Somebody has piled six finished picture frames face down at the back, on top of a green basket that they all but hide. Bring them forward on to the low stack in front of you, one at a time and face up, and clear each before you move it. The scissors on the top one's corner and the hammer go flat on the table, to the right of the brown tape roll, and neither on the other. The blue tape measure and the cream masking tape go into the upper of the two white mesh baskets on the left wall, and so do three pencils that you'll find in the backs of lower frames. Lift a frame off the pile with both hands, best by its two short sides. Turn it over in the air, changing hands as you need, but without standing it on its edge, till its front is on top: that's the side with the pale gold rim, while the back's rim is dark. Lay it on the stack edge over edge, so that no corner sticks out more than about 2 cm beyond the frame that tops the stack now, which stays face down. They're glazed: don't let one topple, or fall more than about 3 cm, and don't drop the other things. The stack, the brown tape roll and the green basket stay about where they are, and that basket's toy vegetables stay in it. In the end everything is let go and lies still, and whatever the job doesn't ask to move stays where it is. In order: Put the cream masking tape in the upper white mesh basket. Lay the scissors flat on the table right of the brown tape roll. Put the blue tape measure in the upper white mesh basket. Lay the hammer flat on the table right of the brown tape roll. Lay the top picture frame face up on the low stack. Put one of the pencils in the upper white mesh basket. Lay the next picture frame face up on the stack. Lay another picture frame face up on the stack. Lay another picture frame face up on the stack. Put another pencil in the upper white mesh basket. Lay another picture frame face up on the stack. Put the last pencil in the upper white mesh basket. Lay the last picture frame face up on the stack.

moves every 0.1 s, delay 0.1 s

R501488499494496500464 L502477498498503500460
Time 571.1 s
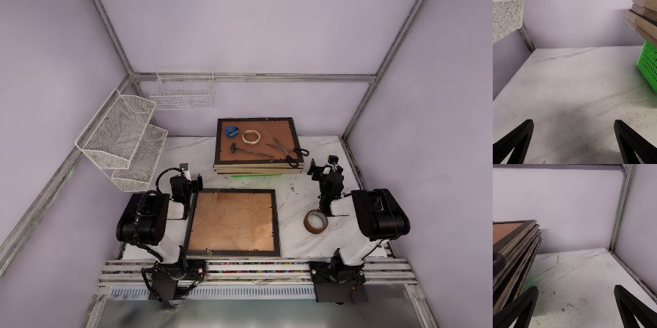C553 R593681388515509598599501485092 L434700379489540591599507509092

R502476497489493501464 L505453497496505499460
R499476494483490501480 L509443494492508498460
R494483494480488502500 L509446493489509498471
R488505490472486501500 L511472486480509499481
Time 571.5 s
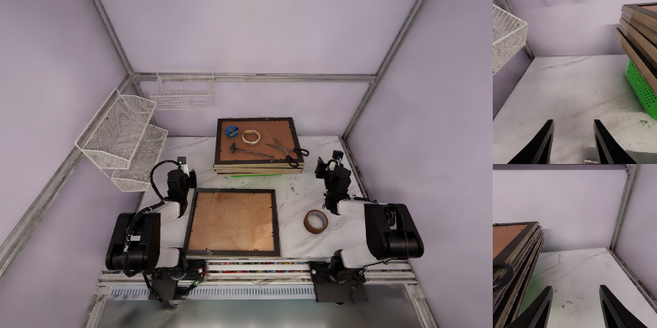C553 R594673386510516598599501489056 L436685379493540592600506505036

R486522484466485501500 L514492480474509499495
R487514484470487500500 L518488486479507499500
R488499485477489500500 L520474493488506499500
R489488487482490500500 L522464501495505500500
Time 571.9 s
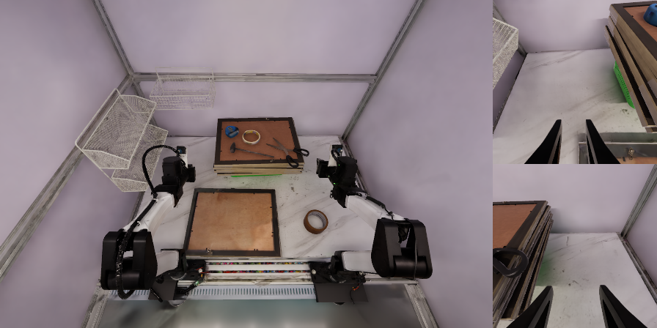C553 R591675384499542591600500501055 L440677377500555583600505497024

R492488489487492500500 L516467502498503500500
R492486490489493500500 L520470507500502499500
R491486490489493499500 L525474511500502499500
R489482491490492499500 L530474516500503499500
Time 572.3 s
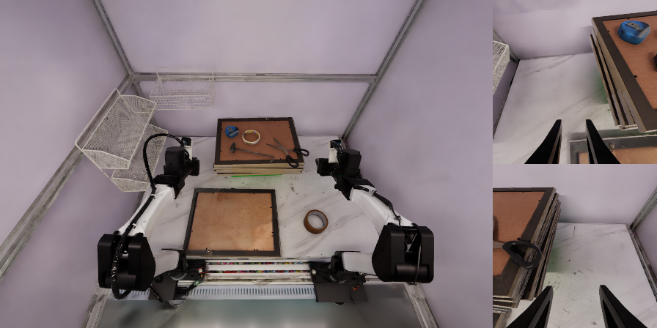C553 R589672382492554584600501508055 L447668379506557582599504490024

R490481493493493499500 L522477515
R488485493492493499500 L523481515500500499500
R486489492490493498500 L528486515498501499500
R483487492490492498500 L536487518498502499500
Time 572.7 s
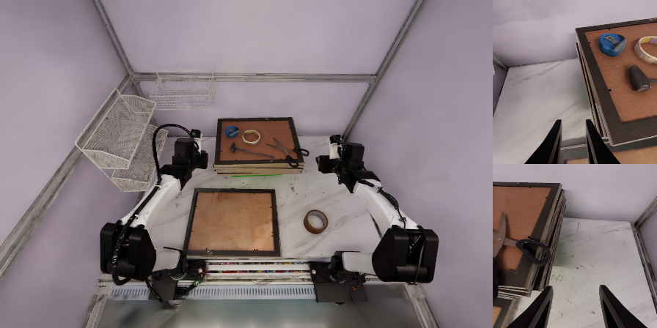C553 R587667380489561579599501513055 L457663383511558581599503484024

R484490494491493498500 L528488515498501500500
R484494492490493498500 L527490514498501500500
R483497492489493498500 L528491515498501500500
R480495492488493498500 L535491517497502500500
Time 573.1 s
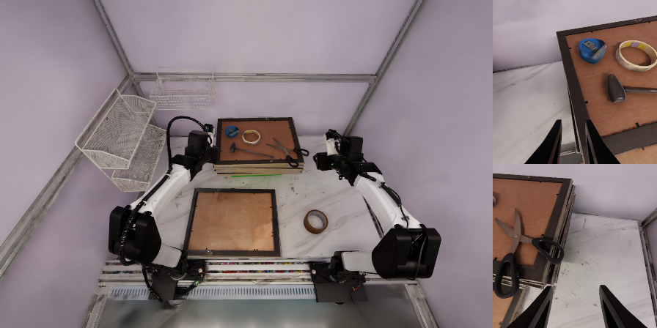C553 R582664379486567573598500519055 L468662388516561578598502479024

R484494493491494498500 L529493514
R483495492490494497500 L529493513497501501500
R482497491489494497500 L529493514497501501500
R479496491488493496500 L536492517497502501500
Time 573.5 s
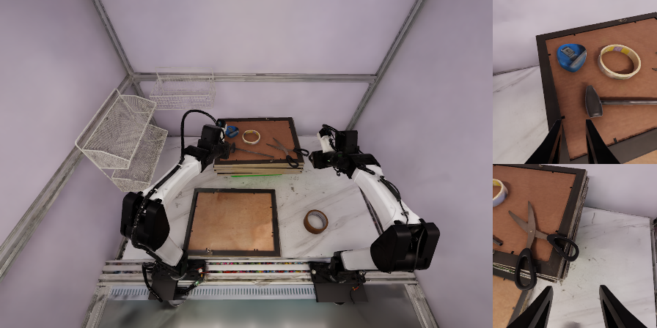C553 R576662378482573566597501526055 L480661393520564574596501474024

R485497492490495496500 L527495512
R485498490490495495500 L526497511496501501500
R484500489488495495500 L527497511495501502500
R479499489487493494500 L535494516495502502500
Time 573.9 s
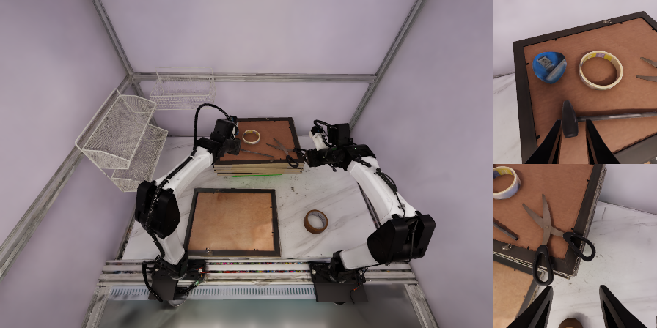C553 R570661377480579558595501532055 L491661397523567571595500469024

R486499491490495495500 L526497510496502502500
R486500488489495495500 L526502507494502503500
R485501487488495494500 L525504506493502504500
R482499489488494494500 L531501510493502504500
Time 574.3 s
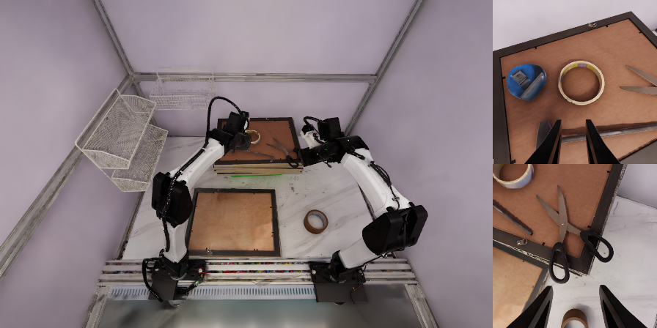C553 R563660375479585549592501538055 L502661402525570567593500465024

R486500489490495495500 L524503504494502503500
R492500492493496496500 L517501503496501502500
R495498495496498497500 L509498503499500501500
R495496500498498498500 L509491508502499499500
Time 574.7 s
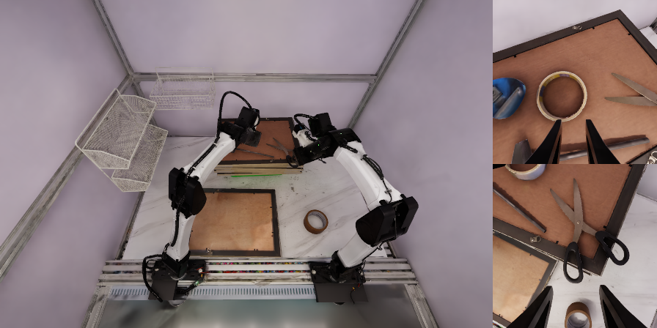C553 R558659374479589541590501543055 L511661405527573563592500461024

R494495501499498498500 L509491508503499498500
R495496502 L509492507
R496497501500498498500 L509494506502500499500
R496497501 L508494506502500499500
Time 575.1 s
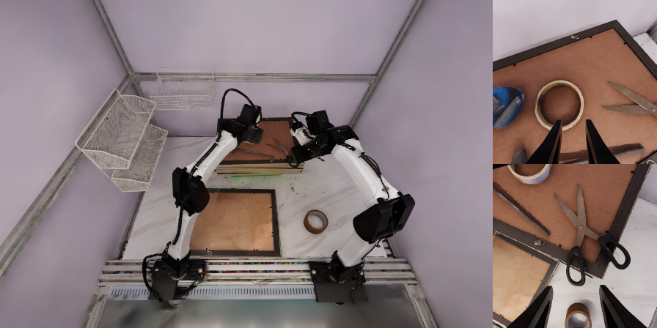C553 R556658376479589541590501545055 L513659407528571565592500461024

R497497501 L507495505
R496496502500498499500 L508494505502500499500
R497497501 L508494504
R498498499 L505497502
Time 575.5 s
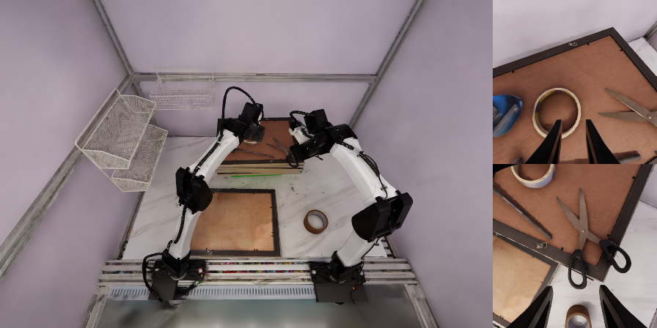C553 R554657377478588542589500545055 L515657409529569566592499460024

R499498499 L503498501
R499498499
L501498500
L501498500
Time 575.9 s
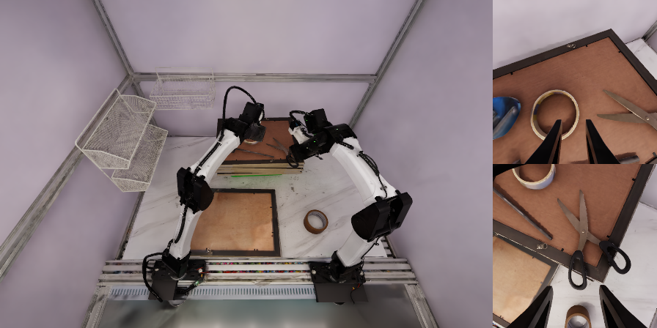C553 R554657377478588542589500546055 L516657410529569566592499460024

L501498500
R501501498
hold
hold
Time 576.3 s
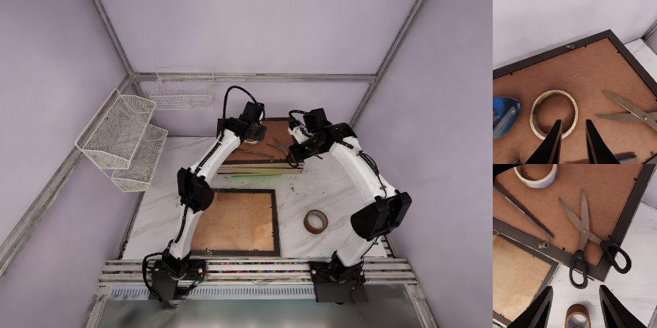C553 R554657376478589541589500547055 L517657409530569566591499460024

hold
hold
R499514506500502500500 L503513505
R498524510500503500500 L506524508501499500500
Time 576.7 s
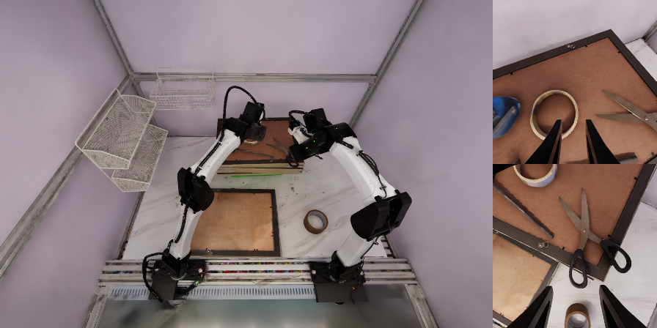C553 R554657376479589541588500547055 L516657410529569566592499460024

R498532513500504501500 L508532510
R497528513501504501500 L507528509
R495520516503504502500 L508516512503500498500
R494513518504503502500 L508509514505500497500
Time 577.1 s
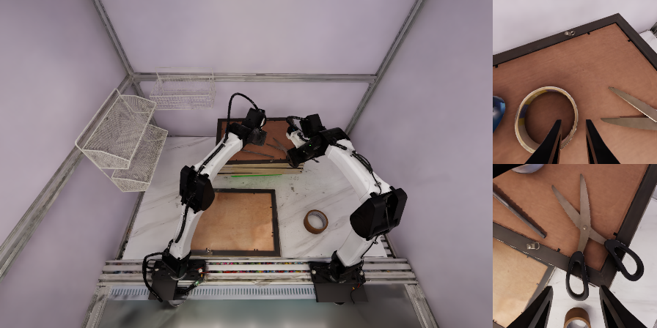C553 R554665378480590539589499546055 L518666411527571565592500461024

R494510515504503502500 L506507512504500497500
R496512512503502502500 L505511510503500498500
R497513509502502502500 L504512509503500498500
R497513507502502502500 L503511508503500498500
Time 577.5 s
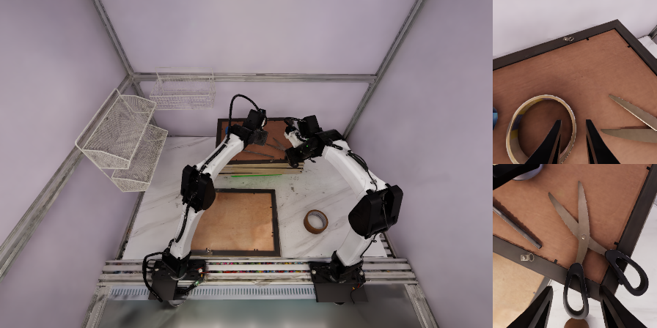C553 R553668381480588542589499545055 L519667413529568567592500461024

R498512505 L501512506501500499500
R499512502500502501500 L500509504
R500510500499502501500 L499510502500500500500
R500508500 L498512501
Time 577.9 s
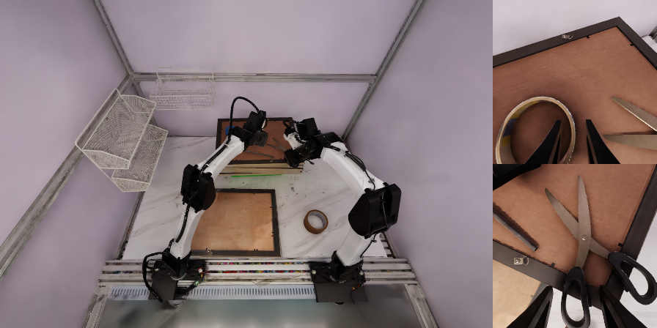C553 R553671382480588543589498545055 L520670414529568567592499461024

R500508500 L498508501
R500507500 L498505502
R499505500 L498504500
R499504501 L498504500
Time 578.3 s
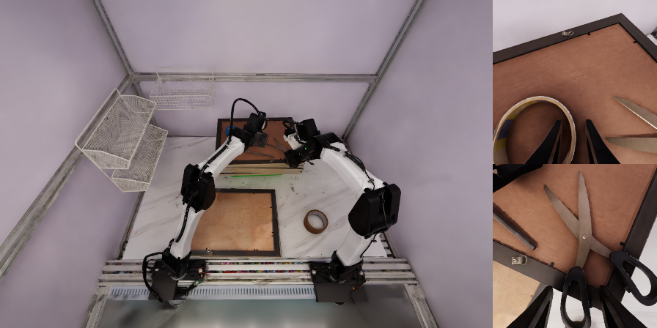C553 R553671382480589542589499545055 L520671414529568568592500461024

R499504501 L498504500
R499503500 L498504500
R499502500500501501460 L498504499499500500475
R499500500500501501460 L498504497498500501475
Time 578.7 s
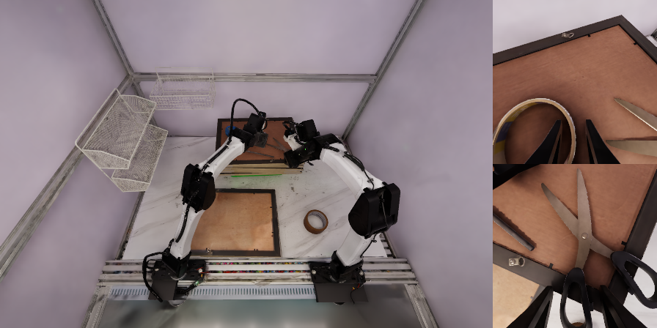C553 R553673382480589542590499544046 L520671415528567569592500462017

R500498500500500501462 L500504495497501501491
R500499500500500500469 L499504495497501501493
R500499500500500500469 L499504495497501501493
R500499500500500500469 L499505495497501501493
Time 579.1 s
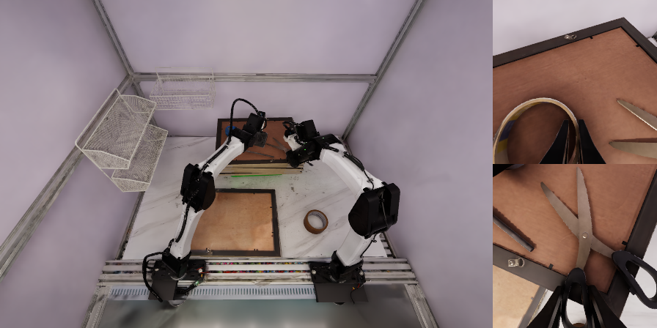C553 R552673382480589542590500543031 L520671416529566569592500462008

L498504495
L499505495
L499504495
L498504496
L499504496
L499504496
L499504496
L498504497
L499504497
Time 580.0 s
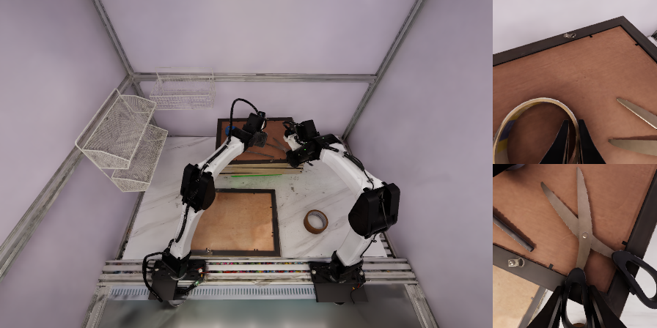C553 R552673382480589542590500543031 L519671415529567568592499462008

L499504498
L499503499
L499503499
L499503499
L499503500
L499503500
L499503500
L499503500
L499503500
L500503500
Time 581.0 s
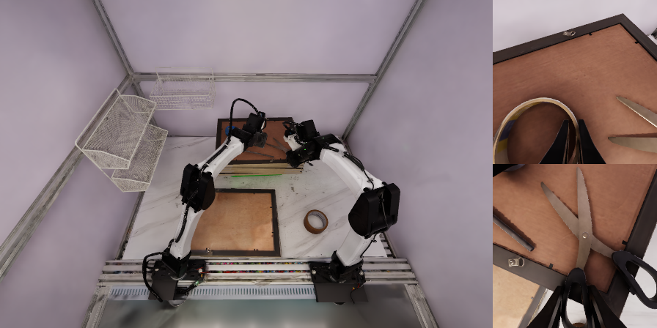C553 R552673382480589542590500543031 L519672415529568568592499461008

L500503500
R503485498 L498486499
R506470496 L496469497501500500493
R510465491500500500490 L489457495504498497493
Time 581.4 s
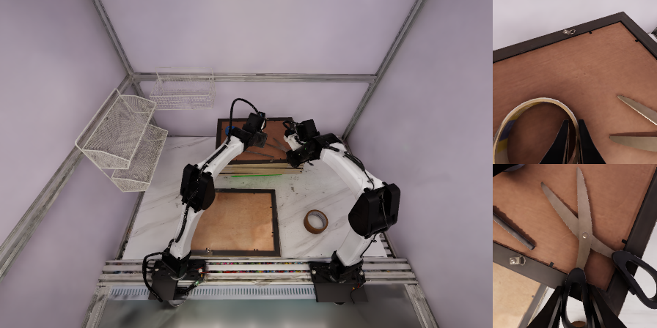C553 R553671381480589541590500543031 L518672413528570565592500461008

R513469485498500499490 L485445500511496491493
R514485483496501499490 L488442505515495488493
R517486480496502499490 L483432504518494485493
R518481480499503500490 L480421509523493481493
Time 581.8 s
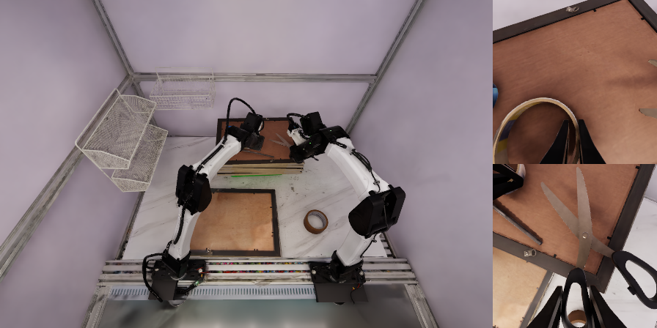C553 R555664379481590540591500542031 L514671406525576560592500462008

R514478485 L487421516524494481493
R509479490503501501490 L496421521525495482493
R505484494503500501490 L506424526525497484493
R503490497 L509432525524498485493
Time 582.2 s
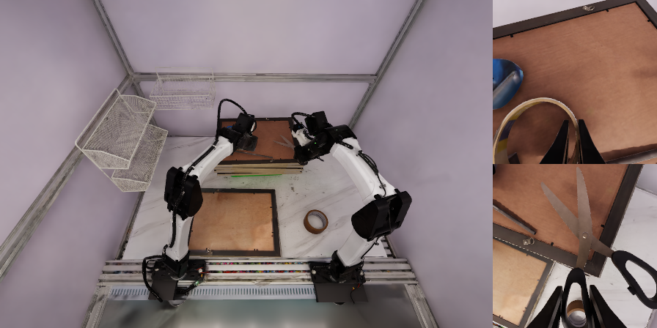C553 R558661376483591539592500540031 L507668404525575562594497466008

R505490495 L506431522524498485493
R505489496 L506431522524498485493
R512486492504503501490 L493427514524496484493
R517483488505506501490 L482427507523495484493
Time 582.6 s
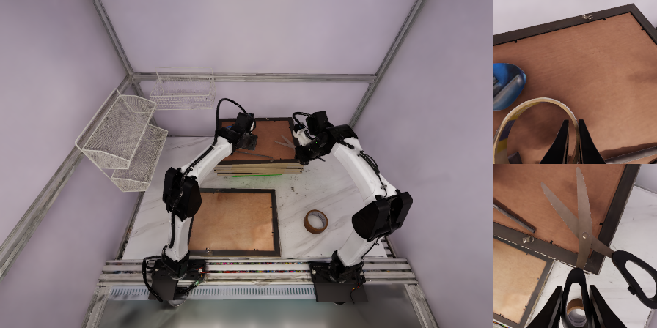C553 R559660375483591538592500539031 L507666404527572564594495466008

R522482484505508501490 L472429501522494483493
R517489487503506501490 L481430508523495484493
R512497492501504500490 L493434515523497485493
R515504488499505499490 L493437513522497485493
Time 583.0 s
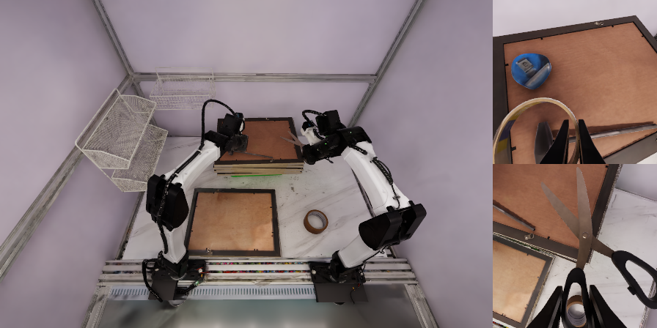C553 R564654372483588545594500535031 L497660398526569567595491471008

R522507480498507499490 L484442506520496485493
R529504474499509499490 L474439499520495485493
R523499480501508500490 L480434506522495486493
R522499481501508500490 L481429507523495485493
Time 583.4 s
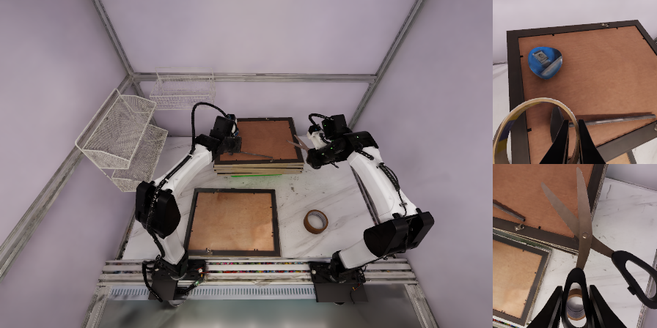C553 R570655367486589544596500529031 L490658394527568568596487475008

R523504480500508500490 L480432506521496485493
R528508476499510499490 L473437502519495485493
R530508475499510499490 L467434501518494485493
R530507475500510500490 L467434500517494486493
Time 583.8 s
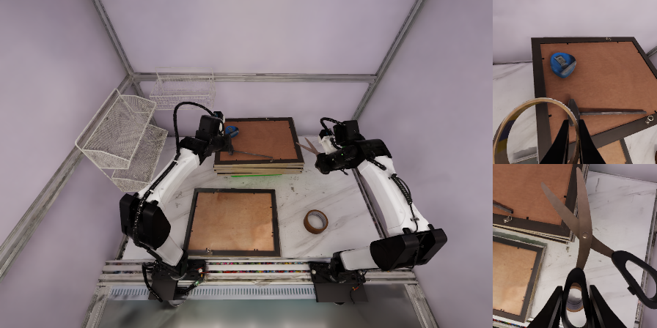C553 R577654360490588546598500521031 L481651390527563572596481480008

R529509476500510500490 L470436499515495487493
R528513476500510500490 L470439499514495488493
R526514477500510500490 L470438500513495488493
R526515479500510500490 L470433501514495489493
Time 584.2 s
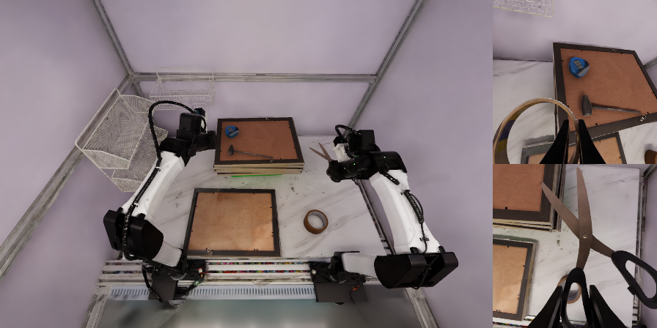C553 R586656352495588547600500510031 L468644386526562574596474488008

R525516481501509500490 L470426503516495489493
R525518483502509499490 L470423502517495489493
R525520484502509499490 L469424501517495489493
R516514492502505499490 L481435504517497492493
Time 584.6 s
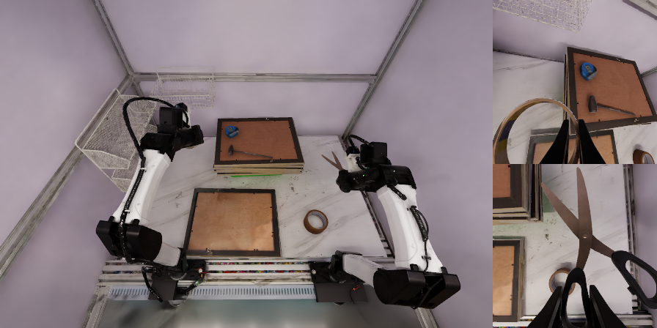C553 R595660344501589547600500497031 L457635384525562575594466497008

R515514495503504499490 L479438504517497494493
R516517495503504499490 L476440505517496495493
R520522491503506499490 L466436506518493496493
R515518493503504499490 L470440509519494497493
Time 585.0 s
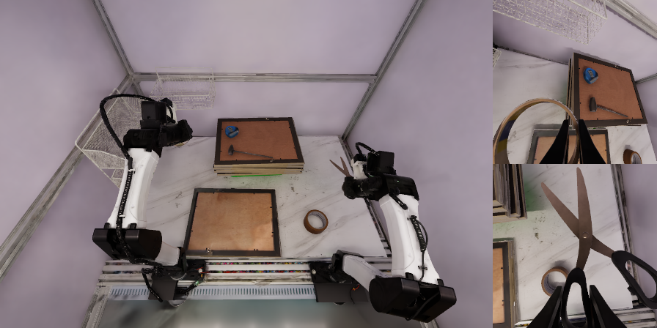C553 R601664340506588547599499488031 L448628381524560576592460503008

R513518496503504499490 L470446510518493499493
R514521496503504499490 L467452511516492501493
R517526493503505500490 L459451511517490502493
R513522494502504500490 L465454513517491503493
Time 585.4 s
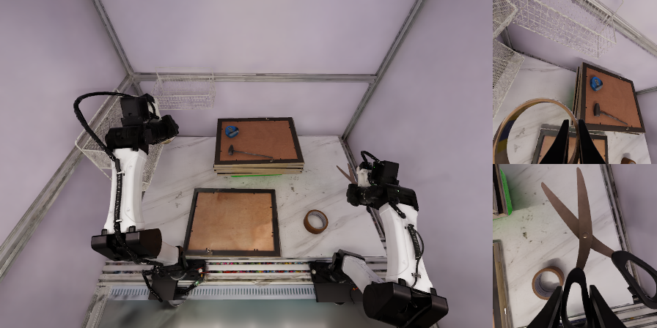C553 R606670335511588547598499480031 L438622379517558579590458512008

R513521496503503499490 L464459513516492503493
R513522496504503499490 L461462513515491504493
R517528493503505499490 L453461513515489504493
R513521495502503499490 L463461514516492505493
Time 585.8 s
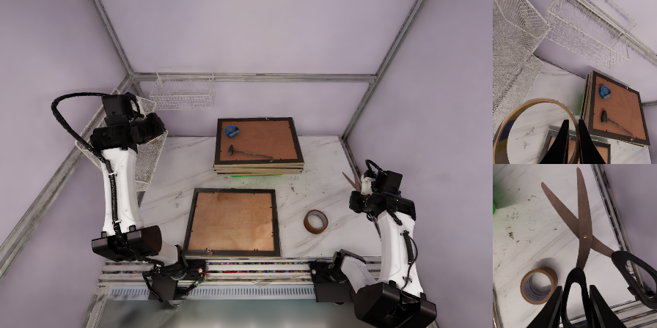C553 R611677331514588546596499472031 L426619378508558581588458522008

R513520497503502499490 L464462513516493506493
R514522497504503499490 L461464513516492507493
R517528493503505499490 L451463512516490507493
R512523496502503499490 L460463514516492508493
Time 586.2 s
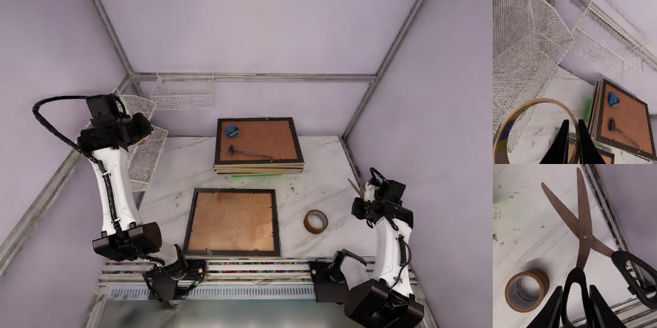C553 R616684327518587545593499465031 L415619376499559581585458532008

R515524496503504498490 L463470512512494508493
R519527495504505497490 L464477510508495508493
R519528493504506497490 L465479510507495508493
R516532492502505498490 L467486512505496508493
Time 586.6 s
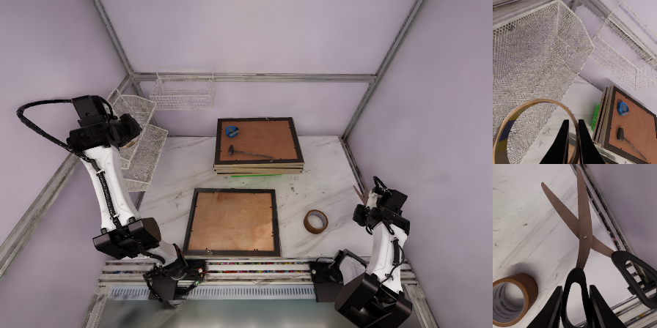C553 R621692323523587543590498456031 L405620375492561579581458541008

R515533493502505499490 L473491514503498508493
R511525496503503499490 L478485516505499509493
R508524498 L479488517504500509493
R507523501503499498490 L480492518503500509493
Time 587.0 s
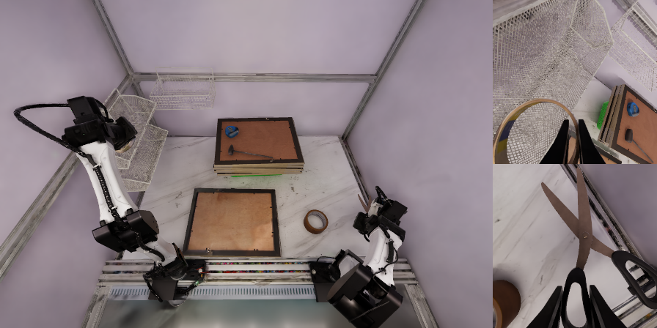C553 R625701319526588540586498449031 L400626374492568572579461546008

R506527502503499498490 L479498518501500508493
R505528502502498498490 L478503519500500508493
R504519504503498498490 L480495519503500508493
R504517505503498498490 L480493519504500509493
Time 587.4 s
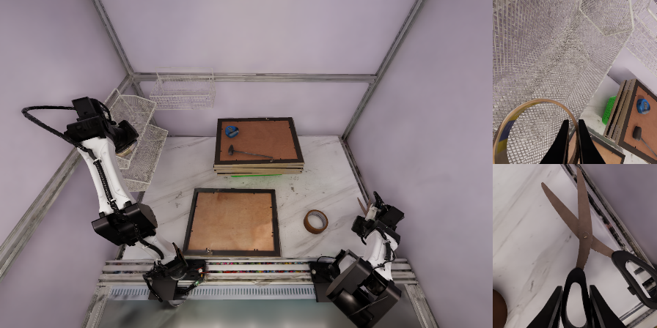C553 R626708318527587540585498447031 L399633374494576564579464550008

R504515505504498498490 L481490519505500509493
R503516504503498498490 L481493519505500509493
R501514503503498499490 L482494520505500508493
R499512502501498500490 L483494520505500507493
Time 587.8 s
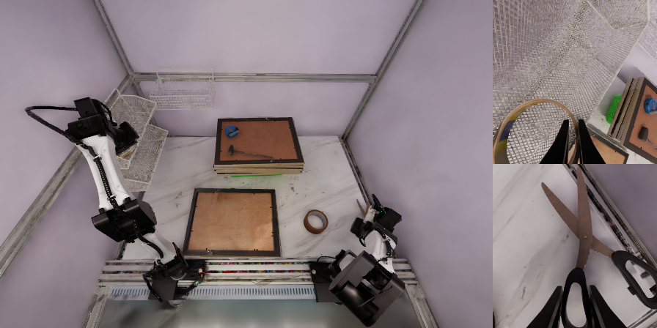C553 R627712318528587541585498447031 L398635374493579561579467551008

R497512500 L484495521505500507493
R495513499500498501490 L484496522505501506493
R493514497499498502490 L485496521505501506493
R492514496499498503490 L486496522505501505493
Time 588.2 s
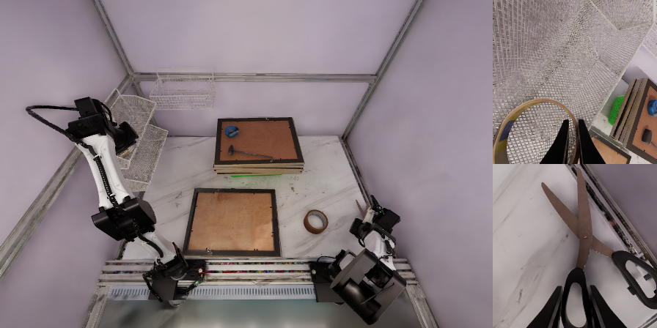C553 R627714318528587541585498447031 L397636375492579560579469552008

R492514496499498503490 L488496521506501505493
R493512497499498502490 L488494521506501505493
R494510498500498502490 L491490520508502505493
R495508499 L491489520508502505493
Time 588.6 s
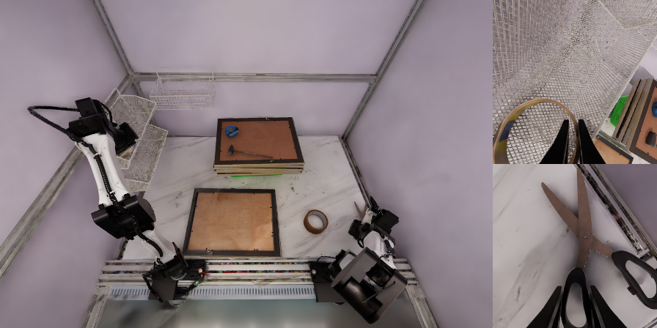C553 R626715317526588539585499447031 L395638375491581558579470554008

R495508499 L491489520508502505493
R495508499500498501516 L491489520508502505516
R495508499500498501516 L491488519508502505516
R496507500500498501515 L493486517509501505513
R497505500 L493483514509501505500
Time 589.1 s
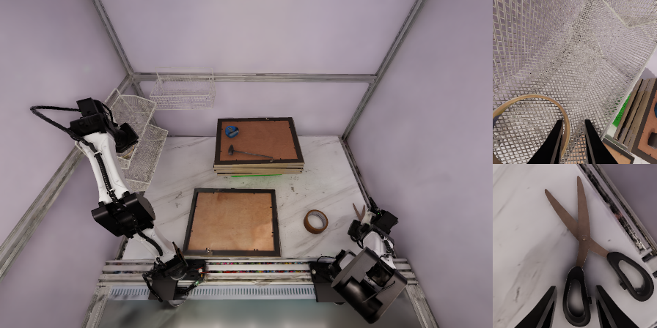C553 R626716317526588540585499447046 L395640377492581558579470553022

R497503500 L495483512508500505500
R498501499 L496486508506500504500
L497492505504500502500
L497498502
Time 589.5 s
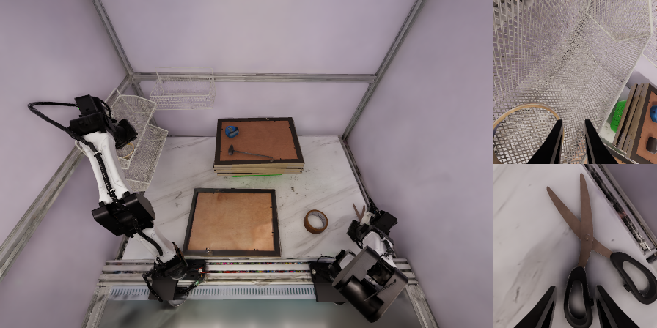C553 R625717317525588540586499448046 L394636380489577563581470550022

hold
hold
L500502499
L500502499
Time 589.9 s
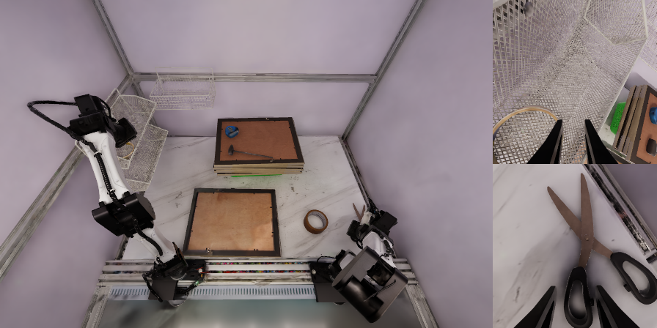C553 R625717317525588540586499449046 L393635380489576564581470550022

R499501499 L500502499
R499501499 L500502499
L500502499
L500502499
L500502499
L500502499
L500502499
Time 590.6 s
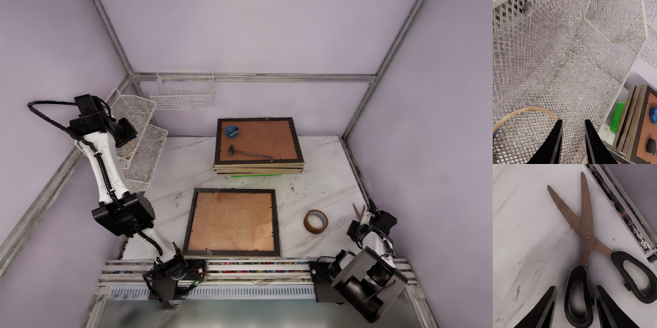C553 R625717317524588540586499449046 L393635381489576564581470550022

hold
L500502499
R498477502 L502482498507500501500
R496452503 L504463496515500503500
R490446509501495499484 L505448497521500504500
R483453511501491500484 L507435496525499505500
R479481502497493503491 L506440497523499505500
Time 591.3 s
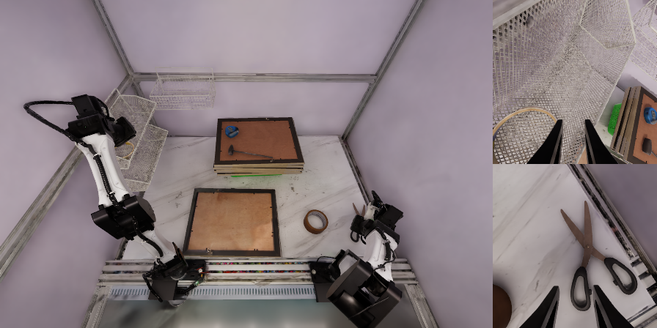C553 R624704321525586545588499453036 L394630380489571570582467547022

R476489503497492504500 L510444499522500504500
R477482512500491501500 L513448501521501503500
R475473523504488498500 L523459502517504502500
R475470528507487497500 L532466501513506502500
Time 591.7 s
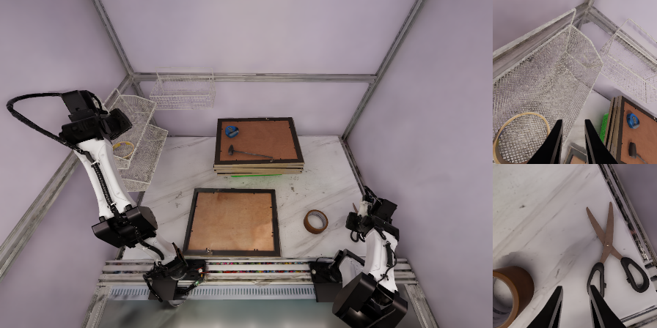C553 R615701323515588544594501466031 L396617380487557581583462540022

R477473526507489497500 L538472500510508501500
R477475525507489498500 L542476503509509502540
R476474527507488498500 L543480506509510502540
R476473528508488498500 L543483508509510503540
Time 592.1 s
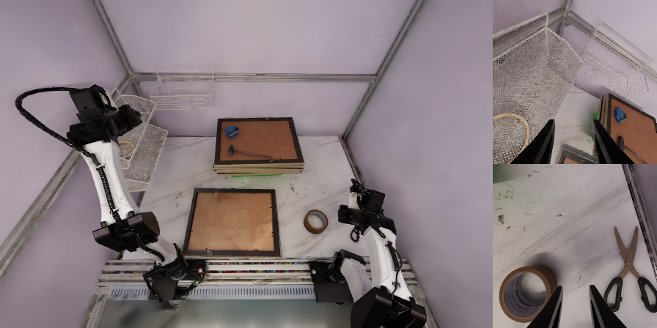C553 R604695330507586551599501484031 L407614382495552585587460530051

R475472530508488499500 L540487509508508504530
R474471532509488499500 L537490509507505506521
R475470533510488500500 L533492509506503507506
R474469533511487500500 L531496509506502508500
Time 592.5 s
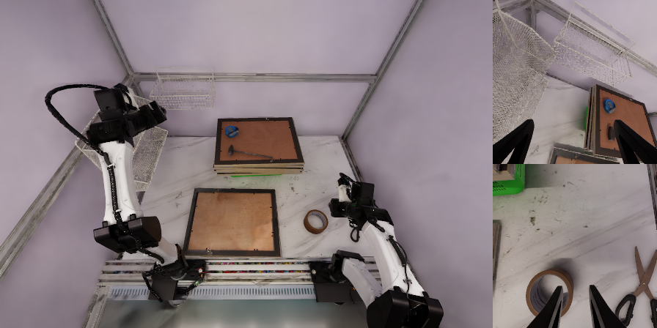C553 R594691337497585553600502502031 L422616386505551586591462518091

R473470532510487501500 L530498508506502508500
R469468533511485502500 L531500508506503509500
R478472527510489502500 L520492505507501507500
R477473526510488502500 L519492505507501507500
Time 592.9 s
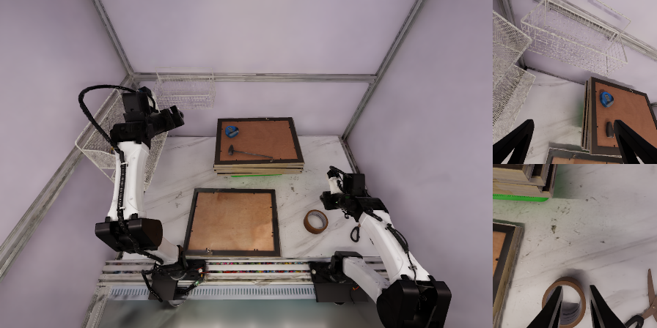C553 R585687344488583554599503517031 L434623390509554584594467512091

R474473526509487501500 L521495506507501507500
R467471530510483502500 L527503508505503508500
R475473526510487502500 L522499505505502506500
R476473525510487502500 L519498508506502506500
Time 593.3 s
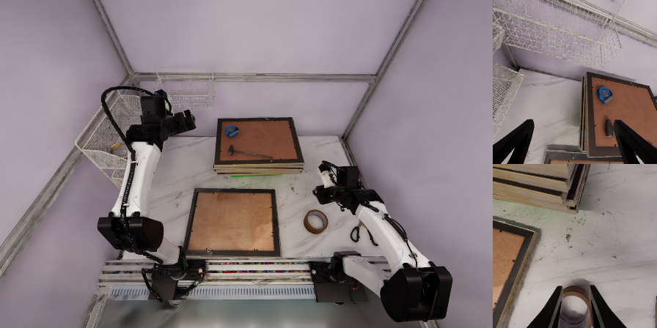C553 R578683349479582554595505530031 L443628392511555583596472506091

R473472525509485502500 L520502511505502506500
R466470529509482503500 L526510515503504507500
R473473524509486503500 L522508513502503506500
R473474523509486503500 L521514517501503506500
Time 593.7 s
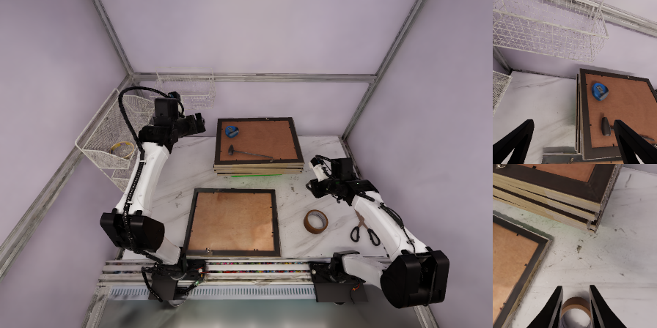C553 R570679355470580552590505543031 L452631394513555582597477500091

R471474522509484503500 L520518520500503507500
R466471526508482503500 L525521523499505508500
R473475521508486503500 L520516518499504506500
R473475520507485503500 L519513520500504506500
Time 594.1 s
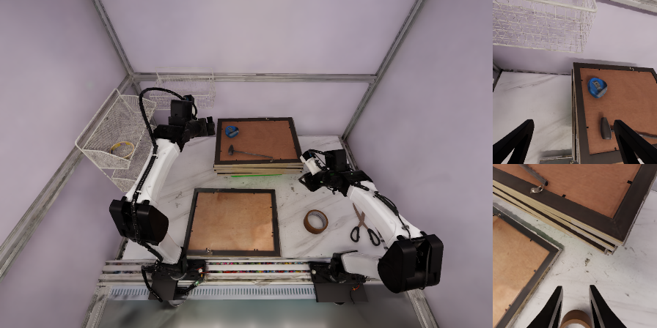C553 R562675361462578550583506555031 L460640399515560578598482495091

R471476518506484504500 L518506522501504507500
R465473523506481504500 L522507527501505508500
R473478516506485504500 L518503521502504506500
R473479513505484504500 L517510519499504506500
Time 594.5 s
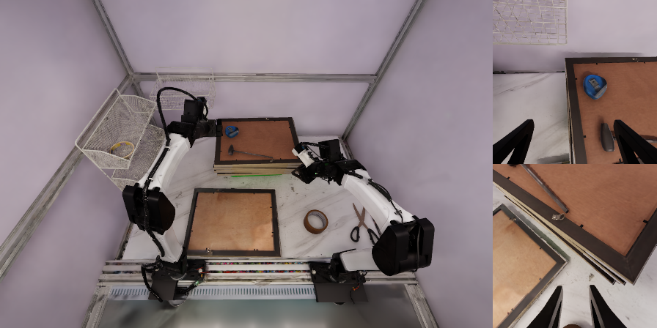C553 R554671367453575546574506566031 L466647405517564575599487489091

R472479513504483504500 L516511521499504507500
R466476518504480504500 L520512526498505508500
R463476518504479504500 L525520526497506508500
R466478514503480504500 L523522521495506508500
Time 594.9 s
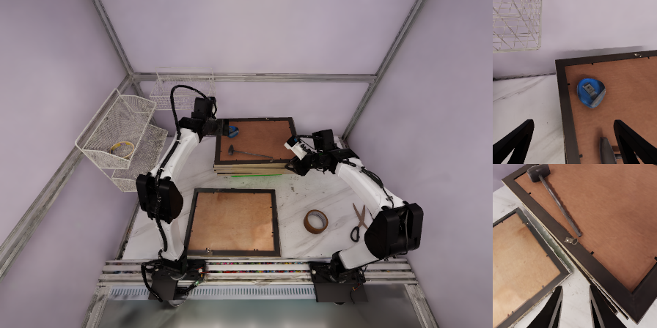C553 R546667373445573540563506577031 L473652413518567572598492483091

R470480510502482504500 L519519517496505508500
R475483507501484504500 L515513514497504507500
R482487502501489503500 L508505507499502506500
R486489503502491502500 L507501506500501504500
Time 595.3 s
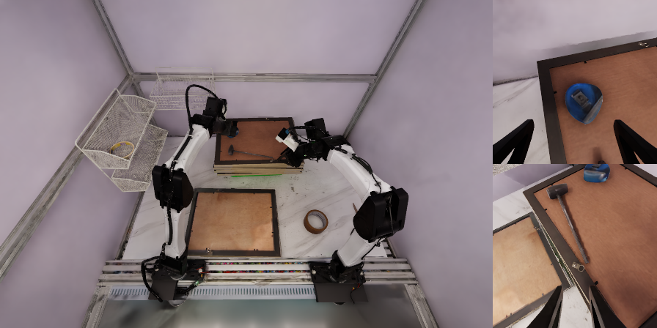C553 R538663378437571532551506586031 L479660419519571567597496476091

R488489504504493502500 L506499505
R489488509505494502500 L507498508502500502500
R490488509505494502500 L507500507
R490488509505495502500 L506501506
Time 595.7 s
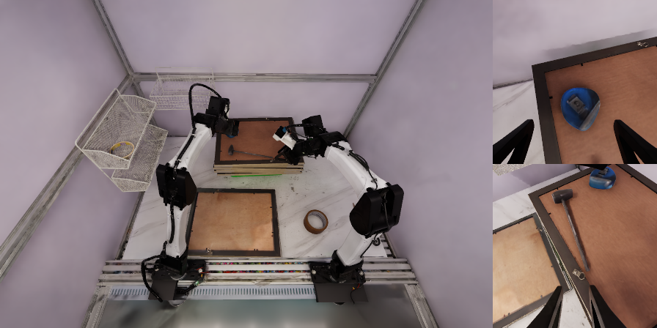C553 R536662379436571530546505589031 L482660421519572567597498474091

R490489508505495502500 L506500507
R490489507505495502500 L506499506502499501500
R490489508505495502500 L506499506
R492490506504496502500 L504498504
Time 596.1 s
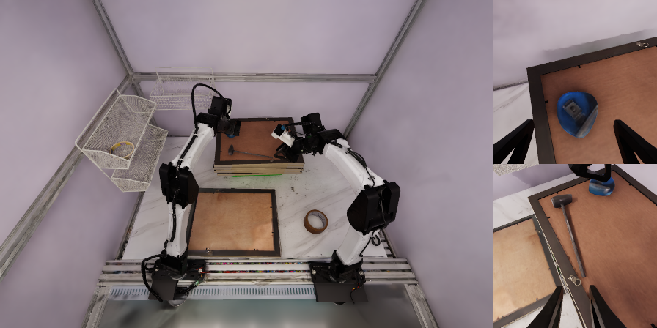C553 R535661382435570530544502590031 L483661422520572567596498474091

R493491504503497502500 L503497504
R494492501502497502500 L501497503
R494492501502497502500 L501496503
R494492501502497502500 L501496503
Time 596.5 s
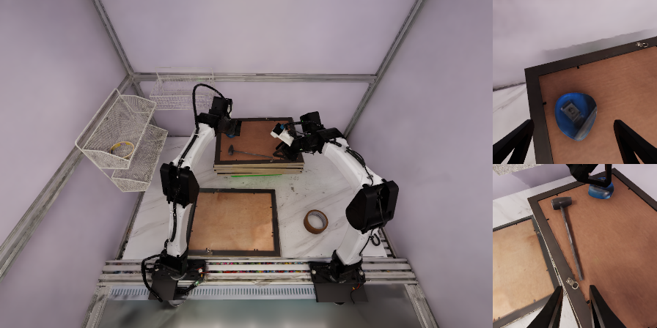C553 R534660383435569531543500590031 L484662423520572567596498473091

R495492501502498502500 L501497502
R496493501502498502500 L501498501
R497496500
R498497501
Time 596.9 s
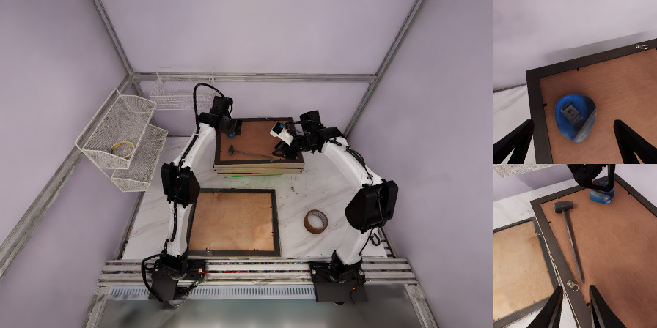C553 R533659383433568530541500591031 L484661423519571568597499474091

hold
hold
hold
hold
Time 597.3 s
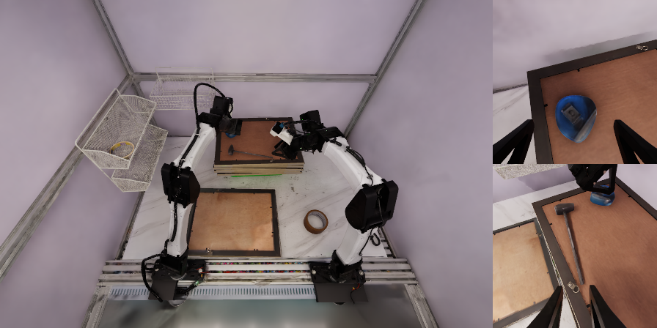C553 R533658383433568530540500591031 L484661423518571568597500475091

hold
L502509506503500499500
L504516511505501498500
L504519513506501498500
L505508515509501497500
L506494518513501496500
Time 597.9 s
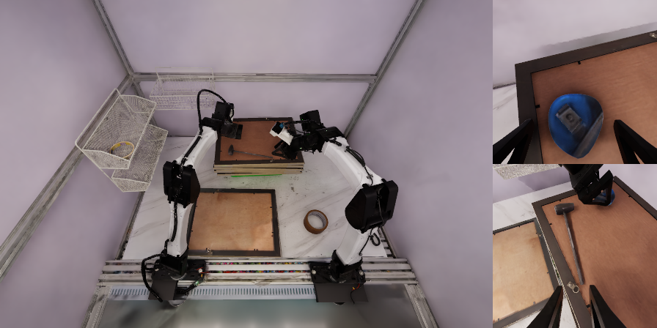C553 R533658383433568530540500591031 L485669425518572567597500475091

L505489516513501496500
L503493511510501497500
L502494507508501498500
L501495504506501498500
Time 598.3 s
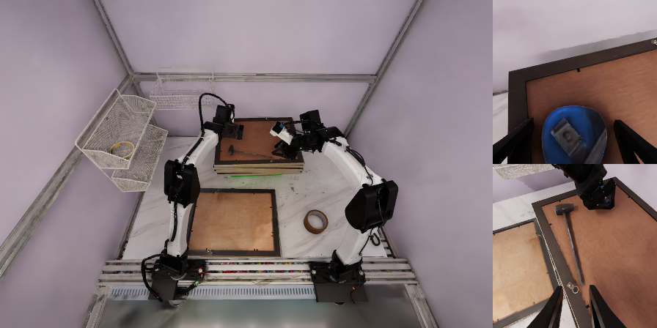C553 R533658383433567530540499591031 L486672428519567572597499475091

L500495502505500499500
L499496499503500499500
L498498497
L497499496501500500500
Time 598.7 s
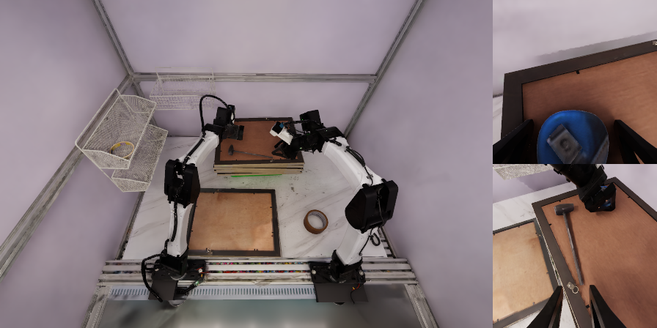C553 R533658383433567530540499591031 L487673429520565573597499474091

L497499495
L497499493
L497499493
L497499493
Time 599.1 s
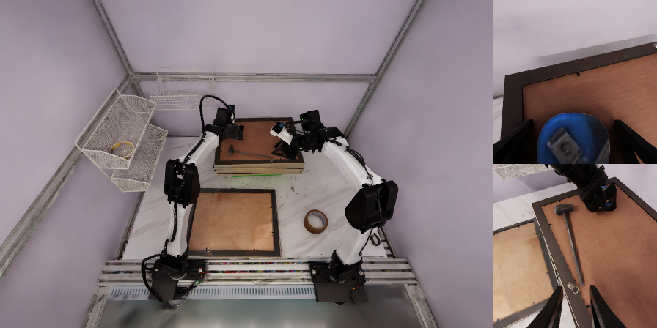C553 R533658383433567530540499591031 L487673430520564574597499475091

L497499493
L498499494
L499499495498501501460
L499499496499501500460
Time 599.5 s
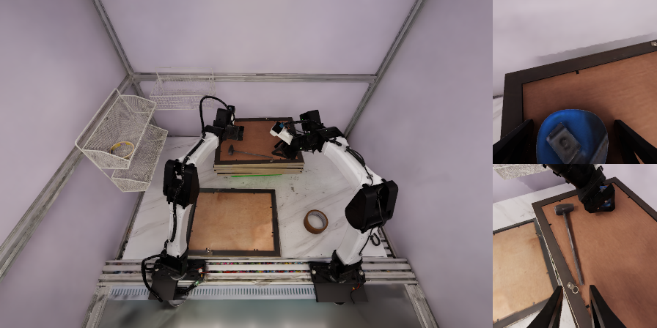C553 R533658383433567530540499591031 L487673429520564575597500474082

L500499497499501500460
L501499498499501500460
L501499500500501500460
L501499500500501500460
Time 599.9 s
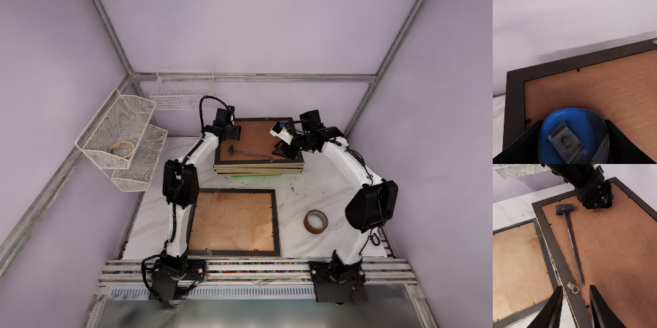C553 R533658383433567530540499591031 L486673428519564574597500475066

hold
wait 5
L500484499
L499469498
L499464499
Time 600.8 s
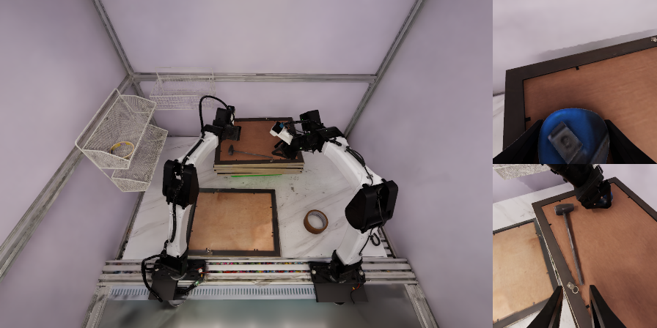C553 R533658383433567530540499591031 L486672427520567572596500473066

L491456499507493498490
L483457496510488497490
L480461494510486497490
L475450492515483495490
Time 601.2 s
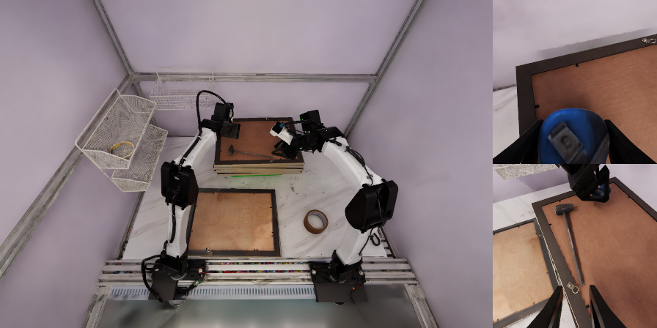C553 R533658383433567530540499591031 L484667423519570569597499475066

L471439493519480494490
L472440495520480494490
L470440496521480494490
L468444493520480495490
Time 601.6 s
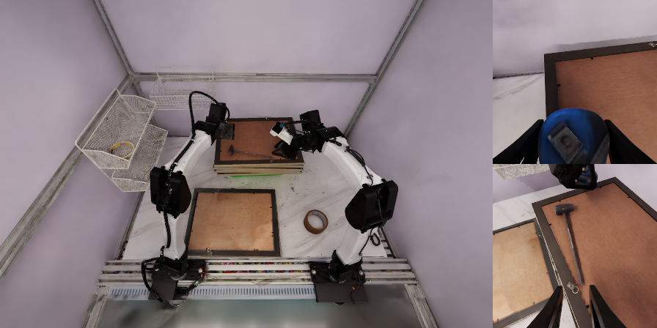C553 R533658383433567530540499591031 L478660415510568573599498488066

L465449488519480496490
L470453493518483496490
L468451495518482496490
L465450496518482496490
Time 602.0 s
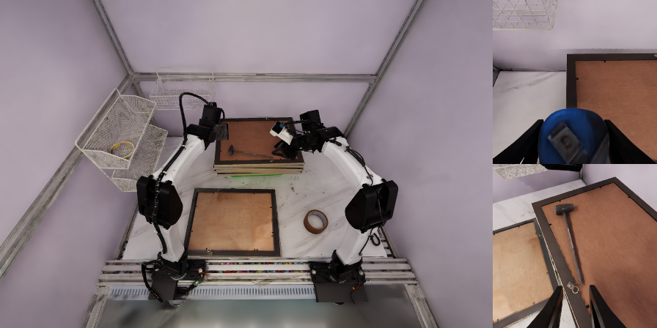C553 R533658383433567530540499591031 L470653408501564577600497501066

L461451492518480497490
L467457495516483498490
L465456497516483498490
L463456499515483498490
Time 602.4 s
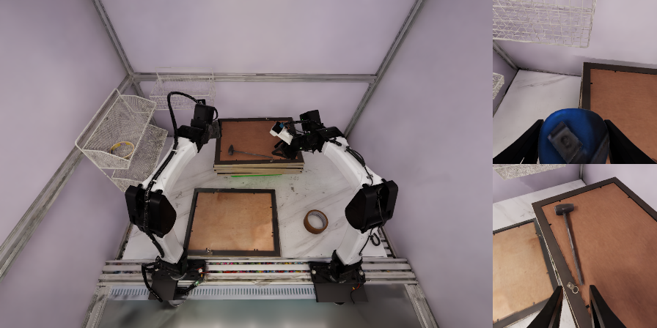C553 R533658383433567530540499591031 L462645404492559580599496512066

L456455498515481498490
L465460500514484499490
L464453502515484499490
L463448504516484499490
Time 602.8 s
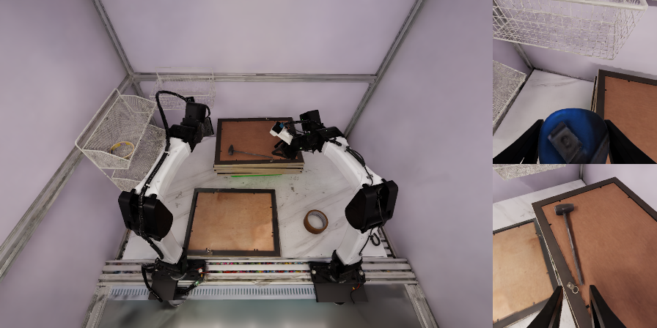C553 R533658383433567530540499591031 L453641402483557580597495524066

L456442505518483499490
L462449506517484499490
L462453506516484499490
L462453506516484500490
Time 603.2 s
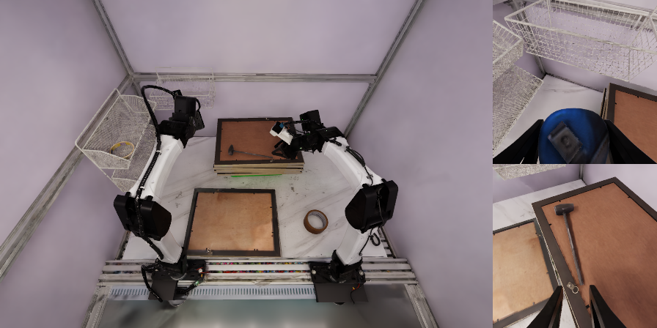C553 R533658383433567530540499591031 L443633402475553581594494534066

L456450507517483500490
L461457509516484500490
L459467508513485500490
L457475508510485501490
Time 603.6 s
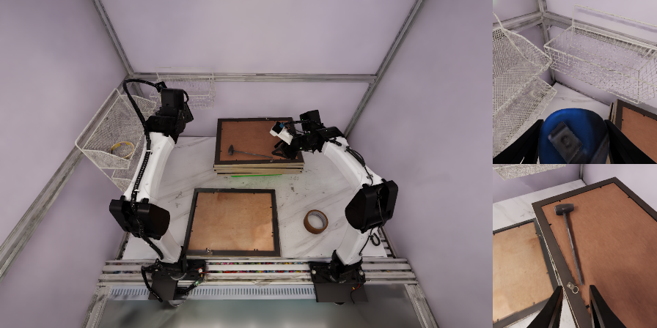C553 R533658383433567530540499591031 L433623401466547582590490543066

L451478507509484501490
L447478506509484501490
L448479505509484501490
L448480504510485502490
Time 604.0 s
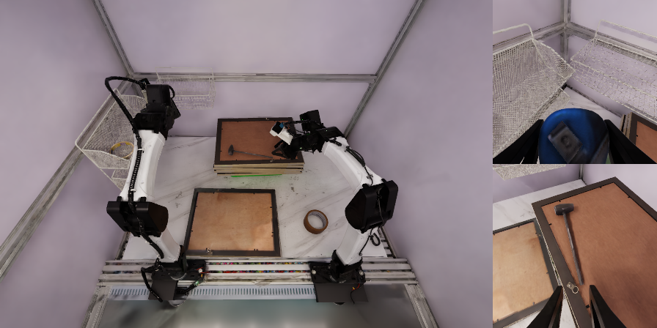C553 R533658383433567530541499591031 L419620399457546578584489553066

L461482507510488502490
L460484506510488502490
L458485506510487502490
L451485504510485502490
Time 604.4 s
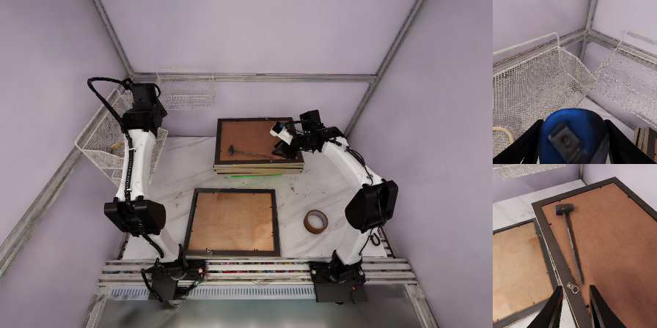C553 R533658383433567530541499591031 L407619397449545573578489561066

L457484505510486503490
L463494504506489500490
L466505503502490497490
L470508503501492497490
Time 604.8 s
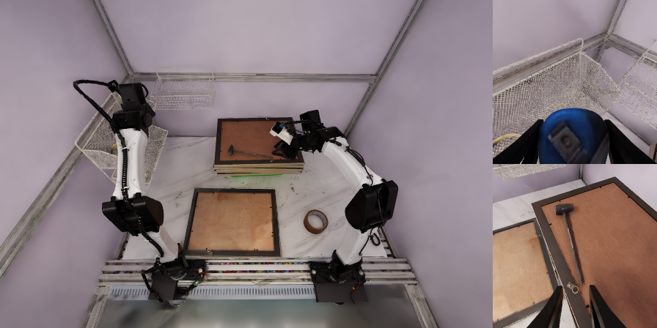C553 R533658383433567530541499591031 L396620395443547567572489569066

L473512506500493495490
L480514511500495494490
L485517515500496493490
L487522515498496493490
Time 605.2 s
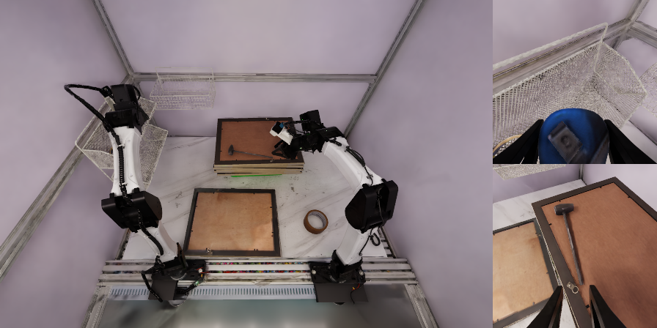C553 R533658383433567530541499591031 L389626393443556561568490573066

L488526514497497492490
L488526514497497492490
R497500502 L486518514500496495490
R493500504500500501500 L485509515502496498490
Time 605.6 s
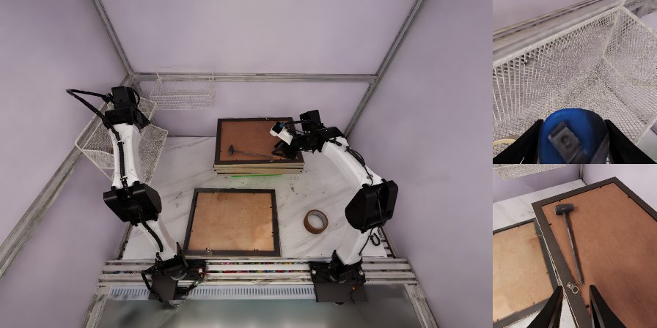C553 R533658383433567530541499591031 L388636394449567554566490574066

R482500509501499502500 L487500515505496501490
R473499515502498504500 L489495515506497503490
R464497519503497505500 L490494514506497503490
R459497521503496506500 L490494514506497503490
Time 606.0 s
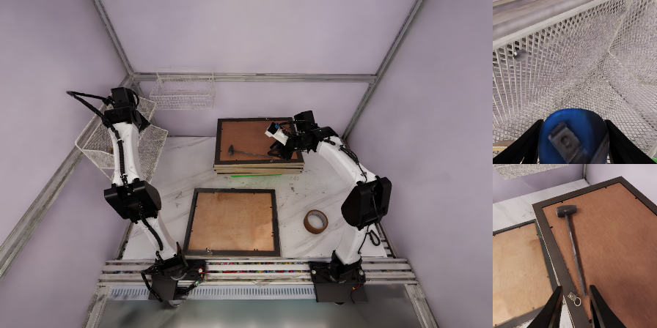C553 R527660385432567528538500593031 L387639394451570552565490575066

R470494516503498505500 L490494514506497503490
R470494515502497505500 L489494514506497503514
R470494514501497505500 L490494513506497503512
R474493514502498505500 L491494510506497503510
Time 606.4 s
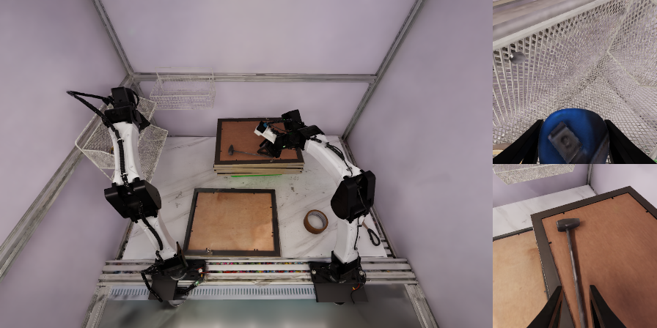C553 R516662390429565526534500594031 L387639396450569553565489575072

R474497509500497505500 L493496506504497503500
R477498507499497504500 L495500503502498502500
R477494509500497505500 L497503501
R480495506499497504500 L499506499
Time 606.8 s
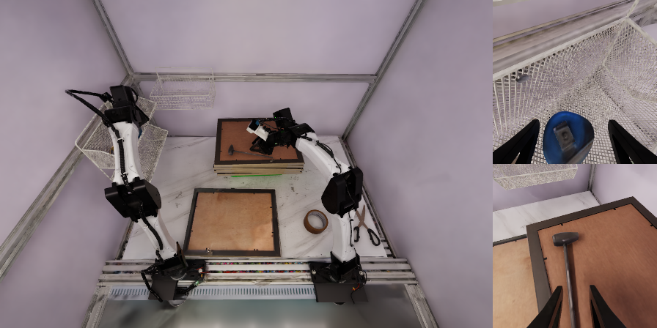C553 R508663394427563525532499595031 L385636398447564556564487576077

R485497501498498504500 L500508498
R488496500498498503500 L501507498
R489496500499498503500 L501503499
R488494502500498504500
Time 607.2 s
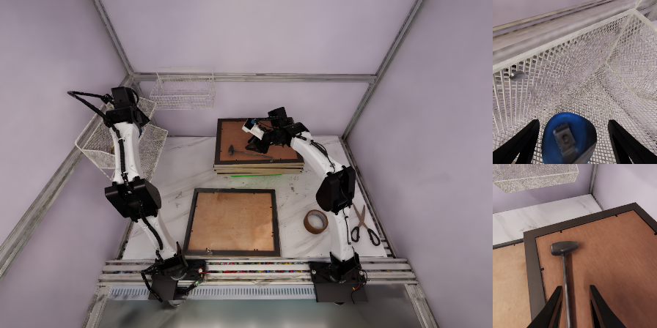C553 R504664396426563524530499595031 L384638398447565555564488576077

R489495502500498504500 L501498499
R489495503500498504500 L501498499
R490494503500498504500 L501498499
R492493502500498504500 L501498499
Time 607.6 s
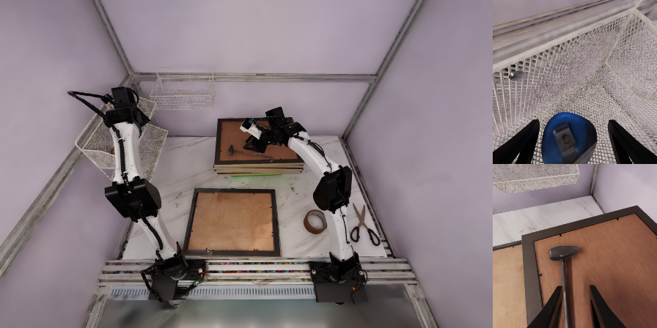C553 R502664397425562524530498596031 L384638398447565555564488576077

R494493499500498503500 L501498499
R495493498499498503500
R495493498499498503500
R496494498499498503500
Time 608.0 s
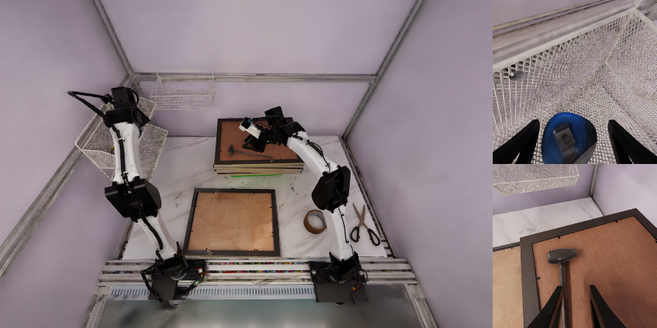C553 R501664397425561524529498596031 L384638398447565555564488576077

R497497497499498502500
R498499497
R499500498
hold
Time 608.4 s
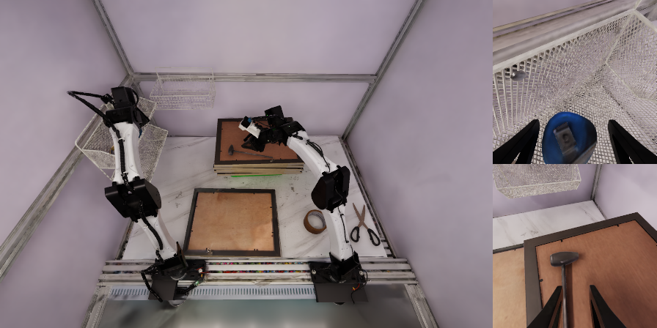C553 R500662397423560523528499596031 L384638398447565555564488576077

hold
hold
hold
R491510495500503500500
R482520488500505500500
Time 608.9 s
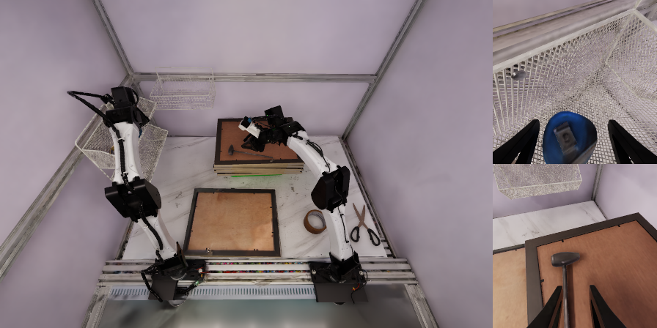C553 R500663397423560522527499596031 L384638398447565554564488576077

R483520488500505500500
R487503497505505501500 L500489500503500503500
R494487509509505503500 L500479500506500506500
R498492511508505502500 L500468500509499509500
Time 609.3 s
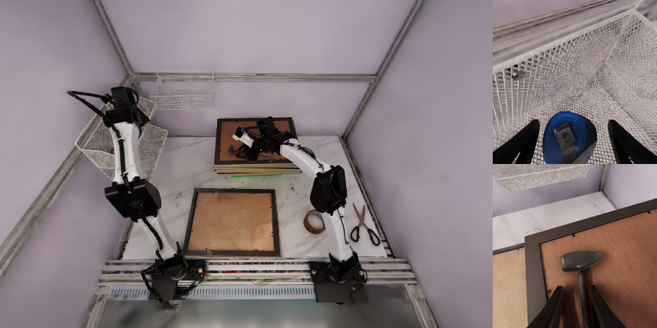C553 R493673392423561519528505596031 L384637398447565554563488576077

R501495511508504502500 L500459500512499512500
R502499507506504501500 L503451497514499514500
R504502504504503499500 L505447496515500514500
R506502501502503498500 L510451496514501513500
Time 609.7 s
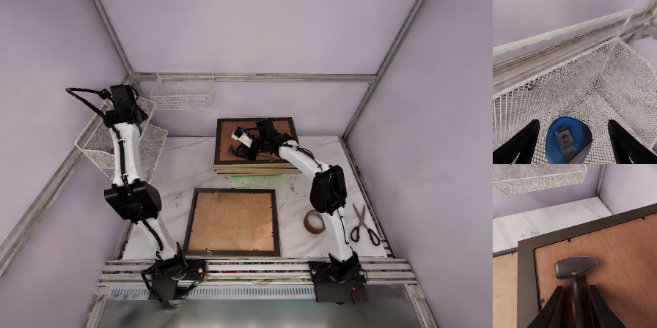C553 R492674394422558523529501596031 L384630398441556558564487576077

R507502500501503497500 L513456497512502512500
R507502500501503497500 L519466500509504510500
R507501500501503497500 L524471503508505508500
R507501500501503497500 L529478506506506506500
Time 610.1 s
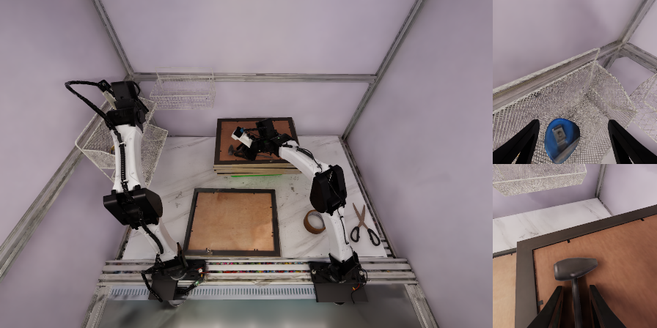C553 R492674394422558523529501596031 L389620398438545565567486573077

R507502500501503497500 L533483506505507504500
R507502500501503497468 L537486507504509503500
R506502500500503497468 L536488507504509503500
R505502501500502498487 L526488504504506502500
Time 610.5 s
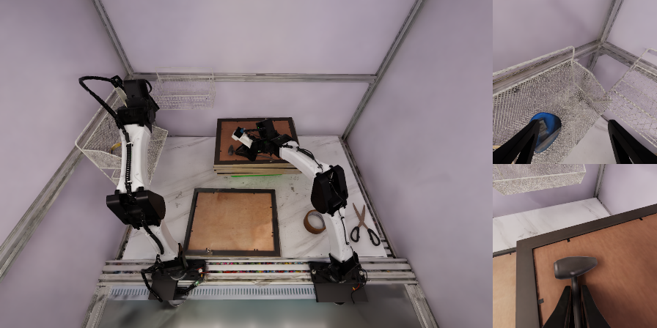C553 R492674394423558525530499595010 L399618402443542571573486567077

R503501499499502499493 L522489503504505502500
R503501499499501499493 L518489502503504502500
R502502499499501499493 L518489502504504502500
R501502499 L518489502504504502500
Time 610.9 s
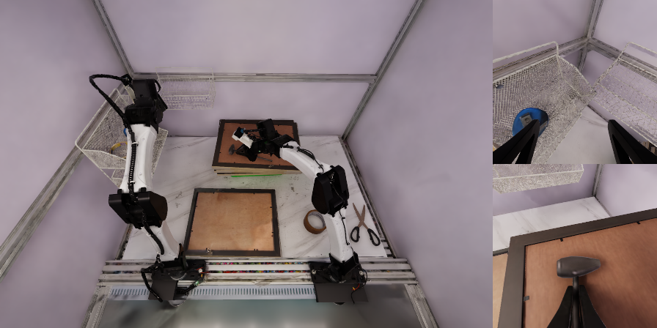C553 R493674394423559526531499595007 L406617404447542574577486563077

R501502499 L515489501504504502500
R501502499 L511489501504503502500
R501502499 L510489501503503502500
R501502499 L511489501503503501500
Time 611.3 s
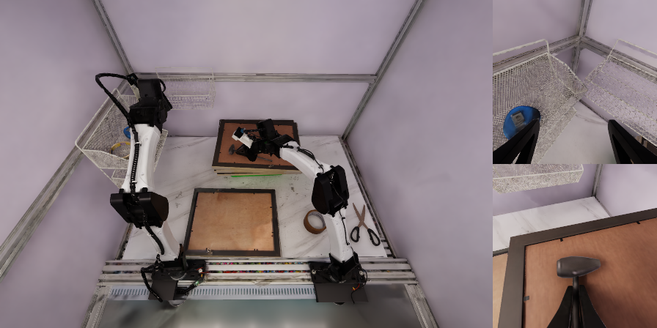C553 R493674394424559526531499595007 L411617405450542576579486560077

L512489501503503501500
R500502499 L511490501503503501500
R500502499 L507493501503502501500
L504494500
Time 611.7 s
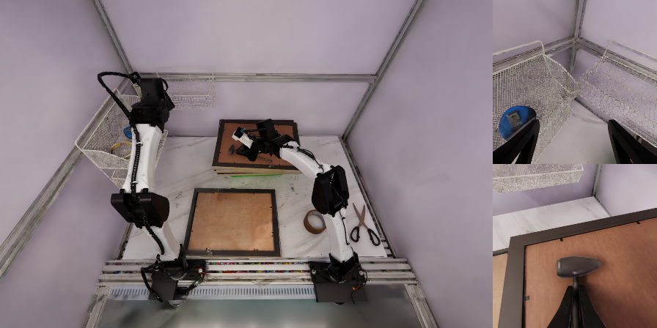C553 R493674394424559526532499595007 L413616405451541577580485558077

L503494500
L503494500
L503494500
L503495500
L502495499
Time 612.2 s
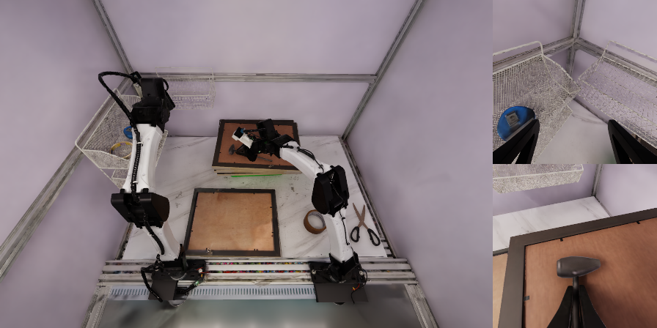C553 R493674394424559526532499595007 L414616406452540578580485558077

L501495498
L500494497
L500495497
L500498499
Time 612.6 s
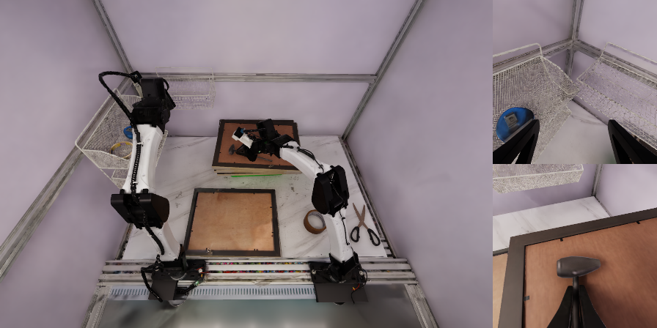C553 R493674394424559526532499595007 L414615406452539579581485557077

hold
L500504501
L500504501
L500504501
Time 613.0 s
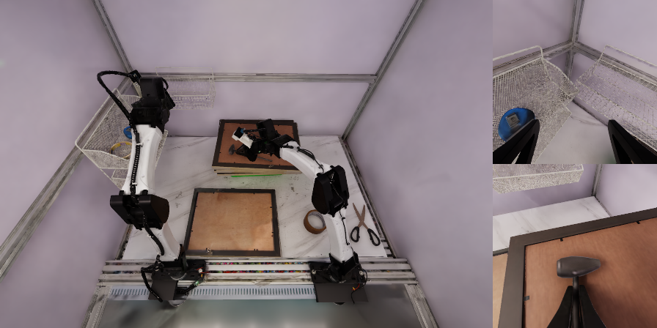C553 R493674394424559526532499595007 L414614405452538579581485557077

L500502501
hold
hold
R504487498
R508472497
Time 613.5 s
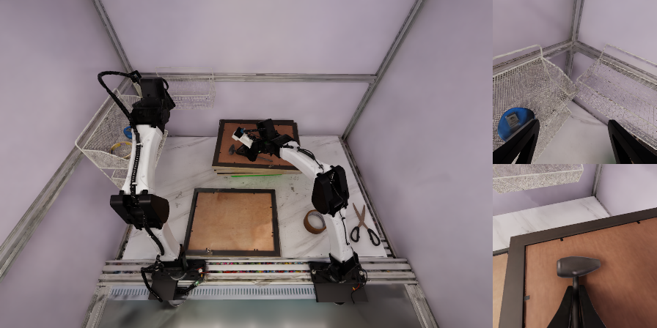C553 R493674394424560526532499595007 L414614405452538579581485557077

R509465497
R515456497501501502493
R520448498504502504493
R525439505510506507493
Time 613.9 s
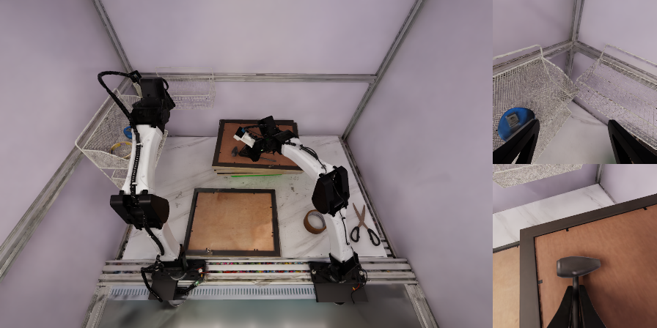C553 R497673390428567520533506594007 L414614405452538579581485557077

R530430510516509510493
R518432514519507512493
R507432516521505514493
R508436514522505514493
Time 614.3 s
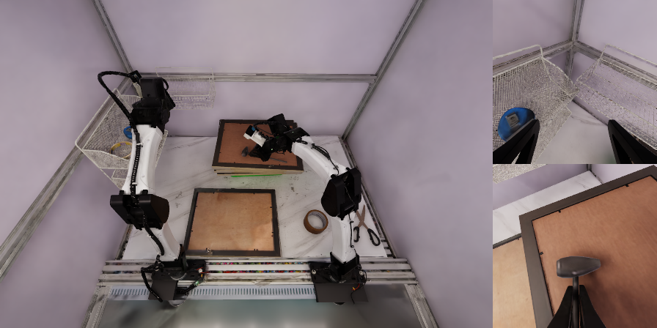C553 R509669388433571524541509591007 L414614405452538579581485557077

R519444507520507512493
R528445503519509512493
R523439510521508512493
R522436514523509513493
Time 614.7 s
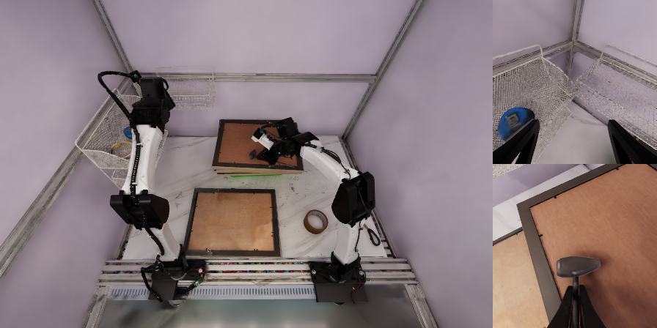C553 R518670383437573527549510587007 L414614405452538579581485557077

R522439513523508512493
R528445508521509511493
R522447511521507511493
R522446513522508511493
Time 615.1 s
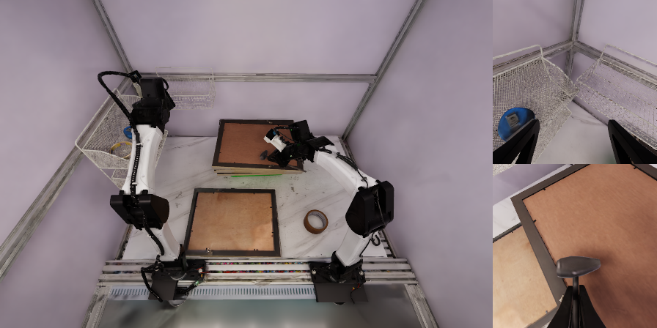C553 R530668380441573534558509581007 L414614405452538579581485557077

R523447513523508511493
R529449511523510510493
R522448514523508509493
R522448516524508509493
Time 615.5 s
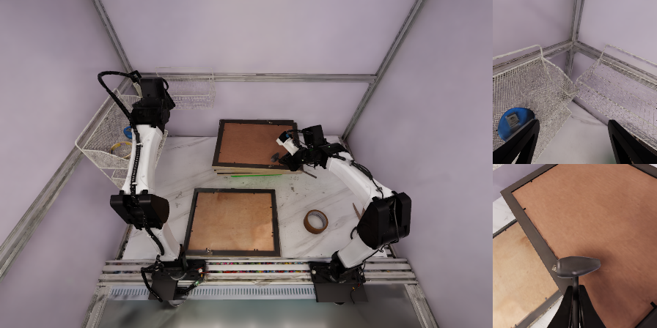C553 R541667376445573540566509574007 L414614405452538579581485557077

R524450516524508508493
R532455513523510508493
R523454516523507507493
R522455517525508507493
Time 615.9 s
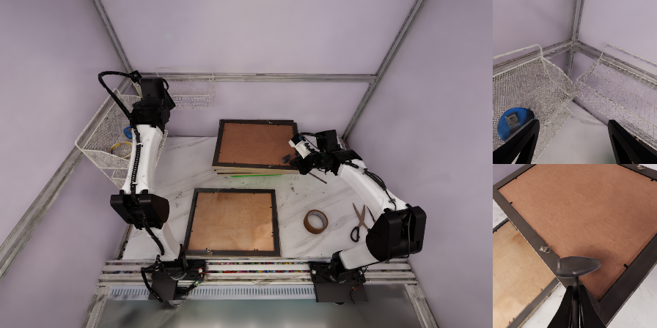C553 R553667373450573547574509567007 L414614405452538579581485557077

R524458517525508506493
R532463514525510505493
R524459519525508505493
R523460521526508504493
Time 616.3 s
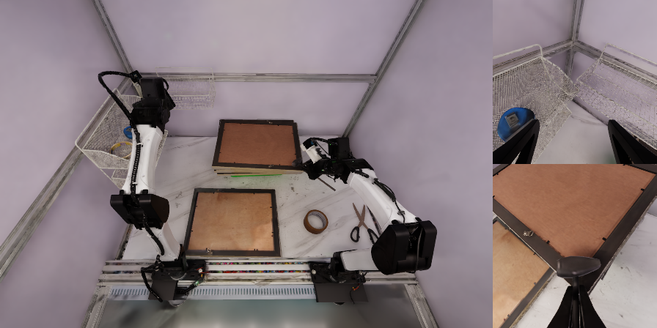C553 R563669369455572553581508558007 L414614405452538579581485557077

R525463521526508503493
R532469518526510503493
R525464521526508502493
R524468522525508501493 L504501503500503500471
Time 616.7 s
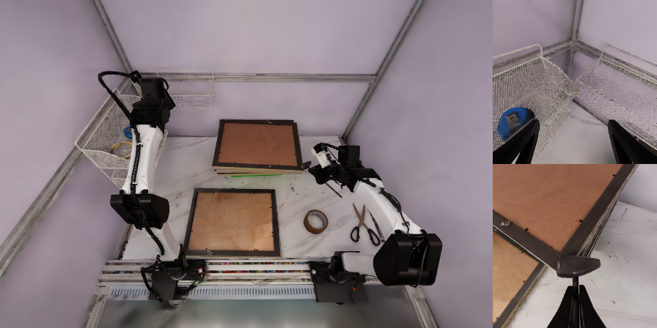C553 R573672367462571559587506549007 L414614405452538579581485557077

R526472523525509501493 L508501506501506501471
R532477521526511500493 L512502509502509501484
R526469523526508500493 L511502509502509501500
R524468526527508499493 L513508508501510500500
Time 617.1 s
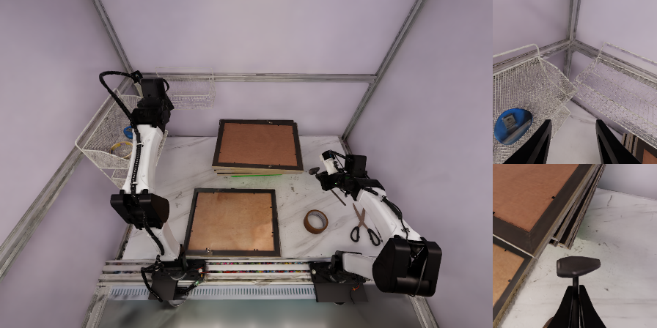C553 R582680364469572563592506538007 L415616406454539580582486555048

R526468527528508498493 L515509506501511500500
R532476525528510497493 L517513505501513501500
R526471525527508497493 L515504502502511501500
R526471527527507496493 L515496499504511501500
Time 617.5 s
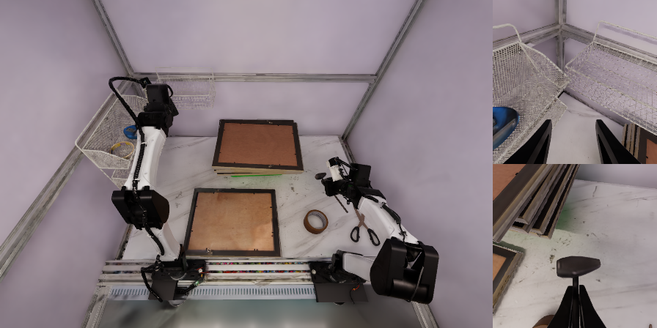C553 R590687361477571566596505528007 L418625410460544580586489549048

R528470528528508495493 L516490499506511501500
R535475527528510495493 L518496499505513501500
R527470527527507495493 L515495498505511500500
R529469529528508494493 L515496500505511500500
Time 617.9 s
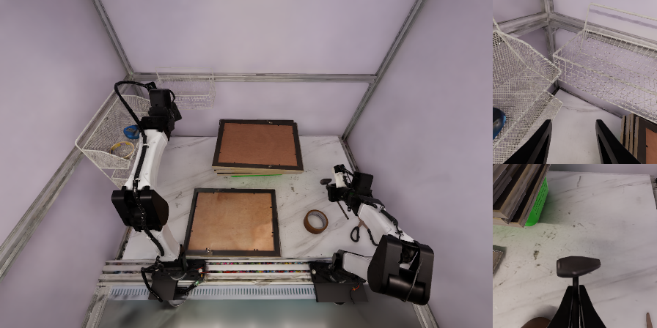C553 R597695359485571569598505517007 L421630410467545583590490542048

R532471531528509493493 L516496500505512501500
R539479529528512492493 L518498500504513501500
R532474529525508492493 L515493498505511501500
R527476528524506492493 L516495499505511501500
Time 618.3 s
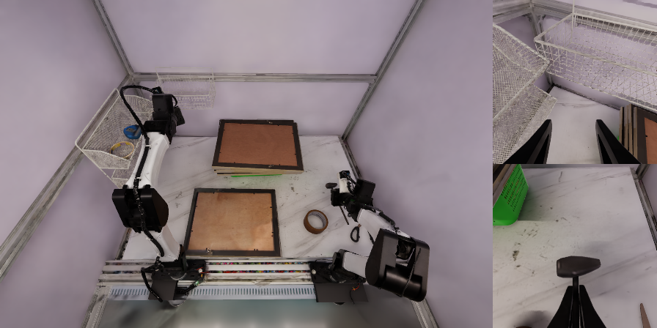C553 R605702357493569572600503506007 L424635412474548584593491535048

R525477528525504492493 L517498500505513501500
R525481526524504493493 L518499499504513501500
R522487525522503493493 L521503501504515501500
R520484529523501492493 L523506502504517501500
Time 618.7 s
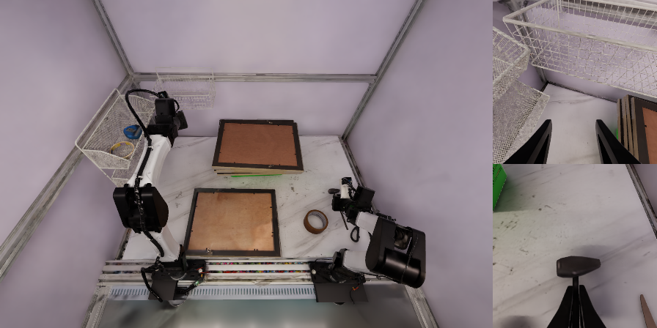C553 R609711355498570571600503499007 L428641413481550585596492526048

R518482534525500491493 L525511503503519502500
R517481535526499490493 L526513504503520502500
R513484531523499492493 L527513505503520502500
R507494521515499496493 L527516507503520502500
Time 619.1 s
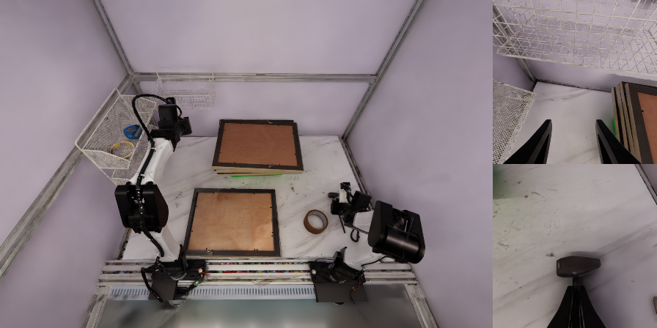C553 R611719356500568573600502497007 L433649413493552585599494512048

R505492515512499497493 L527521508502520502500
R503491511509499498493 L527526509501520502500
R502491508507499498493 L528532509499520503500
R502491507507499498493 L528535508499520503500
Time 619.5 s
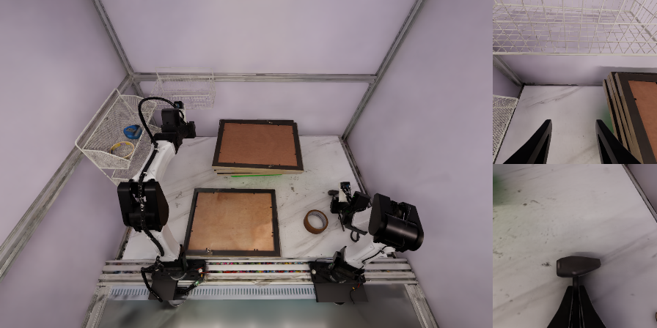C553 R612719359501564577600500498007 L438655415504553585600497497048

R502491507507499498516 L529533507499520503500
R502491508507499498516 L527529505500519502500
R503490508507499498513 L522520504501516501500
R502489509507499499500 L520517502501514501500
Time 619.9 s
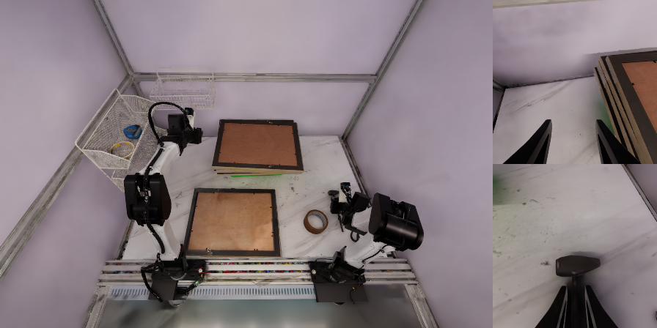C553 R612719358501563577600500498021 L445666417515557580598499482048

R502490508506499499500 L519514501501513501500
R502490508505500499500 L518514500501512501500
R502490507505500498500 L517514500501511500500
R502490507505500498500 L514513500501509500500
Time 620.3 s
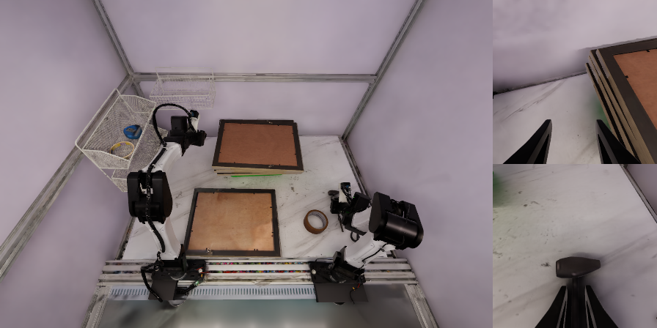C553 R613719359501562578600501498021 L448669418521558578596501473048

R501492506504500499500 L511510499501507500500
R500494504 L510511499500506499500
R500497502 L510512499500506499500
R500498501 L510514499499505499500
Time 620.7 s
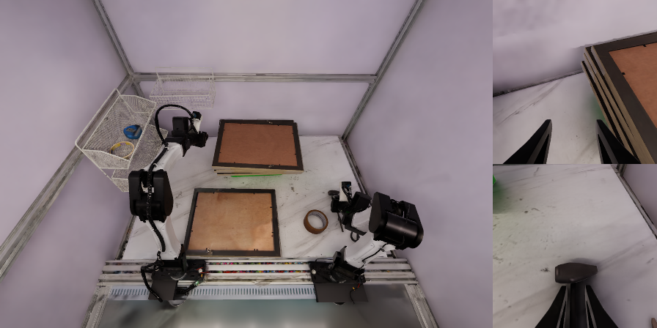C553 R613718360502560580600500498021 L450671418524559577595501470048

R500498501 L510514499499505499500
L509511498499504498500
L507508498500504498500
L506506498500504498500
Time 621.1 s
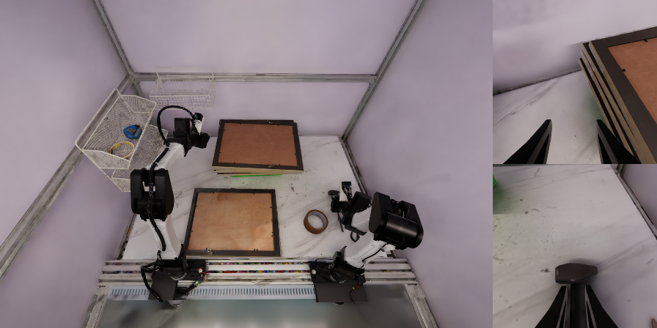C553 R613717360502559580600500498021 L451673418525560576595501468048

L506506498500504498500
L506506498501504498500
L505506498501503498500
L504506498500503499500
L503501500
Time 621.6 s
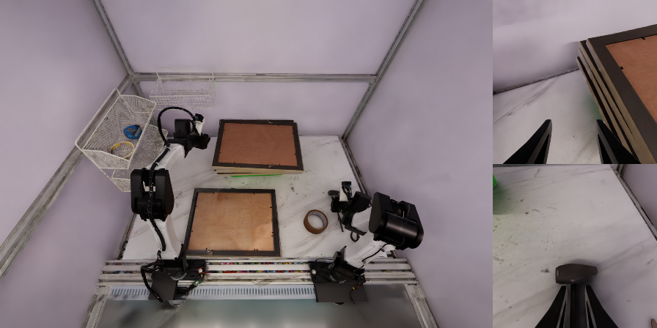C553 R613717360502559581600500498021 L452675417527560575594500467048

L502498501
L500498501
L499498501
hold
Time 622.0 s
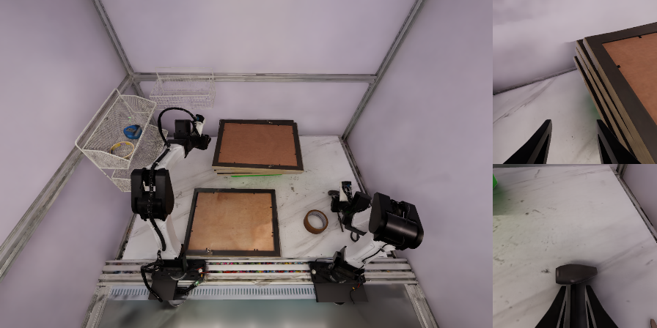C553 R613717360502559581600500498021 L453675417528560575594500465048

hold
hold
R498476502
R497453503
R492448505502494498520
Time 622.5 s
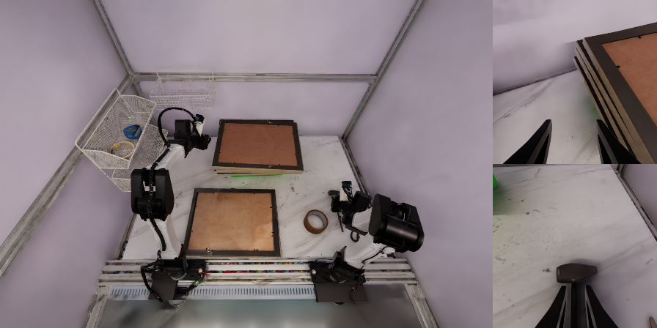C553 R613713361502559581600500498021 L453675417528560575594500465048

R486466503500489499520
R478494498496483499511
R474501499498478498500
R474488506505476495500
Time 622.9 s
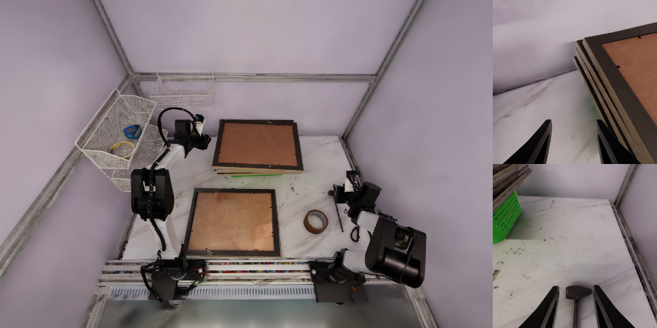C553 R610698364495553585600497507041 L453675417528560575594500465048

R476476513511475493500
R475473516514474493500
R474474516514474494500
R473475516515473495500
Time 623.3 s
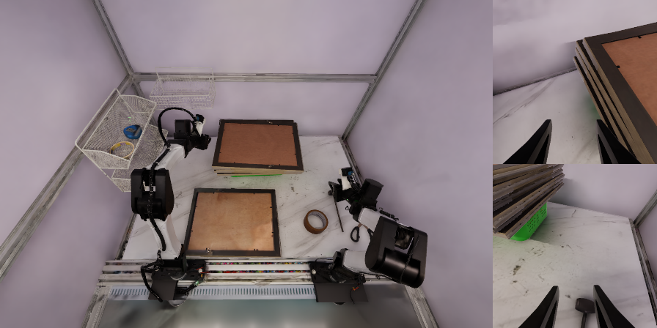C553 R603692367478546586595491529041 L453675417528560575594500465048

R473475516515473495500
R472473517516473495500
R472473516517474496500
R472473516517474497500
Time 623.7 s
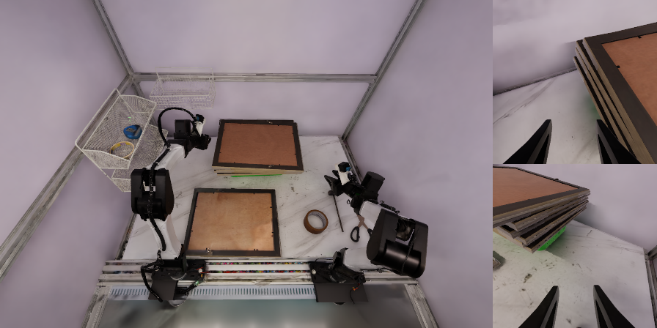C553 R596684373458535584585483549041 L453675417528560575594500465048

R473474515517474498500
R473474515517474499500
R473474514518474500500
R472476511518475501500
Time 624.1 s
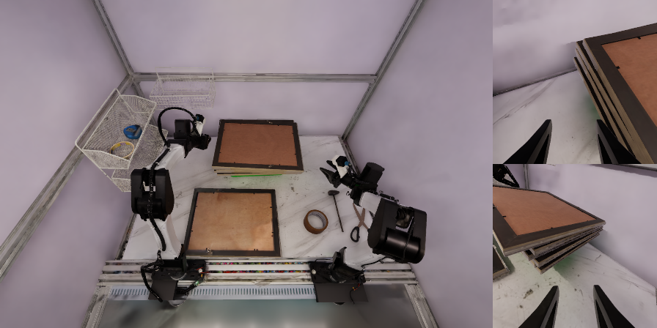C553 R589675379439522576571474565041 L453675418528559575594500465048

R472479510519475501500
R472485506519475503500
R473490503518476504500
R481495500513483503500
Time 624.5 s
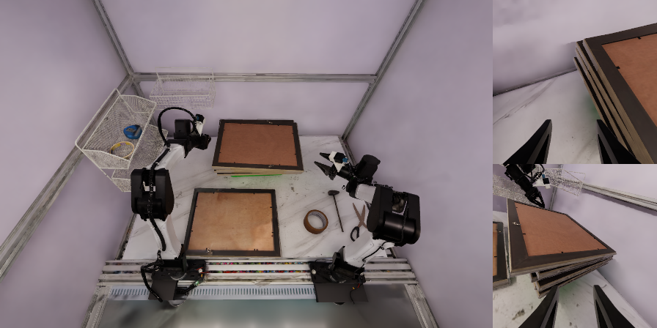C553 R581669383422508562555462575041 L453675418528559575594500465048

R488500499511489499500
R494502500510495497500
R496509503509498496500
R497517504505499496500
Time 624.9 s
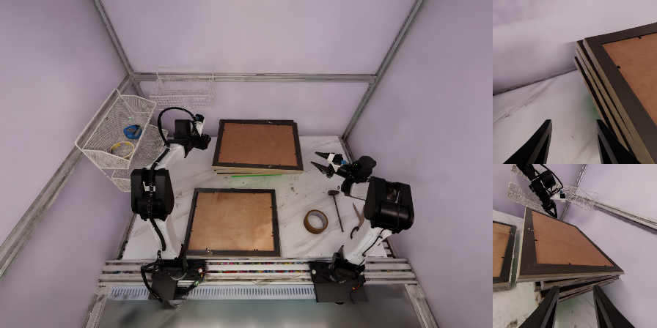C553 R576668382414501551545453576041 L453675417528560575594500465048

R498519505504500496500
R499518505504500496500
R500520506503501497500
R500521506502501497500
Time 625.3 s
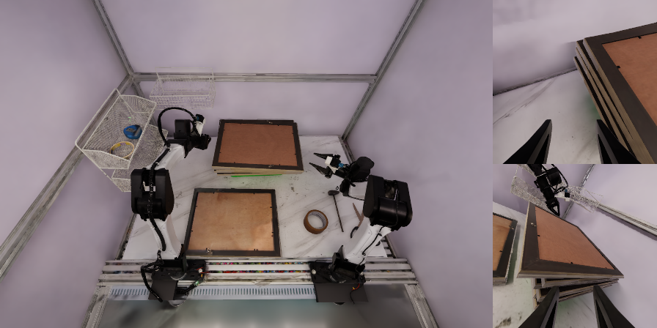C553 R576670382413501550541446573041 L453675417528560575594500465048

R500518505
R500514505521501487500
R500512505541501476500
R501512504557501467500
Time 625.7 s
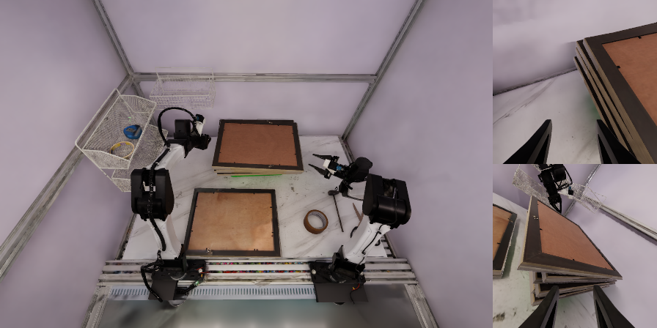C553 R575672383413502549537435566041 L453675417528560575594500465048

R501511504565501462500
R501511504556501467500
R501511504544501474500
R501511504527501484500
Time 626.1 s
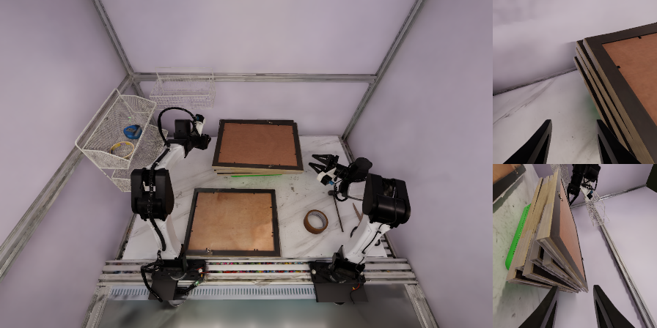C553 R575671383413501550509402518041 L453675417528560575594500465048

R501511504514501491500
R501511504506501496500
R501511504502502498500
R501511504
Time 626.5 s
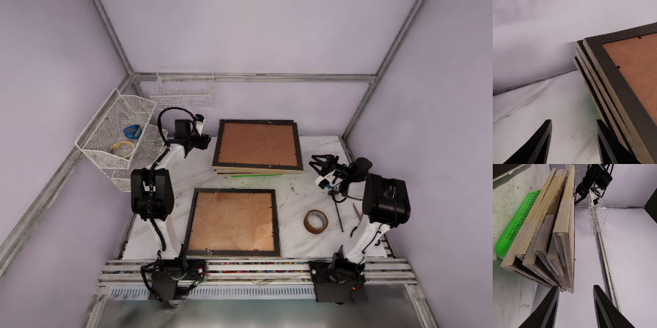C553 R575671382413501549499400499041 L453675417528560575594500465048

R501511504
R501510504
R501507504
R501504503
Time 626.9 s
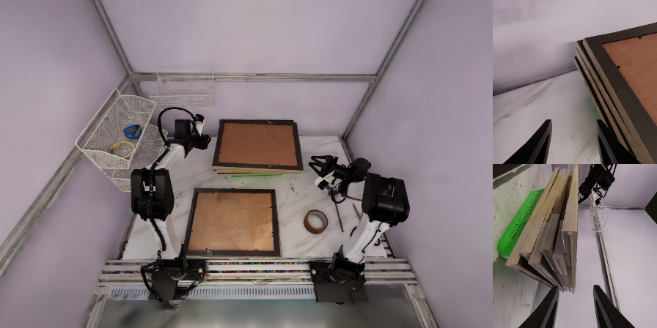C553 R575673383413501549498400499041 L453675417528560575594500465048

R501502502
hold
hold
hold
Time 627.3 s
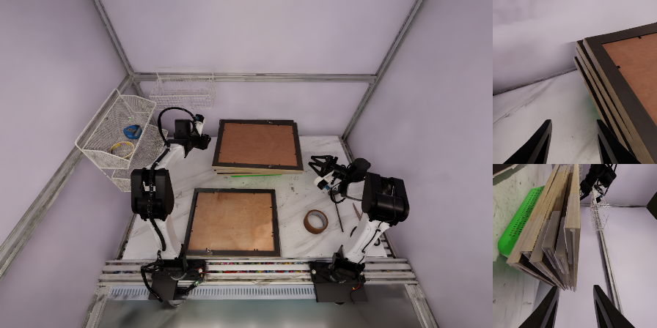C553 R575674384414501551498400499041 L453675417528560575594500465048

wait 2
L510500499500502500500
L519500498500504500500
L525500497500505500500
L527500497500505500500
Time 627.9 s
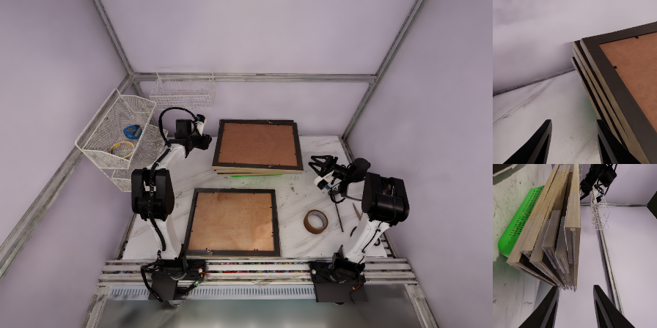C553 R575674384414502551498400500041 L455675417529560575593500463048

R498500500 L524500497500505500500
R497500501 L521500497500504500500
R493500501 L523500496500505500500
R490500502 L529501494500506499500
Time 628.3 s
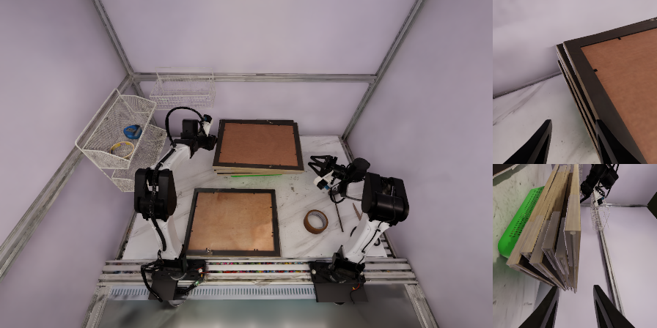C553 R575674384414502551498400500041 L462674416532559574591500459048

R488500502 L535501492500508499500
R488499502 L536501491500508499500
R490499500 L531501492500507499500
R492499498 L525502493500506499500
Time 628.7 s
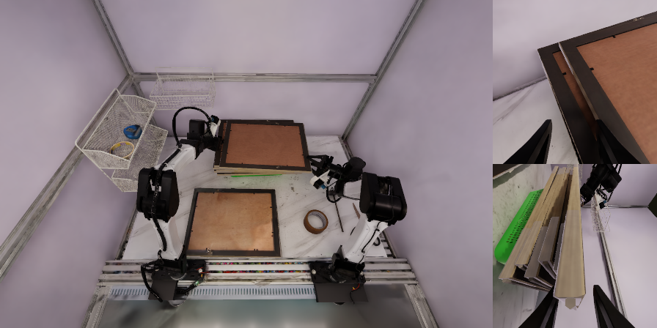C553 R571674384413502550499400501041 L471674415536559572589501454048

R496498498 L516501495500504499500
R498496499 L510502496500503499500
R500494499503500499460 L503501496499504499500
R500494499503500499460 L499501494498505499500
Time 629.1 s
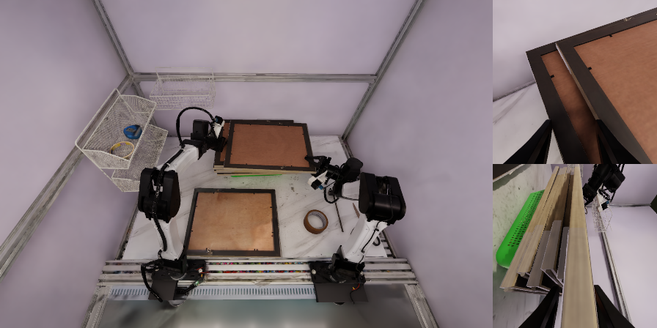C553 R569676384414502551499400503030 L474674414538559571588501452048

R500494499503500499480 L496487493506508496500
R500494498502500500486 L495472491514510494500
R500494499502500500486 L495469478520512495500
R500495499502500500486 L497463464524515497500
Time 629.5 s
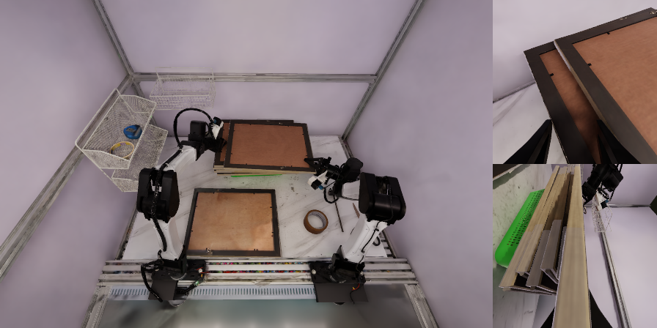C553 R569676384414502551498400501014 L472675413543557570585500448048

R500495499 L503458467524514498500
R500496498495500501490 L505456466525514497500
R500497497490500502490 L504460464525514496500
R500498497488500502490 L503470466520512497500
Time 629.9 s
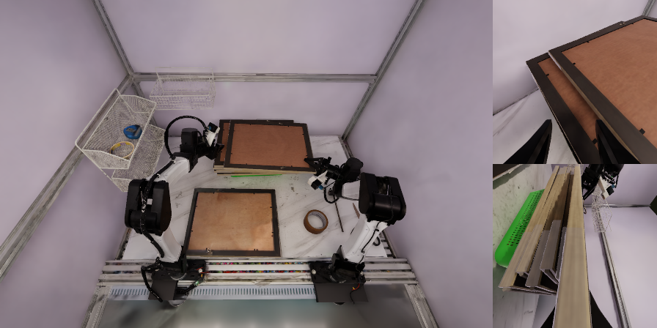C553 R569675384414502551499400502014 L471670403552545573579507440048

R500497496484500502490 L502469464521512497500
R500496496480500502490 L503465461524512496500
R500497497479499503490 L503471463521511496500
R500493498480499503490 L503469463521511496500
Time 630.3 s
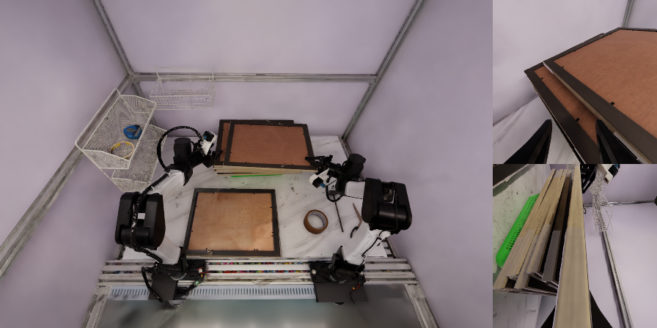C553 R569670383414506551498400509014 L471667392559533574574514434048

R500493498482499502490 L503468467521510496500
R499493497483499502490 L502473465519510496500
R499495496485499502490 L502476470516508497500
R499495497489499501490 L501482477515507501500
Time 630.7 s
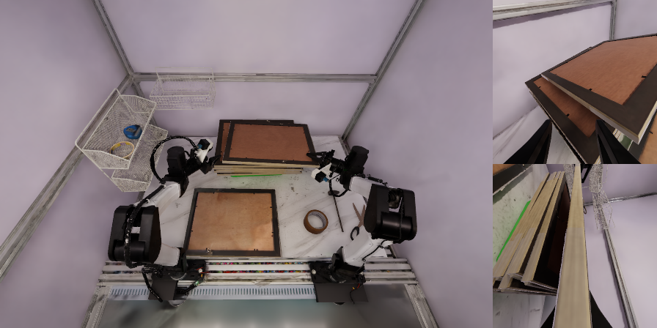C553 R569665383414511550498402518014 L471662384565520573570520431048

R500495499492499502490 L500489481513505504500
R500493500494499502490 L499495484511504506500
R500493500496499502490 L498497485510503506500
R500490501497499501490 L498497486509502506500
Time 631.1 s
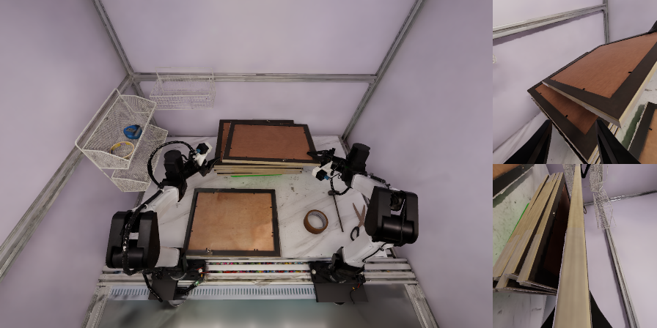C553 R569663383414513550497402521014 L470660380567516572567528431048

R500488501499499501490 L498498486509502505500
R500486502 L498498486508502505500
R500485502501499501490 L498499487508502505500
R500486502 L499497489523505521500
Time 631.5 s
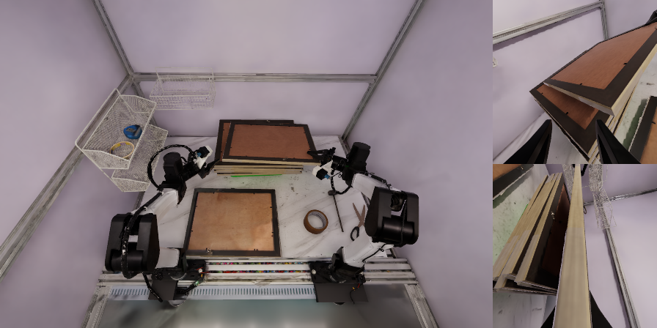C553 R569662383414514550497403523014 L470661379567516572565535432048

R500487502 L500496490538508537500
R500487502 L500495490550511550500
R500487502 L500495490556512556500
R500487502 L500495491549510549500
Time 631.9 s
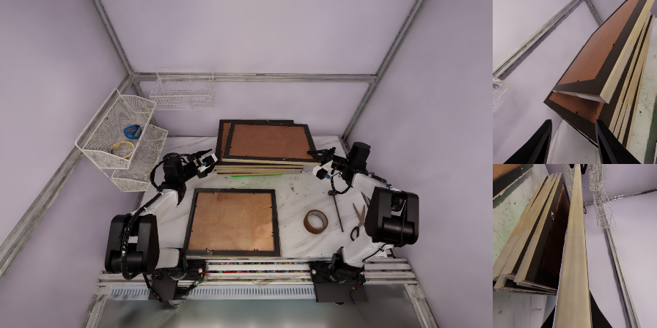C553 R569662383414514550497403523014 L469661379567516573543572445048

R500487502 L500496491540509539500
R500488501 L500497491526506525500
R500490500 L500497491517504514500
R499492499503499500490 L500497491510503507500
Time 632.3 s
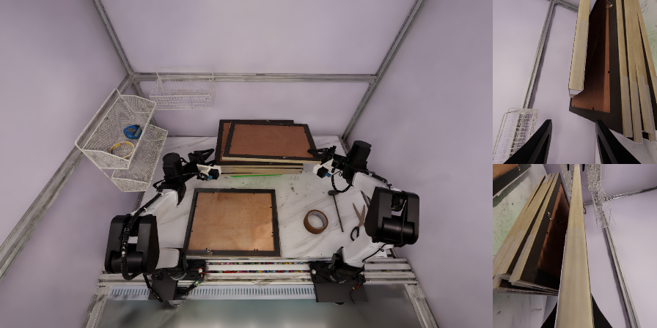C553 R569661384415514550499403524014 L469661379567515573508596473048

R499494499503498499490 L500497491506502503500
R499495499503498499490 L500497491504502501500
R499496499503498499490 L500497491503502500500
R499498498503498499490 L501497492
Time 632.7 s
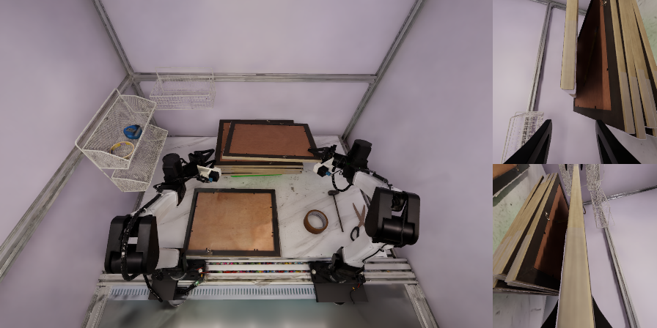C553 R569660384414514550499403524014 L469661378567515573503597478048

R499499498503499499490 L501497495
R499499498 L501499498
R499499498
R499500498
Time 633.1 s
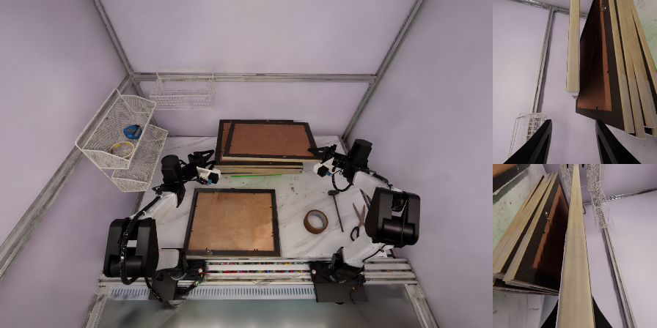C553 R569659384414513550498403522014 L469660377568513572503598480048

hold
hold
hold
hold
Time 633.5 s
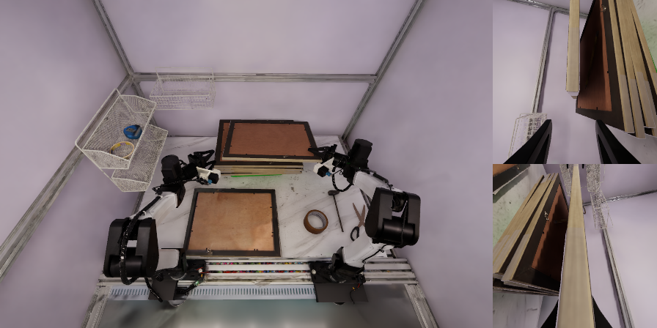C553 R569659384414513550497402521014 L469660376568513572503598480048

R500502499
R500503499
R500503499
R500503499
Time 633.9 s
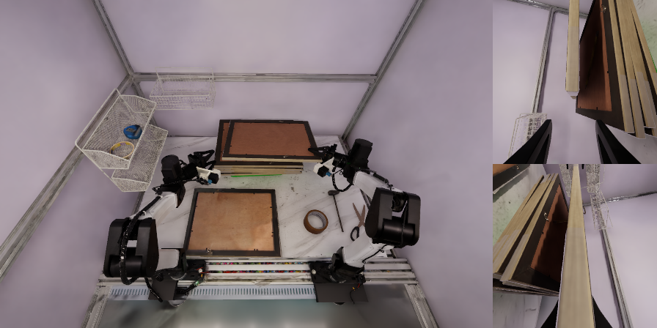C553 R569658384414513550497402520014 L469660376568513572503598480048

R500502500 L508501505499502500500
L516501510499504500500
L521501514500506500500
L523496516501506500500
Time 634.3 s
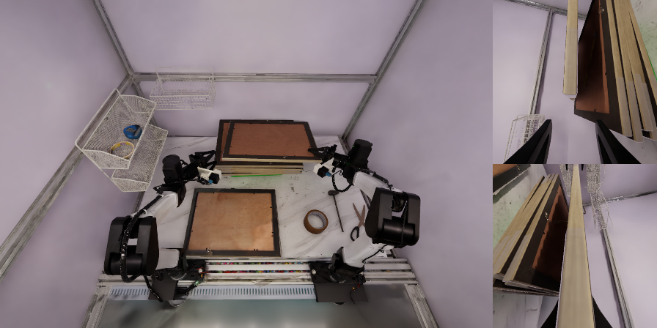C553 R569659384414513550497402521014 L471661377569514571503598478048

L519491517503503500500
L518488518504500500500
L517490518504498499500
L516493517503498499500
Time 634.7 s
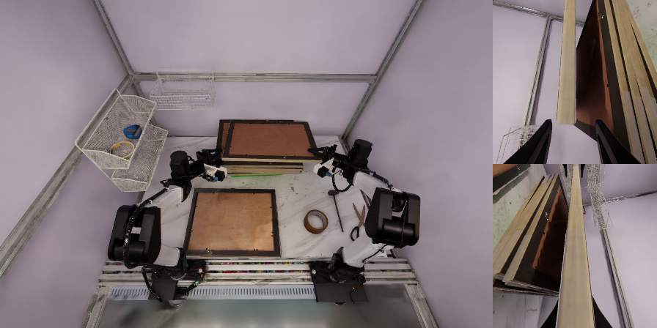C553 R569659384414513550497402521014 L477662381572514567502597478048

L514494515503498500500
L511492514503498500500
L508490512503498500500
L508491510503499500500
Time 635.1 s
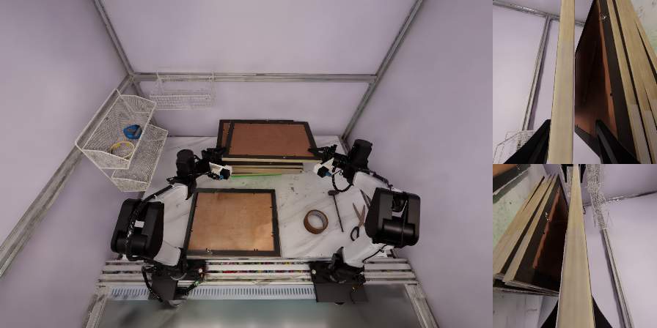C553 R569659384414513550497402521014 L481662383572514568502597478048

L509493508
L511494508502501500500
L512494507
L509493508
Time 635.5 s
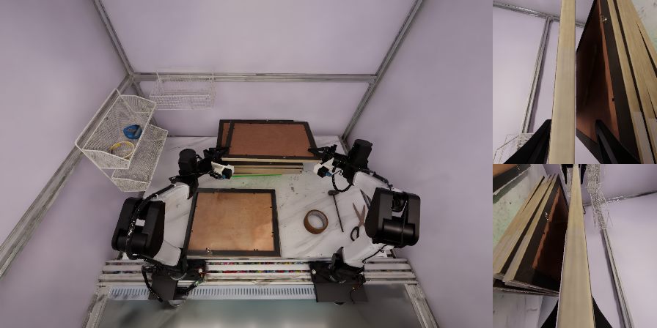C553 R569659384414513550497402521014 L483662383573514567501597478048

L506493507
L504493508
L503493508
L503493507502500499460
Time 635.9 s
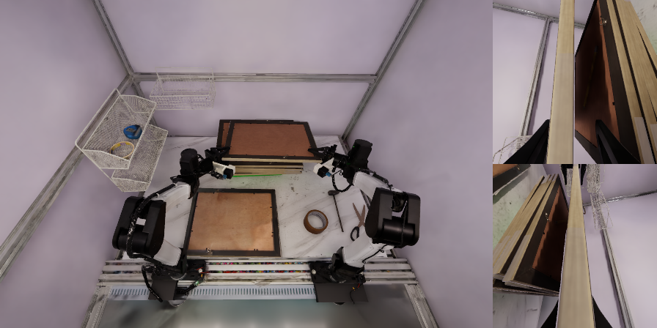C553 R569659384414513550498402521014 L485662383573514567501597478048

L503493507502500499460
L503494506502500499472
L502496503502500500487
L501496502502500501487
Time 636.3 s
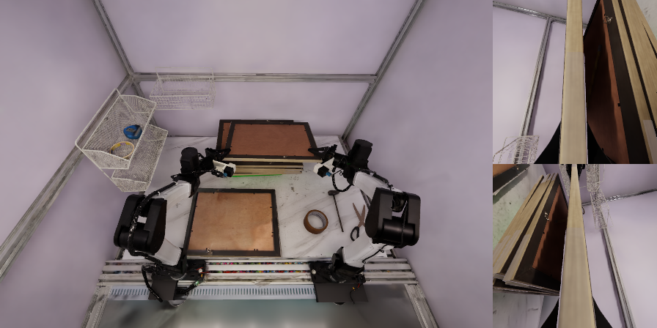C553 R569659384414513550498402522014 L485662385573513567502597478014

L501497501502500501487
L501496500
L501496500
L501497500
L501497500
L501497500
L501497500
L501497500
L501497500
L501498499
L501498499
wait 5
R498480498500500500505 L500478500
R497459498 L499458501501502500490
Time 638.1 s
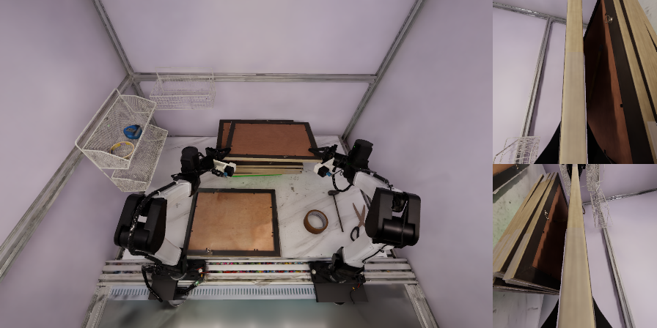C553 R570659384415513550498402522014 L485661385573514567502598478014

R494447495502507500500 L497449505502509499490
R489444491503514500500 L495450506504516498490
R488459488501521500500 L492463506503522497490
R490476493498526500500 L494477506500527497490
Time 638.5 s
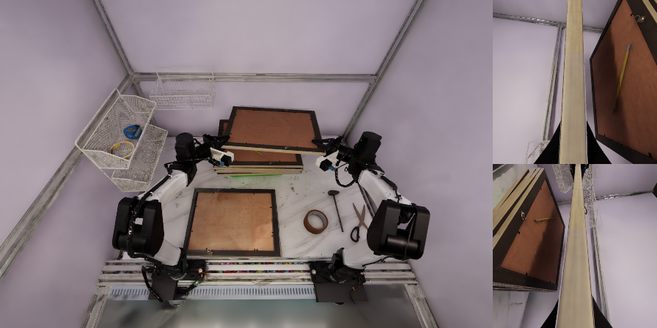C553 R568642382418510557497401513014 L484643389577508563500599488014

R492490492496529500500 L496489513498528496490
R493494490496531500500 L496491517498529496490
R499500494495526501500 L499496507498524496490
R500496492496527499500 L500488508497524496490
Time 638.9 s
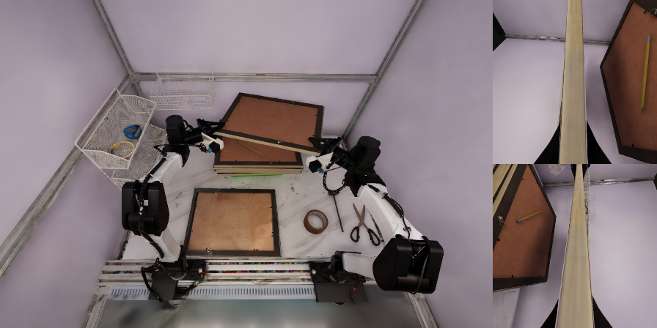C553 R561633375432509573495400509014 L480636398588502547501600493014

R499493490496529498500 L499481511497524495490
R491481483497526497540 L500471517496523495490
R487475479495521497540 L500468517492520495490
R491473487496513499530 L498473510491513497490
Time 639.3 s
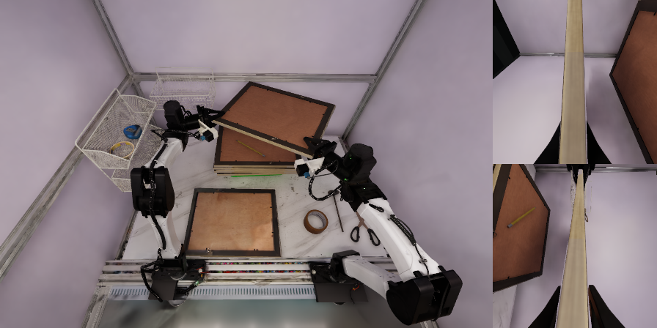C553 R552625366442509581493400505041 L481627406596497529503600501014

R499471495498508501506 L494481506491507498490
R500476498498503502500 L492491505490502499490
R499483500498502502500 L491501508488501499490
R502488502499494503500 L491509510486500499490
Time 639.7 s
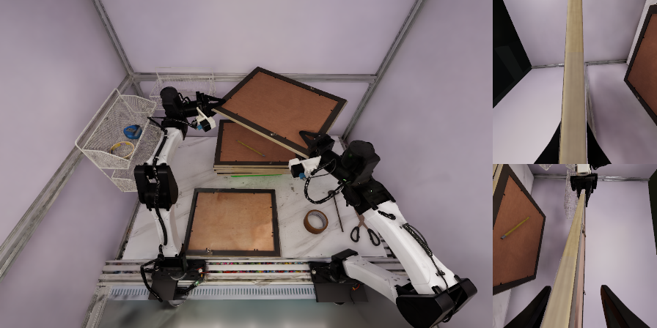C553 R546615360441509580491400504059 L483614406598494520504599510014

R505493504500487504500 L491516510485500499490
R509498506500481504500 L491520510484500499490
R508498505500477504500 L491519511484499499490
R506498502501473503500 L490517512484498498490
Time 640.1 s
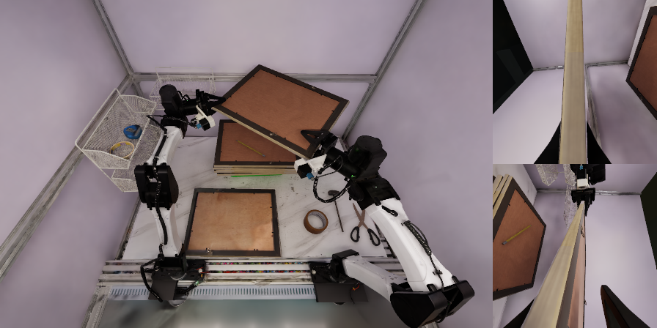C553 R547615359431508571492400504059 L483613406598494518504599511014

R506498499501471503500 L490517512484498498490
R508496499499471503500 L491515511485498498490
R510496499496471503500 L493512508489498499490
R510494504496479503500 L493507505492498499490
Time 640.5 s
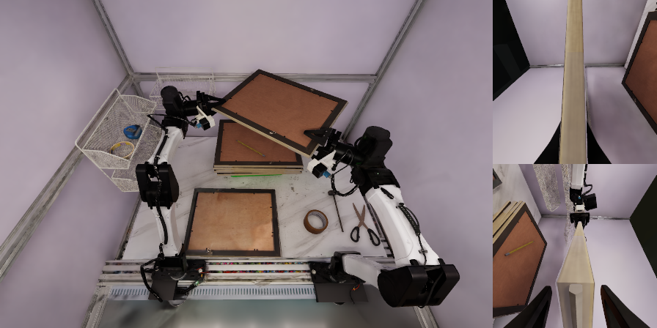C553 R549615360413507549493400501059 L482616407598495518504600503014

R509496506496487502500 L496504503495498500490
R508500507495495502500 L499503501497499500490
R509500511494499501500 L501502500
R511501516493502501500
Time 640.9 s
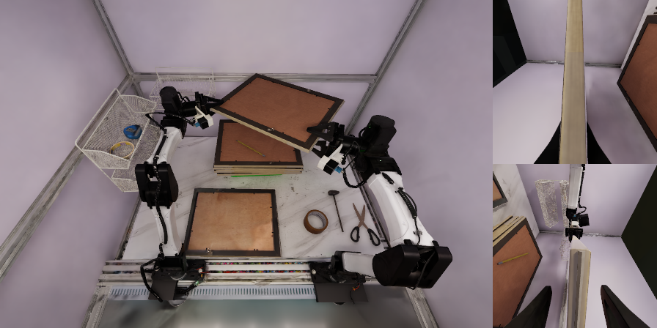C553 R550612359406505533494400497059 L481618408598496519505600496014

R512502519493504501500 L501498499
R513505520492505501500 L501496499
R512506518492505501500 L501496499
R511506517492505501500 L501496499
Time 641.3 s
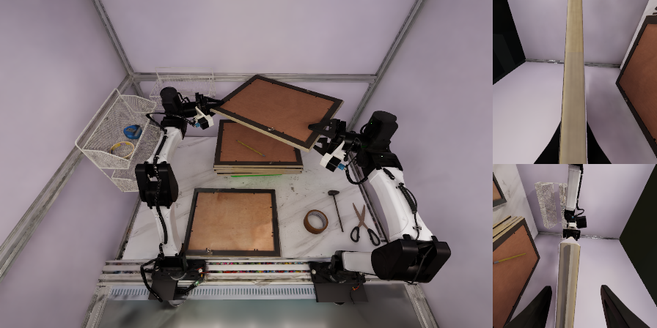C553 R551610361405504530494400495059 L481619409598496520505600495014

R510507515491505501500 L500496498
R510508514491506501500 L500496498
R510508515491506501500 L500496498
R510508515491506501460 L500496498
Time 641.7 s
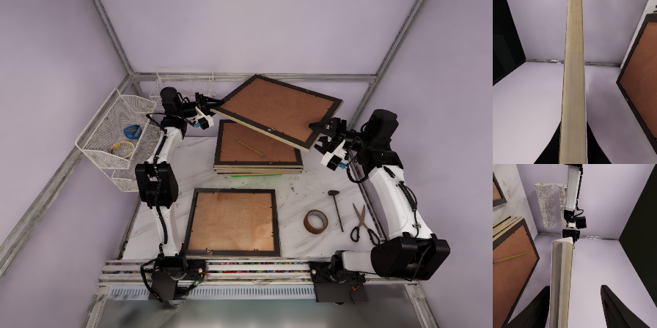C553 R551610361405504530494400496059 L481619409598496520505600496014

R508508513492506501460 L500496498
R505506509494505501460 L500496498
R503500504498504501480 L501496497503501500490
R502498502501502500486 L500497497
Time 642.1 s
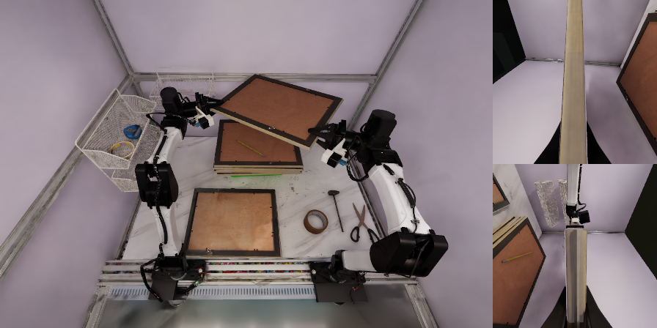C553 R553612364406506533495400505014 L481619409598496521505600495014

R502497501502502500486 L500497497
R501498501502502500486 L500497497
R501498501 L501498497
R501498501 L501498497
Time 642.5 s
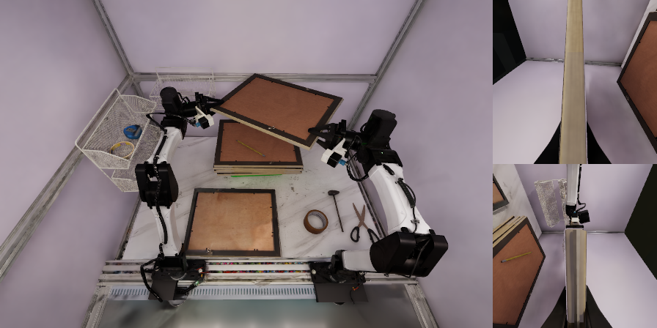C553 R553612364406506533495400504014 L481618409598496521505600496014

R501498501 L501499497
L500500497
L500500497
L500501497
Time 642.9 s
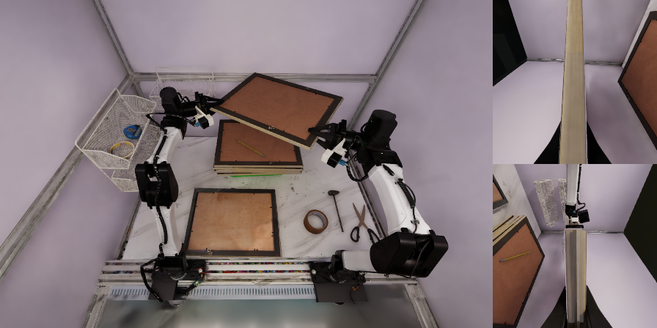C553 R553612364406505533495400503014 L481618409598495521506600497014

L501501497
L501501498
L501501498
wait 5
L500500499501500501540
L500500499501500501540
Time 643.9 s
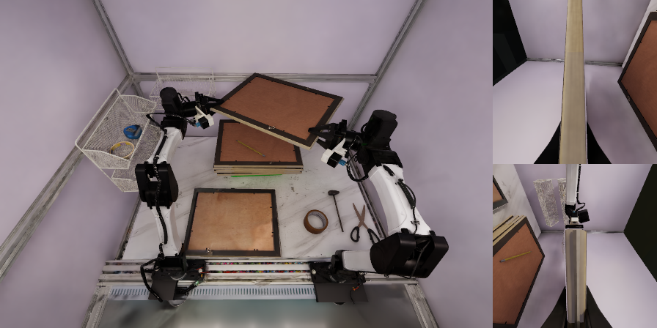C553 R553612364406505534496400504014 L481618409598495521505600497019

L500500500499500500531
R496499493502494500490 L499502504495499499500
R493499489502492500490 L499505507494498499500
R494499489502492500490 L499506507494498499500
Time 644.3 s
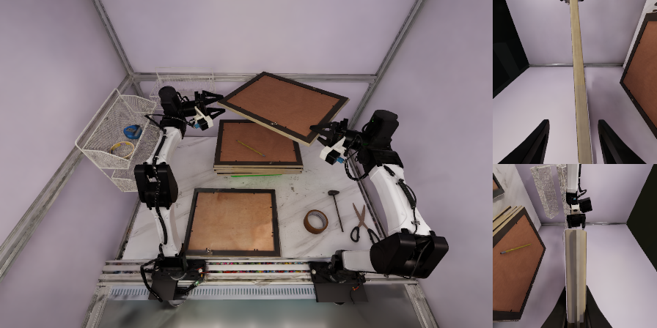C553 R555612368409507541495400505014 L481616407598496518504600503054

R494499489502492500490 L499505507494498499500
R495499491502493500490 L499505507495498499500
R496498493501495500490 L488505515496496499500
R498498496501497500490 L477506522496494499500
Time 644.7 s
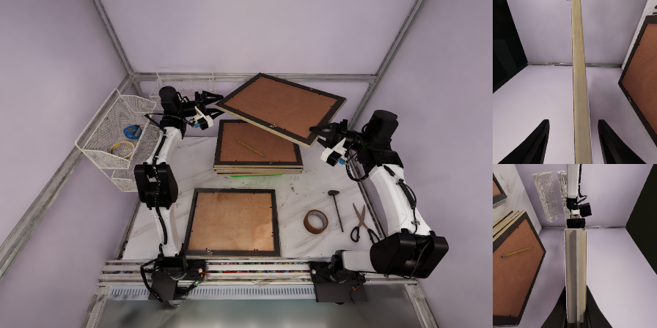C553 R554612366407506537495400505014 L481617407598496519504600499054

R499498499 L467508531497490500500
R500498501 L461516538495486500500
R500498502 L467521537494487500500
R503494497495503502490 L467526531493484503500
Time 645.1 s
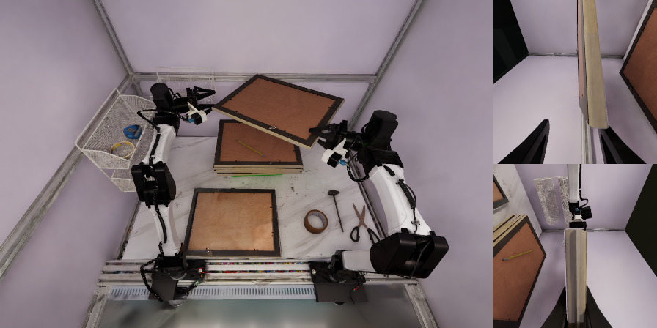C553 R554613365406506535495400505014 L472615413596496528505600498054

R507491492488505504490 L464529525492482506500
R507490492487506504490 L469526518494484506500
R510480482484508506490 L471516504494484507500
R514471476483511507490 L476504490494483507500
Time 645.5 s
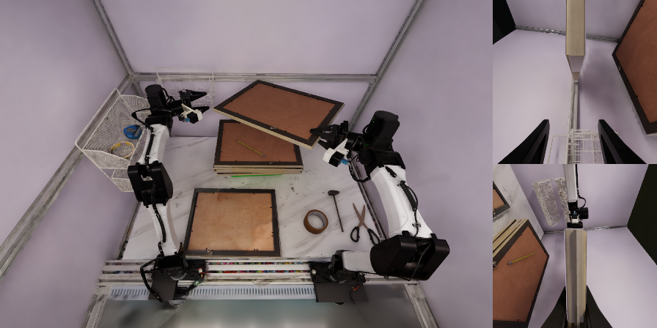C553 R555612363407507535498401514014 L461623420590502544503599488054

R513471477484511507490 L483497483495486506500
R514469475483512508490 L483492479497485507494
R514471475479512510490 L482495481497483507494
R513480483480511509490 L484503486496486506500
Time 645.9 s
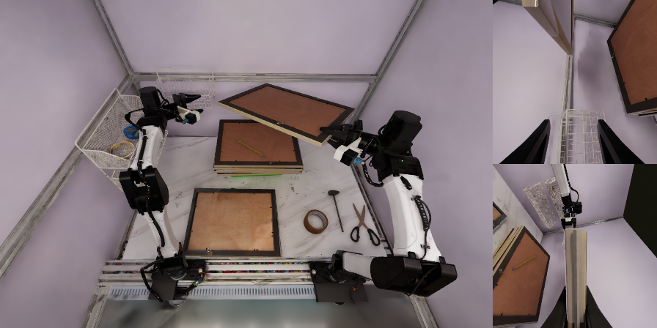C553 R558602355409506542505403525014 L456624416581511558501598480050

R514479482478513510490 L483510488494484505500
R514478480476514512490 L483514489492481505500
R513485486480512510490 L487513490494485504500
R512483485479513511490 L488511490495484504500
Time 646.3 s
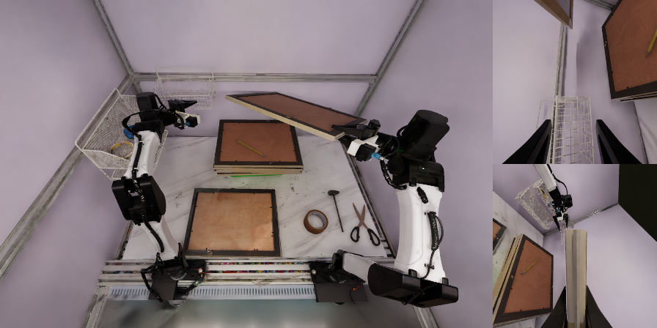C553 R562594348414506550516409538014 L451628412569521569501595470049

R511482484477513513490 L490512489494482503500
R514479485474516516490 L492522486491479502500
R514479485473518517490 L494523485490477501500
R512482488473518519490 L496524486490477500500
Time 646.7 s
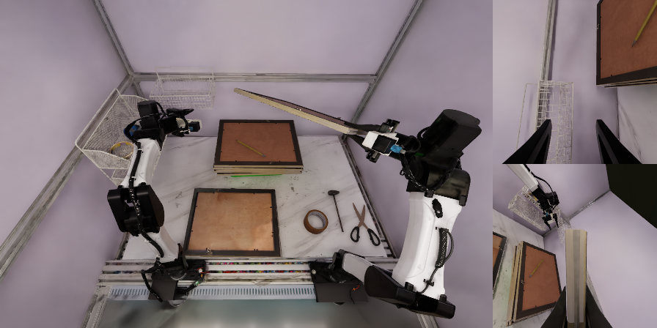C553 R565585342419506558530418549014 L448635407554532578505591460049

R512484492472518520490 L495524487490476500500
R512489498472518521490 L493525488490475499500
R513490502472519522490 L493526488490475498500
R513494508473519523490 L492526487490475497500
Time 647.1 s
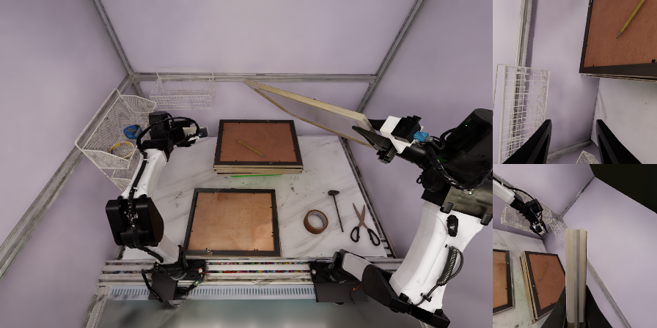C553 R566577335427506568547433557014 L448646401536544582515584449049

R513495511474519523490 L492525487491474497500
R514498518475518524490 L499518489492478490500
R514499522476517525490 L506510491494482484500
R512501524477516526490 L505501496493476466500
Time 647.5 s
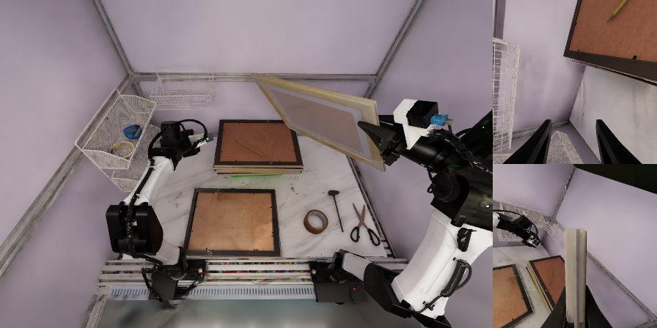C553 R566572333434506575564453561014 L448656396519555582531576442049

R510500524479515526490 L503495500492468451500
R507499525481512526490 L501492502490462439500
R507497525483511527490 L502491502489459433500
R506498527484508527490 L503491502492465442500
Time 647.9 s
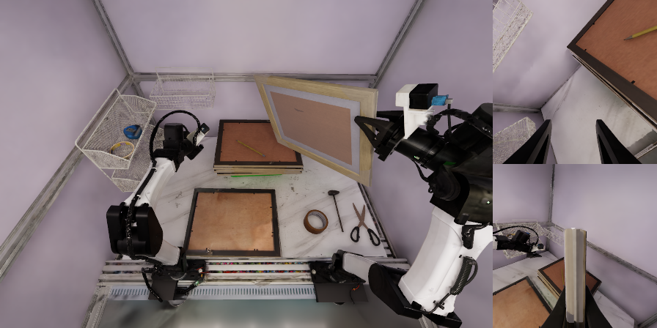C553 R566573337438509578576481562014 L449657395517557581575546452049

R506499530485506527490 L503491502494472453500
R506503533485504527490 L503491502498483470500
R505504533486503527490 L503491502501491483500
R505507532486501527490 L503491502503496492500
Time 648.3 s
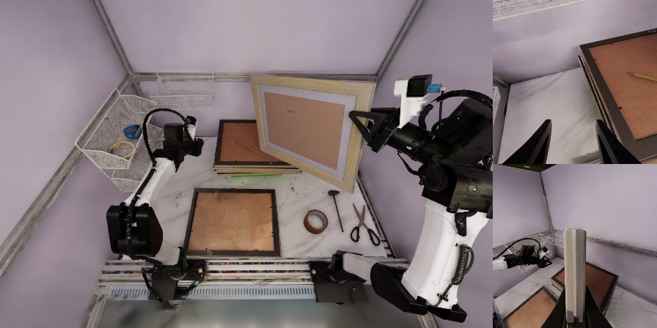C553 R566576344437509578578510562014 L450657395517557581597505476049

R504506528487499527490 L503491502504499496500
R504506524488498527490 L503491502504501498500
R503507519489496527490 L504491502505502499500
R504509516488495526490 L503491502505502500500
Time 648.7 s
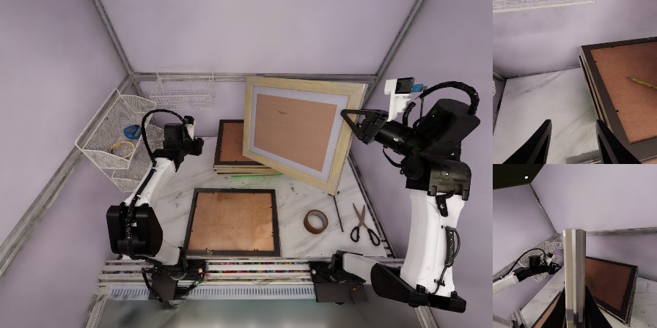C553 R566583353434507575571538559014 L450657395518557581598499479049

R505512514488495525490 L502492502505502500500
R504515513487494525490 L502492503504502500500
R505520512485494524490 L502494502503502500500
R505524510483494524490 L502497502
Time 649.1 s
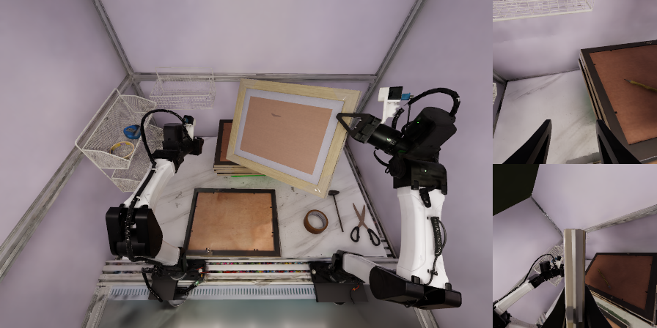C553 R567591358429503570557561555014 L450656395518554582598499479049

R505527509482494523490
R504531506481494522490
R503534505480494521490
R503537503479495520490
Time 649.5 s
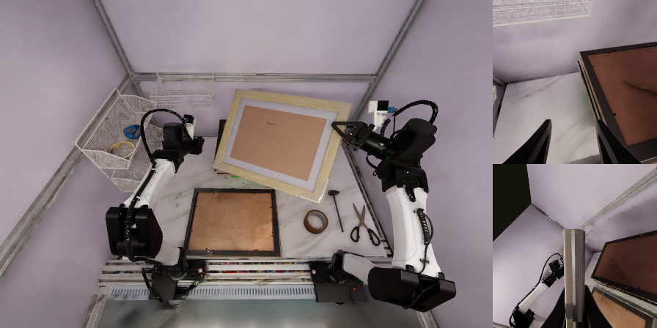C553 R568603360424502565540580545014 L450655396519553583598499478049

R503539502478496519490
R503527501483498515490
R503528500482499514490
R502531500481499514490
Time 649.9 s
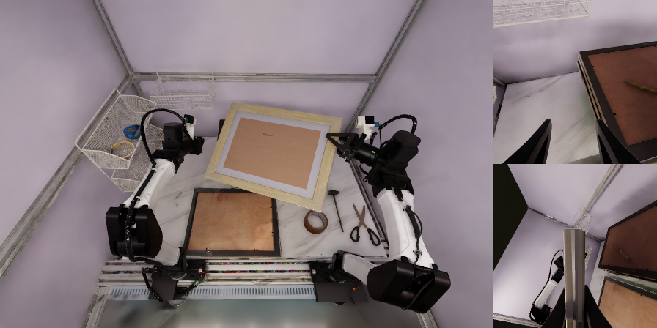C553 R567615361420502559525591532014 L450655396519553583597500478049

R503531501482500513490
R503534502481500513490
R503530502482500511490
R504529502483501511490
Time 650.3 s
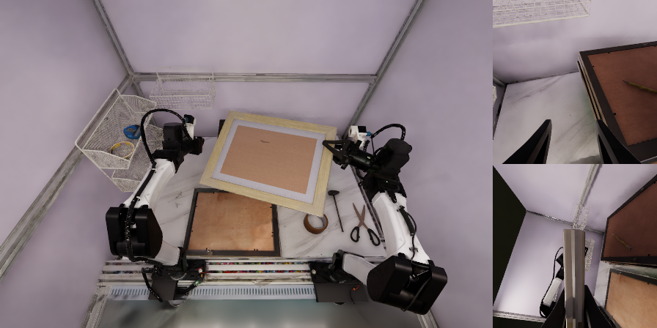C553 R567623360417502556516597521014 L450655396519553583597500478049

R504527502483501510490
R504523503485502509490
R504521504487502507490
R505520504488503506490
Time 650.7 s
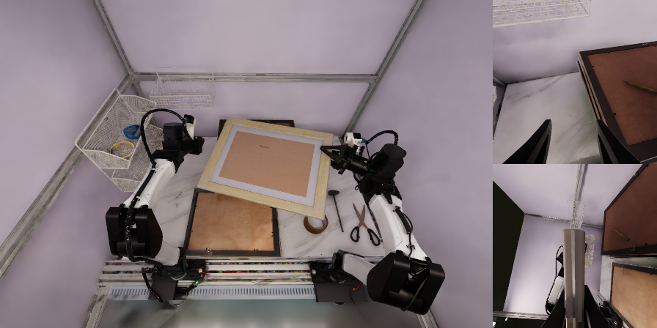C553 R566629359416502554511599513014 L450655396519553583597500478049

R505521504488503506490
R505522505488503506490
R505522505488503506490
R505522505488503506490
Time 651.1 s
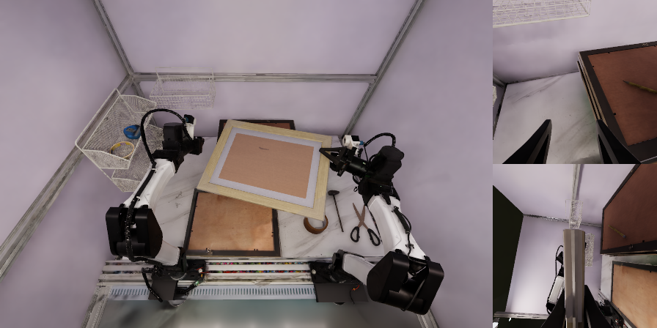C553 R566631359416503554510599510014 L450655396519553583597500478049

R505521505488503505490
R505518505489504505490
R505516505489504505490
R505515505489504505490
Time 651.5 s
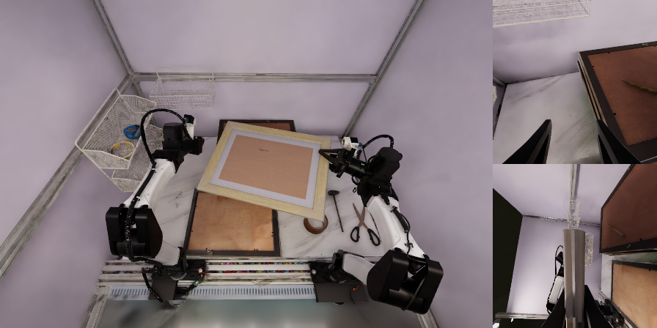C553 R566633359416503554509599508014 L450655396519553583597500478049

R505515505490504505490
R505515505490504505490
R505514505490504505490
R505511505491503504490
R504506504494503503490
R503504503496502502490
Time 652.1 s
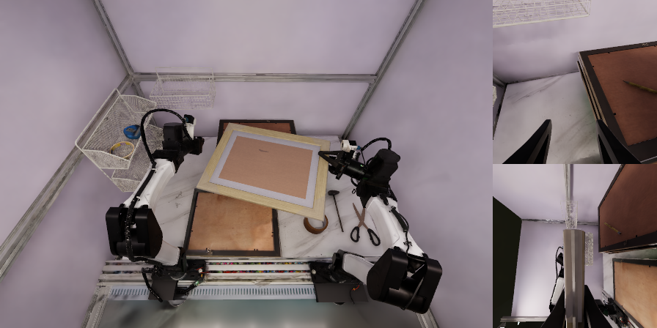C553 R567636359416504555506600502014 L450655396519553583597500478049

R501503501497501501490
hold
hold
hold
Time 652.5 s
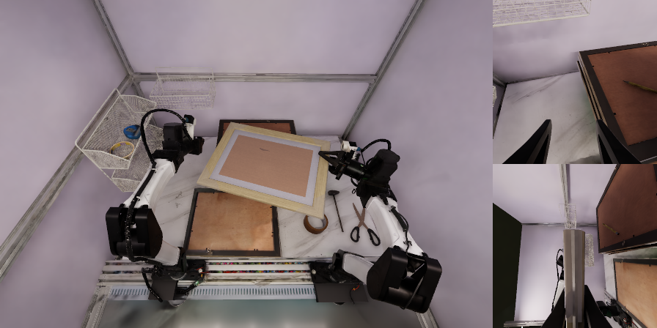C553 R568637360417505556505600498014 L450655395519553583597500478049

hold
hold
hold
hold
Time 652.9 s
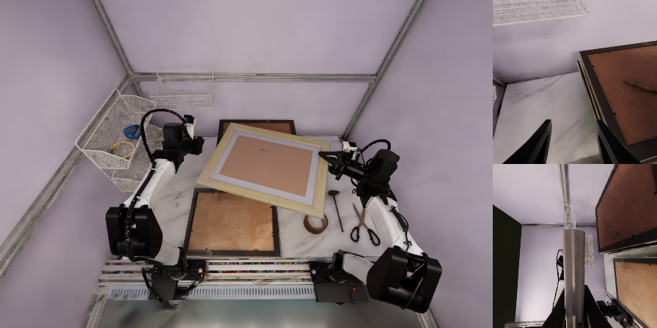C553 R568637360417505556504600497014 L450655395519553583597500478049

hold
R487505494501494497490
R475513488500488495490
R473514486500487494490
R473515481500483494490
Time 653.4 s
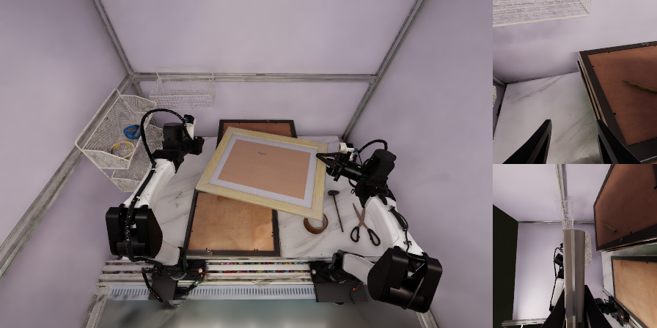C553 R564640359415508552507600497014 L450655395519553583597500478049

R477513477501481494490
R480512475501481494490
R481513472500480495490
R482514483501484494490
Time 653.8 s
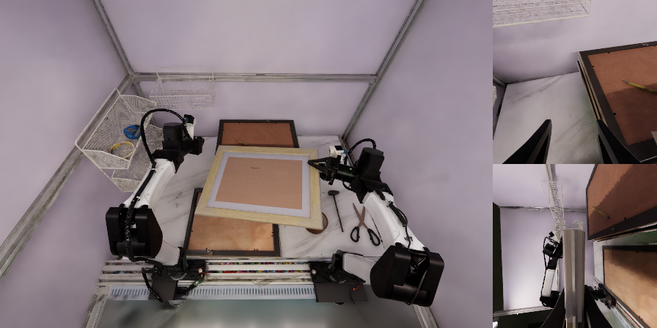C553 R559646355411516542516599497014 L450655395519553583597500478049

R482513495503488492490
R476512504504493494490
R472510511504498495490
R467511507504501497490
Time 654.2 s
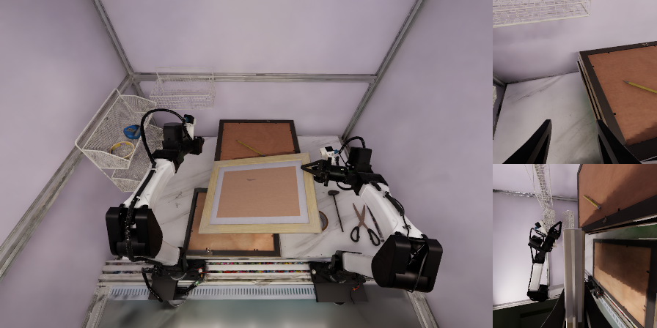C553 R554652355409524534526597499014 L450655395519553583597500478049

R467516501501503498490
R478515499499504499490
R484515499498505498490
R487517499498505497490
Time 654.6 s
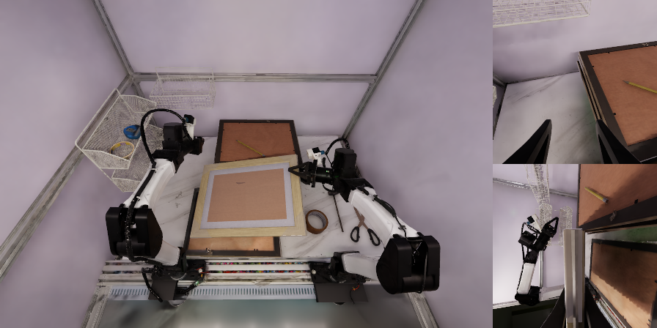C553 R543656355409526532528596503014 L450655395519553583597500478049

R486515498499504497490
R488516498499504497490
R492517497497504497490
R495517496495503498490
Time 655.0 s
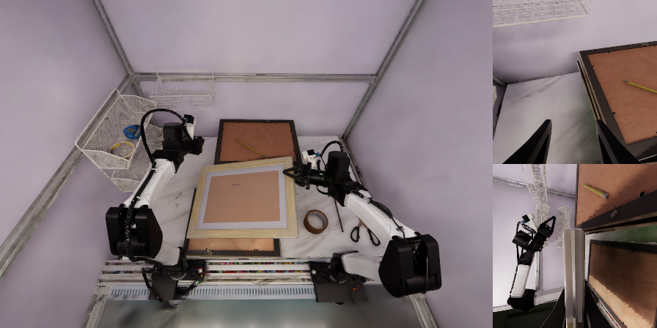C553 R539659354410527534530595505014 L450655395519553583597500478049

R496517494494502498490
R496517492493501498490
R495519491492500498490
R495520490491500498490
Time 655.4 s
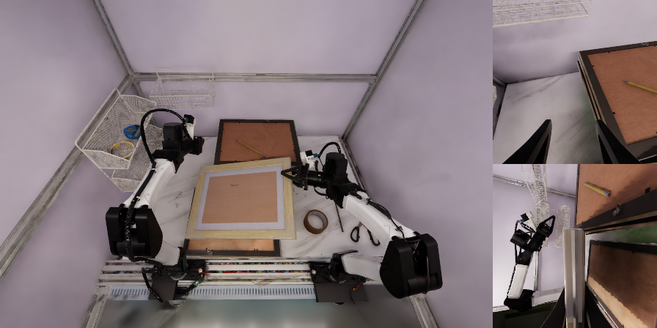C553 R537659354410527534531595507014 L450655395519553583597500478049

R496520490491500498490
R497520491491500498490
R498519491491500498490
R499519491491500498490
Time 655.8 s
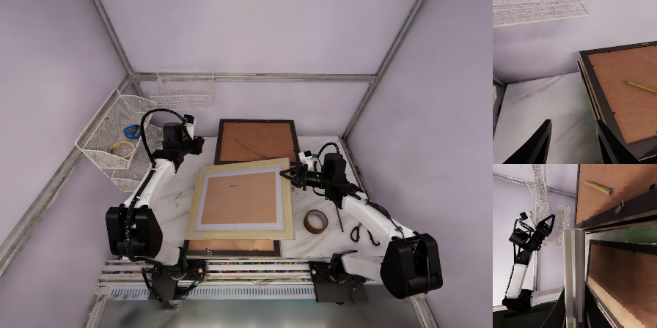C553 R536660353410527534531595507014 L450655395519553583597500478049

R499519491491500498490
R499519491491500498490
R499518492491500498490
R500517493491500498490
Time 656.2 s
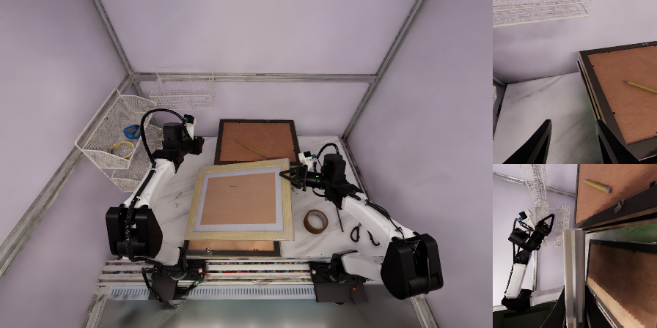C553 R536661352410528534532595505014 L450655395519553583597500478049

R500507497495500500490
R498486503505499503490
R497477506510498504490
R496476506510498504490
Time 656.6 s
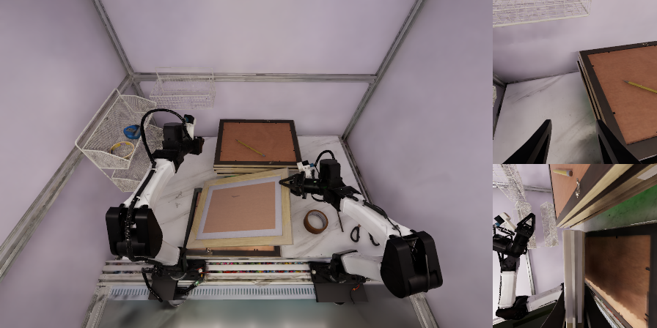C553 R537670349412537531536593490014 L450655395519553583597500478049

R497477505510498504490
R497479504509498504490
R497481503507497503490
R498486501505498502490
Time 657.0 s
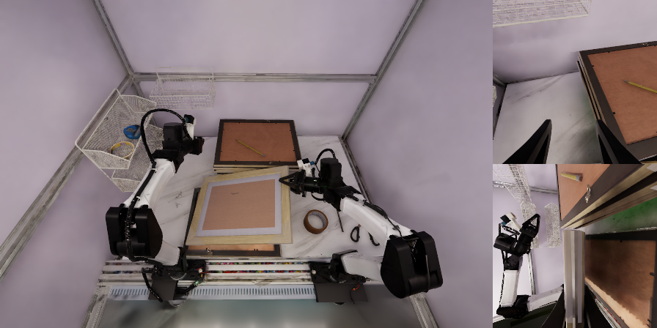C553 R537667351412534532534594495014 L450655395519553583597500478049

R498492499503498501490
R500499498
R500503499
R501504500
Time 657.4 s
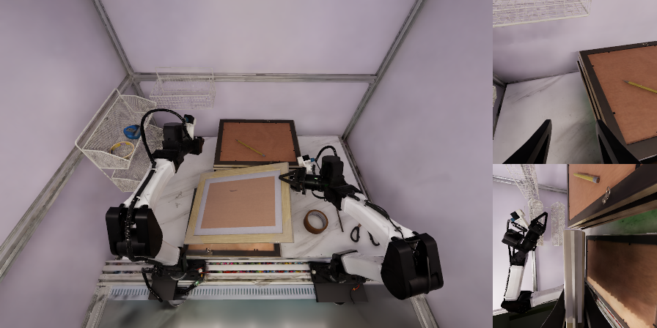C553 R536664351410531532532595500014 L450655395519553583597500478049

R501504500
R501504500
R500504500
R500504499
R501504500
R501504500
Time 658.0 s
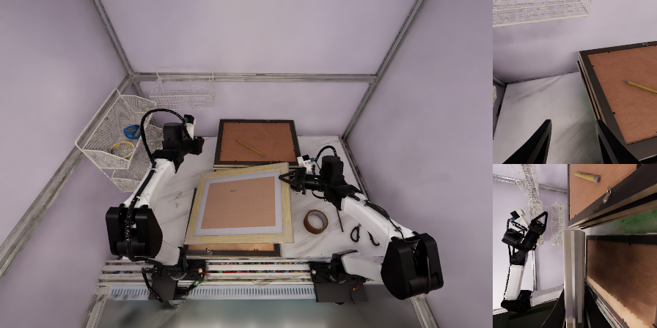C553 R536664351410531532532595500014 L450655395519553583597500478049

R501504500
R500503500
R500503500
R500503500
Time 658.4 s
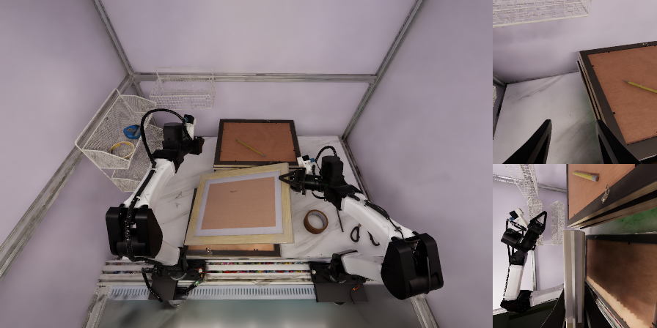C553 R536664351410531531533594500014 L450655395519553583597500478049

R500502498499500500490
R500502495499498500490
R500502495
R500502496
R499500496
R499500496
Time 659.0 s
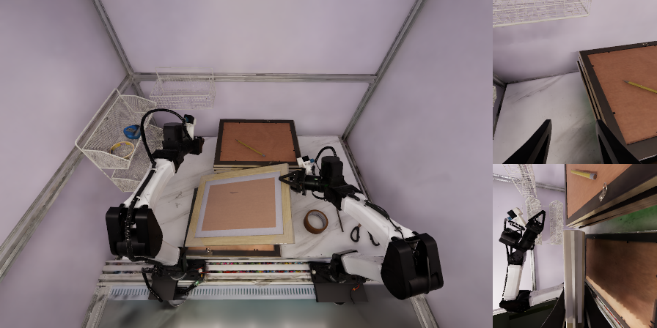C553 R536665350410532531533594499014 L450655395519553583597500478049

R499500496
R499499496
R499499497
R499500497
R499500498
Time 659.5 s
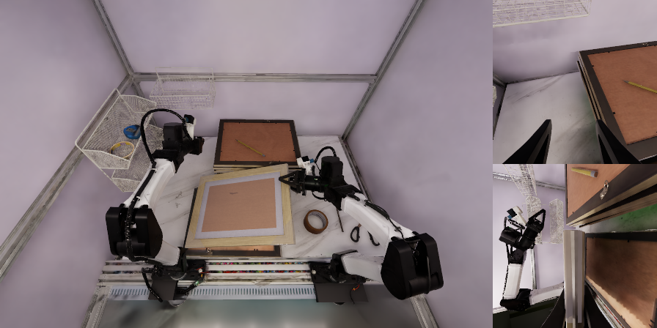C553 R536665350410532530533594499014 L450655395519553583597500478049

hold
hold
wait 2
R500514500
R500527500
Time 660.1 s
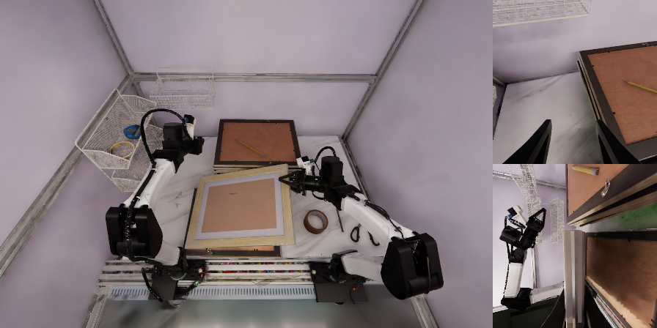C553 R536665349410531529533594500014 L450655395519553583597500478049

R500532502502501500490
R499529506505501501490
R498521510508501502490
R498516513511501502490
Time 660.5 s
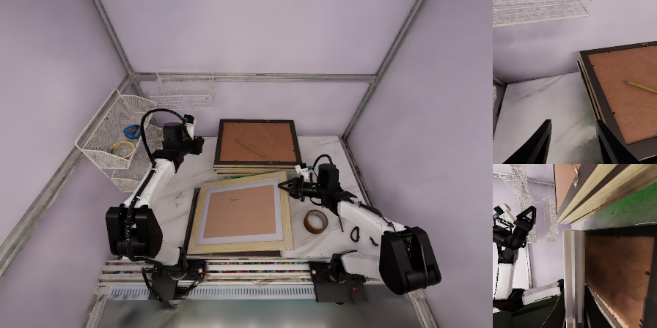C553 R536675348410532529533594498014 L450655396519553583597500478049

R500520509507501502514
R501526504503500501510
R504526501502500500517
R506525501502500499507
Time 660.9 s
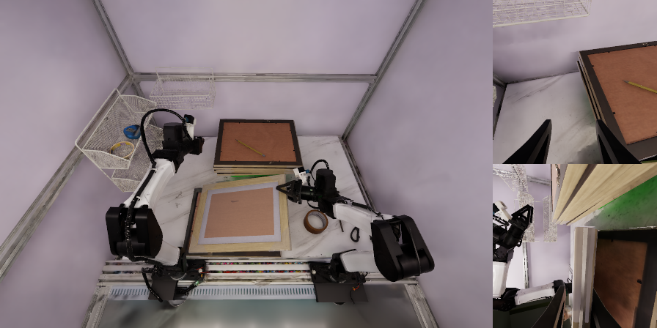C553 R536682348409530529531595501026 L450655396519553583597500478049

R509527502502501496518
R511532501502501494514
R513538502502502489525
R514544502501503486518
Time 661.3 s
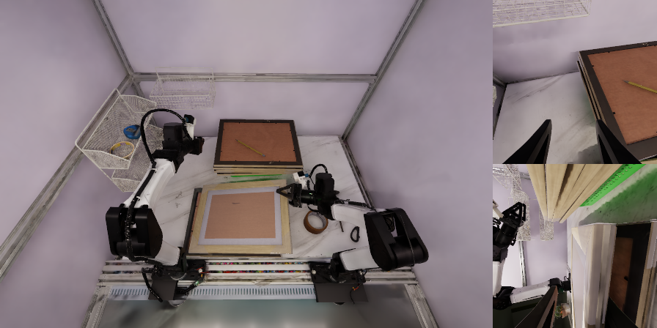C553 R537689347409531527532595500049 L450655396519553583597500478049

R513543506502503484518
R512545509503505483509
R511537509502505486505
R508532511504505488500
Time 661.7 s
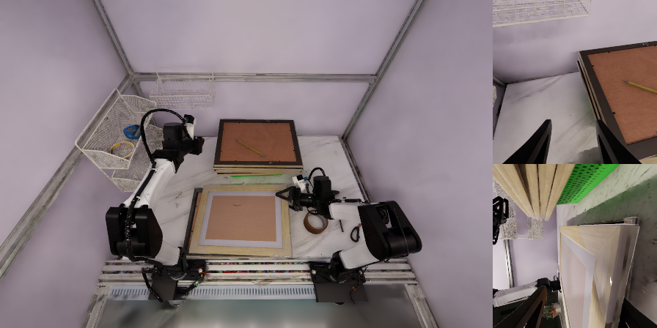C553 R539698347411538526540592501071 L450655396519553583597500478049

R506529511505504490500
R505527511506504491500
R505525508504504492500
R505521505503503493500
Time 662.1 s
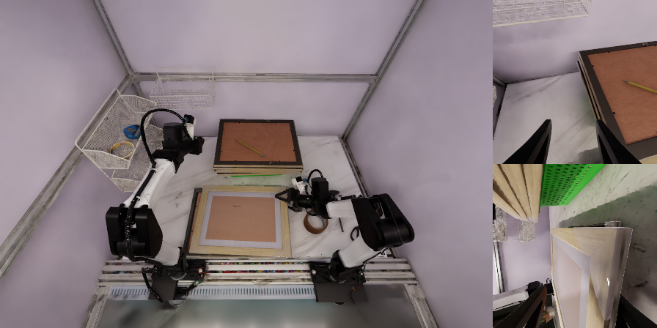C553 R540704348413542527544590501071 L450655396519553583597500478049

R505520504501503493500
R505520502500503493500
R505521501499503493500
R505522500499503493500
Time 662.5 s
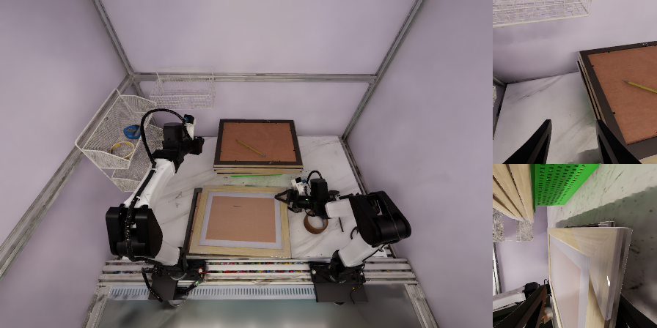C553 R540706348414543527545589501071 L450655396519553583597500478049

R505521499499503493500
R505519500499503494500
R504516500500502494500
R504515501500502494500
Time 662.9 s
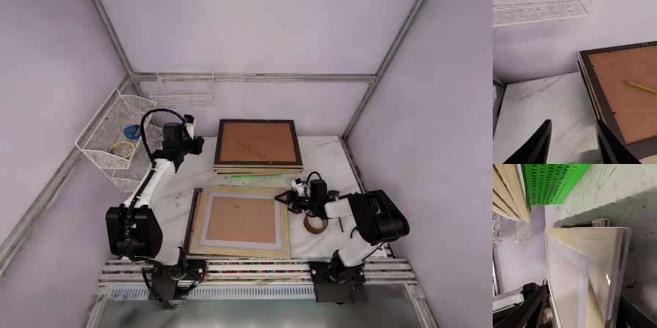C553 R540708348414544527546589500071 L450655396519553583597500478049

R504514501500502494500
R504514501500502494500
R504512501500502495500
R504509501500502496500
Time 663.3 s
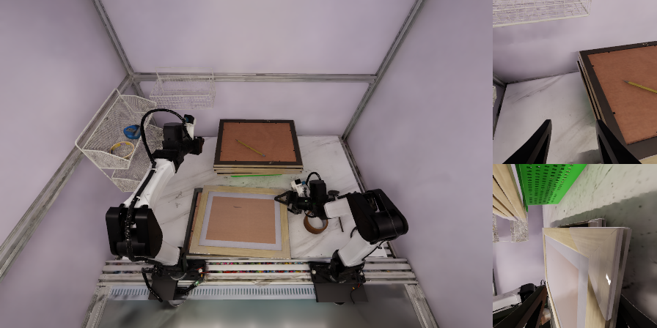C553 R540709348415546527548588500071 L450655396519553583597500478049

R504507501500502497500
R502505500
R501503499
hold
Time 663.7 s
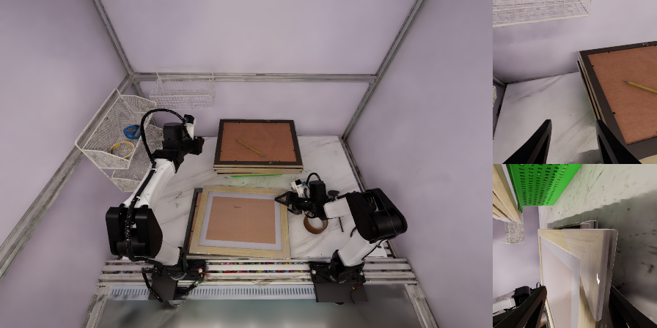C553 R541711348417548529550586500071 L450655396519553583597500478049

hold
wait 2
R505496500500500496500
R510492500500501492500
R515492497498501487500
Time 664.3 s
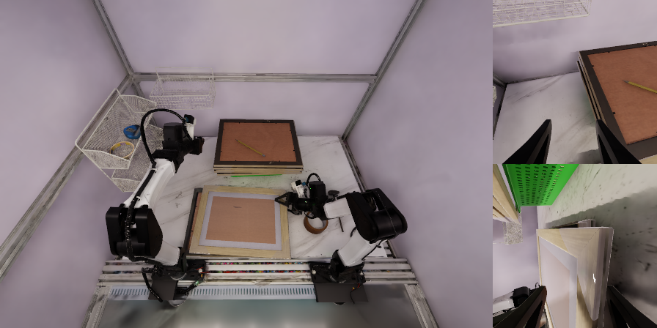C553 R541712347418550528552585499071 L450655396519553583597500478049

R517492497498500484500
R520497494495500482500
R523502489492500481500
R525498489492500480500
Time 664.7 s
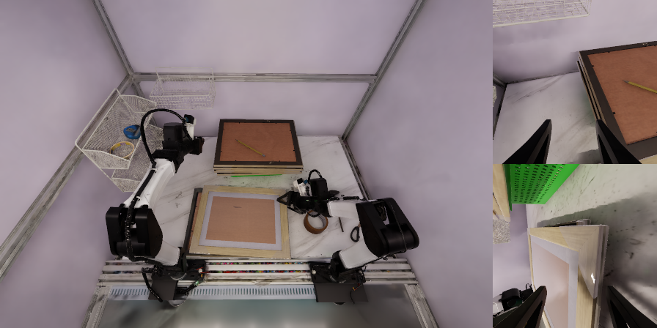C553 R545710347426561528563577499071 L450655396519553583597500478049

R526492492494500480500
R519484505502500486460
R512481516509500492460
R510495508507500496460
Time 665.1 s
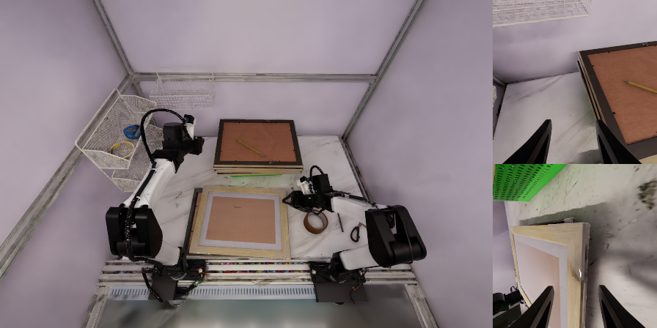C553 R550707346436572527575566498043 L450655396519553583597500478049

R509507499505501498476
R508510490502501499485
R507511483499501499500
R505504485
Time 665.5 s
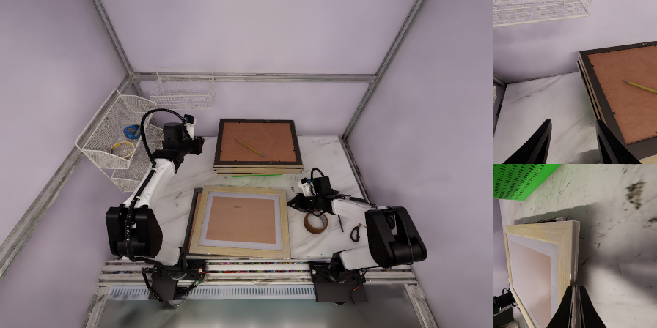C553 R553711344438574527577564499007 L450655396519553583597500478049

R504498490501501500500
R503498491
R503499493500502500500
R503499494
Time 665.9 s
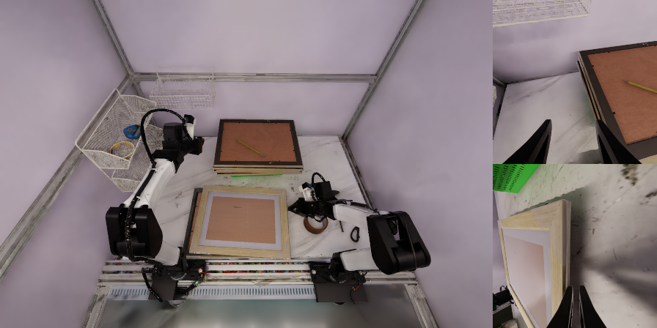C553 R553712340439574527577564499007 L450655396519553583597500478049

R502498494
R501496494501501501500
R500496492
R500496493
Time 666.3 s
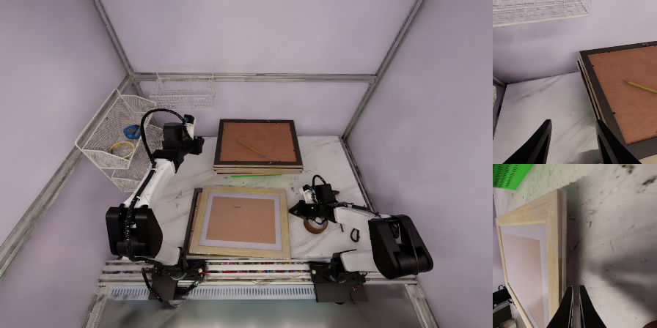C553 R554713338439574527577564499007 L450655396519553583597500478049

R500496496
R500496499
R500496500
R500496500
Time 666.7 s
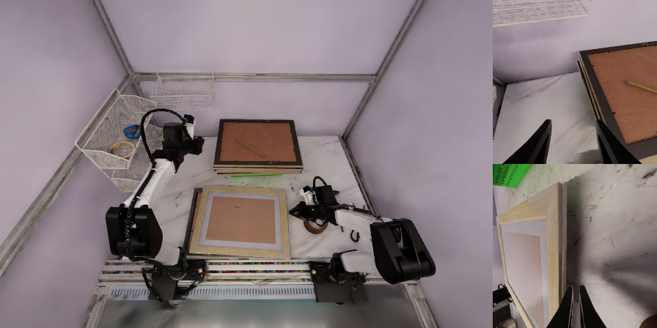C553 R554713336439574528577564499007 L450655396519553583597500478049

R500497500
R500498499
hold
hold
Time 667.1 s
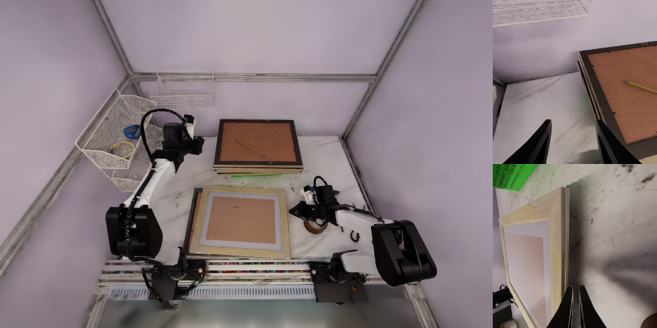C553 R554712337439574529577564499007 L450655396519553583597500478049

hold
hold
hold
hold
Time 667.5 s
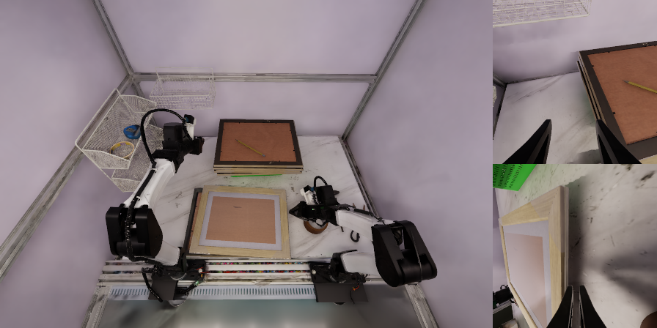C553 R554712336439574528577564498007 L450655396519553583597500478049

hold
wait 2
R492500501500496500500
R483500501500493500500
R479499502500491500500
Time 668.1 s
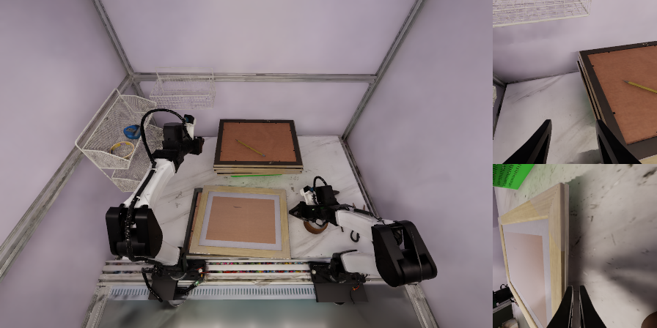C553 R553712336438574527577564499007 L450655396519553583597500478049

R480498506500492500500
R482496509501493500500
R480496507501493501500
R481496506501493501500
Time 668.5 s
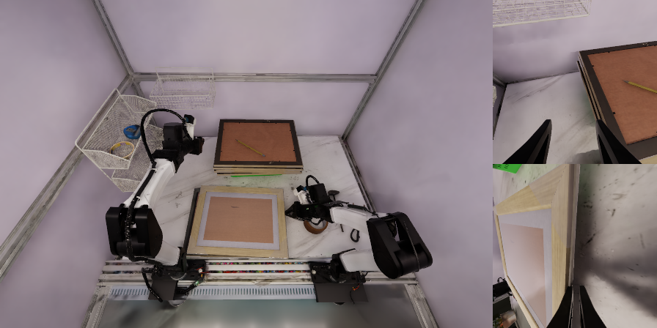C553 R548713335438575521577563504007 L450655396519553583597500478049

R482496505501493502500
R484496505501494502500
R485496505501494502500
R487496504501495502500
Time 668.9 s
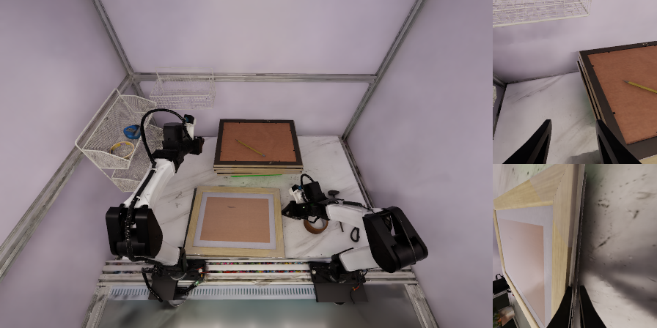C553 R544713336437576517578563507007 L450655396519553583597500478049

R486496505501495502500
R486496504501494502500
R486496505501495503500
R489495504501496503500
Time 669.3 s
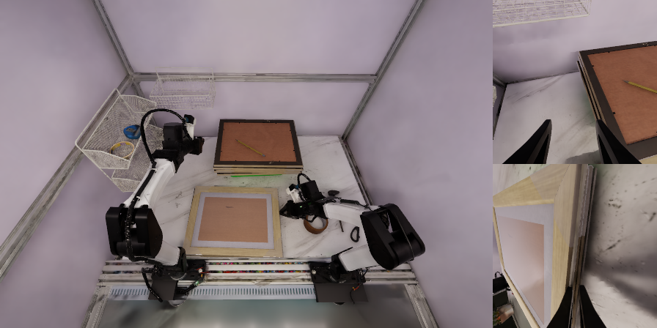C553 R542713336437576515578562509007 L450655396519553583597500478049

R491495504501496503500
R492495504501497503500
R492495504501497503500
R492495503501497503500
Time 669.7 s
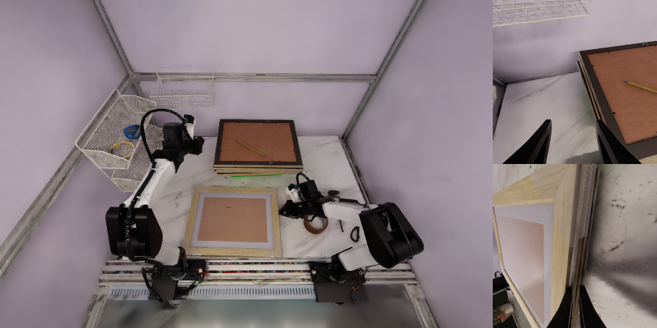C553 R541713336437576515578562509007 L450655396519553583597500478049

R492495503501497503500
R492496503501497503500
R494496502501497503500
R496497501501498502500
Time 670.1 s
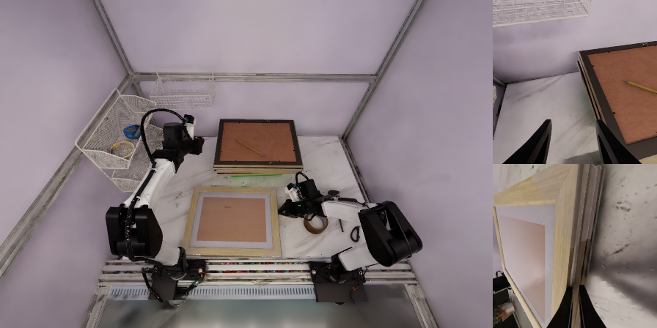C553 R540713337436576514577563510007 L450655396519553583597500478049

R497497501
R498498501
R499499501
hold
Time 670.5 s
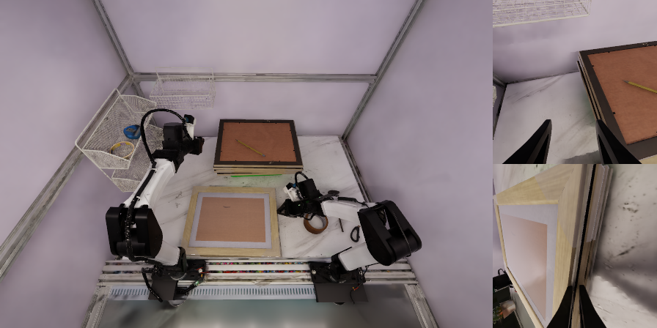C553 R539712337435575513576564511007 L450655396519553583597500478049

hold
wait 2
R510492501502499500500 L505499498502507505491
R519484501504499499500 L510499497504513509491
R522477497504496499500 L515497495507519513495
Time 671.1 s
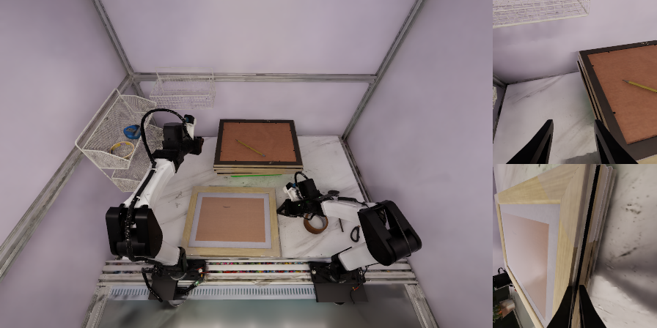C553 R540711337434574513575564514007 L451655395520553582597502476042

R523475493504495497500 L519496494508523514500
R519477489503493495517 L521496493510525515500
R518479486501492494517 L522495492511526515500
R513476496504494494510 L522495491512526514500
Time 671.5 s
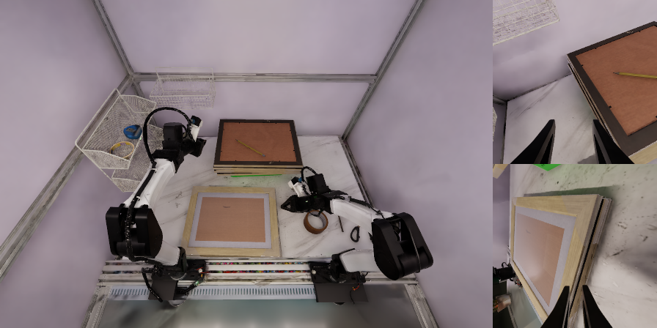C553 R544702339433572517574563524019 L454654395529552581590516458040

R509472507507496494500 L521495491512525513500
R507478509507497495500 L517495492510520510500
R503479514507497494500 L517495491511520510500
R501480518507497493500 L518495490512522511500
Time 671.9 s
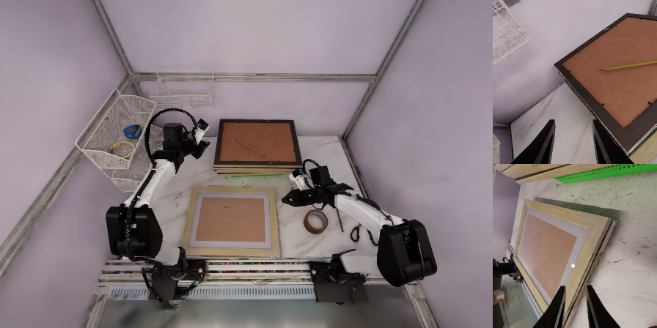C553 R544692342433571520573559535024 L459654394539549578577530443040

R502487514505499493500 L515496491509518508500
R500489518505499492500 L516496491510519509500
R499490518505498491500 L518496490511520509500
R501494516503499492500 L515497492510517507500
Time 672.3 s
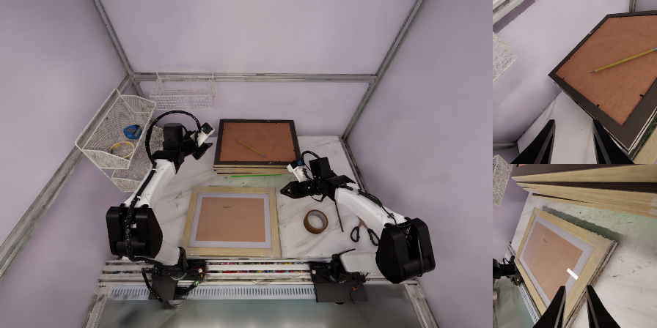C553 R542684349432570524571554545024 L463653392547547575563542434040

R500489519505499492500 L516497492511519508500
R499488520505499491500 L518497491512521509500
R496484526507498490500 L520498490514523510500
R495481530509498490500 L521499490514524510500
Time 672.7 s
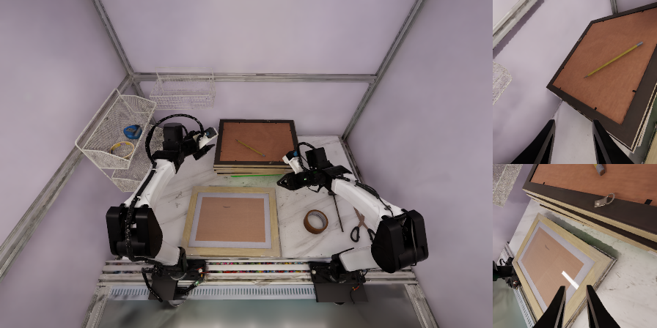C553 R538677357433569526570548553024 L466652391555544571548554430040

R501491520505500491500 L517499492511519507500
R501494521505500490500 L518499492511519506500
R499495524506499490500 L519497492513521507500
R500497521505500491500 L517496493511518505500
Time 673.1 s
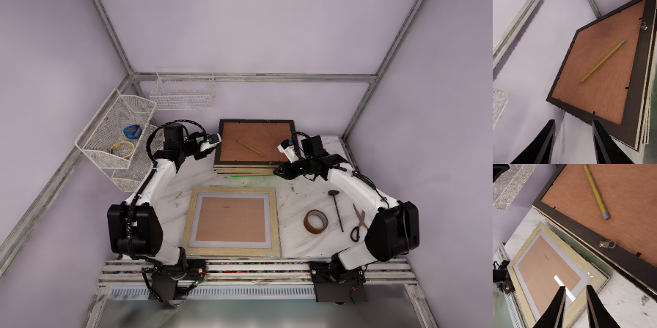C553 R534669365434568530568539561024 L470652389563542566530564430040

R498496525508500491500 L518494492513519505500
R497497528509499490500 L519492491514521505500
R498499525508500491500 L517492492512518504500
R496502529509500490500 L519493492513519504500
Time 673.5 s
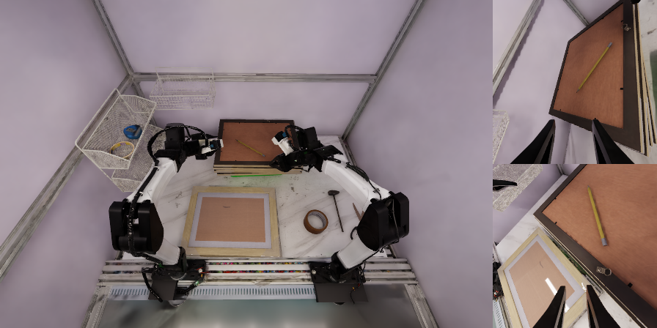C553 R529665373434567534566530569024 L473652388570539560515574434040

R495505532511500489500 L520495490514521505500
R497505529510501491500 L517496491511517503500
R496509531510500490500 L517496490512519503500
R497511530510500490500 L517496489512519503500
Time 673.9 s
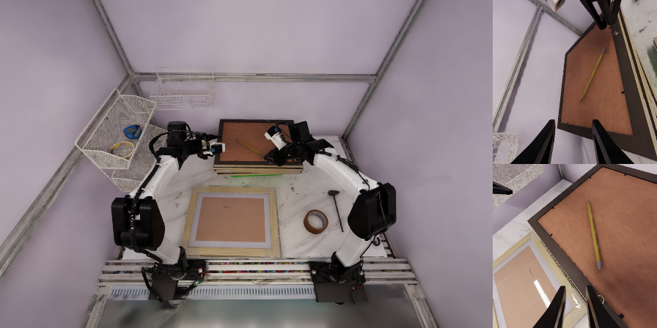C553 R525665381436568537564520574024 L477650388576536554501582443040

R497508528509501491500 L516496490510517503500
R498508525508501491500 L516498489509516502500
R500506523507501491500 L514500488507515502500
R500504524507501492500 L513501488506515501500
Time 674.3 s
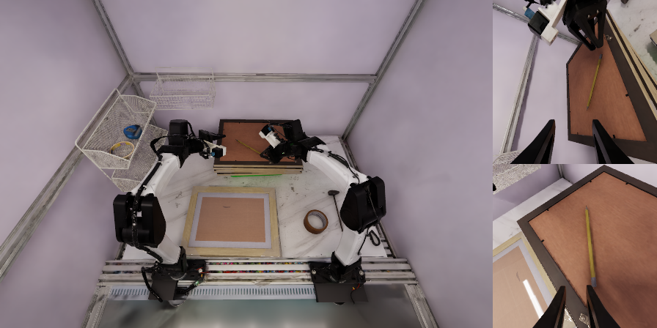C553 R521667387438568539561511578024 L480649387581533548491588454040

R501506521506502492500 L512501489505514501500
R504508515504503492500 L510501489503511500500
R504507513503503494500 L509502490500509500500
R504505512502504495500 L507502492498507499500
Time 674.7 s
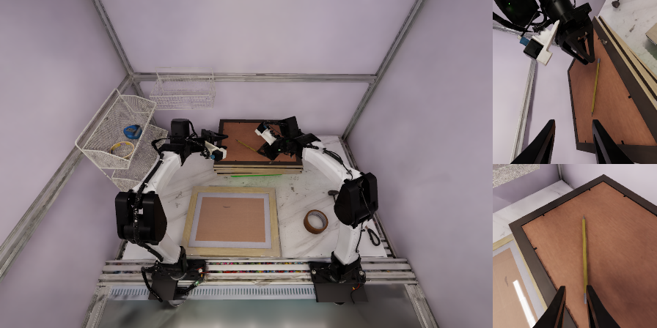C553 R518667392439568541559504581024 L483648386585532543485591463040

R504504513501504496500 L507502494497505498500
R503504513501505496500 L506503494496505498500
R503504512501505496500 L506503494496504498500
R505506509500505496500 L506503494496504498500
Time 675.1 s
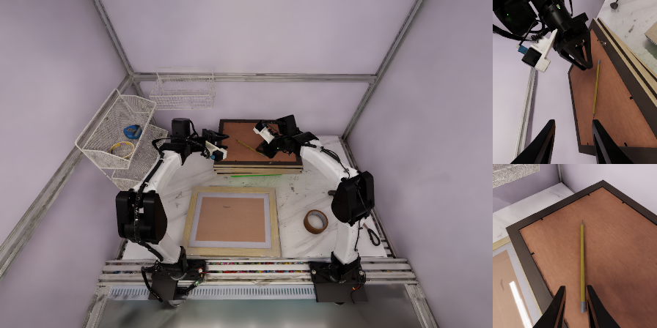C553 R517667394439567542558502581024 L483648386585532542483592464040

R507506507499505496500 L505502494496504498500
R509507507499505496500 L505502494496504498500
R509507506499505496500 L504502494496504498500
R510508505499505496500 L504503494496503499500
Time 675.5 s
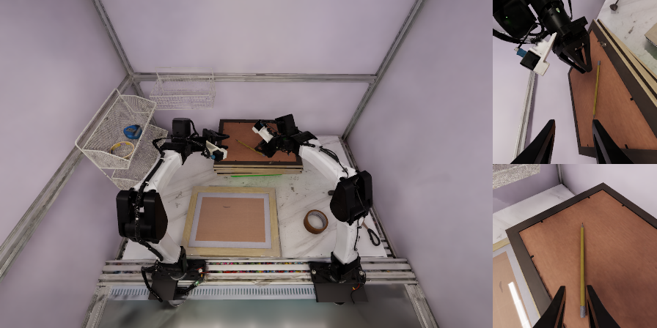C553 R516666395438566543558501582024 L484648386586531540483592464040

R510508505499505496500 L503502495497502499500
R509507505499505497500 L502501497
R507507503498504497500
R504505501498502498500
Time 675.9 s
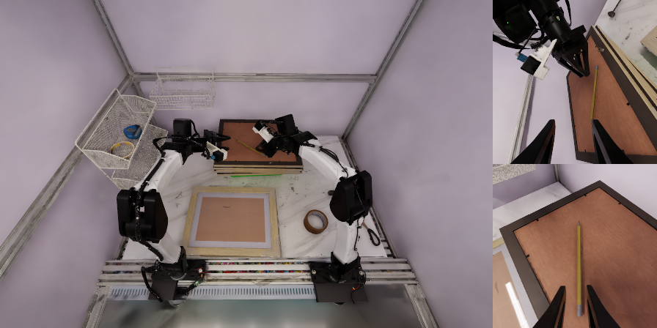C553 R517667396441567544560499580024 L485649385587532537483591462040

R502503500
hold
R500497500
R499497500
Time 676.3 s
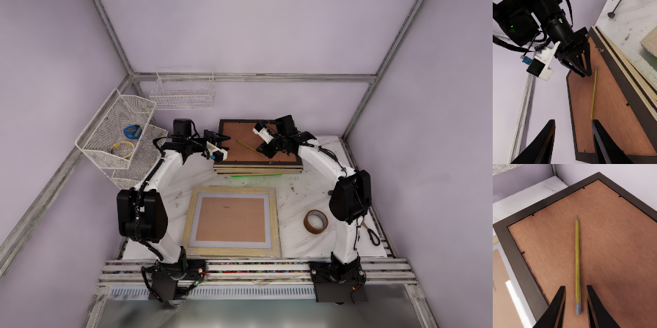C553 R518669396443570544561499580024 L485649385587532537483591462040

R500497500
R500497500
R500497500
R500498500
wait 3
R495506504
R492512508
R490515510
R489517511
R490515510502500501500
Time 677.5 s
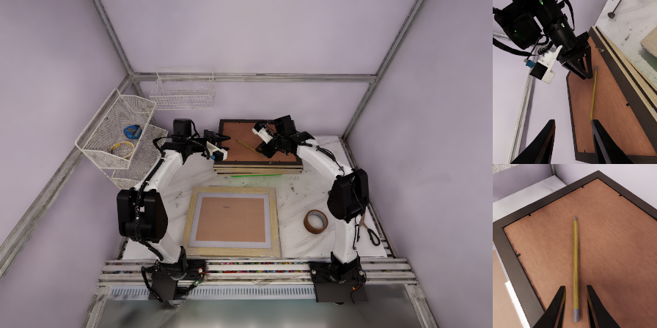C553 R517671398443570544561500579024 L485649385587532537484591461040

R492508509503500502500
R493506508504500502500
R493510506503500502500
R494513504
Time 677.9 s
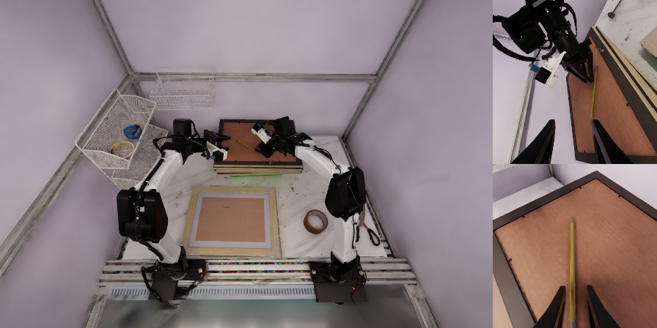C553 R516672400442568546561499579024 L485649385587532537484591461040

R496518500499499500500
R497521497497499499500
R498523495497499498500
R498521496497499498500
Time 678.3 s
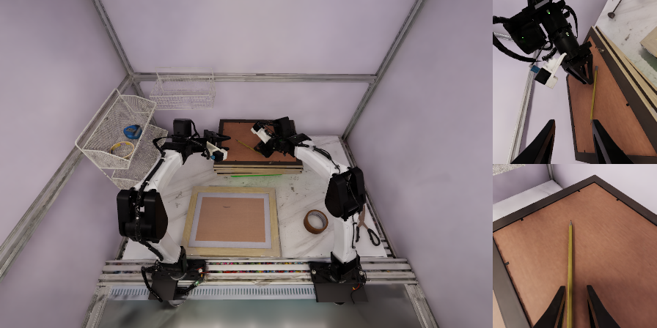C553 R516673401442567547562498579024 L485649385587532537484591461040

R498519496497499499500
R497515497
R497514497
R497514497
R497514497
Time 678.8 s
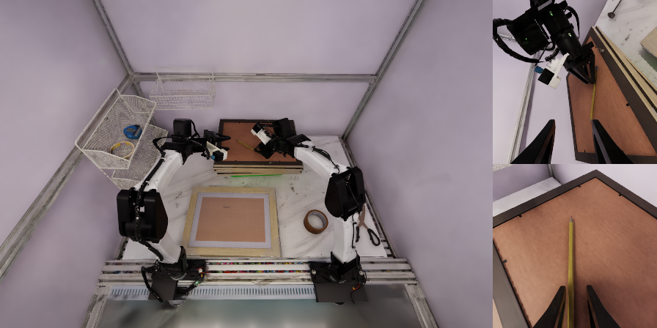C553 R516675401442568546561499579024 L485649385587531537484591461040

R497513497498499499475
R497509498499499499475
R497503499500499500491
R499503499500500500494
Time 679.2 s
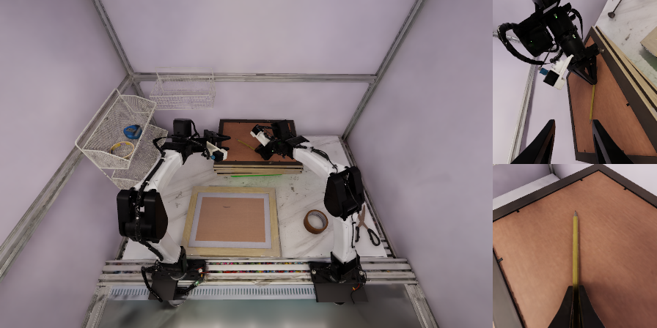C553 R515677400442568545561500579006 L485649385587531537484591462040

R500503499500500499494
R501503499499500499495
R501503498
R501503498
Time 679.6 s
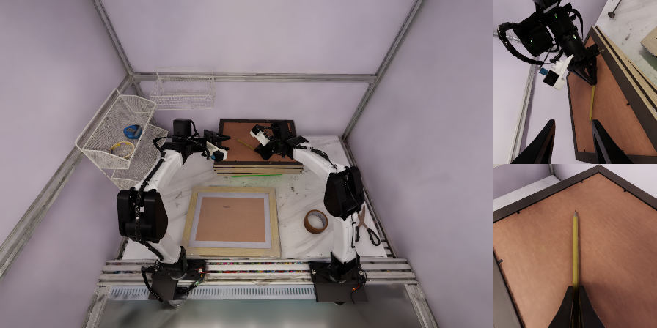C553 R515677400442568545561499579006 L485649385587531537484591462040

R501503498
R501503498
R501503498
R501503498
R501503498
R501503498
R501503498
R501503498
R501503498
R501502498
R501503498
R501502499
R501502499
R502487498
R502472498
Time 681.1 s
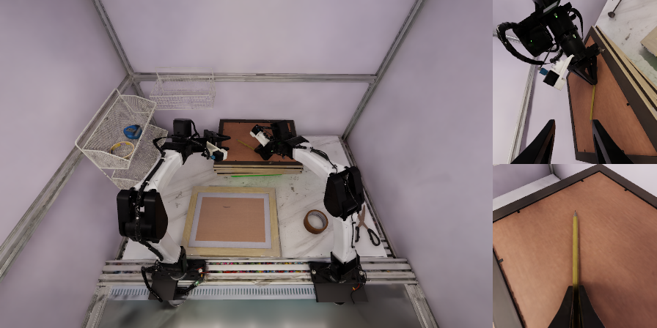C553 R515677400442568545561499579006 L485649385587532537484591462040

R502472498
R504466491502496501495 L508499500
R507461484503492502494 L516498500500498500500
R510453475504487503495 L522497499
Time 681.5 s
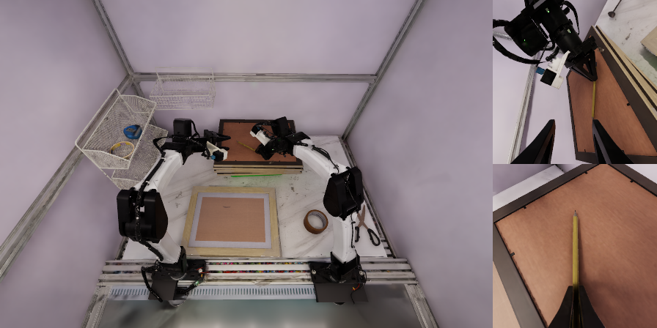C553 R516676397445573539560503580006 L486648385587532538484591462040

R512446465505483504495 L524497499500497500500
R510446471507485505494 L515499500500496500500
R512442473509486507494 L514499499500496500500
R513443472509486507494 L516498497
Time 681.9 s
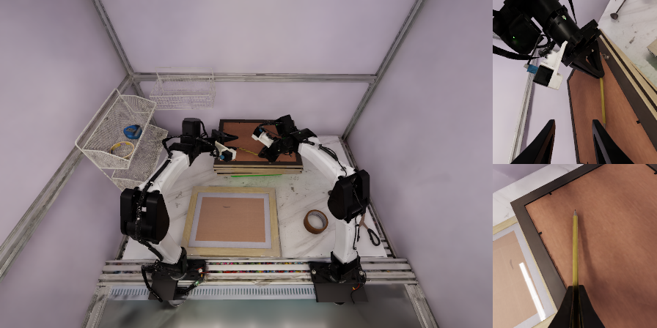C553 R519671387442577528550506586006 L493648385587532538484591461040

R515444469509486507495 L520496494
R515442477512490508494 L524496494502500499500
R513441486514494509494 L525496495
R508451495513496509494 L525498500
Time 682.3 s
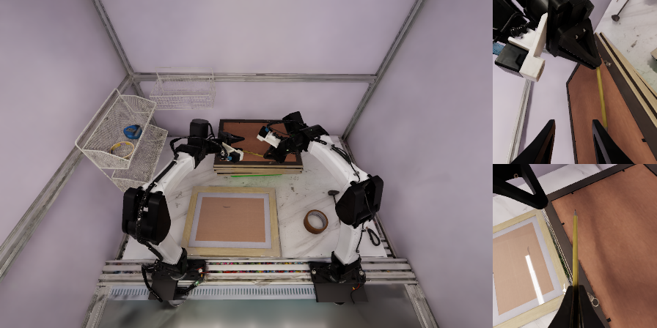C553 R524662379439576522542507591006 L500649384587532538484591461040

R504462500512497508494 L522503505
R500470502510498507494 L514505507501499499500
R499471503510498507494 L511507510
R499471503510498507494 L511505509
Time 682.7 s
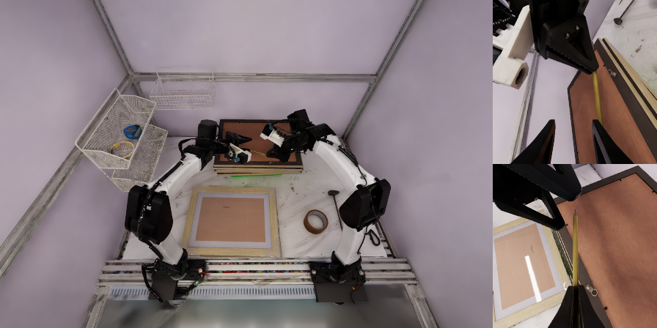C553 R525659377438575523541505591006 L506649383587531538484591462040

R499471503510498507494 L513502508
R499472504510498506494 L512499507
R499477504509499505494 L509497507
R496484503506498504494 L508497506502500499500
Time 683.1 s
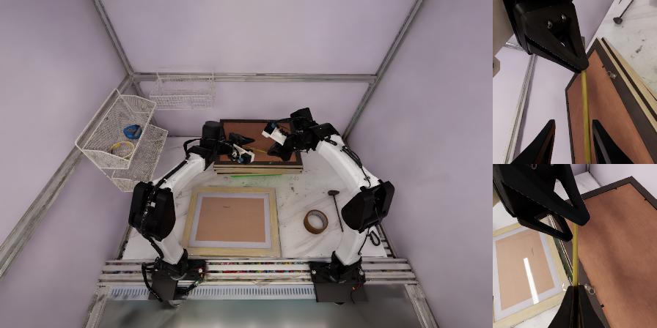C553 R526654377435572526540503592006 L509652385587532538484590461040

R497493503504499502494 L509497505
R498501503 L511498504501501499500
R499503503 L509496503
R500504502 L506495503
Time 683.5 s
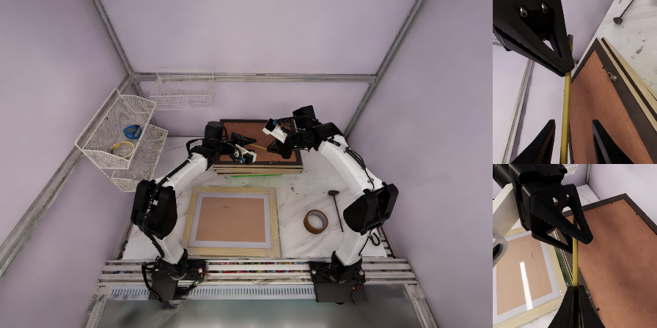C553 R525650378432568529538499592006 L511653385587532537483590460040

R500505501 L503494503
R500505501 L503493504
R501505501 L503494504
R501505501 L503495503502500500460
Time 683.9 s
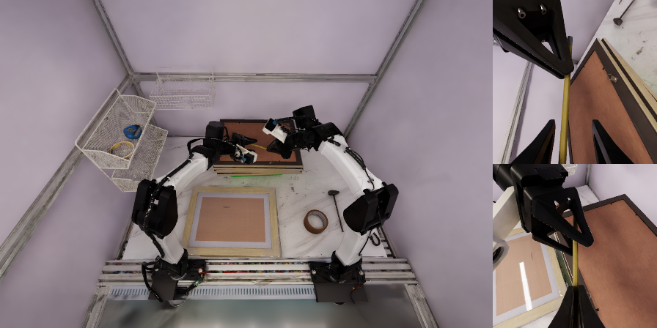C553 R525650378432568529538499592006 L512653385587532537484590460040

R501505501 L502497501501500500460
R501505501 L501500500501500500483
R500504502 L500501500500500500495
R500504501 L500501500500500500495
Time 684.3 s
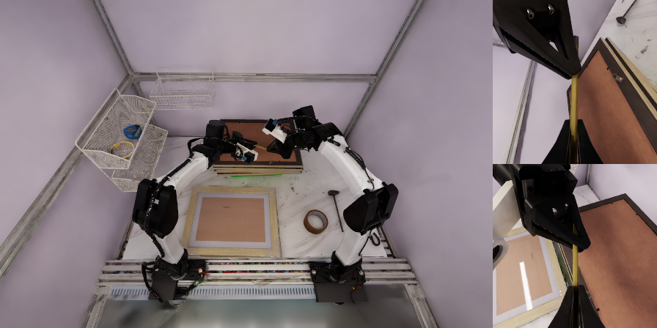C553 R525650378433568528538499592006 L513652386587531537484591462005

R500504501 L500501500500500500495
R501504502
R501503502
R501503502
R500503501
R500503501
R500502501
R501502501
R501502501
R501502501
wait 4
R500501500499501500525
R500501500499501500525
R500501500499501500518
R500496498 L499502498
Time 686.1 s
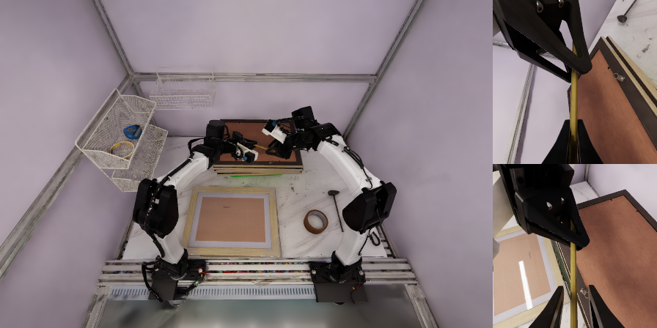C553 R525653379434570529539499592029 L513651387587531538484591463005

R499492497 L499502498
R499492496 L499502498
R513492491501497502500 L490503501498502501495
R527491485501496501500 L480503503498503501495
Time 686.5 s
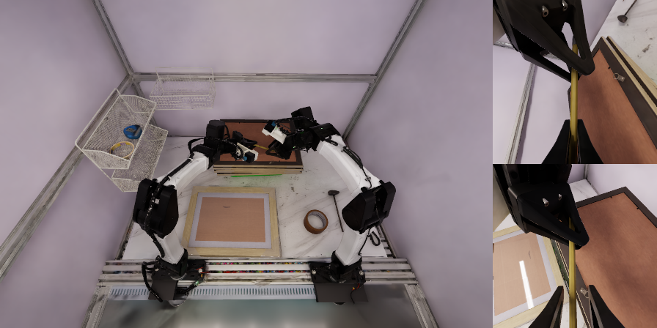C553 R526653379435570528540500592029 L513651386587530538484591463005

R530490483501496501500 L478504504498503501495
R531480488509493508512 L470502507496500501495
R528474494516491514512 L468501506494499501495
R532481501520490516507 L466497507492494500495
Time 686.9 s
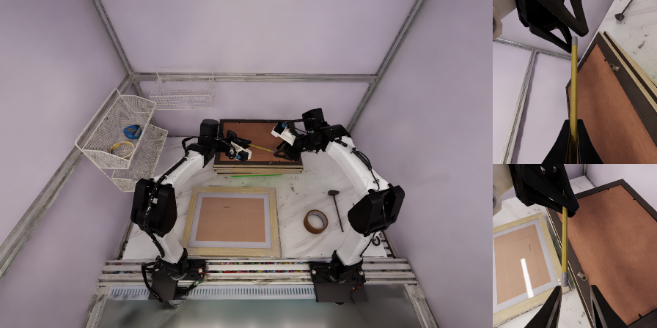C553 R536654377433569528540501592037 L506653388587532537484590460005

R532485508523491516500 L465491508492489499495
R528488510523490515500 L468487507492487499495
R527492511524490514500 L471483502491486498495
R527493511525490513500 L471481498491485498495
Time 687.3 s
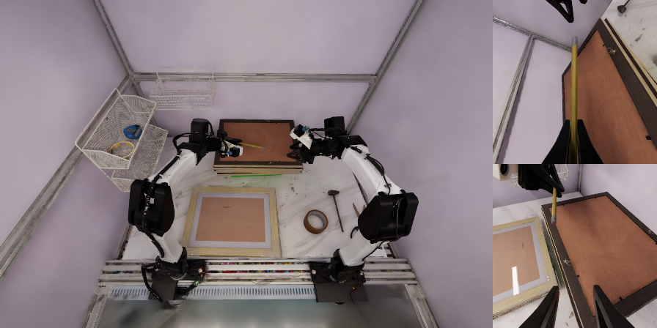C553 R549656380425556535539495592041 L496654391584535542489586451005

R529496511526490512500 L471481496490484498495
R518490506523491509500 L477487496492487498495
R518491508523491508500 L477492495490486498495
R521496510523492508500 L476496495488485498495
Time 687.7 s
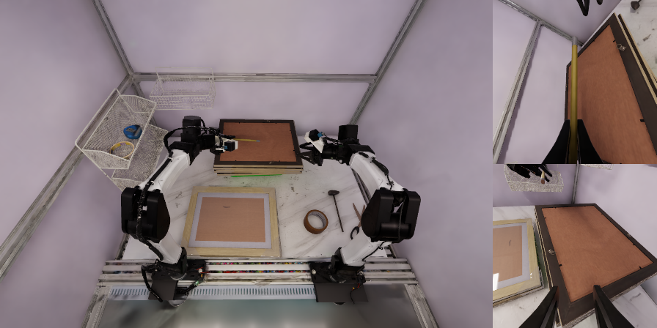C553 R560659385419542542538483591041 L490648391580535550498583445005

R528504512522492509500 L472494495487483498495
R523506510517494507500 L476493496491486498495
R522506511517495508500 L475492495491486498495
R523502512520495509500 L474493495490485497495
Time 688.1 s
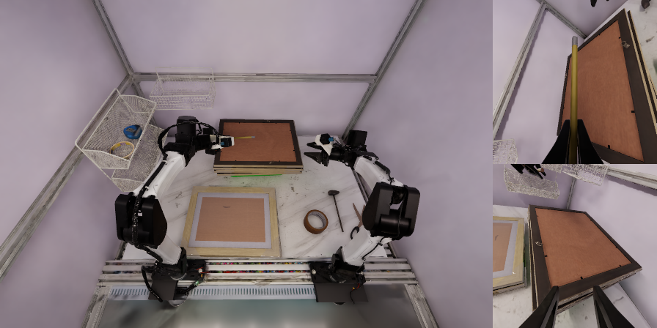C553 R569662389417530546538471588041 L484646390574537556508578437005

R527502514521496510500 L472493495489483496495
R529501516523499509500 L467489494487480495495
R522497514527500507500 L463487493486477494495
R508504507527498502500 L464487494486478494495
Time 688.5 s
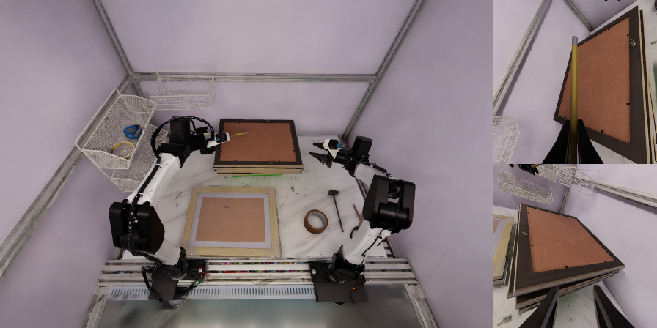C553 R577666394415514551543461581041 L477644389568540562521570432005

R500513500527497497500 L467486495488479494495
R496525495525498493500 L471486496490481494495
R496521494519498493500 L476484497493485496495
R496516496522499490500 L472479498494482494495
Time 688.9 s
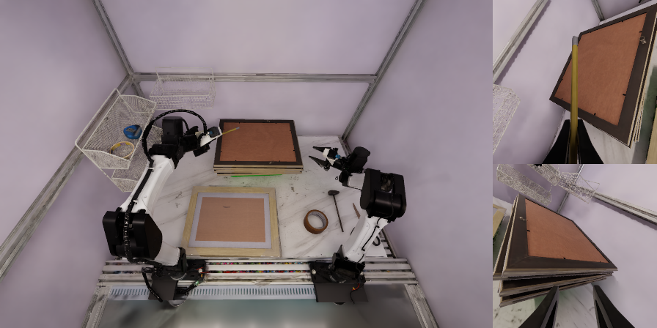C553 R578674394415504552542445572041 L469643387559545567538559428005

R497513497525499487500 L466475498493479493495
R497511498541499477500 L461472498492475491495
R498509499554499468500 L459470498491474491495
R498505499560499464500 L459471498491473490495
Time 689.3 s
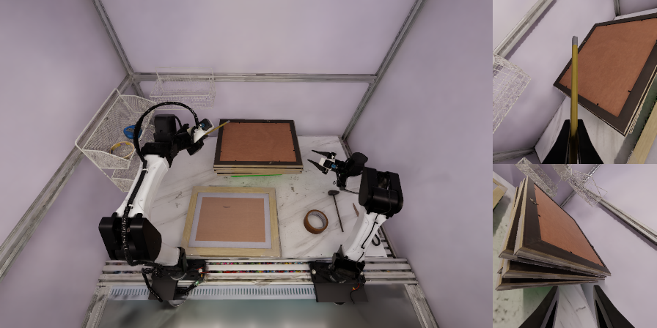C553 R578677393415502552532423555041 L461640387549547573555549432005

R498503499560499464500 L459474498490473489495
R498504499543499474500 L459477499490472489495
R498504500527499484500 L459478500490472489495
R498505500514499491500 L459481502491472489495
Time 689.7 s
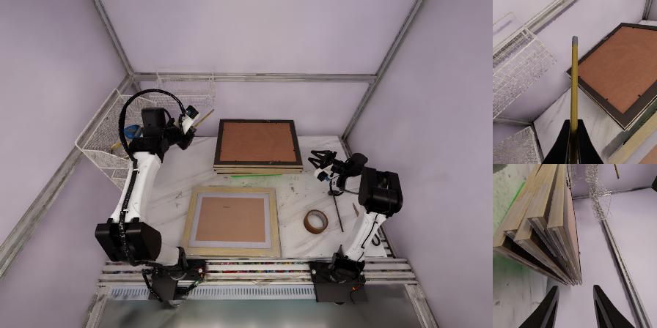C553 R578676393415501553504401509041 L451632388536549580575536444005

R498505500507499495500 L458486505490472488495
R498506500503500497500 L457492507489472488495
R498506500 L458493508489472487495
R499506500 L458492506490472487495
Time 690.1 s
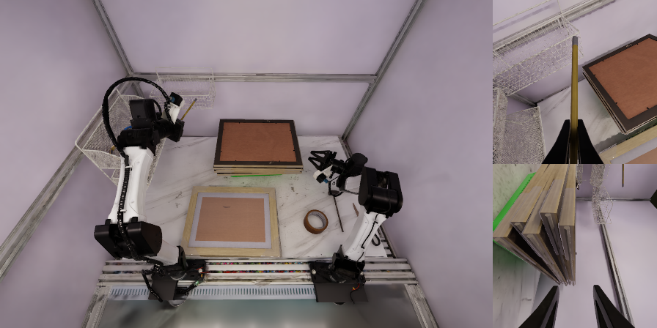C553 R577676393415501552498400499041 L441625389522551583590522463005

R500505500 L459490504491472487495
R500504500 L458490502492472488495
R500503500 L458492501493472488495
L454494498495474491495
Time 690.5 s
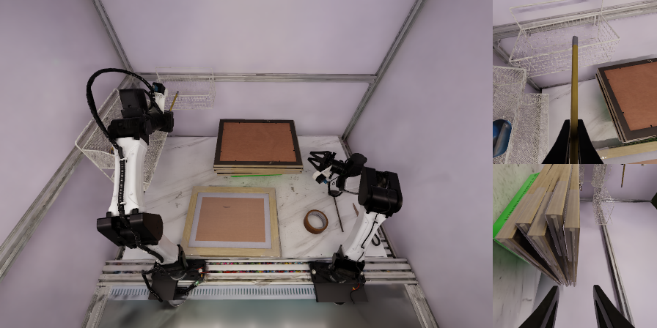C553 R577677393415502552498400499041 L430620392508554584599507486005

L450494496496477494495
L461496496497483497495
L460495495499486500495
L459496493500487501495
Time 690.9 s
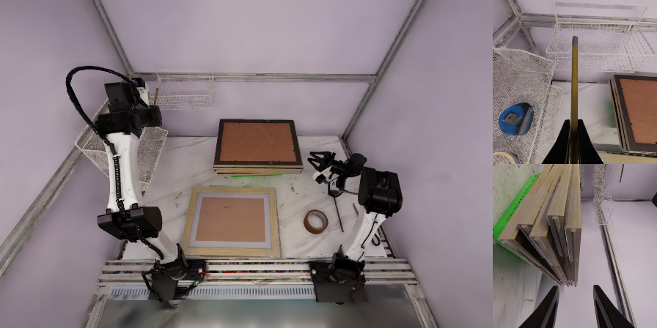C553 R577678393415502552498400500041 L419618391496556583600498506005

L451494491501486502495
L447494489502485503495
L449495488502486503495
L450497488502486504495
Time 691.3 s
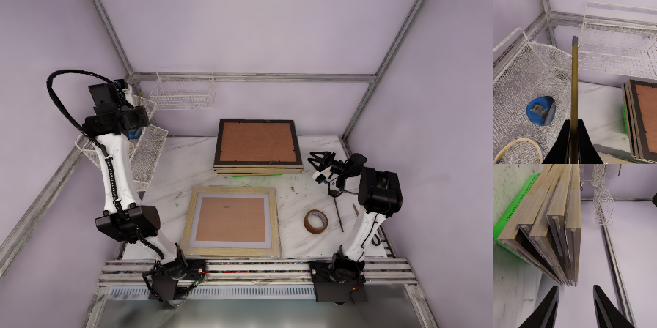C553 R577678393415502552498400500041 L406617388486556582598497519005

L463497492502489504495
L470508489498492503495
L474517485494493501495
L476517484494494501495
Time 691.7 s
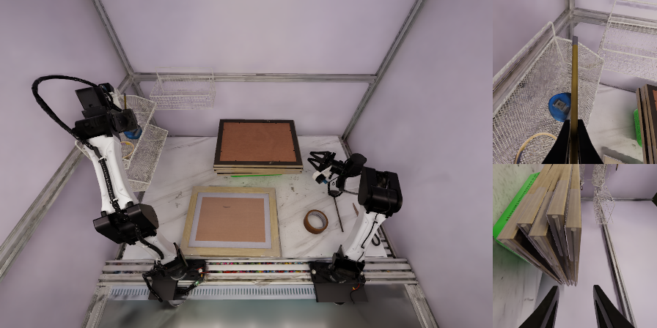C553 R577678393415502552498400500041 L395620385478557579596497529005

L479517487494495501495
L484518491493497502495
L488522493491499501495
L489526494490499501495
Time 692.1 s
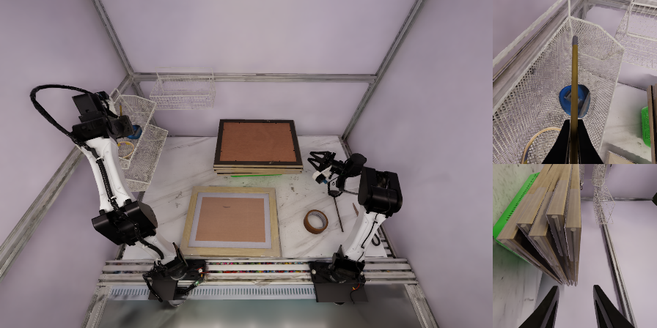C553 R577678393415502552498400501041 L390627383476562574594497533005

L490526495490499501495
L490529497489499500495
L490528497490499500495
L490526497490499501495
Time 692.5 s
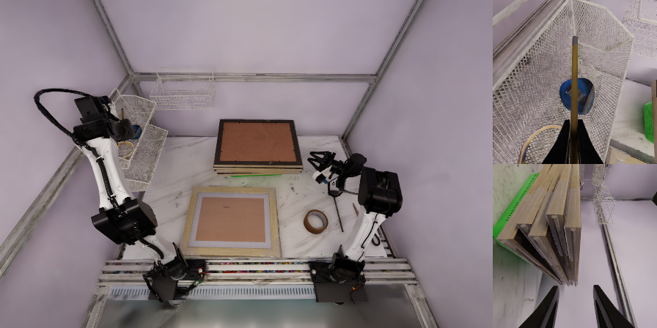C553 R577678393415502552498400501041 L389632383477567571594497533005

L490523496491499501495
L490520496492499501495
L491517496493499502495
L491517496493499501495
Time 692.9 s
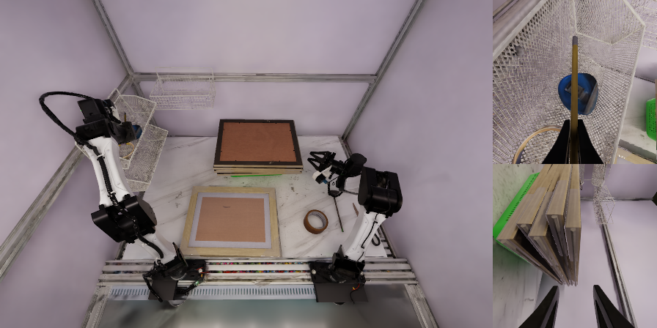C553 R577678393415502552498400501041 L389636383478570568594497533005

L491517497493499501495
L490518498493499501495
L491517498493499501495
L491514497494499502495
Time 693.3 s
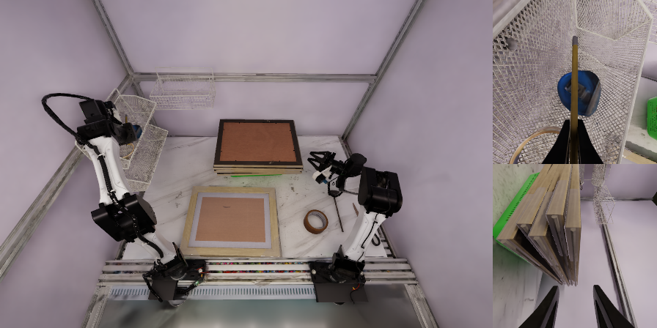C553 R577678393415502552498400501041 L389638383479571567594496533005

L492512496495499502495
L492510495495499502495
L492509496495499502495
L492507496496500503516
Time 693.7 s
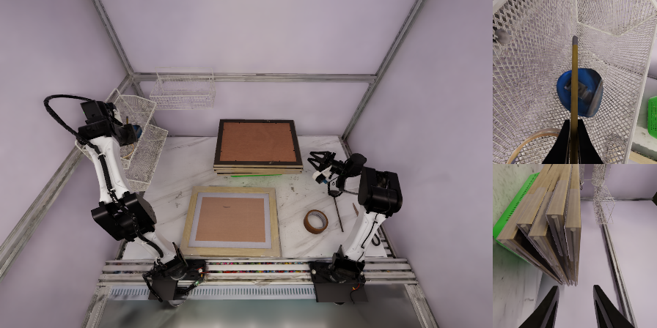C553 R577678393415502552498400501041 L389640383479573566594496534005

L493506496496500502516
L495504497497500502512
L497502498
L498501499
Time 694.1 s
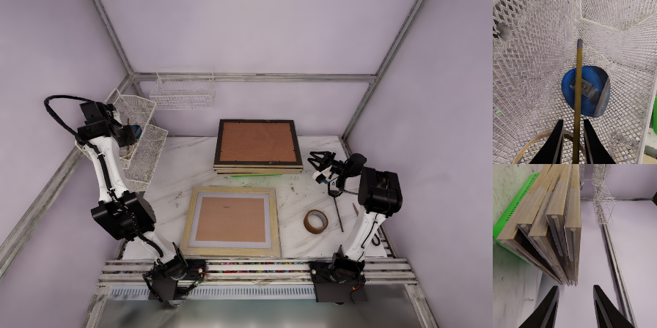C553 R577678393415502552498400501041 L387641383478574564594499533020

L499501499
hold
hold
hold
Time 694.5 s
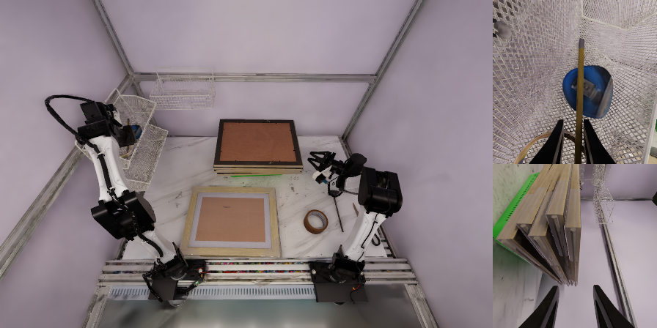C553 R577678393415502552498400501041 L386641383478574563594500533020

hold
hold
hold
L503476499507500502500
L506453498514500504500
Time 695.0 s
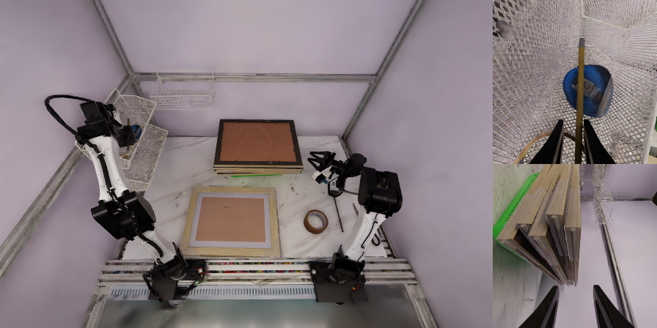C553 R577678393415502552498400501041 L386641382477575563594500534020

L510437501519499506500
L513426504524499508500
L527433505520503506500
L539444507516508504500
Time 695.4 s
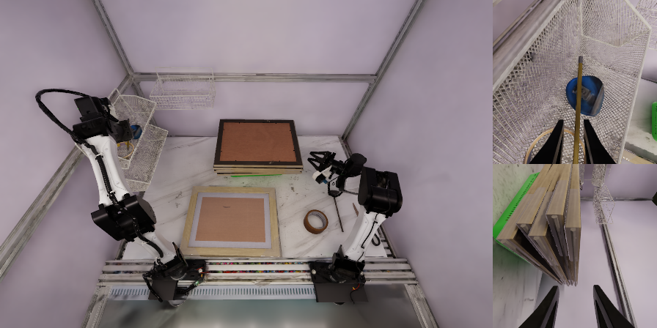C553 R577678393415502552498400501041 L387632382474568569594500535020

L545455514513512503500
L546465517511513503500
L545469519511513503500
L533474515510510502500
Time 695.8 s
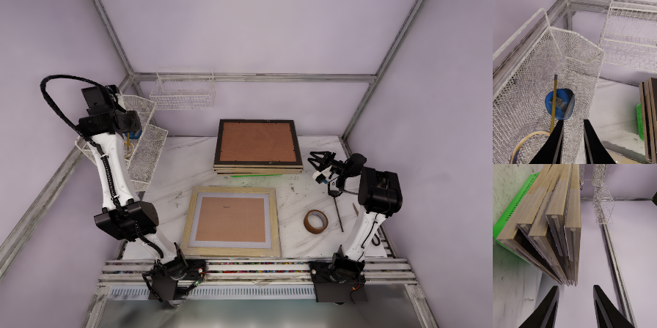C553 R577678393415502552498400501041 L399622387480561577597500525020

L532480518511510502528
L534485522513511503528
L537487525514512503515
L541496523514513502500
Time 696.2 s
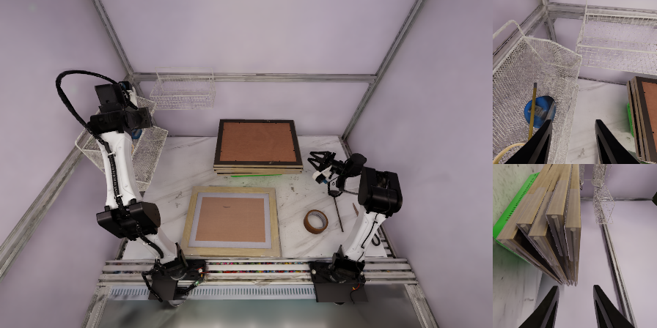C553 R577678393415502552498400501041 L409623392486559579599501516047

L537495519515512502500
L536497516516512502500
L534497516516512502500
L533499516516512502500
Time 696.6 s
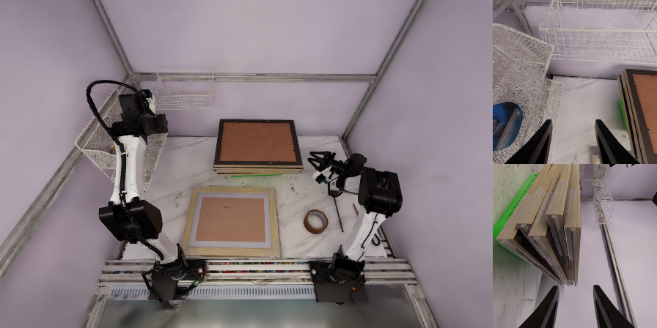C553 R577678393415502552498400501041 L419633397495559580600500507047

L531502515515512502500
L525494512514510502500
L525494513513510502500
L525494515513511501500
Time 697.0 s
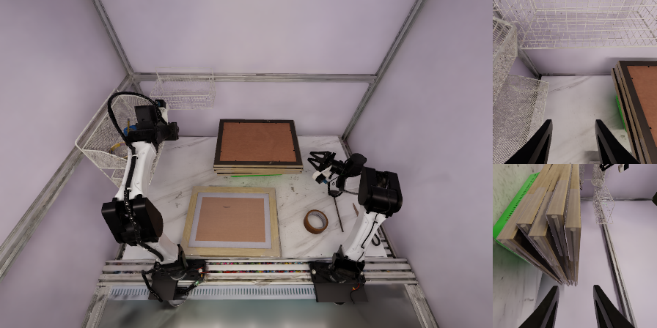C553 R577678393415502552498400501041 L425644400501559581600500499047

L529505517511512501500
L525504514510511501500
L526508518508511501500
L526514522507511500500
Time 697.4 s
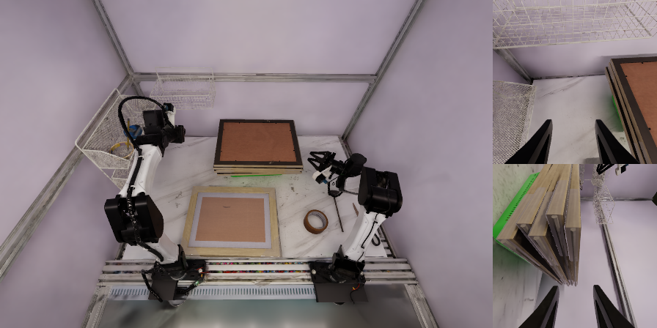C553 R577678393415502552498400501041 L431649403507557582600501492047

L529523526505512500500
L525521521504510500500
L525520521504510500500
L526516523506511500500
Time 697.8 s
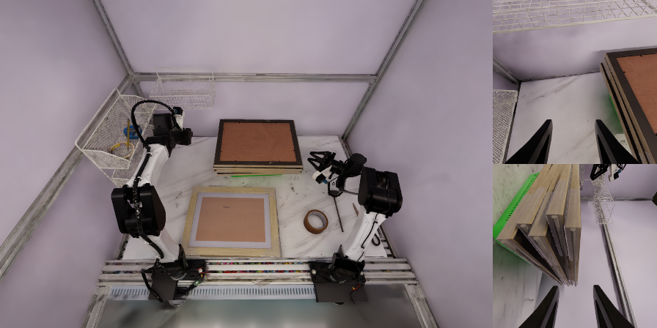C553 R577678393415502552498400501041 L436658408512559580599500485047

L530519527506512500500
L526515522505510500500
L528514521506510500500
L528506520508510500500
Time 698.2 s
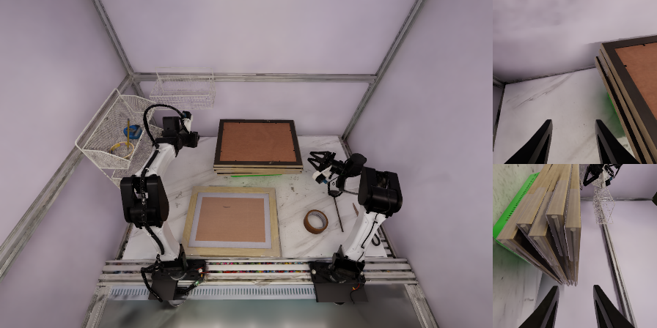C553 R577678393415502552498400501041 L441668413517561577598500478047

L529504522509510499500
L528505520508510499500
L522499516508508499500
L519494513508507499500
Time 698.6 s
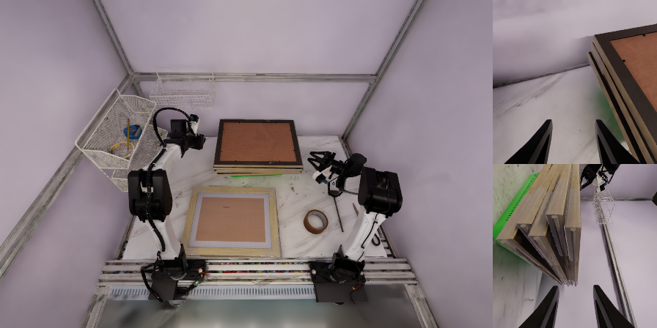C553 R577678393415502552498400501041 L447676417522562575596500472047

L517490510508506499500
L518492509507506499500
L517495508506506499500
L517496508506506498500
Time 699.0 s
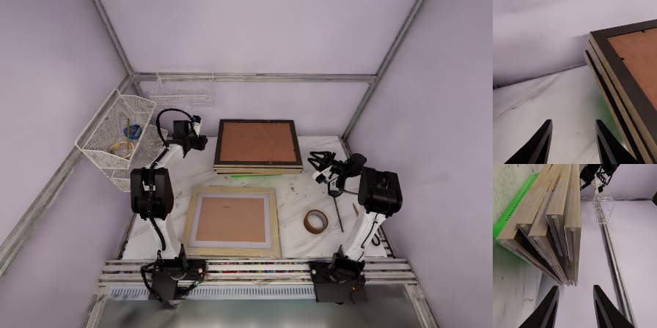C553 R577678393415502552498400501041 L449678418523562575595500470047

L516496507505506498500
L516496507505505498500
L516496506505505499500
L515494506506505499500
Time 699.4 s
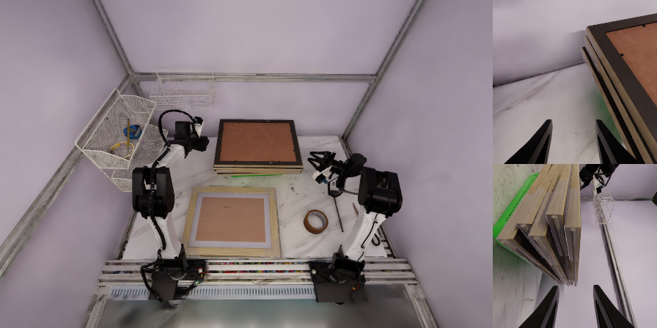C553 R577678393415502552498400501041 L450680418524563573595500469047

L513492506506505499500
L511492506506504498500
L511492506506504498500
L511492506506504498500
L511492506506504498500
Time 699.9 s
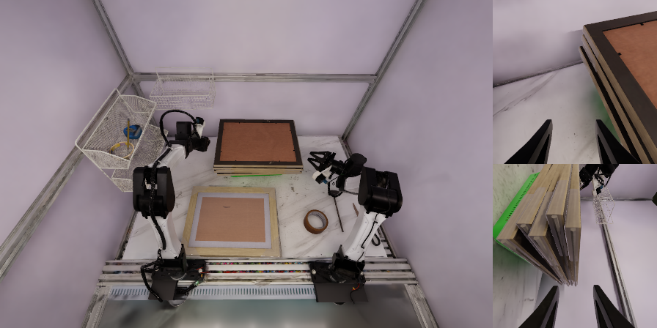C553 R577678393415502552498400501041 L451680418525563573595500468047

L510493505505503499500
L507496504504503499500
L504499502
hold
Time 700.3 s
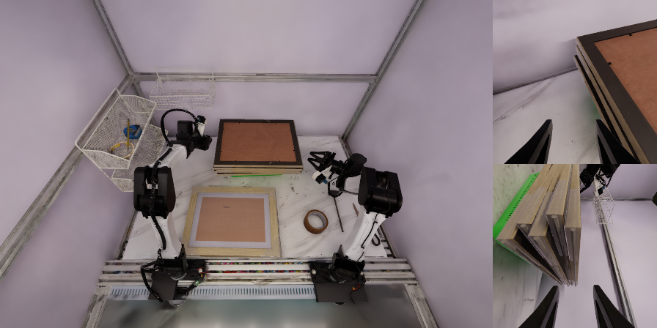C553 R577678393415502552498400501041 L454678420528559576594500465047

L499503499
L498504498
L498503498
L498502499
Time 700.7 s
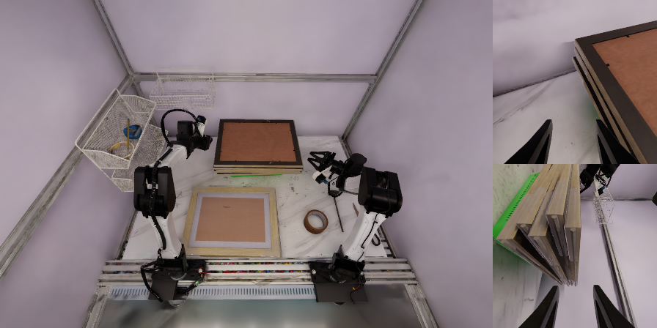C553 R577678393415502552498400501041 L454678420529559576593500464047

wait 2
L511500498499502500500
L521500497499504500500
R498500501 L527500496499505500500
R495500501 L530500495499506500500
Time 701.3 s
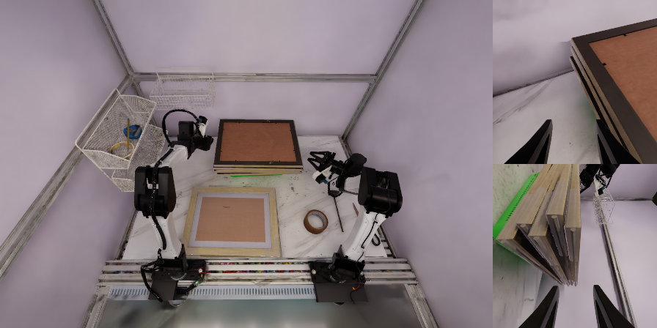C553 R577678393415502552498400501041 L457678419530559575593500463047

R492500502 L527500495499505500500
R491500503 L524500495499505500500
R490500503 L530500494499506500500
R490499503 L535500492499507500500
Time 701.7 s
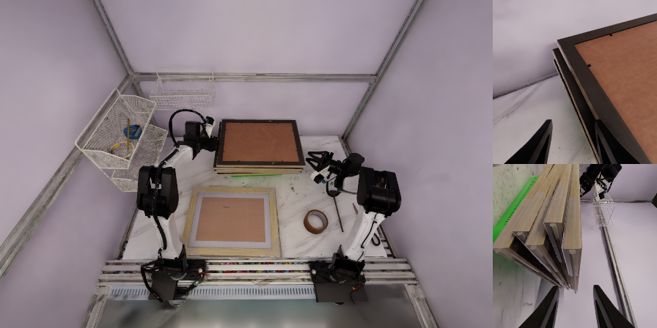C553 R574678393414502551498400501041 L464678418534559574591500458047

R491500502 L533500492499507500500
R492499501 L528500492499506500500
R496498501 L517500495499503500500
R499497502 L509500497
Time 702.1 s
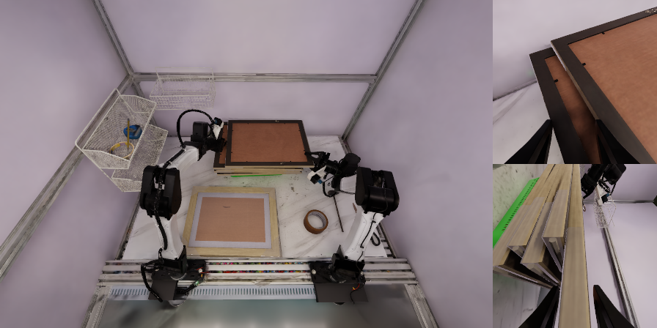C553 R571679393414502551499400502041 L473678416538559571588501452047

R501495502502501500460 L501500496498503500500
R501495502502501500460 L497499494498504500500
R501495502502501500480 L493487494506507500500
R501497502501501500486 L491474494514508500500
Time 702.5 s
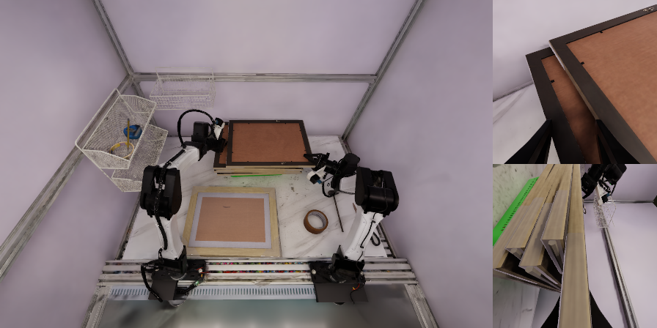C553 R571678393414502551499400501014 L474678416540559571587501450047

R501497501501501500486 L492470483520511503500
R501497502501501500486 L495464472524513505500
R501498501495501501490 L499460464527515507500
R501499500488501502490 L502454464531516507500
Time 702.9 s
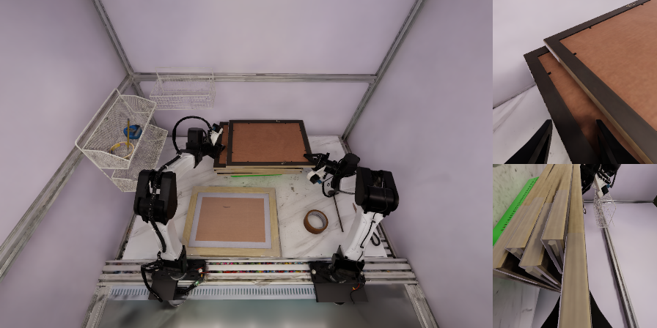C553 R571678393414502551499400501014 L471679409546552572581509442047

R500494497482501502490 L503453465533516507500
R500490495476501501490 L502452466534515507500
R500482495475500501490 L502451466535515507500
R500479495476500500490 L502452467535514507500
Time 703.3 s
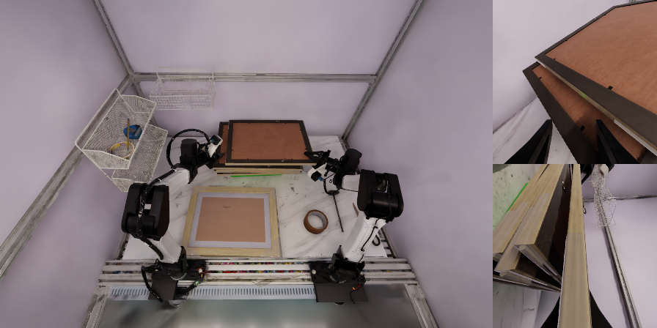C553 R570673393415506552498400509014 L472675396554539574570528434047

R500489494480499500490 L502457477528510505500
R500490495488499500490 L502461480525508504500
R500492496493499500490 L501464481523507503500
R499490497497499500490 L499469479521506503500
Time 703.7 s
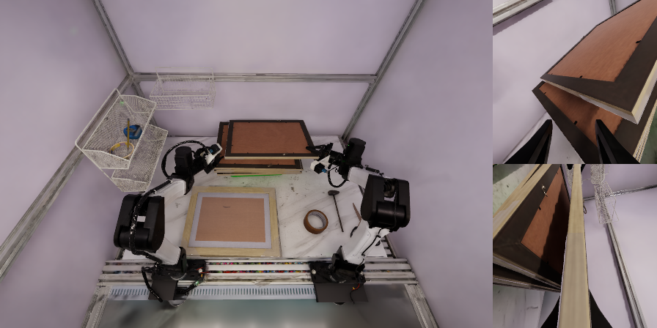C553 R571666393415513551497402520014 L473669389561525575561547435047

R500486498499499500490 L499470482519505502500
R500486498 L500471487516503501500
R500486498 L499477490514502503500
R499487497 L497482491512501505500
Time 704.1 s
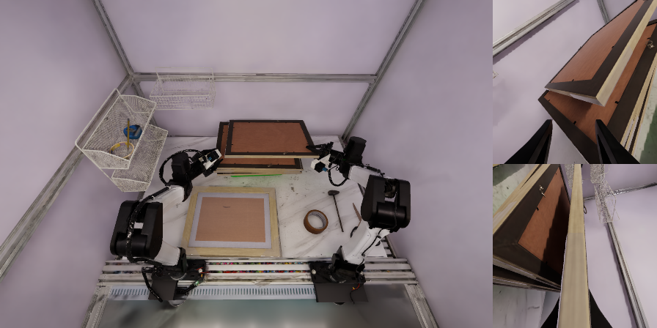C553 R571665394415514550497403522014 L473666384564517575556556439047

R499488497 L496486491511501507500
R499488497 L496488491511501508500
R500488497 L496490491511501508500
R500488497 L496491491510501507500
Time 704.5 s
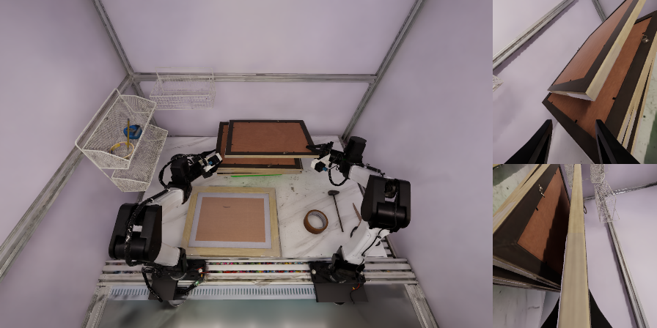C553 R571665394415514550497403523014 L472667382564517575551564442047

R499489498 L496489494523503523500
R499491498503499499490 L497486496537506538500
R500492499503499499490 L497484497540507542500
R500493499504499499490 L497485498537506538500
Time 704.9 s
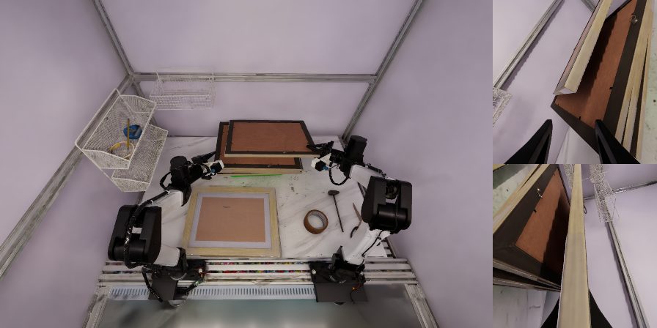C553 R571664393415515551497403525014 L472668381564517575531583454047

R500494500504499500490 L497486498526504526500
R500495500504499500490 L497487498517502515500
R500495500503499500490 L497486498510501507500
R499495499503499500490 L497486498507500503500
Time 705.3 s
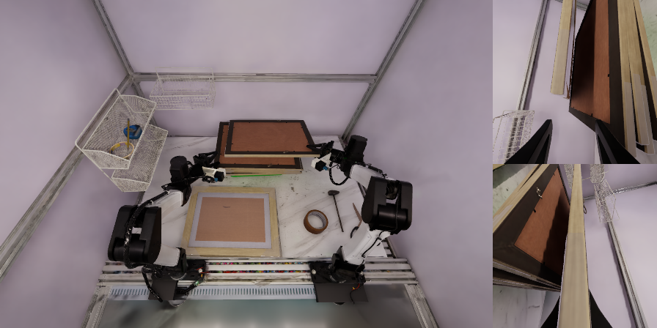C553 R571664393415515551497403524014 L472667381564516575506596474047

R499496499 L498486498505499501500
R500497499 L498487498504499500500
R499497499 L498488498503499499500
R499499498 L498493499
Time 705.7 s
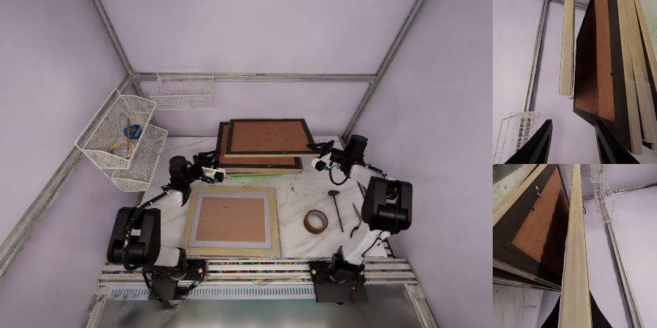C553 R571663394415514551496402521014 L472665381564515576503598478047

R499499498 L498498500
R499500498
R499500498
hold
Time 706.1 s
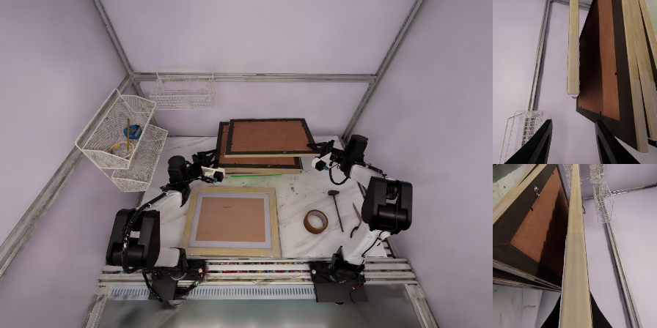C553 R571662394415514551497402521014 L471663380564513576503598480047

hold
hold
hold
hold
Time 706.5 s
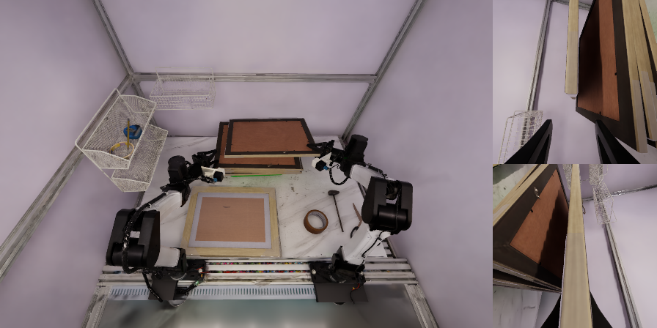C553 R570662393415514550497402521014 L471664380564513576504598479047

hold
L507501507500502500500
L514502514500505500500
L520502518500507500500
L523500520501508499500
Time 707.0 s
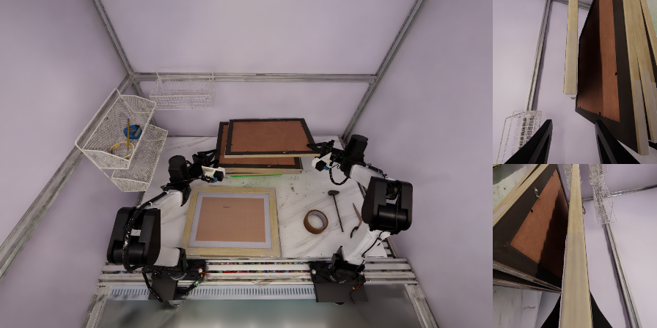C553 R570662393415514550497402521014 L472665382564514576504598479047

L523497518502506499500
L522495518503504499500
L522496517
L520497516
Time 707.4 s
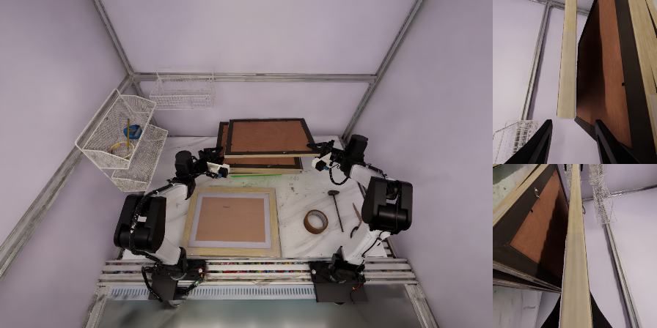C553 R570662393415514550497402521014 L478665387568513572504598479047

L517498514
L514499513
L510498511
L510499510
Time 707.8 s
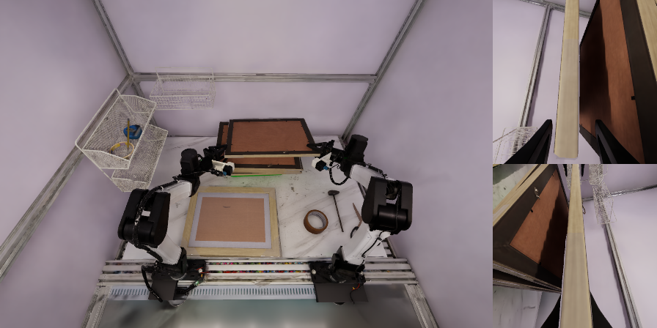C553 R570662393415514550497402521014 L482665389569512572504598479047

L512499508500501500500
L514500508
L514500507500503500500
L511501507
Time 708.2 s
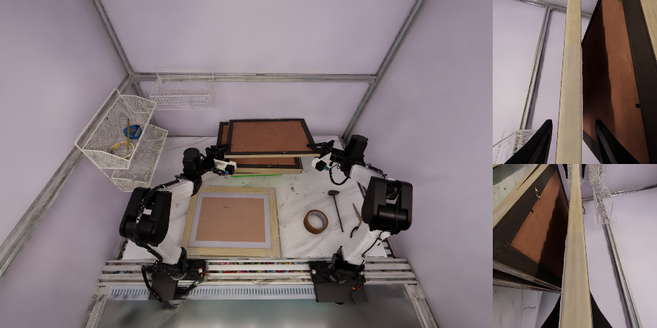C553 R570662393415514550497402521014 L484665390569512571504598480047

L508501507
L507501506
L506500506
L506500505500501500460
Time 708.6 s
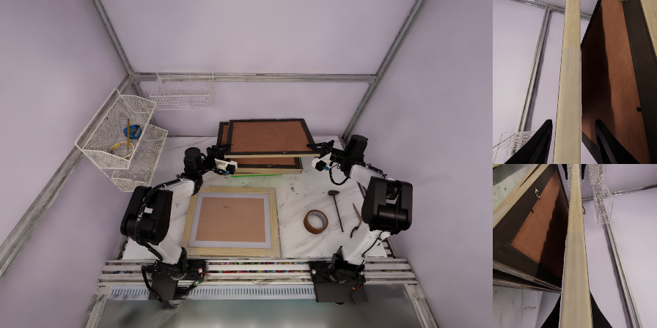C553 R570662393415514550497402521014 L485665390569512571504598479047

L506500505500501500460
L505500504500500500472
L504501502500500500486
L503500501500500500487
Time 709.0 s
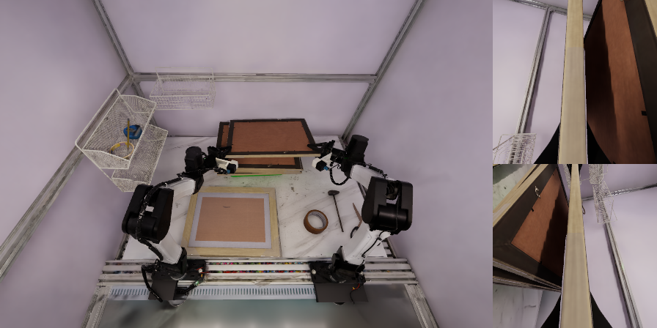C553 R571662393415514551497402521014 L486665391570512571504598480014

L503500500500500500487
L502500500
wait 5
R498481499500500500505 L500481500
R498462498 L500462501500501500490
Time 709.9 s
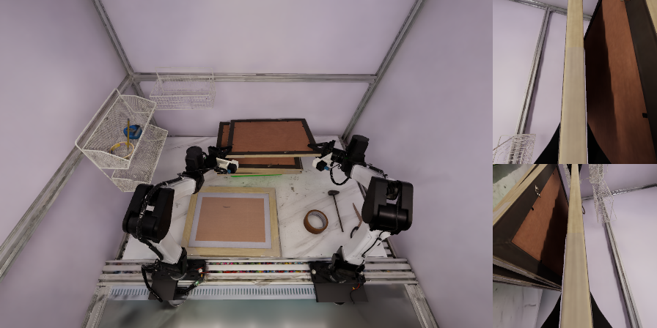C553 R571662393415514551497402521014 L486665392570512571504598479014

R495451495501506500500 L498454502501507500490
R490446491503510500500 L495451500502512500490
R487454487504516499500 L492457498504519500490
R487467489503521500500 L492467495504523500490
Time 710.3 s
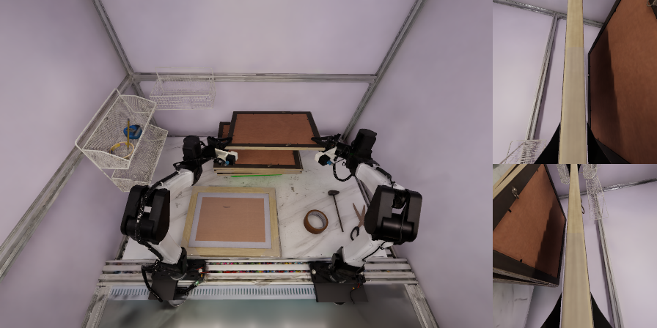C553 R571648391419513558498402518014 L486652395574510566504598481014

R486479485503525499500 L491475500505525500490
R488486483503528498500 L492479505505526499490
R494493490502524498500 L497485500504522499490
R496492489502525497500 L498481500505522498490
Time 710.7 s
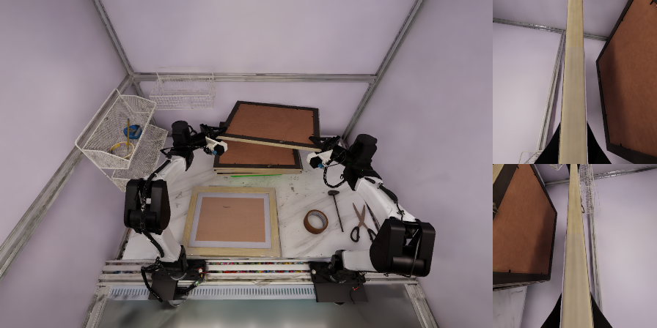C553 R564639381432511572499401514014 L481644400585506553502599485014

R496493487502527496500 L497477502506522498490
R500498492500524496500 L498482499504520498490
R499495488500524495500 L499476499503520497490
R498492486499524494500 L498470501502519497490
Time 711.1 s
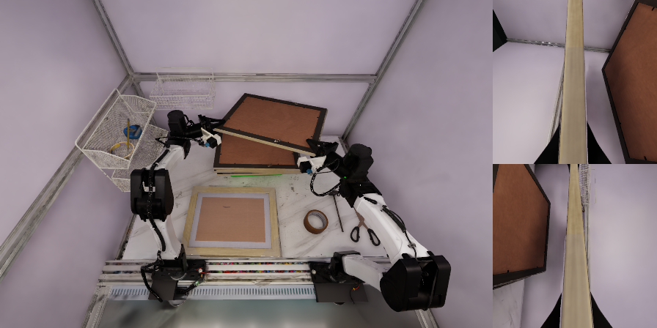C553 R559633373446509584498400509014 L480639405592501539503599490014

R490481480499519494540 L498461506501518497490
R486473479498513494540 L499455506499515497490
R488471488499507495530 L497459501500509498490
R492471495501503496506 L494468499500505499490
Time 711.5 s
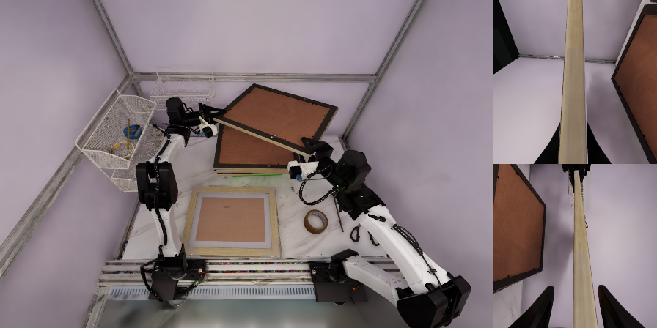C553 R549624362450508586497400507054 L482628409597497523504600496014

R490477497501498497500 L493478498500502500490
R493486501501498496500 L493487501
R496492503502491497500 L492495502
R501499506502485497500 L492500503495499500490
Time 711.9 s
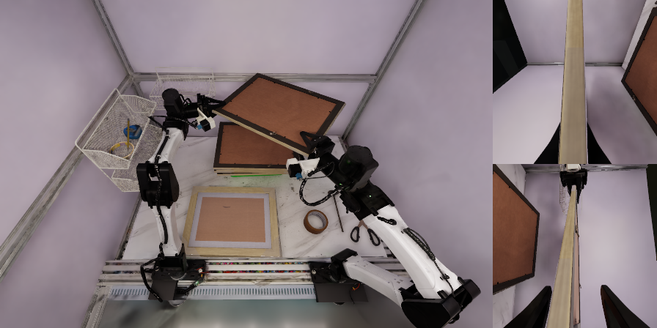C553 R545615358446505584498400505059 L482619408598495519504600502014

R504503508502479497500 L492503503495499500490
R502503506503475497500 L492502503495498500490
R499503504503471497500 L492501503495498500490
R498501502504469497500 L492500502495498500490
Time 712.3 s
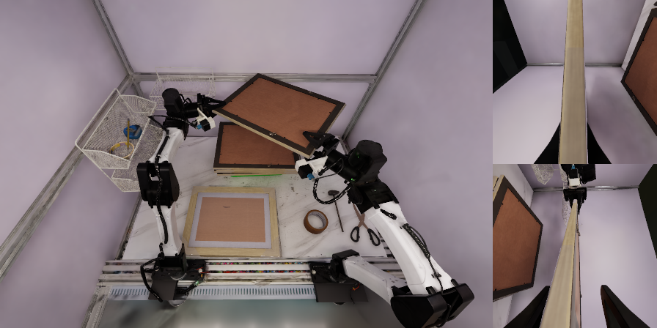C553 R548616359432506573497400506059 L482620409598496518504600501014

R501499502504469498500 L493499502497498500490
R503499502504470498500 L494497501
R506499504502472499500 L494496501
R508499506500473499500 L495496500
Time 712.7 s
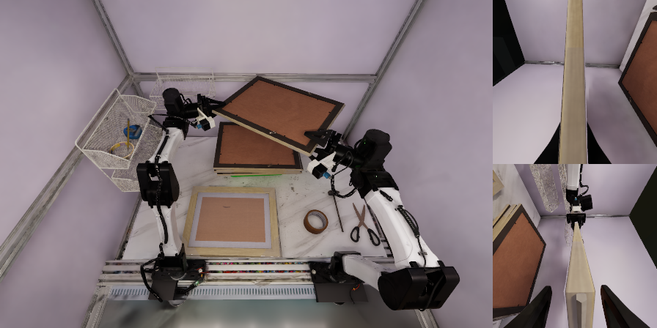C553 R550617359414506550496400505059 L482621409598496519504600497014

R509498510500482499500 L497497500
R508500511499490499500 L500497499
R507504512499497499500 L501498498
R508504516 L501497498
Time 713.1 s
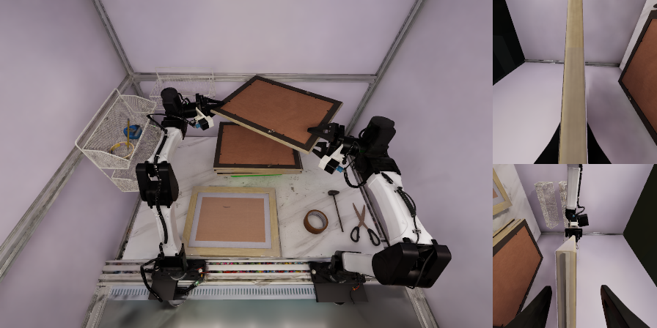C553 R551613360405505532496400502059 L481620409598497520504600496014

R509505521498503499500 L501498498
R510506523498504499500 L501498498
R511507524498505499500 L501498499
R510508522498505499500 L501498499
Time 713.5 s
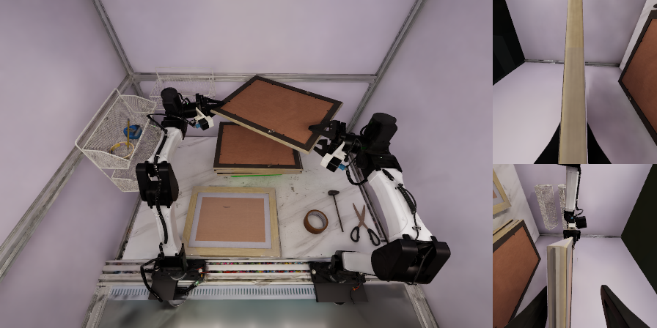C553 R551611361405504530496400500059 L481620409598497520504600496014

R509508520497505499500 L501498499
R508509518497504499500 L501498499
R508509518497504499500 L500498499
R508510518497504499500 L500498499
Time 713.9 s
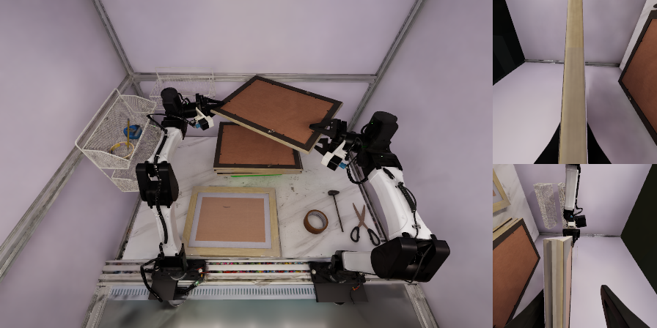C553 R552611361405504531496400500059 L481620409598497520504600496014

R508511518497505499460 L500498499
R506510515497504499460 L500498499
R504506510498504499460 L500498499
R502499504501503499480 L500498497
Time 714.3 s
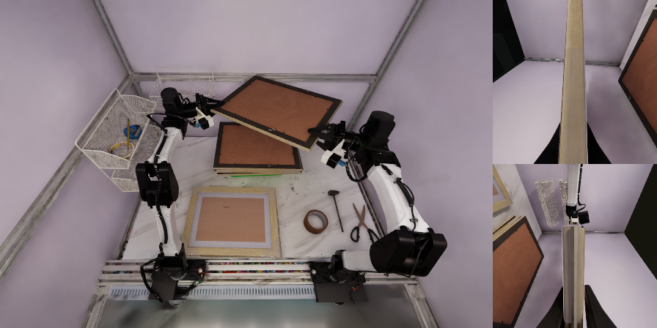C553 R553614365406506532495400504017 L480620410598496521505600495014

R501496502502502499486 L501499497
R501496501503501500486 L501499497
R501497502503501500486 L500499497
R501497502503501500490 L500499498
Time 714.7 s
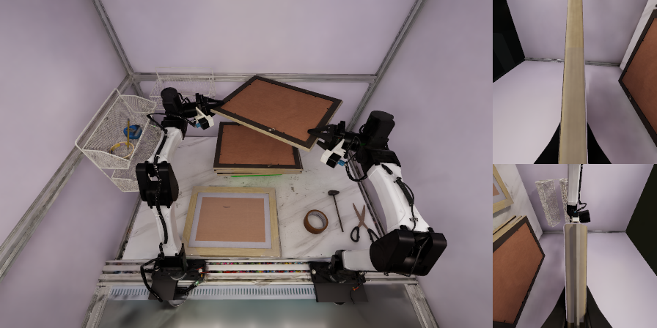C553 R553614365406506533495400505014 L480620410598496521505600495014

R501497502 L500499498
R501498502 L501500498
R501498502
R501499502 L500502499
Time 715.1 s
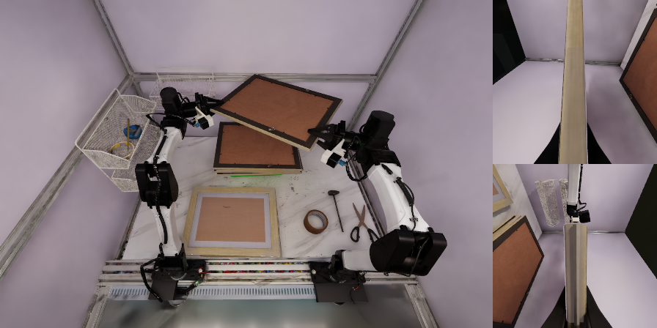C553 R553614365406506532495400504014 L480619409598496521505600496014

L500503499
L501504500
L501504500
L501504500
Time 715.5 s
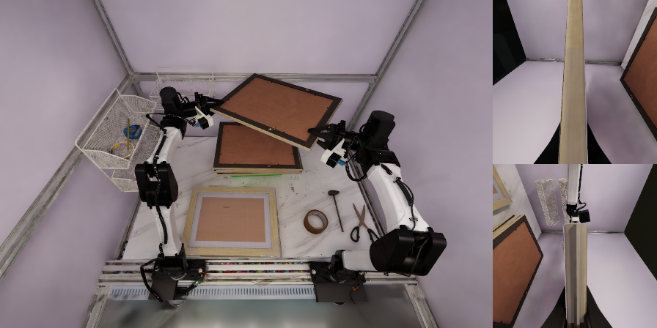C553 R553614365406505532496400503014 L480619409598496521505600497014

L500504500
L500504500
L501504500
L501504500
L500504500
L500503500
L501502500
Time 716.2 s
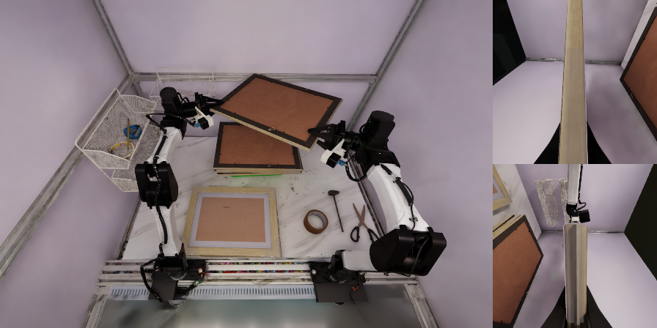C553 R553614366406505532496400503014 L480619409598496522505600497014

L501502500
L500502500
L500502500500501500540
L500502500500501500540
L500502502497500499531
R495498491500495500490 L499503506493498498500
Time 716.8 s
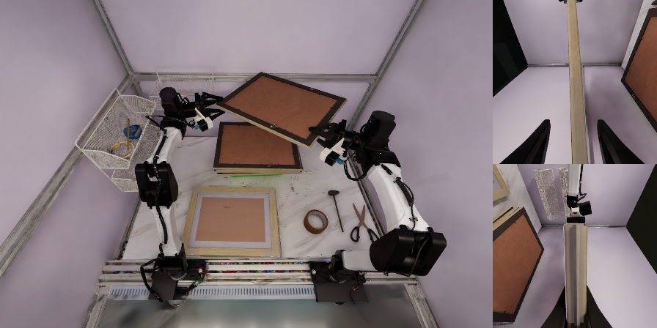C553 R555614369408506539495400503014 L480619408598496518503600504052

R492497487500492501490 L499504507492497498500
R492497487500492501490 L499504507492497498500
R494497488500493501490 L499504507493497499500
R495498489500494501490 L499503507495497499500
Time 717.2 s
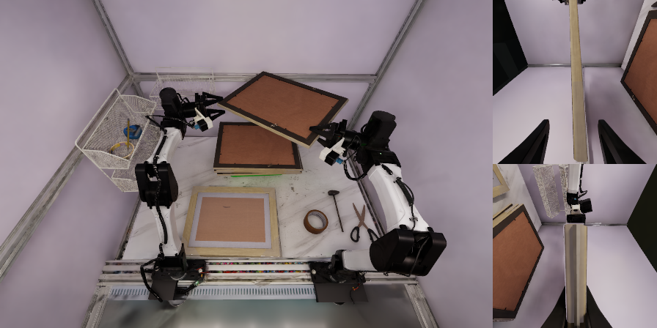C553 R555614369408506539495400503014 L480619408598496518504600501054

R496498492500495500490 L488504514495495499500
R497498494500497500490 L477503520496494500500
R498499497 L469505528497491500500
L461508534497487500500
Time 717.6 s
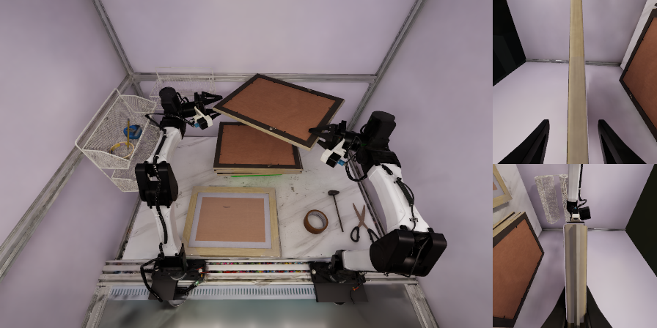C553 R554614366406506535495400504014 L478619410598496521505600497054

R500498501 L465511531497487500500
R504495497494503502490 L465515525497484504500
R507493493486506504490 L464517519498482508500
R507493493486506504490 L470513513499485508500
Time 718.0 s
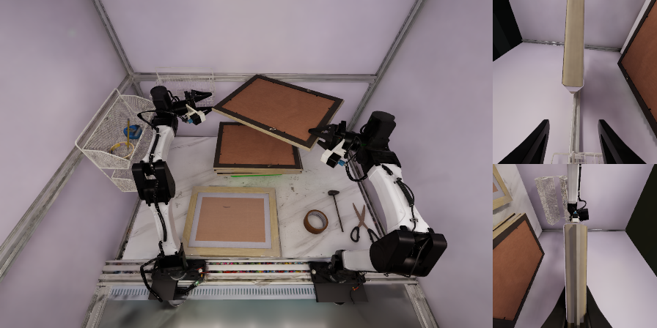C553 R554614365406506534496400505014 L467623419593498536505600491054

R512484488482509505490 L472503499497484508500
R517479486480512507490 L476491485496483508500
R517483490481512506490 L483483479498486507500
R517481486479513508490 L483478475498485507494
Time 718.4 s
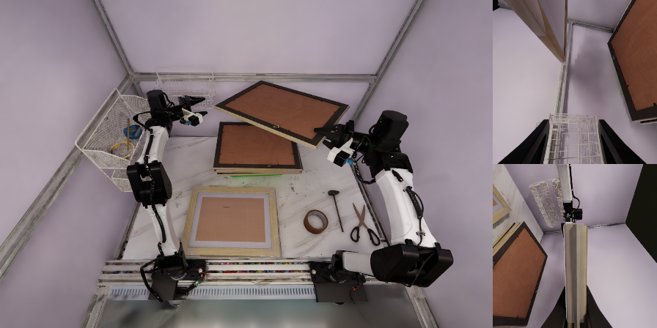C553 R557607359408506539501402517014 L458631422585509552502598480054

R517480486476514510490 L482482476497483507494
R516488493478512509490 L485491482497486505500
R516486491477514510490 L484497483495484505500
R516484490475514511490 L483500483494482506500
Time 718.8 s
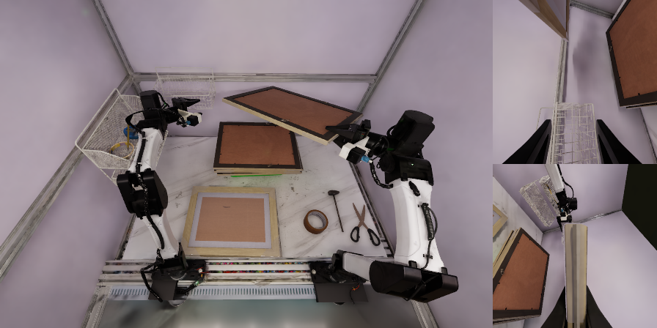C553 R560599352412506546509405530014 L454628416575517564501596474049

R519482489472517513490 L483505480492479505500
R519479487471518515490 L484503478492478505500
R517482488471518517490 L488503478493477504500
R516486491470518518490 L490506480492476503500
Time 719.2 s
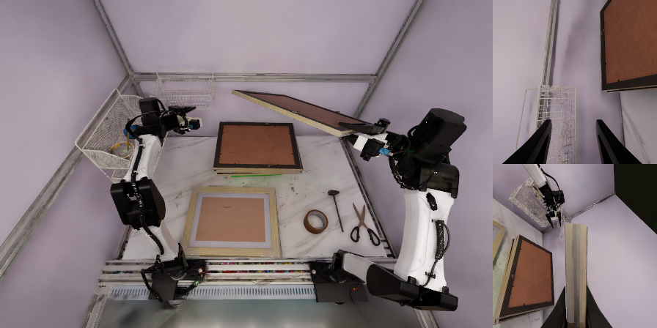C553 R564589345418507556523413543014 L449634411559530575503592461049

R516489496469519519490 L494511481491477501500
R516491501469519520490 L494513483491476500500
R516494505470520522490 L493513483491476499500
R517498510470520523490 L493513482492475499500
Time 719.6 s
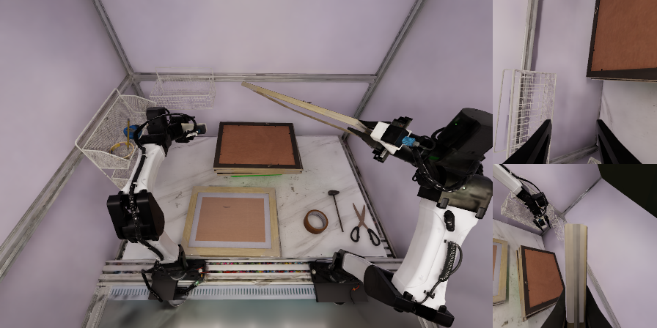C553 R566580337425507566540426554014 L448643404540542581512585449049

R518500515470520524490 L493511482492475498500
R517498517472520524490 L492510482493475498500
R515498518474519525490 L498503486494479490500
R513499520475518525490 L504498488496482484500
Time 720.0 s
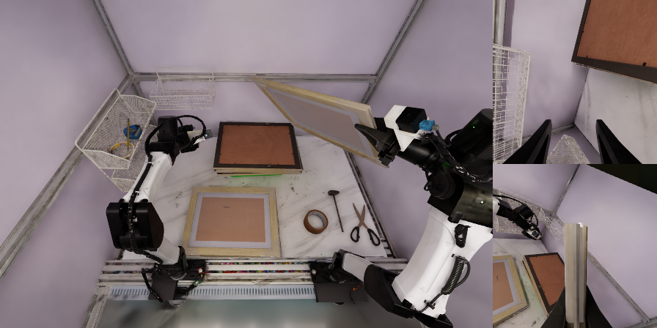C553 R567575334434509575560446559014 L448652398521554581526577442049

R513503526476517527490 L505490493495476466500
R512504530477516527490 L503486496493468451500
R511505533478514527490 L501482499492462439500
R510503534480512527490 L501481499492458434500
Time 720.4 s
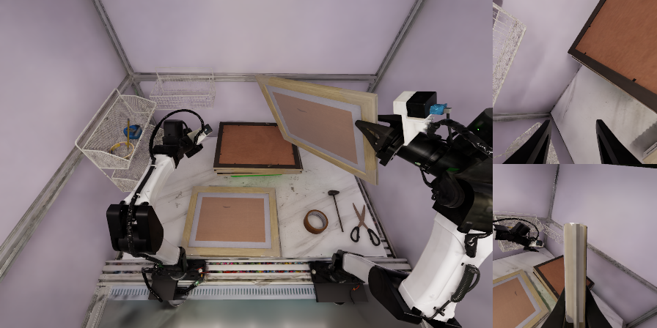C553 R566573334439509579574471561014 L449655396517558580562556446049

R509503537482510528490 L502480500494465443500
R507503538483507528490 L502480500496472454500
R506506540484505528490 L502480500500483471500
R506506540485503528490 L502480500503491483500
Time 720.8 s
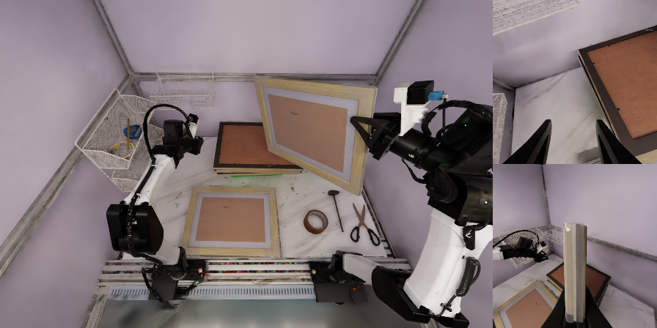C553 R565576339440511579580501560014 L449655396517558579596510473049

R506509541485501528490 L502479500506497492500
R505509538486499528490 L503479500507500496500
R505510534487497528490 L503479500507502498500
R505511531487496527490 L503479500507502499500
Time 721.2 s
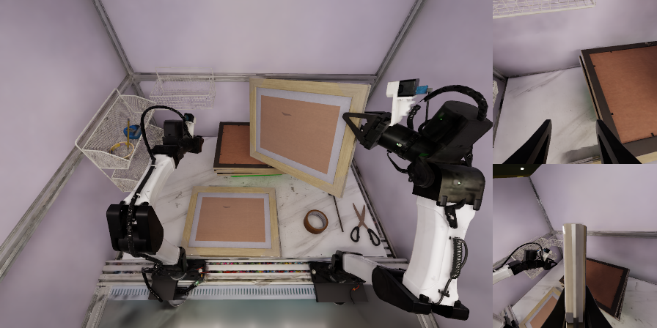C553 R565582348437510577576530558014 L450655395517559579598499480049

R506514528487495527490 L502481501507502500500
R506517527486494526490 L503485502506502500500
R507522524485494526490 L502490503504502500500
R507524523484493525490 L502495503503502500500
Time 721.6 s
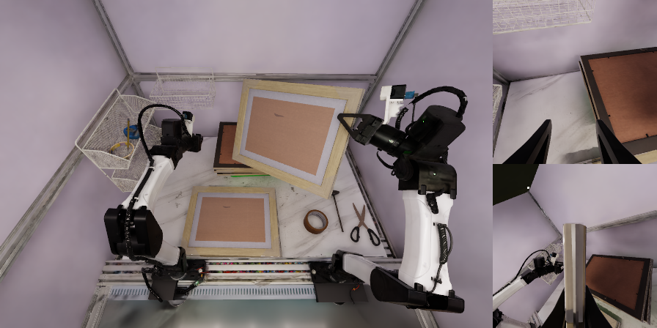C553 R566589355432506573564554555014 L450651395518555582598499479049

R507529521482494524490 L501498502
R507531518481493523490 L501499502
R506536516480494523490
R506540514478494522490
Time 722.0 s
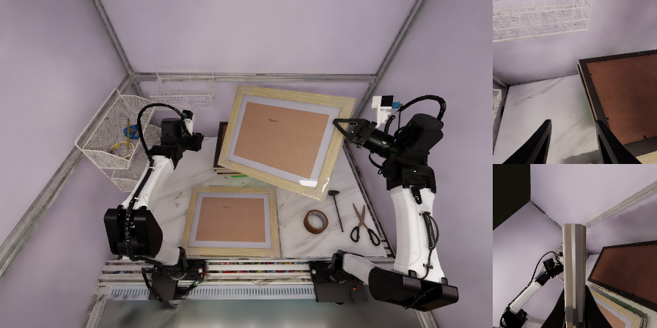C553 R567599359425503567547574549014 L450650396519553583598499478049

R505544512477495522490 L500502500
R505544509476496521490 L499503500
R505533508481498516490 L499503500
R505533506481498515490 L499502500
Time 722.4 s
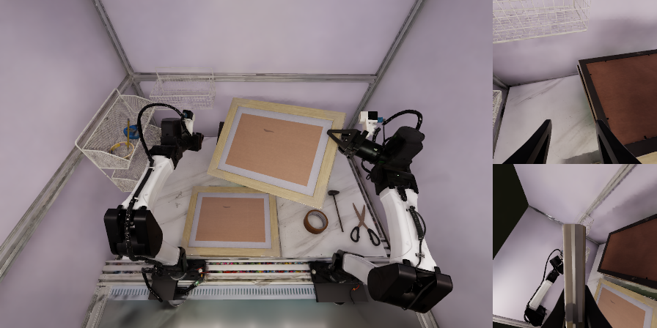C553 R567612361421502561530589535014 L450650396519552583597500478049

R505536505480498515490 L500502499
R505537506480499514490 L500502499
R505540506479500514490 L500502500
R505536506481501512490 L500502500
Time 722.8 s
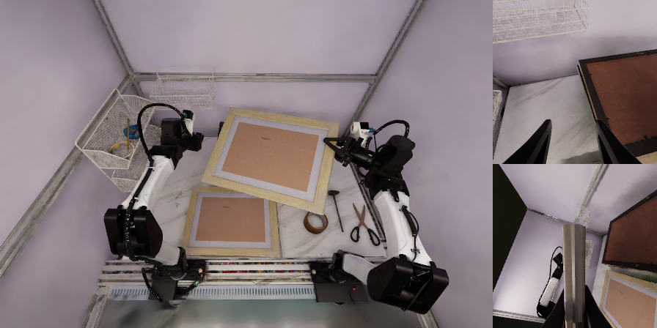C553 R567620360418502557519595525014 L450650396519552583597500478049

R505536506481501512490 L500502499
R505533506481501511490 L500502500
R505525506485502509490 L500502500
R506524507486502508490
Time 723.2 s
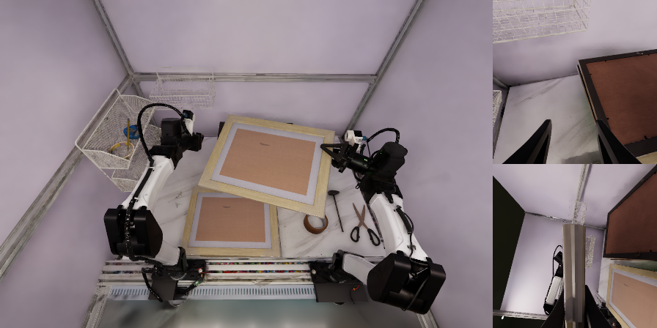C553 R566627359416502554512598515014 L450650396519553583597500478049

R506525508487503507490
R506527508486503506490 L500502500
R507527508486504506490
R507528509486504506490
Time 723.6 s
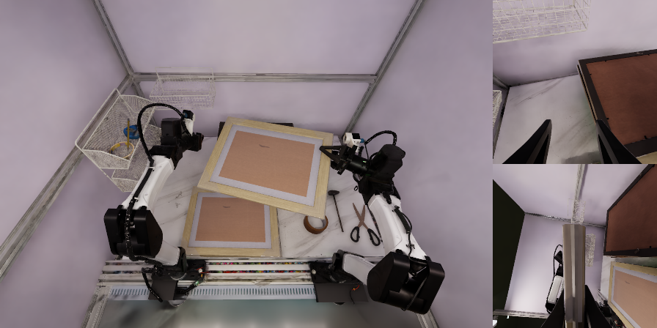C553 R566629359416502554510599513014 L450650396519553583597500478049

R507530509485504506490 L500502500
R507529509485504506490
R507525509487504506490
R507523509487504506490
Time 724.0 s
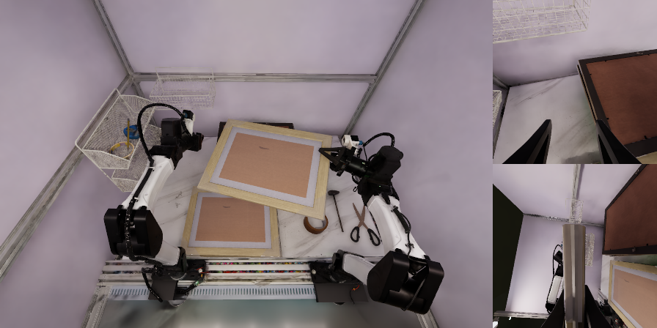C553 R566631359416503554510599510014 L450650396519553583597500478049

R507522509487504506490
R507520509488504505490
R507520509488504505490
R507520509488504505490
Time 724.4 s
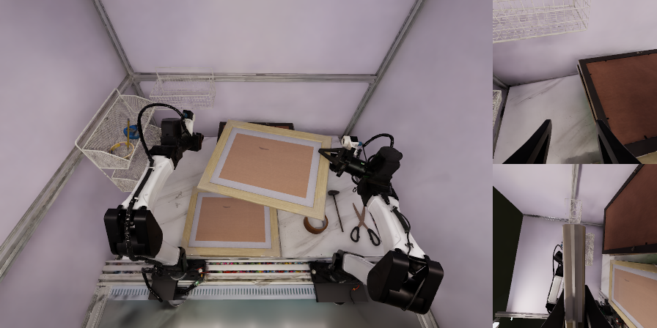C553 R566632359416503554509599509014 L450650396519553583597500478049

R506518508489503505490
R504513506492503503490
R503505503496502502490
hold
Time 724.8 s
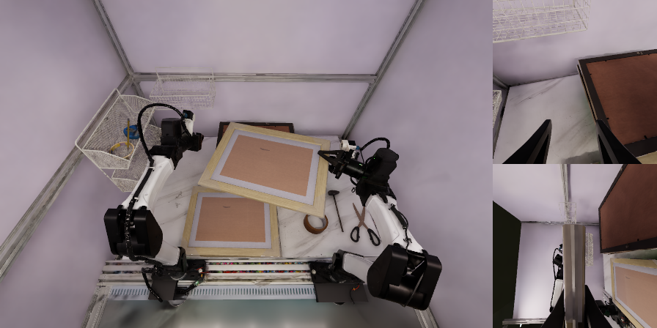C553 R567637361417505555505600500014 L450650396519553583597500478049

hold
hold
hold
hold
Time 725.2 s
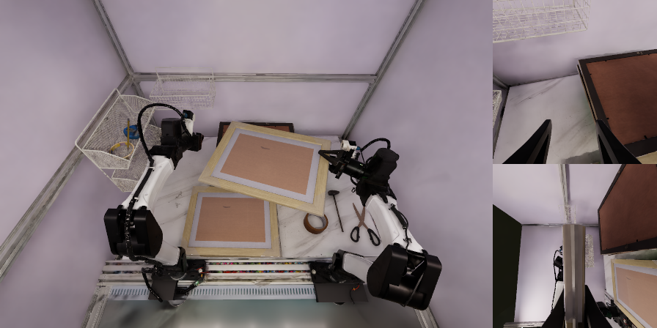C553 R568637361417505556505600498014 L450650396519553583597500478049

R488506491500496497490
R476511482499492495490
R468517475499489493490
R473513478500490494490
R475516478499492493490
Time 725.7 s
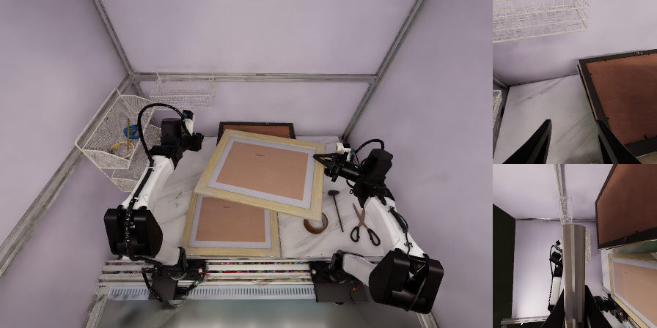C553 R562640357414509551508600497014 L450650396519553583597500478049

R474520478498494493490
R477518480499496493490
R471509486503498495490
R470499496508501497490
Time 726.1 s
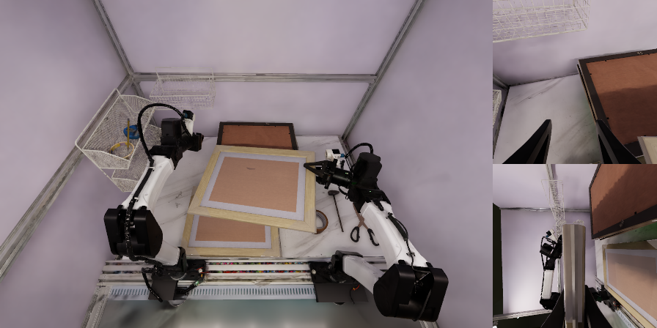C553 R554645351412515545514599495014 L450650396519553583597500478049

R467506497507498496490
R469512494506494495490
R474515493505492494490
R477517493504491493490
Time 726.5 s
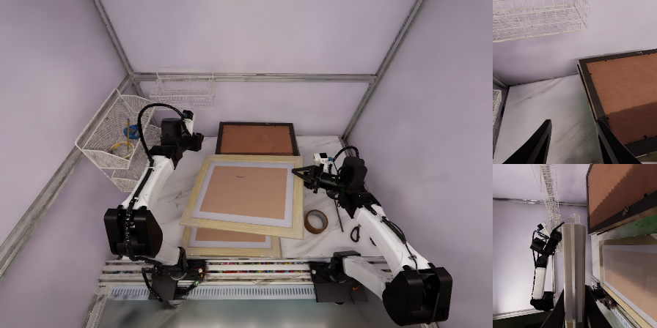C553 R544650348411519542519598496014 L450650396519553583597500478049

R485511496504493495490
R490511499503495495490
R492510502503495494490
R492511503503495494490
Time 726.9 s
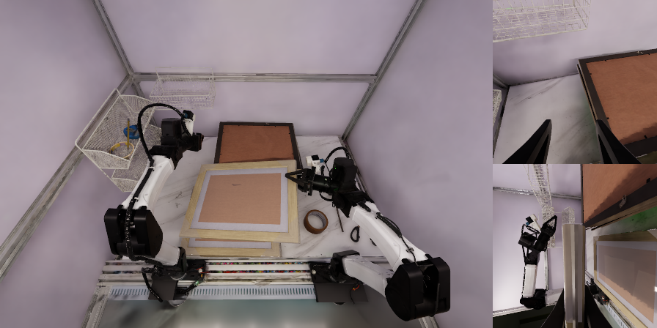C553 R540655348410524537525597497014 L450650396519553583597500478049

R491508502503495494490
R492501502505495496490
R492495502506495497490
R493492502506495498490
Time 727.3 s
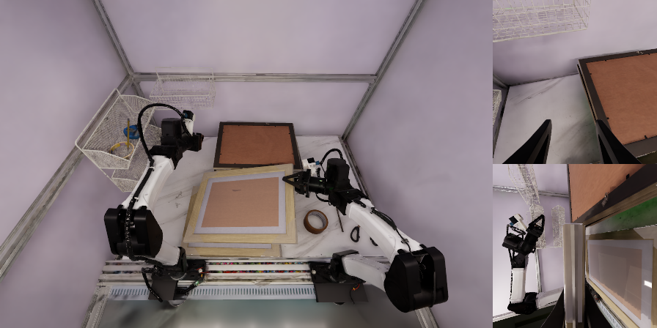C553 R539662348412531535531595494014 L450650396519553583597500478049

R491490503506494499490
R489489503505494500490
R488488502505494501490
R490486501505494501490
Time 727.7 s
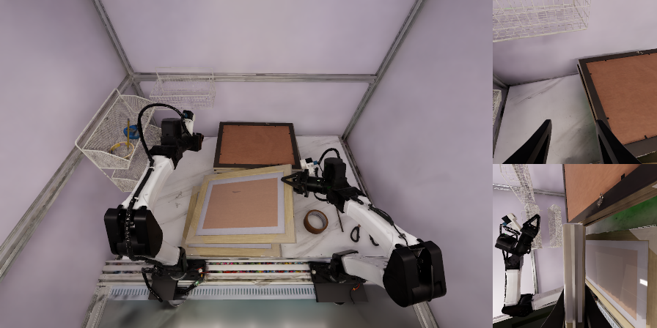C553 R538665349412534534534594493014 L450650396519553583597500478049

R492484500506495502490
R494483501506495502490
R494483500506495502490
R494483500506495502490
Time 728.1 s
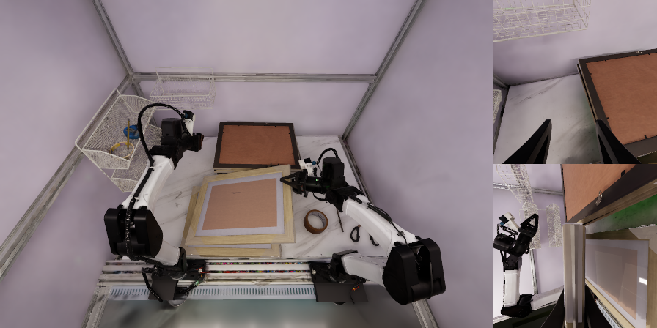C553 R537665349412535533534594493014 L450650396519553583597500478049

R494483500506495502490
R494485499505495502490
R495490497503496502490
R496496496501496502490
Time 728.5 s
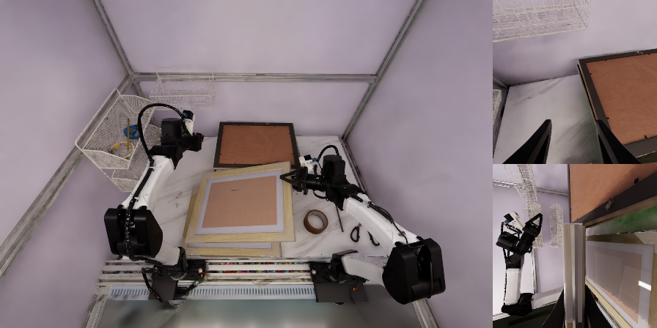C553 R537662350412533533534594497014 L450650396519553583597500478049

R497498497501497501490
R498499498
hold
hold
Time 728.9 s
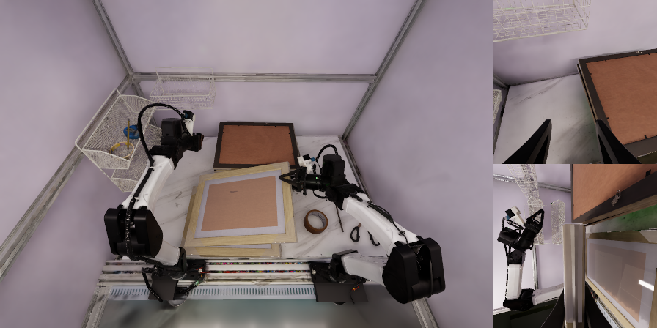C553 R536661349410532531533594499014 L450650396519553583597500478049

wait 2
R501512501
R501525501
R500534502501501501490
R501539502501501500490
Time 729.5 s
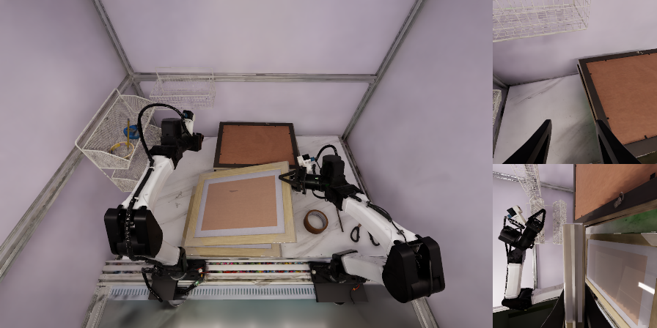C553 R535663350410530531532595501014 L450650396519553583597500478049

R500533503503501501490
R500525505507501502490
R501528501504500501514
R502535496499500500510
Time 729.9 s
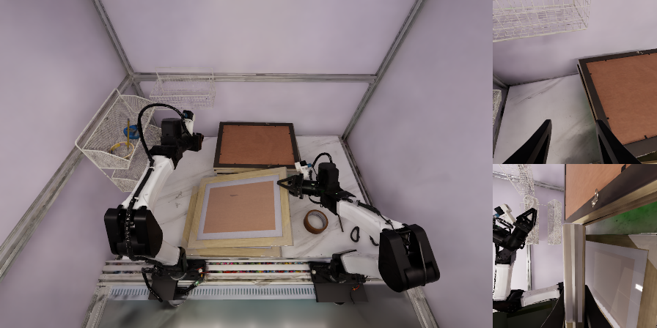C553 R535673351410529532532595503014 L450650396519553583597500478049

R505534494498500499518
R509533495498501499508
R511533496498502497516
R513534496499503495512
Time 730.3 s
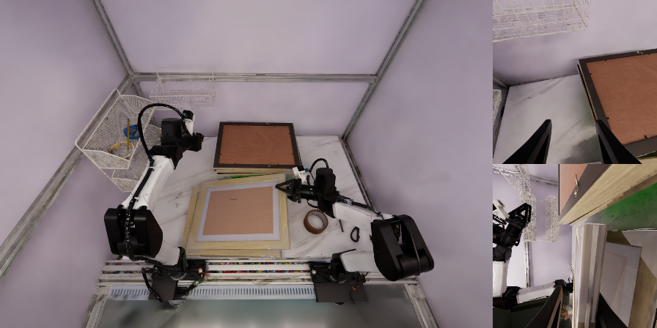C553 R535680349408528528530595503035 L450650396519553583597500478049

R516542495498504489523
R518550495497504483517
R517553497497505480525
R517556499497506477516
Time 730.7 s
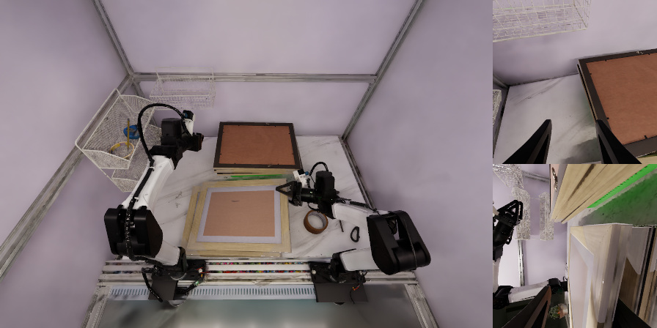C553 R537687348410533528535594503064 L450650396519553583597500478049

R515553501499506477512
R512549503500506478500
R508544504501505482500
R506539505502504486500
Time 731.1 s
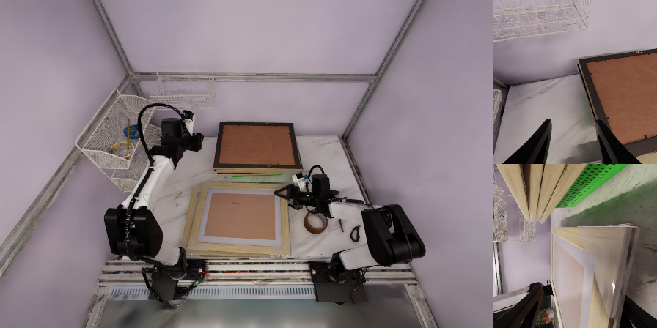C553 R539698348416545529548588502079 L450650396519553583597500478049

R506531505503504489500
R507526502502503491500
R508522499501503492500
R509524496498503492500
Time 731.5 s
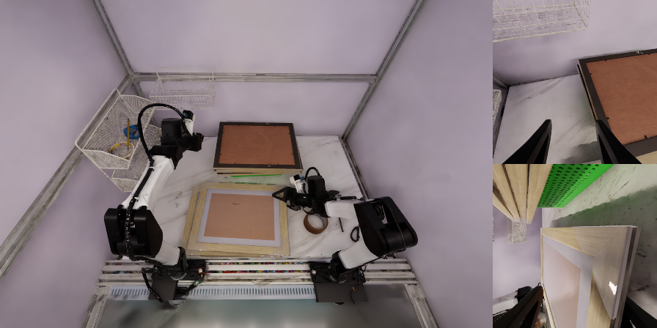C553 R538703350418549530552585504079 L450650396519553583597500478049

R509526493497503492500
R509527492496503492500
R509527491496503492500
R509525491496503492500
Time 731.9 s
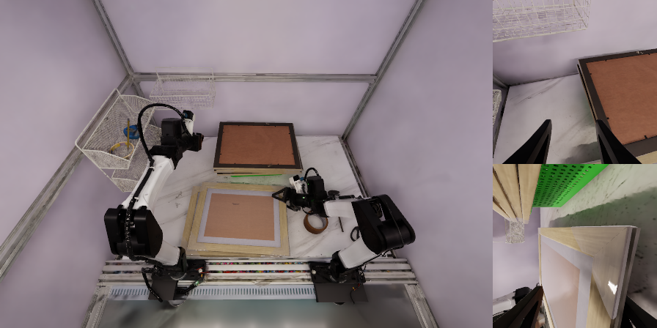C553 R538705350419550529553585503079 L450650396519553583597500478049

R509523491496503492500
R510523491496503492500
R510523491496503492500
R510523491496503493500
R510523491496503493500
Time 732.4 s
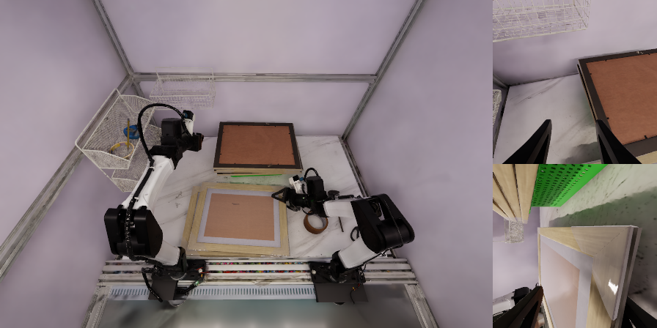C553 R538706349419550529554584503079 L450650396519553583597500478049

R509521492496503493500
R507515495497503495500
R505508498498502497500
R503505498
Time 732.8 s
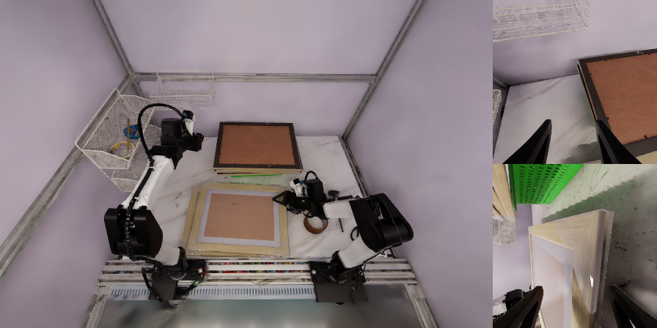C553 R540710348422555530558582501079 L450650396519553583597500478049

R502503498
R501501498
hold
hold
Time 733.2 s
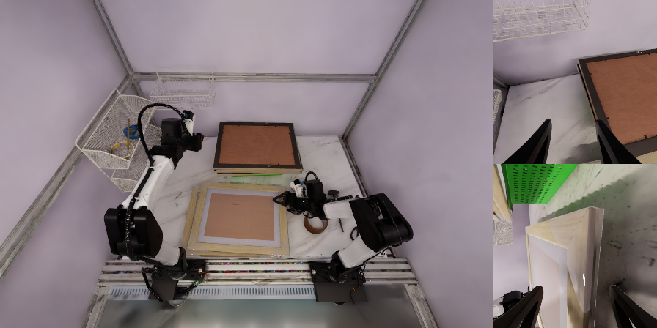C553 R540711347423556530559581499079 L450650396519553583597500478049

hold
hold
hold
R504494500500500496500
R509489500501500493500
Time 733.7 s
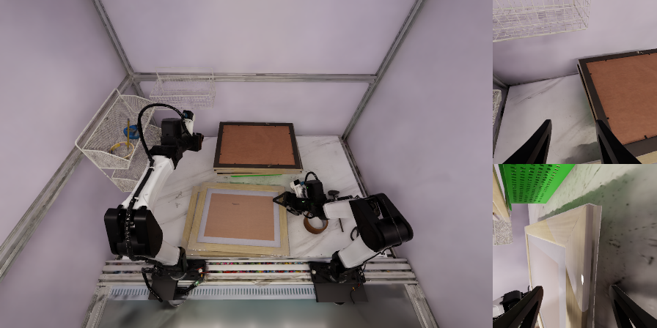C553 R540711347423557529559581498079 L450650396519553583597500478049

R513487499500500489500
R515485500500500487500
R518489499498500485500
R521493494496500484500
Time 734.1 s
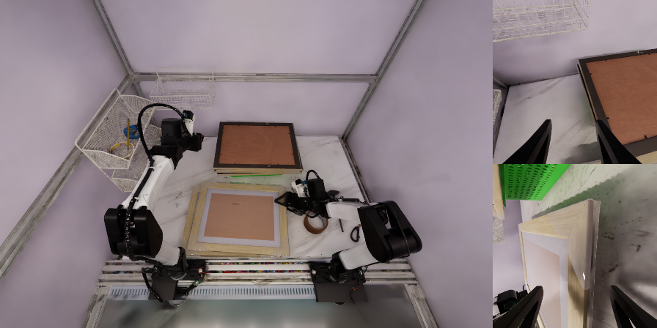C553 R543709345428564527566575498079 L450650396519553583597500478049

R522490494496500484500
R523484496498500484500
R516478510505500489460
R509476521511500494460
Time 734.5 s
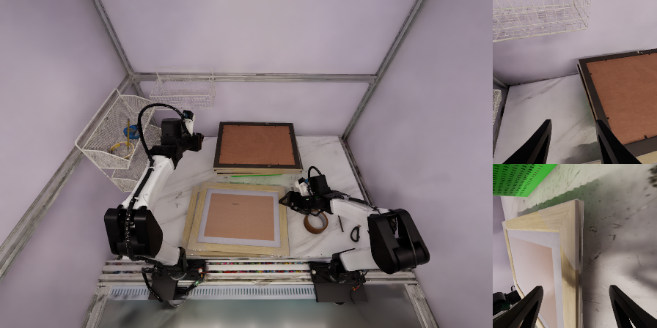C553 R549706343438574525576565496071 L450650396519553583597500478049

R507490515510500497460
R506500507507501499468
R506506502506501499476
R504505501504501500492
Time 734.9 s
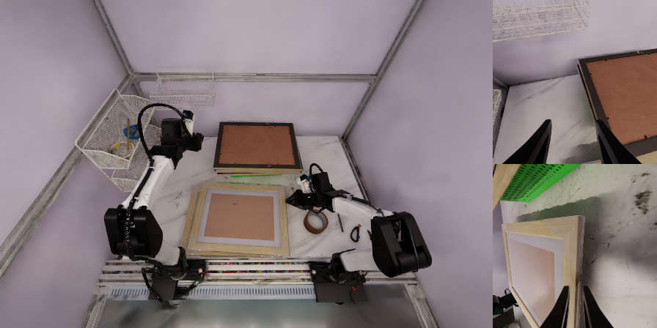C553 R551705345441575528578562499011 L450650396519553583597500478049

R503501501504501500500
R503497503504501500500
R503498501504501500500
R503499500503501500500
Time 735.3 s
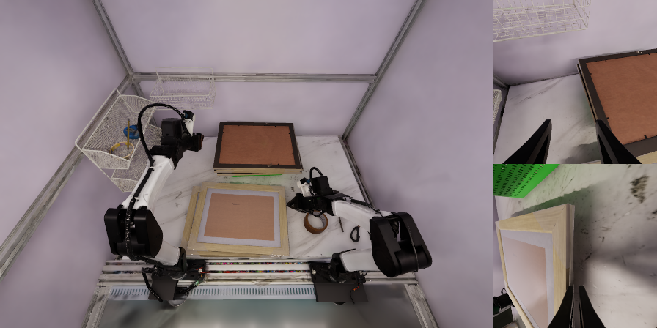C553 R551708343441576527579562498006 L450650396519553583597500478049

R503499499
R503499500503500500500
R503498500
R502496503503500500500
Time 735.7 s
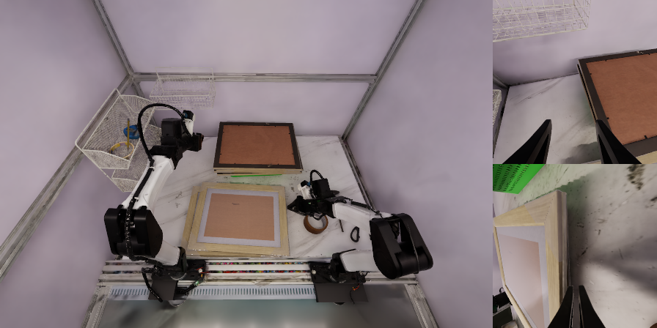C553 R552710341441576526579561498006 L450650396519553583597500478049

R501495504503501500500
R501494505503501500500
R501494505503501500500
R501494505503501500500
R501494505503501500500
R501495504503501500500
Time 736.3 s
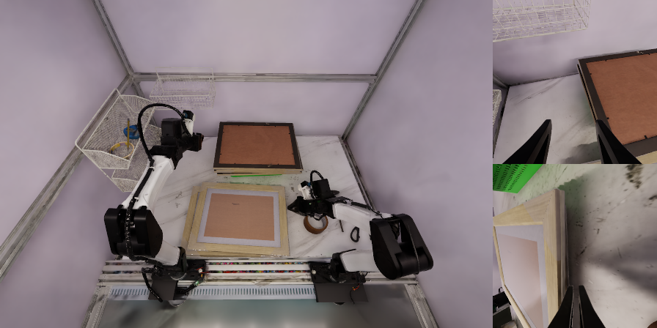C553 R552710341441576527579561498006 L450650396519553583597500478049

R500496504
R500498503
R500499502
hold
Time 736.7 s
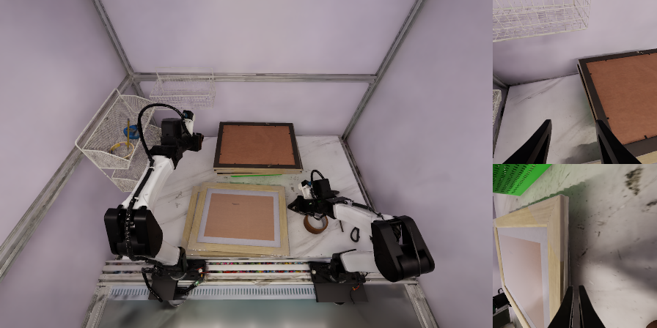C553 R552709341442576528579561499006 L450650396519553583597500478049

hold
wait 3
R491499500499496500500
R482499500499493500500
R483499501499493500500
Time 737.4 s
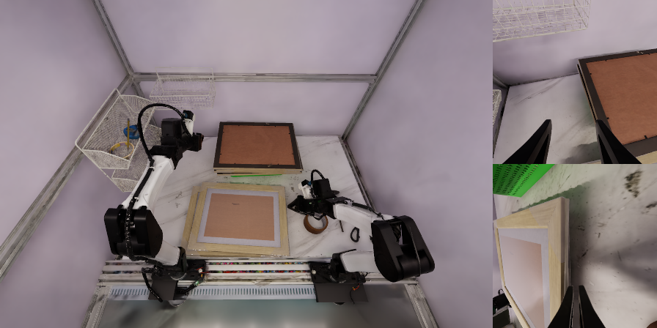C553 R552709342441576528579561500006 L450650396519553583597500478049

R481499502499493500500
R483500502499494500500
R484499502499494501500
R485499502499494501500
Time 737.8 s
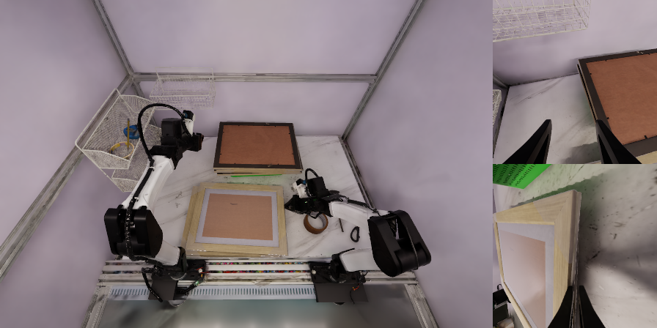C553 R547709342440576525579561504006 L450650396519553583597500478049

R486499502499495501500
R484498501499494501500
R485498501499494501500
R486498501499495501500
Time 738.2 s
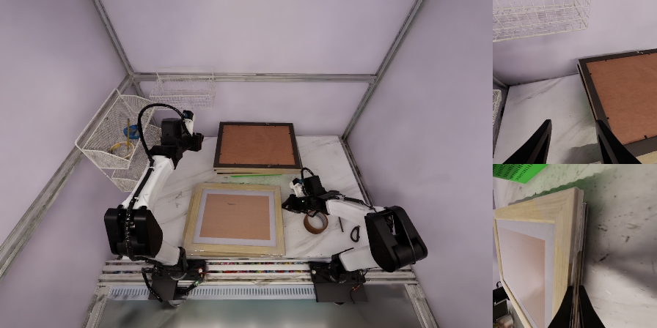C553 R544709342440577522579561506006 L450650396519553583597500478049

R486499500499495501500
R486499500499495501500
R489499500499496501500
R492499501499497501500
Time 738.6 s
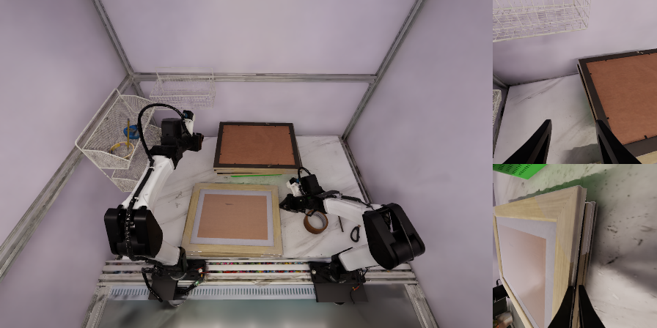C553 R542709342439577520579561509006 L450650396519553583597500478049

R494499500499497501500
R494499500499497501500
R494499500499497501500
R494499500499497501500
R494499499
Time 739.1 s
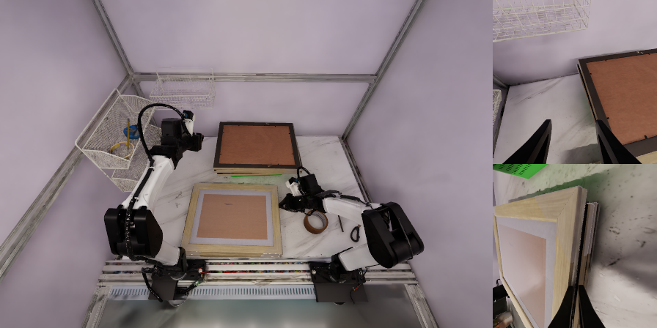C553 R541709343439577520579561509006 L450650396519553583597500478049

R496500498
R497500497
R498500497
R499500497
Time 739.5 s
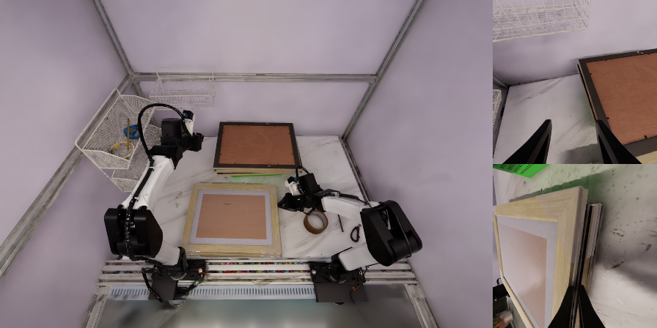C553 R540708343438576519579561510006 L450650396519553583597500478049

R499500498
hold
hold
hold
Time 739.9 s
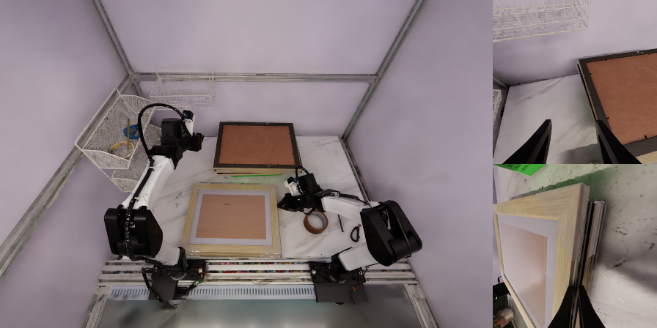C553 R540708342438576518578561511006 L450650396519553583597500478049

hold
R512491500502500501500
R523481499504499502500
R526478499505498503500
R524468499509494506536
R517464495512489509536
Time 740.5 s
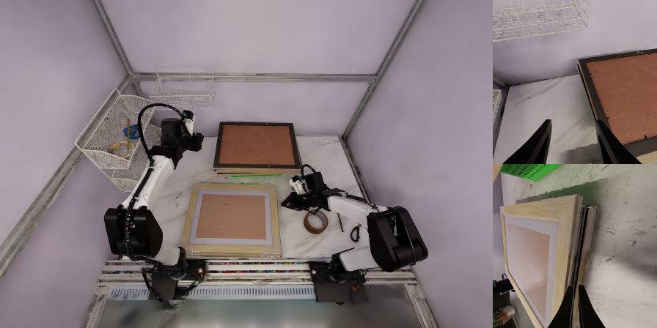C553 R545704343435574520576563513014 L450650396519553583597500478049

R516461503516488512519
R516459510520488514500
R519466519520490513500
R522472524520491511500
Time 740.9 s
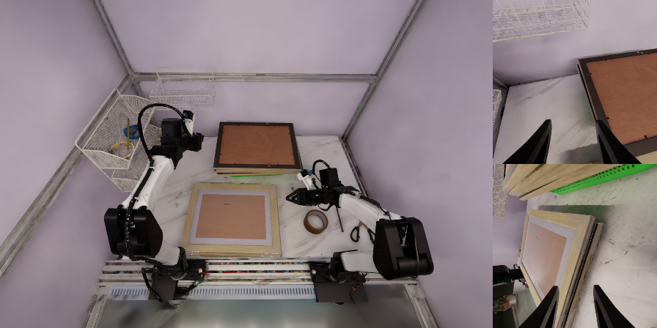C553 R551693346426563524567568529041 L450650396519553583597500478049

R523479526519493509500
R524484528519494508500
R524485528519495507500
R525484531520496507500
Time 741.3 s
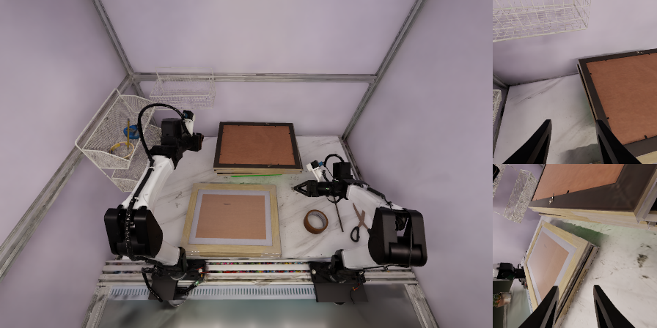C553 R559688355419550531559568544041 L450650396519553583597500478049

R526482534522497507500
R526482535522498506500
R525482534522498506500
R525481535522498506500
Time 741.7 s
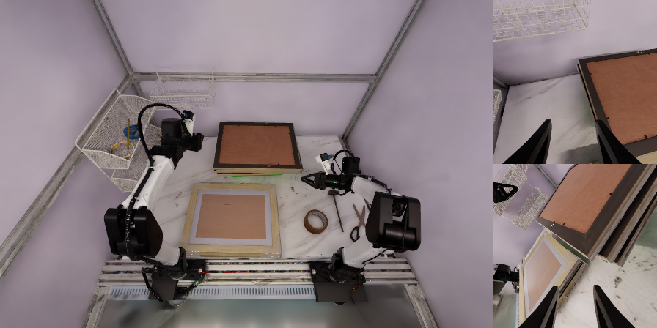C553 R567684367416539538554562556041 L450650396519553583597500478049

R525480536522498506500
R525480535522499505500
R524478535521500505500
R524476535521501506500
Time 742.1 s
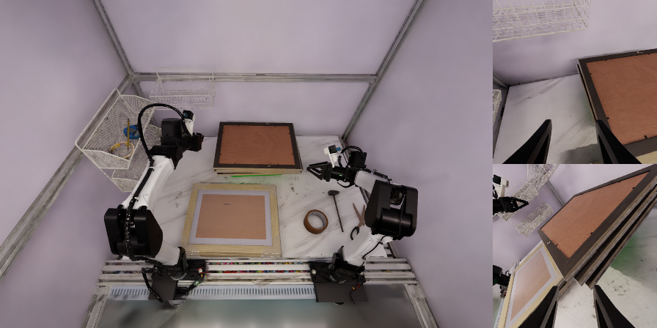C553 R574680378414526543550552569041 L450650396519553583597500478049

R524474537520502507500
R518474534522505509500 L501502506501502500500
R511473530524507510500 L502503513502503501500
R503491516523505505500 L501509518502504501500
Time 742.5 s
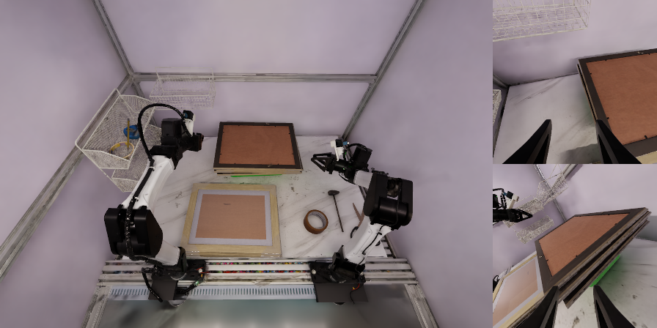C553 R580675389413512548548542577041 L451651396519553582597500477049

R497511505521503500500 L500511521502504501500
R493528498520502495500 L498508522503504500500
R493526495515502494500 L498501519505504500500
R497511497518503491500 L498503523505505500500
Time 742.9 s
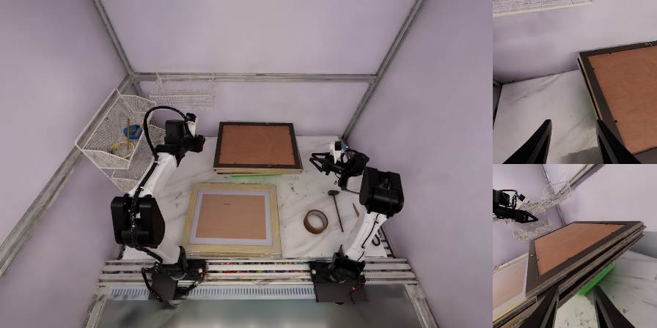C553 R579681392413504549548529583041 L450659401521557580597499475049

R502501500523504488500 L497507528505505501500
R504501501539504479500 L497513534504505501500
R504503501553504471500 L496517536503505501500
R504504501563504464500 L499515534504505501500
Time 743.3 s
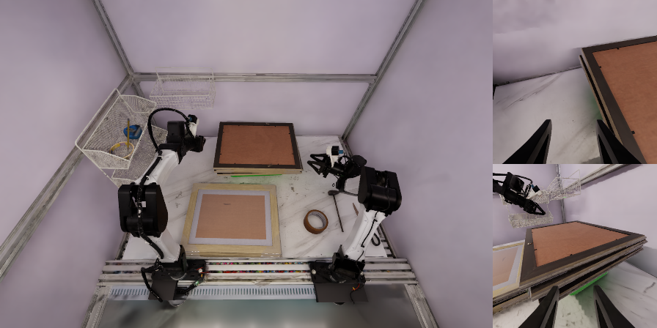C553 R578681391412503548548499588041 L449668407522559578596499473049

R504506501565504463500 L501511532505505500500
R504507501550504471500 L502501524506505500500
R504507501545504474500 L505498521507504500500
R504507501540504477500 L506497518507504500500
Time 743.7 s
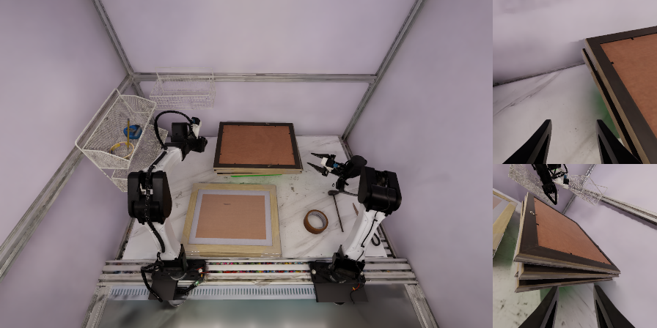C553 R578680391413502549536436568041 L449677414524561575595499470049

R504507501537504478500 L507498517506504500500
R504507501532504481500 L508500516505504500500
R504507501521505488500 L507496513505503500500
R504507501518505489500 L507493510505503500500
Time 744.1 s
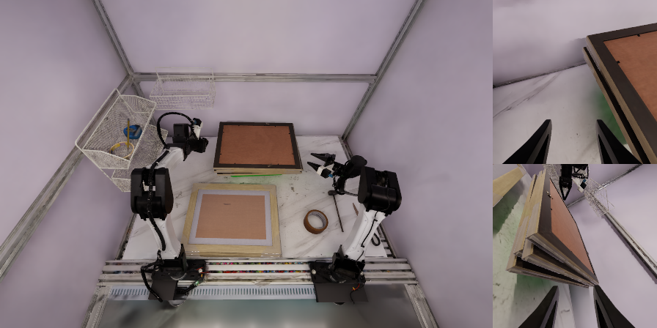C553 R577680391413502549520410538041 L449681417525561575595499469049

R505507501517505490500 L509492508504503500500
R505508501519505489500 L509494508504503500500
R505507501519505489500 L509498507503503500500
R504508501519505489500 L509500507502503500500
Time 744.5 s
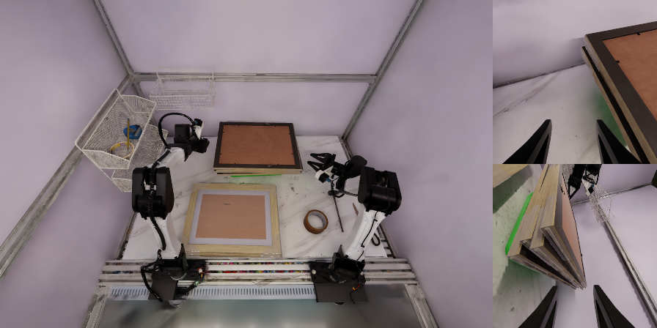C553 R577680391413501549509402518041 L450682418525561575595500468049

R505508501517505490500 L508500507502503500500
R505508502511505493500 L507497506502503500500
R505508502505505497500 L505494506503502500500
R505508502501505499500 L505492506504502500500
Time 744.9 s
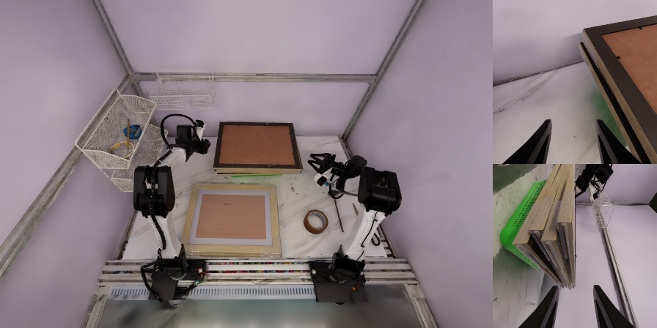C553 R577679391413501549498400499041 L451684418526562574595499468049

R505508502498505501500 L505491506504502500500
R504508502497505501500 L505491506504502500500
R505508502496505502500 L504492506503502500500
R504507502497505502500 L503494505502502500500
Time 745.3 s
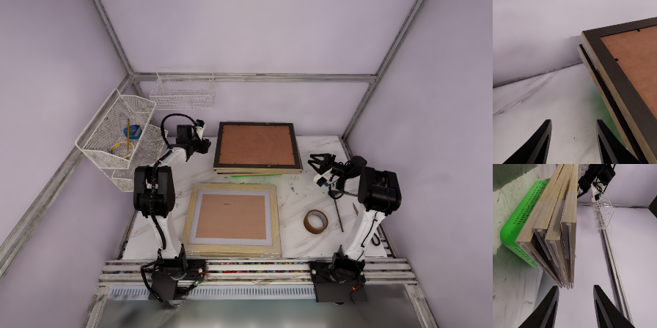C553 R577680391413501549497400497041 L452683418526561575594500467049

R504505503497504501500 L502497503
R503502503498503501500
R502499502
hold
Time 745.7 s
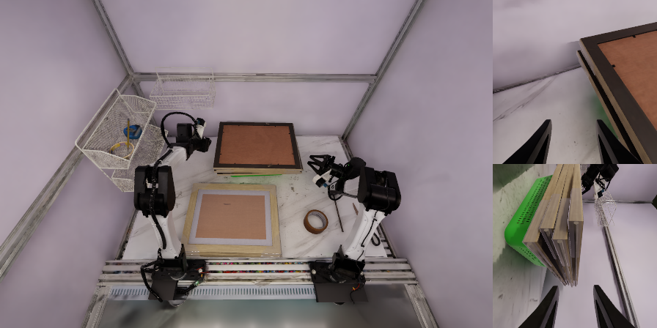C553 R578682391414502551498400500041 L452682420527559576594500466049

hold
hold
hold
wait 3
R500498499
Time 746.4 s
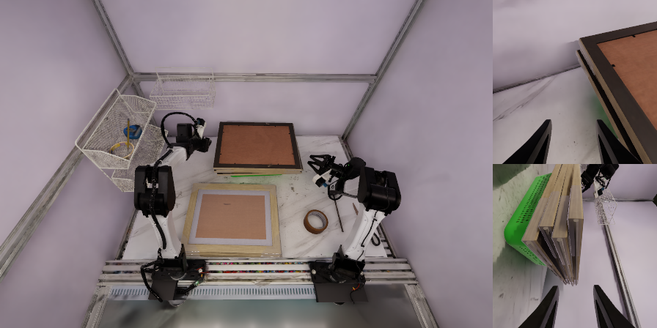C553 R578682391415502552498400501041 L452682420528559576594500465049

R500498499
R500498499 L509500498500502500500
R500498500 L519500497500504500500
R500497500 L525500496500505500500
R500498500 L526500496500505500500
R498498500 L522500496500504500500
R496497501501501500500 L520500496500504500500
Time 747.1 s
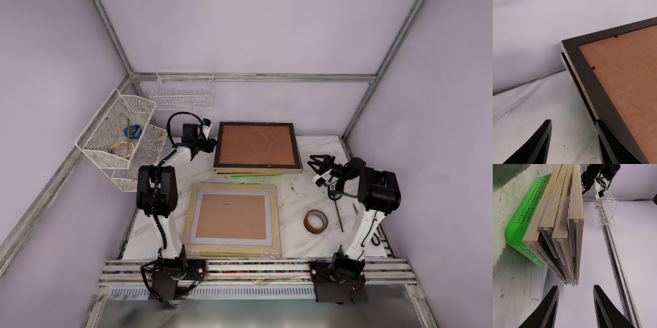C553 R578682391415502552499400501041 L460682419532559574592500460049

R492497501 L524500495500505500500
R489497501 L530500494500506499500
R486496502 L533501492500507499500
R484495502 L534501492500507499500
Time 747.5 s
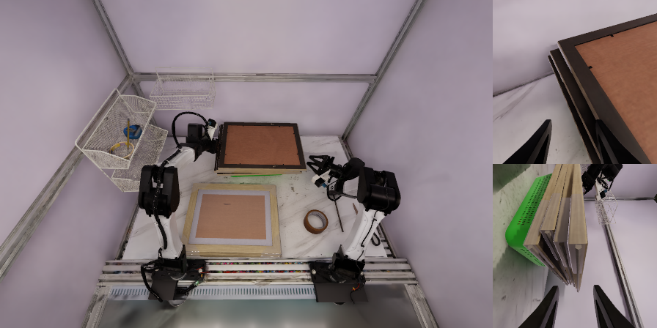C553 R577683391415502552499400502041 L467682418535559573590501456049

R487495501 L528501492500506499500
R489496500502501499500 L522501493499505499500
R494496501 L513501496
R497496502503501499500 L507501497
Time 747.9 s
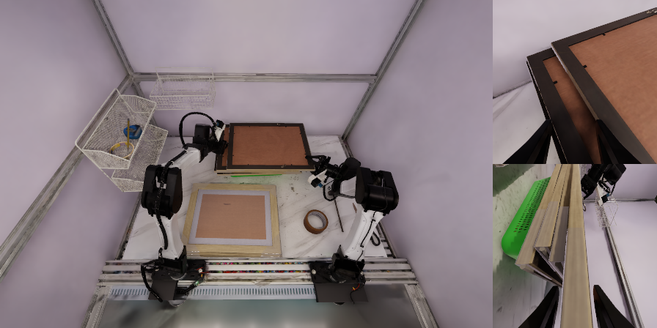C553 R572682391415502552499400503041 L475681416539559571587501451048

R498496502503501499460 L501501496499502500500
R498496502503501499460 L496501494498504500500
R498496501503501499480 L492489493506506500500
R498499501502501499486 L489477493514508500500
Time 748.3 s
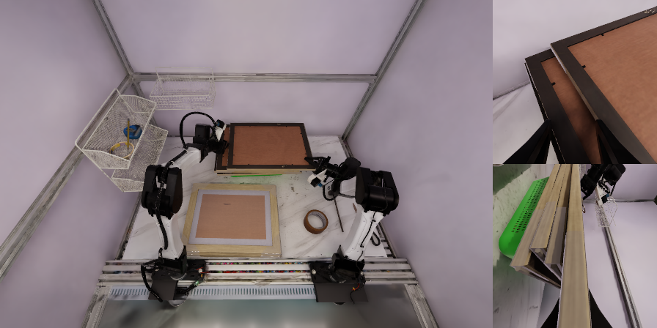C553 R572682391415502552499400502014 L475681416541558570586501449048

R498499501502501499486 L491474480520511503500
R499499501502500499486 L493467469525514505500
R500500500495500500490 L498458462529516506500
R500501499488500502490 L500455461532516507500
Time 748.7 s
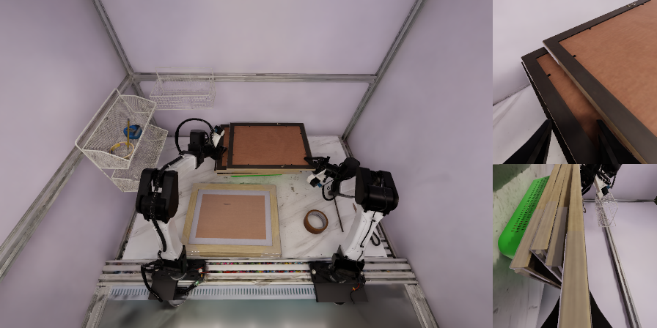C553 R572682391415502552499400501014 L473682409547553571580509441048

R500496497481500502490 L500458462533515507500
R500494495475500502490 L500462461533515507500
R500485494475500501490 L499464460533514507500
R501482495477499501490 L499465461532513507500
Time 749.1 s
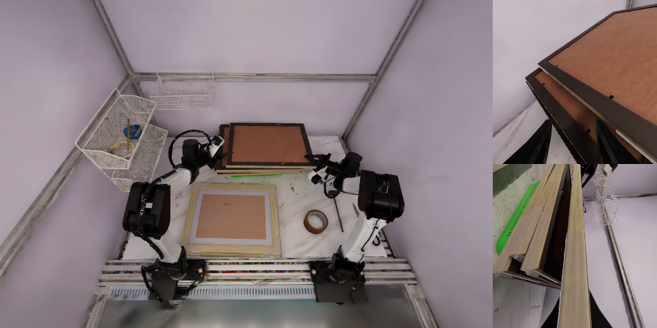C553 R571676391415507553498401511014 L474676397555537574569530434048

R501491495481499501490 L499468471526509505500
R501493498488499501490 L499469475524507504500
R501493499493499501490 L498473477521506503500
R501491500496499501490 L497479475518505503500
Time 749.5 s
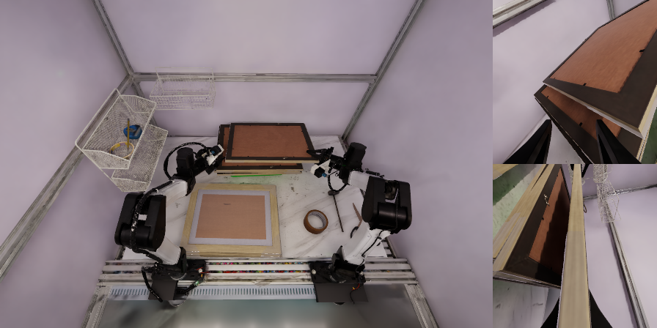C553 R572669391416514552497402520014 L474670389562524575560548436048

R501488501498499501490 L497480477516504502500
R501488501500499500490 L497482482514503501500
R501490501 L496488485512502503500
R501491501 L495493487510501505500
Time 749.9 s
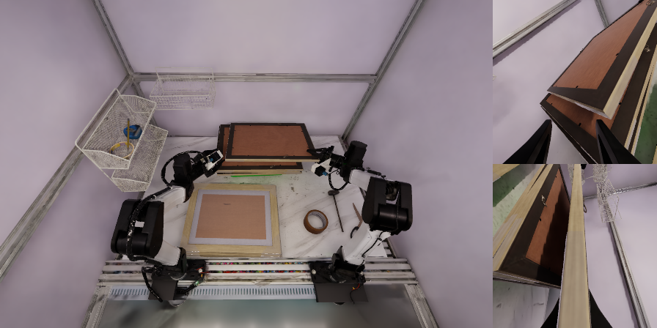C553 R572668391416515552497403522014 L474667384565516574555557439048

R501491501 L494497486509500507500
R501491501 L494498486509500508500
R501491501 L493499486509500508500
R501492501 L493500488508500507500
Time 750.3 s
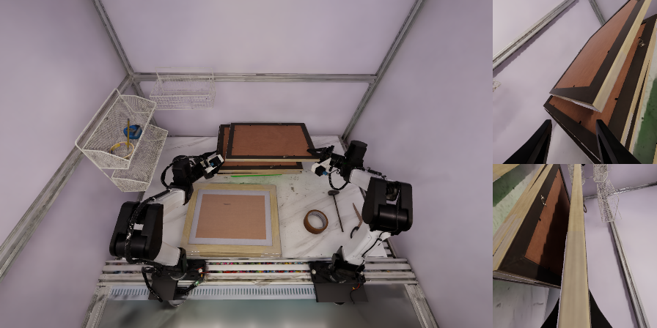C553 R572668391416515552496403523014 L474667382565516574550564442048

R500493500 L493499490522502523500
R500494500 L495497492536505539500
R500494500 L495495493539506542500
R499494500 L495495493536506538500
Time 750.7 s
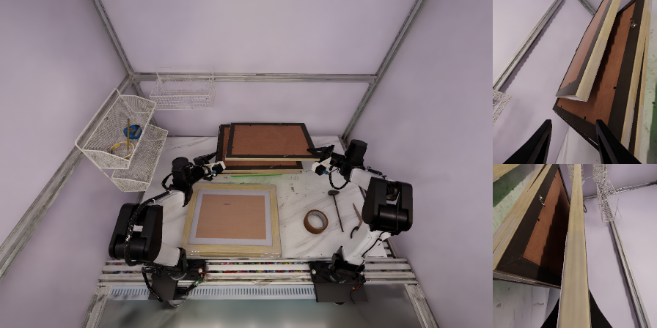C553 R572667391416516552497403524014 L474669381565516574531584455048

R499495499 L495495494525503525500
R499495499 L495495494516501515500
R499496499 L495496493509500507500
R499496499 L495497493505499503500
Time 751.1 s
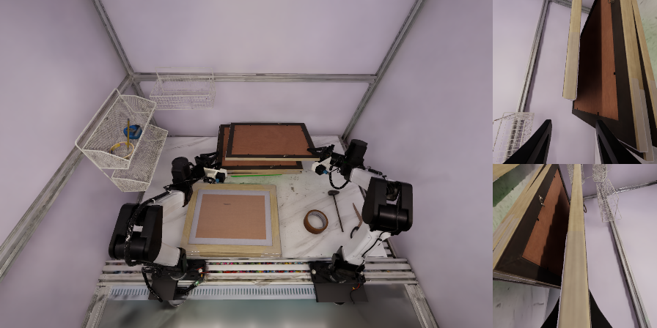C553 R572667391416516552497403524014 L473668381565515575506597475048

R499496499 L495497493503499501500
R499496499 L495497493
R499496499 L496497495
R499497499 L498497497
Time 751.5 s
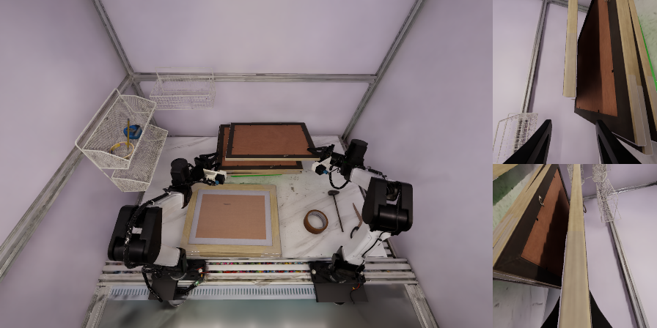C553 R572666391416515552496403523014 L473667380564514575504598478048

hold
hold
hold
hold
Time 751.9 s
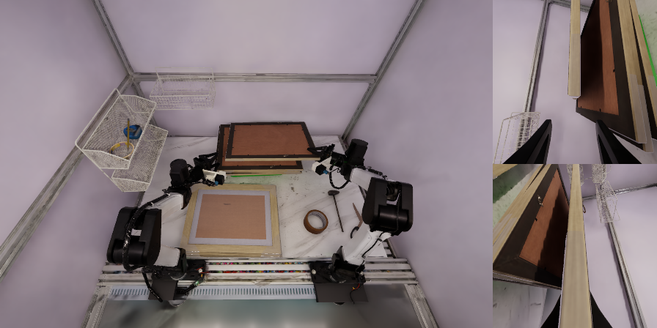C553 R572666391416515552496402522014 L472667379564513576504598479048

hold
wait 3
L507501507499502500500
L514502513500505500500
L520502517500507499500
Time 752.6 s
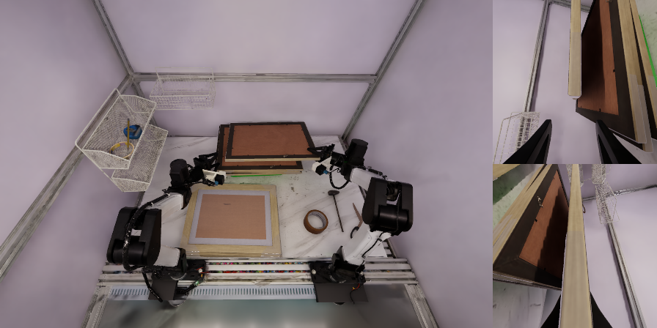C553 R571666391415514551496402521014 L472667379564513575504598479048

L523501519500508499500
L522500519501505499500
L521497519
L520499518
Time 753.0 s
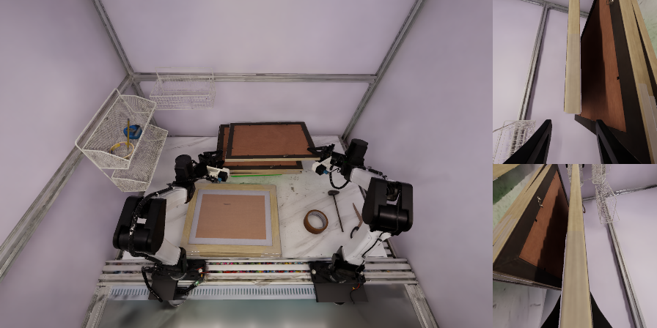C553 R571666391415514551496402521014 L477668384568513572504598478048

L518500517
L515501516
L513501515
L510501513
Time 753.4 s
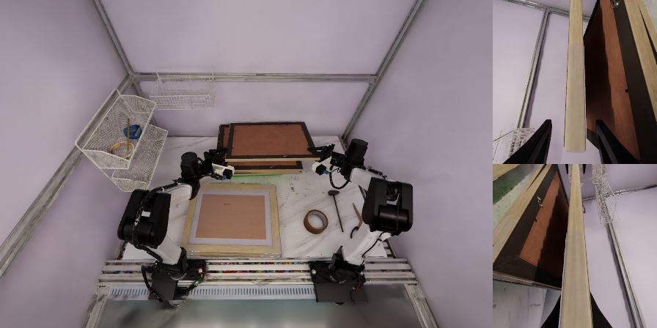C553 R571666391415514551496402521014 L482668387570513571504598479048

L510502511
L511502509500500500500
L512502509
L512501509500501500500
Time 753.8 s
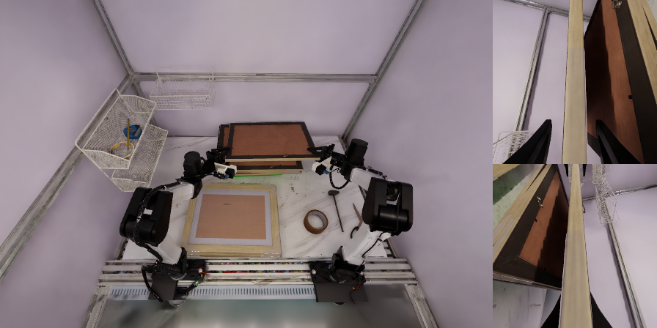C553 R571666391415514551496402521014 L485668387570513570504598479048

L510501509
L507501509
L505502508
L505502508
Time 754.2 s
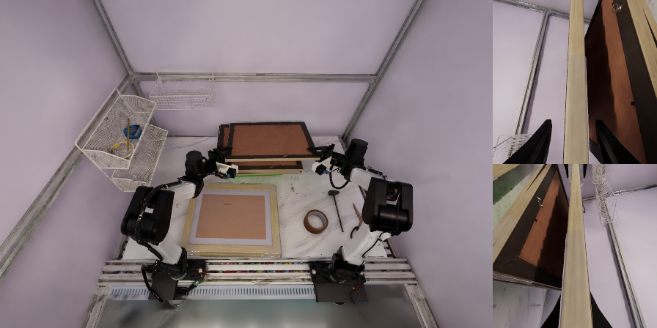C553 R571666391415514551496402521014 L486668388571512570503598479048

L505502508500500501460
L505502508500500501460
L504502506500500501471
L502501503500500501486
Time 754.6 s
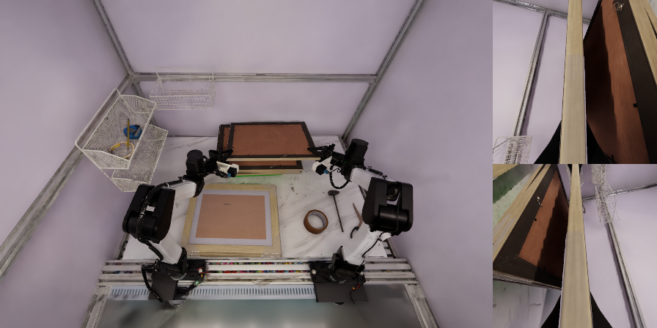C553 R572666391416514552497402522014 L487668389571513569503598479014

L501501502500499501487
L501501501500499501487
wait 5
R498501500
R498501500
R498501500
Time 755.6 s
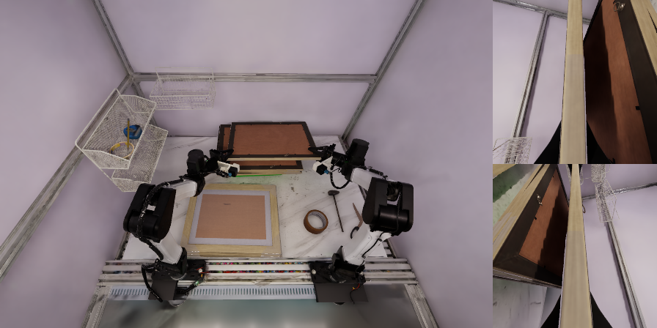C553 R573666391416514552497402522014 L488668389571513569503598479014

hold
hold
hold
hold
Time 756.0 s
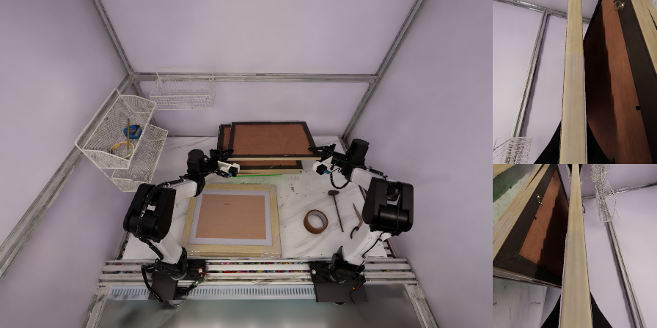C553 R573666391416514552497402522014 L488668390571513570503598479014

hold
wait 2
R498479498500500500505 L498479501500501500490
R497457496500501500500 L497458502500502500490
R492446491502508500500 L495449504502510499490
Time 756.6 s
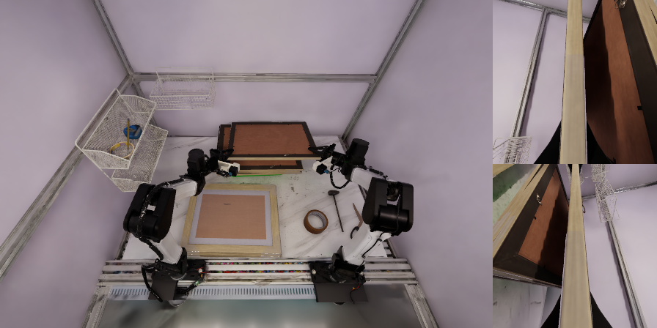C553 R573664392416515553497403523014 L488667391570514570503597478014

R488442485505515500500 L492449502504518499490
R487457482505521500500 L492460500505525498490
R491474484503525500500 L495472497504530499490
R493487482501528499500 L497482502504531498490
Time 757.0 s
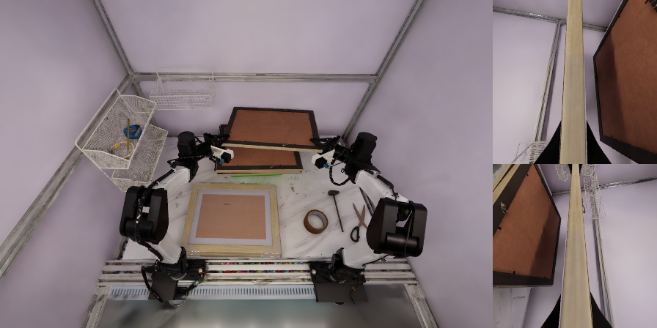C553 R568645386424512563498401516014 L484649395578508562502599485014

R494493480501530498500 L497483506505532497490
R500497485501526498500 L500486500505527497490
R502495485501526497500 L501479498504526496490
R502494484500527496500 L501474499504525496490
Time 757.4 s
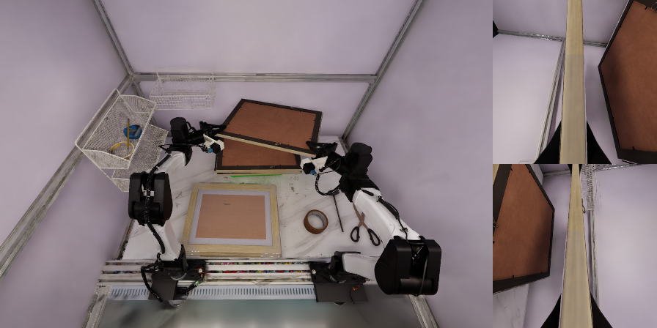C553 R561640376438511578498401512014 L481644403589504545502599488014

R504497486499526496500 L500475499503523496490
R499490482499523495540 L501469501501520496490
R492484481498520494540 L500464504498517496490
R491481485498513496530 L498464503500513497490
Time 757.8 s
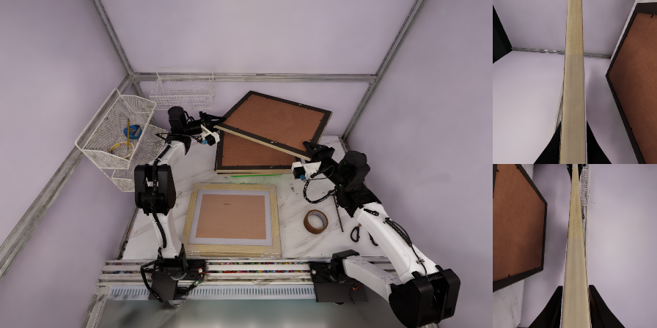C553 R553632366448508585496400507041 L481637408595499530503600493014

R499476494499509498506 L496467498501510499490
R503481501499505499500 L495473492502507500490
R502493505497503499500 L495479492502506500490
R503500506498496499500 L495483491504505500490
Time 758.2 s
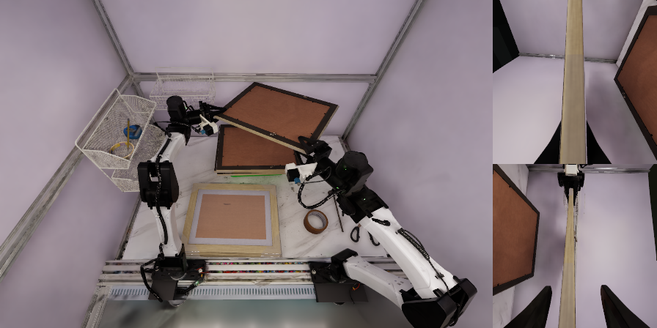C553 R545620358446504584495400502059 L482629411597497525505600494014

R507505508498489499500 L494484490505505500490
R510508509498483499500 L494485490505505500490
R509509509499478499500 L494486490505504500490
R506509507499474500500 L494486489506504500490
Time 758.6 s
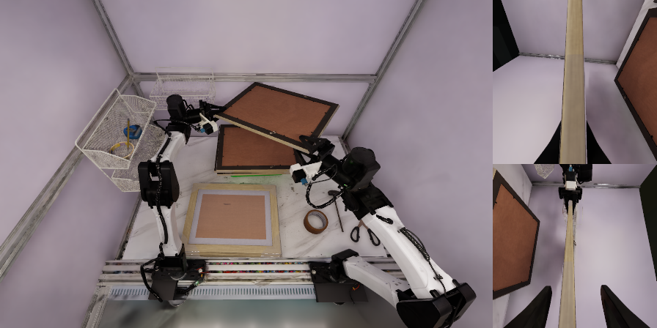C553 R546619358435505576495400501059 L482628411597497524505600492014

R506507505500472500500 L494486489506504501490
R508506504499472500500 L496487490506504501490
R510506504499472500500 L496488491506503501490
R512506506496473500500 L497490494504501500490
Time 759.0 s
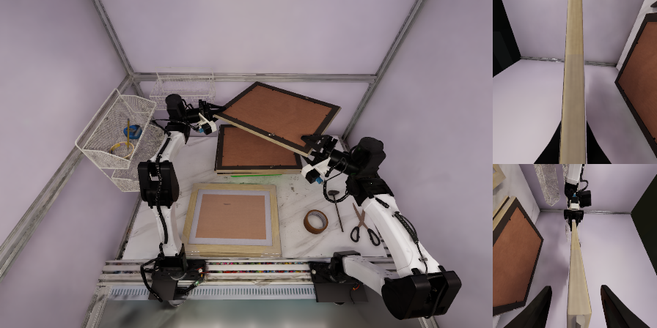C553 R548620359417505555495400500059 L482626410598496520505600496014

R515507509493475500500 L497498498
R515506512493484500500 L498500501496499500490
R515508513493493501500 L499502501495498499490
R513511513492500501500 L499502501495499499490
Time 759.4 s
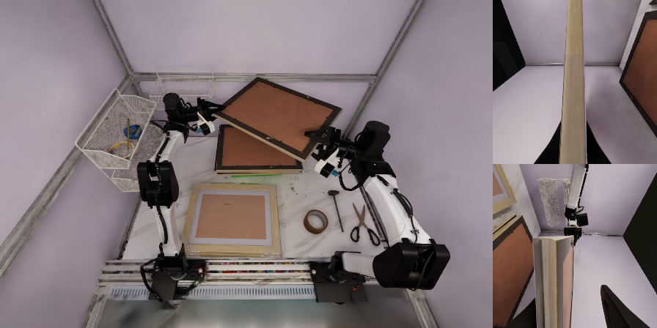C553 R550617360406504533494400497059 L481625409598496518504600501014

R514511517492504501500 L500501501496499499490
R516510522492506500500 L500501501497499500490
R517511525492507500500
R517512526492508500500
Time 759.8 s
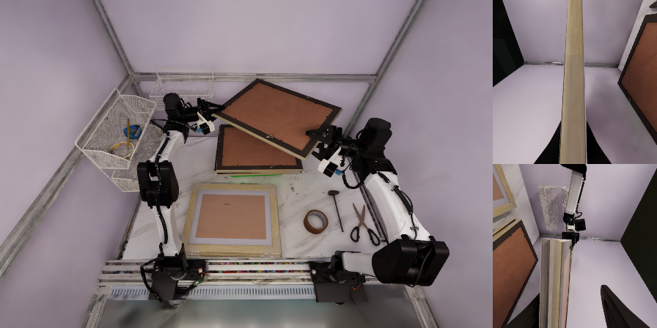C553 R550615360404504529495400495059 L481625409598496519504600498014

R517514524492508501500
R516515522491508501500 L500498499
R515515521491508501500 L500498499
R514515520491507501500 L500498499
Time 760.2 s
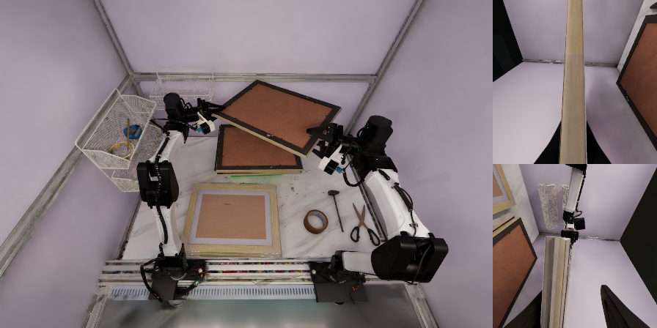C553 R551615361404504529494400494059 L481625409598496520504600496014

R514515520491507501500
R514515520491507501460
R512513517492507501460
R507508511494505500460
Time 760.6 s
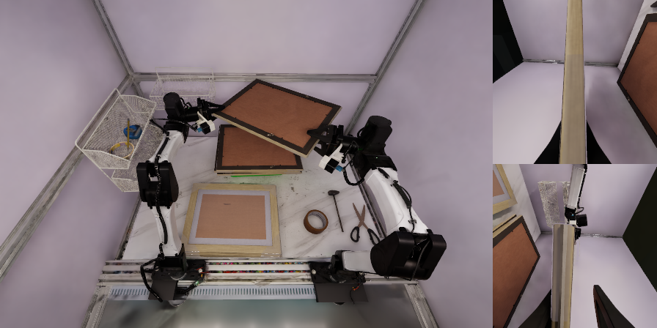C553 R553617364405505531495400499030 L481625409598496521505600496014

R504502504498504500480 L501502498
R503500502501502499486 L501503498
R502499502502502499486 L501503498
R502499502502502499486 L501503498
R502499502 L501503498
R502499502 L500502499
R502499502 L500502499
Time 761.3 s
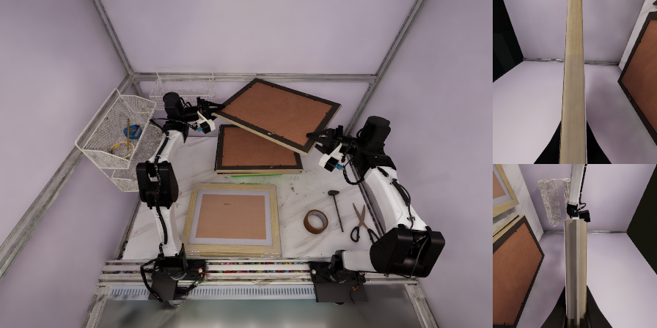C553 R554619365406506532495400504014 L481624409598496521505600497014

R502499502 L500502499
R502499502 L500502499
R502499502 L500502499
R502499502 L500502499
R502499502 L500502499
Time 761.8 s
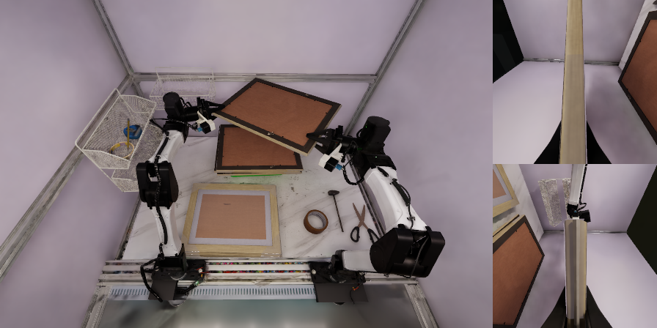C553 R554619365406506532495400503014 L481624409598496521505600497014

R502498501 L500503499
R502498501 L500503499
R501499501 L500503499
R501498501 L500503499
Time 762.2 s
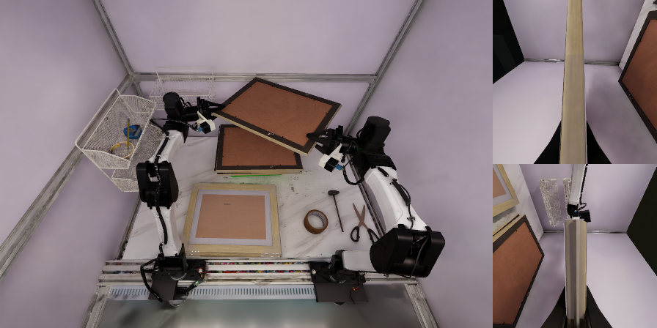C553 R554619365406506532495400503014 L481624409598496521505600498014

R501498502 L500503499
R501499501 L500503500
R501498501 L500503500
R501498501 L500503500499501500540
R501499502 L500502500499501500540
L500502502498499499531
R496499499 L500503509495495498500
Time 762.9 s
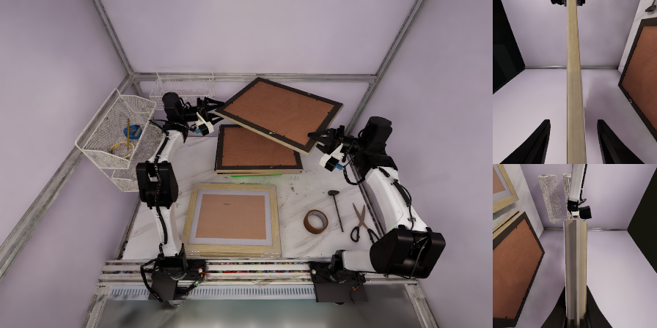C553 R555619366407506535495400503014 L481624406599497515503600502052

R496499499 L499503511494494498500
R497499499 L499503511494494498500
R497499499 L499502510494495498500
R497499499 L500502508495496499500
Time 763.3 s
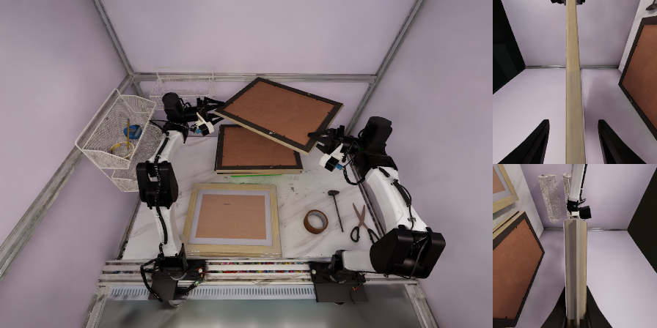C553 R555619366407506535495400503014 L481624407599496517504600501054

R497499499 L489504514496495499500
R497499499 L478505520497494500500
R498499499 L468505528498491500500
L463506533498488501500
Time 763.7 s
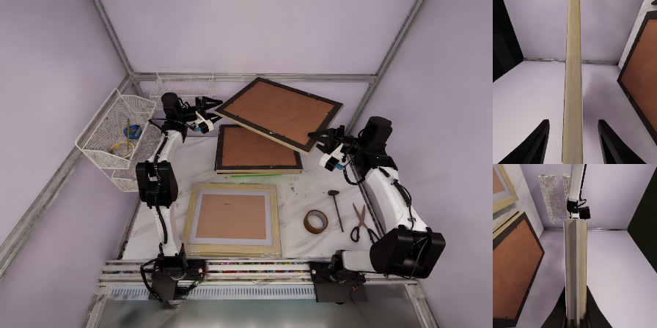C553 R555619366407506535495400503014 L478625411597496522505600496054

L470507528498488501500
R503499495493502502490 L471511521497486504500
R506500491485505504490 L468514516495483506500
R506500491485505504490 L475510510497487506500
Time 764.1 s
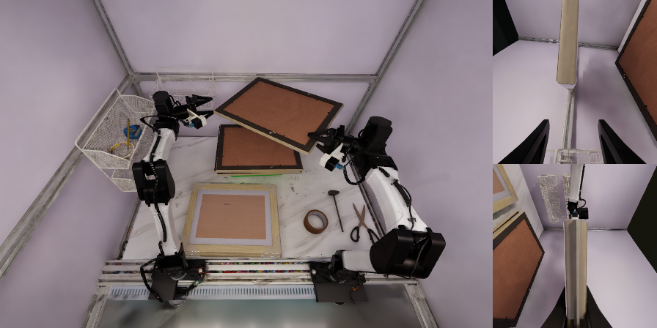C553 R555619366407506536495400504014 L467629420593499537505599490054

R511495482480507506490 L477499495496485507500
R517492474476509507490 L482488479496483508500
R521487468473511510490 L484481468495481509500
R519483463472511511490 L483473464496480510500
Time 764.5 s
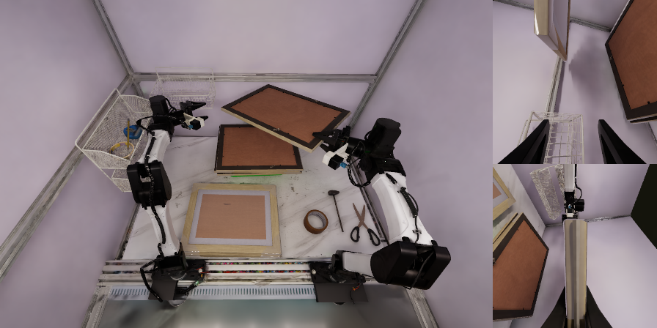C553 R559616364412508546501402519014 L458637421584511553503597476054

R513479460473508513490 L482476466496479509494
R510477460474507515490 L482488470493478508494
R509479462474507516490 L484500472490478506500
R509481465474508518490 L485503474490478505500
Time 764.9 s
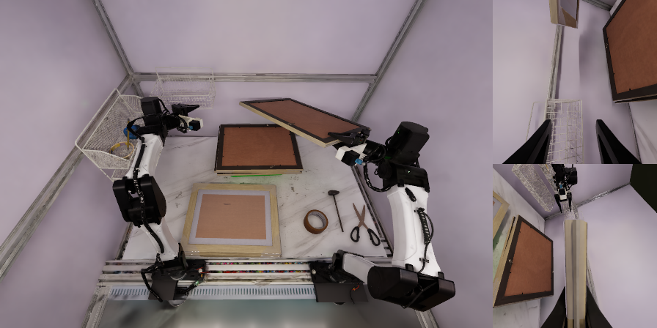C553 R567608356421511560515408537014 L453632411569523569501595468049

R507481469475508518490 L488503473490478503500
R506481472476508519490 L490500472491477502500
R505480475477508520490 L495498472491477501500
R504480478477509520490 L497498472491477501500
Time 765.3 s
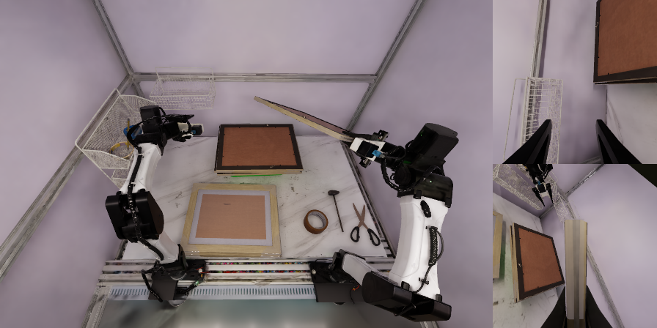C553 R573600350431513571534420549014 L448638403549537579507588454049

R503480481478509521490 L496500473491477499500
R502481484479509522490 L496504472491476498500
R503484489479509524490 L495506472491476497500
R503486494478510525490 L496505472492476497500
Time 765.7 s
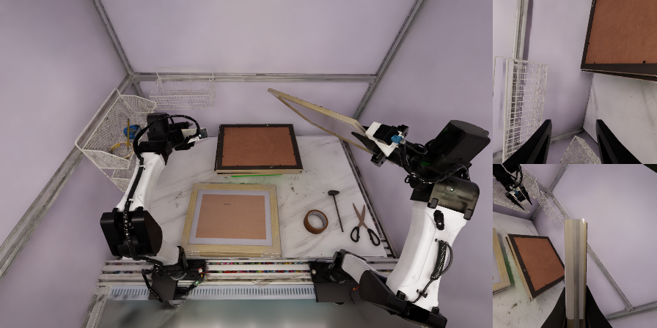C553 R576591345441514580554433551014 L448643394529550582519581444049

R503486497479510526490 L502496479495480490500
R501486499480510526490 L509489484497483483500
R499488500482508527490 L508485492496476465500
R496488501483507527490 L507484496494469450500
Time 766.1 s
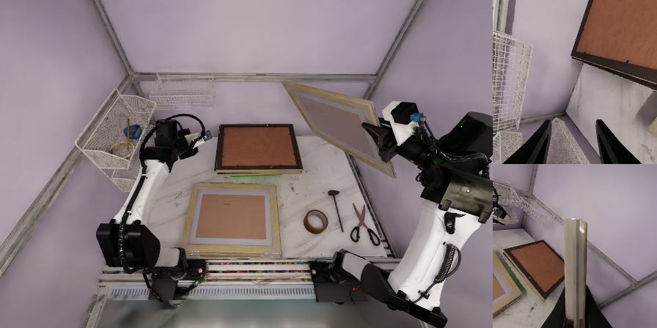C553 R580584345453515587574454548014 L449647387517557580538571441049

R494490504484505528490 L505483498493462438500
R492490506485503528490 L505483499492459433500
R490492507486500529490 L506482499495466442500
R488493508487498529490 L506480499498473453500
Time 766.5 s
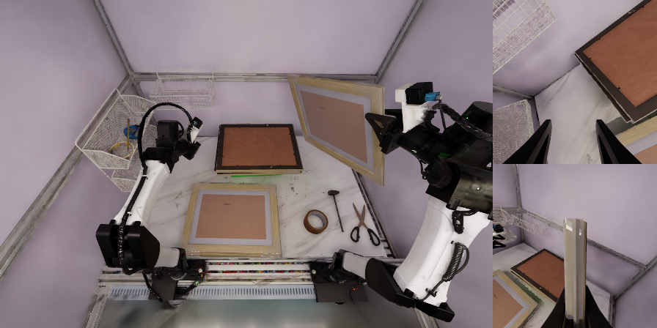C553 R580579347459515590587478544014 L449648386516559579586531460049

R485496508487495529490 L506480500501484470500
R483497508489493529490 L506479500504492482500
R482499508490490528490 L506479500506498491500
R481501508491488528490 L507478500507501495500
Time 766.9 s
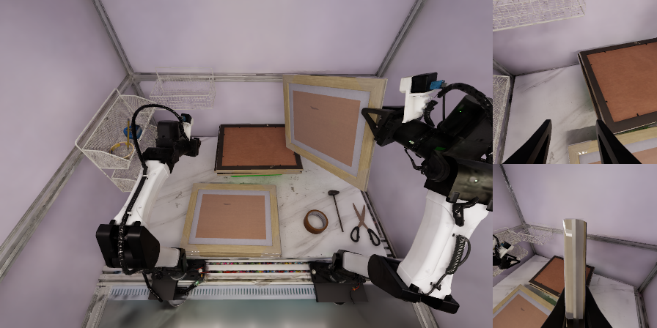C553 R578579350457516589590506542014 L449648386516559579598502479049

R480508507491485527490 L507478500508503497500
R476511504491482527490 L507478500508503498500
R475513500491480526490 L506479501508503499500
R474513497492479526490 L506483502507503499500
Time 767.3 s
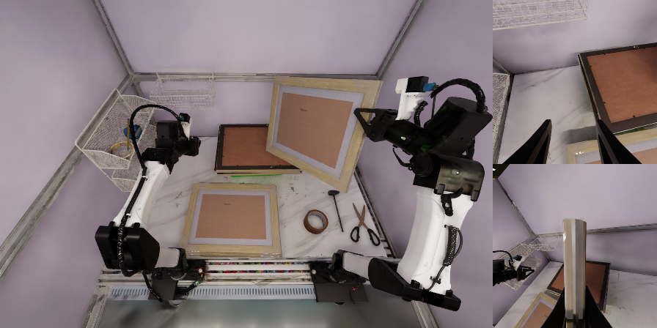C553 R577585356451515586585533542014 L449646385516558580598499481049

R475516495491478525490 L505488504505503500500
R477520494490478525490 L503493504504502500500
R478523493488478524490 L501496503
R480526493487479524490 L501497502
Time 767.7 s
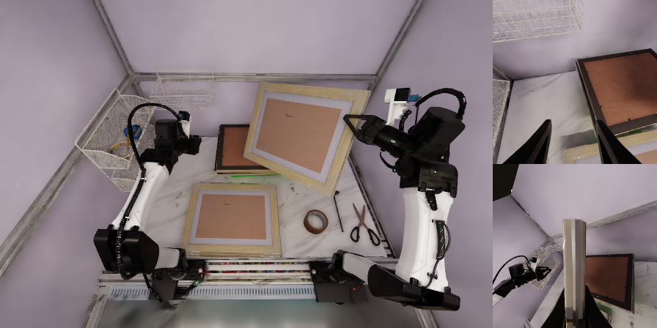C553 R573594358440511579570556545014 L451643385519554582598499479049

R483529492486480523490
R484531492485481523490
R485533491483482522490
R486533490482483522490
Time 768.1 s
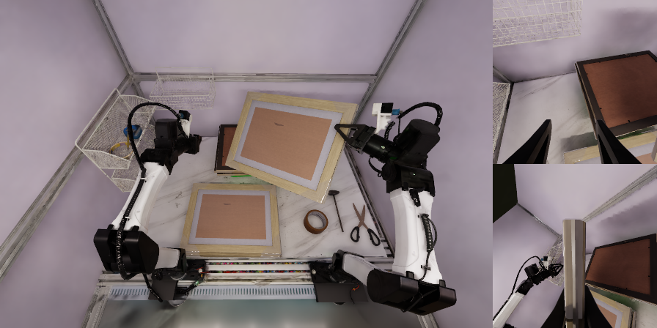C553 R571605361431508572552575541014 L451643386519553583598499478049

R488535490481484522490
R489536490480485522490
R489537490479486522490
R490536490479487521490
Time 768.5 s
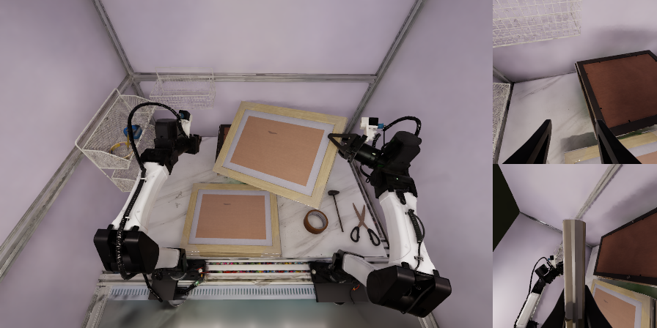C553 R570618362426506567533590529014 L451643386519553583598500478049

R491525488484488516490
R491523488484489515490
R492522489485490513490
R493527490484490513490
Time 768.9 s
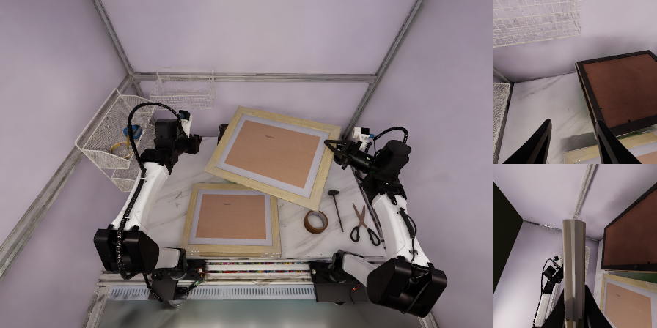C553 R570625363424503565519597518014 L451643386519553583598500478049

R493526490485490512490
R493524490487491509490
R493522490488491507490
R494521490489491506490
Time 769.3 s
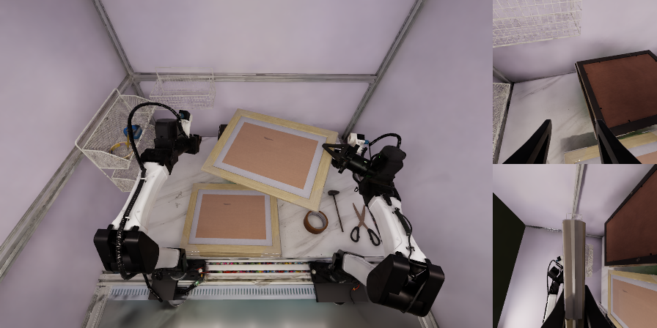C553 R569629363423502564511599510014 L451643386519553583598500478049

R494523490489491505490
R494525491489491505490
R494525491489492505490
R494523490489492505490
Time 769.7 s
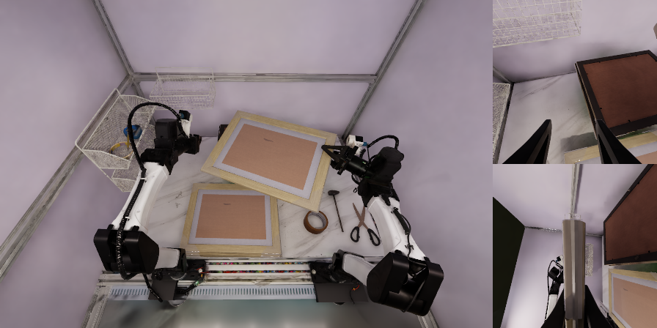C553 R569632363423503563509599507014 L451643386519553583598500478049

R494520490490492504490
R494516490491492504490
R494516490491492504490
R494516490491492504490
R494516490491492504490
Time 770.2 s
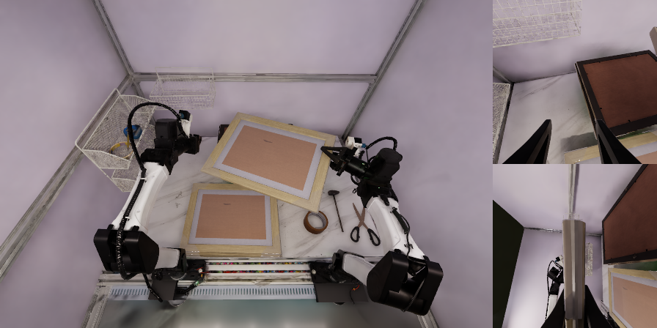C553 R569633363423503563509599506014 L451643386519553583598500478049

R494515490492492504490
R494511491493493503490
R495506493496494502490
R496501495498496501490
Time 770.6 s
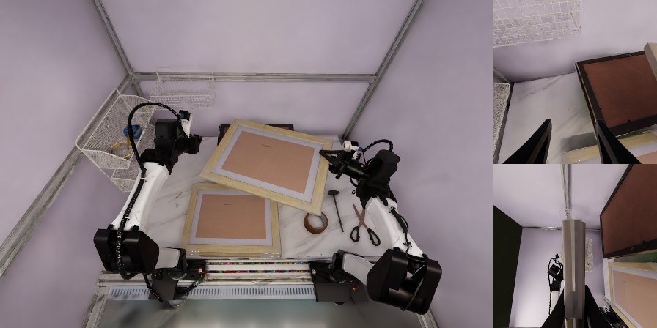C553 R568637361420505559506600500014 L451643386519553583598500478049

R498500497
hold
hold
hold
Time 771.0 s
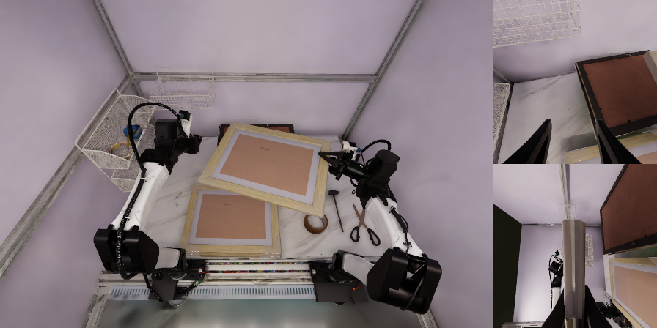C553 R568637360418505557505600499014 L451643386519553583598500478049

hold
R488505496500497497490
R475512491499494494490
R464517486499491492490
R469512487500492492490
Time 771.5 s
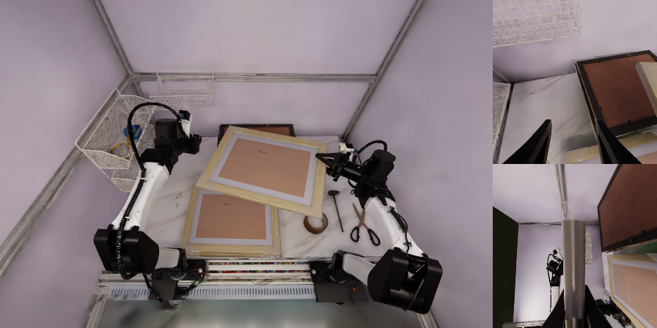C553 R564640359416508553506600495014 L451643386519553583598500478049

R470509489503494492490
R467508491504495492490
R472504493505497493490
R470508490506494492490
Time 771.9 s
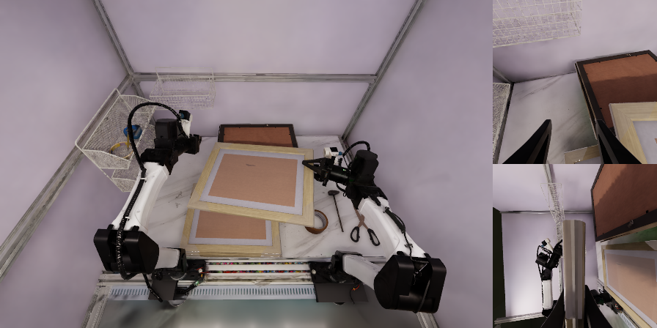C553 R552645355412515545513599493014 L451643386519553583598500478049

R472511490506493491490
R476512492506494492490
R479516494505494491490
R485517498504496491490
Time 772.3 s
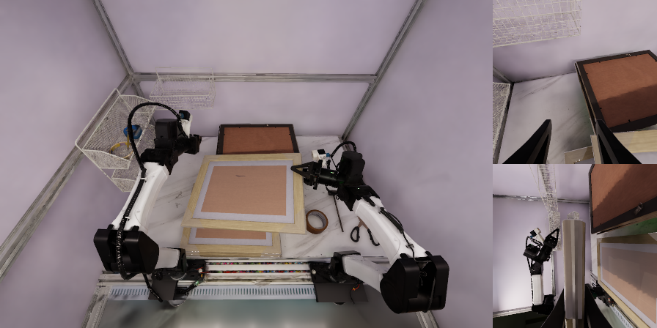C553 R544649351410520538520598496014 L451643386519553583598500478049

R488518500503497491490
R489514500503498492490
R490509499504498493490
R491505499504498494490
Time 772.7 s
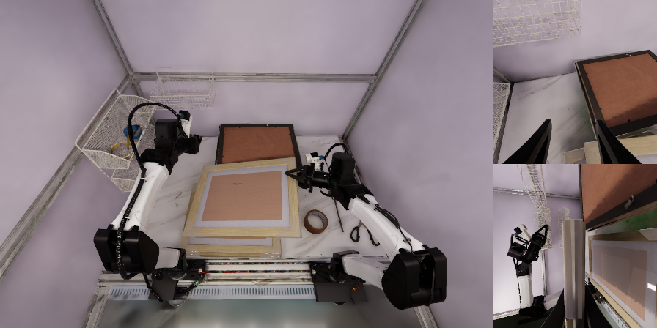C553 R540656350411528535528596495014 L451643386519553583598500478049

R493502500504497496490
R492499500504496497490
R490495499505496499490
R488491498505495500490
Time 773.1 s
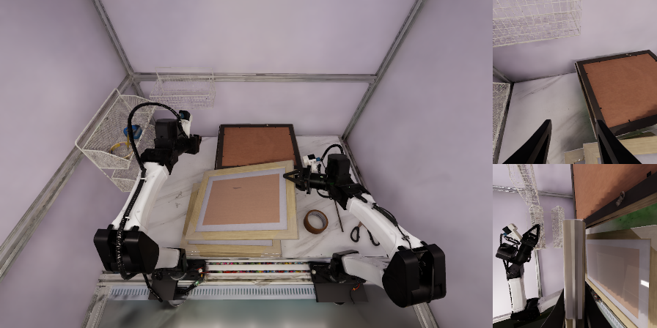C553 R539660350412533534533594493014 L451643386519553583598500478049

R488489498506495501490
R491488500506496501490
R494488501506496501490
R495487502506497501490
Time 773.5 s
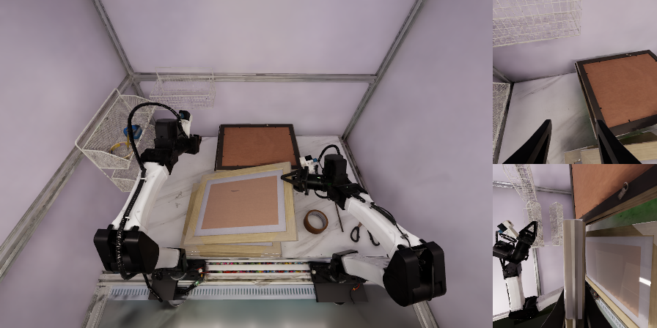C553 R537661349411534532533594493014 L451643386519553583598500478049

R495487502506497501490
R495486501507497501490
R495486501507497501490
R496487501506497501490
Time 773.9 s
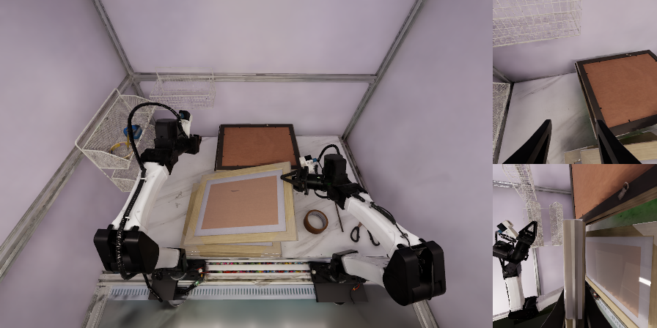C553 R537660349411534532533594494014 L451643386519553583598500478049

R497490501505498501490
R498493500503498501490
R498497499
R498498499
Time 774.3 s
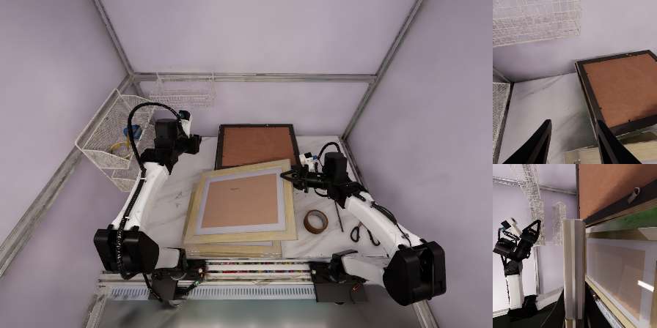C553 R536658350411532532533594498014 L451643386519553583598500478049

R498498499
R499498499
R499498499
hold
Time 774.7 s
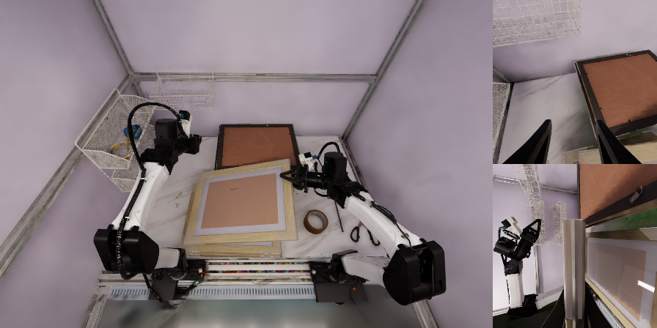C553 R536658350411532531533594499014 L451643386519553583598500478049

hold
hold
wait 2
R500514500
R500527500
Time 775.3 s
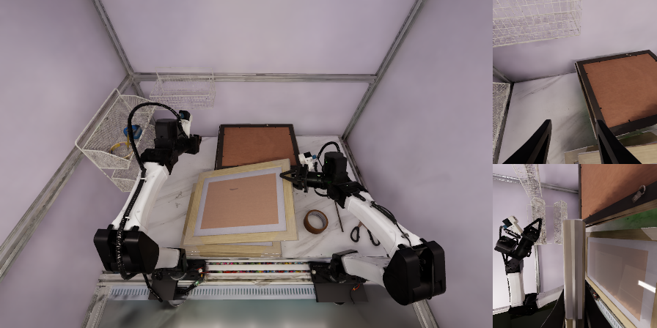C553 R536657350410531531533595499014 L451643386519553583598500478049

R500535501501500500490
R501541501501501500490
R500536502503501501490
R500529503506501501490
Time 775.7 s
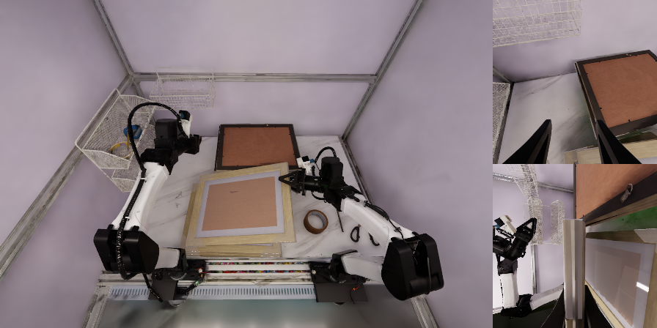C553 R536666350410531531532595501014 L451643386519553583598500478049

R501531500503500501514
R503537496499500500510
R506536494498500499516
R509535495498501498507
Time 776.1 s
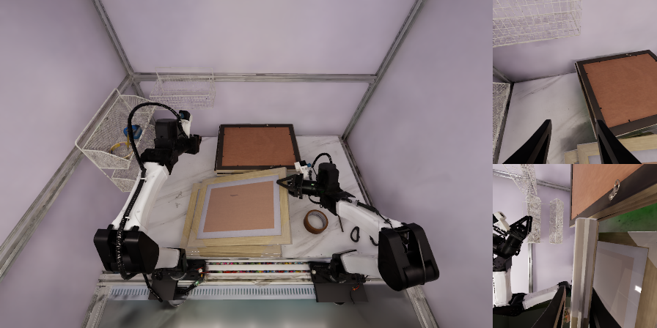C553 R535673350409528530530595504026 L451643386519553583598500478049

R511533496499502497515
R513535496499502495511
R515544495498503490522
R517552494498504485516
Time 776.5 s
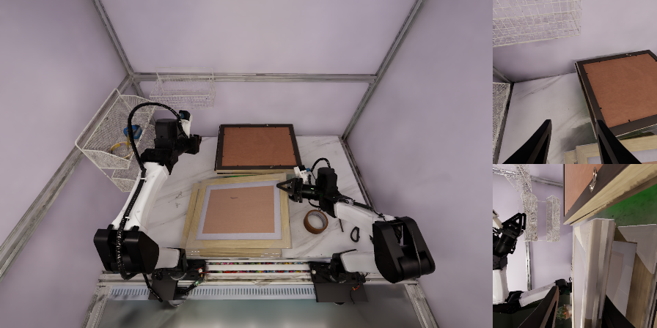C553 R536680349408528528530595503045 L451643386519553583598500478049

R517555495498505482524
R518557496497506479516
R515556498497506479513
R513555499498506479505
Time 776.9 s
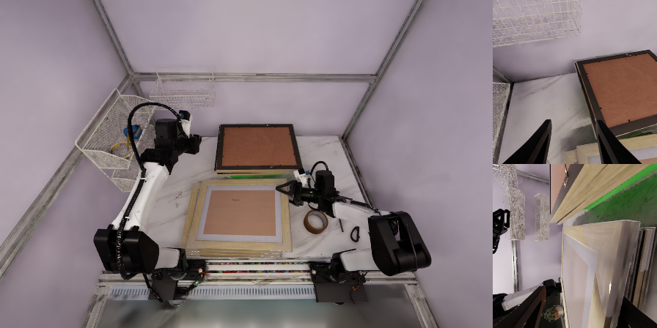C553 R538688349412537529539592504074 L451643386519553583598500478049

R510551500500505483500
R507546499501504486500
R507538499501504489500
R507532496500504491500
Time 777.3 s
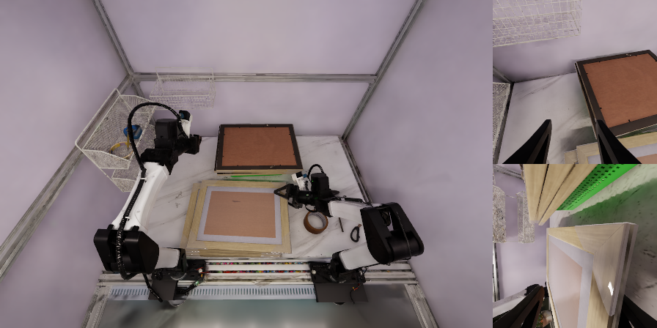C553 R538698350416545530549587504077 L451643386519553583598500478049

R508528494499503492500
R509528492497503492500
R509529490496503492500
R509529489495503492500
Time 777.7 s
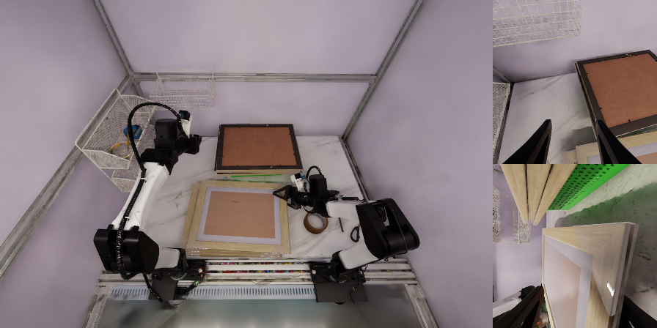C553 R538701350417547531550586504077 L451643386519553583598500478049

R509530487494503492500
R509528488495503492500
R510527488495503492500
R511527489495503492500
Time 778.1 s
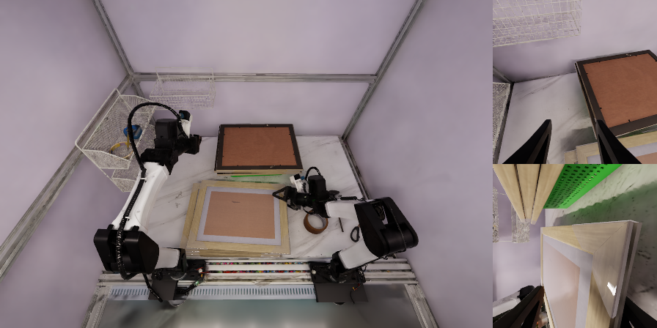C553 R538702350417547530550586504077 L451643386519553583598500478049

R511526490495503492500
R511526490495503493500
R511526490495504493500
R510523491495504493500
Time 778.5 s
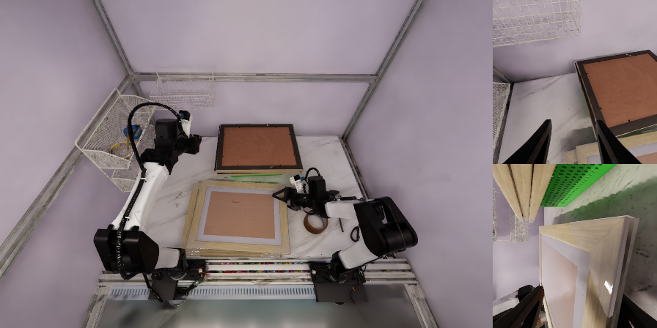C553 R538704348418548529552586504077 L451643386519553583598500478049

R507514495497503495500
R505506500499502497500
R503503500
R501502498
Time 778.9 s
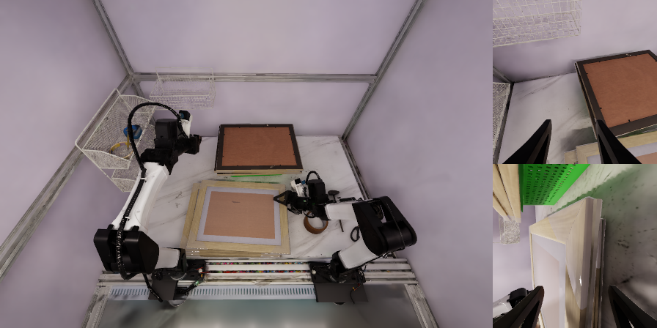C553 R540708347421553530556583501077 L451643386519553583598500478049

R500502498
R500501498
hold
hold
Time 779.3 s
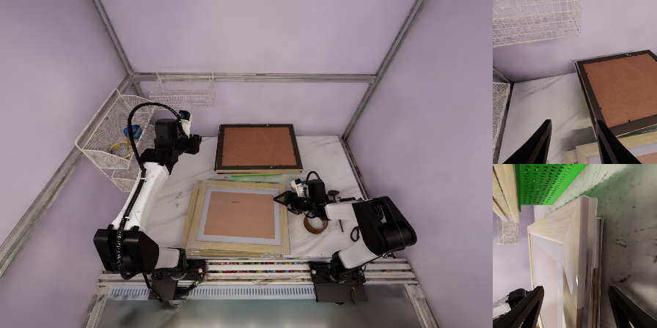C553 R540708347421554530556583500077 L451643386519553583598500478049

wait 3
R505493499499500497500
R511487499499500493500
R517485497499500489500
R520483499499499487500
R522488495497499485500
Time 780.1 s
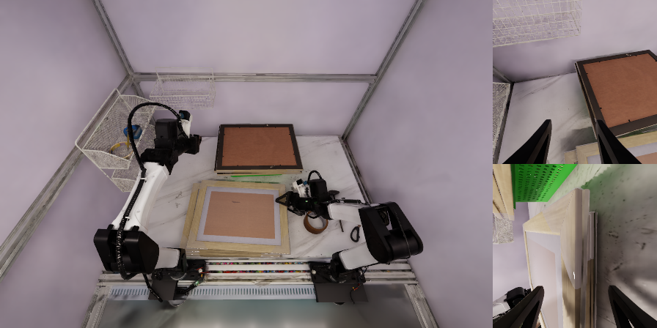C553 R543706345424559528561579498077 L451643386519553583598500478049

R525493489494498483500
R520487499500499488460
R514479513508500493460
R510486512509500497460
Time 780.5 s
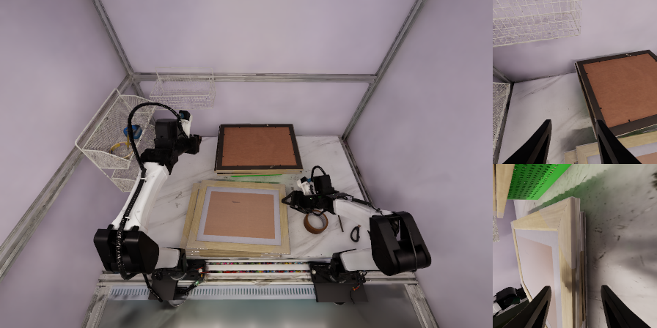C553 R549704344432569525570571496049 L451643386519553583598500478049

R507493507507500498469
R506499503505501499478
R505500501504501499494
R504500500504501499500
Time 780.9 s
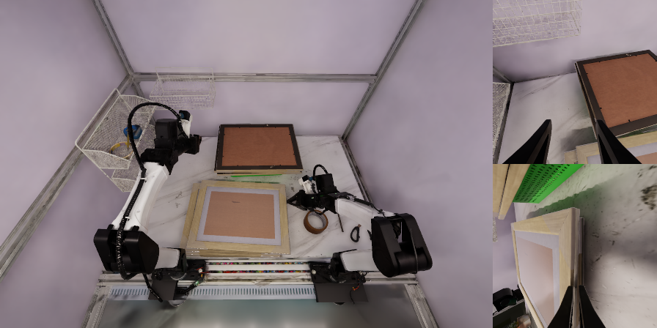C553 R551703344433569527571570499006 L451643386519553583598500478049

R504498501504501499500
R504497500504501499500
R504498499503501499500
R504499499503501499500
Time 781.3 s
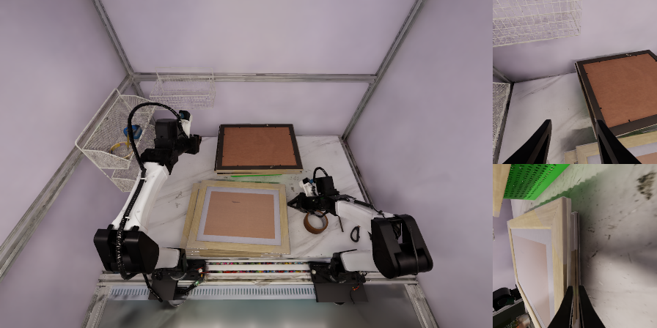C553 R551705342433570527572570498006 L451643386519553583598500478049

R503498501503501500500
R503497503503501500500
R502494505504501500500
R502493506504501500500
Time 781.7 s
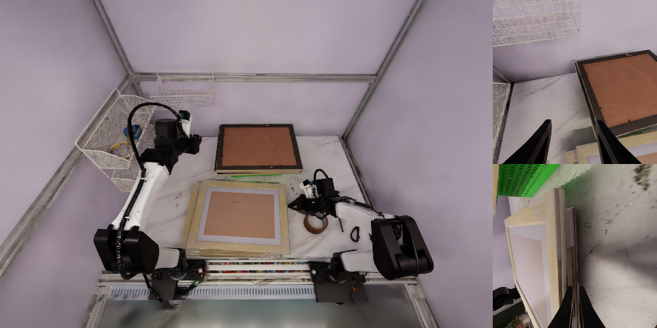C553 R552706341434570526572569497006 L451643386519553583598500478049

R502494506504501500500
R502494505504501500500
R501494505504500500500
R501496503
R501499502
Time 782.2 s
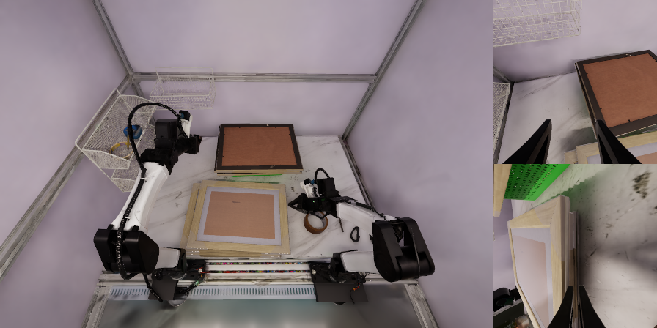C553 R552705342434569528572570498006 L451643386519553583598500478049

hold
hold
hold
hold
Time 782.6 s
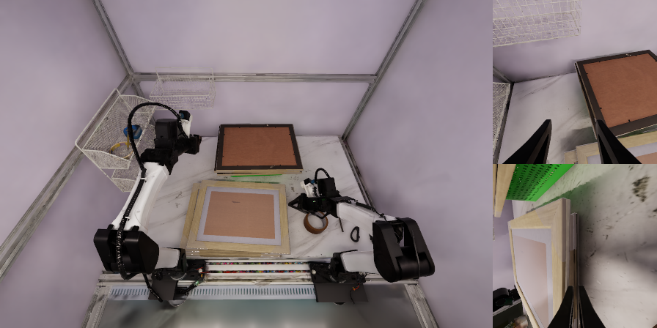C553 R552705342434569529572569499006 L451643386519553583598500478049

R490500501500497500500
R482499501499494500500
R483499501499494500500
R482498503499494500500
R483498504499494500500
R484498503499495500500
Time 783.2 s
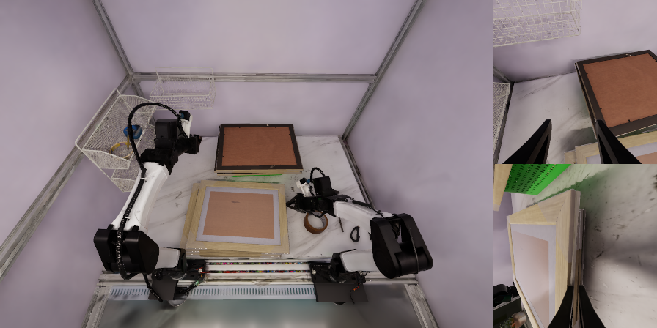C553 R548705342433570525572569503006 L451643386519553583598500478049

R485498502499495501500
R486498501499495501500
R485498502498495501500
R486498502499495501500
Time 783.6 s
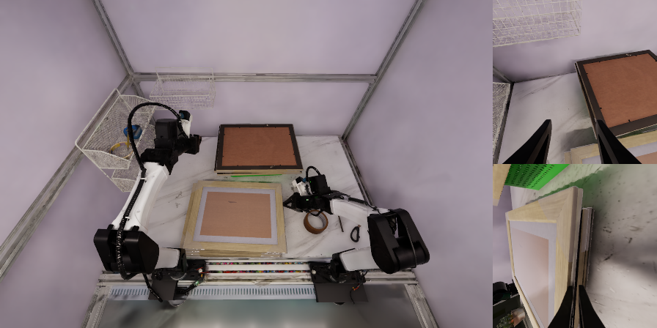C553 R545705343432570522572569506006 L451643386519553583598500478049

R486498501499495501500
R486498500499495501500
R486498500499495501500
R489498500499496501500
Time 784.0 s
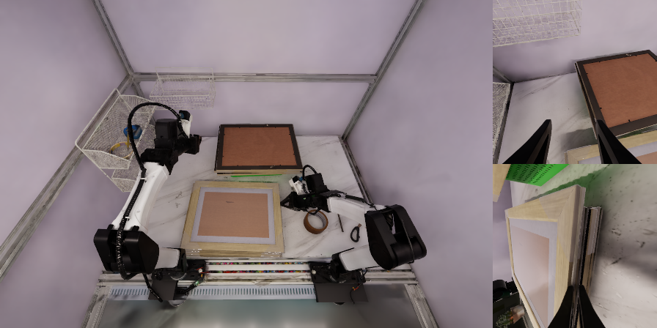C553 R542705343431570520572569508006 L451643386519553583598500478049

R492498500499497501500
R493498500
R493498500
R493498500
R494498500
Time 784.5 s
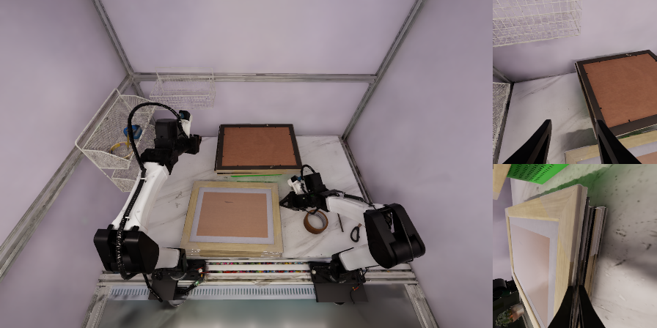C553 R541705343431570519572568510006 L451643386519553583598500478049

R495499500
R497499498
R498500498
R498500497
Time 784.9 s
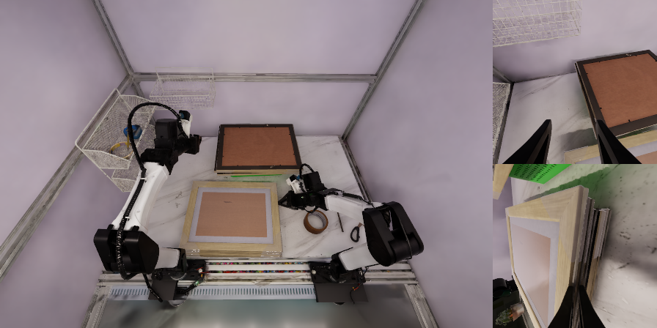C553 R540705344431570518572568510006 L451643386519553583598500478049

R499500498
R499500498
R499500498
hold
hold
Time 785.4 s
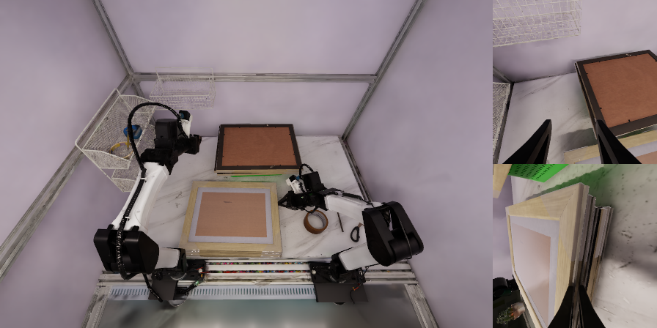C553 R540705343431570517572569510006 L451643386519553583598500478049

hold
R512490499501500501500
R523481499503499502500
R526478500504499502500
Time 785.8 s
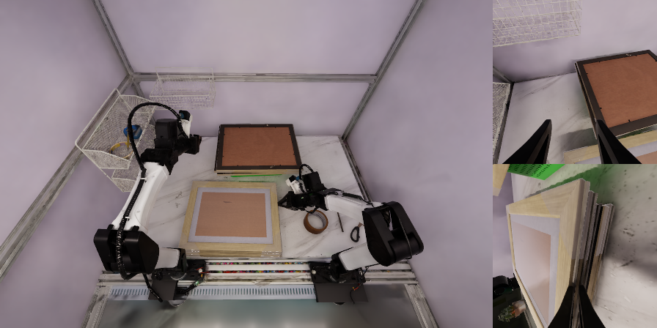C553 R541704343430569516571570510006 L451643386519553583598500478049

R524468500511495505536
R518463496514490508536
R519461502518489510519
R519461511522488511500
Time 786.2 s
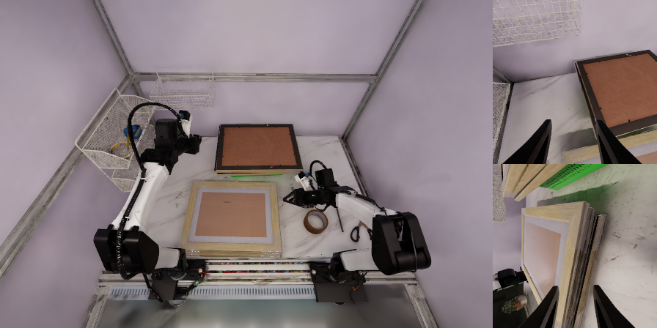C553 R548696344425563519566573518041 L451643386519553583598500478049

R522470520523490510500
R524478525522492508500
R526487527519494507500
R526489528519495506500
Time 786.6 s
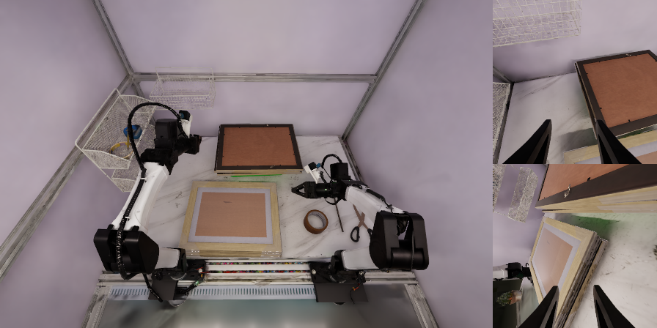C553 R556687352418551526557573538041 L451643386519553583598500478049

R527489530520496506500
R527489531521497505500
R527489534521498505500
R526488536522499504500
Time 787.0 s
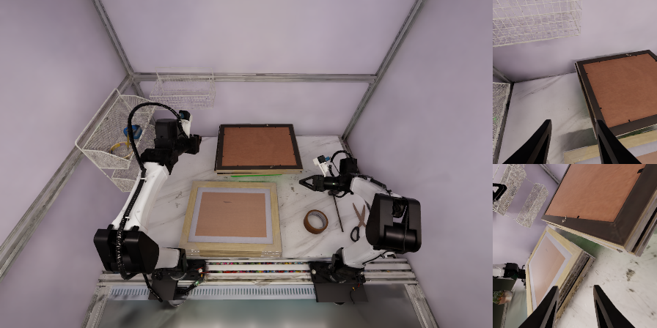C553 R565685362415541532552569551041 L451643386519553583598500478049

R526487537522499504500
R526486537522500504500 L500501505501501500500
R526486539522500504500 L501502510502502500500
R525486538521501504500 L501502514504503500500
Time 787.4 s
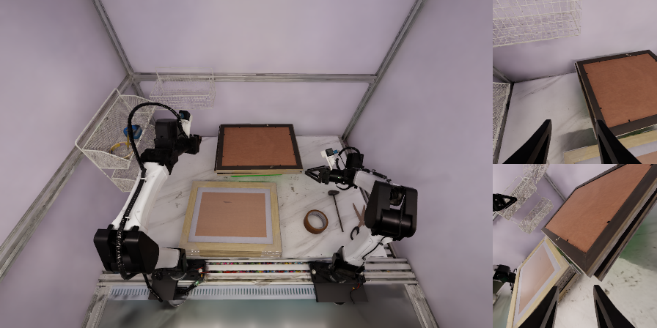C553 R572682374413530539549560564041 L451643386519553583598500478049

R524483539521502504500 L501509520503504501500
R524480540521503504500 L501515523503504501500
R523478540520504504500 L499519523501503501500
R516479536523506505500 L498525526501503501500
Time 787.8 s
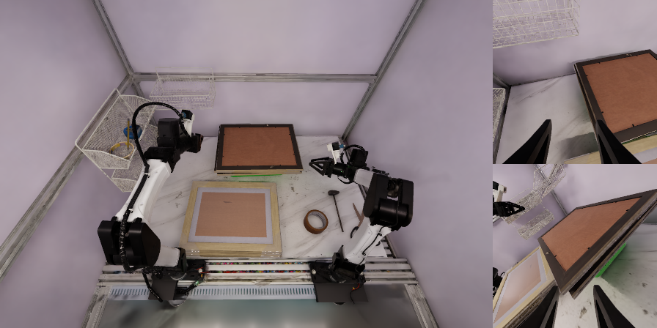C553 R578680386412518545547548574041 L452646391521553582597500475049

R509481531525508506500 L497527529501504501500
R501498517524506501500 L497526529501504500500
R495516505522504497500 L497524526501504500500
R492529498520503493500 L498519523502504500500
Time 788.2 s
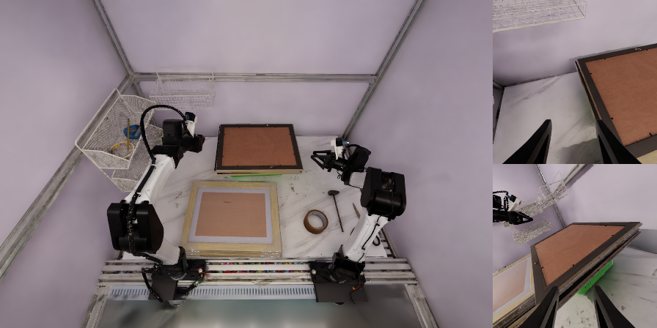C553 R580679394413506549548534581041 L451656398522555580596500474049

R494522498515504493500 L499510517503504500500
R500509501532504483500 L499514521503504501500
R504502503549504473500 L498520526502504501500
R505503503563504465500 L497527532502504501500
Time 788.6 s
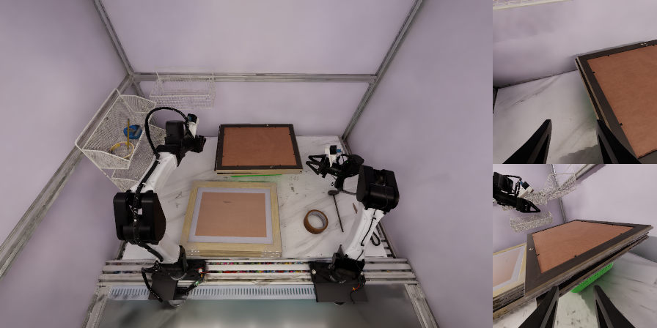C553 R577685393412504547547512587041 L451662403524556579596500471049

R505504503569504461500 L497528534501504501500
R505506503572504459500 L499522534503504500500
R505507503570504460500 L501514533506504500500
R505507503552505470500 L501504526507503500500
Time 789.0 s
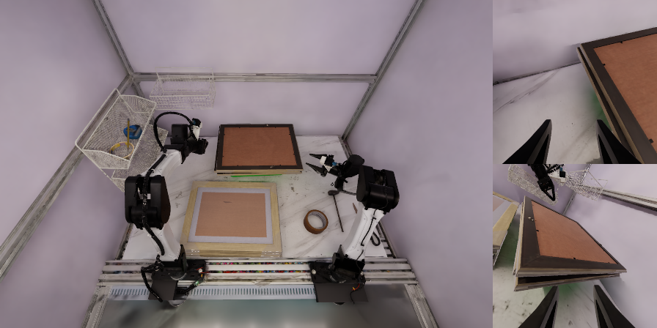C553 R577684393412503548536440571041 L450676411525561575595499469049

R505508504545505473500 L504503521506503500500
R506508504540505476500 L506502518506503500500
R506508504537505478500 L508503517505503500500
R505507504532505481500 L508506515504503500500
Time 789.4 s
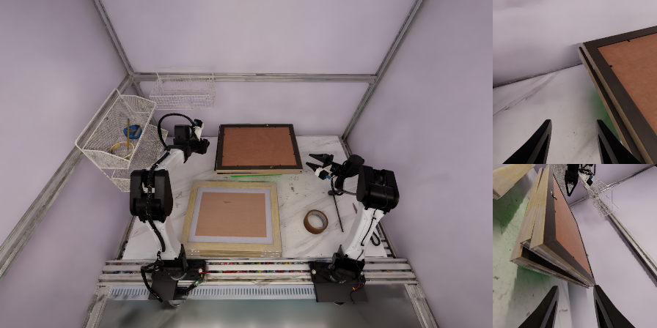C553 R577683393412503548514406532041 L451680415526560576595500468049

R505507504521506488500 L507502512504503500500
R506507504513506492500 L507500510504503500500
R505507504507506495500 L506498509503503500500
R505508504505506497500 L507500508502503500500
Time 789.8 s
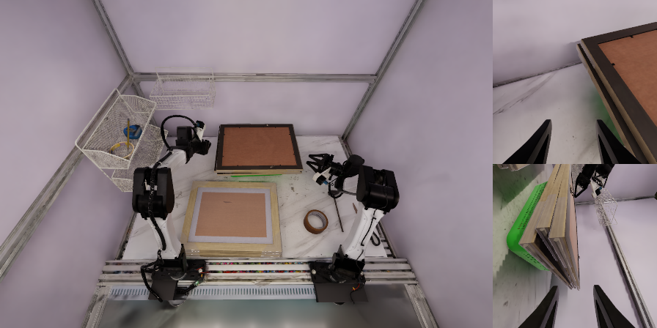C553 R577683393412503548501400507041 L452683417527560576594500467049

R505507504503506498500 L508504507501503500500
R505507504502506498500 L508505506
R505507504502506498500 L507505505
R506507504500506499500 L505503505
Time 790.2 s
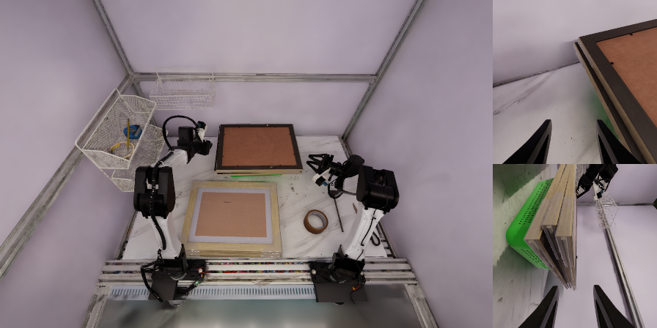C553 R577683393412503548497400501041 L453685417527560575594500466049

R505507504499506500500 L503501505
R505507504497506501500 L503502505
R505506504497506501500 L503503504
R505506503497506501500 L502503504
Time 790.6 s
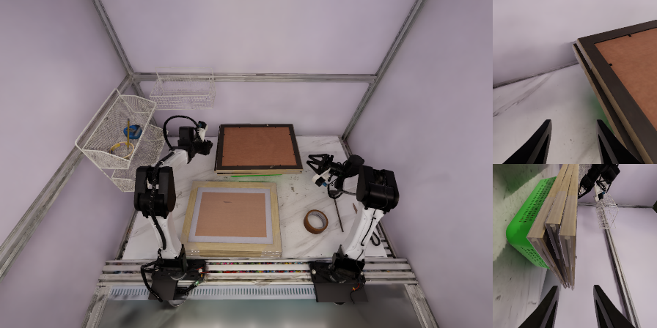C553 R577683393413503548496400498041 L454685418528560575594500466049

R505505503497505501500 L502503504
R503503502498503501500 L502503503
R502500502 L502500502
R500500500 L502498501
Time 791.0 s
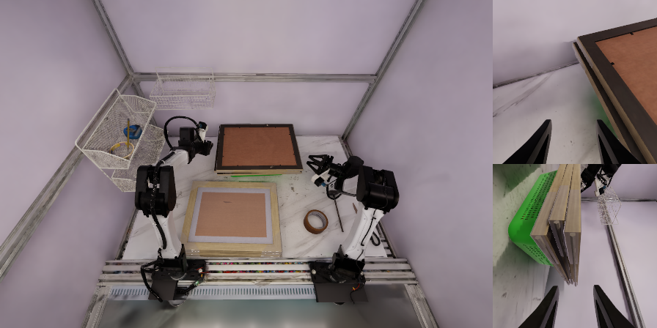C553 R578685394415503552497400501041 L454686418528560575594500465049

L502497501
L501498500
L500498500
hold
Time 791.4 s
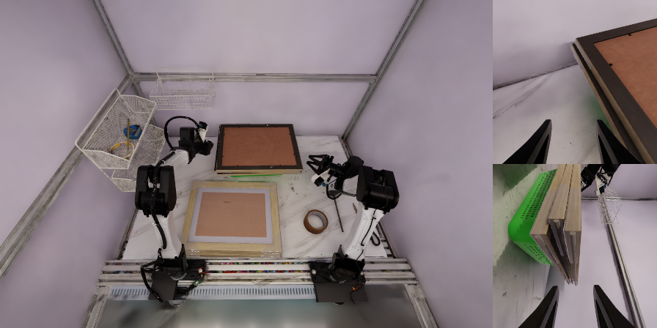C553 R578685394415503552497400501041 L454686419529559576593500465049

hold
hold
L510499499499502500500
L521499498499504500500
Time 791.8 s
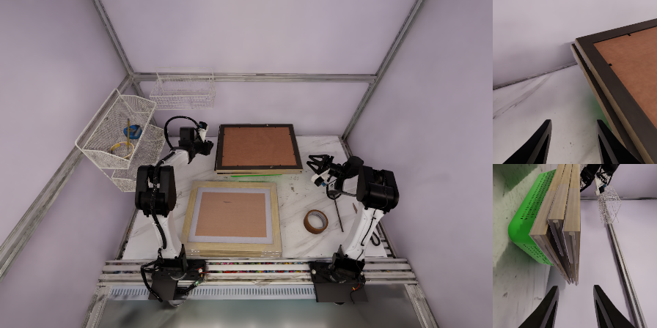C553 R578685394415503552497400502041 L455686419529559575593500464049

R497500500 L528499496499506500500
R493499500501499500500 L528500495499506500500
R491499501 L524502494498505500500
R489499501502499501500 L522502494498505500500
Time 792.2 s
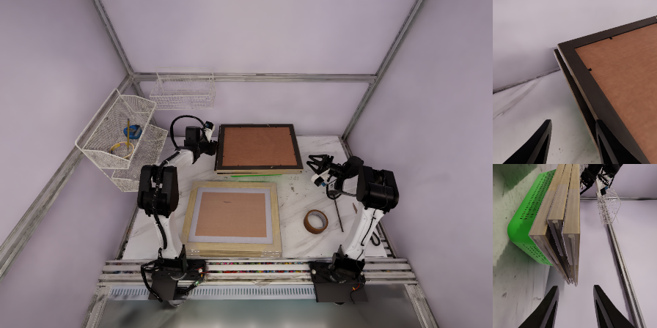C553 R577685394415503552497400501041 L463685418533558574591500459049

R488499502 L528502493498506500500
R488499502501499501500 L533502491498507500500
R489498502 L530503491498507500500
R491498502 L525503492498505500500
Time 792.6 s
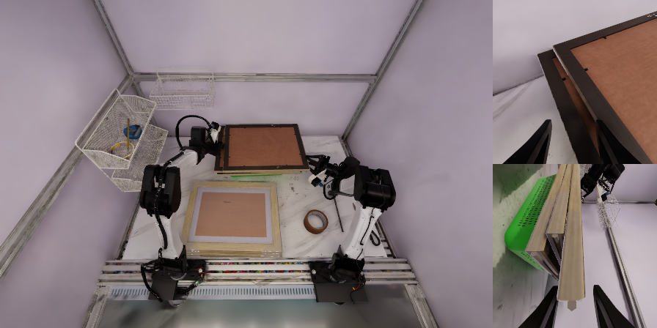C553 R573685393413502550498400501041 L470684417537558573589501454049

R495499502 L514504494498503500500
R499500502 L507504496
R501499502500501500460 L500503495497502500500
R501499502500501500460 L495503493497504500500
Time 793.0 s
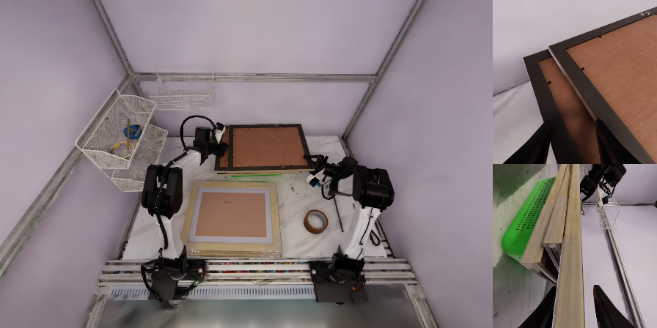C553 R571685393413502549498400500031 L475684416539558571587501451048

R501499502500501500480 L491490493505506501500
R500499502500501500486 L489478493513508501500
R501499502500501500486 L490475480519510503500
R501499502500501500486 L494469469524512505500
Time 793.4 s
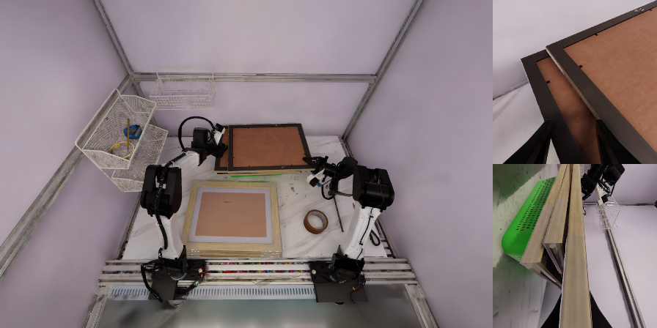C553 R571685393413502549498400500014 L473685414543556571584503446048

R501500501494501501490 L499461462528514507500
R501501500488501502490 L503457463531515507500
R500496498481501502490 L502458464532515508500
R500489495476500501490 L501463463532514508500
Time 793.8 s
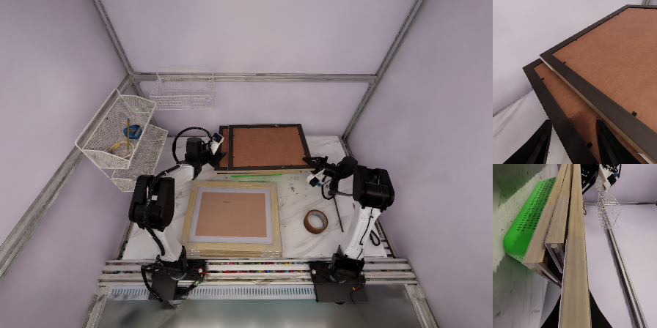C553 R571685393413503549498400503014 L473681402550544575575520438048

R500480495474500501490 L500466462532512508500
R500478494475500500490 L500467462531511508500
R499487493480500501490 L499470473525508505500
R499488494488500500490 L499470477523506504500
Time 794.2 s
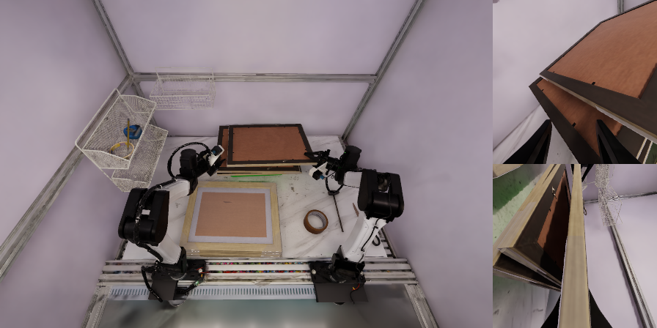C553 R571676394413511548497402517014 L474676390557529577565541436048

R499489496494500500490 L498474479520505503500
R499485499497500500490 L498480476518504503500
R500482500499500500490 L497481479516504503500
R500482500 L497483485512502502500
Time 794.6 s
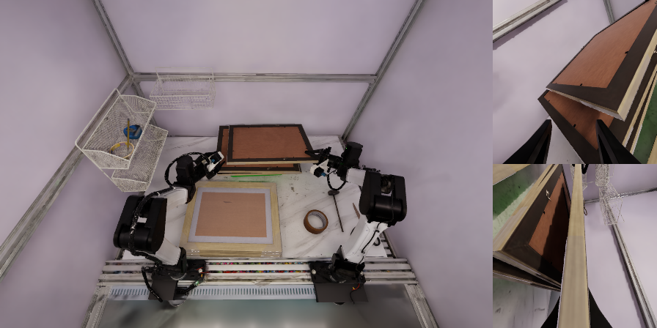C553 R571674393413514548496402521014 L474672385561518577559554440048

R500484500 L496489488510501504500
R500484499 L496495489508500505500
R500485499 L495500488507500507500
R500485499 L495502488507500508500
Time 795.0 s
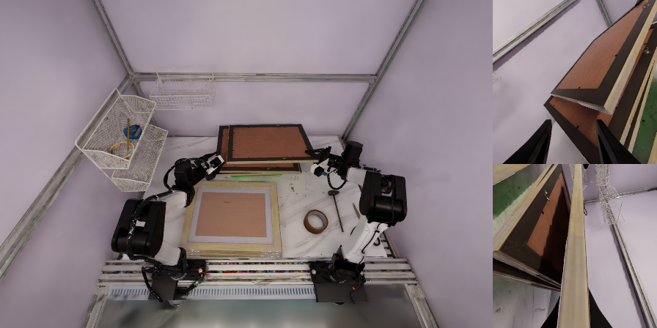C553 R571673394413514548496402522014 L474670382562514577555562444048

R500485499 L495501488507500508500
R500486499 L495501488507500508500
R500488500 L495499491520503524500
R500490500503499500490 L495498493533506540500
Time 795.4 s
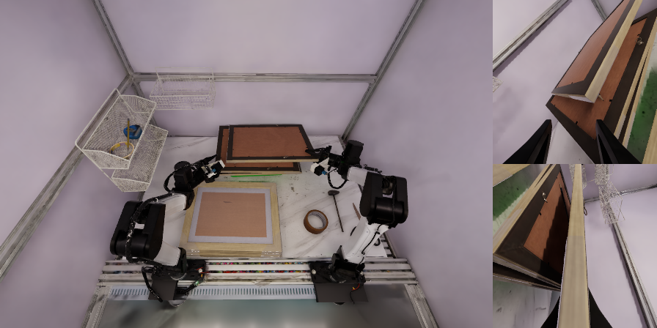C553 R571672393414515548496403524014 L474672380562515577548570447048

R499492500504499500490 L496497495536506543500
R499492499504499500490 L496498495533505539500
R499493499504499500490 L496498495522503526500
R499493499504498499490 L496498495513501515500
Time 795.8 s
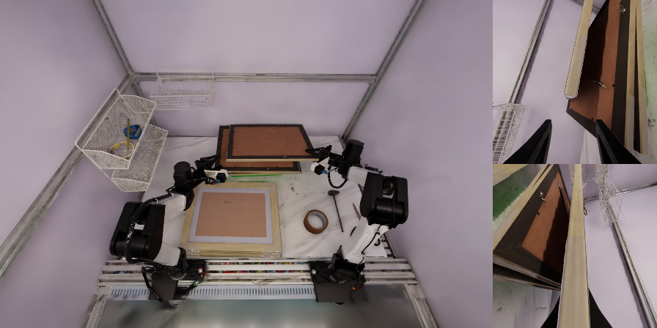C553 R571671394414515549497403525014 L473671380562514577514594471048

R499495499504498499490 L496499495507500507500
R499495499504498499490 L496499495503499503500
R499496499504498499490 L496499495
R499496499504498499490 L496499495
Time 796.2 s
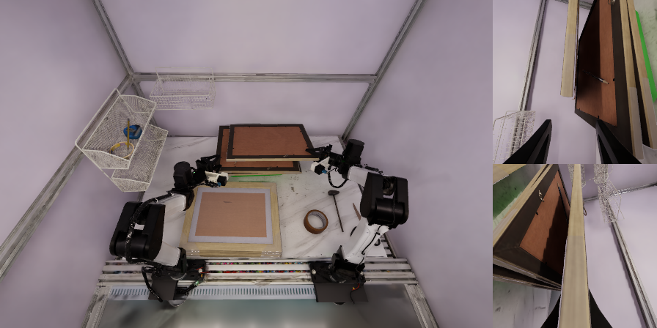C553 R571671394414515549497403524014 L473671380562514577505598479048

R499497499503498500490 L496499496
R499497499 L496499498
R499498499 L497501500
L498502500
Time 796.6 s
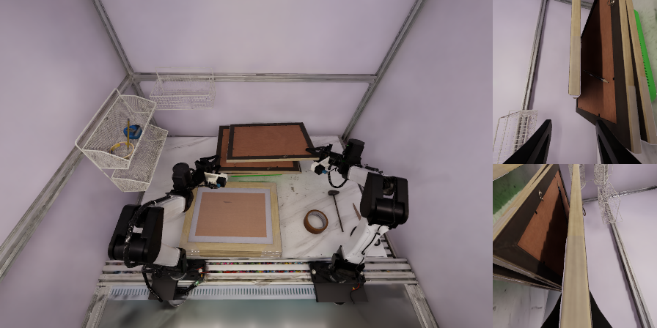C553 R571670394414514549496402521014 L473670378562513577505598480048

L499502500
hold
hold
hold
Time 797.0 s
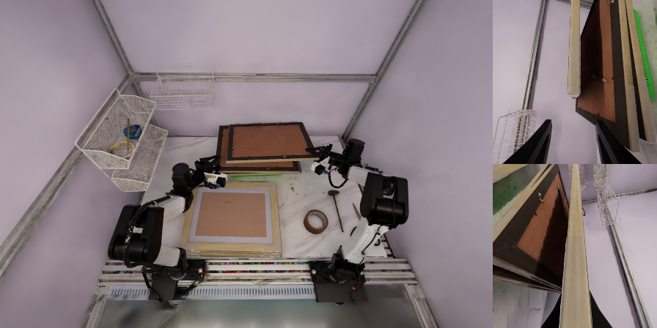C553 R571669393413514548496402521014 L472671378562513578505598480048

hold
hold
hold
L508501507500503500500
L515502513501505500500
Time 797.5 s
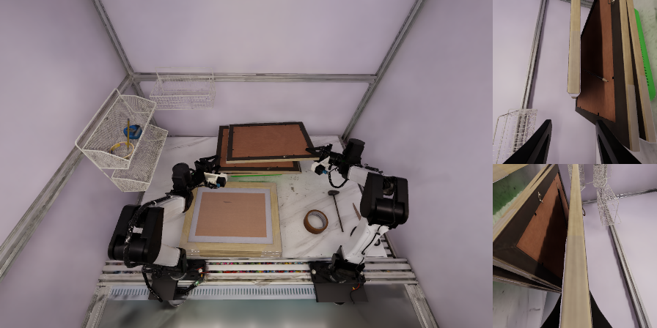C553 R571669393413514548496402520014 L472671378561513578505598479048

L521501517502507500500
L524498519503508500500
L524494518504506500500
L522492519505504500500
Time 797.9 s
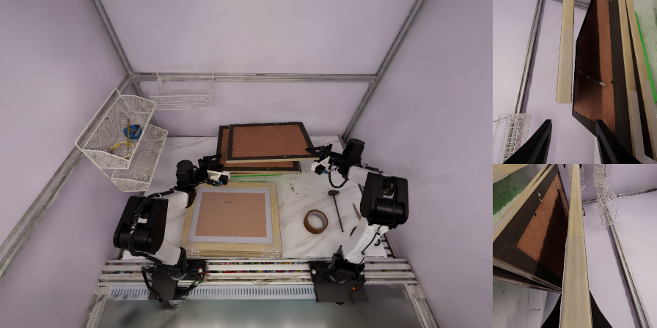C553 R571669393413514548496402521014 L476673383564515576504597477048

L522495518504502500500
L520497517503501500500
L518498514
L515496513
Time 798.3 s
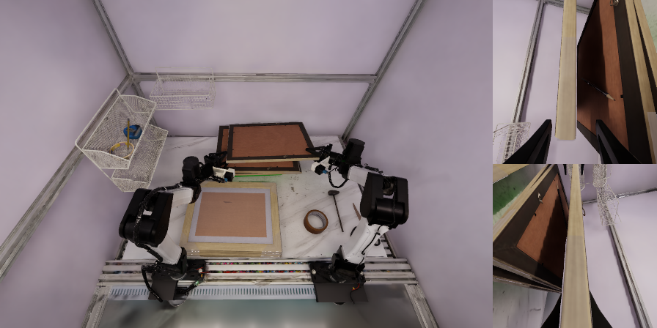C553 R571669393413514548496402521014 L481673386565514574503597478048

L511496511
L511496510503501499500
L513497509503502499500
L515497508503503499500
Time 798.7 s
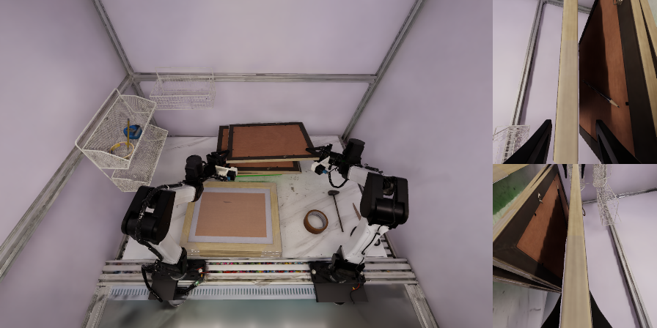C553 R571669393413514548496402521014 L484673388565514574504598478048

L516497507503503499500
L512496507503502499500
L509495507503502499500
L507495506
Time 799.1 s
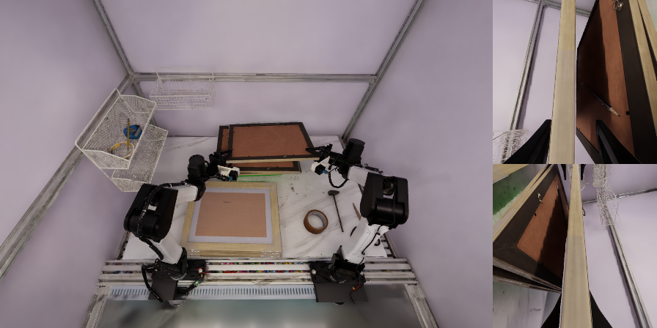C553 R571669393413514548496402521014 L486673388567514573503598478048

L507496506
L507496506502501500460
L507496506502501500460
L506497505502501500471
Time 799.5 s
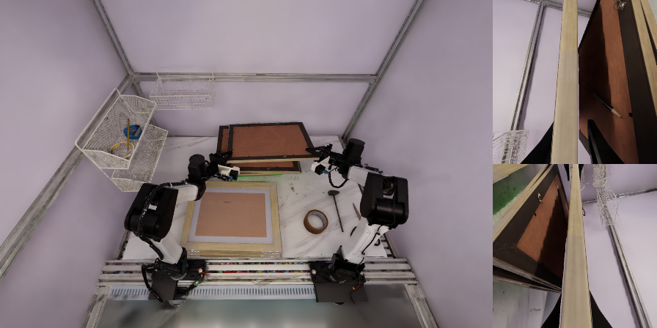C553 R571669394413514548496402521014 L487672389567513573504598479022

L504500502501501500486
R498502499 L503500501501501500487
R498502499 L502499500501501501487
R499502499
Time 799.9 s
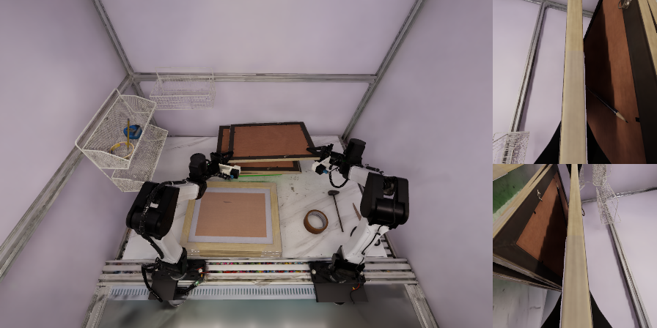C553 R572669394414513549496402521014 L487672390567512573504598479014

R499502499
R499502499
R499502499
R499502499
R499502499
R499502499
R499502499
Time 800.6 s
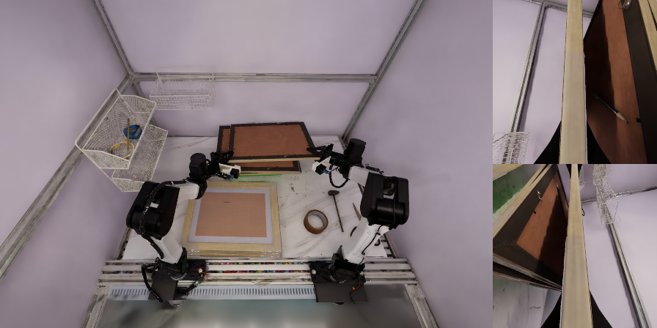C553 R572669394414513549497402521014 L488672390567513573504598479014

R499502499
R499502499
R499502499
R499502499
R499502499
R499502499
R499502499
R498482499500500500505 L500480500
R498462498500501500500 L499460500
R494448494501506500500 L497451501502507500490
R490437490504511499500 L495448501503513499490
R489440487506518498500 L494452500505520497490
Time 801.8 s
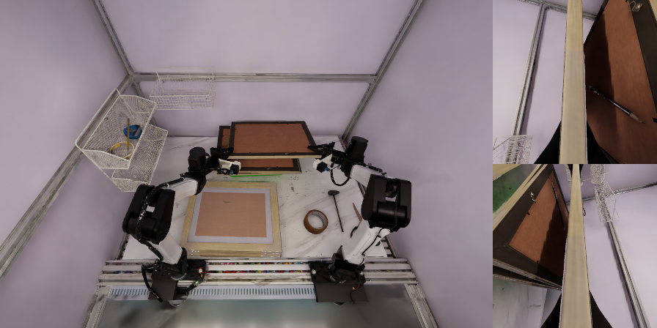C553 R572663393415514551497402522014 L487664392569514571502598478014

R490453487505524499500 L496462495505525498490
R489468482504527499500 L495471499504527498490
R490475480503530498500 L495475504505529497490
R496483486502526499500 L500482501504526497490
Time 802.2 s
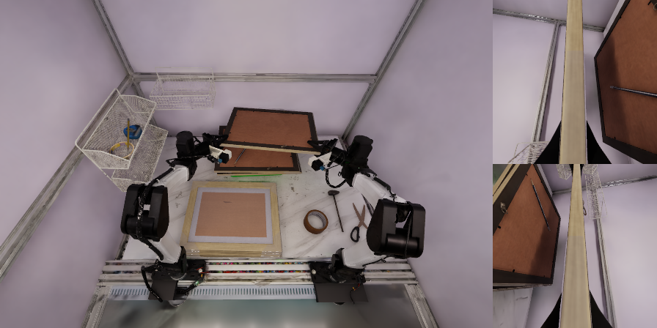C553 R566649385425512565498401516014 L482651397579509560501599485014

R498484484502527498500 L500479500504525496490
R499486482501529497500 L500477501504526495490
R502490486500526498500 L502480498503523495490
R503487483500528496500 L503474499502523495490
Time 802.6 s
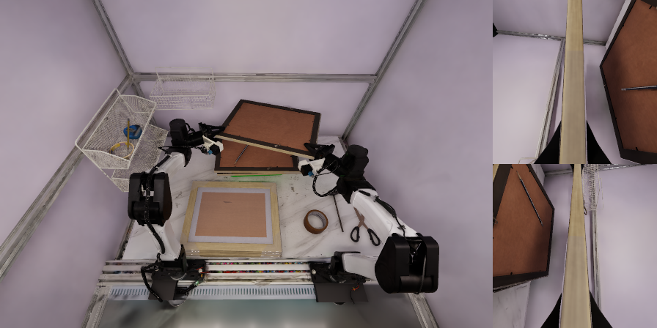C553 R560642376439511579497401512014 L480646403589504545501599490014

R501484480499529495500 L503468501501522495490
R494473475499525495540 L503457505500521495490
R491466474498518496540 L505452506497517496490
R494464483499510497530 L502459502496510497490
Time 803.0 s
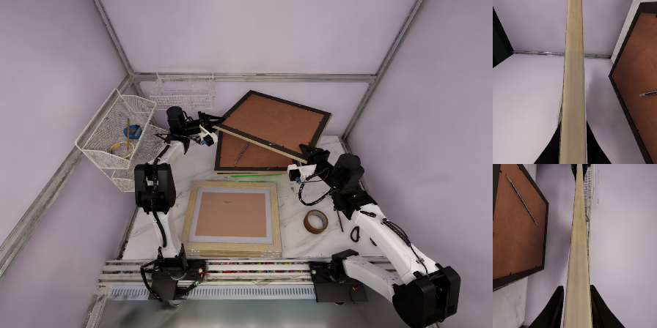C553 R550634365450511586495401509041 L480636407596498527502600497014

R498461490502505499506 L497471502494505497490
R497465492503500501500 L497484502492502498490
R497472494502499501500 L496494504491501498490
R501478496503492502500 L496499504491500498490
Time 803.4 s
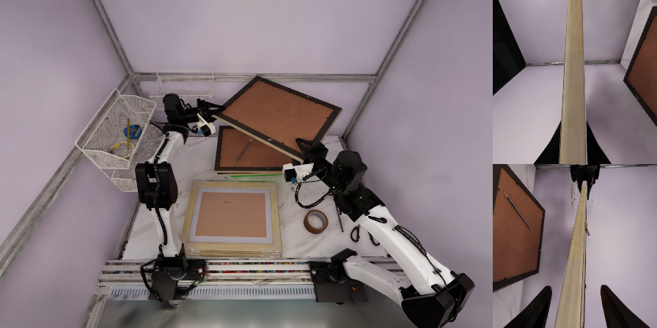C553 R545624360448511585493401508059 L481624407598496520503600506014

R505483499504486503500 L496502504490499498490
R508487500505480503500 L496503505490498498490
R507487498506475503500 L495503506490498498490
R503489496506471502500 L494503508490497498490
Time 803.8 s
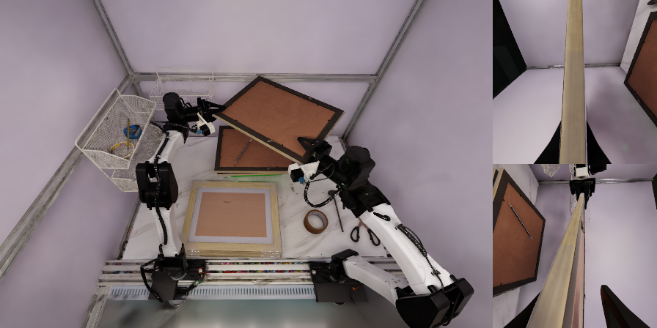C553 R547623360437510577494400508059 L482623406598496517503600505014

R502490494506469502500 L493503509490496498490
R503490494505469501500 L494502508491496498490
R506488493505470501500 L495502507492496498490
R509485495504471501500 L495501507493496498490
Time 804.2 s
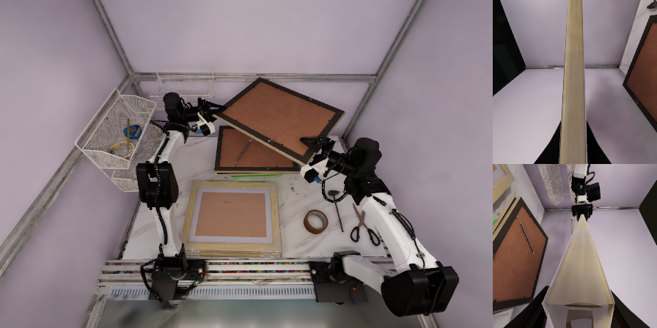C553 R549625361418508557495400507059 L482624406599496517503600502014

R512486497501473501500 L496502506495497499490
R511487501501482501500 L496502505497497499490
R510490502500490501500 L498502503
R508494503499497501500
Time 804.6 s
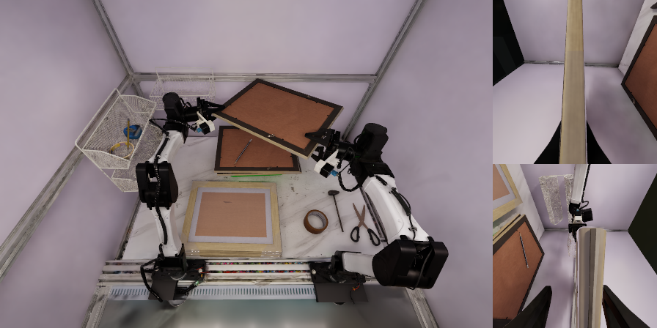C553 R551621362407506535495400503059 L481624408598496520505600497014

R509493507
R510493511499503500500 L501501498
R511494514498504500500 L501501498
R511495515498505500500 L501501498
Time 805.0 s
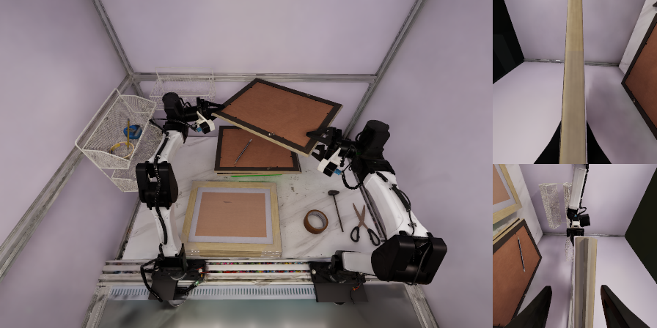C553 R552619362405505531495400501059 L481624408598496521505600497014

R511497513497505500500 L501501498
R509499510497505500500 L501501498
R508499508497505500500
R508499508497505500500
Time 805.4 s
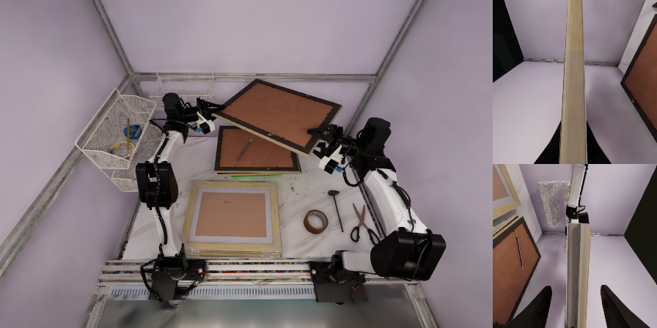C553 R553618364405505531495400500059 L481624409598496521505600496014

R508499508497505500500 L501498498
R508499508497505500460 L500498498
R507500507498504500460 L501498498
R504501506498504500460 L501498498
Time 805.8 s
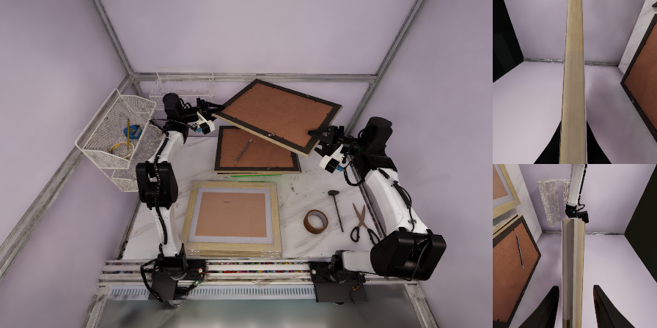C553 R554618364405505532495400501030 L481624409598496521505600496014

R503501505499503500480 L500499498
R502498503501502499486 L500499498
R502498503501502499486 L500499498
R502498503501502499486 L500499498
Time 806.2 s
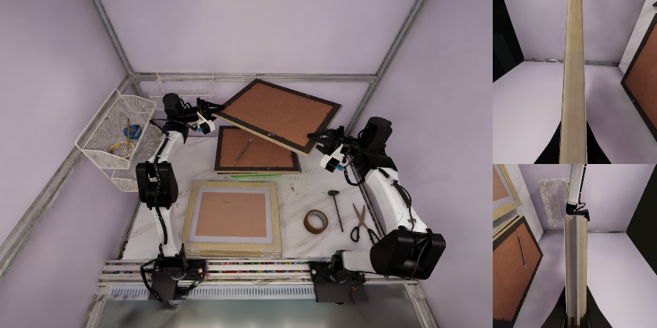C553 R554619365406505533496400504014 L481624409598496521505600496014

R502499502 L500499498
R502499502 L500499498
R501499502 L500499498
R501499502 L500499498
R501499502 L500499498
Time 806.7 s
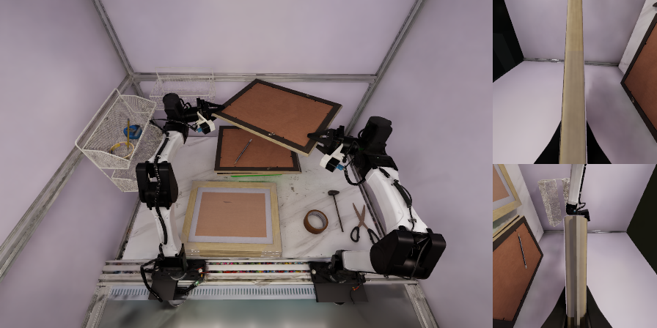C553 R554618365406506533495400504014 L481624409598496521505600496014

R501499502 L500499498
R501499502 L500499498
R501498502 L500499498
R501498502
R501498502
R501498502
R501499502
R501499502
R501499502
R501499501
R501498501 L500499499500501500540
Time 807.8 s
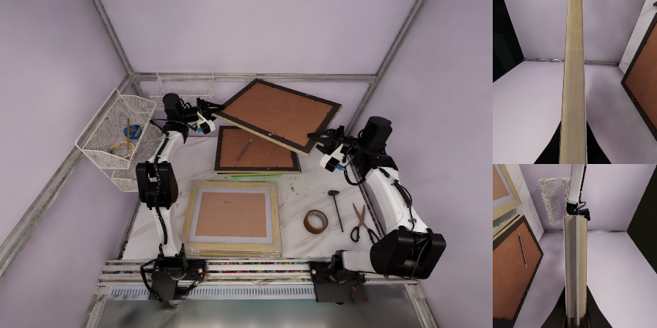C553 R554619365406506533495400504014 L481624409598496521505600496014

L500499499500501500540
L500499500499500500531
R497498496501497501490 L500501503497499500500
R498498496501497501490 L500501504496498500500
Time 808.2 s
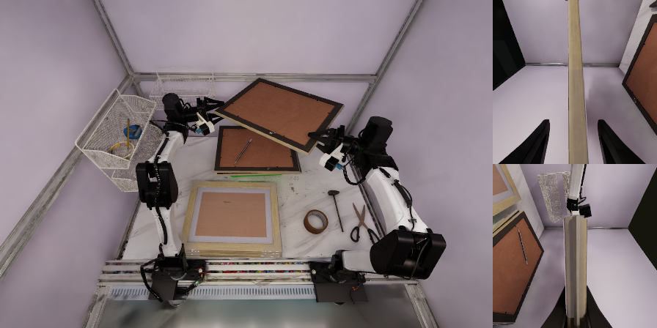C553 R555619366407507536495400504014 L481624407598496518504600501053

R498498496501497501490 L500501504496498499500
R498498496502497500490 L500499503496498499500
R498499496502497500490 L488499511497496499500
R498499496502497500490 L477501519497494500500
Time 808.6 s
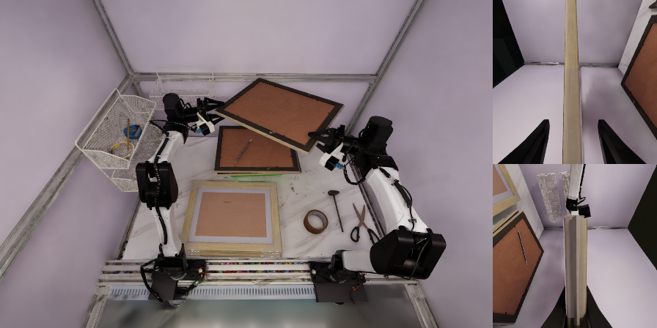C553 R555619366407506536495400505014 L481624408598496519504600499054

R498499496502497500490 L467504529497490500500
R498499496502498500490 L463514537494487500500
R498500497 L469527539492487499500
R500498494492501502490 L467537536488483502500
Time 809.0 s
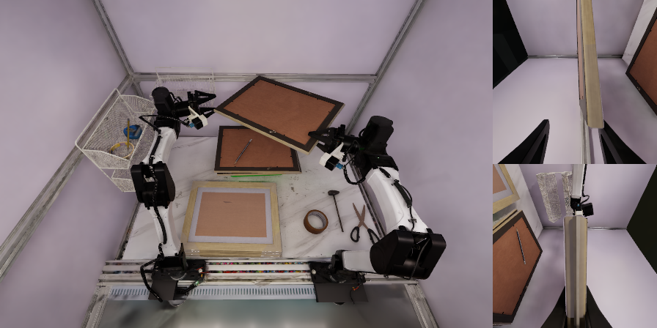C553 R555618366407506536495400503014 L472618412596496527504600502054

R503495492485504505490 L464541531486480504500
R503495492485504505490 L472535523489484504500
R506484485480507507490 L476523507489482505500
R507474479477509508490 L480513491488481507500
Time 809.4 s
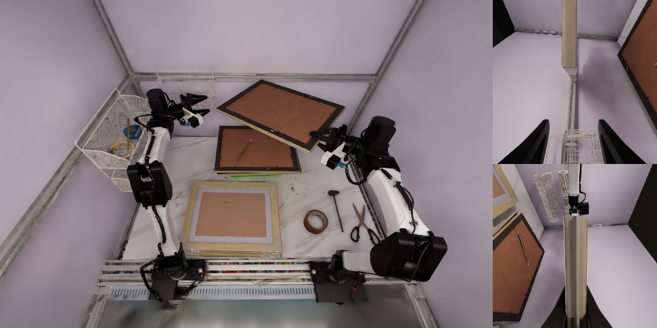C553 R556617366408506539498401511014 L462627420590502544502600491054

R509466474474511510490 L481506479487478507500
R508459470474512512490 L479499474488477508500
R507462470473512513490 L479504475488476507494
R507467472471512514490 L479514480486476505494
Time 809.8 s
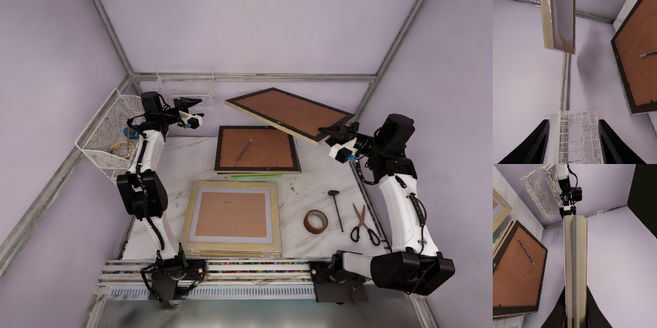C553 R560607360413507549508405529014 L456626413578513561499598480053

R508473476470512515490 L481525483483476504500
R509477478469513516490 L482529484482475503500
R509481479469513517490 L485528483482474501500
R508481479470513517490 L487525481483474500500
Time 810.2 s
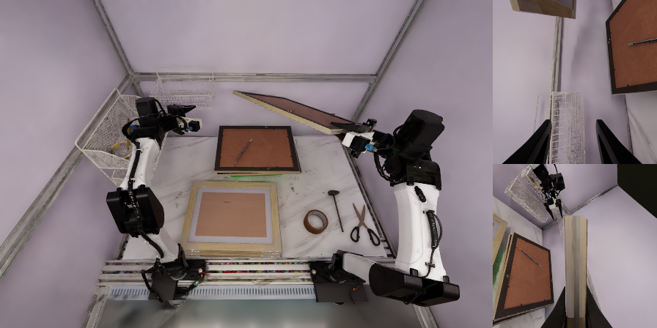C553 R563596354419508559524414546014 L451629405560527575501594466049

R507483480471513518490 L491524480484475499500
R507484481472513518490 L492524480485475498500
R507487483472513519490 L492528479484474497500
R507489485473514519490 L493528479484474497500
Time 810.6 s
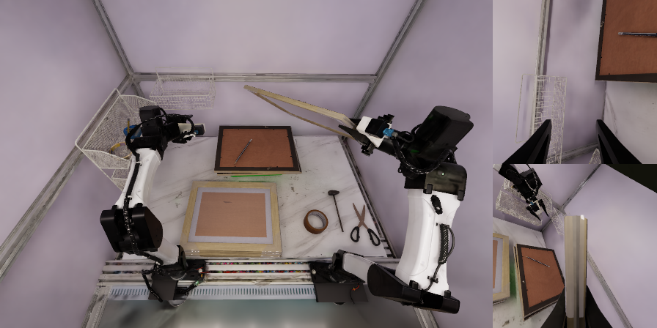C553 R567588348427511568543430557014 L449634396541539583510588453049

R507493489473513520490 L493528479485473496500
R507496493473513521490 L492527479486473495500
R508499497473512522490 L498521484488477488500
R508500498474511522490 L504513489490481482500
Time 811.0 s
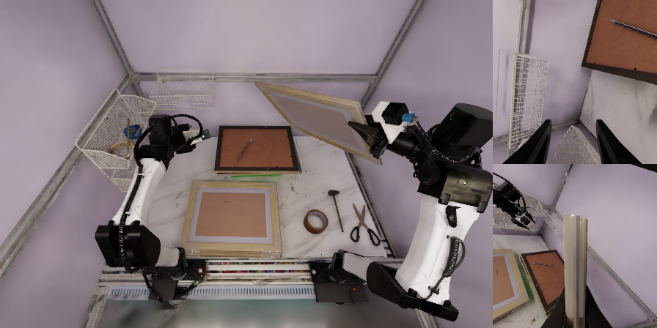C553 R569582344435513575561449561014 L449640388522551583525580445049

R507501499475510523490 L505508497490475464500
R505501499477509524490 L504507500488468449500
R503502501477507525490 L502506502486461437500
R503502503478505525490 L502504503485458432500
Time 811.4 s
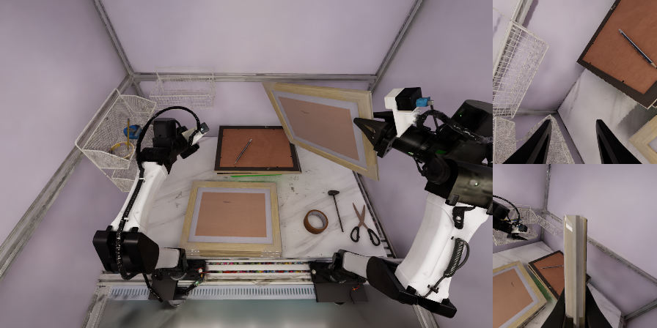C553 R572580344441516579574473561014 L450642385518554582561560448049

R502502505480503526490 L503503504488464441500
R501504506480501526490 L503503504491472453500
R499506507481498527490 L504502504495483470500
R497506509482496527490 L504502504498491482500
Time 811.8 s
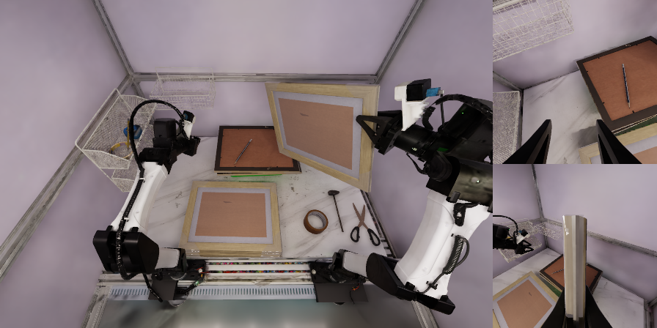C553 R574580345443517580581499558014 L450642385518555582595512472049

R496510512482493527490 L504502504500496490500
R495510511483491527490 L504502504500498495500
R494511510483490527490 L504502504
R493512509483489527490 L504502504
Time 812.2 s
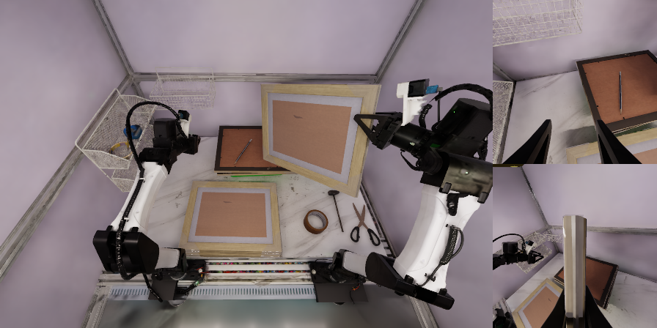C553 R575584350438516577578526557014 L450642385518555582598501478049

R491514507483488527490 L504502504
R490515505483487526490 L503501504
R490517504483487525490 L502500504
R490518503482487525490 L501499504
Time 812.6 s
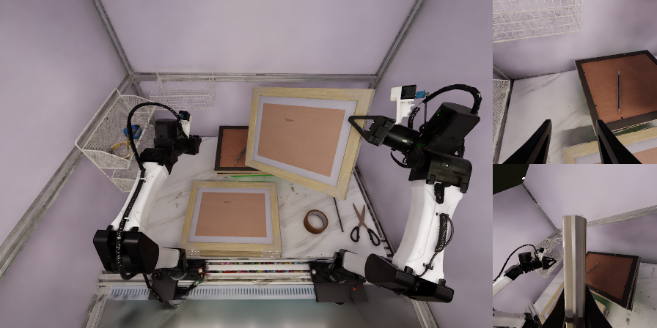C553 R575591355431512571566552555014 L451643385518555582598499478049

R490523502481488525490 L500499504
R489526502479488524490 L500501503
R489529501478489524490 L500501502
R488531501477490523490 L500502501
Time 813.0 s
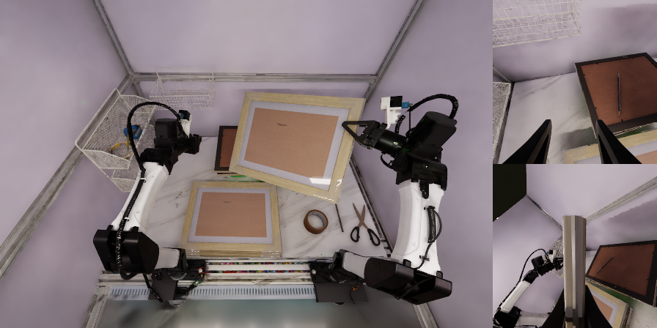C553 R574600359425508565549572549014 L451642385519553583598500478049

R488536500476492523490 L500503501
R487538499475492523490 L500503501
R489525496481494517490 L500503501
R489526496481495516490 L500502501
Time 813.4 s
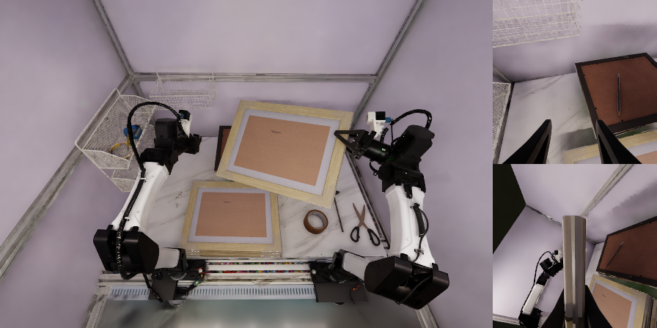C553 R573613361421505561532588535014 L451642386519553583598500478049

R489529496480496516490
R489530496481496515490
R491533498479497515490
R492529499481499514490
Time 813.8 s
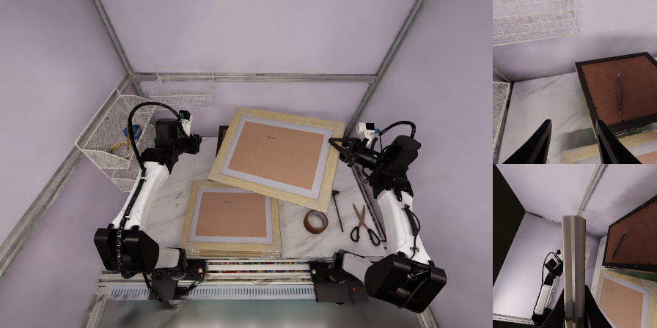C553 R571621361419503559521595524014 L451643386519554582598500478049

R492529498482499514490
R492526498483499512490
R494521498486499510490
R494517497488499508490
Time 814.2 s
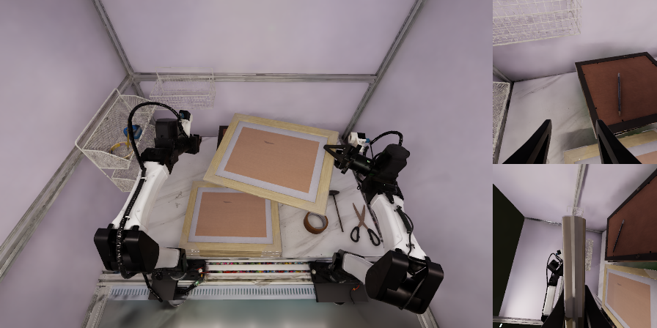C553 R570629361419502558512598513014 L451643386519554582598500478049

R495517497488499506490
R494517497488499506490
R494516497488499505490
R494519496488499506490
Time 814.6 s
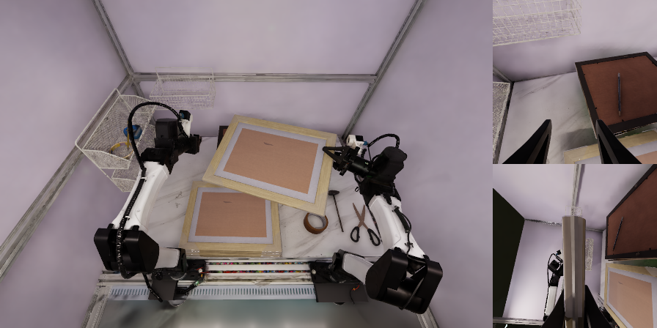C553 R570631360418502558510599510014 L451643386519554582598500478049

R494520496487499506490
R495519496488499506490
R495514497489499505490
R496510497490499505490
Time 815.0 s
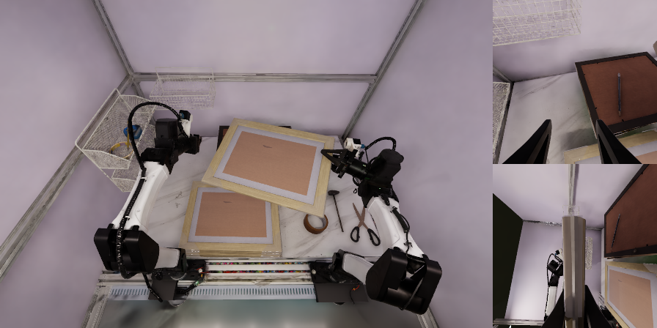C553 R569634360418503558509599507014 L451643386519554582598500478049

R495509497491499504490
R495509497491499504490
R496509497491499504490
R496509497491499504490
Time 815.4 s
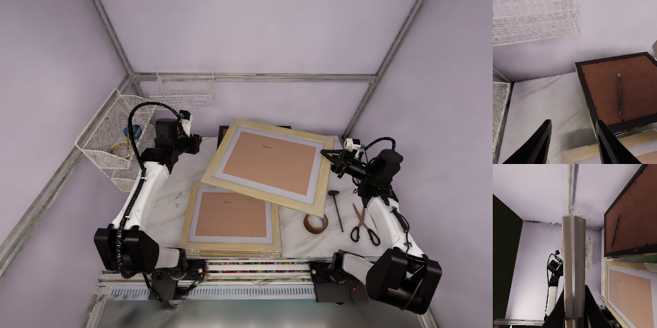C553 R569635360418503557508599506014 L451643386519554582598500478049

R498508498492500504490
R498506499495500502490
R499503500497500501490
hold
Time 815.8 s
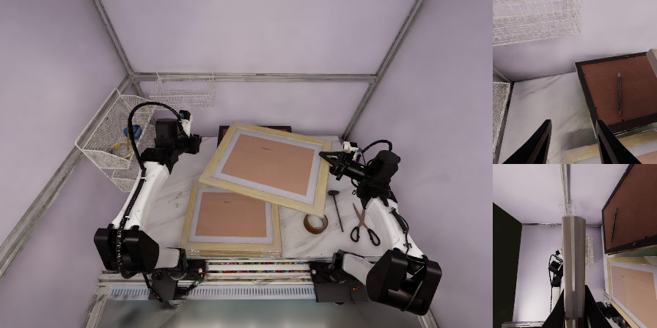C553 R568637359418505557505600499014 L451643386519554582598500478049

hold
R500498500
R500498500
R500498500
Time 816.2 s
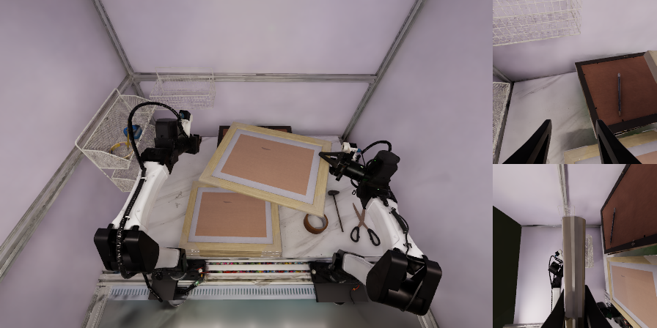C553 R568637360418505557505600497014 L451643386519554582598500478049

R500498500
R500497500
R500498500
R500498500
R487503494501496497490
R473508489500491494490
R464512485499489493490
R462516485498489491490
R464518486498491489490
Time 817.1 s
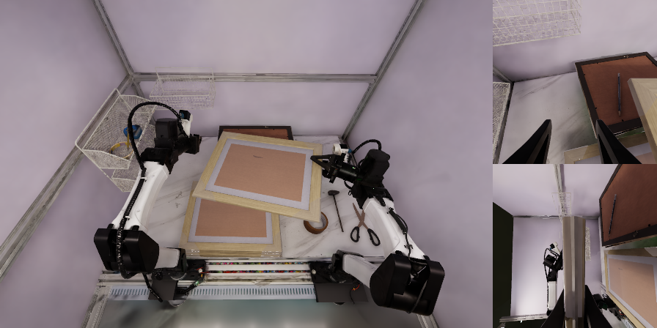C553 R559640356413509549509600497014 L451643386519554582598500478049

R475515491499494491490
R475515493500494491490
R474516494501494491490
R479511497502495492490
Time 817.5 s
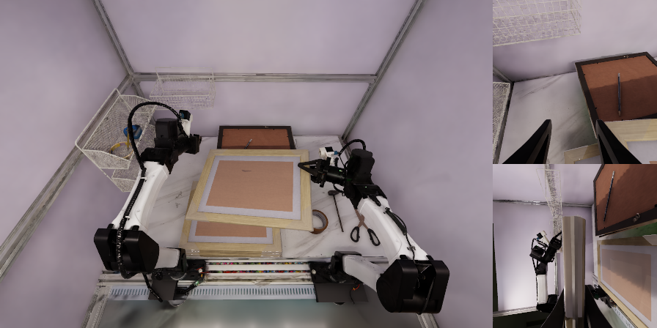C553 R549646352410518540518598497014 L451643386519554582598500478049

R480513497501496492490
R485513499500498492490
R486513500500498492490
R487511500500498494490
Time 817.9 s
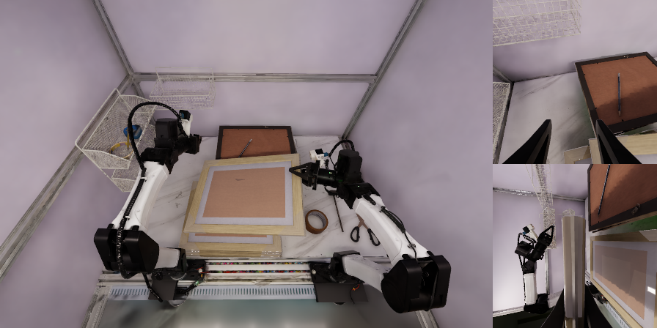C553 R542650350411526536527596497014 L451643386519554582598500478049

R490508501501498495490
R493504501501498497490
R493501500501497498490
R492498498501496499490
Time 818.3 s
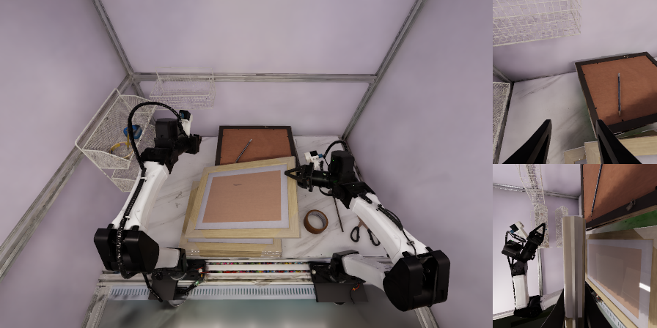C553 R539654350412532535532595496014 L451643386519554582598500478049

R490496497502495500490
R490494496502495501490
R490495497501495501490
R493494498501496501490
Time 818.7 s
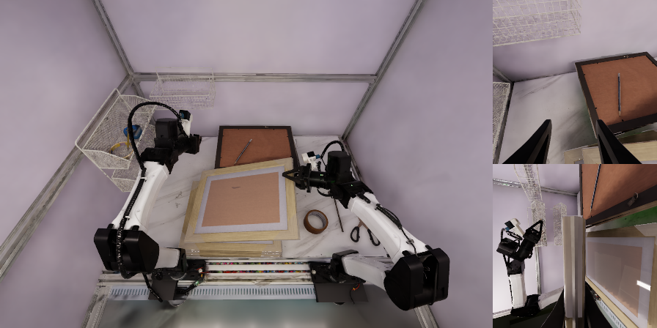C553 R537655348411533533534594497014 L451643386519554582598500478049

R495494500502497502490
R497494500502497502490
R497494501502498502490
R497494501502497502490
R497494501502497502490
R497493500502497502490
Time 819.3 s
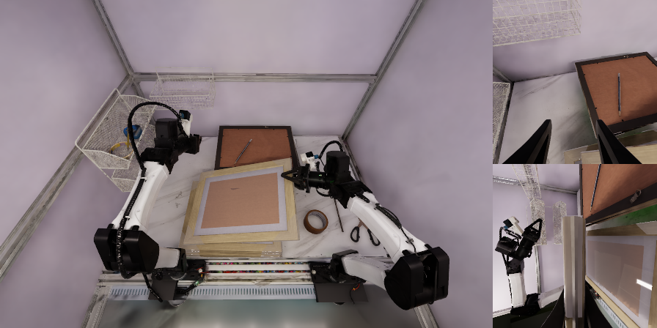C553 R537655348411533532534594496014 L451643386519554582598500478049

R497492500503498502490
R498492499503498502490
R498494498502498501490
R498496497
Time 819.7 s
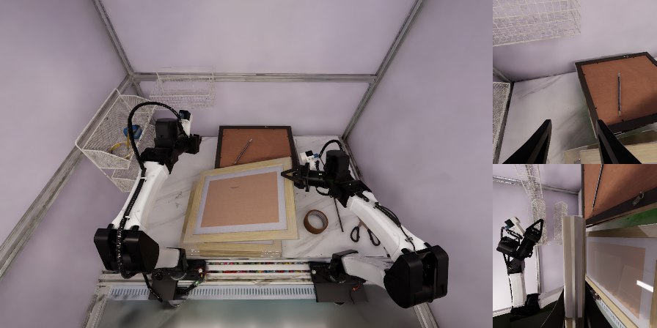C553 R536654349411532532533594498014 L451643386519554582598500478049

R499498498
R499500498
R500502498
R500502499
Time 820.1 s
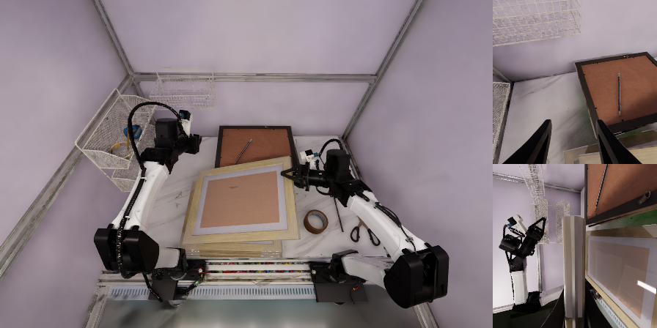C553 R536653349410531531533595500014 L451643386519554582598500478049

R501502499
R501502499
R501502499
R501502499
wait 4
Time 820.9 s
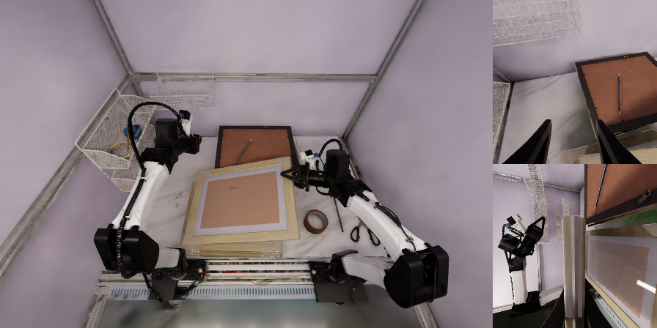C553 R536653348410532530533594499014 L451643386519554582598500478049

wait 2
R500514500
R500527500
R500535502502500501490
R499535504503500501490
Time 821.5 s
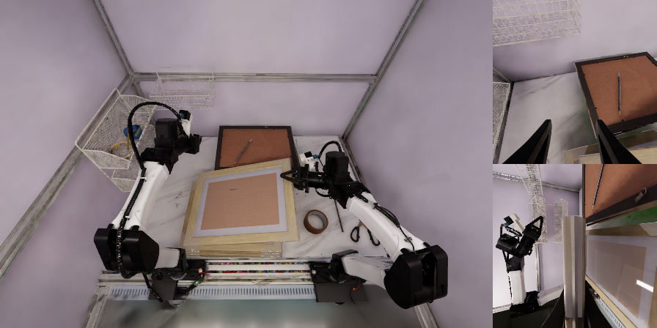C553 R536657348410532530533594499014 L451643386519554582598500478049

R498528508507500502490
R498524510509500502490
R499529506505500501514
R501534501501499501509
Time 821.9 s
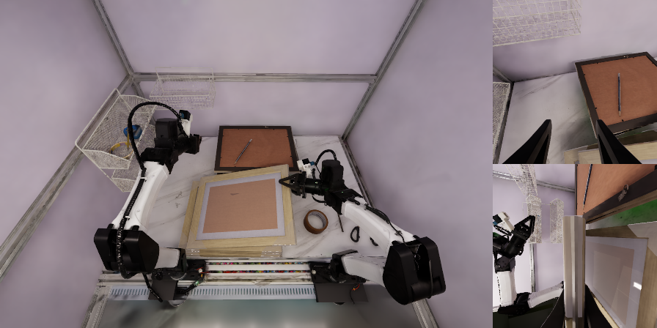C553 R536667348410531531533595501014 L451643386519554582598500478049

R503532500500499500516
R505532500500500500506
R508530500500501498514
R510530500501501497510
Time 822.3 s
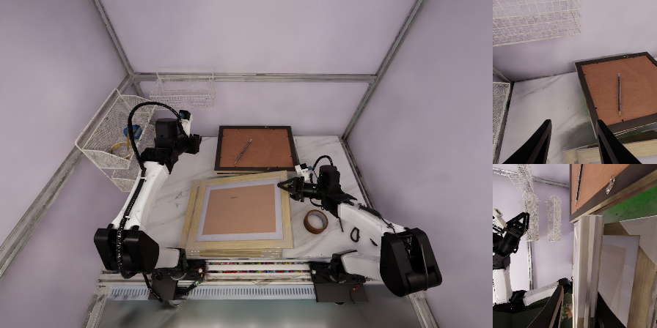C553 R536674347409529529531595501032 L451643386519554582598500478049

R512538500500501493521
R514546499500502488516
R513550500500503485524
R513551501500504483516
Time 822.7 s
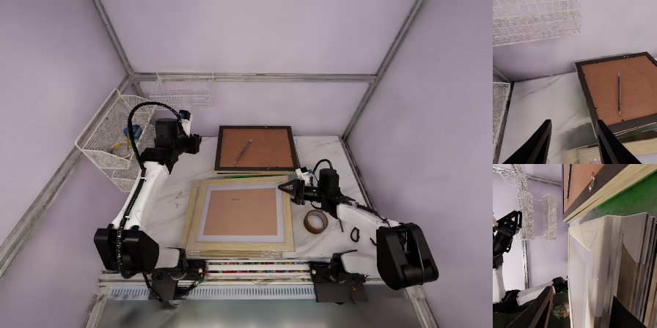C553 R538681346410532528534594502059 L451643386519554582598500478049

R511551503500505482513
R510552504501505482505
R507549504502504485500
R505545504502503488500
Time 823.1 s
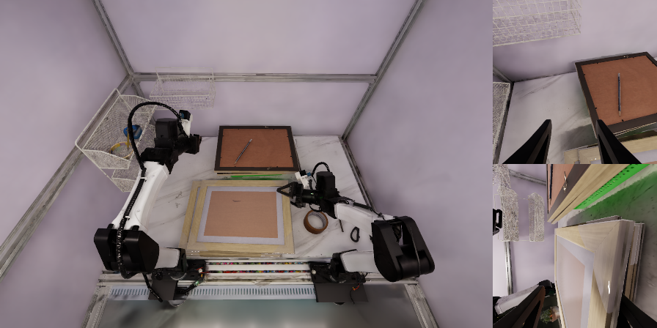C553 R540690347414541530544590503075 L451643386519554582598500478049

R503536504503503491500
R503529502502502493500
R504524500501502494500
R505524497499502494500
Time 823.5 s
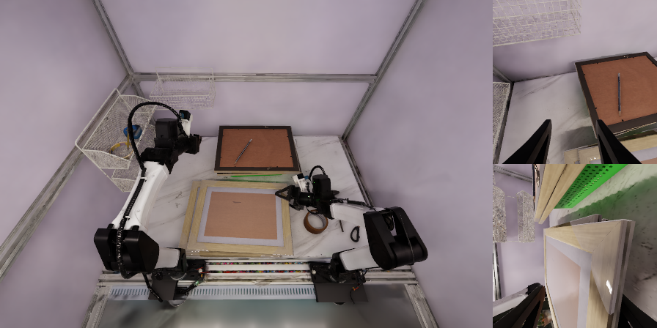C553 R539697348416545530548588503075 L451643386519554582598500478049

R505525495498502494500
R505527494497502494500
R505528494496502494500
R506527494496502493500
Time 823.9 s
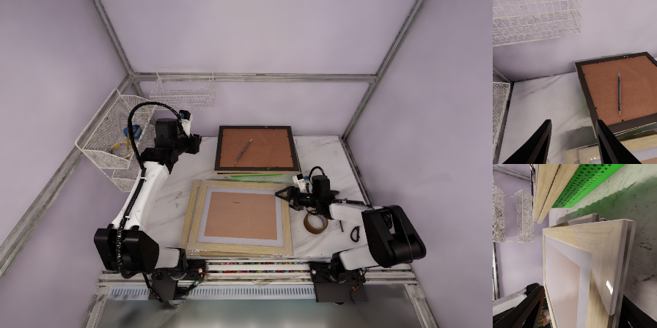C553 R539698348416545530548588503075 L451643386519554582598500478049

R506526493496502493500
R506524494496502494500
R506524494496502494500
R506524494496502494500
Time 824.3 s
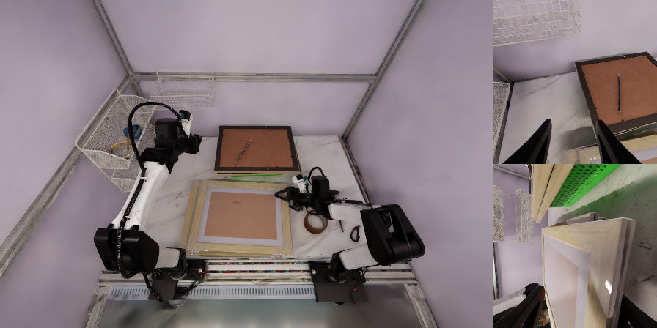C553 R539699348416545530548587503075 L451643386519554582598500478049

R506524494496502494500
R506520495497502494500
R504513497498502496500
R502505500
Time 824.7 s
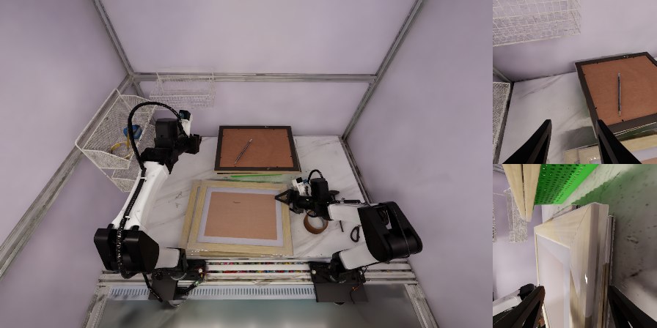C553 R540703346418549529552586500075 L451643386519554582598500478049

R501503499
hold
hold
hold
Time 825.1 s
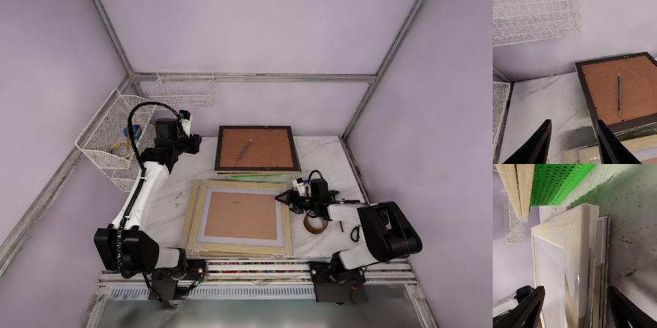C553 R541704346419551530553585499075 L451643386519554582598500478049

hold
R511492499
R523485499
R528479494499498500500
R525474491499495501500
R512478490500493502500
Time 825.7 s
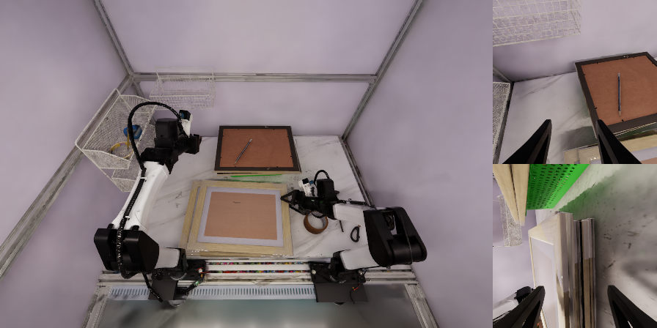C553 R548703346422554531555583496075 L451643386519554582598500478049

R508485490502494503460
R508488492505495503460
R507490491505497504460
R504493487503498504471
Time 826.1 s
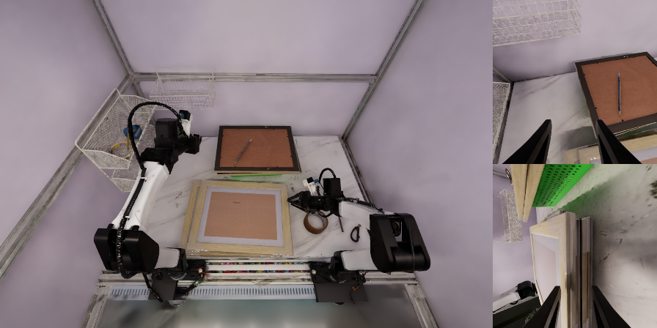C553 R552701344421554529556583499032 L451643386519554582598500478049

R501497483500498504480
R500497485499499504495
R500496489499500504500
R500495490499500504500
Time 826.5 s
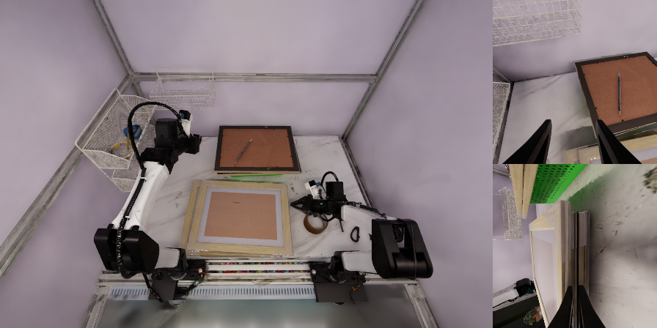C553 R554702340421554529556583499006 L451643386519554582598500478049

R500494490500499504500
R499492490501499503500
R498492491501499503500
R498492493501499504500
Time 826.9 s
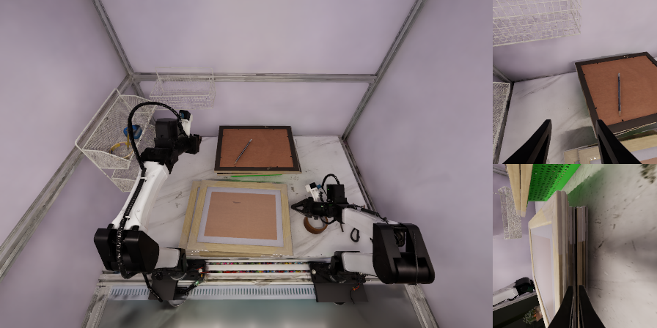C553 R554702338421554530556583499006 L451643386519554582598500478049

R498493496500499504500
R498494497499499503500
R498493497500499503500
R498493498500499504500
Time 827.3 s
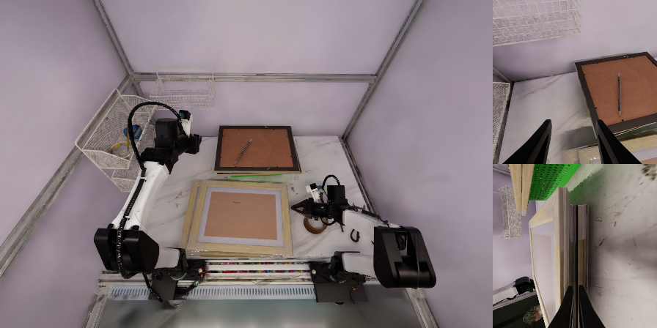C553 R554702337421554530556583499006 L451643386519554582598500478049

R498493498500499503500
R499495499
R499497500
R500498501
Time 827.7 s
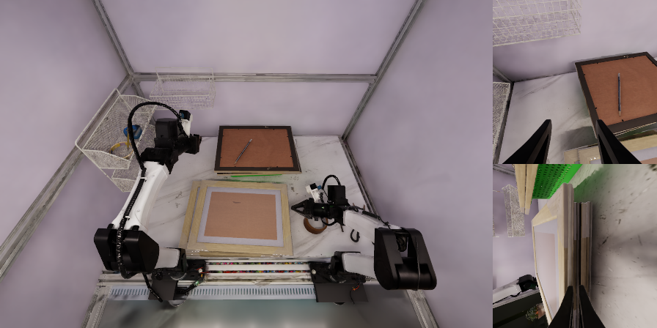C553 R553701336419552529554584499006 L451643386519554582598500478049

R500498502
R501499502
R501499502
R500499502
R500499502
R500499502
R500499502
R500499502
hold
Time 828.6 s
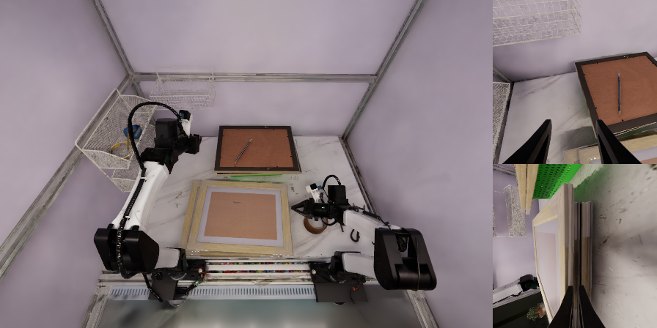C553 R554701336419551529553585499006 L451643386519554582598500478049

hold
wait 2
R492500500500496500500
R484500500499493500500
R480500501499491500500
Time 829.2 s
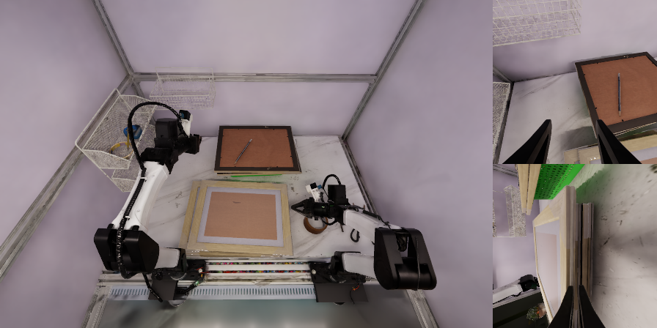C553 R553700337419551528553585500006 L451643386519554582598500478049

R481501501499492500500
R484501501499493500500
R484502499498493500500
R485503499498493500500
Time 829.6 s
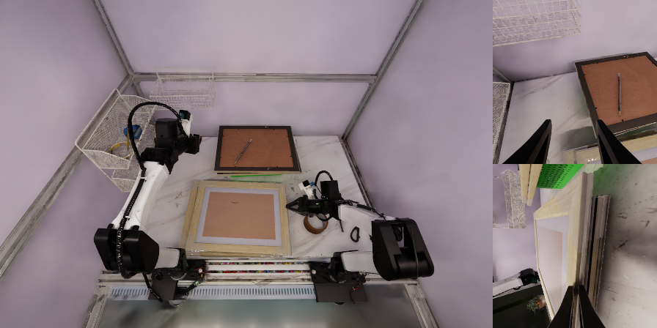C553 R547700338416551520553585504006 L451643386519554582598500478049

R486503499498494500500
R488503497498495500500
R489503496498495500500
R492503497498496500500
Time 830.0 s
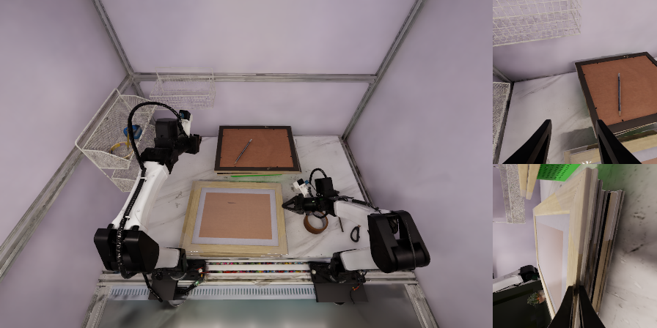C553 R543700338416551515553585507006 L451643386519554582598500478049

R492503498499496500500
R491503498499496500500
R492502497499496500500
R494503497499497500500
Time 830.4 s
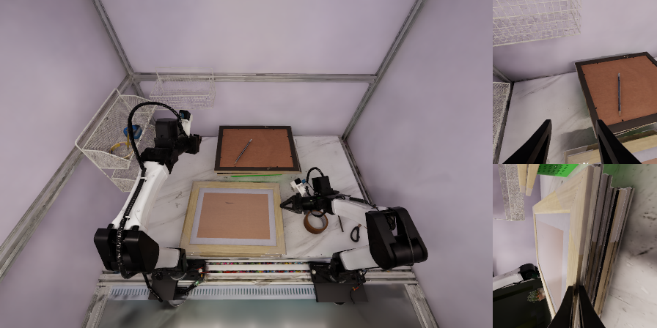C553 R541700338415551512552585508006 L451643386519554582598500478049

R497503497
R498503497
R498502497
R498503497
R498503497
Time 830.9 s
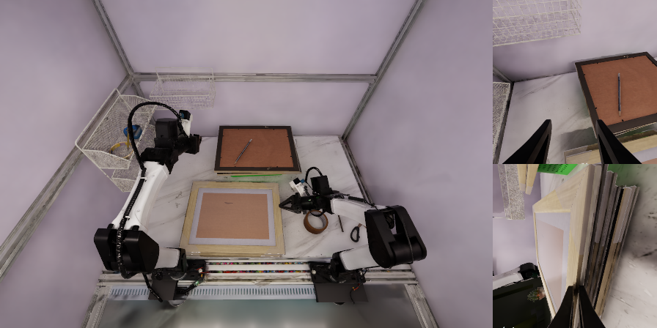C553 R540700338415551511552585508006 L451643386519554582598500478049

R499503497
R499502497
R500502497
R500502497
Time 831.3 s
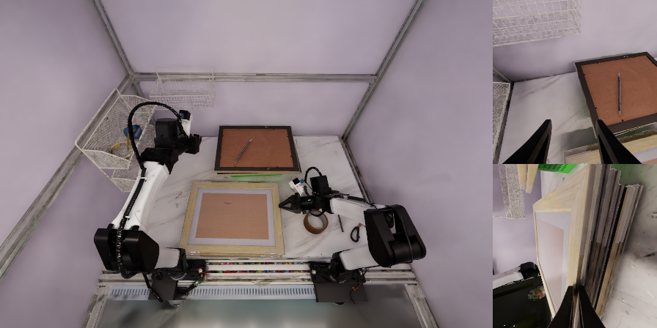C553 R540700338415551510552585509006 L451643386519554582598500478049

R501502498
R501502498
R501502498
R501502498
R501502498
R501502498
R501502498
R512492498501500500500
R523483498503500501500
R526479498504500501500
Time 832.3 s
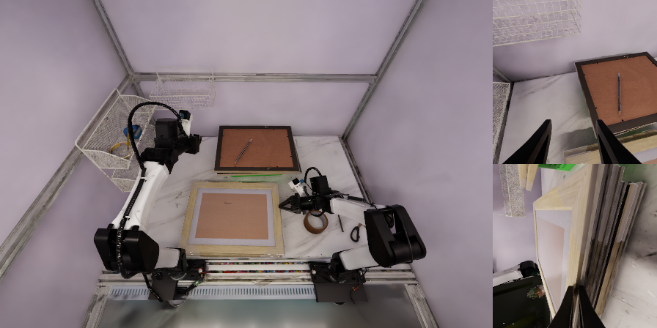C553 R541700337415551509552585509006 L451643386519554582598500478049

R522465502511498503536
R516454503517495506536
R517452514523495508519
R518456525527496509500
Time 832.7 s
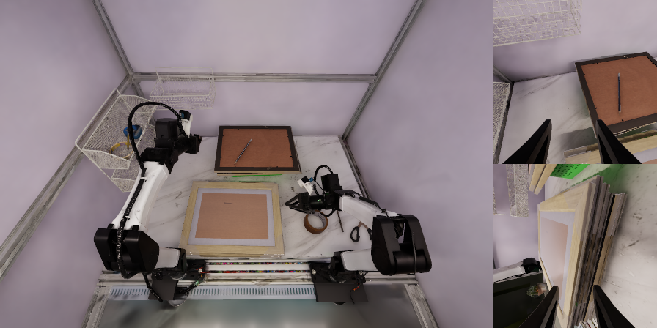C553 R548693337414550513551585515041 L451643386519554582598500478049

R513468522522496507500
R514476527520498505500
R517481532519500504500
R523481541521502504500
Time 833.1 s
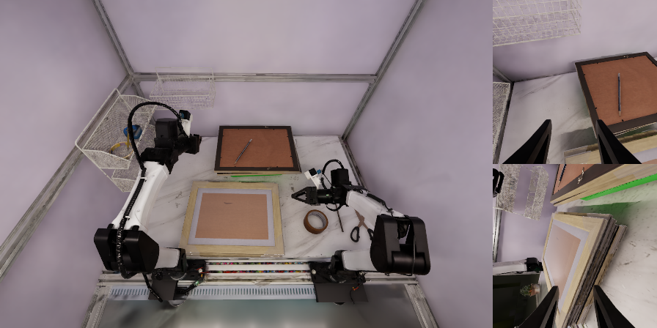C553 R553686344412542520547583531041 L451643386519554582598500478049

R519482536519501503500
R518481538521501503500
R519481541522502502500
R524481547524503502500
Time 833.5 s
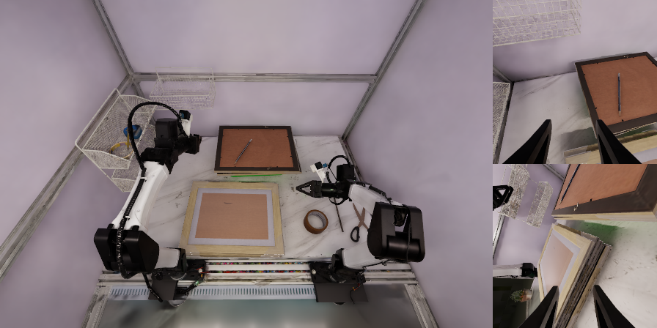C553 R559685353412538527546579540041 L451643386519554582598500478049

R520481539521503501500
R520480540523502501500
R521480542524501501500
R524481545525502501500
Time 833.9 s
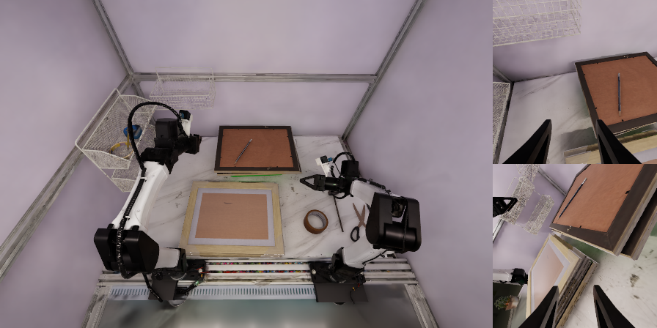C553 R565684364412533535547573549041 L451643386519554582598500478049

R527481547527501501500 L504502503501500500476
R527480546529499501500 L507504506501500500476
R524480541527499501500 L509505507501500500487
R525479541527499500500 L516512510500502500500
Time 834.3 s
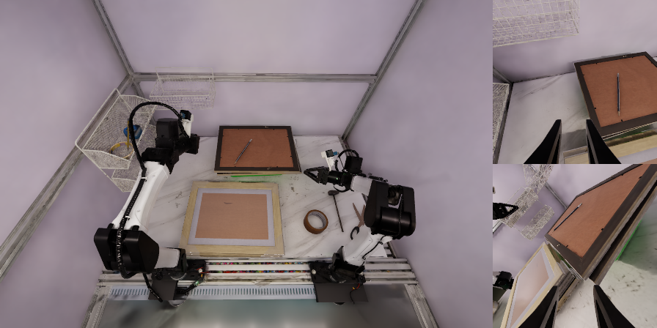C553 R572685376413524542547563562041 L452643386519553582597500477025

R525477540528499501500 L521519512499503500500
R524476539526499501500 L522520511498503500500
R519479536528502501500 L526526512497503500500
R513479534530505501500 L528529513496503500500
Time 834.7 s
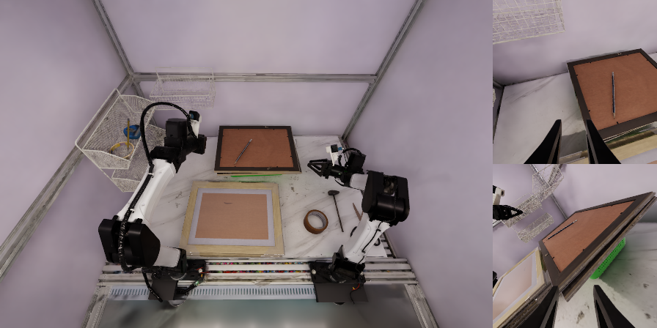C553 R577684387412514546546550573041 L459646389523555581596500473025

R509478525526505500500 L521523511498502500500
R502492514524503496500 L519523510498501500500
R498504506524502492500 L517520509498501500500
R495517501523501489500 L521520510498502501500
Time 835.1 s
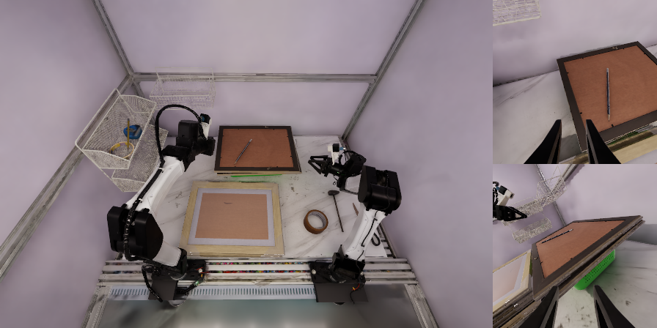C553 R579686393413505549547536580041 L466653391525558578595500469025

R496515501537500480500 L528527511497503501500
R500507502553501471500 L531528513497504501500
R504497505547502475500 L522518511
R505493505554502471500 L522516512499502500500
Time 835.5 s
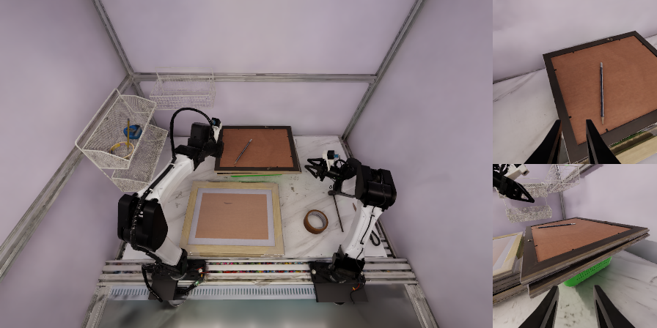C553 R577691392412505547548502588041 L475662394528562573593500464025

R504495505560501468500 L525514514500502500500
R504495505549502474500 L521509513
R505495505554502471500 L526514513500503500500
R505496505555501470500 L524514513499503500500
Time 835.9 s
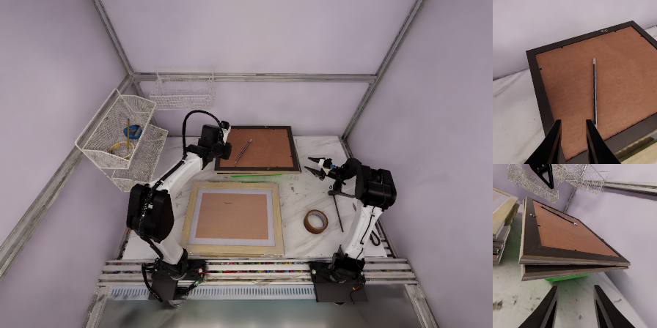C553 R577690392412504548539449576041 L482668396530565570592500460025

R504497505548502474500 L521509513
R505497505545502476500 L521510511500502500500
R505497505541502478500 L518510509500501500500
R504497505538502479500 L517508510500501500500
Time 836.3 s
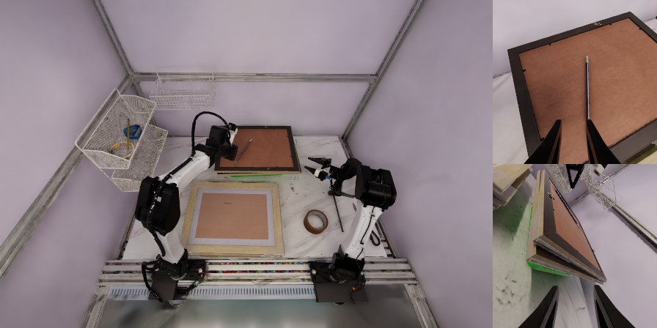C553 R577690392412504548521413545041 L489673398532567567590500457025

R505497505534502482500 L516508509
R505497505528503485500 L513507508500501500500
R504497505520503489500 L511505507
R505497505515503492500 L509504507
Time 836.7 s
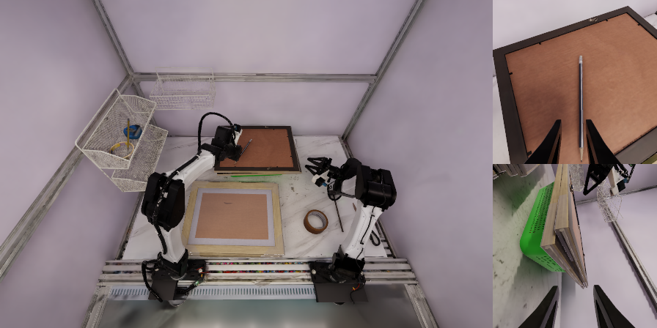C553 R577689392412504548504401516041 L493677400533569565589500455025

R505497505511503495500 L509504506500501499500
R505497505508503496500 L510504506
R505497505508503496500 L510504506
R505497505506503497500 L509503504
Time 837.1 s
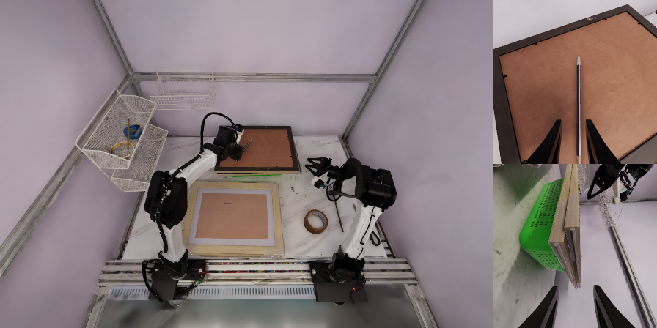C553 R577689392412504548499400505041 L495678401533569564589500454025

R505497505504504499500 L507502503
R505497505502504500500 L505500503
R505497505501504500500 L504499504
R504497505501503500500 L504499504
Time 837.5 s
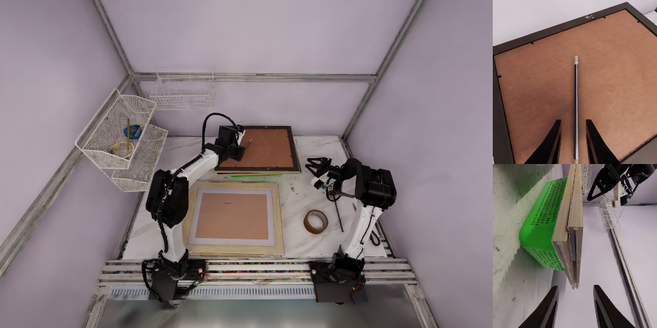C553 R577689392412504548497400502041 L496679401534569564589500454025

R504497505501503500500 L504499504
R503497504 L504499503
R503498503 L502500501
R501498502
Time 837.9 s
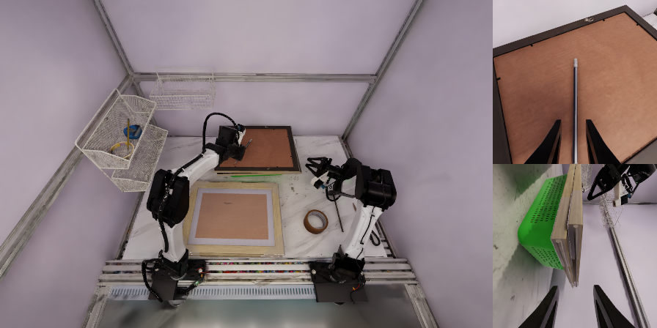C553 R577689393413504550496400501041 L497679402534568564589499454025

R501499501
hold
hold
hold
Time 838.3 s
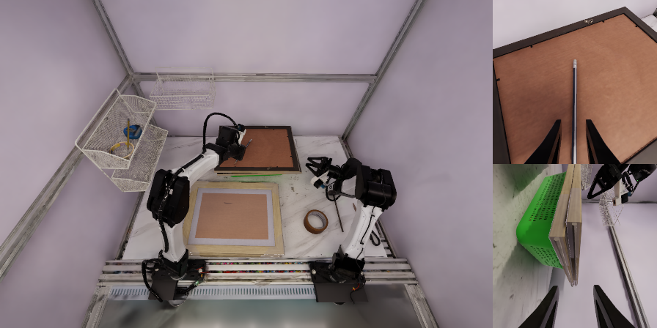C553 R577689393414503550497400501041 L497678402535568565589499454025

L502509504
L504515508
L505519510
L505517510
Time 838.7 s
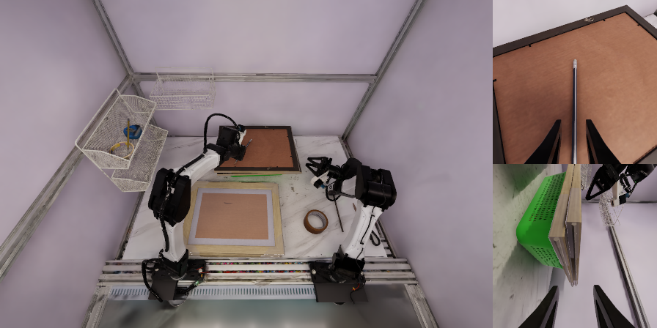C553 R577689393414503550497400501041 L498681403534568564589499454025

L505510509
L504501507
L503500506503500499500
L502502505503500499500
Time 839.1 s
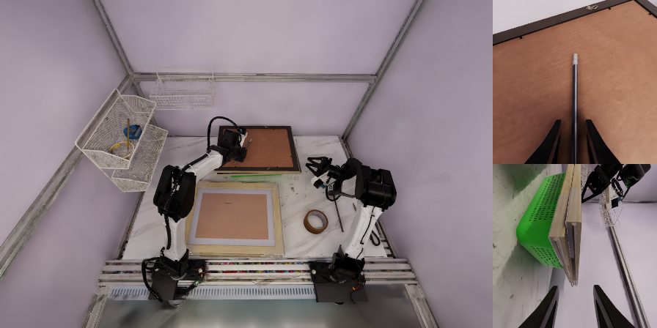C553 R577689393414503550497400501041 L499686405534569564589499454025

L502504504
L500509500
L499513497499500502500
L498515495497500502500
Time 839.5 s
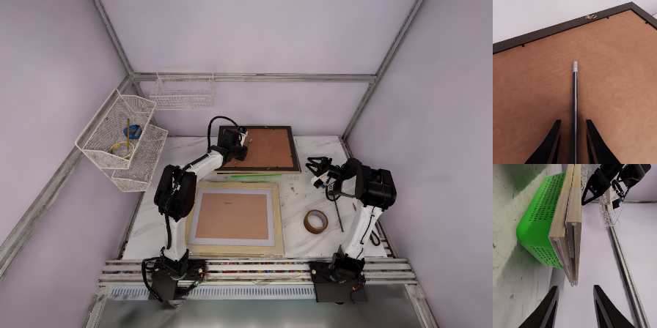C553 R577689393414503550497400501041 L499685407535566566589499454025

L497516494497500502500
L497516494497500502500
L497514494497500502500
L497513495497500502500
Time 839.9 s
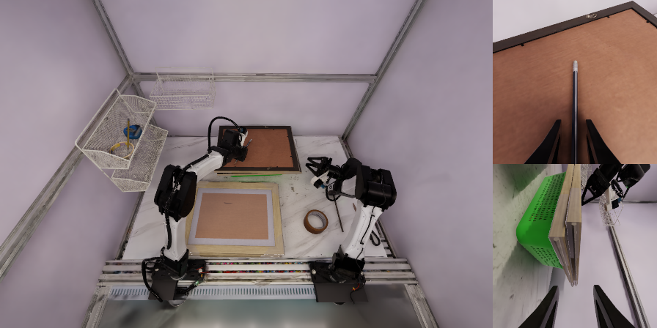C553 R577689393414503550497400501041 L499686407535566566589499454025

L498512495497500502500
L498512495497500502500
L498512495497500502475
L498509496498500501475
L499506497498500501491
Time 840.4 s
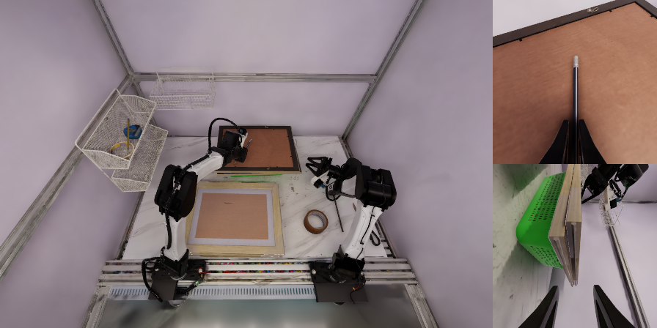C553 R577689393414503550497400501041 L499687407534567566589499454007

L499506497
L499505496
L499506496
L499505497
L499505497
L499505497
L499505497
L499505497
L499505497
L499505497
L499505497
L499505497
L499505497
L499504497
L499505497
L499505497
L499504497
L499504497
L498487497
L497470496
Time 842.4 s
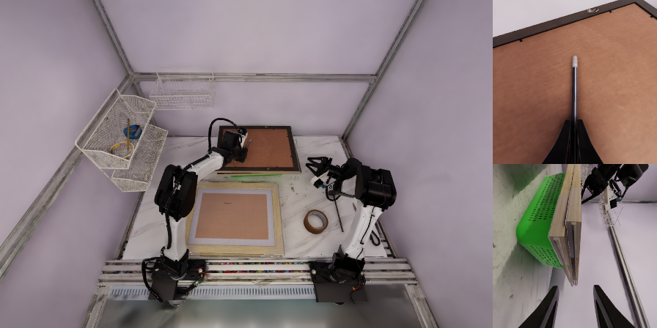C553 R577689393414503550497400501041 L499687407534567566589499454005

L487460492500500502496
L478451489504500502496
L469442487509500503496
L463432488514500502496
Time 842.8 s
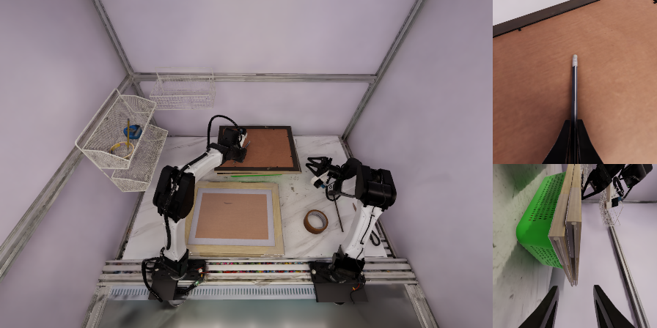C553 R577689393414503550497400501041 L496686402531575559589500454005

L456422490519499502496
L469427501521499499496
L467422501524499499496
L463420500525499500496
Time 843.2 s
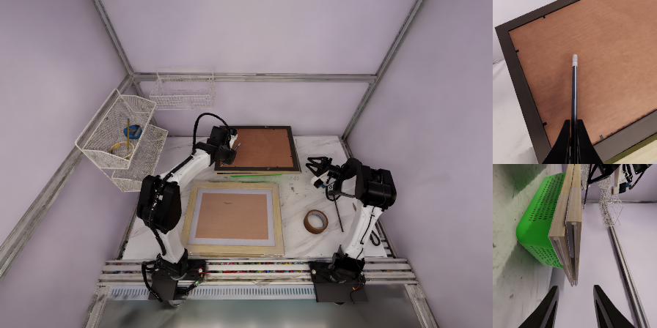C553 R577689393414503550497400501041 L484678394526577558589505454005

L470430502522499499496
L465422502524499500496
L479432508523500498496
L471428505523500500496
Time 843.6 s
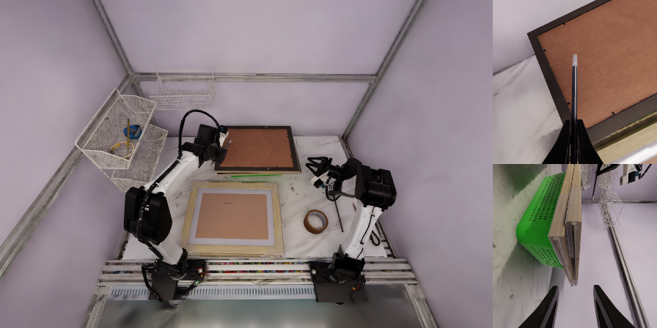C553 R577689393414503550497400501041 L474669389522575562589511455005

L461421504524500501496
L469427506523500500496
L465417508525500501496
L481425511524501500496
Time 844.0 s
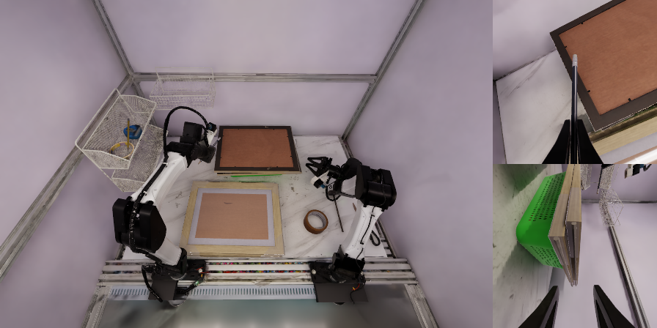C553 R577689393414503550497400501041 L462663387517574565589517458005

L473417512526502501496
L480423512526501500496
L486427512525501499496
L480418514526501501496
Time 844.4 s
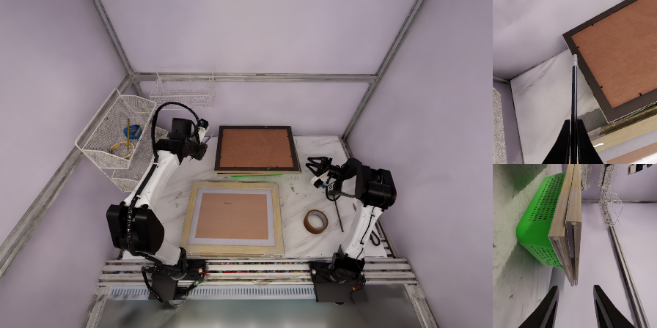C553 R577689393414503550497400501041 L454658387514573567589520459005

L484423514525501500496
L487426515525501500496
L477425515525500502496
L482430513524501501496
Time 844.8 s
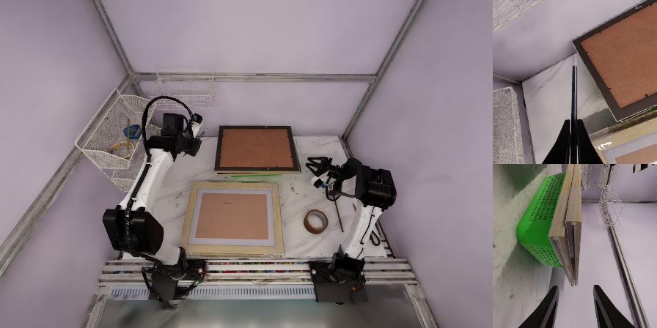C553 R577689393414503550497400501041 L449652387513571569589523460005

L485431514524501501496
L477426517525500503496
L482432515523501503496
L468419520526500505496
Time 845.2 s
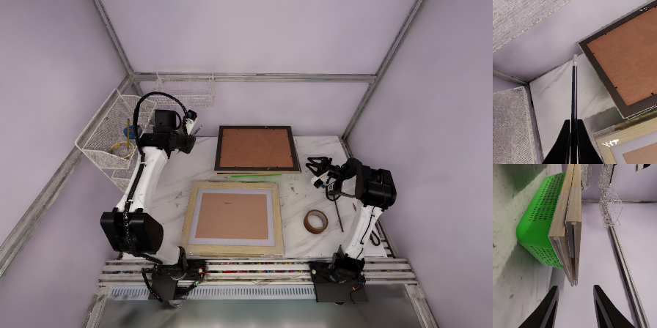C553 R577689393414503550497400501041 L444646388510569572588527462005

L476431518523500504496
L464429518523498505496
L455426517524497507496
L463431515523498506496
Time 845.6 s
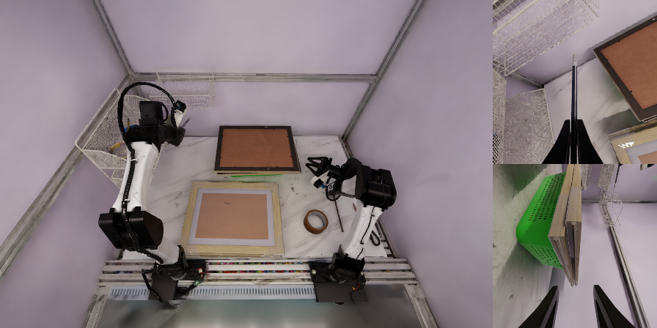C553 R577689393414503550497400501041 L434637391506565576589532466005

L463434511523496506496
L466441506521495505496
L460441505520492505496
L463442506520492505496
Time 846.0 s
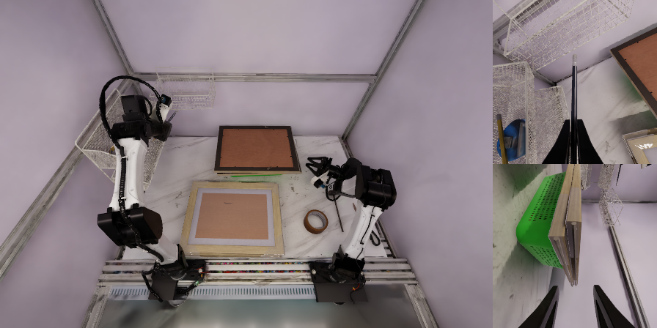C553 R577689393414503550497400501041 L422631391499562578590535473005

L463443503521492506496
L461445500520492506496
L453445497520490507496
L464445500520493507496
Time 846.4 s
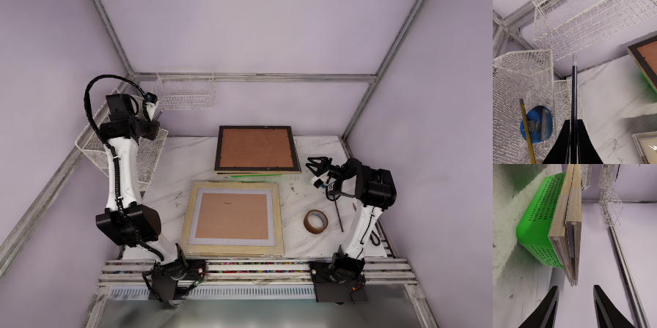C553 R577689393414503550497400501041 L410630390491562578592535483005

L466446501521493508496
L463448501520492509496
L454448499521489509496
L461448501520491510496
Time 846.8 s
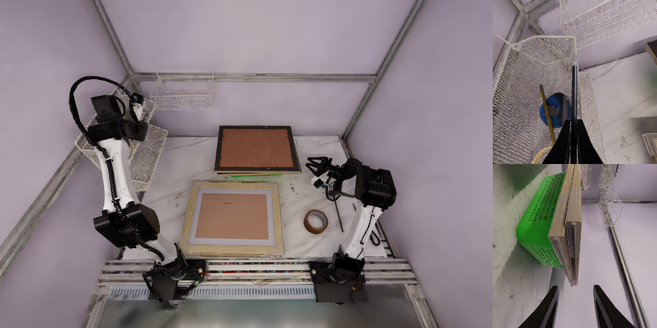C553 R577689393414503550497400501041 L400629386483561577593536492005

L465458501517493509496
L467468500513494508496
L468474503511495508496
L470480505510496508496
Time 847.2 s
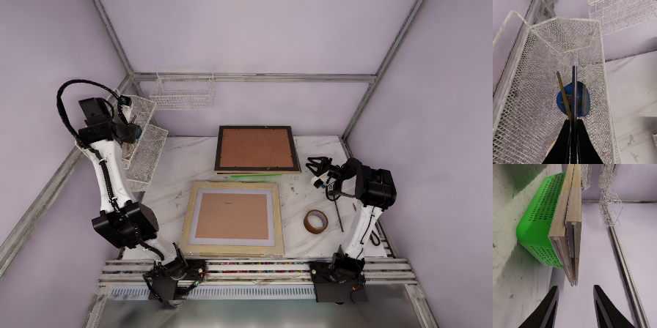C553 R577689393414503550497400501041 L391630383477562575594535499005

L479486510508499507496
L484488510508500507496
L486482510509500508496
L487479510510500508496
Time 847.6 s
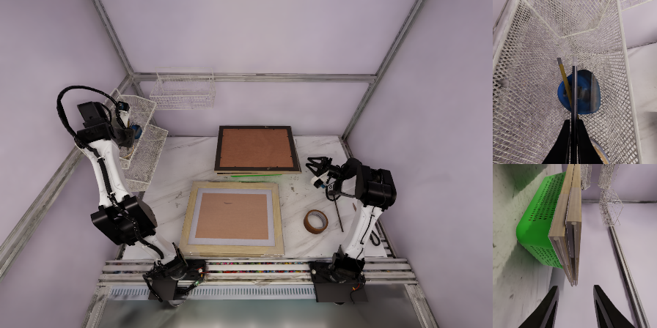C553 R577689393414503550497400501041 L387637383477567570594533499005

L487480510510500507496
L486484510509499507496
L486487510508499506496
L485489510507499506496
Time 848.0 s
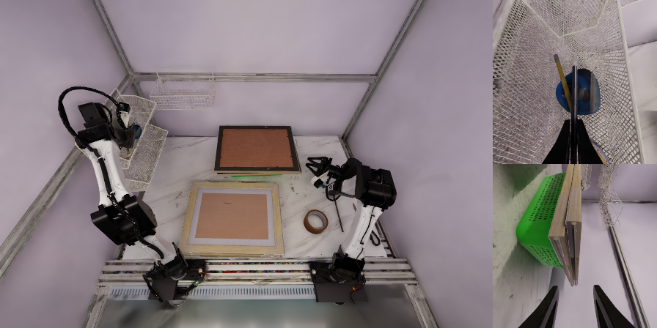C553 R577689393414503550497400501041 L387638384477567570594534498005

L485492509506499505496
L485495510506499505496
L485498510505498504496
L484499510505498504496
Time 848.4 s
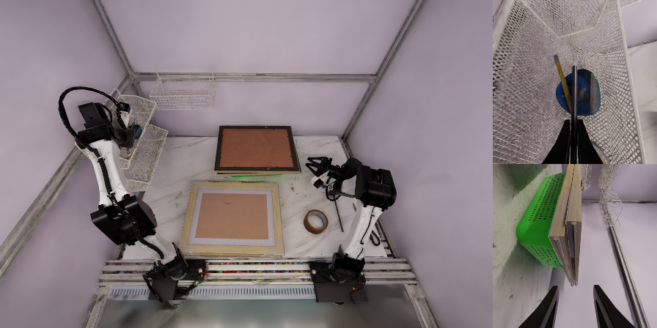C553 R577689393414503550497400501041 L387638384477567571594534497005

L485498509504498504496
L485498508504498504496
L486498508504498504496
L486498508504498504496
L486498508504498504516
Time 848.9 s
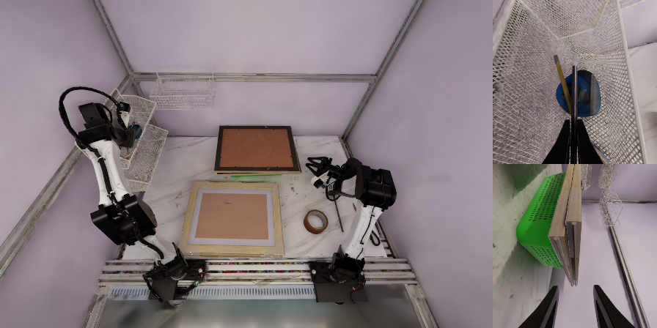C553 R577689393414503550497400501041 L387638384477566571594535498005

L487498507504499503516
L489499506503499503513
L495496504503500502500
L500500500500500500500
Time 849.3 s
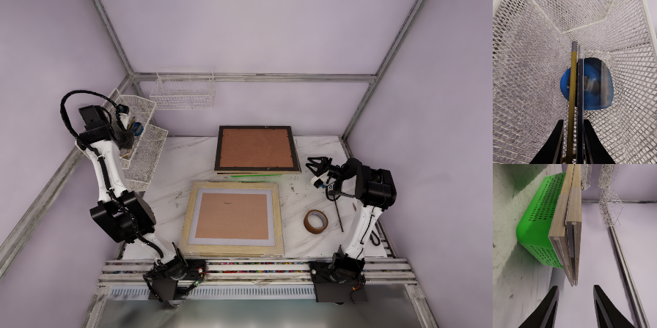C553 R577689393414503550497400501041 L383642386476567570594535499019

L500500500
hold
hold
L502499498
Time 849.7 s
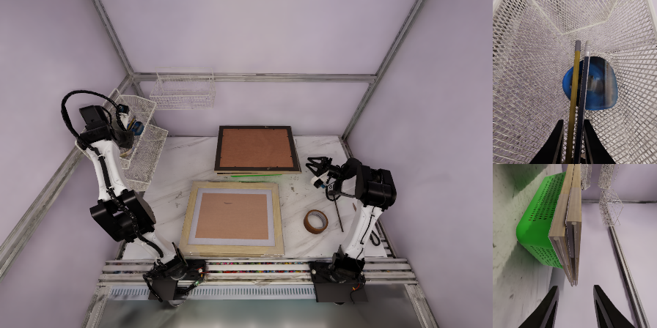C553 R577689393414503550497400501041 L382642387476566571594535499020

L502499497
L502498497
L502499497500500500513
L502499497500500500513
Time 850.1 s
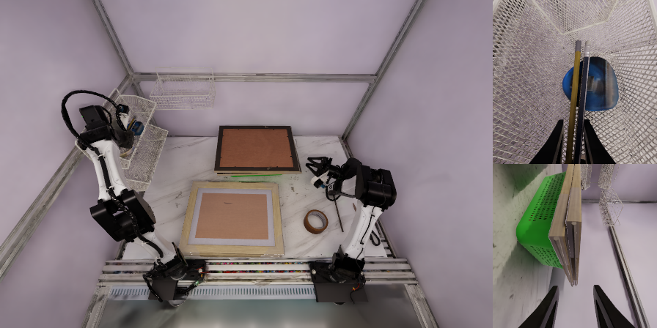C553 R577689393414503550497400501041 L382642387475566571594535499022

L503500497499500499507
L506501497
L506501497
L506501497
L508497495
L510492494497500498500
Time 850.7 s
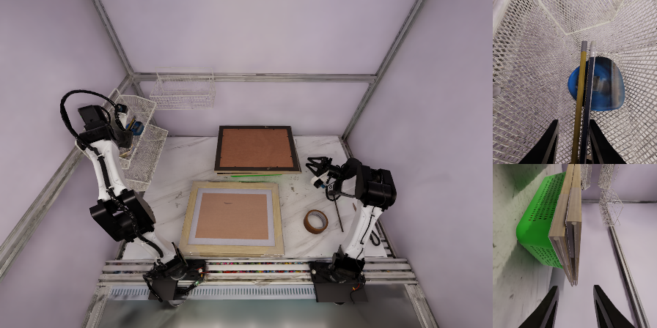C553 R577689393414503550497400501041 L381642387474566571593536501032

L511483494499500498500
L511475496502500500500
L506449503513500505500
L503424508524500510500
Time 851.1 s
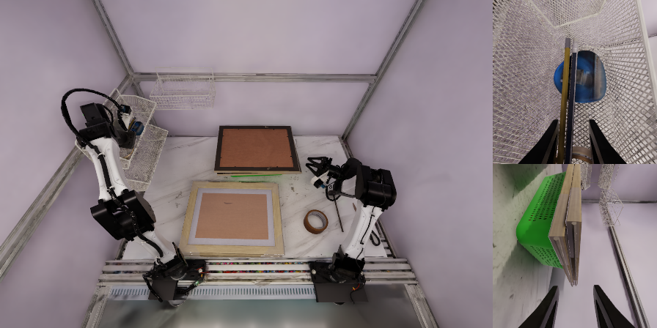C553 R577689393414503550497400501041 L386642385479572566595532496032

L499424511525499511500
L498428511525499511500
L508418509528501512500
L508420509527502512500
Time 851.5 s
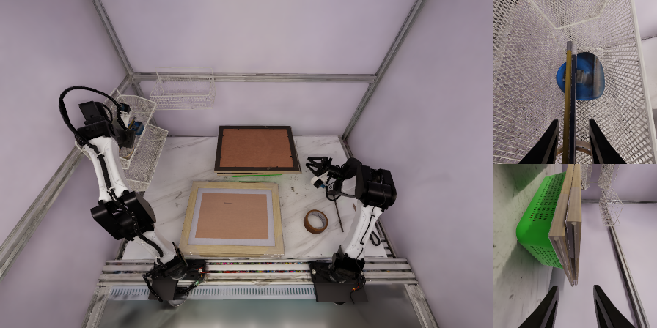C553 R577689393414503550497400501041 L386640384478571566595532498032

L507421508527501512500
L503425507525501511500
L511417506528502512500
L510419506527502512500
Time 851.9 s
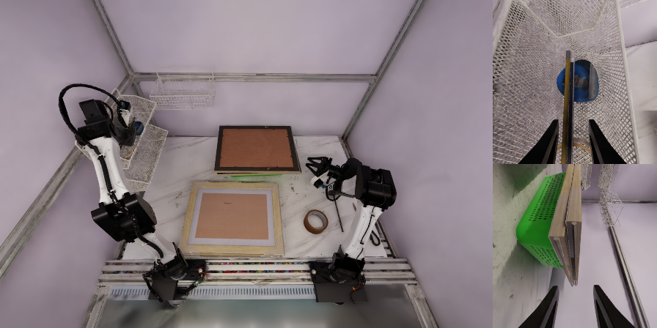C553 R577689393414503550497400501041 L388637384478569569594533498032

L509420506527502512500
L504425505526501511500
L516427510526503510500
L515430510525503510500
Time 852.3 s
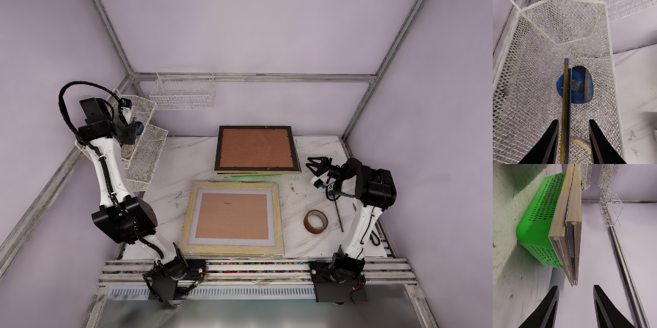C553 R577689393414503550497400501041 L390634385478566571594534497032

L528428513525506510500
L519429509525504510500
L522430510525504509500
L527432514526505507516
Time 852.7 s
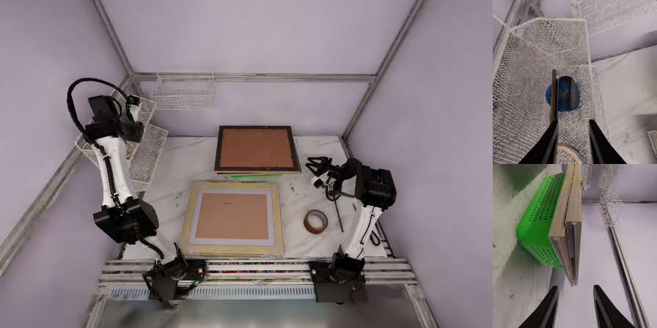C553 R577689393414503550497400501041 L397632387481565574593535492032

L535435519526507506516
L541437523527509505508
L529438518526506505500
L525445518526504502500
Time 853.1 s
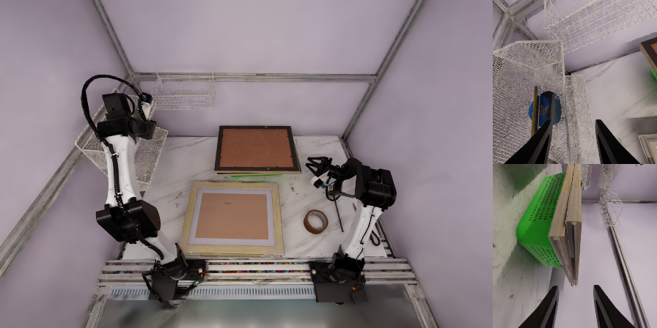C553 R577689393414503550497400501041 L408632392488563577592535485047

L526450520526503500500
L530456523526503498500
L532460525526504497500
L527462524526503496500
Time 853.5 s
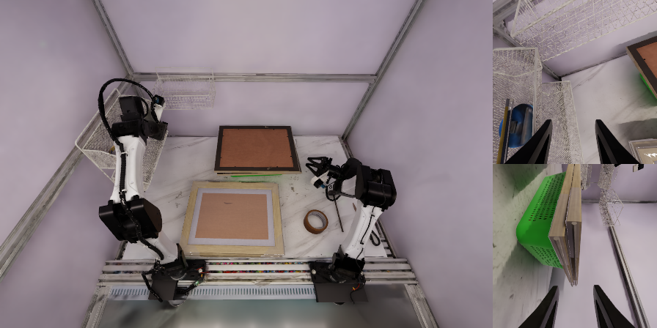C553 R577689393414503550497400501041 L417638396495564577593531481047

L523464524526503496500
L517453521527502497500
L518454522527503497500
L519457524526503496500
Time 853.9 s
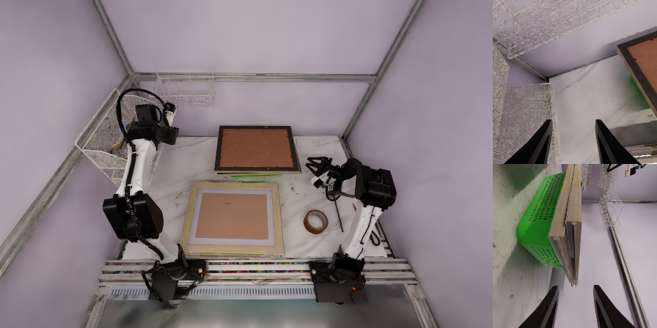C553 R577689393414503550497400501041 L424648400499565576594526479047

L522467526524504494500
L519462524524504495500
L518466527523504495500
L518473530522504494500
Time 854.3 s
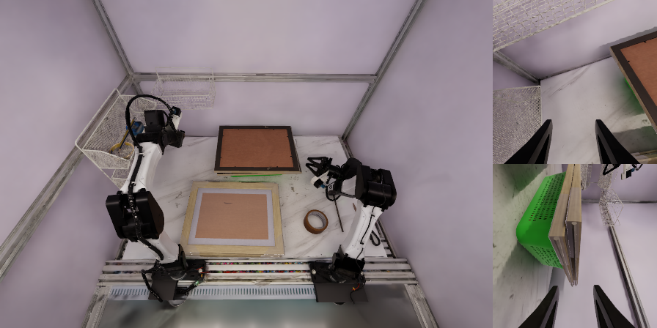C553 R577689393414503550497400501041 L429654402504564577595522477047

L522483533520505493500
L518480530519505494500
L518480531519505494500
L518478532520504494500
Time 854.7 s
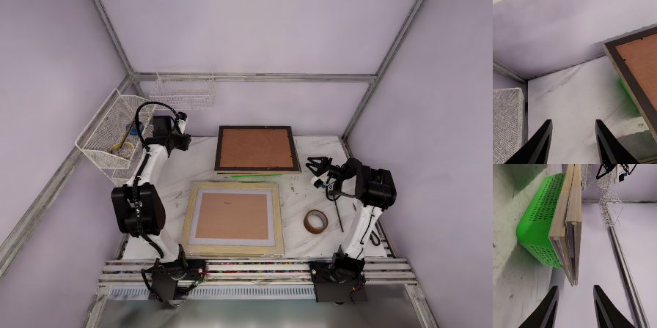C553 R577689393414503550497400501041 L433664405509565575595516474047

L521483534520505493500
L519479531520504494500
L519481531519504493500
L519480533519504493500
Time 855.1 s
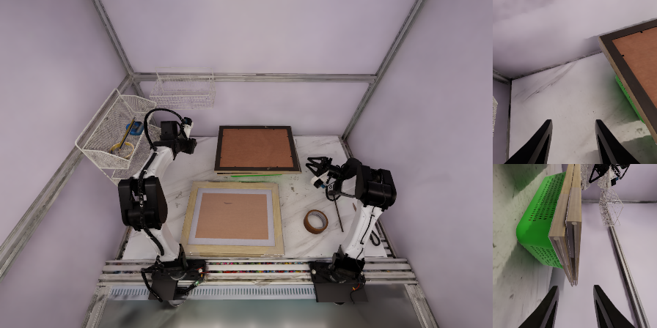C553 R577689393414503550497400501041 L438674408514567573595510472047

L522484536519504492500
L519480533518504494500
L521482531517503493500
L522479530518503493500
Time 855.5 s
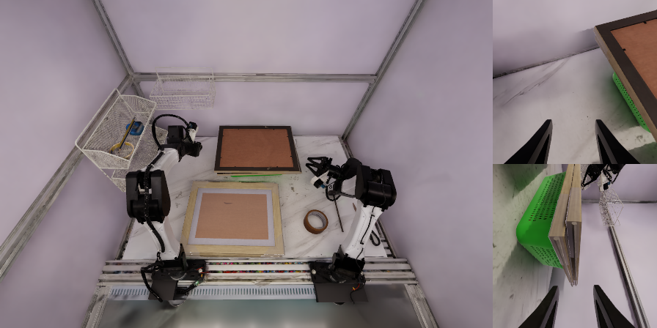C553 R577689393414503550497400501041 L442684411519568571595505470047

L523479531518503493500
L522480529518503493500
L516472528518502494500
L514468525518502495500
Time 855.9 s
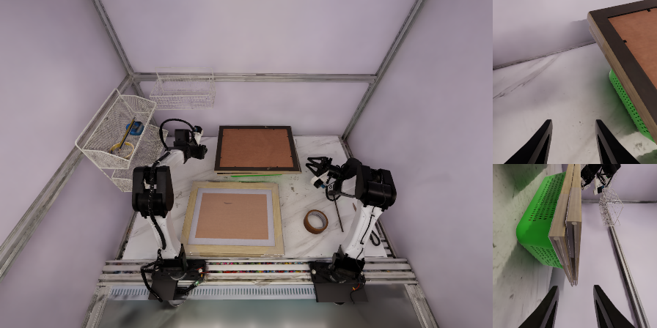C553 R577689393414503550497400501041 L447692413523569569595500469047

L513464524518502496500
L513465523518503497500
L513467522517503497500
L512469522517503497500
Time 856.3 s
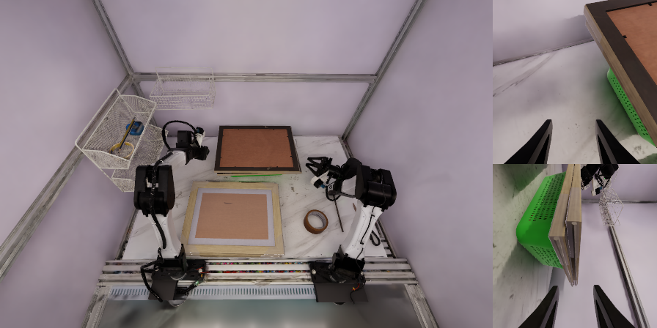C553 R577689393414503550497400501041 L449694414524570568595498468047

L512469522517503497500
L512468522517503497500
L512468522517503497500
L511465523517502497500
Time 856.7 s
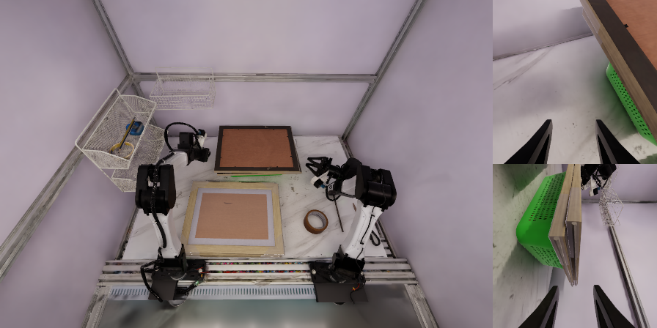C553 R577689393414503550497400501041 L450697413524571566595498468047

L509463523518502497500
L508461524518502497500
L507460524518502497500
L507460524518502497500
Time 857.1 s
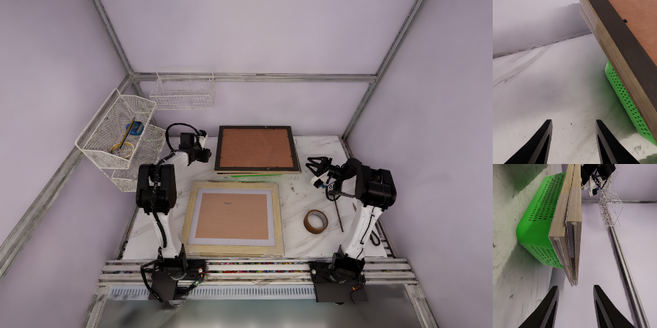C553 R577689393414503550497400501041 L451698413525571566594497467047

L507460524518502497500
L507461523518501497500
L505463522517501497500
L504467519515501498500
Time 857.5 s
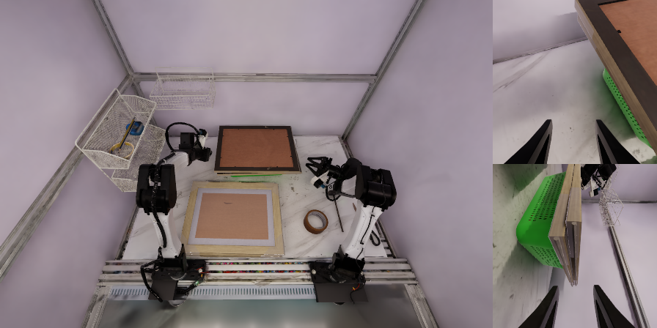C553 R577689393414503550497400501041 L452696414527568568594497466047

L501471515512500499500
L500475512510500500500
L499480509507500500500
L499484506505500500500
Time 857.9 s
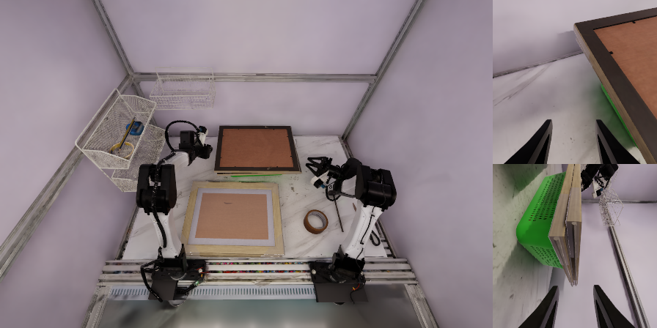C553 R577689393414503550497400501041 L453692418528562573594498465047

L499488503503500500500
L499493500
L499495499
L499497499
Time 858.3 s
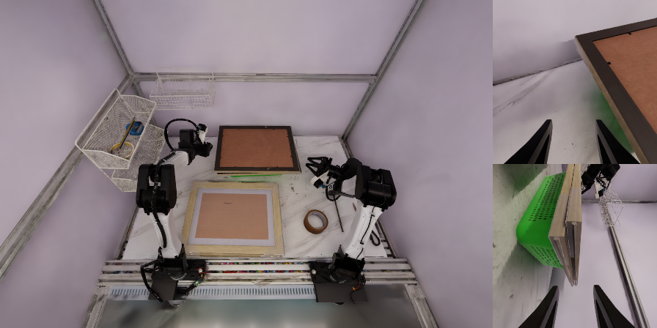C553 R577689393414503550497400501041 L453690419528560575594499465047

hold
hold
L499502499
L500502499
L500502499
L500502499
L500502499
L500502499
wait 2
R499500500 L498503501499499501500
R498500501 L497504502
R498500501 L497504502
R498500500 L498504502
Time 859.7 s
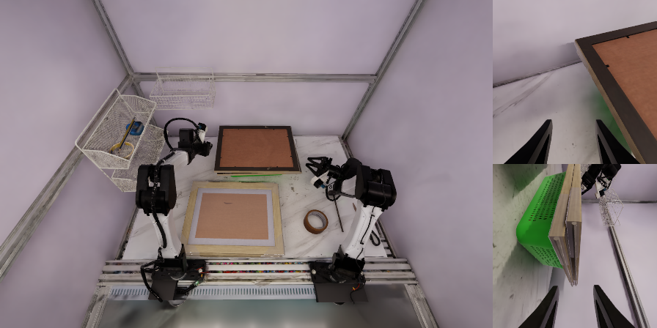C553 R577689393414503550497400501041 L453688419528559576594500465047

R498500500 L499506501
R498500500 L499506501
R498500500 L498506501
L498506501
L498507501
L499507500
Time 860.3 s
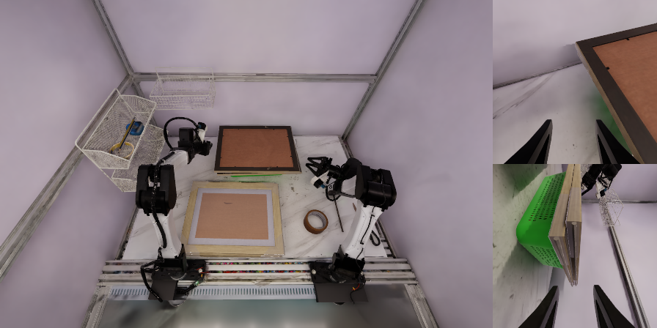C553 R577689393414503550497400501041 L453688420528559576594500465047

L499507500
L500507500
L500507500
L500506500
L500506500
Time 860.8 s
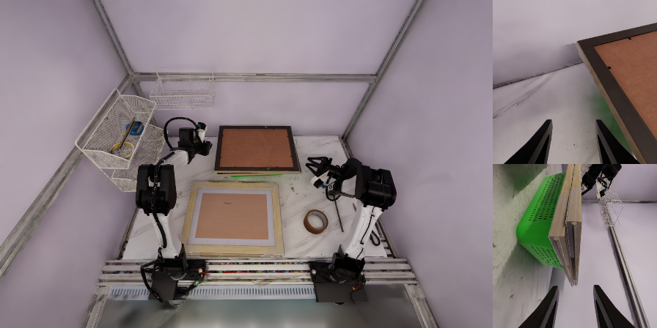C553 R577689393414503550497400501041 L453688420527559576594500466047

L500503500
hold
hold
hold
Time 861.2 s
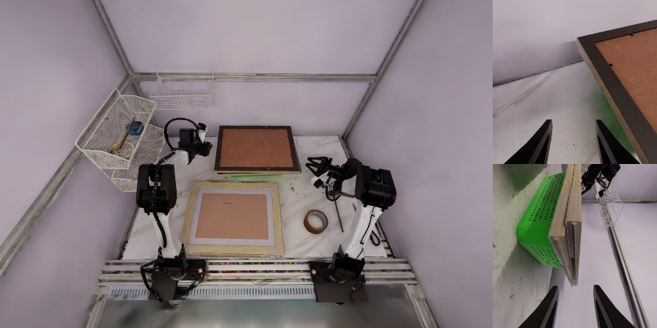C553 R578689393414503550497400501041 L453689420527560575594500466047

L510500499500502500500
L519499498500504500500
L524500497500505500500
L527500497500505500500
R498500501500501500500 L524500497500505500500
R497499502 L522500497500504500500
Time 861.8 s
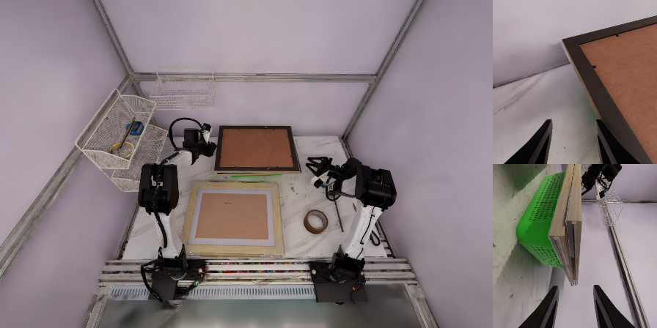C553 R578689393414503551497400501041 L459689419531560574592500462047

R493500501 L525500496500505499500
R489499501 L531500494500507499500
R487499500 L535500492500508499500
R487498500 L536500492500508499500
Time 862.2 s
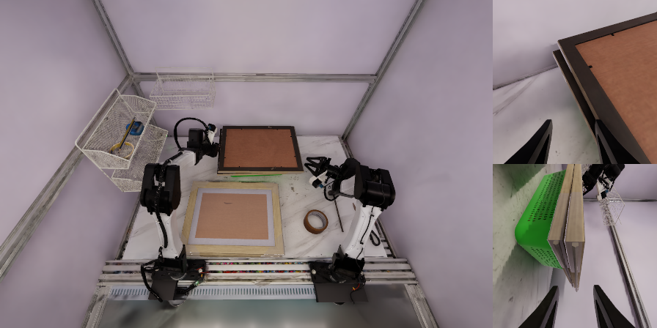C553 R576689394414504551497400501041 L465689418533560573591501458047

R489497500 L531500492500507499500
R491496499 L525500493500506499500
R495495499 L517500495500504499500
R498494499 L510500497500503499500
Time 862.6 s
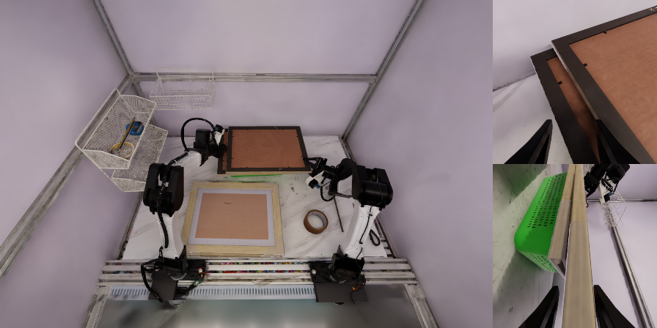C553 R572690394414504551497400503041 L473689416537560571588501453047

R499493500503499500460 L503500496499504499500
R499492500503499500460 L499500494499505499500
R499494500502499500480 L496487494507508499500
R499498499500499500486 L494474494515509499500
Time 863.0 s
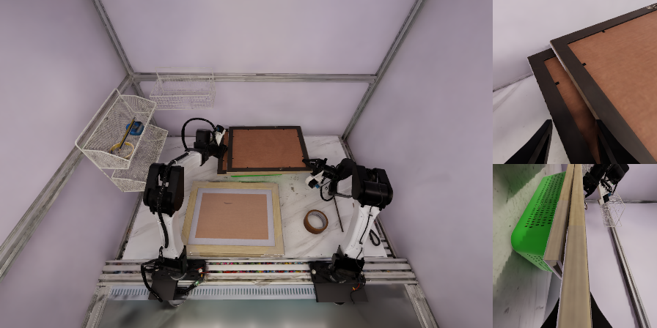C553 R572689394414503551497400501014 L473689416538560571587502451047

R499498499500499500486 L495471481521512501500
R499498499500499500486 L499463470526515503500
R499497499495499502490 L503458462529517505500
R499495498490499503490 L505456462532518506500
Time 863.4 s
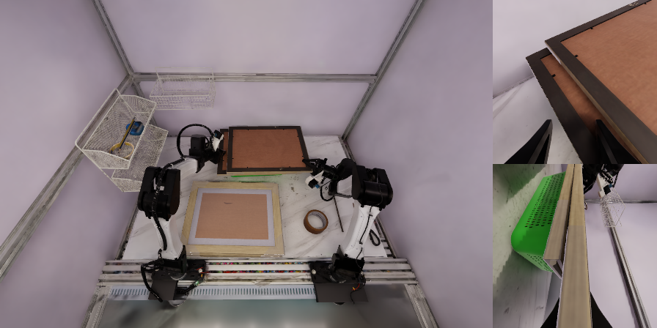C553 R572689394414503551497400501014 L471689409544553572582510443047

R499492496483500503490 L506456463534517506500
R499491494476500503490 L506456462535517506500
R499483493475500502490 L506456461535516506500
R499480493476500501490 L505456461535515506500
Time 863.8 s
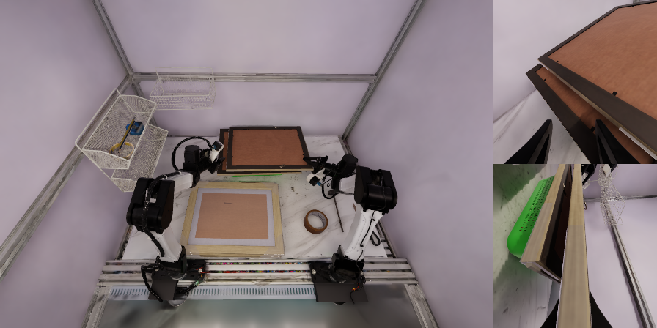C553 R572684393414507551497401510014 L472685397552539576571529436047

R499488494480499501490 L504460472529511504500
R500489497488499501490 L504463475527509504500
R500491499494499500490 L504467476524508503500
R500489499498499500490 L503472473522507503500
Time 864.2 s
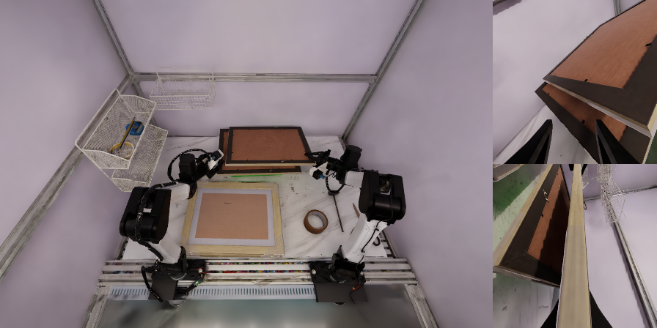C553 R572677393415513550497402521014 L473679389558525577562547438047

R500486500500499500490 L502473475520507502500
R500487500 L501475483516505501500
R500488500 L500481486513504503500
R500489500 L500487486511503504500
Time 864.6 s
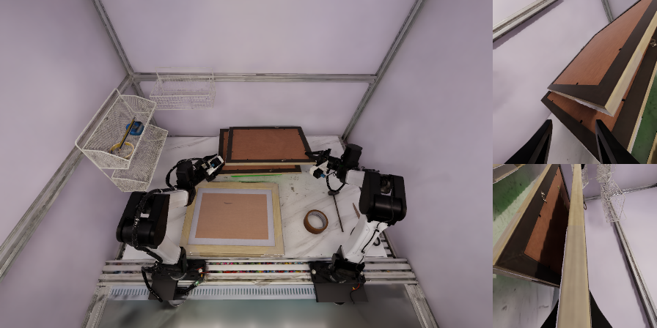C553 R572676393415514550497403522014 L473676384561517577558557441047

R500489500 L499492485510503506500
R500489500 L498495485510503507500
R500489500 L498495486510503507500
R500490500 L498495485509502507500
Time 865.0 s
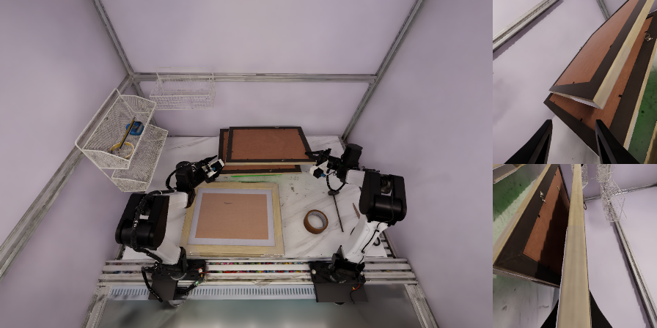C553 R572676393415514550497403523014 L473677382562517577553564444047

R500491500 L499493487508502505500
R499492500503499499490 L499490489522505521500
R499493500503499499490 L500490492535508538500
R499494500503499499490 L500491492538509542500
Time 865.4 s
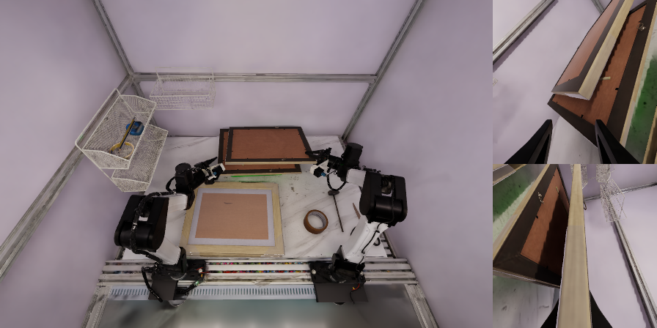C553 R572675393414515550497403524014 L473677381562517577542576450047

R500496500 L500491492536508539500
R500498500 L500491492525506526500
L500492492516504515500
L500491492510503507500
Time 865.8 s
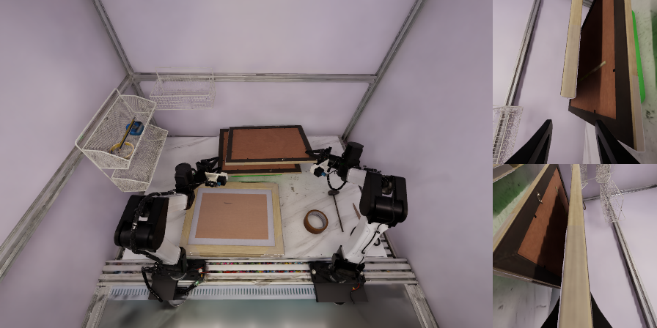C553 R572674394414515550496403522014 L472677381561517577508596472047

L500492492506502502500
L500492492505501500500
L500492492504501499500
L500492493503501499500
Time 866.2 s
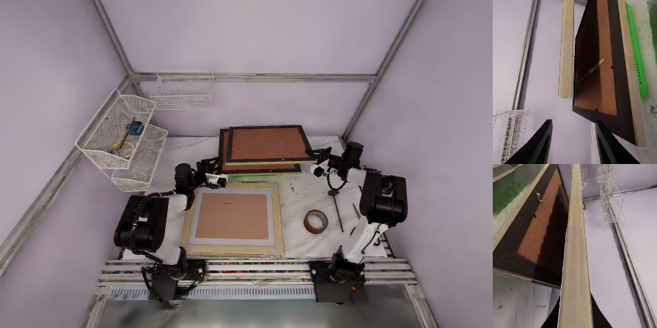C553 R572674394414515550496402522014 L472677381561516577504597477047

L500493496
L500496498
hold
L499503500
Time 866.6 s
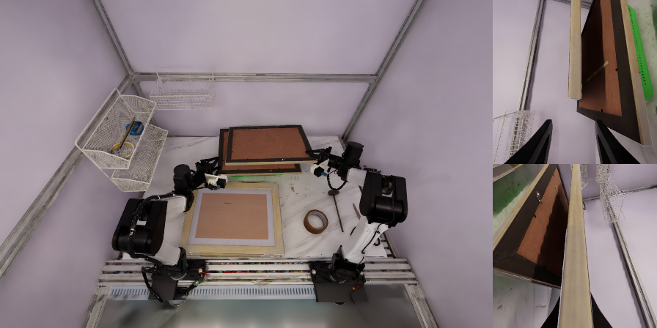C553 R572674394414515550496402522014 L472674379562513577504598480047

L499502500
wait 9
L509502508500504500500
L518503515500507499500
L524503520500507499500
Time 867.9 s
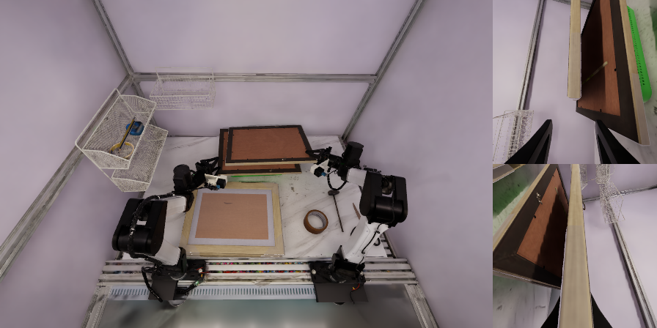C553 R572673393414514549496402521014 L473675380563514576504598479047

L526499522501505499500
L520494514503504499500
L515493514503501500500
L512496515502498500500
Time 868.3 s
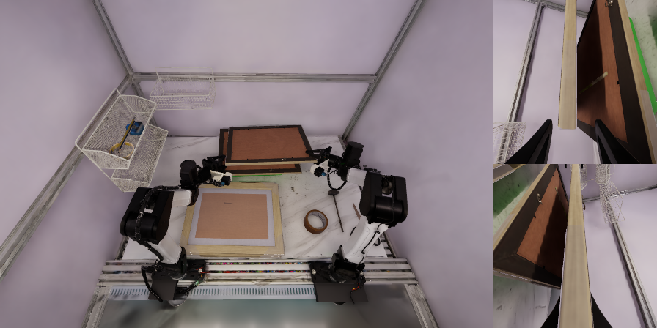C553 R572673393414514549496402521014 L479676384567514572504597477047

L513498516
L511499515
L508500513
L509498511502499500500
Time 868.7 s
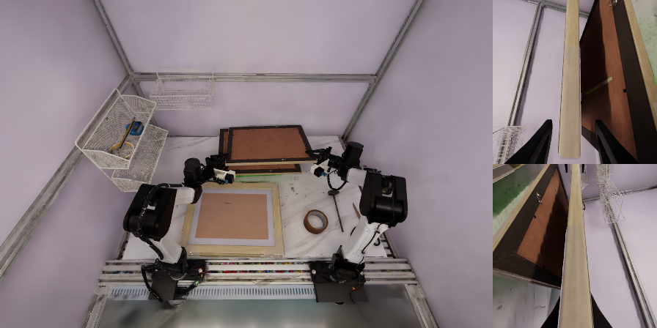C553 R572673393414514549496402521014 L482676386567514573504597478047

L511498509
L512498509502501500500
L511497509
L508496509
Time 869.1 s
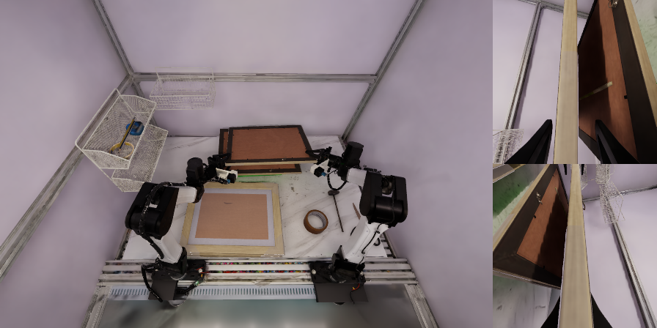C553 R572673393414514549496402521014 L485677387568515572503597477047

L506497507
L504497507
L503498507
L503498507502500500460
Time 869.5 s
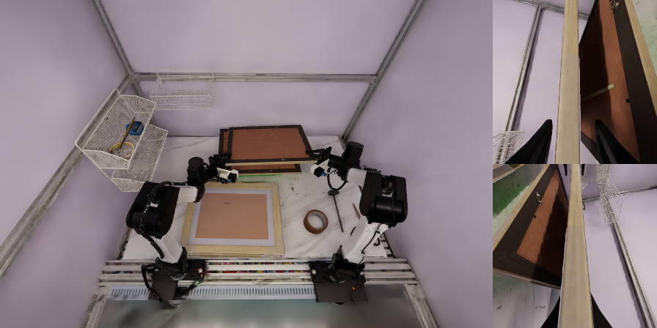C553 R572673393414514549496402521014 L486676387568514572503597478047

L503497507502500500460
L503497506502500500472
L502500503501500500486
L502500502500500500487
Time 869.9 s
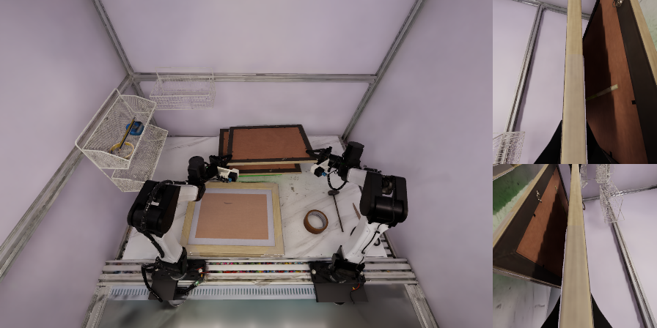C553 R572673394415514550496402521014 L486676388568513572503598479014

R498501499 L501500501500500500487
R498501499
R498501499
R498501499
R498501499
R498501499
R498501499
R498501499
R498501499
R499501499
R498501499
R499501499
R499501499
R499501499
R499501499
R499501499
R498481498500500501505 L500480500
R498461497 L500460501
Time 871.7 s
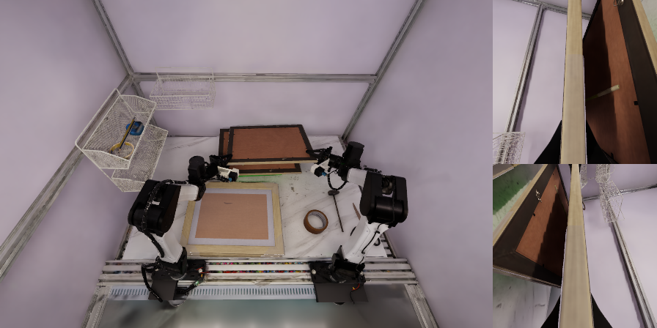C553 R572673394415514550496402521014 L486676389568513572504598479014

R495449493501506501500 L498453501500507500490
R491441489504510500500 L495451500502513500490
R489448486505517499500 L494458499503519498490
R490462486504523500500 L495469495501525498490
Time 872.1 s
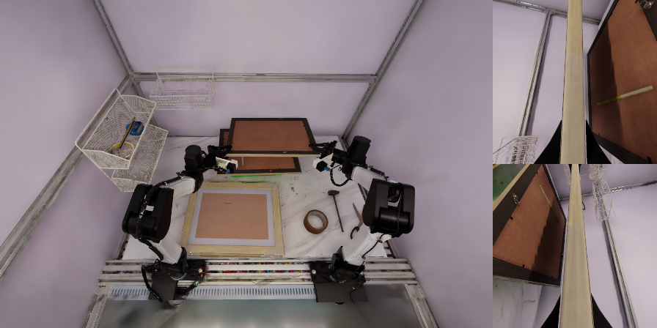C553 R572659392418513556497402519014 L485662392572511568503598481014

R489475481503526499500 L494476499503526499490
R490481479504530499500 L495478504505528499490
R497488487504526499500 L500483500505524498490
R499489486504527497500 L501480500506523498490
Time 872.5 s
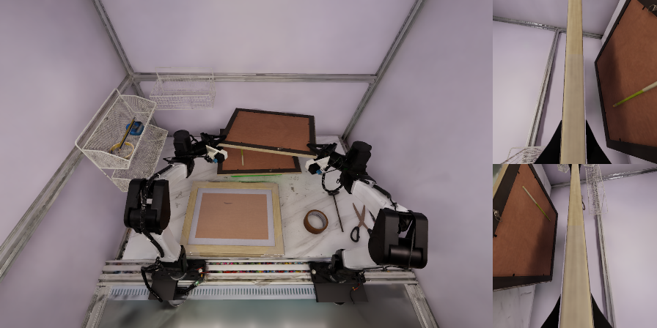C553 R565649382430512570499401516014 L480653398584507554501599484014

R500490484503529496500 L501477502506523497490
R504495488501526496500 L503480499505521497490
R504492485501528495500 L504474500504521496490
R502491483500528494500 L504469502503520496490
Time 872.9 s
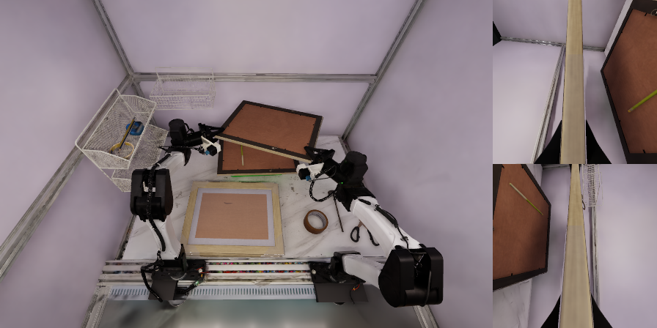C553 R560643373443510582498401511014 L479648403592503540502599490014

R495480478500524494540 L504459506502519496490
R492472477500518494540 L505453506500516497490
R497472487500511496530 L502458501501510498490
R504470497501509498506 L496467499501505499490
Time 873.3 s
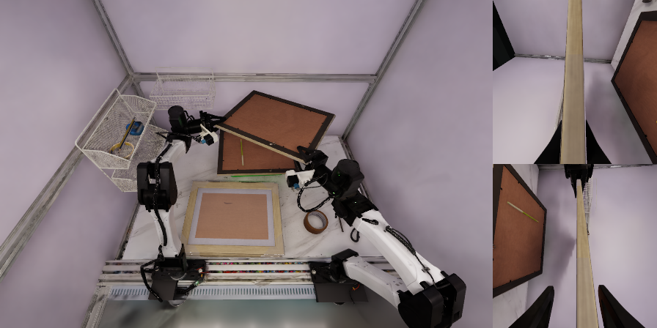C553 R548633360447508584495400507054 L482636408597498524504600496014

R503474501502505499500 L493479499500502499490
R503482503501504499500 L493488502
R507488505502497499500 L492495503
R512495508503491500500 L492498502
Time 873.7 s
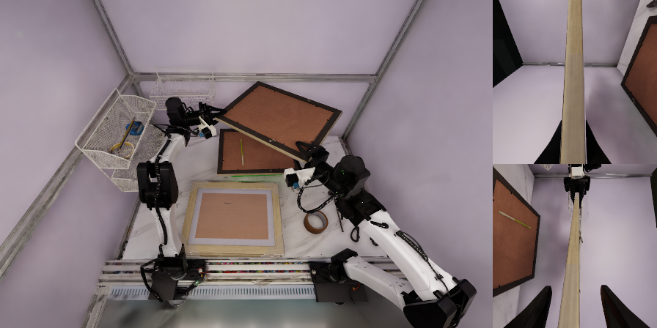C553 R544624356443506582495400504059 L482628407598496519504600500014

R515499509503485500500 L492499502
R512500508503480500500 L492499502
R508501507503476499500 L492499502
R507500505504474499500 L492499502
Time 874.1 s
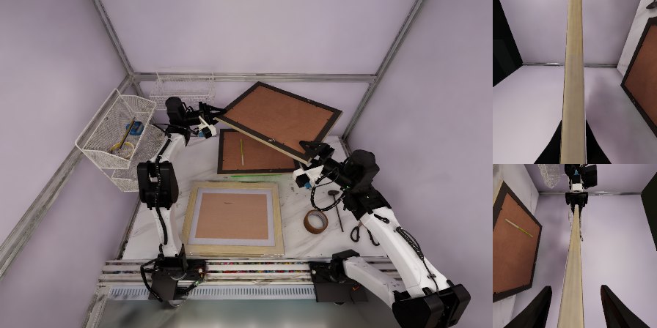C553 R547625357429507571495400504059 L482628407598496518504600499014

R509497505505474500500 L493499501
R510497504505475500500 L494499501
R512497507502476500500 L495499501
R514498510499478500500 L496499500
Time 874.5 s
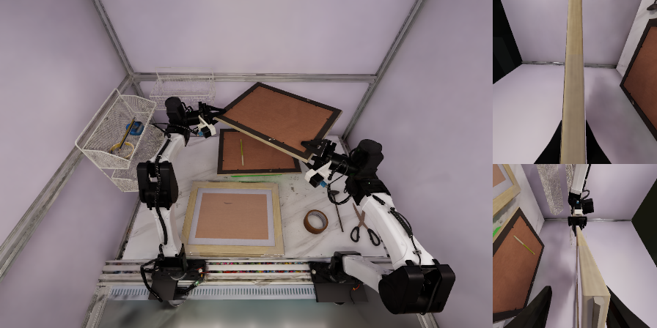C553 R549626358412505547495400503059 L482628407598496519504600497014

R515496514499487499500 L498499500
R514500515498495499500
R513503515498502499500
R513505519497506500500
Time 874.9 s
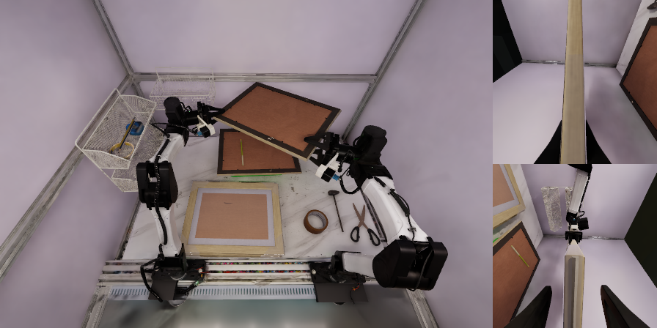C553 R550622358404504528495400499059 L481628408598496520504600496014

R515507523496508500500
R516506526497510500500
R516504528497510499500
R515503525497510499500
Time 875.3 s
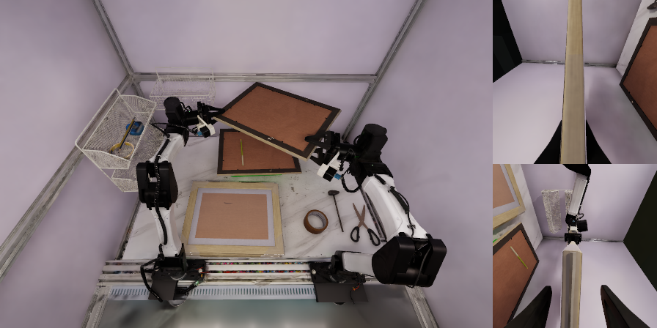C553 R551621359404504527495400498059 L481628408598496520504600496014

R514505523497510499500
R514509521496510500500
R513511520495510500500
R513511520495510500460
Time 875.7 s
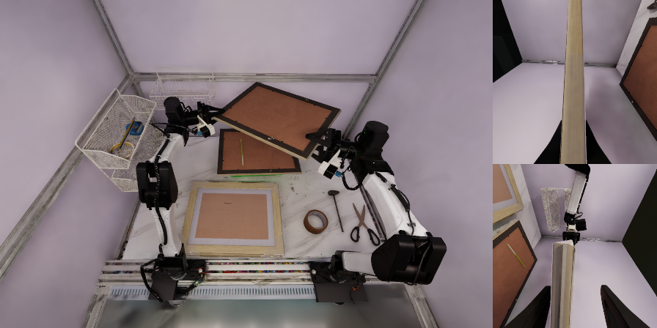C553 R551620360404504527495400496059 L481628408598496520504600496014

R513512520494510500460
R512511519495509500460
R509507514497508500480 L500500498504500501490
R506503509501506499485 L500500497503501501490
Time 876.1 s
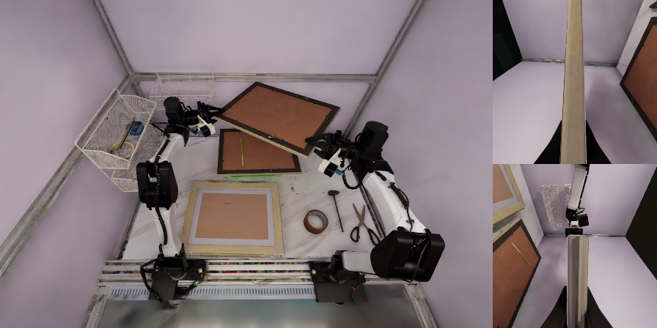C553 R553622363405505530496400502015 L481628408598496521505600496014

R505501508502505499486 L500501497
R505500508502505499486 L500501497
R504500507502505499490 L501501497
R504500507502505499490 L501501497
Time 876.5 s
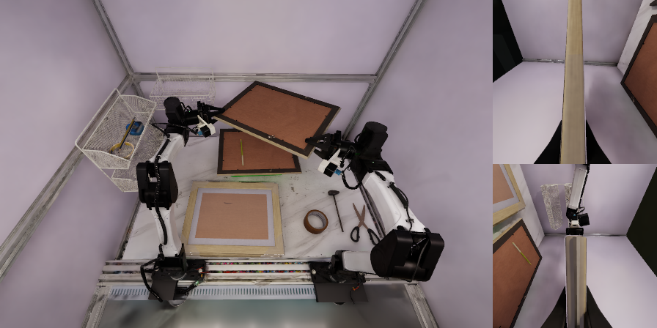C553 R553623363405505530496400503014 L481628408598496521505600497014

R504499507502505499490 L500500497
R504498506502504499490 L500500498
R504498506502504499490 L500500498
R503498505502503499490 L500500497
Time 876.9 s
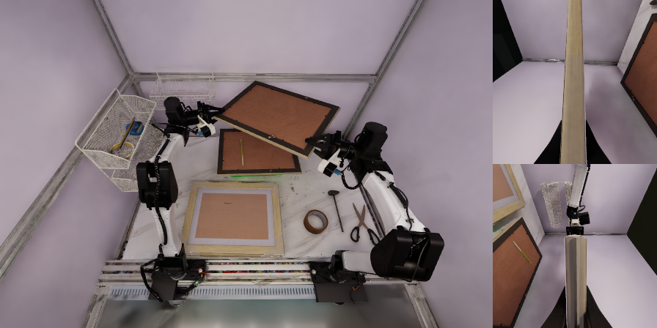C553 R553623364405505531496400503014 L481628408598496522505600497014

R503498504502503499490 L500500497
R502498503 L500500497
R502498502 L500499497
R501498501 L500499497
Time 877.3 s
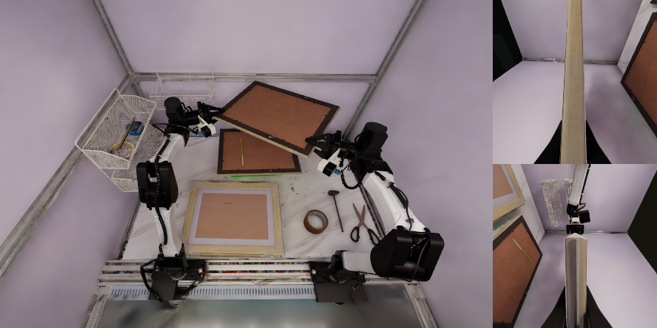C553 R553623364406505533495400503014 L481628409597496522505600497014

R501497501 L500499496
R501497500 L500499496
R501497500 L500499496
R500497499 L500499496
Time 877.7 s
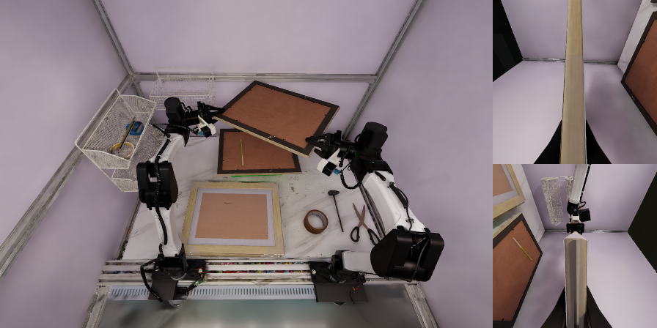C553 R554623365406506534495400503014 L481628409597496522505600498014

R500497499 L500499496
R500497499 L500499497
R500497499 L500499497
R499497499 L500499497500501500540
R499497499 L500499498500501500540
R497497497 L500499502499499500531
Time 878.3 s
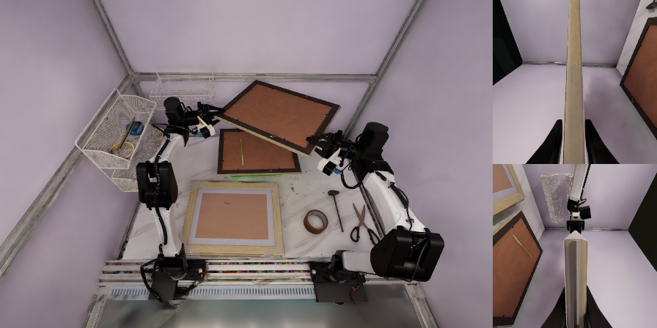C553 R555623366407506536495400502014 L481628406599497517503600499038

R494498496500497500490 L501500511498494499500
R494498496500497500490 L501502515497493498500
R495499496500497500490 L501502515497493498500
R495499496500497501490 L501501514497493498500
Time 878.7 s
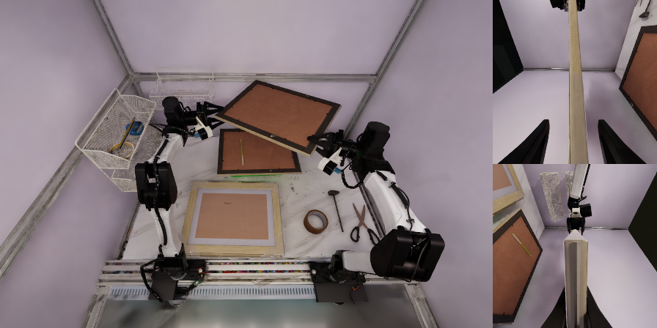C553 R555623366407506537495400502014 L481627404599498514502600500054

R495500496500497501490 L500501513497493498500
R495500496500497501490 L488503519497493499500
R497500497 L477504523497493499500
R497500497 L469507529497490500500
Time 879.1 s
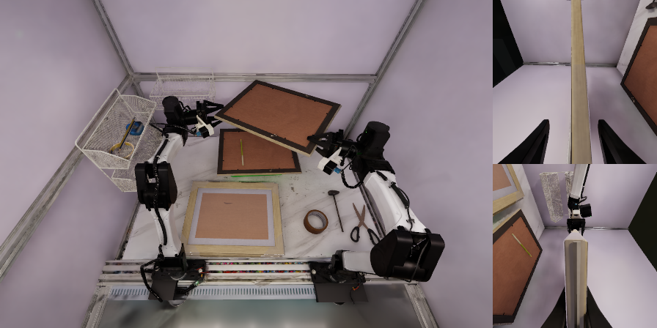C553 R555623366407506537495400502014 L480626407598496519504600500054

R498501497 L461517536494487500500
R498501497 L466524535493487499500
R501500493493500502490 L467530530490485502500
R504498489486503504490 L466534524489482504500
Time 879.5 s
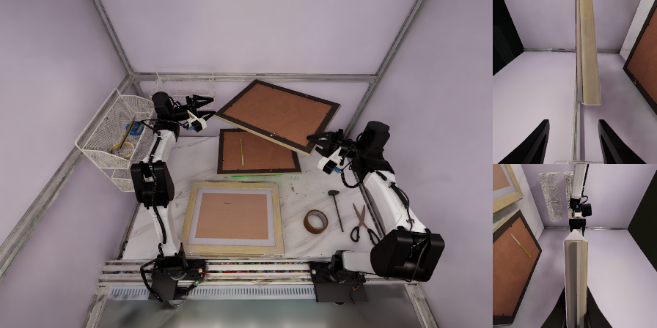C553 R555622366407505537495400503014 L469625414595497532504600499054

R504498488485503504490 L472529518490485504500
R507489479479505506490 L475518503491483506500
R510482472475507508490 L480507488492482508500
R509483474478505508490 L488500483495486507500
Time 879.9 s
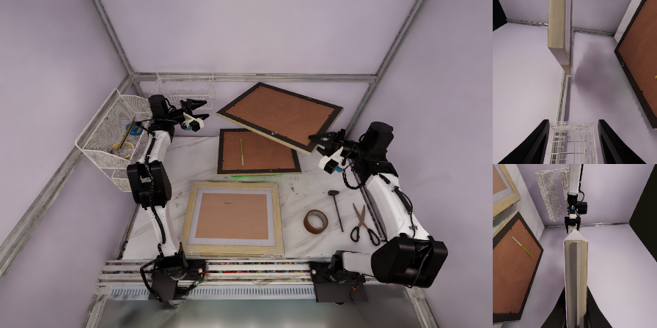C553 R556620364409507542498401511014 L460634420587505548502599486054

R508475470477505509490 L487491479495485507500
R506471466476505511490 L484495480492483506500
R509469463472507513490 L481506478486480505494
R509468460471508514490 L481509477484478504494
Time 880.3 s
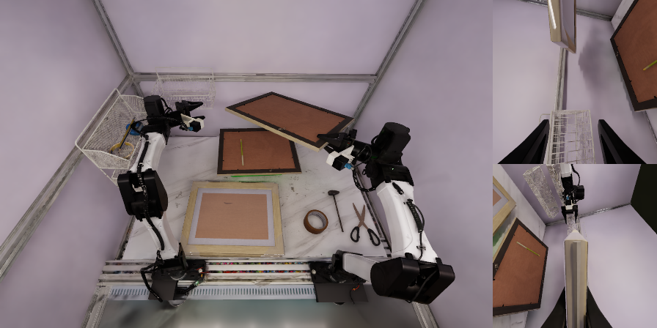C553 R561613358414508551507404528014 L457631414577514562499598479053

R508470461471508516490 L482509476484477503500
R507475464470509517490 L483509476485476502500
R506481468468509518490 L486510476484476501500
R506483471468510519490 L488511476484476500500
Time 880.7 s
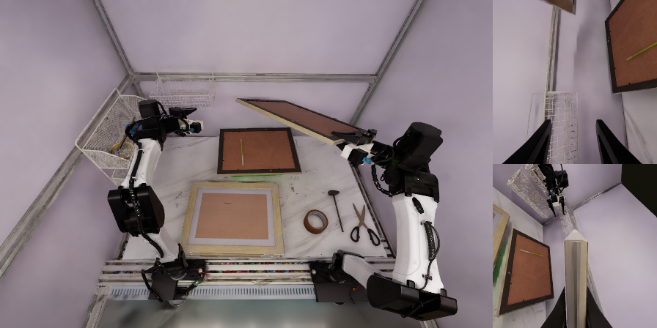C553 R565601350421509561523412542014 L451632406559528575501593464049

R506485473469510520490 L491512476484476499500
R506487474470510521490 L492513475484475498500
R505488477470510521490 L492513475485475498500
R504489479471510522490 L492513474485475497500
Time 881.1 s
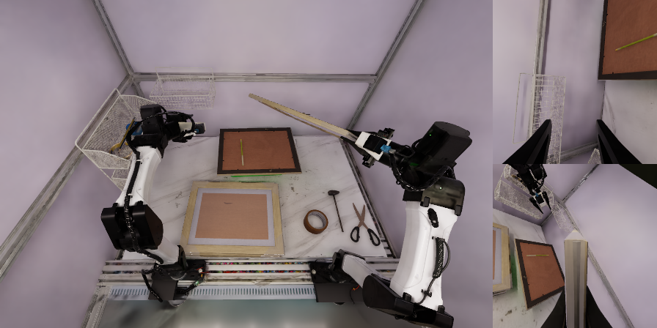C553 R570594344430512571542427554014 L449634397540541582511587452049

R504491483472510523490 L492513474486474496500
R505495487472510524490 L492513474486474496500
R506497491473510525490 L499507480489478488500
R505496492474509525490 L506500486493482481500
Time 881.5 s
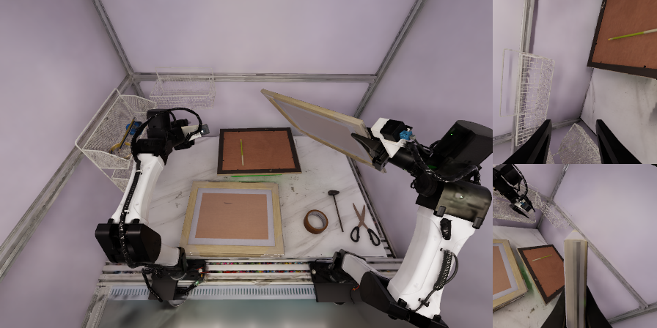C553 R573588340440515578561445557014 L448636389521552583525579444049

R505497496475508527490 L505498494492476463500
R505498499475508528490 L505499498490468449500
R504499501476506529490 L503500501488462437500
R503497502477505530490 L504500502487459431500
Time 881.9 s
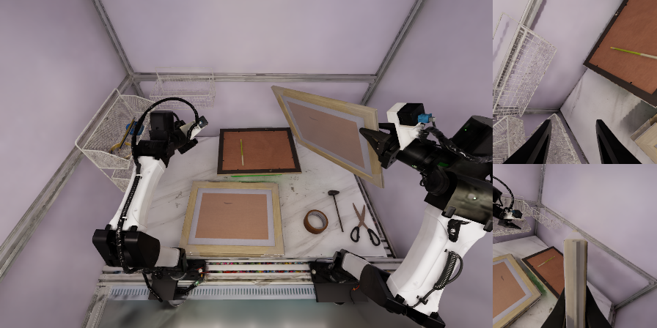C553 R576584340447517583576467555014 L449636385517555582562559448049

R502497503479503530490 L504499502490466441500
R500497505479501531490 L504498502492473452500
R500499507480499531490 L504498502496484469500
R499499509480497532490 L504498502499491482500
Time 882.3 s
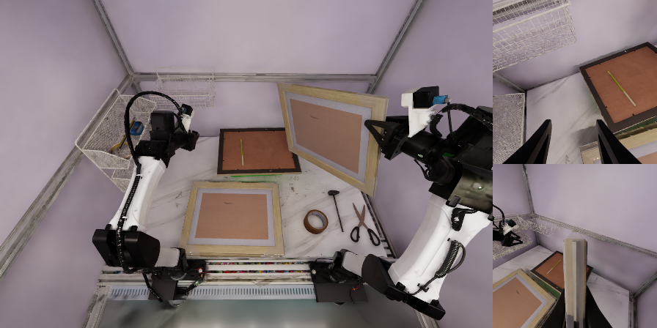C553 R580582344450518585585494552014 L450636385517555582595512472049

R497499507482495532490 L504497502501497490500
R493496506484493532490 L504497502502499495500
R491498506485490532490 L505497502503501497500
R491502508485488532490 L504496503503502498500
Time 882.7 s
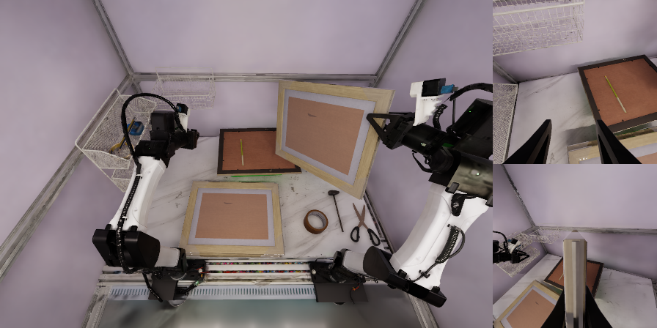C553 R582582349449518584586522547014 L450636385517556581598501479049

R491510510483487532490 L504496503503502499500
R491512509482487532490 L504493503504502499500
R489516506482486531490 L503494503504502499500
R486517503482486531490 L503495502503502500500
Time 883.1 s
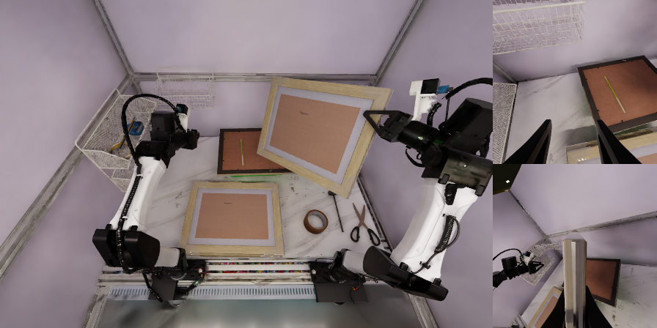C553 R583586355442514581575548545014 L450636385518555582598500479049

R483521499482486530490 L502496501
R481522495482486529490 L501498501
R478527492482486529490
R477531492481486528490
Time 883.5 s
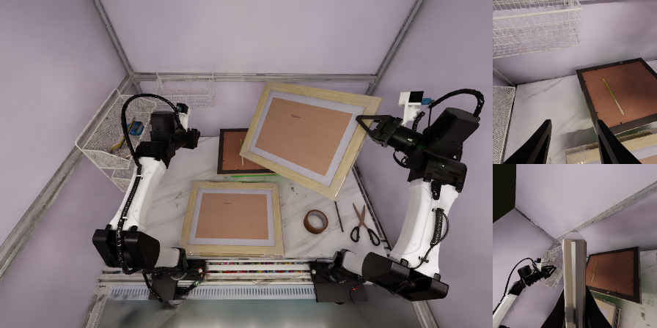C553 R583595359437510577559571539014 L451636386519553583598500478049

R477535491480487527490
R478536491480488526490
R482527490484490521490
R482528490484491520490
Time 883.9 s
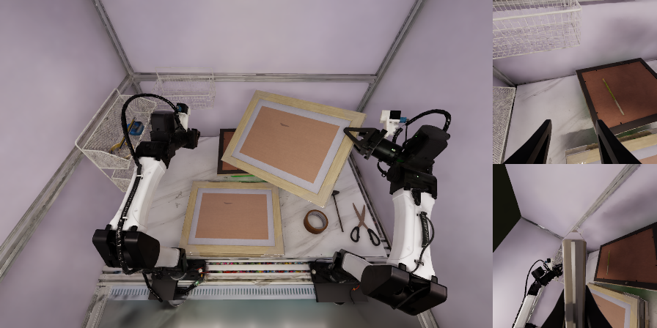C553 R578608359431506572539587530014 L451636386519553583597500478049

R482530490484491519490
R482532490483492518490
R483536491481492519490
R485534492482493518490
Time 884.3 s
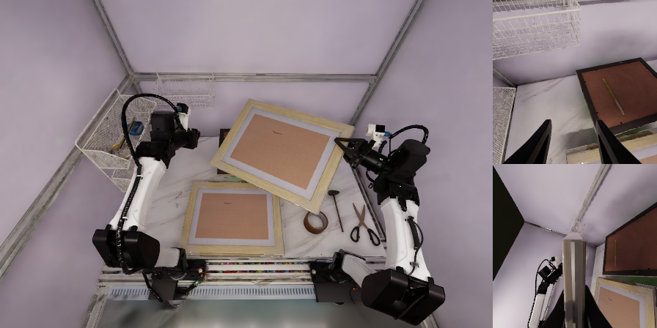C553 R574618358428503569525594522014 L451636386519553583597500477049

R486533491483494517490
R488525492485495514490
R490520492487496511490
R491517492488495508490
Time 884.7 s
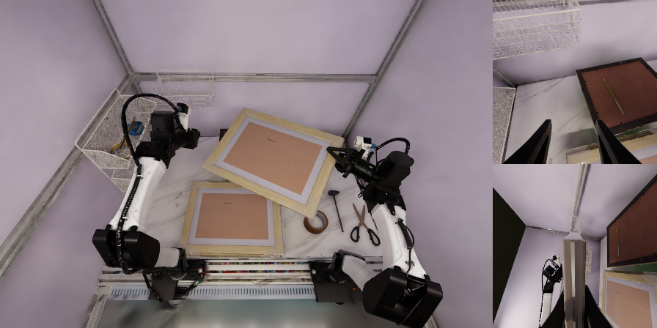C553 R571628357425502567513598512014 L451636386519553583597500477049

R492518492488495507490
R492519493488495507490
R492519493488495507490
R492519492488495506490
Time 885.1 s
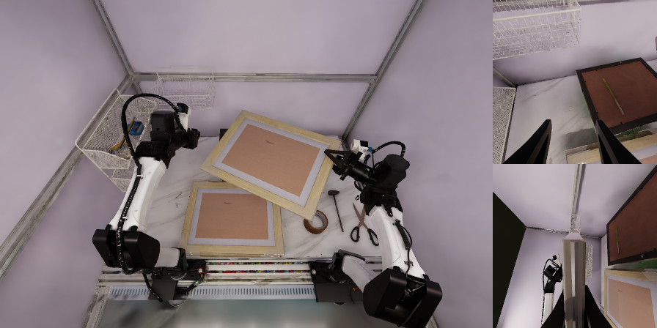C553 R570631357425502566511599509014 L451636386519553583597500477049

R493517492489495506490
R493517492489495506490
R493516492489495506490
R493513492490495505490
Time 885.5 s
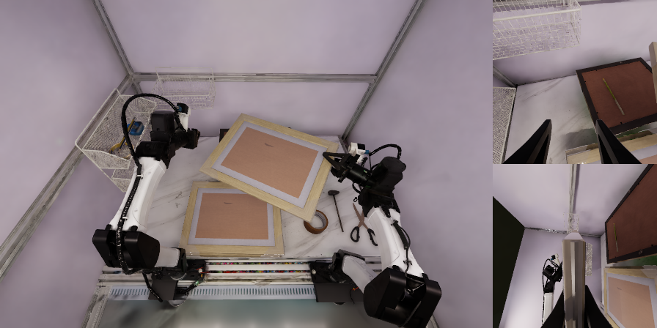C553 R570634357425503566509599507014 L451636386519553583597500477049

R494510492490496505490
R494509493491496505490
R494509493491496505490
R494510493490495505490
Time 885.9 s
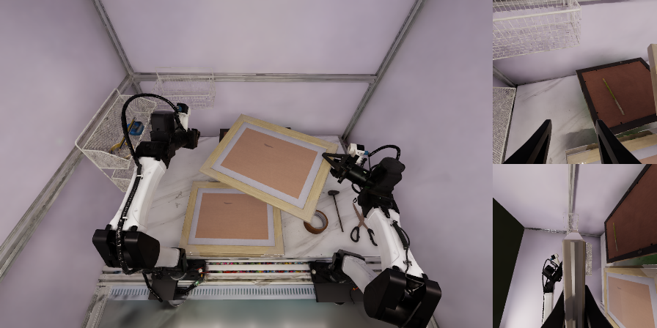C553 R569635357425503566509599506014 L451636386519553583597500477049

R495509493491496504490
R496507494493496503490
R497505495495497502490
R498503497497497501490
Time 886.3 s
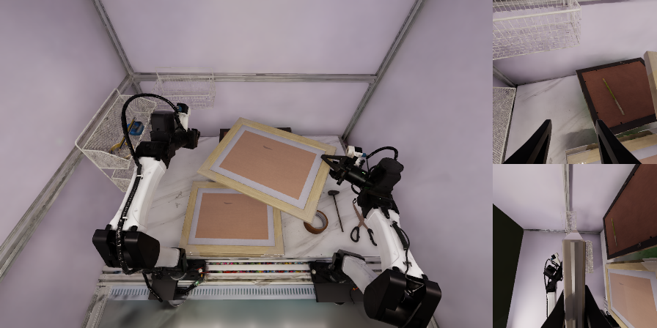C553 R569636355423504564506600500014 L451635386519553583597500477049

R499502498
hold
hold
hold
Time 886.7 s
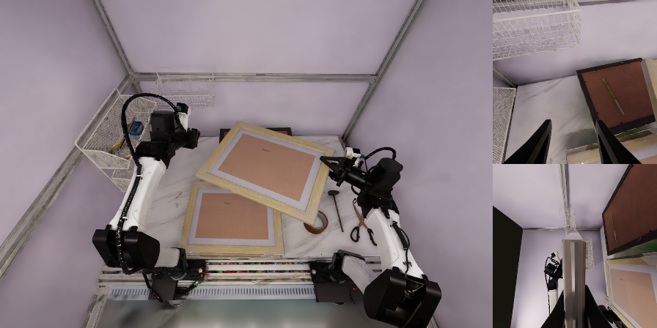C553 R568637355422505562505600498014 L451635386519553583597500477049

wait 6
R485503500500495497490
R471507499499489495490
R467508500498487494490
R466510501498487492490
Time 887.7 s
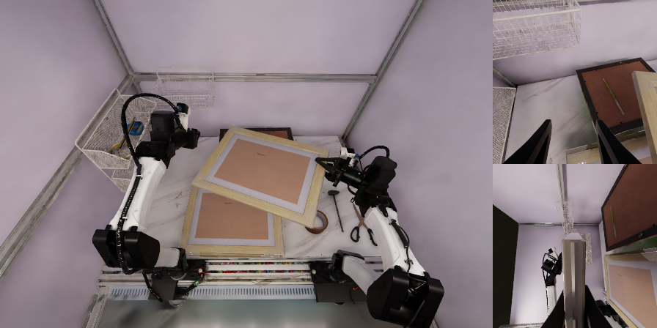C553 R562639354417508556507600497014 L451635386519553583597500477049

R467514501498487490490
R465517499499486489490
R465519495499484489490
R476514495500489492490
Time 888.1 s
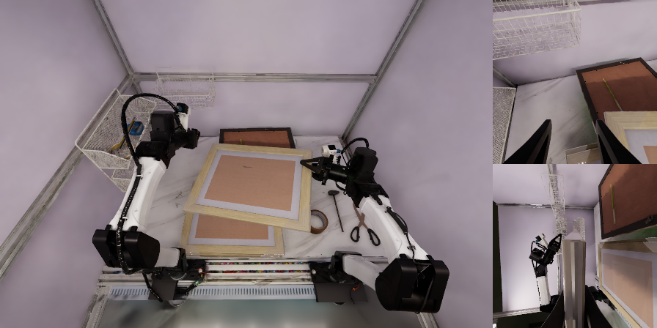C553 R550643353410516540516599496014 L451635386519553583597500477049

R482513498500493491490
R485512500500496491490
R485511502500497490490
R487511501500497491490
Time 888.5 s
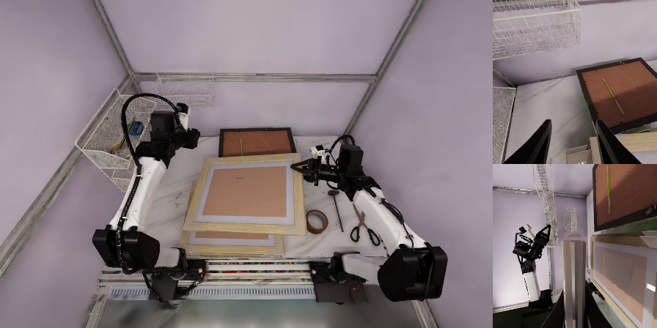C553 R544648353409525532525597497014 L451635386519553583597500477049

R491508501499498493490
R492503500500498496490
R492498499501497498490
R490494497502496500490
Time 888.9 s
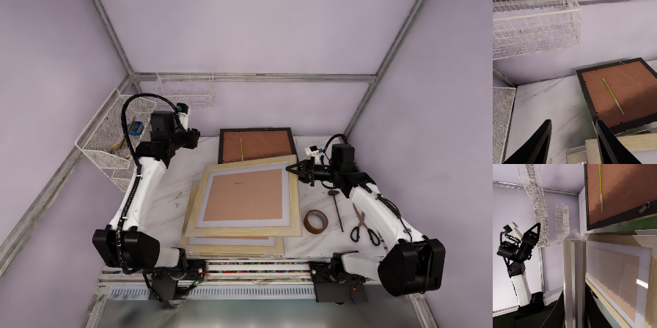C553 R541652353410532530533594496014 L451635386519553583597500477049

R490492497502495500490
R489491497502495501490
R491491498501496501490
R494492498501497501490
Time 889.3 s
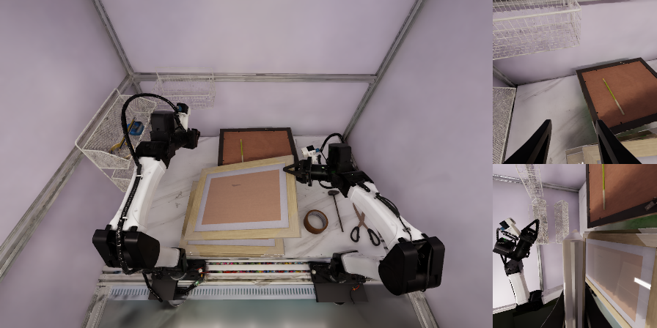C553 R538652352410533528534594497014 L451635386519553583597500477049

R497493499
R498493499
R498494499
R498494499
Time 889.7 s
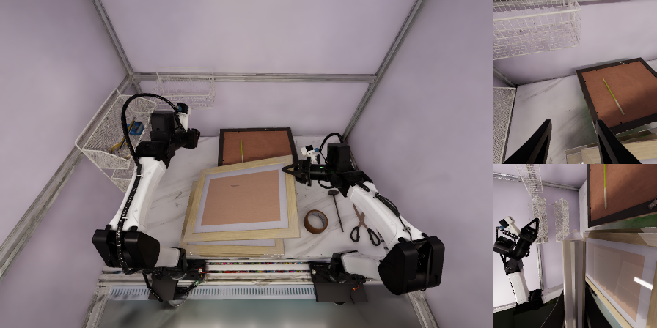C553 R537652352410533527534594498014 L451635386519553583597500477049

R498494499
R498496499
R498498498
R498499498
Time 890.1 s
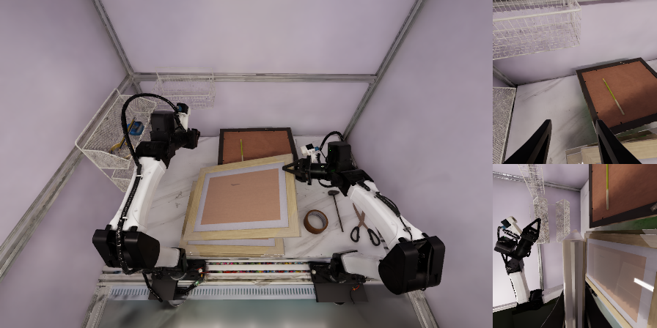C553 R537650352410533527534594499014 L451635386519553583597500477049

R498499498
R499499498
R499499498
R499499498
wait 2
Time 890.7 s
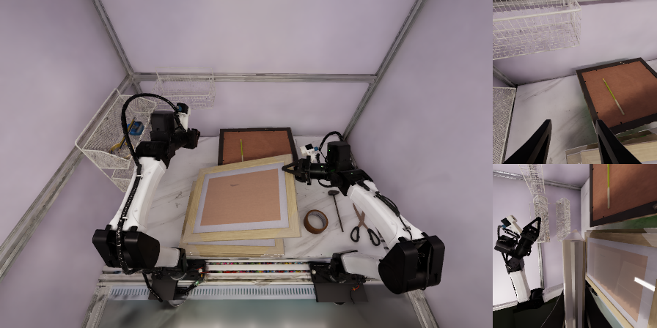C553 R537650352409532526533594499014 L451635386519553583597500477049

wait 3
R500513500
R500526500
R500533502502500500490
R500536503502500500490
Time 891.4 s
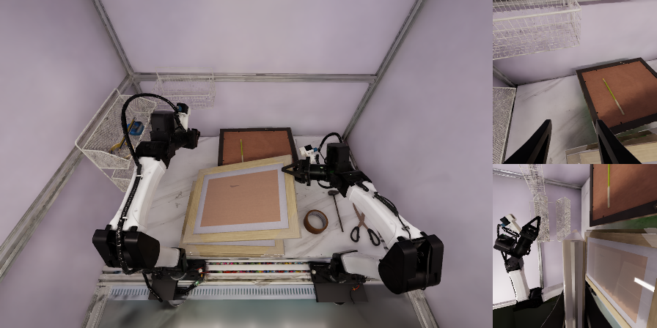C553 R537653352409532526533594499014 L451635386519553583597500477049

R500530506505500501490
R499526507508500501490
R501529502505500501514
R502533499502500500510
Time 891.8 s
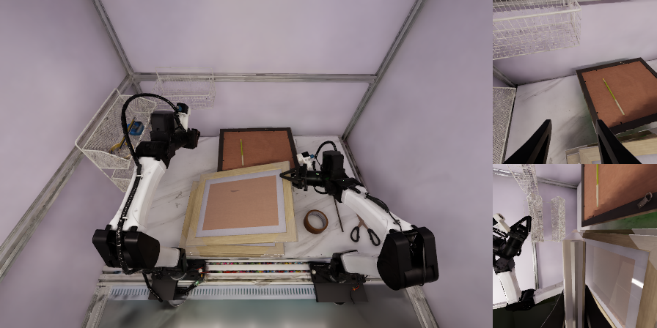C553 R537663352409531526532595501014 L451635386519553583597500477049

R504532497501500500517
R508531500501501499507
R511531500501502497516
R513532501502503495511
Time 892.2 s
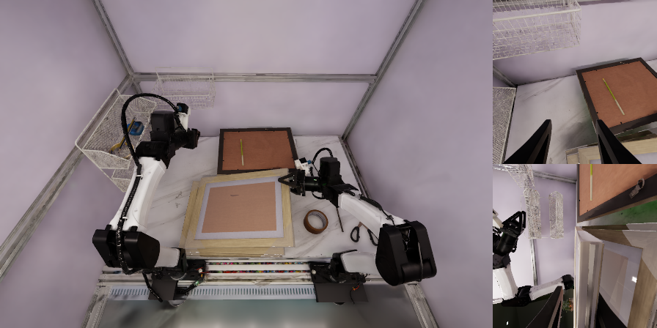C553 R536670350407529523530595500034 L451635386519553583597500477049

R515540500502503490522
R516547500501504485516
R515550501501504482524
R516553502501506479515
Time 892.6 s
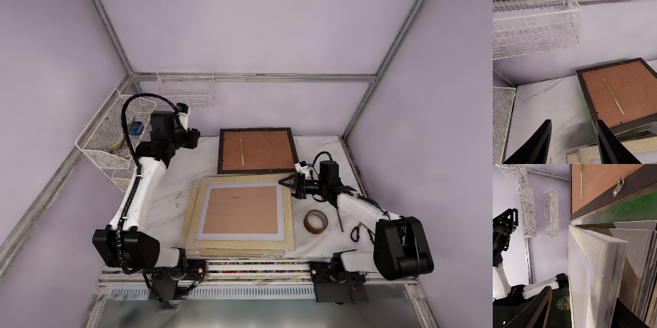C553 R538676350408533522534594502062 L451635386519553583597500477049

R514555503501506479512
R512554503501506479505
R511545503501505483500
R509540503502505486500
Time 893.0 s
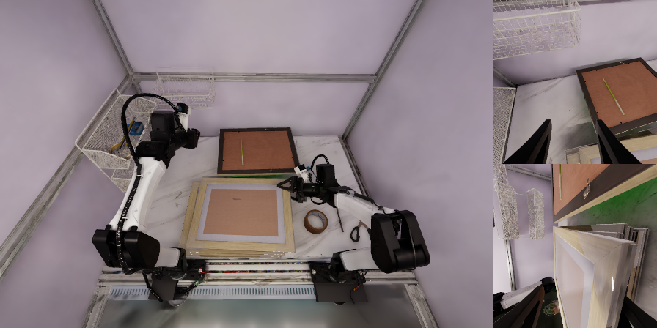C553 R540686350413543524545589502077 L451635386519553583597500477049

R507536503503504488500
R506536503503503490500
R506532502502503491500
R507528500501503492500
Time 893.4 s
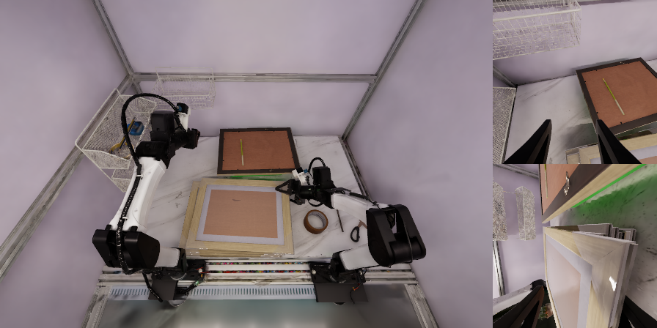C553 R540692351415548524549587502078 L451635386519553583597500477049

R507525498500503492500
R507525496499503492500
R508527495498503492500
R508528494497503492500
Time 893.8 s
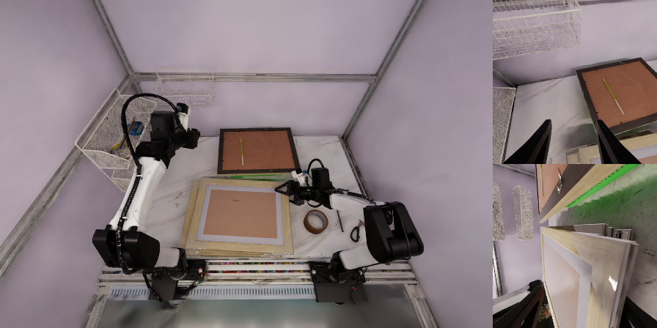C553 R539694351416548524550587502078 L451635386519553583597500477049

R509527495497503492500
R509525495498503492500
R509524496498503492500
R509523496498503492500
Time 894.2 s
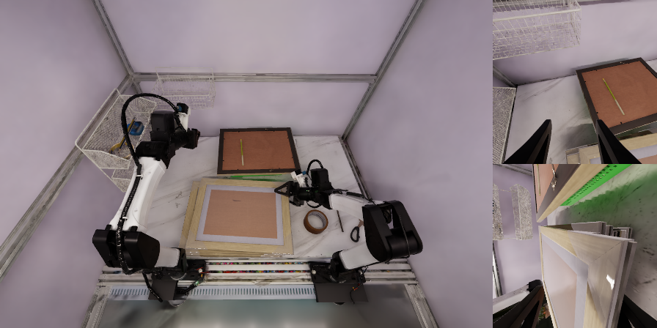C553 R539695350416549523550586502078 L451635386519553583597500477049

R509523496498503492500
R509523496498503492500
R508520496498503493500
R507514499499503494500
R504507500500502496500
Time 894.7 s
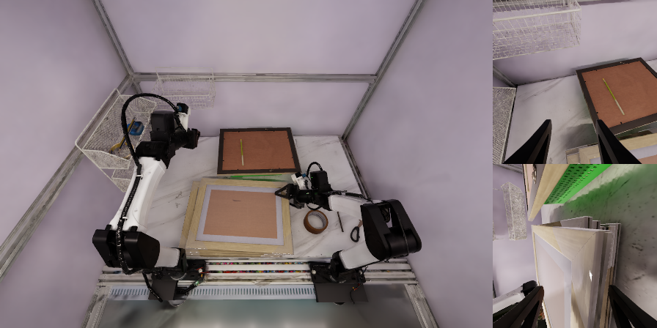C553 R541700349418552523554584500078 L451635386519553583597500477049

R502503501
R501502499
hold
hold
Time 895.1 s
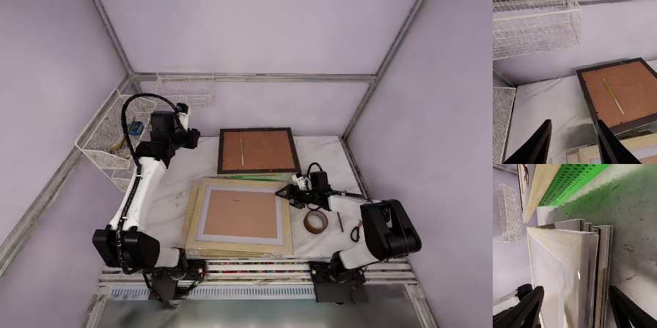C553 R541701350420555525557582500078 L451635386519553583597500477049

hold
hold
hold
R513497502
R526495504
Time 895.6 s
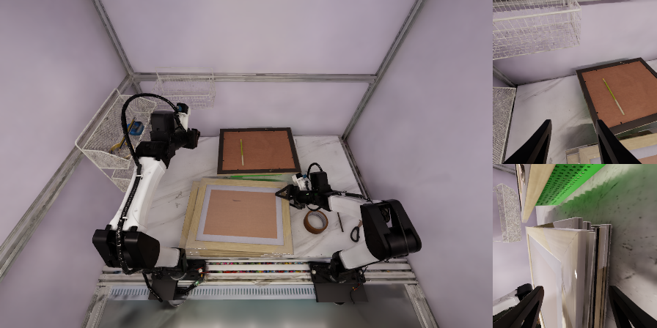C553 R542701349420555524557582499078 L451635386519553583597500477049

R532491498499498501500
R528484492499496502500
R514483489500494503500
R507481489502495503460
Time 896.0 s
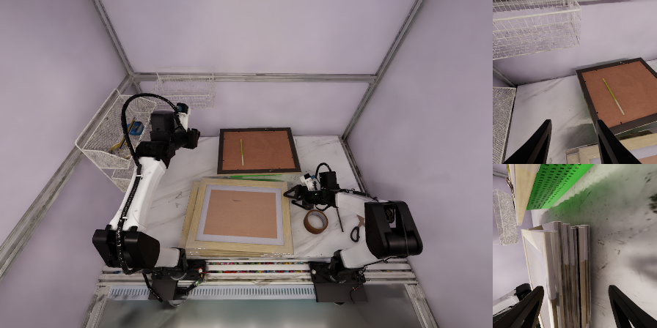C553 R552702348422558524559581495078 L451635386519553583597500477049

R504480492504498503460
R503481491504499503460
R505492487501501501469
R502497484499500501478
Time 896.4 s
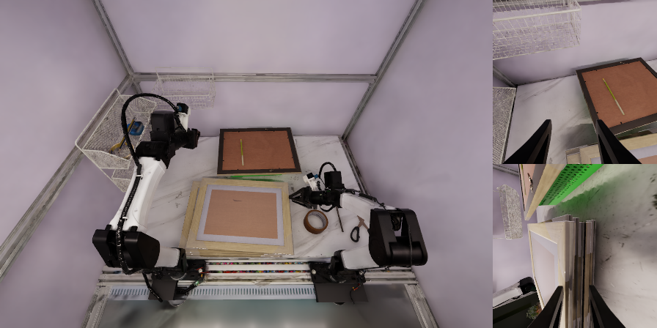C553 R553698346420556524557582500022 L451635386519553583597500477049

R501498486499500501494
R501496489
R501495493
R501495493
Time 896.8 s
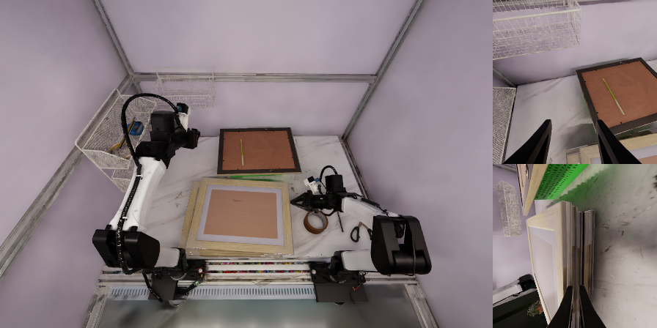C553 R553698341420556523557582499007 L451635386519553583597500477049

R501496493
R501496491501500502500
R501496494
R501495497
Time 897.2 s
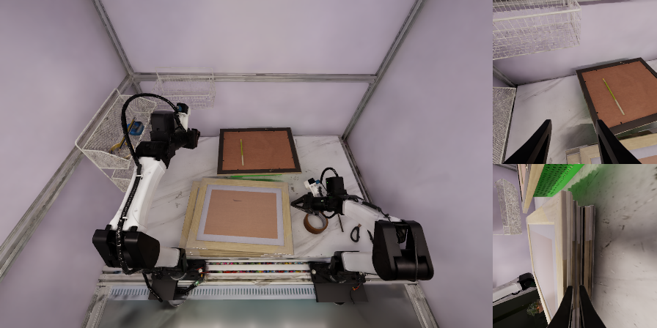C553 R553698339420556523557582499007 L451635386519553583597500477049

R500495499
R500495499
R500495500
R500495500
R500495500
R500495499
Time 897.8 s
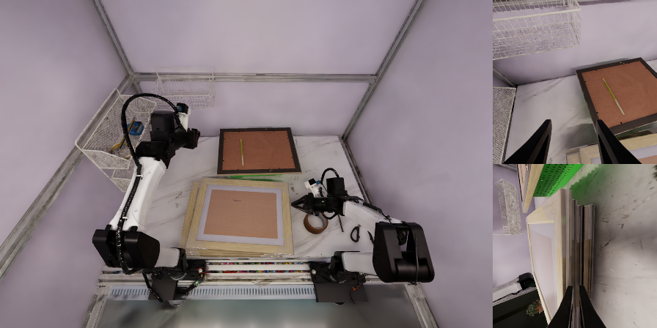C553 R554698339421556524557582499007 L451635386519553583597500477049

R499497499
R499498499
hold
hold
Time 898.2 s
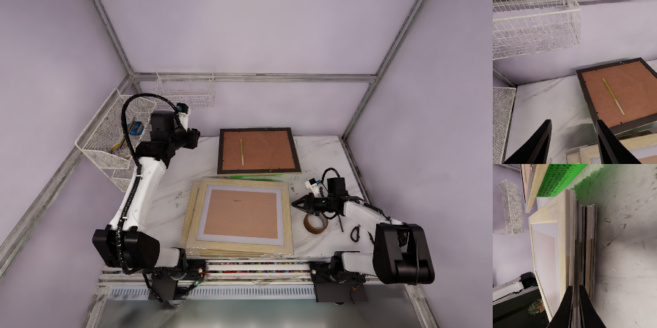C553 R553697339420555524556583499007 L451635386519553583597500477049

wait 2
R492500501500497499500
R484500501500493500500
R481500503499492500500
R481499506500492500500
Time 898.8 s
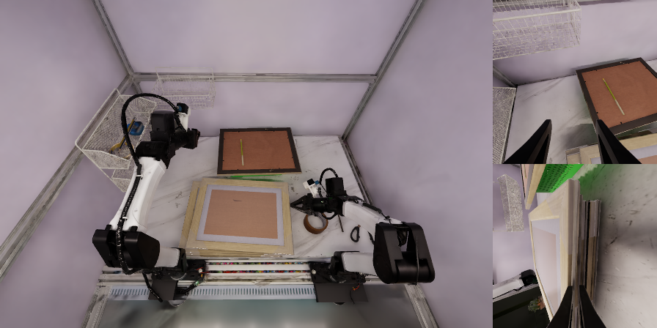C553 R551697337419555520556583500007 L451635386519553583597500477049

R482496508501493500500
R482496507501493500500
R483496506501493500500
R485497506501494500500
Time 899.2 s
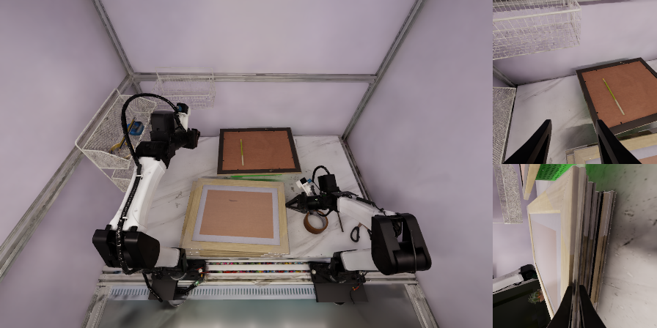C553 R546697338417555513556583504007 L451635386519553583597500477049

R486498505501495500500
R487498505500495500500
R490498505500496500500
R491498506501497500500
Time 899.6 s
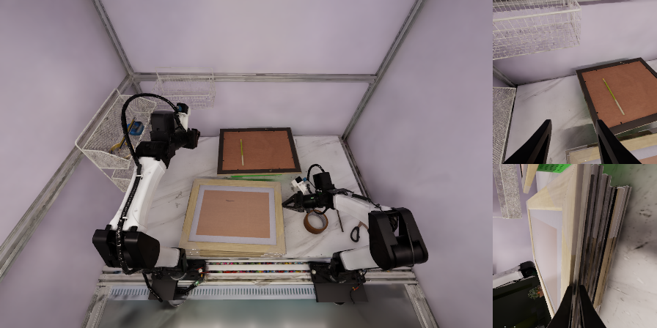C553 R543697338417555508555583506007 L451635386519553583597500477049

R490498505501496500500
R490498504501496500500
R492498505
R494498504
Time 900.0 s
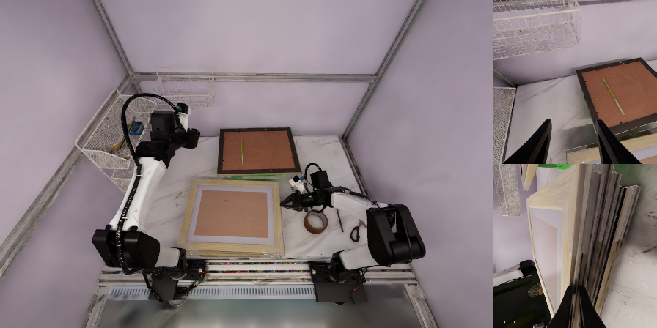C553 R541697338417555506555583508007 L451635386519553583597500477049

R496499504
R496499504
R496498504
R496498503
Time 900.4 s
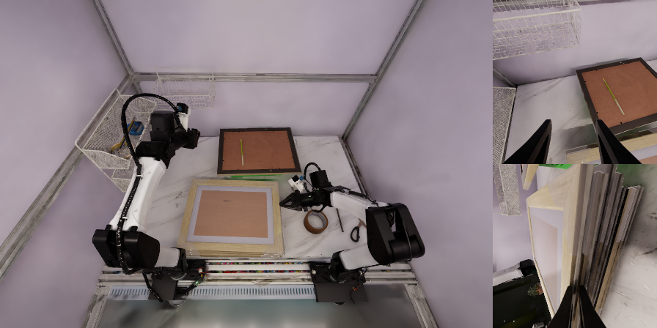C553 R540697339417555505555583508007 L451635386519553583597500477049

R498499502
hold
hold
hold
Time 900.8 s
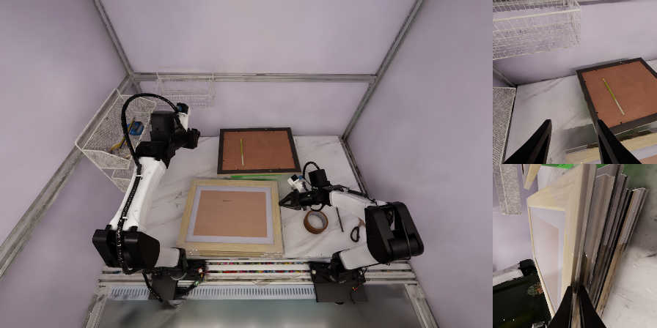C553 R540697339417555505555583509007 L451635386519553583597500477049

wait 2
R511490501503500500500
R522480501505500501500
R525476499505500501500
R524468497510498503535
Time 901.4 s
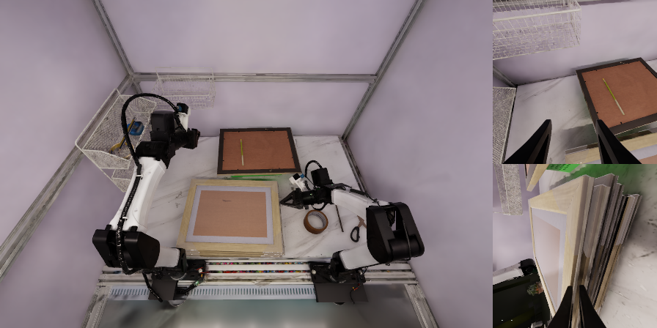C553 R543694341416555507555583511007 L451635386519553583597500477049

R520463493514495504535
R521466504519495504519
R522471515522496503500
R516482514517497502500
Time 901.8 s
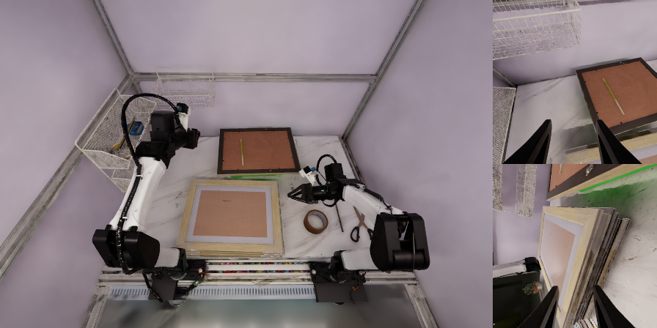C553 R550684344415550514552581525041 L451635386519553583597500477049

R517491518514499501500
R519498524512501500500
R524500532514503499500
R520499528513503499500
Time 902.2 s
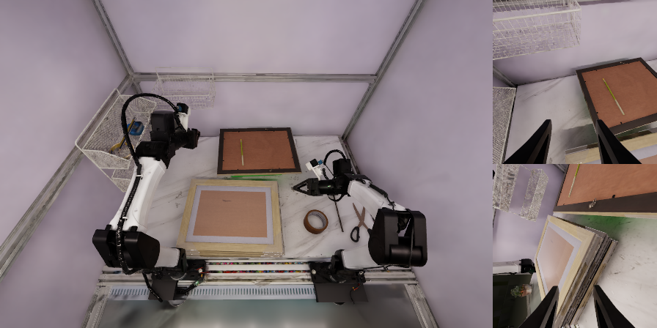C553 R556681351414547522552577538041 L451635386519553583597500477049

R519497530515503499500
R520496534516502499500
R524497540518503498500
R520497533515502498500
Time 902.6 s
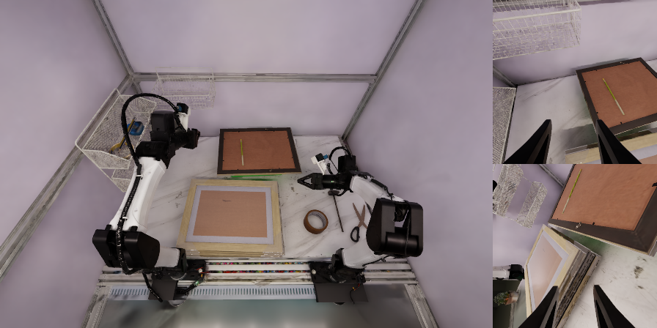C553 R562682361416545531554570546041 L451635386519553583597500477049

R519497531518499501500 L501502504501495499476
R520497533521497503500 L501504508501491499476
R517497528518497503500 L501504509502491499487
R519499526520495505500 L508515511500492499500
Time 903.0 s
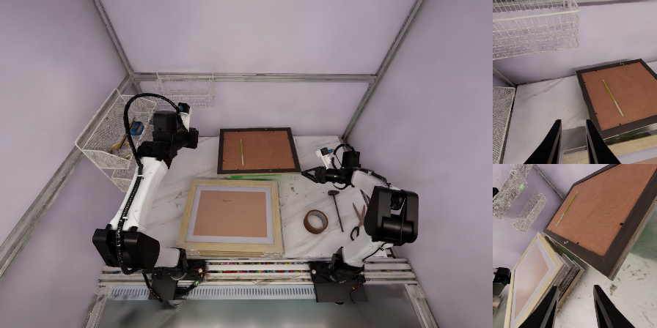C553 R568683372416539537554563556041 L452635386517553583598500480025

R519498525523493506500 L516526513498492499500
R517498520520494505500 L515527511497494499500
R518500522521495506500 L517530512497493499500
R518497525523494508500 L517529512497491499500
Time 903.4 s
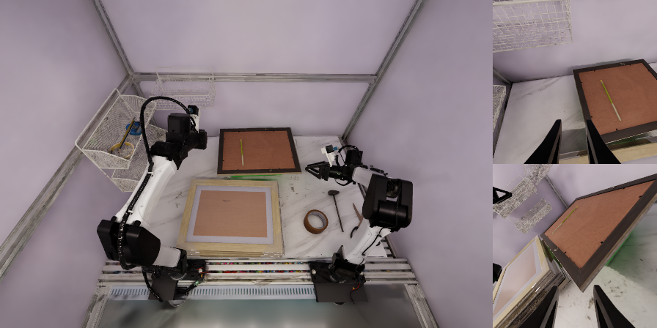C553 R574684380412528539548554569041 L459641389515554583599499483025

R515495522519495507500 L513522510499492500500
R513489525520499507500 L518527510498493499500
R508480526522501508500 L517530511497492499500
R505480520518501507500 L512525510498492499500
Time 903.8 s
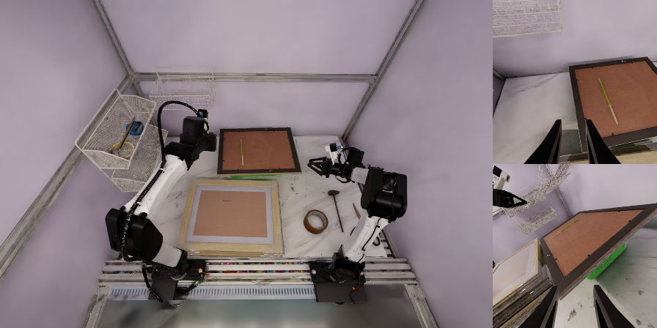C553 R578684389410514541543542580041 L466647391511557582599499487025

R500500508516500503500 L513525509498493500500
R495516496516499499500 L510522507498493500500
R491530486516499495500 L512523508498493500500
R492525487513500494500 L510522507498494500500
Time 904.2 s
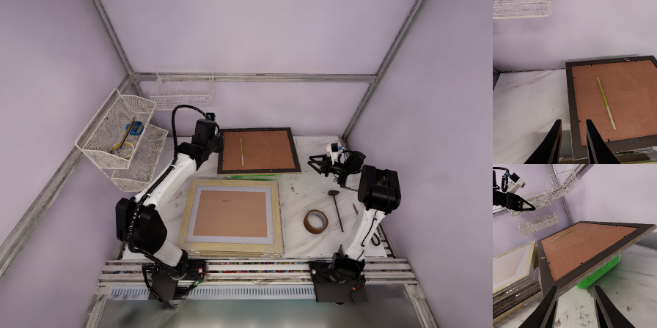C553 R578687391409506541541530586041 L472653393508559580600498491025

R495517492517501492500 L514526508498493500500
R498513496521501491500 L518527510498492500500
R500512497516502493500 L515522508498493500500
R500511497530501486500 L517524510498493500500
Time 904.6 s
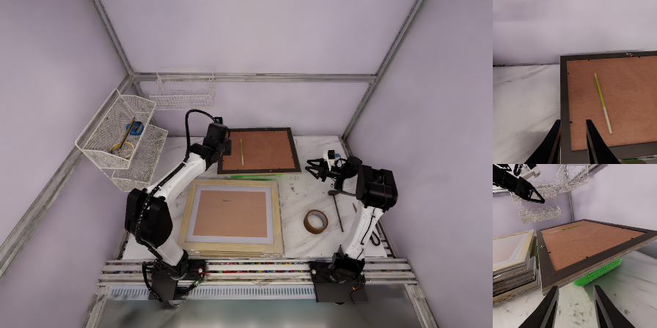C553 R576691389408505539540511591041 L478662395506562578600499494025

R500507497545501479500 L518521511499491499500
R500506498540501482500 L513512511501492499500
R500505498546501479500 L518517510499492499500
R500505499551501477500 L517520510499492499500
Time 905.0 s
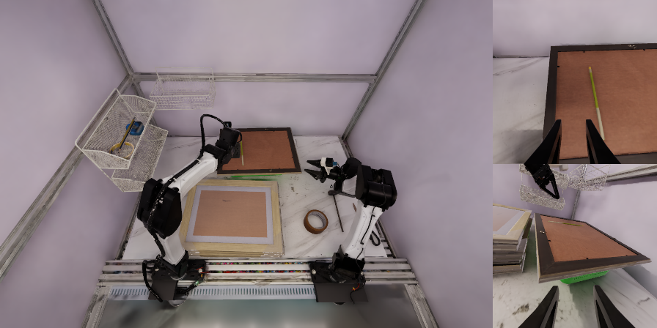C553 R576692389408505539536470588041 L486670397503565576600499498025

R500505499544501480500 L513516510499492500500
R500505499542501481500 L512520506498493500500
R501506499539501482500 L509518506498493501500
R501506499536502483500 L508515506498493501500
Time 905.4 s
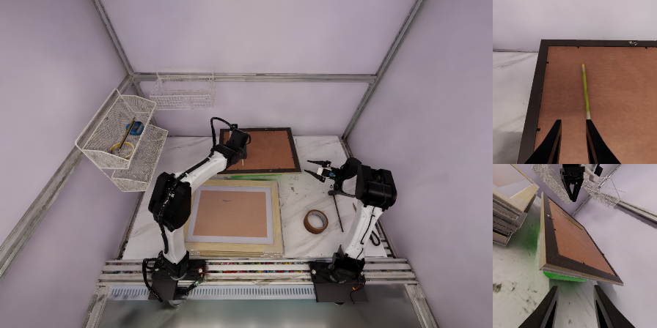C553 R576691389408505540524427564041 L492675400501567574600497502025

R501506499531502486500 L507515505498494502500
R501506499522502490500 L503514501497495502500
R501506499520502490500 L500513500497496503500
R501507499519502491500 L500511500498497503500
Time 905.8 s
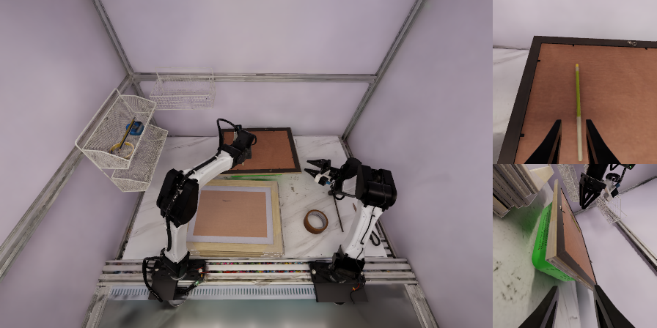C553 R576691389408504540511407536041 L496678402499567574600496504025

R501507499519503491500 L501511501498497503500
R501506499518503491500 L502512500498498503500
R501507499519503491500 L502512501498498503500
R501507499517503491500 L501511501498498503500
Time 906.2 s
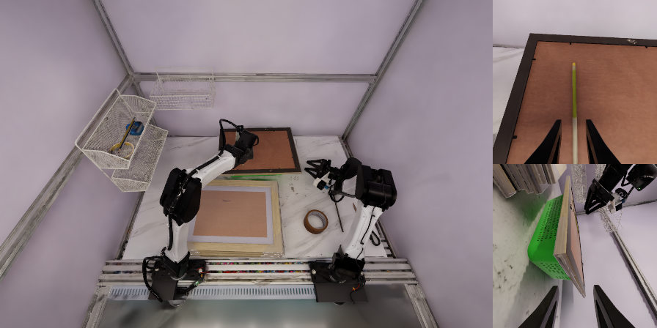C553 R576690389408504540501401513041 L498680402499568574600496504025

R501507499511503494500 L499508501498498503500
R501507499504503497500 L497507500498498503500
R501505500499504499500 L495506498498498503500
R501505500497504501500 L495507498498498503500
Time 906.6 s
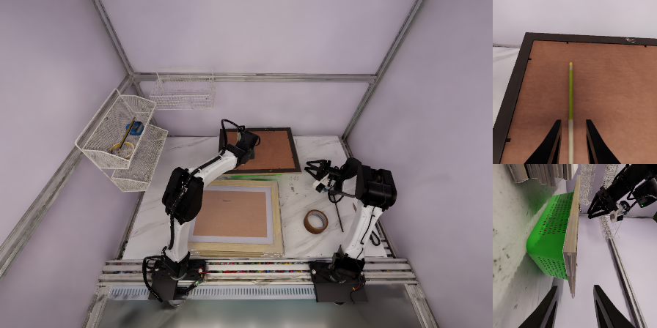C553 R576691388408504540494400498041 L500680403500568574600496504025

R501505500496504501500 L495507497498498503500
R501504500496504501500 L495508497498498503500
R501505500495504501500 L495507498498498503500
R501503502496503501500 L496506498498498503500
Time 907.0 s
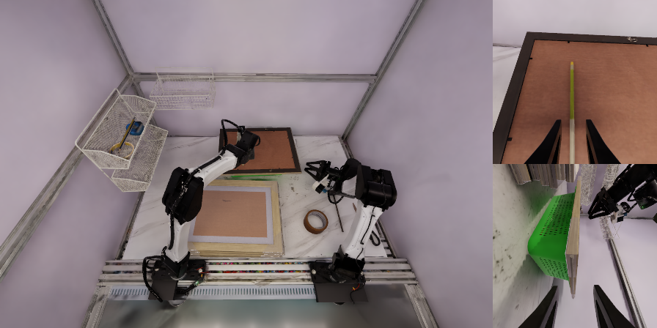C553 R575692388408505540494400498041 L499681403498568573600497505025

R501500502497502501500 L498505499
R501498502
R501498501 L500498500
L500497501
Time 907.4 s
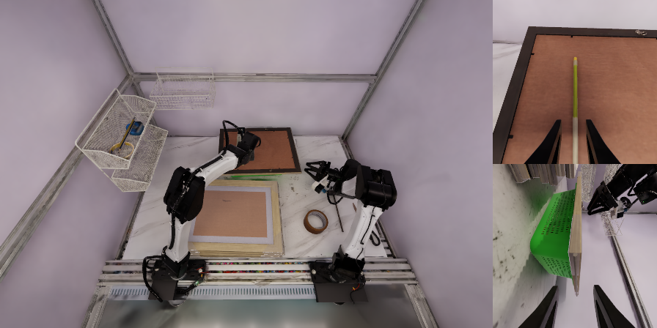C553 R576693388409505542495400502041 L498683402496570572600500506025

L500497501
L500497501
hold
hold
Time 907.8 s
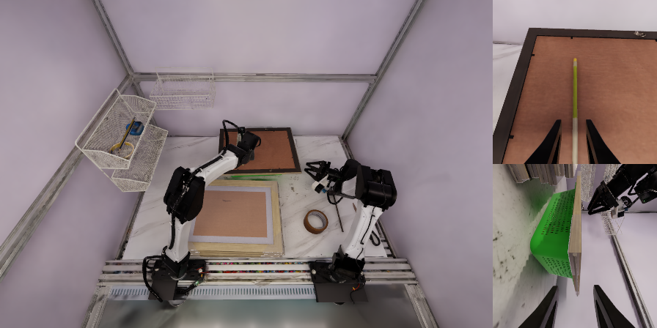C553 R576693388410505542495400502041 L498682402496569572600500506025

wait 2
L500507505
L500513510
L501517513
L503518513502500499500
L502515513503500498500
L501507511503501498500
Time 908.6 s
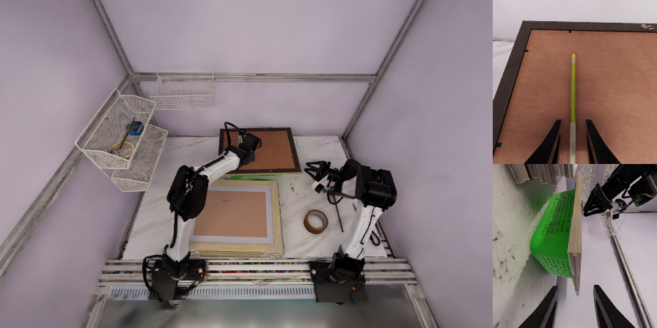C553 R576693388410505542495400502041 L499687404495570571600500507025

L500509509502501498500
L499513507
L499515505501501499500
L499518502499501500500
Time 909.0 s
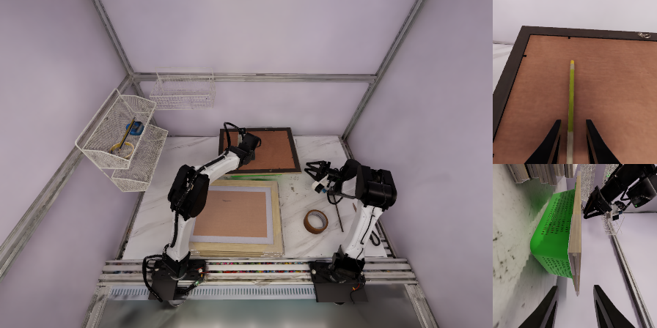C553 R576693388410505542495400502041 L500687407496568574600498507025

L498519500
L498519499498501501500
L497518499
L498516499
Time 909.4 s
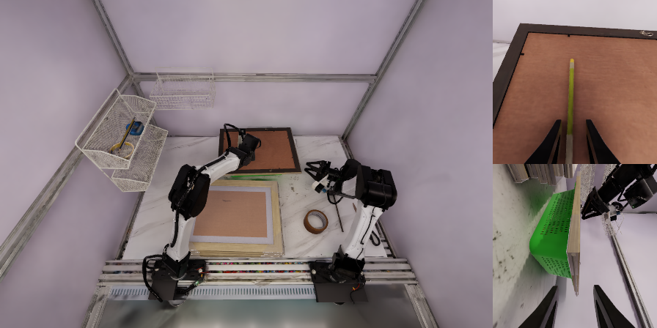C553 R576692388409505542495400502041 L500689407496567574600498507025

L498514499
L498513499
L498513499
L498513499
L498512499498501501475
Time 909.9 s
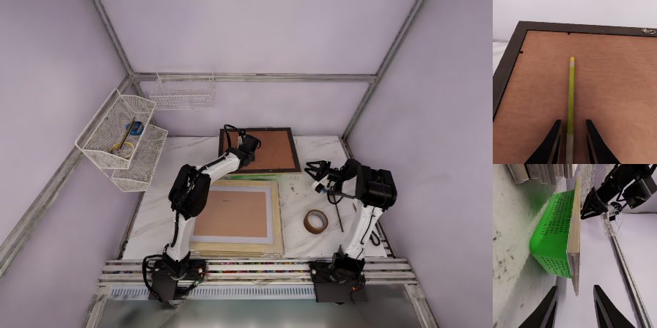C553 R576692388409505542495400502041 L500690406496568573600498507025

L499507500499501501475
L500505500499502500491
L501505499
L500505498
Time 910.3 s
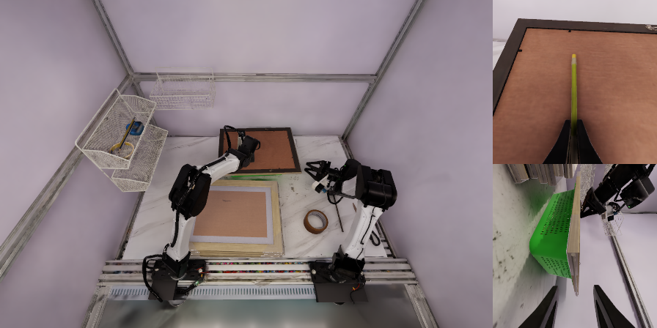C553 R576692388409505542495400502041 L499691407496567574600498507004

L499505498
L499505497
L499505497
L499504497
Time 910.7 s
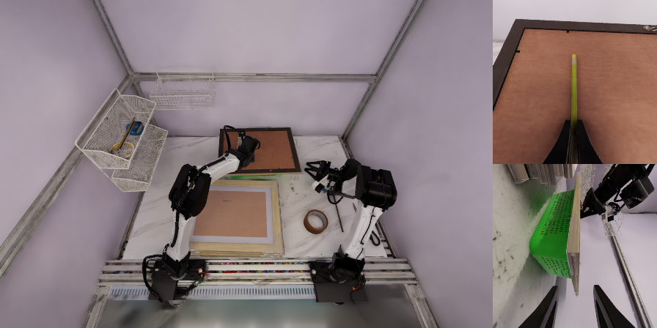C553 R576692388409505542495400502041 L500691407497567574600498506005

L499505497
L498504497
L498504497
L498504497
L498504497
L498504497
L499504497
L499504497
L498504497
L498504497
L498504497
L499504497
L497487496
L496470496
L487458491499502505496
L479448487501505508496
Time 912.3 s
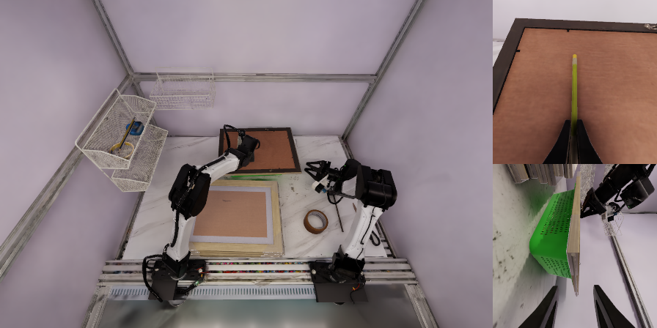C553 R576692388409505542495400502041 L499691407497569572600499506004

L473437486506508509496
L470427489511510509496
L482431498514508505496
L479424498517509505496
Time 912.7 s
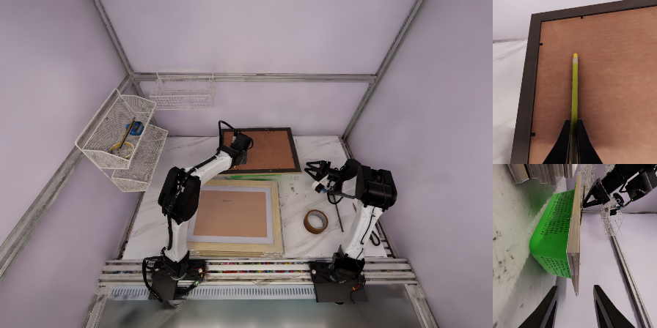C553 R576692388409505542495400502041 L489686399493574566599512497004

L472423493517510506496
L477432495516507504496
L471423497518508504496
L470419497519510505496
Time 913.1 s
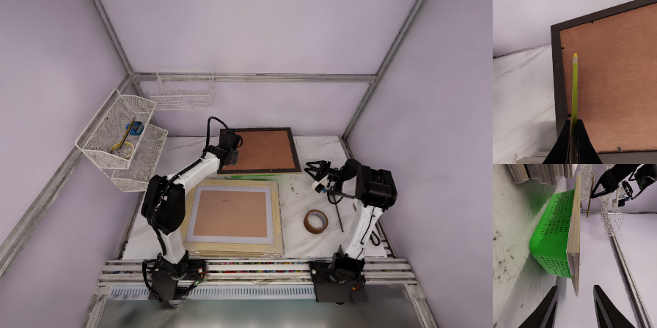C553 R576692388409505542495400502041 L479677394493573568597520489004

L478432497517508504496
L472425499518508505496
L470422500519510507496
L462419500519512510496
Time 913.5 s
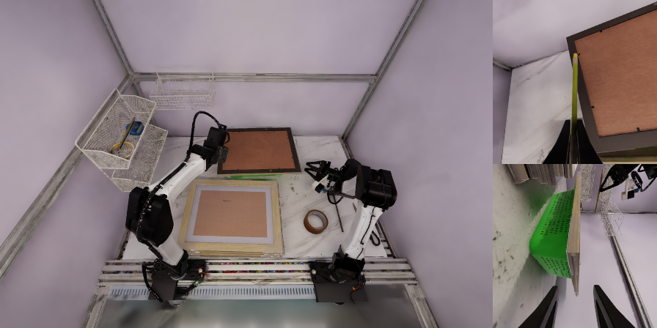C553 R576692388409505542495400502041 L469667391494570571595527482004

L470427502518509507496
L471424504519510507496
L470421508519511509496
L479426510519509506496
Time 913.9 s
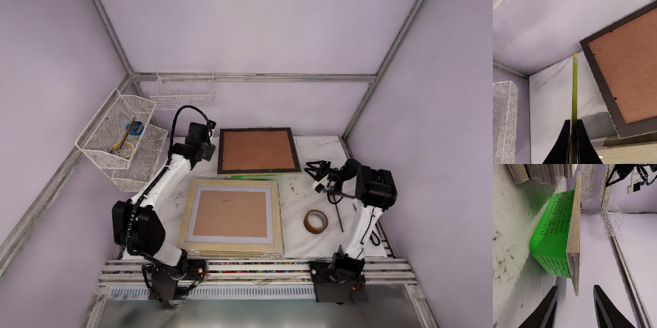C553 R576692388409505542495400502041 L457659389495568573590535474004

L488427510520505503496
L485420509522507505496
L490426509521506504496
L491428509521504502496
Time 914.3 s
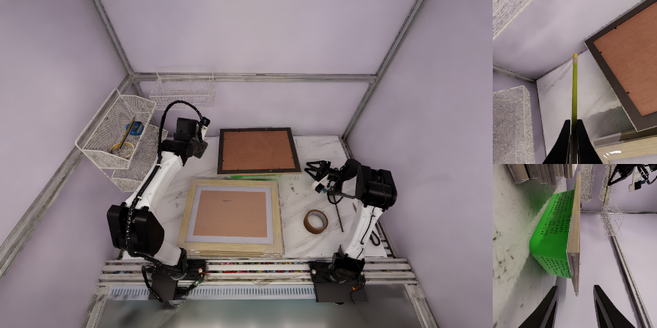C553 R576692388409505542495400502041 L450654390496567574586540468004

L481420511522504505496
L485425510521504504496
L488427510522502503496
L481425512521504506496
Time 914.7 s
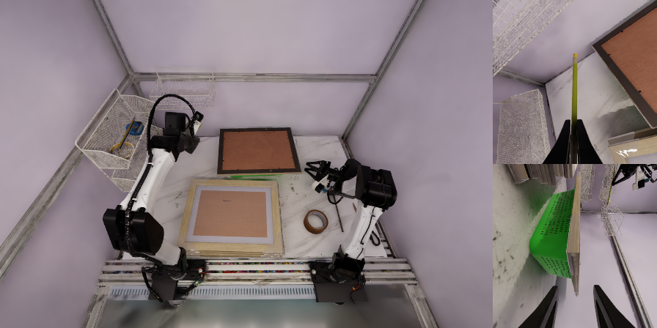C553 R576692388409505542495400502041 L443647391496565576583544467004

L467418514522506509496
L470420514523504508496
L463420516523504510496
L468435511519501508496
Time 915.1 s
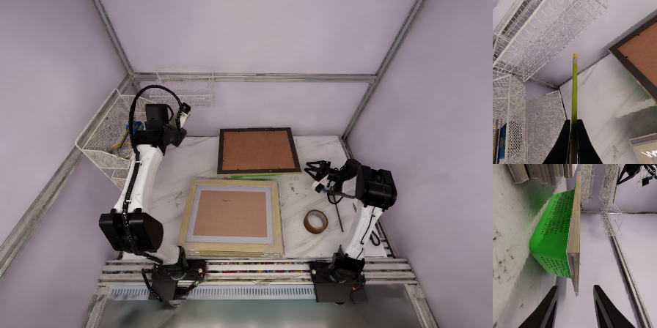C553 R576692388409505542495400502041 L433637393494559580580551468004

L464435509519497507496
L458438503518491506496
L469443503517492505496
L468445502517492505496
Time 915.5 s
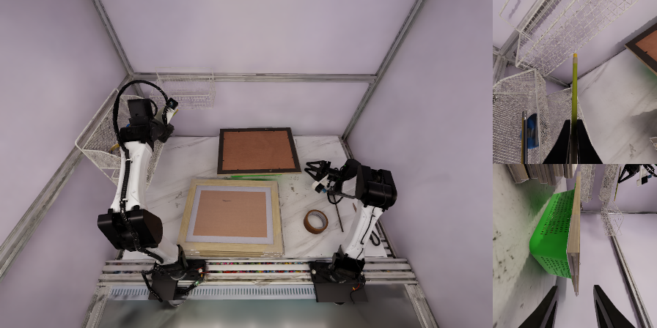C553 R576692388409505542495400502041 L421632393489557581579554473004

L464446499517491505496
L457446497517490505496
L466445499517492506496
L468447498517492506496
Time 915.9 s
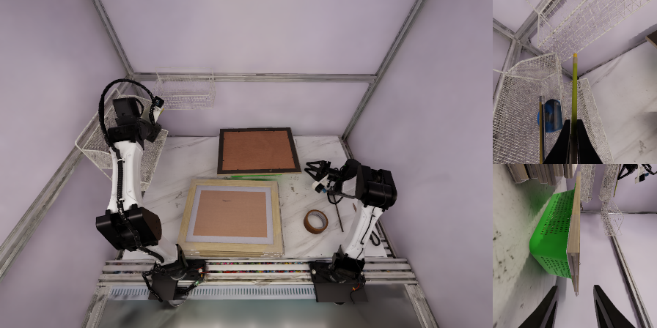C553 R576692388409505542495400502041 L408630391480556580581555481004

L467450496516491507496
L460452493516489507496
L468451496516491507496
L468453497515491508496
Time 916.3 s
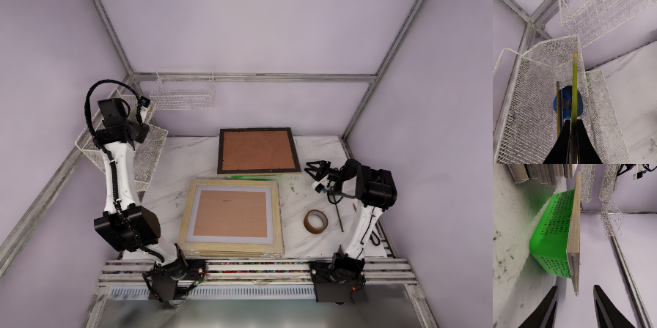C553 R576692388409505542495400502041 L397629388473556578583555489004

L465456497515491508496
L463456497515490508496
L464464498513491508496
L472472501511494507496
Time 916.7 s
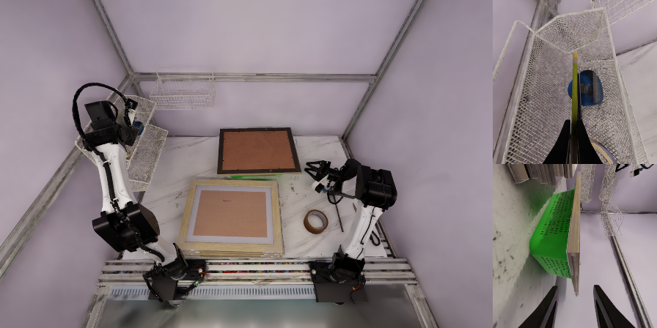C553 R576692388409505542495400502041 L387631384466557575584555496004

L479479506509496506496
L483484509508498506496
L489480511509499507496
L492478511509500507496
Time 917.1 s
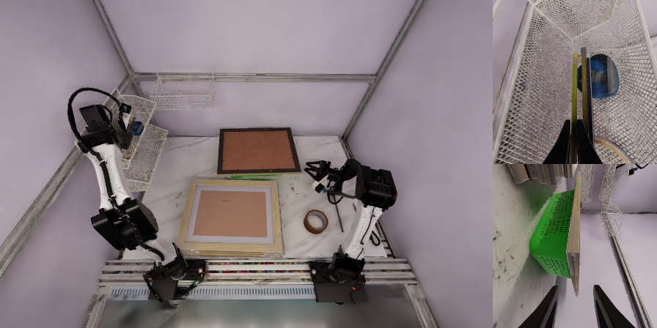C553 R576692388409505542495400502041 L382637383464561570585553497004

L493473511510500508496
L492475511510499507496
L492478511509499507496
L492480511509499506496
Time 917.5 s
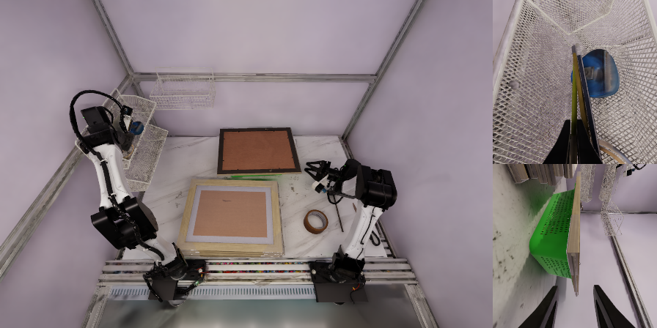C553 R576692388409505542495400502041 L381638383465562570585552497004

L492482510508499506496
L492485509506499505496
L492488508505499505496
L492489508505499505496
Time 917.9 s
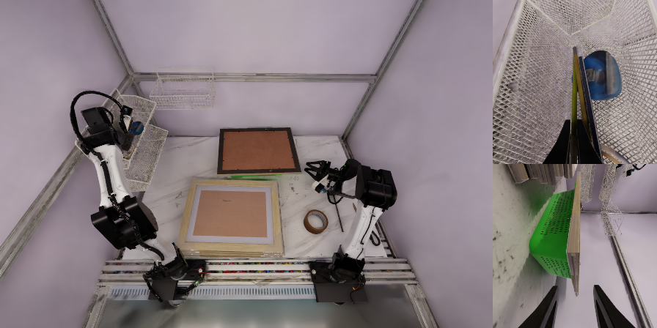C553 R576692388409505542495400502041 L381639384465561571585553497004

L493489507505499505496
L494489507504499505496
L494488506504498504496
L495488505504499504496
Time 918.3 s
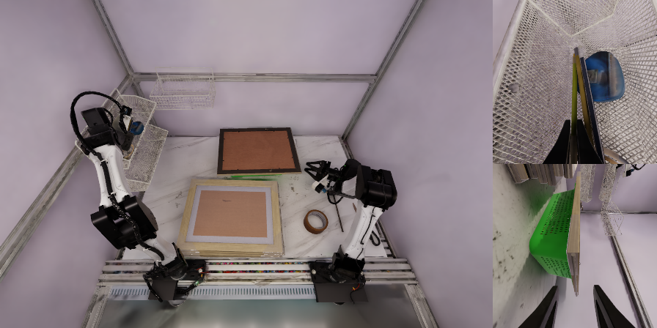C553 R576692388409505542495400502041 L380639385464560572585553498004

L495488505504499504516
L495488505503499504516
L495488505504499504513
L496482504505498505500
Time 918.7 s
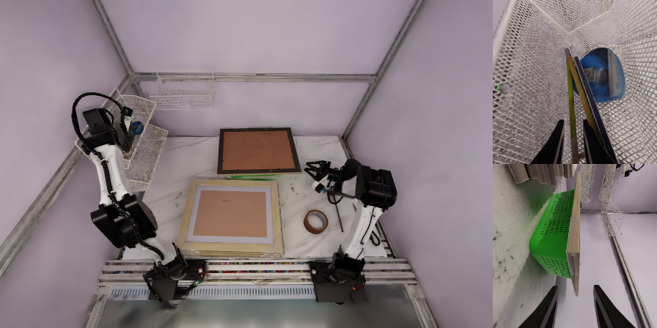C553 R576692388409505542495400502041 L380641385465561571585552497019

L497480503506499504500
L498480503506499504500
L498481503506499504500
L499482503505500503500
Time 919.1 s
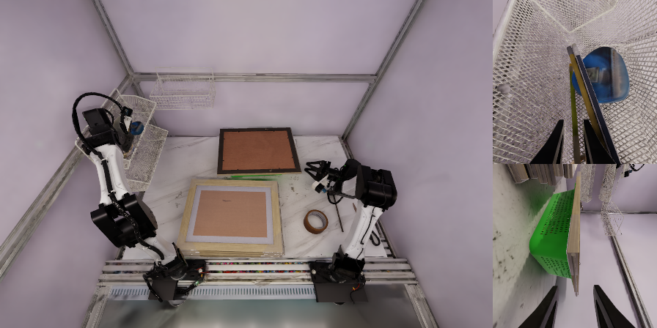C553 R576692388409505542495400502041 L379641385464561570584553498019

L500484502505500503500
L500487501504500502500
L501492500
L502495499
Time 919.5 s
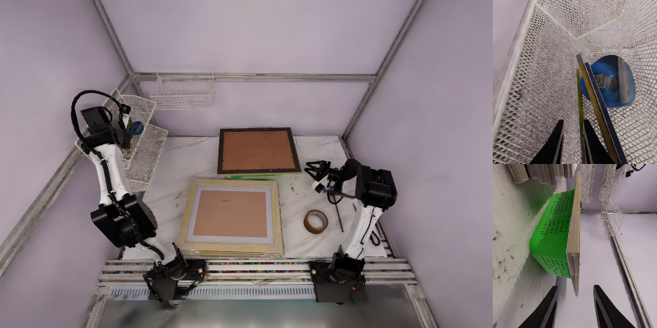C553 R576692388409505542495400502041 L378638386462557572583556500019

L502496498
L502496498
L502496498
L502497498
L501498499
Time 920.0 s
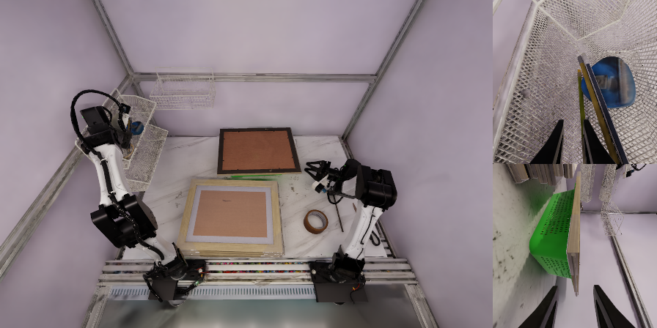C553 R576692388409505542495400502041 L378637386461557573583556500019

hold
L501502500
L501503501
L500502500
L500502500
L500502500
L500502500
L500502500
L500502500
L503479498504500502500
L507456496509500504500
L518446498511502505500
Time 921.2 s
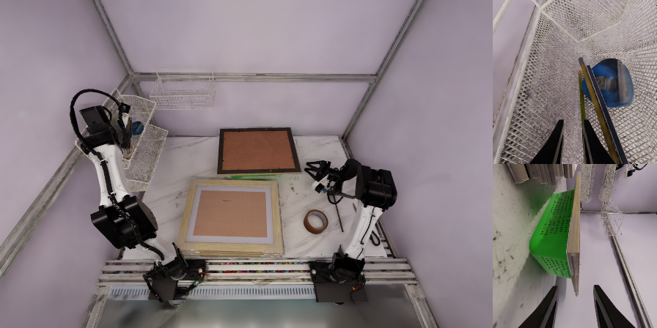C553 R576692388409505542495400502041 L379635386461555574582557501019

L528445500511505505500
L537462505508508504500
L540479509504509502500
L528494509501507500500
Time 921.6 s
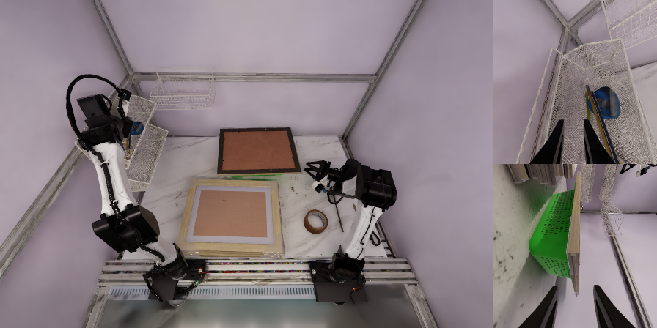C553 R576692388409505542495400502041 L388618388463543583579561503019

L527499511501508501528
L530499511502510503528
L538498514503513504515
L544503514504518507500
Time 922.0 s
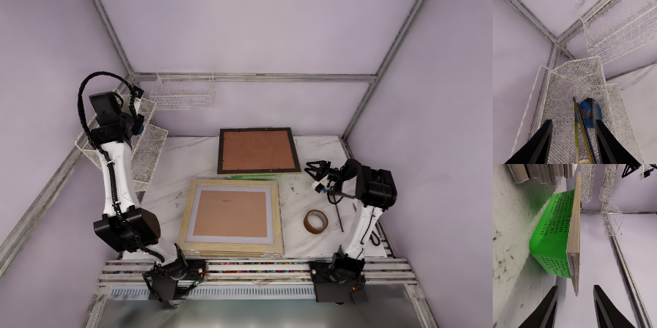C553 R576692388409505542495400502041 L398618391471542586579562497047

L544506511506520509500
L534508508505517508500
L533511505506519510500
L533513503508520513500
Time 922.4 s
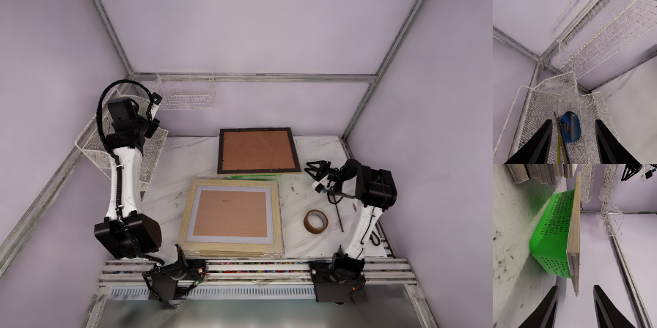C553 R576692388409505542495400502041 L411622394483539591574566486047

L528513500507517511500
L529514499507518512500
L530513499509520513500
L527515498508518513500
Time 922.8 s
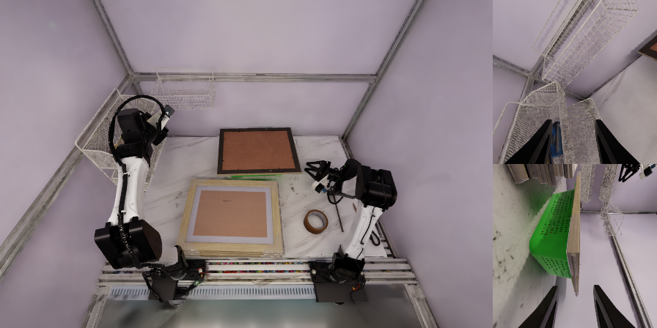C553 R576692388409505542495400502041 L419628393495534594565573477047

L530519497508519513500
L532519498509520513500
L528517497508518511500
L530518496509518511500
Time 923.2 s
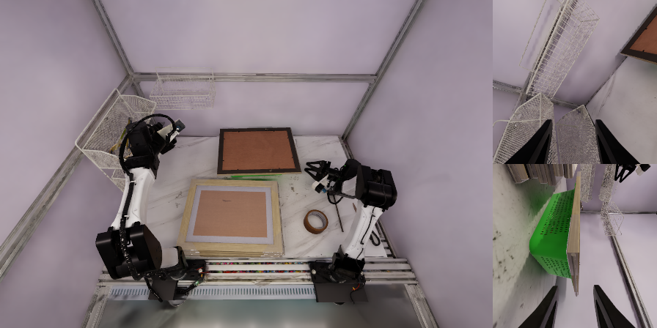C553 R576692388409505542495400502041 L427637391507531595553580470047

L532519496510519511500
L529518495509518510500
L531519495510519511500
L531520494512519511500
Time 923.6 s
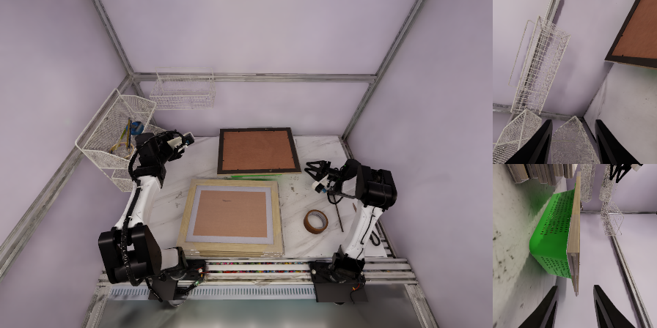C553 R576692388409505542495400502041 L435645390520527594541585467047

L529519494511517510500
L531520493511518510500
L532519494513519510500
L529519495511517509500
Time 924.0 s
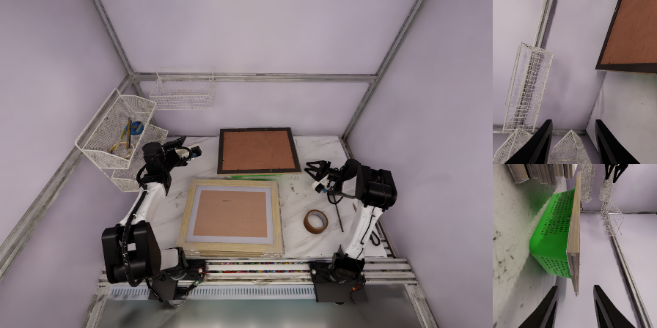C553 R576692388409505542495400502041 L443652388532521592529591469047

L530527495510518509500
L531532495511518509500
L528532495509516508500
L530533495509517508500
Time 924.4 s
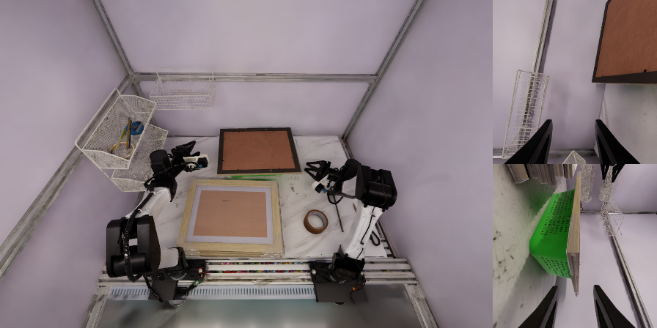C553 R576692388409505542495400502041 L451658386545515588517595475047

L528527495510516508500
L528527495510516507500
L520524495507512505500
L514522496502508503500
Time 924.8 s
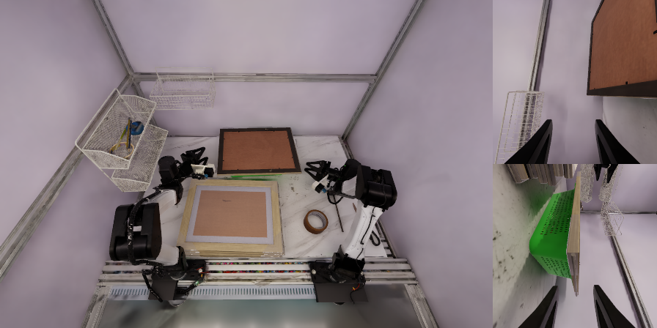C553 R576692388409505542495400502041 L459666385556511582508598481047

L509521496499506502500
L508525496496505501500
L507530496493504501500
L506532496492503501500
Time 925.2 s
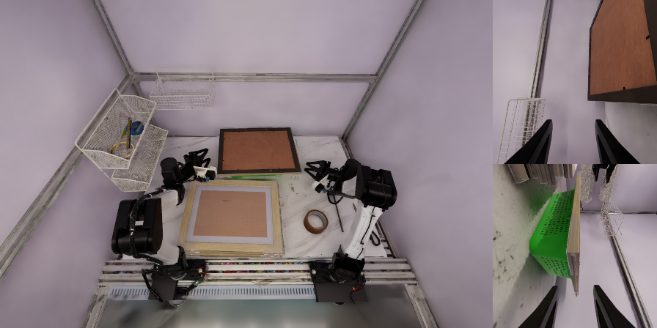C553 R576692388409505542495400502041 L461667385560509580506599484047

L506529496493503501500
L505530496492503501500
L505530496492503500500
L505529496492503500500
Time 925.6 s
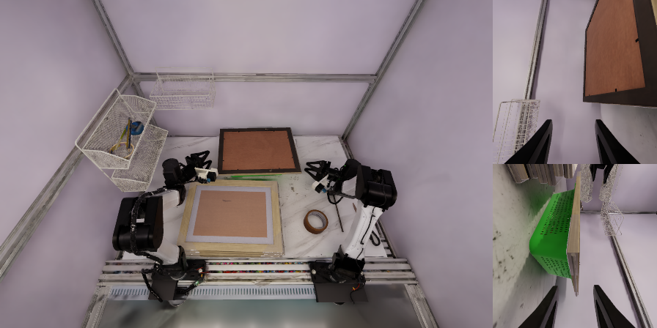C553 R576692388409505542495400502041 L462670385560511579506598482047

L505527496493503500500
L504523496494503500500
L504521496495502500500
L504520496495502500500
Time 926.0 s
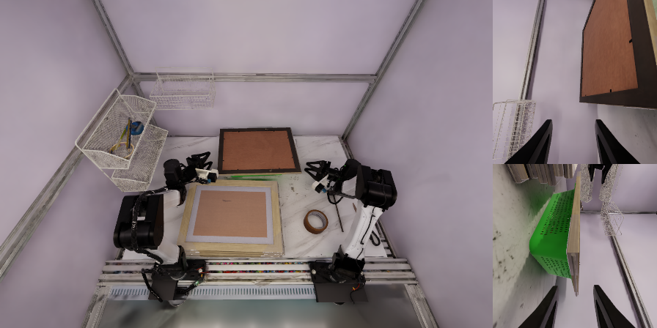C553 R576692388409505542495400502041 L462672385561513578506598480047

L503520496495502500500
L502520497494502500500
L502517497495502500500
L502510497497501500500
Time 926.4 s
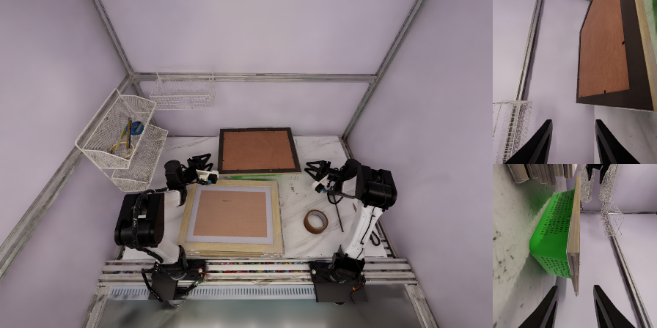C553 R576692388409505542495400502041 L463675384562514577506597477047

L501505498
L500502499
hold
hold
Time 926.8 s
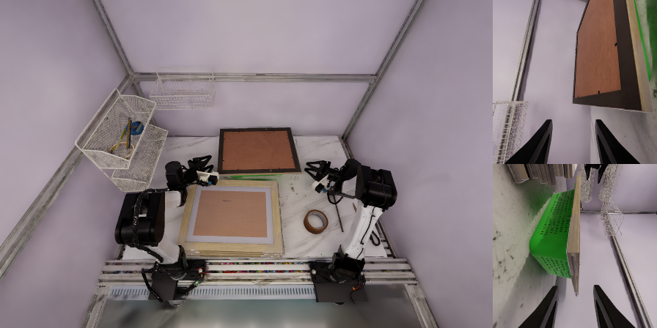C553 R576692388409505542495400502041 L463677384562516577505597476047

R492500500 L501501499
R484500499 L502502497
R480500500501501500500 L502502497
R480500501 L501501498
R483499503500504500500
R485499504499505501500 L499498501
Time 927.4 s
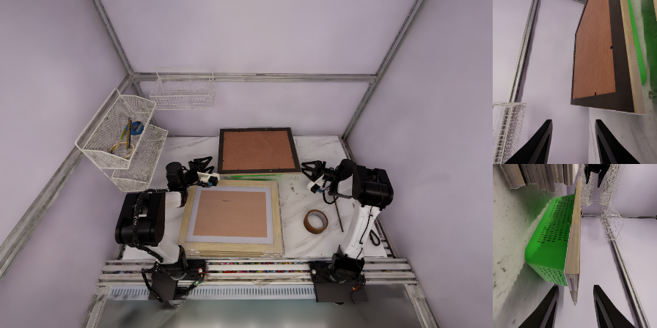C553 R569692388409505540495400500041 L464678383563517576505597475047

R483500502499504501500 L499498501
R480499502499503501500 L499498501
R482499500 L499498501
R484500498498501501500 L499498501
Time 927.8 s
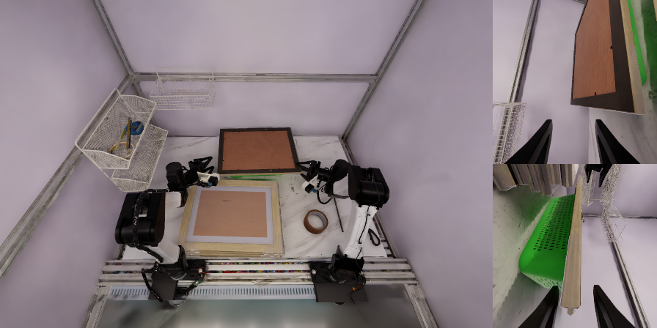C553 R563692388409505541495400500041 L464678383563517576505597475047

R492500498 L499498501
R497498500 L499498501
R500498500499502500460 L499498500
R500498500499502500460
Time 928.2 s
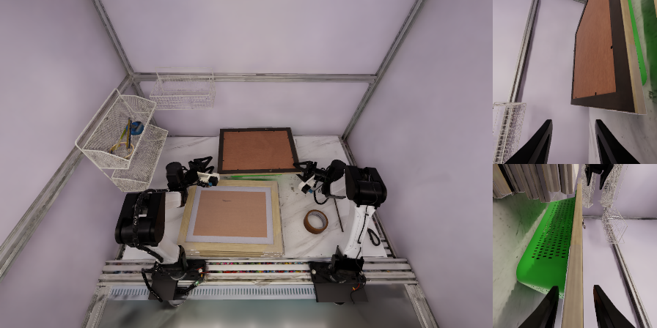C553 R560693388409505540495400501031 L464678383563516576505597475047

R500498500499502500479
R501499500500502500486
R500500500500502500486
R501500501500501500486
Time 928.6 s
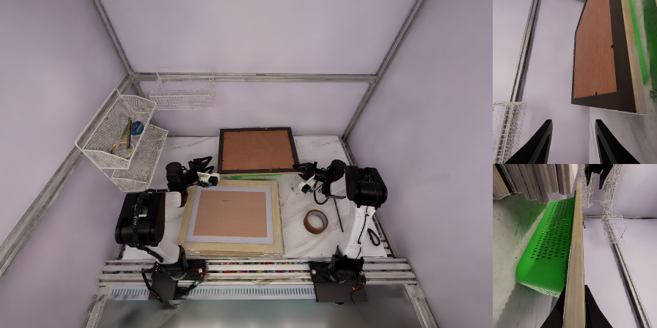C553 R560692387409505541495400501015 L464678383562516577505597475047

hold
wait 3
R500495501495501503490
R500491502490501505490
R500490501482501504490
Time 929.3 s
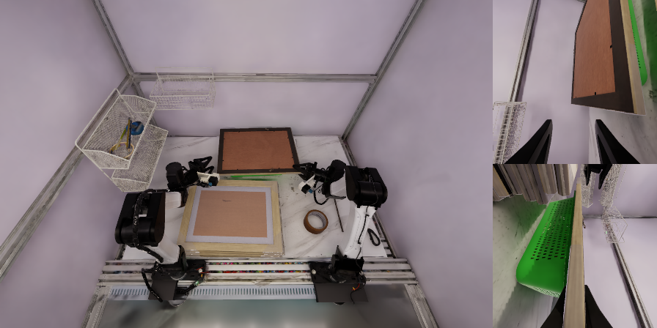C553 R560692387409505541496400503015 L464678383562516577505597475047

R501491501476501502490
R500484502474501501490
R500484502474500501490
R500487501476500501490
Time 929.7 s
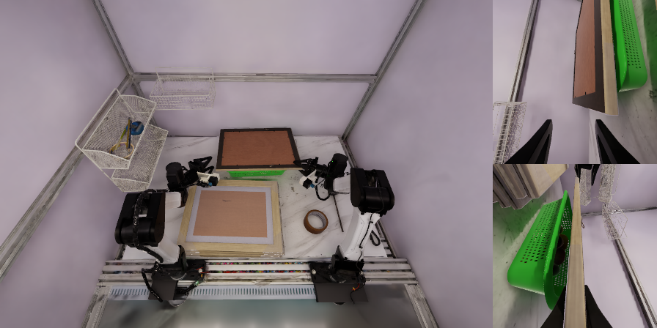C553 R560684388409510541496401515014 L464678383562516577505597475047

R500491501483499501490
R500494500489499501490
R500496500493499501490
R501496501496499501490
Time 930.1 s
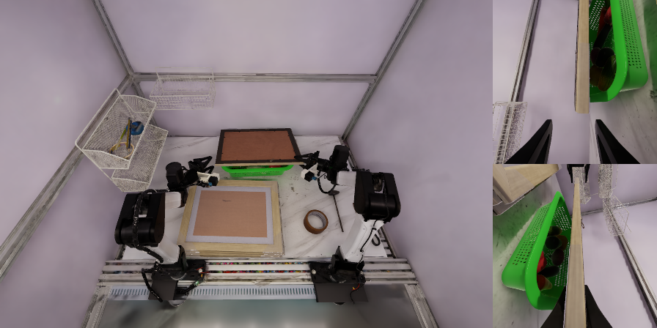C553 R559679390410514540496403525014 L464678383562516577505597475047

R501494501497499501490
R501492502498499501490
R501490502500499501490
R501488503
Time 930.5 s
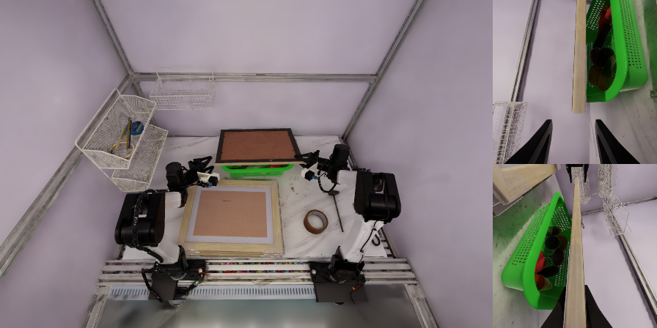C553 R559678390410515540496404526014 L464678383562516577505597475047

R501488503
R501488503
R501488502
R501489502
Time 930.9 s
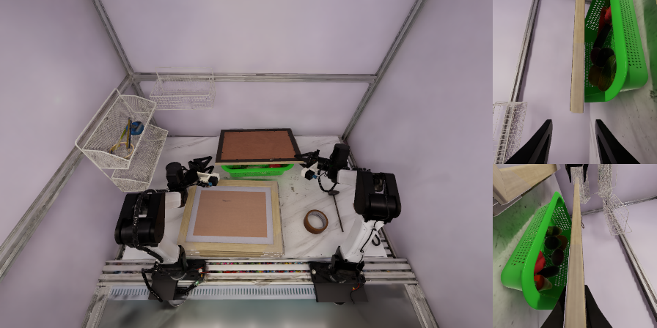C553 R559678390410515540496404527014 L464678383562516577505597475047

R501489502
R500490502
R500491501
R500493500503499500490
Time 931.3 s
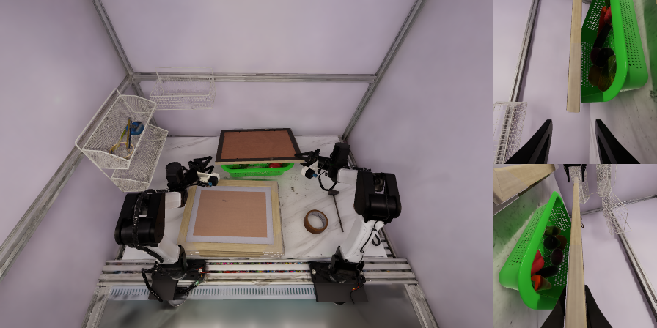C553 R560677391410515540496404528014 L464678383562516577505597475047

R500495499503499500490
R500495499503499500490
R500496499503499500490
R500496499503499500490
R500496499503499500490
R499496499503499500490
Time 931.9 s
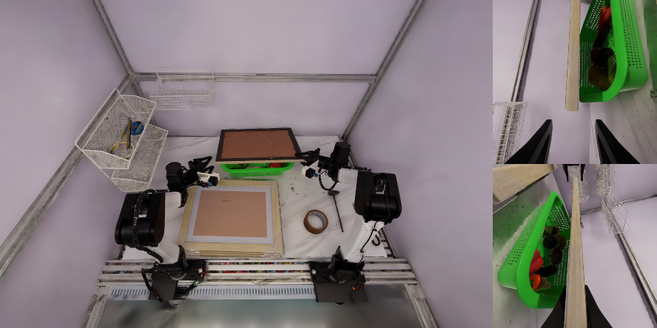C553 R560676391410515540497404528014 L464678383562516577505597475047

R499497499503499500490
R499498499
R499499498
R499500498
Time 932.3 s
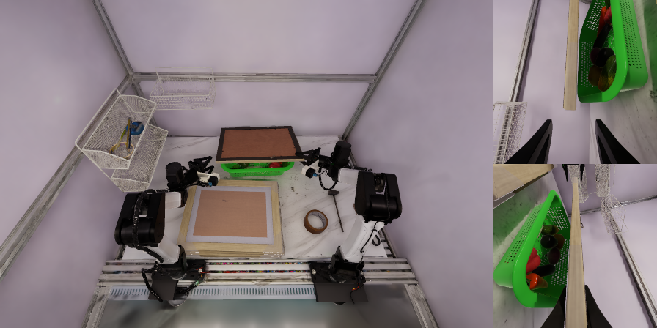C553 R560675392410514541496403525014 L464678383562516577505597475047

R499501498
R499502498
R499502498
R499502498
R499502498 L507500508500504500500
R499502498 L514501516500507500500
R499502498 L519501521501507500500
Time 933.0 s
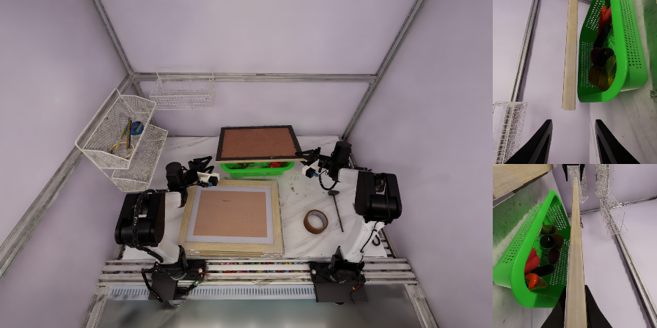C553 R560675392410514541496403524014 L464677383563516576505597476047

R499502498 L520504522500507500500
R499502499 L515506514499504500500
R499502499 L512504513
L510503514
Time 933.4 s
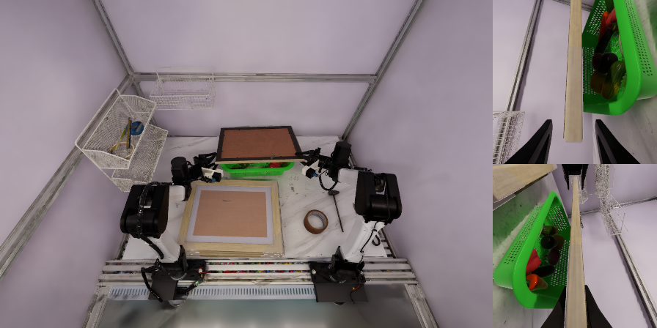C553 R560675391409514540496403525014 L469677388567515573504597476047

L510504516500499500500
L507504515
L507505512
L507503511500500500500
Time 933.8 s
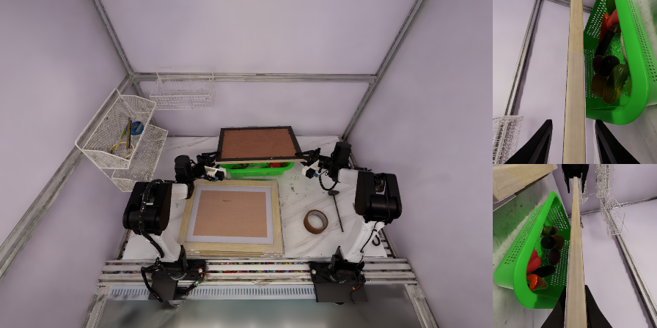C553 R560675391409514540497403525014 L472678390567515572504597476047

L508503511
L509503511500502500500
L507504509
L505504508
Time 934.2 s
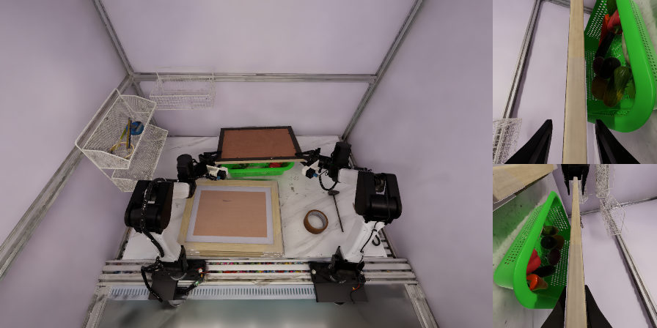C553 R560675391409514540497403525014 L474678391568515572504597476047

L503504507
L503503506
L503504506
L503504506500500500460
L502503505500500500460
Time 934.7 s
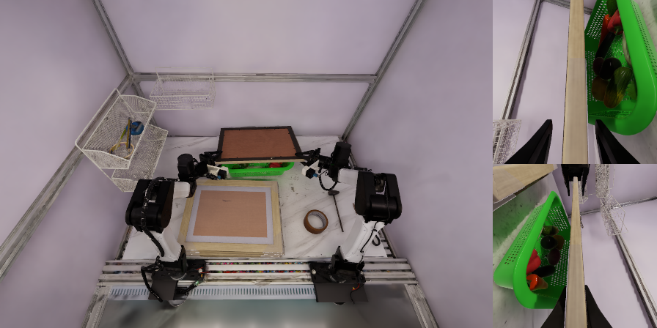C553 R560675391409514540497403525014 L475678392568515571504597476037

L501501503500500500472
L501500502500500500487
L500500502500500500487
L500500501500500500487
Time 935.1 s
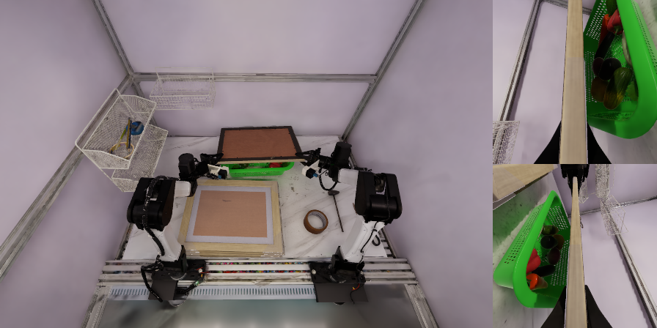C553 R560675391410514541496403524014 L475679393569515571504597476014

hold
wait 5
R500480499499500500505 L499479501
R500460499 L499459501
R498447494501505500500 L499450502501505500490
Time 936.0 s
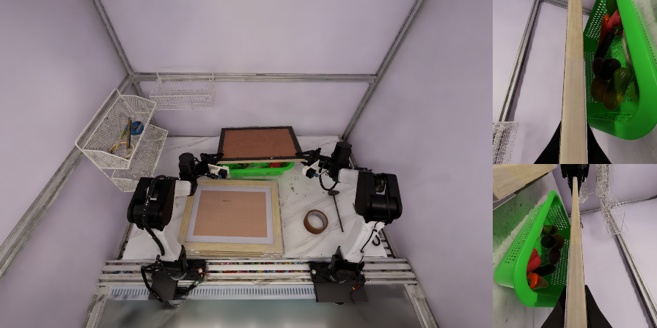C553 R560674391410514541497403526014 L476678393569516570504597474014

R496440490504510500500 L499446501503511500490
R495449486505517499500 L501454499504517499490
R495464486504522499500 L502466496503522499490
R494476482502525499500 L502474498504524499490
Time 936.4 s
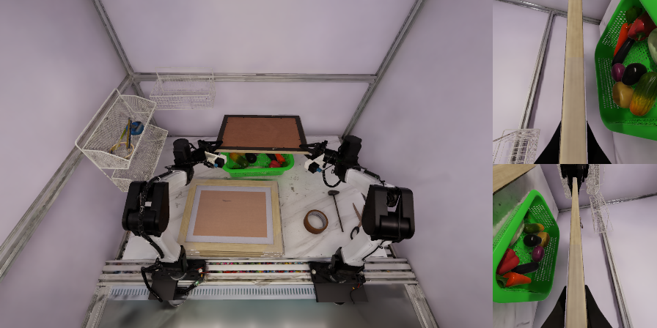C553 R560656387414512550498402519014 L476660397576511565503598481014

R496482479502529499500 L505476503505525498490
R501491487500526499500 L506483501504521498490
R503493486500527497500 L508479501505521497490
R504494484500528496500 L508476503505521497490
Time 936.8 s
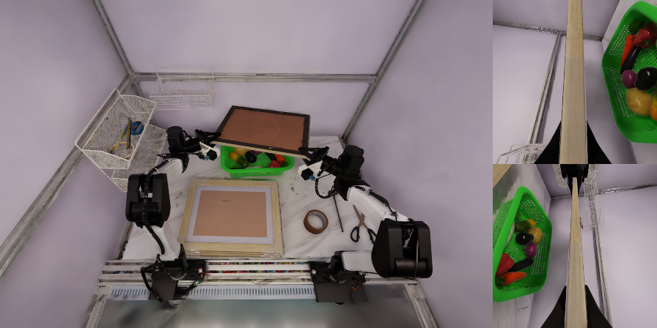C553 R555648376425510565499401514014 L475653401586506550502599486014

R506499489499526496500 L508480501504519497490
R508497486498527494500 L511473501503519497490
R507494483497528493500 L511467502502518496490
R501482478498524493540 L512458505501517496490
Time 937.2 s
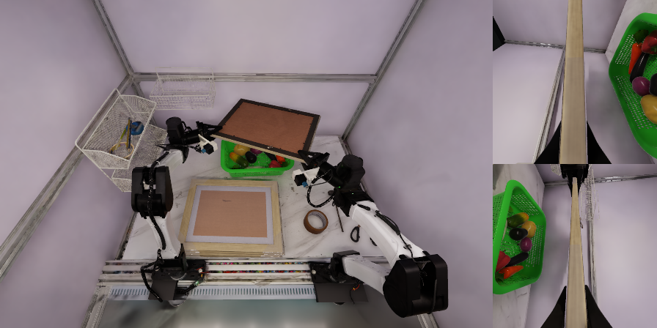C553 R552641366437508577498400509014 L477647405593501536502600491014

R499474476498518493540 L513453505499514496490
R498475486497510494530 L509459501500509498490
R496476494498505495506 L506466498501506499490
R492481496498499496500 L503475497501503500490
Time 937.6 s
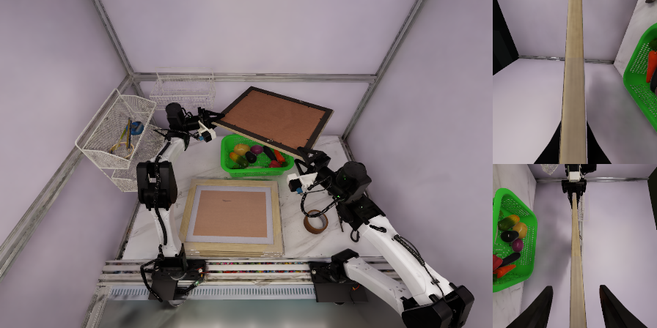C553 R546628355441505581497400504057 L480633408597496523504600497014

R492491498498499496500 L502485498499502500490
R497496501499492497500 L501493500
R501502504500486497500 L501499500496500499490
R506505507501480497500 L501501501495500499490
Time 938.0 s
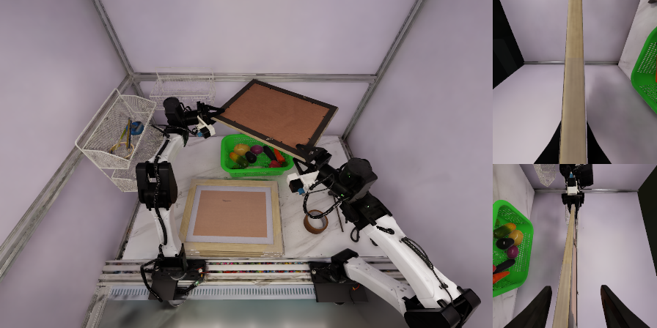C553 R544622352435504576497400503059 L481627407598496520504600501014

R505505507502475498500 L501501501496500499490
R503503506502471498500
R503501505503469498500
R506498510501468499500 L501498499
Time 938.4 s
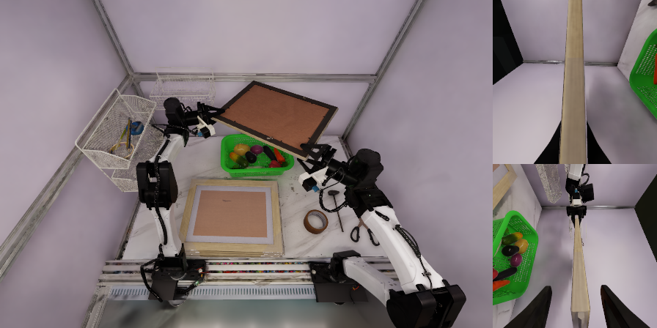C553 R548625355420506560496400504059 L481628408598496520505600498014

R509497512500470499500
R507499511499477499500
R505500509499486499500
R504502509498493500500
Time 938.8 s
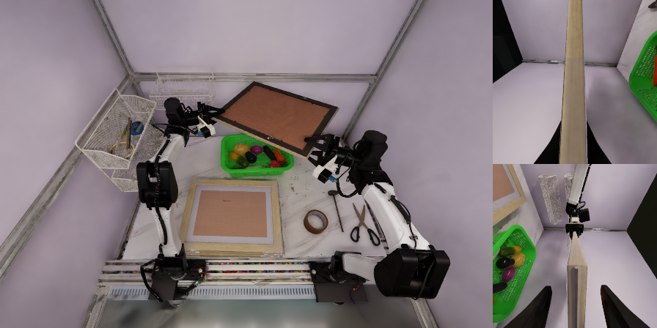C553 R550623359407504536495400501059 L481628408598496520505600497014

R506502514497499500500
R508505519496502500500
R508505522496504499500
R508504522496504499500
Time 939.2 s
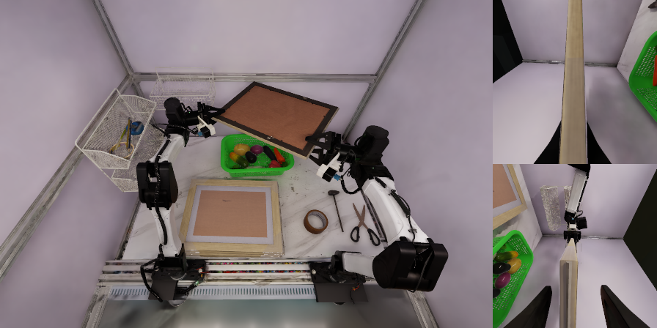C553 R551621359405504530496400498059 L481628408598496520505600497014

R508505523495505499500
R509507522494505499500
R508510520494505500500
R507511518494505500500
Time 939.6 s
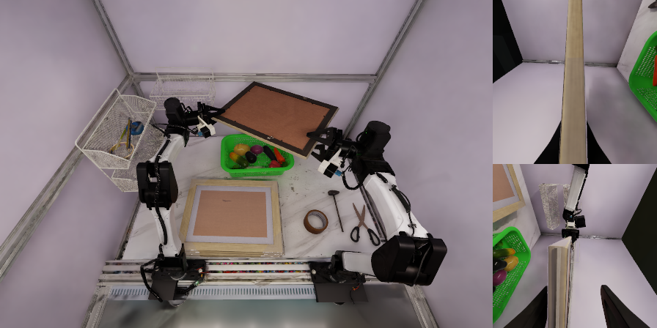C553 R552619361405503530495400496059 L481628408598496520505600497014

R505512516494505500500
R505512516493505500500
R505512516493505500500
R505512516493505500460
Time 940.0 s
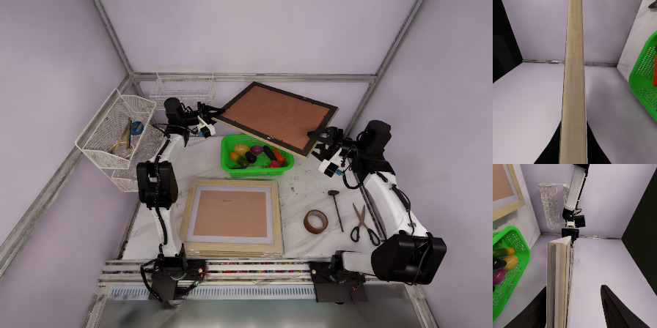C553 R552619361405503530495400496059 L481628408598496520505600497014

R505511515494505500460
R504507510496504500460
R502500505499503499480
R501498502501502499486
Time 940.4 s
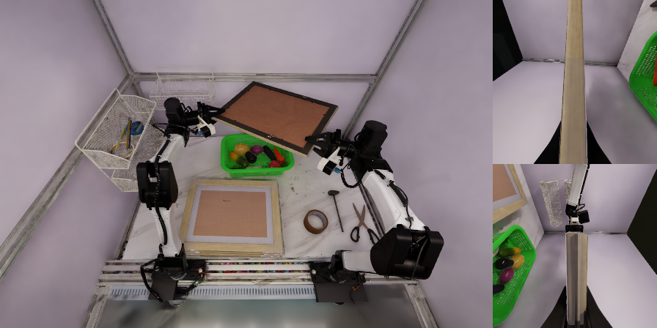C553 R553622365405505532496400503014 L481628408598495521505600496014

R501497501501501499486
R501498501502501500486
R501498502
R501498501
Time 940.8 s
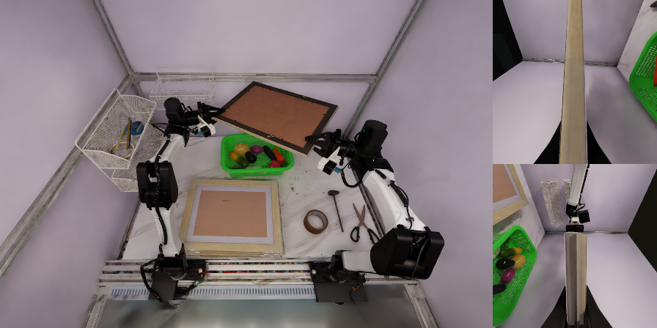C553 R553622365405506532495400504014 L481628408598495521506600496014

R500499502
R501498501
R501499501
hold
hold
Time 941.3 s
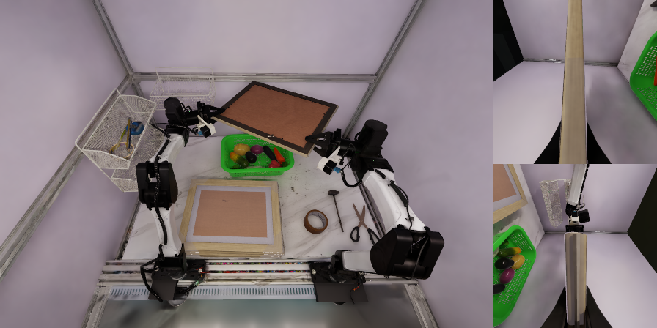C553 R553622365405505532495400503014 L481628408598495521506600496014

L500502499
hold
hold
hold
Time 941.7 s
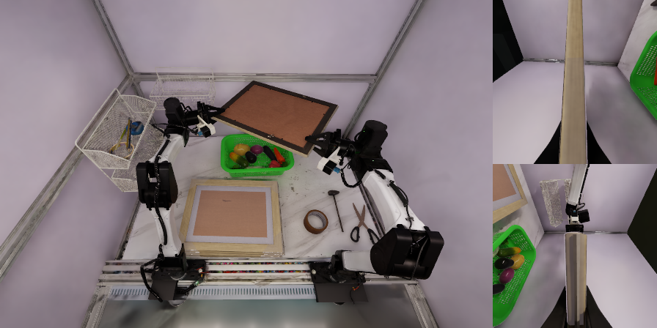C553 R553622365405505532496400503014 L481628408598495521505600497014

hold
hold
L501501499500501501540
L500501499500501501540
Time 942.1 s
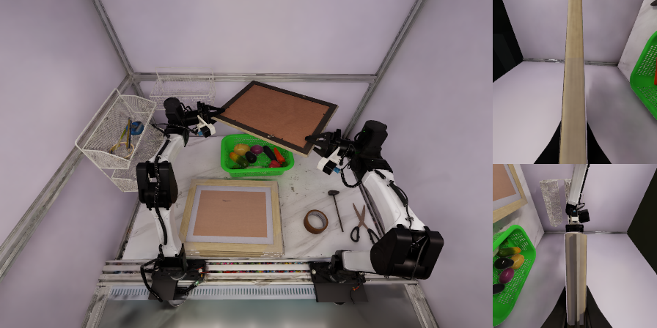C553 R553622365406505532496400503014 L481628408598495521505600498019

L500501500498500500531
R498498498 L500500502496499499500
R498499498 L500500502495499499500
R498499498 L500500502495499499500
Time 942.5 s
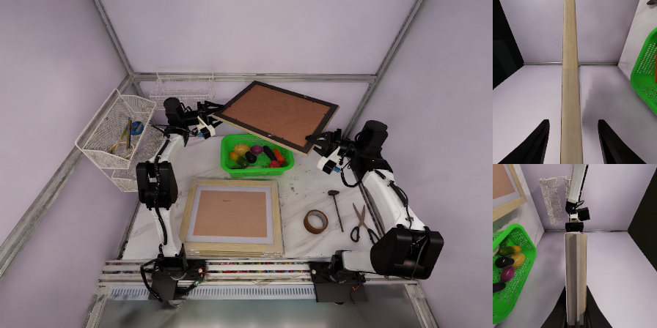C553 R554622366406505534496400504014 L481628407598496520504600501054

R498498498 L500500502496499499500
R499498498 L488501510496497499500
R499499498 L477501518497495500500
R499499498 L468503527498490500500
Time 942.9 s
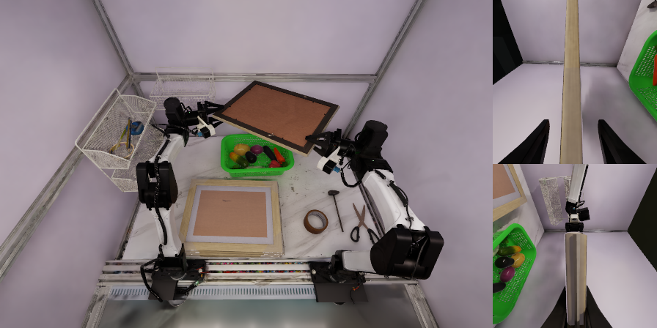C553 R554622366406505534496400504014 L481628407598496520505600498054

R499499498 L461509535497486500500
R499499498 L465520537496487500500
R501496495493502501490 L465532536492483502500
R503492491486505504490 L462538534489480505500
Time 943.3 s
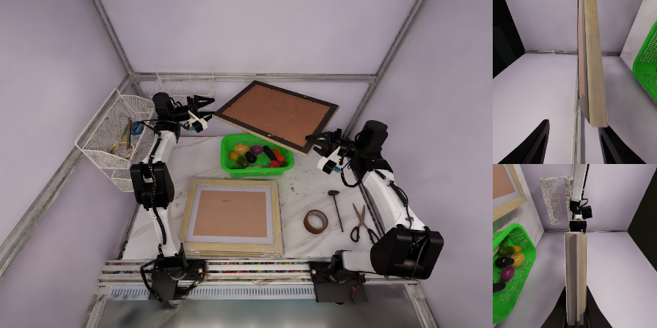C553 R554622366406505534496400504014 L471624412595496530505600498054

R503492492486505504490 L469535527490483505500
R506482484482508506490 L472525511490481506500
R508476477479509508490 L477512496491480508500
R510469471475510511490 L479505484489477508500
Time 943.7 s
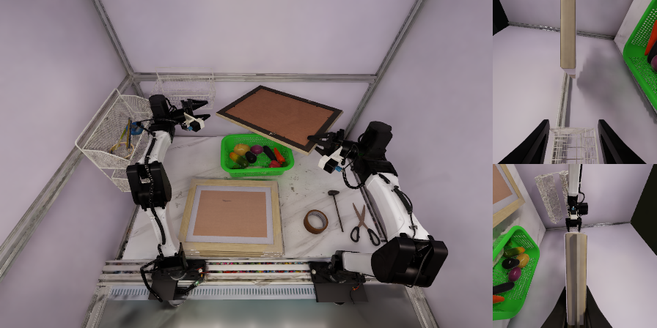C553 R555620363409507540499401515014 L462633418588504547502599486054

R510464469474511512490 L477497480489476508500
R509464471473511514490 L477500481488475507494
R509469474472511515490 L476509485486475507494
R510475478470512516490 L477519486483475505500
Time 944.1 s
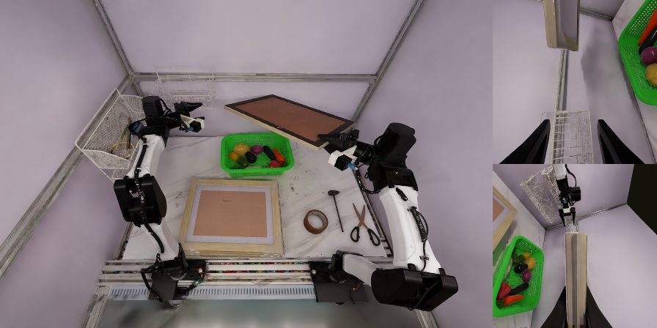C553 R559609354414507550511406532014 L457628410575516565500597476050

R511478482469512516490 L478522486483475504500
R512479485470512517490 L481521484483474503500
R512480487471512517490 L482517483484474502500
R511483489471512518490 L486514482484474501500
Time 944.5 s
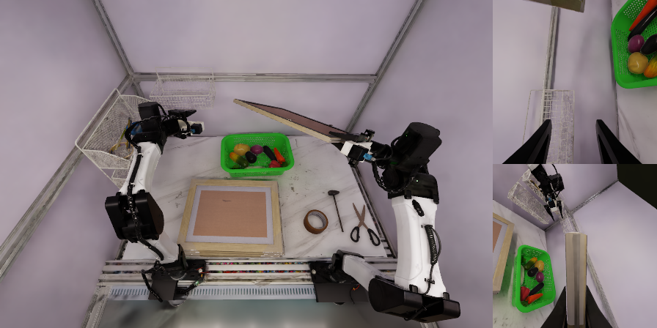C553 R563600349420508560529418550014 L451632402556530577504592461049

R511484491471512519490 L487514481484474500500
R511486494472512519490 L488516481484474499500
R512488497473513520490 L488518480484474499500
R513490502473512520490 L489518480484473498500
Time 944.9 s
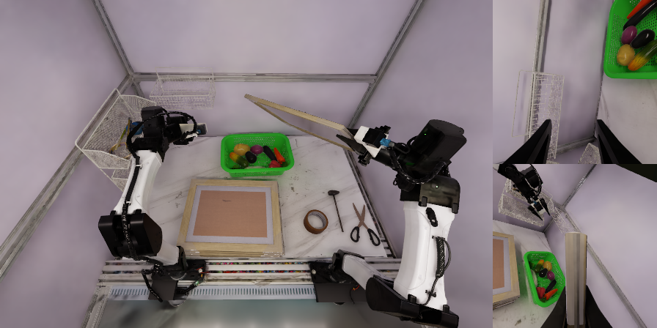C553 R566593345428511569547435560014 L450633393537542583515585450049

R514492505473512521490 L489518479485473497500
R514492507474511522490 L495511485488477490500
R513493508474511523490 L501504491491481483500
R511492508475510524490 L502501500490474465500
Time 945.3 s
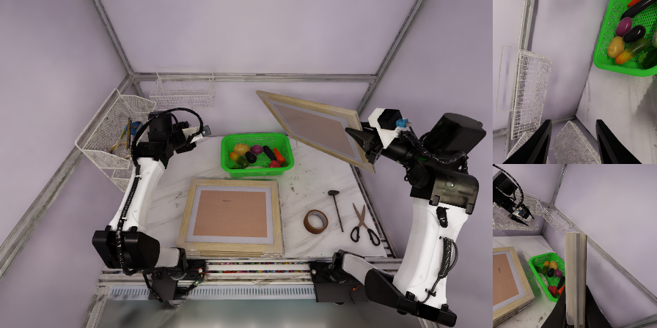C553 R571589346436514575564456563014 L450635385521553583531577444049

R510491509476509525490 L501501505488467450500
R510492509477508526490 L500500507487461439500
R510492510477507527490 L499498508486458434500
R509492510478505528490 L500498508489464443500
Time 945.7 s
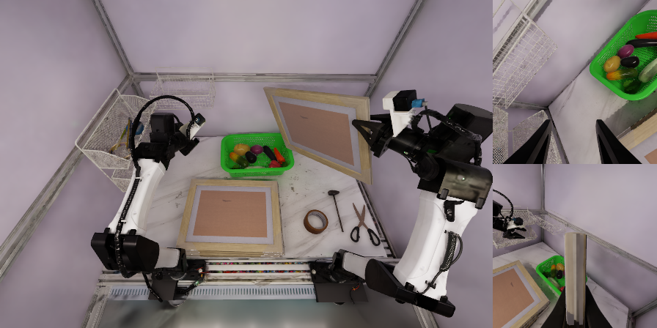C553 R575585348441517579577481561014 L451636383519555581575545452049

R507491511478504529490 L500498508492471454500
R505492509479502530490 L500497508496482471500
R503491508480499530490 L501497508499490484500
R502492507481497530490 L501497508501496493500
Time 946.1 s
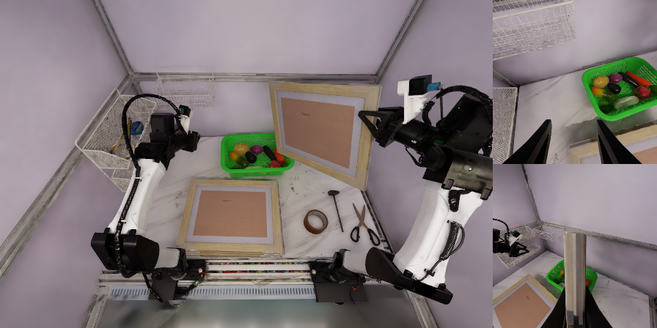C553 R578582351444516581583508555014 L451636383519555581597504475049

R499491506482495531490 L501497508502498497500
R496493505482493531490 L501497508503500499500
R495493504484491530490 L501497508503500500500
R495497504484490530490 L501497508503501500500
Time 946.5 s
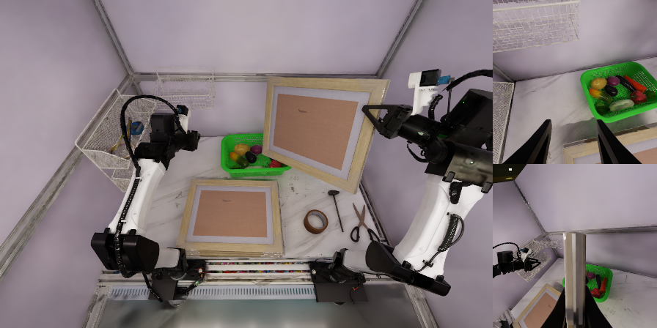C553 R580580353442514580578535551014 L451636383519555581598499478049

R496503505483489529490 L501497508503501500500
R495510505482489529490 L501498507
R492511502483489528490 L500500506
R489516500483488527490 L500502505
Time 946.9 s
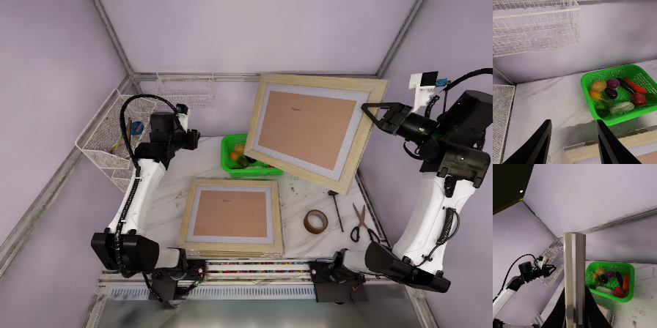C553 R580582356435509575564559548014 L451635384519553583598499478049

R488518499483488526490 L500503504
R487526500482488525490 L500504502
R487533502480488524490 L500502501
R489524501484490518490
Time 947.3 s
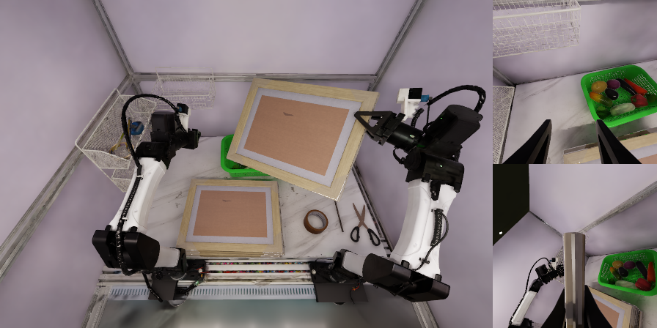C553 R578591357429504571546578542014 L451636385519553583598499478049

R490525503485491516490
R490529503485492516490
R489536503484492516490
R489540504482493516490
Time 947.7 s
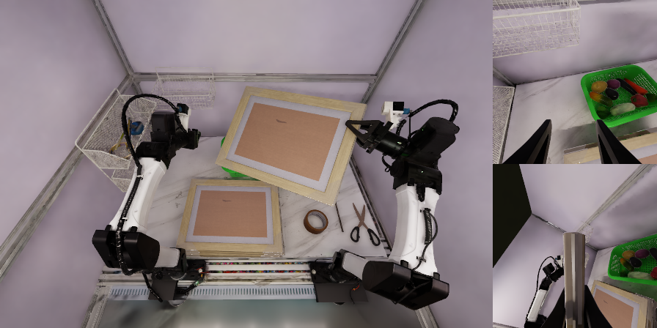C553 R576601358425502566533588535014 L451636385519553582597499478049

R490539505483493515490
R489541505483494514490
R491530503486495511490
R492530504486495511490
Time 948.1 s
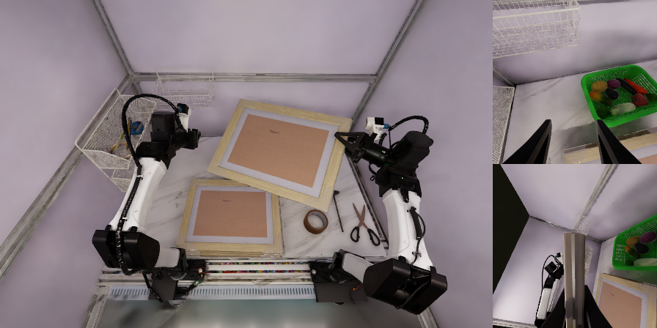C553 R573614360422502562522595524014 L451636385519553582597500478049

R492531504486495511490
R491538505484495511490
R492537505484495511490
R494524504487497509490
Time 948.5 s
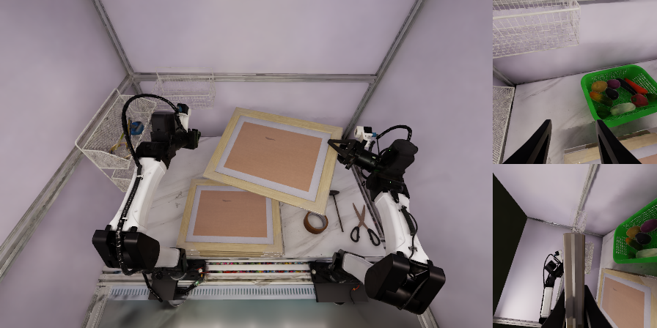C553 R571623361420502560515597518014 L451636385519553582597500478049

R496522504488497508490
R496521503487497507490
R496524503486497507490
R496525503486497507490
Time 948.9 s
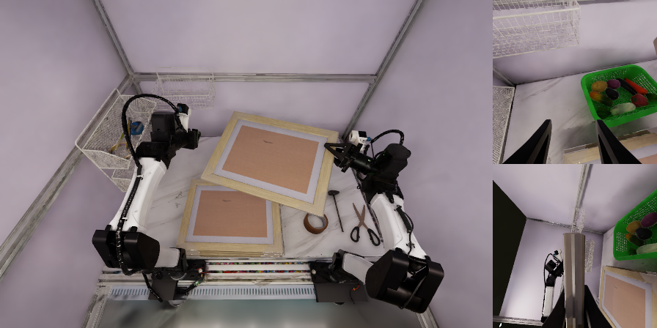C553 R570627361419501558512598515014 L451636385519553582597500478049

R496524503486498507490
R497523503486498506490
R497521503487498506490
R498522503486498506490
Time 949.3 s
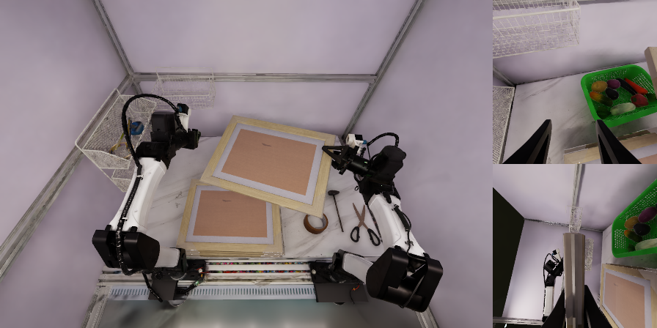C553 R569631361418502558511599511014 L451636385519553582597500478049

R497523503486498506490
R497520503487498506490
R497517502488498506490
R498515502489498505490
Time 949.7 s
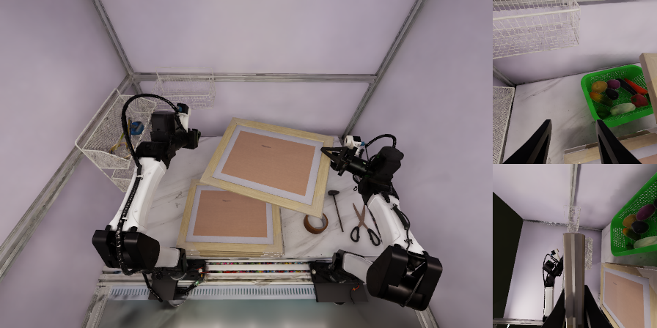C553 R569633362418503557510599509014 L451635386519553583597500478049

R498513502489499505490
R498513502489498505490
R498513502489498505490
R499512501490499505490
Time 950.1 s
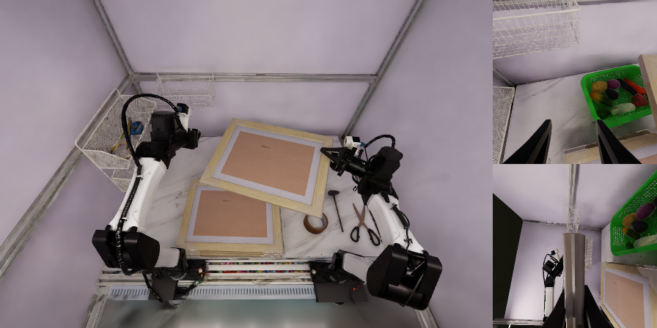C553 R569634362418503557509599507014 L451635386519553583597500478049

R499509499492499504490
R499505498495499503490
R499501499
hold
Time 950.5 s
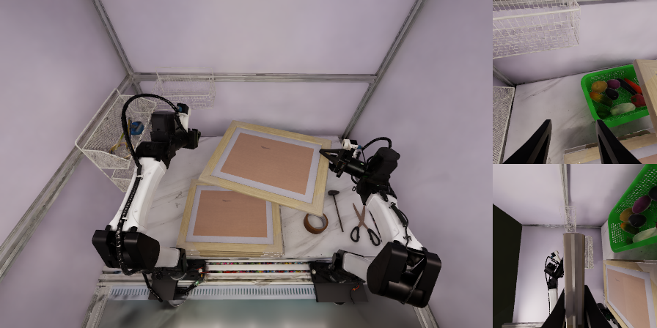C553 R569637362418505557505600499014 L451635385519553583597500478049

hold
hold
hold
R485503494500496497490
R471505490500492494490
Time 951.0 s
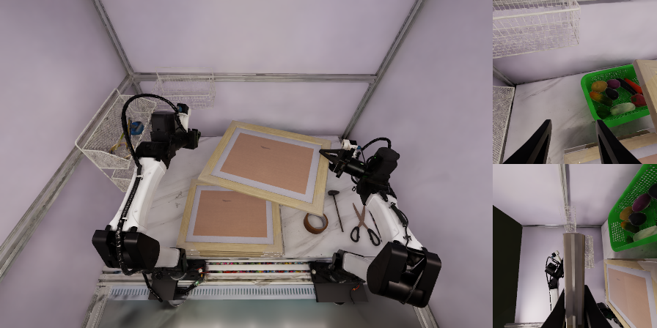C553 R568637362417505556504600498014 L451636385519553582597500478049

R465506488499491493490
R465506489500493491490
R467504493502496489490
R465503490503494488490
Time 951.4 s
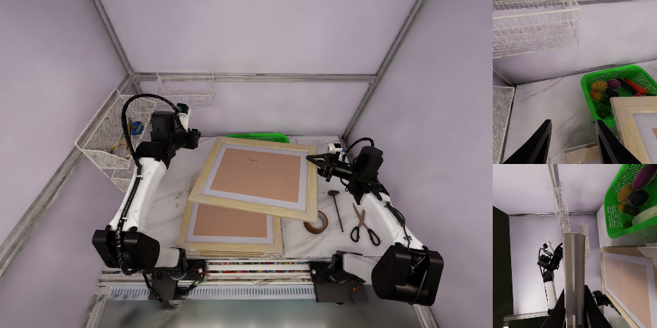C553 R556643358412512545509599492014 L451636385519553582597500478049

R467503487504493488490
R478499490504494490490
R484502493504496489490
R487502495504497489490
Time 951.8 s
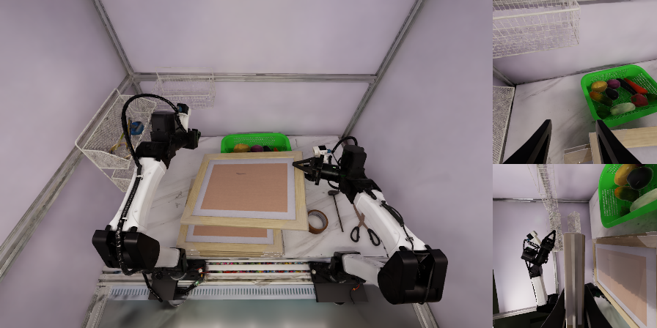C553 R545646354409521536520598492014 L451636385519553582597500478049

R487504496504498489490
R487503496503497490490
R492499498503498492490
R490488499506496495490
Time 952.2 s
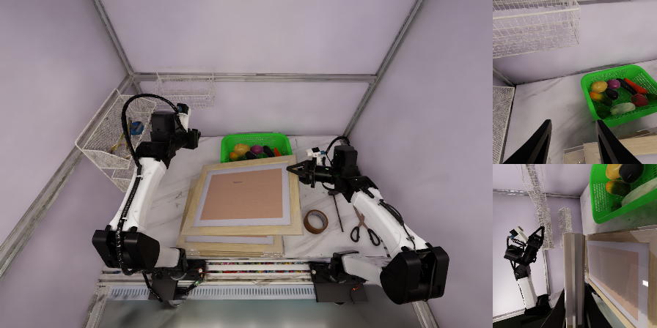C553 R541651352411531533530595491014 L451636385519553582597500478049

R486479497508494498490
R487478497508494500490
R492480498508496501490
R498484500506498501490
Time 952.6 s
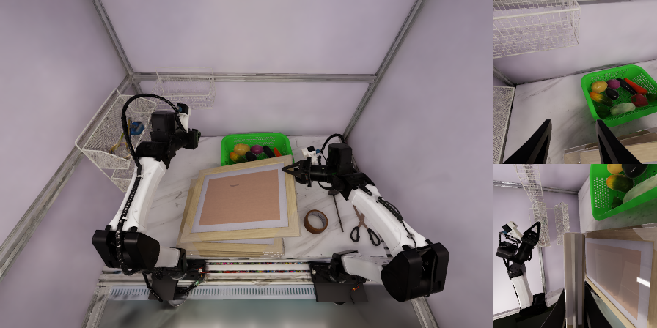C553 R537650351411534530533594493014 L451636385519553582597500478049

R499485501506498501490
R499485501506498501490
R499485501506498501490
R499486501506498501490
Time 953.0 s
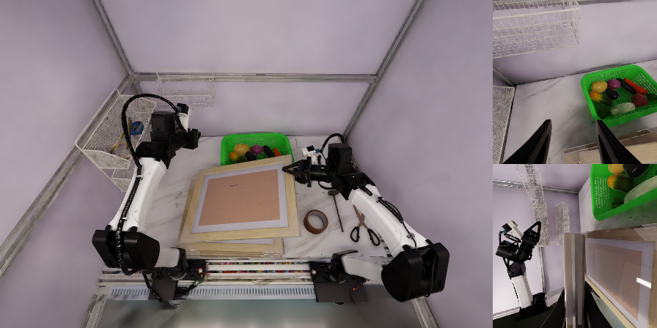C553 R537649351411533530533594494014 L451636385519553582597500478049

R499490500504498501490
R499494499
R499497498
R499498498
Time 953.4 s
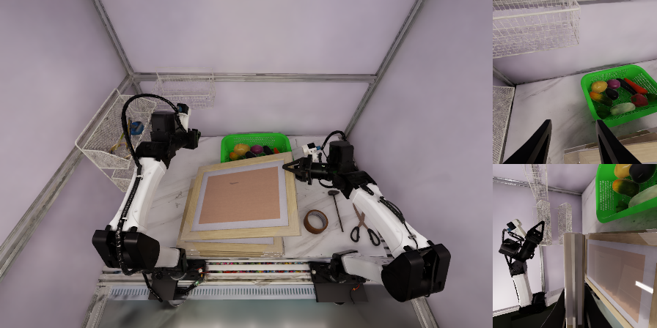C553 R537647351411532531533594498014 L451636385519553582597500478049

R499498498
R499499498
hold
hold
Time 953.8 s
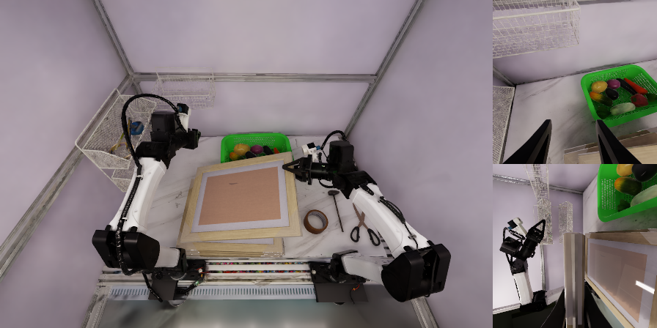C553 R536646351410531530533595499014 L451636385519553582597500478049

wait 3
R500513501
R500527501
R500535502501501500490
R500538502502501500490
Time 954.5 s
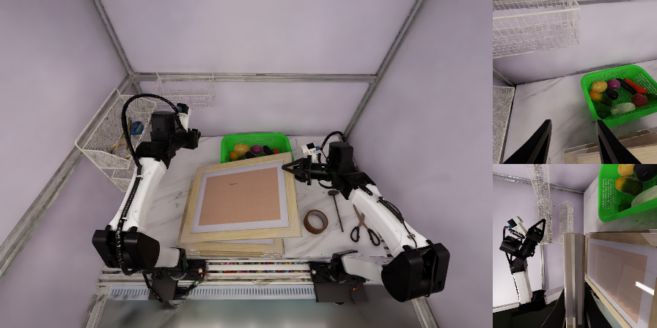C553 R536649351410531530532595500014 L451636385519553582597500478049

R500532505505501500490
R500526507508501501490
R501531504504501500514
R503537500501500500509
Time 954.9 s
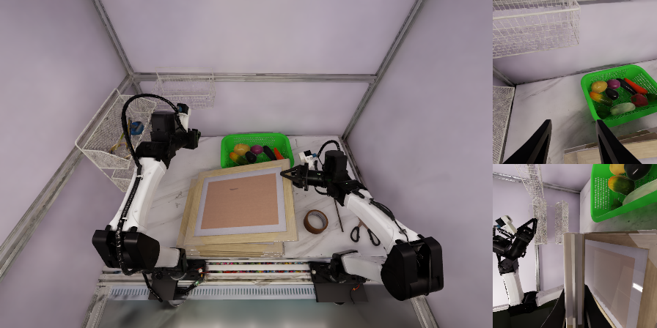C553 R536658351410530530532595502014 L451636385519553582597500478049

R505535498499500499516
R507533498500501498506
R510532500501502497515
R511533500502502496511
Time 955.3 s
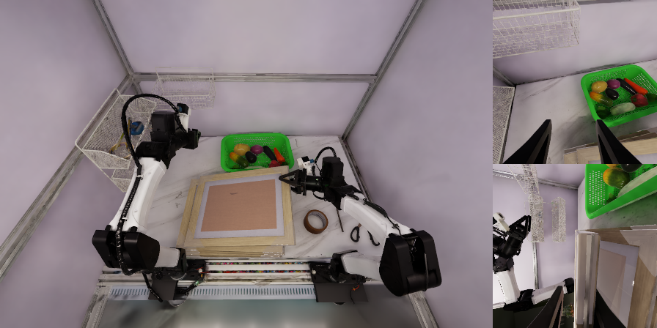C553 R537666350408529528530595501033 L451636385519553582597500478049

R514542499501503490521
R516549499500504486516
R515551500501504482524
R515555502500505479516
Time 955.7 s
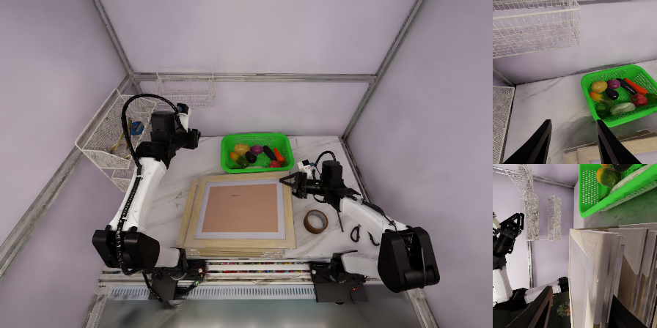C553 R538672349409532527534594503060 L451636385519553582597500478049

R513556503500506479512
R511555503500506479500
R510545502500505483500
R508542501500504486500
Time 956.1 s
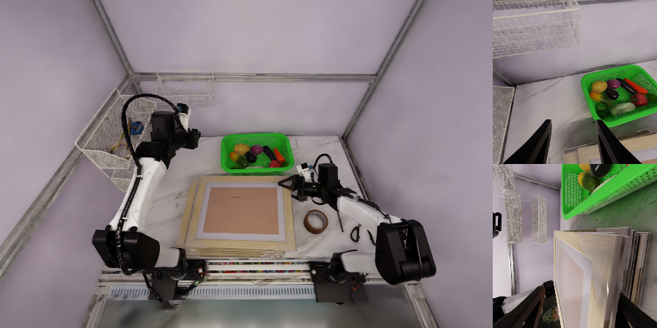C553 R540682351414542530545589503075 L451636385519553582597500478049

R506538501501504489500
R505537500501503490500
R505533499501503491500
R506529498500503492500
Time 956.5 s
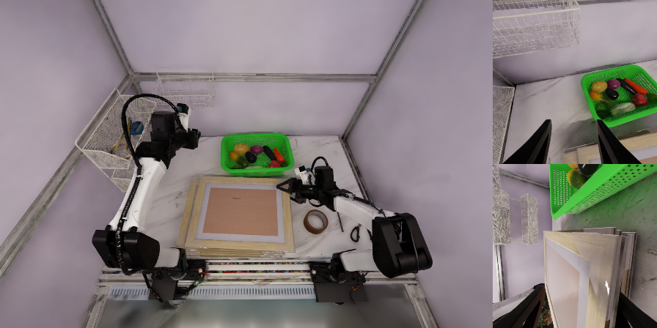C553 R540688351417547530550587502075 L451636385519553582597500478049

R506527496499503493500
R506527494498502493500
R506528493497502493500
R506528493497502493500
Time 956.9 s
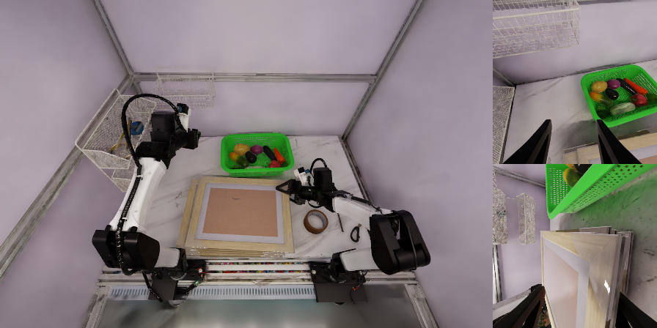C553 R540690351417548530551586502075 L451636385519553582597500478049

R507527493497502493500
R507526492497502493500
R507524493497502493500
R507524493497503493500
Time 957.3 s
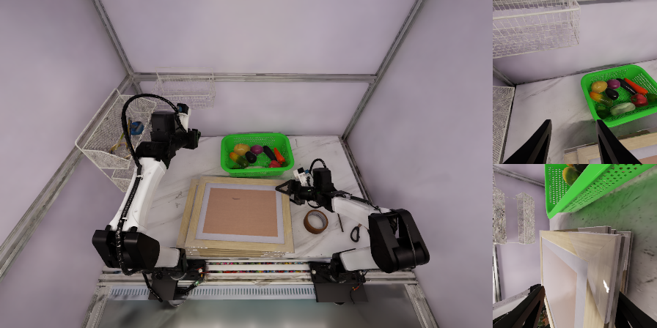C553 R540691351417548529551586502075 L451636385519553582597500478049

R507524493497503493500
R507524493497503493500
R507521495497503493500
R506513499499502495500
R504507500499501497500
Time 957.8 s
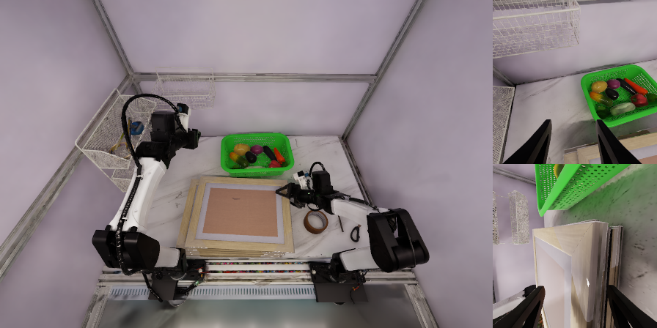C553 R541696349420552530554584500075 L451636385519553582597500478049

R502505499
R502504498
R501502498
R500501498
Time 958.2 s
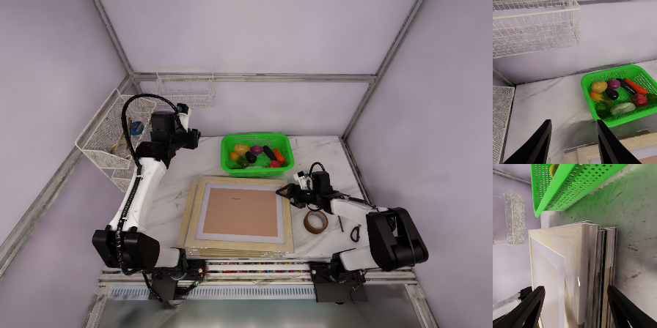C553 R541697349421553530556583500075 L451636385519553582597500478049

hold
hold
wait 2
R513497502
R526496505
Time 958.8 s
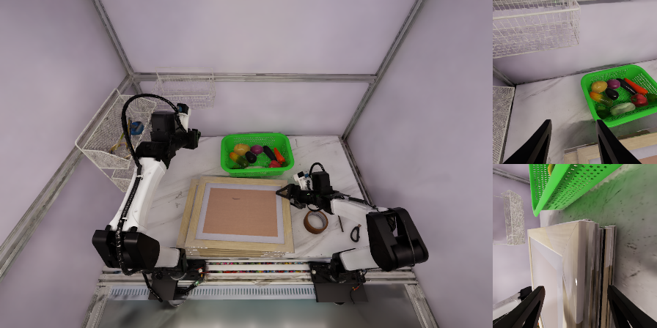C553 R542697349421554529556583499075 L451636385519553582597500478049

R531492498499498500500
R526486490499495501500
R515481485501494502460
R509479484503496502460
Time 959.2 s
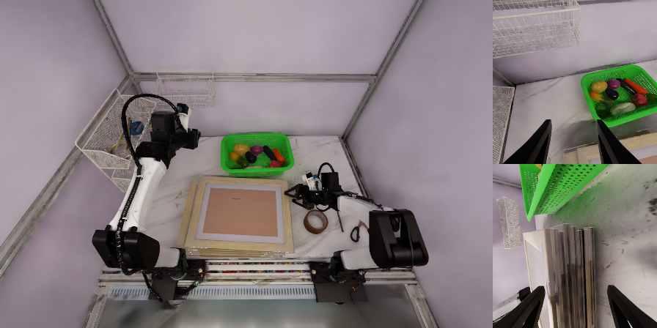C553 R552698349423556529558582495067 L451636385519553582597500478049

R504483482503498502460
R502494480500499501472
R500498480499499501480
R499497483499499501495
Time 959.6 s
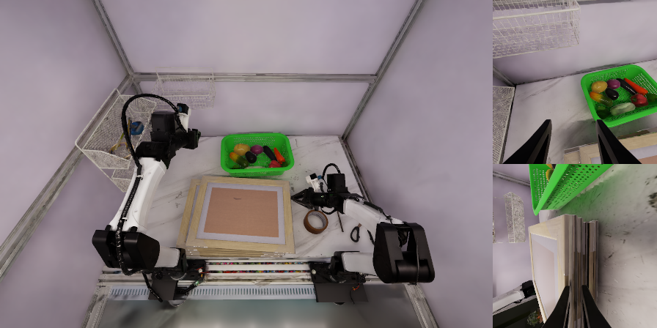C553 R553694344422555530557582498010 L451636385519553582597500478049

R499496487
R499495490
R499496490
R499495490502499501500
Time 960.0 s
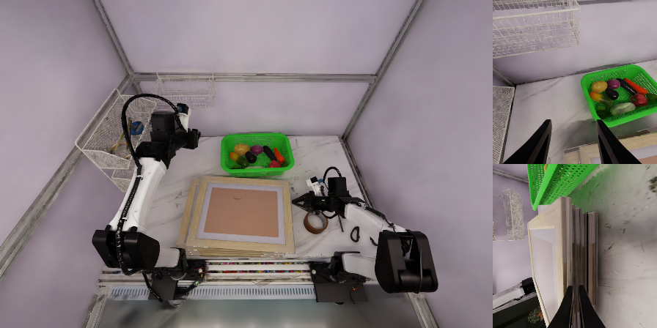C553 R553695340422555529557582497006 L451636385519553582597500478049

R499495490503499501500
R499495493
R499496496
R499496498
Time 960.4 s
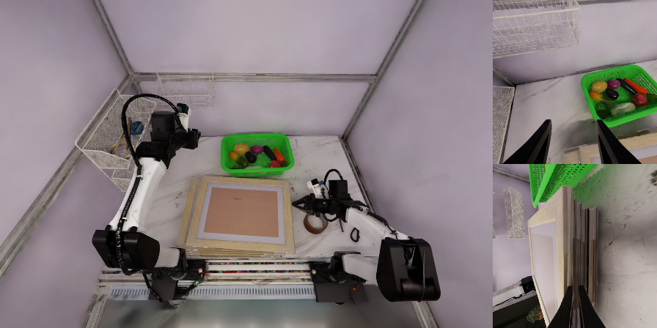C553 R553694338422555530557582498006 L451636385519553582597500478049

R499496498
R499496498
R499496498
R499496498
R499498499
R499499499
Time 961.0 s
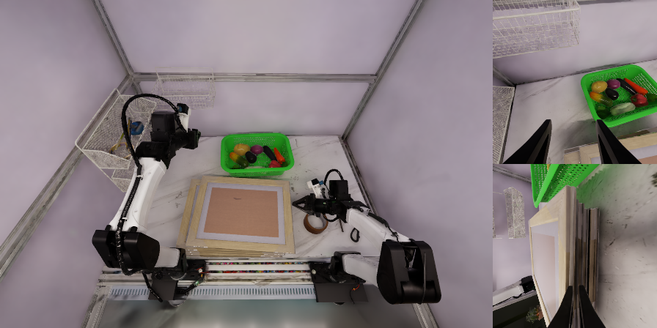C553 R553694338422555530557582499006 L451636385519553582597500478049

hold
hold
hold
hold
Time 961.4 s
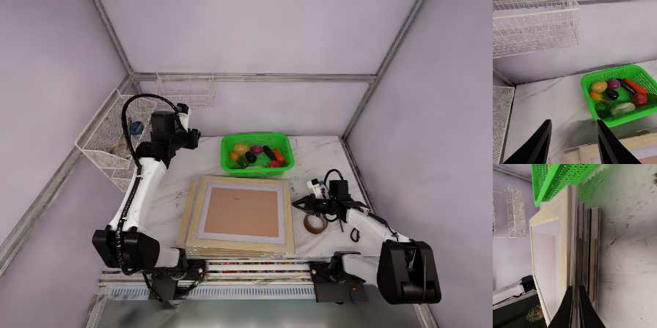C553 R553693337421554530557582500006 L451636385519553582597500478049

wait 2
R492500501499497500500
R485499501498493500500
R481499502498492500500
R481495506500492500500
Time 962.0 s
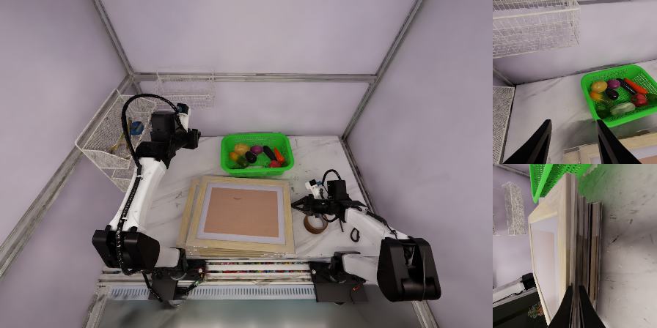C553 R551695336420555525556583499006 L451636385519553582597500478049

R482492507501492500500
R482492508501493501500
R482493507501493501500
R484493506501493501500
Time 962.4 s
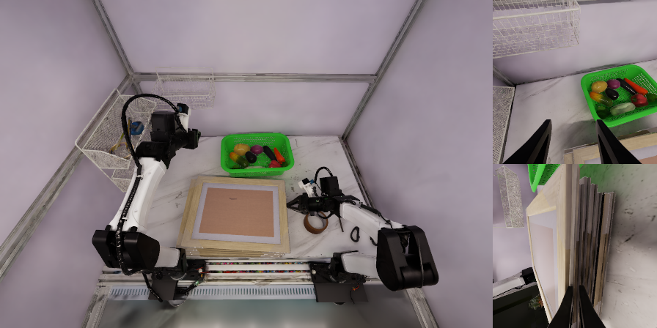C553 R546695336419555518556583502006 L451636385519553582597500478049

R485492506501494501500
R487492506502495501500
R490493505502496500500
R490493506502496500500
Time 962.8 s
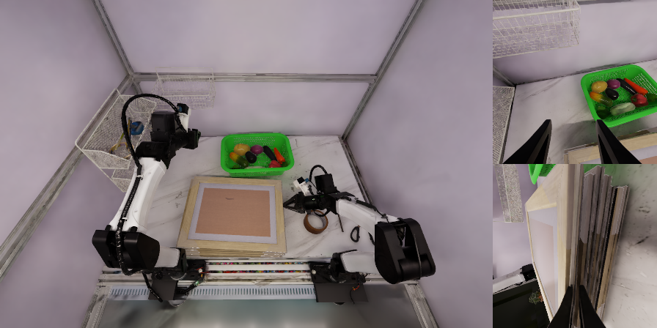C553 R543695336418555513556583504006 L451636385519553582597500478049

R489493507501496500500
R489494506501496501500
R492494505501497501500
R494494505
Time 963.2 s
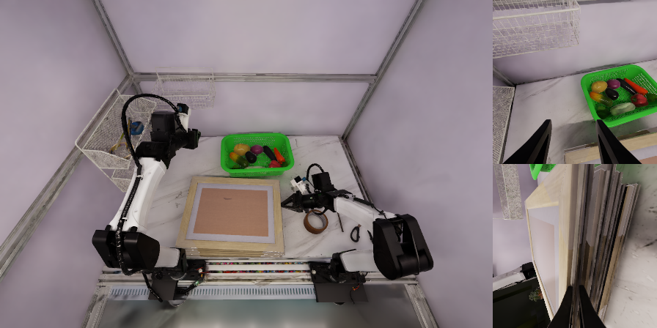C553 R541695337417555510556583505006 L451636385519553582597500478049

R495494505
R495494505
R495494505
R495494505
R496494504
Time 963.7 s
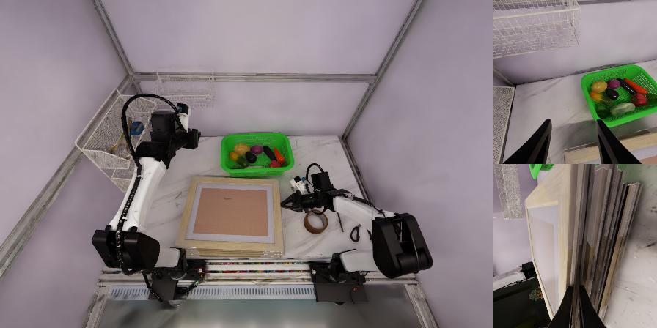C553 R540694337417555509556583506006 L451636385519553582597500478049

R498496503
R499498501
hold
hold
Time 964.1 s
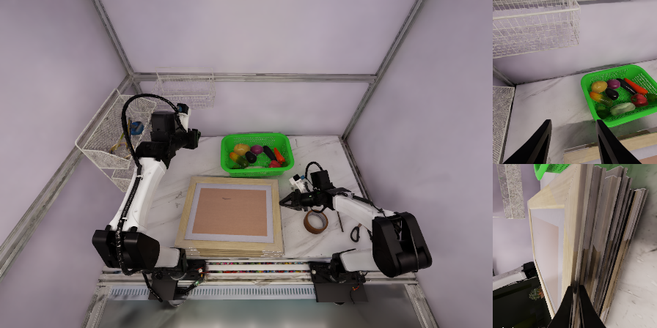C553 R539693338417555509555583507006 L451636385519553582597500478049

hold
R514487500
R528475499
R532462493498499499500
R530456481495497499500
R524454467491494499500
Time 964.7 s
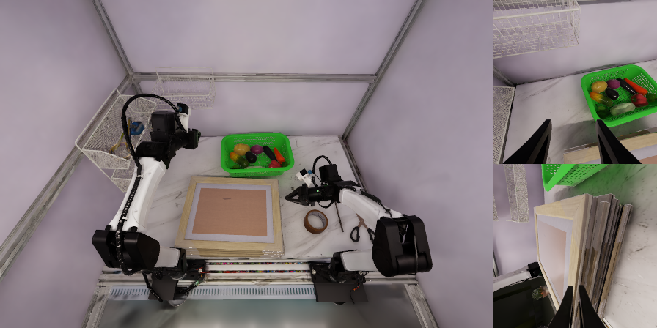C553 R546685341417554511555583508006 L451636385519553582597500478049

R523454460488493500500
R524460478493497500500
R522465496500501500500
R514481500
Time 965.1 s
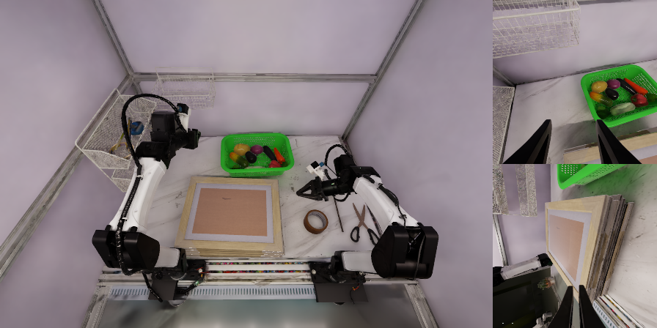C553 R554669338417555509555583510006 L451636385519553582597500478049

R507495497497501500500
R503503493495501500500
R502504494495501500500
R502503495496501500500
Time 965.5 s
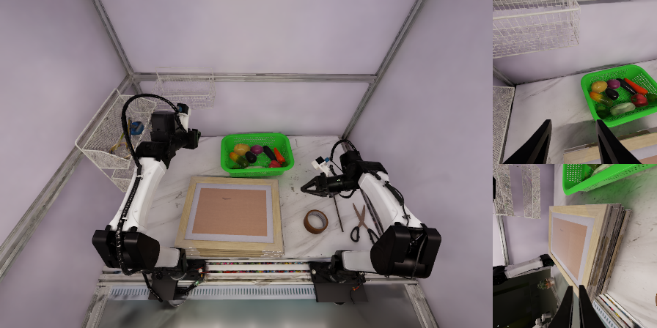C553 R556665339417555510556582512006 L451636385519553582597500478049

R502503495496501500500
R502503496496501500500
R502503497497501500500
R501503498
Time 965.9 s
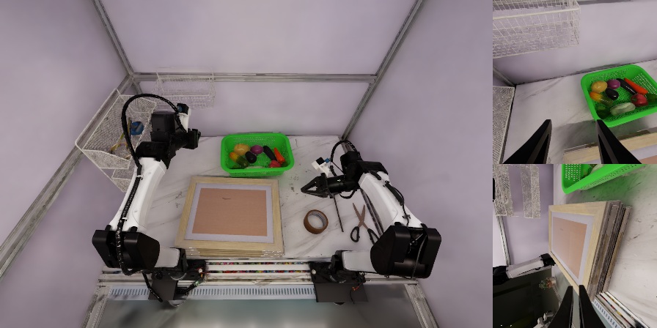C553 R556665338417555509555583509006 L451636385519553582597500478049

R501503498
R500503499
R500503499
R500502499
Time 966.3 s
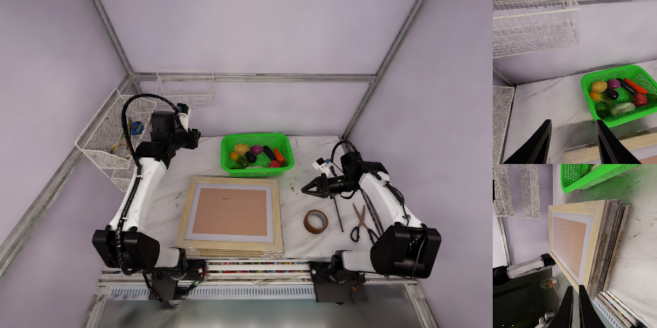C553 R556665338417555509555583508006 L451636385519553582597500478049

hold
hold
hold
R500500500500500500540
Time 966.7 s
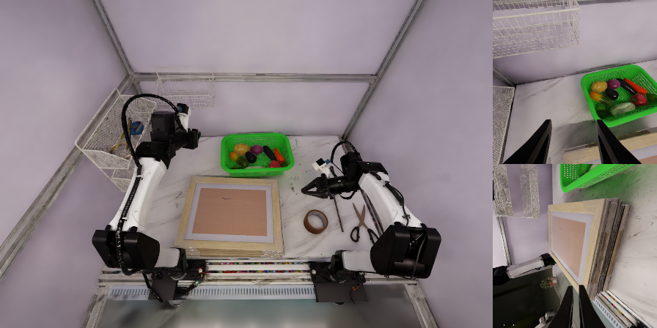C553 R556665338417555509555583508006 L451636385519553582597500478049

R500500500500500500540
R500500500500500500534
R500500500500500500514
R500500500500500500508
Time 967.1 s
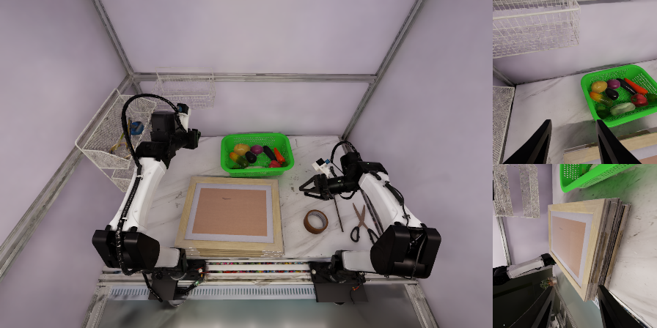C553 R556665338417555509555583508055 L451636385519553582597500478049

hold
hold
hold
hold
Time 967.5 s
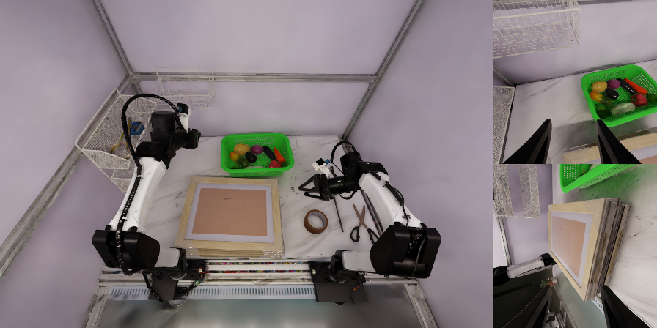C553 R556665338417555509555583508059 L451636385519553582597500478049

hold
hold
hold
hold
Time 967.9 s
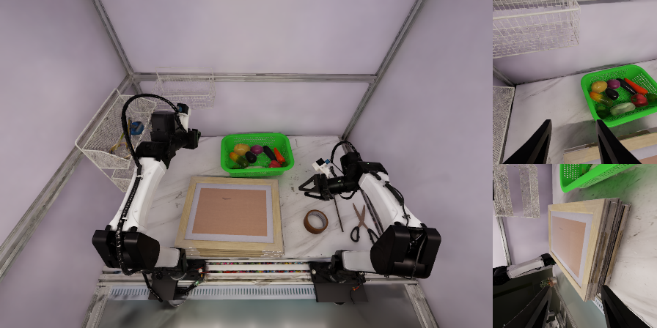C553 R556665338417555509555583508059 L451636385519553582597500478049

hold
hold
hold
hold
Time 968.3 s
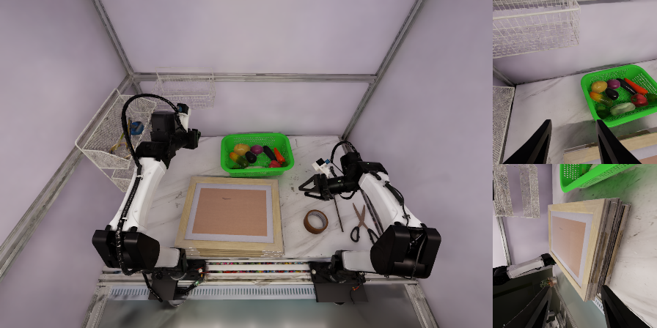C553 R556665338417555509555583508059 L451636385519553582597500478049

done
